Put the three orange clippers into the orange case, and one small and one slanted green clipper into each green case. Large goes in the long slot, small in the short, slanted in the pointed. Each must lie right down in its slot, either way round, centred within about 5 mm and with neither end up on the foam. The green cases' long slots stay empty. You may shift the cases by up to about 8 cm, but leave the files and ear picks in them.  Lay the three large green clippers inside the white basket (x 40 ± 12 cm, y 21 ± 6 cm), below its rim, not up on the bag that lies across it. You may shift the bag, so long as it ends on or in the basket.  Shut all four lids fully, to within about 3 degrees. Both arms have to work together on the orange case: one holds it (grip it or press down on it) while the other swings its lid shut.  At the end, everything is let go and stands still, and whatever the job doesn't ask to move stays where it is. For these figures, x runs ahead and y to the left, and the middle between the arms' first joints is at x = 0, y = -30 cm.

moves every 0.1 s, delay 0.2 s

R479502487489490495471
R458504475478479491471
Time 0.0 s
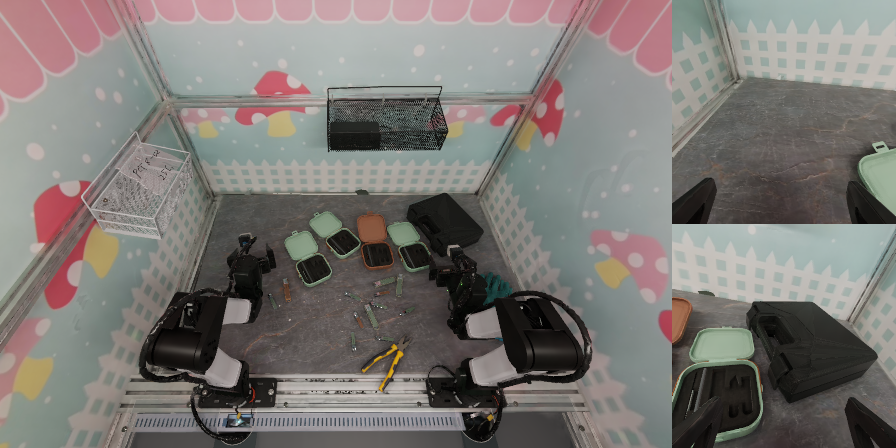C551 R589697373503520598598480501091 L429693384477526594597502524091

R440504464470469487460
R433516461462464484471
R432537456454463480477
R433548448451461478492
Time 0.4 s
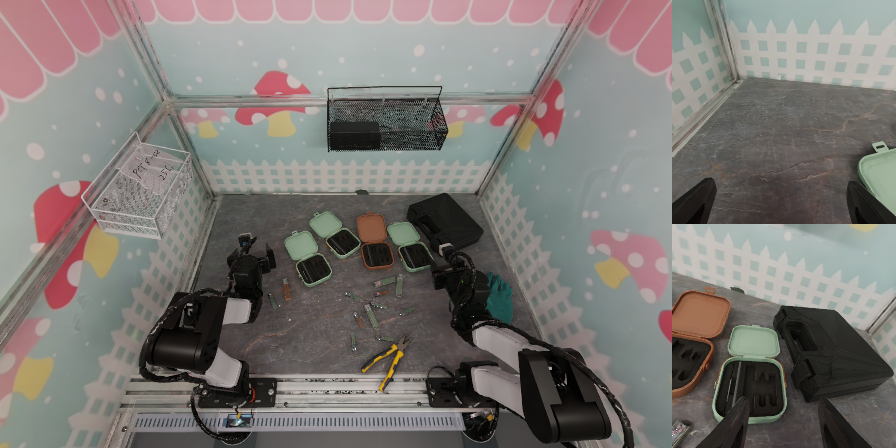C551 R578689368487529595594474521044 L429693384477526594597502524091

R436544443454460478500
R439537443458460479500
R439531447462460481500
R439524452465460483500
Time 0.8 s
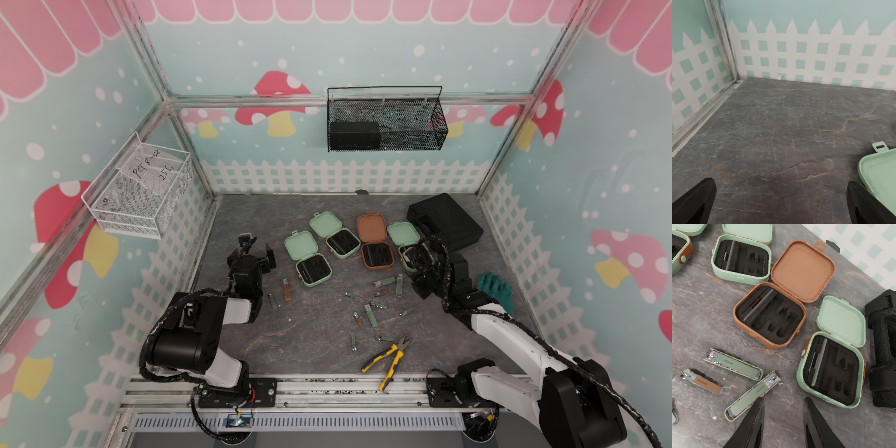C551 R554698356463572559567477570029 L429693384477526594597502524091

R460525461471470486500
R481527469477479487500
R496527474484487492500
R497523481490490496500
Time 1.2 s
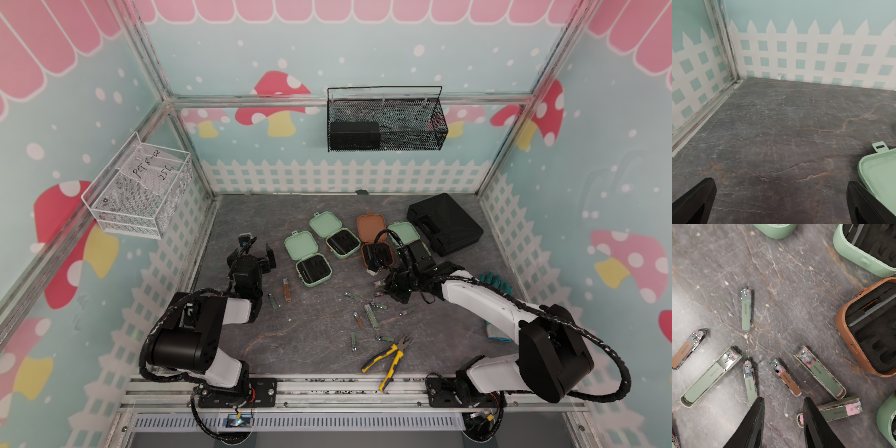C551 R539704347461589525540492591029 L429693384477526594597502524091

R493514486495492500500
R492512488496493502500
R492511489496494502500
R493510491496495502500
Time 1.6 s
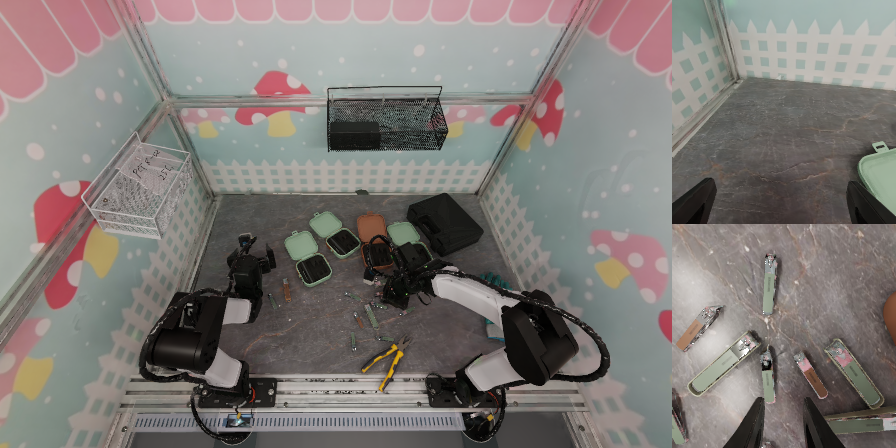C551 R539711343465593513532499595029 L429693384477526594597502524091

R493507492497496502500
R494504492498496501500
R495503492498496501500
R496502492498497501500
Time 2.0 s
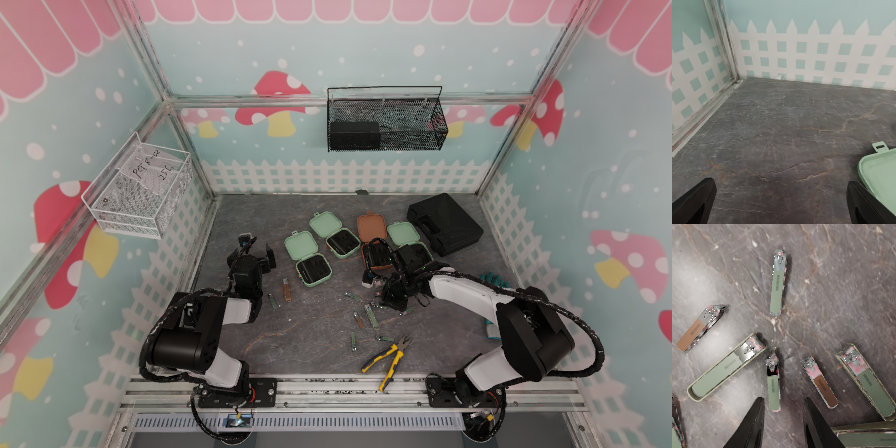C551 R538713342464593511531500595029 L429693384477526594597502524091

R497502493497497501500
R497502493497497501500
R497502493497497501500
R497502493497498501500
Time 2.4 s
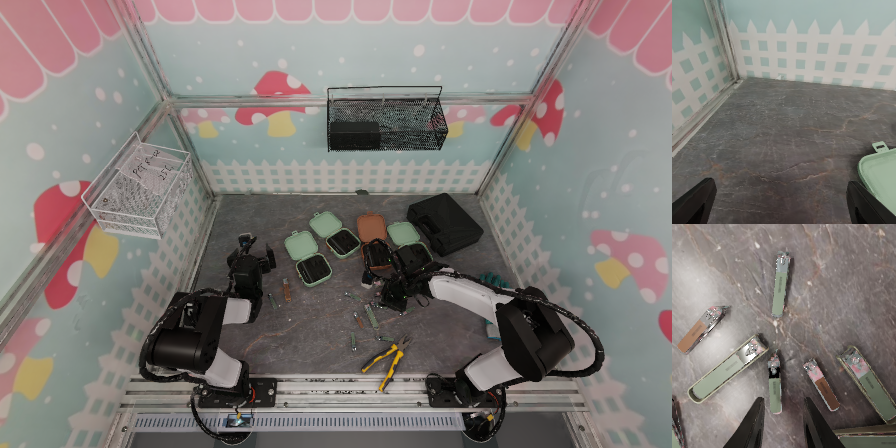C551 R538713342464593511530500595029 L429693384477526594597502524091

R497502493497498501500
R497502493497498501500
R497502493497498501500
R497502493497498501500
R497502493497498501500
R498502494497498500500
R499502495
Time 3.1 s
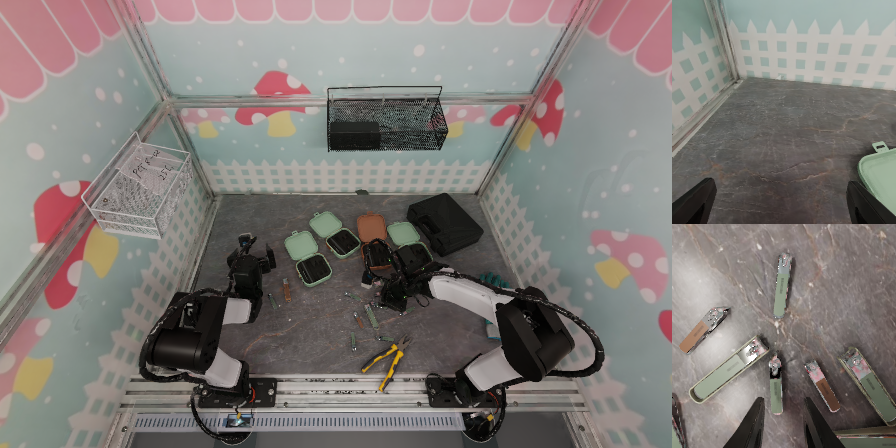C551 R538713342463592511529501596029 L429693384477526594597502524091

R500501496
R500500497
R500500497
R500500497
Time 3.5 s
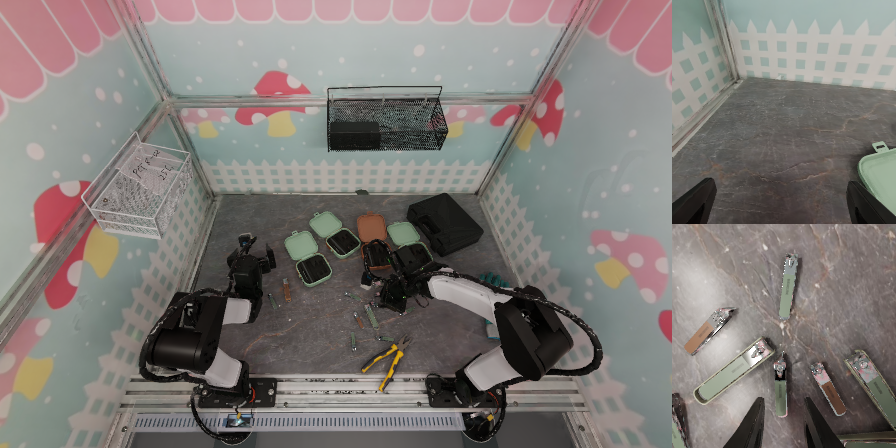C551 R537714341463592509528502596029 L429693384477526594597502524091

R500500498
R501500498
R501500498
R501500498
R501500498
R501500498
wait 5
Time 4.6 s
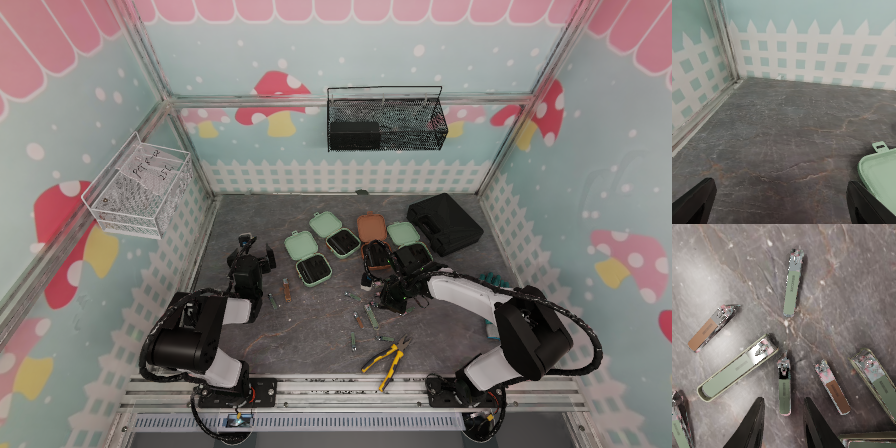C551 R537714340463593508528503596029 L429693384477526594597502524091

R499499501
R496500502501499501500
R493502503501497501500
R493506503502498501500
R494509504502498502500
R495510505503499502500
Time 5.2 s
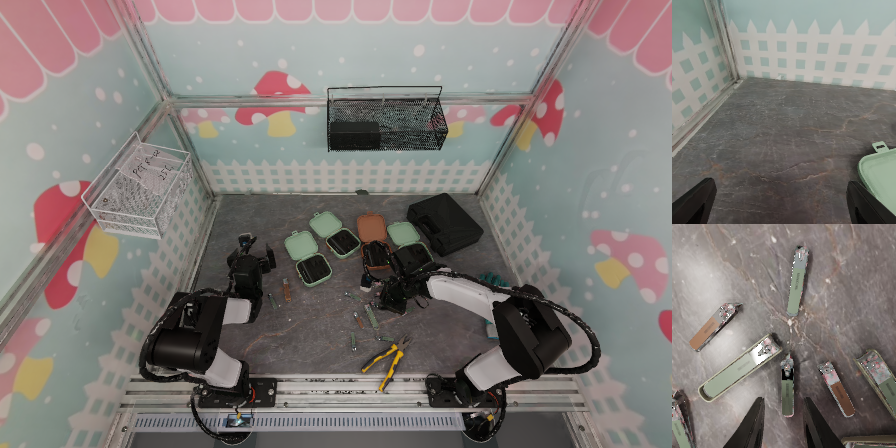C551 R537716339464593506526504596029 L429693384477526594597502524091

R497515504
R499514502
R499511502
R499505502
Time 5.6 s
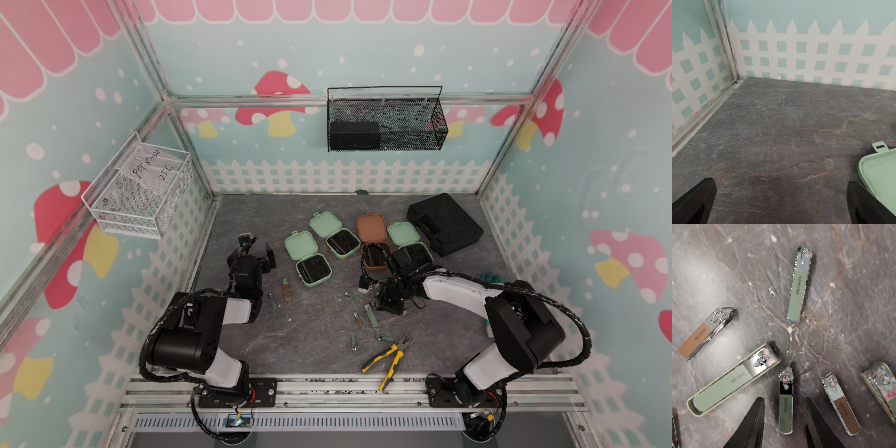C551 R536718340463593506525504597029 L429693384477526594597502524091

R499503502
R500502501
R500502500
R500503499
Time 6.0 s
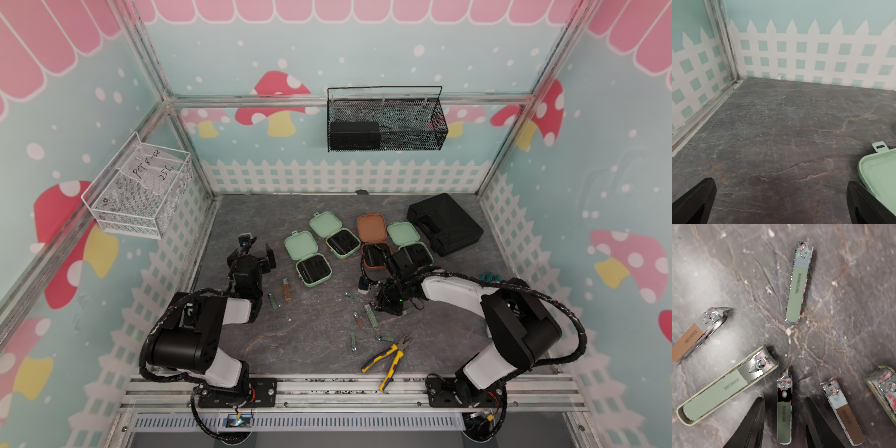C551 R536720341463593507525503597029 L429693384477526594597502524091

R500503499
R501503499
R501503499
R501502499
R501502500
R501502500
R501502500
R500502500
R501503500
R501503500
R501503499
R501503500
R501503500
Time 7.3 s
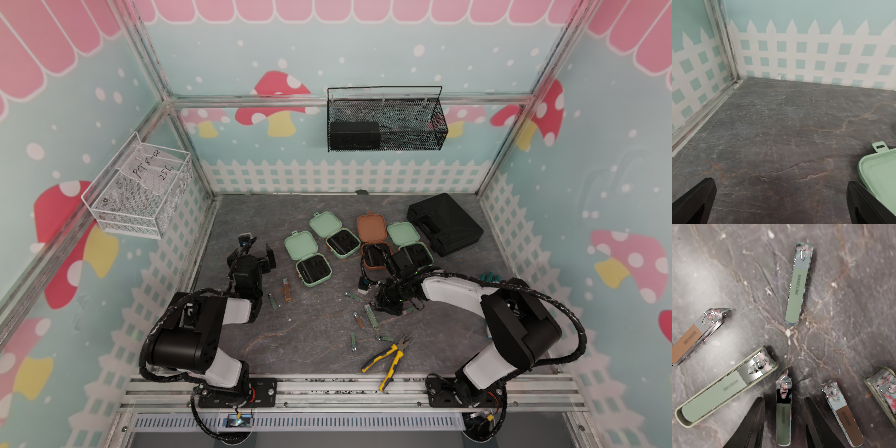C551 R535720341462592507525502597029 L429693384477526594597502524091

R501503500
R501502500
R501502499
R501502499
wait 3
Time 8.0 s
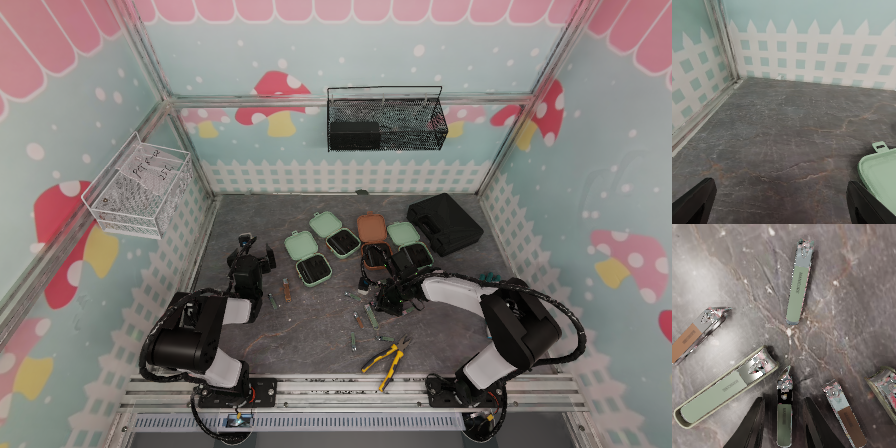C551 R535720341462592507525502597029 L429693384477526594597502524091

R500501500500501500472
R501501500500501500472
R501501500500501499489
R502501500500501499490
R502501500500501499490
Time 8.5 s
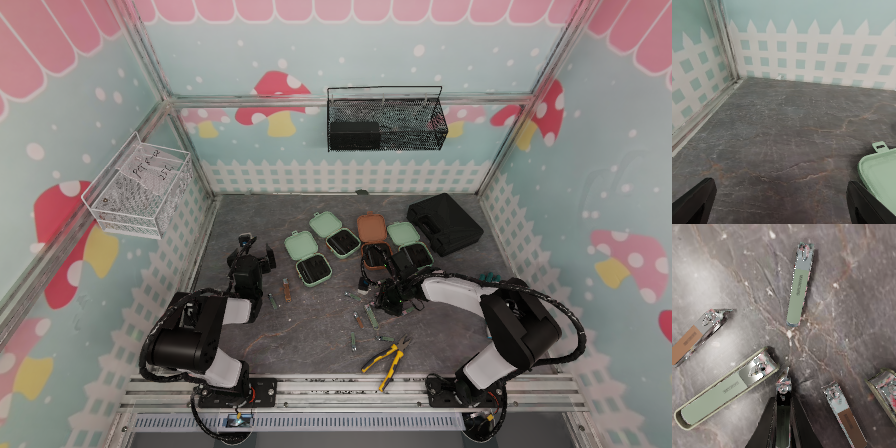C551 R535720341462592507525502597011 L429693384477526594597502524091

R502501500500501499490
R502501500
hold
R502501500
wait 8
R501495500
R501489499
R501477499
R500464500
R489451522501506501490
R479442543502512502490
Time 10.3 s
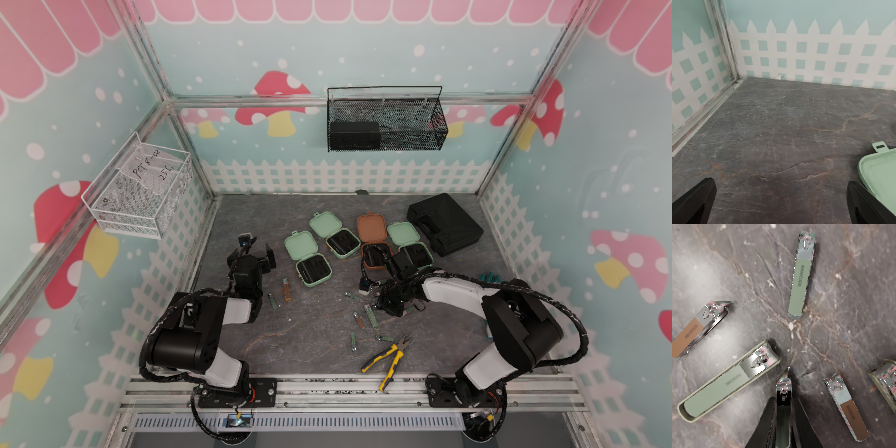C551 R537719339464593506526503597011 L429694384477526594597502524091

R471452562502517502490
R471470567499520501490
R474487568496521499490
R474491570497522500490
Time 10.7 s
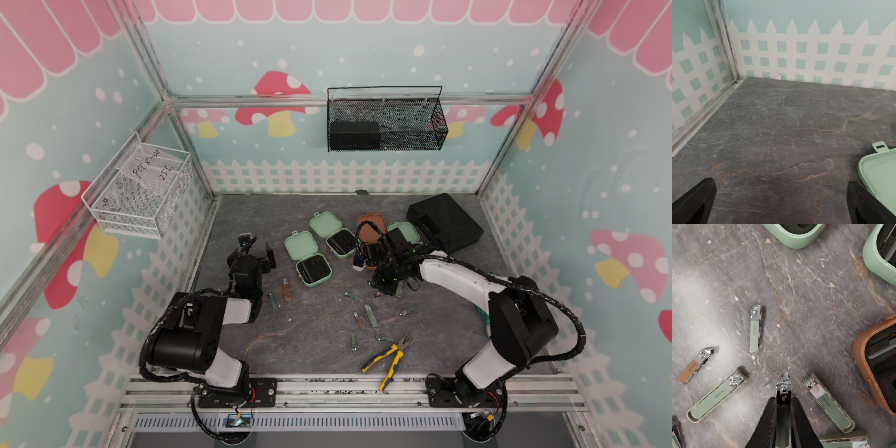C551 R530704354464592514536500593011 L429694384477526594597502524091

R473491573499523501490
R473491575500523502490
R468492575501522504490
R463493575502521505490
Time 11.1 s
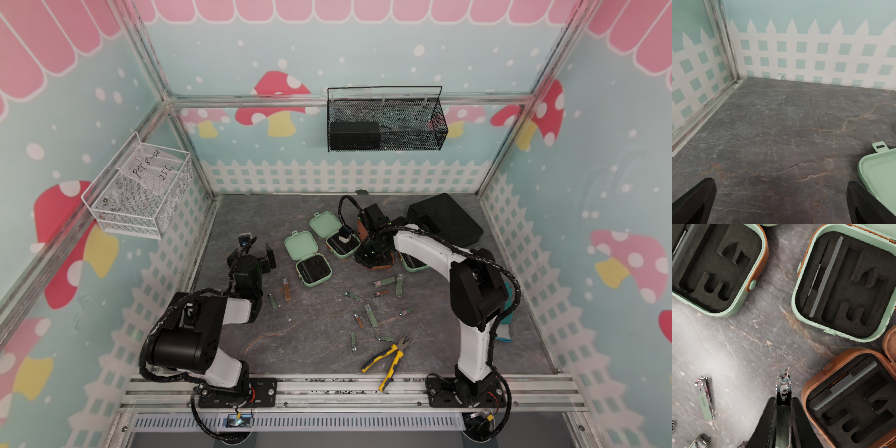C551 R519704375469593519554501584011 L429694384477526594597502524091

R471492554502516506490
R482491535502512506490
R499505514499509502490
R503516511499507501490
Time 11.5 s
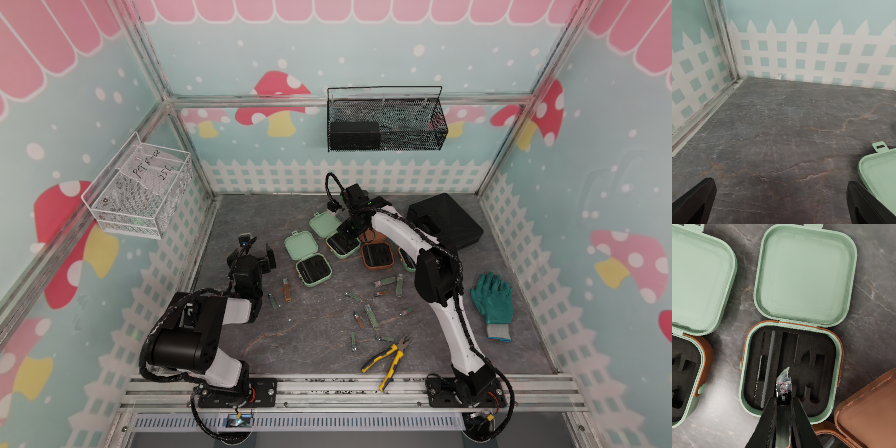C551 R508704397470591528569501573011 L429694384477526594597502524091

R505523511499506500490
R506528511499505499490
R504524511500503500490
R504517512501503500490
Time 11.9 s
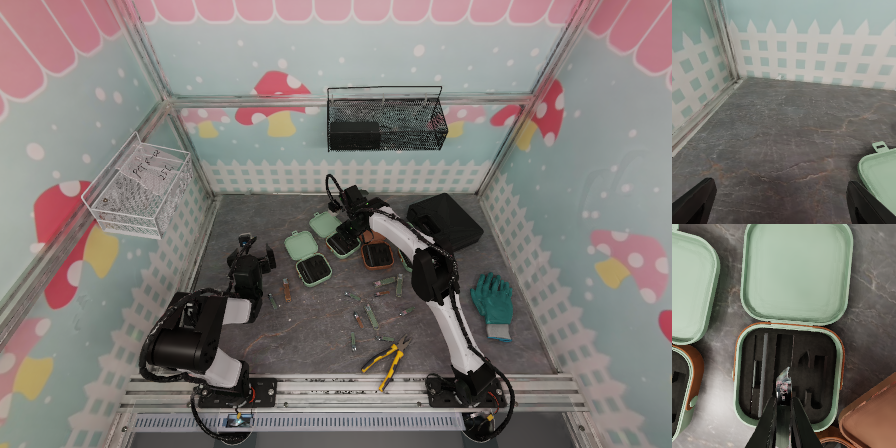C551 R509708398473592527573502568011 L429694384477526594597502524091

R502508512502502502490
R501502512503502502490
R500500511503501502490
R499499510502501502490
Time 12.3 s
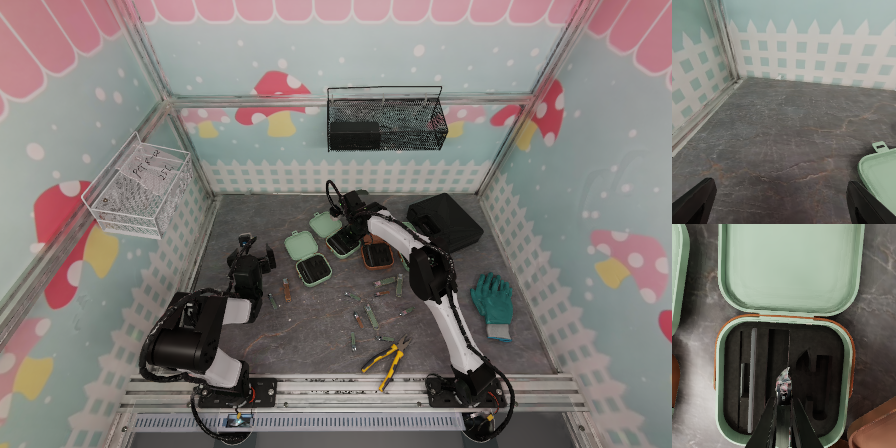C551 R510714398475593526575501566011 L429694384477526594597502524091

R499499509502501502490
R499499509502501502490
R499499509502501502490
R499498509502500503490
R498498509502500503490
R498498508502500502490
R498499508
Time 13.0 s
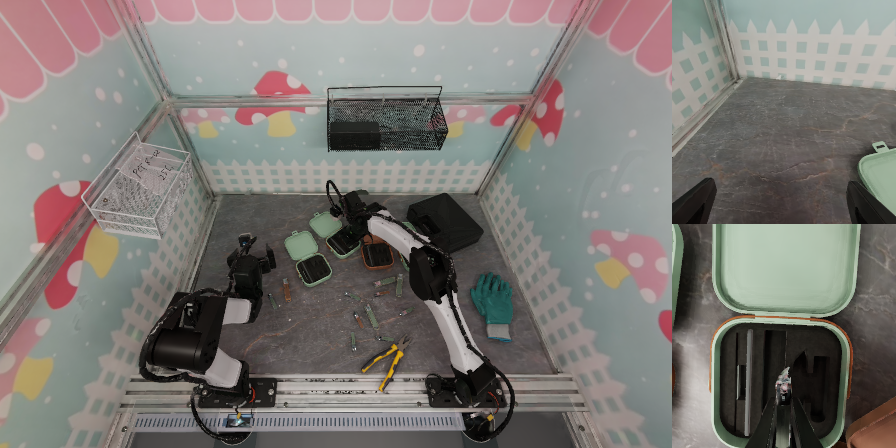C551 R510714399476593526575501566011 L429694384477526594597502524091

R498499507
R498498507
R497496507502500503490
R497496507502500503490
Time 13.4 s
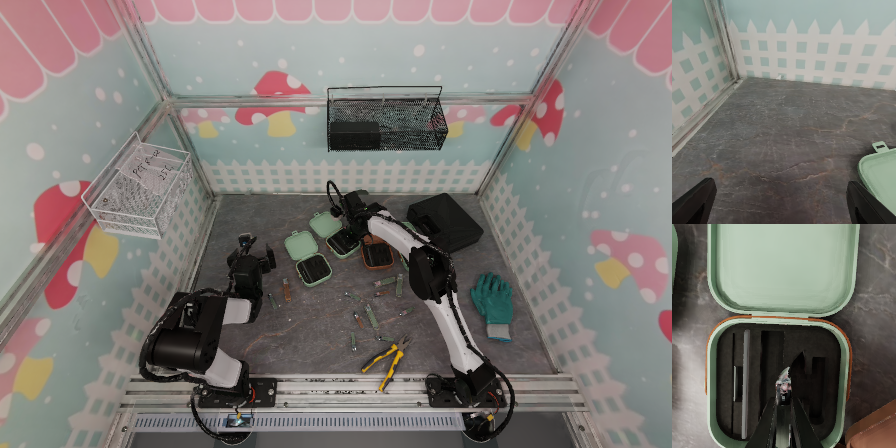C551 R511715399476594526575501566011 L429694384477526594597502524091

R500496511503502503490
R503497514503504503490
R503498513502504503490
R502500511502503503490
R500502509502502502490
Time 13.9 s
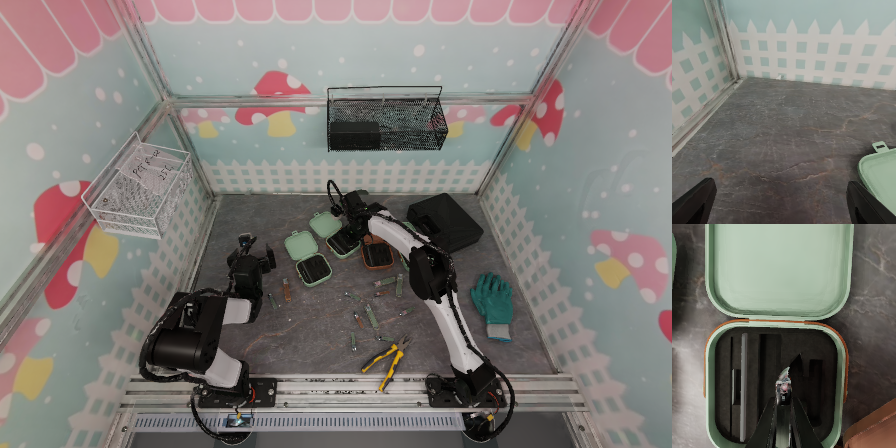C551 R511714400475593527576501565011 L429694384477526594597502524091

R499503508502501502490
R499504506
R499505505
R500504505
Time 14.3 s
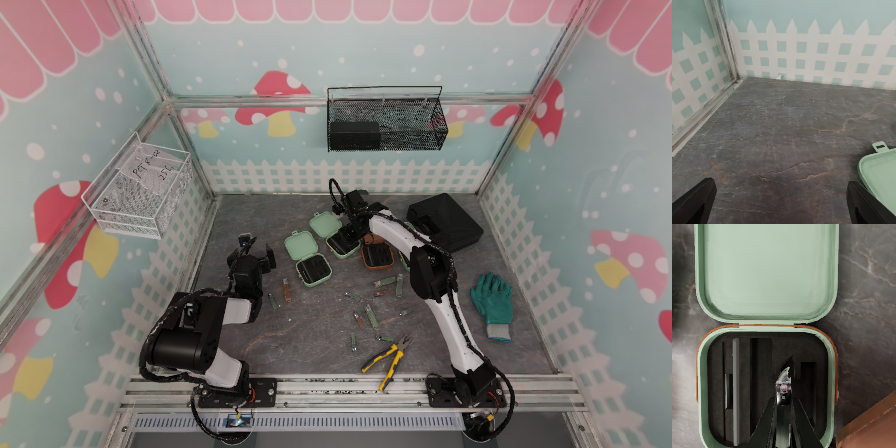C551 R511714401475593529578502563011 L429694384477526594597502524091

R499503505
R499503505
R499502505
R500503505
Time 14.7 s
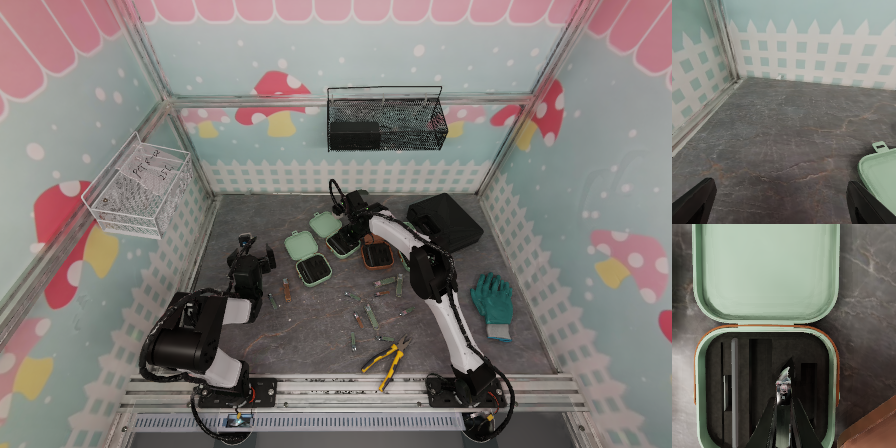C551 R511715401475593529578502563011 L429694384477526594597502524091

R500503505
R499502505
R500503504
R500502505
R500502504
R499501505
R499501505
R500501505
R495497503
R491493500501498501490
R493495502
R497496504501499501490
R499499506
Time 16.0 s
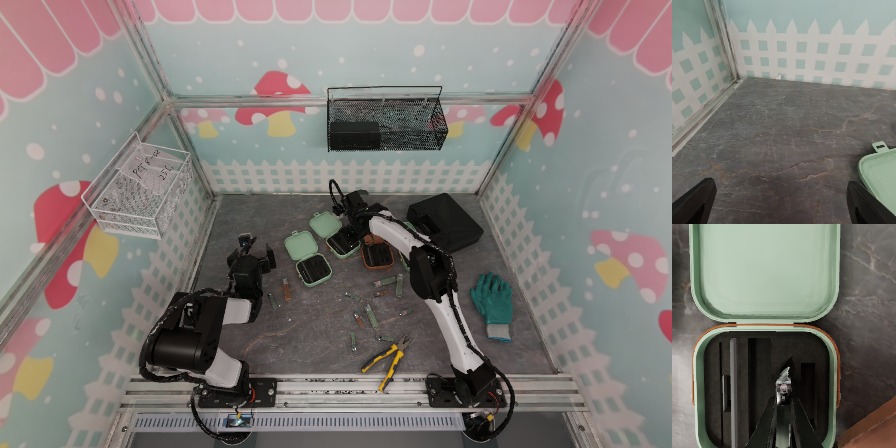C551 R511715401475593528578502563011 L429694384477526594597502524091

R500501506501500501490
R501501506
R500501506
R499500506
R499501505
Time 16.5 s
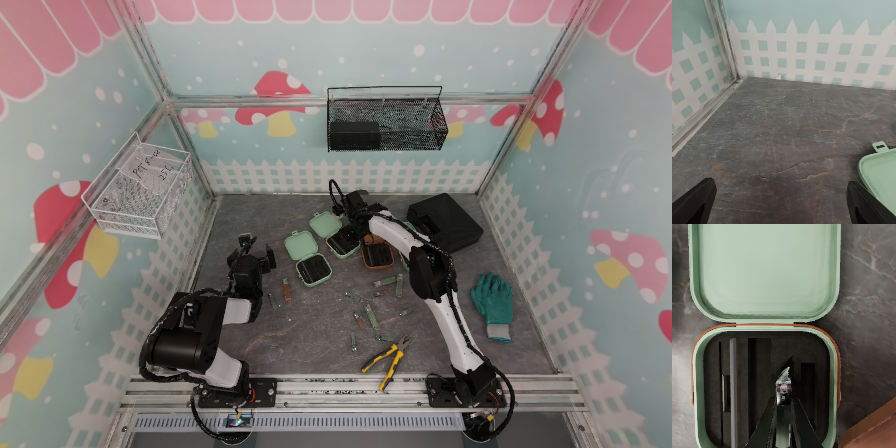C551 R511716401475593528578502563011 L429694384477526594597502524091

R499500505
R499500505
R499500505
R499500505
R499500505
R499500505
R499500505
R499500504
R499499503
R499497503
R499496503
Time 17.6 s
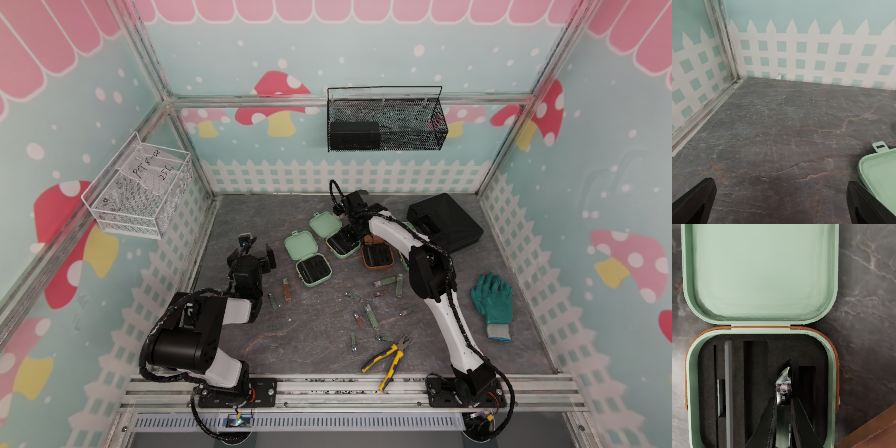C551 R511716401476593528578502562011 L429694384477526594597502524091

R499496503
R498498502
R498499502
R498499502
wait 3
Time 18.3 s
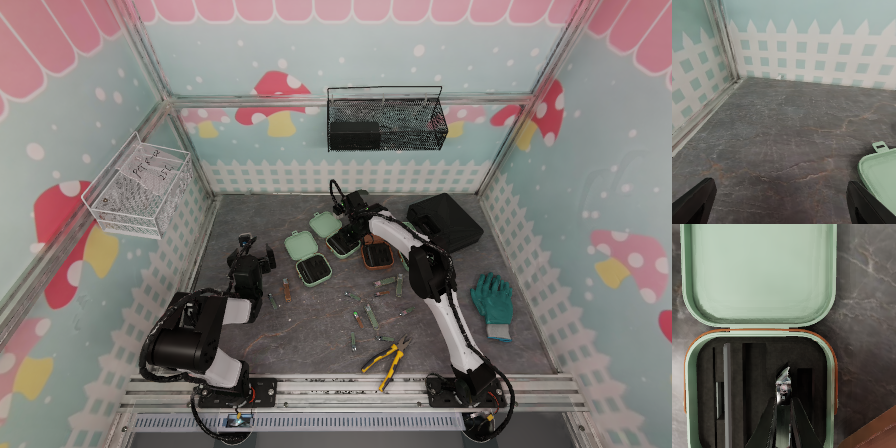C551 R511716402475592529578501562011 L429694384477526594597502524091

R499502500
R499504499499499500490
R500505499
R500507498
R500505498
R500503499
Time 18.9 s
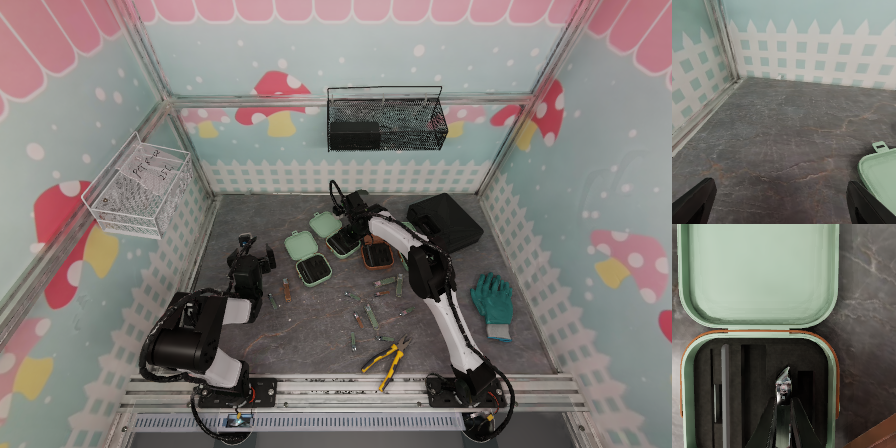C551 R511717402475593529578501563011 L429694384477526594597502524091

R500503498
R501504497
R501504497
R501504497
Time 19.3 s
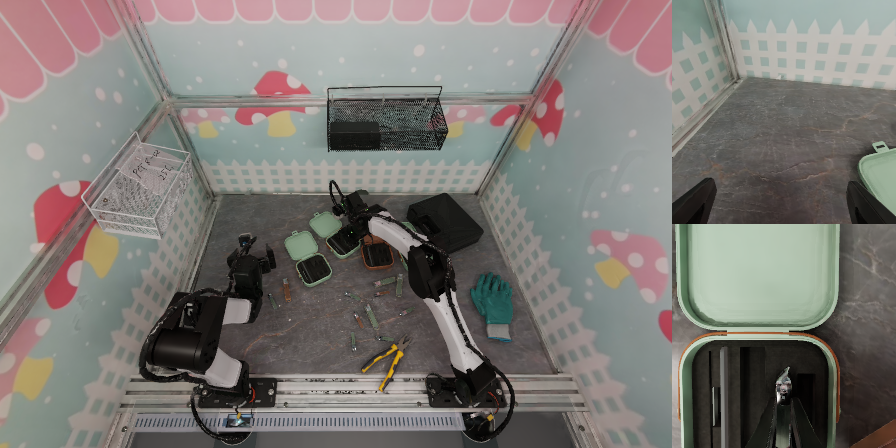C551 R511718403475592529578501563011 L429694384477526594597502524091

R501504497
R501504497
R501504497
R501504497
R501504497
R501503497
R500502497
hold
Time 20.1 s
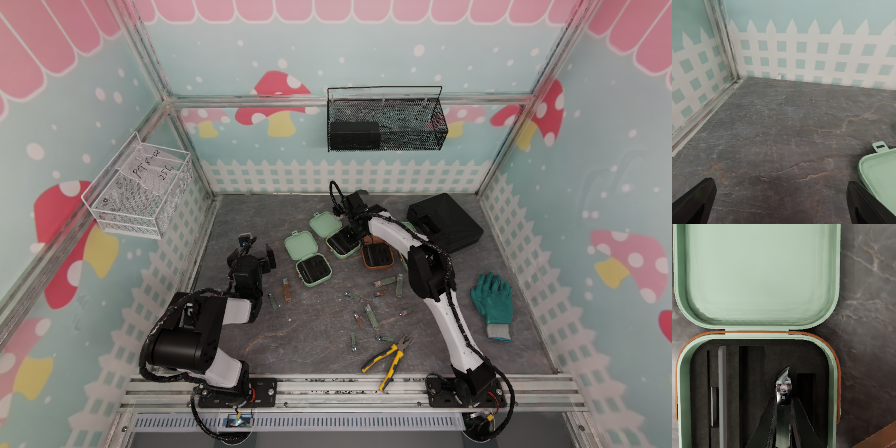C551 R511718402475592529578501563011 L429694384477526594597502524091

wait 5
R500498500
hold
hold
R499498500
R500498500500500500514
R500498500500500500507
R500498500
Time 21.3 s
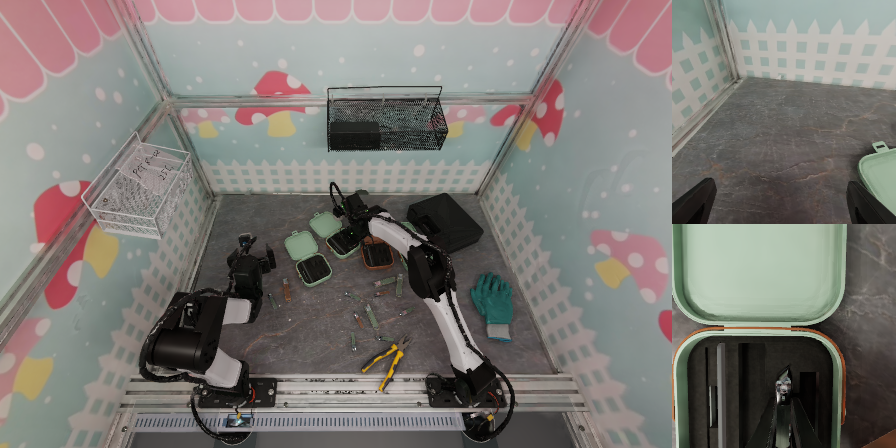C551 R511719402475593528578502563012 L429694384477526594597502523091

R500498500
R500498500
hold
hold
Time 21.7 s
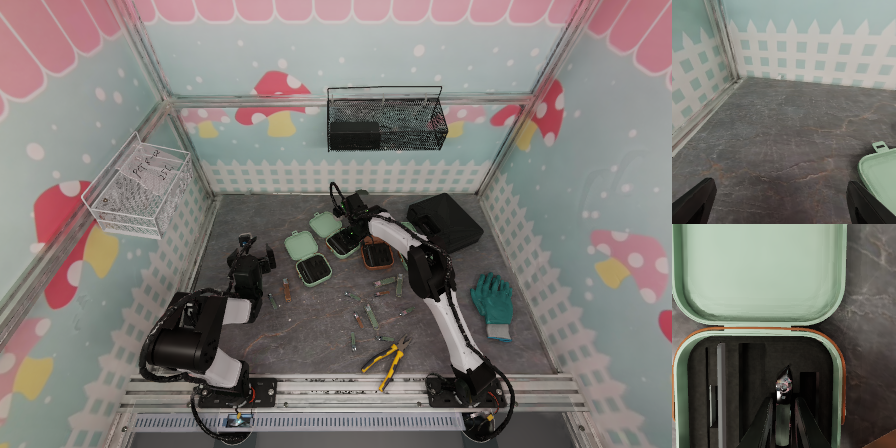C551 R511719402475593528578502563018 L429694384477526594597502523091

R500492500
R500487500
R499475501
R499466502
R502460476497502499505
R506461449493504497500
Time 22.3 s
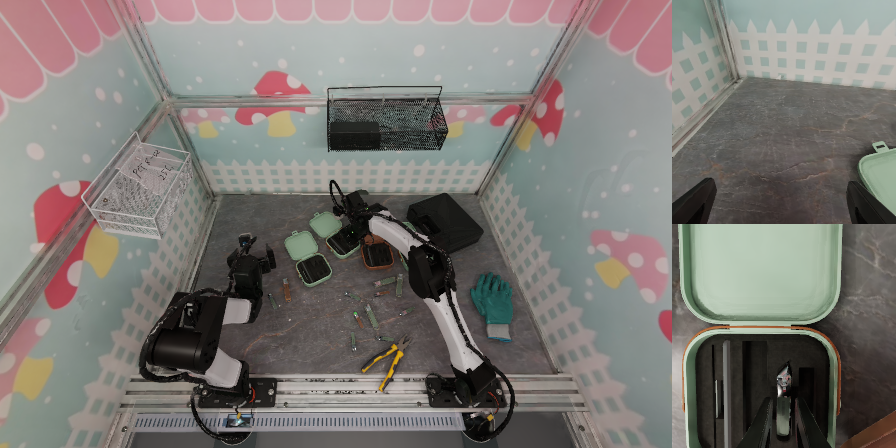C551 R511715402475593528578502563018 L429694384477526594597502523091

R511468421489506496508
R508465411491507497505
R505470409494508497500
R507479413496509496500
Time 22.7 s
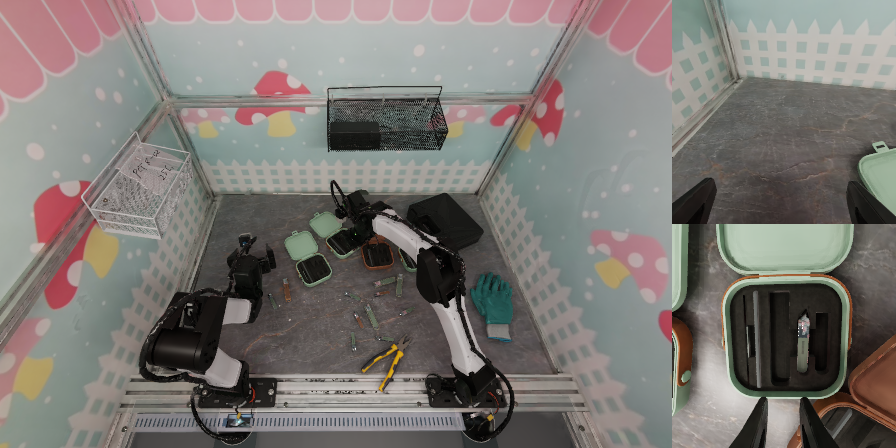C551 R514707383479596518579506561027 L429694384477526594597502523091

R510490415496511495500
R512496417497512494500
R510495417498512496500
R508494418500512499500
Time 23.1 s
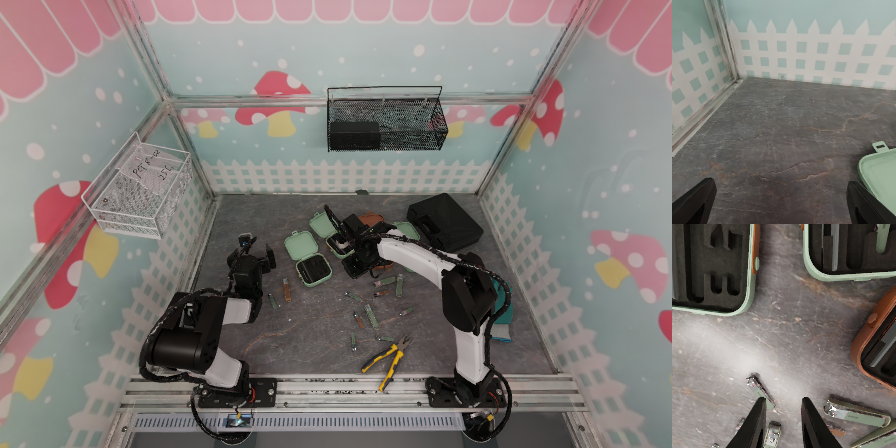C551 R516704356485598511582506557027 L429694384477526594597502523091

R508502439501511499500
R508512461501510499500
R505519487502509498500
R504522499503508498500
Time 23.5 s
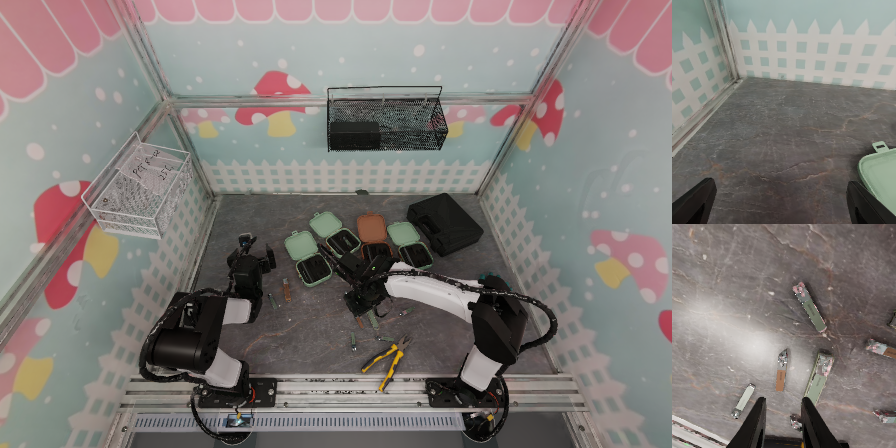C551 R518705327489599507585506553027 L429694384477526594597502523091

R501517504505506498500
R500517503505504497500
R501515502504503497500
R502512501503502497500
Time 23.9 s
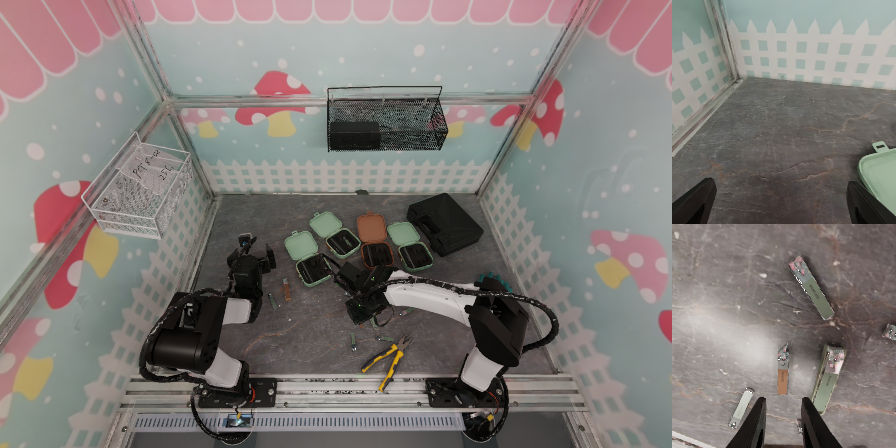C551 R519710327491599508588505548027 L429694384477526594597502523091

R503508501503502497500
R503505501503501497500
R504504500503501497500
R504504500502501497500
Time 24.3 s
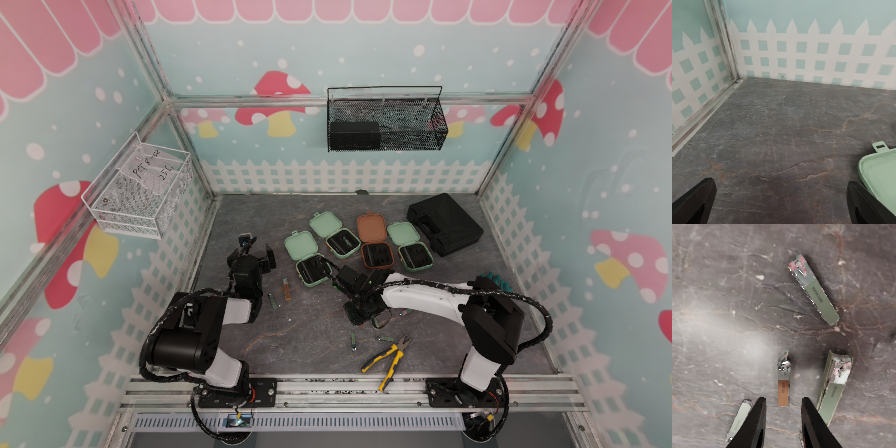C551 R518713327491599509588504547027 L429694384477526594597502523091

R505504499502501497500
R505504499502501497500
R505504499502501497500
R504504499502501497500
R504503500502501497500
R503503500502501497500
R503502500
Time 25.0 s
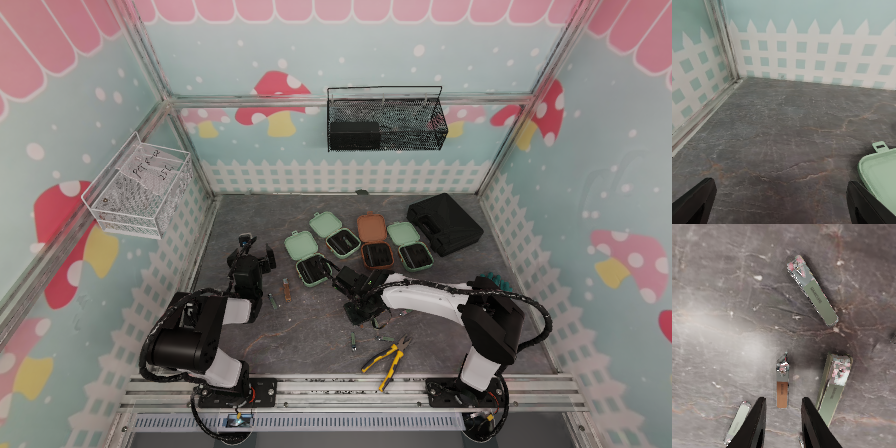C551 R519713327492599509588503547027 L429694384477526594597502523091

R503502500
R503502500
R503502500
R503502500
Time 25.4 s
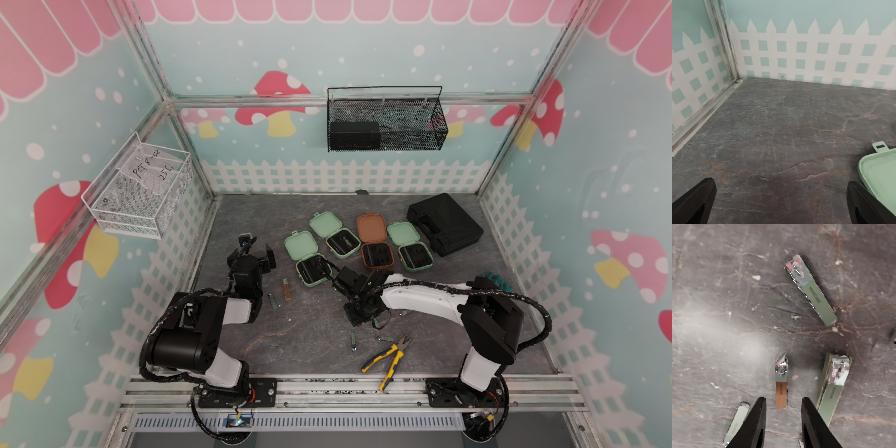C551 R519713327492599510589502546027 L429694384477526594597502523091

R502502499
R502502499
R502502499
R502501499
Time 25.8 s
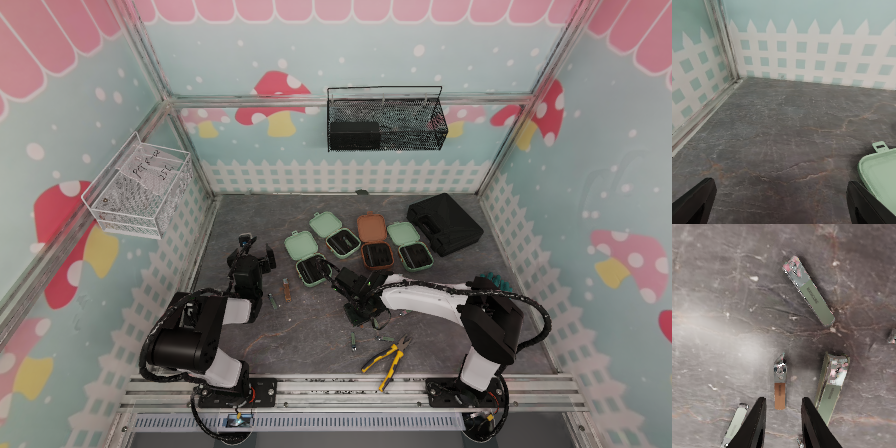C551 R519714327494599511589501546027 L429694384477526594597502523091

R502501499
R502501499
R502501499
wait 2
R497501496498501502500
R493502494496502504500
R494506495497501504500
R494509497498501503500
R496513499
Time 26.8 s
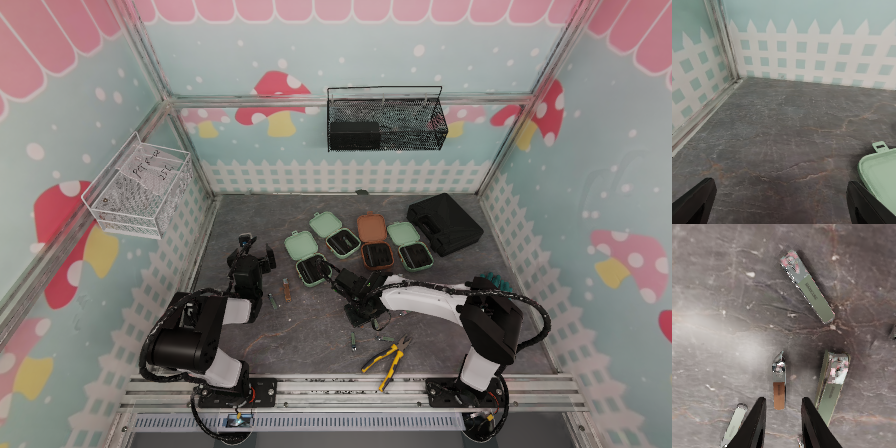C551 R519714327493599511589501545027 L429694384477526594597502523091

R496514500500500501500
R496511501
R496508502
R495503503
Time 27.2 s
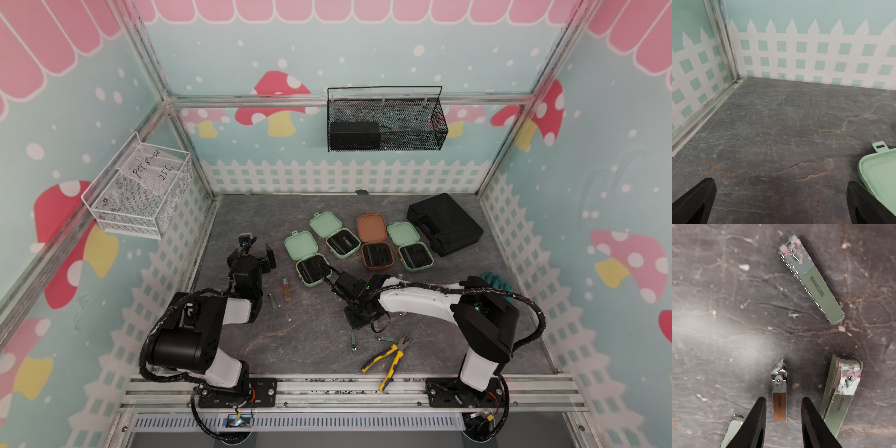C551 R519718326494599510590501544027 L429694384477526594597502523091

R496501502
R497500501
R498500501
R498500501
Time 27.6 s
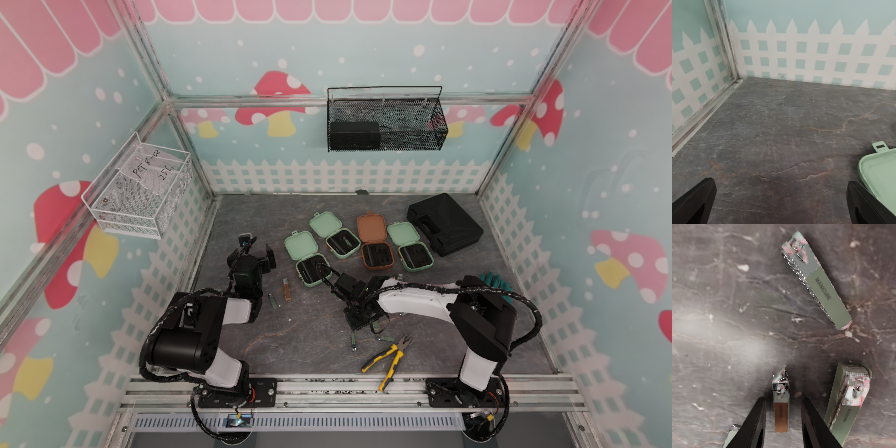C551 R519720326494599510590501544027 L429694384477526594597502523091

R498499501
R498500501
R498500501
R498500501
R498499501
R498499501
hold
R498499501
R498499501500500501474
R498500501500500501474
R498500501500500501489
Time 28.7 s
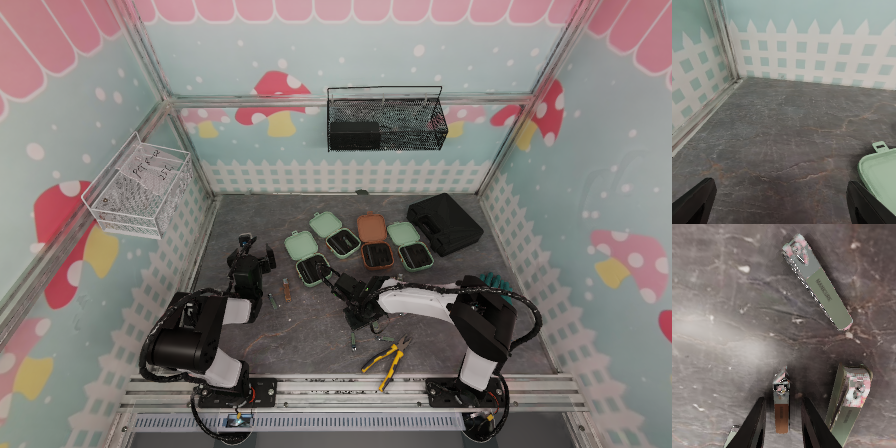C551 R519720327493599510590501544020 L429694384477526594597502523091

R499500500500500501489
R499500500500500500489
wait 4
R499493500
R500487501
R499475501
R498463502
R505453519501504501490
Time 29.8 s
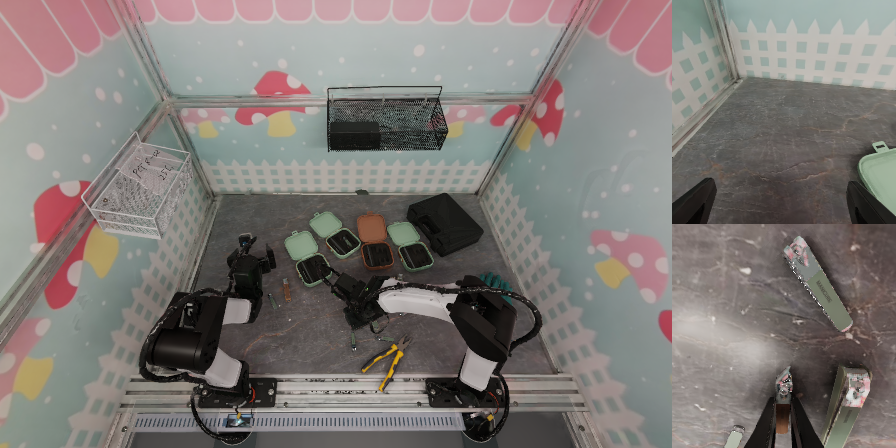C551 R519719327494599510590501544012 L429694384477526594597502523091

R514445535502507502490
R525451553502510501490
R534461563501511500490
R536474564500509499490
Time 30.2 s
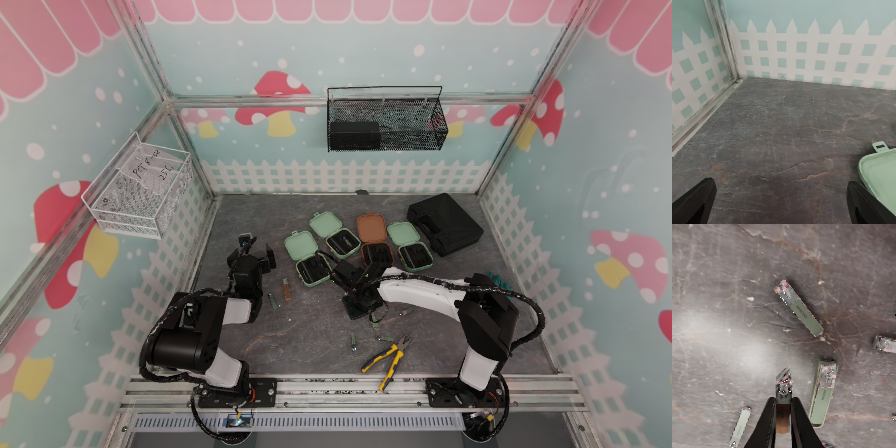C551 R519709333494599511592501540012 L429694384477526594597502523091

R534487563499508498490
R532497562498507498490
R530499562498507499490
R532501565499508499490
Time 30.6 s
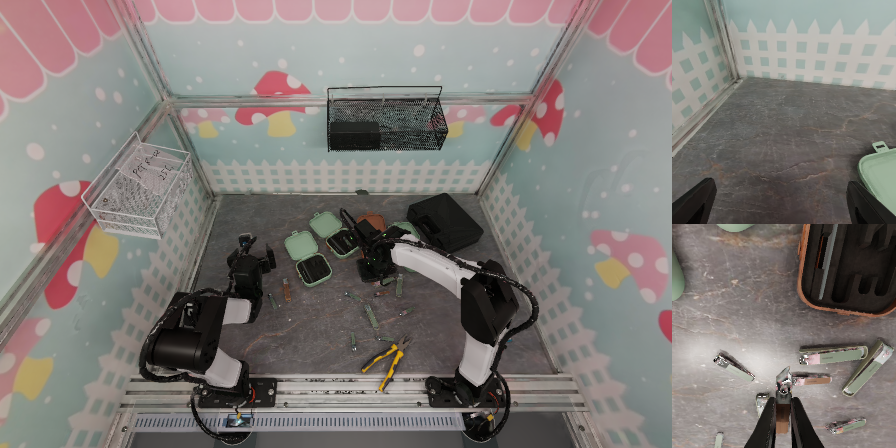C551 R529701356496599514597500525012 L429694384477526594597502523091

R534504566501510498490
R523501550502507500490
R512497533504504501490
R504502515503500501490
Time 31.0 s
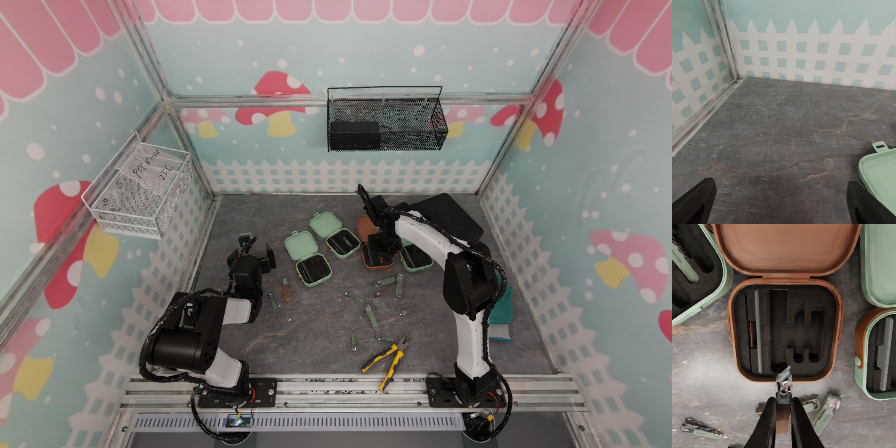C551 R540705380500599515599499510012 L429694384477526594597502523091

R499511507501498501490
R500518505
R501523503498498501490
R502520501497498501490
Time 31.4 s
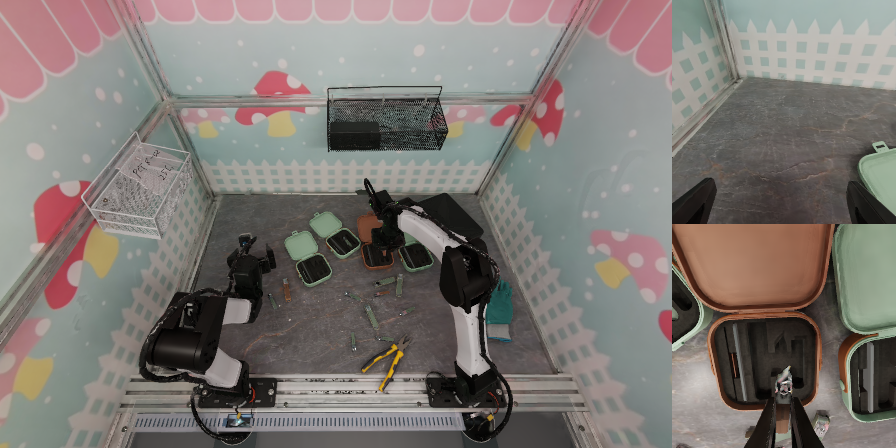C551 R541707383500599516600499509012 L429694384477526594597502523091

R501514502498498502490
R500507502499498502490
R500504502
R501502502
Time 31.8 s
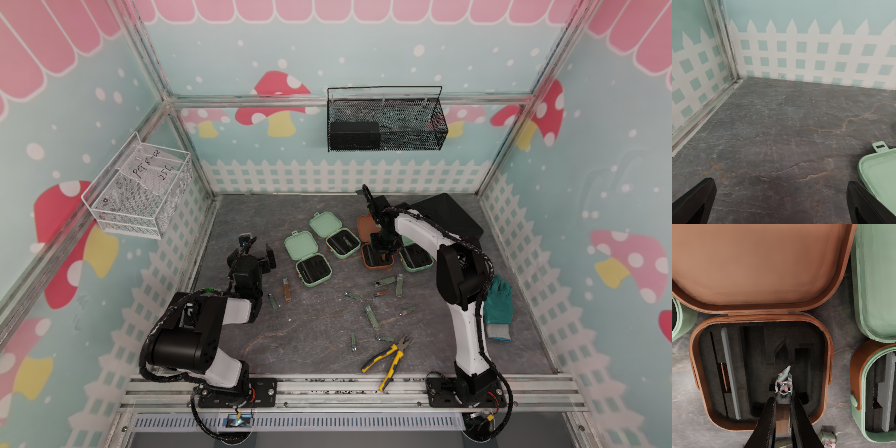C551 R541712383500599513599499510012 L429694384477526594597502523091

R501502501
R501502501
R501502501
R501502501
R501502501
R501502501
R502502500
hold
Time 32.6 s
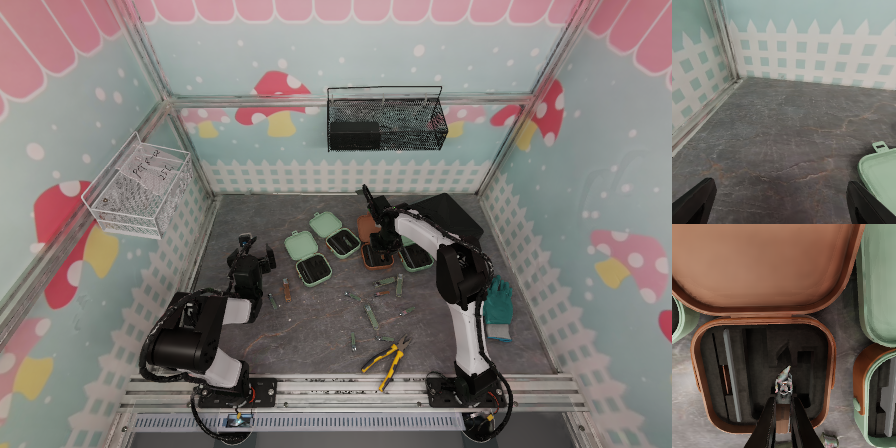C551 R541712383499599513599500511012 L429694384477526594597502523091

hold
hold
hold
R501500503500499501490
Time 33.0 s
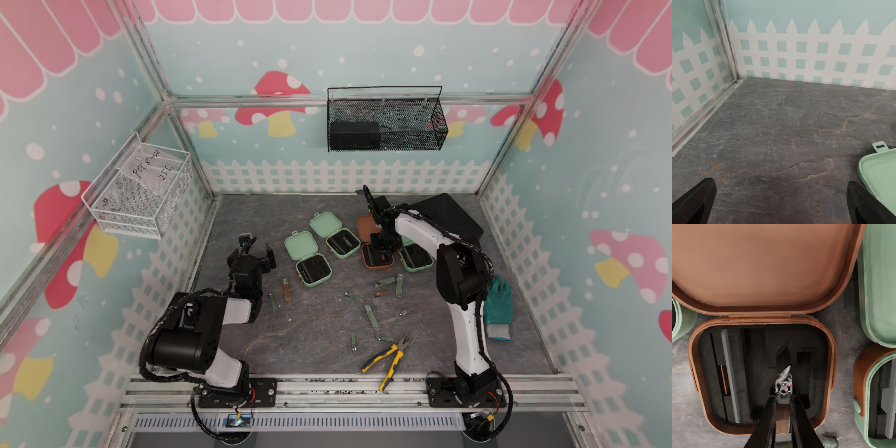C551 R541712383499599513599500511012 L429694384477526594597502523091

R500500505500498502490
R499504504
R498507504
R498507503
R498507501
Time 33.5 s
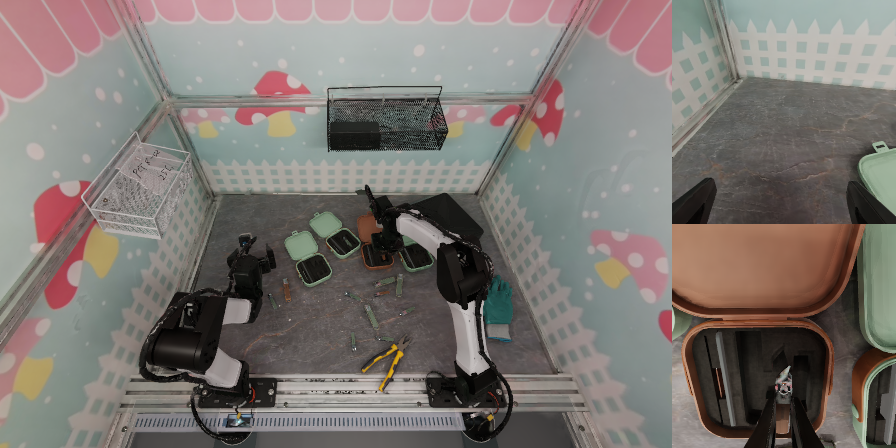C551 R542714384497599512599501512012 L429694384477526594597502523091

R499505501
R499503501
R499502501
hold
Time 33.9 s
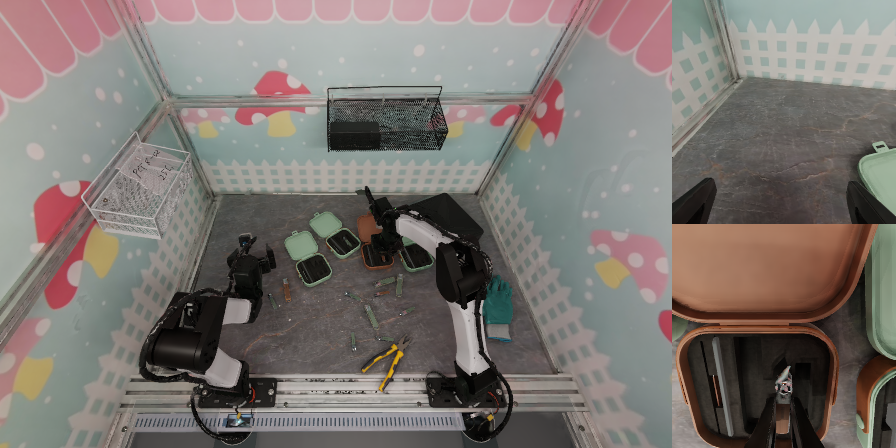C551 R542715384497599513599501513012 L429694384477526594597502523091

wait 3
R500503500
R500506499498500499490
R500507499
R500507499
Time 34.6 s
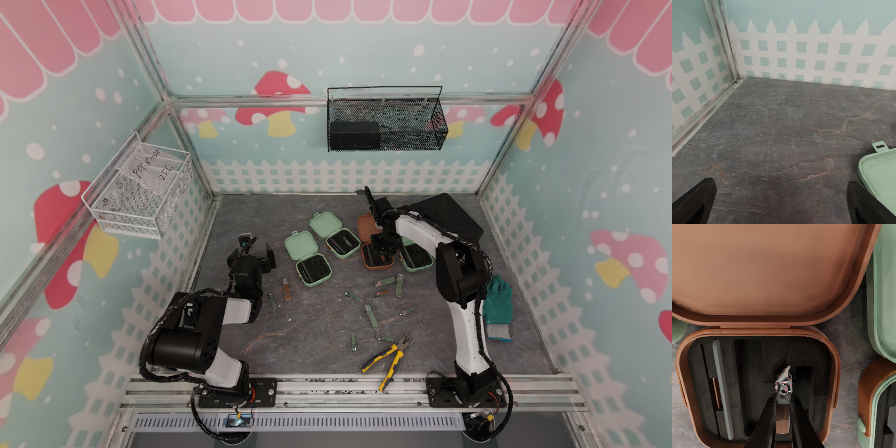C551 R542716384497599513599501513012 L429694384477526594597502523091

R500504499
R500505499
R500505499
R500505499
R500504499
hold
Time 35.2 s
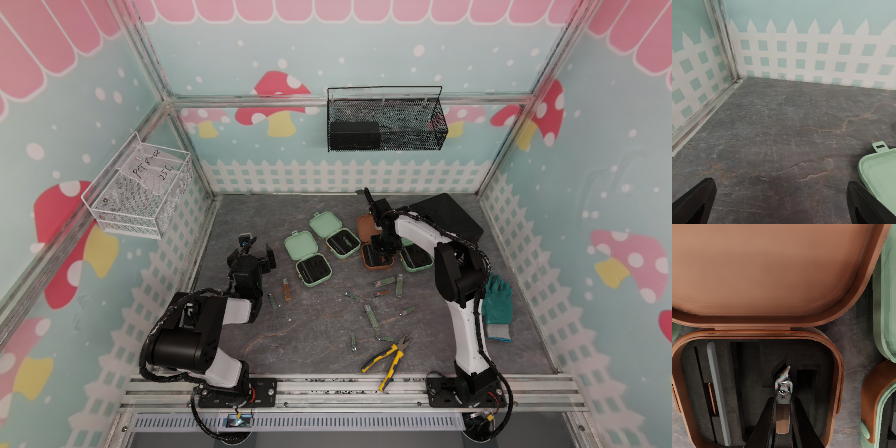C551 R542717384497599512599501513012 L429694384477526594597502523091

hold
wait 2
R500500500499500500514
R500499500499500500506
hold
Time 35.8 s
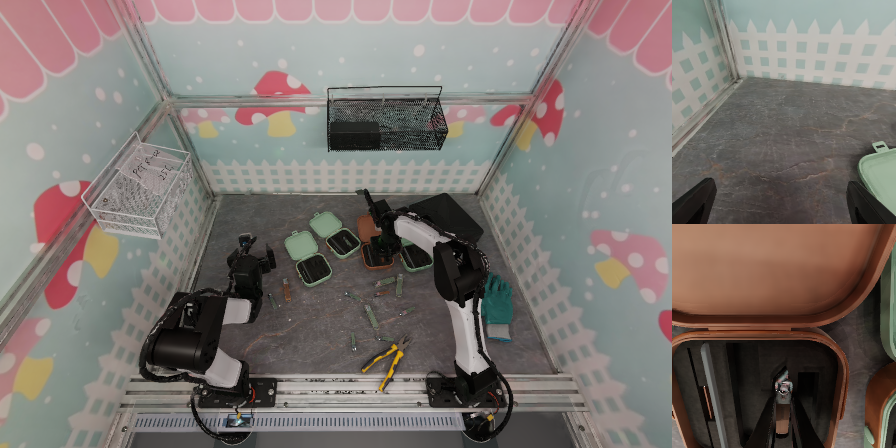C551 R542718384497599511599501513013 L429694384477526594597502523091

R500498500
R500497501
R500497501
R500497501
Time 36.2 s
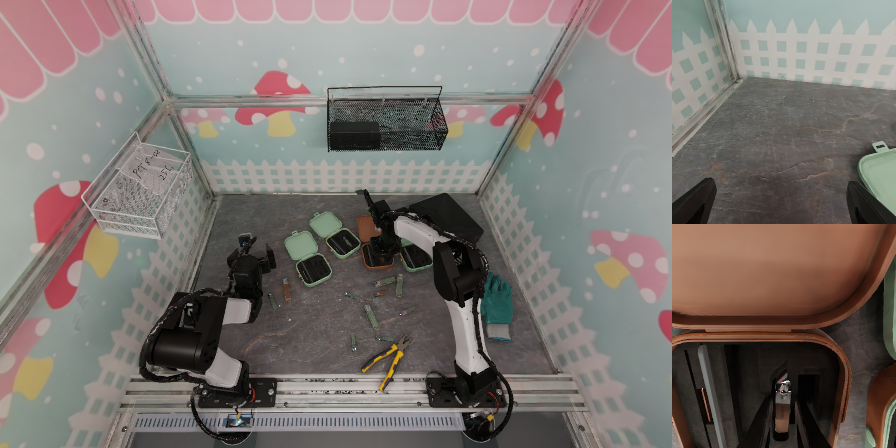C551 R542719384498599510599501513018 L429694384477526594597502523091

R500491501
R499485501
R499474501
R499464501
R492458479502501498504
R485454457503502497500
R479457434505502496507
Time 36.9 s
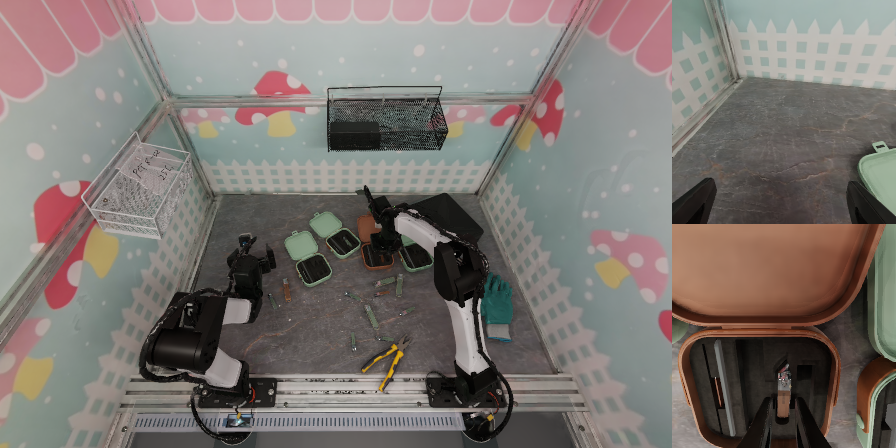C551 R541714384498599510599501513019 L429694384477526594597502523091

R472459424507503496505
R473469424510505497505
R476478429511507498500
R478486430513508499500
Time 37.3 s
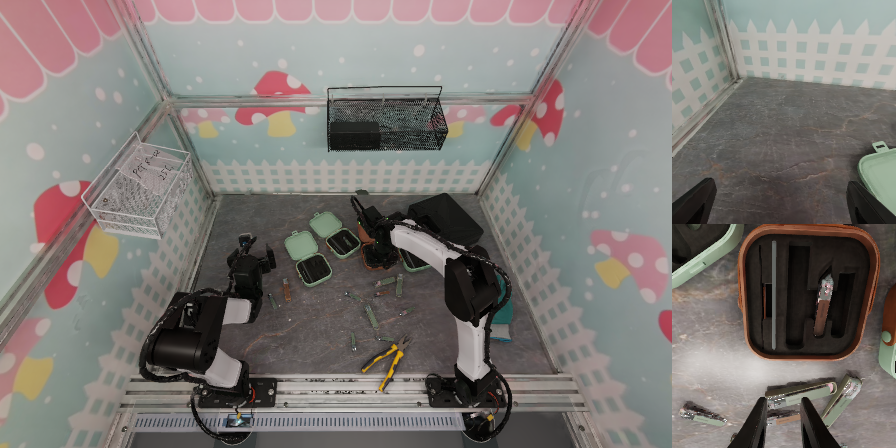C551 R534705363501599511599497516026 L429694384477526594597502523091

R476486434515509501500
R475488435516509503500
R475490436517510505500
R477496436517510508500
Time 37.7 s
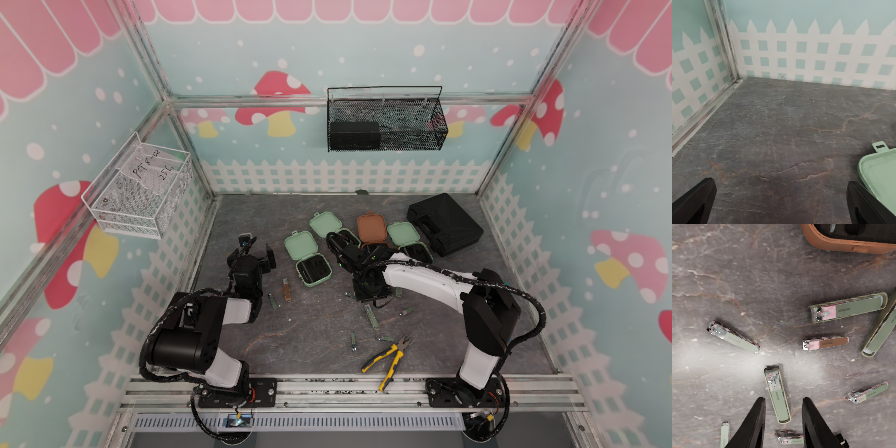C551 R525704337505598517598492517028 L429694384477526594597502523091

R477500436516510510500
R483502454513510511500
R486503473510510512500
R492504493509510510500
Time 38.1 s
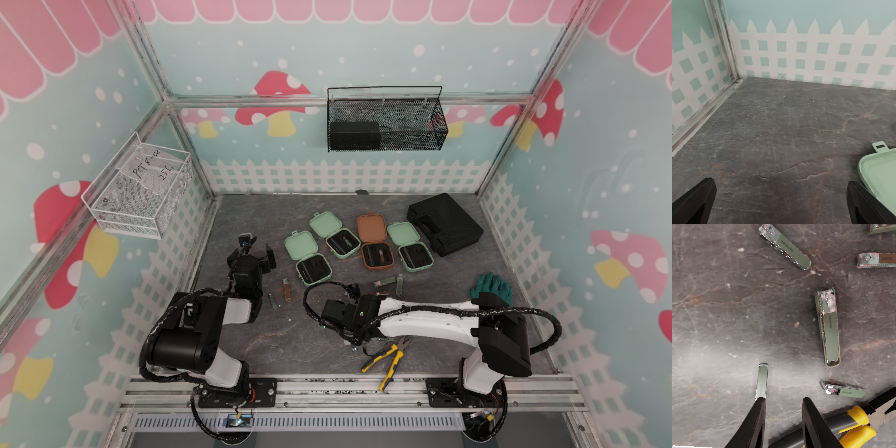C551 R515709310501596529598494517028 L429694384477526594597502523091

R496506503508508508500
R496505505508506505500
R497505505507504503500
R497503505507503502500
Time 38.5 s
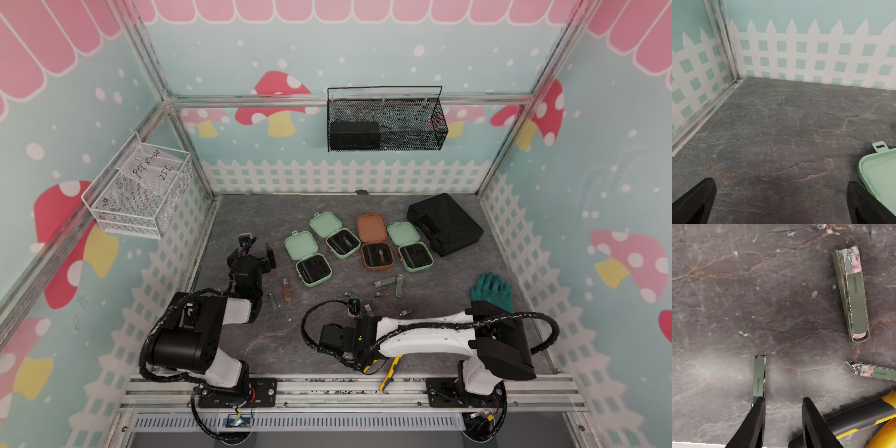C551 R514713307498595532599498510028 L429694384477526594597502523091

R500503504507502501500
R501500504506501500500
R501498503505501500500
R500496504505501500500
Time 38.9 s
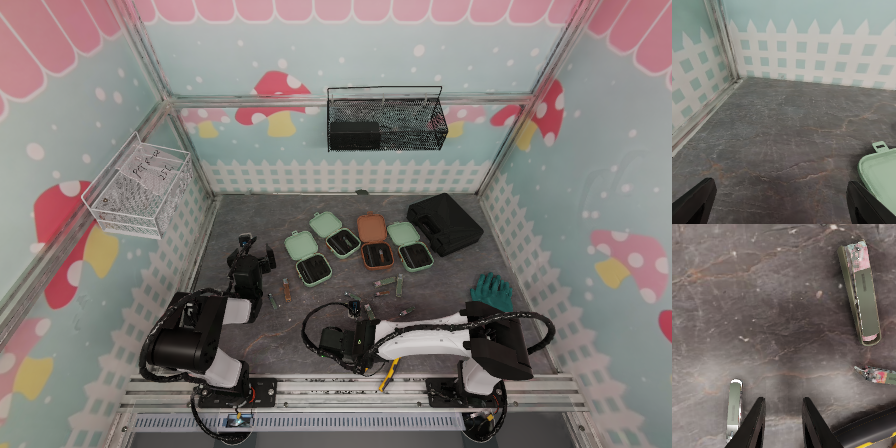C551 R513715308497594534600500508028 L429694384477526594597502523091

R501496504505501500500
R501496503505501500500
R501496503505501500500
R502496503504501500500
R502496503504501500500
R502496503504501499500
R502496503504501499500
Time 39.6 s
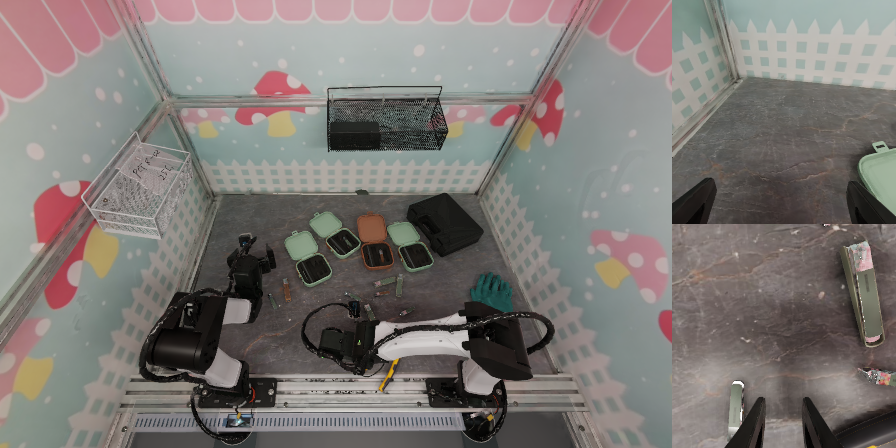C551 R513715308497594535600500508028 L429694384477526594597502523091

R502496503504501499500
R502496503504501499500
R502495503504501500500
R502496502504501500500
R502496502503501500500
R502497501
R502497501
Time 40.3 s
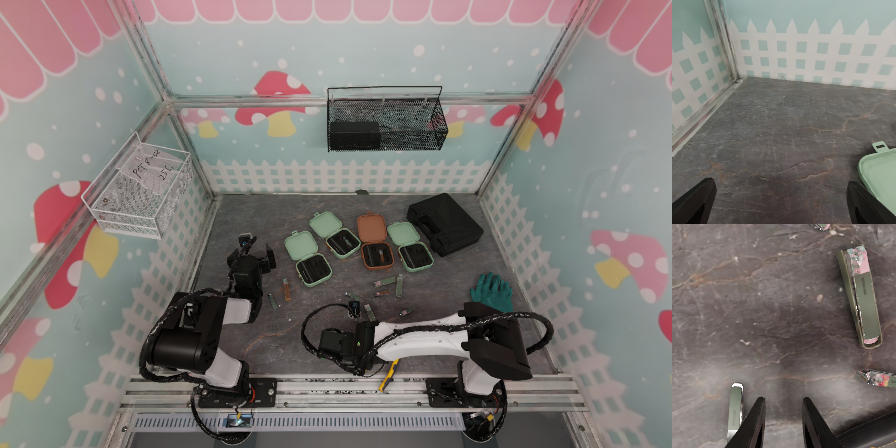C551 R513715308497593537600500508028 L429694384477526594597502523091

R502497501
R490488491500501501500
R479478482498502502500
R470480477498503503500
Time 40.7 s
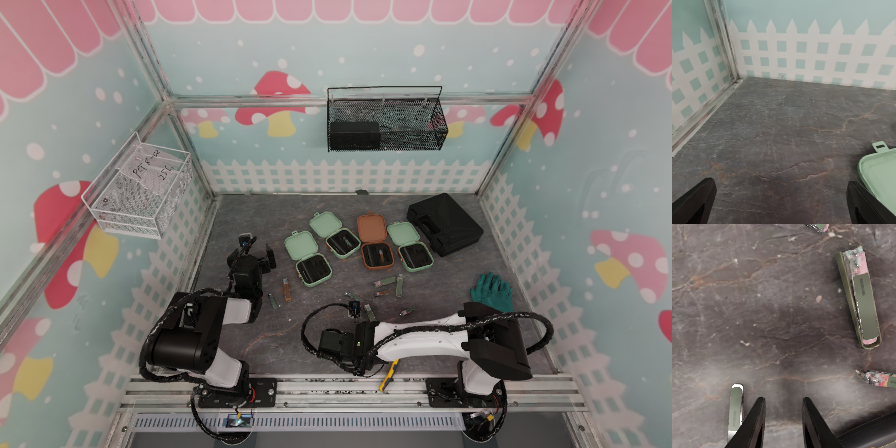C551 R513715308497593537600500507028 L429694384477526594597502523091

R470488477498504504500
R488503484499504499500
R500510491500504497500
R504509497500503497500
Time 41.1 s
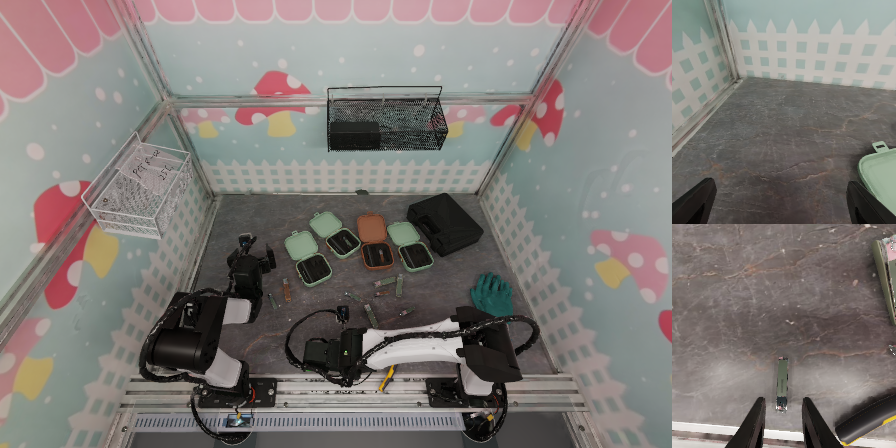C551 R503711301494593537600504506028 L429694384477526594597502523091

R503507499501502498500
R502507499
R502507500502501498500
R502505500
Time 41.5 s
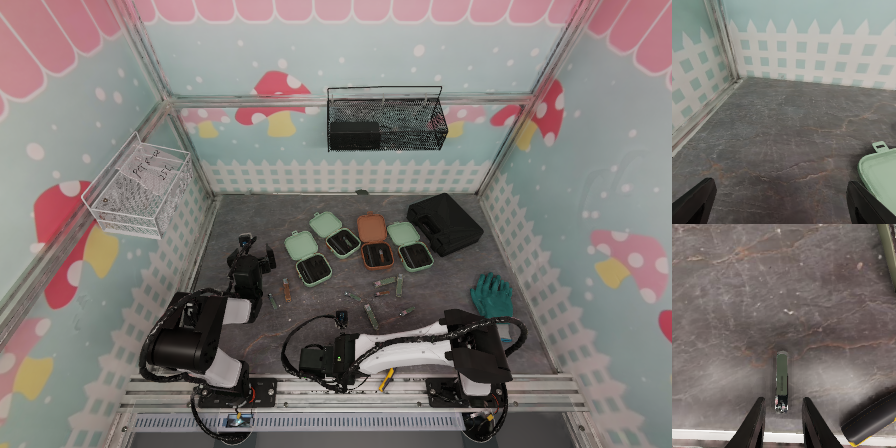C551 R504714301497593536600501504028 L429694384477526594597502523091

R502502500
hold
hold
hold
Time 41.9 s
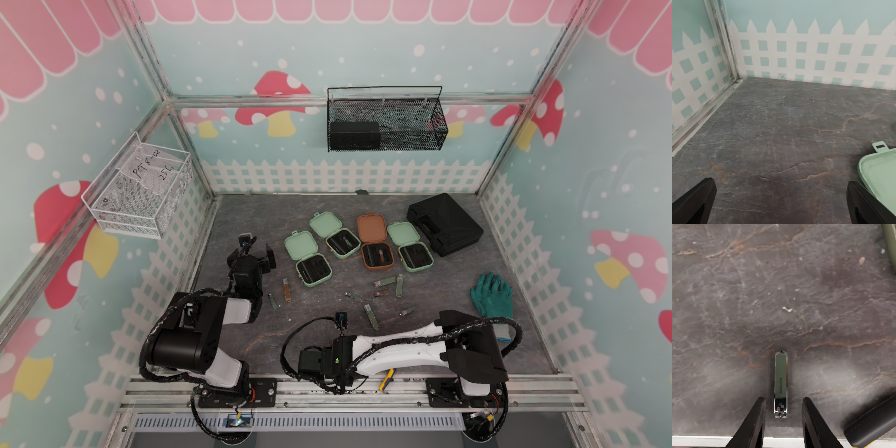C551 R504715300499593537600500504028 L429694384477526594597502523091

hold
hold
hold
hold
hold
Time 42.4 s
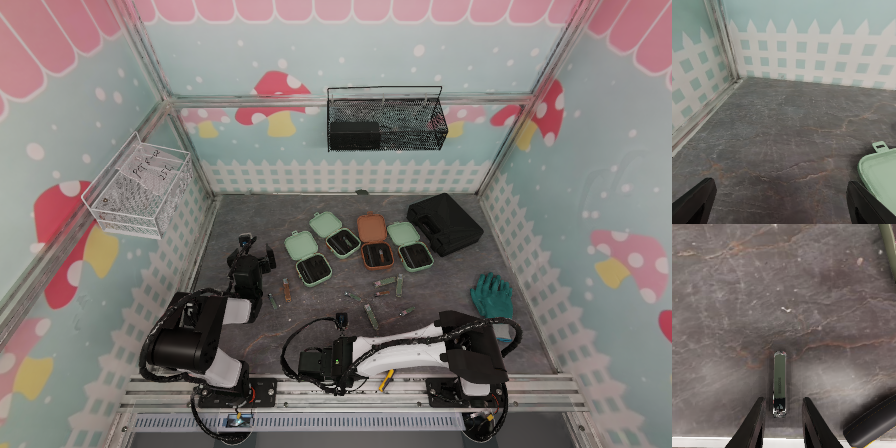C551 R504715300499593538600500504028 L429694384477526594597502523091

hold
R498501499500500501500
R496502497
R496505498
R497508498
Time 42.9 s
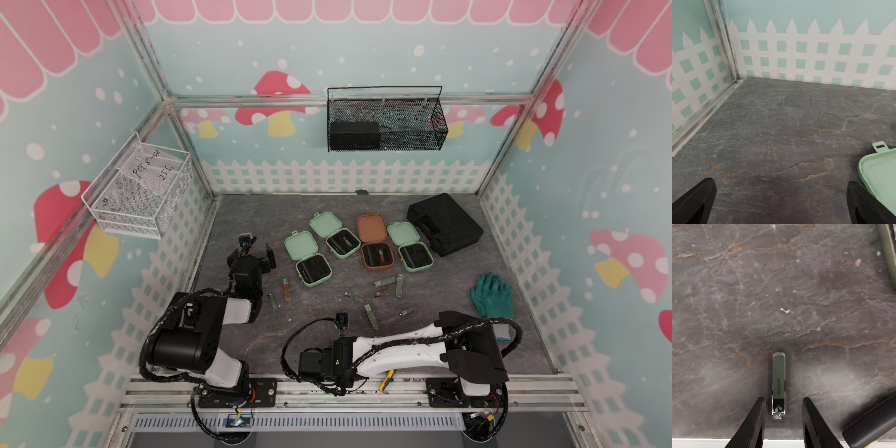C551 R504715300499592538600500503028 L429694384477526594597502523091

R498510500
R498512500
R498510500
R497508500
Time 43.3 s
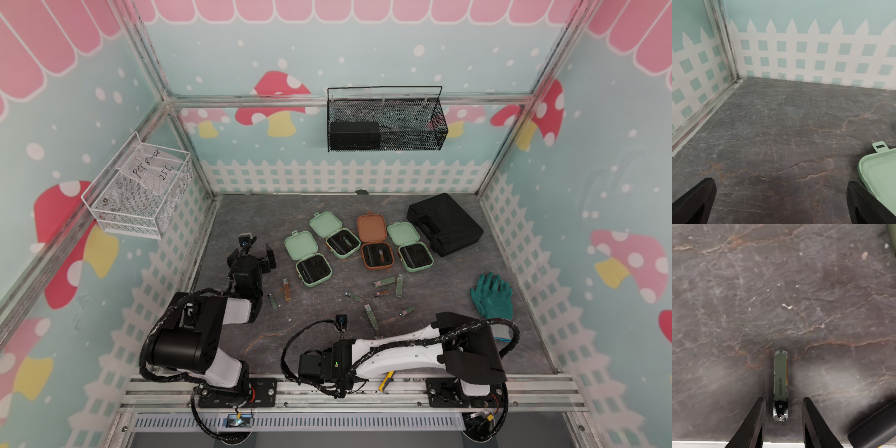C551 R504717300499592538600500504028 L429694384477526594597502523091

R497505500
R497503500
R498503500
R499502500
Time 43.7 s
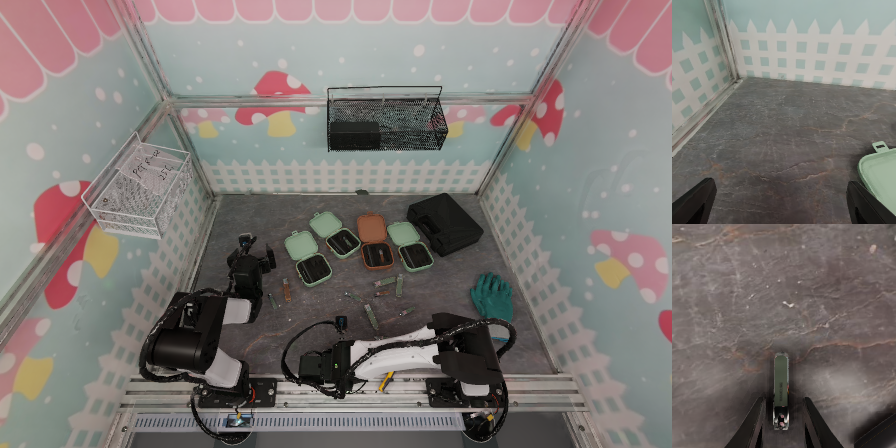C551 R503719300498592538600500503028 L429694384477526594597502523091

R499502500
R500502500
R500502500
R500502500
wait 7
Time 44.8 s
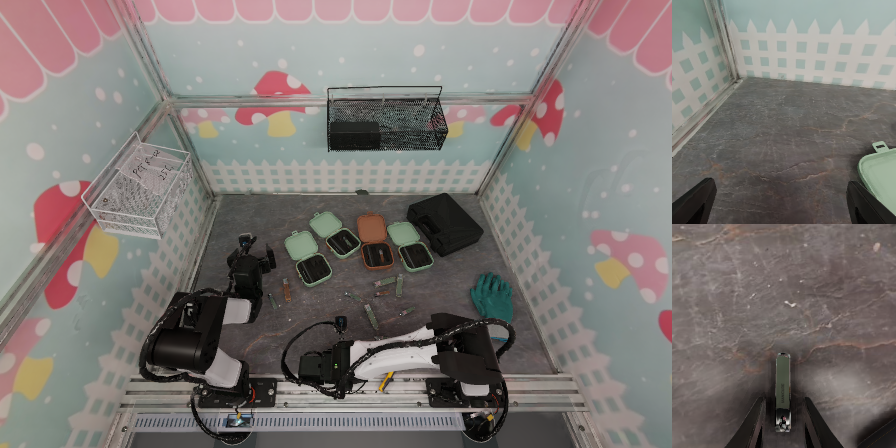C551 R503720300498592538600500503028 L429694384477526594597502523091

hold
R500500500500500501473
R500500500500500501473
R500500500500500501489
R500500500500500501491
R500500500500500500491
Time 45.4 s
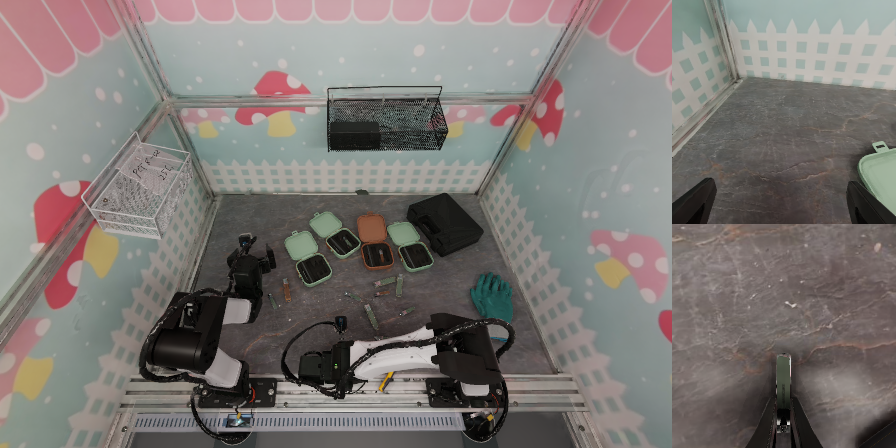C551 R503720300498592539600501503011 L429694384477526594597502523091

R500500499499500500491
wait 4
R500494499
R500487500
R501475500
R499463500
R500453524497496500491
R503447548494492500491
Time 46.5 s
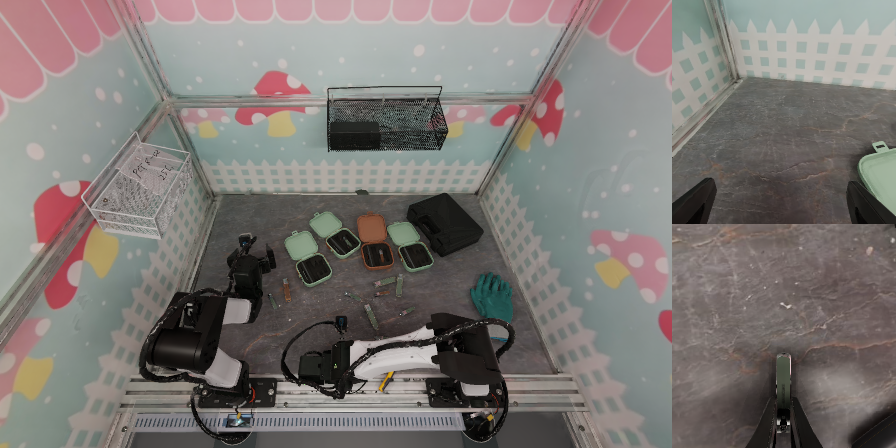C551 R504718300500592539600498503011 L429694384477526594597502523091

R509454571492488499491
R512464581491484498491
R510475578491479499491
R505480575492475501491
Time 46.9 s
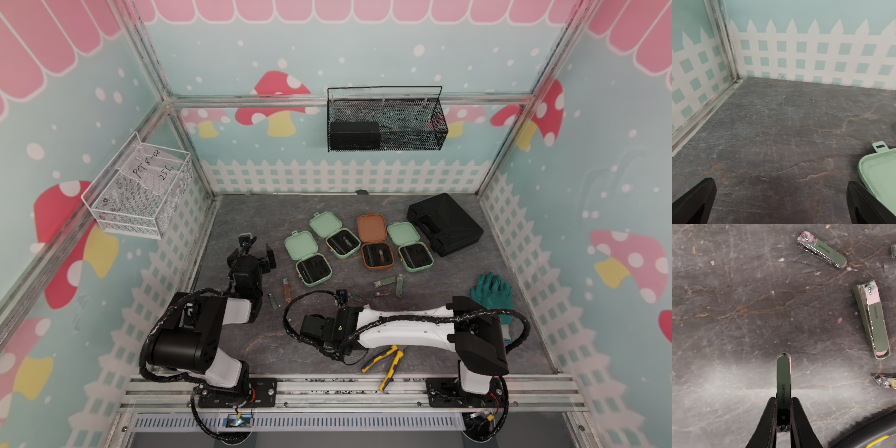C551 R505707317500594535600498504011 L429694384477526594597502523091

R502484576494474502491
R500490577495473503491
R500494578497472504491
R499494580500472505491
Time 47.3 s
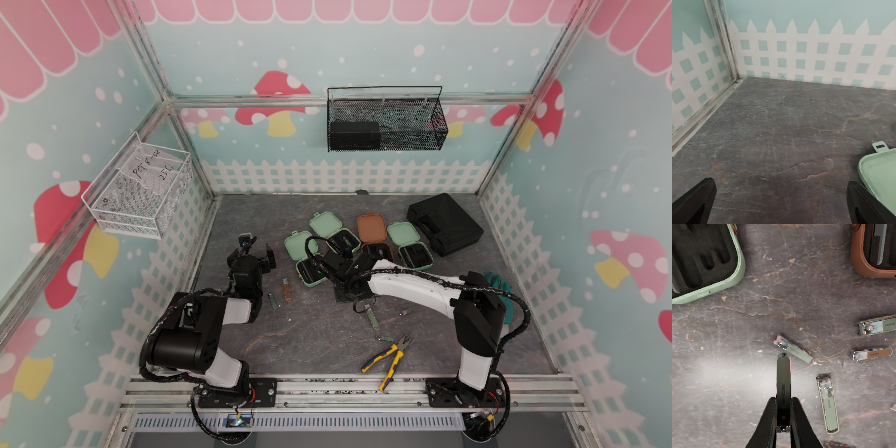C551 R511702344497596527598498517011 L429694384477526594597502523091

R498494581503472506491
R497493583506472507491
R498496584509473506491
R500498585511474506491
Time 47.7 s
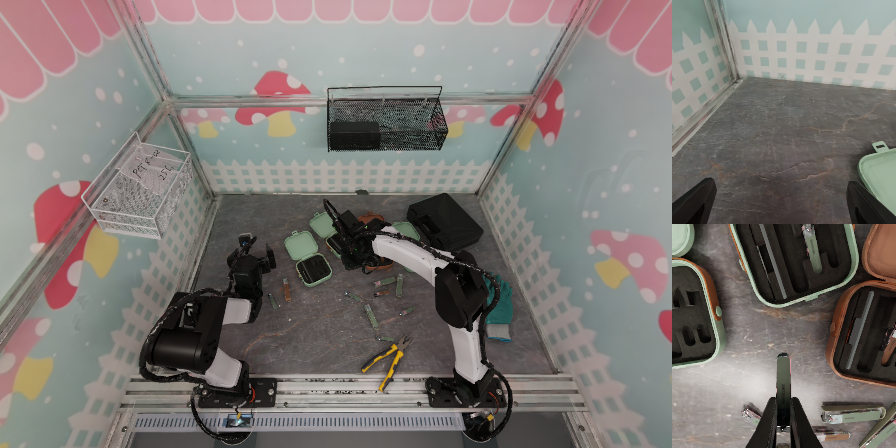C551 R516703370491597524593500536011 L429694384477526594597502523091

R495489568513478506491
R490479551515482506491
R488488528511486506491
R485501516507489506491
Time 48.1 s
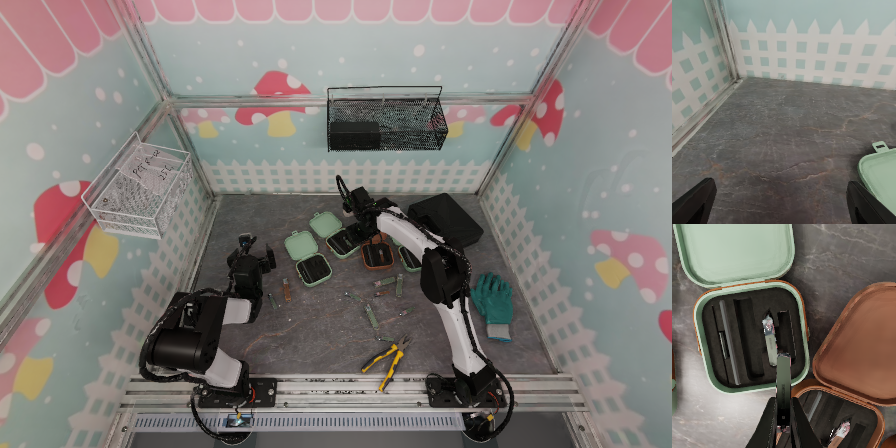C551 R520705395484595528586499551011 L429694384477526594597502523091

R489514510503492505491
R493522507500494504491
R495521506499495504491
R494514506500495504491
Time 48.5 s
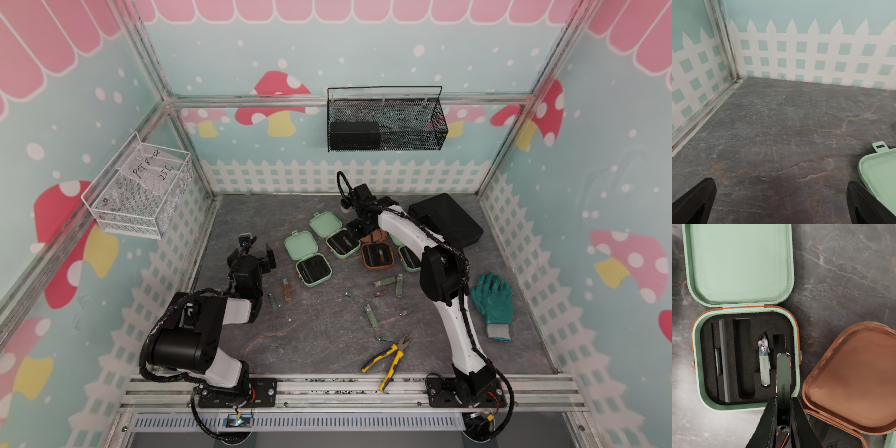C551 R518706399480593532582498558011 L429694384477526594597502523091

R494505507501496505491
R494499508502497505491
R495498507502497505491
R496498507502498504491
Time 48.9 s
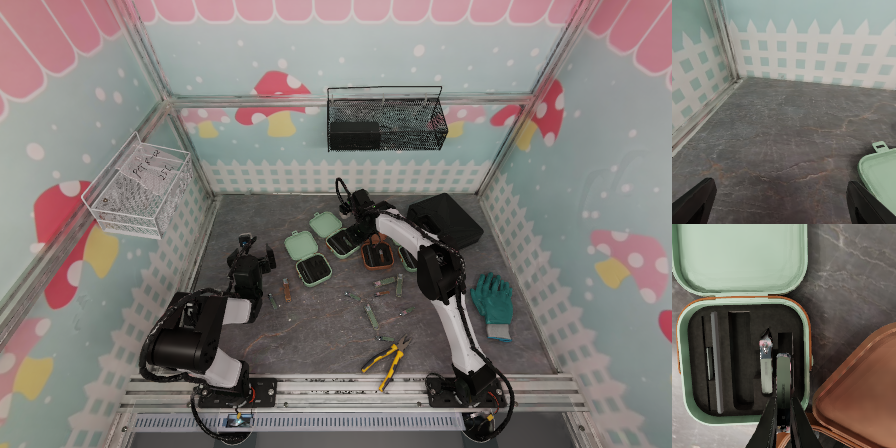C551 R518712399480594529580499560011 L429694384477526594597502523091

R496498507502498504491
R496498507502498504491
R496498506502498504491
R496498506502498504491
R497499506502498504491
R497498506502498504491
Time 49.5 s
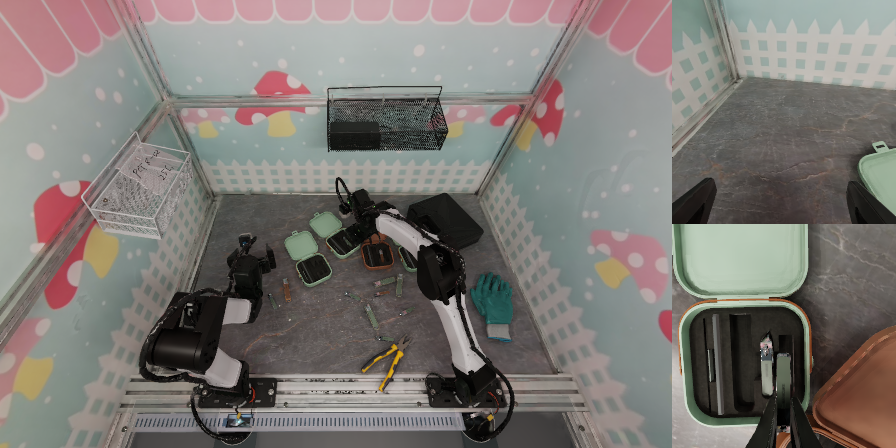C551 R518712399479593529580499560011 L429694384477526594597502523091

R496497506502498504491
R496496507502498504491
R496495507502498504491
R496498510502497505491
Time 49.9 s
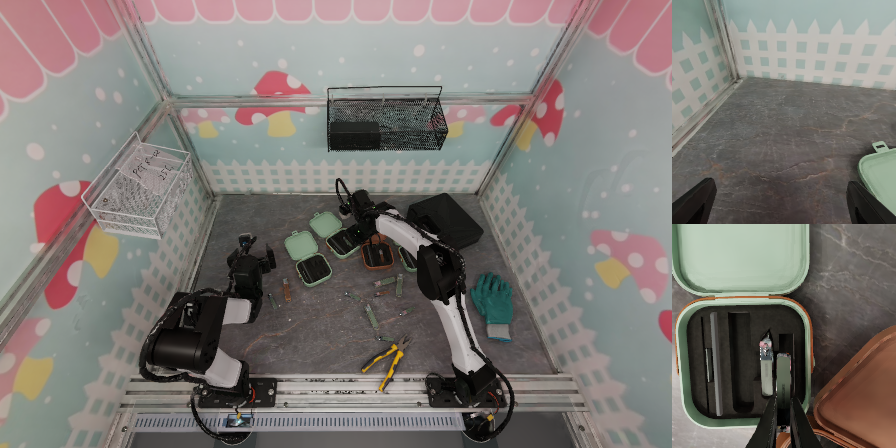C551 R518713399480594529580499560011 L429694384477526594597502523091

R495501512502497505491
R495503512502497505491
R495503511502497505491
R494498511503497506491
R493496511504498506491
R494496510504498506491
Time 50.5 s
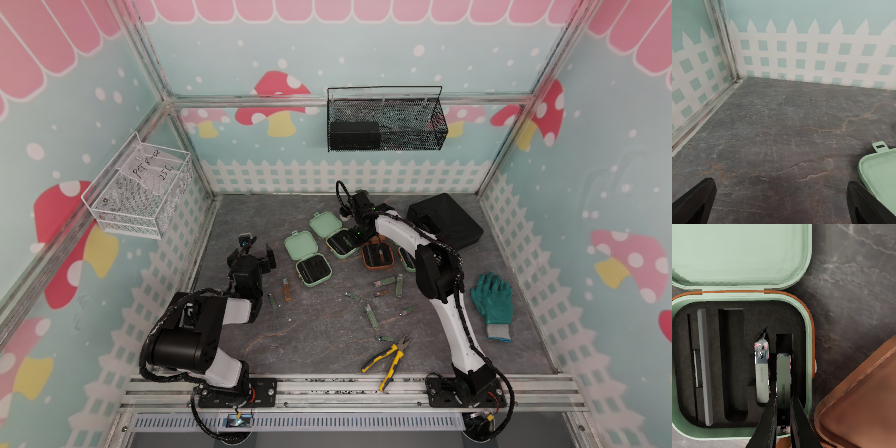C551 R518716399480594527579500561011 L429694384477526594597502523091

R495498508503498505491
R496498507502498505491
R495496507502498505491
R496495507502498505491
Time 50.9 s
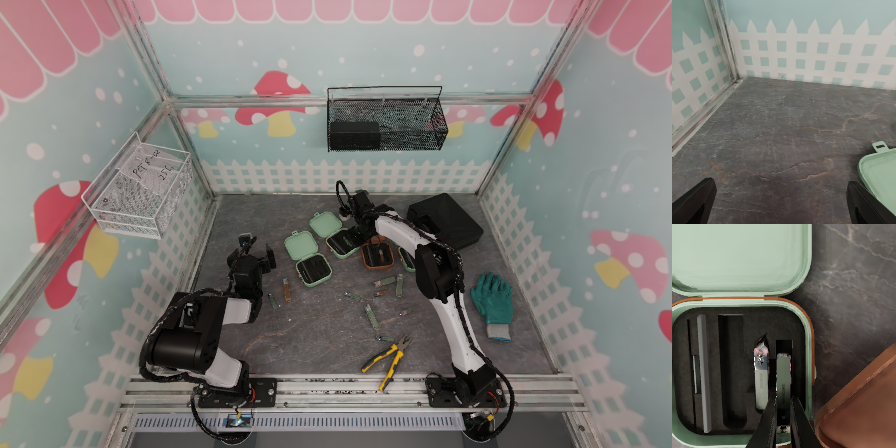C551 R518716400479593528579500561011 L429694384477526594597502523091

R496496507502498504491
R496496507502498504491
R496495507502498504491
R496495507502498504491
R496495507502498504491
R496495507502498504491
R496495507502498504491
R496495507502498504491
R496496506502499503491
R497496505502499503491
R496496504
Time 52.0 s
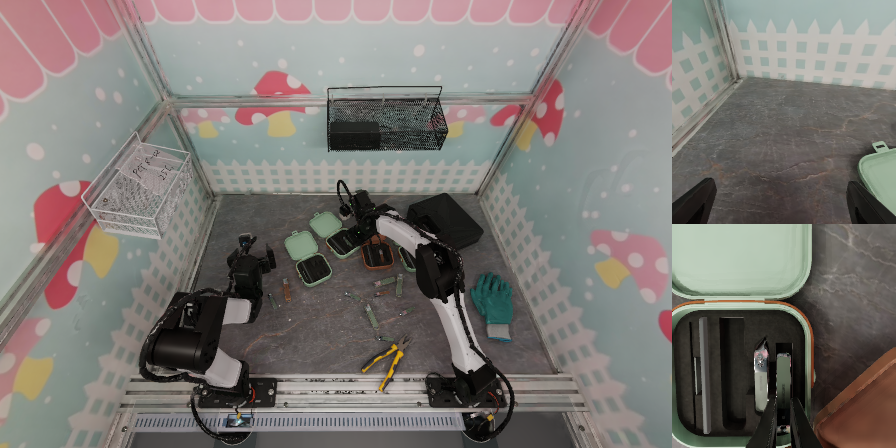C551 R518716401476593528579501562011 L429694384477526594597502523091

R497497503
R498497502
R498497502
R499498502
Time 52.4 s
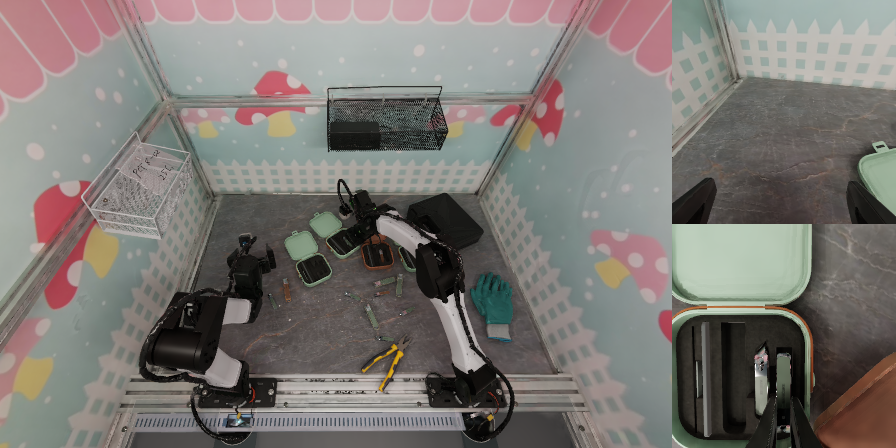C551 R517716401475592529578502562011 L429694384477526594597502523091

R499498501
R499498501
R499498501
R499498501
R499498501
R499498501
R500498501
R500498501
R500498501
R500500501
R500503500500500500491
R500504500
R500506499499500499491
R500507498
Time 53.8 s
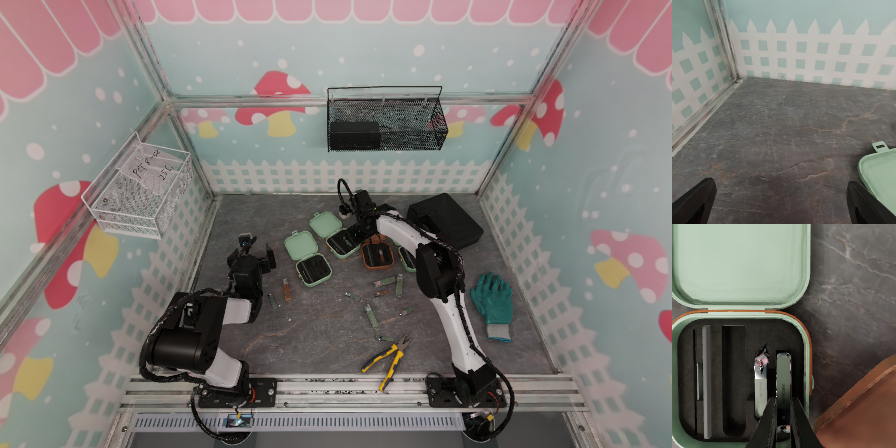C551 R517716402474592530578502563011 L429694384477526594597502523091

R500507498
R500506498
R500504498
R500504499
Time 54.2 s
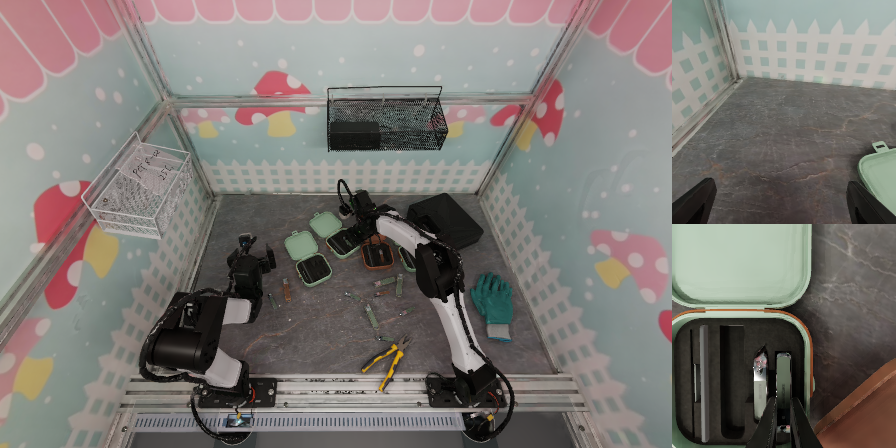C551 R517716402474592529578502562011 L429694384477526594597502523091

R500504499
R500504498
R500504499
R500504499
R500504499
R500504499
R500503499
R500503499
R500503499
R500503499
R500504499
R500505498
R500505499
R500504499
R500504498
R501504498
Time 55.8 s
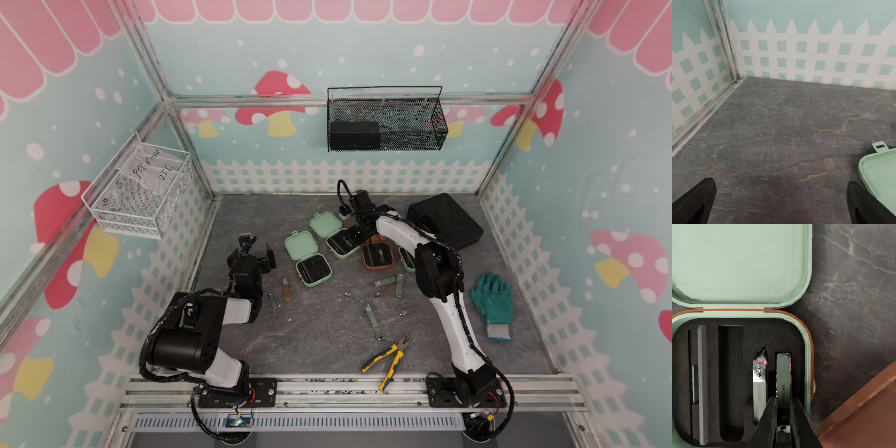C551 R517717402475592529578502562011 L429694384477526594597502523091

R501504498
R501504498
R501504498
R501504498
R501503498
R501503498
R501503498
R500503498
R501503498
R501503498498500499514
R501503498498500499506
R501503498
R501503497
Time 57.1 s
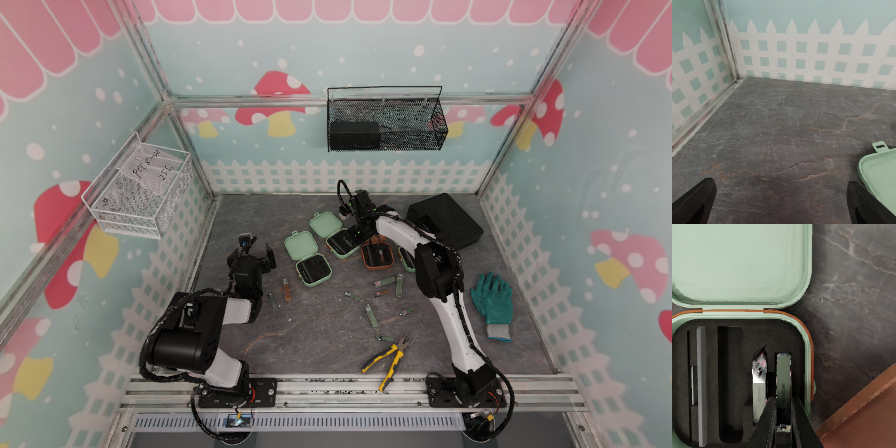C551 R517717402474592529578502562016 L429694384477526594597502523091

R501503497
R501503497
R501503498
R501497498 L487495477488496500466
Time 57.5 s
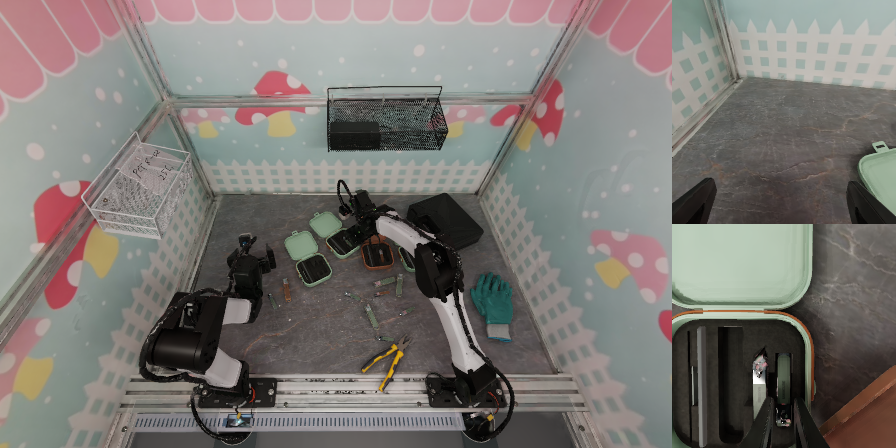C551 R517717402474592529578502563017 L429694384477526594597502523091

R501491497 L473490454477491499466
R501480497 L462485435468488496460
R500468498 L456493427460485493472
R481459484502505499508 L458515421451486488483
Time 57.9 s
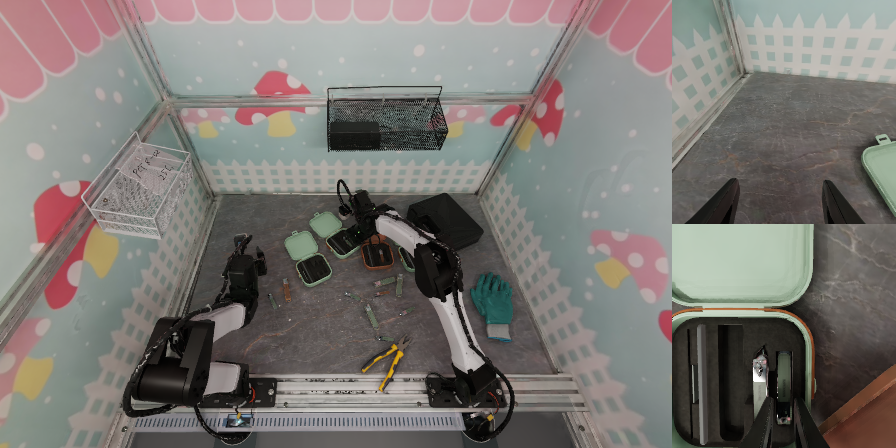C551 R517717402475593528578502563017 L425687377473532591596503527053

R463458467503509497508 L460528412445486482500
R447466449503513496514 L461525404447486476500
R433463440507515498509 L466517401452486471500
R433461442511518502506 L482518416462491472500
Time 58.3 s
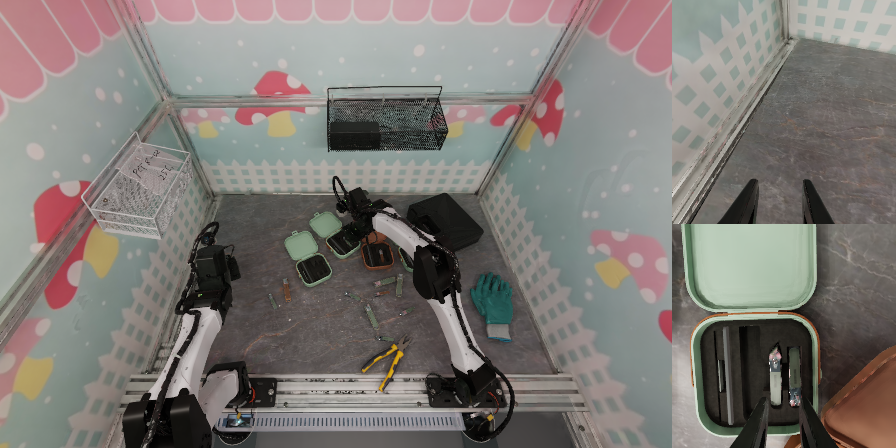C551 R512712397479594528580500560026 L407681360462560571590506543031

R440461449514522504500 L499523434470496473500
R445465454516524506500 L514524459479502479500
R445470456517524508500 L516515477488504486500
R443475456518523512500 L514505489494505492500
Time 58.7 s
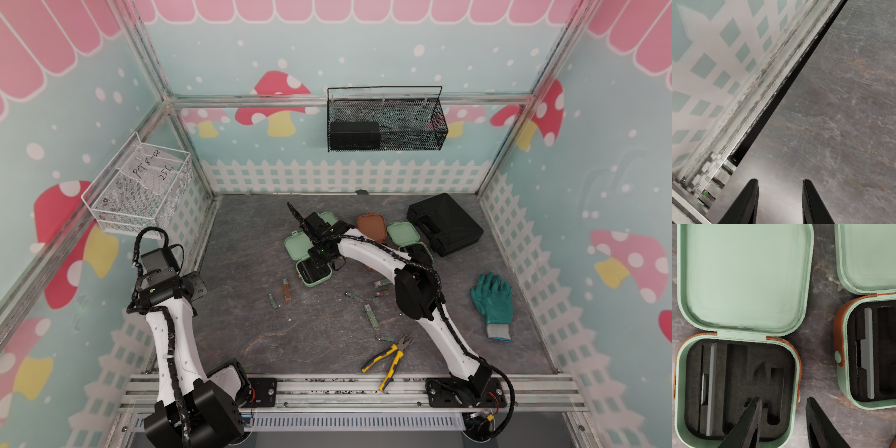C551 R485709373485593535586494551034 L395685335471588537582503557031

R442485456518522513500 L509500494497503496500
R457494470514519513500 L505498496498502497500
R469494485511516513500 L504497497
R488501500509513509500 L503497498
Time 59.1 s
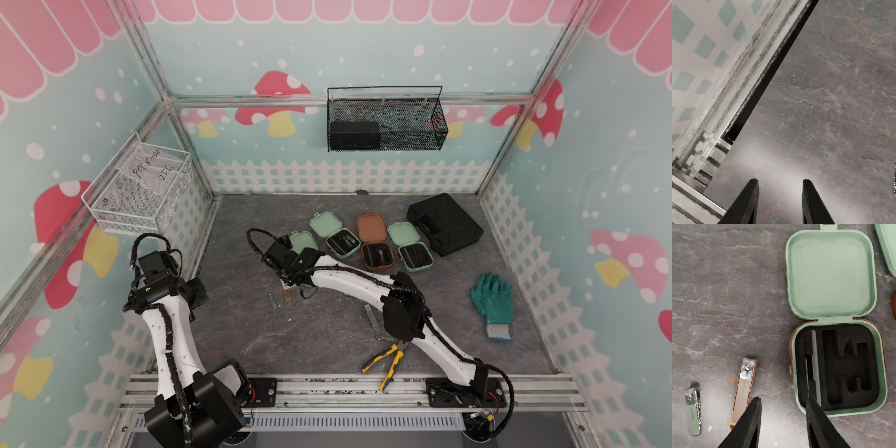C551 R466705358483586548591496541034 L398687333476591534584501555031

R496508510508512506500 L503498498
R500516508507509503500 L503498498
R502522505505507500500 L503498497
R503519504504506499500 L503498497
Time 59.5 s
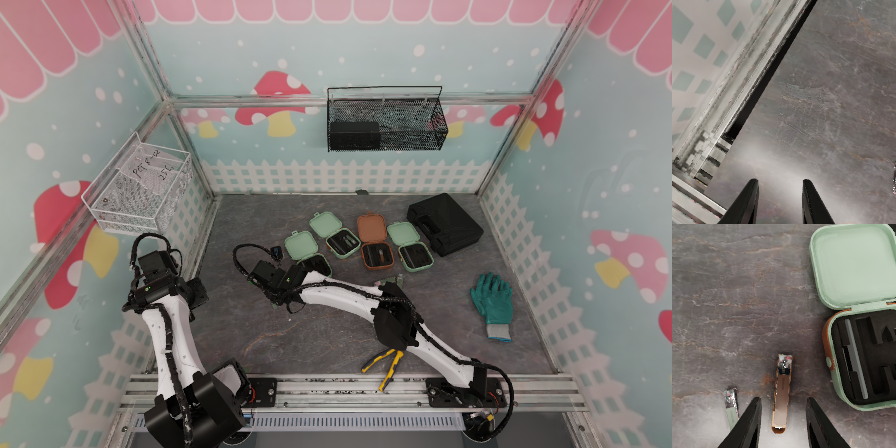C551 R459709354481581555595500532034 L398687333476591534584501554031

R501512504505505500500 L503498498
R501503504505504501500 L503498498
R500498503505504501500 L503498498
R500496502504503501500 L503498498
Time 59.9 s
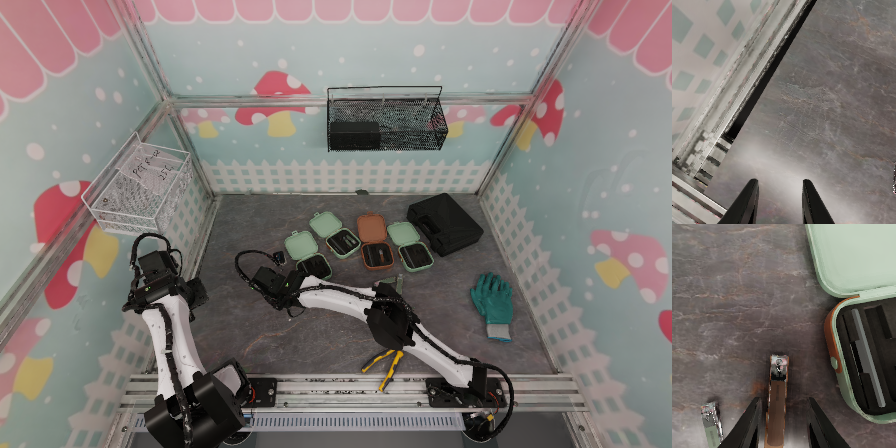C551 R460715354485582555595498530034 L398687333476591534584501554031

R500495502504503501500 L503498498
R500495502504503501500 L502498498
R500495502504503501500 L502500498
R500495502504503501500 L501500498
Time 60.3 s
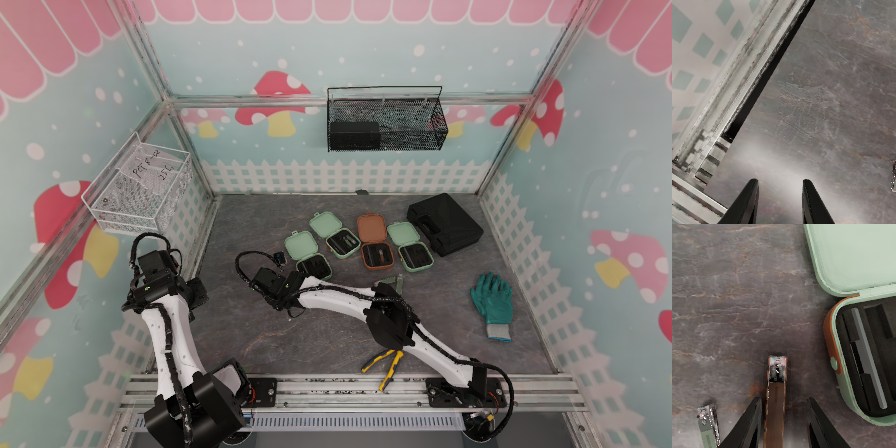C551 R460716354485582556596498529034 L399687332477591534584501554031

R500495502504503501500
R500495502504503501500
R499496501503502501500
R499497500
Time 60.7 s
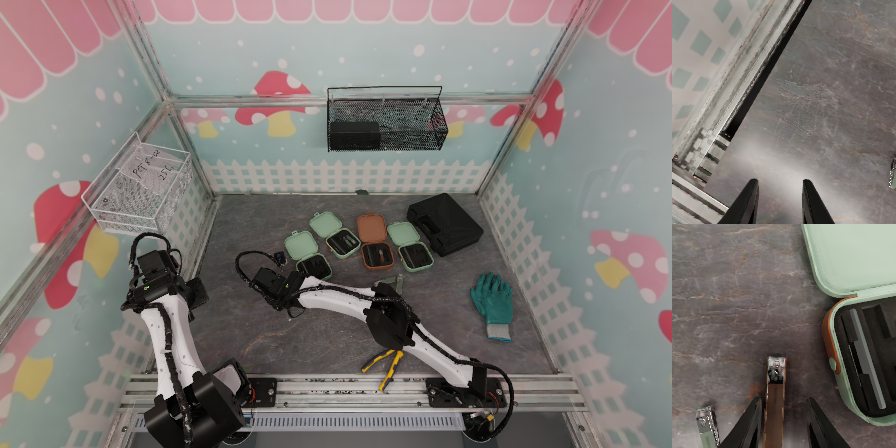C551 R461715355485581557596498528034 L399687332478592534584500554031

R499498499
hold
hold
hold
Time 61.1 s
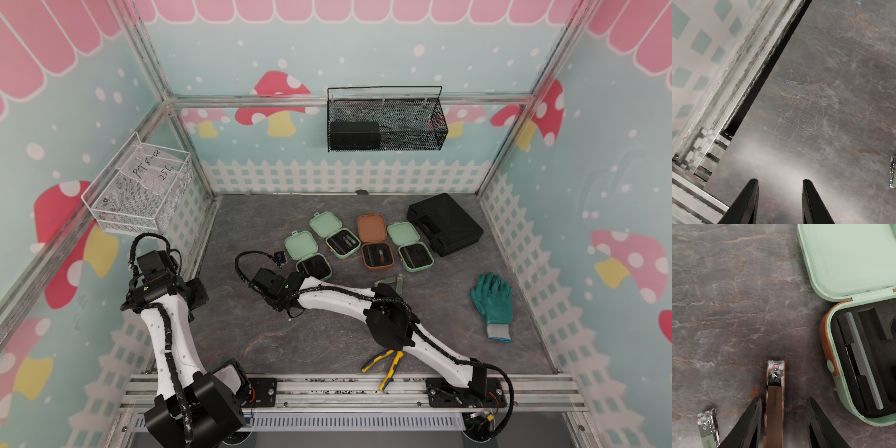C551 R460715355486580558596498527034 L399687332478592534584500554031

hold
R495502496499500502500
R491505492497500504500
R492508494497500503500
R495511497498500502500
R497514499
R499514501500500501500
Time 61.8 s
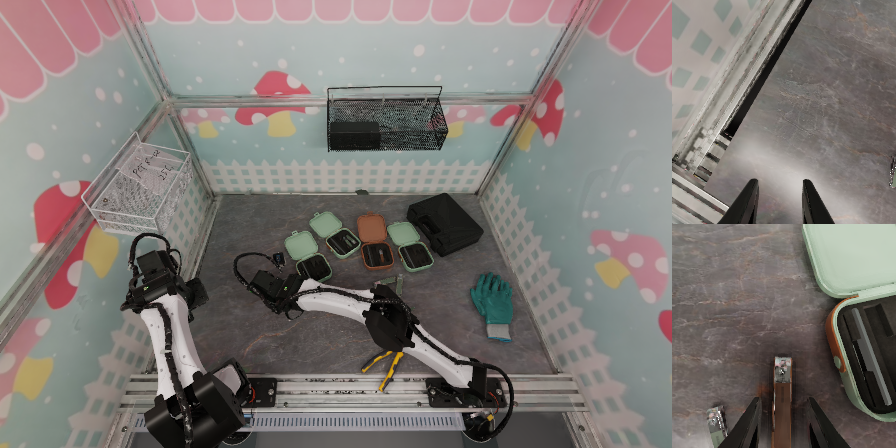C551 R459716354485580559597500526034 L399687332478592534584500554031

R500513501
R500511501
R499506502
R499505502
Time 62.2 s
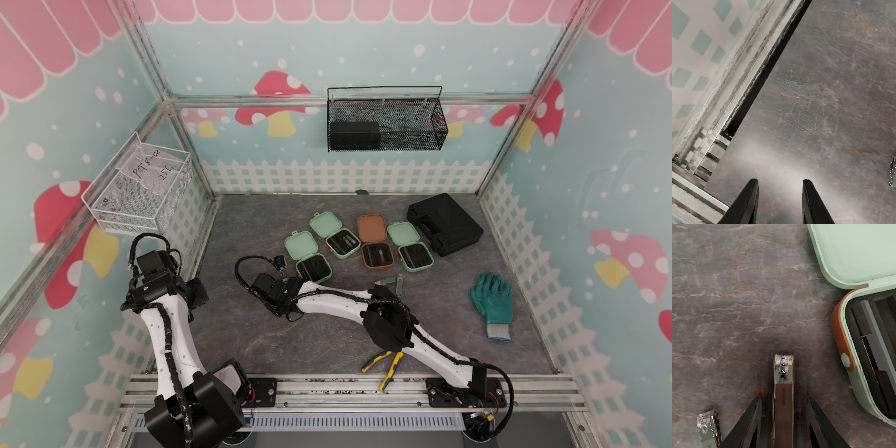C551 R459719354484579559597500526034 L399687332478592534584500554031

R501505501
R502506501
R502506501
R502505501
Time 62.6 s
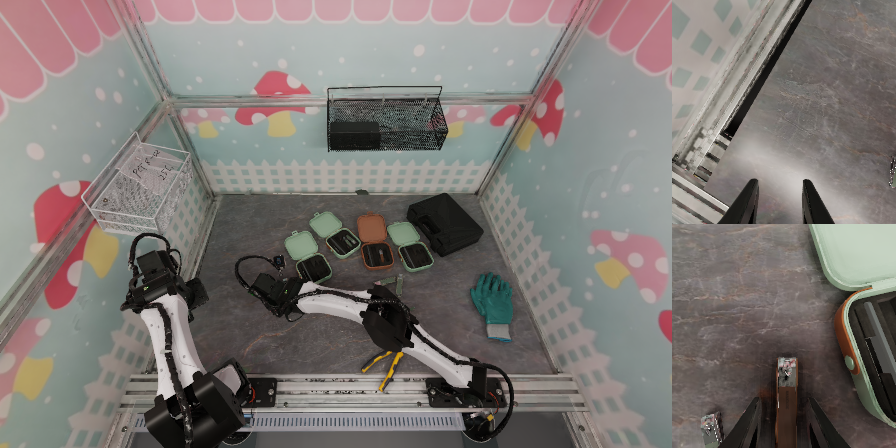C551 R458719354483579559597501526034 L399687332478592534584500554031

R501505501
R501505501
R501505501
R501504501
R501504501
R501504501
R501503501
R501502501
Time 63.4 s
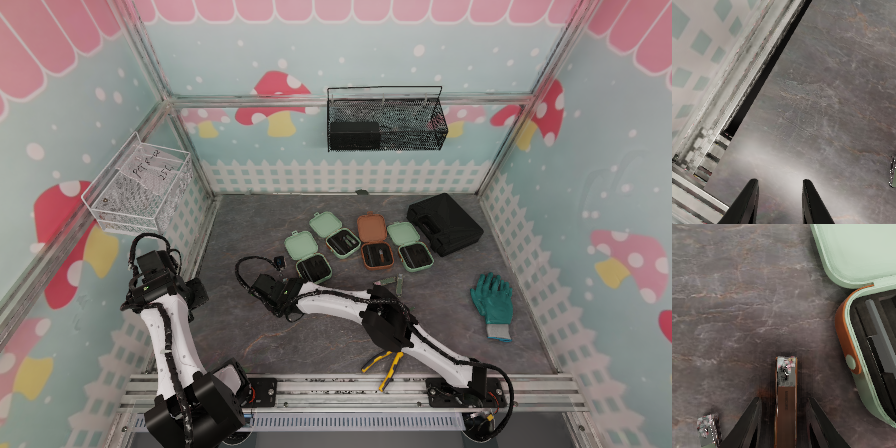C551 R458719354484579559597501526034 L399687332478592534584500554031

R501502501
R501502501
R501502501
R501502501
R501502501
R501502501
R501502501
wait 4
R500501499500500499467
R500501499500500499467
R500500500500500499485
R501500501500500499485
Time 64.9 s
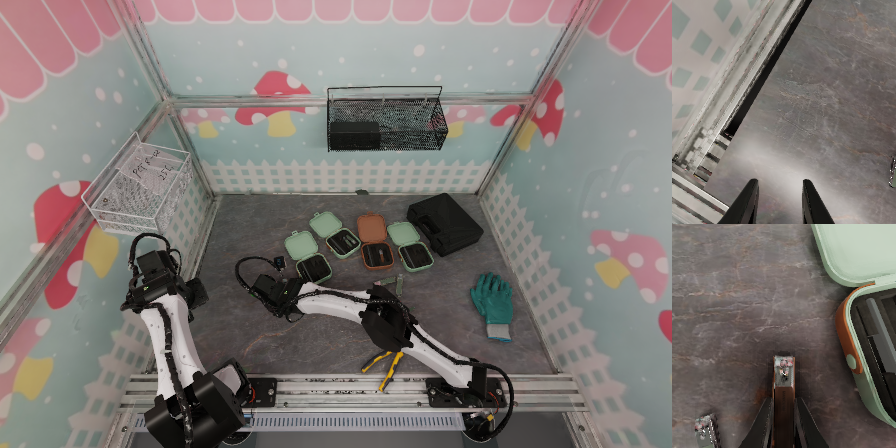C551 R459720354484579559597500526016 L399687332478592534584500554031

R500500500500500499485
hold
hold
hold
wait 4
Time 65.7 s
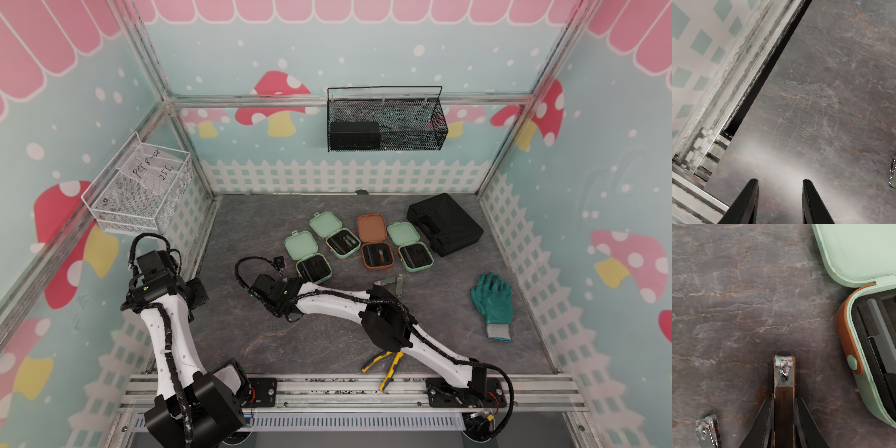C551 R458720354484579559597500526016 L399687332478592534584500554031

hold
R502494501
R502488501
R501477501
R499465501
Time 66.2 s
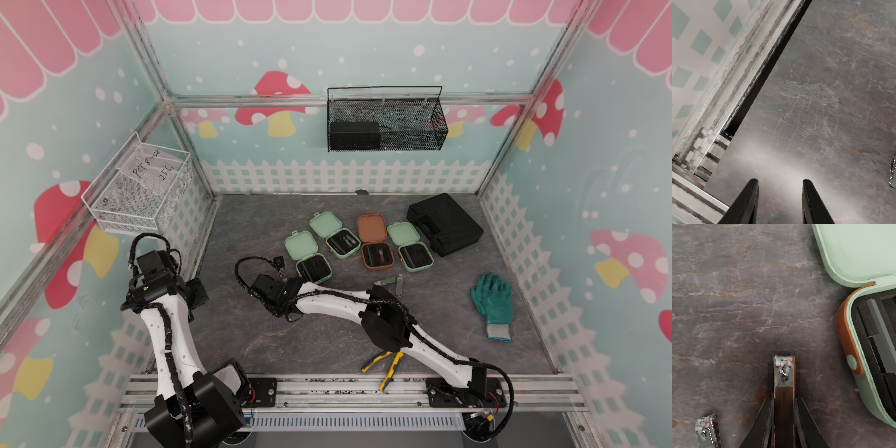C551 R459720354485580559597500526016 L399687332478592534584500554031

R519456511501502502490
R541454519500503502490
R565458527499504501490
R570449537501504506490
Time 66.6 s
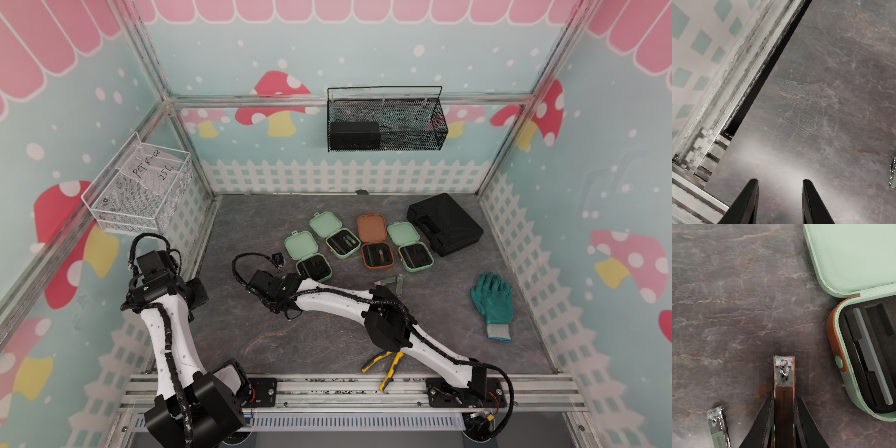C551 R464716354490582557597495526016 L399687332478592534584500554031

R567449540504504510490
R563456537505502511490
R560467534505500510490
R559472533505499510490
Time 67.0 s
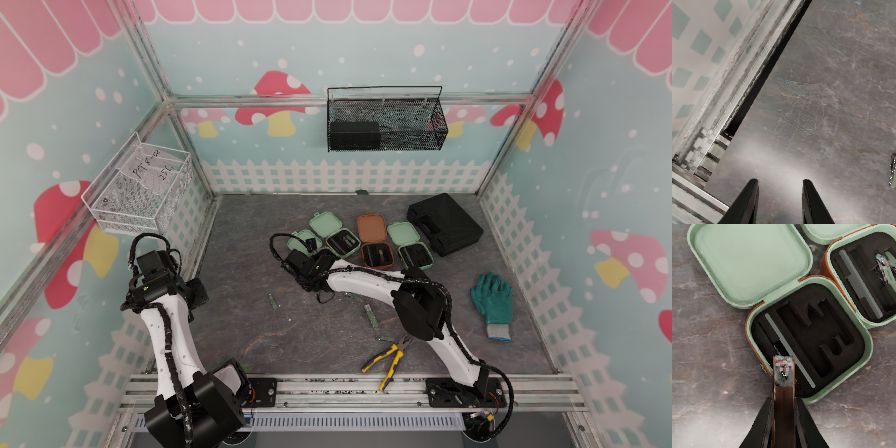C551 R489710364497583555598492518016 L399687332478592534584500554031

R559475534506499510490
R559474535507499510490
R559474536509499509490
R559474537511498509490
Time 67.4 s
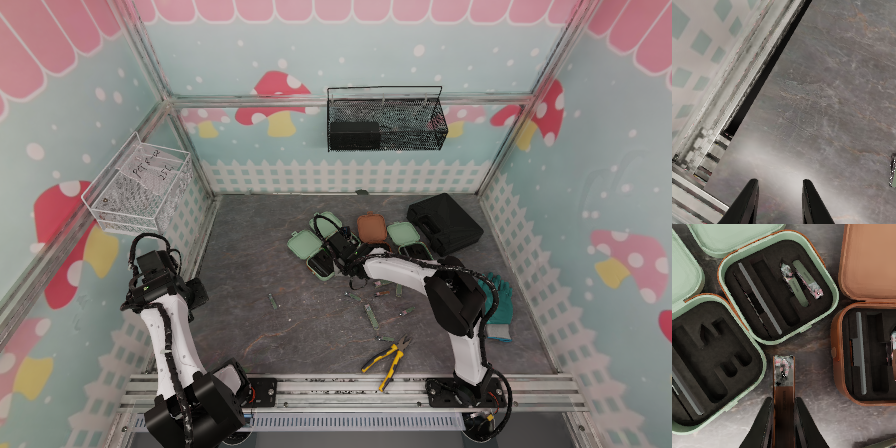C551 R514709373499584554599493513016 L399687332478592534584500554031

R542479530511498508490
R525483523512498508490
R504488515511496508490
R492493508509494508490
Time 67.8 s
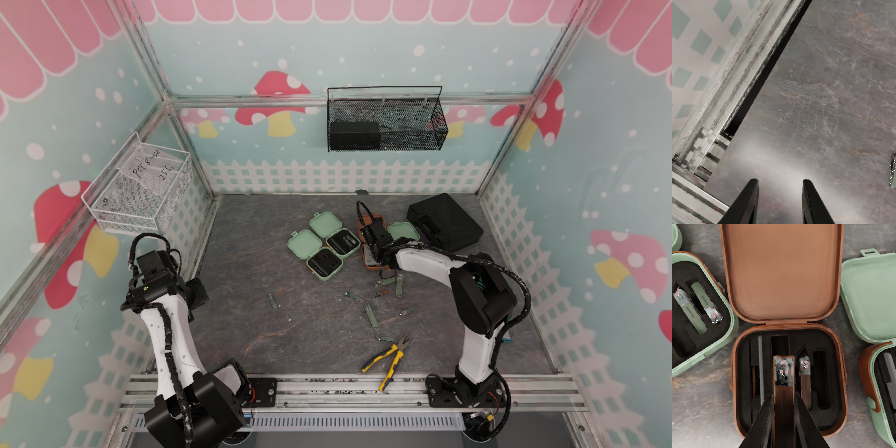C551 R537710383501583556600494507016 L399687332478592534584500554031

R490492508508494507490
R490493508507495507490
R492494507505496506490
R494497505504497505490
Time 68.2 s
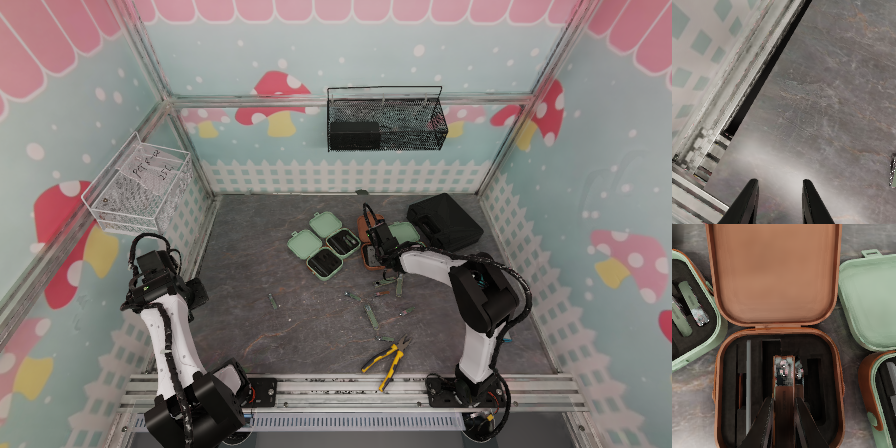C551 R538713384498582558599496510016 L399687332478592534584500554031

R495497504504498505490
R495496504504498504490
R496494504504498504490
R495492504504498504490
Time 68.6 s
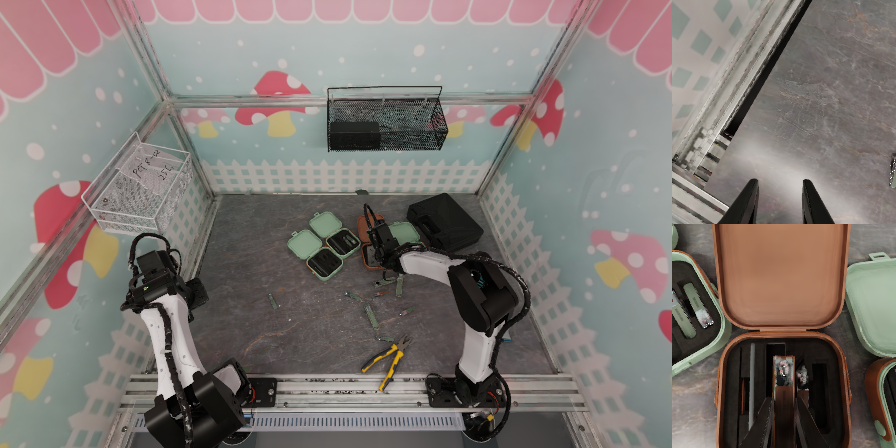C551 R537714384496581558599497512016 L399687332478592534584500554031

R495491504504498505490
R496492504504499505490
R496492504504499505490
R496492503504499504490
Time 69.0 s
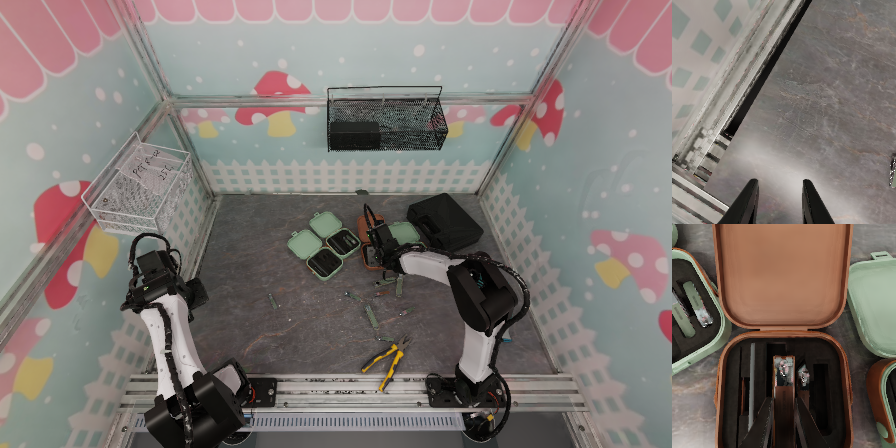C551 R537714384495581558599497512016 L399687332478592534584500554031

R496492503503499504490
R496492503503499504490
R496492503503499504490
R496492503503499504490
R496492503503499504490
R496492503503499504490
R497493502503499503490
R498493501503499502490
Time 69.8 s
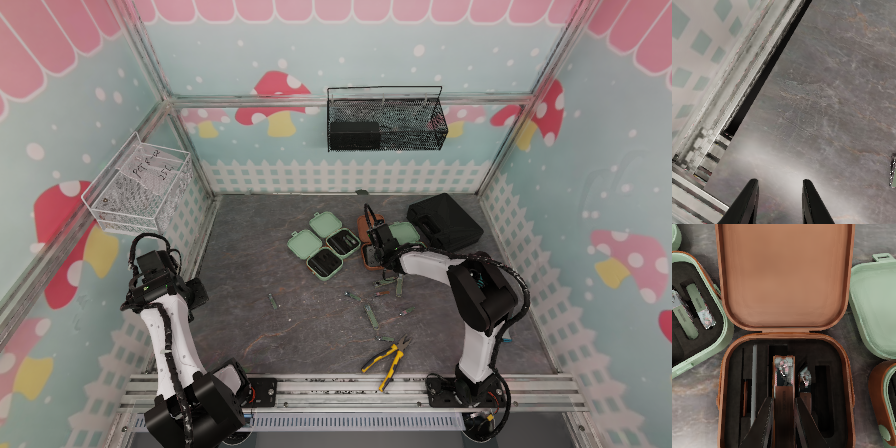C551 R536714385494581559599498512016 L399687332478592534584500554031

R499493501503500502490
R499492501
R499492502
R499491502
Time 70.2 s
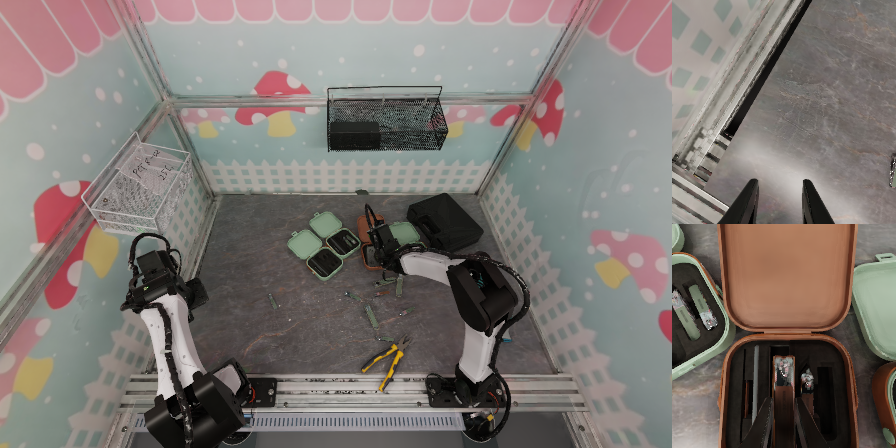C551 R536714385493580559599499513016 L399687332478592534584500554031

R499492501
R497490506502499502490
R495488510503498502490
R495491509503498502490
R495493508503499501490
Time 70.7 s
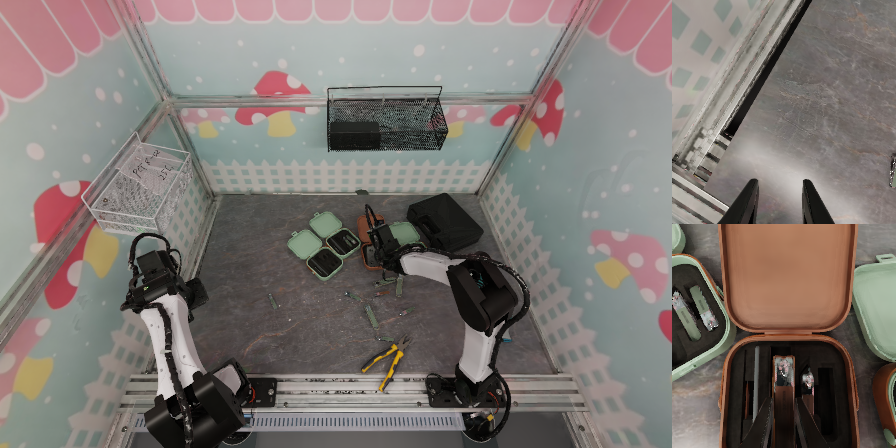C551 R536714385492580559599500513016 L399687332478592534584500554031

R496498505
R497500504
R497501503501499501490
R498501502
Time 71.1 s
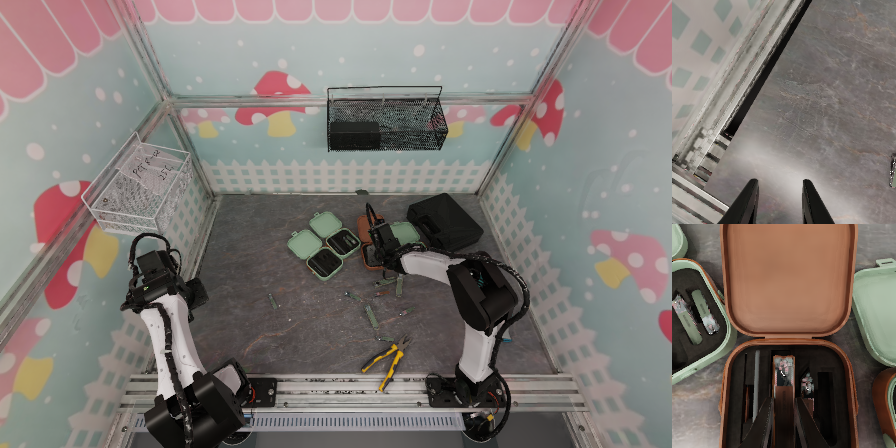C551 R536714386492580560599500513016 L399687332478592534584500554031

R498502501
R499501501
hold
hold
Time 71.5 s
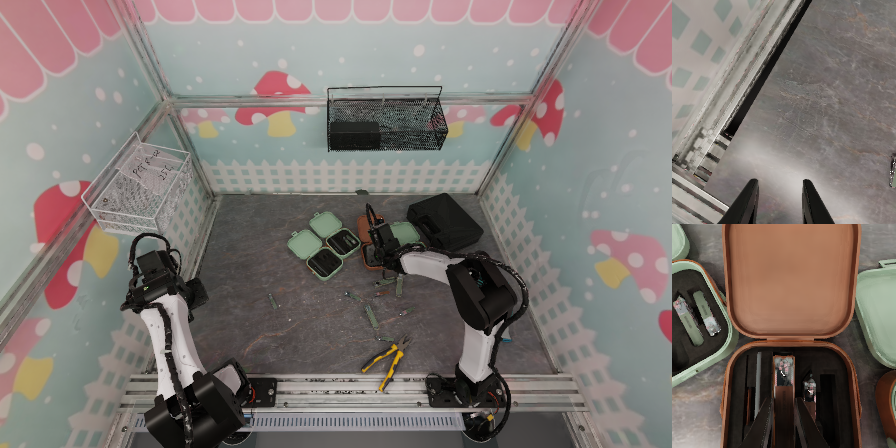C551 R536714386491579560599501514016 L399687332478592534584500554031

hold
hold
hold
hold
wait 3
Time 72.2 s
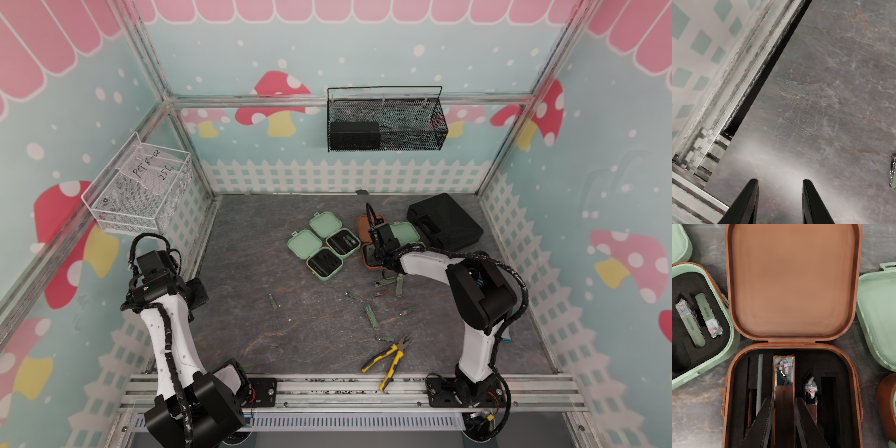C551 R535714387491579560599501514016 L399687332478592534584500554031

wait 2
R500503500499500499490
R501507499
R501508499498500498490
R501507499
R500505500
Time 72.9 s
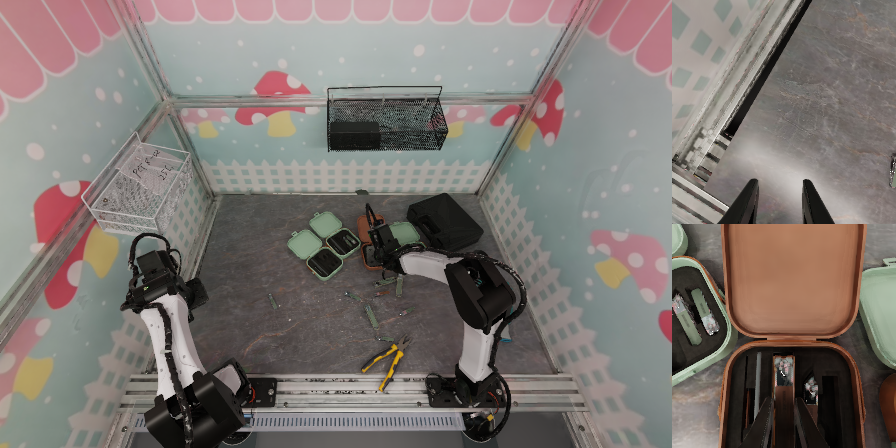C551 R536716386491580559599500514016 L399687332478592534584500554031

R500503500
hold
hold
hold
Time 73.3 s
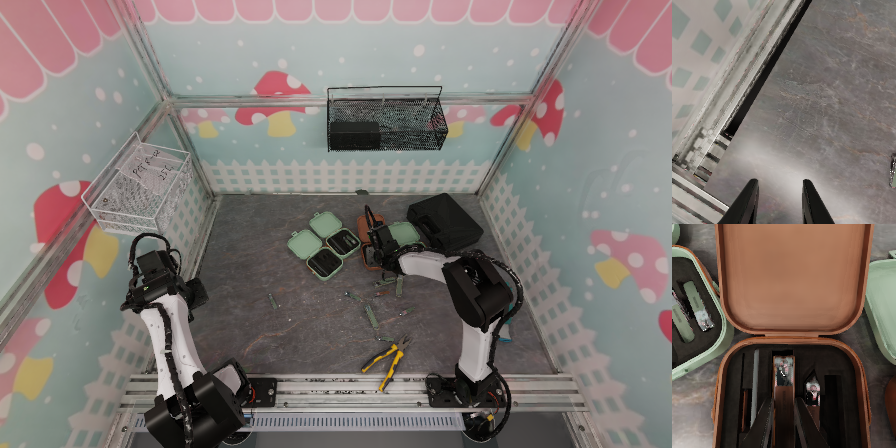C551 R536717386491580559599500515016 L399687332478592534584500554031

hold
R501501499499500499514
R501501499499501499507
R501501499499501499505
hold
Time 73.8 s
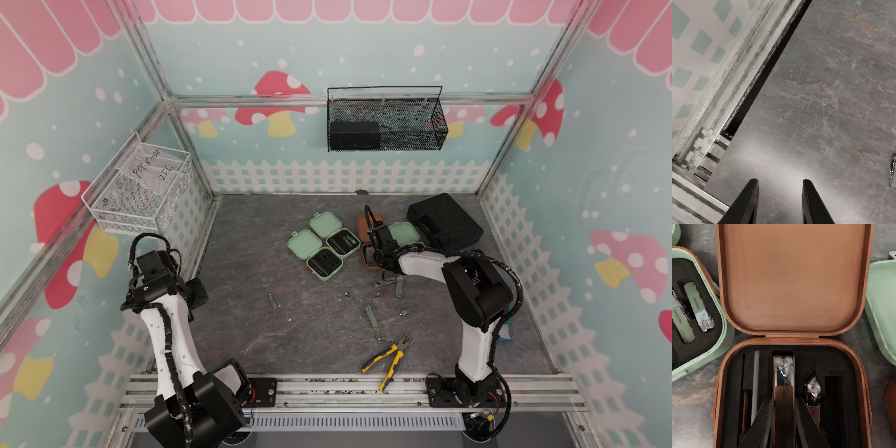C551 R536717386491580559599500515021 L399687332478592534584500554031

hold
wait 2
R501495499
R501489499
R501478500
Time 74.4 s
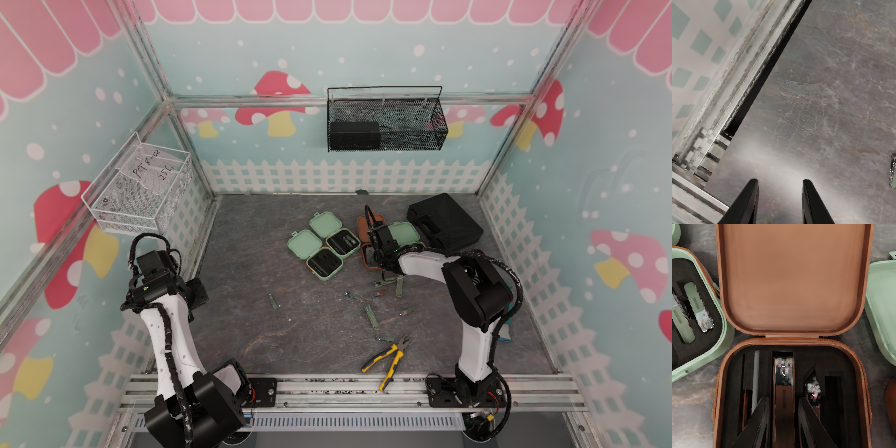C551 R536717386492580559599500514023 L399687332478592534584500554031

R501467501
R507457484495481490500
R513450467489462479500
R518454447484445475506
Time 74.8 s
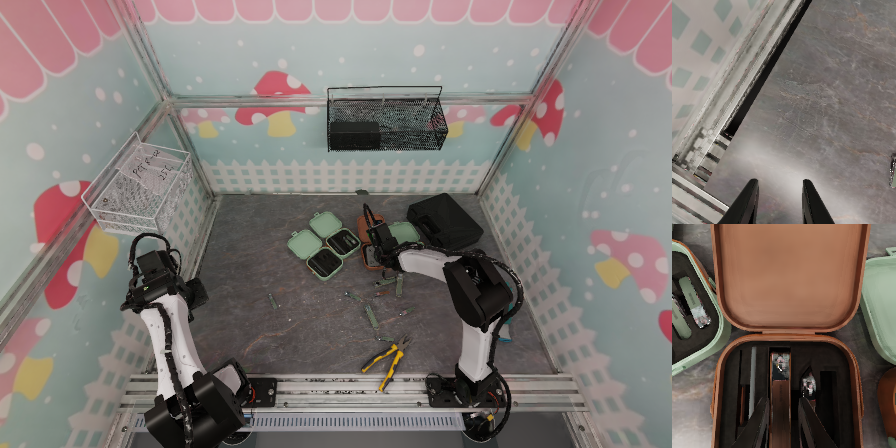C551 R537715385494584555599496517023 L399687332478592534584500554031

R521464436481435474506
R524482425479429477500
R524493420477426481500
R523498418478425489500
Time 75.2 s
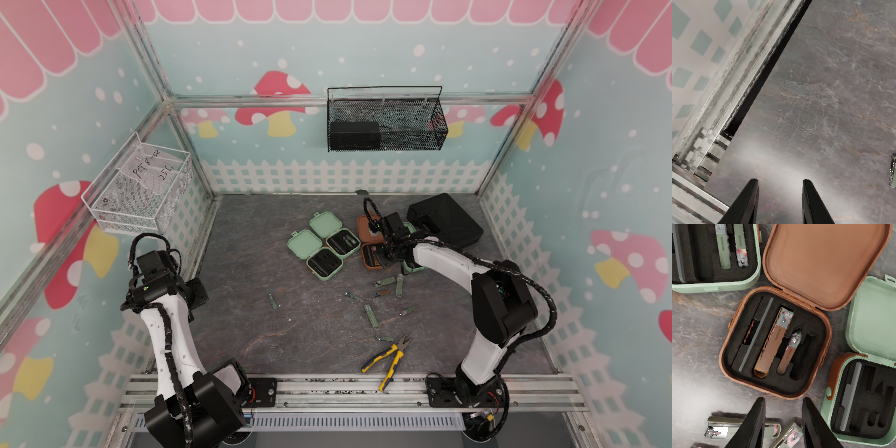C551 R545702372492593537573480565028 L399687332478592534584500554031

R523501415479424495500
R522506414481424503500
R520508415483425510500
R513509431487437512500
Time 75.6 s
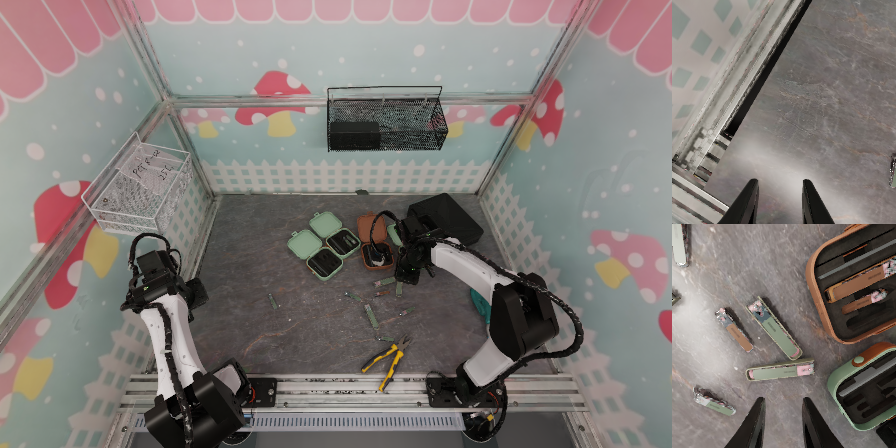C551 R554703356488599512522491597028 L399687332478592534584500554031

R506509447491449512500
R498509467496466512500
R495511479497479511500
R494509486498489510500
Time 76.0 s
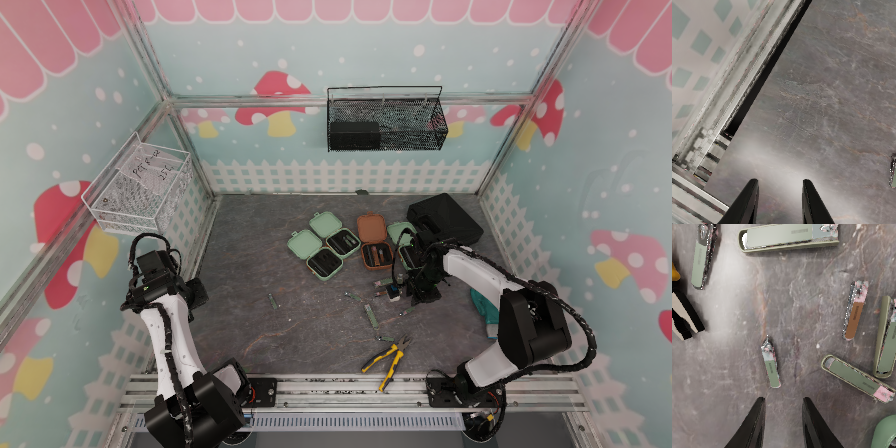C551 R560709340482598489463504593028 L399687332478592534584500554031

R493508491498494509500
R493507492497496508500
R494506491496498507500
R494502491496499506500
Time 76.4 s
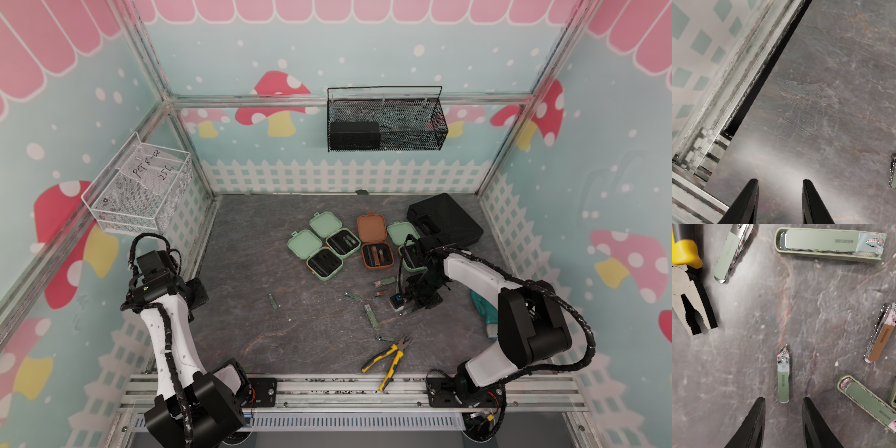C551 R559712339479597487455502589028 L399687332478592534584500554031

R495500490496499505500
R495498490496499505500
R495498490496499504500
R495498489496499504500
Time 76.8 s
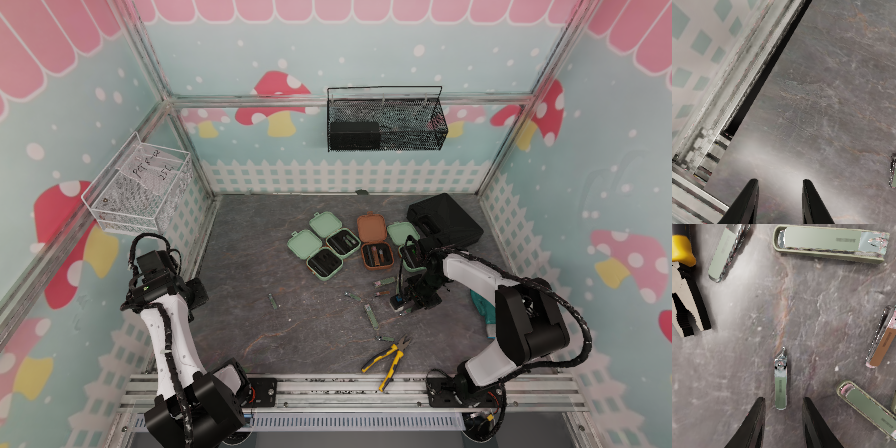C551 R559714339478597487454501589028 L399687332478592534584500554031

R496498490496499504500
R496498490496500504500
R496498490496500504500
R495498489496500504500
R496498489496500504500
R496498489496500504500
R496498489495500504500
R496498489495500504500
R499501492497499503500
R502503496498499501500
R501507495
R499511493497499502500
R498514491497499503500
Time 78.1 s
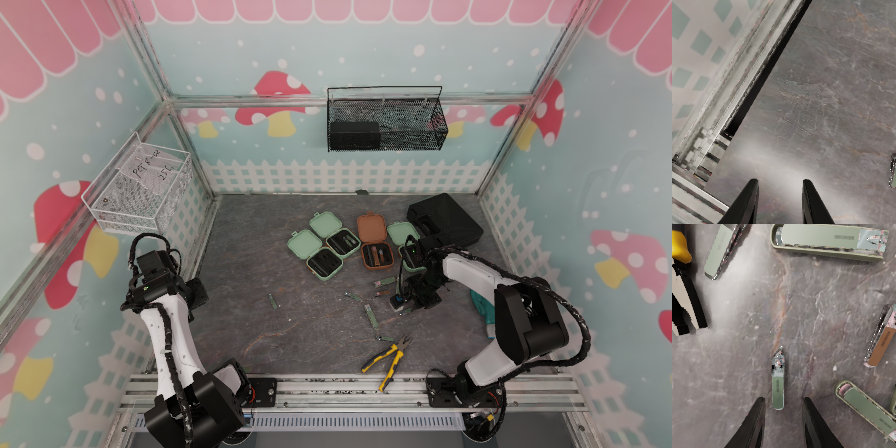C551 R559714340478597488454500589028 L399687332478592534584500554031

R497516491497499504500
R496512492497499504500
R495507493497499505500
R495502493498500505500
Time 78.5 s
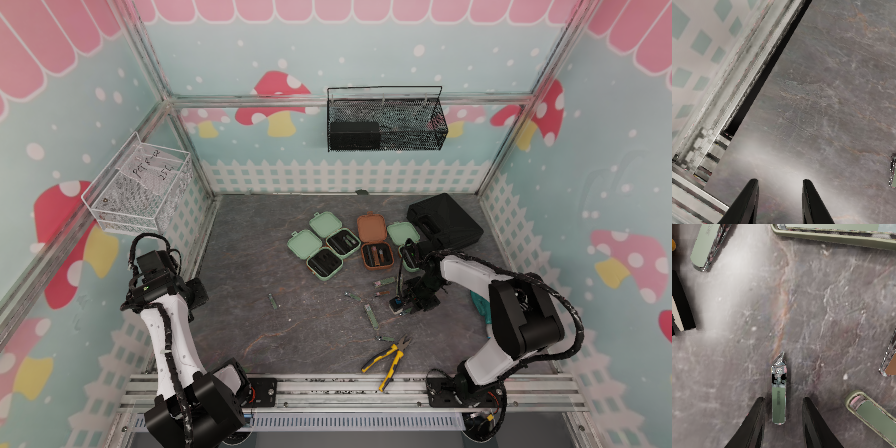C551 R560719339478597487453501588028 L399687332478592534584500554031

R495500492497500505500
R495500492497500504500
R495500492497499504500
R495500492497499504500
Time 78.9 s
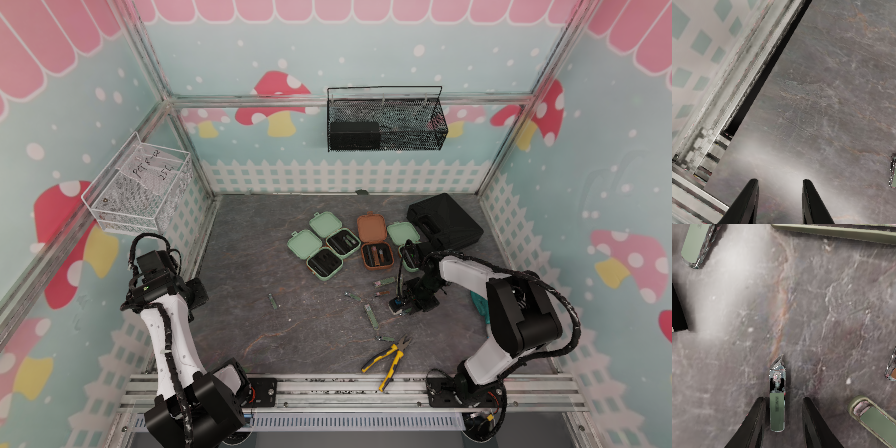C551 R559720340478597487453501589028 L399687332478592534584500554031

R495500492497500504500
R495500492497500504500
R495500492497500504500
R495500492497500504500
R496500492497499504500
R496500492497499504500
R497500492498499503500
R498500492498500502500
R499501492498500502500
R499501493
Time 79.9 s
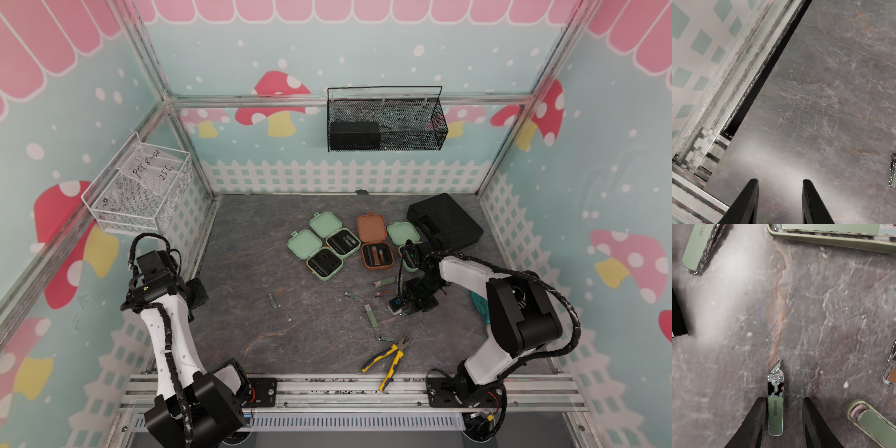C551 R559720339476596487453500588028 L399687332478592534584500554031

R499501493
R499501493
R499501493
R499501493
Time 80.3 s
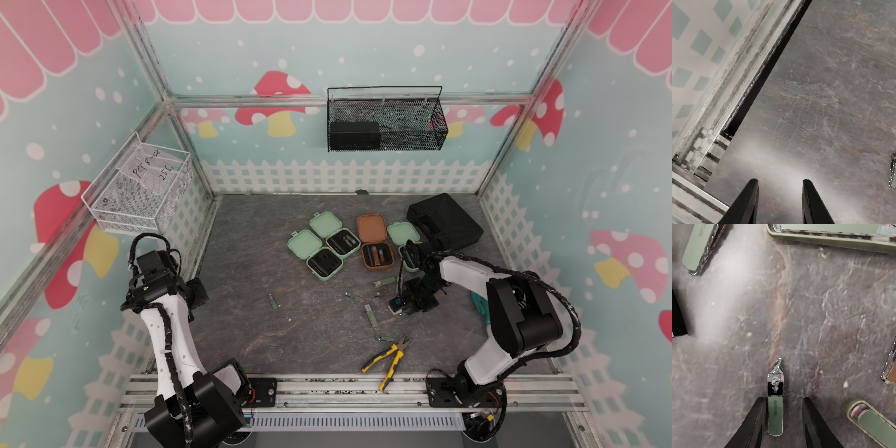C551 R559720339475596487454500589028 L399687332478592534584500554031

R499501493
R500501493
R500501493
R500501493
R499501491
R498501490497499500500
R498501490497499500500
R498501490497499500500
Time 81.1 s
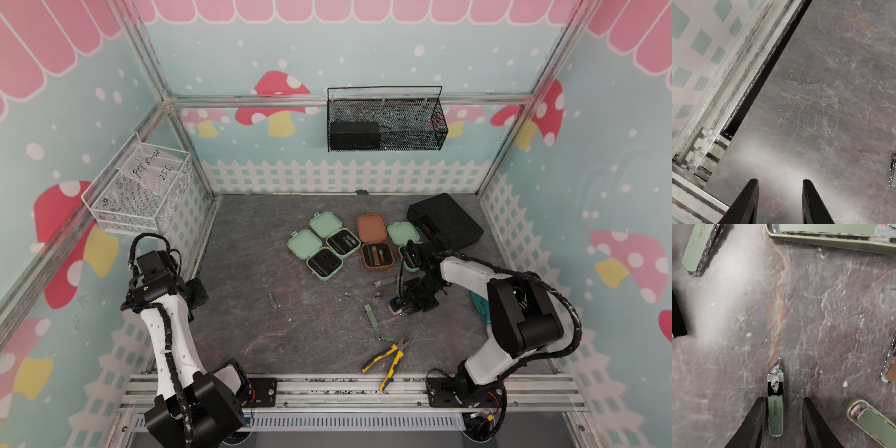C551 R559720339474596488454499589028 L399687332478592534584500554031

R498501490497498500500
R498501490497498500500
R498501490497499500500
R498501490497499500500
R499501490497499500500
R499501490497498500500
R498501490497498500500
R498501490497499500500
R499501490497499500500
R499501490497499500500
R499501490497499500500
R498501490497499500500
R499501490497499500500
R499501490497499500500
R499501490497498500500
R499501490497499500500
R499501490497499500500
R499501490497499500500
R499501490497499500500
R499501490497499500500
R499501490497499500500
R499501490497499500500
R499501490497499500500
R499501491497499500500
R499501491497499500500
R499501490497499500500
R499501491497499500500
R499501491497499500500
R499501491497499500500
R499501491497499500500
R499501491497499500500
R499501491497499500500
R499501491497499500500
R500501492497499499500
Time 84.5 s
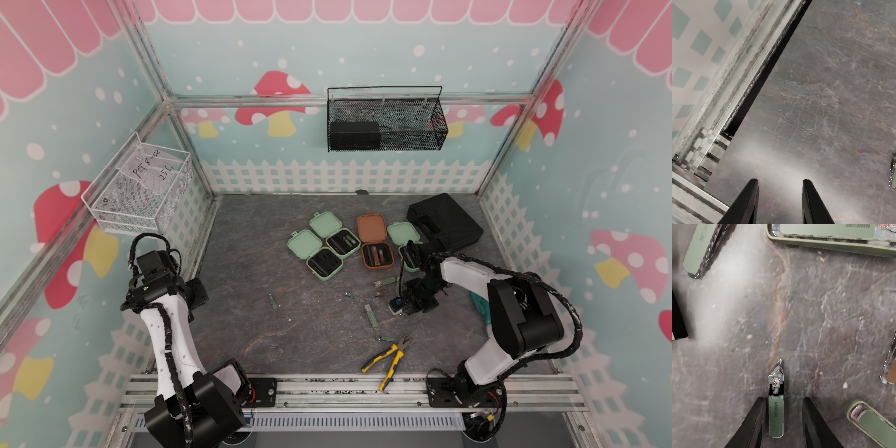C551 R558720339473596488454499589028 L399687332478592534584500554031

R500501492497499499500
R500501492497499499500
R500501492497499499500
R500501492497499499500
R501501492497499499500
R501501492497499499500
R501501493497499499500
R501501492497499499500
R501501493497499499500
R501501492497499499472
R501501493497499499472
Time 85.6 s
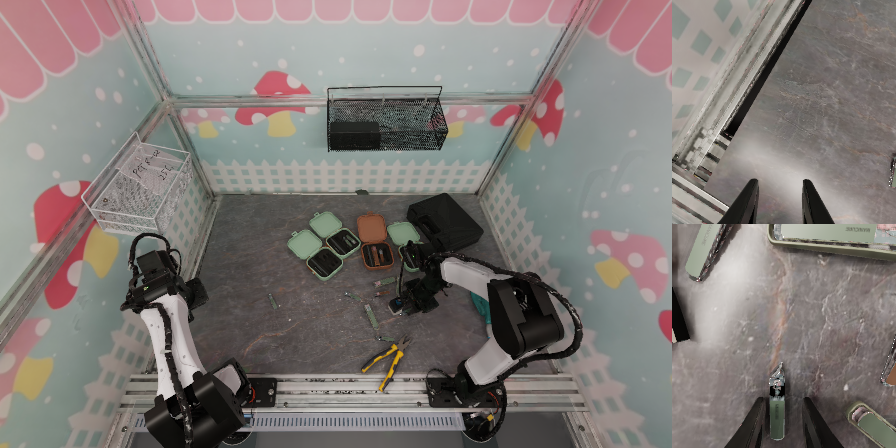C551 R558720339473595487454499589028 L399687332478592534584500554031

R500501496499499499489
R500501497499499499491
R500501497499499499491
R500501497499499499491
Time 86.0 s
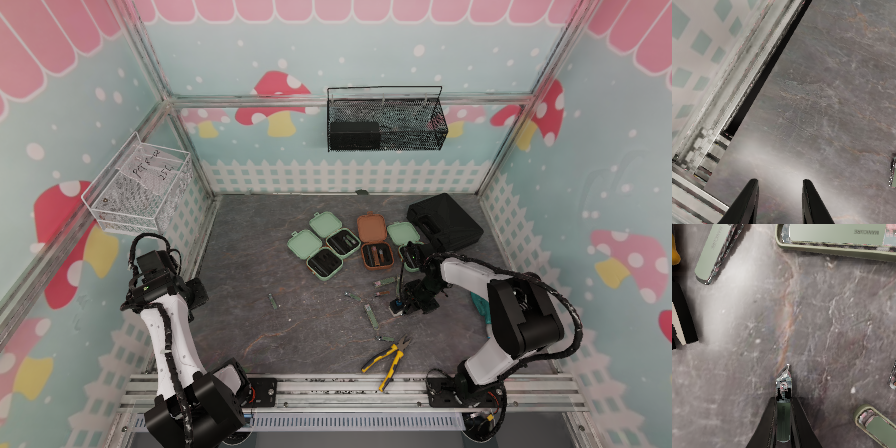C551 R558720338473595486454500589011 L399687332478592534584500554031

R500501497
R500501497
R500501497
R500501497
R500501497
R500501498
R500501497
R500501497
R500501498
R500501498
R500501498
R500501498
R500501498
R500494498
R500488498
R501476498
R501464501
R484451517502511497491
R468445530504521494491
R452453540503531492491
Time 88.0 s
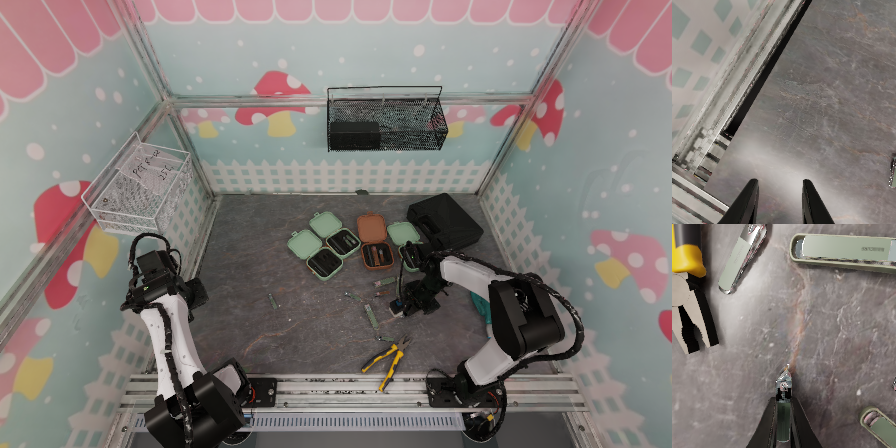C551 R558716336474595482453504588010 L399687332478592534584500554031

R448466544501539491491
R448481546499544492491
R448487549501546493491
R446487553503547496491
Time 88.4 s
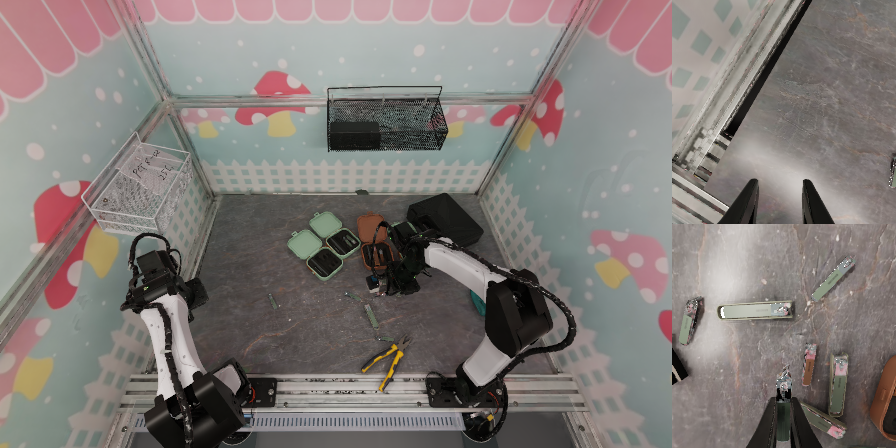C551 R539703348477597491477503597010 L399687332478592534584500554031

R444486557505548498491
R443489558506548501491
R443491558506548503491
R443494556506548507491
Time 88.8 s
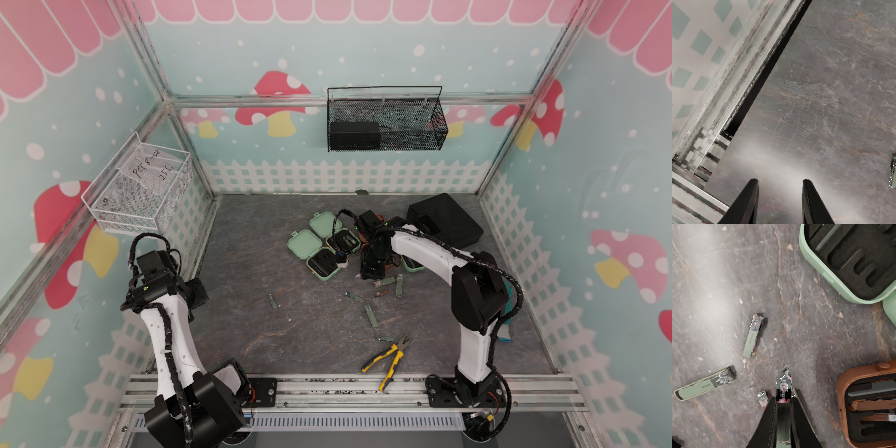C551 R522703360480598500512503599010 L399687332478592534584500554031

R442496557505548510491
R456486550506540513491
R468476544508532514491
R485485530507522509491
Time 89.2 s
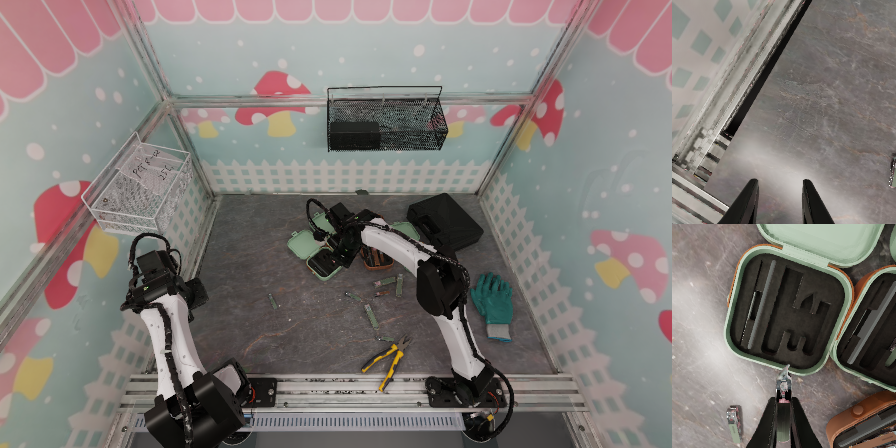C551 R503706373479597510550502586010 L399687332478592534584500554031

R490499524507515506491
R493512518506510502491
R494519514505507500491
R495516513505505500491
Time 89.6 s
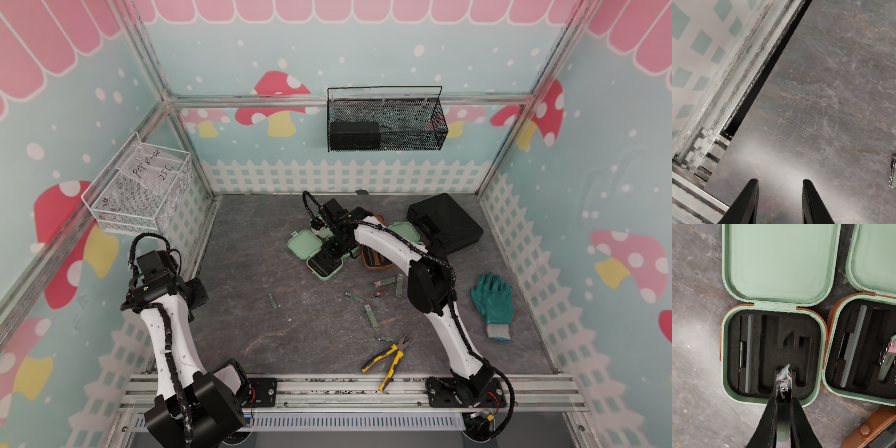C551 R498706377475596516566505575010 L399687332478592534584500554031

R495509513505504500491
R495500515506504502491
R495495516507503502491
R495492516507503502491
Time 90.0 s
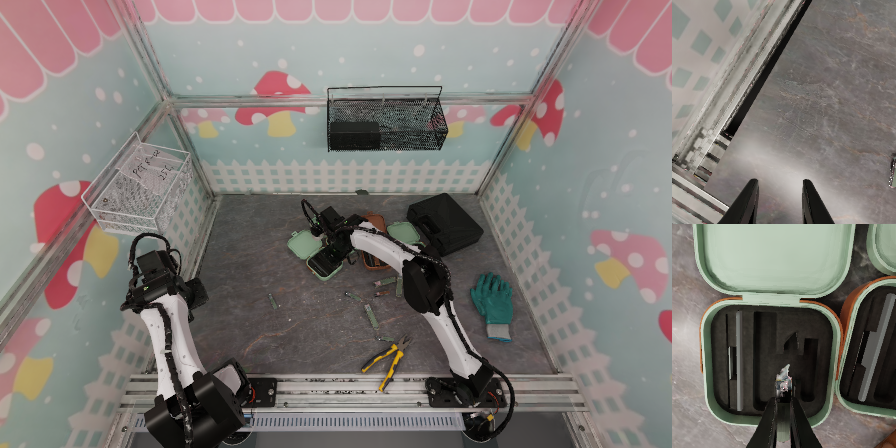C551 R498713376479597514568504573010 L399687332478592534584500554031

R496492514507503502491
R496493514506503502491
R496493514506503502491
R496492514506503502491
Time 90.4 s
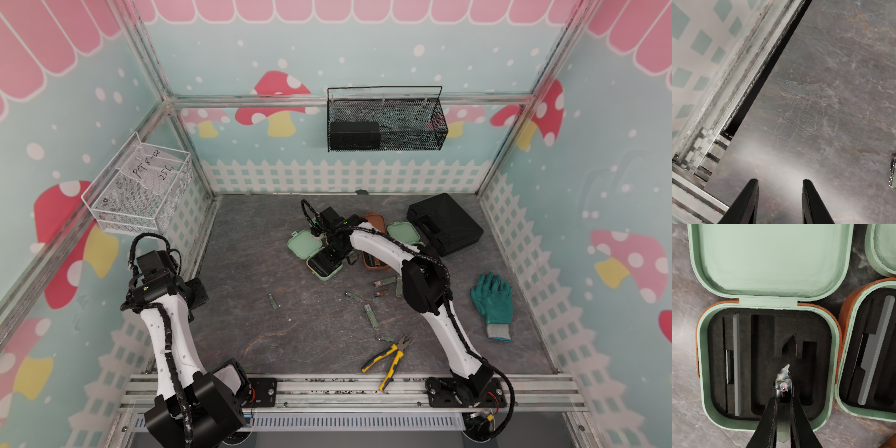C551 R497713377479597515569504573011 L399687332478592534584500554031

R496492514506502502491
R496492514506502502491
R496492514506502502491
R496492514506502502491
R496492514506502502491
R496492513505502502491
R496492511504502502491
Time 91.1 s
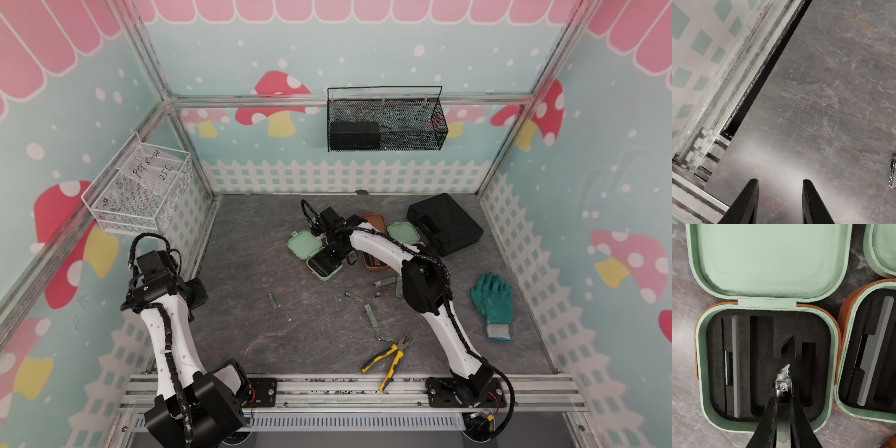C551 R497713378479596516569503572011 L399687332478592534584500554031

R497493508503502502491
R499495506502501502491
R499495505
R500496504
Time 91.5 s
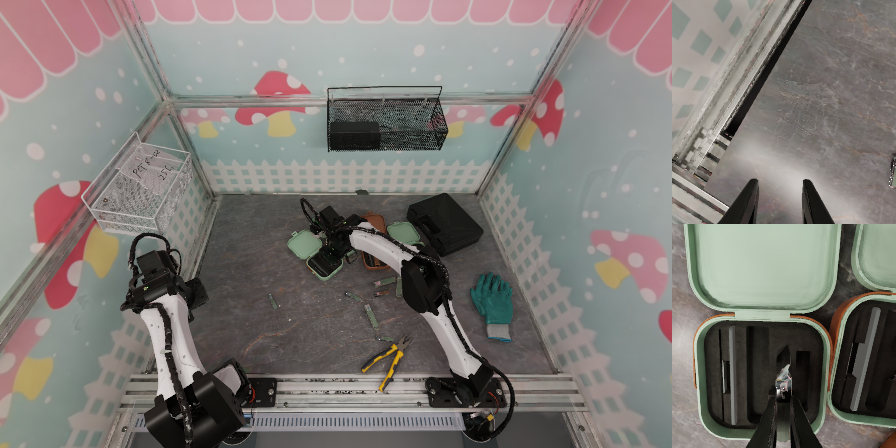C551 R497713379478596519569502572011 L399687332478592534584500554031

R500496504
R500496503
R501496503
R501496503
R501496503
R501496503
R501496503
R501496503
R501496503
R501496503
R498499503501502501491
R494501503
R495504502
R496508502
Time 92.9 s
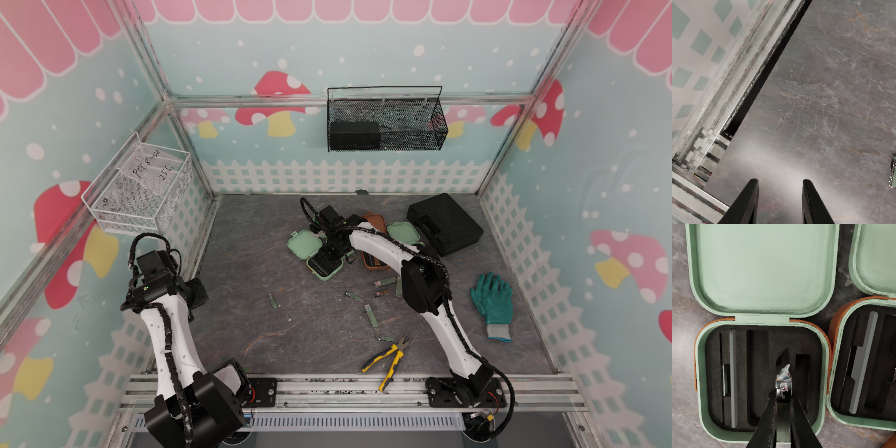C551 R496713380478595520570502572011 L399687332478592534584500554031

R497509501
R498510500
R499511498
R500511497
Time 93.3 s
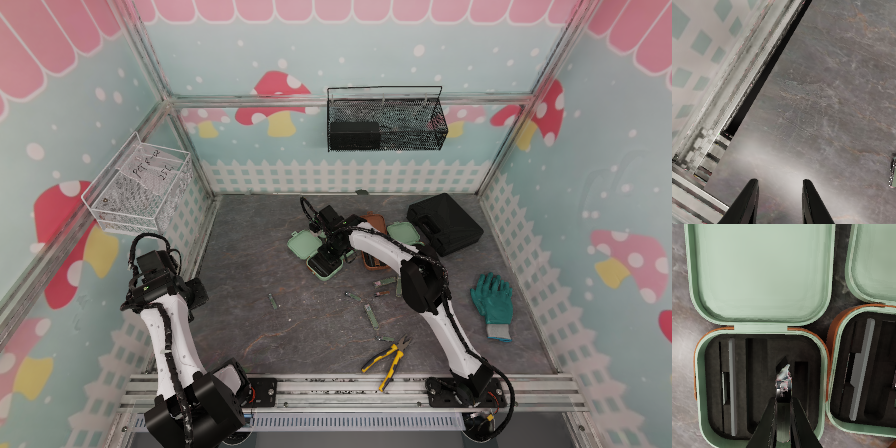C551 R495713381476595521571502571011 L399687332478592534584500554031

R501510497
R501509497
R501509496
R501509496
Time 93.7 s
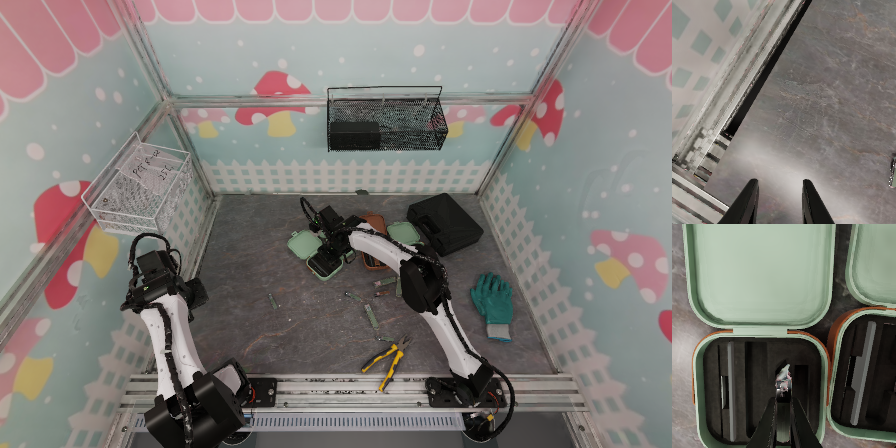C551 R495713381476595522571502571011 L399687332478592534584500554031

R501509496
R500507497
R500507497
R500507497
R500506497
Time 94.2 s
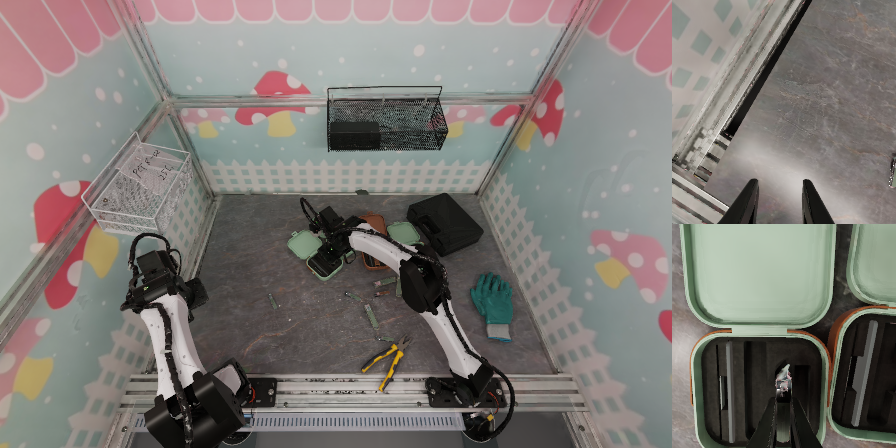C551 R495714381476595522571502571011 L399687332478592534584500554031

R500505497
R500505497
R500505497
R500505497
R500505497
R500505497
R500505497
R500505497
R500505497
R500503498
R500502499
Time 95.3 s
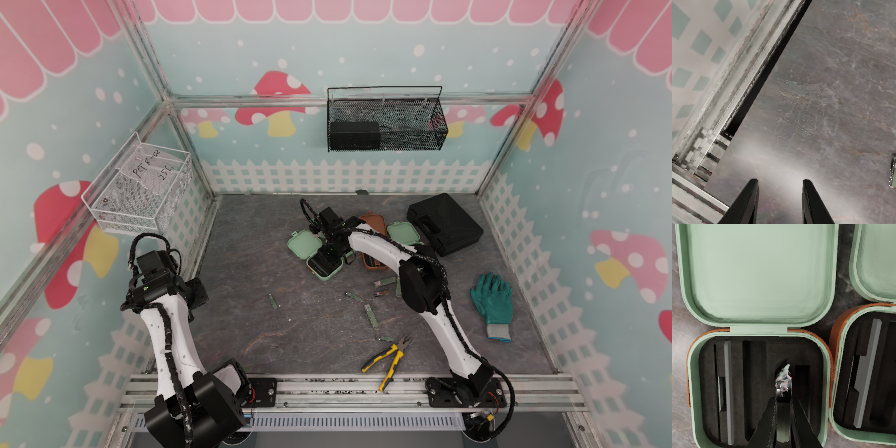C551 R495715381477595521571502571011 L399687332478592534584500554031

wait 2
R500503499
R501506499
R501508499499500499491
R501507499
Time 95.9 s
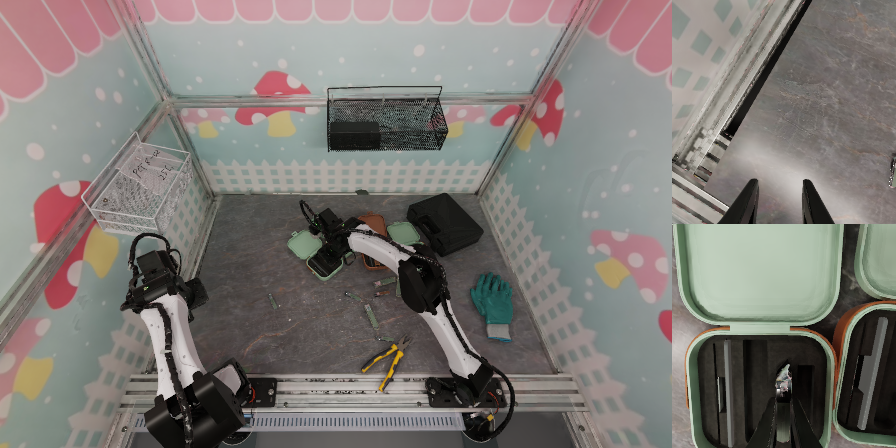C551 R495716380477595521571501571011 L399687332478592534584500554031

R499504500
R499502500
hold
hold
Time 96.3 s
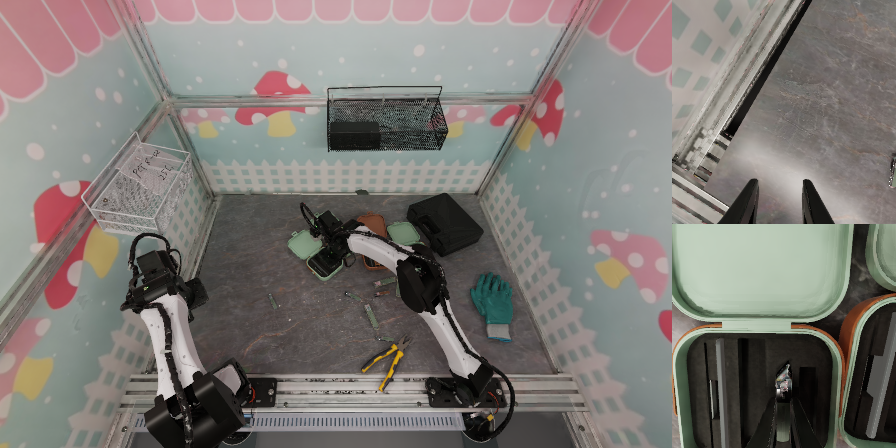C551 R495718380478596520571502571011 L399687332478592534584500554031

hold
hold
R500500500500500499514
R500500500500500499506
hold
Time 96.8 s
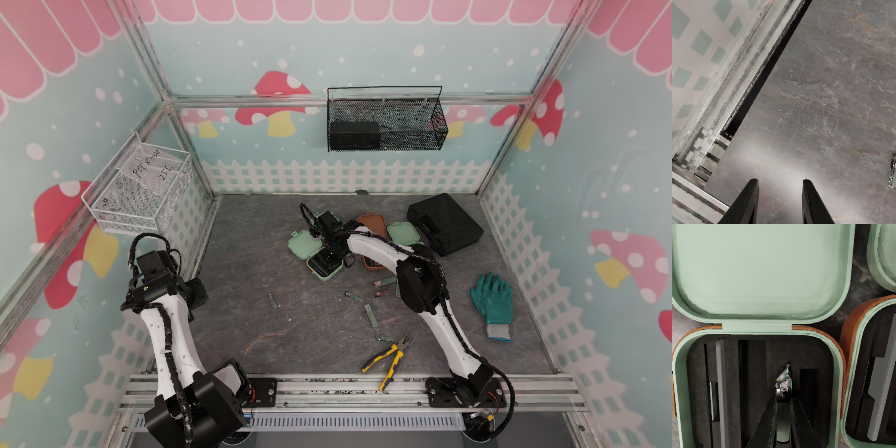C551 R495719380478595520571501571012 L399687332478592534584500554031

hold
R501497501
R501497501
R500497501
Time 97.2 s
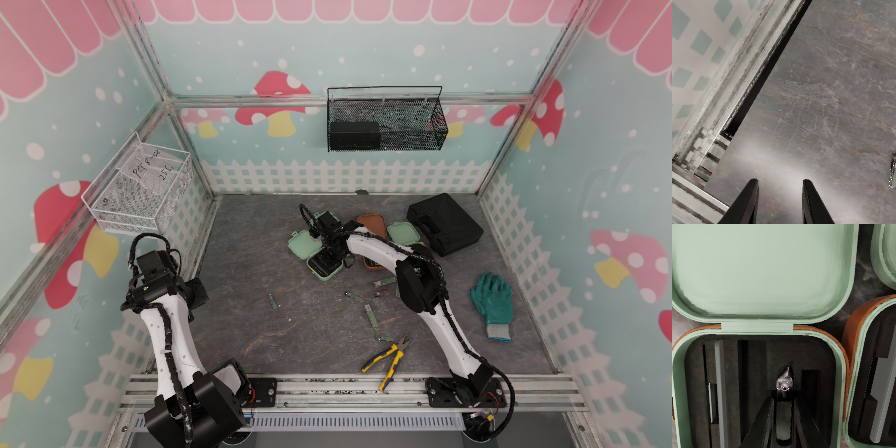C551 R495719380479596520571501571016 L399687332478592534584500554031

R500492501
R501486501
R501475501
R501465501
R522457495500505501504
R546455488500511501500
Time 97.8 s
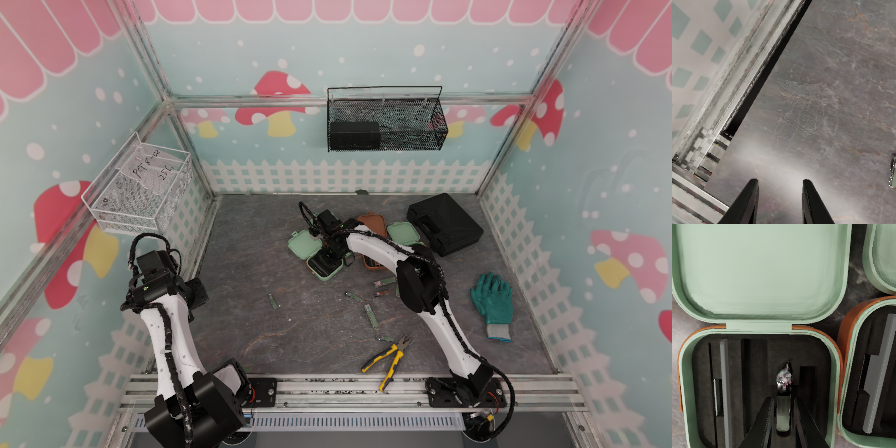C551 R495716380479596520571501571016 L399687332478592534584500554031

R570457480499515501507 L522507507499500497500
R579447485504518504505 L544514514497501494500
R580447492507519506507 L563522519494501492500
R578455492508519506505 L565527516492497492500
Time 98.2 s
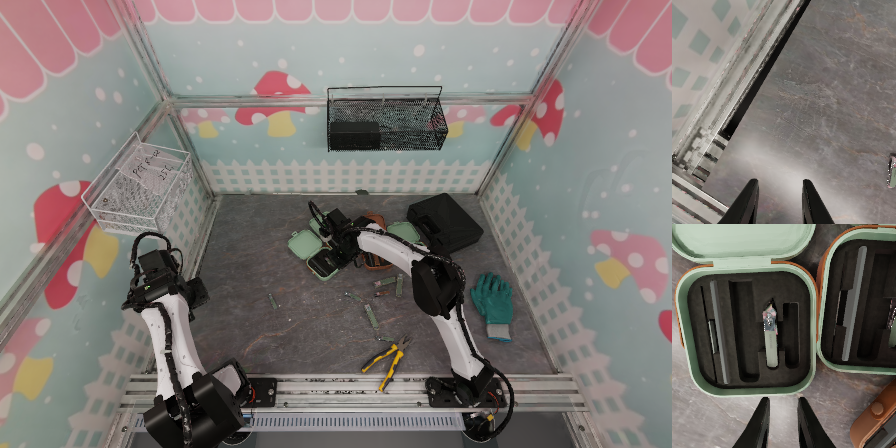C551 R511707372484597517578502563024 L405687335481592534586499550031

R575464490508518505505 L560531513490493494500
R576470487507518504500 L557533513490490496500
R577471486507517504500 L556536514492490498500
R578471486507517504500 L555538516494490499500
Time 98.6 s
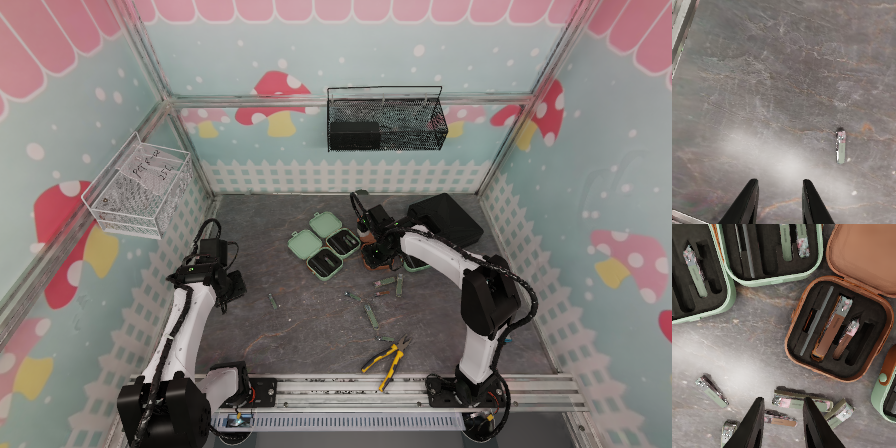C551 R533699367485596523587502549030 L426694340490596528590496544031

R578473485507517503500 L538535513497491500500
R577476482506515502500 L521530510500492501500
R577479478505514502500 L505525506502493502500
R577482476504513501500 L499523504502494504500
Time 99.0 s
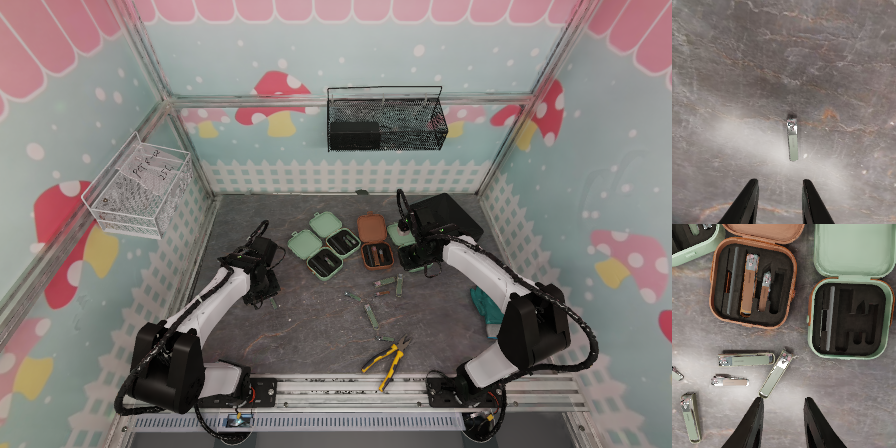C551 R559693362490595531596501528031 L444706344492598520589498545031

R575484474503512501500 L497521501500496504500
R573486473503510501500 L496519500500497505500
R557492476503506501500 L496514499499498505500
R541496480502503501500 L496512498499498505500
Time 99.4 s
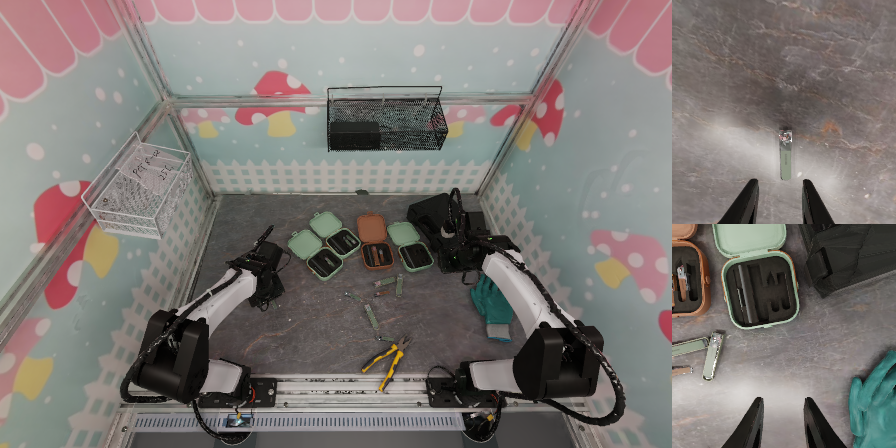C551 R586688356497593536600500507031 L445712345491597521587497550031

R517497487502498501500 L496509498499499504500
R503496493502496502500 L495508496498499504500
R497496495503496502500 L495506495498499504500
R497495495503497502500 L495506495498499504500
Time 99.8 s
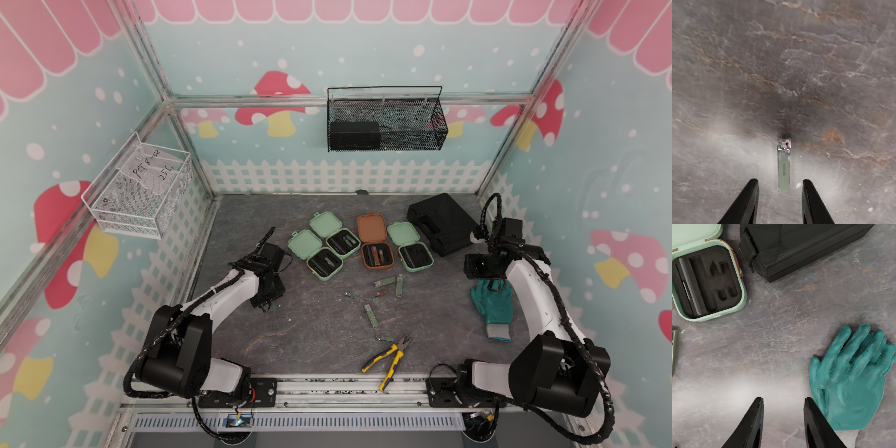C551 R600687352501593536600500498031 L445714346490597522586498551031

R498495495503497502500 L496506495498499504500
R498493496503498501500 L496506494497499503500
R498493496503498501500 L496506494497499503500
R498493496503498501500 L496506494497499503500
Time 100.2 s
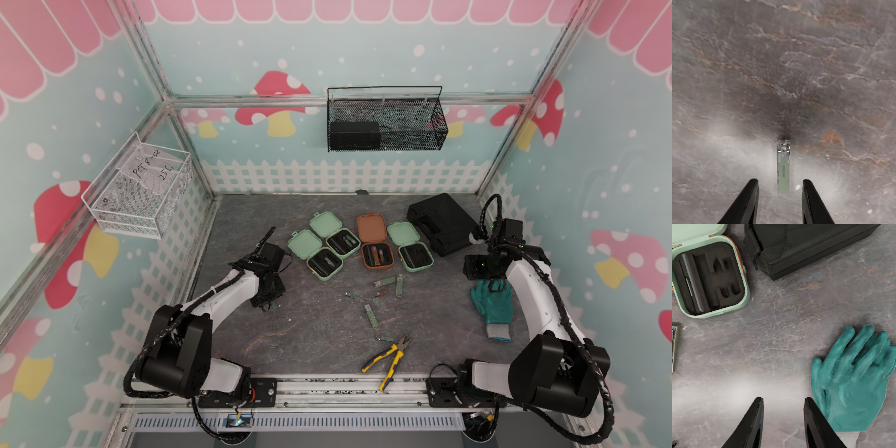C551 R599688351499593536600501500031 L445714347489597522586498551031

R498493496503498501500 L496506494497500503500
R498493496503498501500 L496506494497500503500
R498493496503498501500 L496506493497500503500
R498493496503498501500 L496506494497500503500
R498495497502499501500 L496506494497500503500
R498498497 L496506494497500503500
R499501498 L496506493497500503500
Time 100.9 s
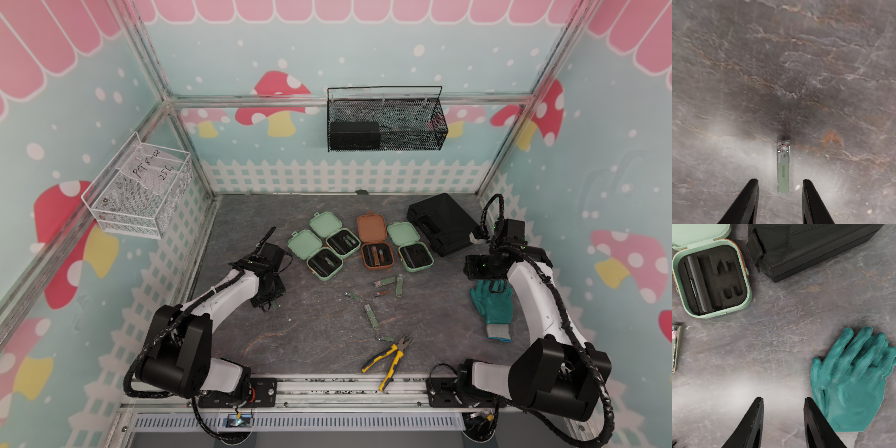C551 R599686351499592538600501501031 L445714347489597522586498551031

R499502499 L496506494497500503500
L496506494497500503500
L496505495498500503500
L496504495498500503500
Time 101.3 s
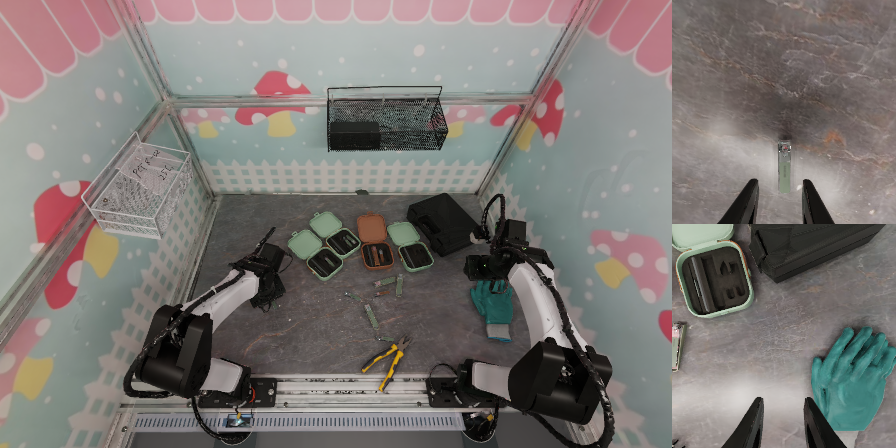C551 R599686351498592539600501502031 L445714346489597522586498551031

L496504495498500503500
L497503496498500503500
L497503496498500503500
L497503496498500503500
L497503496498500503500
L497503496498500503500
L497503496
L498502496
L498502496
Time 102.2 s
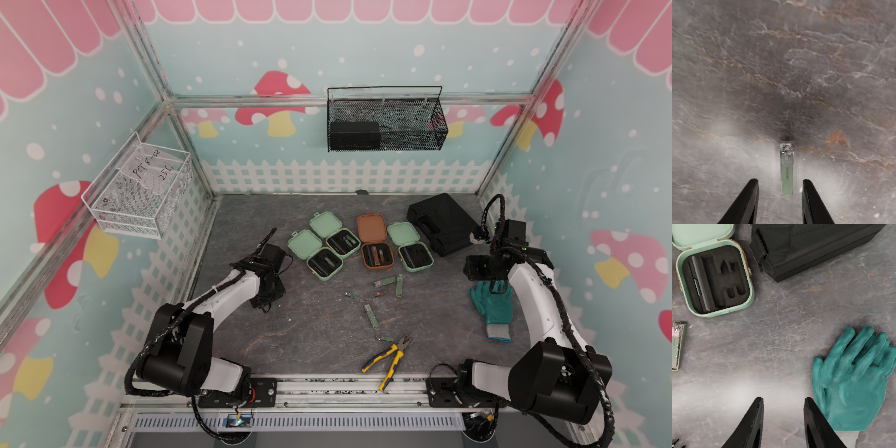C551 R599686351498592538600501502031 L444715346488597521586500551031

L499502497
L499502497
L499502497
L499501497
L499501497
L499501497
L499501497
L499501497
L499501498
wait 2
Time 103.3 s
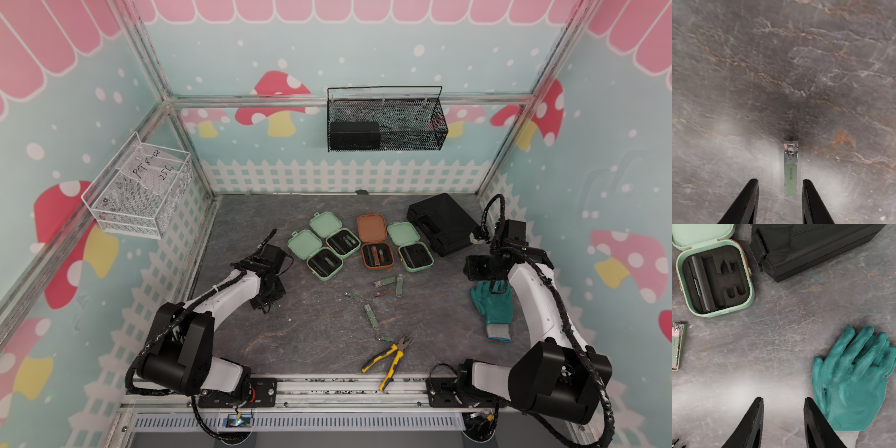C551 R599686351498592538600501502031 L444715345487597520586501551031

hold
L502501505
L504502509501499499500
L504505509
L504505509
L505506509503500499500
L504509508503500499500
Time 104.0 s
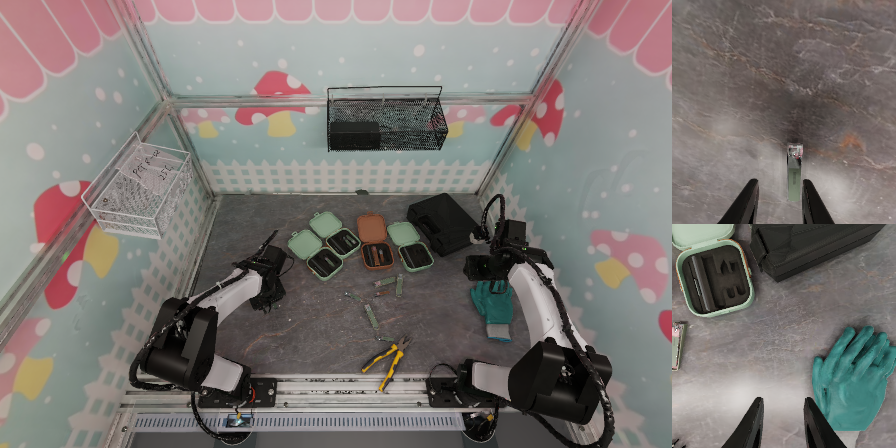C551 R599686351498592538600502502031 L444717345486597518586503552031

L503509506
L502507505
L502503506
L502501506
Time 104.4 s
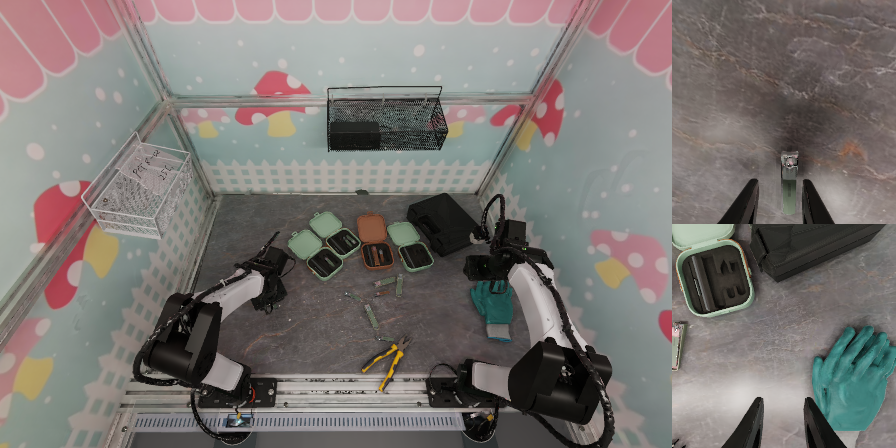C551 R599686351498592538600502502031 L444720346486597518586503552031

L502500505
L502500504
L502500504
L502500504
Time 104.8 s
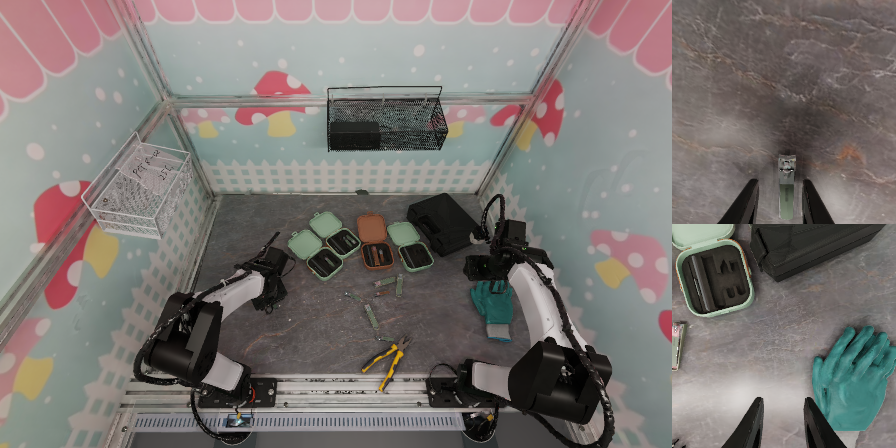C551 R599686351498592538600502502031 L444720346486597519585502552031

L501500504
L501500504
L501500504
L501500504
L501500504
L501500503
L501500502
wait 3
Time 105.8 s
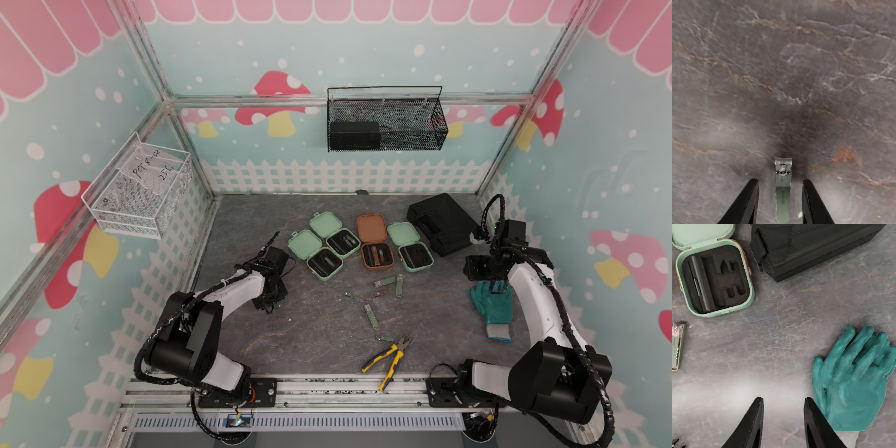C551 R599686351498592538600502502031 L445720347487597520585501552031

hold
L500500500500500500469
L500500500500500500469
L500500500500500500488
L500500500500500500491
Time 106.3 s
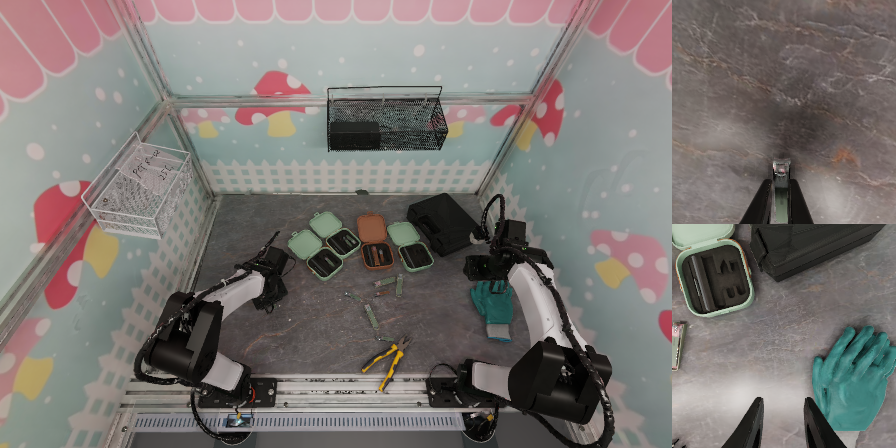C551 R599686351498592538600502502031 L445720347487597520585501552012

L500500500500500500491
L500500500500500500491
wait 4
L500494500
L500488500
L500476500
L501464501
L520451519502497499491
L537445533501494499491
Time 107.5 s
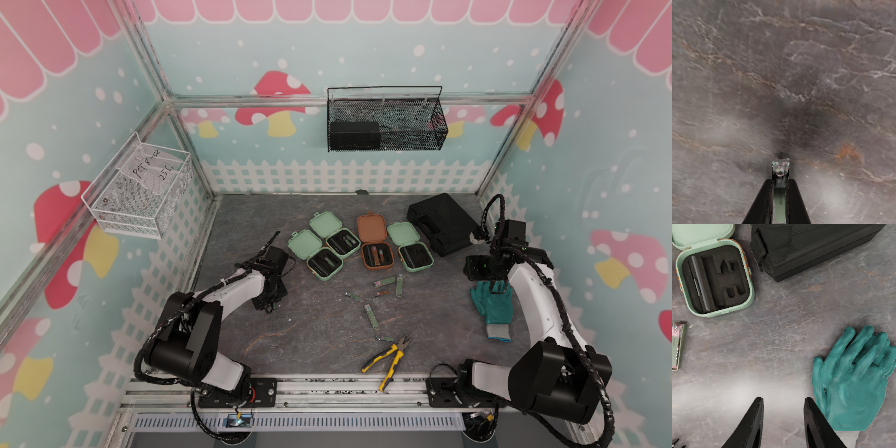C551 R599686351498592538600502502031 L444719346486597518585502552011

L555456546500492499491
L560474547497489500491
L559491543495487501491
L559496543495486502491
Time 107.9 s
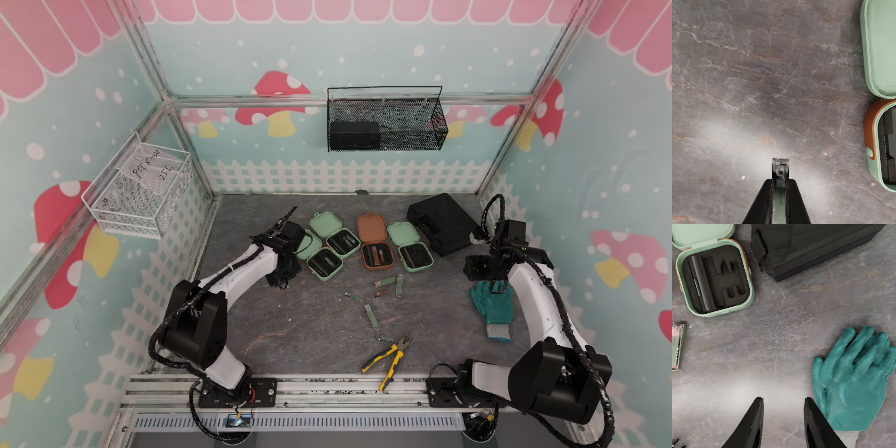C551 R599686351498592538600502502031 L462703363488597523584497554011

L562496547497486500491
L566495549498486498491
L545496535499488498491
L523497518498491499491
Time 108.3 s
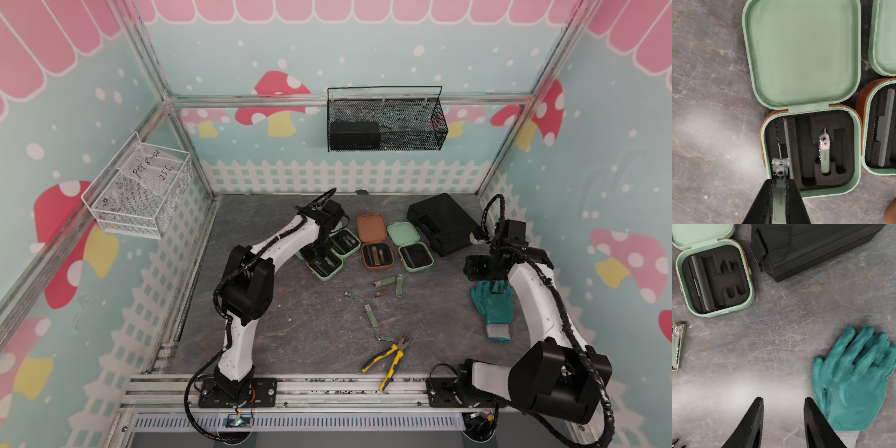C551 R599686351498592538600502502031 L483703380487597521579497561011

L499508497494493503491
L494517494495495504491
L494524494495496505491
L495528494496497505491
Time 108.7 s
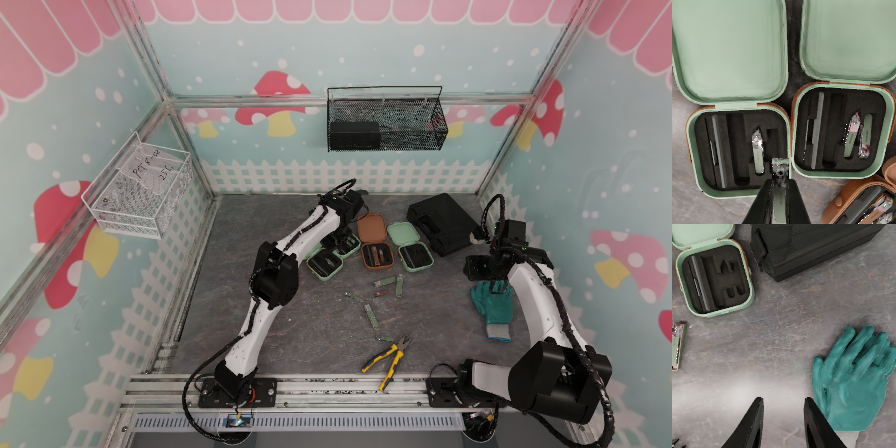C551 R599686351498592538600502502031 L494705388488597521574495567011

L497524497497498504491
L497520498498499504491
L499511500
L499507499
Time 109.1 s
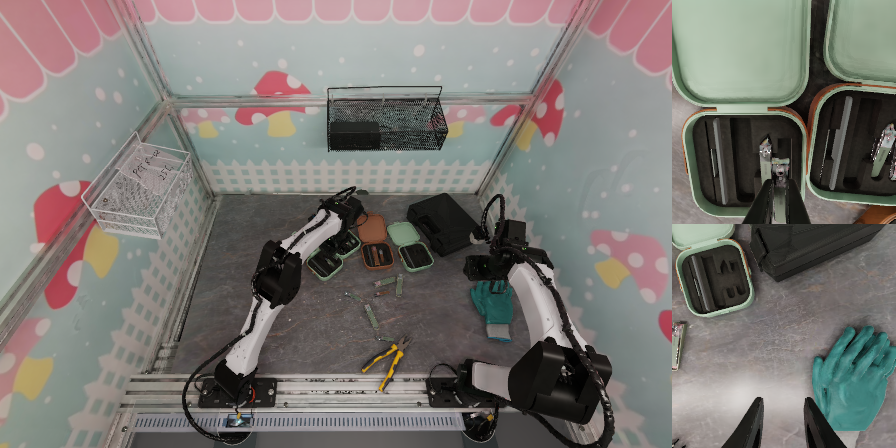C551 R599686351498592538600502502031 L492711386484597517572500569011

L498505498
L498504498
L498504498
L498503498
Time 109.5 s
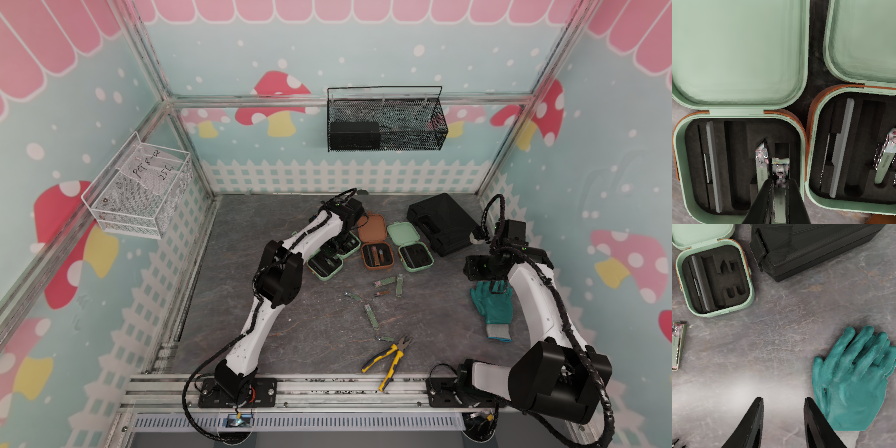C551 R599686351498592538600502502031 L493713387483597518572500569011

L498503498
L498503498
L498503498
L498503498
L498503498
L498503498
L498503498
L498503498
L499501498
L499500498
L499500498
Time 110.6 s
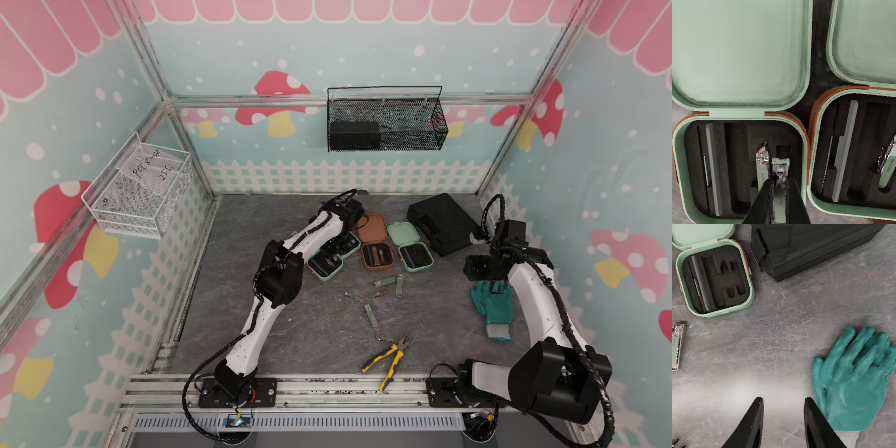C551 R599686351498592538600502502031 L492713387482597517572501569011

L499500498
L499500498
L499500498
L499500498
L499500498
L499500498
L499500498
L501501499
L503501500500499500491
L503503501
L503504503
L502503504
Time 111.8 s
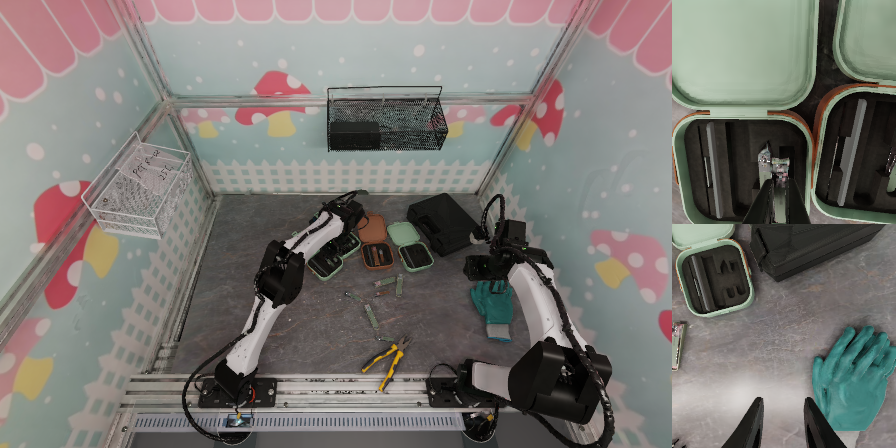C551 R599686351498592538600502502031 L492715386481597516572503569011

L502504504
L501505503
L501505502
L500504502
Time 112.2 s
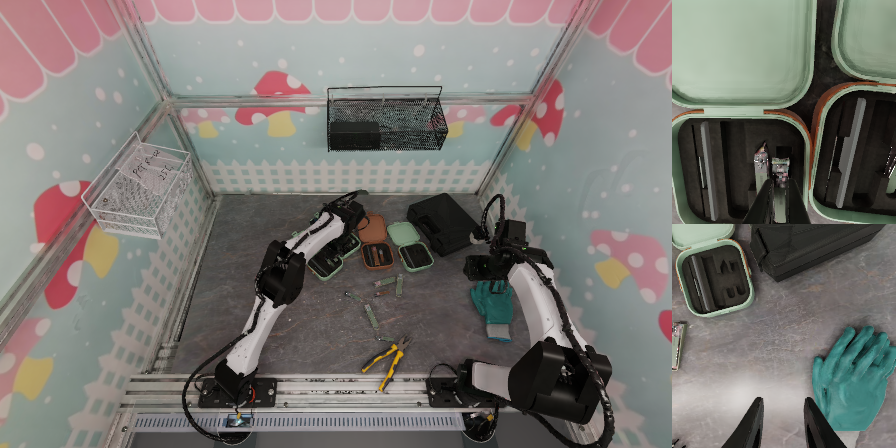C551 R599686351498592538600502502031 L493715386481597516572502570011

L501502502
L501502502
L500502502
L500502501
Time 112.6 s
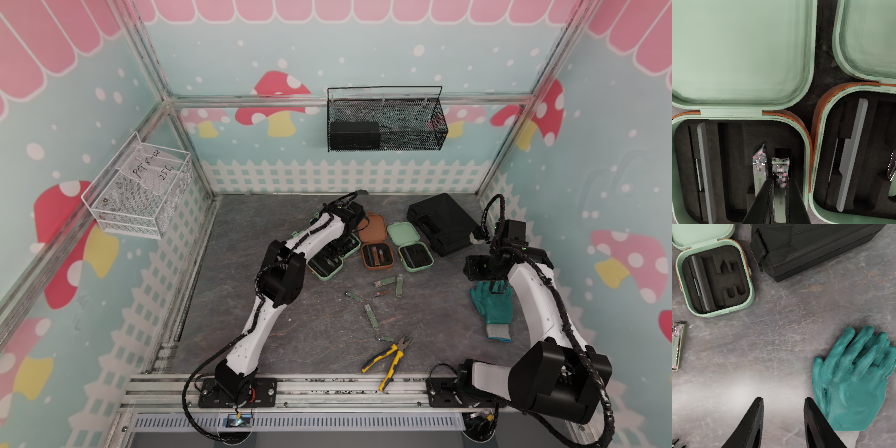C551 R599686351498592538600502502031 L493716386481597516572502570011

L500502501
L500501501
L501500502
L501500502
L501500502
L501500502
L501500502
L501500502
L501500502
hold
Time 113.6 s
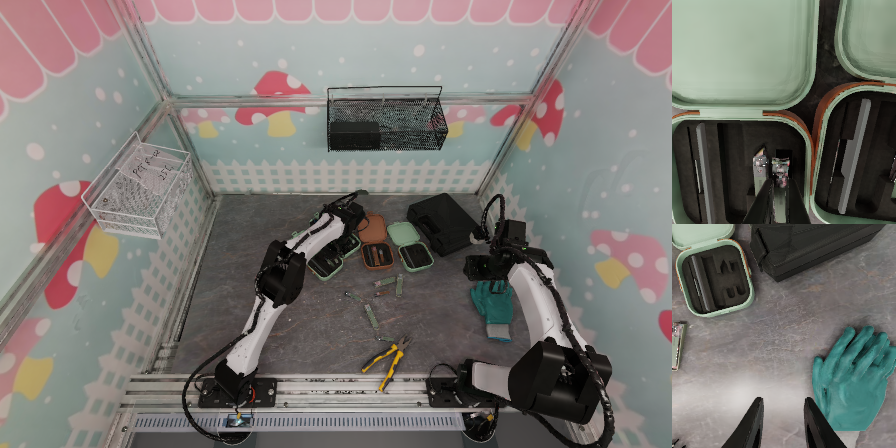C551 R599686351498592538600502502031 L493716386481597516572502570011

hold
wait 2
L499502500
L499504499499499501491
L499505499
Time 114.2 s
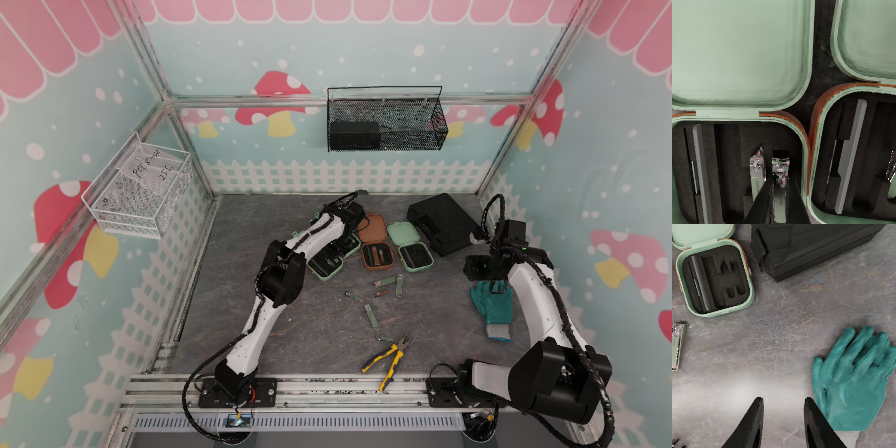C551 R599686351498592538600502502031 L493717387482597517572501570011

L499504500
L499503500
L500502500499500501491
hold
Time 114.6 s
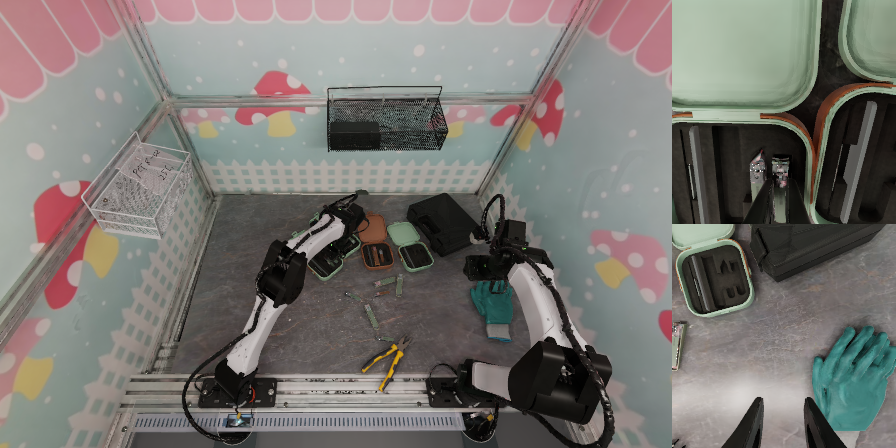C551 R599686351498592538600502502031 L493718386481597516571502570011

hold
hold
hold
hold
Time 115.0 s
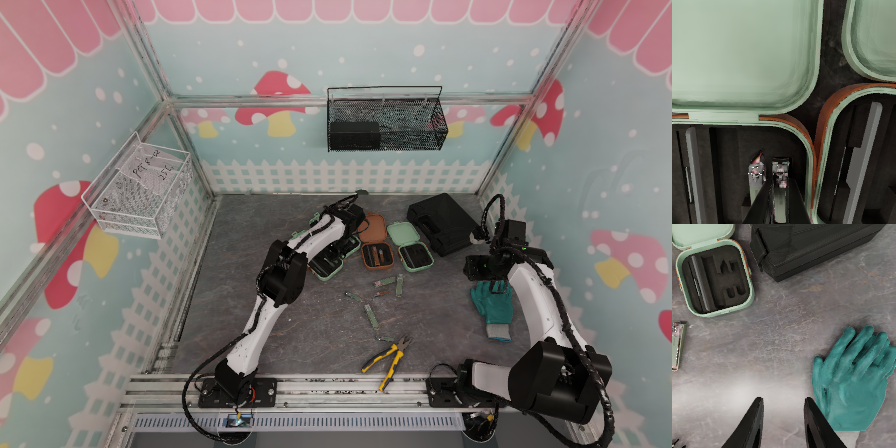C551 R599686351498592538600502502031 L493719386480597516571503570011

hold
hold
hold
L500498500500500499514
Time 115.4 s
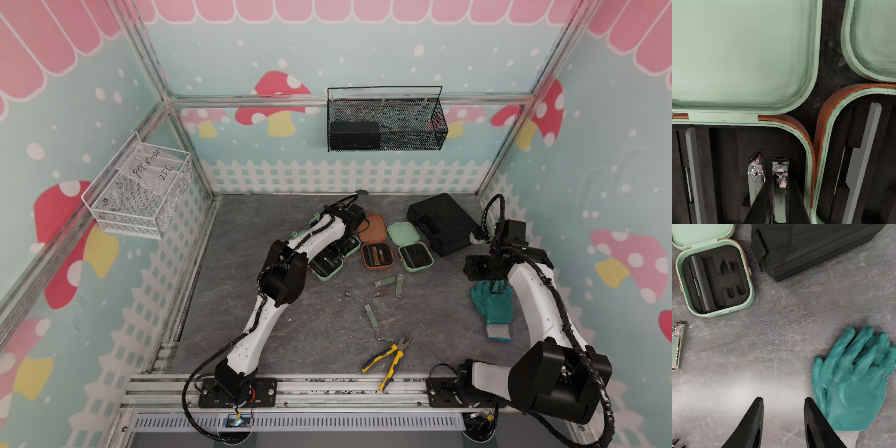C551 R599686351498592538600502502031 L493719386480597515571504570011

L500499500500500499507
L500499500500500499505
hold
hold
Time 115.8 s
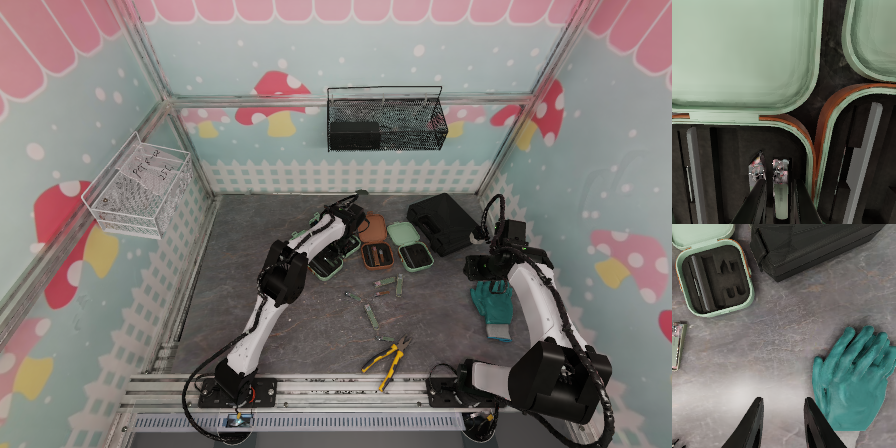C551 R599686351498592538600502502031 L493719386480597515571504570019

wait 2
L500493500
L501487500
L501475500
L502465500
L511461481502505503508
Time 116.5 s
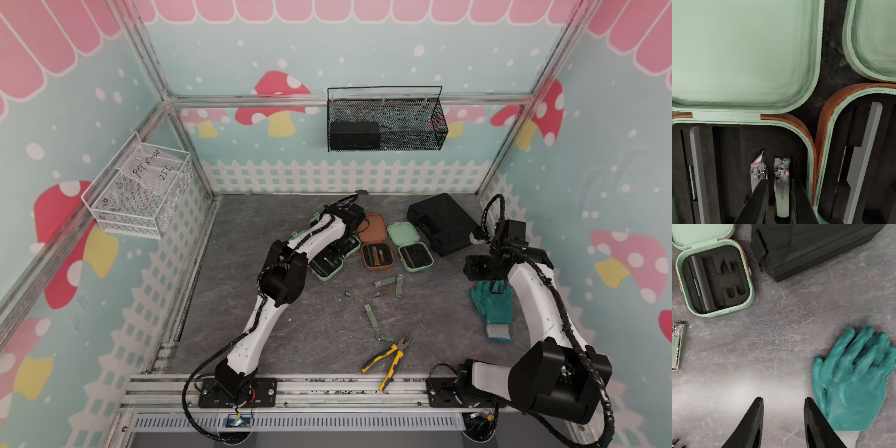C551 R599686351498592538600502502031 L493717386480597515571504570018

L519465460502509507508
L527473439503512510515
L535470432508513509510
L535472435512512507507
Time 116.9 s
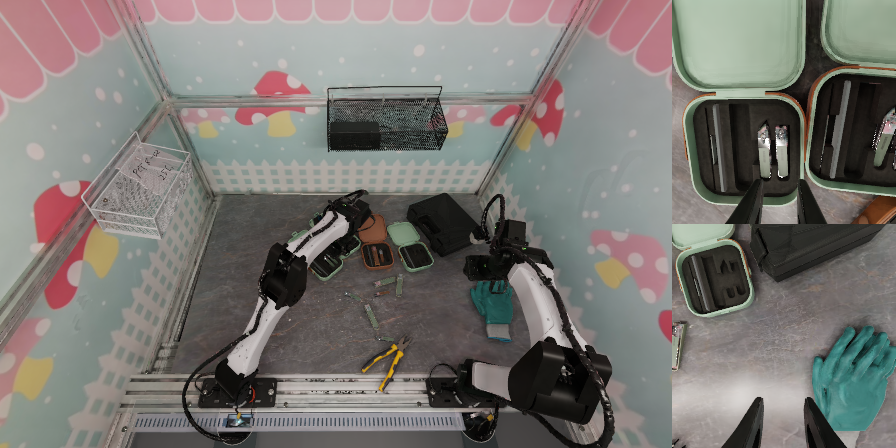C551 R599686351498592538600502502031 L498709378477596517576507564029

L533477442515511505500
L532485446516510504500
L532490447516510503500
L534491447517511500500
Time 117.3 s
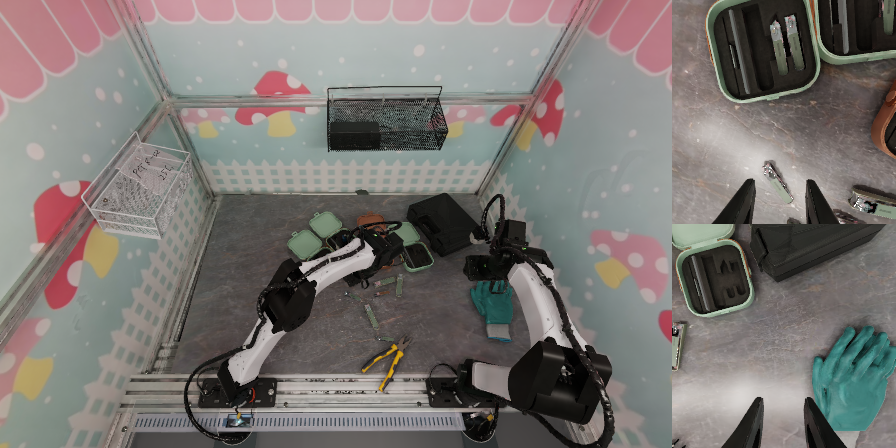C551 R599686351498592538600502502031 L509705357473592528585510552036

L535490447518512498500
L525494462514509496500
L517499478511505494500
L506505496508501495500
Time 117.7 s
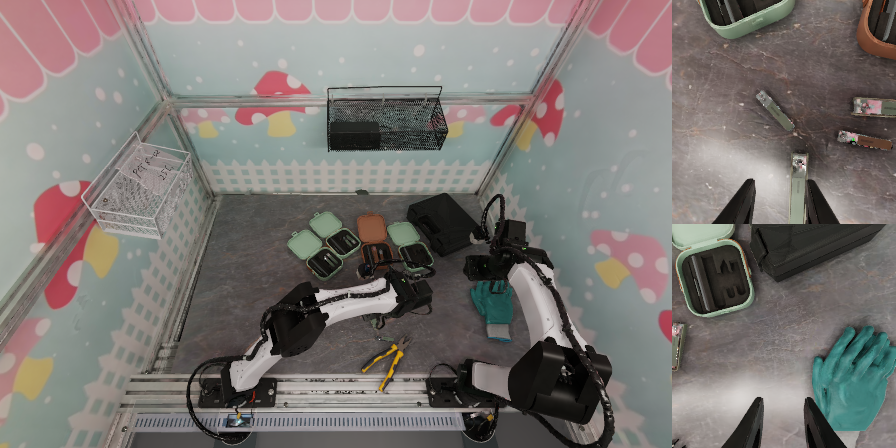C551 R599686351498592538600502502031 L521707337475587543592508537036

L501509506507498496500
L503507506507499497500
L503507505506499498500
L502506504505499499500
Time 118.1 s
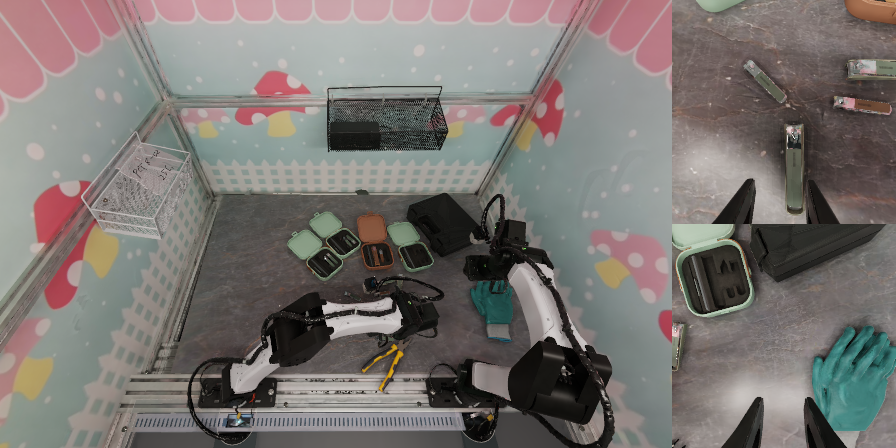C551 R599686351498592538600502502031 L523711332478585548594505535036

L500508503504499500500
L499507502503500501500
L498507501503500502500
L498505501502500502500
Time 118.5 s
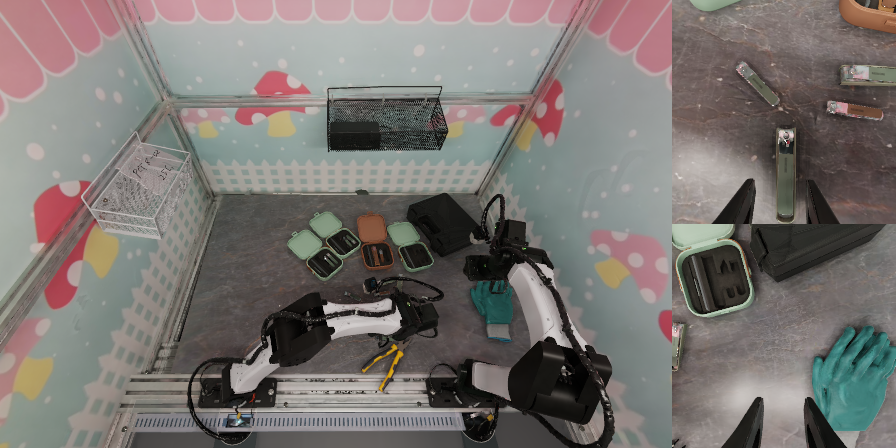C551 R599686351498592538600502502031 L525712334480584550593501536036

L497505501502500502500
L497505501502500502500
L497504501502500502500
L497504501502500503500
L497504500502500503500
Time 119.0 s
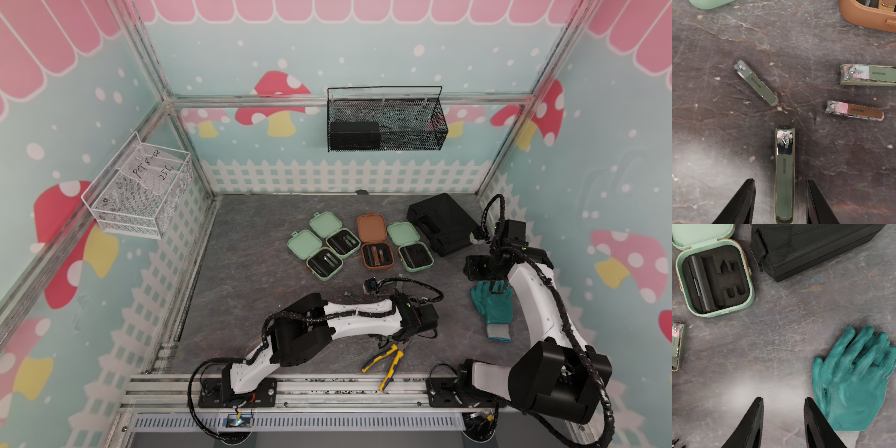C551 R599686351498592538600502502031 L525713334480584551593501536036

L497504500502501503500
L497503500
L497502501
L497502501
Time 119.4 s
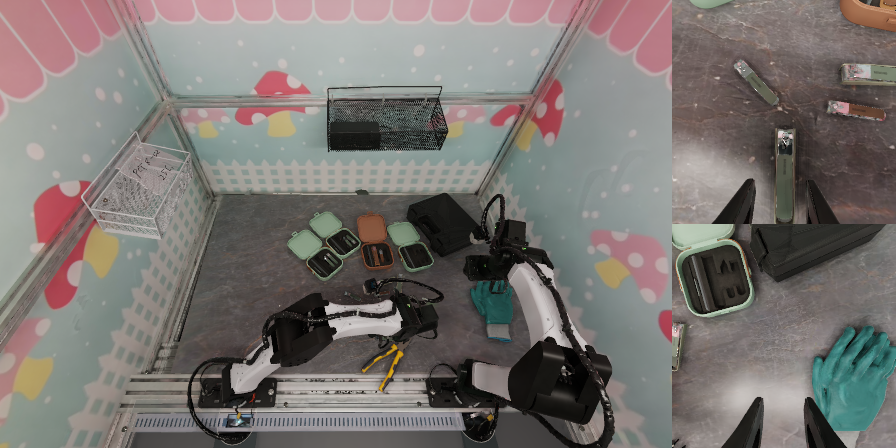C551 R599686351498592538600502502031 L525713334479583551593501536036

L497502501
L497502501
L497502501
L497502501
L497503500
L497503500
L498503500
L499502500
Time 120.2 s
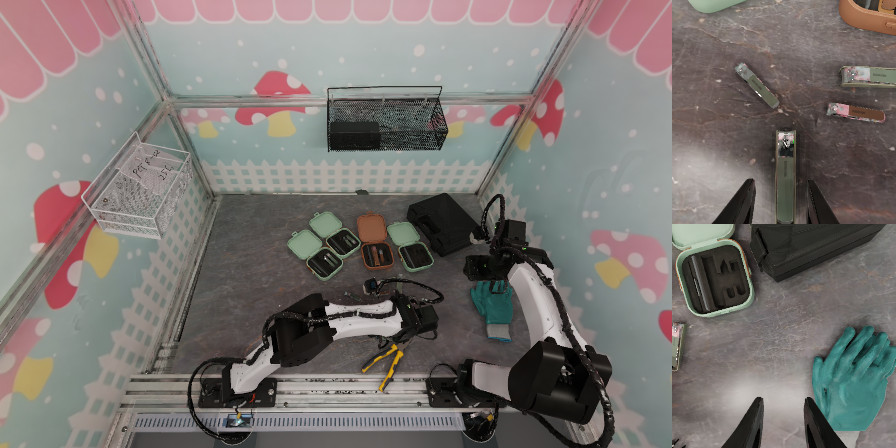C551 R599686351498592538600502502031 L524713334478582552593502536036

hold
hold
hold
hold
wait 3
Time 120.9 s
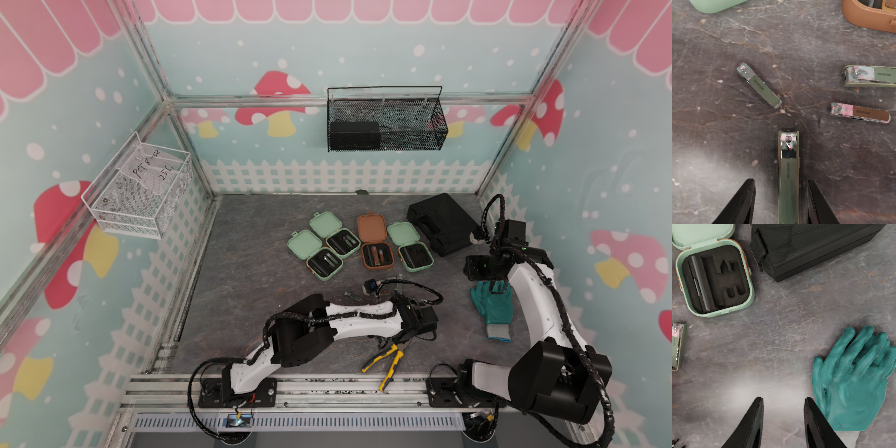C551 R599686351498592538600502502031 L524714334478582553593502536036

hold
L503501500500499499500
L505502500
L505506500
L506508500
L506509501501499497500
L505511501501499496500
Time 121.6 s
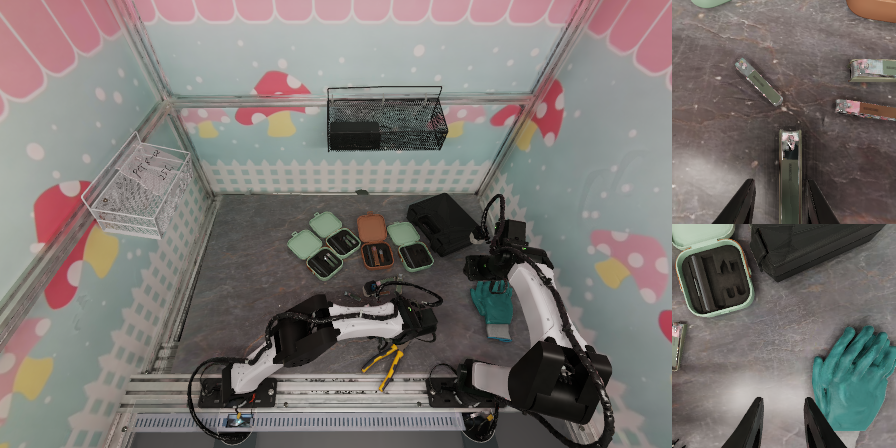C551 R599686351498592538600502502031 L524716333477582552593504535036

L503510501500499497500
L502508501
L503504501
L502502501
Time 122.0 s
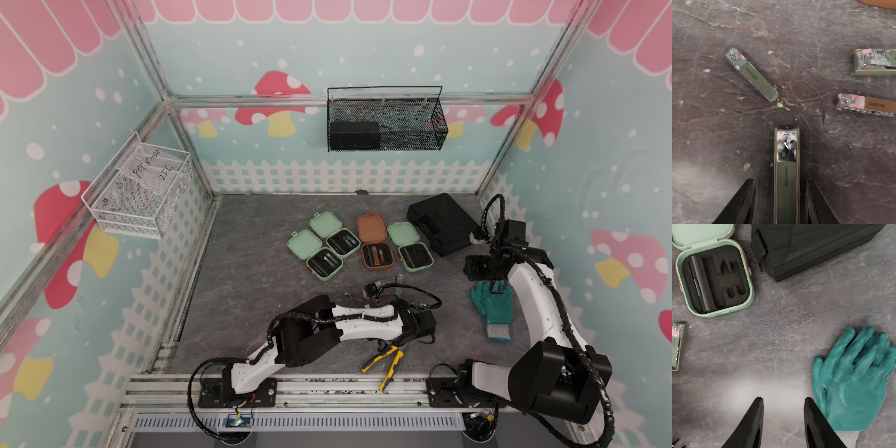C551 R599686351498592538600502502031 L524719334478582553594503535036

hold
hold
hold
hold
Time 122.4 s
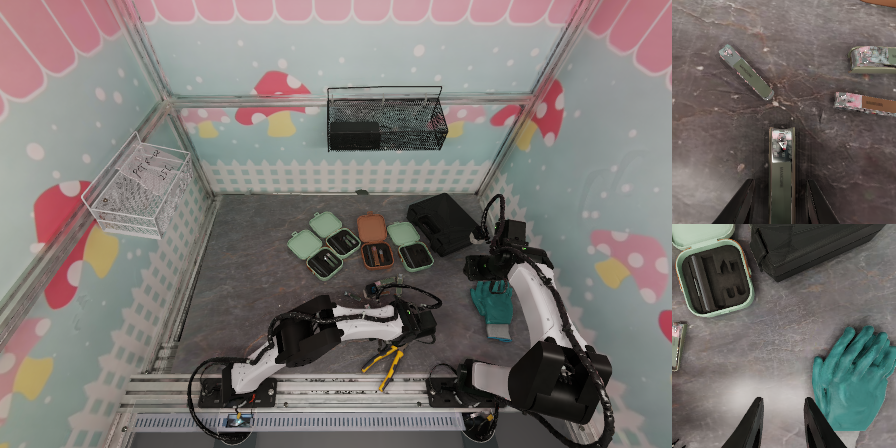C551 R599686351498592538600502502031 L525720334479582553594502535036

L500501500500499499465
L500500499500499499465
L500500499500499500484
L500500500500499500484
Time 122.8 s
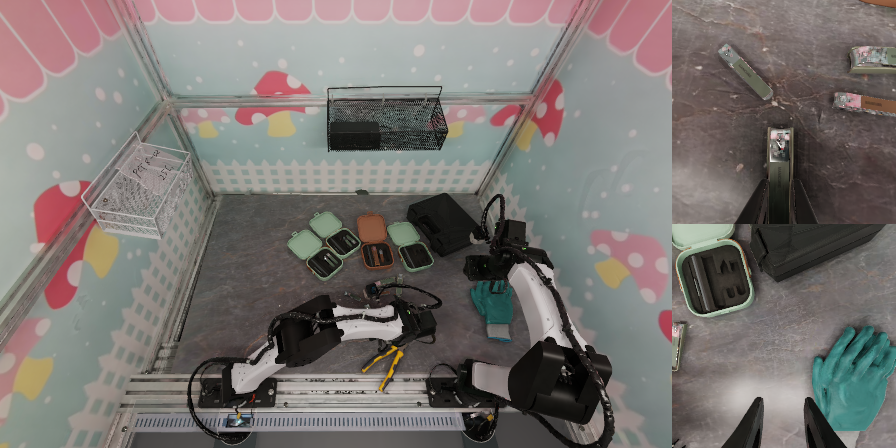C551 R599686351498592538600502502031 L525720334479582553594501535017

L500500500499499500484
L500493500
L500486500
L500471499
L502456499
L493432503497500496490
L482413506495500494490
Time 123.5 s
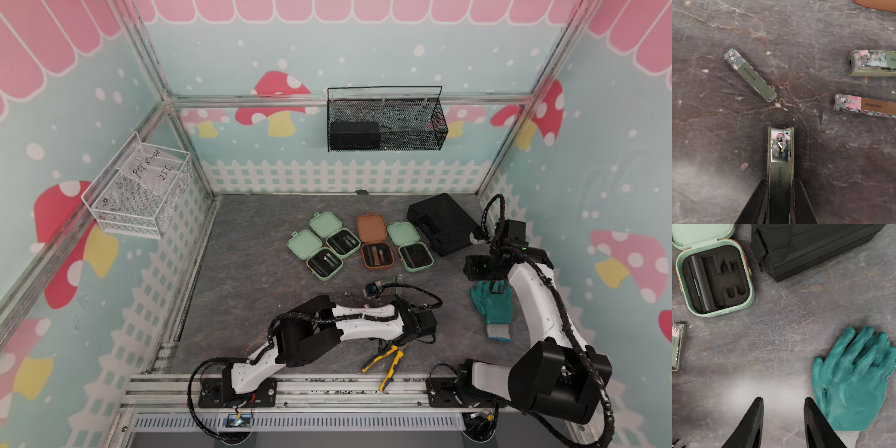C551 R599686351498592538600502502031 L525718334478582553593503536017

L467396509493501493490
L460386512493502491490
L453390511496504490490
L448399507498506491490
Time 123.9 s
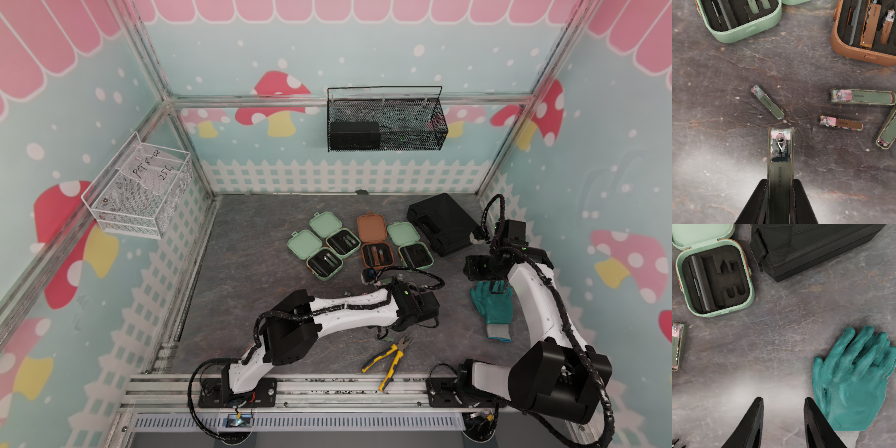C551 R599686351498592538600502502031 L522697337481584550593499536017

L444406506504508488490
L444408507511509484490
L441409509515509485490
L441412510517509488490
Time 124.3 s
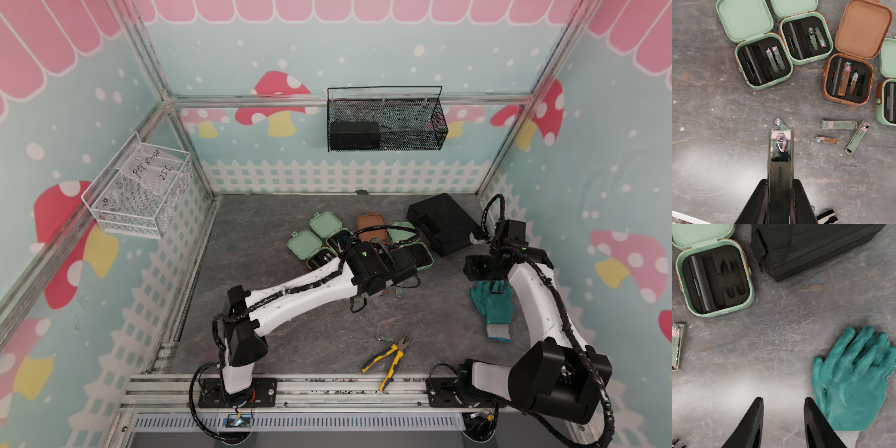C551 R599686351498592538600502502031 L507667342492585552593488534017

L441416514520509495490
L440419517522508500490
L435418516523507505490
L429416515524506508490
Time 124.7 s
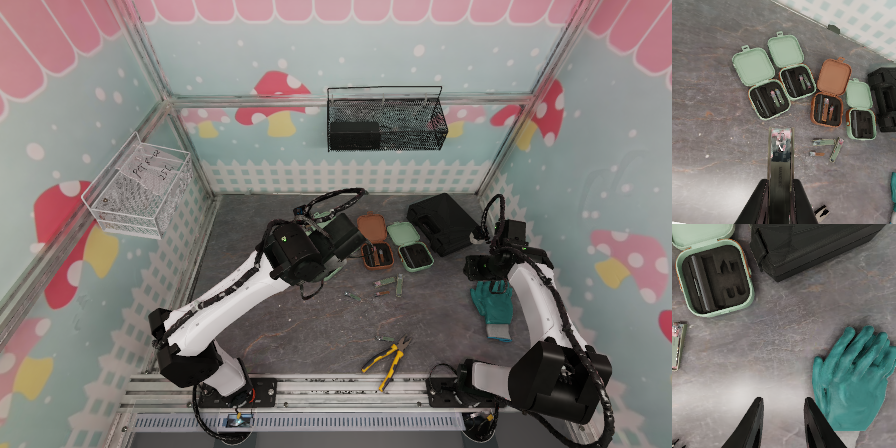C551 R599686351498592538600502502031 L486640347505575566593473524017

L425418513524506513490
L422422512522506518490
L421428510521505523490
L423431509519506526490
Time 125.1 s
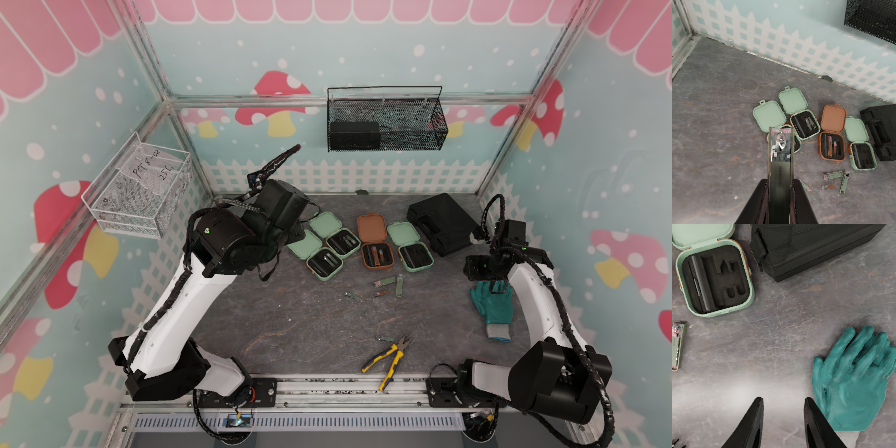C551 R599686351498592538600502502031 L463618355498561579596478520017

L425438508517507529490
L427437509518509530490
L428442512516509533490
L430443513516510535490
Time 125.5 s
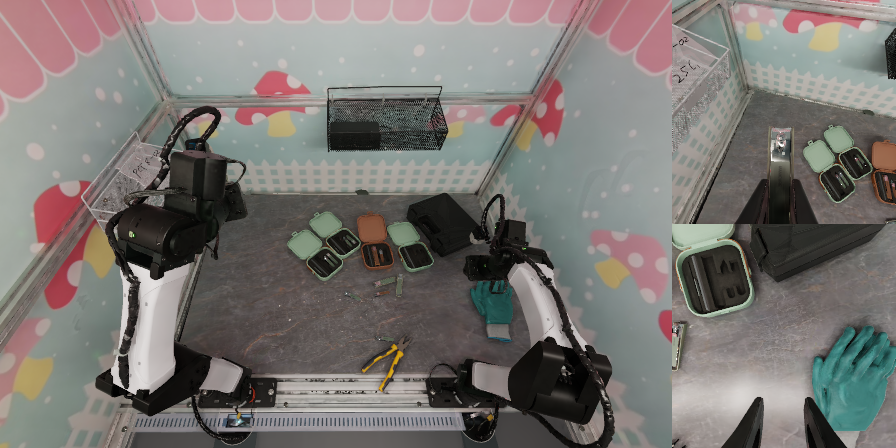C551 R599686351498592538600502502031 L435605359480551584597499524017

L431447515513511536490
L431452519510512538490
L441462521508513532490
L452467519508514526490
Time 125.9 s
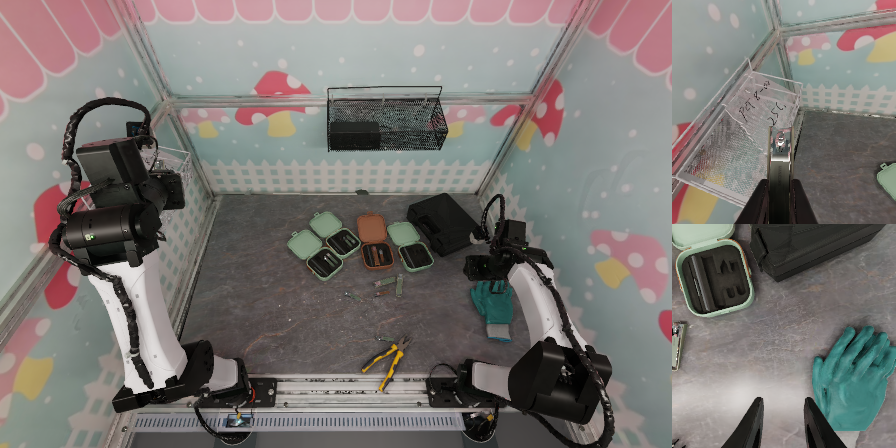C551 R599686351498592538600502502031 L404597361462542582592526529017

L472470514510514519490
L485473511510512514490
L496478509509510510490
L498481508508507508490
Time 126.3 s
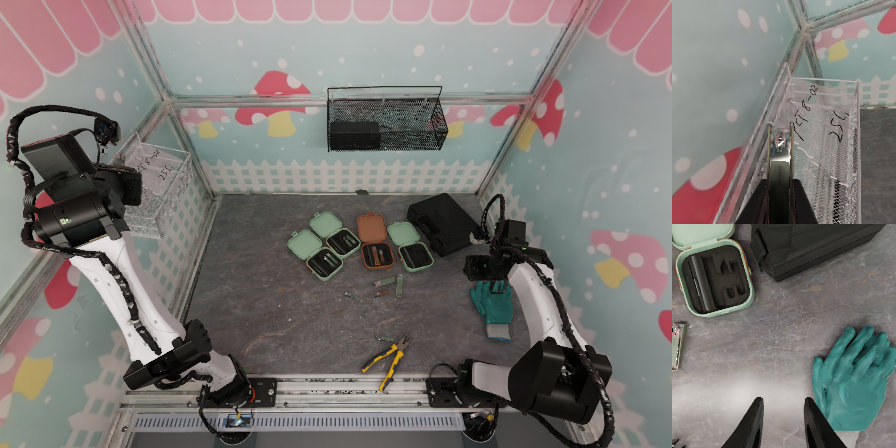C551 R599686351498592538600502502031 L384598366458539582587542525017

L499485507506505506490
L500487505504503506490
L501487504503501505490
L502488502502500505490
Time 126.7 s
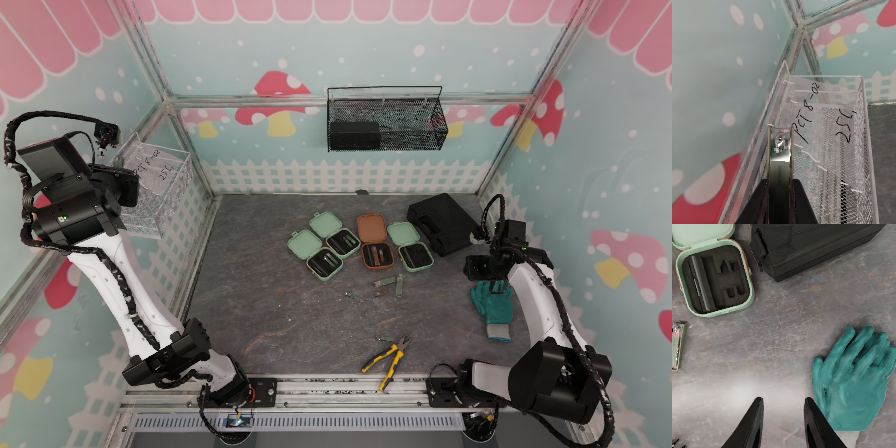C551 R599686351498592538600502502031 L381601368460540583587544521017

L503488500501499504490
L504486500502499504490
L505484499502499504490
L505484498502499504490
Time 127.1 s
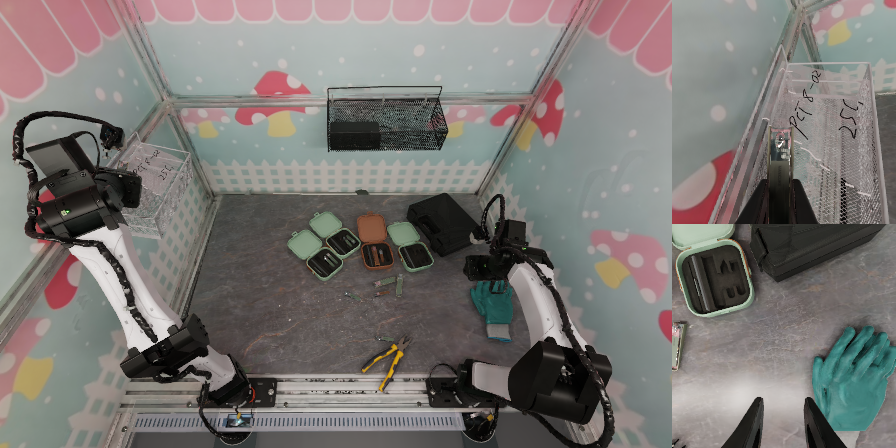C551 R599686351498592538600502502031 L380605369459546578587544520017

L504484499503500504490
L504484499503500504490
L504483499504500504490
L505481500505500504490
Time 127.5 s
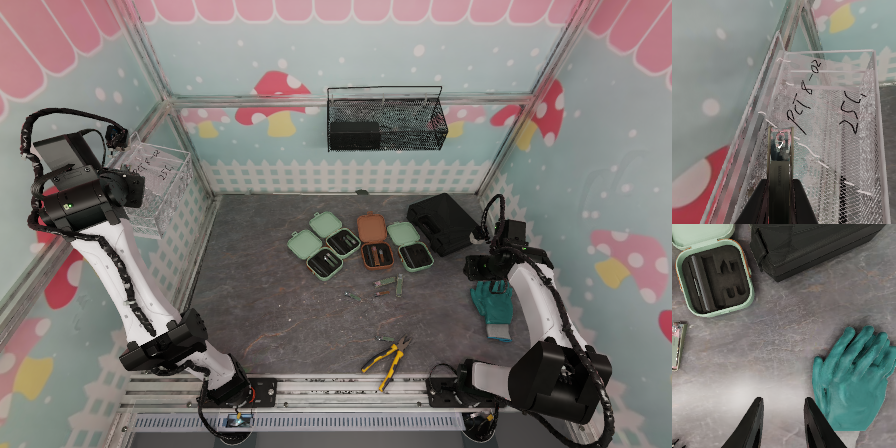C551 R599686351498592538600502502031 L379608369457551575587545520017

L505479500506501504490
L505477499507502504490
L505476500508502504490
L505476500508502504490
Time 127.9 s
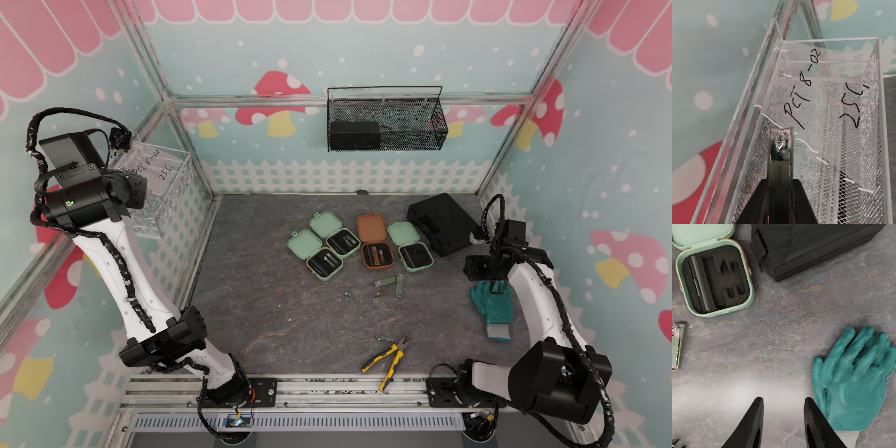C551 R599686351498592538600502502031 L379609369456553572587546520017

L505476500509502504490
L505476500509502504490
L505476501509502504490
L505475501509502504490
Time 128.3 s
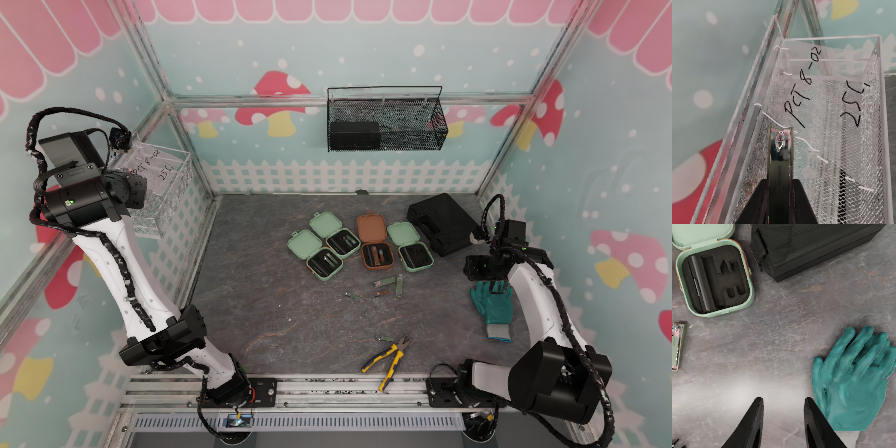C551 R599686351498592538600502502031 L379609369456554572587546520017

L505476501509502504490
L506476501509503504490
L506476501509503504490
L506476501509503504490
L506476501509503504490
L500500500500500500490
L500500500
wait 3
L502492501503501501490
L504480502508502503490
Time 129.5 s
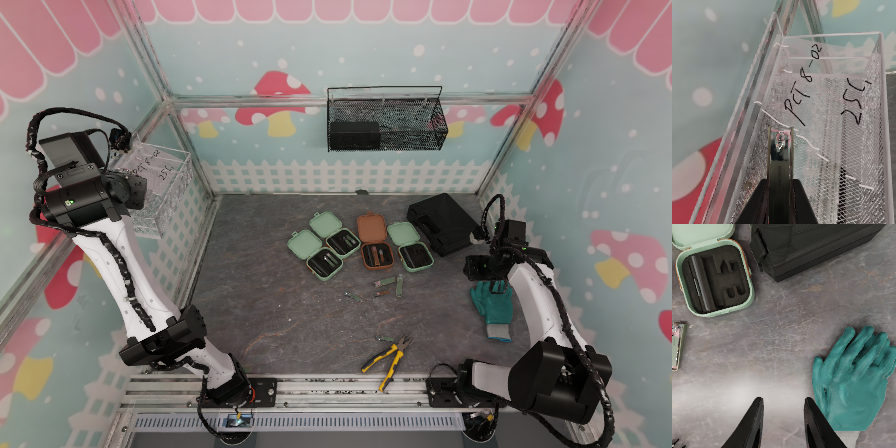C551 R599686351498592538600502502031 L379610369455554571587546520017

L505474502510503504490
L505475501510503504490
L505477500509503504490
L505480500507502503490
L506481498506502503490
L506482498506502503490
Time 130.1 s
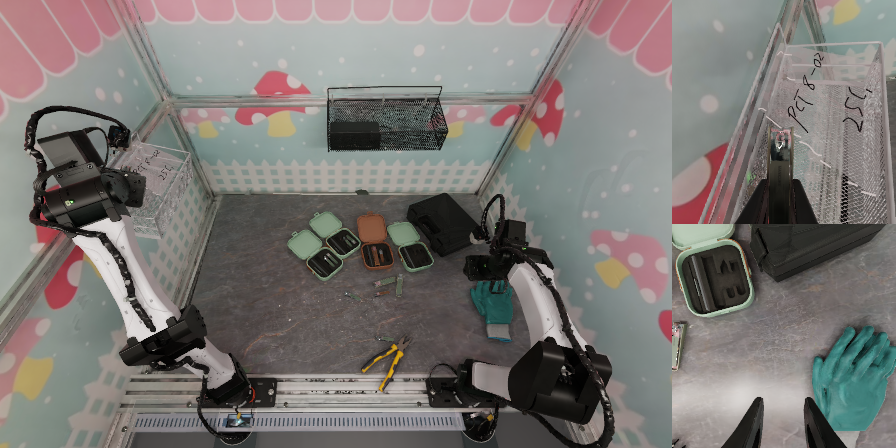C551 R599686351498592538600502502031 L379608370455551573586546520017

L505485498505502502490
L504488499505502502490
L504488499505502502490
L504488499505502502490
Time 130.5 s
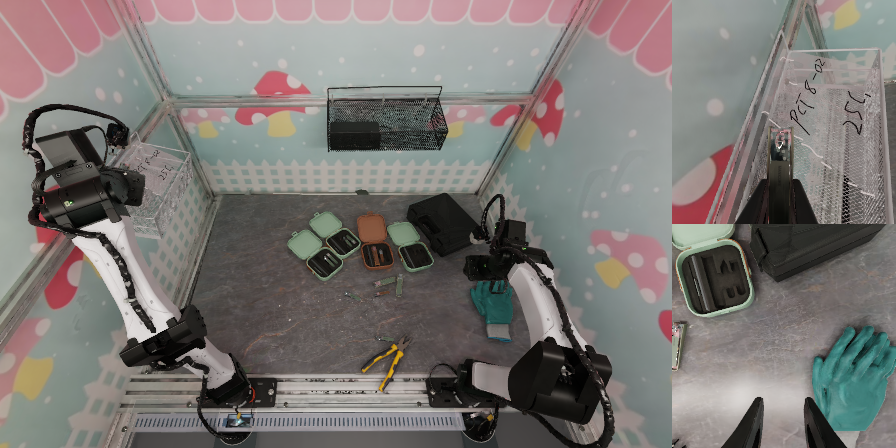C551 R599686351498592538600502502031 L379606369455550574586547521017

L505487498505502502490
L505487498505502502490
L505488498504502502490
L504490498503501501490
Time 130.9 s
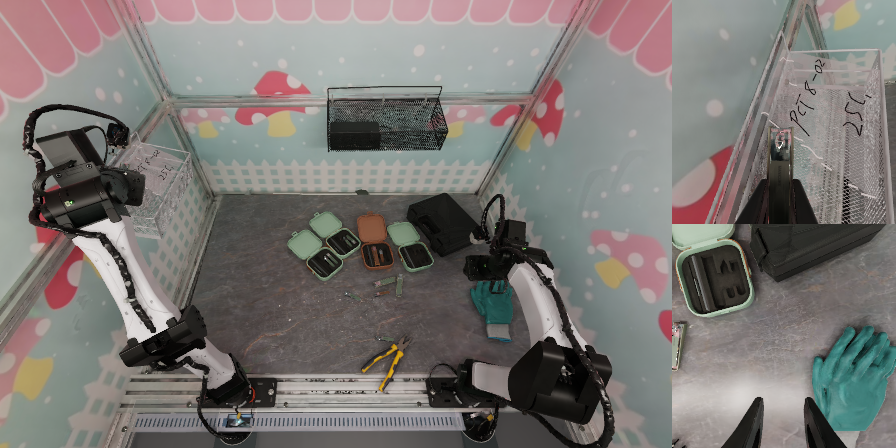C551 R599686351498592538600502502031 L379606370455549574586547521017

L503491499503501501490
L504491499503501501490
L503492499503501501490
L503492499503501501490
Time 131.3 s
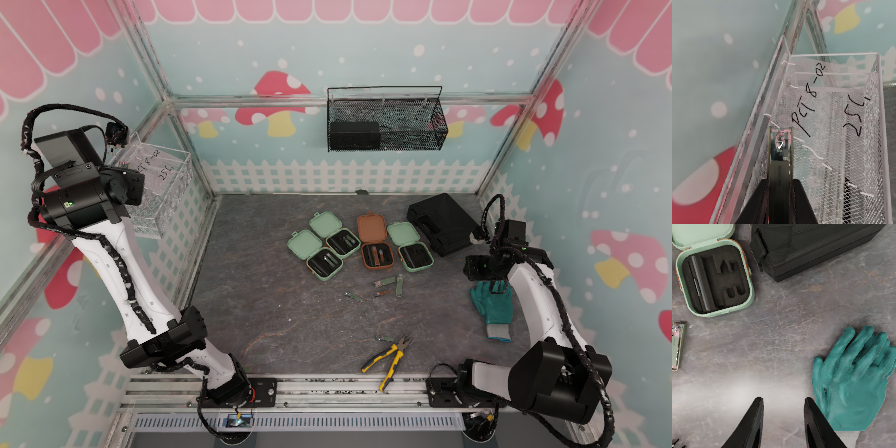C551 R599686351498592538600502502031 L379605369454549575585547521017

L503492499503501501490
L503492499503501501490
L503492499503501501490
L503493499503501501490
L503493499
L503495499
L501498500
hold
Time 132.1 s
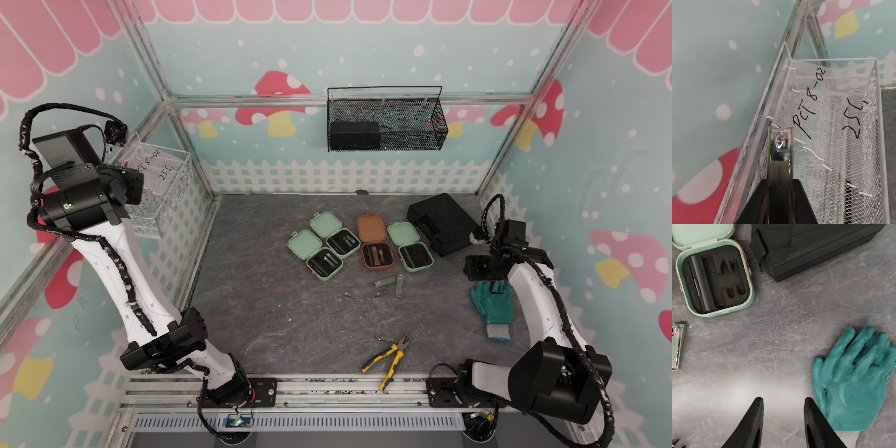C551 R599686351498592538600502502031 L380603369454547576585548522017

hold
L496513497492498500490
L491525493485495501490
L485534490479491502490
L479542490474488503490
L478546497473486502490
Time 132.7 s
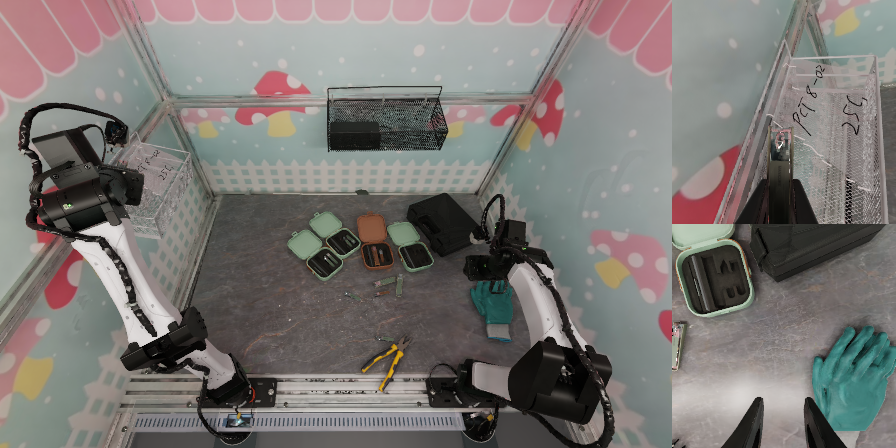C551 R599686351498592538600502502031 L380604368453548574584549521017

L479546502475485500490
L484549505478489496490
L486552505481492491490
L490554500482493488490
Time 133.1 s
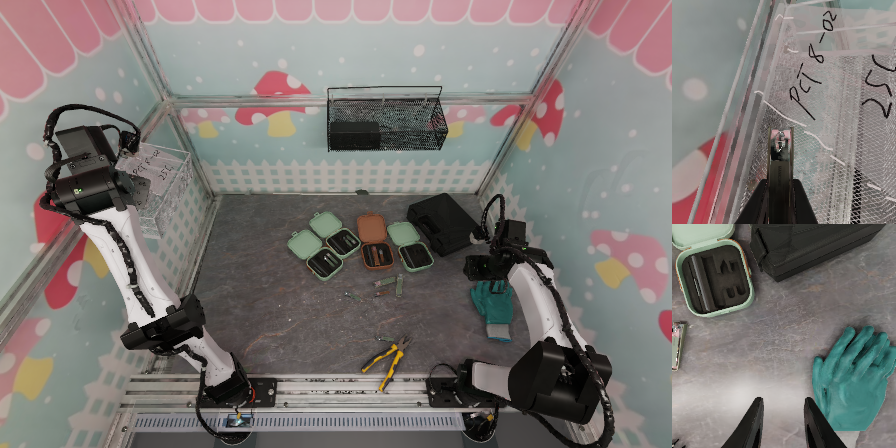C551 R599686351498592538600502502031 L375615370446561558582555518017

L493554498484494486490
L494539498488494491490
L493524498492495496490
L493515498494495498490
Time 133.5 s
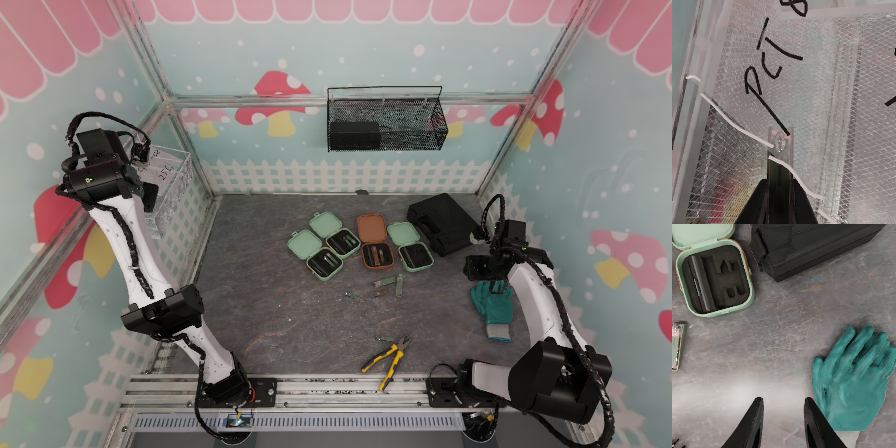C551 R599686351498592538600502502031 L374629371450573546586549514017

L494513498495496499490
L494513498495496499490
L494512497495497499490
L494511497495497499490
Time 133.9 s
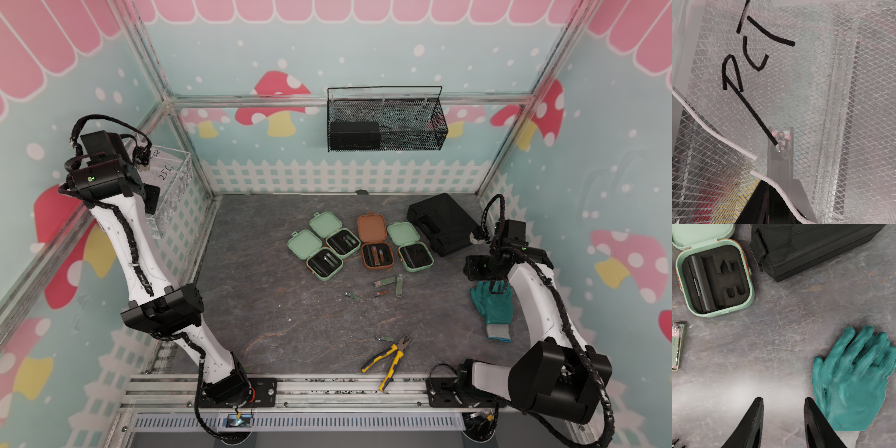C551 R599686351498592538600502502031 L373630372451574545586548515017

L494511497495497499490
L495511497495497499490
L495511497495497499490
L495511497495497499490
L495511497495497499490
L494511497495497499490
L495510497495498499490
L496507497496498500490
L498504496
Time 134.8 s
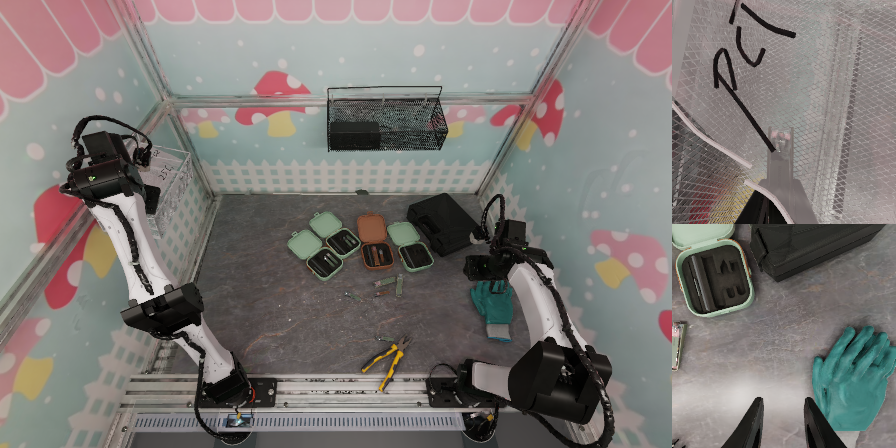C551 R599686351498592538600502502031 L373631372450575544586548515017

L498503496
L499503497
L499503497
L499503497
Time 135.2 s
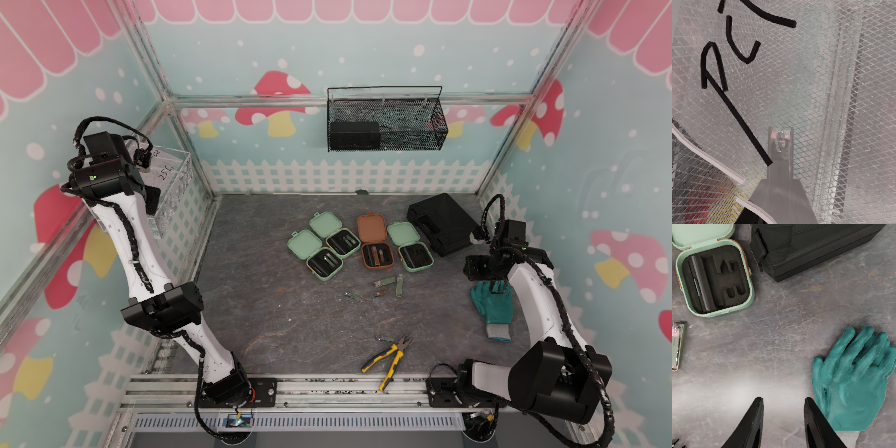C551 R599686351498592538600502502031 L372632372450575542586549515017

L499503497
L499503497
L499503497
L499503498
L500502499
L500502499
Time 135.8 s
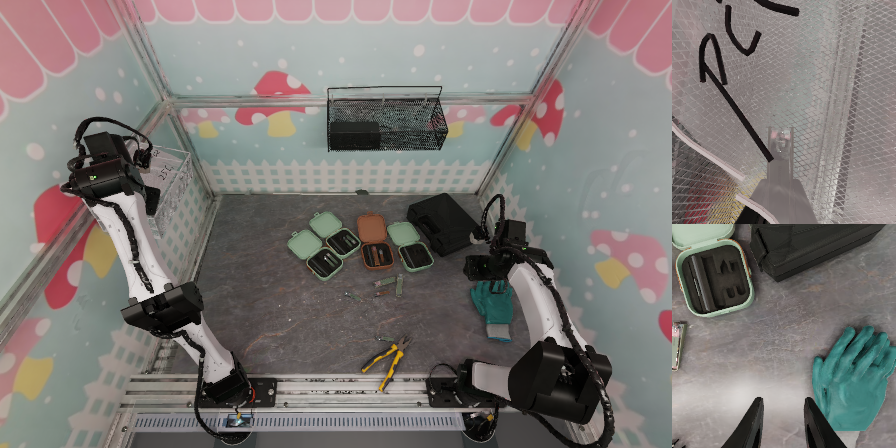C551 R599686351498592538600502502031 L372632371449576541586549516017

L500502499
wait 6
L500501500500500499514
L500501500500500500513
L500501500500500500512
hold
L500497500
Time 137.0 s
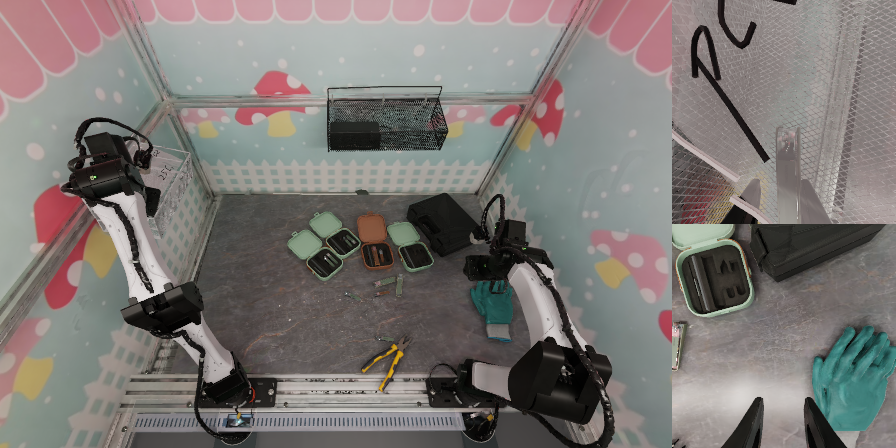C551 R599686351498592538600502502031 L372633371450577540586549515029

L500497500
L504475495509502505500
L507453490517504510500
L517428484529511508500
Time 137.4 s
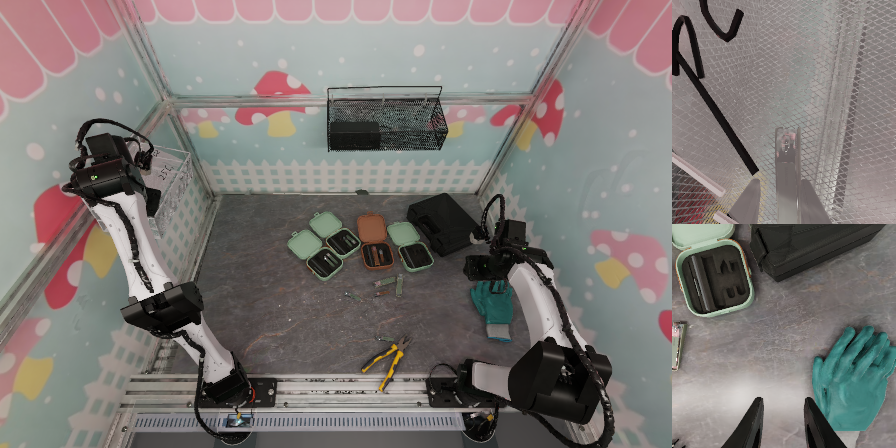C551 R599686351498592538600502502031 L372634371450577540586549515029

L527409478539517505500
R475506484498485499500 L546414476540519498500
R451511469495470498500 L564429485538521492500
R431516455493457496500 L584461495526522482500
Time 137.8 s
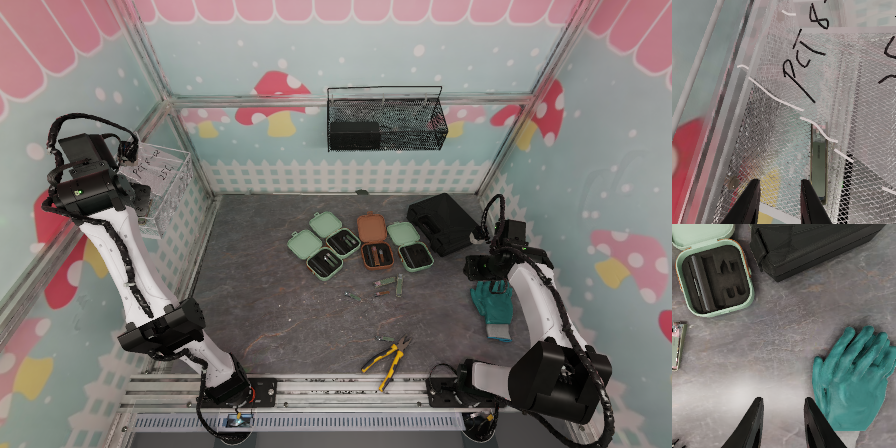C551 R599687350498592538600501502031 L375616365449562560585548523029

R425517450491451496500 L593484499516520474500
R426520448491450495500 L597509497504518470500
R428523447490451494500 L596529490494515469500
R430526447491452493500 L585549485485511472500
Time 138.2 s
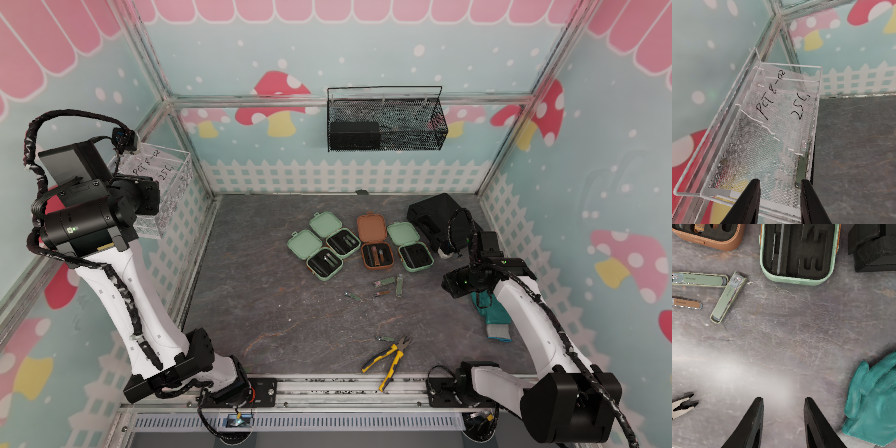C551 R579690340487594530590499543031 L399602362470548582594530517029

R434526448492453491500 L574560484481506476500
R439531454495455489500 L542574488480500484500
R442536459497456487500 L517581493482497491500
R459534474500467490500 L498582497485494496500
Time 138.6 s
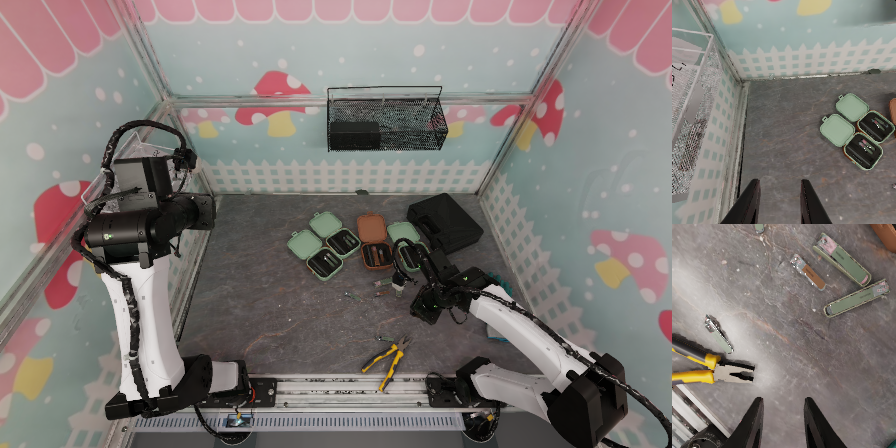C551 R552698323481598510547500588031 L432623358501568573600503496029

R473529488502477494500 L497574503490497499500
R487524497502487498500 L498570506492498500500
R493523498501491499500 L498570508493499500500
R496521495500493499500 L499571509493500500500
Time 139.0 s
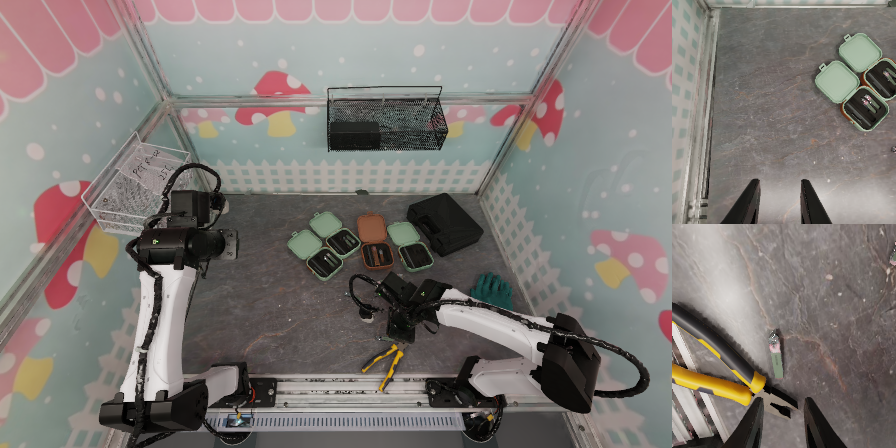C551 R541707317487599503519499598031 L432655353500584554600500501029

R497518494499494499500 L499572509492500500500
R497514494499495500500 L500557510495501500500
R498511494498496500500 L499544511497501500500
R500508494498496499500 L499521512
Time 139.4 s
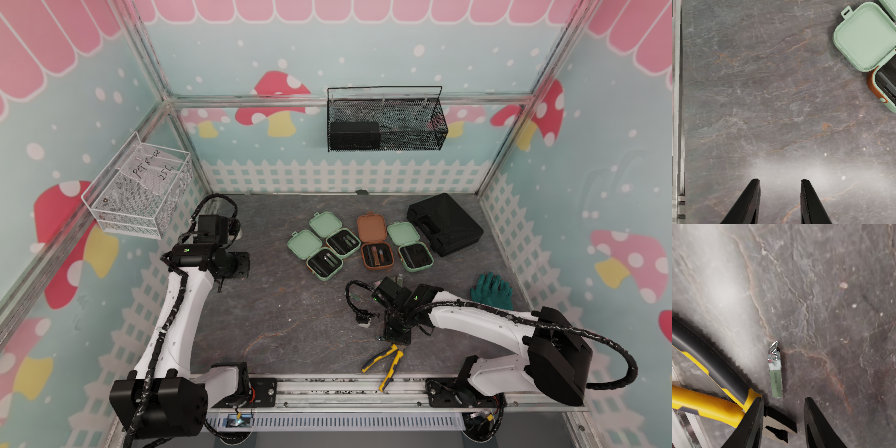C551 R540712317487599503514499599031 L431682352500592540600500502029

R500506494498497499500 L500506510503501500500
R501505493497497499500 L501498508503501500500
R502505493497498499500 L501498505
R502505493497498499500 L501499503
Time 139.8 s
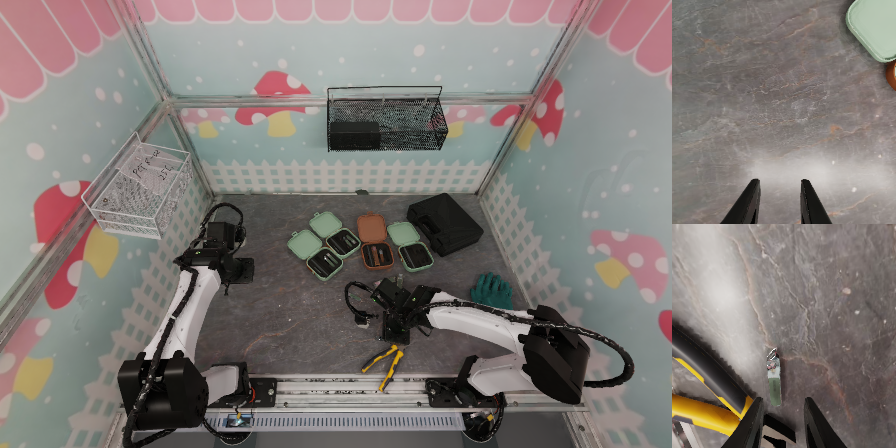C551 R540713317486599503513499599031 L431687354500592539600500502029

R502505493497498499500 L501500502
R503505493497498498500 L501500502
R503505493497498498500
R503505493497498498500
R503505493497498498500
R503505493497498498500
R503504493498498499500
R503503493
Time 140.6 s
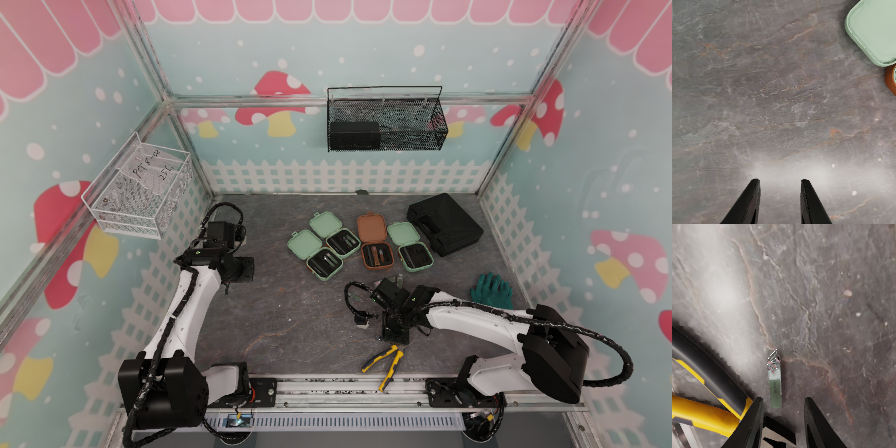C551 R539714317486599503513499599031 L431687354500592540600500502029

R502503494
R501502495
R501501495
R501501495
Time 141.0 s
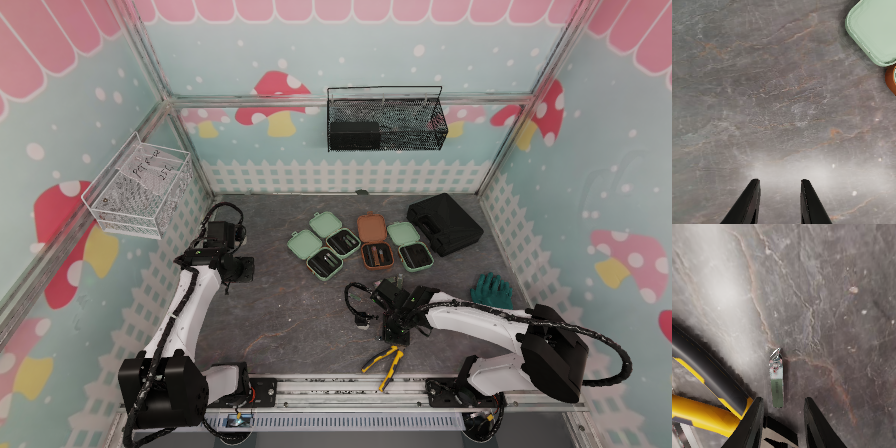C551 R540714316487599502512500599031 L431687354500592540600500502029

R501501495
R501501495
R501501495
R501501495
R501501497
R501500498
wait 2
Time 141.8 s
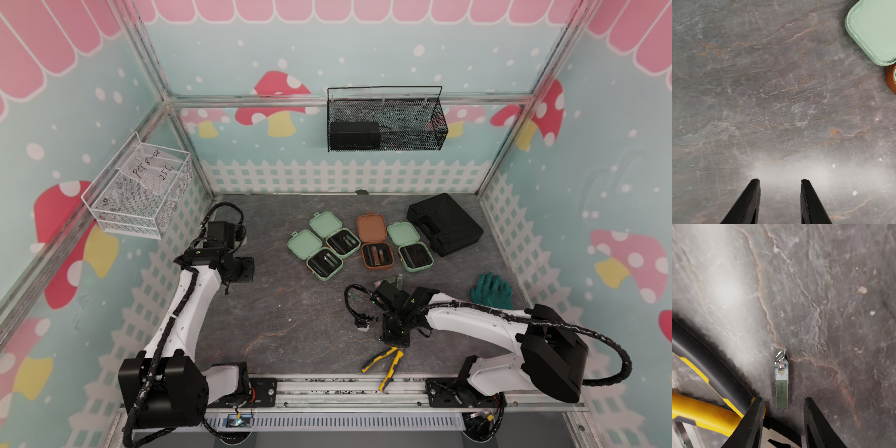C551 R540715315487599501511501599031 L431687355500592540600500502029

R498501499499499500500
R496502499499497500500
R496505499
R497509500
R497512501
R498515501
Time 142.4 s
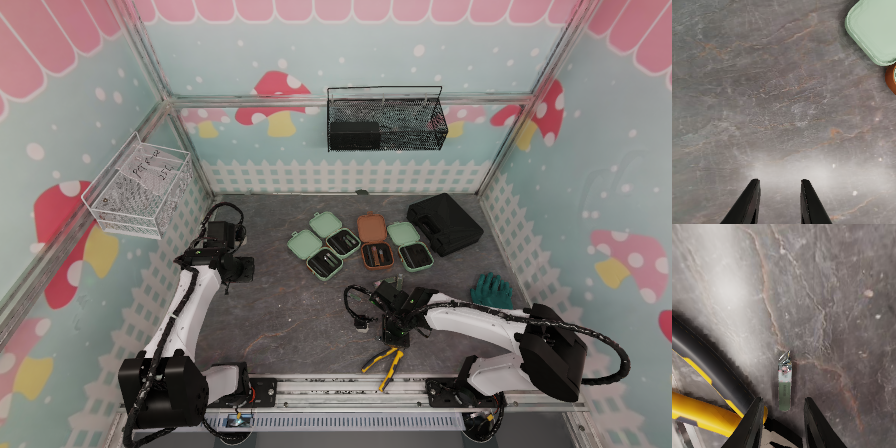C551 R539715315487599500509501600031 L431687355500592540600500502029

R498513501
R498509502
R497505502
R498504501
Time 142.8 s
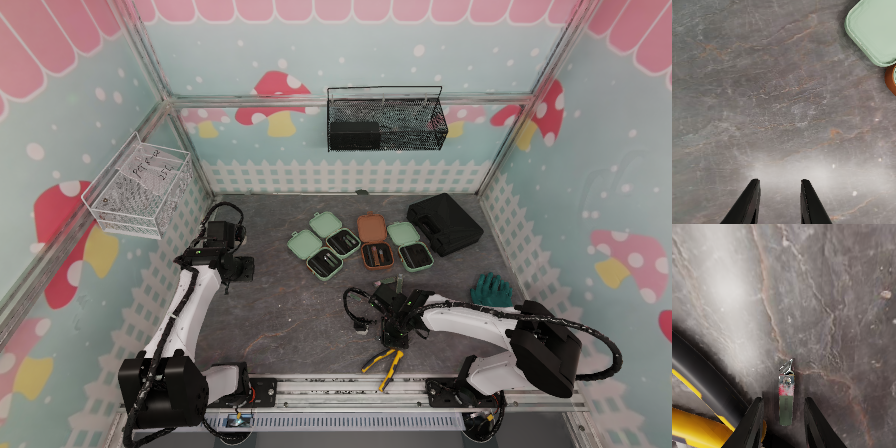C551 R539719315487599500509501600031 L431687355500592540600500502029

R499503501
R500503500
R500503500
R500503500
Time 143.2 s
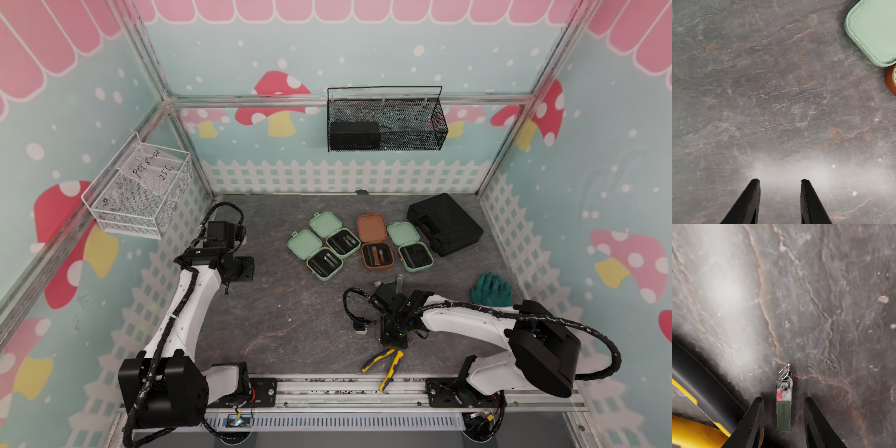C551 R539719315486599500509501600031 L431687355500592540600500502029

R500503500
R500503500
R500503500
R500502500
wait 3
R500500500500500500470
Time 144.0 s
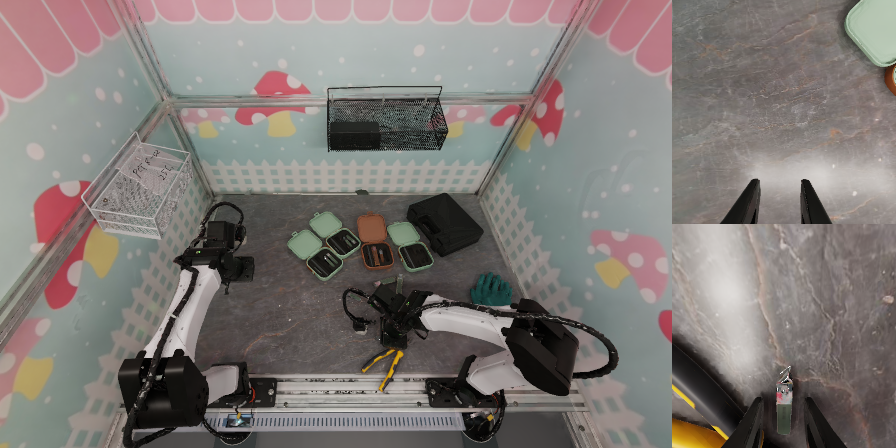C551 R539720315487599500509501600031 L431687355500592540600500502029

R500500500500500500470
R500500500500500500488
R500500500500500500491
R500500500500500500491
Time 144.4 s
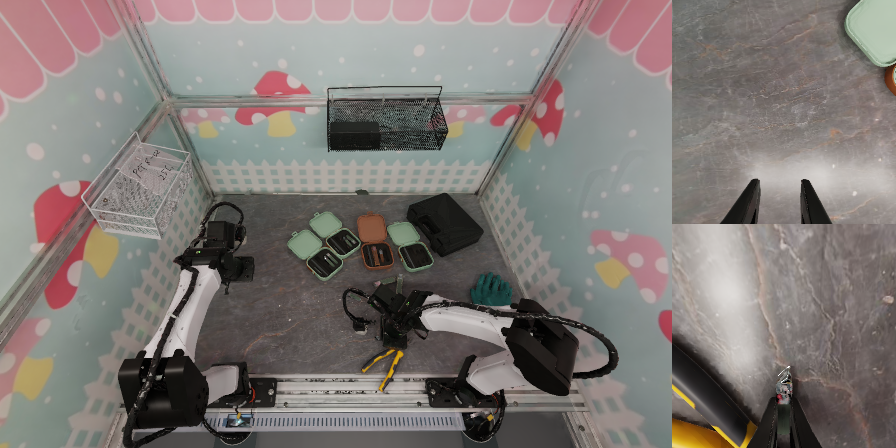C551 R539720315487599500509501600010 L431687355500592540600500502029

R500500500500500500491
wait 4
R500494500
R500488500
R500476500
R499463501
R507452522502511502491
R519449539501521502491
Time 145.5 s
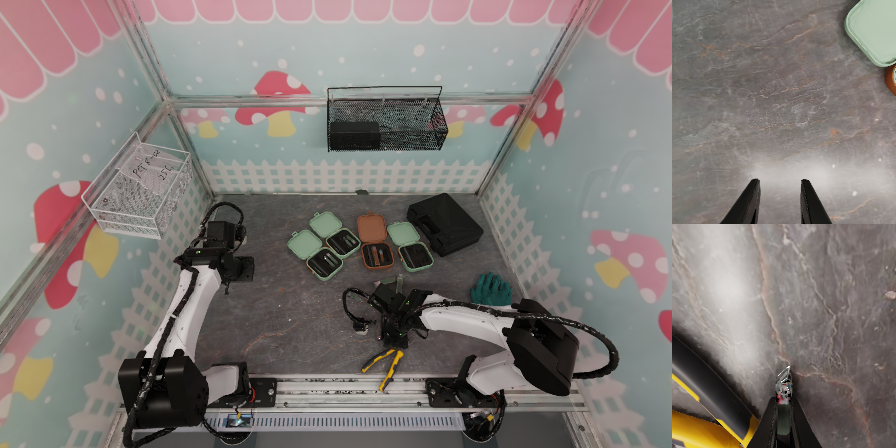C551 R539717315488599499509502600010 L431687355500592540600500502029

R534460556500530500491
R542470563499533499491
R543481563498533499491
R541488565497532499491
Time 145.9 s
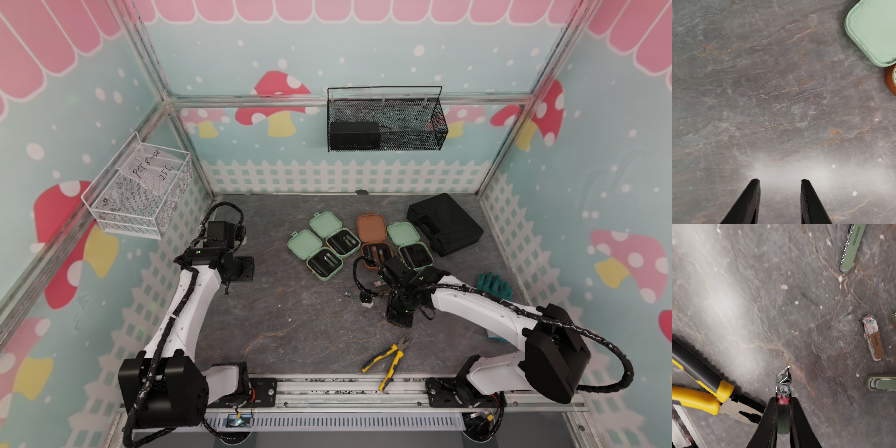C551 R544705328485599505530500595010 L431687355500592540600500502029

R539491566498532500491
R538492569499533501491
R538494570500534501491
R539496571500535501491
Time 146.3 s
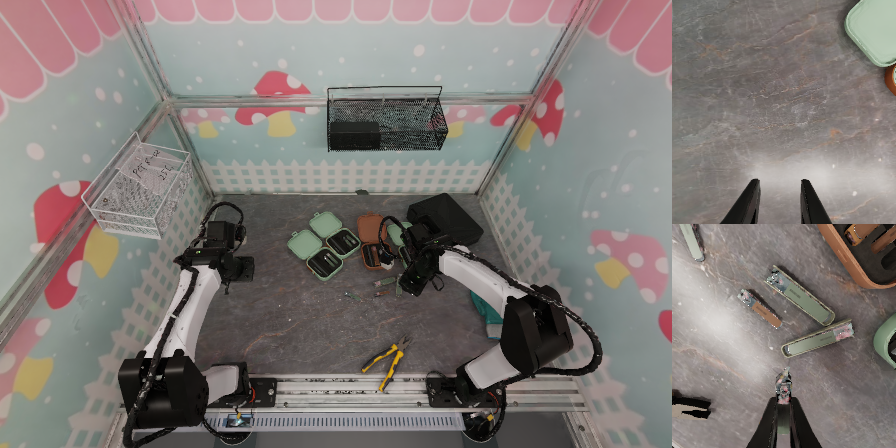C551 R557702349488599507561502579010 L431687355500592540600500502029

R537500570500535502491
R536504570500536503491
R525503554502528503491
R514500539504521503491
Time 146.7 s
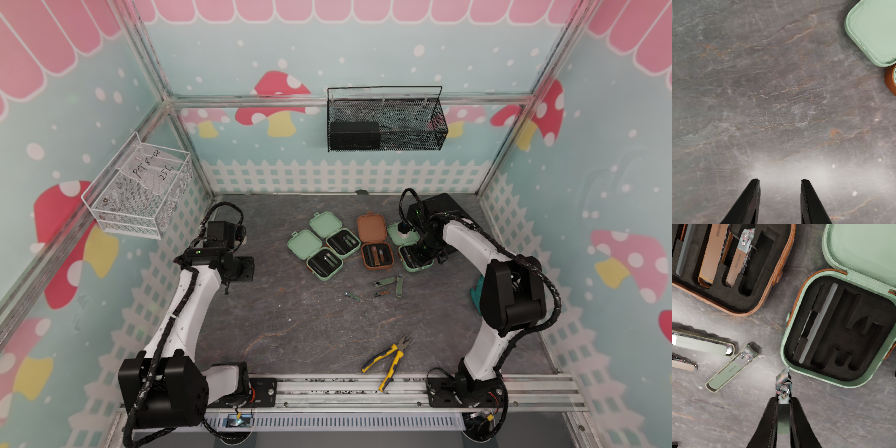C551 R568703371490599510584503554010 L431687355500592540600500502029

R508504520503513501491
R508510514502510499491
R510515511501508498491
R512518508500507498491
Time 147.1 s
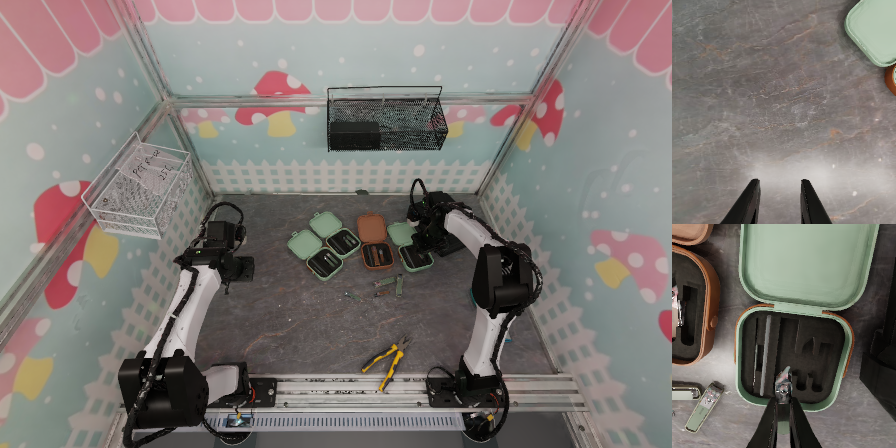C551 R572706381490599512593505537010 L431687355500592540600500502029

R512516505500506497491
R512513503499506497491
R512508504500506497491
R511505504500505497491
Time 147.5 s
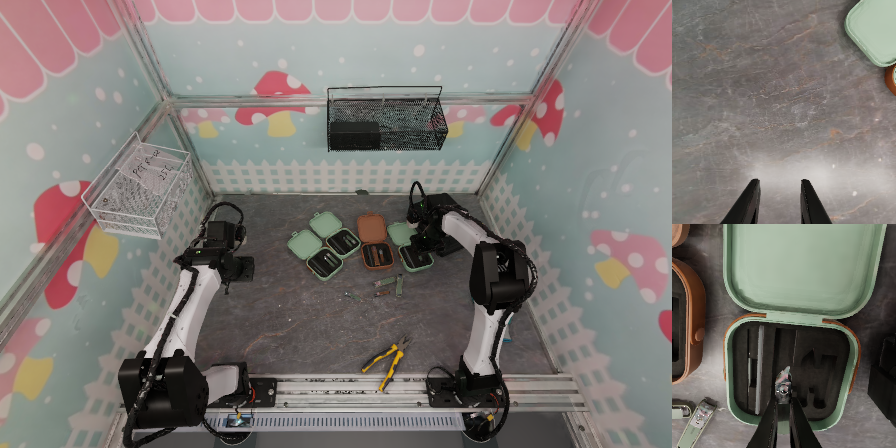C551 R572711382490599512594505535010 L431687355500592540600500502029

R510503503500505497491
R510503503500504497491
R509503502500504498491
R509502502500504498491
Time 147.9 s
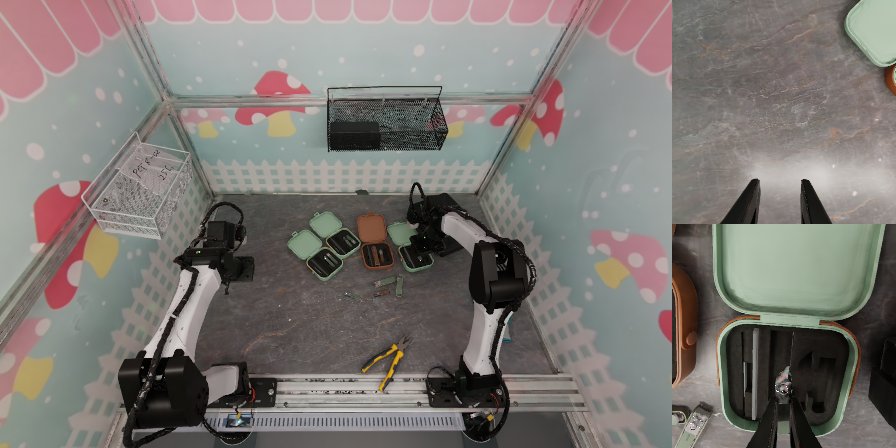C551 R573712382491599512594505533010 L431687355500592540600500502029

R509502502500504498491
R509502502500504498491
R509502502500504498491
R509502502500504497491
R508502502500503498491
R506502502
R504501501
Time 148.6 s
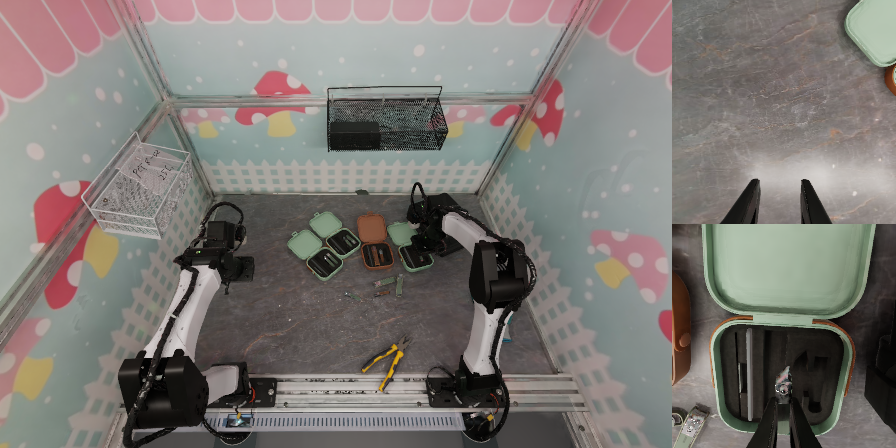C551 R574712383492599512595504531010 L431687355500592540600500502029

R503501501
R503501501
R503501501
R503501501
R503501501
R503501501
R502501501
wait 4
R504500503501502498491
R506500506501504498491
R505503505501503498491
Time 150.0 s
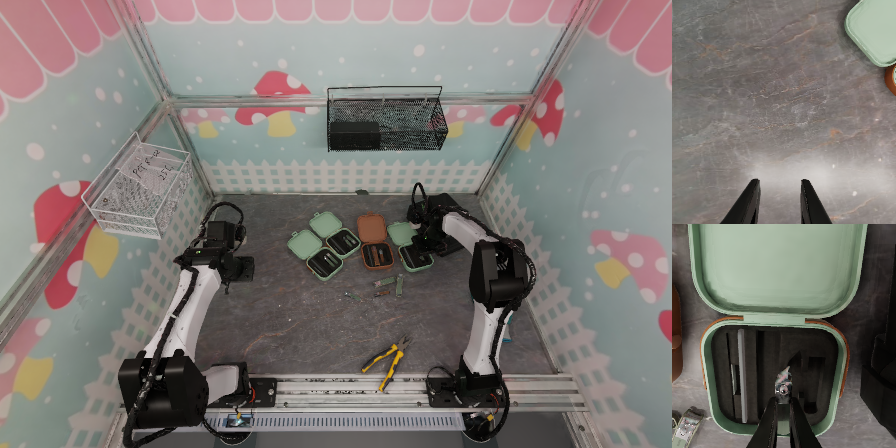C551 R575713383493599512595503531010 L431687355500592540600500501029

R504506504
R502505504
R501504503
R501504501
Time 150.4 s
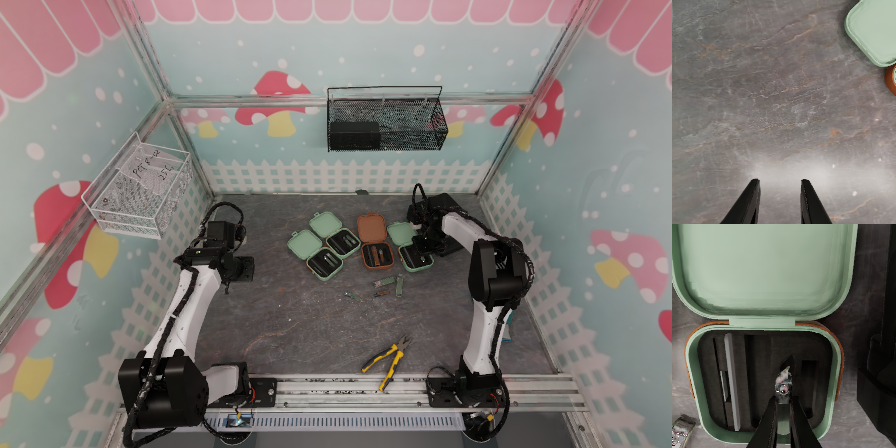C551 R576714384495599512596501528010 L431687355500592540600500501029

R501504500
R501503500
R501502499
R501502499
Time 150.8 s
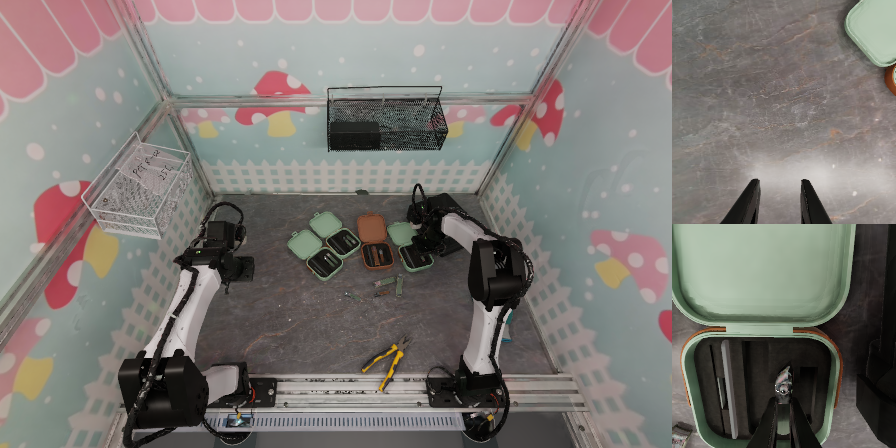C551 R576715384495599513596501528010 L431687355500592540600500501029

R501502499
R501501499
R501501499
R501501499
R501501498
R501501499
R501501499
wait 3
R501503498
R501506498498500500491
R500507498
R500507499
R500504499499500500491
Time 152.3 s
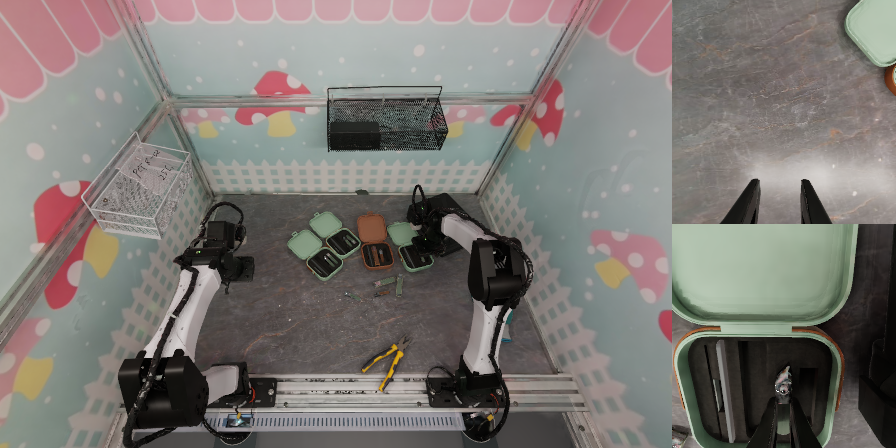C551 R576717384495599512596501528010 L431687355500592540600500501029

R500502499
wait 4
R499501500499500500514
R499501500499500500507
hold
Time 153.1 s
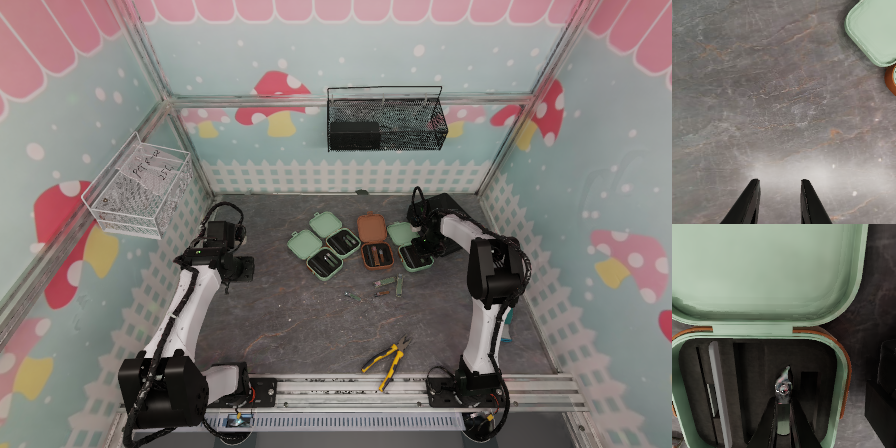C551 R576718383495599511596502528011 L431687355500592540600500501029

R499498501
R499497501
R499497501
R499497501
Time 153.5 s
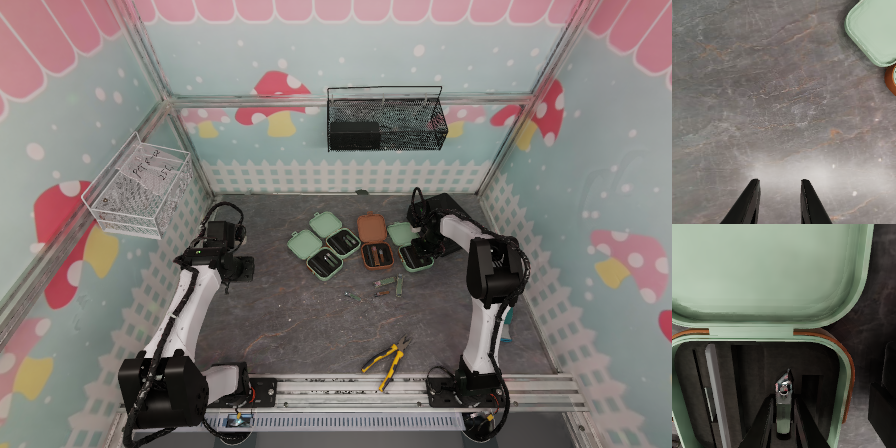C551 R576719383495599510596502528017 L431687355500592540600500501029

R499491501
R499485501
R499474502
R499465502
R478457488502491500505
R457452474502482501505
R437457459502474501509
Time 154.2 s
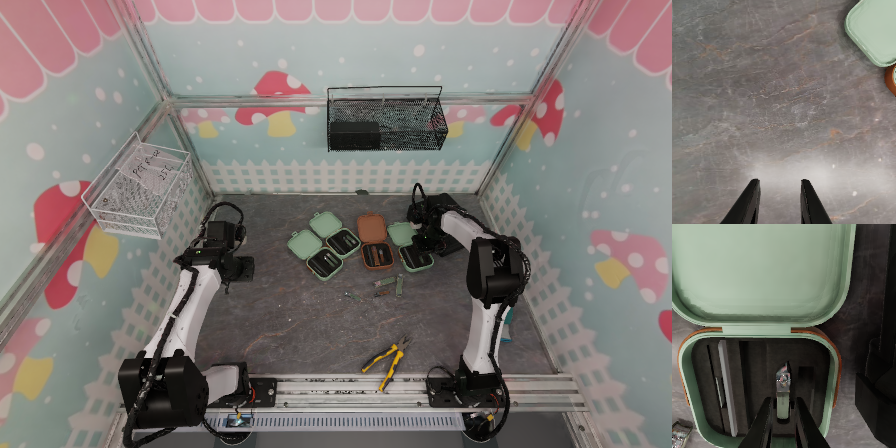C551 R576714384495599510596502528018 L431687355500592540600500501029

R422464451502469501506
R421478447501468501505
R424488448500469501500
R426493450501470501500
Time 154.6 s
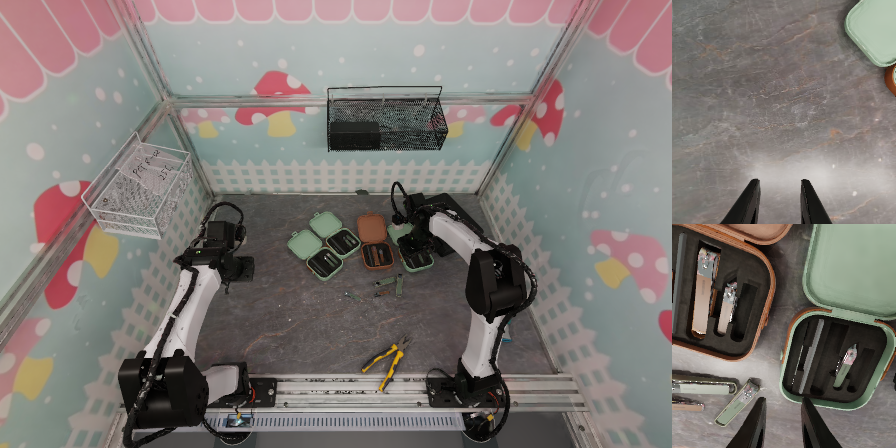C551 R558704375494599510587501549027 L431687355500592540600500501029

R426494451502471502500
R428498454503471501500
R430503457504471501500
R448505472506478502500
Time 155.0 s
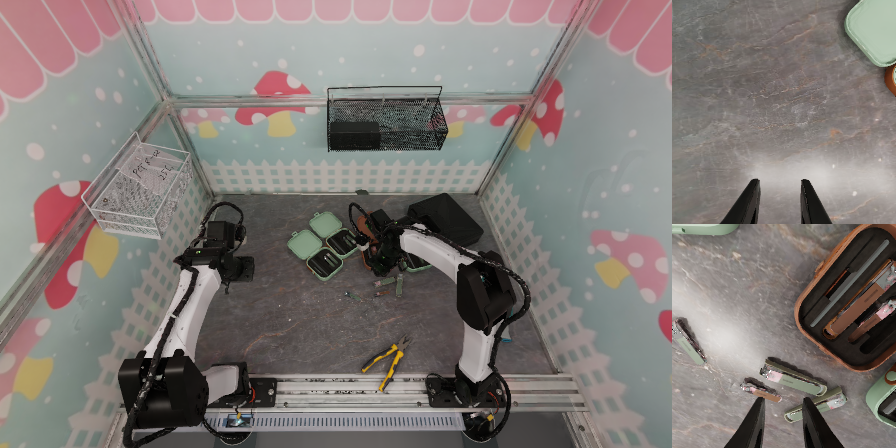C551 R531705357492600505564501577029 L431687355500592540600500501029

R465508486506486503500
R482515496504492502500
R491521498502494501500
R492522497500494501500
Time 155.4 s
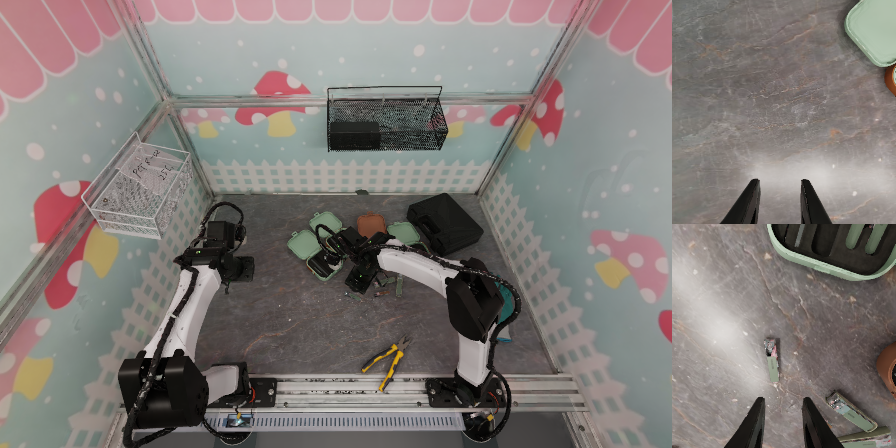C551 R518706350489599506549500587029 L431687355500592540600500501029

R492520495499494501500
R491514495499494502500
R491510494499494502500
R492506493499495502500
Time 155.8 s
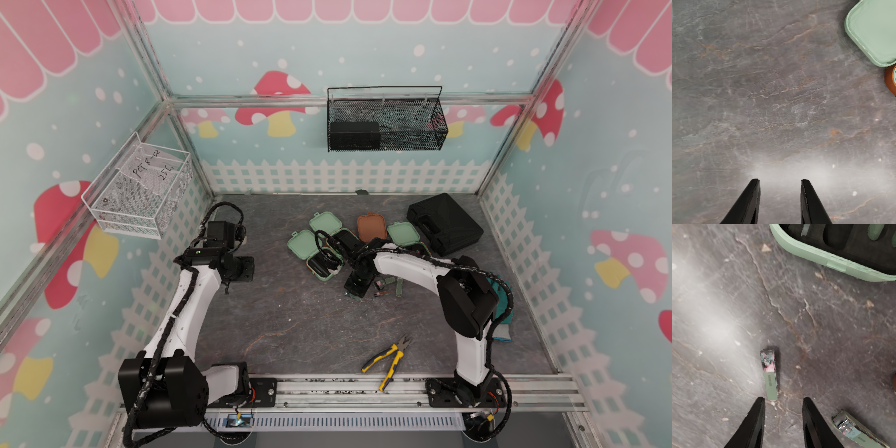C551 R518713350490599506547500588029 L431687355500592540600500501029

R492503493499495502500
R493502493499496502500
R494502493499496502500
R494502493499496502500
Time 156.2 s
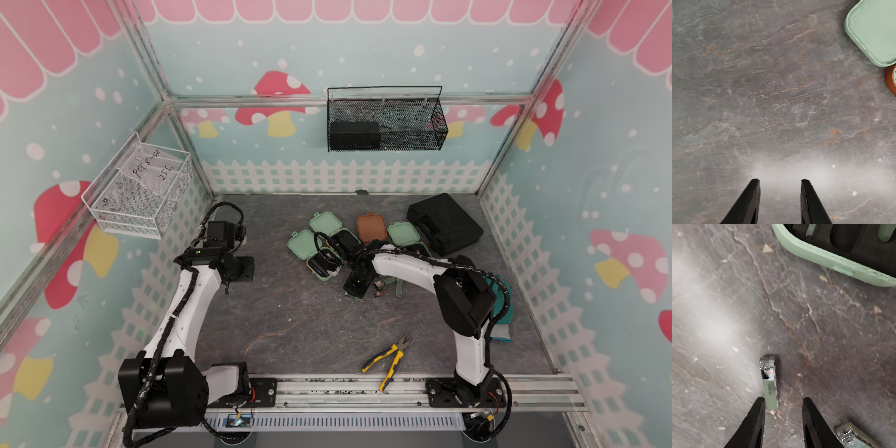C551 R517714350490599506546499589029 L431687355500592540600500501029

R494502493499496502500
R494501493499496502500
R494501493499496501500
R494501493499496501500
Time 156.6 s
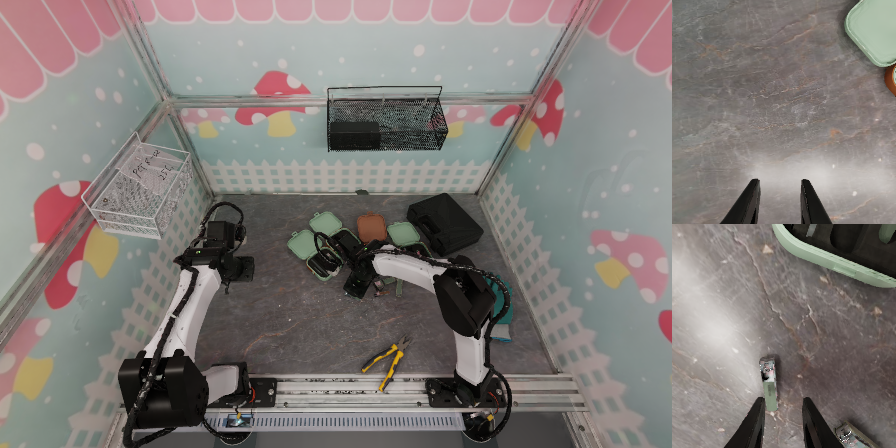C551 R517715350489599506546499589029 L431687355500592540600500501029

R494501492499496501500
R495501493499496501500
R495501493499496501500
R495501493499496501500
R495501494499496501500
R495501493499496501500
R495501493499496501500
R495501493499496501500
R495501494499496501500
R495501494499496501500
R496501494499497501500
R497501495499498501500
R497501495499498501500
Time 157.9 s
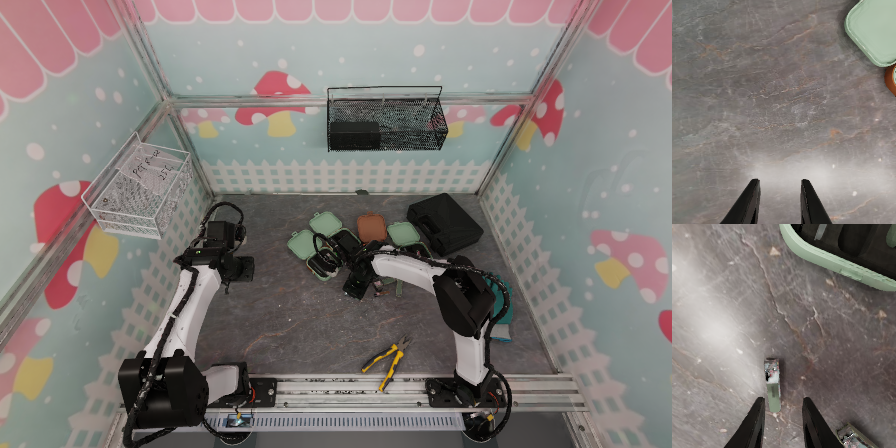C551 R517715350489599506545499589029 L431687355500592540600500501029

R497501495
R497500495
R497500495
R497500496
R497500497
R498500497
R498500497
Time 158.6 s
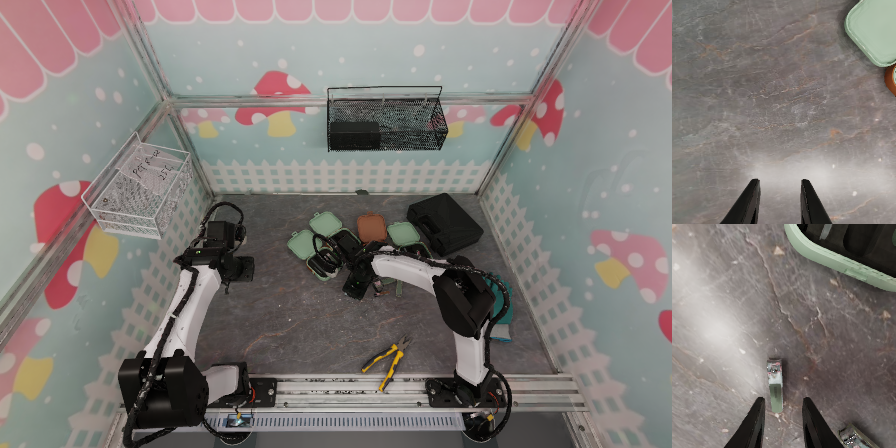C551 R516715349489599506544500590029 L431687355500592540600500501029

R498500497
R498500497
R497500497
R498499497
R498499498
hold
R499498500
R499498500
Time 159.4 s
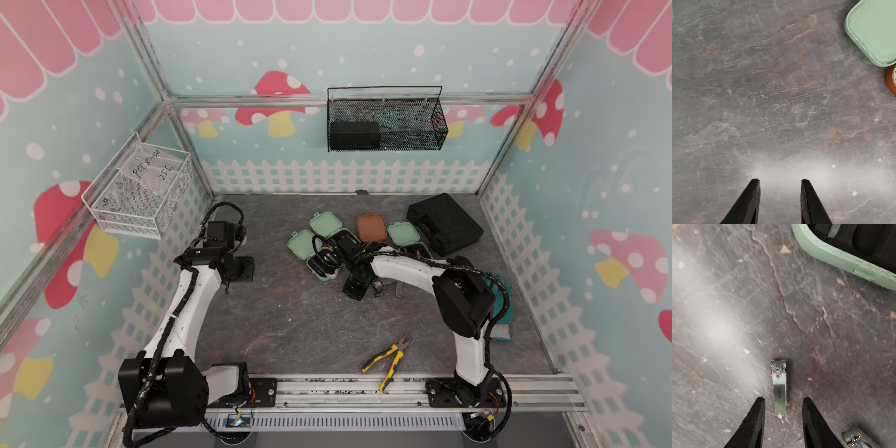C551 R516715349489599505544501590029 L431687355500592540600500501029

R499498500
R499498500
R499498500
R496500500500498501500
R494502499
R494504500
R495507500
R497510501
R499511501
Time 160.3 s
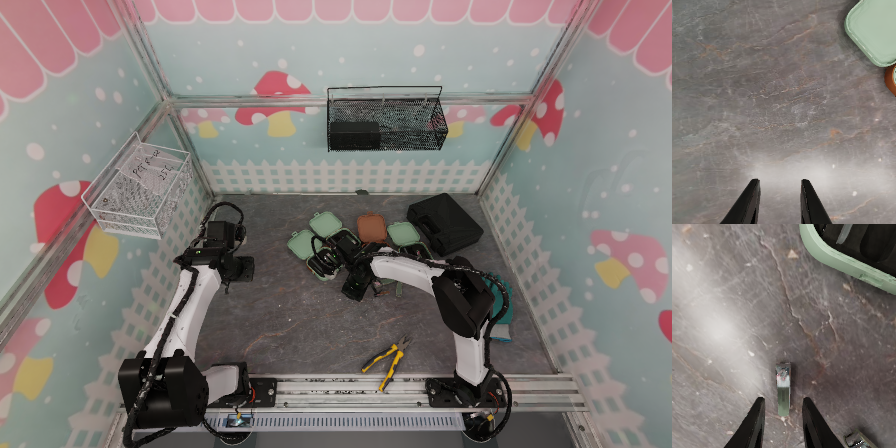C551 R515716348488599505542501591029 L431687355500592540600500501029

R500511500
R500510500
R499507501
R499505500
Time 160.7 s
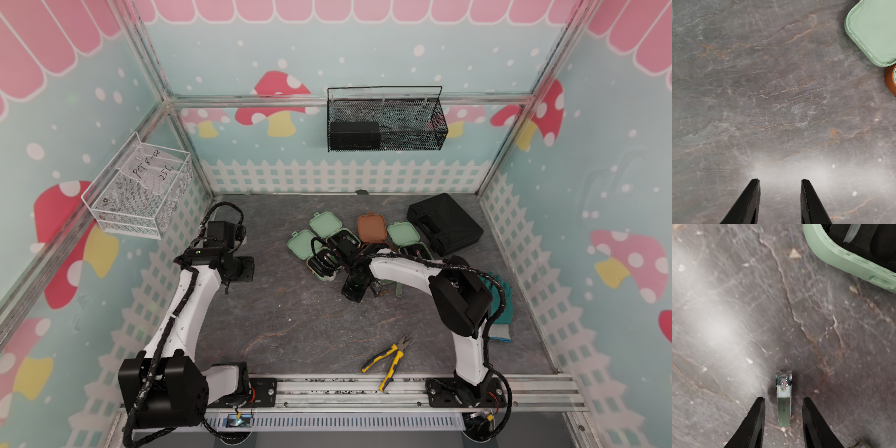C551 R515718348488599505542501591029 L431687355500592540600500501029

R499504500
R500503500
R500503500
R500503499
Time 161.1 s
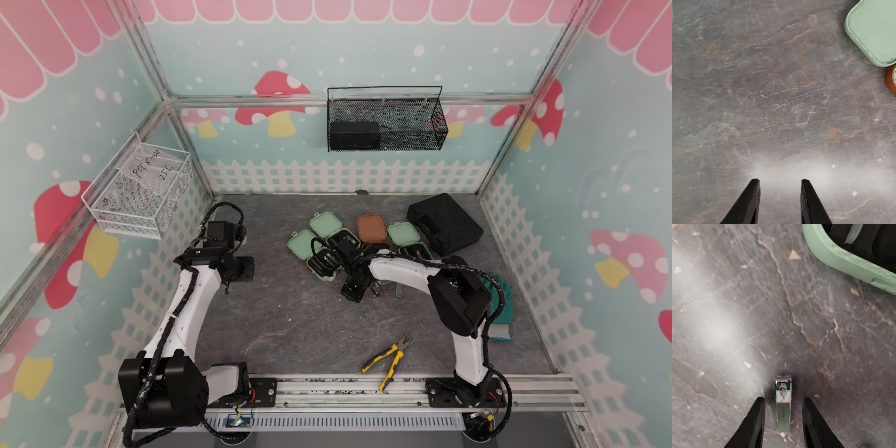C551 R515719349488599505542501591029 L431687355500592540600500501029

R500503499
R500503500
R500503500
R500503499
R500503499
R500503499
R500503500
R500504500
R500505499
R500504499
R500503500
R500503500
R500503500
R500502500
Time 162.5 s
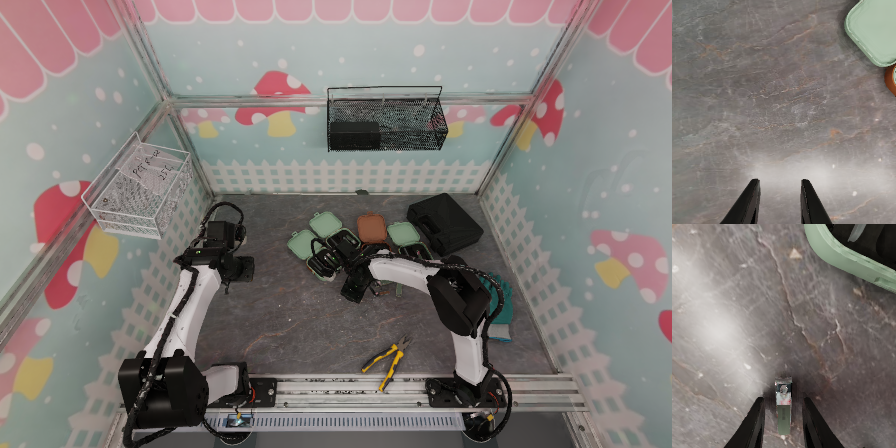C551 R515719348488599505542501591029 L431687355500592540600500501029

R500502500
R500502500
R500502500
R500502500
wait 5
R500500500500500501472
R500500500500500501472
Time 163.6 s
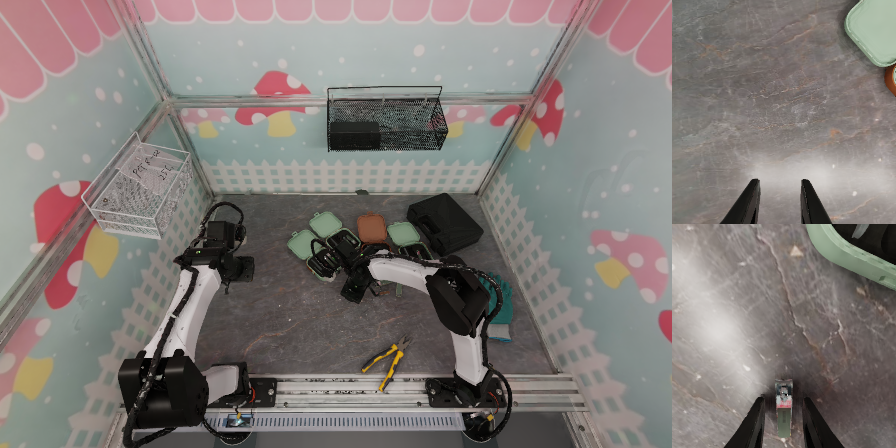C551 R515720348488599505542501591029 L431687355500592540600500501029

R500500500500500500489
R501500499499500500491
R502500499499500500491
R502500499499500500491
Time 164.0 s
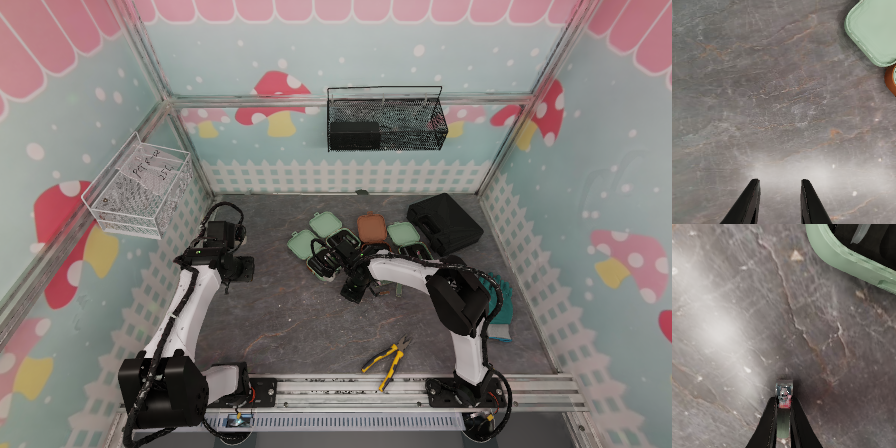C551 R514720348487599504542501591011 L431687355500592540600500501029

R502500500
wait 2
R502500500
hold
R502500500
R502500500
R502500500
R502500500
R502500500
hold
R502494500
R501488500
R500476501
R498464502
R514453514502507502491
R533446524503515502491
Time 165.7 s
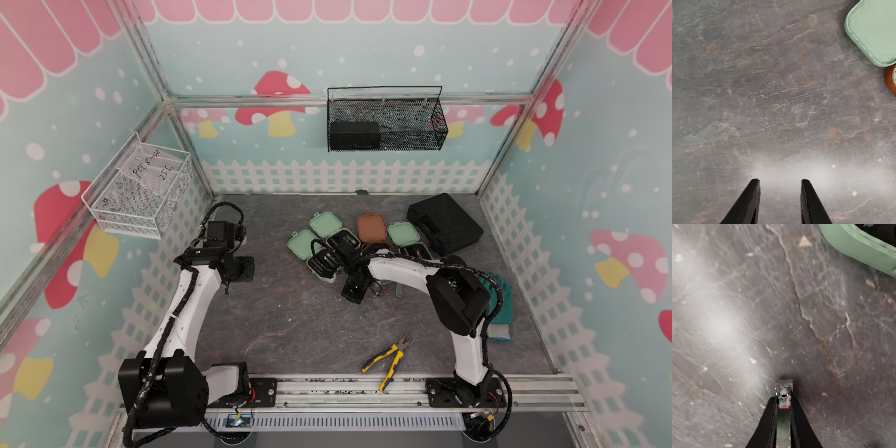C551 R515718347489599502542503591011 L431687355500592540600500501029

R554451534503521502491
R564457540503525502491
R566468541503525502491
R565475540503525502491
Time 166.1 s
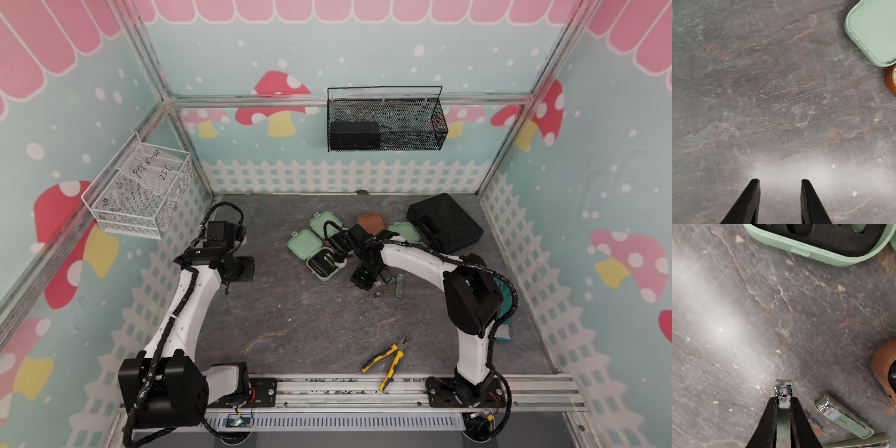C551 R528707356489599504557503582011 L431687355500592540600500501029

R563479540504524502491
R562479541505524502491
R562481543506523502491
R562486544505523502491
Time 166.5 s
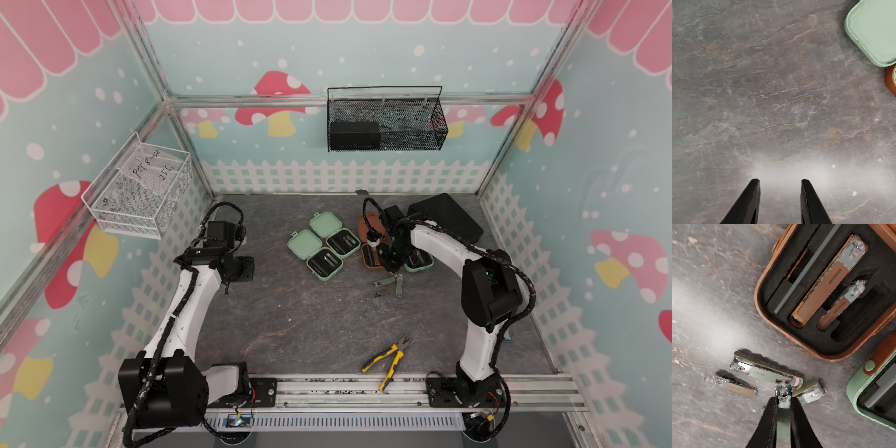C551 R550705367491599506577503564011 L431687355500592540600500501029

R560496543503523503491
R557506542501523504491
R539505532503517504491
R522499526506511503491
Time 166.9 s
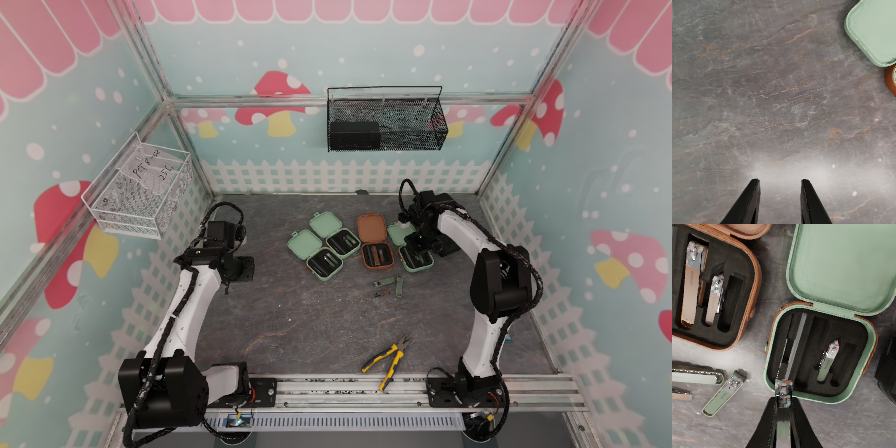C551 R569703379492599511589503546011 L431687355500592540600500501029

R510502517506507502491
R503509515505505501491
R505515511503505500491
R506520506501505499491
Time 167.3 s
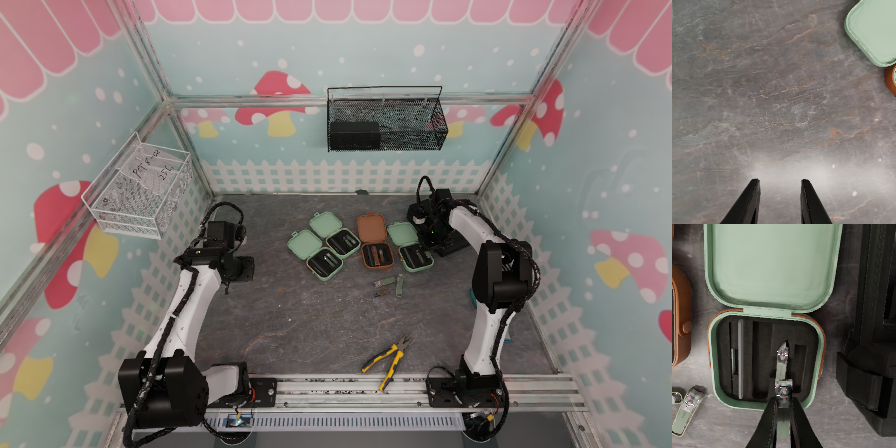C551 R578706384491599512594504535011 L431687355500592540600500501029

R507517504500505498491
R508512505501505498491
R507506506502504498491
R507503505502503498491
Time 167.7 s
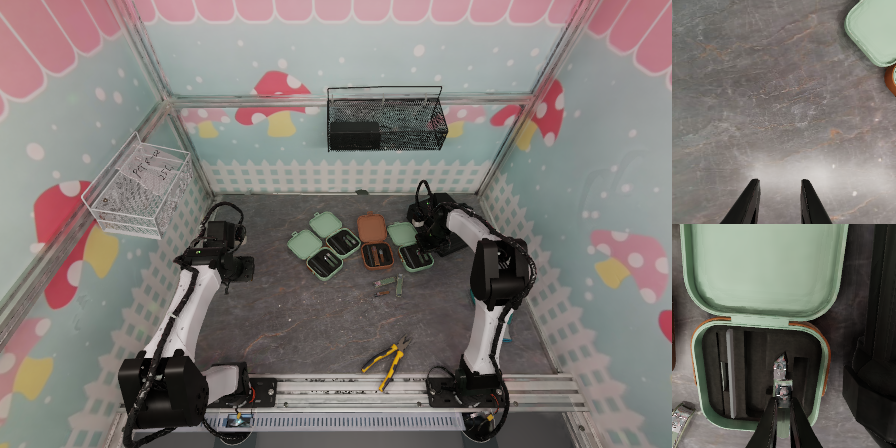C551 R578712384491599511594505533011 L431687355500592540600500501029

R506501504502503498491
R506501504502503498491
R506501503501503498491
R506501503501503498491
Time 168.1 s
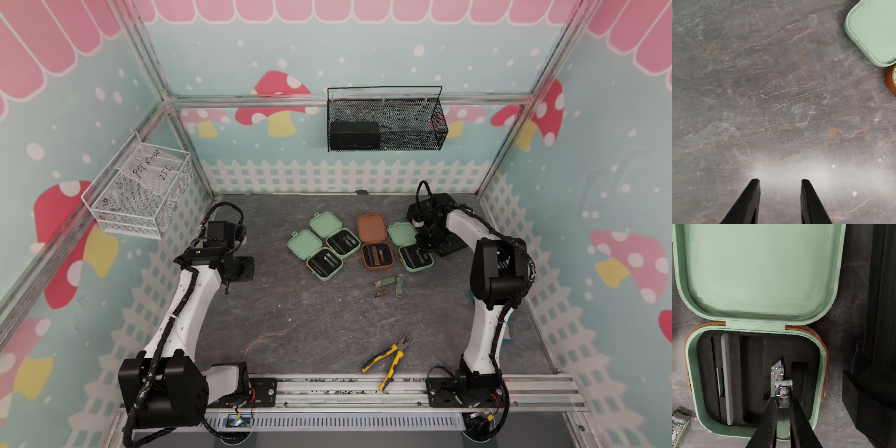C551 R578712385491599512595505532011 L431687355500592540600500501029

R506501503501503498491
R505501503501503498491
R505501503501503498491
R505501503501503498491
R506501503501503498491
R506500503501503498491
R505500503501502499491
R504500503
R504500503
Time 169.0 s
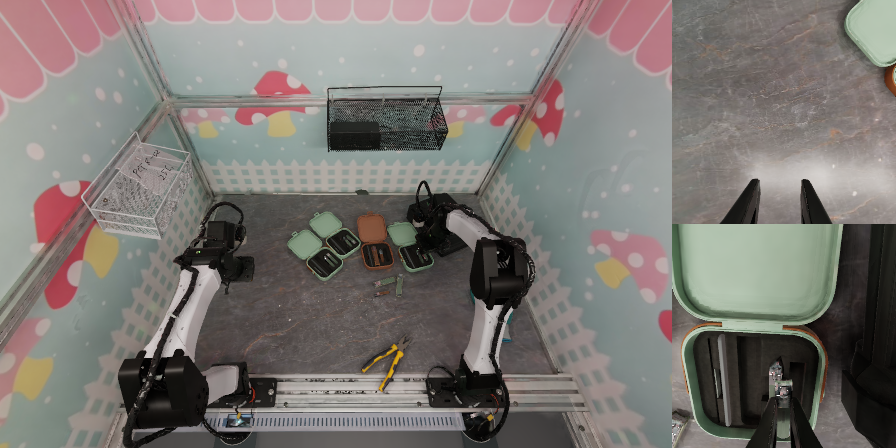C551 R578713385492599511595504531011 L431687355500592540600500501029

R504500503
R503499503
R503499503
R503499503
R503499503
R503499503
R503499503
R503499503
R502499503
R501499502
hold
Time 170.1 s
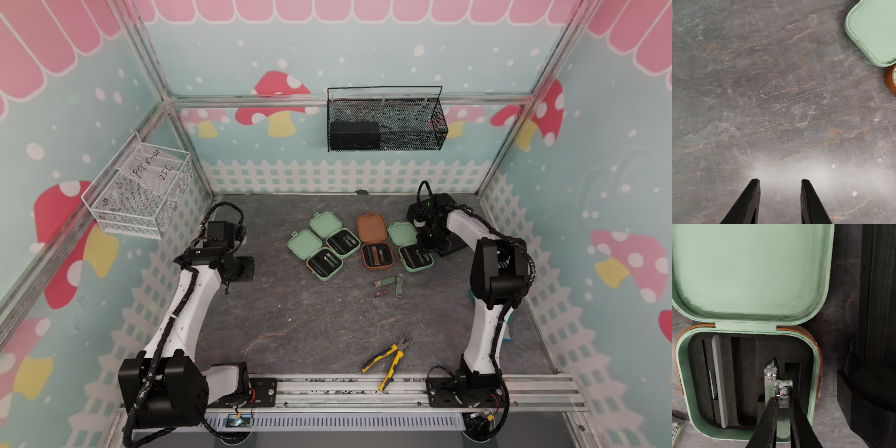C551 R579713385492599512595504530011 L431687355500592540600500501029

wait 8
R502500503501502499491
R504501504501503499491
R503503504501503499491
R502505503
R501505502
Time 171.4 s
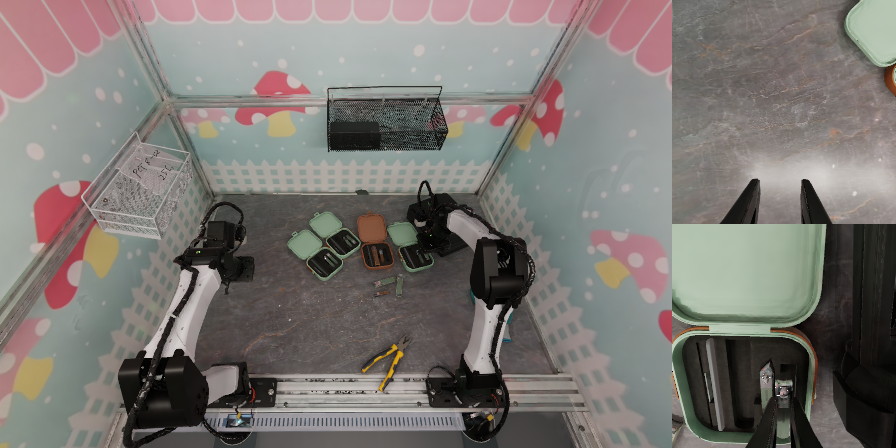C551 R580713386493599513596503529011 L431687355500592540600500501029

R501506501
R501506499
R501506498
R501505496
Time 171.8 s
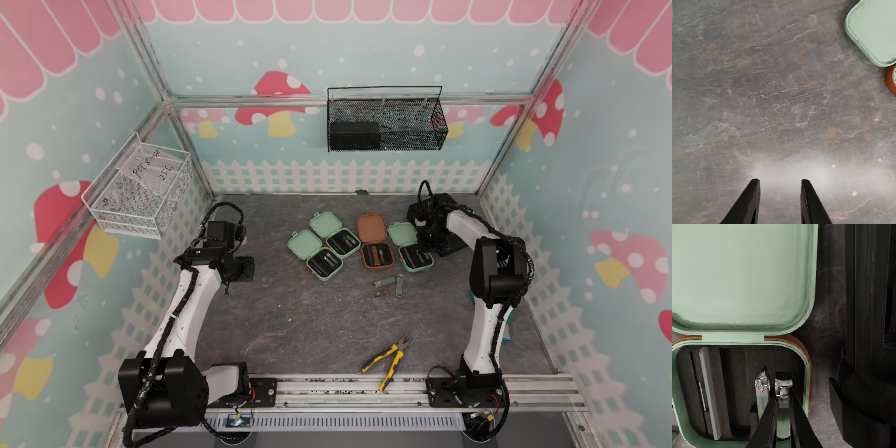C551 R580714387494599514596502527011 L431687355500592540600500501029

R501505495
R501505495
R501505495
R501505495
R501505495
R501505495
R501505495
R500504496
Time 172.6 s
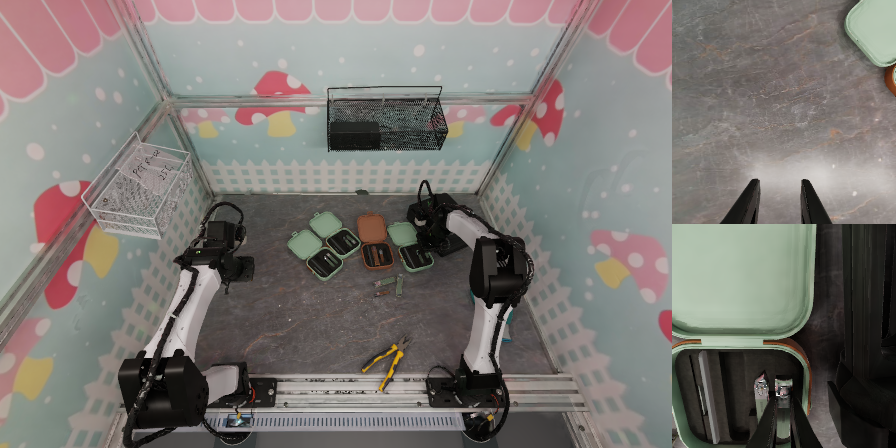C551 R580714387494599515596502527011 L431687355500592540600500501029

R500503497
R500502498
hold
hold
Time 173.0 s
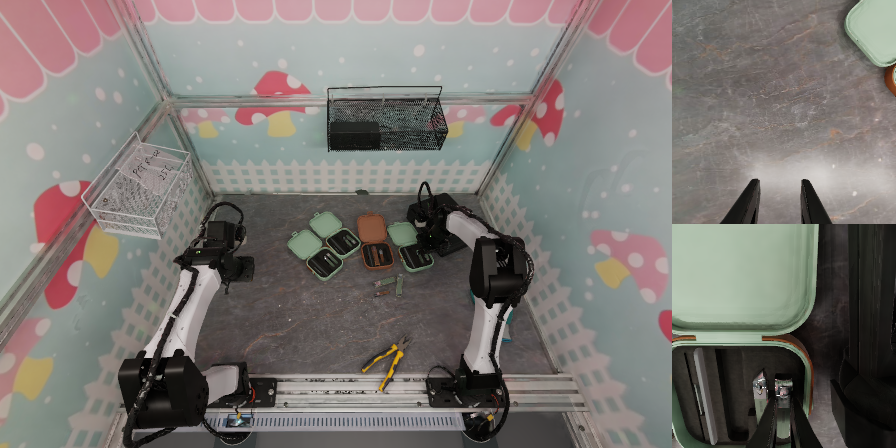C551 R580715387494599513596502527011 L431687355500592540600500501029

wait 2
R500501500
R500503500
R500503499499500500491
R500504499
R500503499
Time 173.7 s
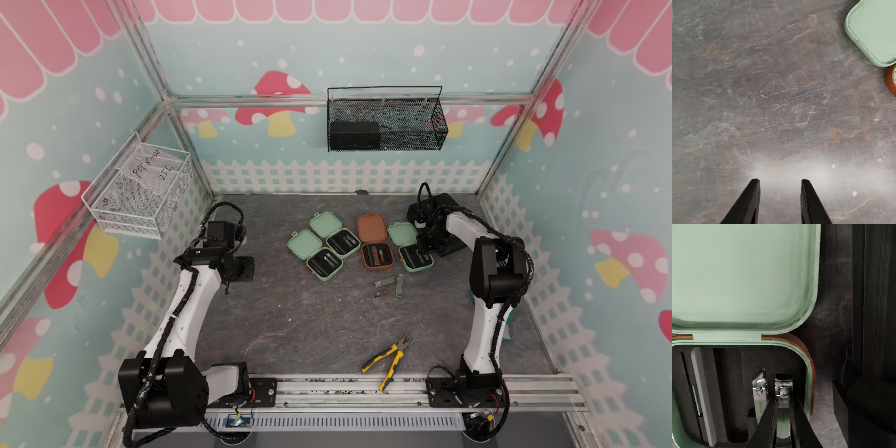C551 R580716386494599513596502527011 L431687355500592540600500501029

R500503500
R500502500
hold
hold
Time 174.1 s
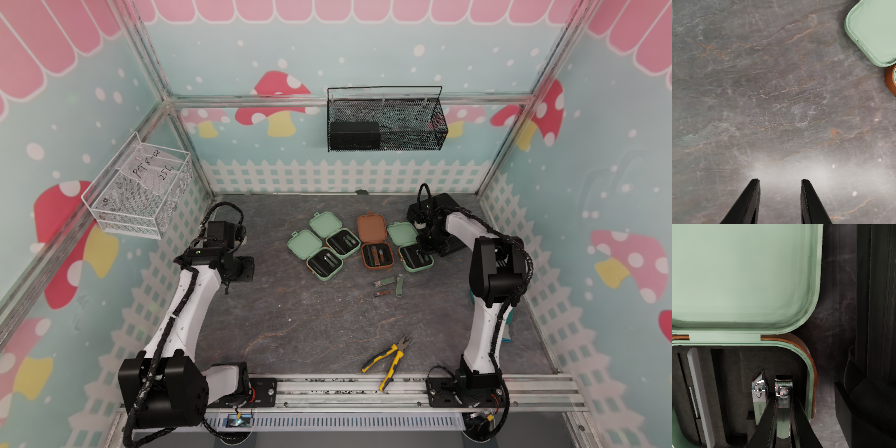C551 R580717386494599512596502527011 L431687355500592540600500501029

hold
hold
hold
hold
R500500500499500500514
R500500500499500500506
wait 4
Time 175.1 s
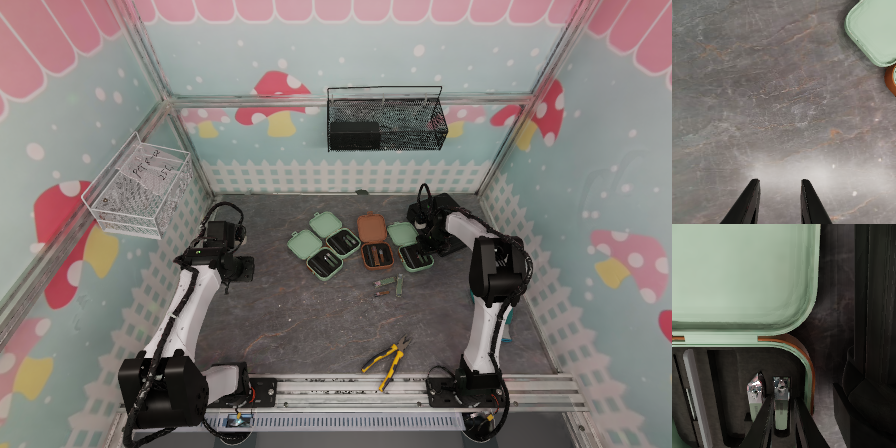C551 R581717386495599513596502527017 L431687355500592540600500501029

hold
R499495499
R499489500
R499477501
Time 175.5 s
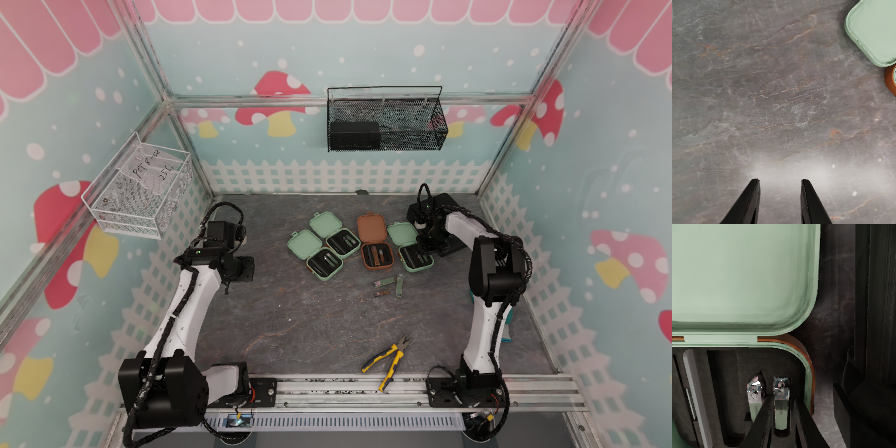C551 R581717386495599512596502527017 L431687355500592540600500501029

R499466502502499500500
R481458485502480499500
R464454467501460499500
R446457448501443499504
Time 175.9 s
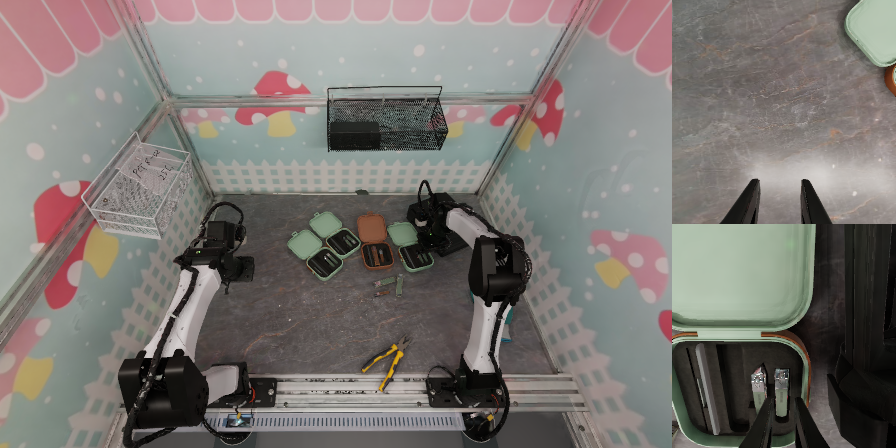C551 R581713387495599511596502528017 L431687355500592540600500501029

R433463438501433500500
R429478432500430501500
R432489433500430501500
R436498436501430501500
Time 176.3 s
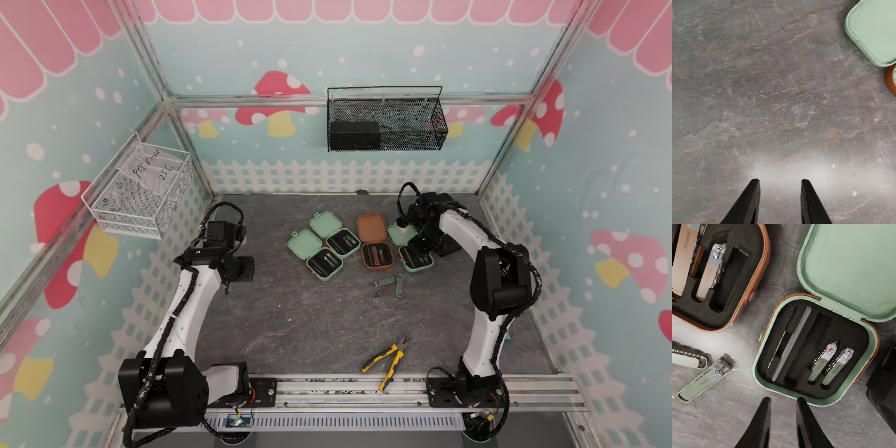C551 R567704375493600506571501570020 L431687355500592540600500501029

R438501438503430502500
R455503456505444503500
R470504473506457504500
R484507488505473506500
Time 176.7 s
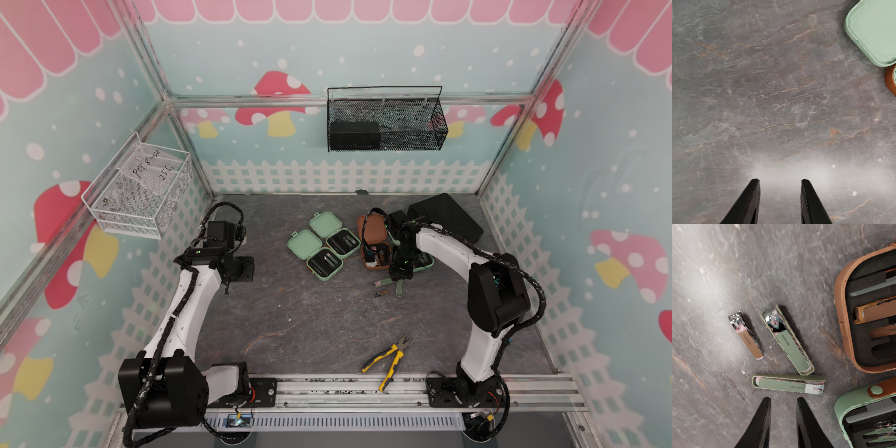C551 R545707355493600496503504600020 L431687355500592540600500501029

R489510495504483506500
R489509495502489506500
R488509494501492506500
R488508493500493505500
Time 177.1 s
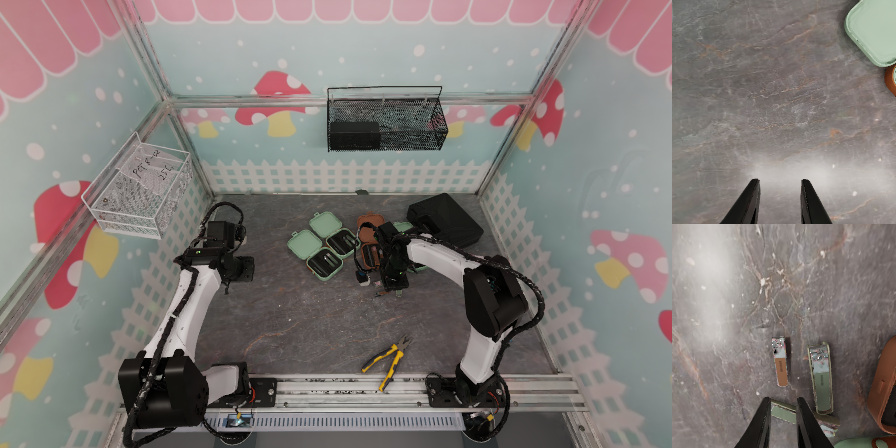C551 R543711353492600496484502599020 L431687355500592540600500501029

R489508491499494504500
R491505492499494504500
R492502493499495504500
R494500493499496503500
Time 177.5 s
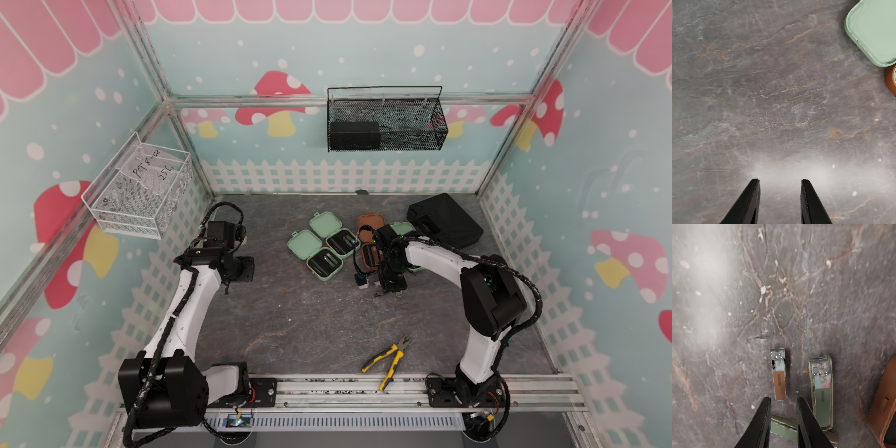C551 R542714353491599497481502598020 L431687355500592540600500501029

R494500493499496503500
R495499493499497503500
R495499493499497503500
R495499492499497503500
R495499492499497503500
R495499492499497502500
R495499492499497502500
R495499492499497503500
R495499492499497503500
R495499492499497502500
R495499492499497502500
R495499493499497502500
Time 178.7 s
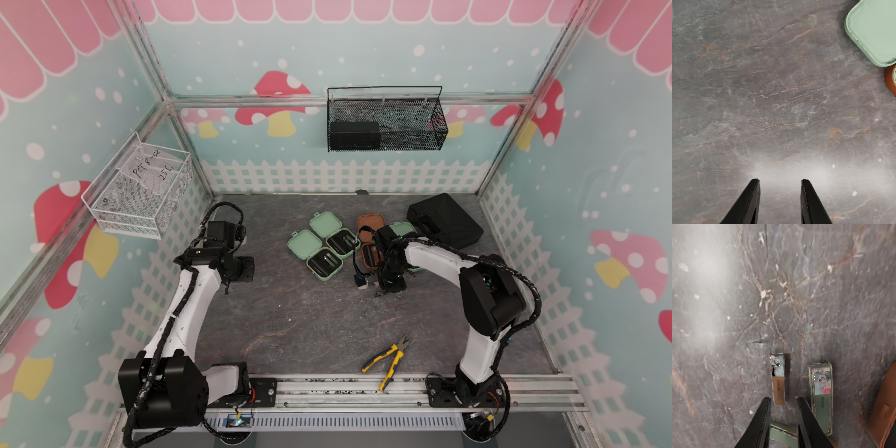C551 R541714353490599497480501598020 L431687355500592540600500501029

R493501493499496503500
R491503493499495503500
R491504493499495503500
R492504493499496503500
R493503493499496503500
R494503493499496502500
R495503492499496502500
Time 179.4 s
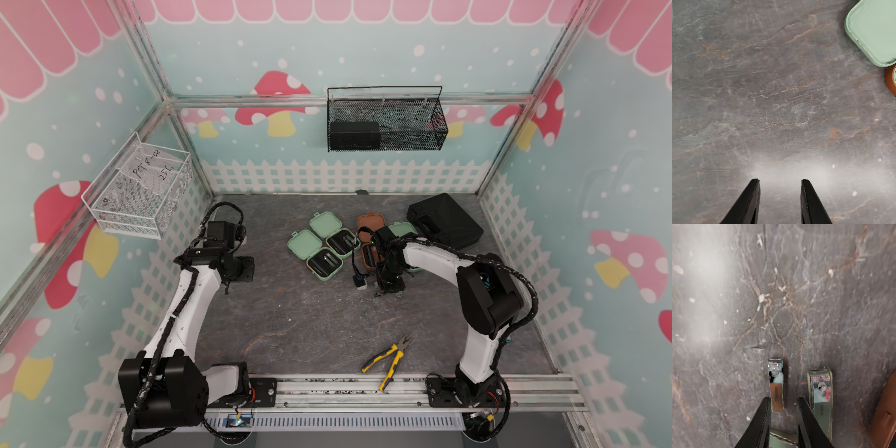C551 R540716354490599497479501598020 L431687355500592540600500501029

R495503492499496502500
R495501492499497502500
R495500492499497502500
R495500492499497502500
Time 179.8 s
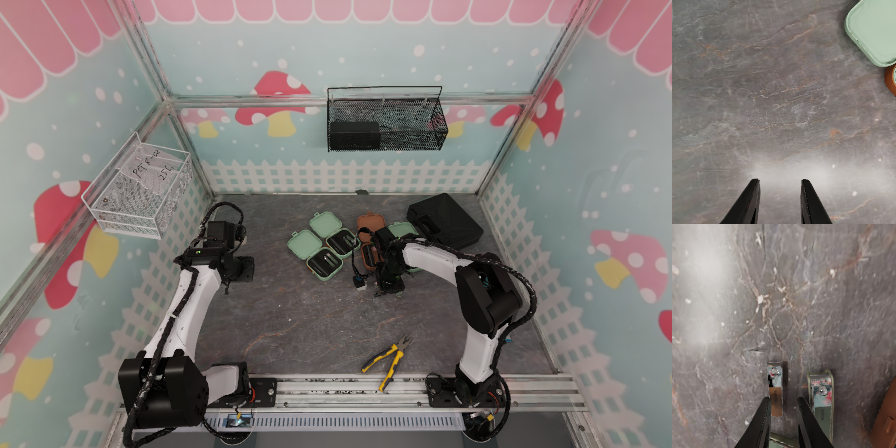C551 R540717354490599497479501598020 L431687355500592540600500501029

R495500492499497502500
R495500492499497502500
R495500492499497502500
R495500492499497502500
R496499493499497502500
R497498496499498502500
R498497499
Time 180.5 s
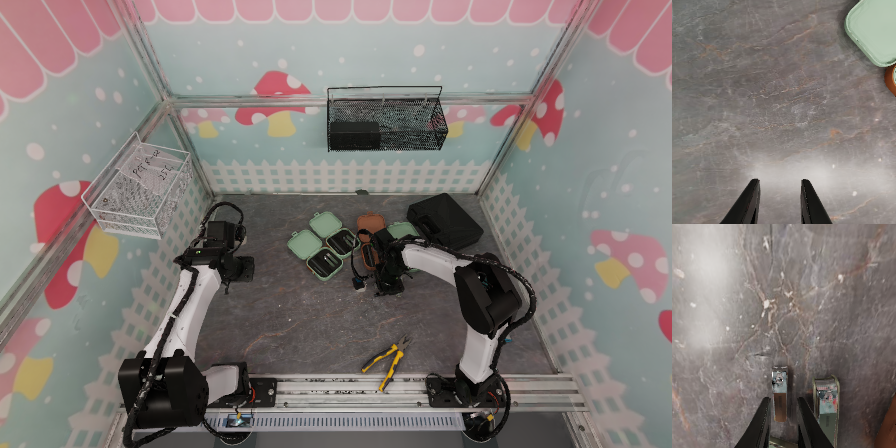C551 R539717352489599495477502597020 L431687355500592540600500501029

R499497500
R499497500
R499497500
R499497500
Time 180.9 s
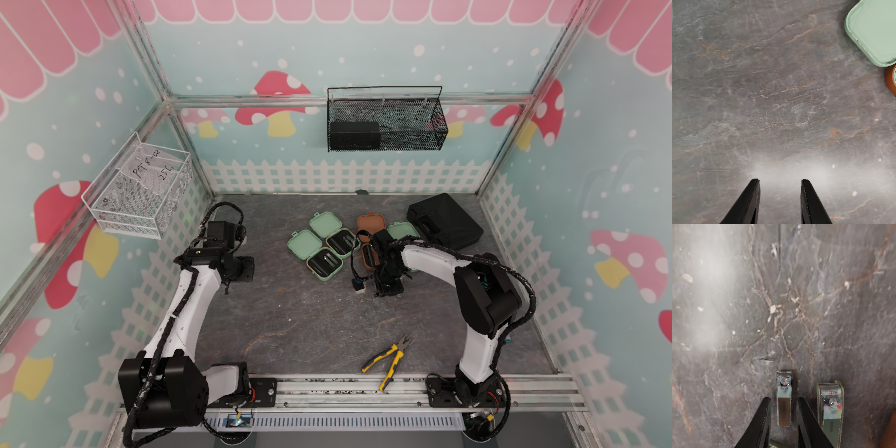C551 R539717352489599495476503597020 L431687355500592540600500501029

R499497500
R500497500
R500497500
R500497500
R500497500
R500503500
R500510501
R500510501
R500508501
R500506501
R500506500
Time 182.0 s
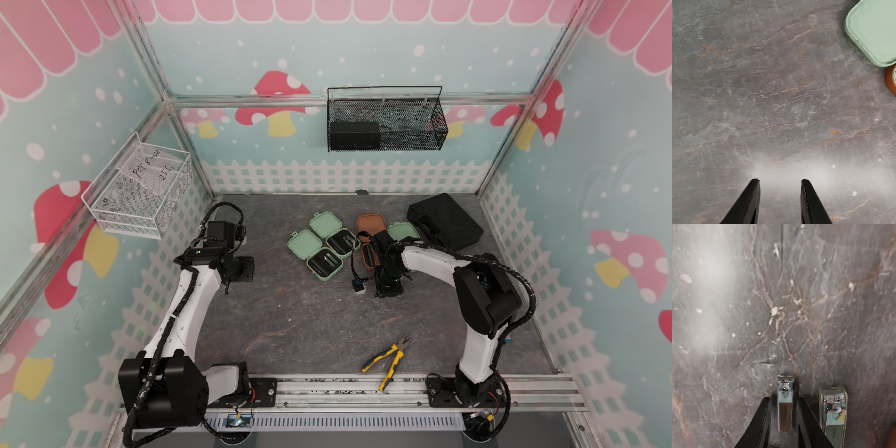C551 R539719352488599495476502597020 L431687355500592540600500501029

R501505500
R501504500
R501504499
R501504499
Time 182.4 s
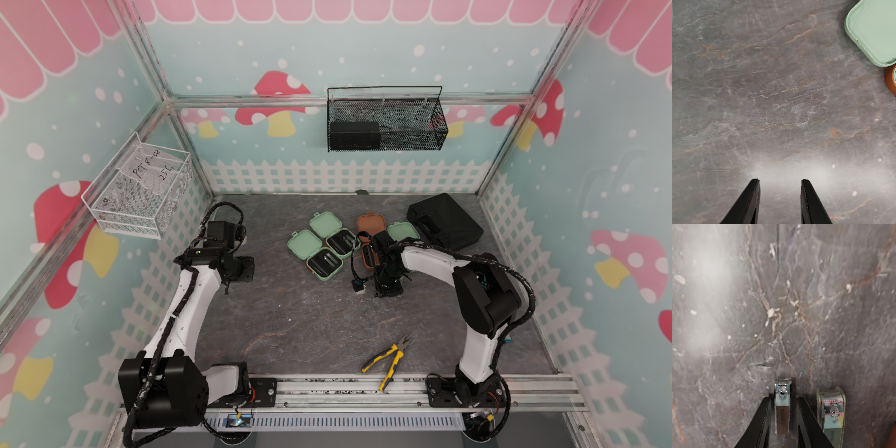C551 R539719352488599496476501597020 L431687355500592540600500501029

R501504499
R501503499
R501503499
R501503499
R501503499
R501503499
R501503499
R501502499
R501502500
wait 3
R501500500500500500481
R501500500500500500481
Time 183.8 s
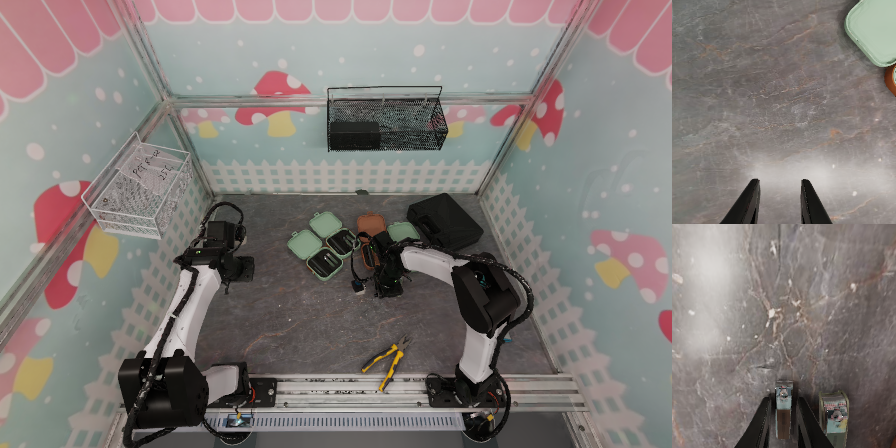C551 R539720352488599495476502597020 L431687355500592540600500501029

R501500501501500500490
R501500501501500500491
R501500501501500500491
R501500500
R501501500
R501500501
hold
R501494500
R501488501
R501476501500500501491
R501464501
R502450514501522500491
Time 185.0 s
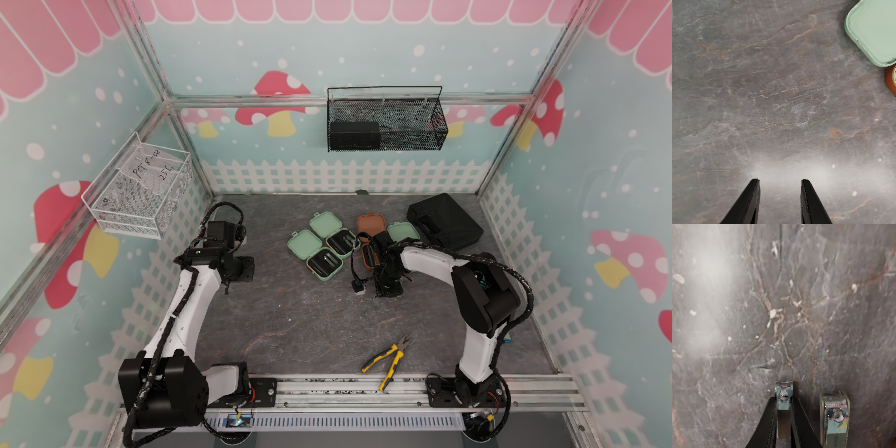C551 R539720352488599494476503597011 L431687355500592540600500501029

R504440526502543499491
R510446542501561498491
R518457552501571497491
R523474557499576497491
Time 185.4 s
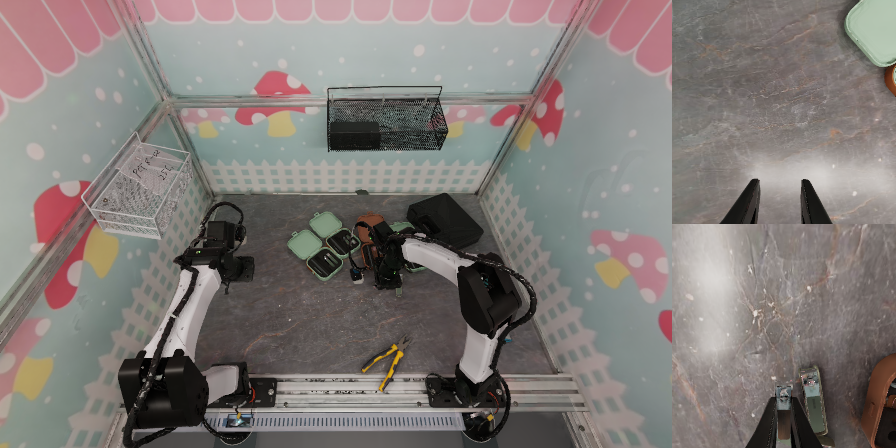C551 R538709356487599496494503600011 L431687355500592540600500501029

R524491558497578497491
R520500557497578499491
R516501558500578501491
R509497545503564504491
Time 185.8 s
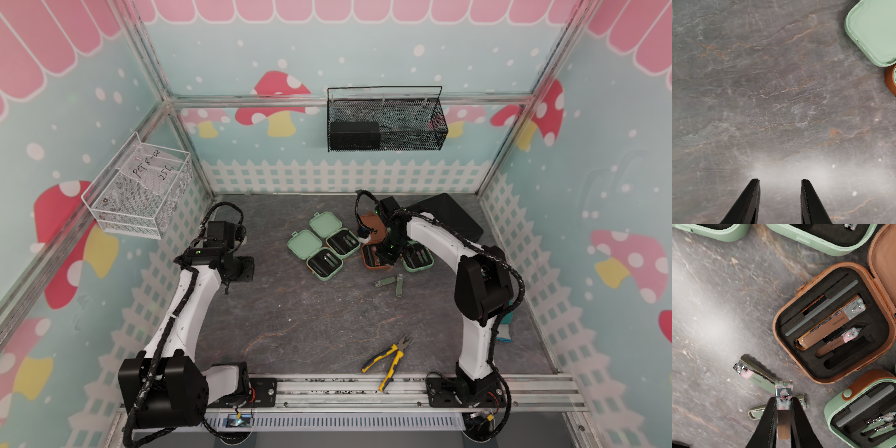C551 R542702374489599505567503574011 L431687355500592540600500501029

R505493533505551505491
R506501520505535503491
R508510518505523500491
R511516516504515498491
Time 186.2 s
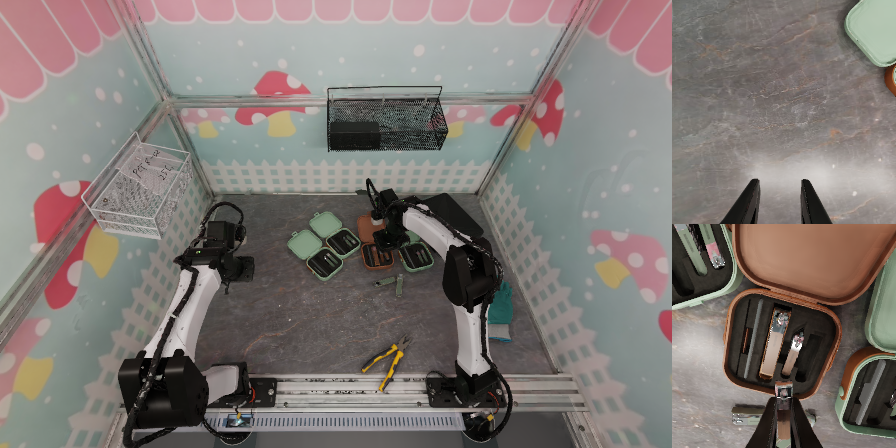C551 R541704381490599509595507531011 L431687355500592540600500501029

R514521513502511496491
R514517512502509495491
R512511512503507496491
R509505511504506496491
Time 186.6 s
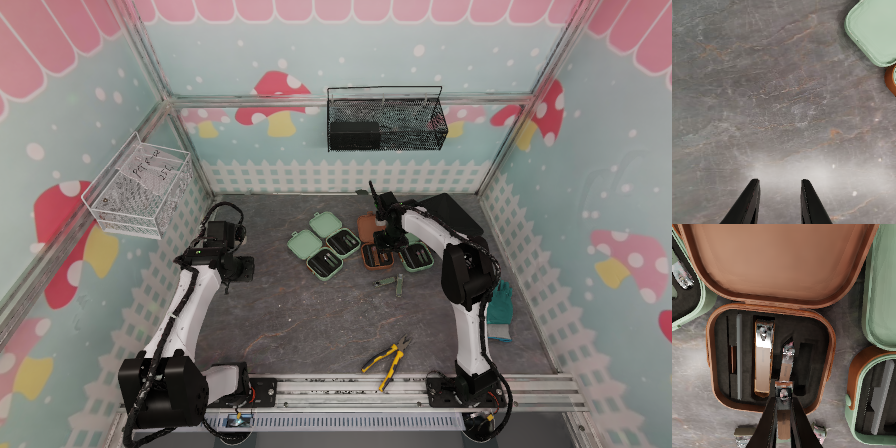C551 R542709382492599509597506522011 L431687355500592540600500501029

R508501510504505497491
R508500509504504497491
R508499508503504497491
R508499507503504497491
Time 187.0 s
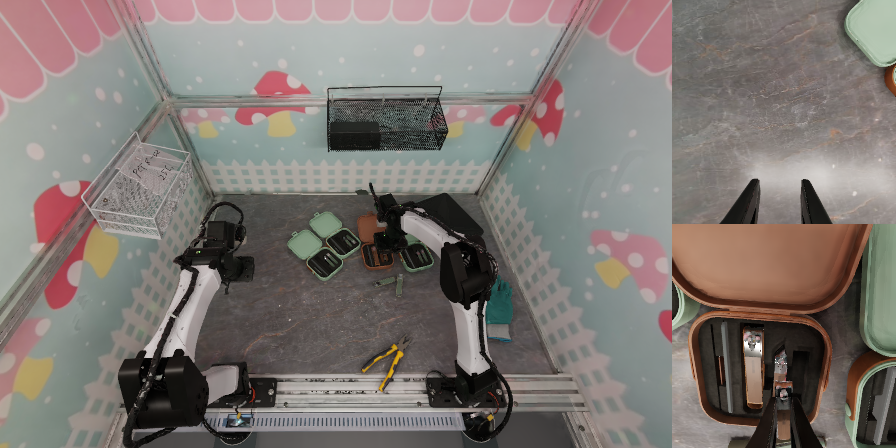C551 R543712383493599510598505520011 L431687355500592540600500501029

R508499508503504497491
R508499508503504497491
R508499508503503497491
R508499508503503497491
R508499508503503497491
R508499508503503497491
R508499508503503497491
R506499507503503498491
R504498505502502499491
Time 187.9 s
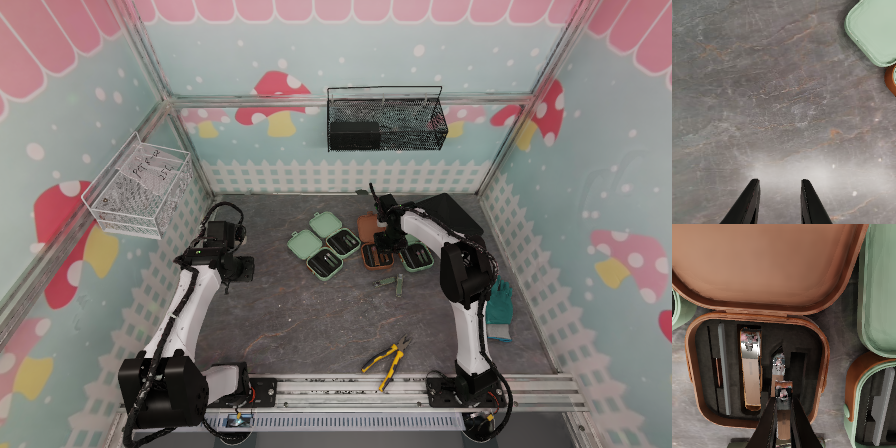C551 R544712384494599511598504519011 L431687355500592540600500501029

R501498503
R500498502
R500498502
R500498502
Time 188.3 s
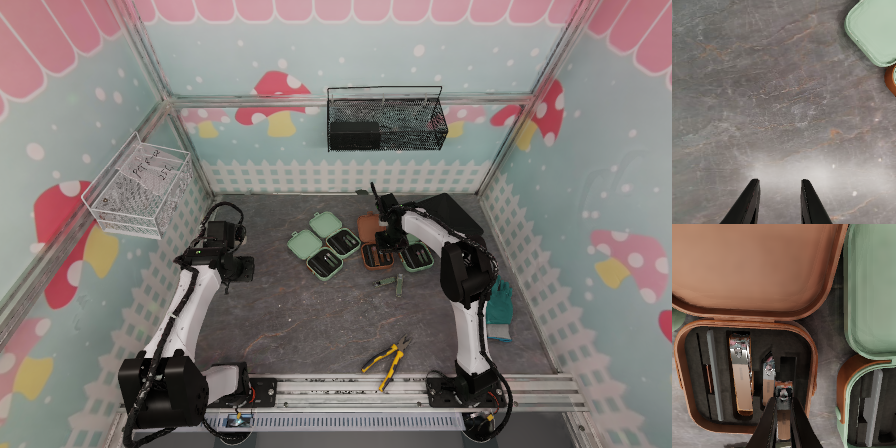C551 R545712385496599512599502517011 L431687355500592540600500501029

R500498502
R500498502
R500498502
R500498502
R500498501
R499498501
R499498501
R499498501
R500499504501502500491
R502501507502504499491
R502505507502504500491
R501508505
R500507503
R499508501
R500508498
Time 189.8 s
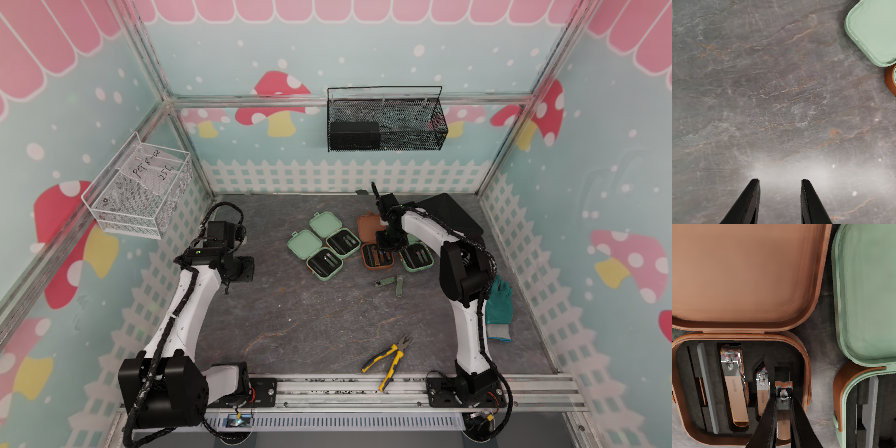C551 R546713387496599514599502513011 L431687355500592540600500501029

R500508497
R501507496
R501506496
R501506496
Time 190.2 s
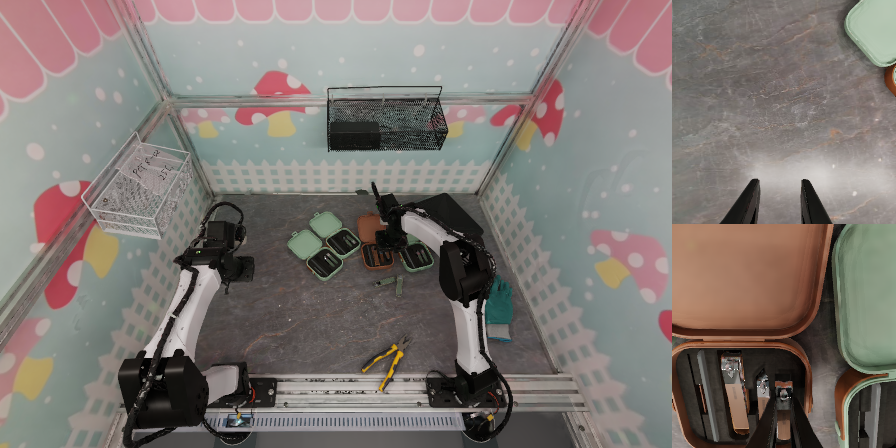C551 R545714387496599515599502513011 L431687355500592540600500501029

R501505496
R501505496
R501504497
R500503497
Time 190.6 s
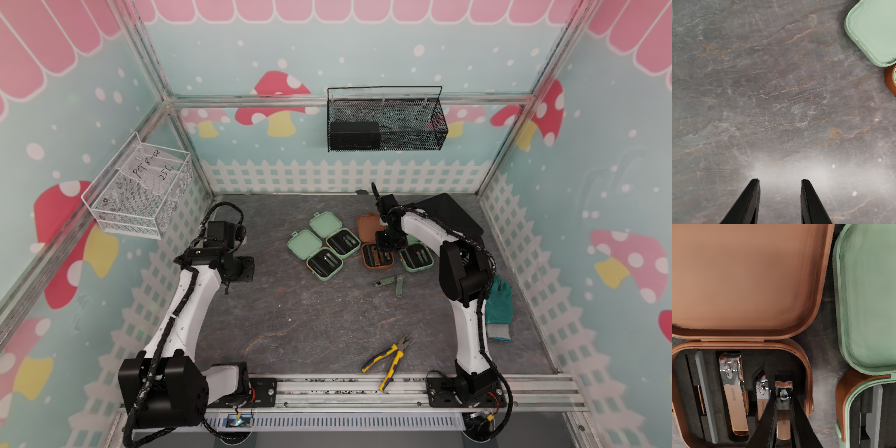C551 R545715387496599515599502513011 L431687355500592540600500501029

R500503497
R500503497
R500503497
R500503497
R500502498
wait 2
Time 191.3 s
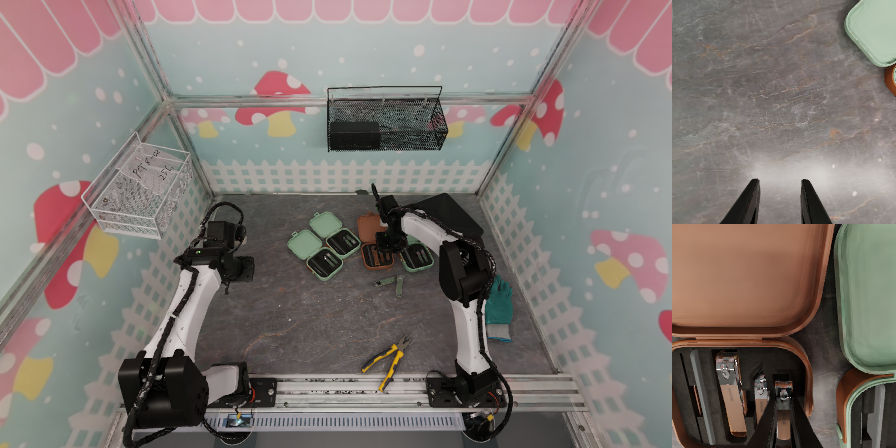C551 R546715387496599514599502513011 L431687355500592540600500501029

hold
R500502499499499499491
R500504499
R500504499
R500504499
R500502499499499500491
R500502499
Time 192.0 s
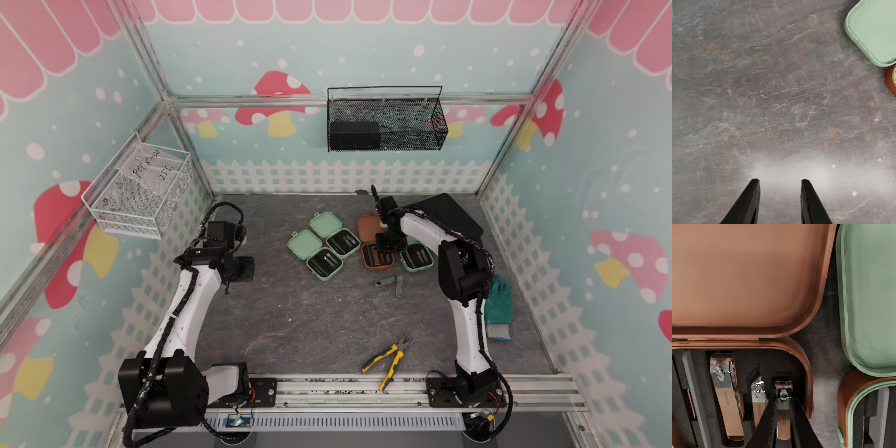C551 R546716386497599513599501513011 L431687355500592540600500501029

R499502499
hold
hold
hold
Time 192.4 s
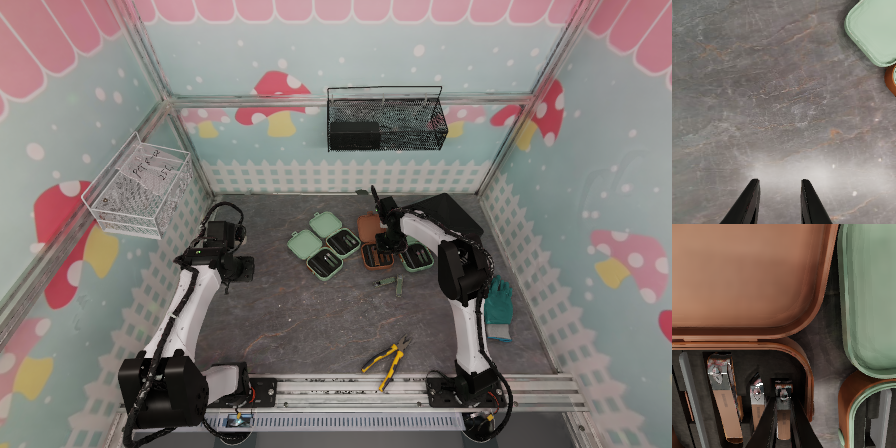C551 R546717386497599513599501513011 L431687355500592540600500501029

hold
R499500499499499500514
R499500499499500500506
hold
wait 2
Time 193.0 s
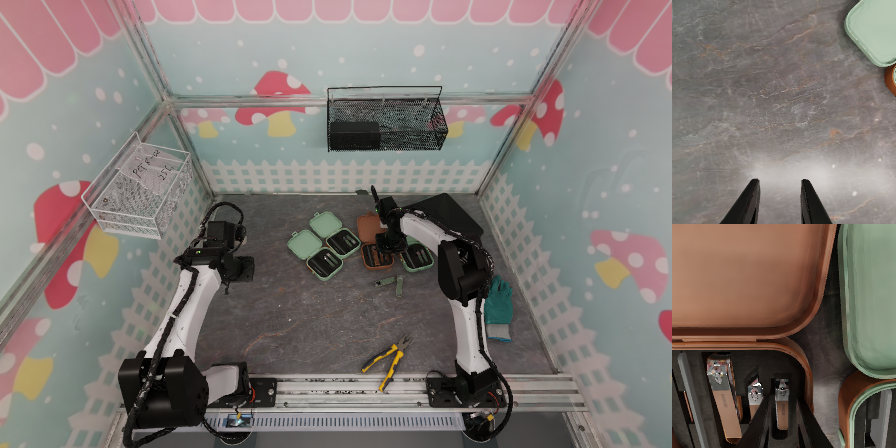C551 R546717386497599513599501513018 L431687355500592540600500501029

hold
hold
R500494500 L526503502502508500500
R499489500 L553506504504516499500
R499477500 L575509506505523498505
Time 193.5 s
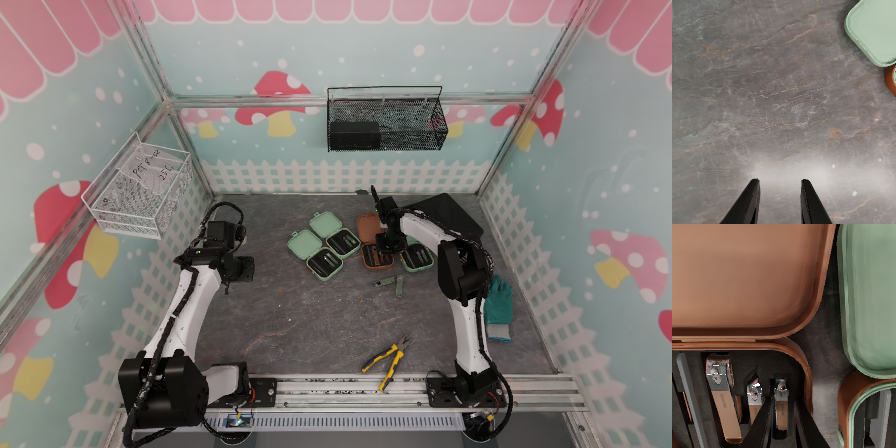C551 R546717386497599512599501513017 L431687355500591540600500501029

R498466500 L578509508506523497505
R515456490503500502507 L575509512507521497505
R531449477505502503507 L575511514507521497500
R549447463508503504510 L576513514506521496500
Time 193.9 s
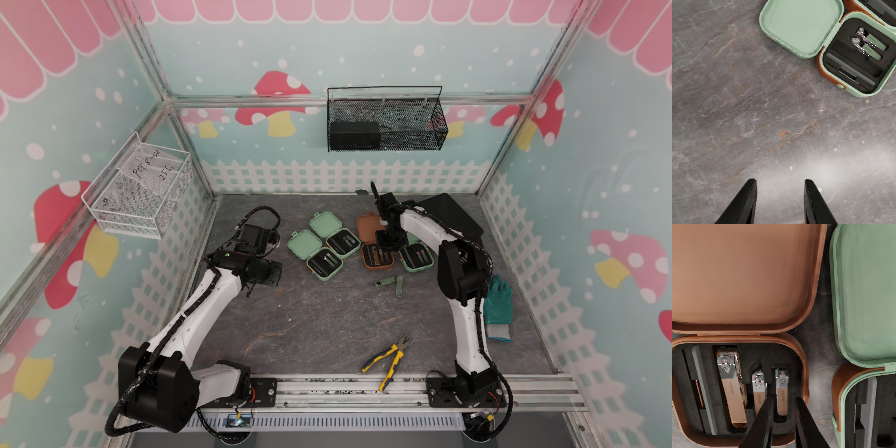C551 R546712387498599512599501513018 L455689355513590542596499474034

R559443461512503505507 L577512514507521496500
R560449462514503505505 L579509516508522495500
R558457465515501504500 L583503519509523493500
R556466465515500503500 L586499521510524491500
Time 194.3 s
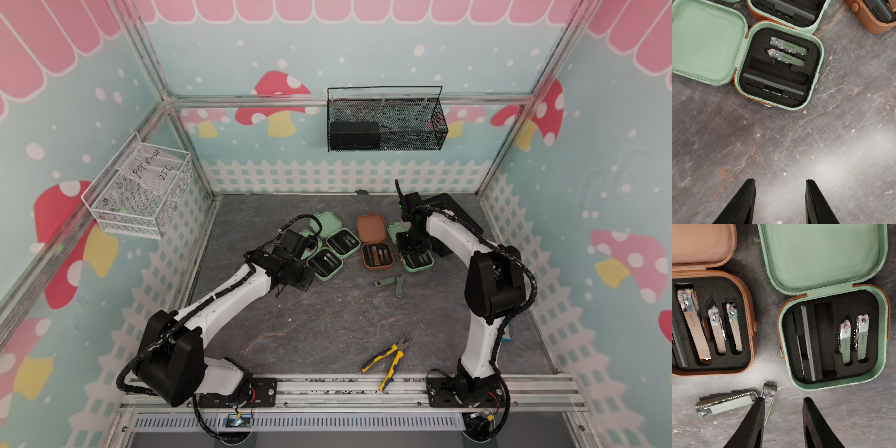C551 R562700374497599514600502507029 L480696356524589538586498450035

R557469464515500501500 L588500520510525491500
R557471463516499500500 L588503516509527491500
R557473463516499499500 L588505514508527491500
R545481470514497498500 L589503517509528490500
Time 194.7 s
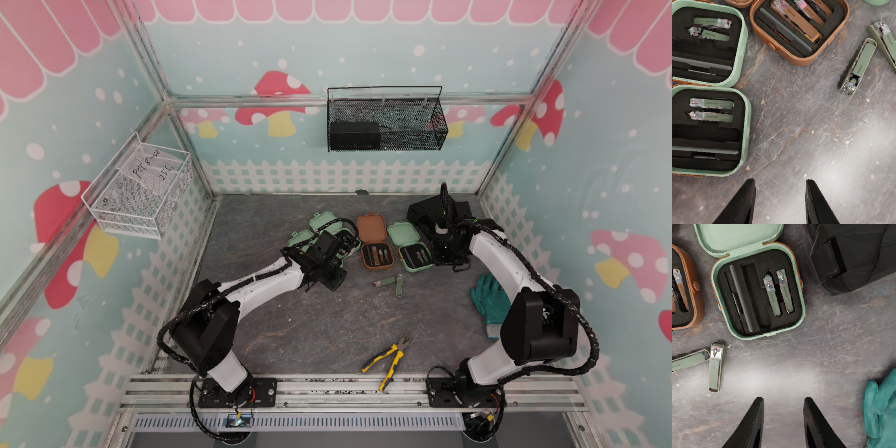C551 R585691359497597526600503500030 L509701360539586534569498428036

R533488478512496498500 L591500520510528489500
R514494490508494499500 L569504518509521491500
R502495498507493500500 L545510514507515493500
R497494503506494500500 L523516504504510496500
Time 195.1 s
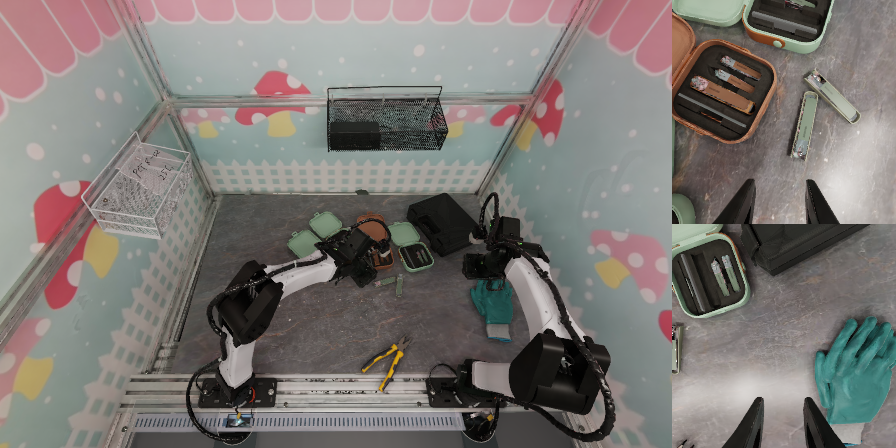C551 R599688349499594533600502497030 L535705365552580528549498413035

R497493503506496500500 L517518499502508497500
R498494502506498500500 L515516497501507497500
R498494502506498500500 L513516495500507497500
R498494502506498500500 L511516493500506498500
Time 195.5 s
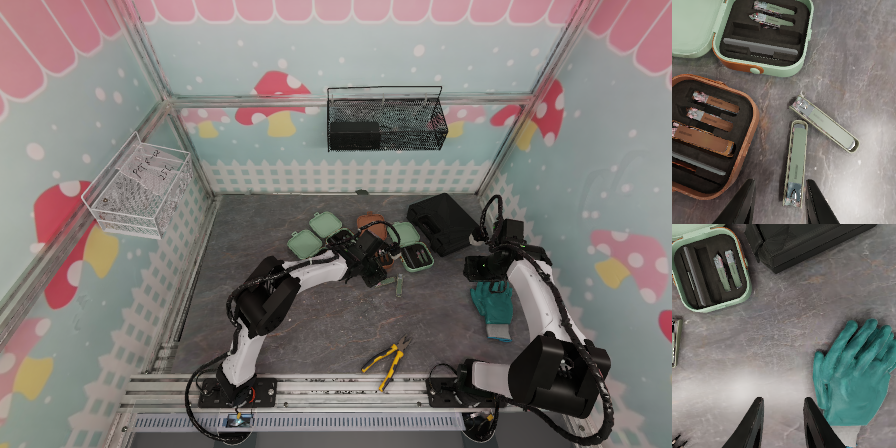C551 R599688350498594534600502500030 L539709366555579526543500410036

R498493502506499500500 L509516492499506498500
R498493502506499500500 L507514493499505499500
R498493502506499500500 L505512495499504499500
R498493502506499500500 L504510496499503499500
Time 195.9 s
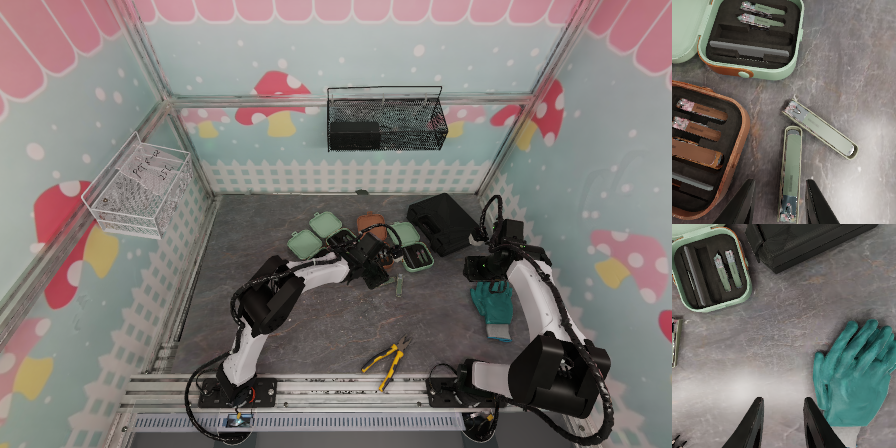C551 R599688350498594534600502501030 L541712365557578524540499408036

R498493502506499500500 L504509496
R498493501505499500500 L504509496
R498493501505499500500 L503509496
R499495502503499500500 L503509496
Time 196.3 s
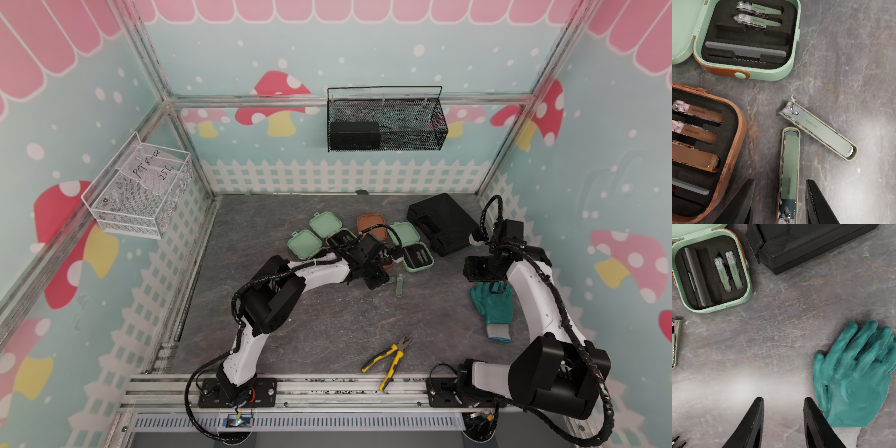C551 R599687350498593536600502501030 L542712365558578524539499408036

R499498502 L503509496
R499499501 L503509496
R499499501 L503509496
L502509496
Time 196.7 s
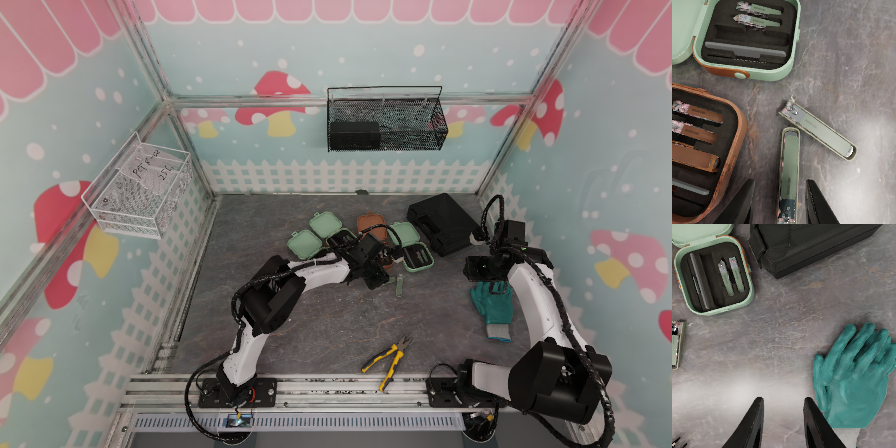C551 R599687350498593537600502501030 L542712365558578524539499408036

R499499501 L502506497
L502502498
L502499499
R500498501 L502499500
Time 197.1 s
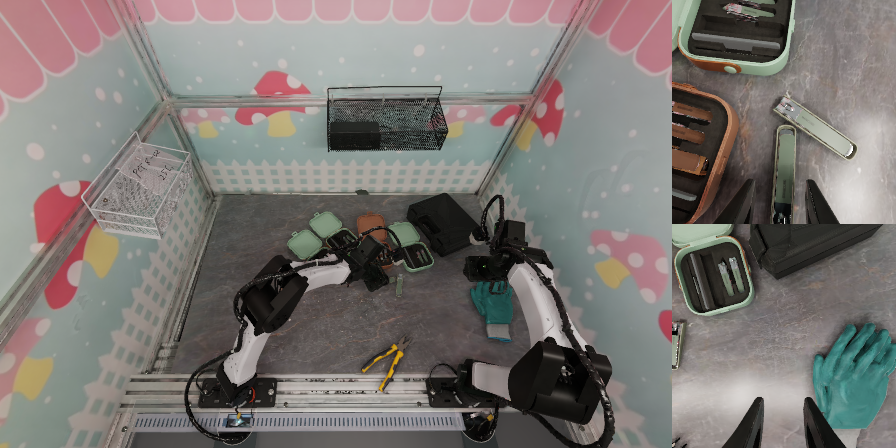C551 R599687350498593537600502501030 L542714364558578522538498407036

R500498501
hold
hold
L504501500502502500500
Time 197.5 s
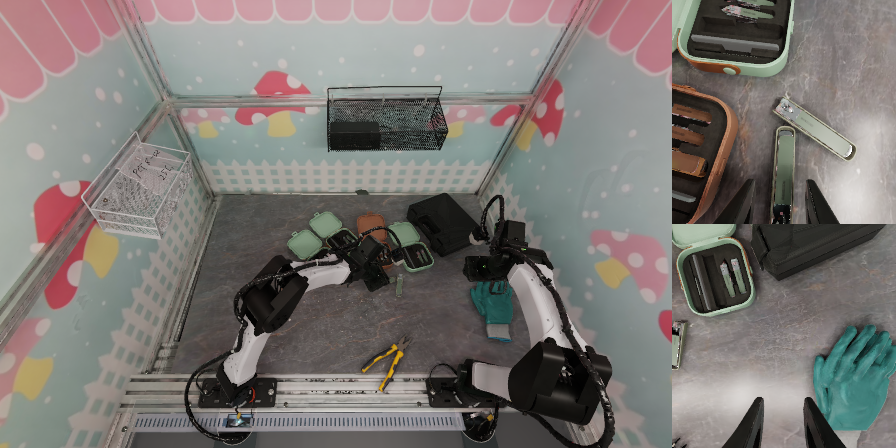C551 R598687350498592538600502502030 L542714364558578522537498407036

L507502499503503499500
L506506499503503499500
L504509500
L501512501
L501514502
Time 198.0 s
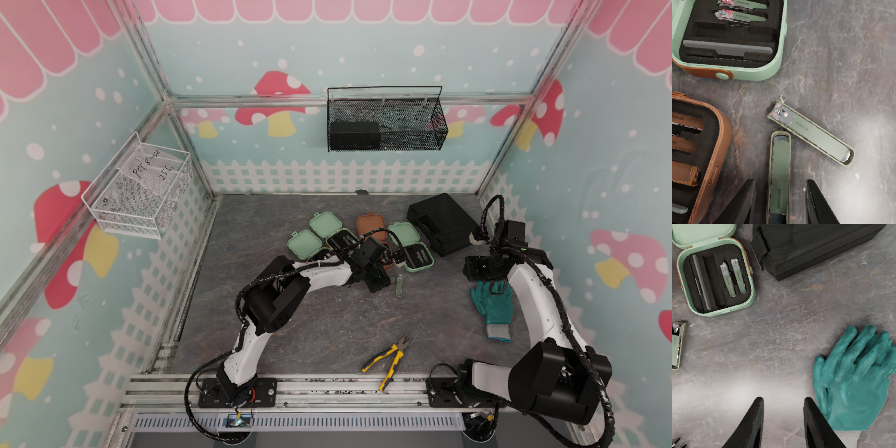C551 R598687350498592538600502502030 L544716363559577522535500406036

L501511502
L501507502
L500502501
hold
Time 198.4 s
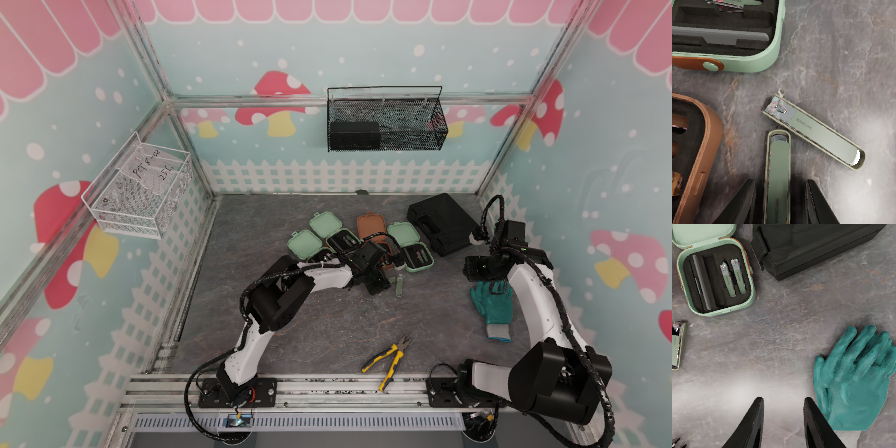C551 R598687350498592538600502502030 L544720363559578522535500406036

hold
hold
hold
L500499501500500500465
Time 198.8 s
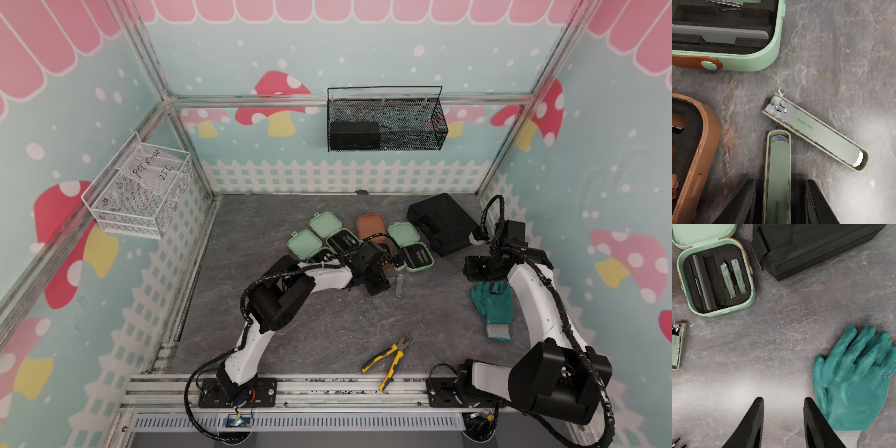C551 R598687350498592538600502502030 L544720363560577522535500406036

L500499501500500500465
L500499501500500500484
L500499501500499500484
L500499501500499500484
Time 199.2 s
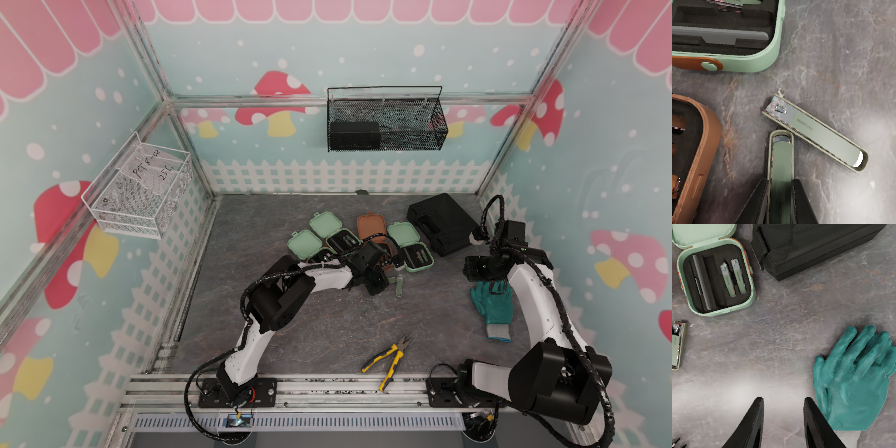C551 R599687350498592538600502502030 L544720363560577522534500406017

L500492501
L500485501
L500470501
L500455501
L489429500503494498490
L480404501507489495490
L467386501511484493490
L456386501512480494490
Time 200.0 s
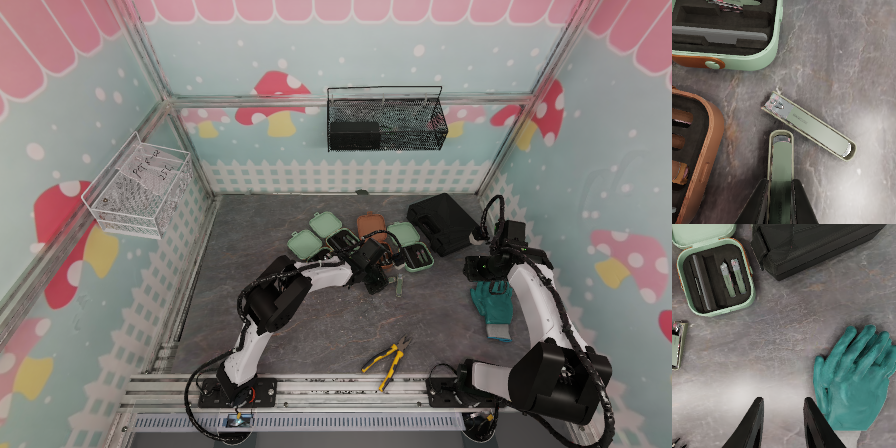C551 R599687350498592538600502502030 L542714362558579521535499406017

L445400498511478497490
L438412498509476499490
L431420499508475501490
L426421500509474501490
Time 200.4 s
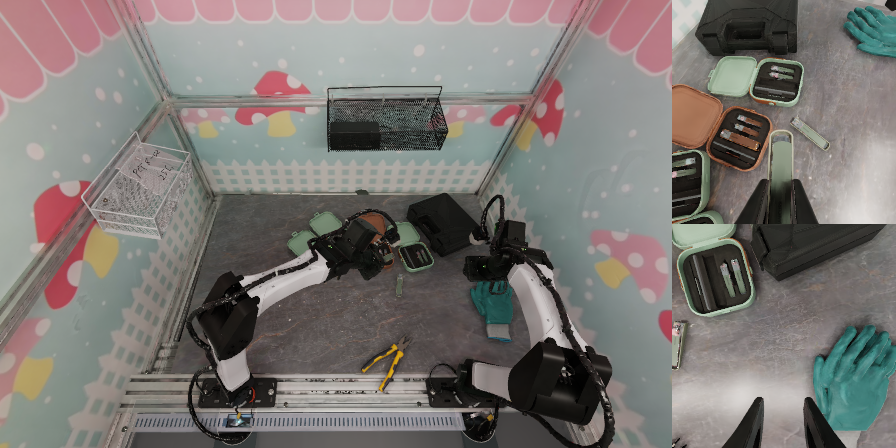C551 R599687350498592538600502502030 L534678362561568539548508412017

L422417502510473501490
L421411501512474500490
L417410500513474500490
L413414498513474500490
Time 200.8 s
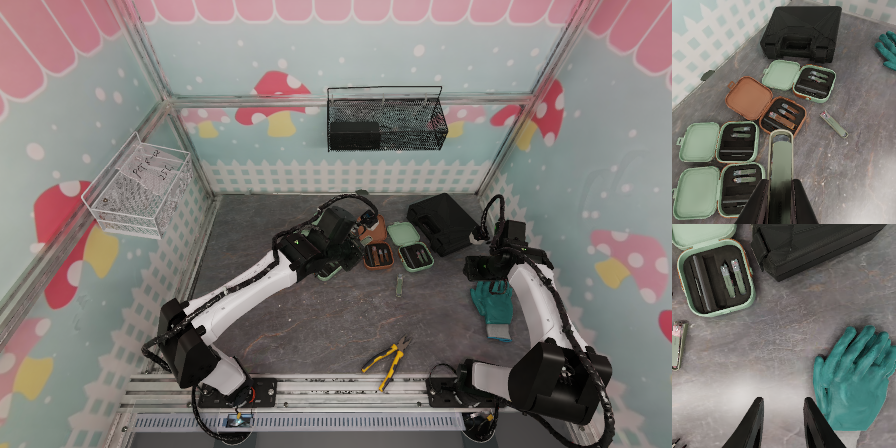C551 R599686350498592538600502502030 L512652362550564559566516427017

L409422496512474502490
L408427495511474503490
L406431493511474504490
L404434491511475505490
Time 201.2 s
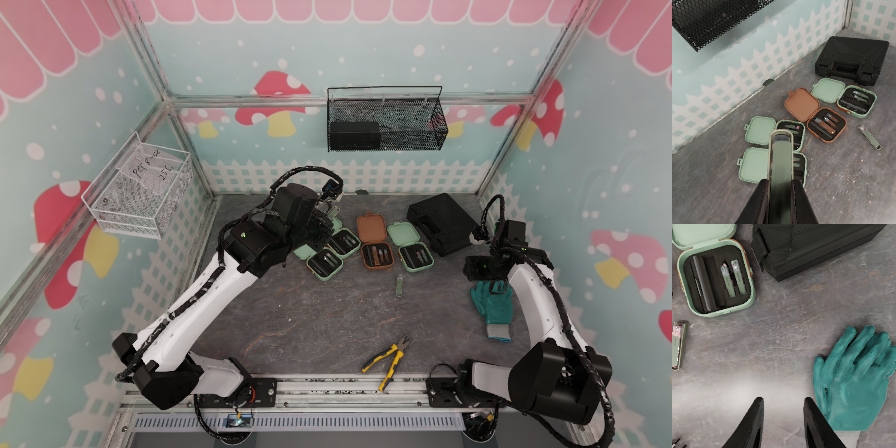C551 R599686350498592538600502502030 L492629363538555574579522443017

L402438489511476507490
L401441487510476508490
L402446487510477508490
L406454489509479509490
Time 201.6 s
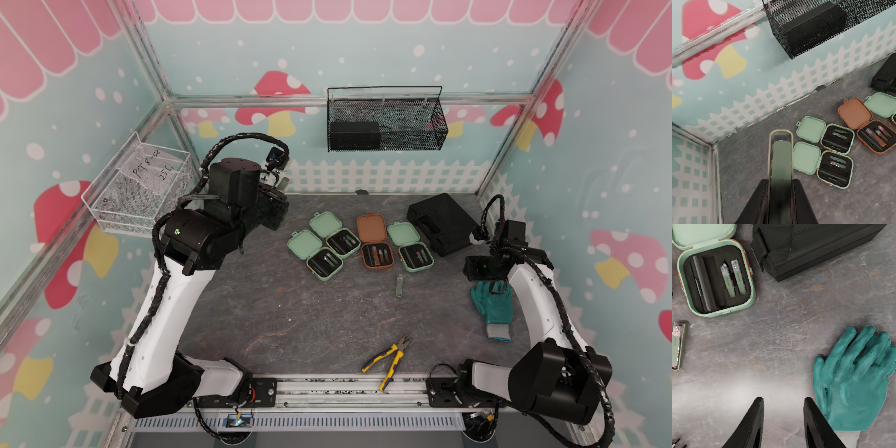C551 R599686350498592538600502502030 L459605365513544589591530471017

L409466493508481509490
L413470495509483510490
L415475497508485510490
L416473500510486510490
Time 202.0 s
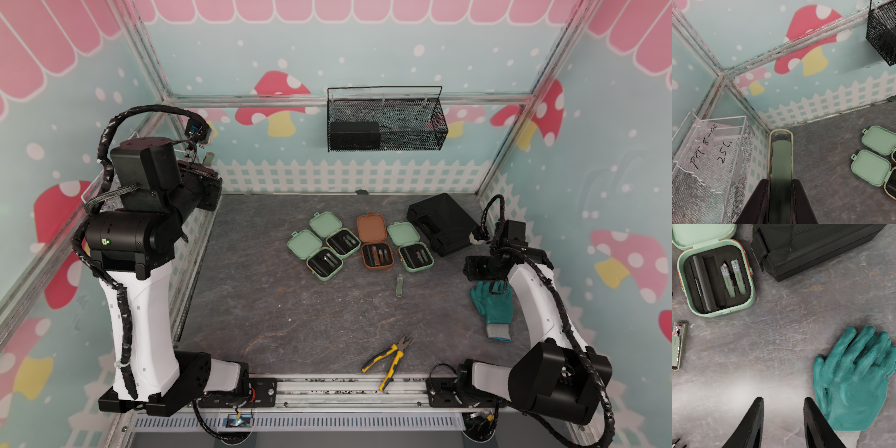C551 R599686350498592538600502502030 L428593364487536592593538499017

L424475504509490509490
L431480507508493508490
L451485507507498507490
L466489505506501506490
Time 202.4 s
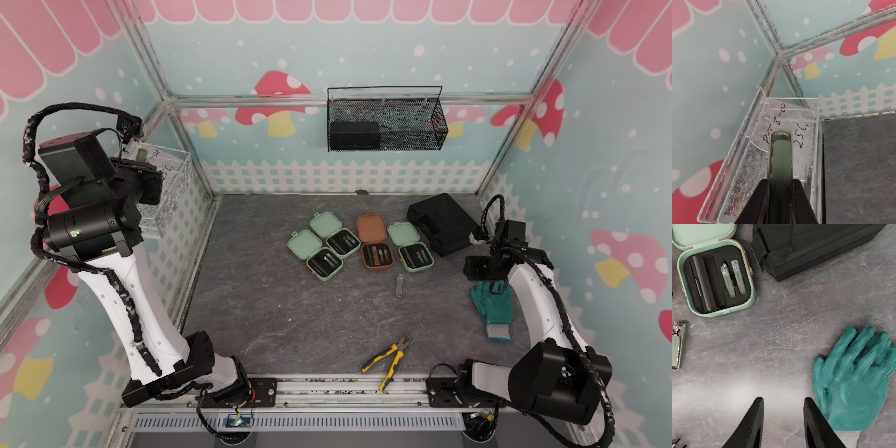C551 R599686350498592538600502502030 L396592365465534588588543519017

L482492502504502505490
L488495501502501504490
L492501501500499503490
L492505501498497501490
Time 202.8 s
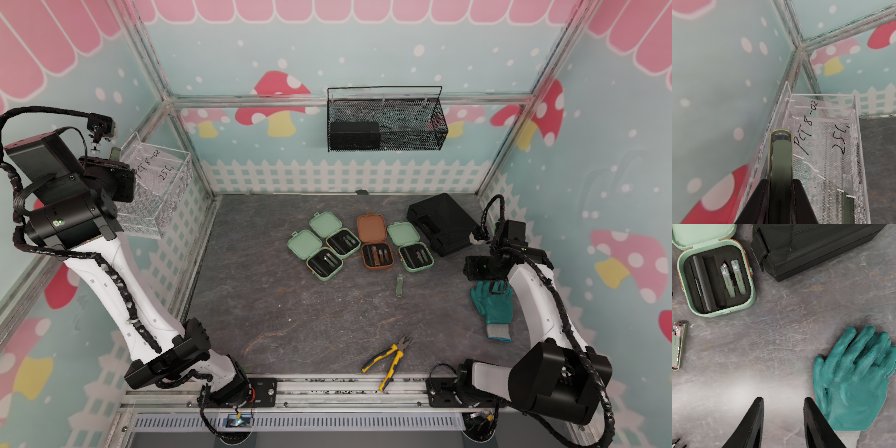C551 R599686350498592538600502502030 L384593367463532587587545521017

L494506499496496501490
L495504497496494501490
L496503494495493501490
L498502493495493501490
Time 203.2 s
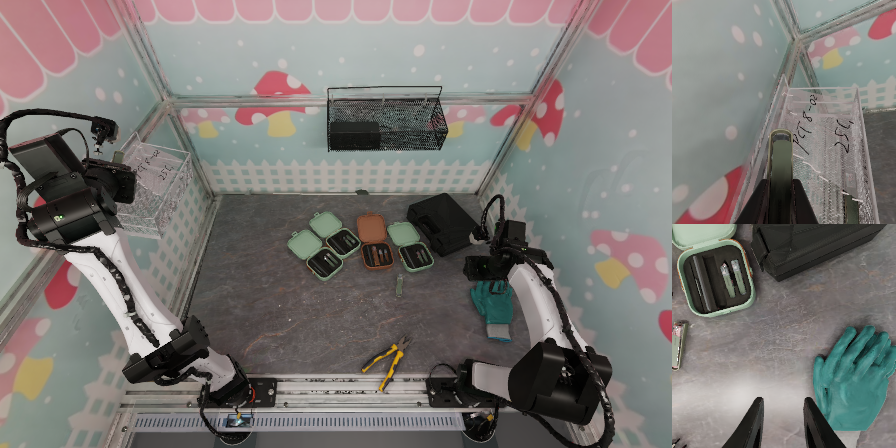C551 R599686350498592538600502502030 L381598369463537586588545518017

L498499492496493501490
L498501492496493501490
L497501492496494501490
L497500492496494501490
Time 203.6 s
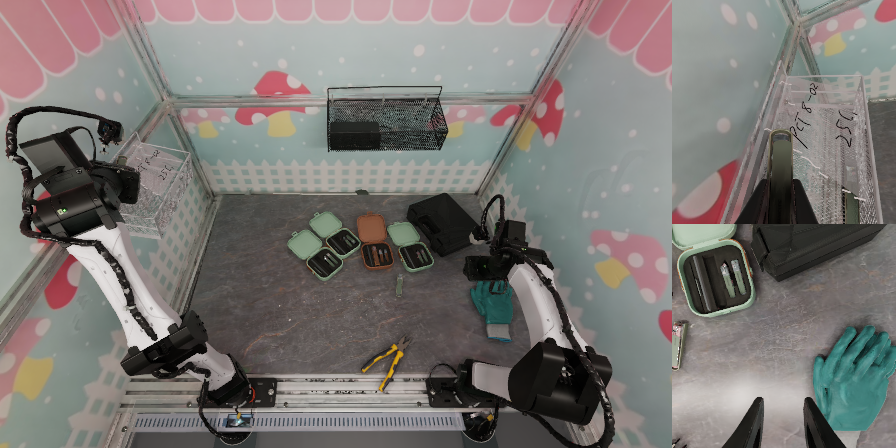C551 R599686350498592538600502502030 L381602370461543581587545518017

L498497492497494501490
L499497492498495502490
L500496491499496502490
L499494491500496502490
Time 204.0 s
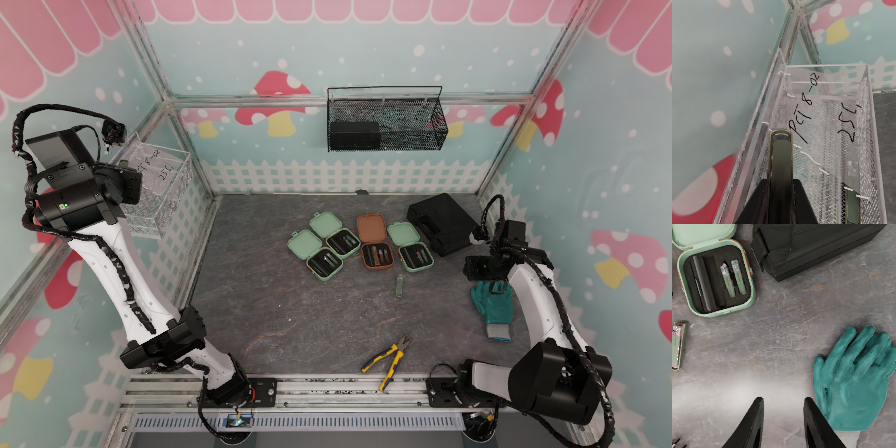C551 R599686350498592538600502502030 L380604370459547578587545518017

L499493491501496502490
L500493492501497502490
L500492492501497502490
L500492493501497502490
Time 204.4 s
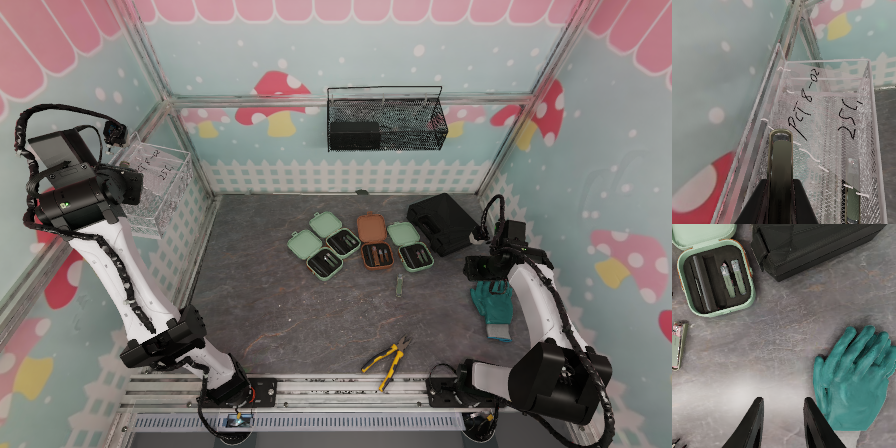C551 R599686350498592538600502502030 L380604370458548577587546519017

L500492493501497502490
L500491493502497502490
L500491493502497502490
L500491493502497502490
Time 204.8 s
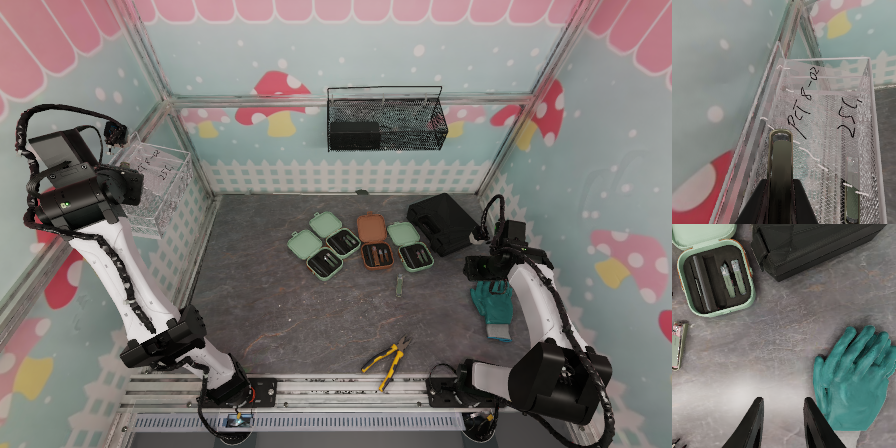C551 R599686350498592538600502502030 L380605370458548577587546519017

L500491493502497502490
L500491493502497502490
L500490493502497502490
L500491493502498502490
L501491494502498501490
L501492494
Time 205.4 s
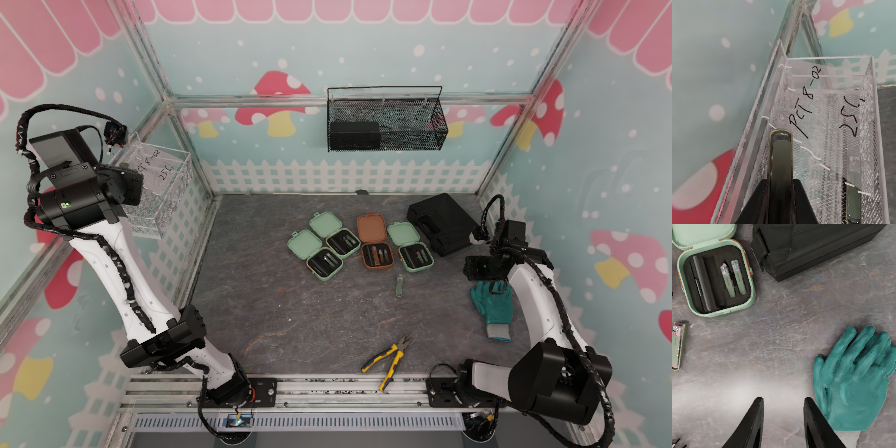C551 R599686350498592538600502502030 L380605370457548576586546519017

L501492495
L501493496
L501494496
L501495497
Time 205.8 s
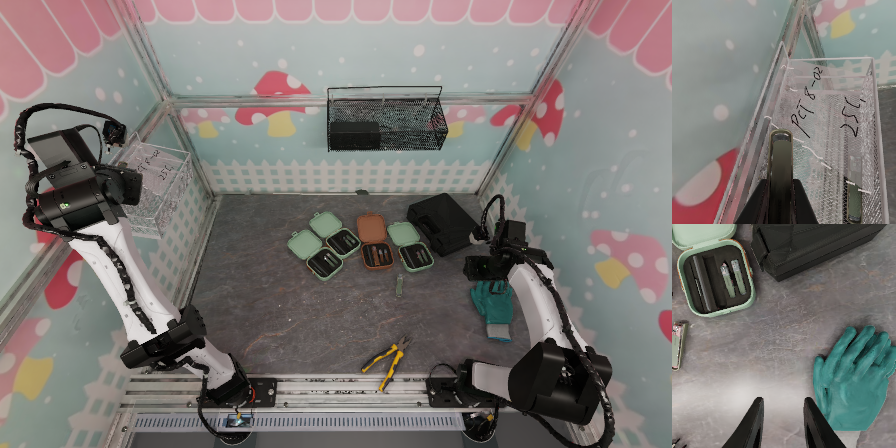C551 R599686350498592538600502502030 L380604369456548576586547520017

L500497498
L500497498
L494514496493494500490
L488532493484490500490
L482538490479486502490
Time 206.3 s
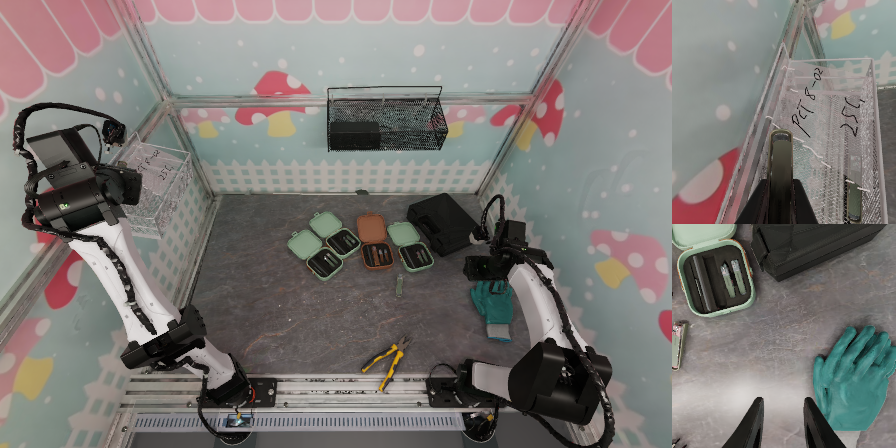C551 R599686350498592538600502502030 L380603368456548576586547520017

L476539488476484504490
L477536493478484503490
L481530497481484502490
L486531501484488498490
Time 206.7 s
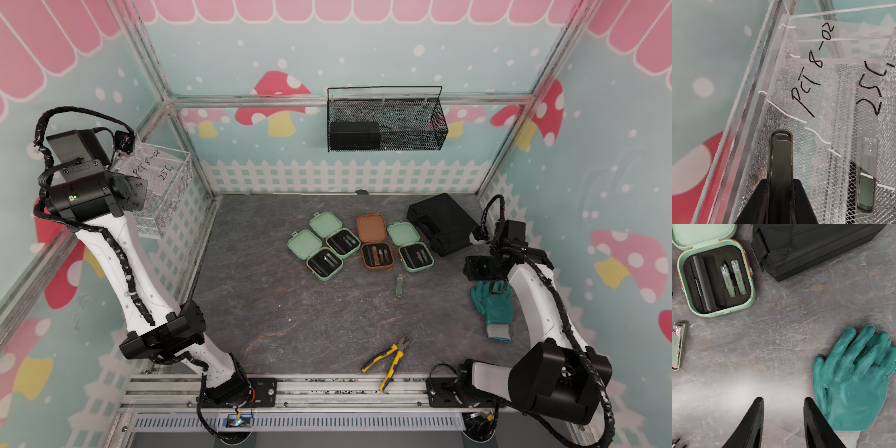C551 R599686350498592538600502502030 L376613367448559562583552520017

L490536502487492493490
L493542498487493489490
L496544496488494487490
L499530499492497491490
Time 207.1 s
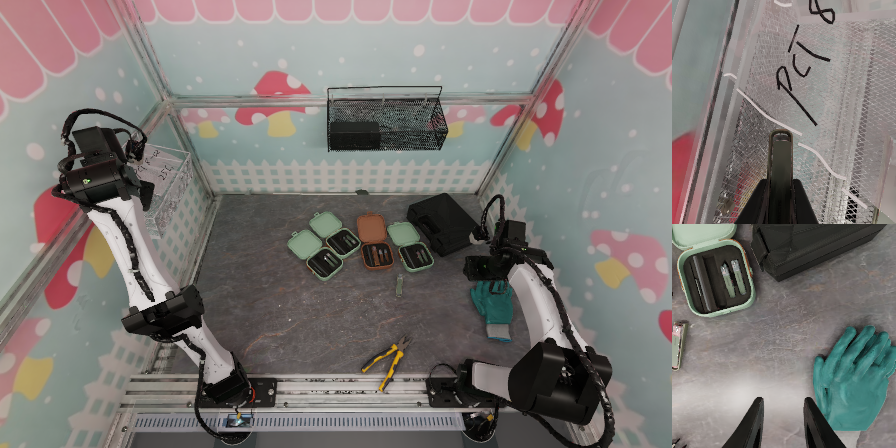C551 R599686350498592538600502502030 L372624370445569547582554518017

L500517502496499496490
L499506501
hold
L499498499
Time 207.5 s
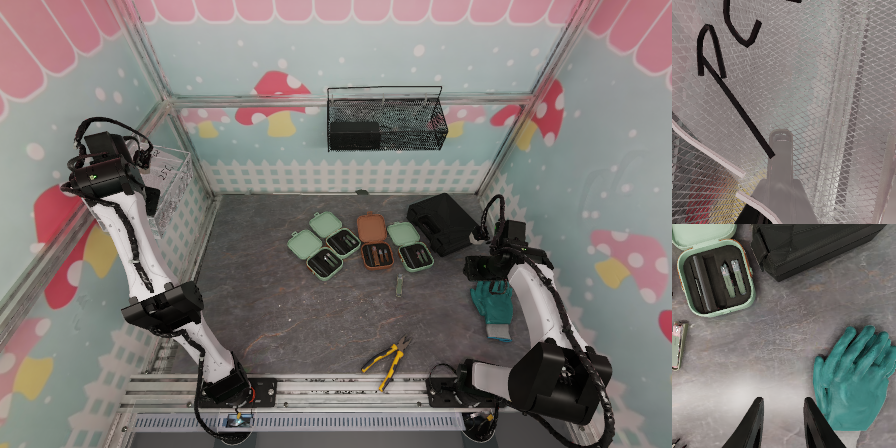C551 R599686350498592538600502502030 L372633371449576540586550515017

L500498498
L500499498
L500499498
L500499498
L500499497
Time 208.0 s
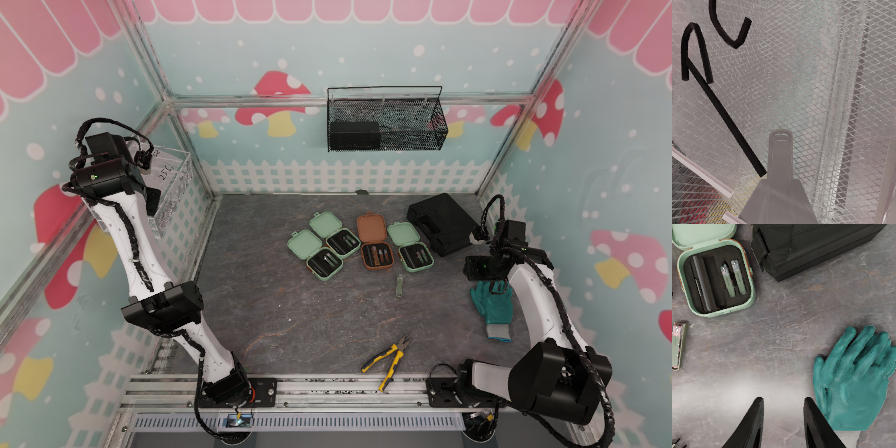C551 R599686350498592538600502502030 L371633371449576540586549515017

L500499497
L500499497
L500499497
L500499497
L500499497
L501499497501499499514
L501499497501499499513
L501499497501500499512
L501497497
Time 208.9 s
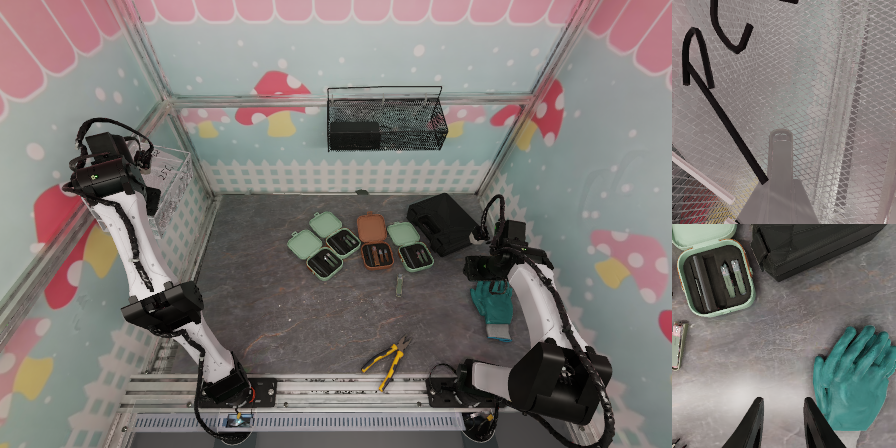C551 R599686350498592538600502502030 L371634371449576540586549515029

L501496497
L501495497
L504473492509501505500
L507451487516503509500
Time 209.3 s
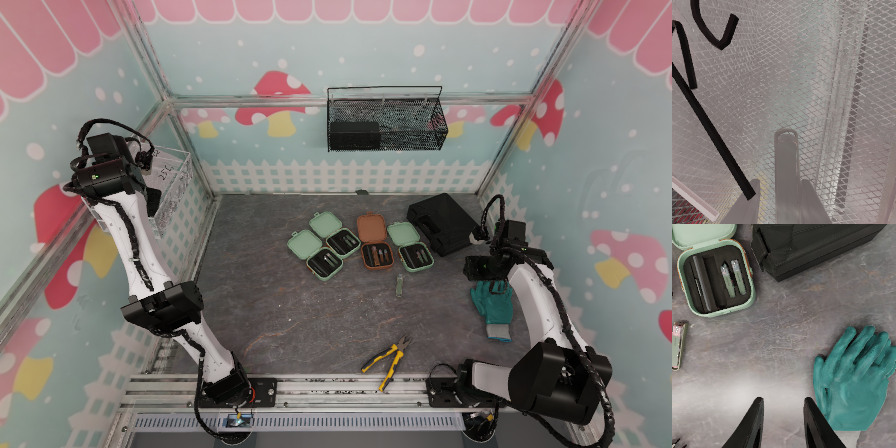C551 R599686350498592538600502502030 L371634371449577539586549515029

L517428481529510508500
L525411477539516505500
L544419478540519497500
L561431486537520491500
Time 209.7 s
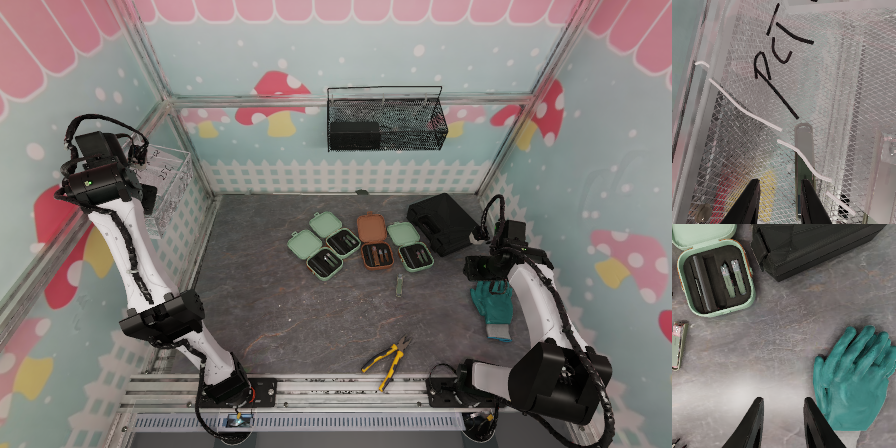C551 R599686350498592538600502502030 L375620367449565556585549520029

L581463494525520481500
L591487496515518474500
L594514493502515469500
L592533486492512468500
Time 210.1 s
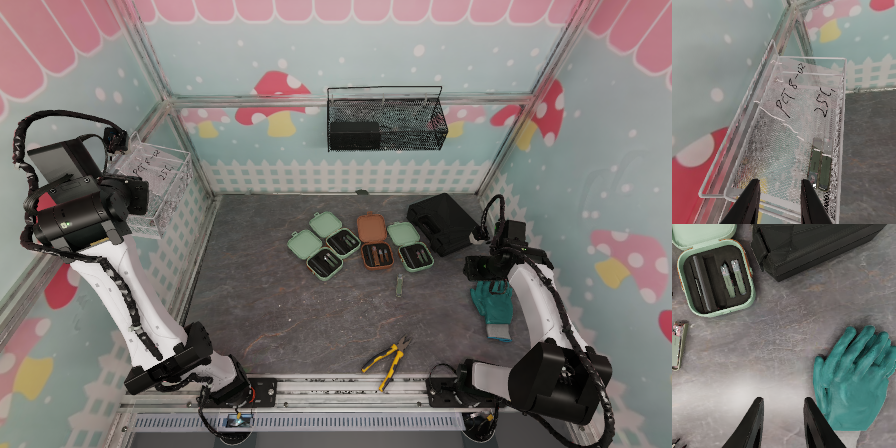C551 R599686350498592538600502502030 L392601362463547580591537520029

L581552483484508471500
L570565484479504475500
L563564488481500482500
L561556494486497489500
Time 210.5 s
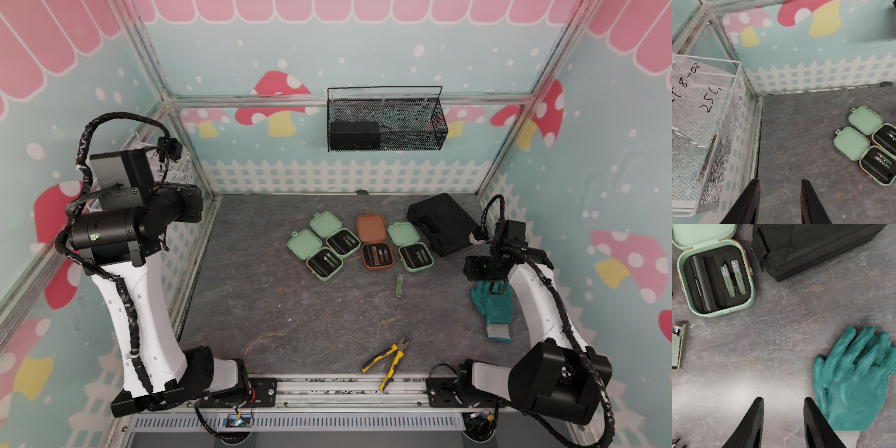C551 R599686350498592538600502502030 L428614359498561579600508497029

L561547499492495493500
L557539504497493495500
L555536508499491496505
L555535510500491497505
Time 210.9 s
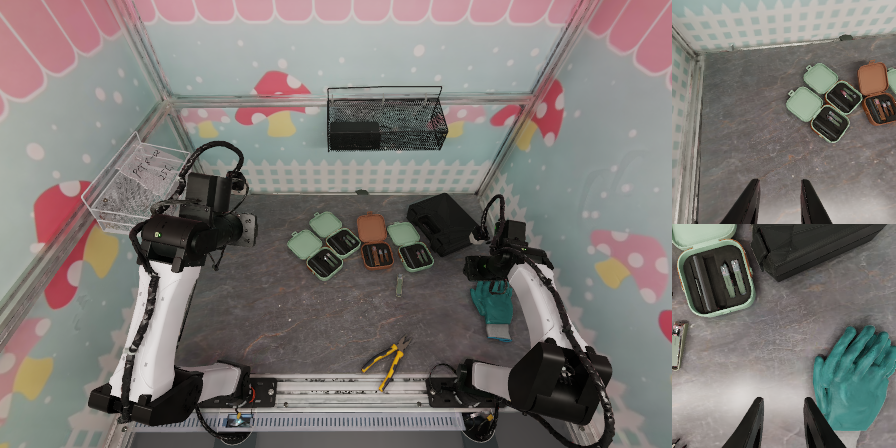C551 R599686350498592538600502502030 L450633356508574567599499488029

L558537512500492497505
L560542514500492498500
L561544515500493499500
L562543514500494499500
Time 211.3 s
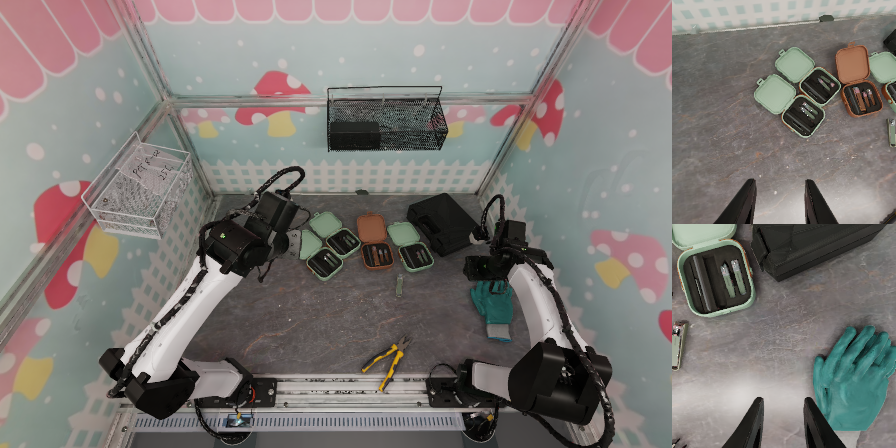C551 R599686350498592538600502502030 L472647356511577563599497486035

L563542514501495499500
L564543513502496499500
L564544511502497500500
L564546511502497500500
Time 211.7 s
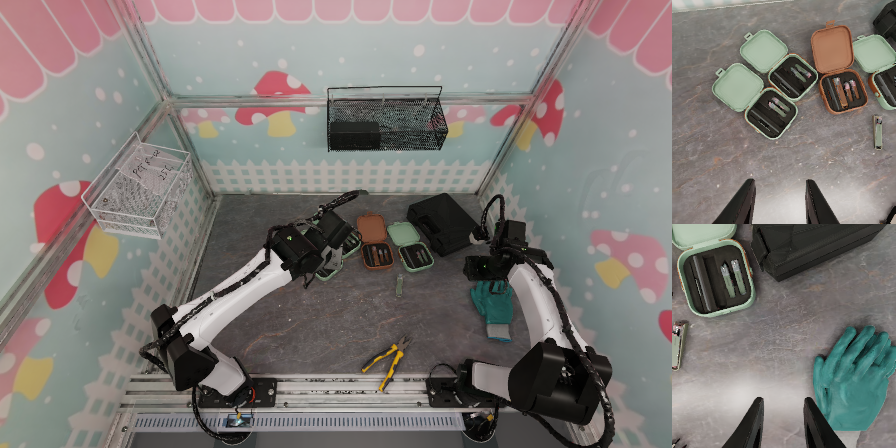C551 R599686350498592538600502502030 L498665358511580559599498485036

L565545512503498500500
L567540513504498499500
L568537513506499498500
L568537513506500499500
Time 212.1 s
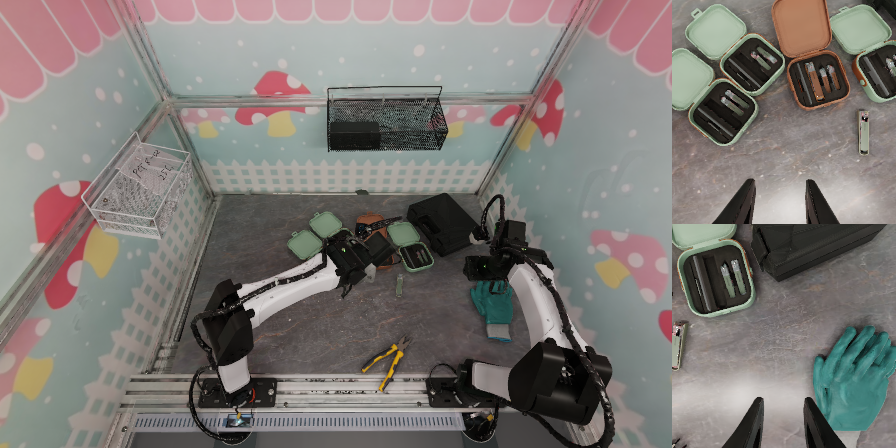C551 R599686350498592538600502502030 L517682358510582557598500483036

L568541512506502499500
L568543511505504500500
L550531512505502499500
L532518512505500498500
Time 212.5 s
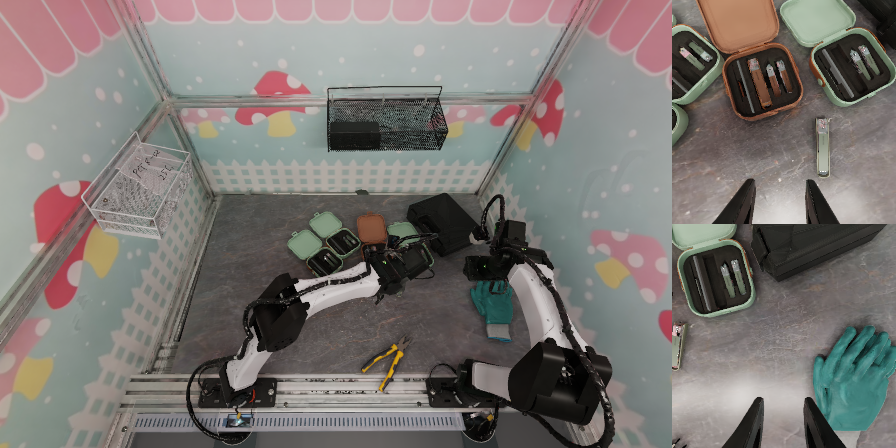C551 R599686350498592538600502502030 L540697360514580558598499478036

L512513510505498499500
L504514508505497500500
L501519506504497502500
L497527504503496505500
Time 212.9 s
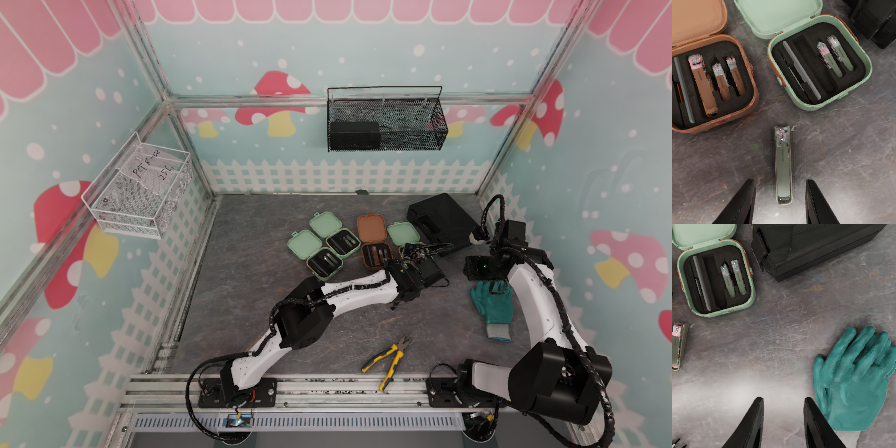C551 R599686350498592538600502502030 L552705361518579559597497475036

L493529502502496507500
L492526501502497507500
L492519500501497505500
L493513502502497504500
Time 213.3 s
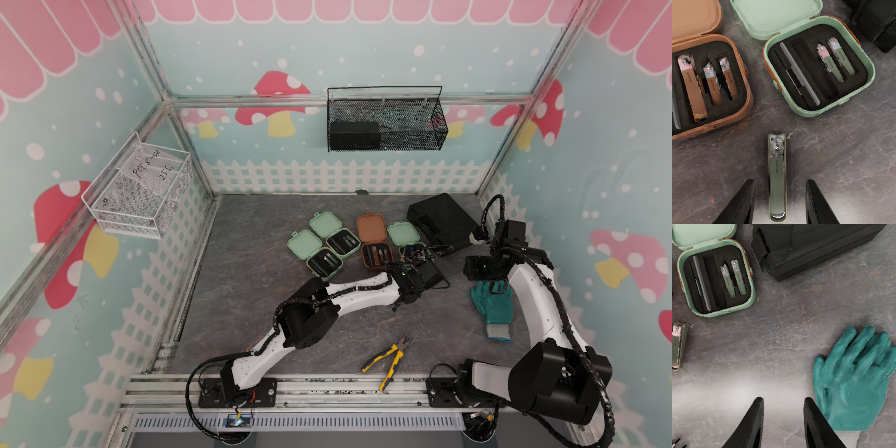C551 R599686350498592538600502502030 L553709362517577561597497476036

L493511502502497504500
L493511502501498505500
L492511501501498505500
L492511501501498505500
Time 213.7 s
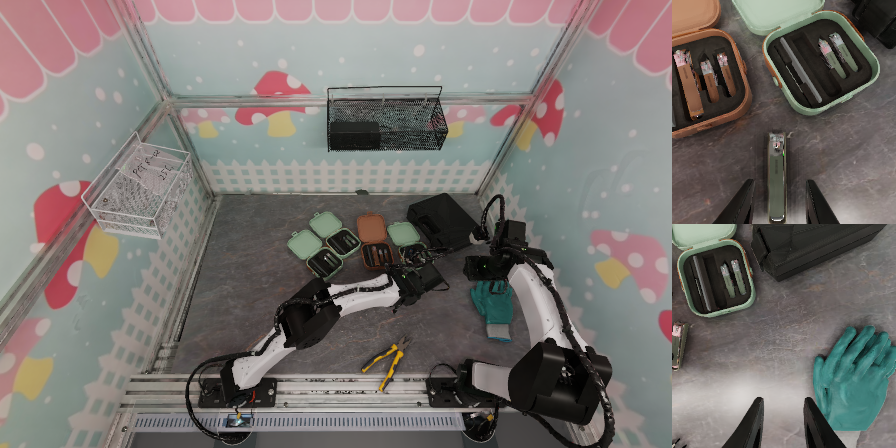C551 R599686350498592538600502502030 L554710362517577561597497477036

L492511501501498505500
L492511501501498505500
L492512501501498505500
L492511501500498505500
L494509500500499504500
L495506500500499503500
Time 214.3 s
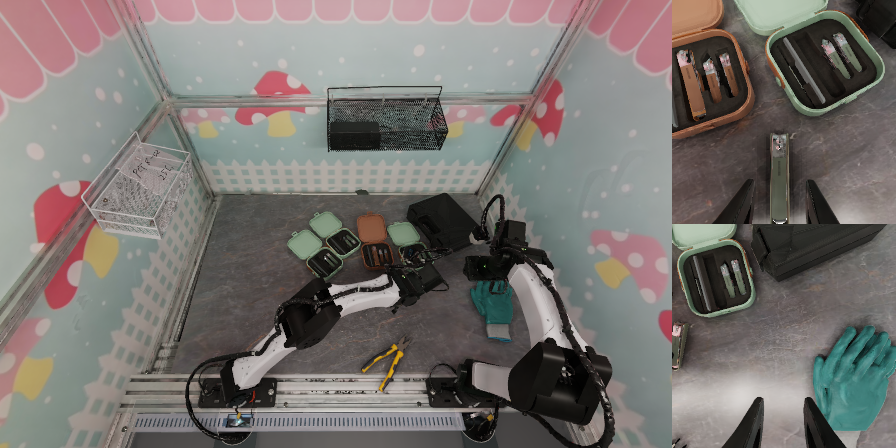C551 R599686350498592538600502502030 L553711362516577562597498477036

L495504500500499503500
L496504500
L496504500
L496504500
L496503500
L496503500
L497502499
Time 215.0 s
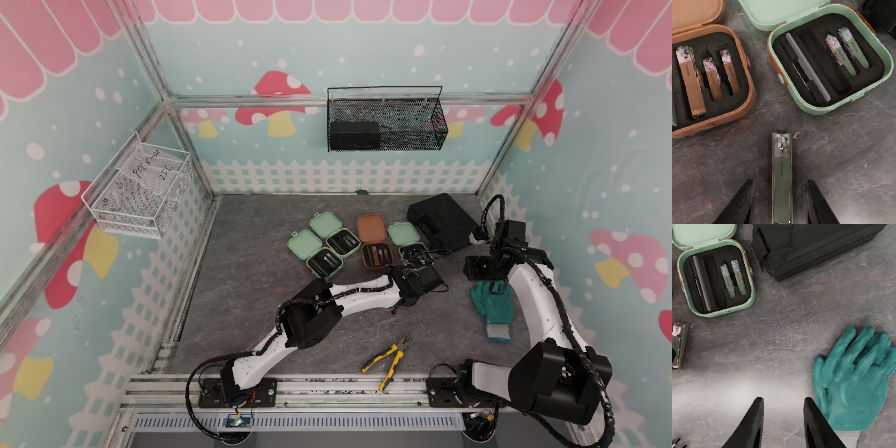C551 R599686350498592538600502502030 L552712362515577562597500478036

L497501500
L498501500
L498501500
L498501500
L498501500
L498501500
L498501500
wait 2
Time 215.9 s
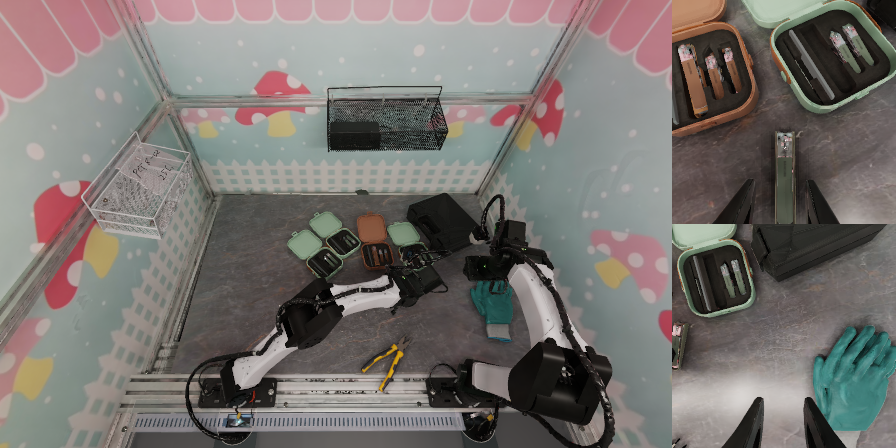C551 R599686350498592538600502502030 L552713362513577562598501478036

hold
L501497500
L502497500
L502497501
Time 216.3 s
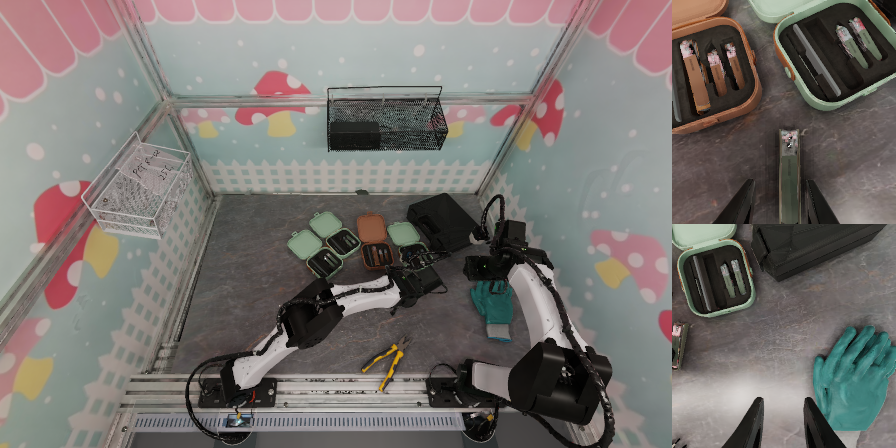C551 R599686350498592538600502502030 L551714362512578562598502478036

L504499501500499498500
L506502501500498498500
L505508500
L503512499
L501515499
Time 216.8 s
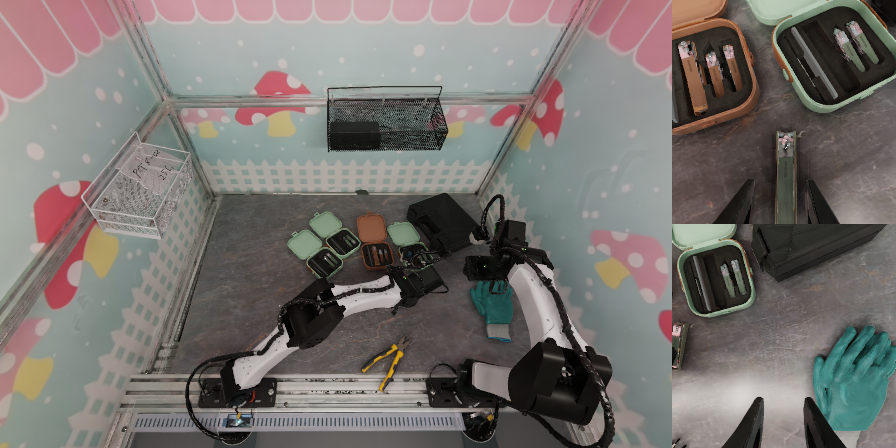C551 R599686350498592538600502502030 L552714362512577562598501480036

L501516501
L500515501
L499514500
L499510500
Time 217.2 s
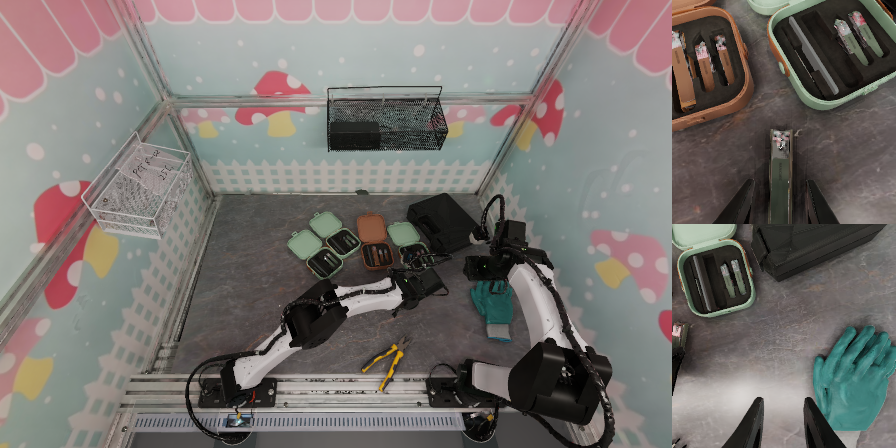C551 R599686350498592538600502502030 L553717362512578562598501480036

L500506501
L500505500
L499505500
L499505500
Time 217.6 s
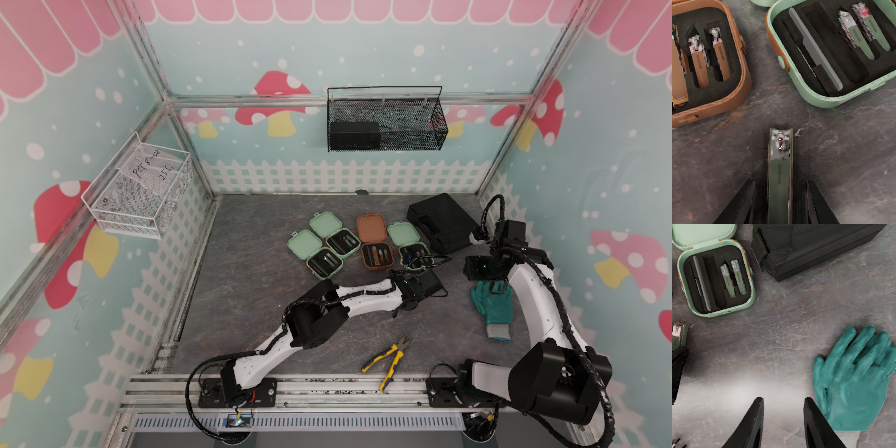C551 R599686350498592538600502502030 L553719362512577562598501480036

L499505500
L499505500
L499505500
L499505500
L499505500
L499505500
L499505500
L498505500
L498504500
L499502500
hold
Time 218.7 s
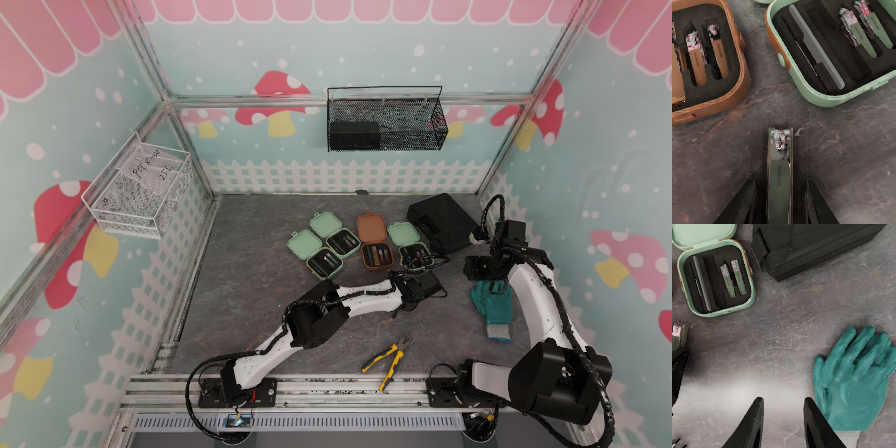C551 R599686350498592538600502502030 L552720362512577562598501480036

hold
hold
hold
L499500500500500500465
L500500500500500500465
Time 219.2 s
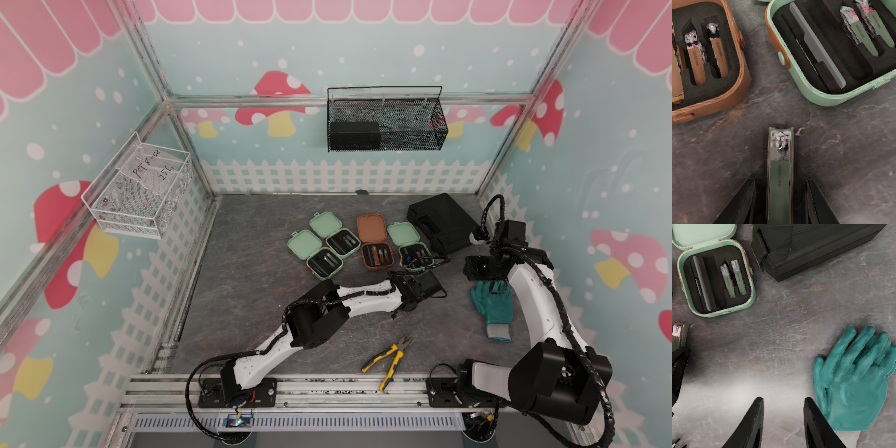C551 R599686350498592538600502502030 L552720362512577562598501480036

L500499500500500499485
L500499500500500500484
L500499500500500500484
L499493500
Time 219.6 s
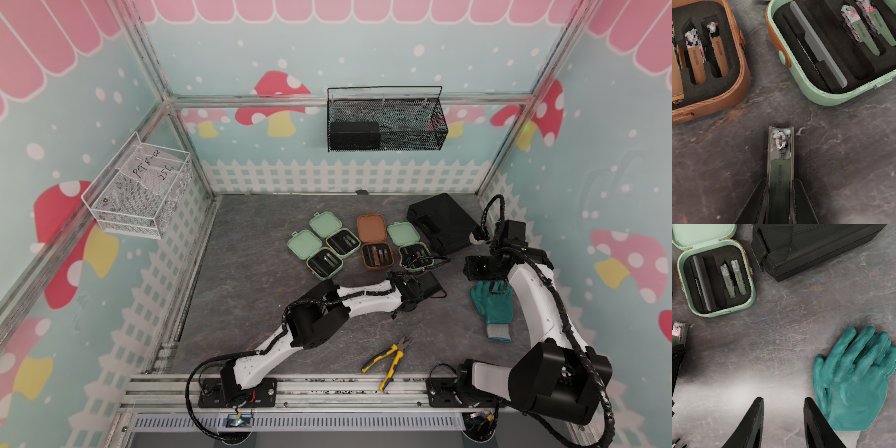C551 R599686350498592538600502502030 L553720362512577563598500480017

L500485500
L499470500
L499455500
L489429500501499498490
L477408500501498496490
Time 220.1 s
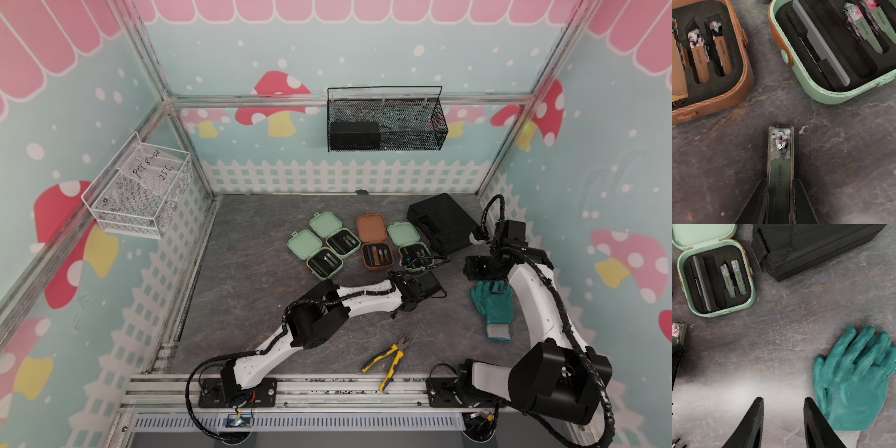C551 R599686350498592538600502502030 L552719362511578562598502480017

L460389498502497495490
L451376499504496493490
L439379500505495494490
L431392499505495497490
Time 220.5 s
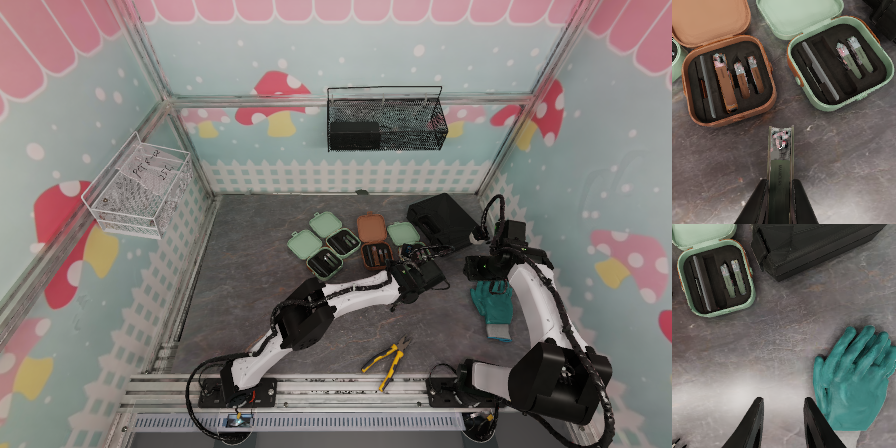C551 R599686350498592538600502502030 L545694361512577563598500482017

L425406497505495501490
L422412495505496503490
L418414495507496504490
L416410495509497503490
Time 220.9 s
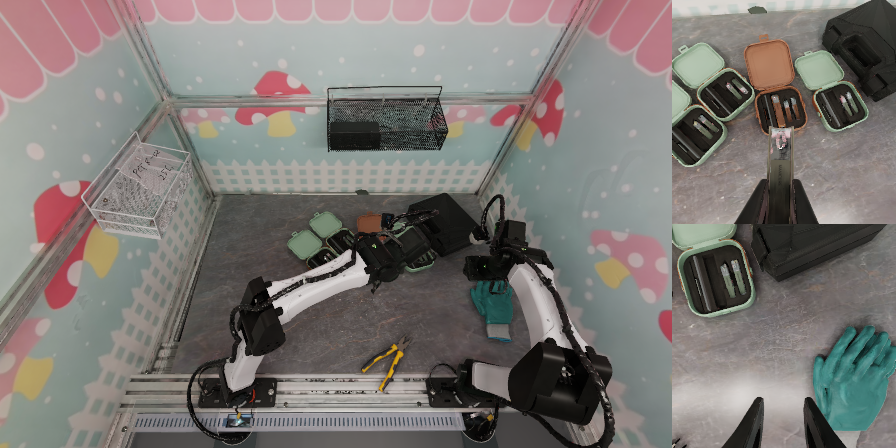C551 R599686350498592538600502502030 L529667361512573567599496487017

L413407494511497503490
L411407494512497503490
L408413493513497506490
L406420492513497508490
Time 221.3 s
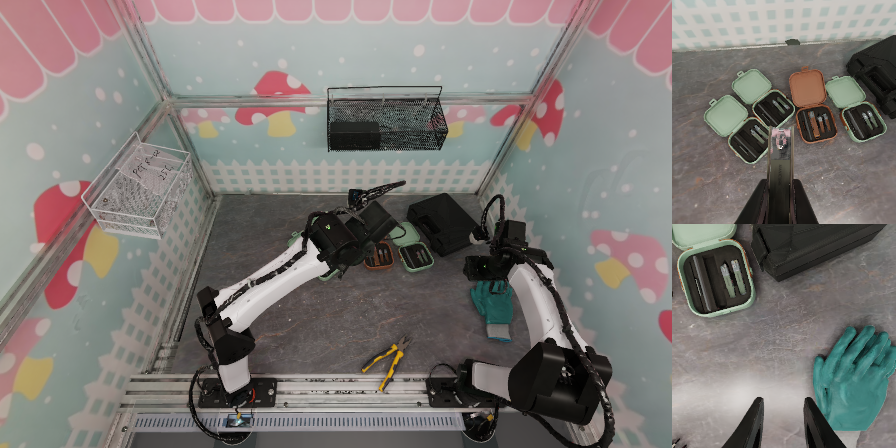C551 R599686350498592538600502502030 L506644362507569572600499492017

L404427490513497510490
L404429490514497511490
L403432489515497513490
L403434488516497514490
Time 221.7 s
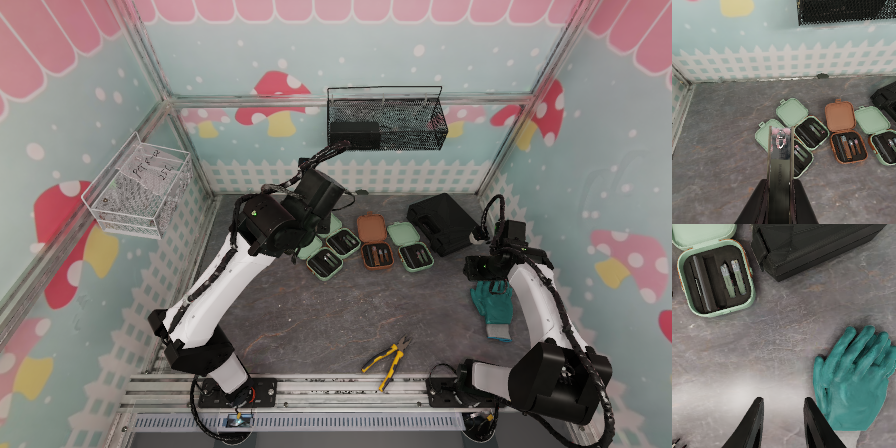C551 R599686350498592538600502502030 L479621363499559581600504498017

L404439488516498516490
L408442489516500517490
L413445492516502519490
L418447495516504520490
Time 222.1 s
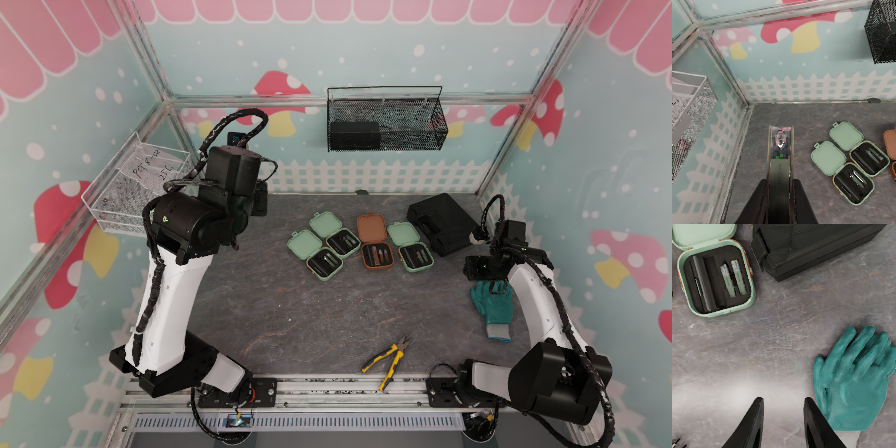C551 R599686350498592538600502502030 L445604363480548586598518513017

L422454500513506522490
L425460505510508524490
L435469511506510522490
L443477517504512519490
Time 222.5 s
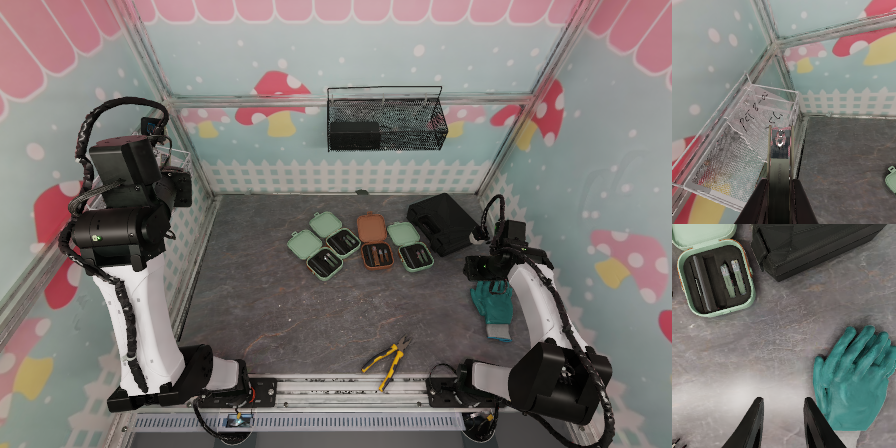C551 R599686350498592538600502502030 L408594361460537584590533528017

L463482517505514514490
L478483511506514511490
L495482506507512509490
L501485504506509508490
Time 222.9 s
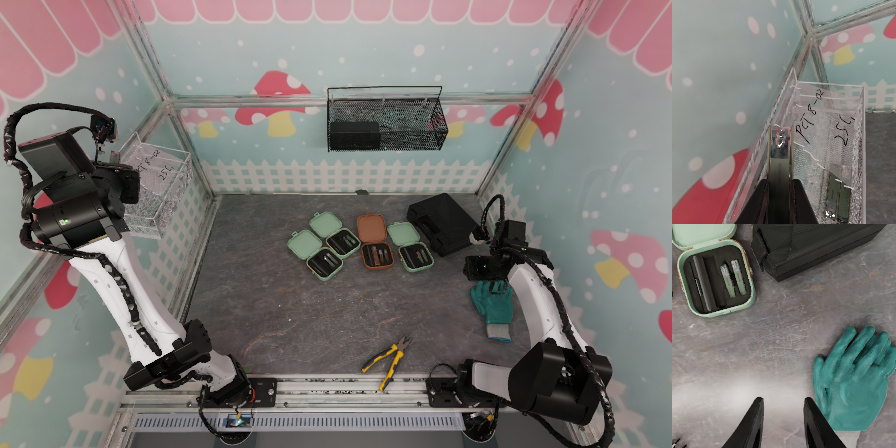C551 R599686350498592538600502502030 L383596365456536582586543527017

L503492505503506506490
L503493502501504504490
L504491500501502504490
L505494499499500503490
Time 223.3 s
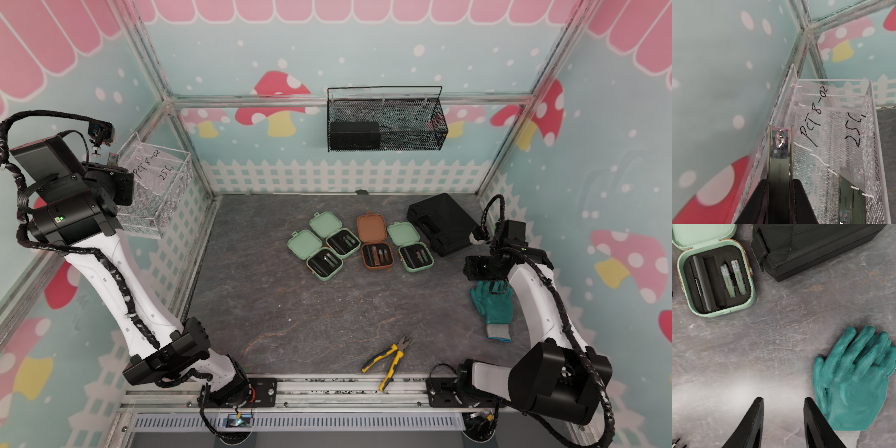C551 R599686350498592538600502502030 L379598367459537583586545523017

L506495497498500503490
L507494497498500503490
L506493496499499503490
L506493496499499502490
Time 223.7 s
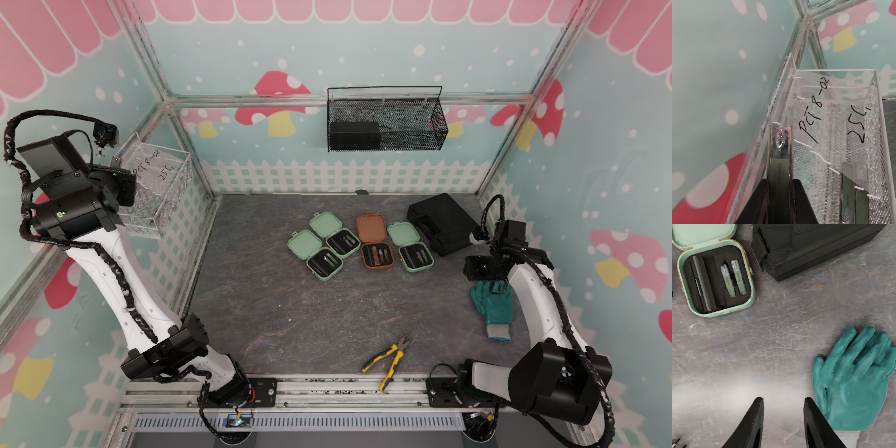C551 R599686350498592538600502502030 L378602369457543580586546522017

L506492496500499502490
L505490497500500502490
L506490497501500502490
L507488496501501502490
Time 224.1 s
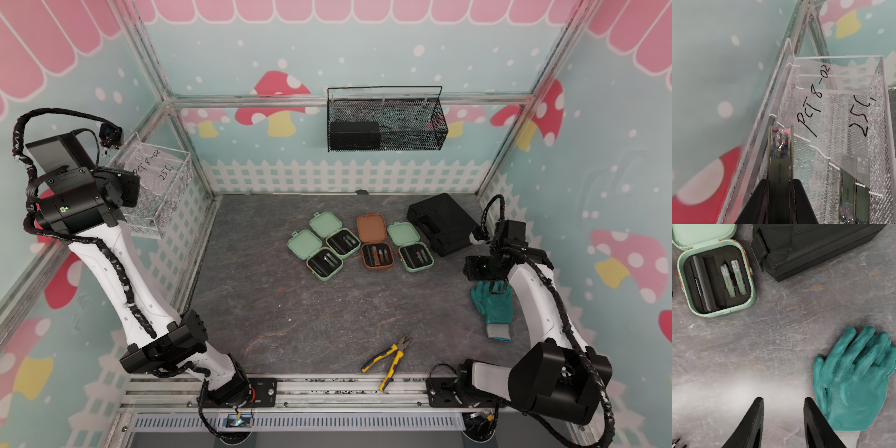C551 R599686350498592538600502502030 L378605369455547576586547522017

L508488496502501502490
L508485496504502502490
L508485496505502502490
L508484497505502502490
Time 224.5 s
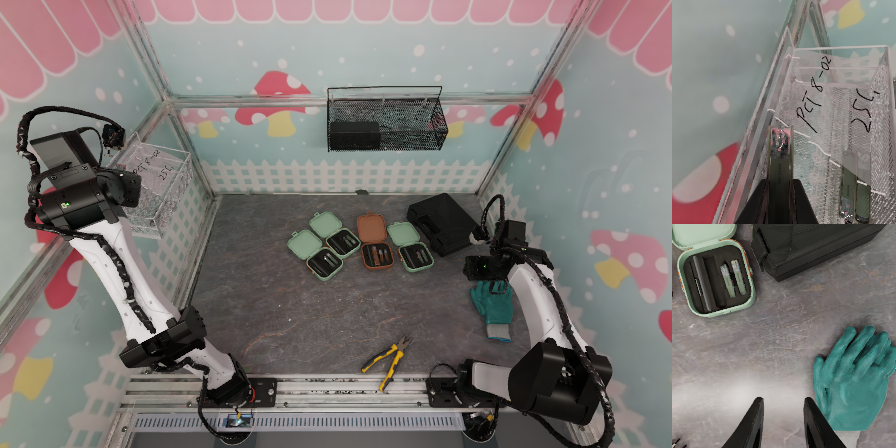C551 R599686350498592538600502502030 L377606369454550573585547522017

L508484497505502502490
L508484497505503502490
L508484497506503502490
L507483497506503502490
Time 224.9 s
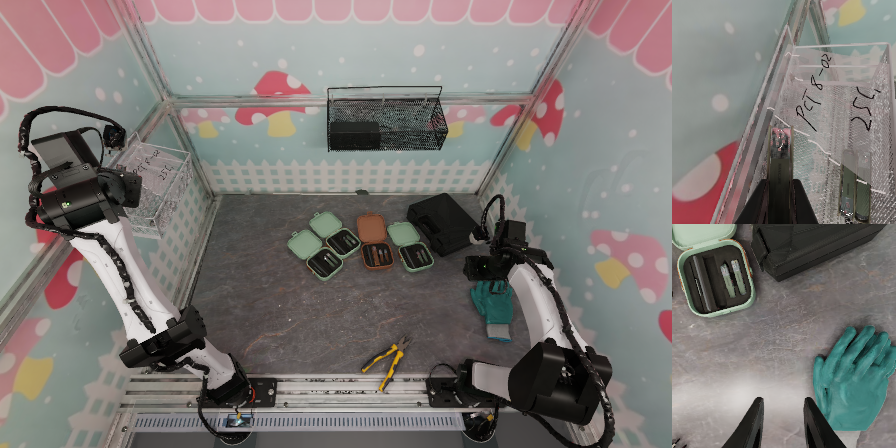C551 R599686350498592538600502502030 L377607368453550573585548522017

L507483497506503502490
L508482497506503502490
L508482497506503503490
L508482497506503502490
L508482497506503502490
L504499497498500502490
L501515497490497501490
L495521494484494503490
L490522491481493506490
L488518493483491505490
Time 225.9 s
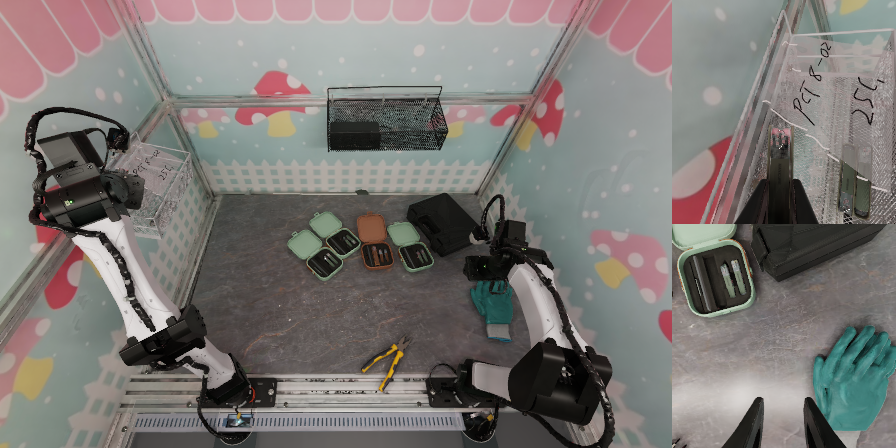C551 R599686350498592538600502502030 L377611368452555568585549521017

L491516497486490504490
L494519503489493499490
L496528505491496494490
L498531501492496489490
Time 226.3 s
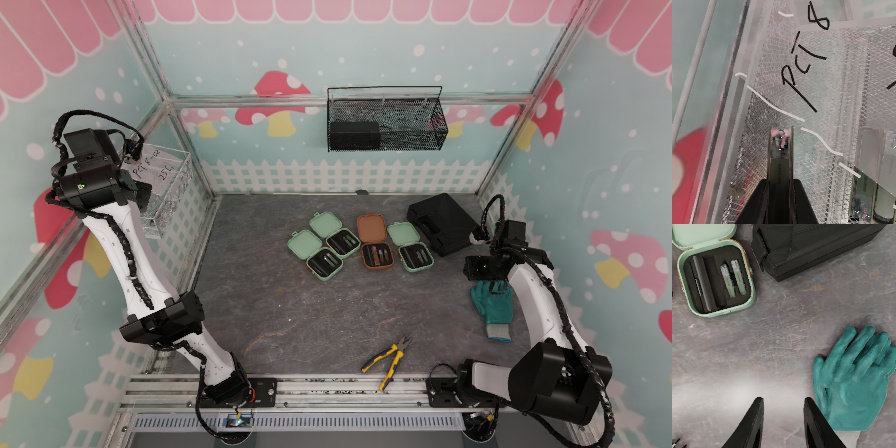C551 R599686350498592538600502502030 L372623370445568549582555516017

L502531498494497487490
L502516499498497492490
L501501500502498498490
L501500498
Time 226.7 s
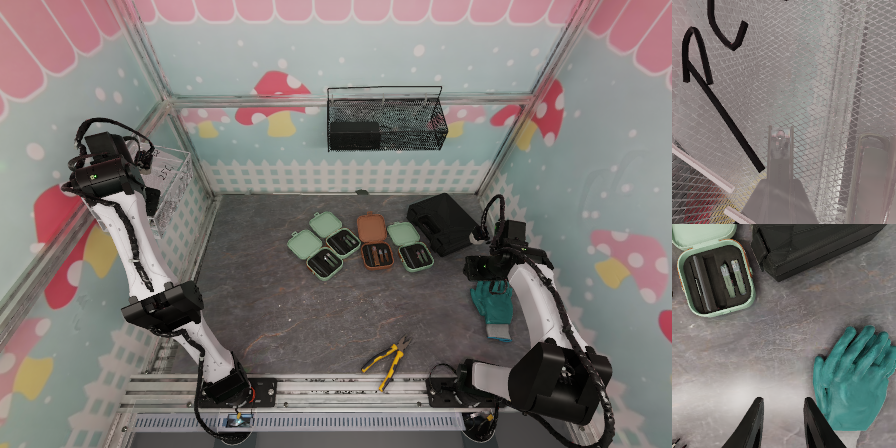C551 R599686350498592538600502502030 L371633371449576540585550514017

L501500498
L502500497
L502500497
L502500497
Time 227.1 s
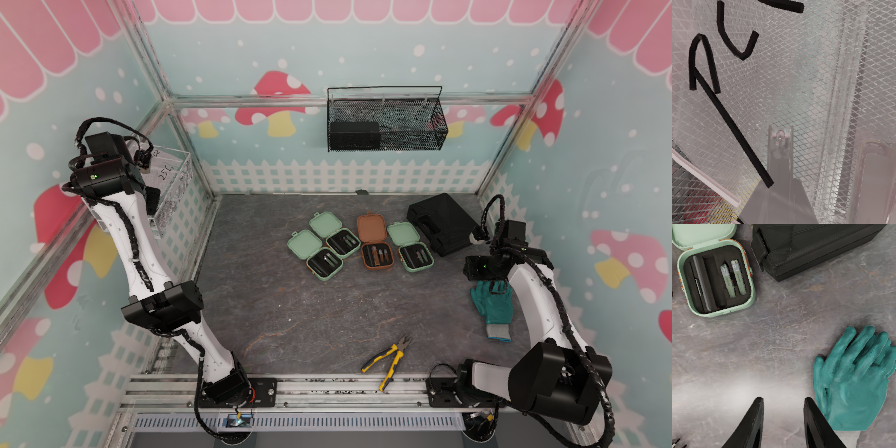C551 R599686350498592538600502502030 L371633372449576540585550515017

L502500497
L502500497
L502500497
L502500497
L502500497
L502500497
L502500497
L502500497
L502500497500500499514
L502500497500500499513
L502500497500500499512
L501495499
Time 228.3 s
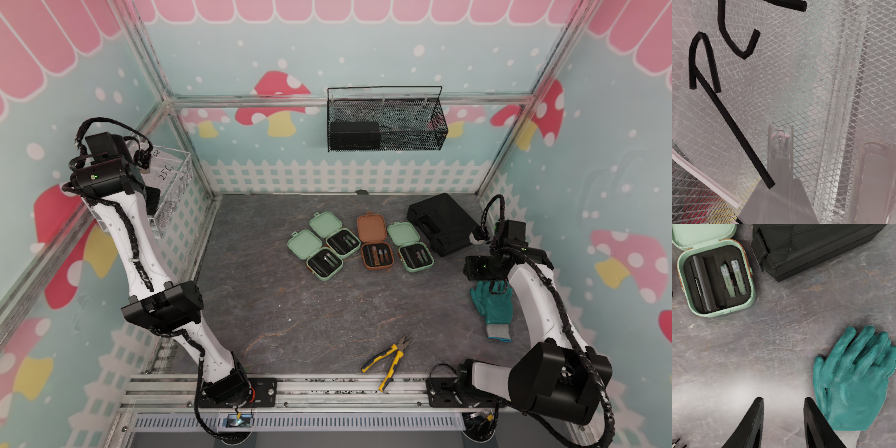C551 R599686350498592538600502502030 L371634371449576540586549515023

L501493499
L501493499
L504471494511502506500
L507448489518504511500
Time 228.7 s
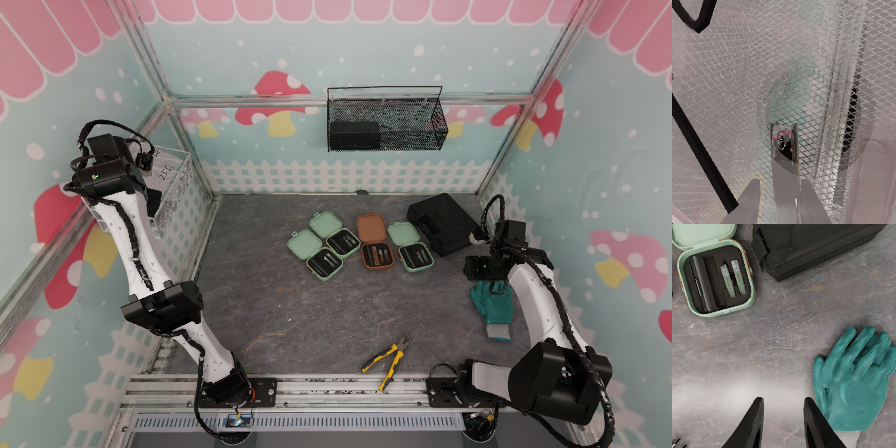C551 R599686350498592538600502502030 L371635371450578538586548515029

L517424483531511509500
L527404476541517505500
L547407475543519498500
L564417477540520493500
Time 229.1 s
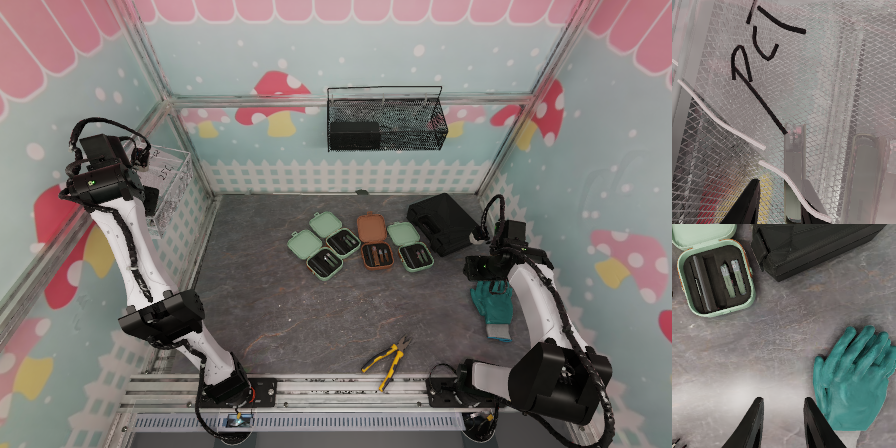C551 R599686350498592538600502502030 L374623369451567555586548519029

L585449490529520484500
L595475497519520476500
L598502497506518472500
L596521490497515470500
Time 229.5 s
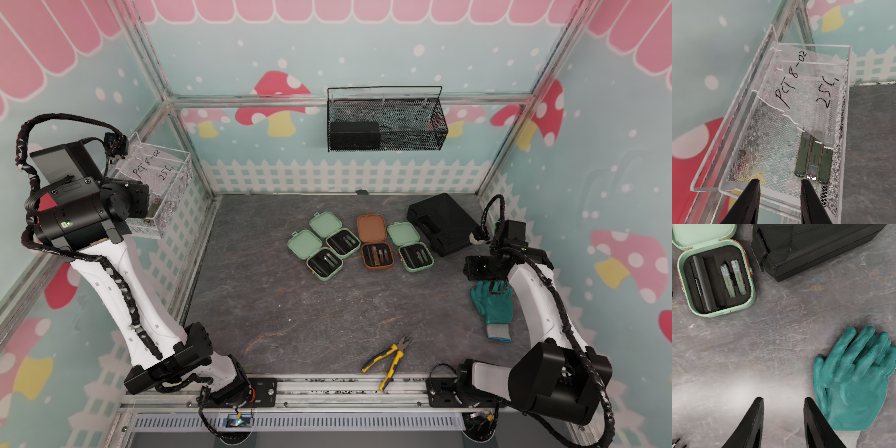C551 R599686350498592538600502502030 L395604361466550580592533519029

L586539486489510473500
L575550485485506477500
L551556504486496480500
L532556525488488483500
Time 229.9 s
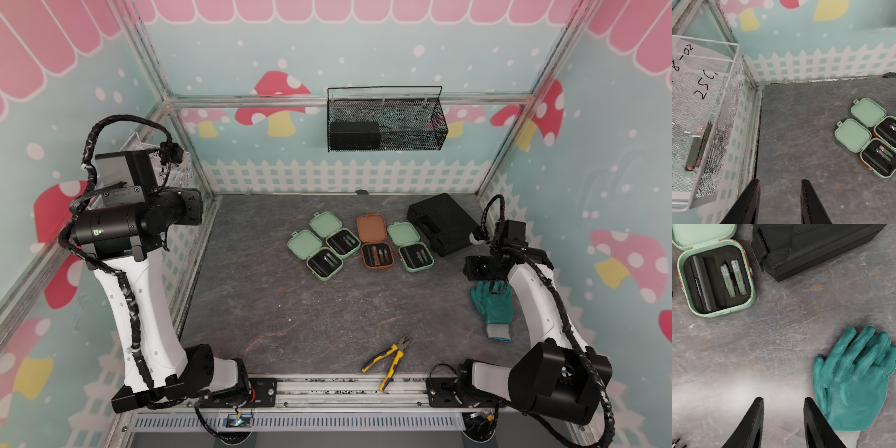C551 R599686350498592538600502502030 L423615359493563577600510501029

L519553545491481485500
L517548556494479486500
L519548561496479487500
L520548560496479488500
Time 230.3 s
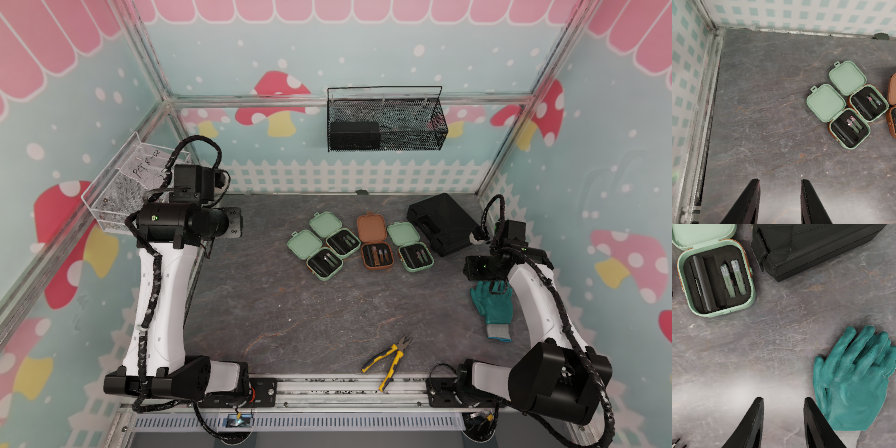C551 R599686350498592538600502502030 L436639363499580559600495508029

L521548560497479490500
L522549560497479491500
L522552558496478493500
L522554558496478494500
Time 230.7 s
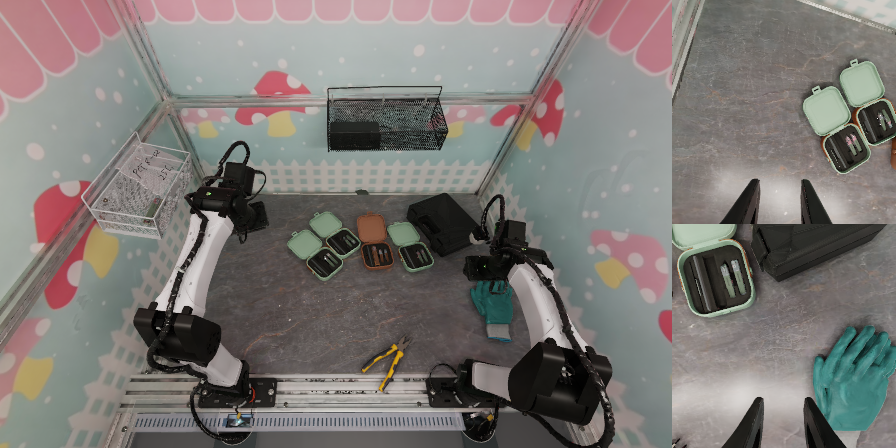C551 R599686350498592538600502502030 L442661378496588547595489528029

L523551559497478495500
L523548559499478496500
L523544560500479496500
L522543560500479496500
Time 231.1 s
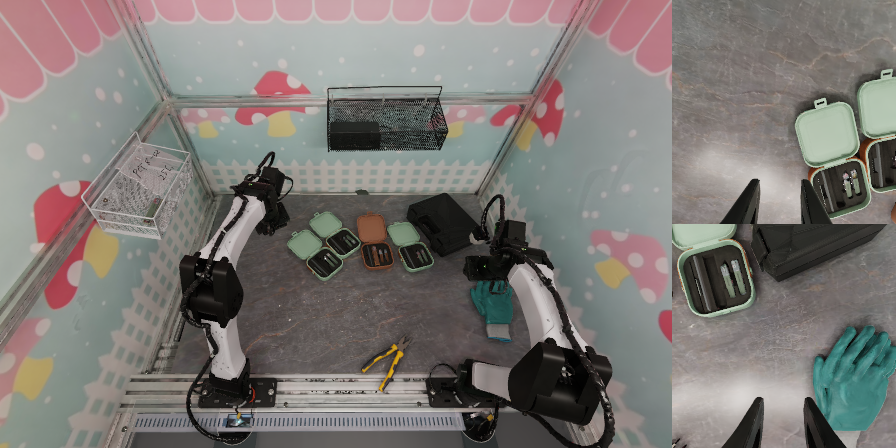C551 R599686350498592538600502502030 L449684393491594532587492549029

L516528545501483497500
L509516525500487498500
L503511506499492500500
L502512502500495501500
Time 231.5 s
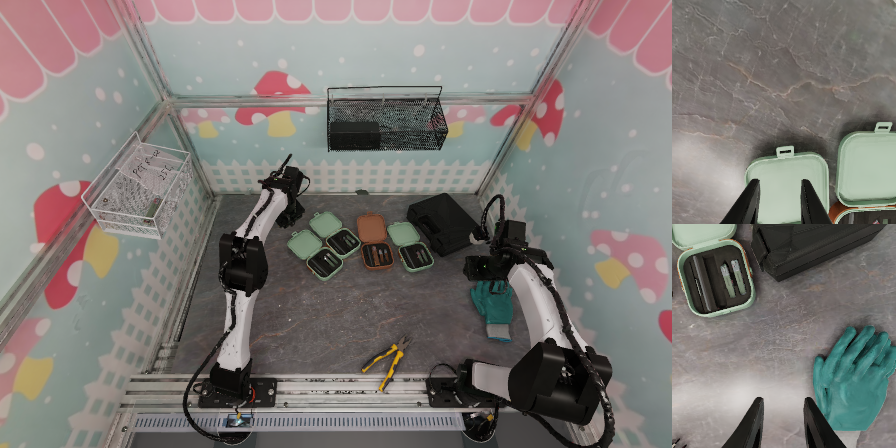C551 R599686350498592538600502502030 L456701410489595528576490564029

L503520502500497502500
L504526501498499503500
L504522503499499503500
L504518505
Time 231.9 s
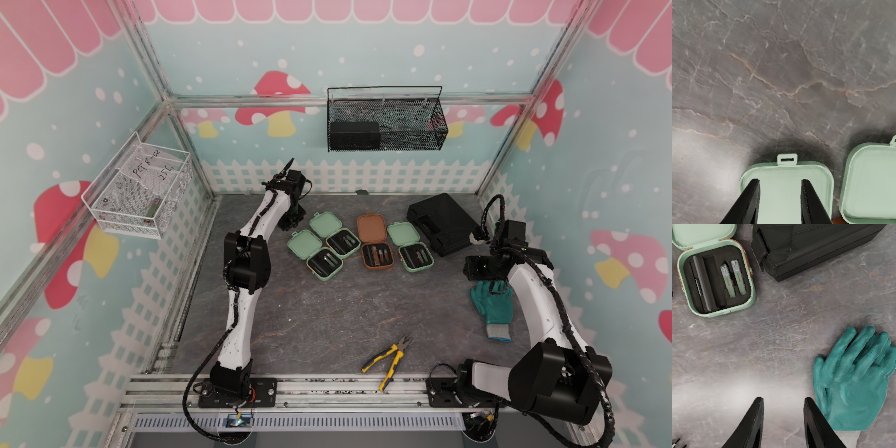C551 R599686350498592538600502502030 L456706409486596524572493569029

L502512504
L502507504
L502504505
L502503504
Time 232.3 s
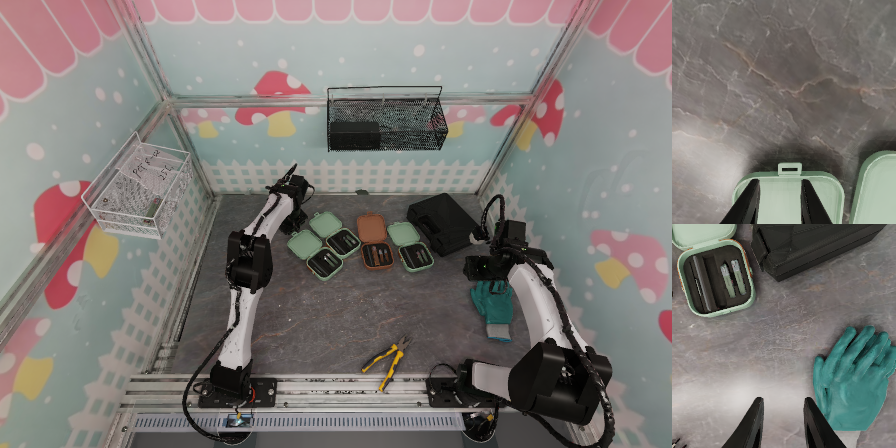C551 R599686350498592538600502502030 L456710410485596523571494570029

L502504503
L502504503
L502504503
L502503503
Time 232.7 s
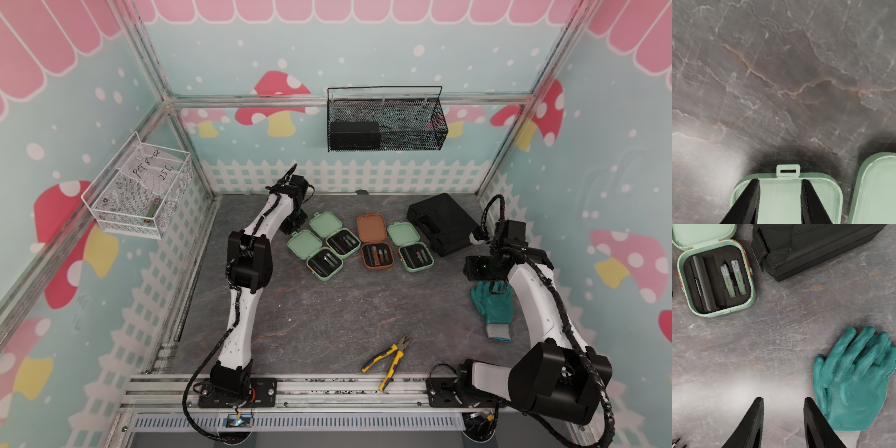C551 R599686350498592538600502502030 L456710410485596524571494570029

L502503503
L502503503
L502503503
L502503503
L502503503
L502502503
L502499503
L502496503
L501495504
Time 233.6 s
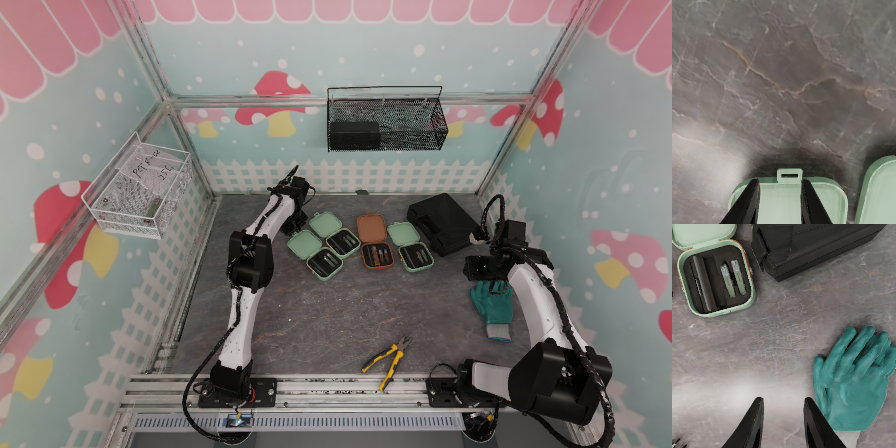C551 R599686350498592538600502502030 L456712410484596523571495570029

L501495503
L500495503
L500496503
L500496503
L501501506
L502506509503500500500
L502509508
L502510505
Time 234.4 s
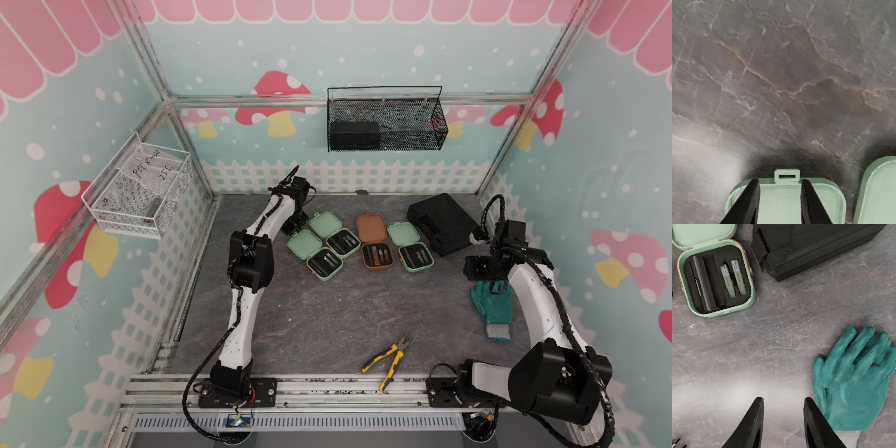C551 R599686350498592538600502502030 L457712410484596523571495570029

L501511502
L500512499
L499510499
L499508499
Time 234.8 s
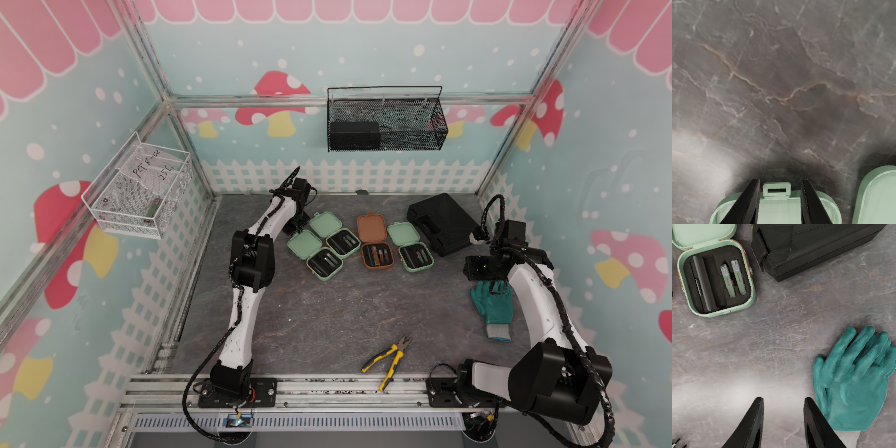C551 R599686350498592538600502502030 L457715412484595526572493569029

L500505500
L500503499
L499503498
L499503498
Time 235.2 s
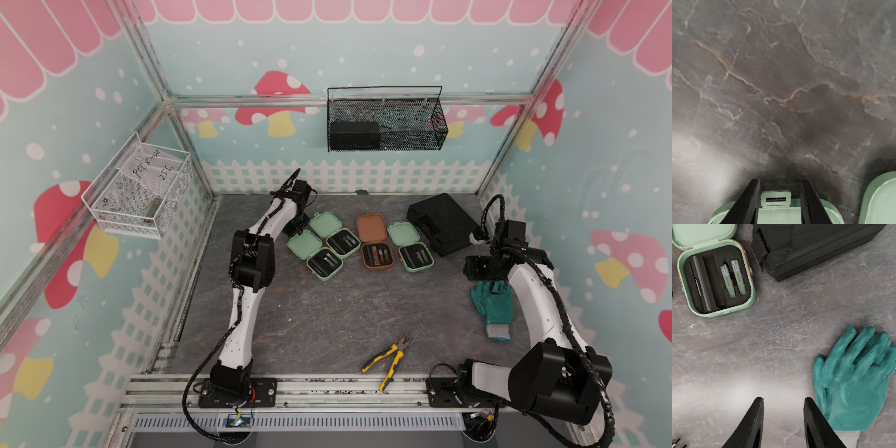C551 R599686350498592538600502502030 L457716413484595526572493569029

L499503497
L499503497
L499503497
L499503497
L499503498
L499502498
hold
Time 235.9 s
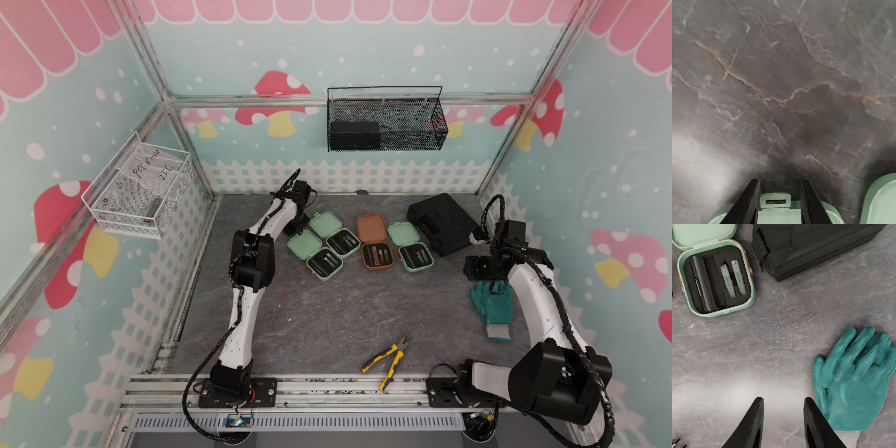C551 R599686350498592538600502502030 L457717412484595526572493569029

hold
L499502498
L499504497
L499503497
hold
L500496501
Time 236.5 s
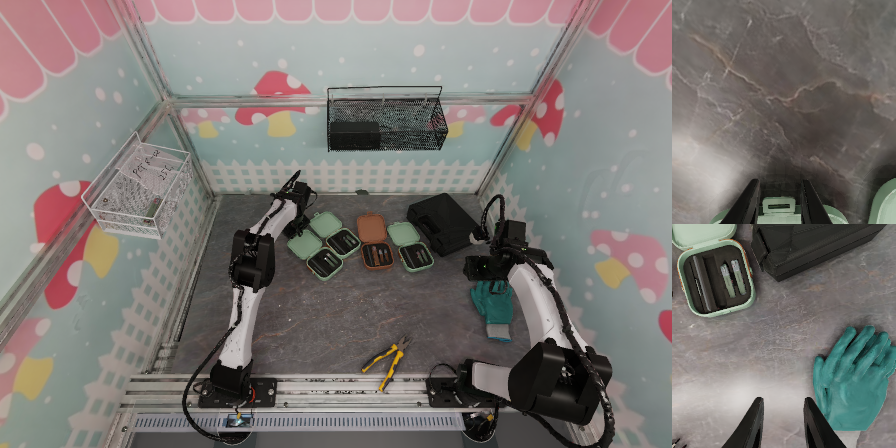C551 R599686350498592538600502502030 L457719411483595525572495570029

L500496500
L500496500
L500496500
L500495500
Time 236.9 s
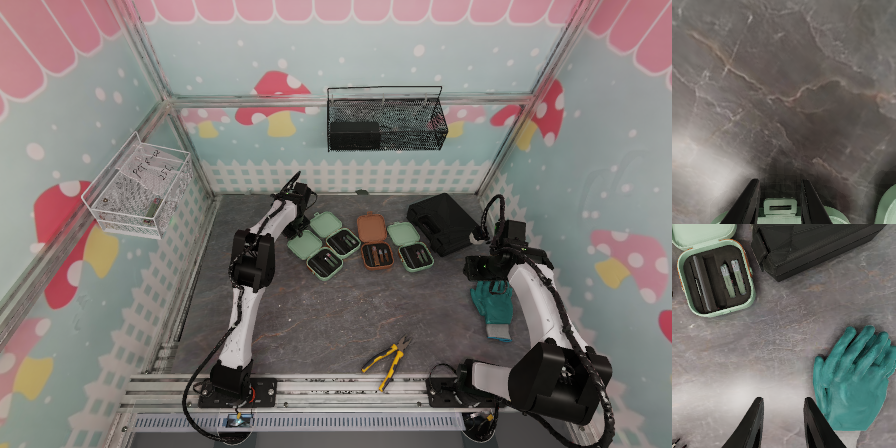C551 R599686350498592538600502502030 L457719412483595525572494570029

L500495500
L500495500
L500495500
L500495500
L500495500
L500495500
L500495500500500500471
L500495500500500500471
L500495500500500500481
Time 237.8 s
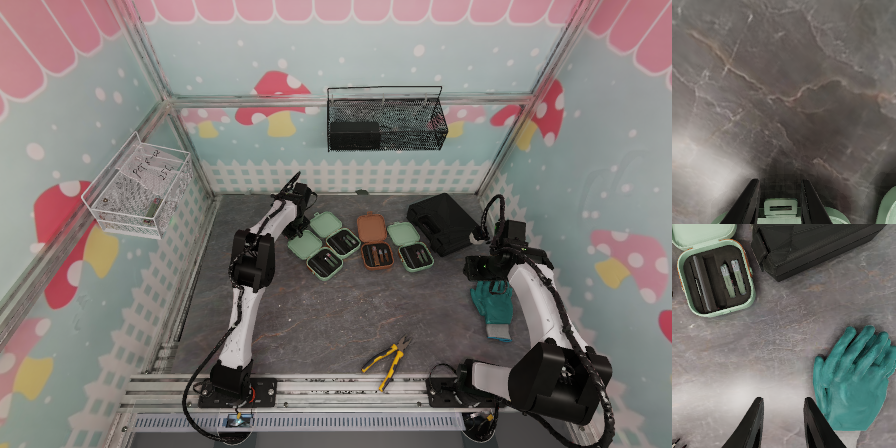C551 R599686350498592538600502502030 L457719412483595525572494570020

L500495500500500500481
L500495500500500500481
L501495501
L501495502
L500497502
L500498501
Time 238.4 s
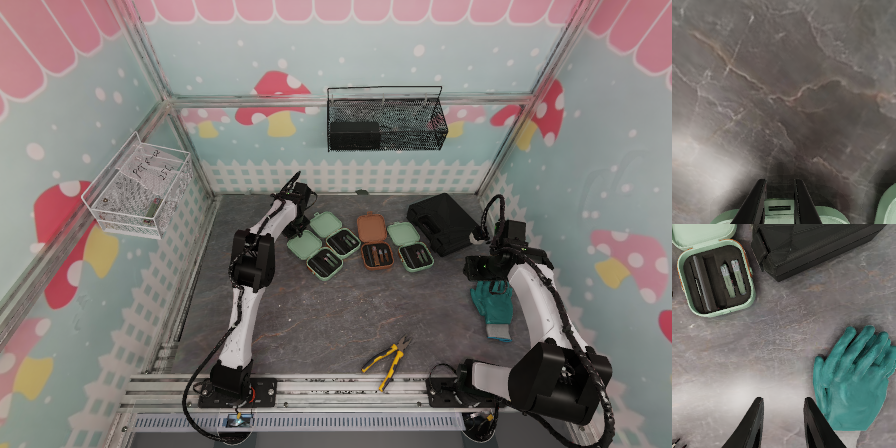C551 R599686350498592538600502502030 L457719411483595525571494570020

hold
hold
L501487501501500500490
L501474501502500500490
L502464501503500499490
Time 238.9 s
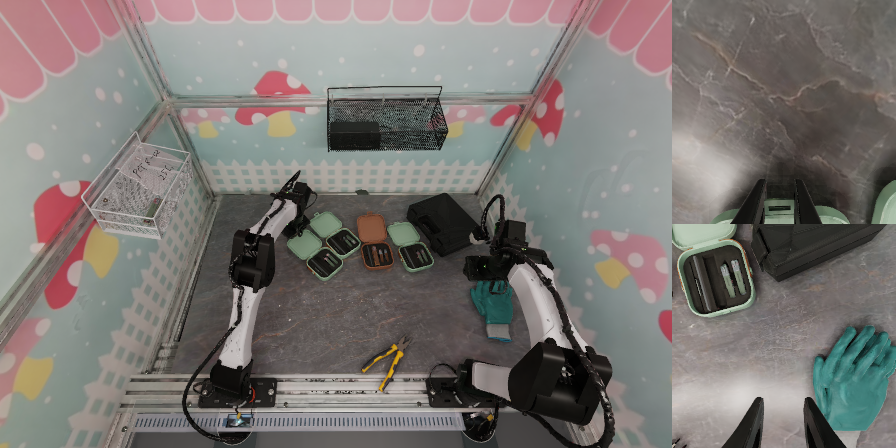C551 R599686350498592538600502502030 L457718411483595525571495570020

L503460499504500499490
L503458497504500499490
L504454496505500499490
L505456495505500499490
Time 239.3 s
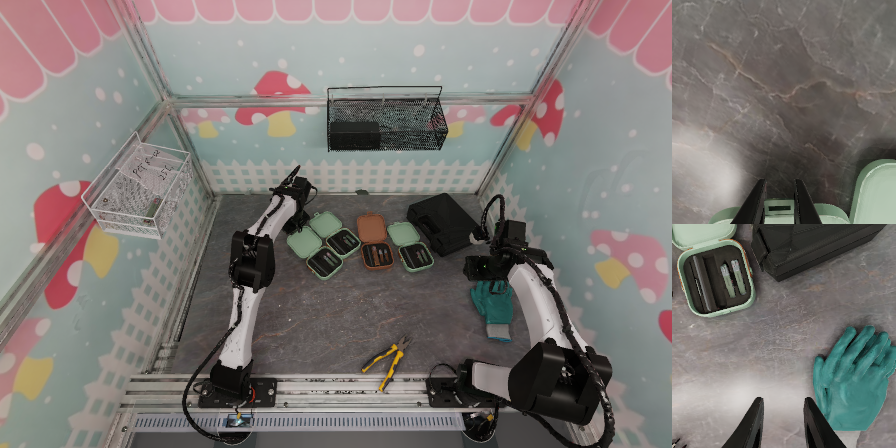C551 R599686350498592538600502502030 L458712411484595525571494570020

L505460494505500499490
L505463493504500499490
L505464493503500499490
L507460492510499506490
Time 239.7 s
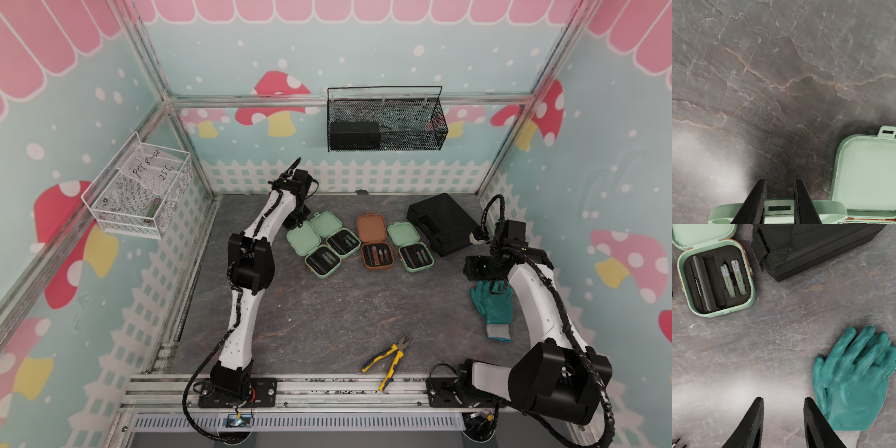C551 R599686350498592538600502502030 L459702410484595527572492569020

L509457489517498513490
L513459485522498519490
L515459488526498521490
L513464493529497521490
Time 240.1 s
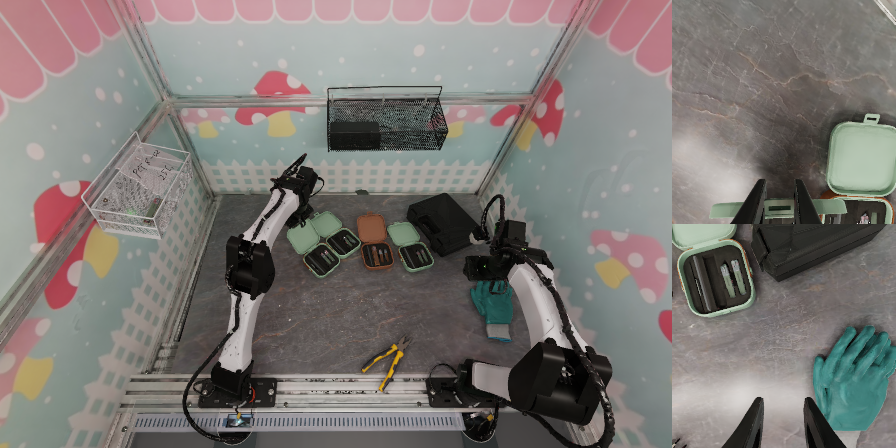C551 R599686350498592538600502502030 L462693405477592533573494568020

L509470495530495522490
L509474494531494522490
L510474492532495522490
L512475490532495522490
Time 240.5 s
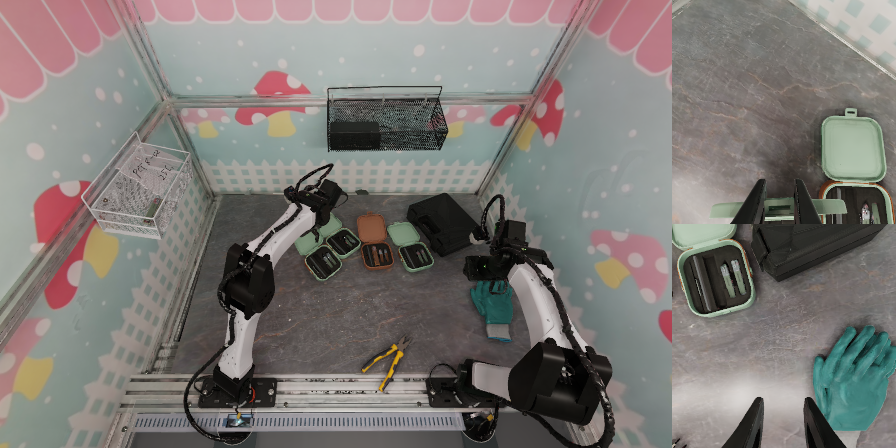C551 R599686350498592538600502502030 L468684399460575553576495565020

L512474489533495522490
L514487488531495524490
L515500487530495526490
L509503493523495518490
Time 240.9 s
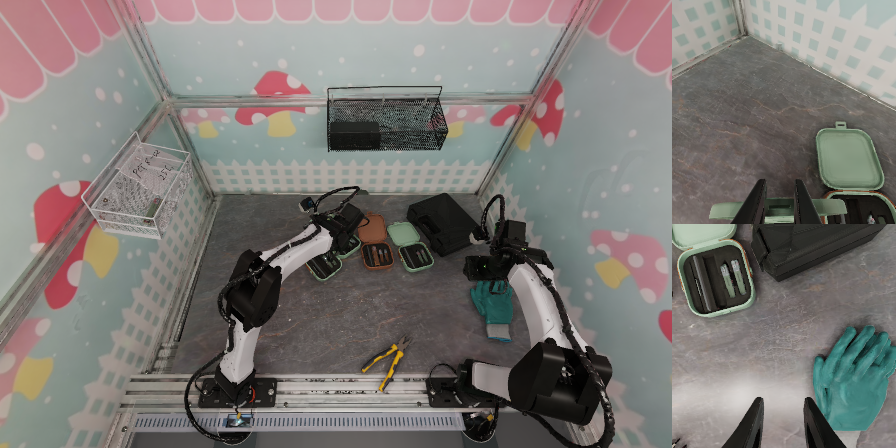C551 R599686350498592538600502502030 L475681394445545570578498562020

L502507500515495511490
L497505504509496506490
L494503504505496504490
L494504502504497504490
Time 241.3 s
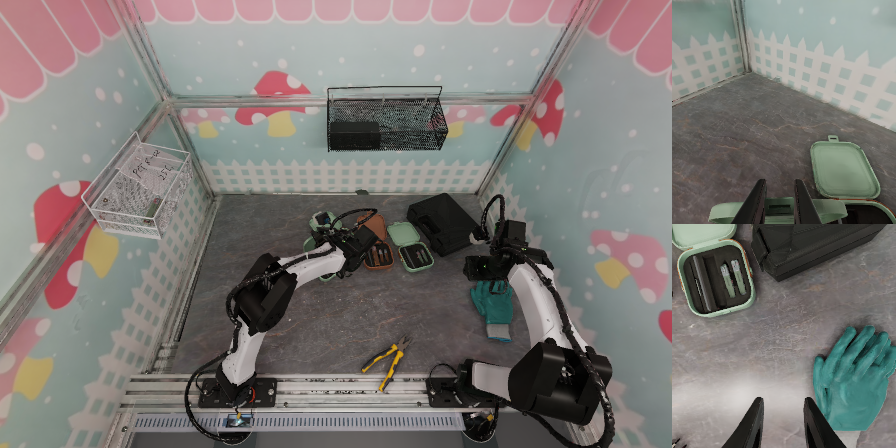C551 R599686350498592538600502502030 L479681391440526576578497562020

L494504502503497503490
L495505502502497503490
L495505502502498503490
L495505502502498503490
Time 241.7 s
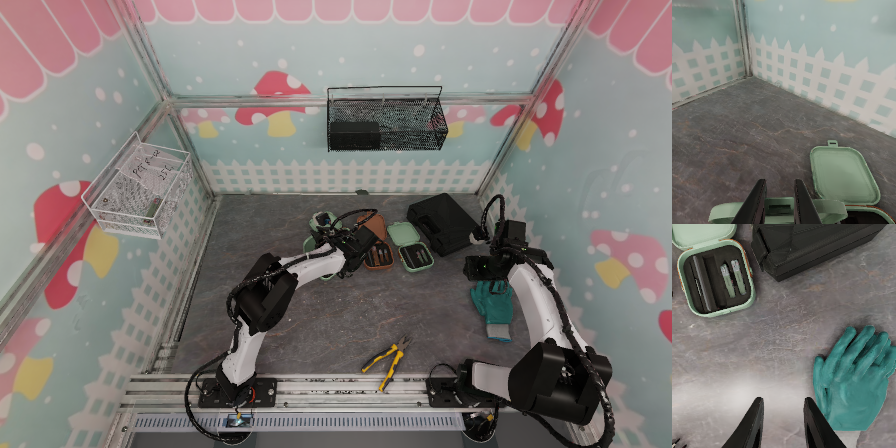C551 R599686350498592538600502502030 L479681391439524576578496563020

L495505502502498503490
L495505502501498503490
L495505502501498503490
L495505502501498502490
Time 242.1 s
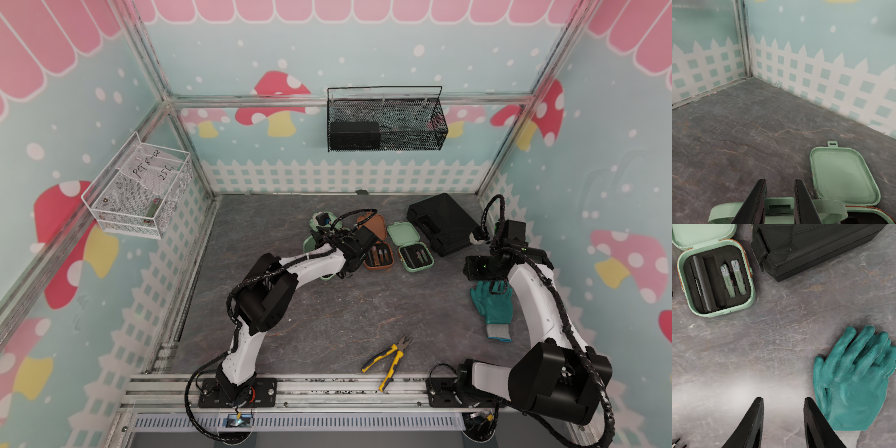C551 R599686350498592538600502502030 L479681391439523576578496563020

L495505502501498502490
L495505502501498502490
L495511502501498503490
L495517502501498503490
L495519502501498502490
L496520502
L496515502500498502525
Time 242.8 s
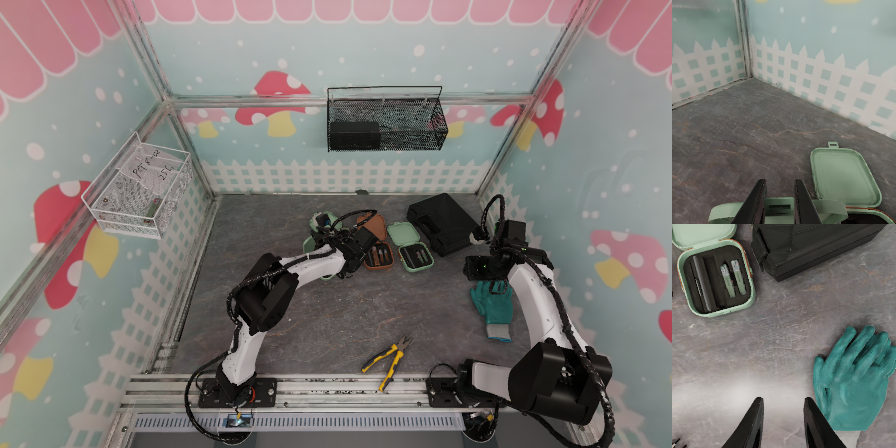C551 R599686350498592538600502502030 L479682391439522576577496563020

L496511501500498502525
L496509501500498502521
L496509501
L496510501
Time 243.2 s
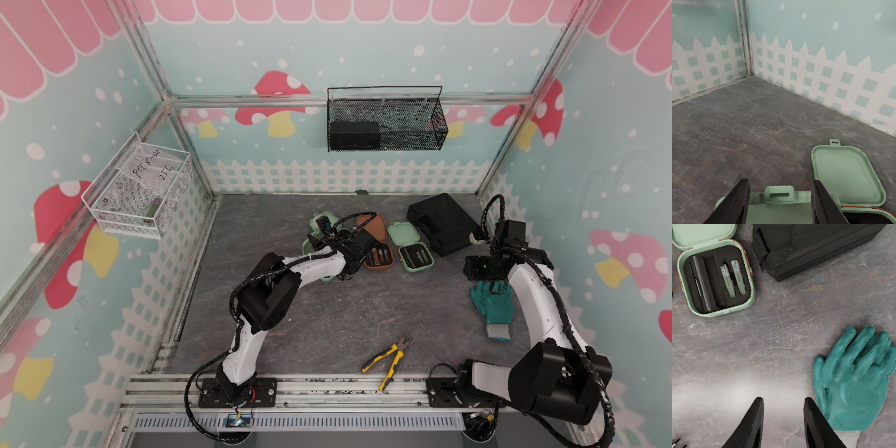C551 R599686350498592538600502502030 L478684391439522576577496564044

L496510501
L496503501499499503500
L497496501499499503500
L493495505487500494500
L490493509476501486500
L487499511467500477500
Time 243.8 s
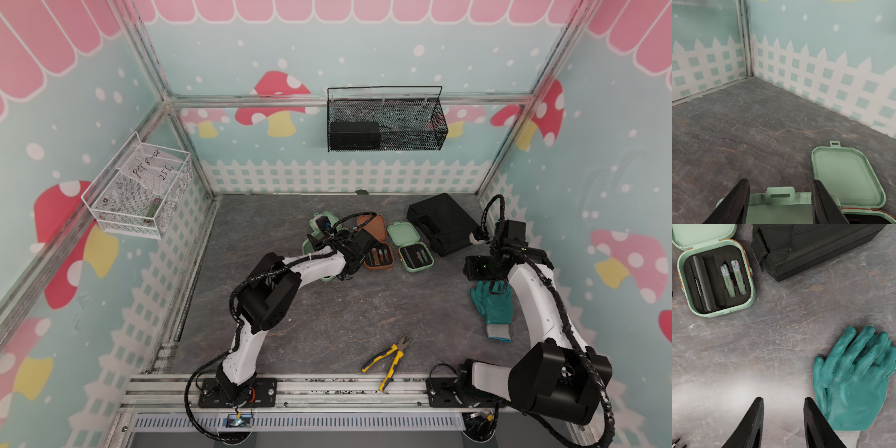C551 R599686350498592538600502502030 L478683391438523575577497564044

L484512507460499473500
L487528499455499470500
L493541493452498468500
L498544486461499478500
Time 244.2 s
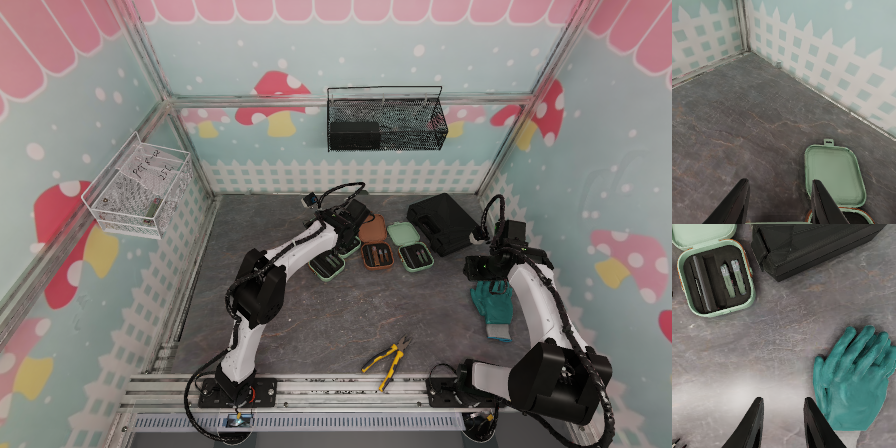C551 R599686350498592538600502502030 L474676399447555565574491567044

L502539480471500487500
L505530477480502494500
L508521484487502496500
L507515491492502497500
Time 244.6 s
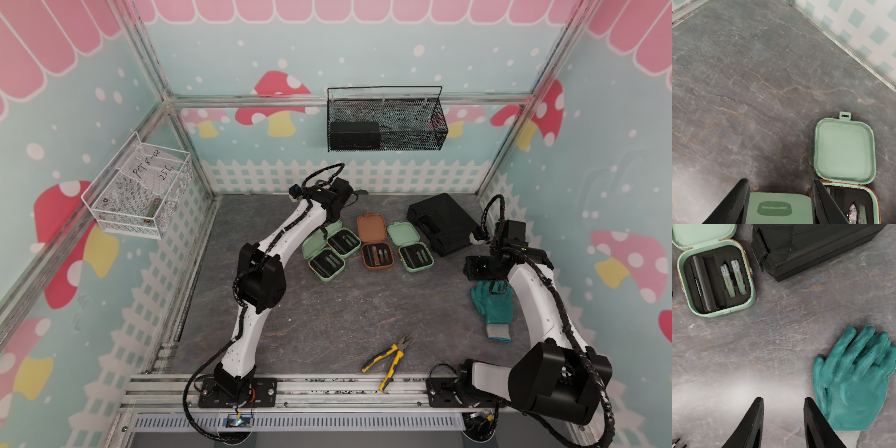C551 R599686350498592538600502502030 L471684397457578545570498571044

L507513494494501498500
L506512496495501498500
L506512496495501499500
L506511497496501499500
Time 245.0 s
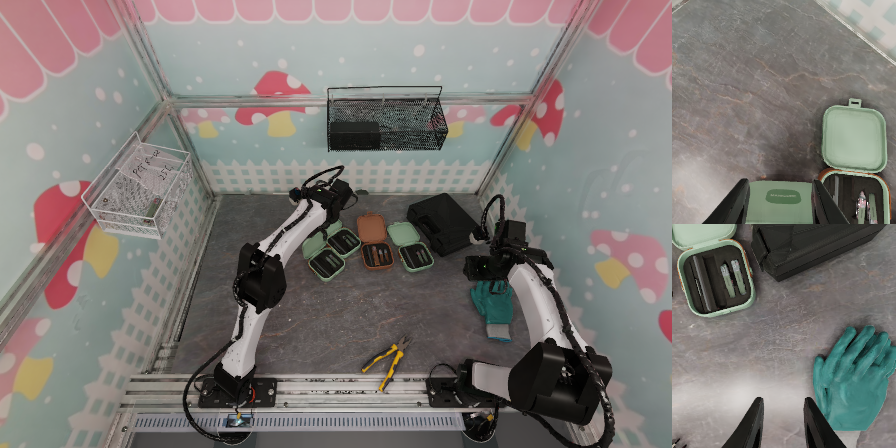C551 R599686350498592538600502502030 L472685396459580543571498571044

L506511497496501499500
L506511497496501499500
L505511497496501499500
L505511497496501499500
L505511497496501499500
L505511497496501499500
L505511497496501499500
L505511497496501499500
L504509498497501499500
L502505499
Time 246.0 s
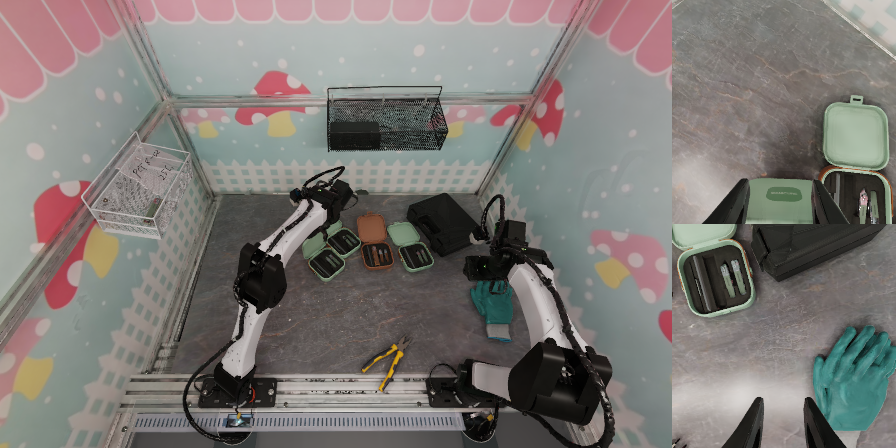C551 R599686350498592538600502502030 L473686396459581542571500570044

L501502499
hold
hold
L502507500
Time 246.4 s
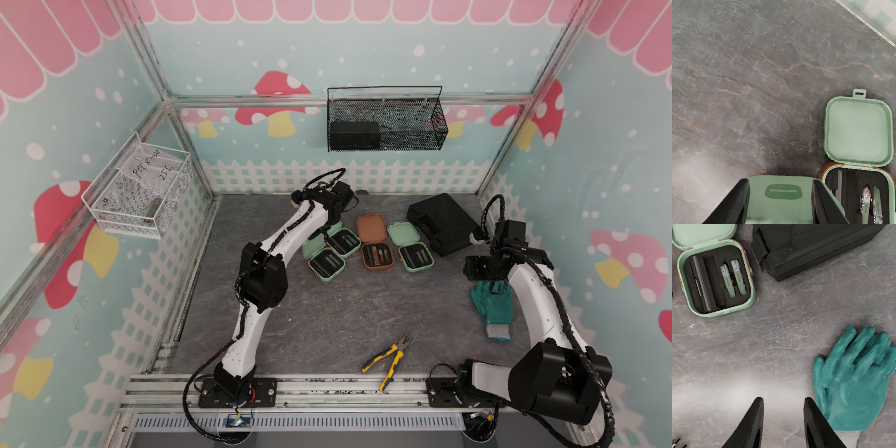C551 R599686350498592538600502502030 L473687395460582541571500570044

L505513500
L510517494
L515518488
L518515484
L519510483
L520510480
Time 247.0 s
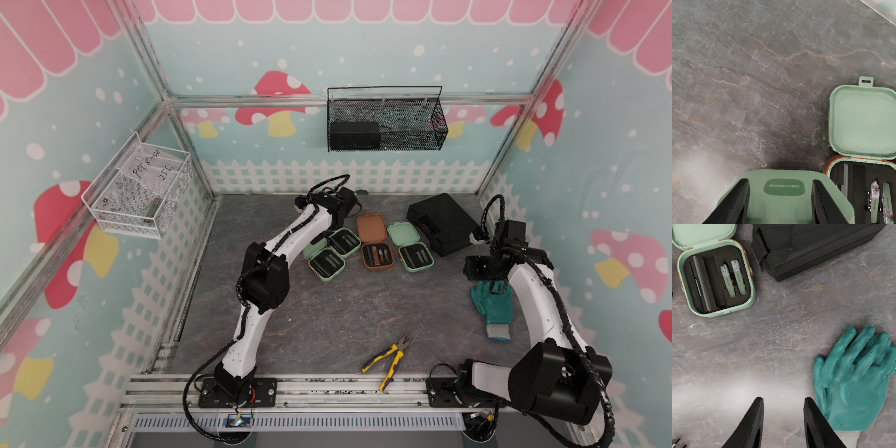C551 R599686350498592538600502502030 L476692393460582540572502569044

L520511478502498499500
L519515477502497499500
L519517479503497499500
L515520483503497498500
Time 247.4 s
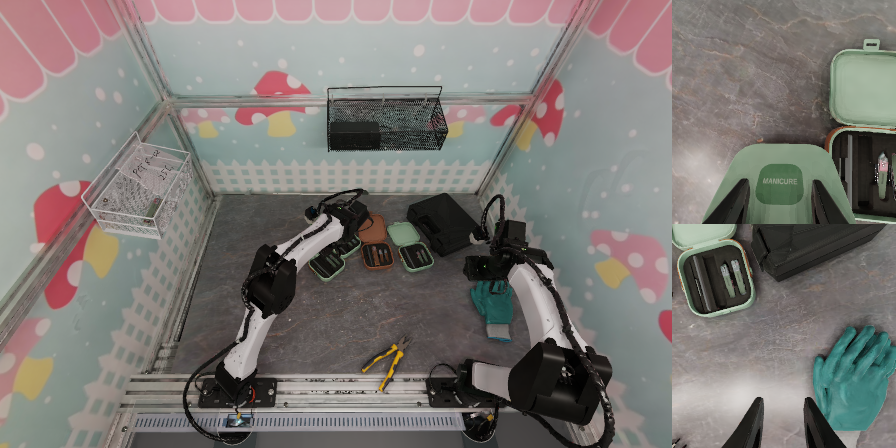C551 R599686350498592538600502502030 L485699385460583539573504568044

L511523487503497499500
L508521491503497499500
L508519494503498499500
L508519494503498499500
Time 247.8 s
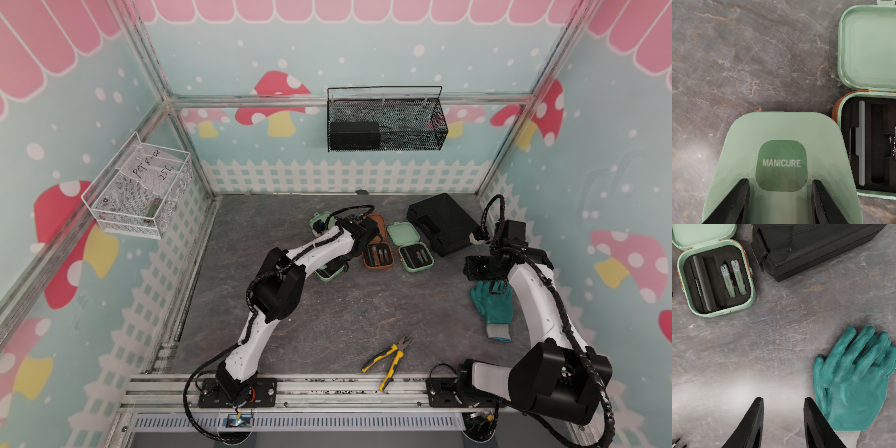C551 R599686350498592538600502502030 L489705379460583538572503569044

L507521493
L505521494
L502521496
L500516498
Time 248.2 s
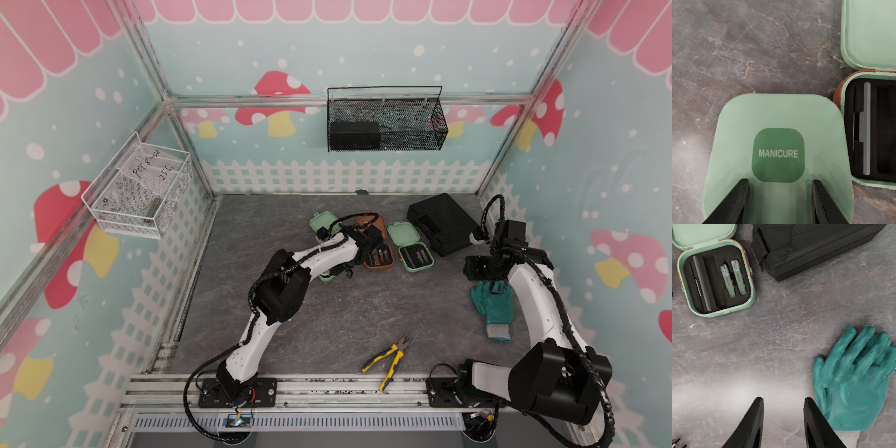C551 R599686350498592538600502502030 L493711376461583540572501569044

L498512499
L497507500
L497506500
L497506500
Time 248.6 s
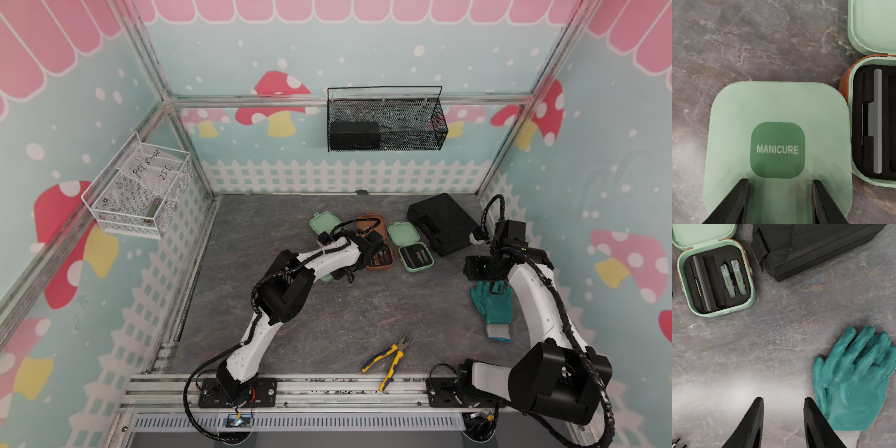C551 R599686350498592538600502502030 L493714376461583540572500570044

L497506500
L497506500
L497506500
L497506500
L498506499
L499506498
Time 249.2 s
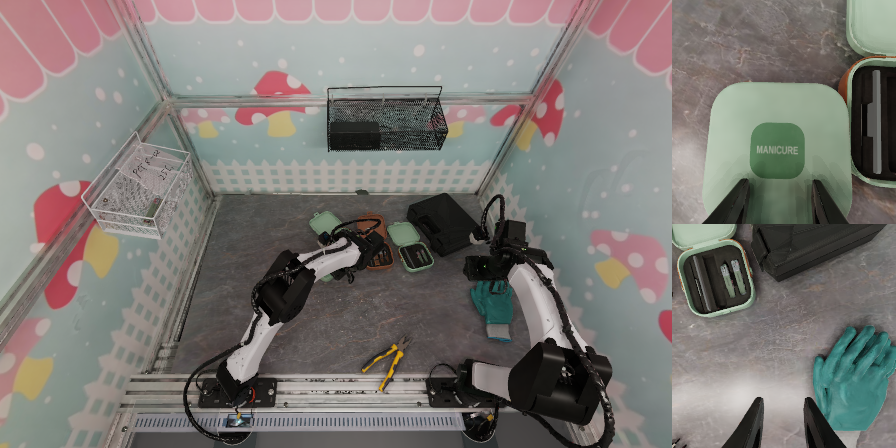C551 R599686350498592538600502502030 L493714376460582541572500570044

L499506498
L499506498
L499506498
L499506498
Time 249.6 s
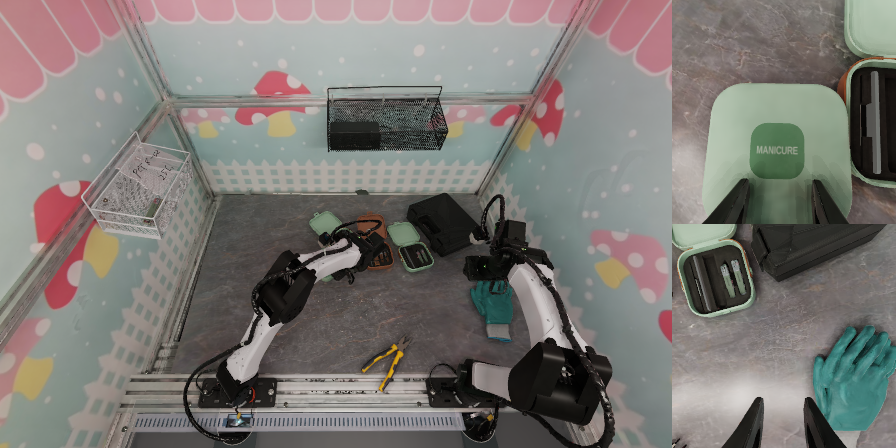C551 R599686350498592538600502502030 L493714376459581542572500569044

L499487498
L499468498
L499447499
L499429500
L486444522491513498492
L472465541481526498492
L460486559478540497488
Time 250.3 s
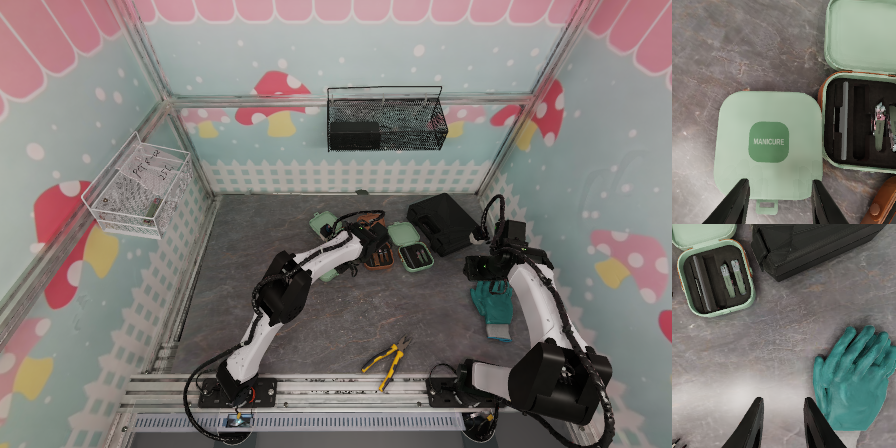C551 R599686350498592538600502502030 L497700378464583542573497568041

L462492568480549495492
L474499567487559494495
L487501568494566493500
L492489569507570494500
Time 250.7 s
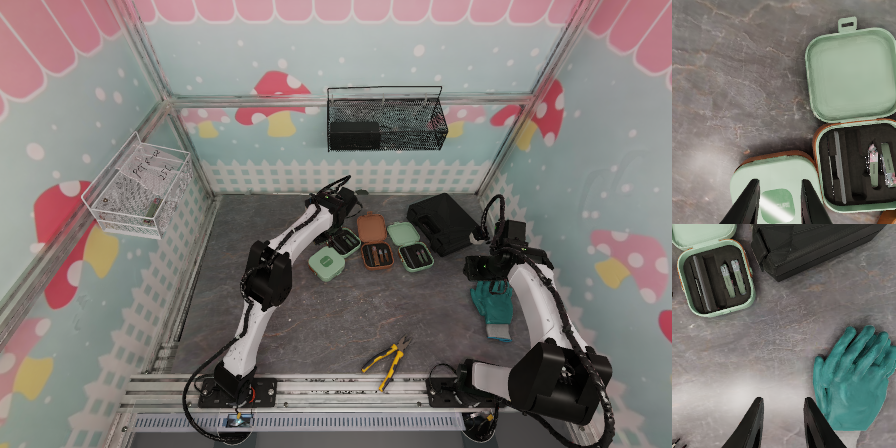C551 R599686350498592538600502502030 L481699397477592532587505548029

L493473573518571494500
L496471562523560497500
L503474553525548499500
L510492533518534500500
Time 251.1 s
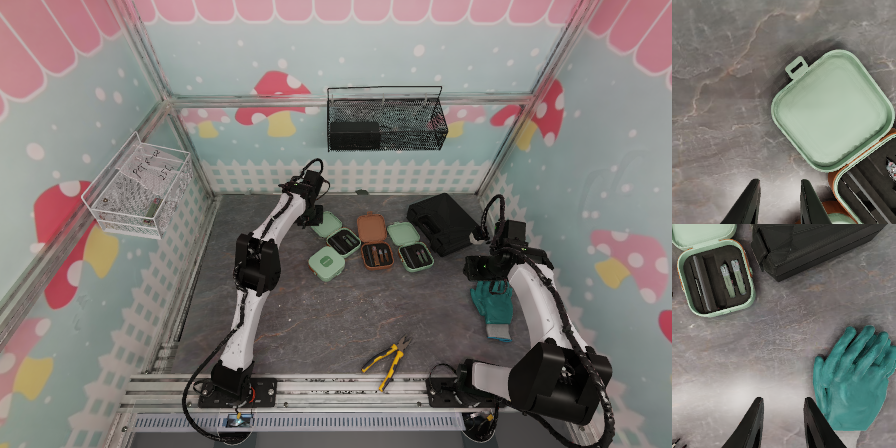C551 R599686350498592538600502502030 L473702419507592537599498487029

L515510519511523500500
L512518511506515500500
L508518509504510499500
L506509510504507498500
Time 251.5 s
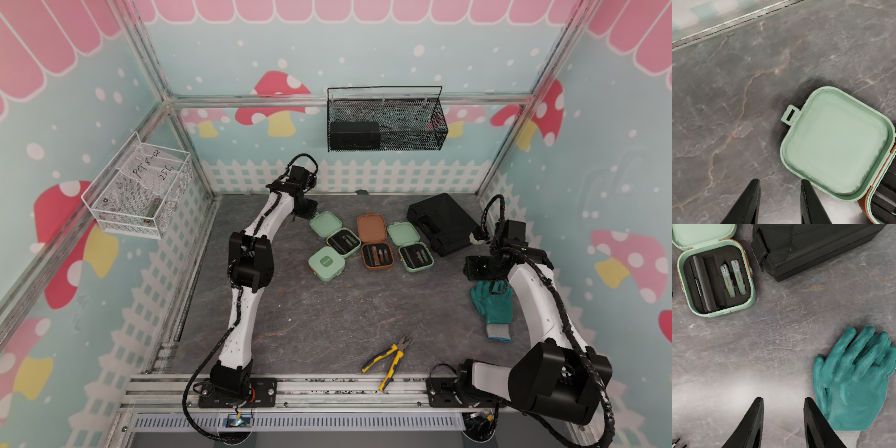C551 R599686350498592538600502502030 L474705426516589543593500464029

L506501511505506498500
L505493510505505498500
L504490509505504498500
L503488508505503498500
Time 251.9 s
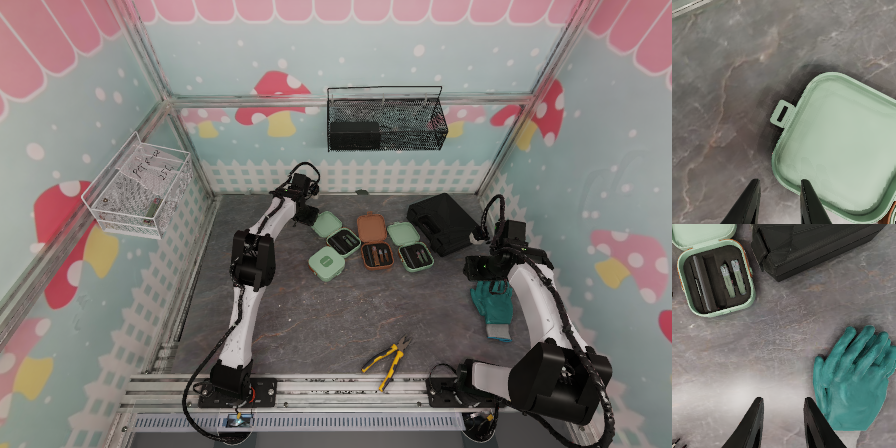C551 R599686350498592538600502502030 L475713425518590540592500460029

L503487508505503498500
L503487508505503498500
L503487508505503498500
L502487508505503498500
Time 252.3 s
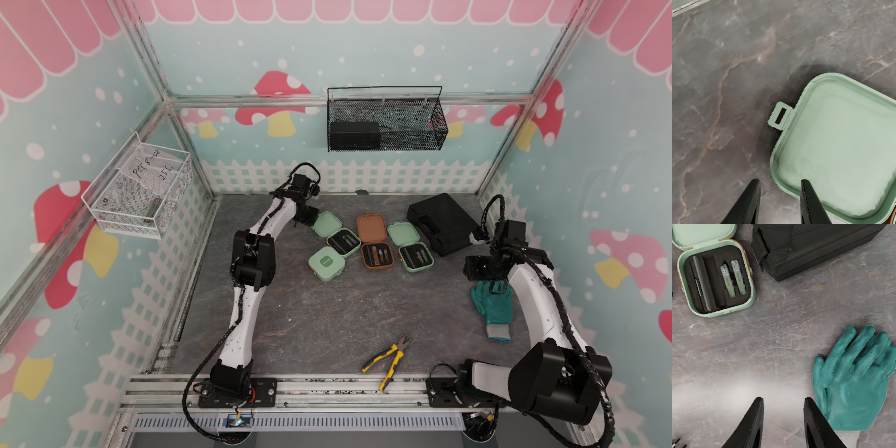C551 R599686350498592538600502502030 L475713426519590540591499459029

L502487508505503498500
L502487508505503499500
L502488507505502499500
L502488507505502499500
L502488507505502499500
L502485508505502499500
L502485508505502498500
L502485508505502499500
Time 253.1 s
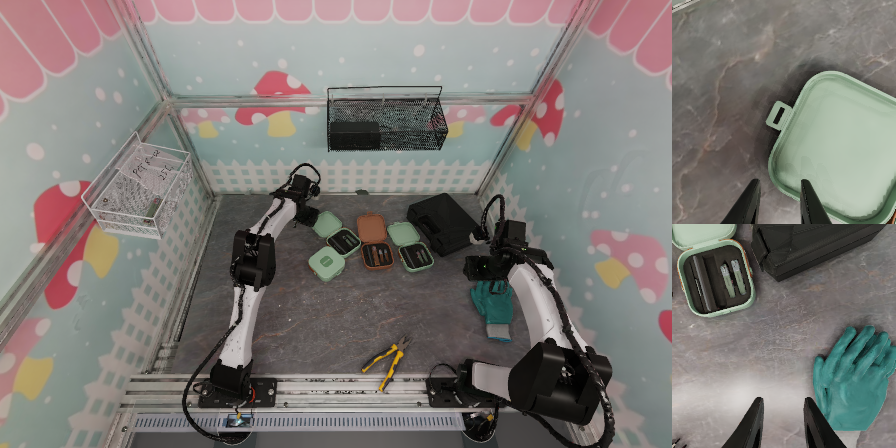C551 R599686350498592538600502502030 L475714426519590540591499458029

L502485507505502499500
L497488512506500501500
L492491517507499503500
L493495516506499502500
L495498514506500501500
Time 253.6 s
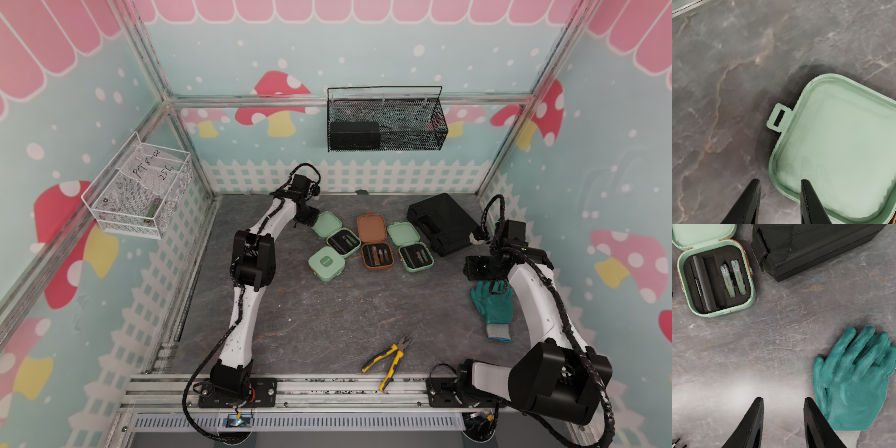C551 R599686350498592538600502502030 L475714426519589541591500458029

L498497512505501500500
L500495511505501499500
L500497508504501499500
L500498507504501499500
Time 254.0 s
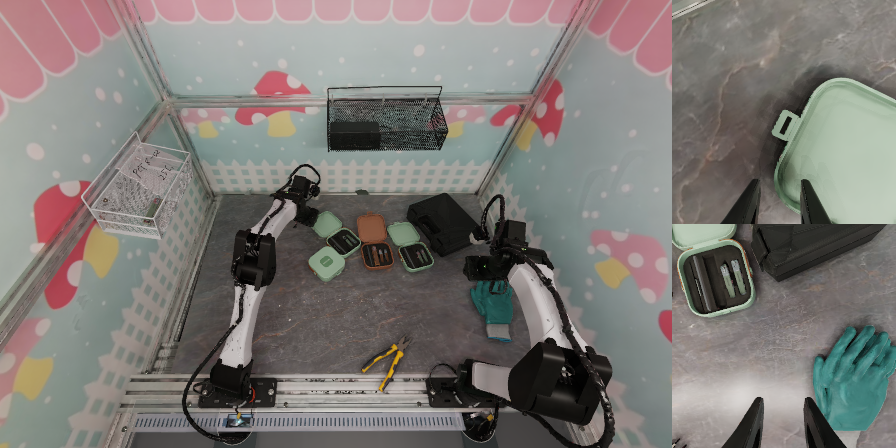C551 R599686350498592538600502502030 L475715428518589543591501459029

L499497506503501499500
L499495506503501499500
L500492507503501499500
L500492507503501499500
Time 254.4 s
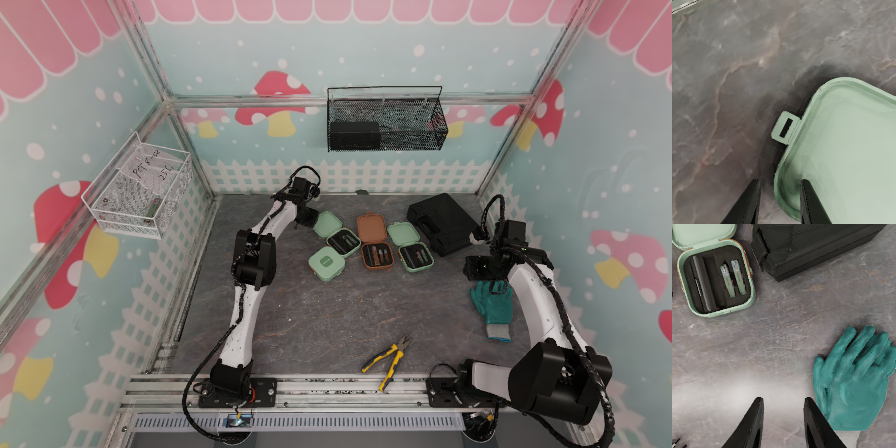C551 R599686350498592538600502502030 L475717428518589543591501459029

L500492506503501499500
L500491507503501499500
L500490507504501499500
L500490507504501499500
L500491507503501499500
L499491506503501499500
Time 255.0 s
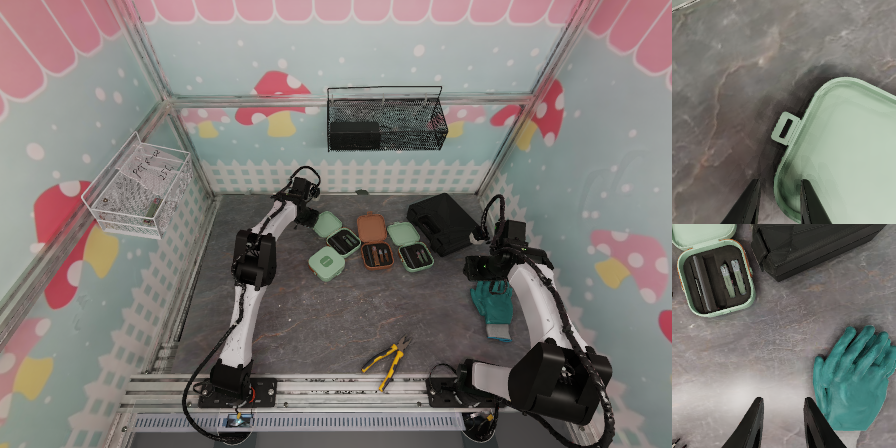C551 R599686350498592538600502502030 L475717428518589543591501459029

L499491506503501499500
L499491506503501499500
L499491506503501499500
L499491506503501499472
L500491505503501499472
L501491505503501499489
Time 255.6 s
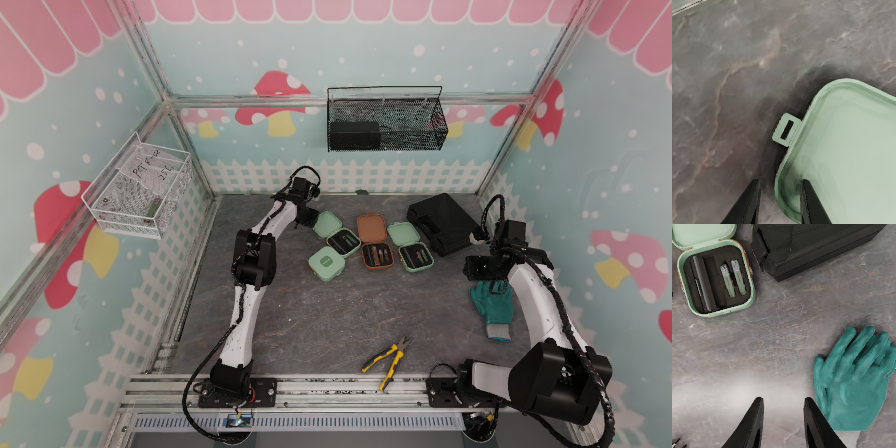C551 R599686350498592538600502502030 L475717428519588543591501459020

L501492504
L502492504
L502492504
L503467502513501507497
L505443499523500514497
L506428496531500520497
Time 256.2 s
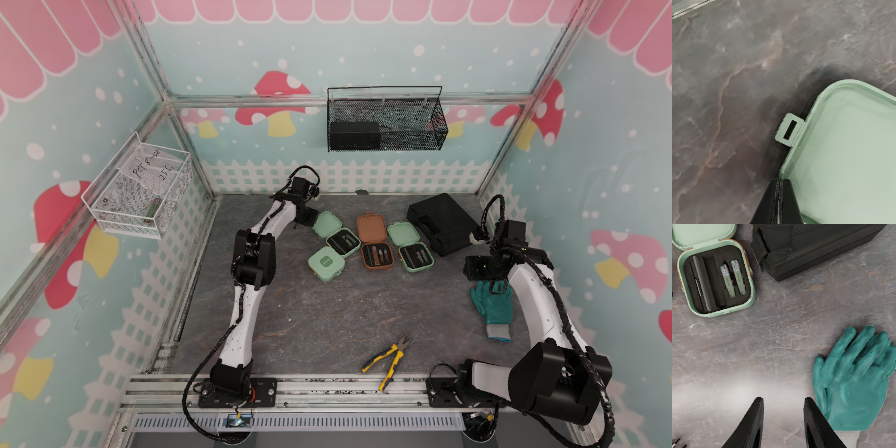C551 R599686350498592538600502502030 L475717429519588544591501458004

L509418498536500524497
L511420502538500523497
L508428503538498523497
L504438500537496523497
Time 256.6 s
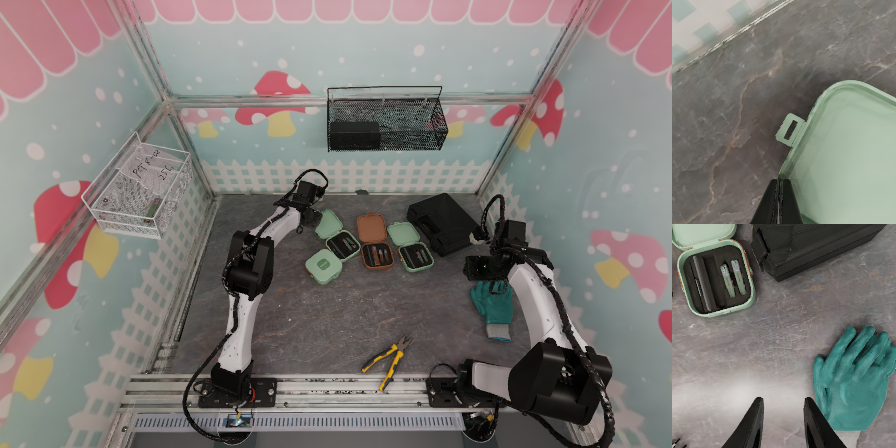C551 R599686350498592538600502502030 L476706425506580560588525459004

L503442498537495523497
L505441494538495522497
L508438492538495522497
L510446490538495522497
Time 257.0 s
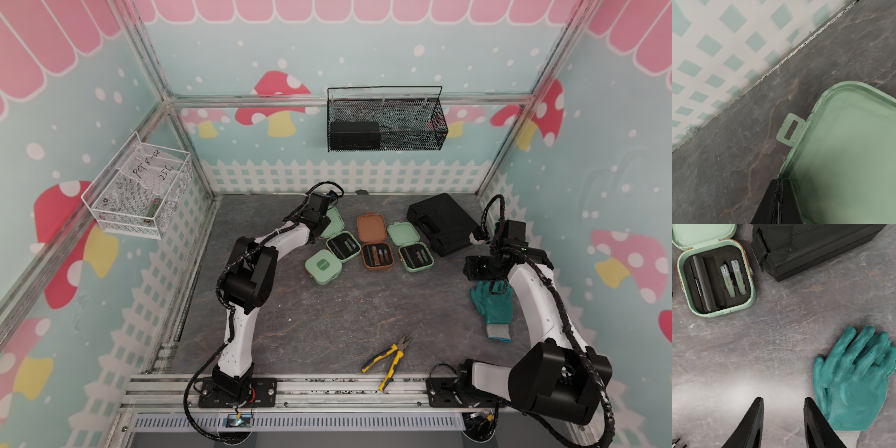C551 R599686350498592538600502502030 L479698422490557582575558469004

L511455488536495522497
L511462485535495522497
L511469482533495522497
L512479481533495522497
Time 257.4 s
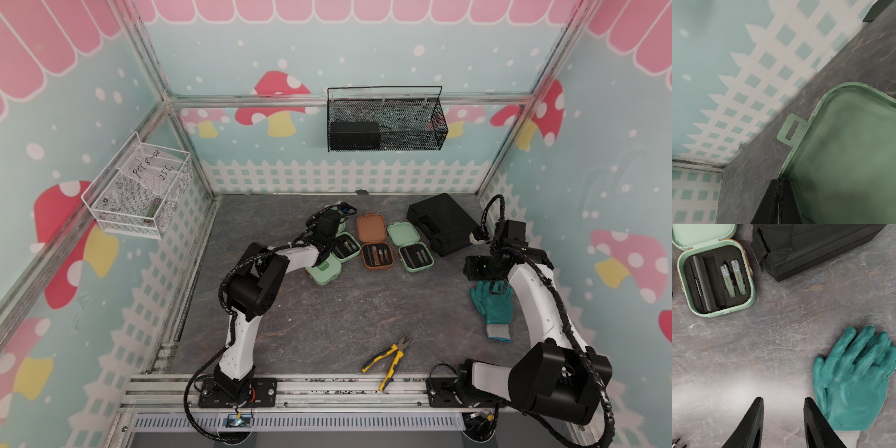C551 R599686350498592538600502502030 L484691419483531594561578485004

L511486477533494522498
L504489483524495516498
L497489490515497511498
L494490494506498507498
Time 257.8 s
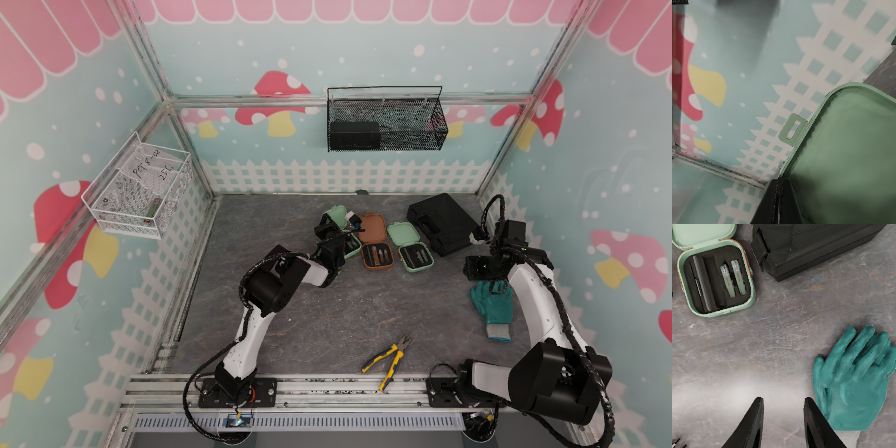C551 R599686350498592538600502502030 L490687414480492598543589516004

L495492497503498504498
L495495497
L496495498
L496496498
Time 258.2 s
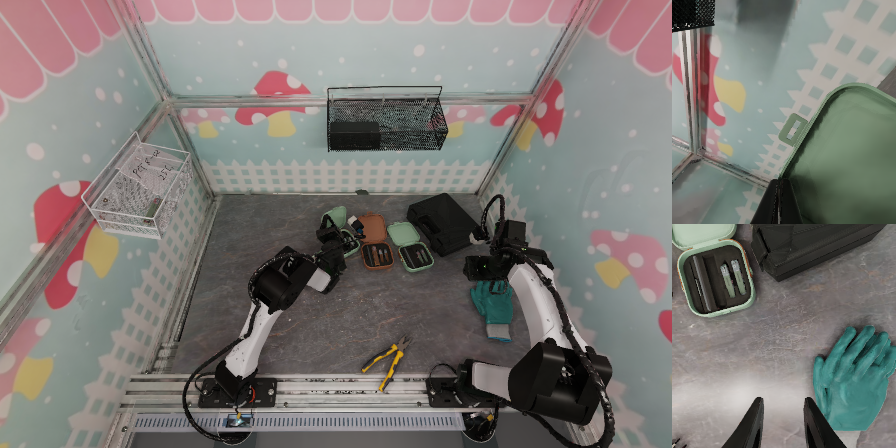C551 R599686350498592538600502502030 L490685413480488597536591519004

L496497498
L497497498
L497497498
L497497498
L497497498
L497497498
L497497498
L497498498
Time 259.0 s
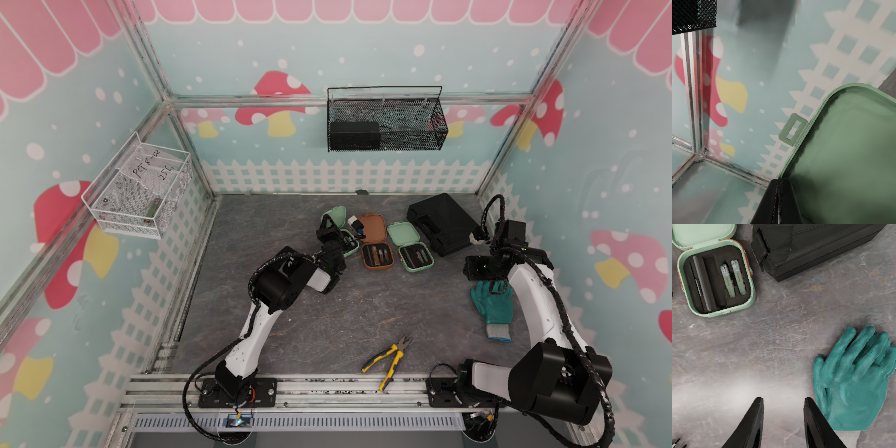C551 R599686350498592538600502502030 L490685413480487597536591520004

L498498499
L499498499
L499498500
L499498500
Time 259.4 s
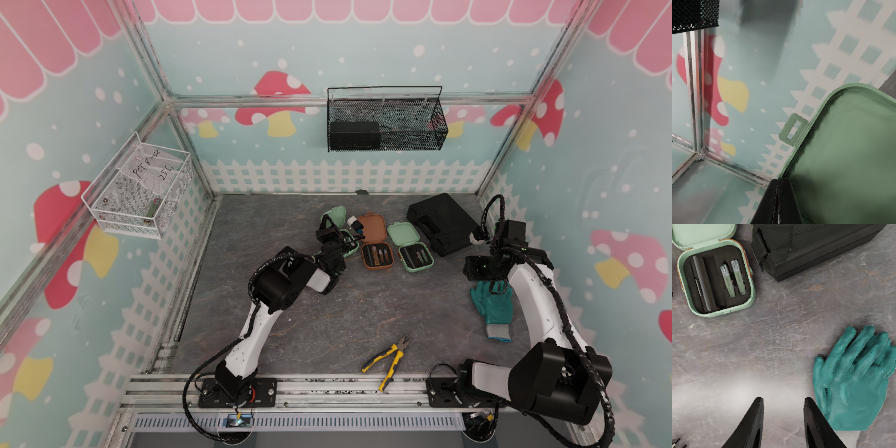C551 R599686350498592538600502502030 L490685412480486597536591520004

L499498500
L499498500
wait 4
L499502500
L500506500
L500508500
L500509500
L501507500499500500516
L501505501499501500516
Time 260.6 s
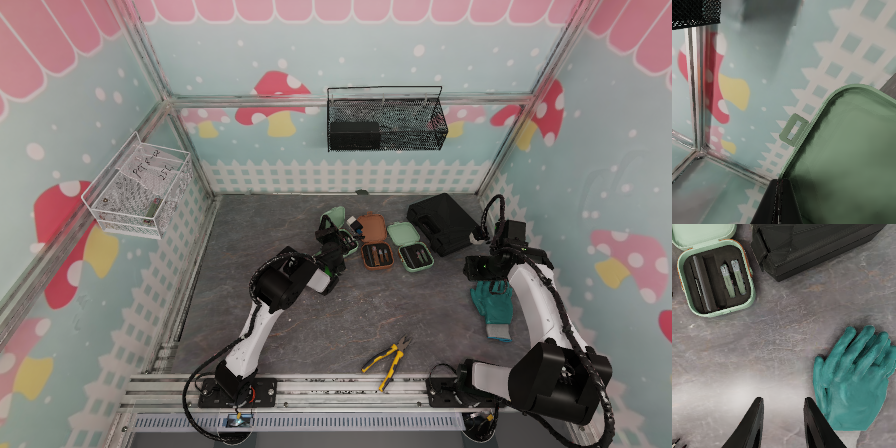C551 R599686350498592538600502502030 L489685412479485597537590522003

L502505501499501501512
L502505501
L502506500
L502507500
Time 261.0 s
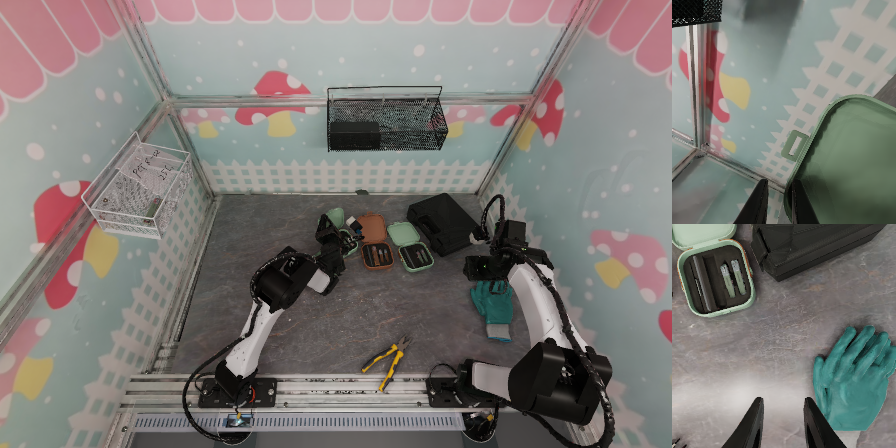C551 R599686350498592538600502502030 L489685412478485596538590523018

L507503495
L512500489
L512487489497500501500
L510474491
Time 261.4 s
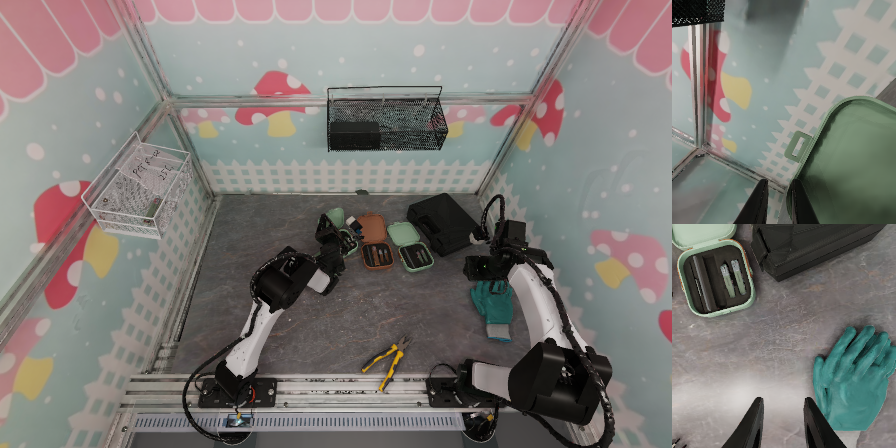C551 R599686350498592538600502502030 L489685412478484596538590523018

L505467504489510497500
L499465516481520492500
L498479526468525484500
L500500533457527478500
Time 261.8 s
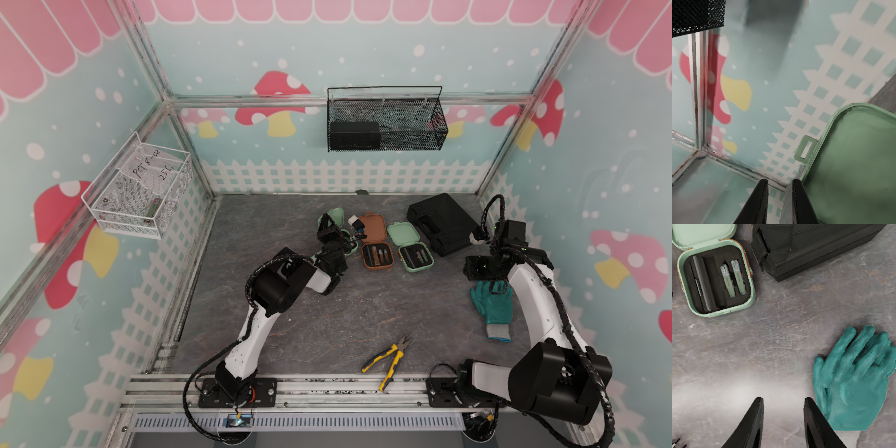C551 R599686350498592538600502502030 L490678411483491598540590516018

L509528532445524471494
L517545526435521465494
L516556514425513457485
L512564506417504451488
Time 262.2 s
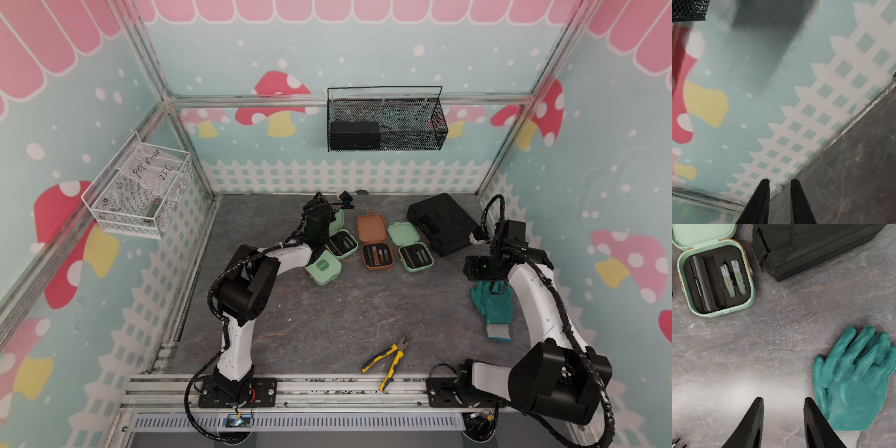C551 R599686350498592538600502502030 L486671424499516599557581488014

L508568493427501461500
L505568479438500472500
L504558467452500482500
L506541463467501490500
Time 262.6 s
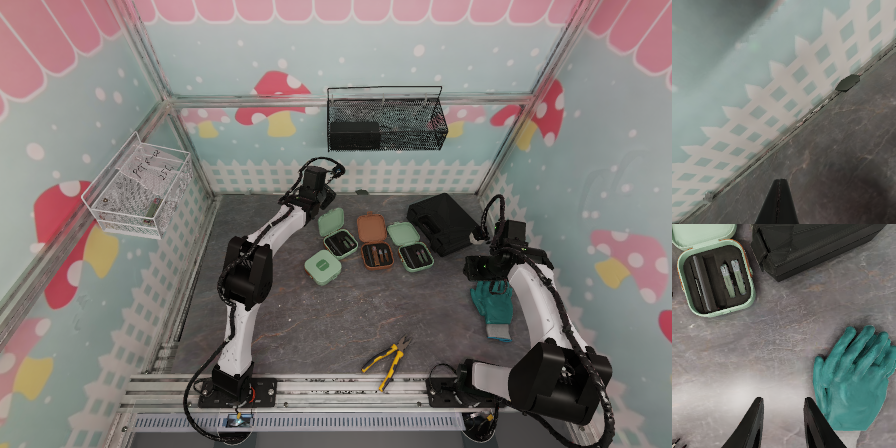C551 R599686350498592538600502502030 L489676436518553583576545454000

L508525469479502495500
L508512480488502497500
L508506486492502498500
L509503489495502498500
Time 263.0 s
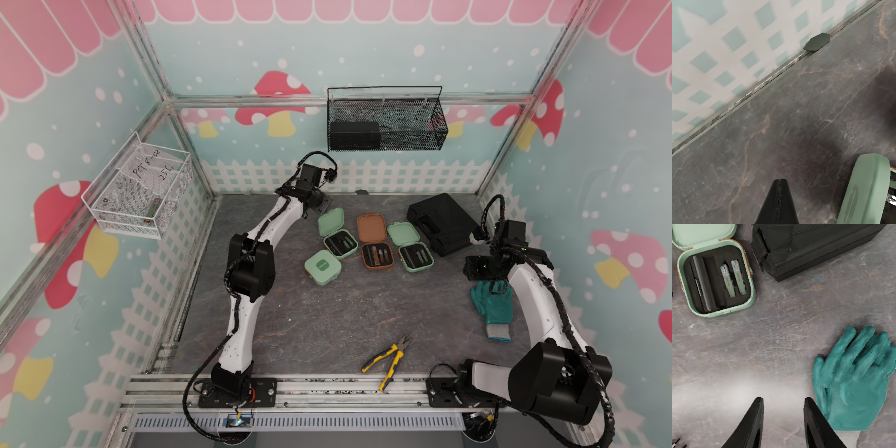C551 R599686350498592538600502502030 L488689429523574564581522446000

L508502491495502499500
L508502491496502499500
L508501492496502499500
L508502492496502499500
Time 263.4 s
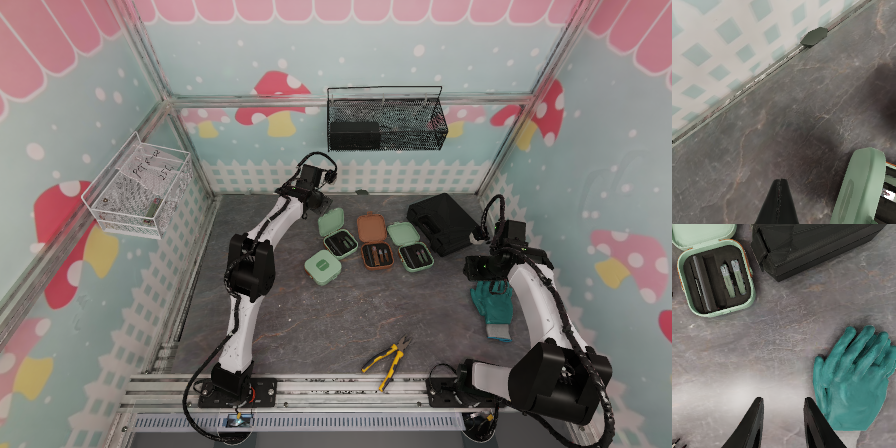C551 R599686350498592538600502502030 L487689429523574563581521446000

L507502492496502499500
L507502492496502499500
L507502492496502499500
L508502492496502499500
L508502492496502499500
L507501493497502499500
L507501494497502499500
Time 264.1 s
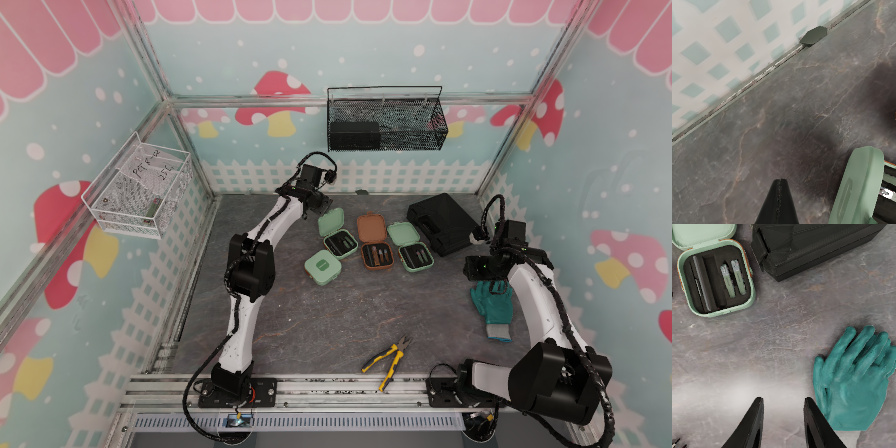C551 R599686350498592538600502502030 L487689428523575562582520446000

L507501494497502499500
L507501494497502499500
L507501494498502499500
L506502495498502499500
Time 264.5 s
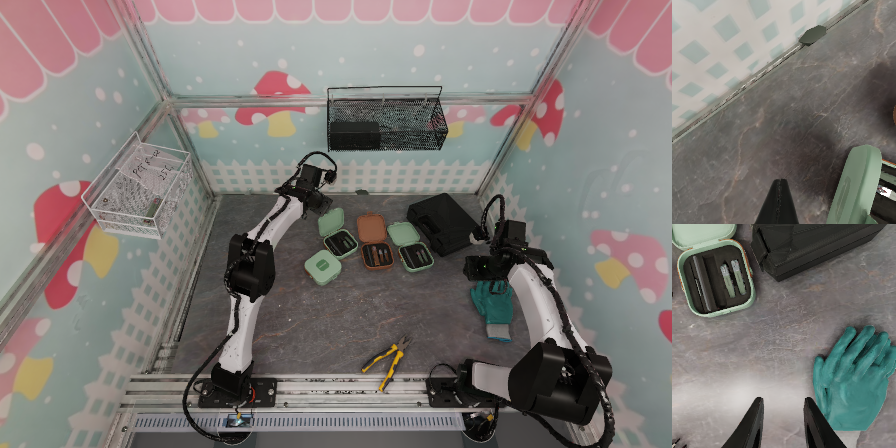C551 R599686350498592538600502502031 L488689428523575562582519446000

L506501495
L505501496
L505501496
L505502496
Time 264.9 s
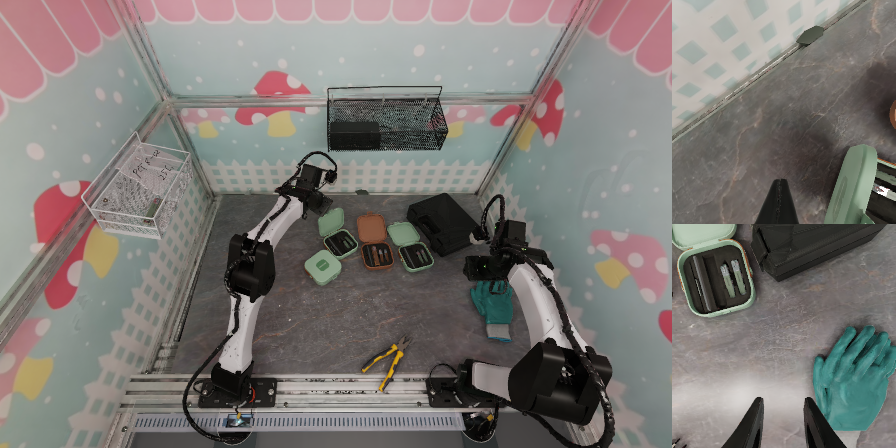C551 R599686350498592538600502502031 L488689428524575561581519445000

L504502496
L504502496
L504502496
L504502496
L504502496
L504501496
L503501496
L502501497
L501501498
L501501498
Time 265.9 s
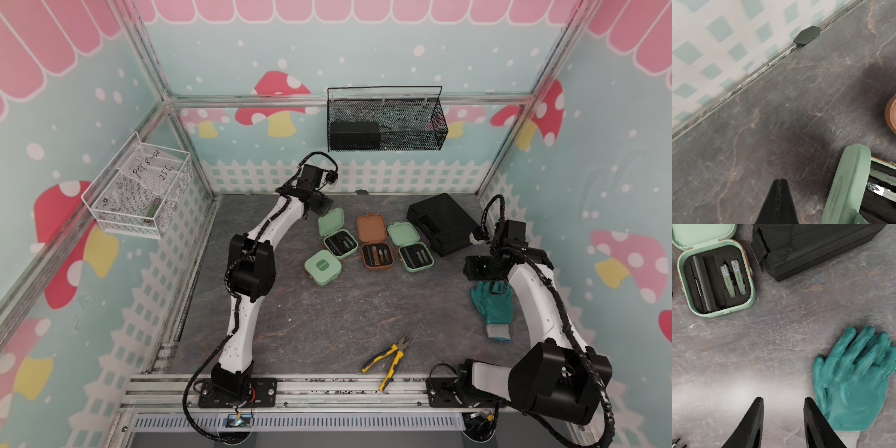C551 R599686350498592538600502502031 L489689427525576560581518444000

L501501498
L501501498
L501501498
L503504492
L504508486
L508509479
L511498476
L516480480506500498500
L518471483508499497500
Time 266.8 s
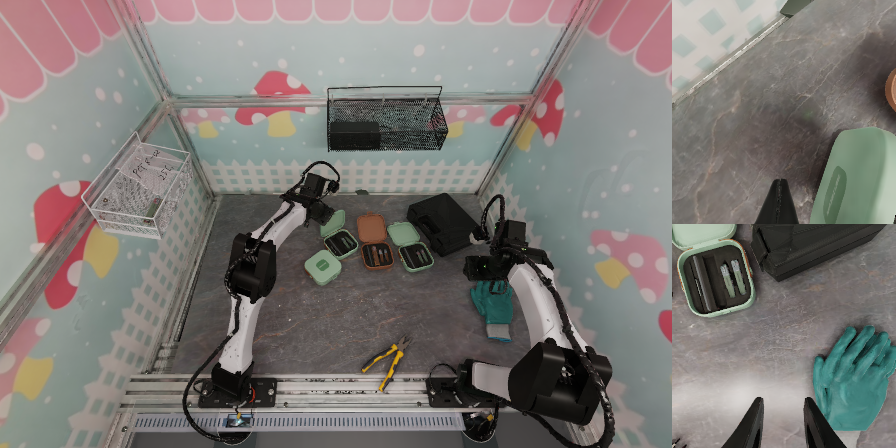C551 R599686350498592538600502502031 L490699421524580554580515442000

L519475485508498498500
L518485483507497498500
L517495482505497499500
L517500483505497499500
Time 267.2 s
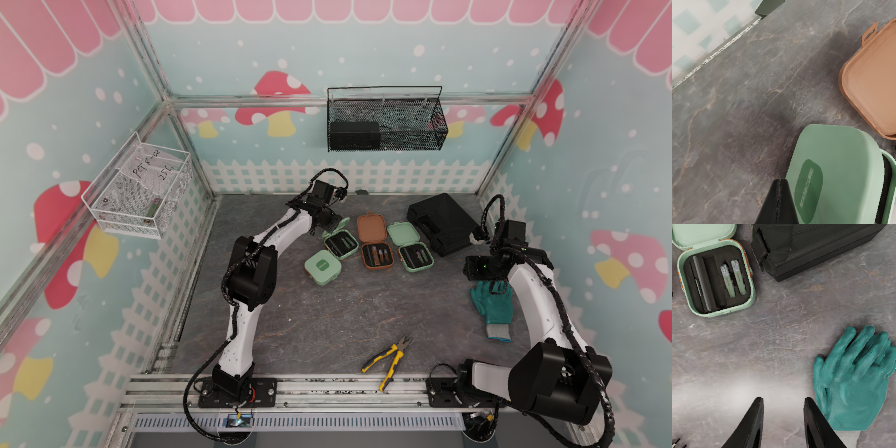C551 R599686350498592538600502502031 L498698413526579555579515441000

L515502486506497499500
L514502488506497498500
L511501492507496498500
L510499497507496498500
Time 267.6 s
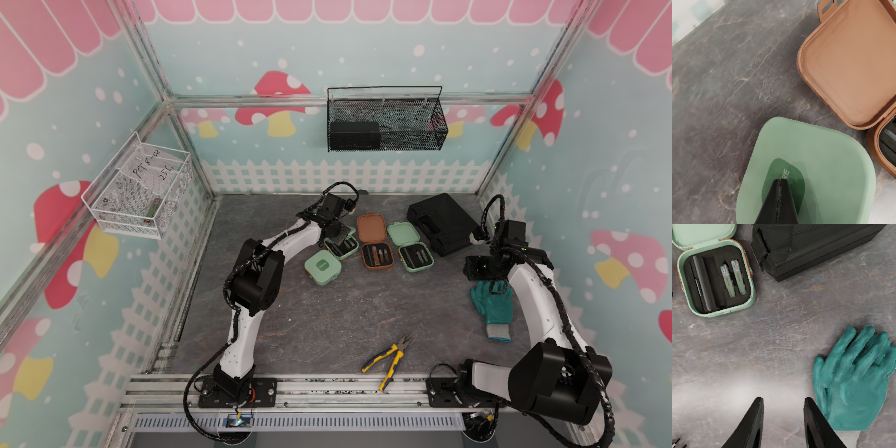C551 R599686350498592538600502502031 L504706406526581553579514440000

L506498498507497498500
L504500497507497498500
L500504494506497499500
L498504491505497499500
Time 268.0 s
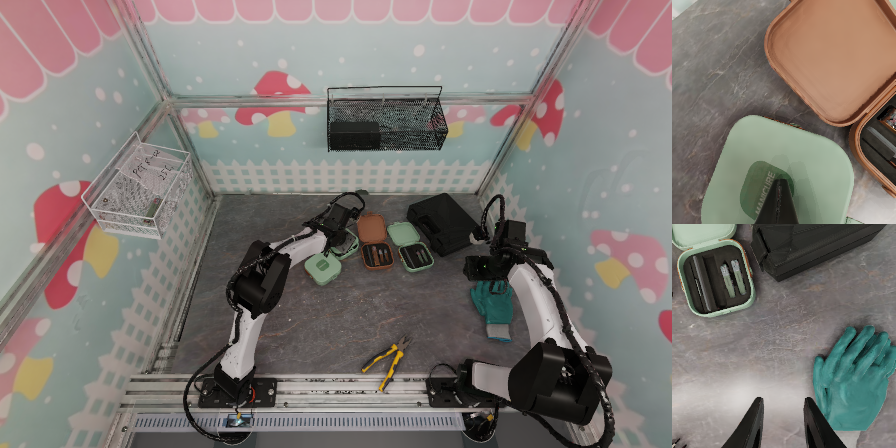C551 R599686350498592538600502502031 L508711402527580554579514440000

L498500494506497499500
L497505493504498500500
L497506494
L496507494
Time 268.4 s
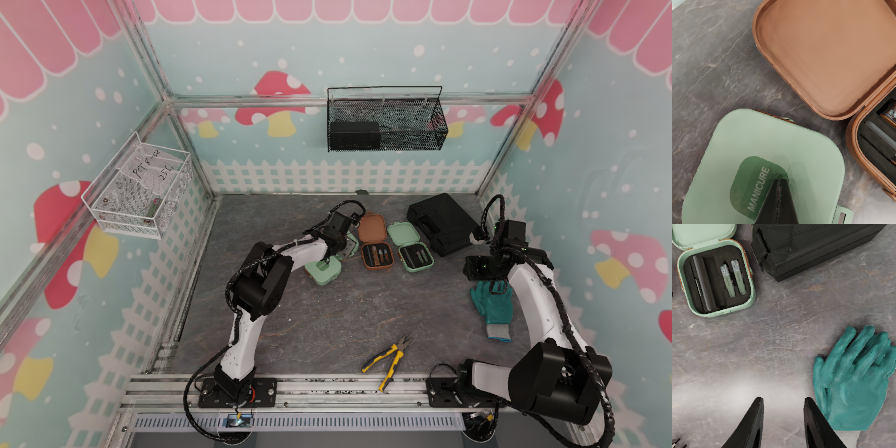C551 R599686350498592538600502502031 L509713401527577558580515443000

L495507493
L494507493498499502500
L494508492498499503500
L494508492498499503500
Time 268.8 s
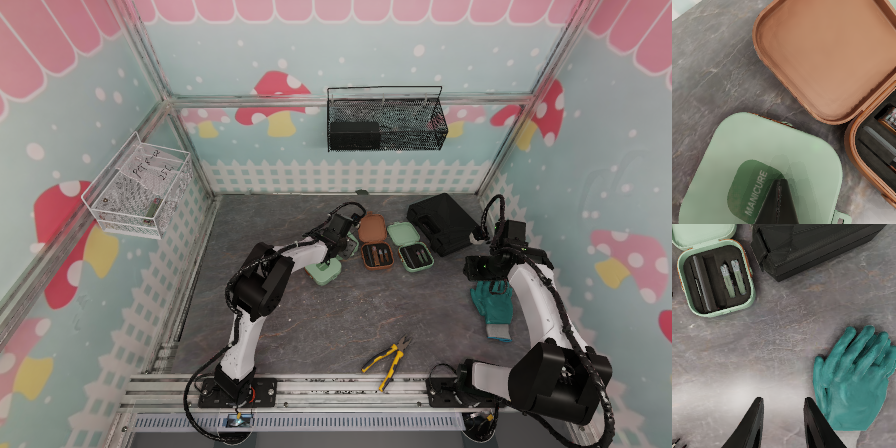C551 R599686350498592538600502502031 L509713401528575560581515443000

L494507492498499503500
L494507493498499503500
L494508492498499503500
L494507493498499503500
L494507492498499503500
L494507493498499503500
L494508493498499503500
L494507492498499503500
L494508492498499503500
L494489493498499503500
L494470493498499503500
L494449493499499503500
R500499500 L495429495
L516440483509501492530
L534464467515502484530
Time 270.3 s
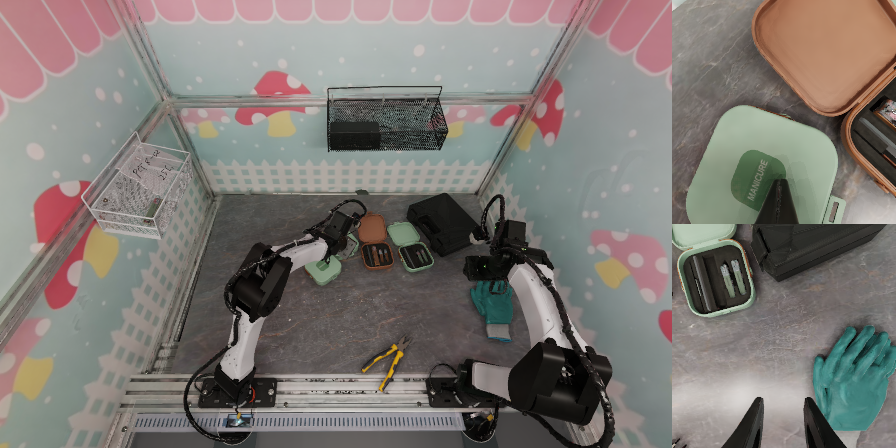C551 R599686350498592538600502502031 L509710400526578556580515442000

L548496452516504479520
L556511454518504475500
R482499519502499499500 L546503475518501474500
R464500539503498498500 L535489493519498473500
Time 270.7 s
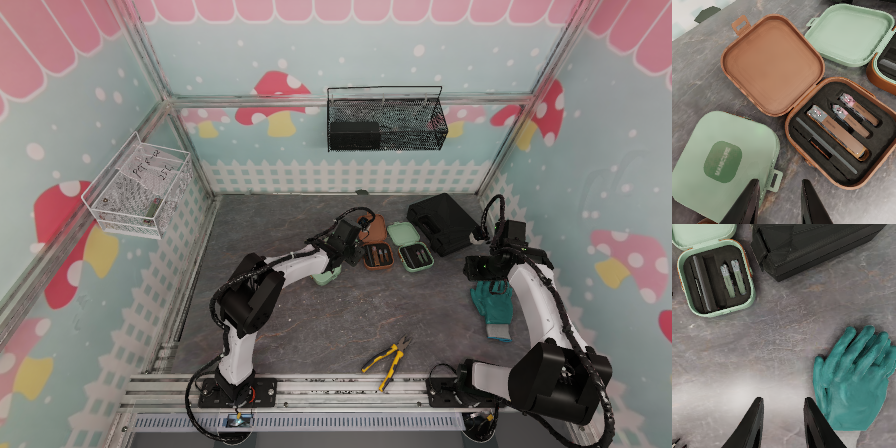C551 R599686350498592538600502502031 L519705386538571559578510438030

R450500556505497498500 L520486509516496479500
R449499565508500498500 L508496513512495486500
R453497567509503498500 L501501511508496492500
R453496568510503498500 L498502508506496495500
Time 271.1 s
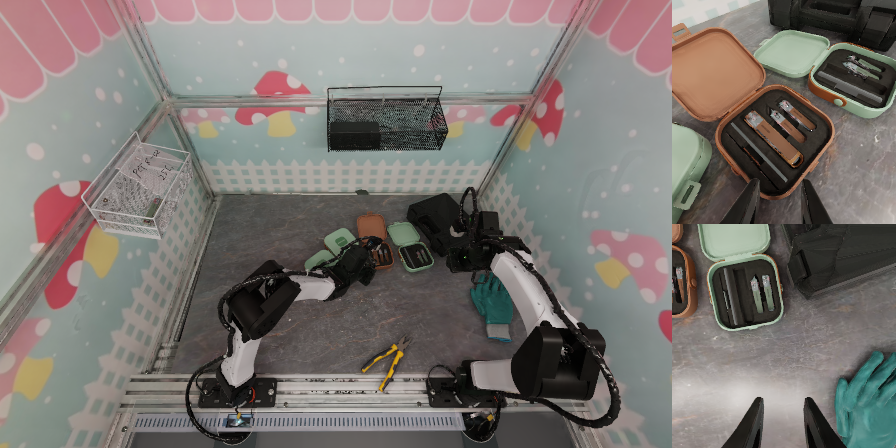C551 R584688362495593538599501510031 L531708379553554565577501436030

R452496569511503499500 L496501506504497497500
R451498567511503500500 L496501505504497498500
R451498566511502500500 L495501505503497499500
R450499566511502500500 L495502503502497500500
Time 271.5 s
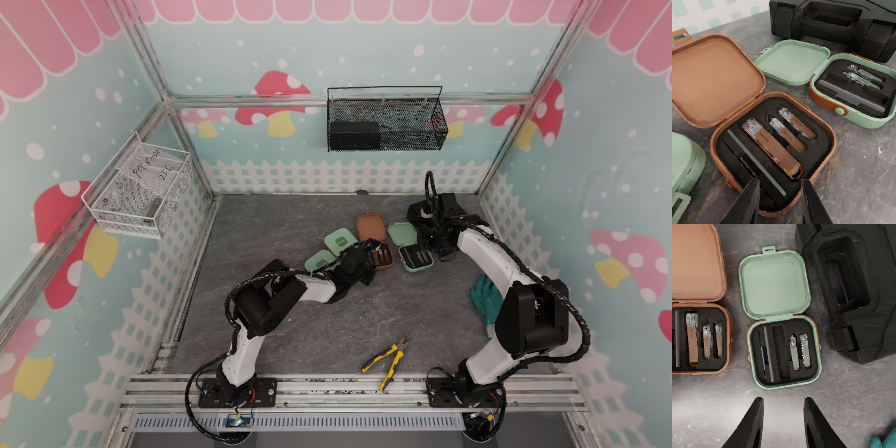C551 R569689380496590543599499513031 L532709380555550567577500437030

R449500566510501501500 L494502503502497500500
R448501565510501501500 L494502503502497500500
R445498566510498503500 L494502503502497500500
R442496565511496505500 L494502503502497500500
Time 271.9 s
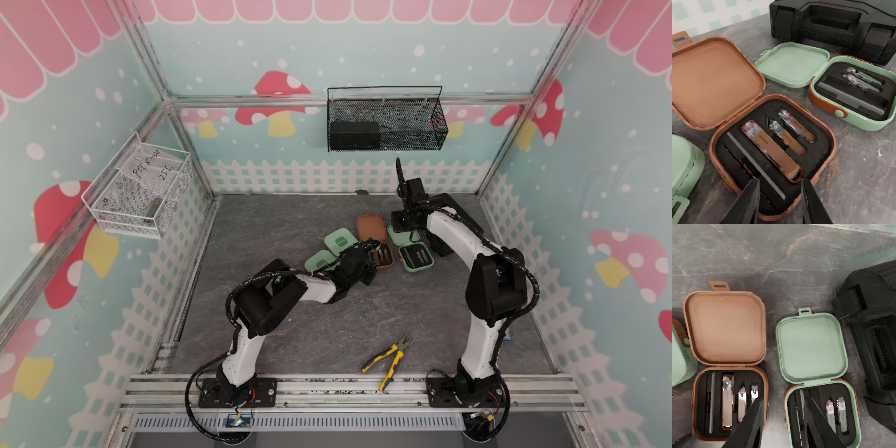C551 R550690403493586551599499515031 L532709380555549567577500437030

R458491550510497504500 L494502503502497500500
R474489533507499503500 L494503503501497501500
R488506514502501501500 L495501502
R493522507499502500500 L496501502
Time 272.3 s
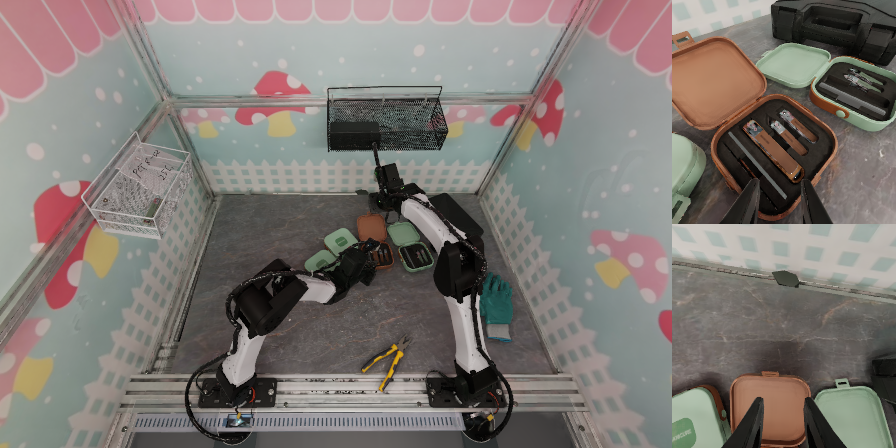C551 R536688421488579560598501519031 L532709380555549568578500437030

R495537501497502498500 L496501502
R494544501496503497500 L496501502
R494541501497503497500 L495501502
R494532503498503498500 L495501502
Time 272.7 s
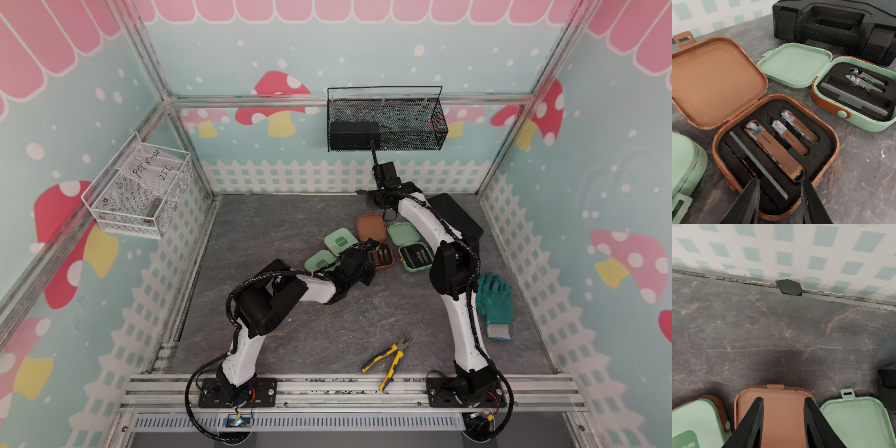C551 R535690423488579560598502518031 L532709381554549568578500438030

R496521503 L495501503
R498514504 L496501502
R498511504 L496501502
R498512504 L496501502
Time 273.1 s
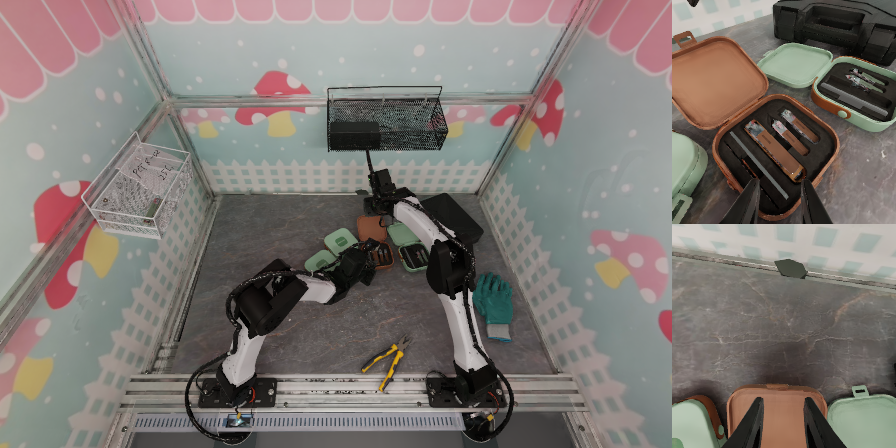C551 R534697422489581558599501517031 L532709381554549568578500438030

R498512503 L496501502
R498512503 L496501502
R498512503 L497501501
R498512503 L497501501
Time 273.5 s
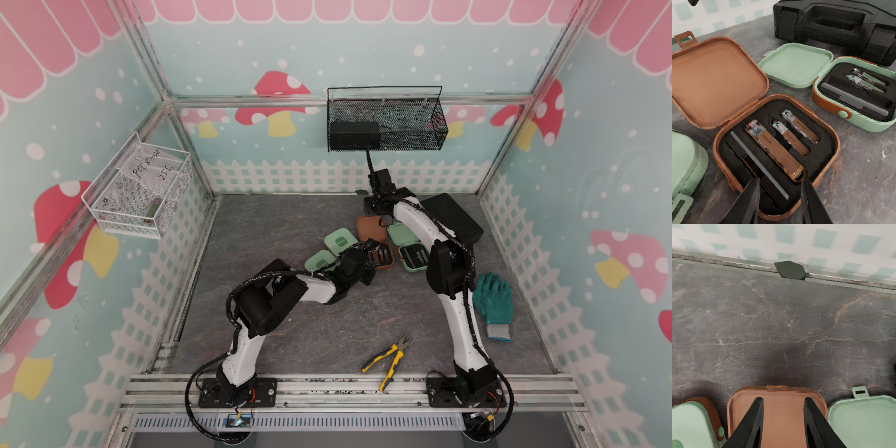C551 R534697423489581558599501517031 L532709381554549568578500438030

R498512503 L497501501
R498511502 L497501501
R498508500 L497501501
R499504500 L497501501
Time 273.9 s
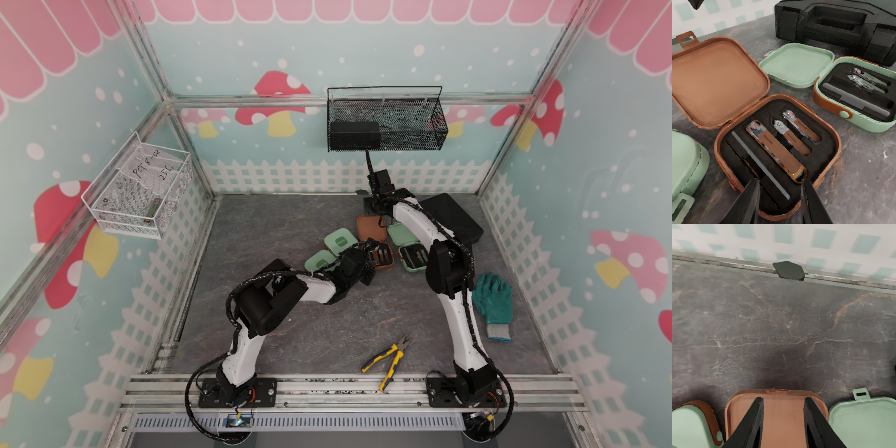C551 R534698423490581558599500516031 L532709381554549569579500438030

L498501501
hold
hold
hold
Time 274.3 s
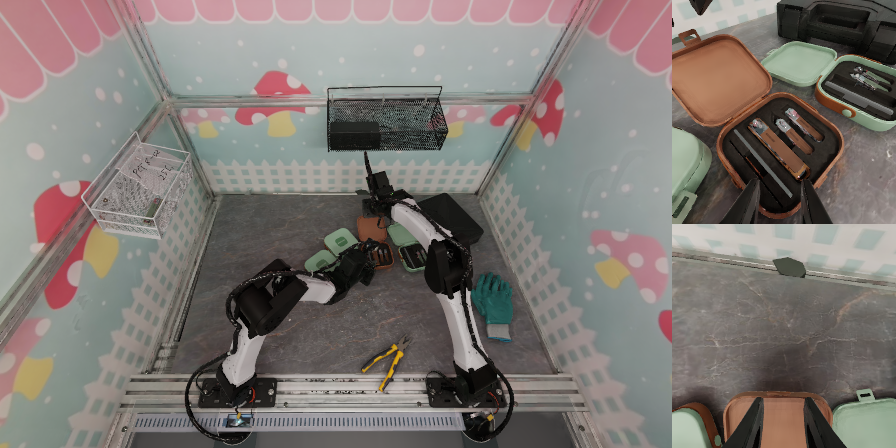C551 R533699423491581558599500516031 L531710381553549569579501439030

R497506503 L499504501501499499500
R494510506501501501500 L499508502500499498500
R494512506 L499512502
R495509505 L499513502
R497503503 L499510502
R499503502 L499508501
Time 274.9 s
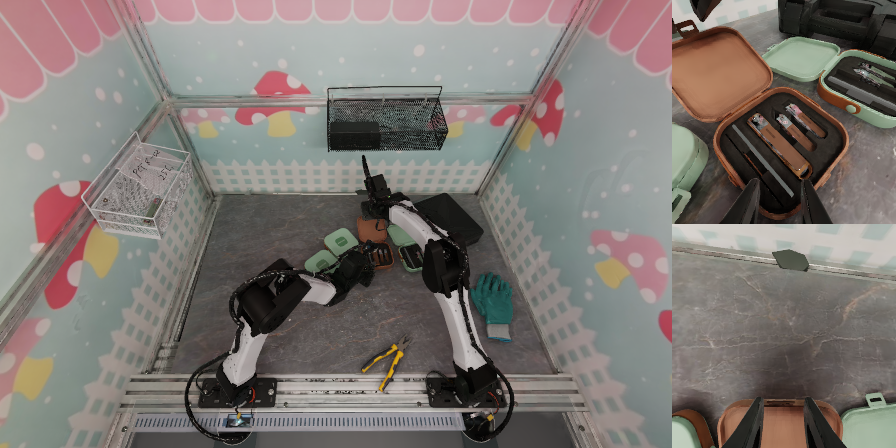C551 R532704424491581558599500515031 L531713381553549569580500439030

R500503501 L498509500
R499501501 L497514499
R499498501 L497514498
R500497501 L496514498
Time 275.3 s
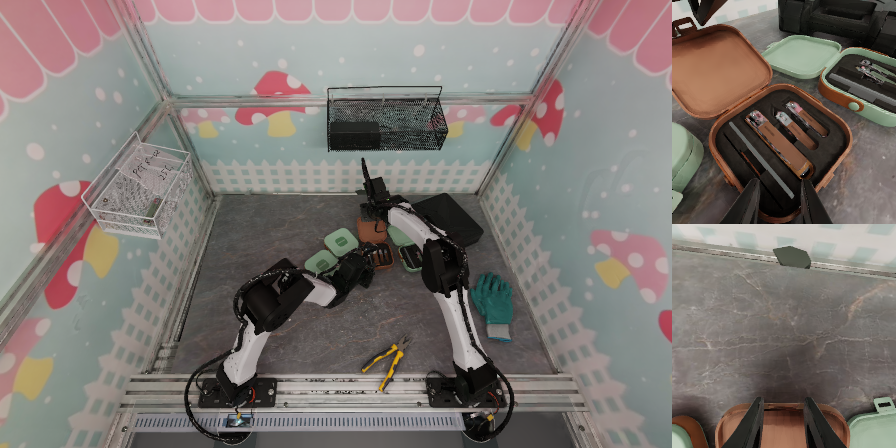C551 R532706425491581559599500515031 L531714381554546570580500439030

R500497500 L495514497497499503500
R500497500 L495514497497499503500
R500498500 L495514497496499503500
R500497500 L495514497496500503500
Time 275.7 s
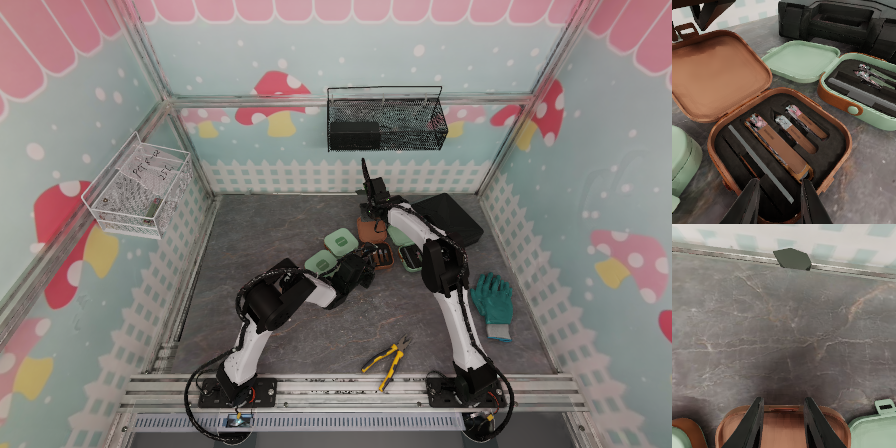C551 R532706425491580559599500515031 L531714382554544571580499440030

R500498500 L495514496496500504500
R500498500 L495514496496500504500
R500498500 L495514496496500504500
R500497500 L495514496496500504500
R500498500 L495514497496500504500
R500498500 L495514496496500504500
R500498500 L495514496497500504500
R500498500500500500470 L495514497497500504500
R500498500500500500470 L495514497496500504500
R500498500500500500481 L495514497496500504500
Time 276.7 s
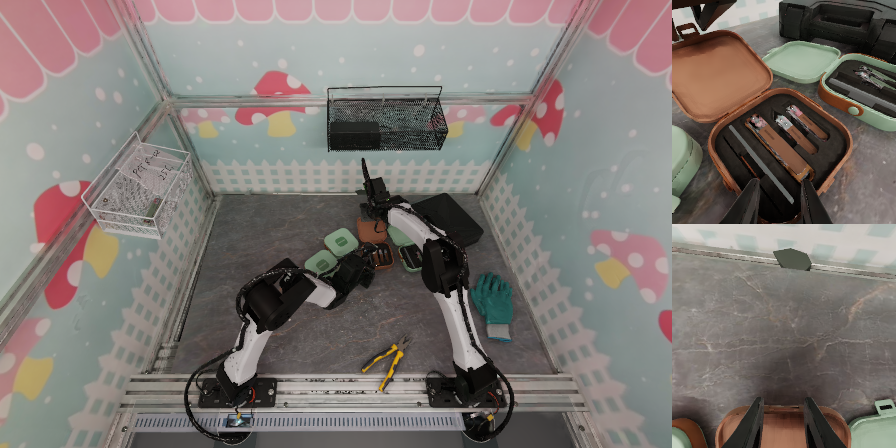C551 R532706425491580559599500515026 L531714382554544571580499440030

R500498500500500500481 L495514497496500504500
R500498500500500500481 L495514496496500504500
R501483497502500501490 L495514497497500504500
R502469493503500501490 L495514497497500504500
R503459488503500501490 L495514497497500504500
R504449484504500501490 L495514497497500504500
R504447480504500501490 L495514497497500504500
R504450480504500501490 L495513496497500503500
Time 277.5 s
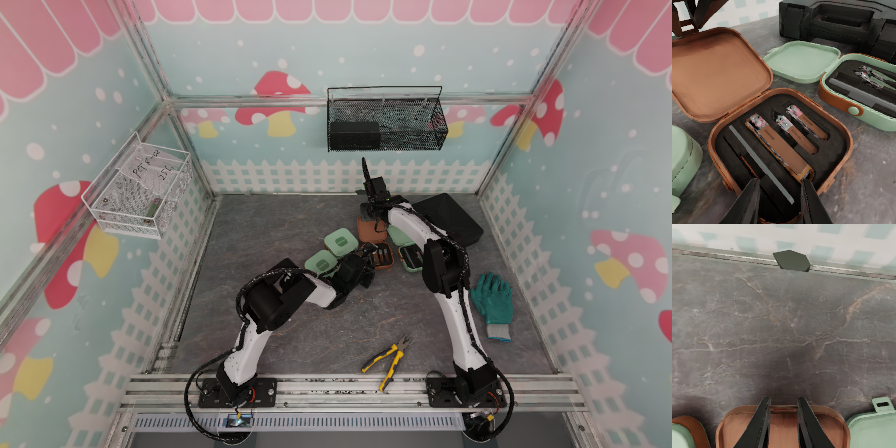C551 R532703423491580559599500515021 L531714382554544571580499440030

R504455482505500502490 L495513496496500503500
R504457484506500502490 L496513496496500503500
R503458485507500503490 L496513496496500504500
R503458486508500503490 L496513496496500504500
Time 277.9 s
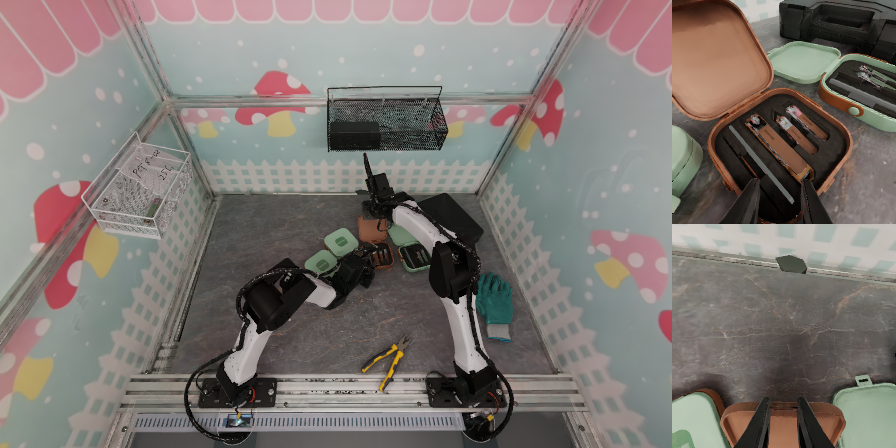C551 R533696418491580559599500515021 L531714382554544571580499440030

R503459485509500503490 L496513496496500504500
R503461484509500503490 L496513496496500504500
R503463483509500503490 L496513496496500504500
R503465482508500503490 L496512497497500503500
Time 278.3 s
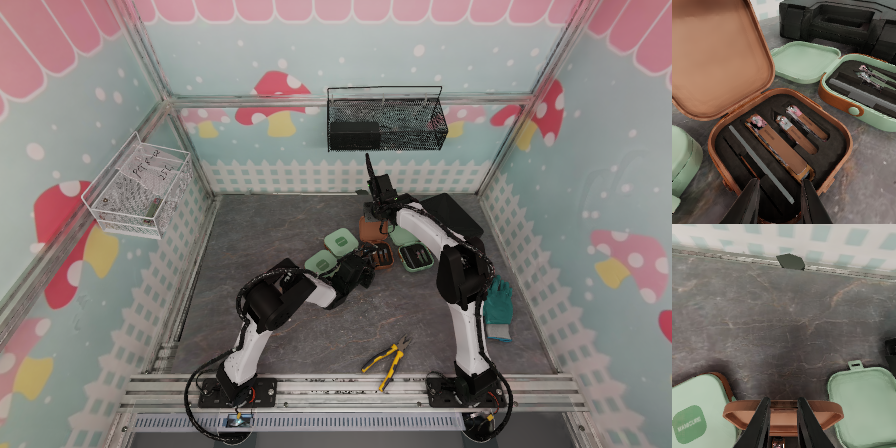C551 R533692413491579560599500515021 L531714382554544571580499440030

R503481483506500502490 L496511497497500503500
R503495483503500500490 L496511497497500503500
R502497486 L496511497497500503500
R502497486 L496511497497500503500
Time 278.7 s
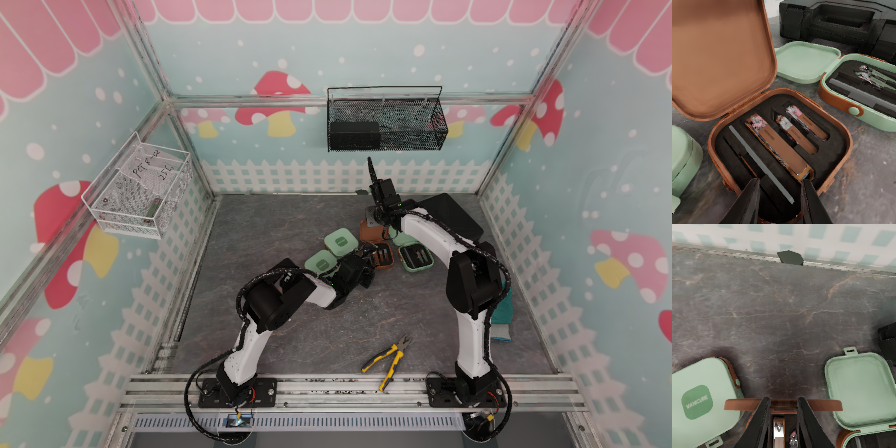C551 R534689407490578562599500515021 L531714382554544571580499440030

R502497487 L496511497497500503500
R502498488 L496511497497500503500
R502498490 L496511497497500503500
R502498490 L497511497497500503500
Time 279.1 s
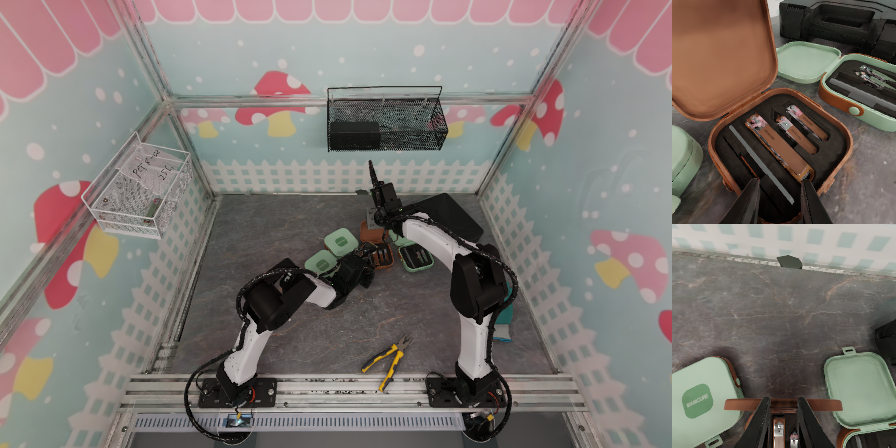C551 R534689406490576565599500515021 L531714382554544571580499440030

R502498490 L497511497497500503500
R502498490 L496511497497500503500
R502498490 L497511497497500503500
R502498490 L497511497497500503500
R502498491 L497511497497500503500
R501499493 L496511497497500503500
R501499496 L497511497497500503500
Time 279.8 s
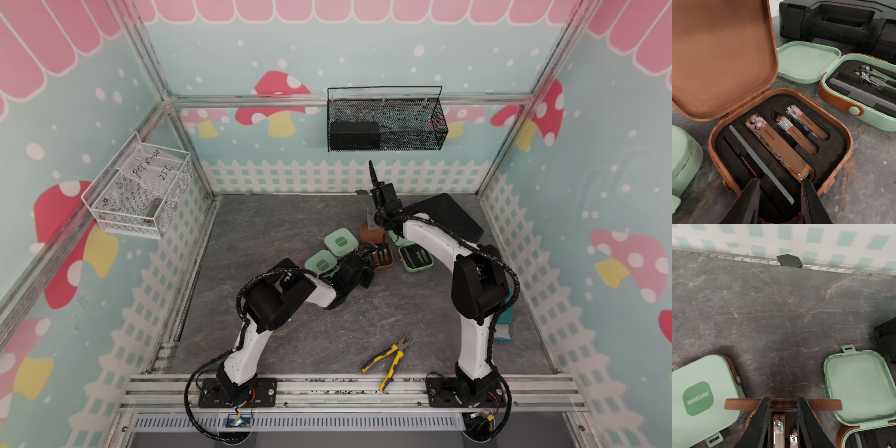C551 R534689404490576564599500515021 L531714382554544571580499440030

R501499497 L497511497497500503500
R501499498 L497511497497500503500
R501499498 L496511497497500503500
R501499498 L496511497497500503500
R501499498 L497511497497500503500
R501499498 L497511497497500503500
R501499498 L496511497497500503500
R501499498 L496511497497500503500
L497511497497500503500
L497511497497500503500
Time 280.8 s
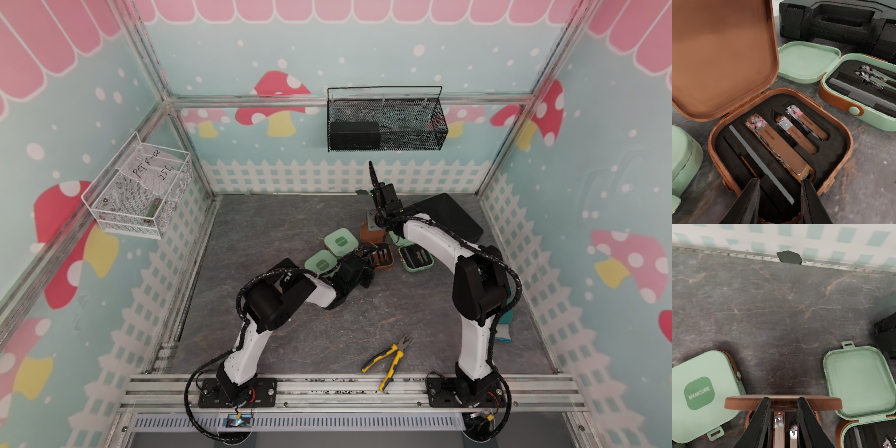C551 R535689403491577564599500515021 L531714382554544571580499440030

L497511497497500503500
L497511497497500503500
R500499501501500500514 L496511497497500503500
R500500501501500500513 L497511497497500503500
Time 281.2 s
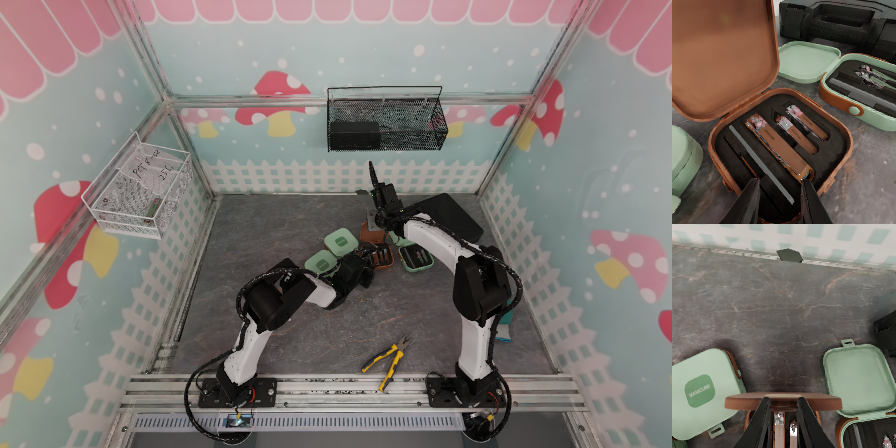C551 R535689403491577563599500515021 L531714382554544571580499440030

R500499501501500500511 L496511497497500503500
R499499502 L496511497497500503500
R499499502 L497511497497500503500
R499499502 L496511497497500503500
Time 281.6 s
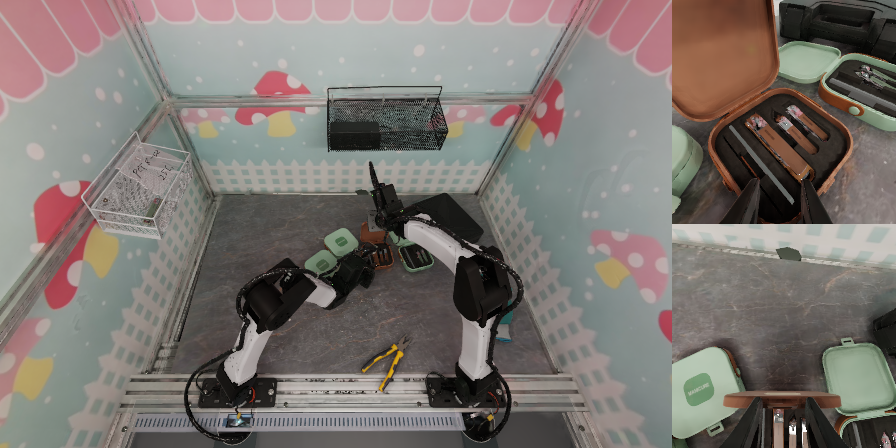C551 R535689402491577563599500514032 L531714382554544571580499440030

R499492502 L496511497497500503500
R499485503 L497511497497500503500
R501480508495513514500 L496511497497500503500
R503474515491527527500 L497511497497500503500
R508478523488540538500 L497511497497500503500
R516498523482546542500 L497511497497500503500
R521523516476550543488 L497510497497500502500
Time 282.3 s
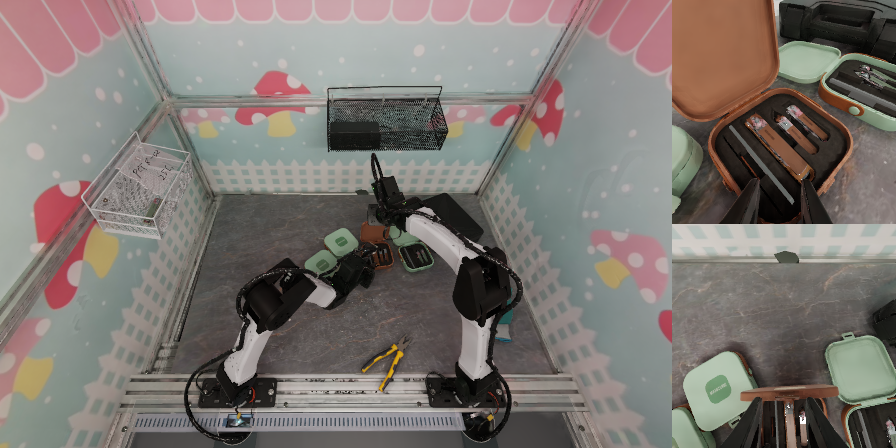C551 R534681403488578561599513503032 L531714382554544571580499440030

R518532512474551543488 L496511497497500503500
R510533508475553543474 L497511497497500503500
R504530508477554543480 L497511497497500502500
R500521508484540531493 L496511497497500503500
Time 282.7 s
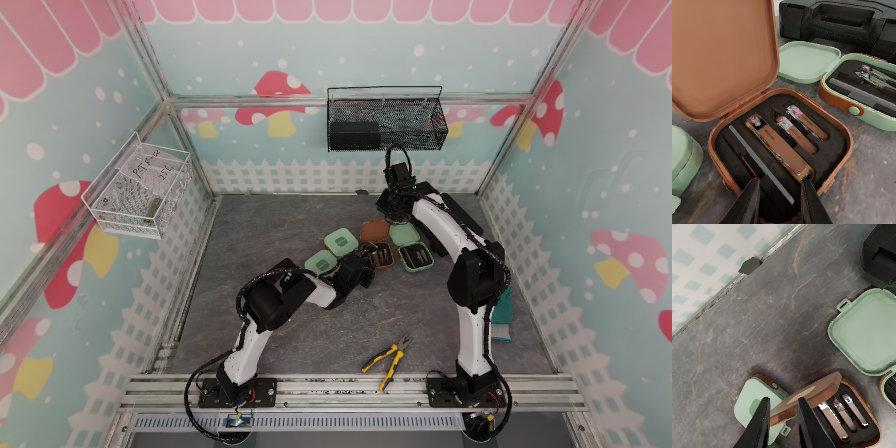C551 R539682407484584552577543452014 L531714382554544571580499440030

R498513508491526520500 L496511497497500503500
R497506510497513511500 L496511497497500503500
R498502511500507506500 L497511497497500502500
R499502511501504504500 L497511497497500502500
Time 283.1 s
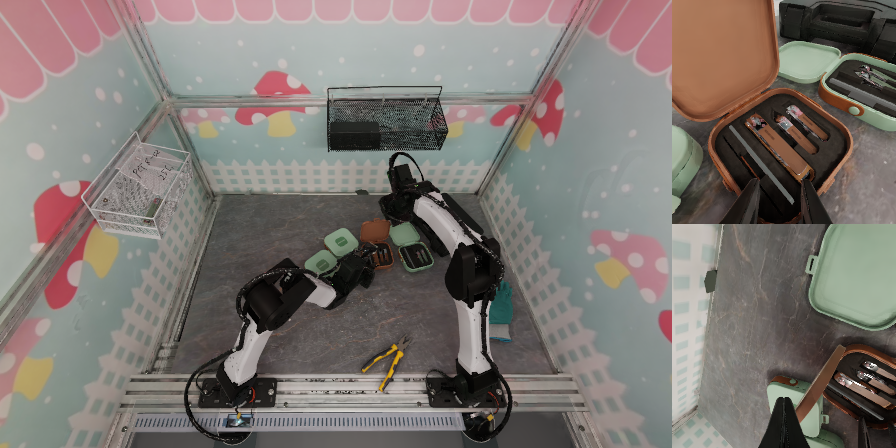C551 R539687407479587544540549422000 L531714382554544571580499440030

R500503512501503502500 L496511497497500503500
R500503512501502502500 L497511497497500503500
R500502512 L497511497497500502500
R500504512 L496511497497500502500
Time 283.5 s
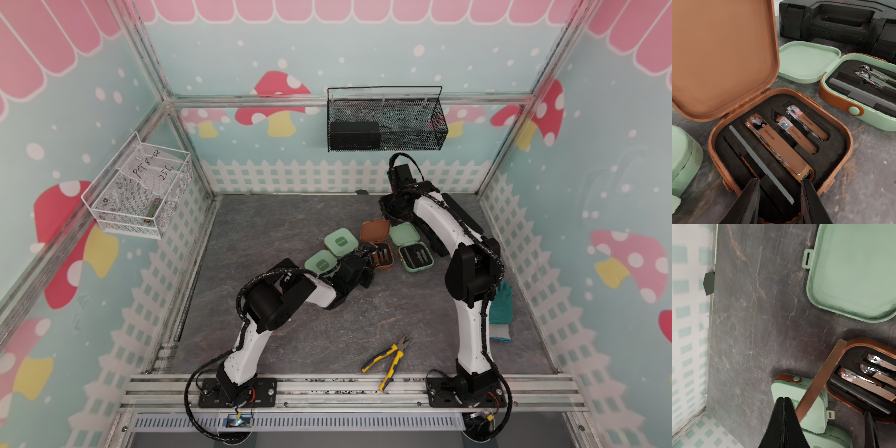C551 R538687407478587544536549420000 L531714382554544571580499440030

R500505512 L497511497497500503500
R501505512 L497511497497500503500
R501505512 L496511497497500503500
R501505512 L496511497497500502500
R501511512 L497511497497500502500
R501518512 L497511497497500503500
R502520504 L497511497497500503500
R504520496 L496511497497500502500
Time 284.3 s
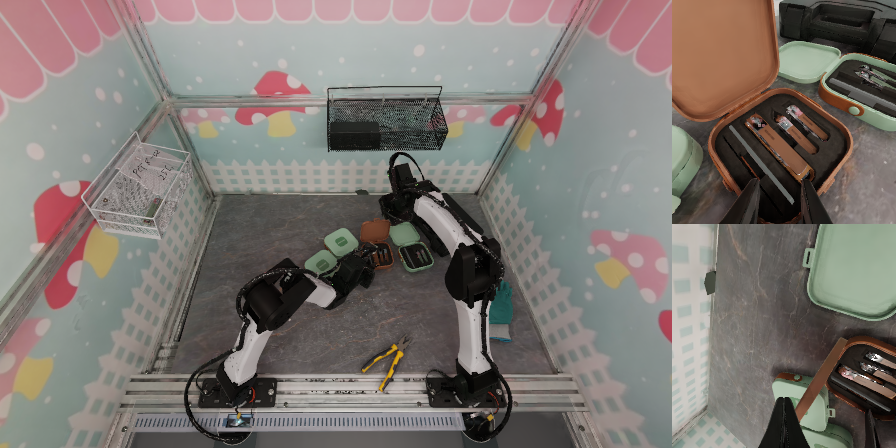C551 R538687407478587544535549420000 L531714382554544571580499440030

R505511489503502501500 L497511497497500502500
R504495488506502502500 L497511497497500503500
R504488488509502503500 L497511497497500502500
R504491487509502503500 L496511497497500503500
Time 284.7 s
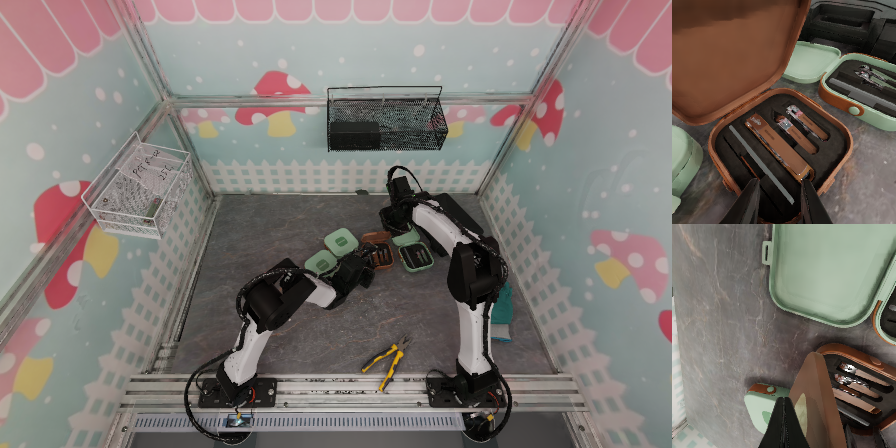C551 R540698401480591537536542417000 L531714382554544571580499440030

R503503484508501502500 L496511497497500502500
R501511485507501502500 L497511497497500502500
R499513493507501502500 L496511497497500502500
R499510501508501502500 L496511497497500503500
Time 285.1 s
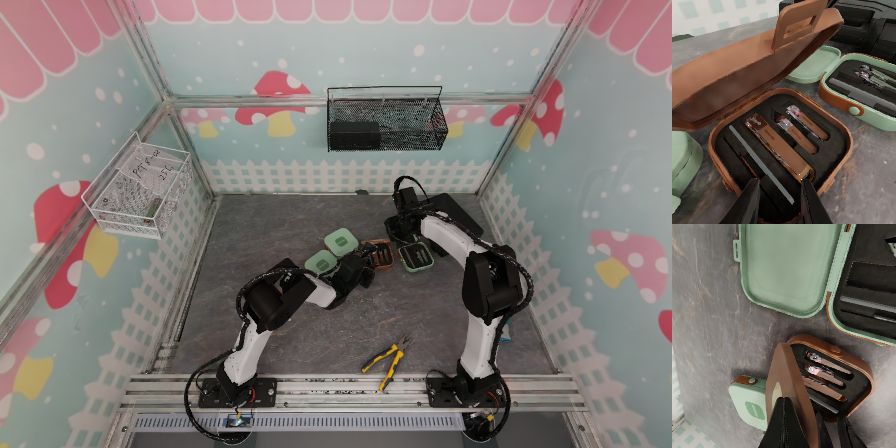C551 R543699391479590539535544417000 L531714382554544571580499440030

R498503509509501502500 L498491498497500503500
R498498511508501502500 L498472500497500502500
R497492513508501502500 L498458499497500502511
R497490513507501501500 L498444499499500500511
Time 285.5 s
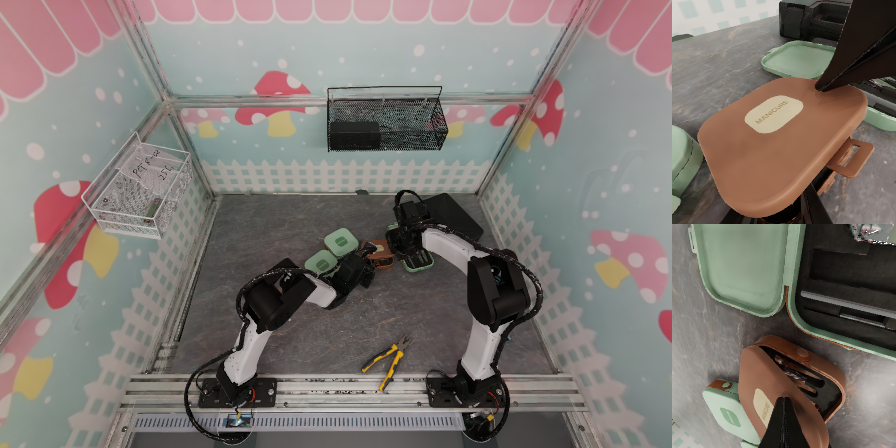C551 R544706386479590539535544417000 L531714382553547571580500440030

R497490512506501501500 L499445498502500497528
R497491511506501501500 L502445500506500492522
R498491511506501501500 L505452502511500488524
R498491511506501501500 L507459503514500485513
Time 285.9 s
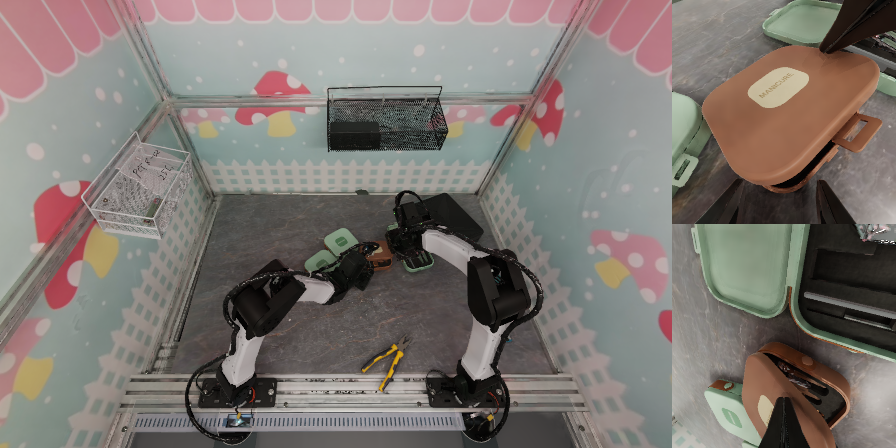C551 R543706386479589540535545418000 L525717376545563563580503440061

R498491510506501501500 L514466509516500483507
R498491510505501501500 L519471514516501483500
R498491510505501501500 L521478517514501485500
R498491510505501501500 L521484517512501487500
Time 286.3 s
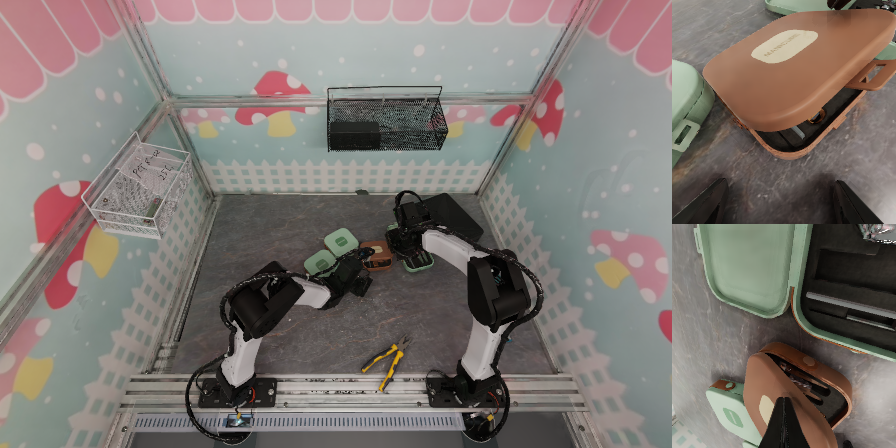C551 R543706387478589541534546418000 L523720374546561565580502440074

R498491510505501501500 L517484513510501490500
R498491510505501501500 L514483510508501492500
R498491510505501501500 L511483507506501494500
R498491510505501501500 L510483506505501495500
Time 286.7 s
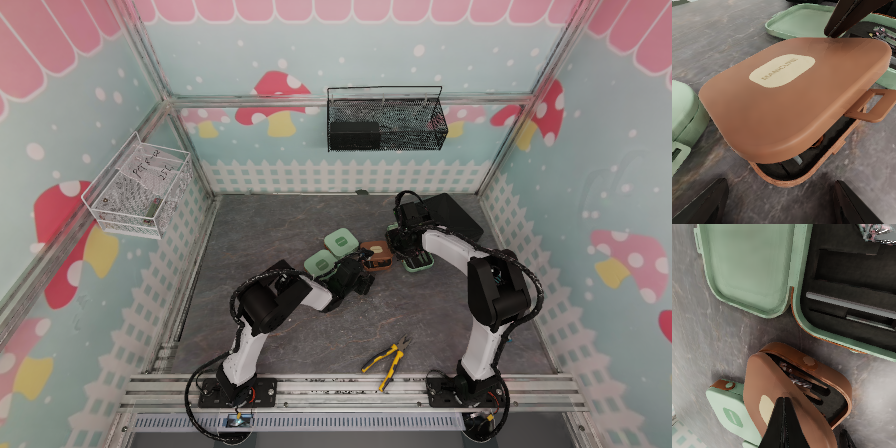C551 R543706387478589541534546418000 L526719377550553568581501441074

R498492509505501500500 L509484505505501495500
R499493508504501500500 L509484505505501495500
R499494506503501500500 L510484505505501495500
R499495505 L509484505504501495500
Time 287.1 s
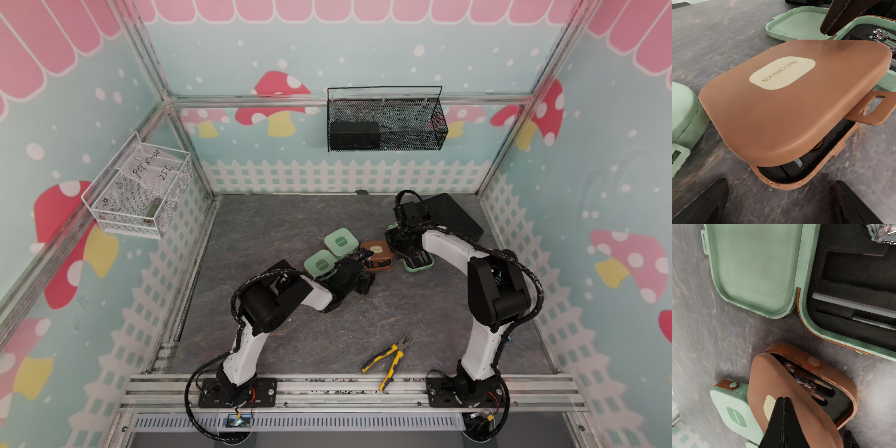C551 R543705388478588543534548419000 L526719377550553569581501441074

R499495505 L509484505504501495500
R499495505 L509484505504501495500
R499495505 L509484505504502495500
R499495505 L509484505505502495500
R499495505 L509484505504501496500
R499495504 L509484505504501495500
R499496504 L509484505504501495500
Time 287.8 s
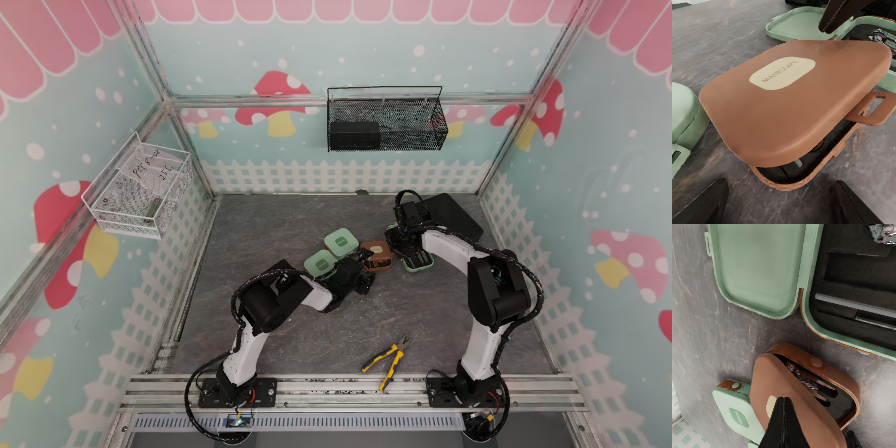C551 R543705388478588543533548419000 L526719378550553569581501441074

R500498502 L509484504504501495500
L509484504504502495500
L509484504504502496500
L509484504504502496500
L509484505504501495500
L509489505504501496500
L509493505504502496500
L511494507504502496495
L512495508503502496495
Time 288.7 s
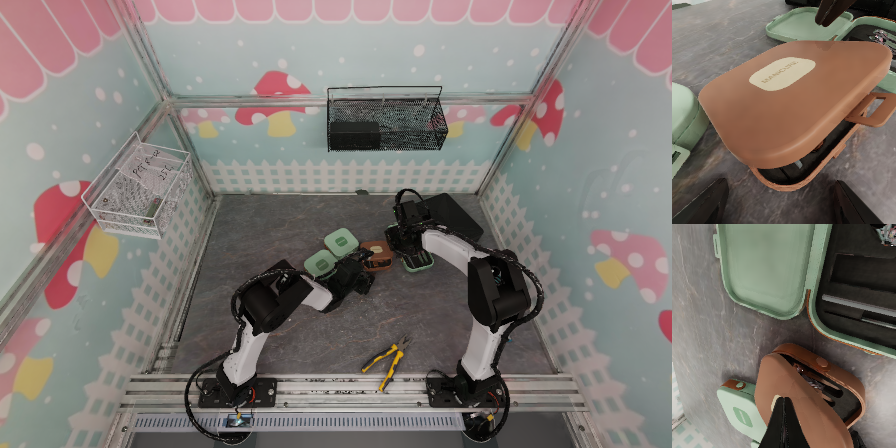C551 R543704389479587544533549420000 L526719378550552569581501441074

R498501497 L511494508503502497488
R495503494 L509494506502502497491
R496506493 L507494504501502498491
R498511492 L507494503501502498495
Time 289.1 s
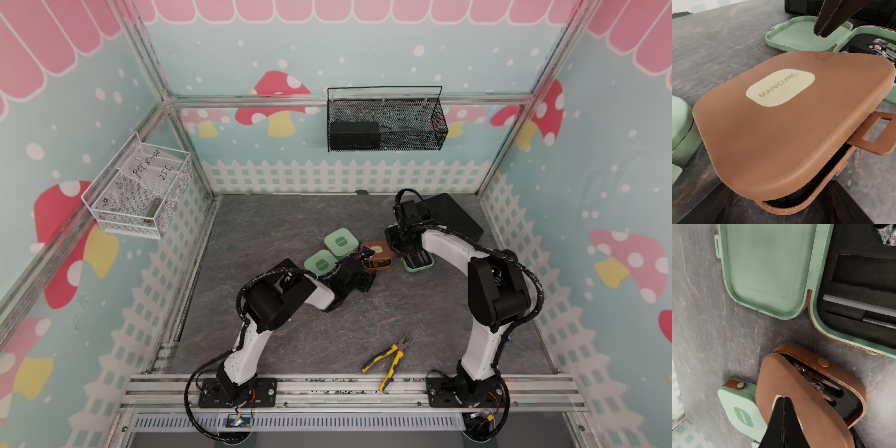C551 R543704389479587545533550420000 L528719380551549570581501441063

R502519488 L507494503501502498495
R504524486 L506494503501502498500
R503525483 L506494502501502498500
R501523482 L506494502501502498500
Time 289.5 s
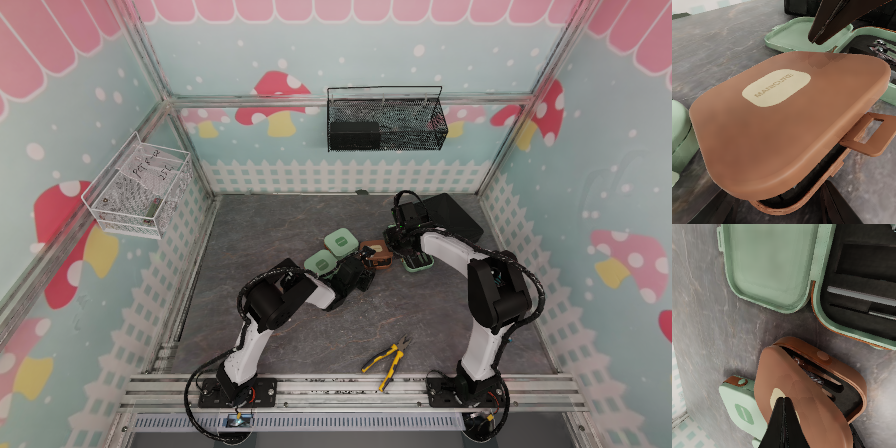C551 R541705388478586546533551421000 L529719381551549570581501441056

R500521485 L506494502501502498500
R500521488 L506494503501502498500
R501517492 L506494503501502498500
R502514493 L506494503501502497500
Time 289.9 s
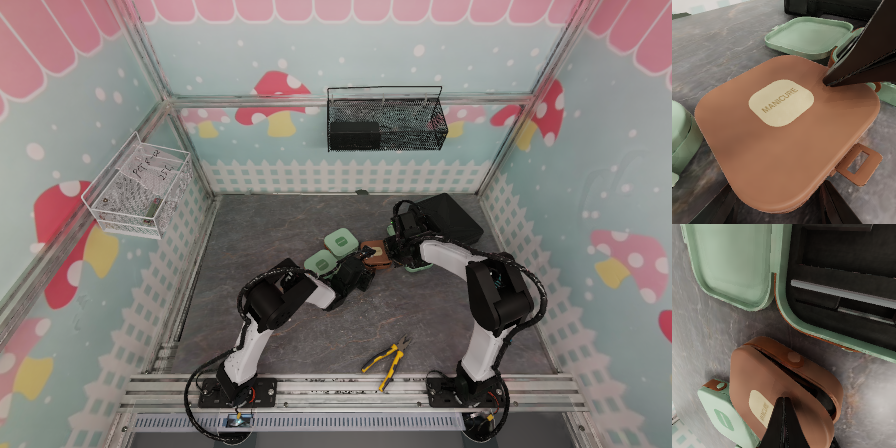C551 R542710384478586546533550420000 L529719381551550570581501441055

R502512494 L506494502501502497500
R502512493 L506494502501502497500
R502512492497500499500 L506494502501502498500
R502512492497500499500 L506494502501502498500
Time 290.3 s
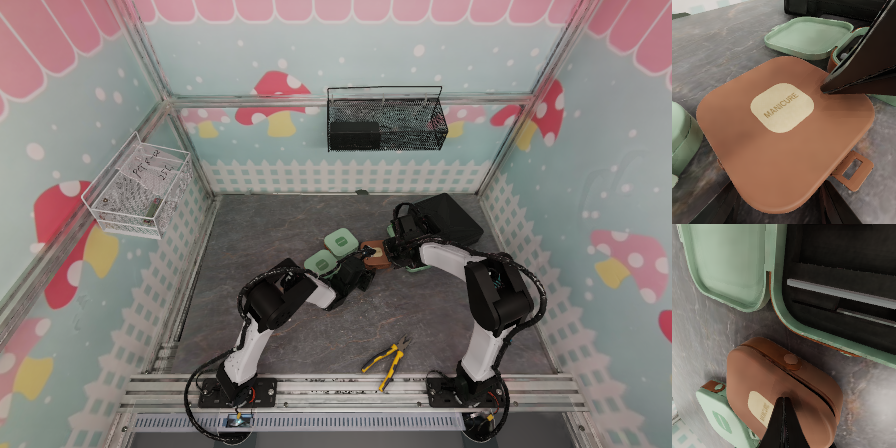C551 R541711384478585547533552421000 L529719381551550570581501441055

R503512491497500499500 L506494502501502498500
R503513491497500498500 L505494502501502497500
R503513491496500498500 L506494502501502497500
R502512491496500499500 L505494502501502497500
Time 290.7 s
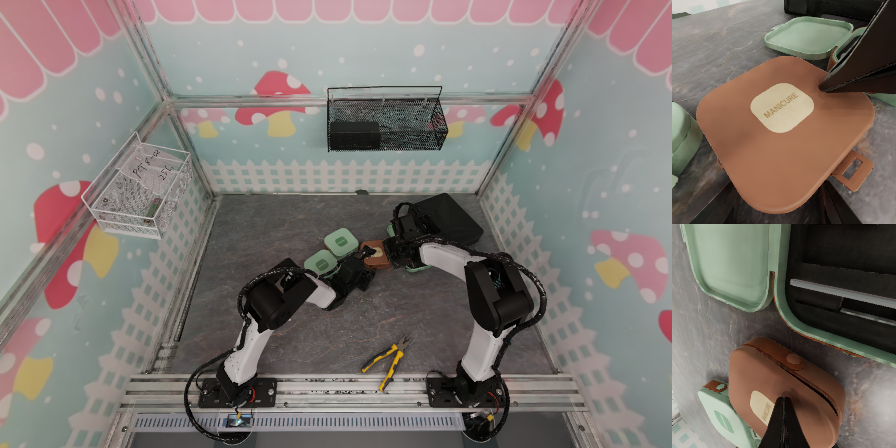C551 R541711384478585548533552421000 L529719381551550570581501441055

R502512491496500499500 L505494502501502498500
R502512491496500499500 L505495501501502498500
R502512491496500499500 L505495501501502498500
R502512491496500499500 L505494502501502497500
R502512491496500499500 L505494502501502497500
R502511492497499499500 L505494501501502497500
R501509493497499499500 L505495501501502498500
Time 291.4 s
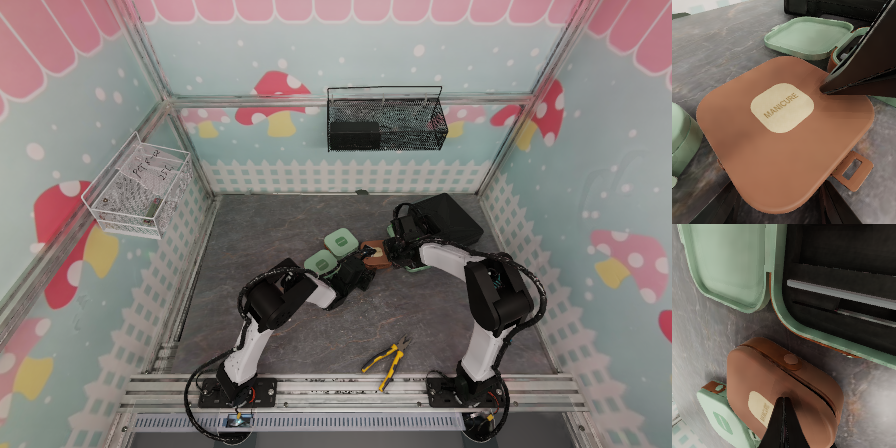C551 R542712384478585547532552421000 L529719381551550570581501441055

R501507495 L505495501
R501507495 L505495501
R501507495 L505495501501502498500
R501507494 L505494502501502497500
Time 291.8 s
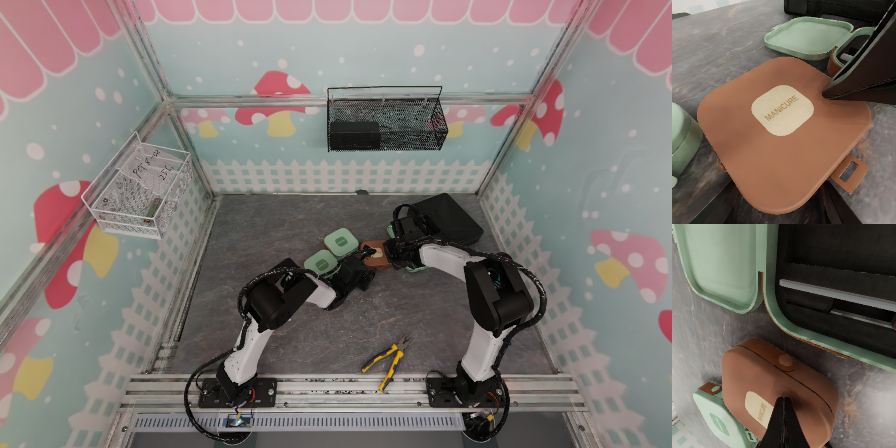C551 R542712384478585547532552421000 L529719381551550570581501441055

R501507495 L505494502501502497500
R501507495 L505495501501502498500
R501507494 L505495501
R501507494 L504495501
R501507494 L504495501
R501507494 L504495501
R501507494497499499500 L500491495501501498518
R501507495 L497487490501501498518
R501507495 L492469485501501498510
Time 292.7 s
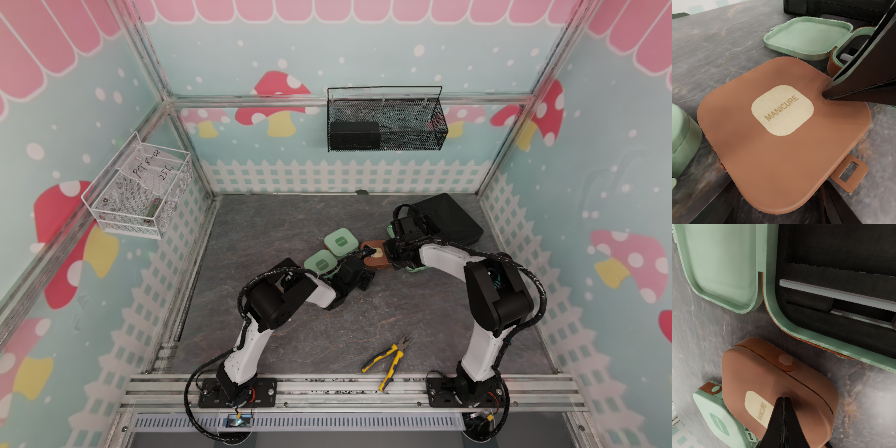C551 R542712384478585547532552421000 L529719381551550570580501440059

R501507495 L488450482
R501507495 L488434481502501497500
R501507495 L493418485505500494500
R501506495 L475417489505494495484
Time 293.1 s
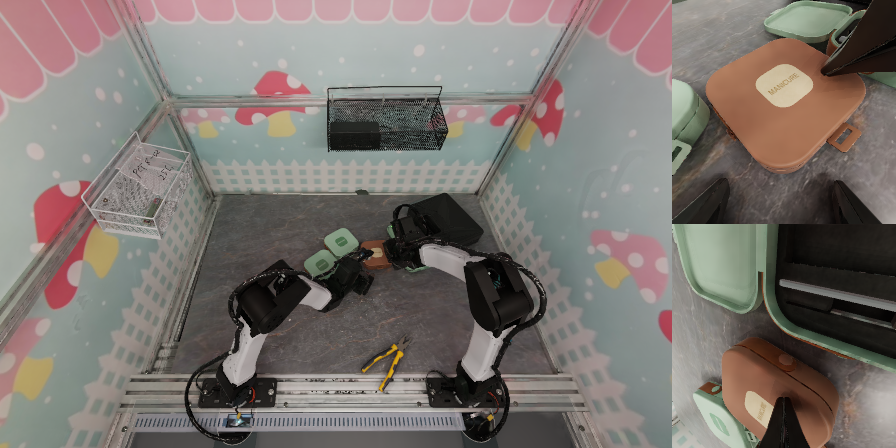C551 R542712384478585547532552421000 L524719375549557566580501440072

R501506495 L451425490503488498484
R501506495 L430440488498483501474
R501506495 L417450492496479504483
R501506495 L414454493494477504482
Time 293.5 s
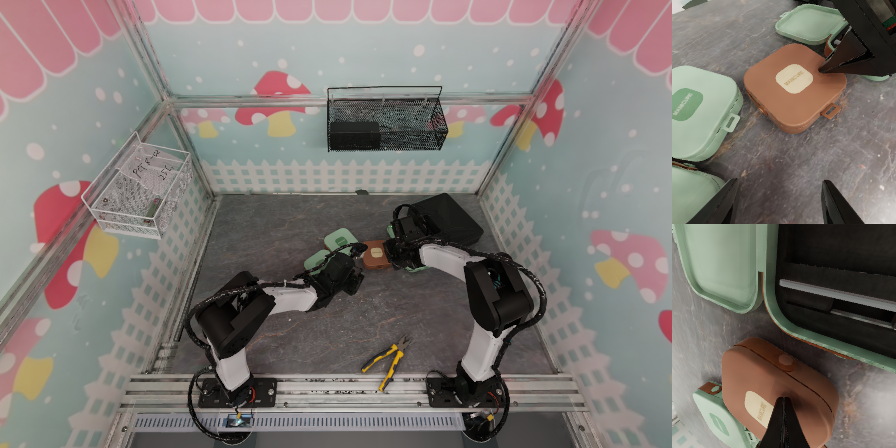C551 R542712384478585547532552421000 L510705368542565564583502444049

R501506495 L415457490493478504490
R501505496 L415460488492478503494
R501505496 L415461488492479502500
R500504496 L418460489492480500500
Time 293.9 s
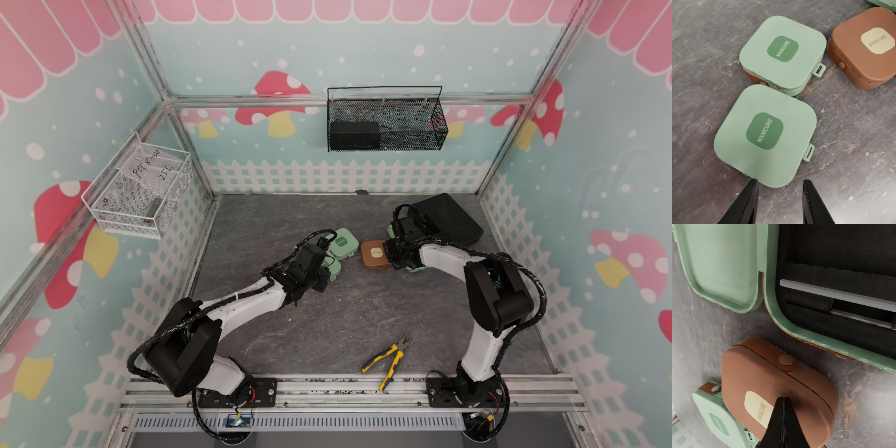C551 R542712384478585547533552421000 L484699364523576560592504461031

R500505496 L422456490493481498500
R501505496 L424456491494483497500
R500504496 L424459490495485496500
R500504496 L440465493498489497500
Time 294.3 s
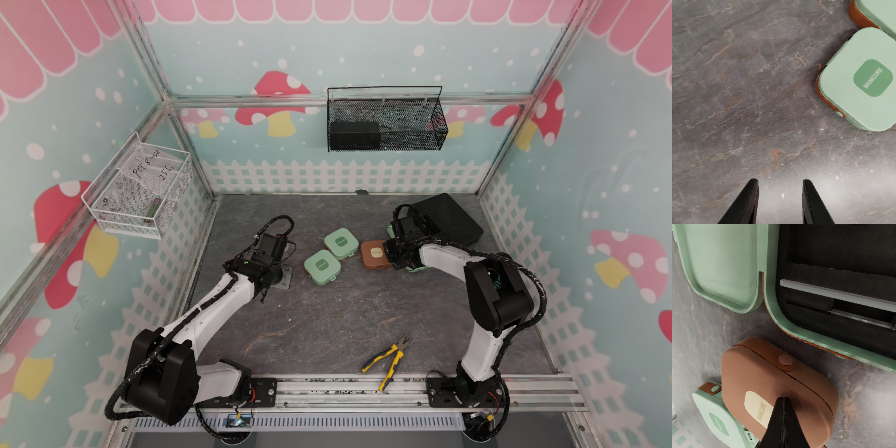C551 R542712384478585547533552421000 L453696358503589546599504486031

R501504496 L457471497501494497500
R500486496 L482474505506500499500
R500467496 L495476512510503500500
R500447496 L500475517513503501500
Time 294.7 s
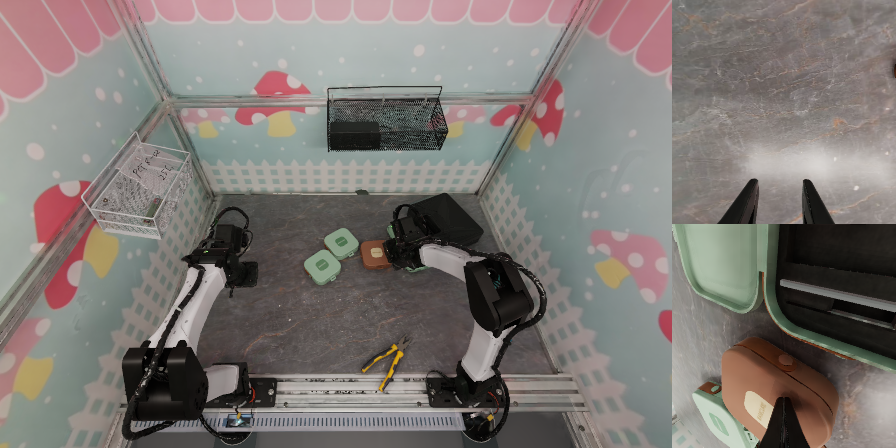C551 R542712384478585547533552421000 L432693351499595531600500504031

R499428501 L500473520516502501500
R499435523508484493516 L499473522517502501500
R501455538510468484516 L499473523517501501500
R505481547509455475525 L498473523517501502500
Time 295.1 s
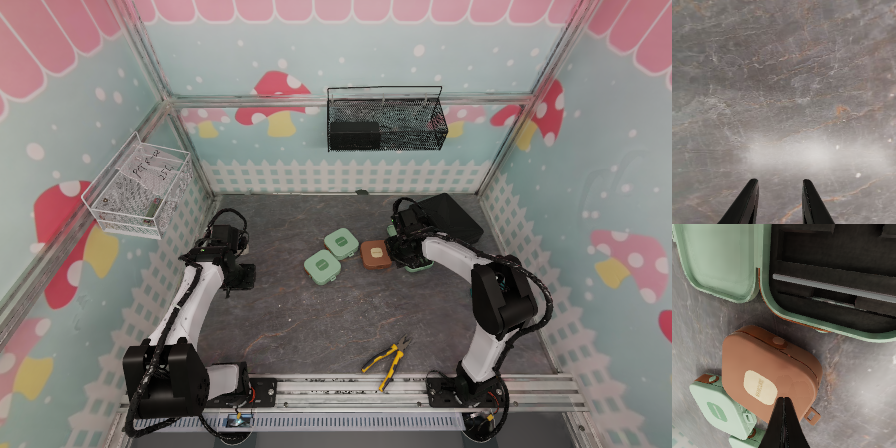C551 R543704381480590540536544418002 L431694349501596526600499502031

R509501550506448470513 L498473523517501502500
R512506550505444469507 L498473523517500502500
R512500551507441470500 L498473523517500502500
R510497552508439471500 L498473523517500502500
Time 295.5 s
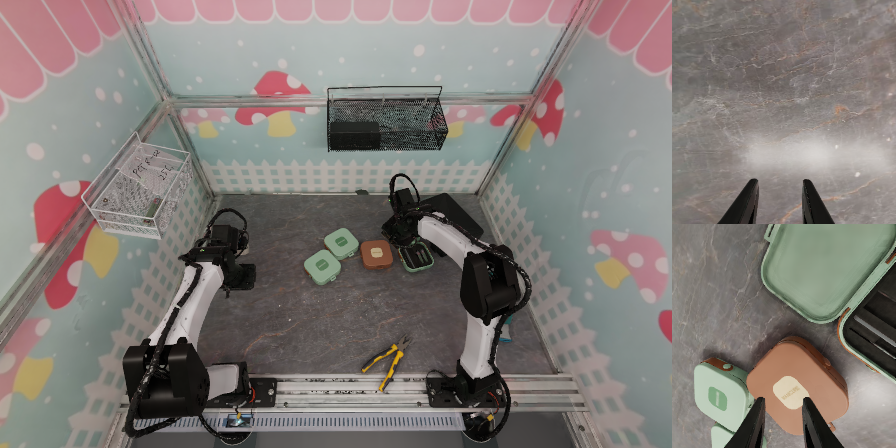C551 R544702393484593534579532448028 L432694349501596526600498501031

R510498551507438470500 L498473523517500502500
R508491540508449474500 L498473523517500502500
R508483527509460480500 L498473523517500502500
R509492514506475488500 L498477520515500502500
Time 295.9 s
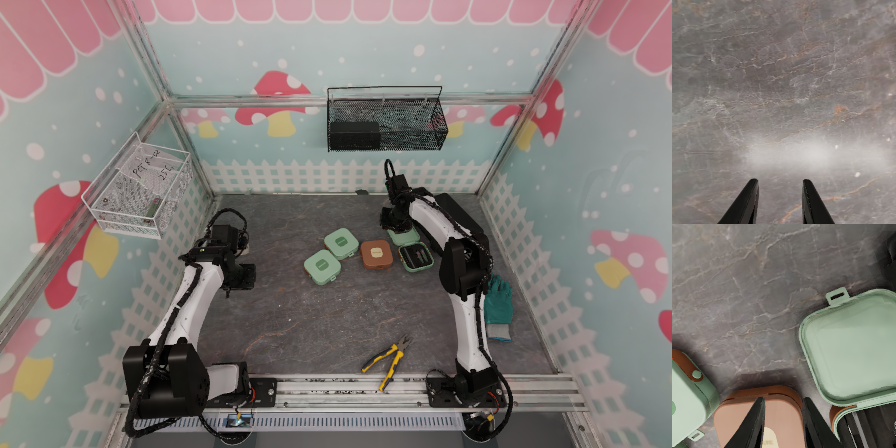C551 R546704408489595529599510503029 L432693349501596528600498501031

R508503514505486494500 L498485516510500501500
R508514515504493498500 L499492512506500501500
R509520515503497499500 L499494511506500501500
R507518515503499501500 L499494510505500501500
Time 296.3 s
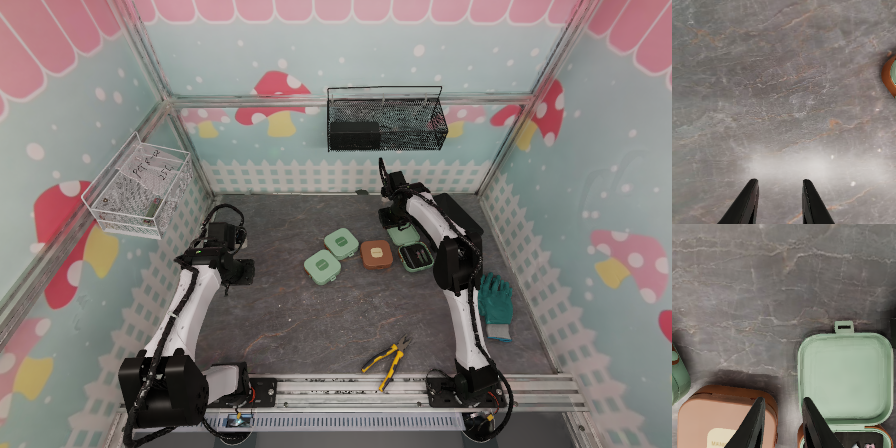C551 R548705407491596527597502525029 L432688352501593536600499501031

R505512517504500502500 L499495510505500501500
R503503518506501503500 L499495510505500501500
R502498519507501503500 L499495510505500501500
R501496518507501503500 L499495510505500501500
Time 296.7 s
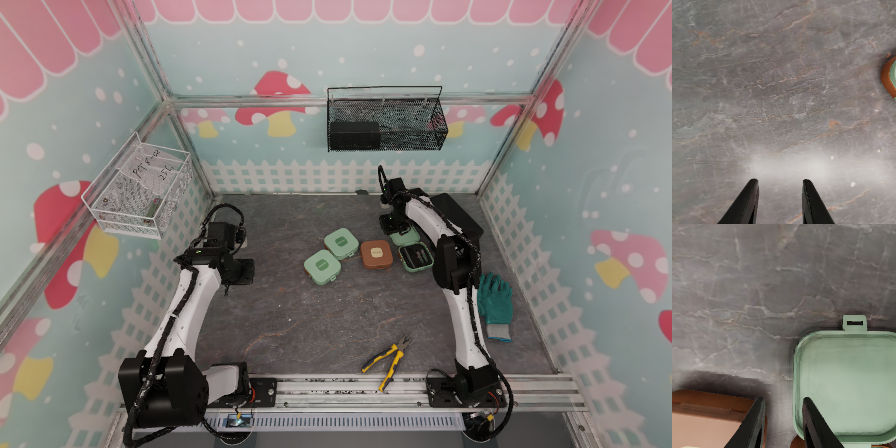C551 R550712406493597522596500528029 L431688352501593536600499501031

R501494517507502503500 L499495510505500501500
R501494517506502503500 L499495508504500501500
R502494516506502503500 L499496506503500501500
R502493517506502503500 L499497504
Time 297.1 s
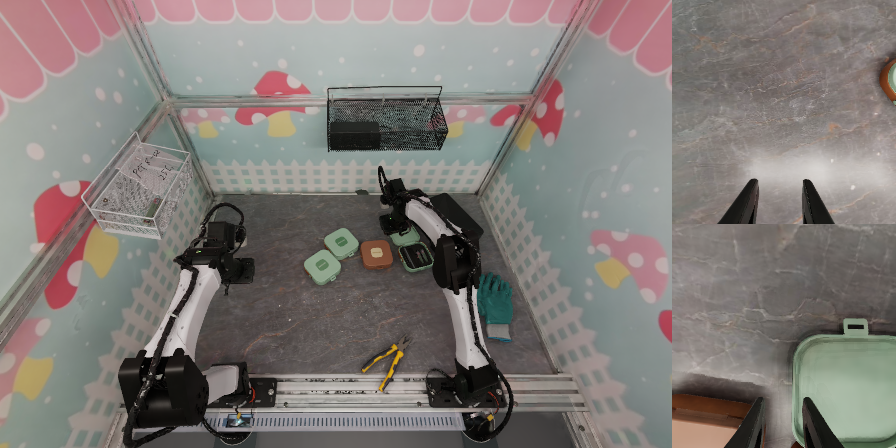C551 R550713407493597523596500528029 L431688353501592538600499501031

R501493516506502503500 L499498502
R501493516506502503500 L499499502
R501493516506502503500 L499499502
R502493516506502503500 L499499501
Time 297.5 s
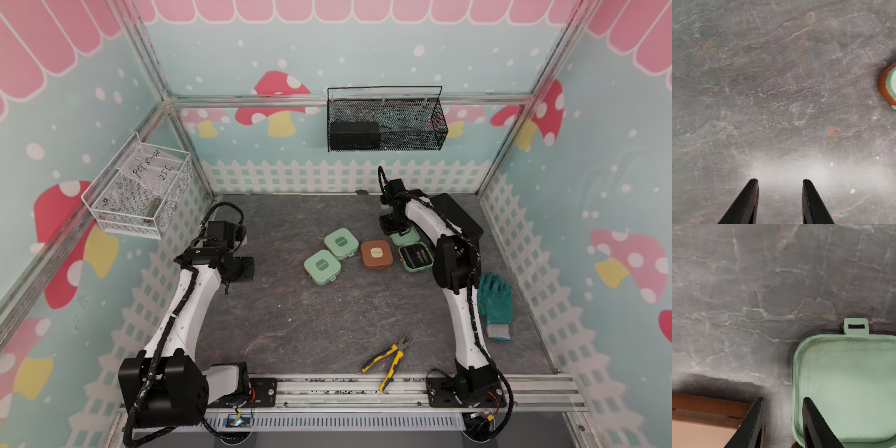C551 R550713407493597523596500528029 L431687354501592540600499501031

R501493517506502503500 L499499501
R501493515506502503500 L498499501
R501493514505501502500 L498499501
R500493514505501502500 L499499501
R500493513505501502500
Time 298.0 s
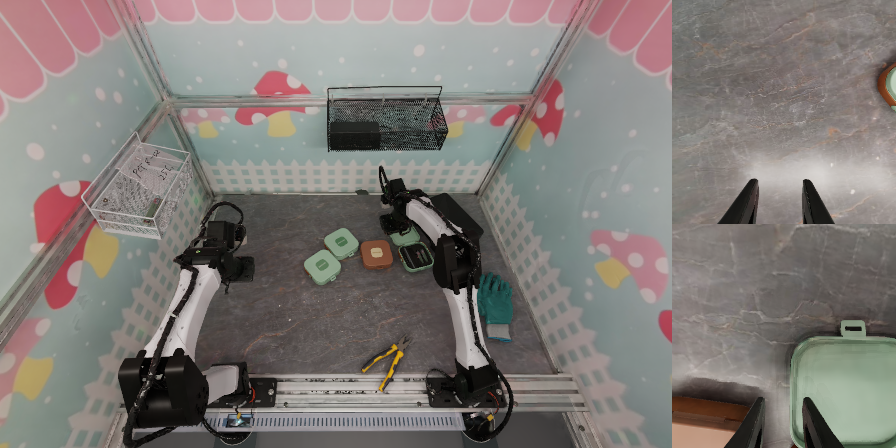C551 R551713407493597524596500528029 L431687354501592540600499501031

R500493513505501502500
R500492513505501502500 L498499501
R500492514505501502500 L498499501
R500492514505501502500
R500492514505501502500
R500492513505501502500
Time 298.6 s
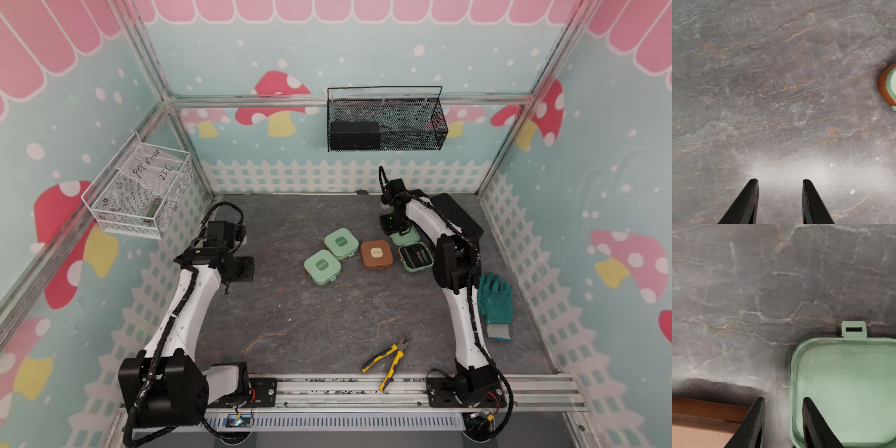C551 R550713408493597524596500528029 L431687355501592540600499501031

R500491513505501502500
R500492511505501502500
R500493510505501502500
R500494510504501502500
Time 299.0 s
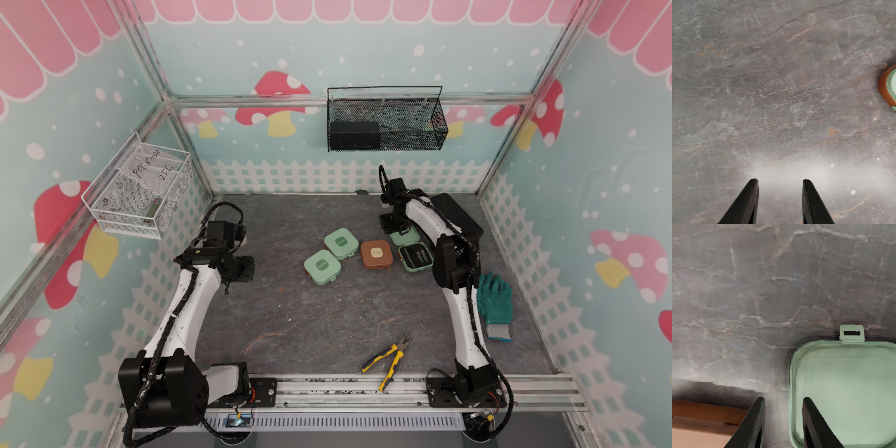C551 R550713408493597524596500528029 L431687355500592540600499501031

R501494509504501502500
R501494508503501502500
R501494508504501502500
R501494508503501502500
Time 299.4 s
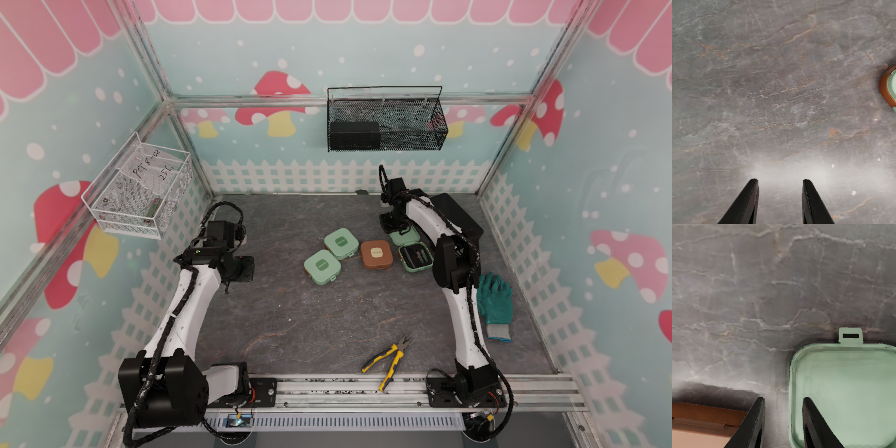C551 R550713409492596525596501528029 L431687355500592540600500501031

R500494508503501501500
R500494507503501501500
R500494507503501501500
R500495507503501501500
R500495507503501501500
R501495507503501501500
R500495507503501501500
R501495507503501501500
R500495507503501501500
R501501510
R503507513502500501500
R503510513
R503510512
R501506509503501501500
R499503508504500502500
R500504506503500502500
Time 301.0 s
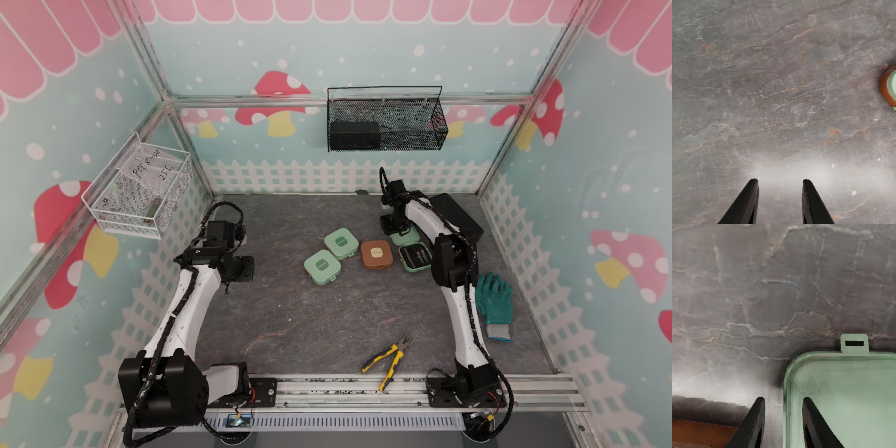C551 R551716410492597524596501528029 L431687355500592540600500501031

R500505505503500501500
R500500506503501501500
R500498507504501501500
R500497506503501501500
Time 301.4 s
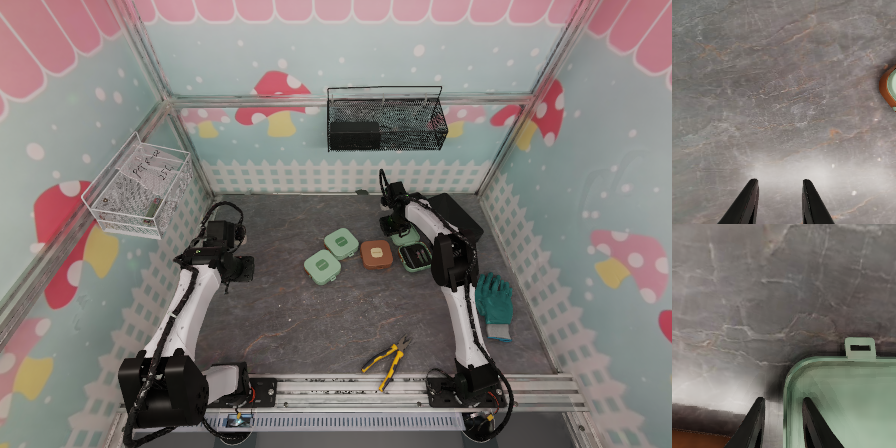C551 R551719410492597524596501528029 L431687355500592540600500501031

R500498505503501501500
R500497504
R500497504
R501497504
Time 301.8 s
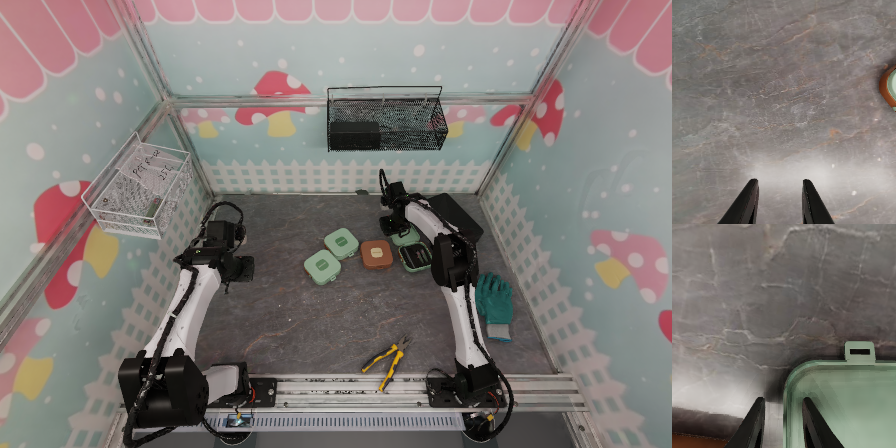C551 R551719411492596526596501528029 L431687355500592540600500501031

R501497504
R501497504
R501497504
R501497504
R501497504
R501497504
R501497503
R501498503
R501497502
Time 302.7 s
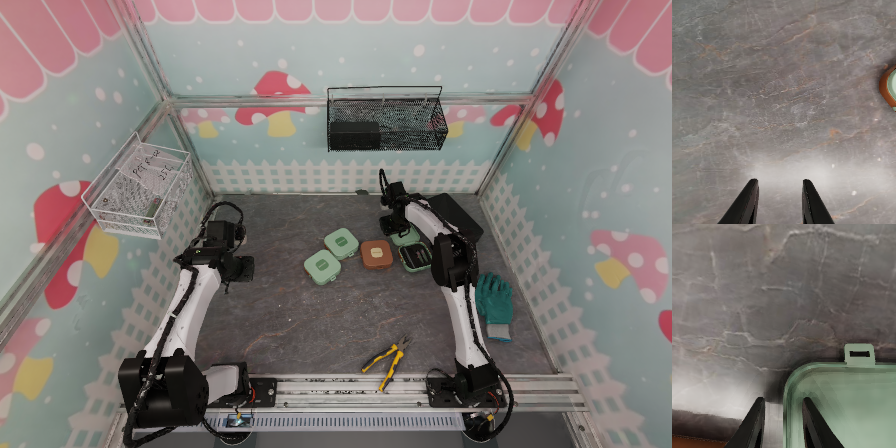C551 R551719411492596526596501528029 L431687355500592540600500501031

R501497501
R501497500
R501497500
R501497500
R501497500
R501497500
R501497500
R502497500
R502497500500500500472
R501497500500500500472
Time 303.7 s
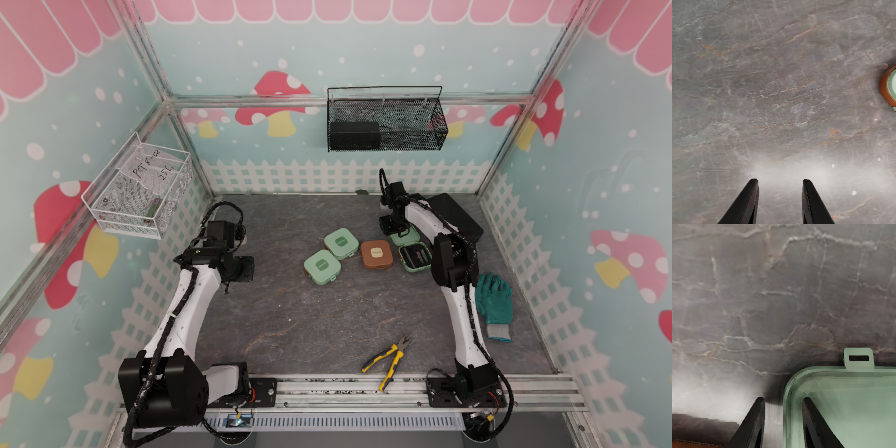C551 R551719412491596527596501528029 L431687355500592540600500501031

R501497500500500500489
R501497500
R501497499
R501497500
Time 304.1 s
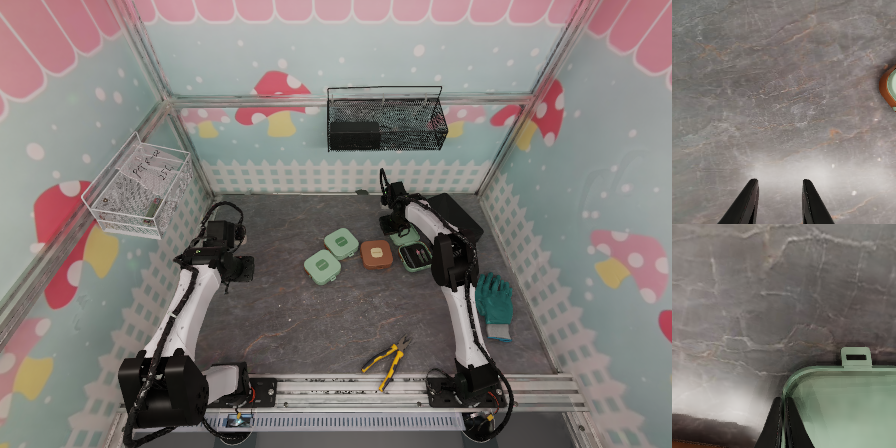C551 R551719412491596527596501528004 L431687355500592540600500501031

R500474499512500503498
R499452499523501507498
R499440499533501509498
R496429512541501512498
R494429523547501513498
R493435524548501514498
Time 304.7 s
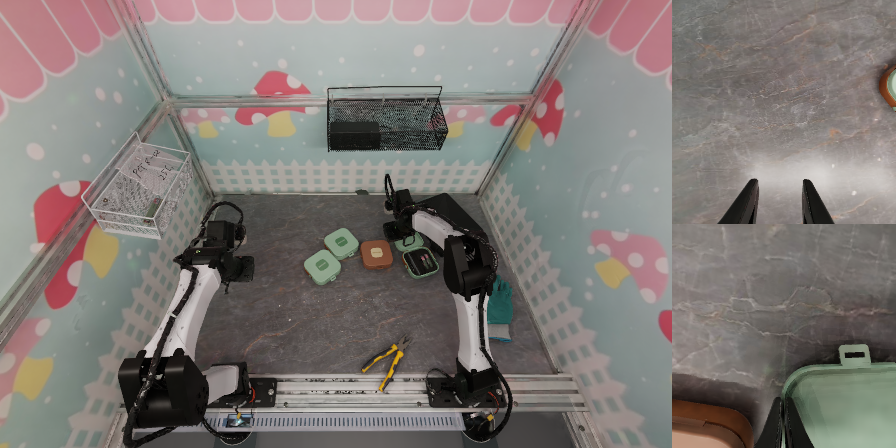C551 R553714404487591540596501528004 L431687355500592540600500501031

R494441521547501513498
R495442518547501513498
R496439515548501514498
R497434513549501515498
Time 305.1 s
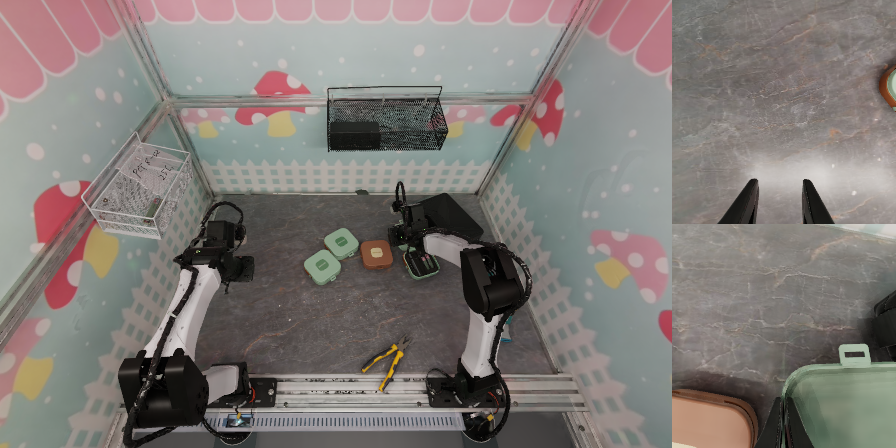C551 R553710404481574565596501528004 L431687355500592540600500501031

R498445510548501514498
R499460506545500514498
R499469506534500510498
R498478508523500506498
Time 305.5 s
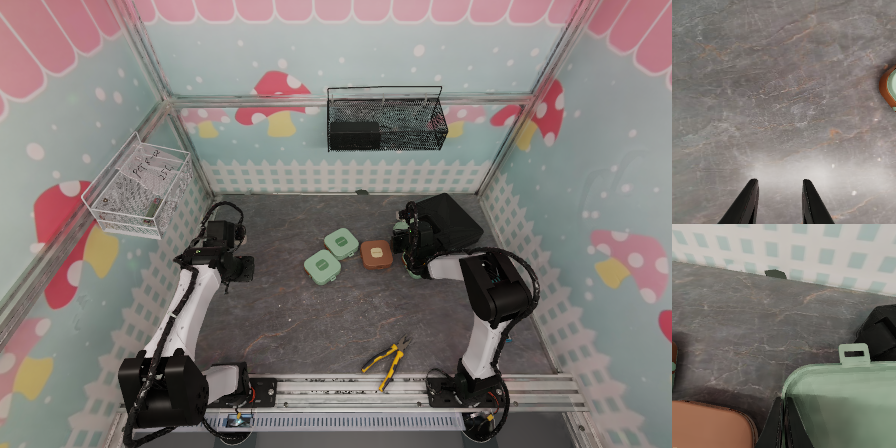C551 R553706404475545585596500528004 L431687355500592540600500501031

R499483506513500503498
R499486505509500502498
R500487504507500502498
R500487504506500502498
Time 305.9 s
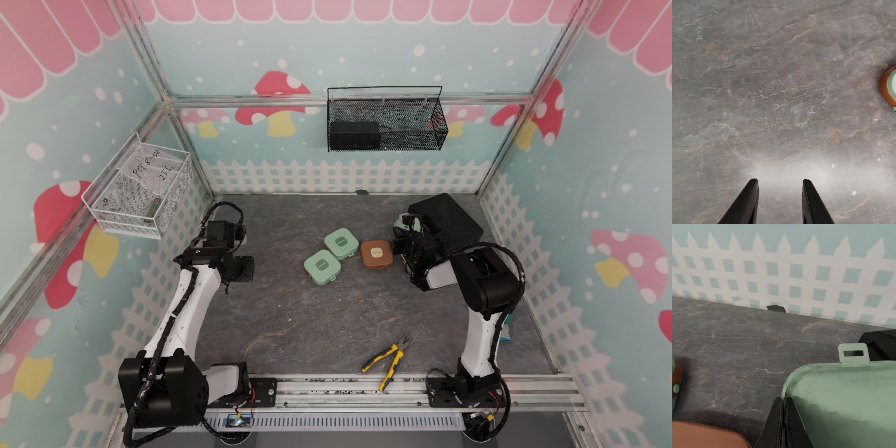C551 R553703406473527592596500528004 L431687355500592540600500501031

R500488504506500501498
R500488504506500501498
R500488504506500501498
R500488504506501501498
R499488503506500501498
R500489503505500501498
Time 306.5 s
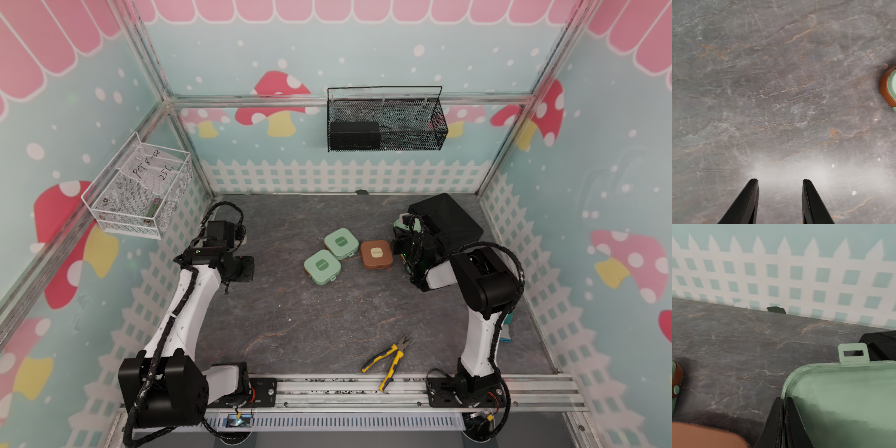C551 R553703406473526593596500528004 L431687355500592540600500501031

R499490503505500501498
R500490503504500501498
R500491503504500501498
R500491503504500501498
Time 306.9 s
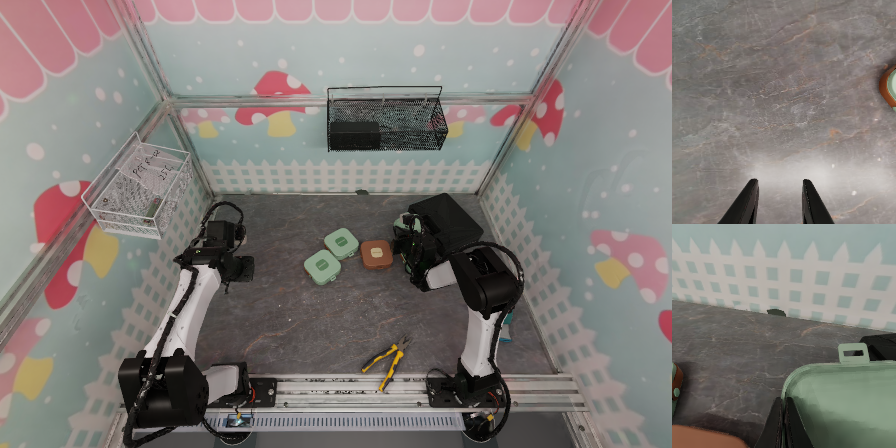C551 R552702406473525593596500528004 L431687355500592540600500501031

R500491503504500501498
R500491503504501501498
R500491503504501501498
R500491503504500501498
R499491502504500501498
R499491502504500501498
R500491503504501501498
R499491503504500501516
R499491502504500501516
R500484497504500501512
R502478491503500501500
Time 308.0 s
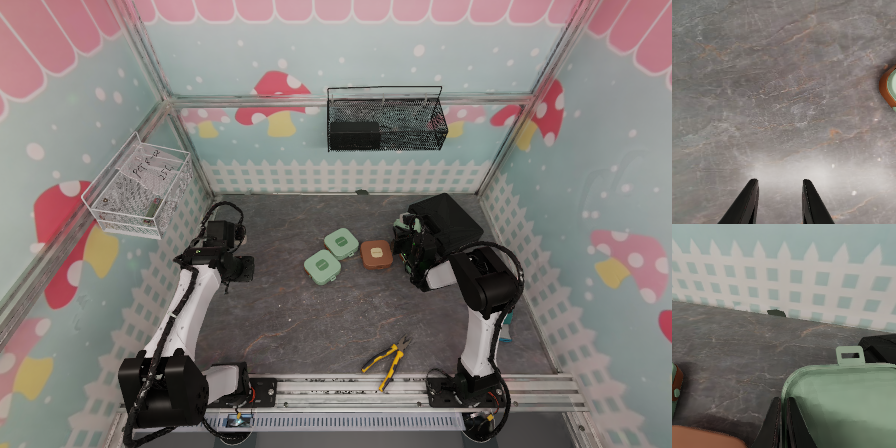C551 R552702406473524593596500528012 L431687355500592540600500501031

R502466491
R501449495504500501500
R503446509493501497509
R506454520479501493509
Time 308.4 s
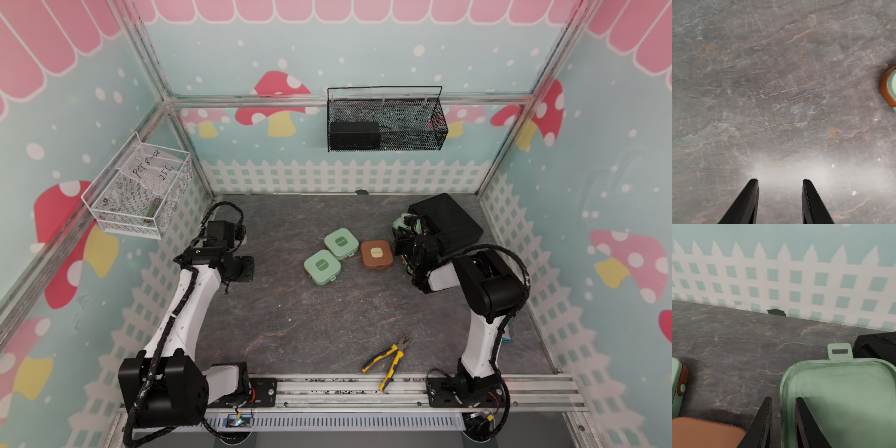C551 R553699404473524593596500528018 L431687355500592540600500501031

R513472528467502489511
R519496524458503486506
R520528513450502485500
R518552507445500486500
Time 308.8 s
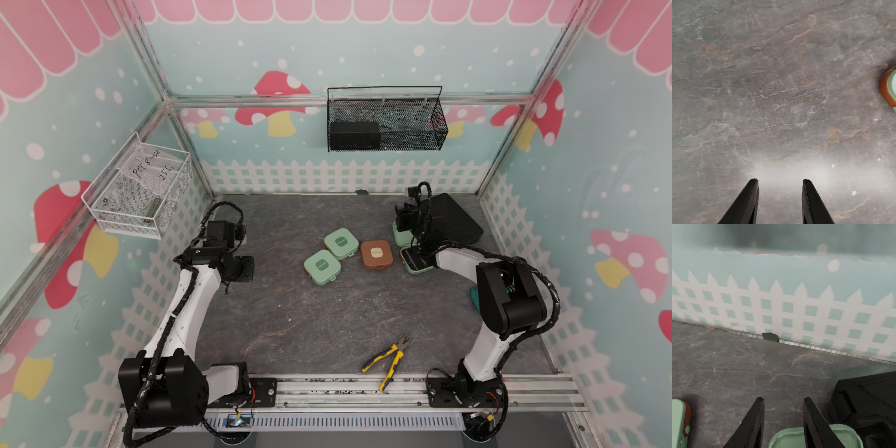C551 R555678414476534591597499526031 L431687355500592540600500501031

R514568498443499487500
R510568489444498489500
R506553479458498493500
R503538473471497496500
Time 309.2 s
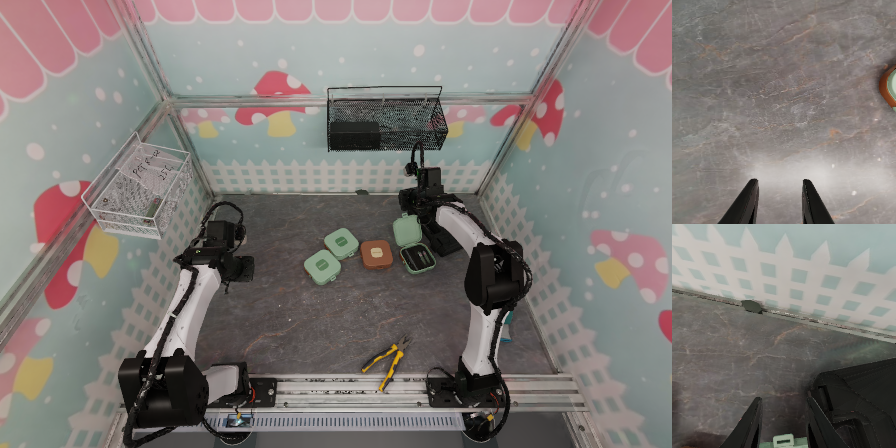C551 R560683424484570570597498524032 L431687355500592540600500501031

R503523470481498498500
R502507483490498499500
R500501492495499499500
R500499497
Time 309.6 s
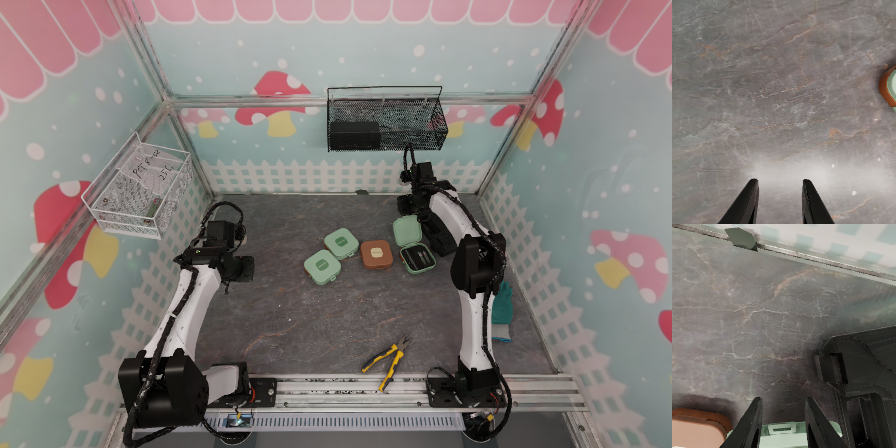C551 R562694418487587547597501526032 L431687355500592540600500501031

hold
hold
hold
hold
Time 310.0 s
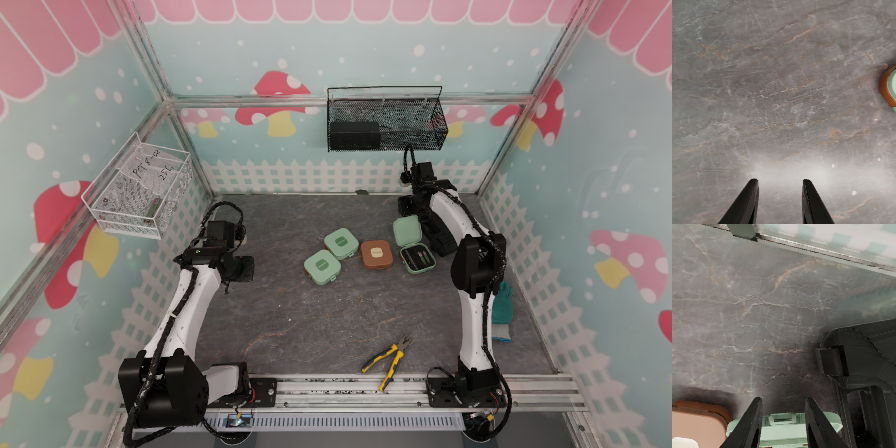C551 R562694417487588545597501526032 L431687355500592540600500501031

hold
hold
hold
hold
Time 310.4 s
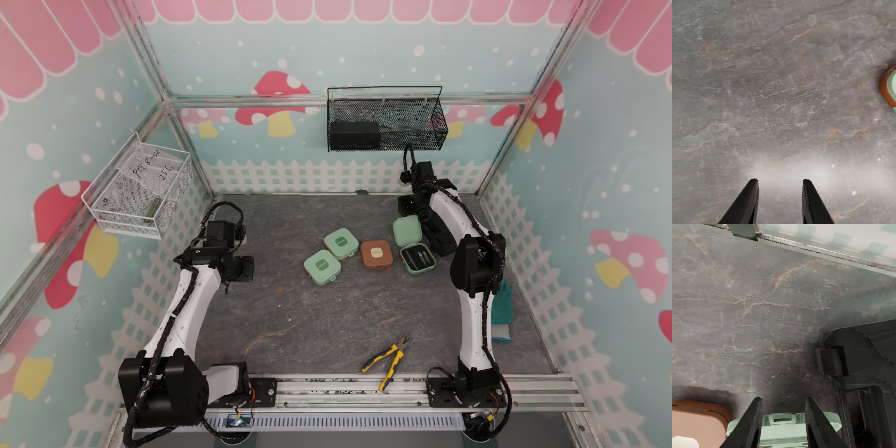C551 R562694417487589545597501526032 L431687355500592540600500501031

hold
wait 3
R500484495504495501500
R501469490506490501500
R502478491505491500500
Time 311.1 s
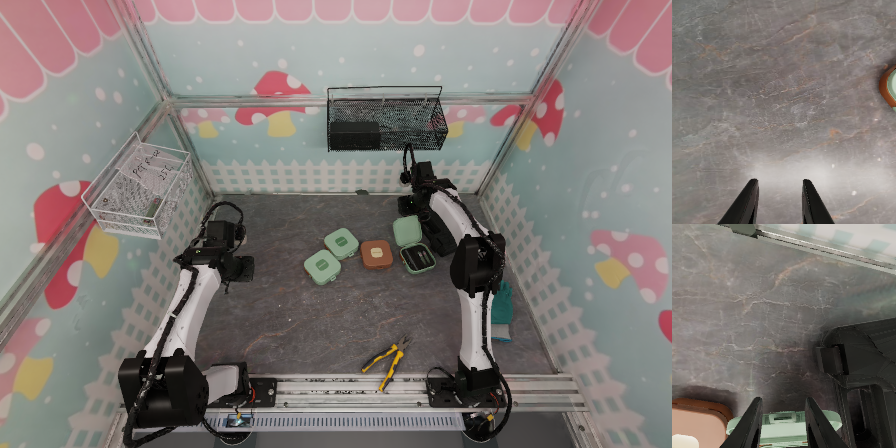C551 R562694417487589544596501527032 L431687355500592540600500501031

R502485494505494500500
R501497496503497500500
R500509497500498500500
R500508498
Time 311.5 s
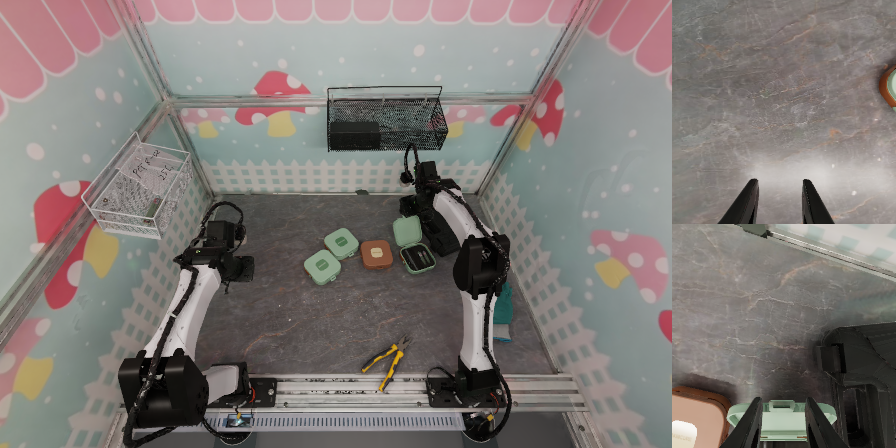C551 R563693415484589543594501534032 L431687355500592540600500501031

R500508500
R500507499
R500502500
hold
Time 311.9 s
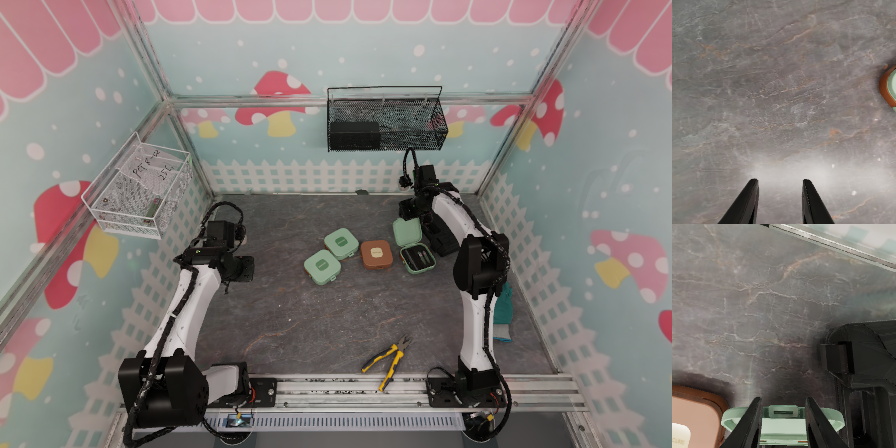C551 R563696415484589543594501535032 L431687355500592540600500501031

hold
hold
hold
hold
R501498498
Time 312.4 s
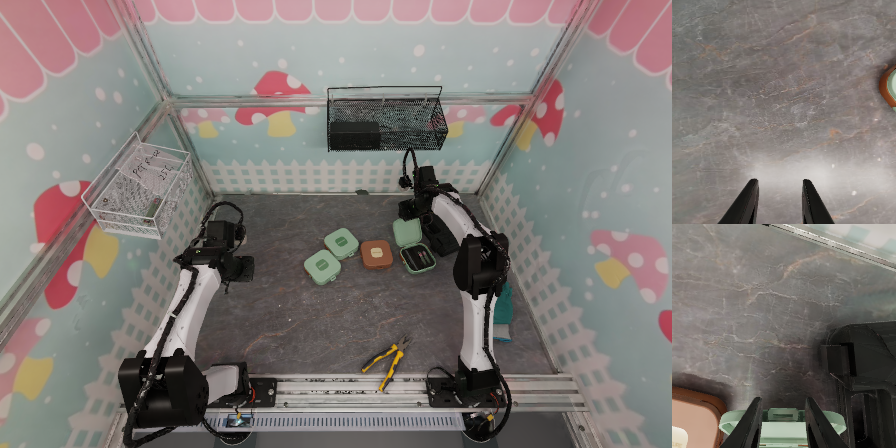C551 R562697415484589543594501535032 L431687355500592540600500501031

R501497498
R501496497
R501494497
R502495497
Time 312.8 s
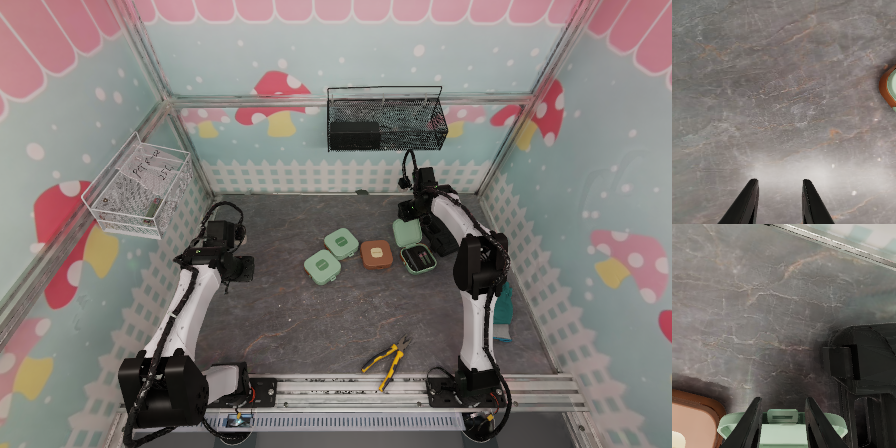C551 R562698416483588543594501535032 L431687355500592540600500501031

R502494497
R501494497499501500468
R502494497499501500468
R502494497499501500481
R501494497500501500481
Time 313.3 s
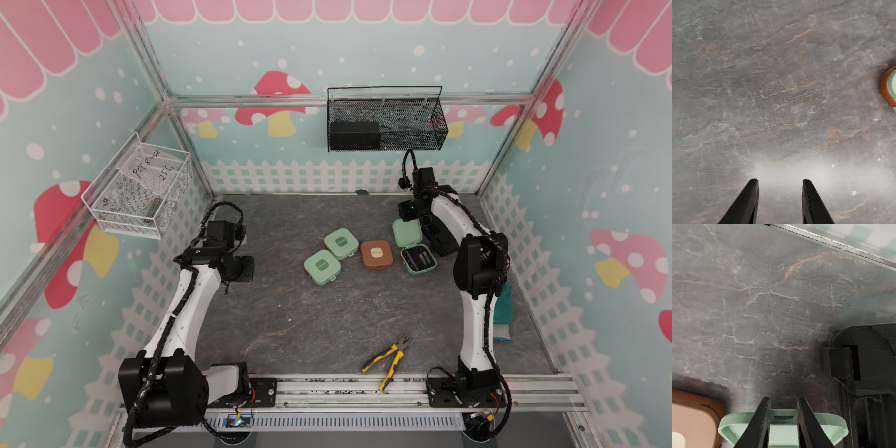C551 R562698416483588543594501535021 L431687355500592540600500501031

R502494497500501500481
R503467491511501504490
R505440485522502508490
R508429479530502511490
R507421485538502514490
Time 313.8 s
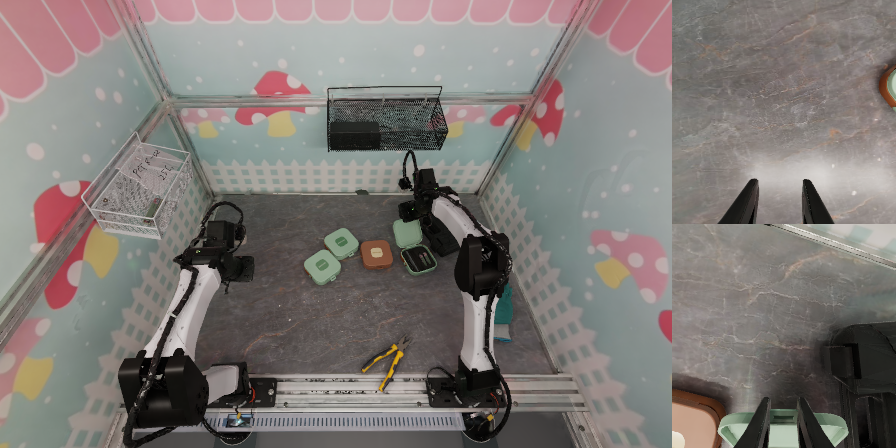C551 R563697411482587546594501535021 L431687355500592540600500501031

R505434491542502515490
R504450493541501515490
R503461492541500515490
R504462492541500515490
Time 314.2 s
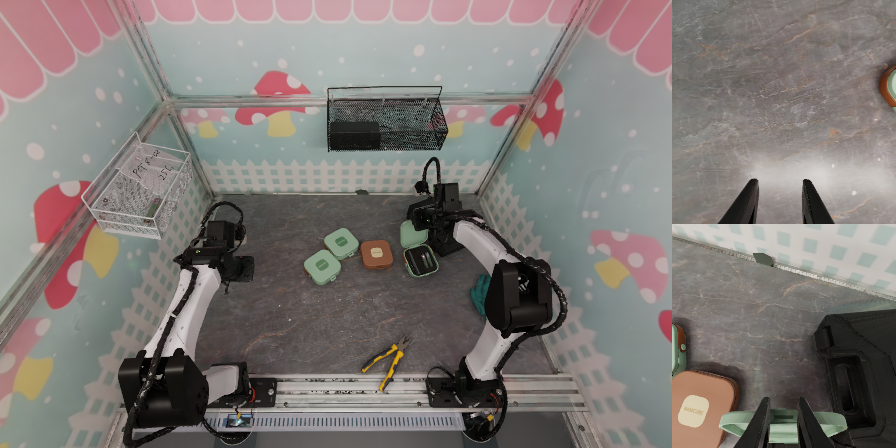C551 R567685401475567569594501533021 L431687355500592540600500501031

R505473491541500515490
R505481491541500515490
R503480498533499510490
R501480504522499505490
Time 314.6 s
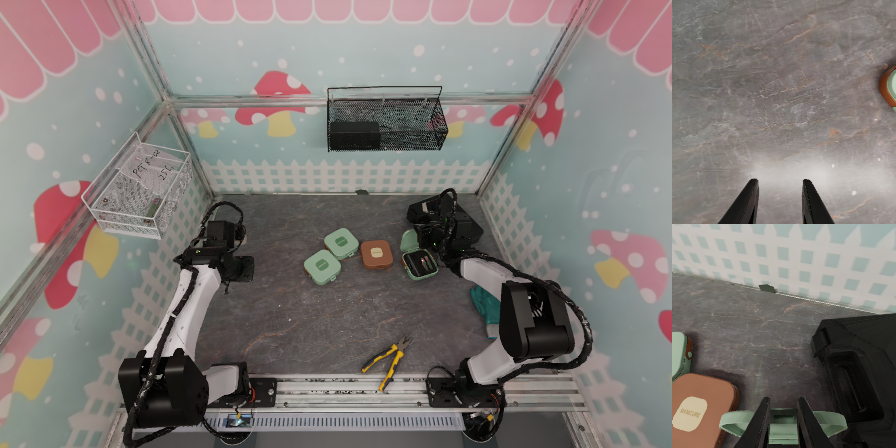C551 R569689395469541586594502534021 L431687355500592540600500501031

R500482508513500503490
R500483507509500502490
R500484505507500502490
R500488505505500502490
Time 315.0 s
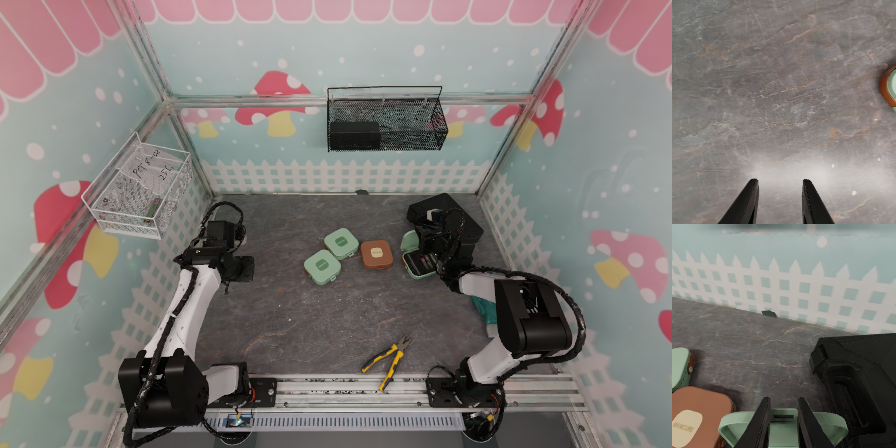C551 R569687396467528590594500535021 L431687355500592540600500501031

R500489504505500502490
R500489504505501502490
R500489504505501502490
R500490504504501502490
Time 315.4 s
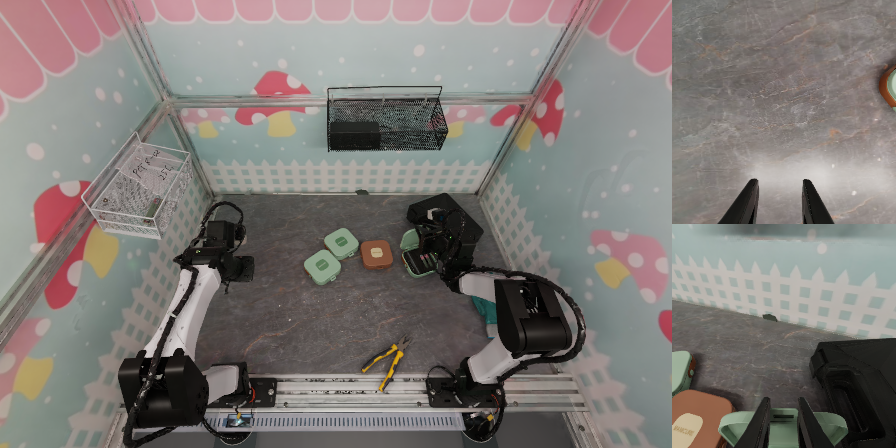C551 R569687396466527590594500535021 L431687355500592540600500501031

R500491504504501502490
R500491504504501502490
R500491504504501502490
R500491504504501502490
R500491504504501502490
R500492504503501502490
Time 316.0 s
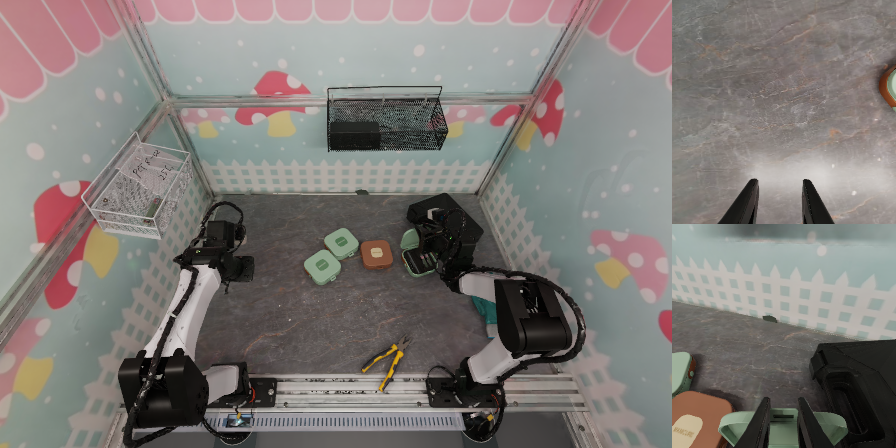C551 R569686396466526590594500535021 L431687355500592540600500501031

R501494503
R501496502
R501496502
R501497502
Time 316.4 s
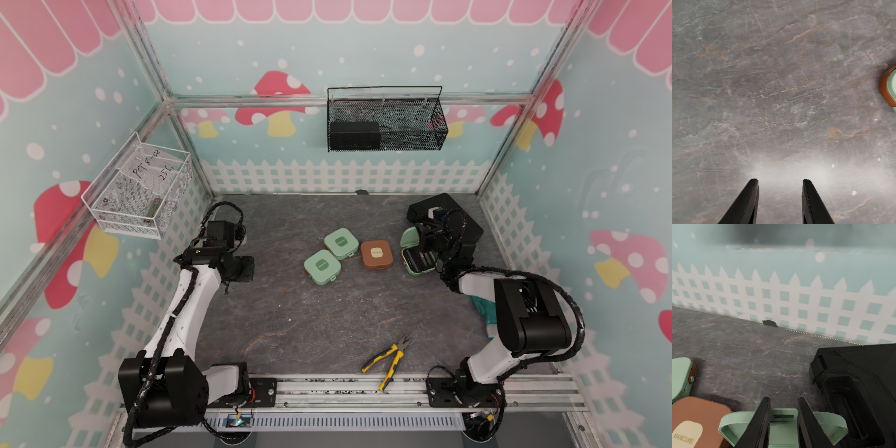C551 R569685397466524591594500535021 L431687355500592540600500501031

R501497502
R500497502
R500497502
R501497502
R501497502
R501497502
R501497502
R500497502
R500502502
R500507502
R500509501
R500510500
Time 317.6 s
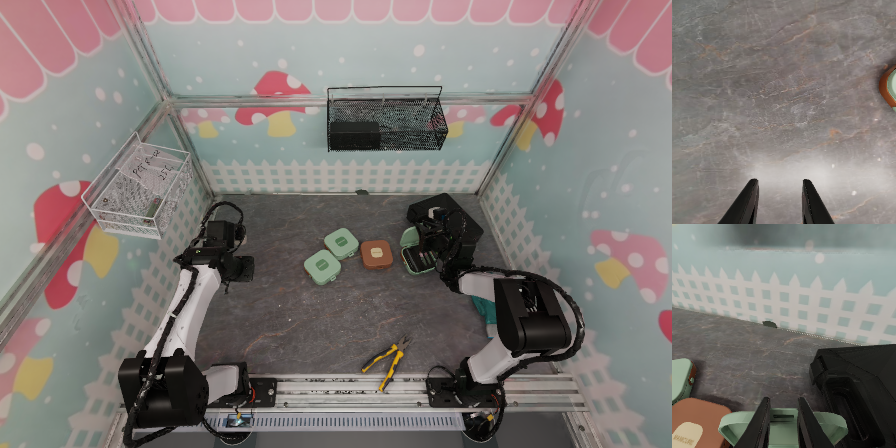C551 R569685397466523591594501535021 L431687355500592540600500501031

R500507498500500499525
R500506498500500499525
R500505498499500499521
R500508497
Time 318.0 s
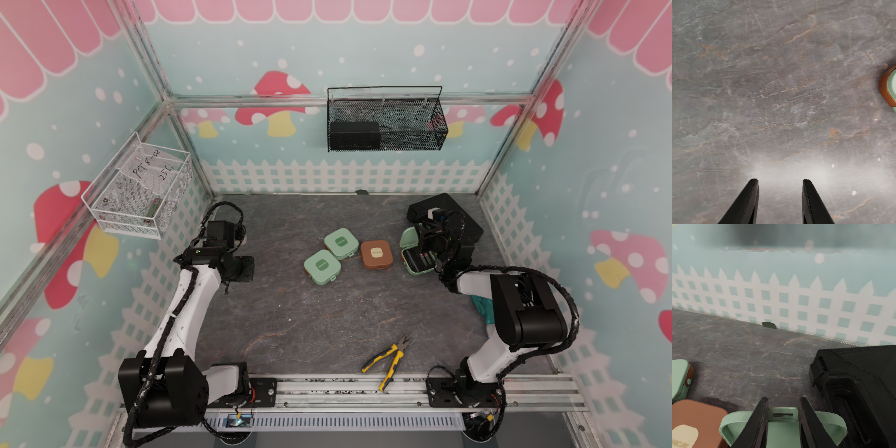C551 R569686398466521592594500535033 L431687355500592540600500501031

R500511497497500499500
R500511497497500499500
R500504497496500499500
R500498497496500499500
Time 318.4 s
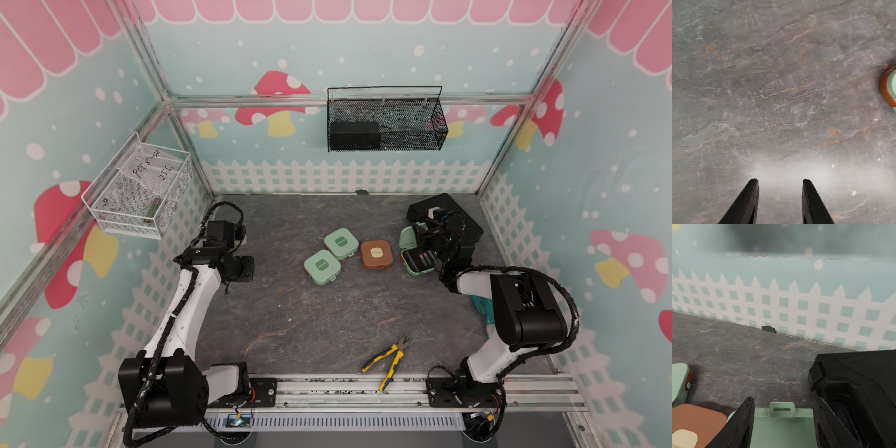C551 R568685398466520592594499535044 L431687355500592540600500501031

R498499502482501495500
R496496509469502491500
R496498512459502487500
R495517505450501483500
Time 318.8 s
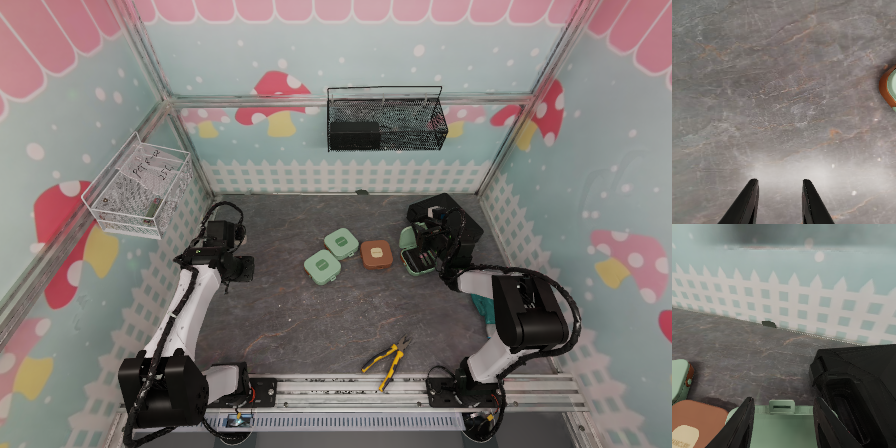C551 R569684400467526591594501534044 L431687355500592540600500501031

R496547491441499480500
R498568485434498477500
R500567476444498481500
R502553469458498486500
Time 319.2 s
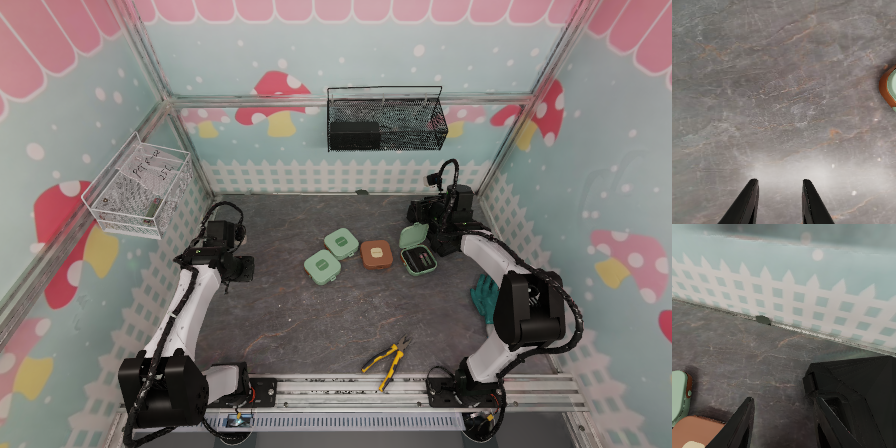C551 R567674409472552581595501532044 L431687355500592540600500501031

R503538464472498490500
R503525469482498493500
R501515479488498495500
R499510484492498496500
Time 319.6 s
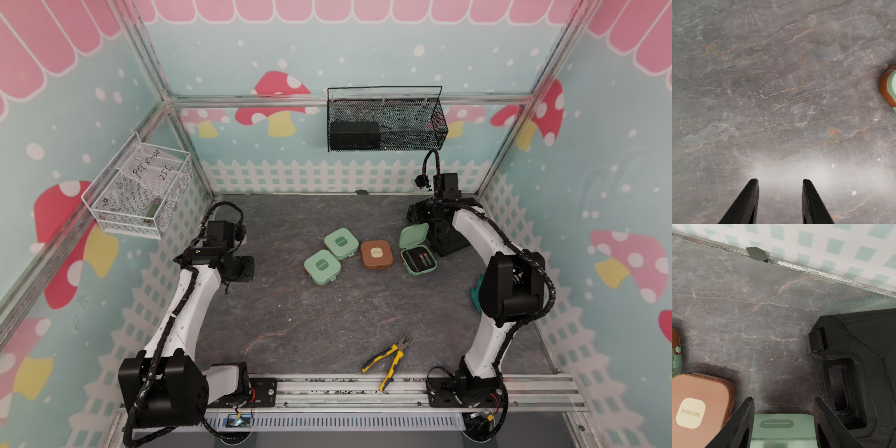C551 R568685405479580557595502532044 L431687355500592540600500501031

R498508487494497497500
R498506489495497497500
R498506489495497497500
R498506489495498498500
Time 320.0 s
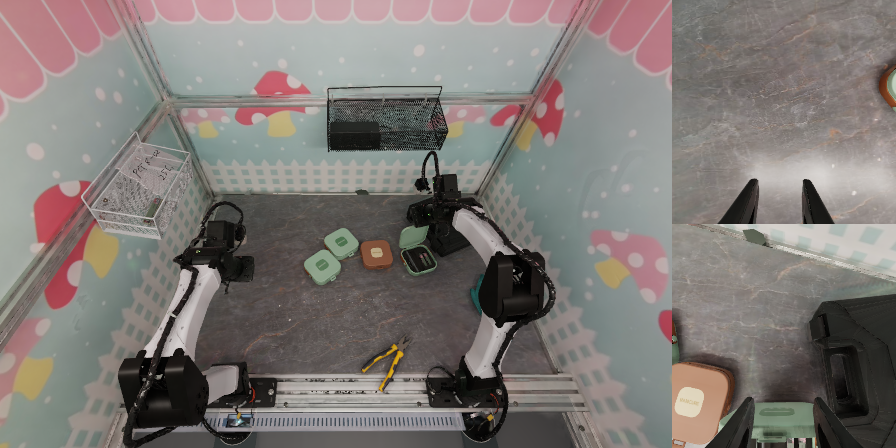C551 R568686404480581555595502532044 L431687355500592540600500501031

R498506489495498498500
R498506489495498498500
R498506489495498498500
R498506489495498498500
R498506489495498498500
R498505490495498498500
R498504492496498498500
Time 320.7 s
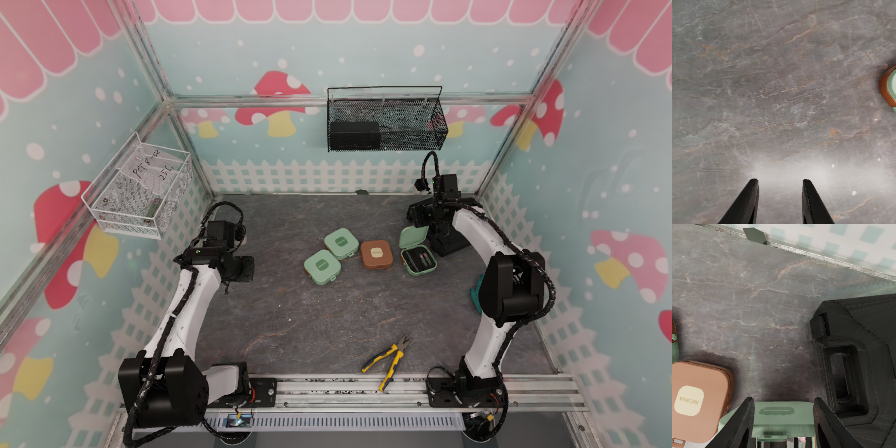C551 R568687403480582554595502532044 L431687355500592540600500501031

R499501495
hold
hold
R499498501
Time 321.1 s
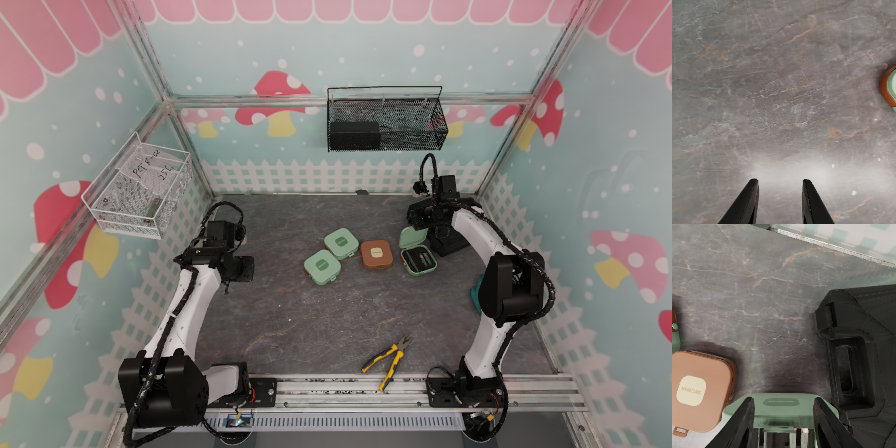C551 R568688401480584550594502534044 L431687355500592540600500501031

R499498501
R499497501
R499497501
R500497502
R499497502
R499497502
R500497502
R500497502
R498504507
R496512511
R499514503
R502514493
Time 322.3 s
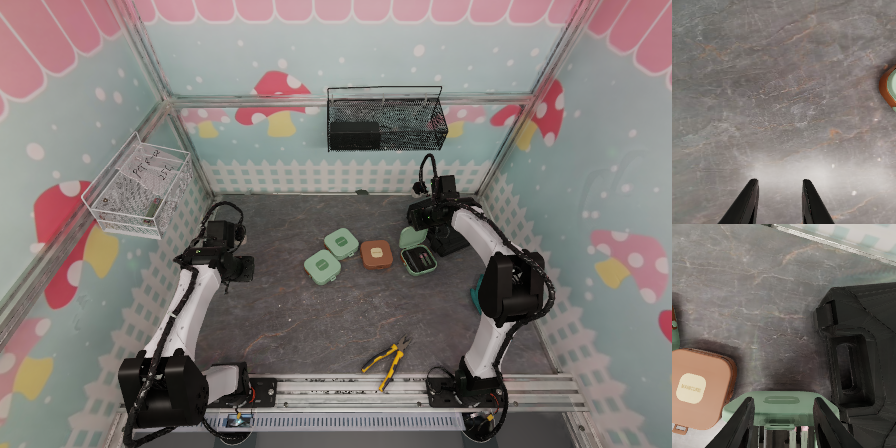C551 R568688401481584550594502534044 L431687355500592540600500501031

R506510483
R509505475
R511499474
R512497475505501501500
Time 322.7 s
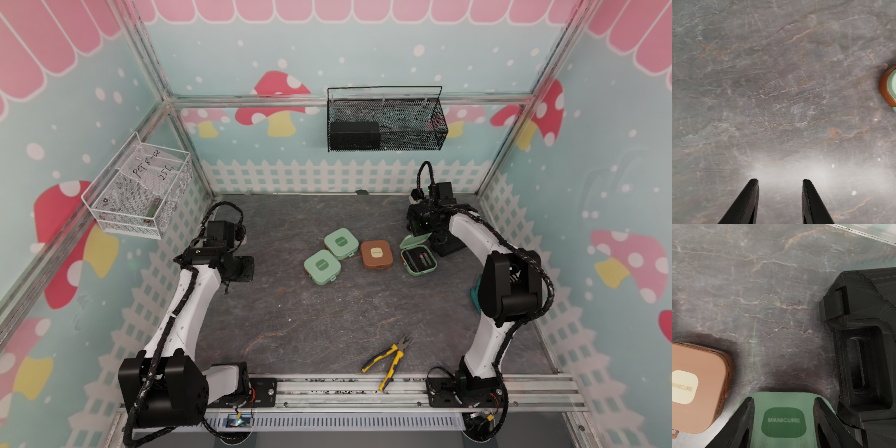C551 R568696396481586547594502534044 L431687355500592540600500501031

R513504476505501501500
R513510478504501501500
R512515480504500501500
R510516482504500501500
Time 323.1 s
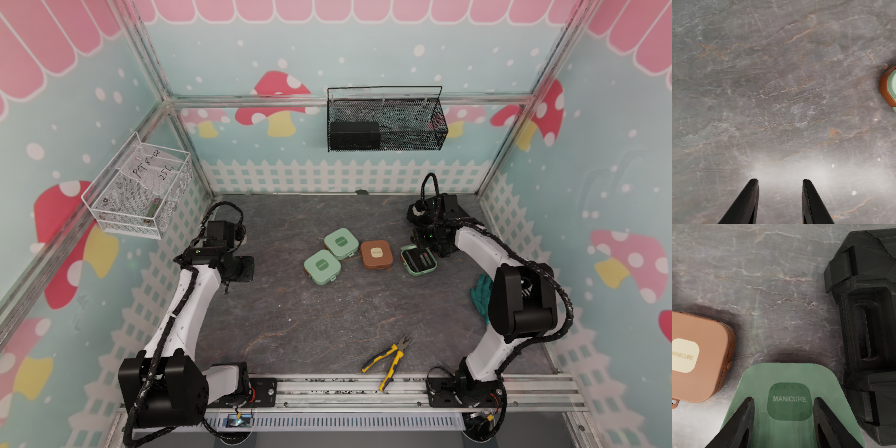C551 R571698387482586547594501534044 L431687355500592540600500501031

R508516486505500501500
R506515490505500502500
R506513493505499502500
R506512493505499502500
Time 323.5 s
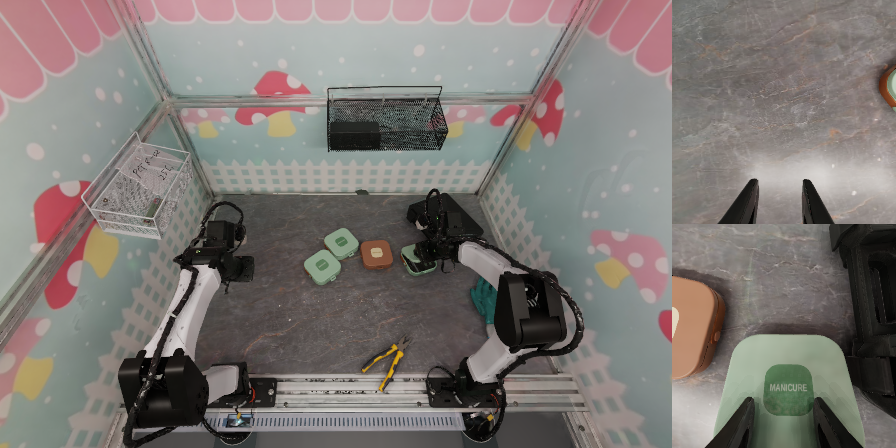C551 R573706380482587547594501534044 L431687355500592540600500501031

R506510493505500502500
R505509492505500502500
R504508495505500502500
R503507498505499502500
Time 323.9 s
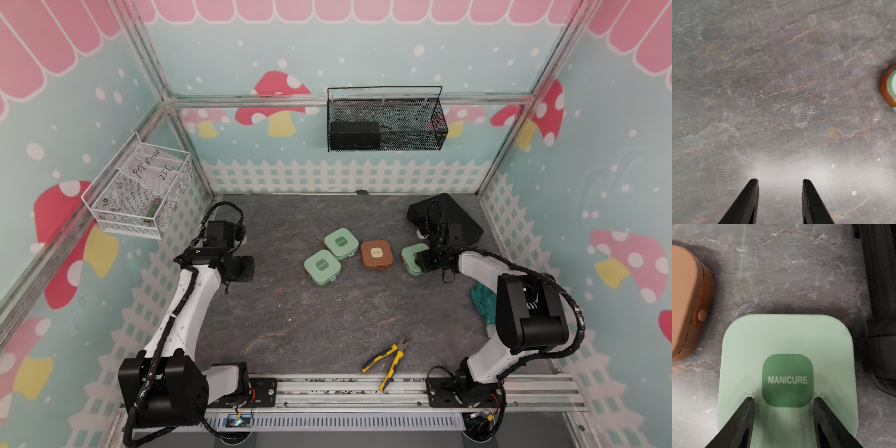C551 R575713376482587547594501534044 L431687355500592540600500501031

R503508498503500502500
R503508496
R503508494
R504508493
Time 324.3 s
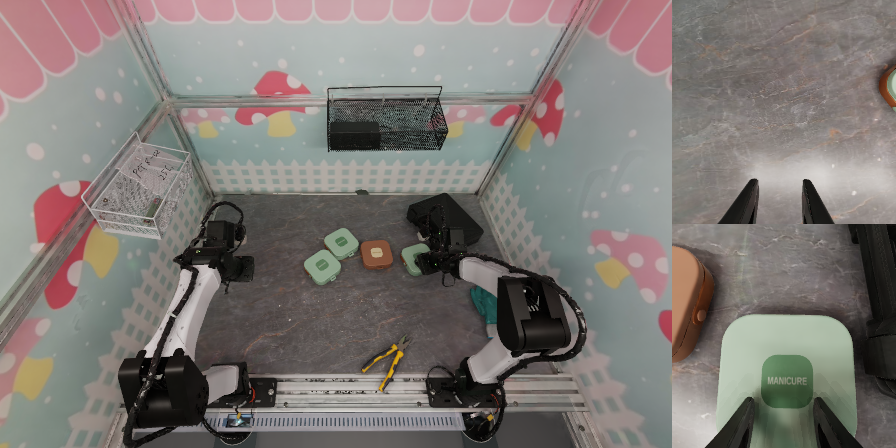C551 R575713377480583552594500535044 L431687355500592540600500501031

R504509493
R504509493497500500500
R504508493497500500500
R504508493497500500500
R504509492497501500500
R504509493497501500500
R504509493497501500500
R504509493497501500500
R504508493497501500500
R504509493497501500500
R504508493497501500500
R503490493497501500500
R503473492497501500500
R503453493497501500500
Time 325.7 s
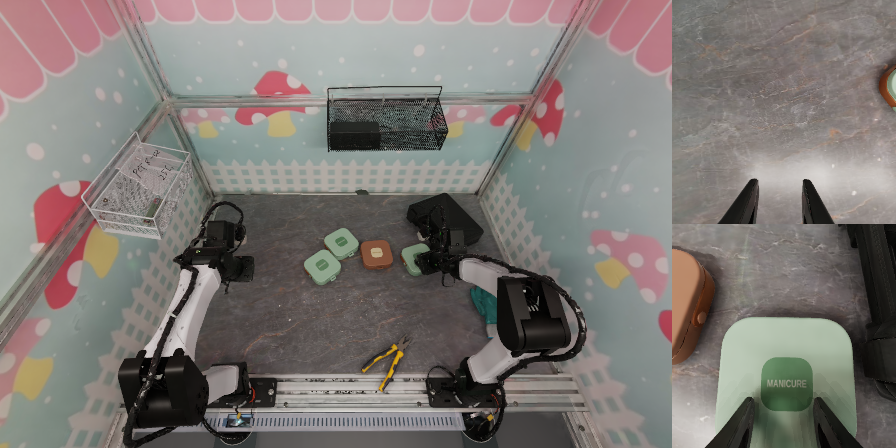C551 R575713377480583553594500535044 L431687355500592540600500501031

R503434498
R521437492501506500523
R539452480499512500523
R554467469496517501521
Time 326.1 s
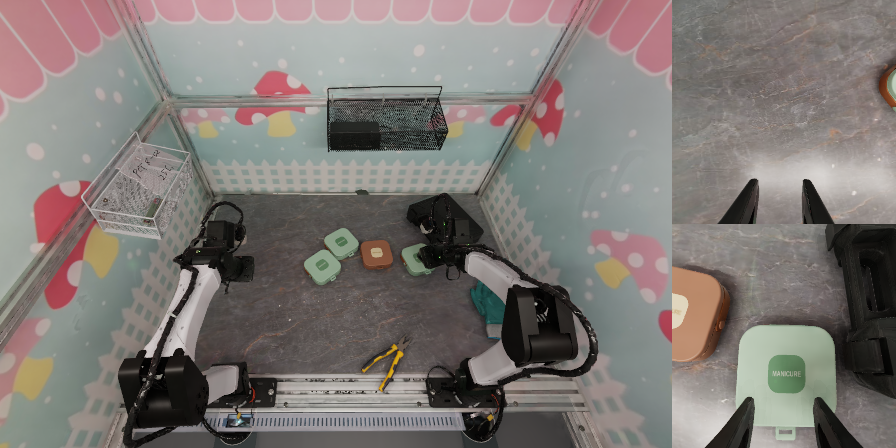C551 R575697378481582554594500534054 L431687355500592540600500501031

R556470468496518501509
R554468471497518501505
R553465473499517501500
R543473477500514501500
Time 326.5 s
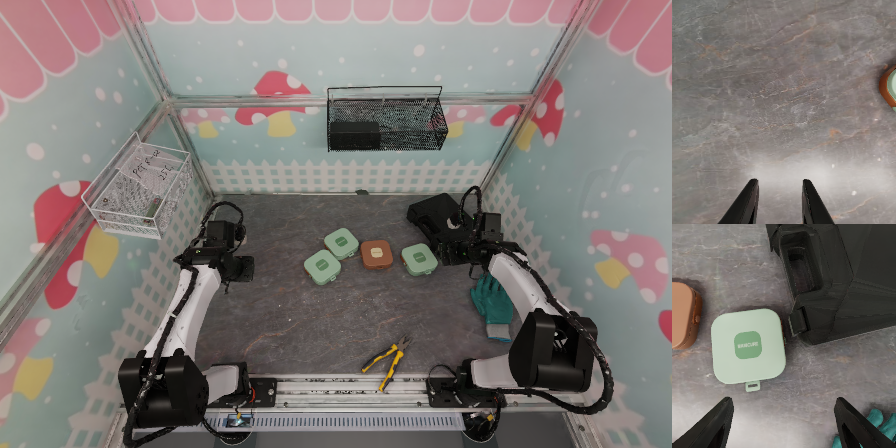C551 R594688369491584553599501515075 L431687355500592540600500501031

R532482480500510501500
R514490487500504501500
R504492494
R499491499
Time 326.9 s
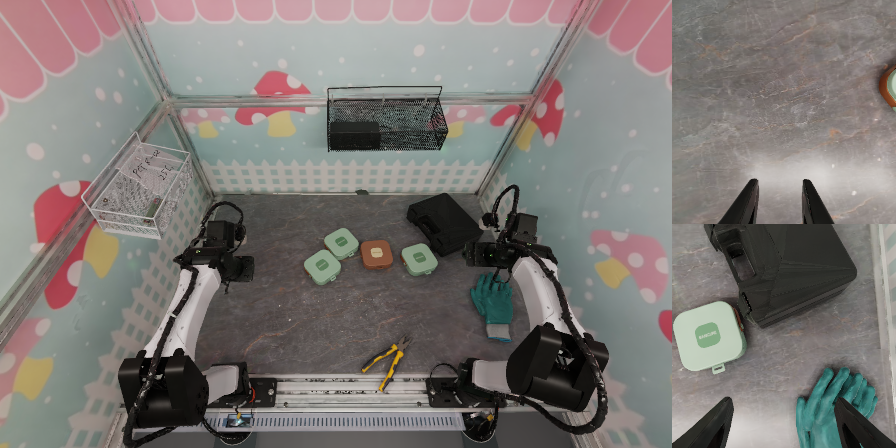C551 R606683362500585553600501499075 L431687355500592540600500501031

R498490500503499501500
R499489501503500501500
R499489501503500501500
R499489501504500501500
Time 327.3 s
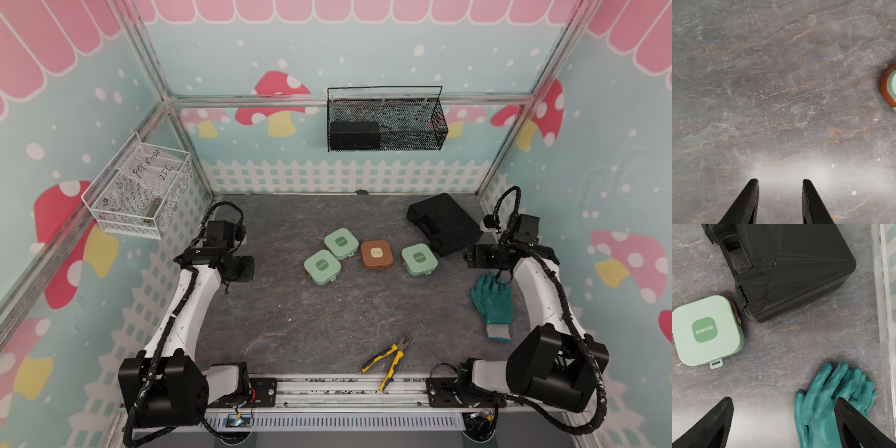C551 R606683361499586552600501500075 L431687355500592540600500501031

R499489502504500501500
R499489502504500501500
R499489502504500501500
R499489502504500501500
R499489502504500501500
R499490502503500501500
R500492502
R501495501
R500498500
hold
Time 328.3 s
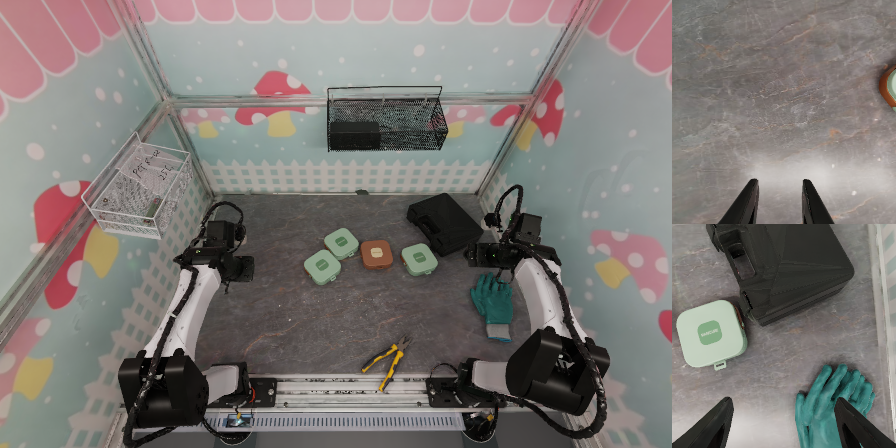C551 R606681362499584554600501500075 L431687355500592540600500501031

hold
hold
hold
hold
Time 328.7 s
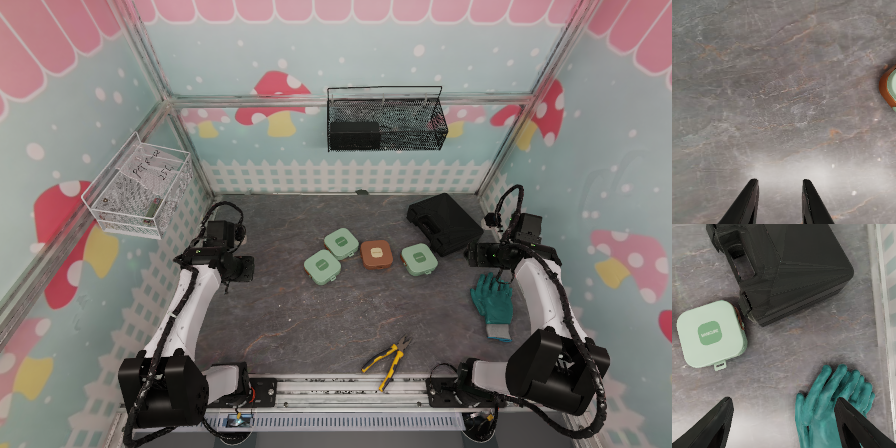C551 R606681362499584554600501500075 L431687355500592540600500501031

hold
hold
hold
hold
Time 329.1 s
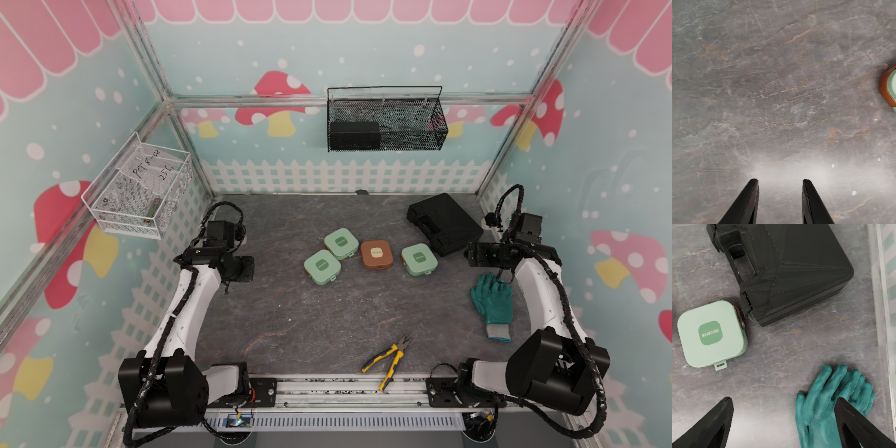C551 R606681362499584554600501500075 L431687355500592540600500501031

hold
hold
hold
hold
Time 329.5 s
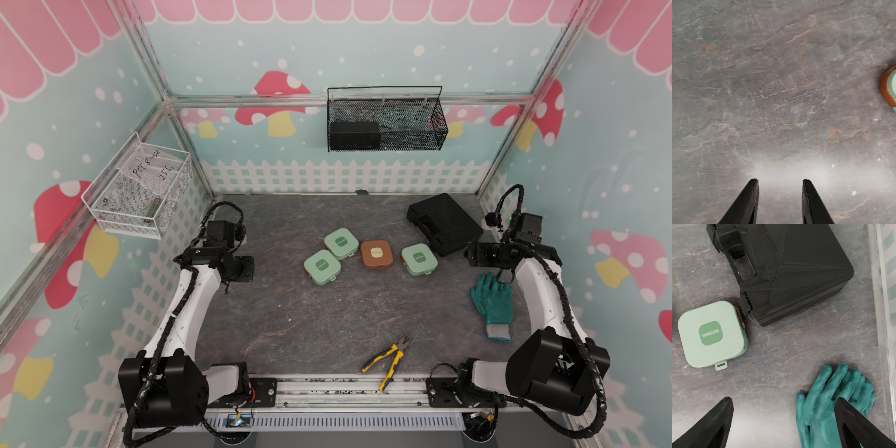C551 R606681362499584554600502500075 L431687355500592540600500501031

done
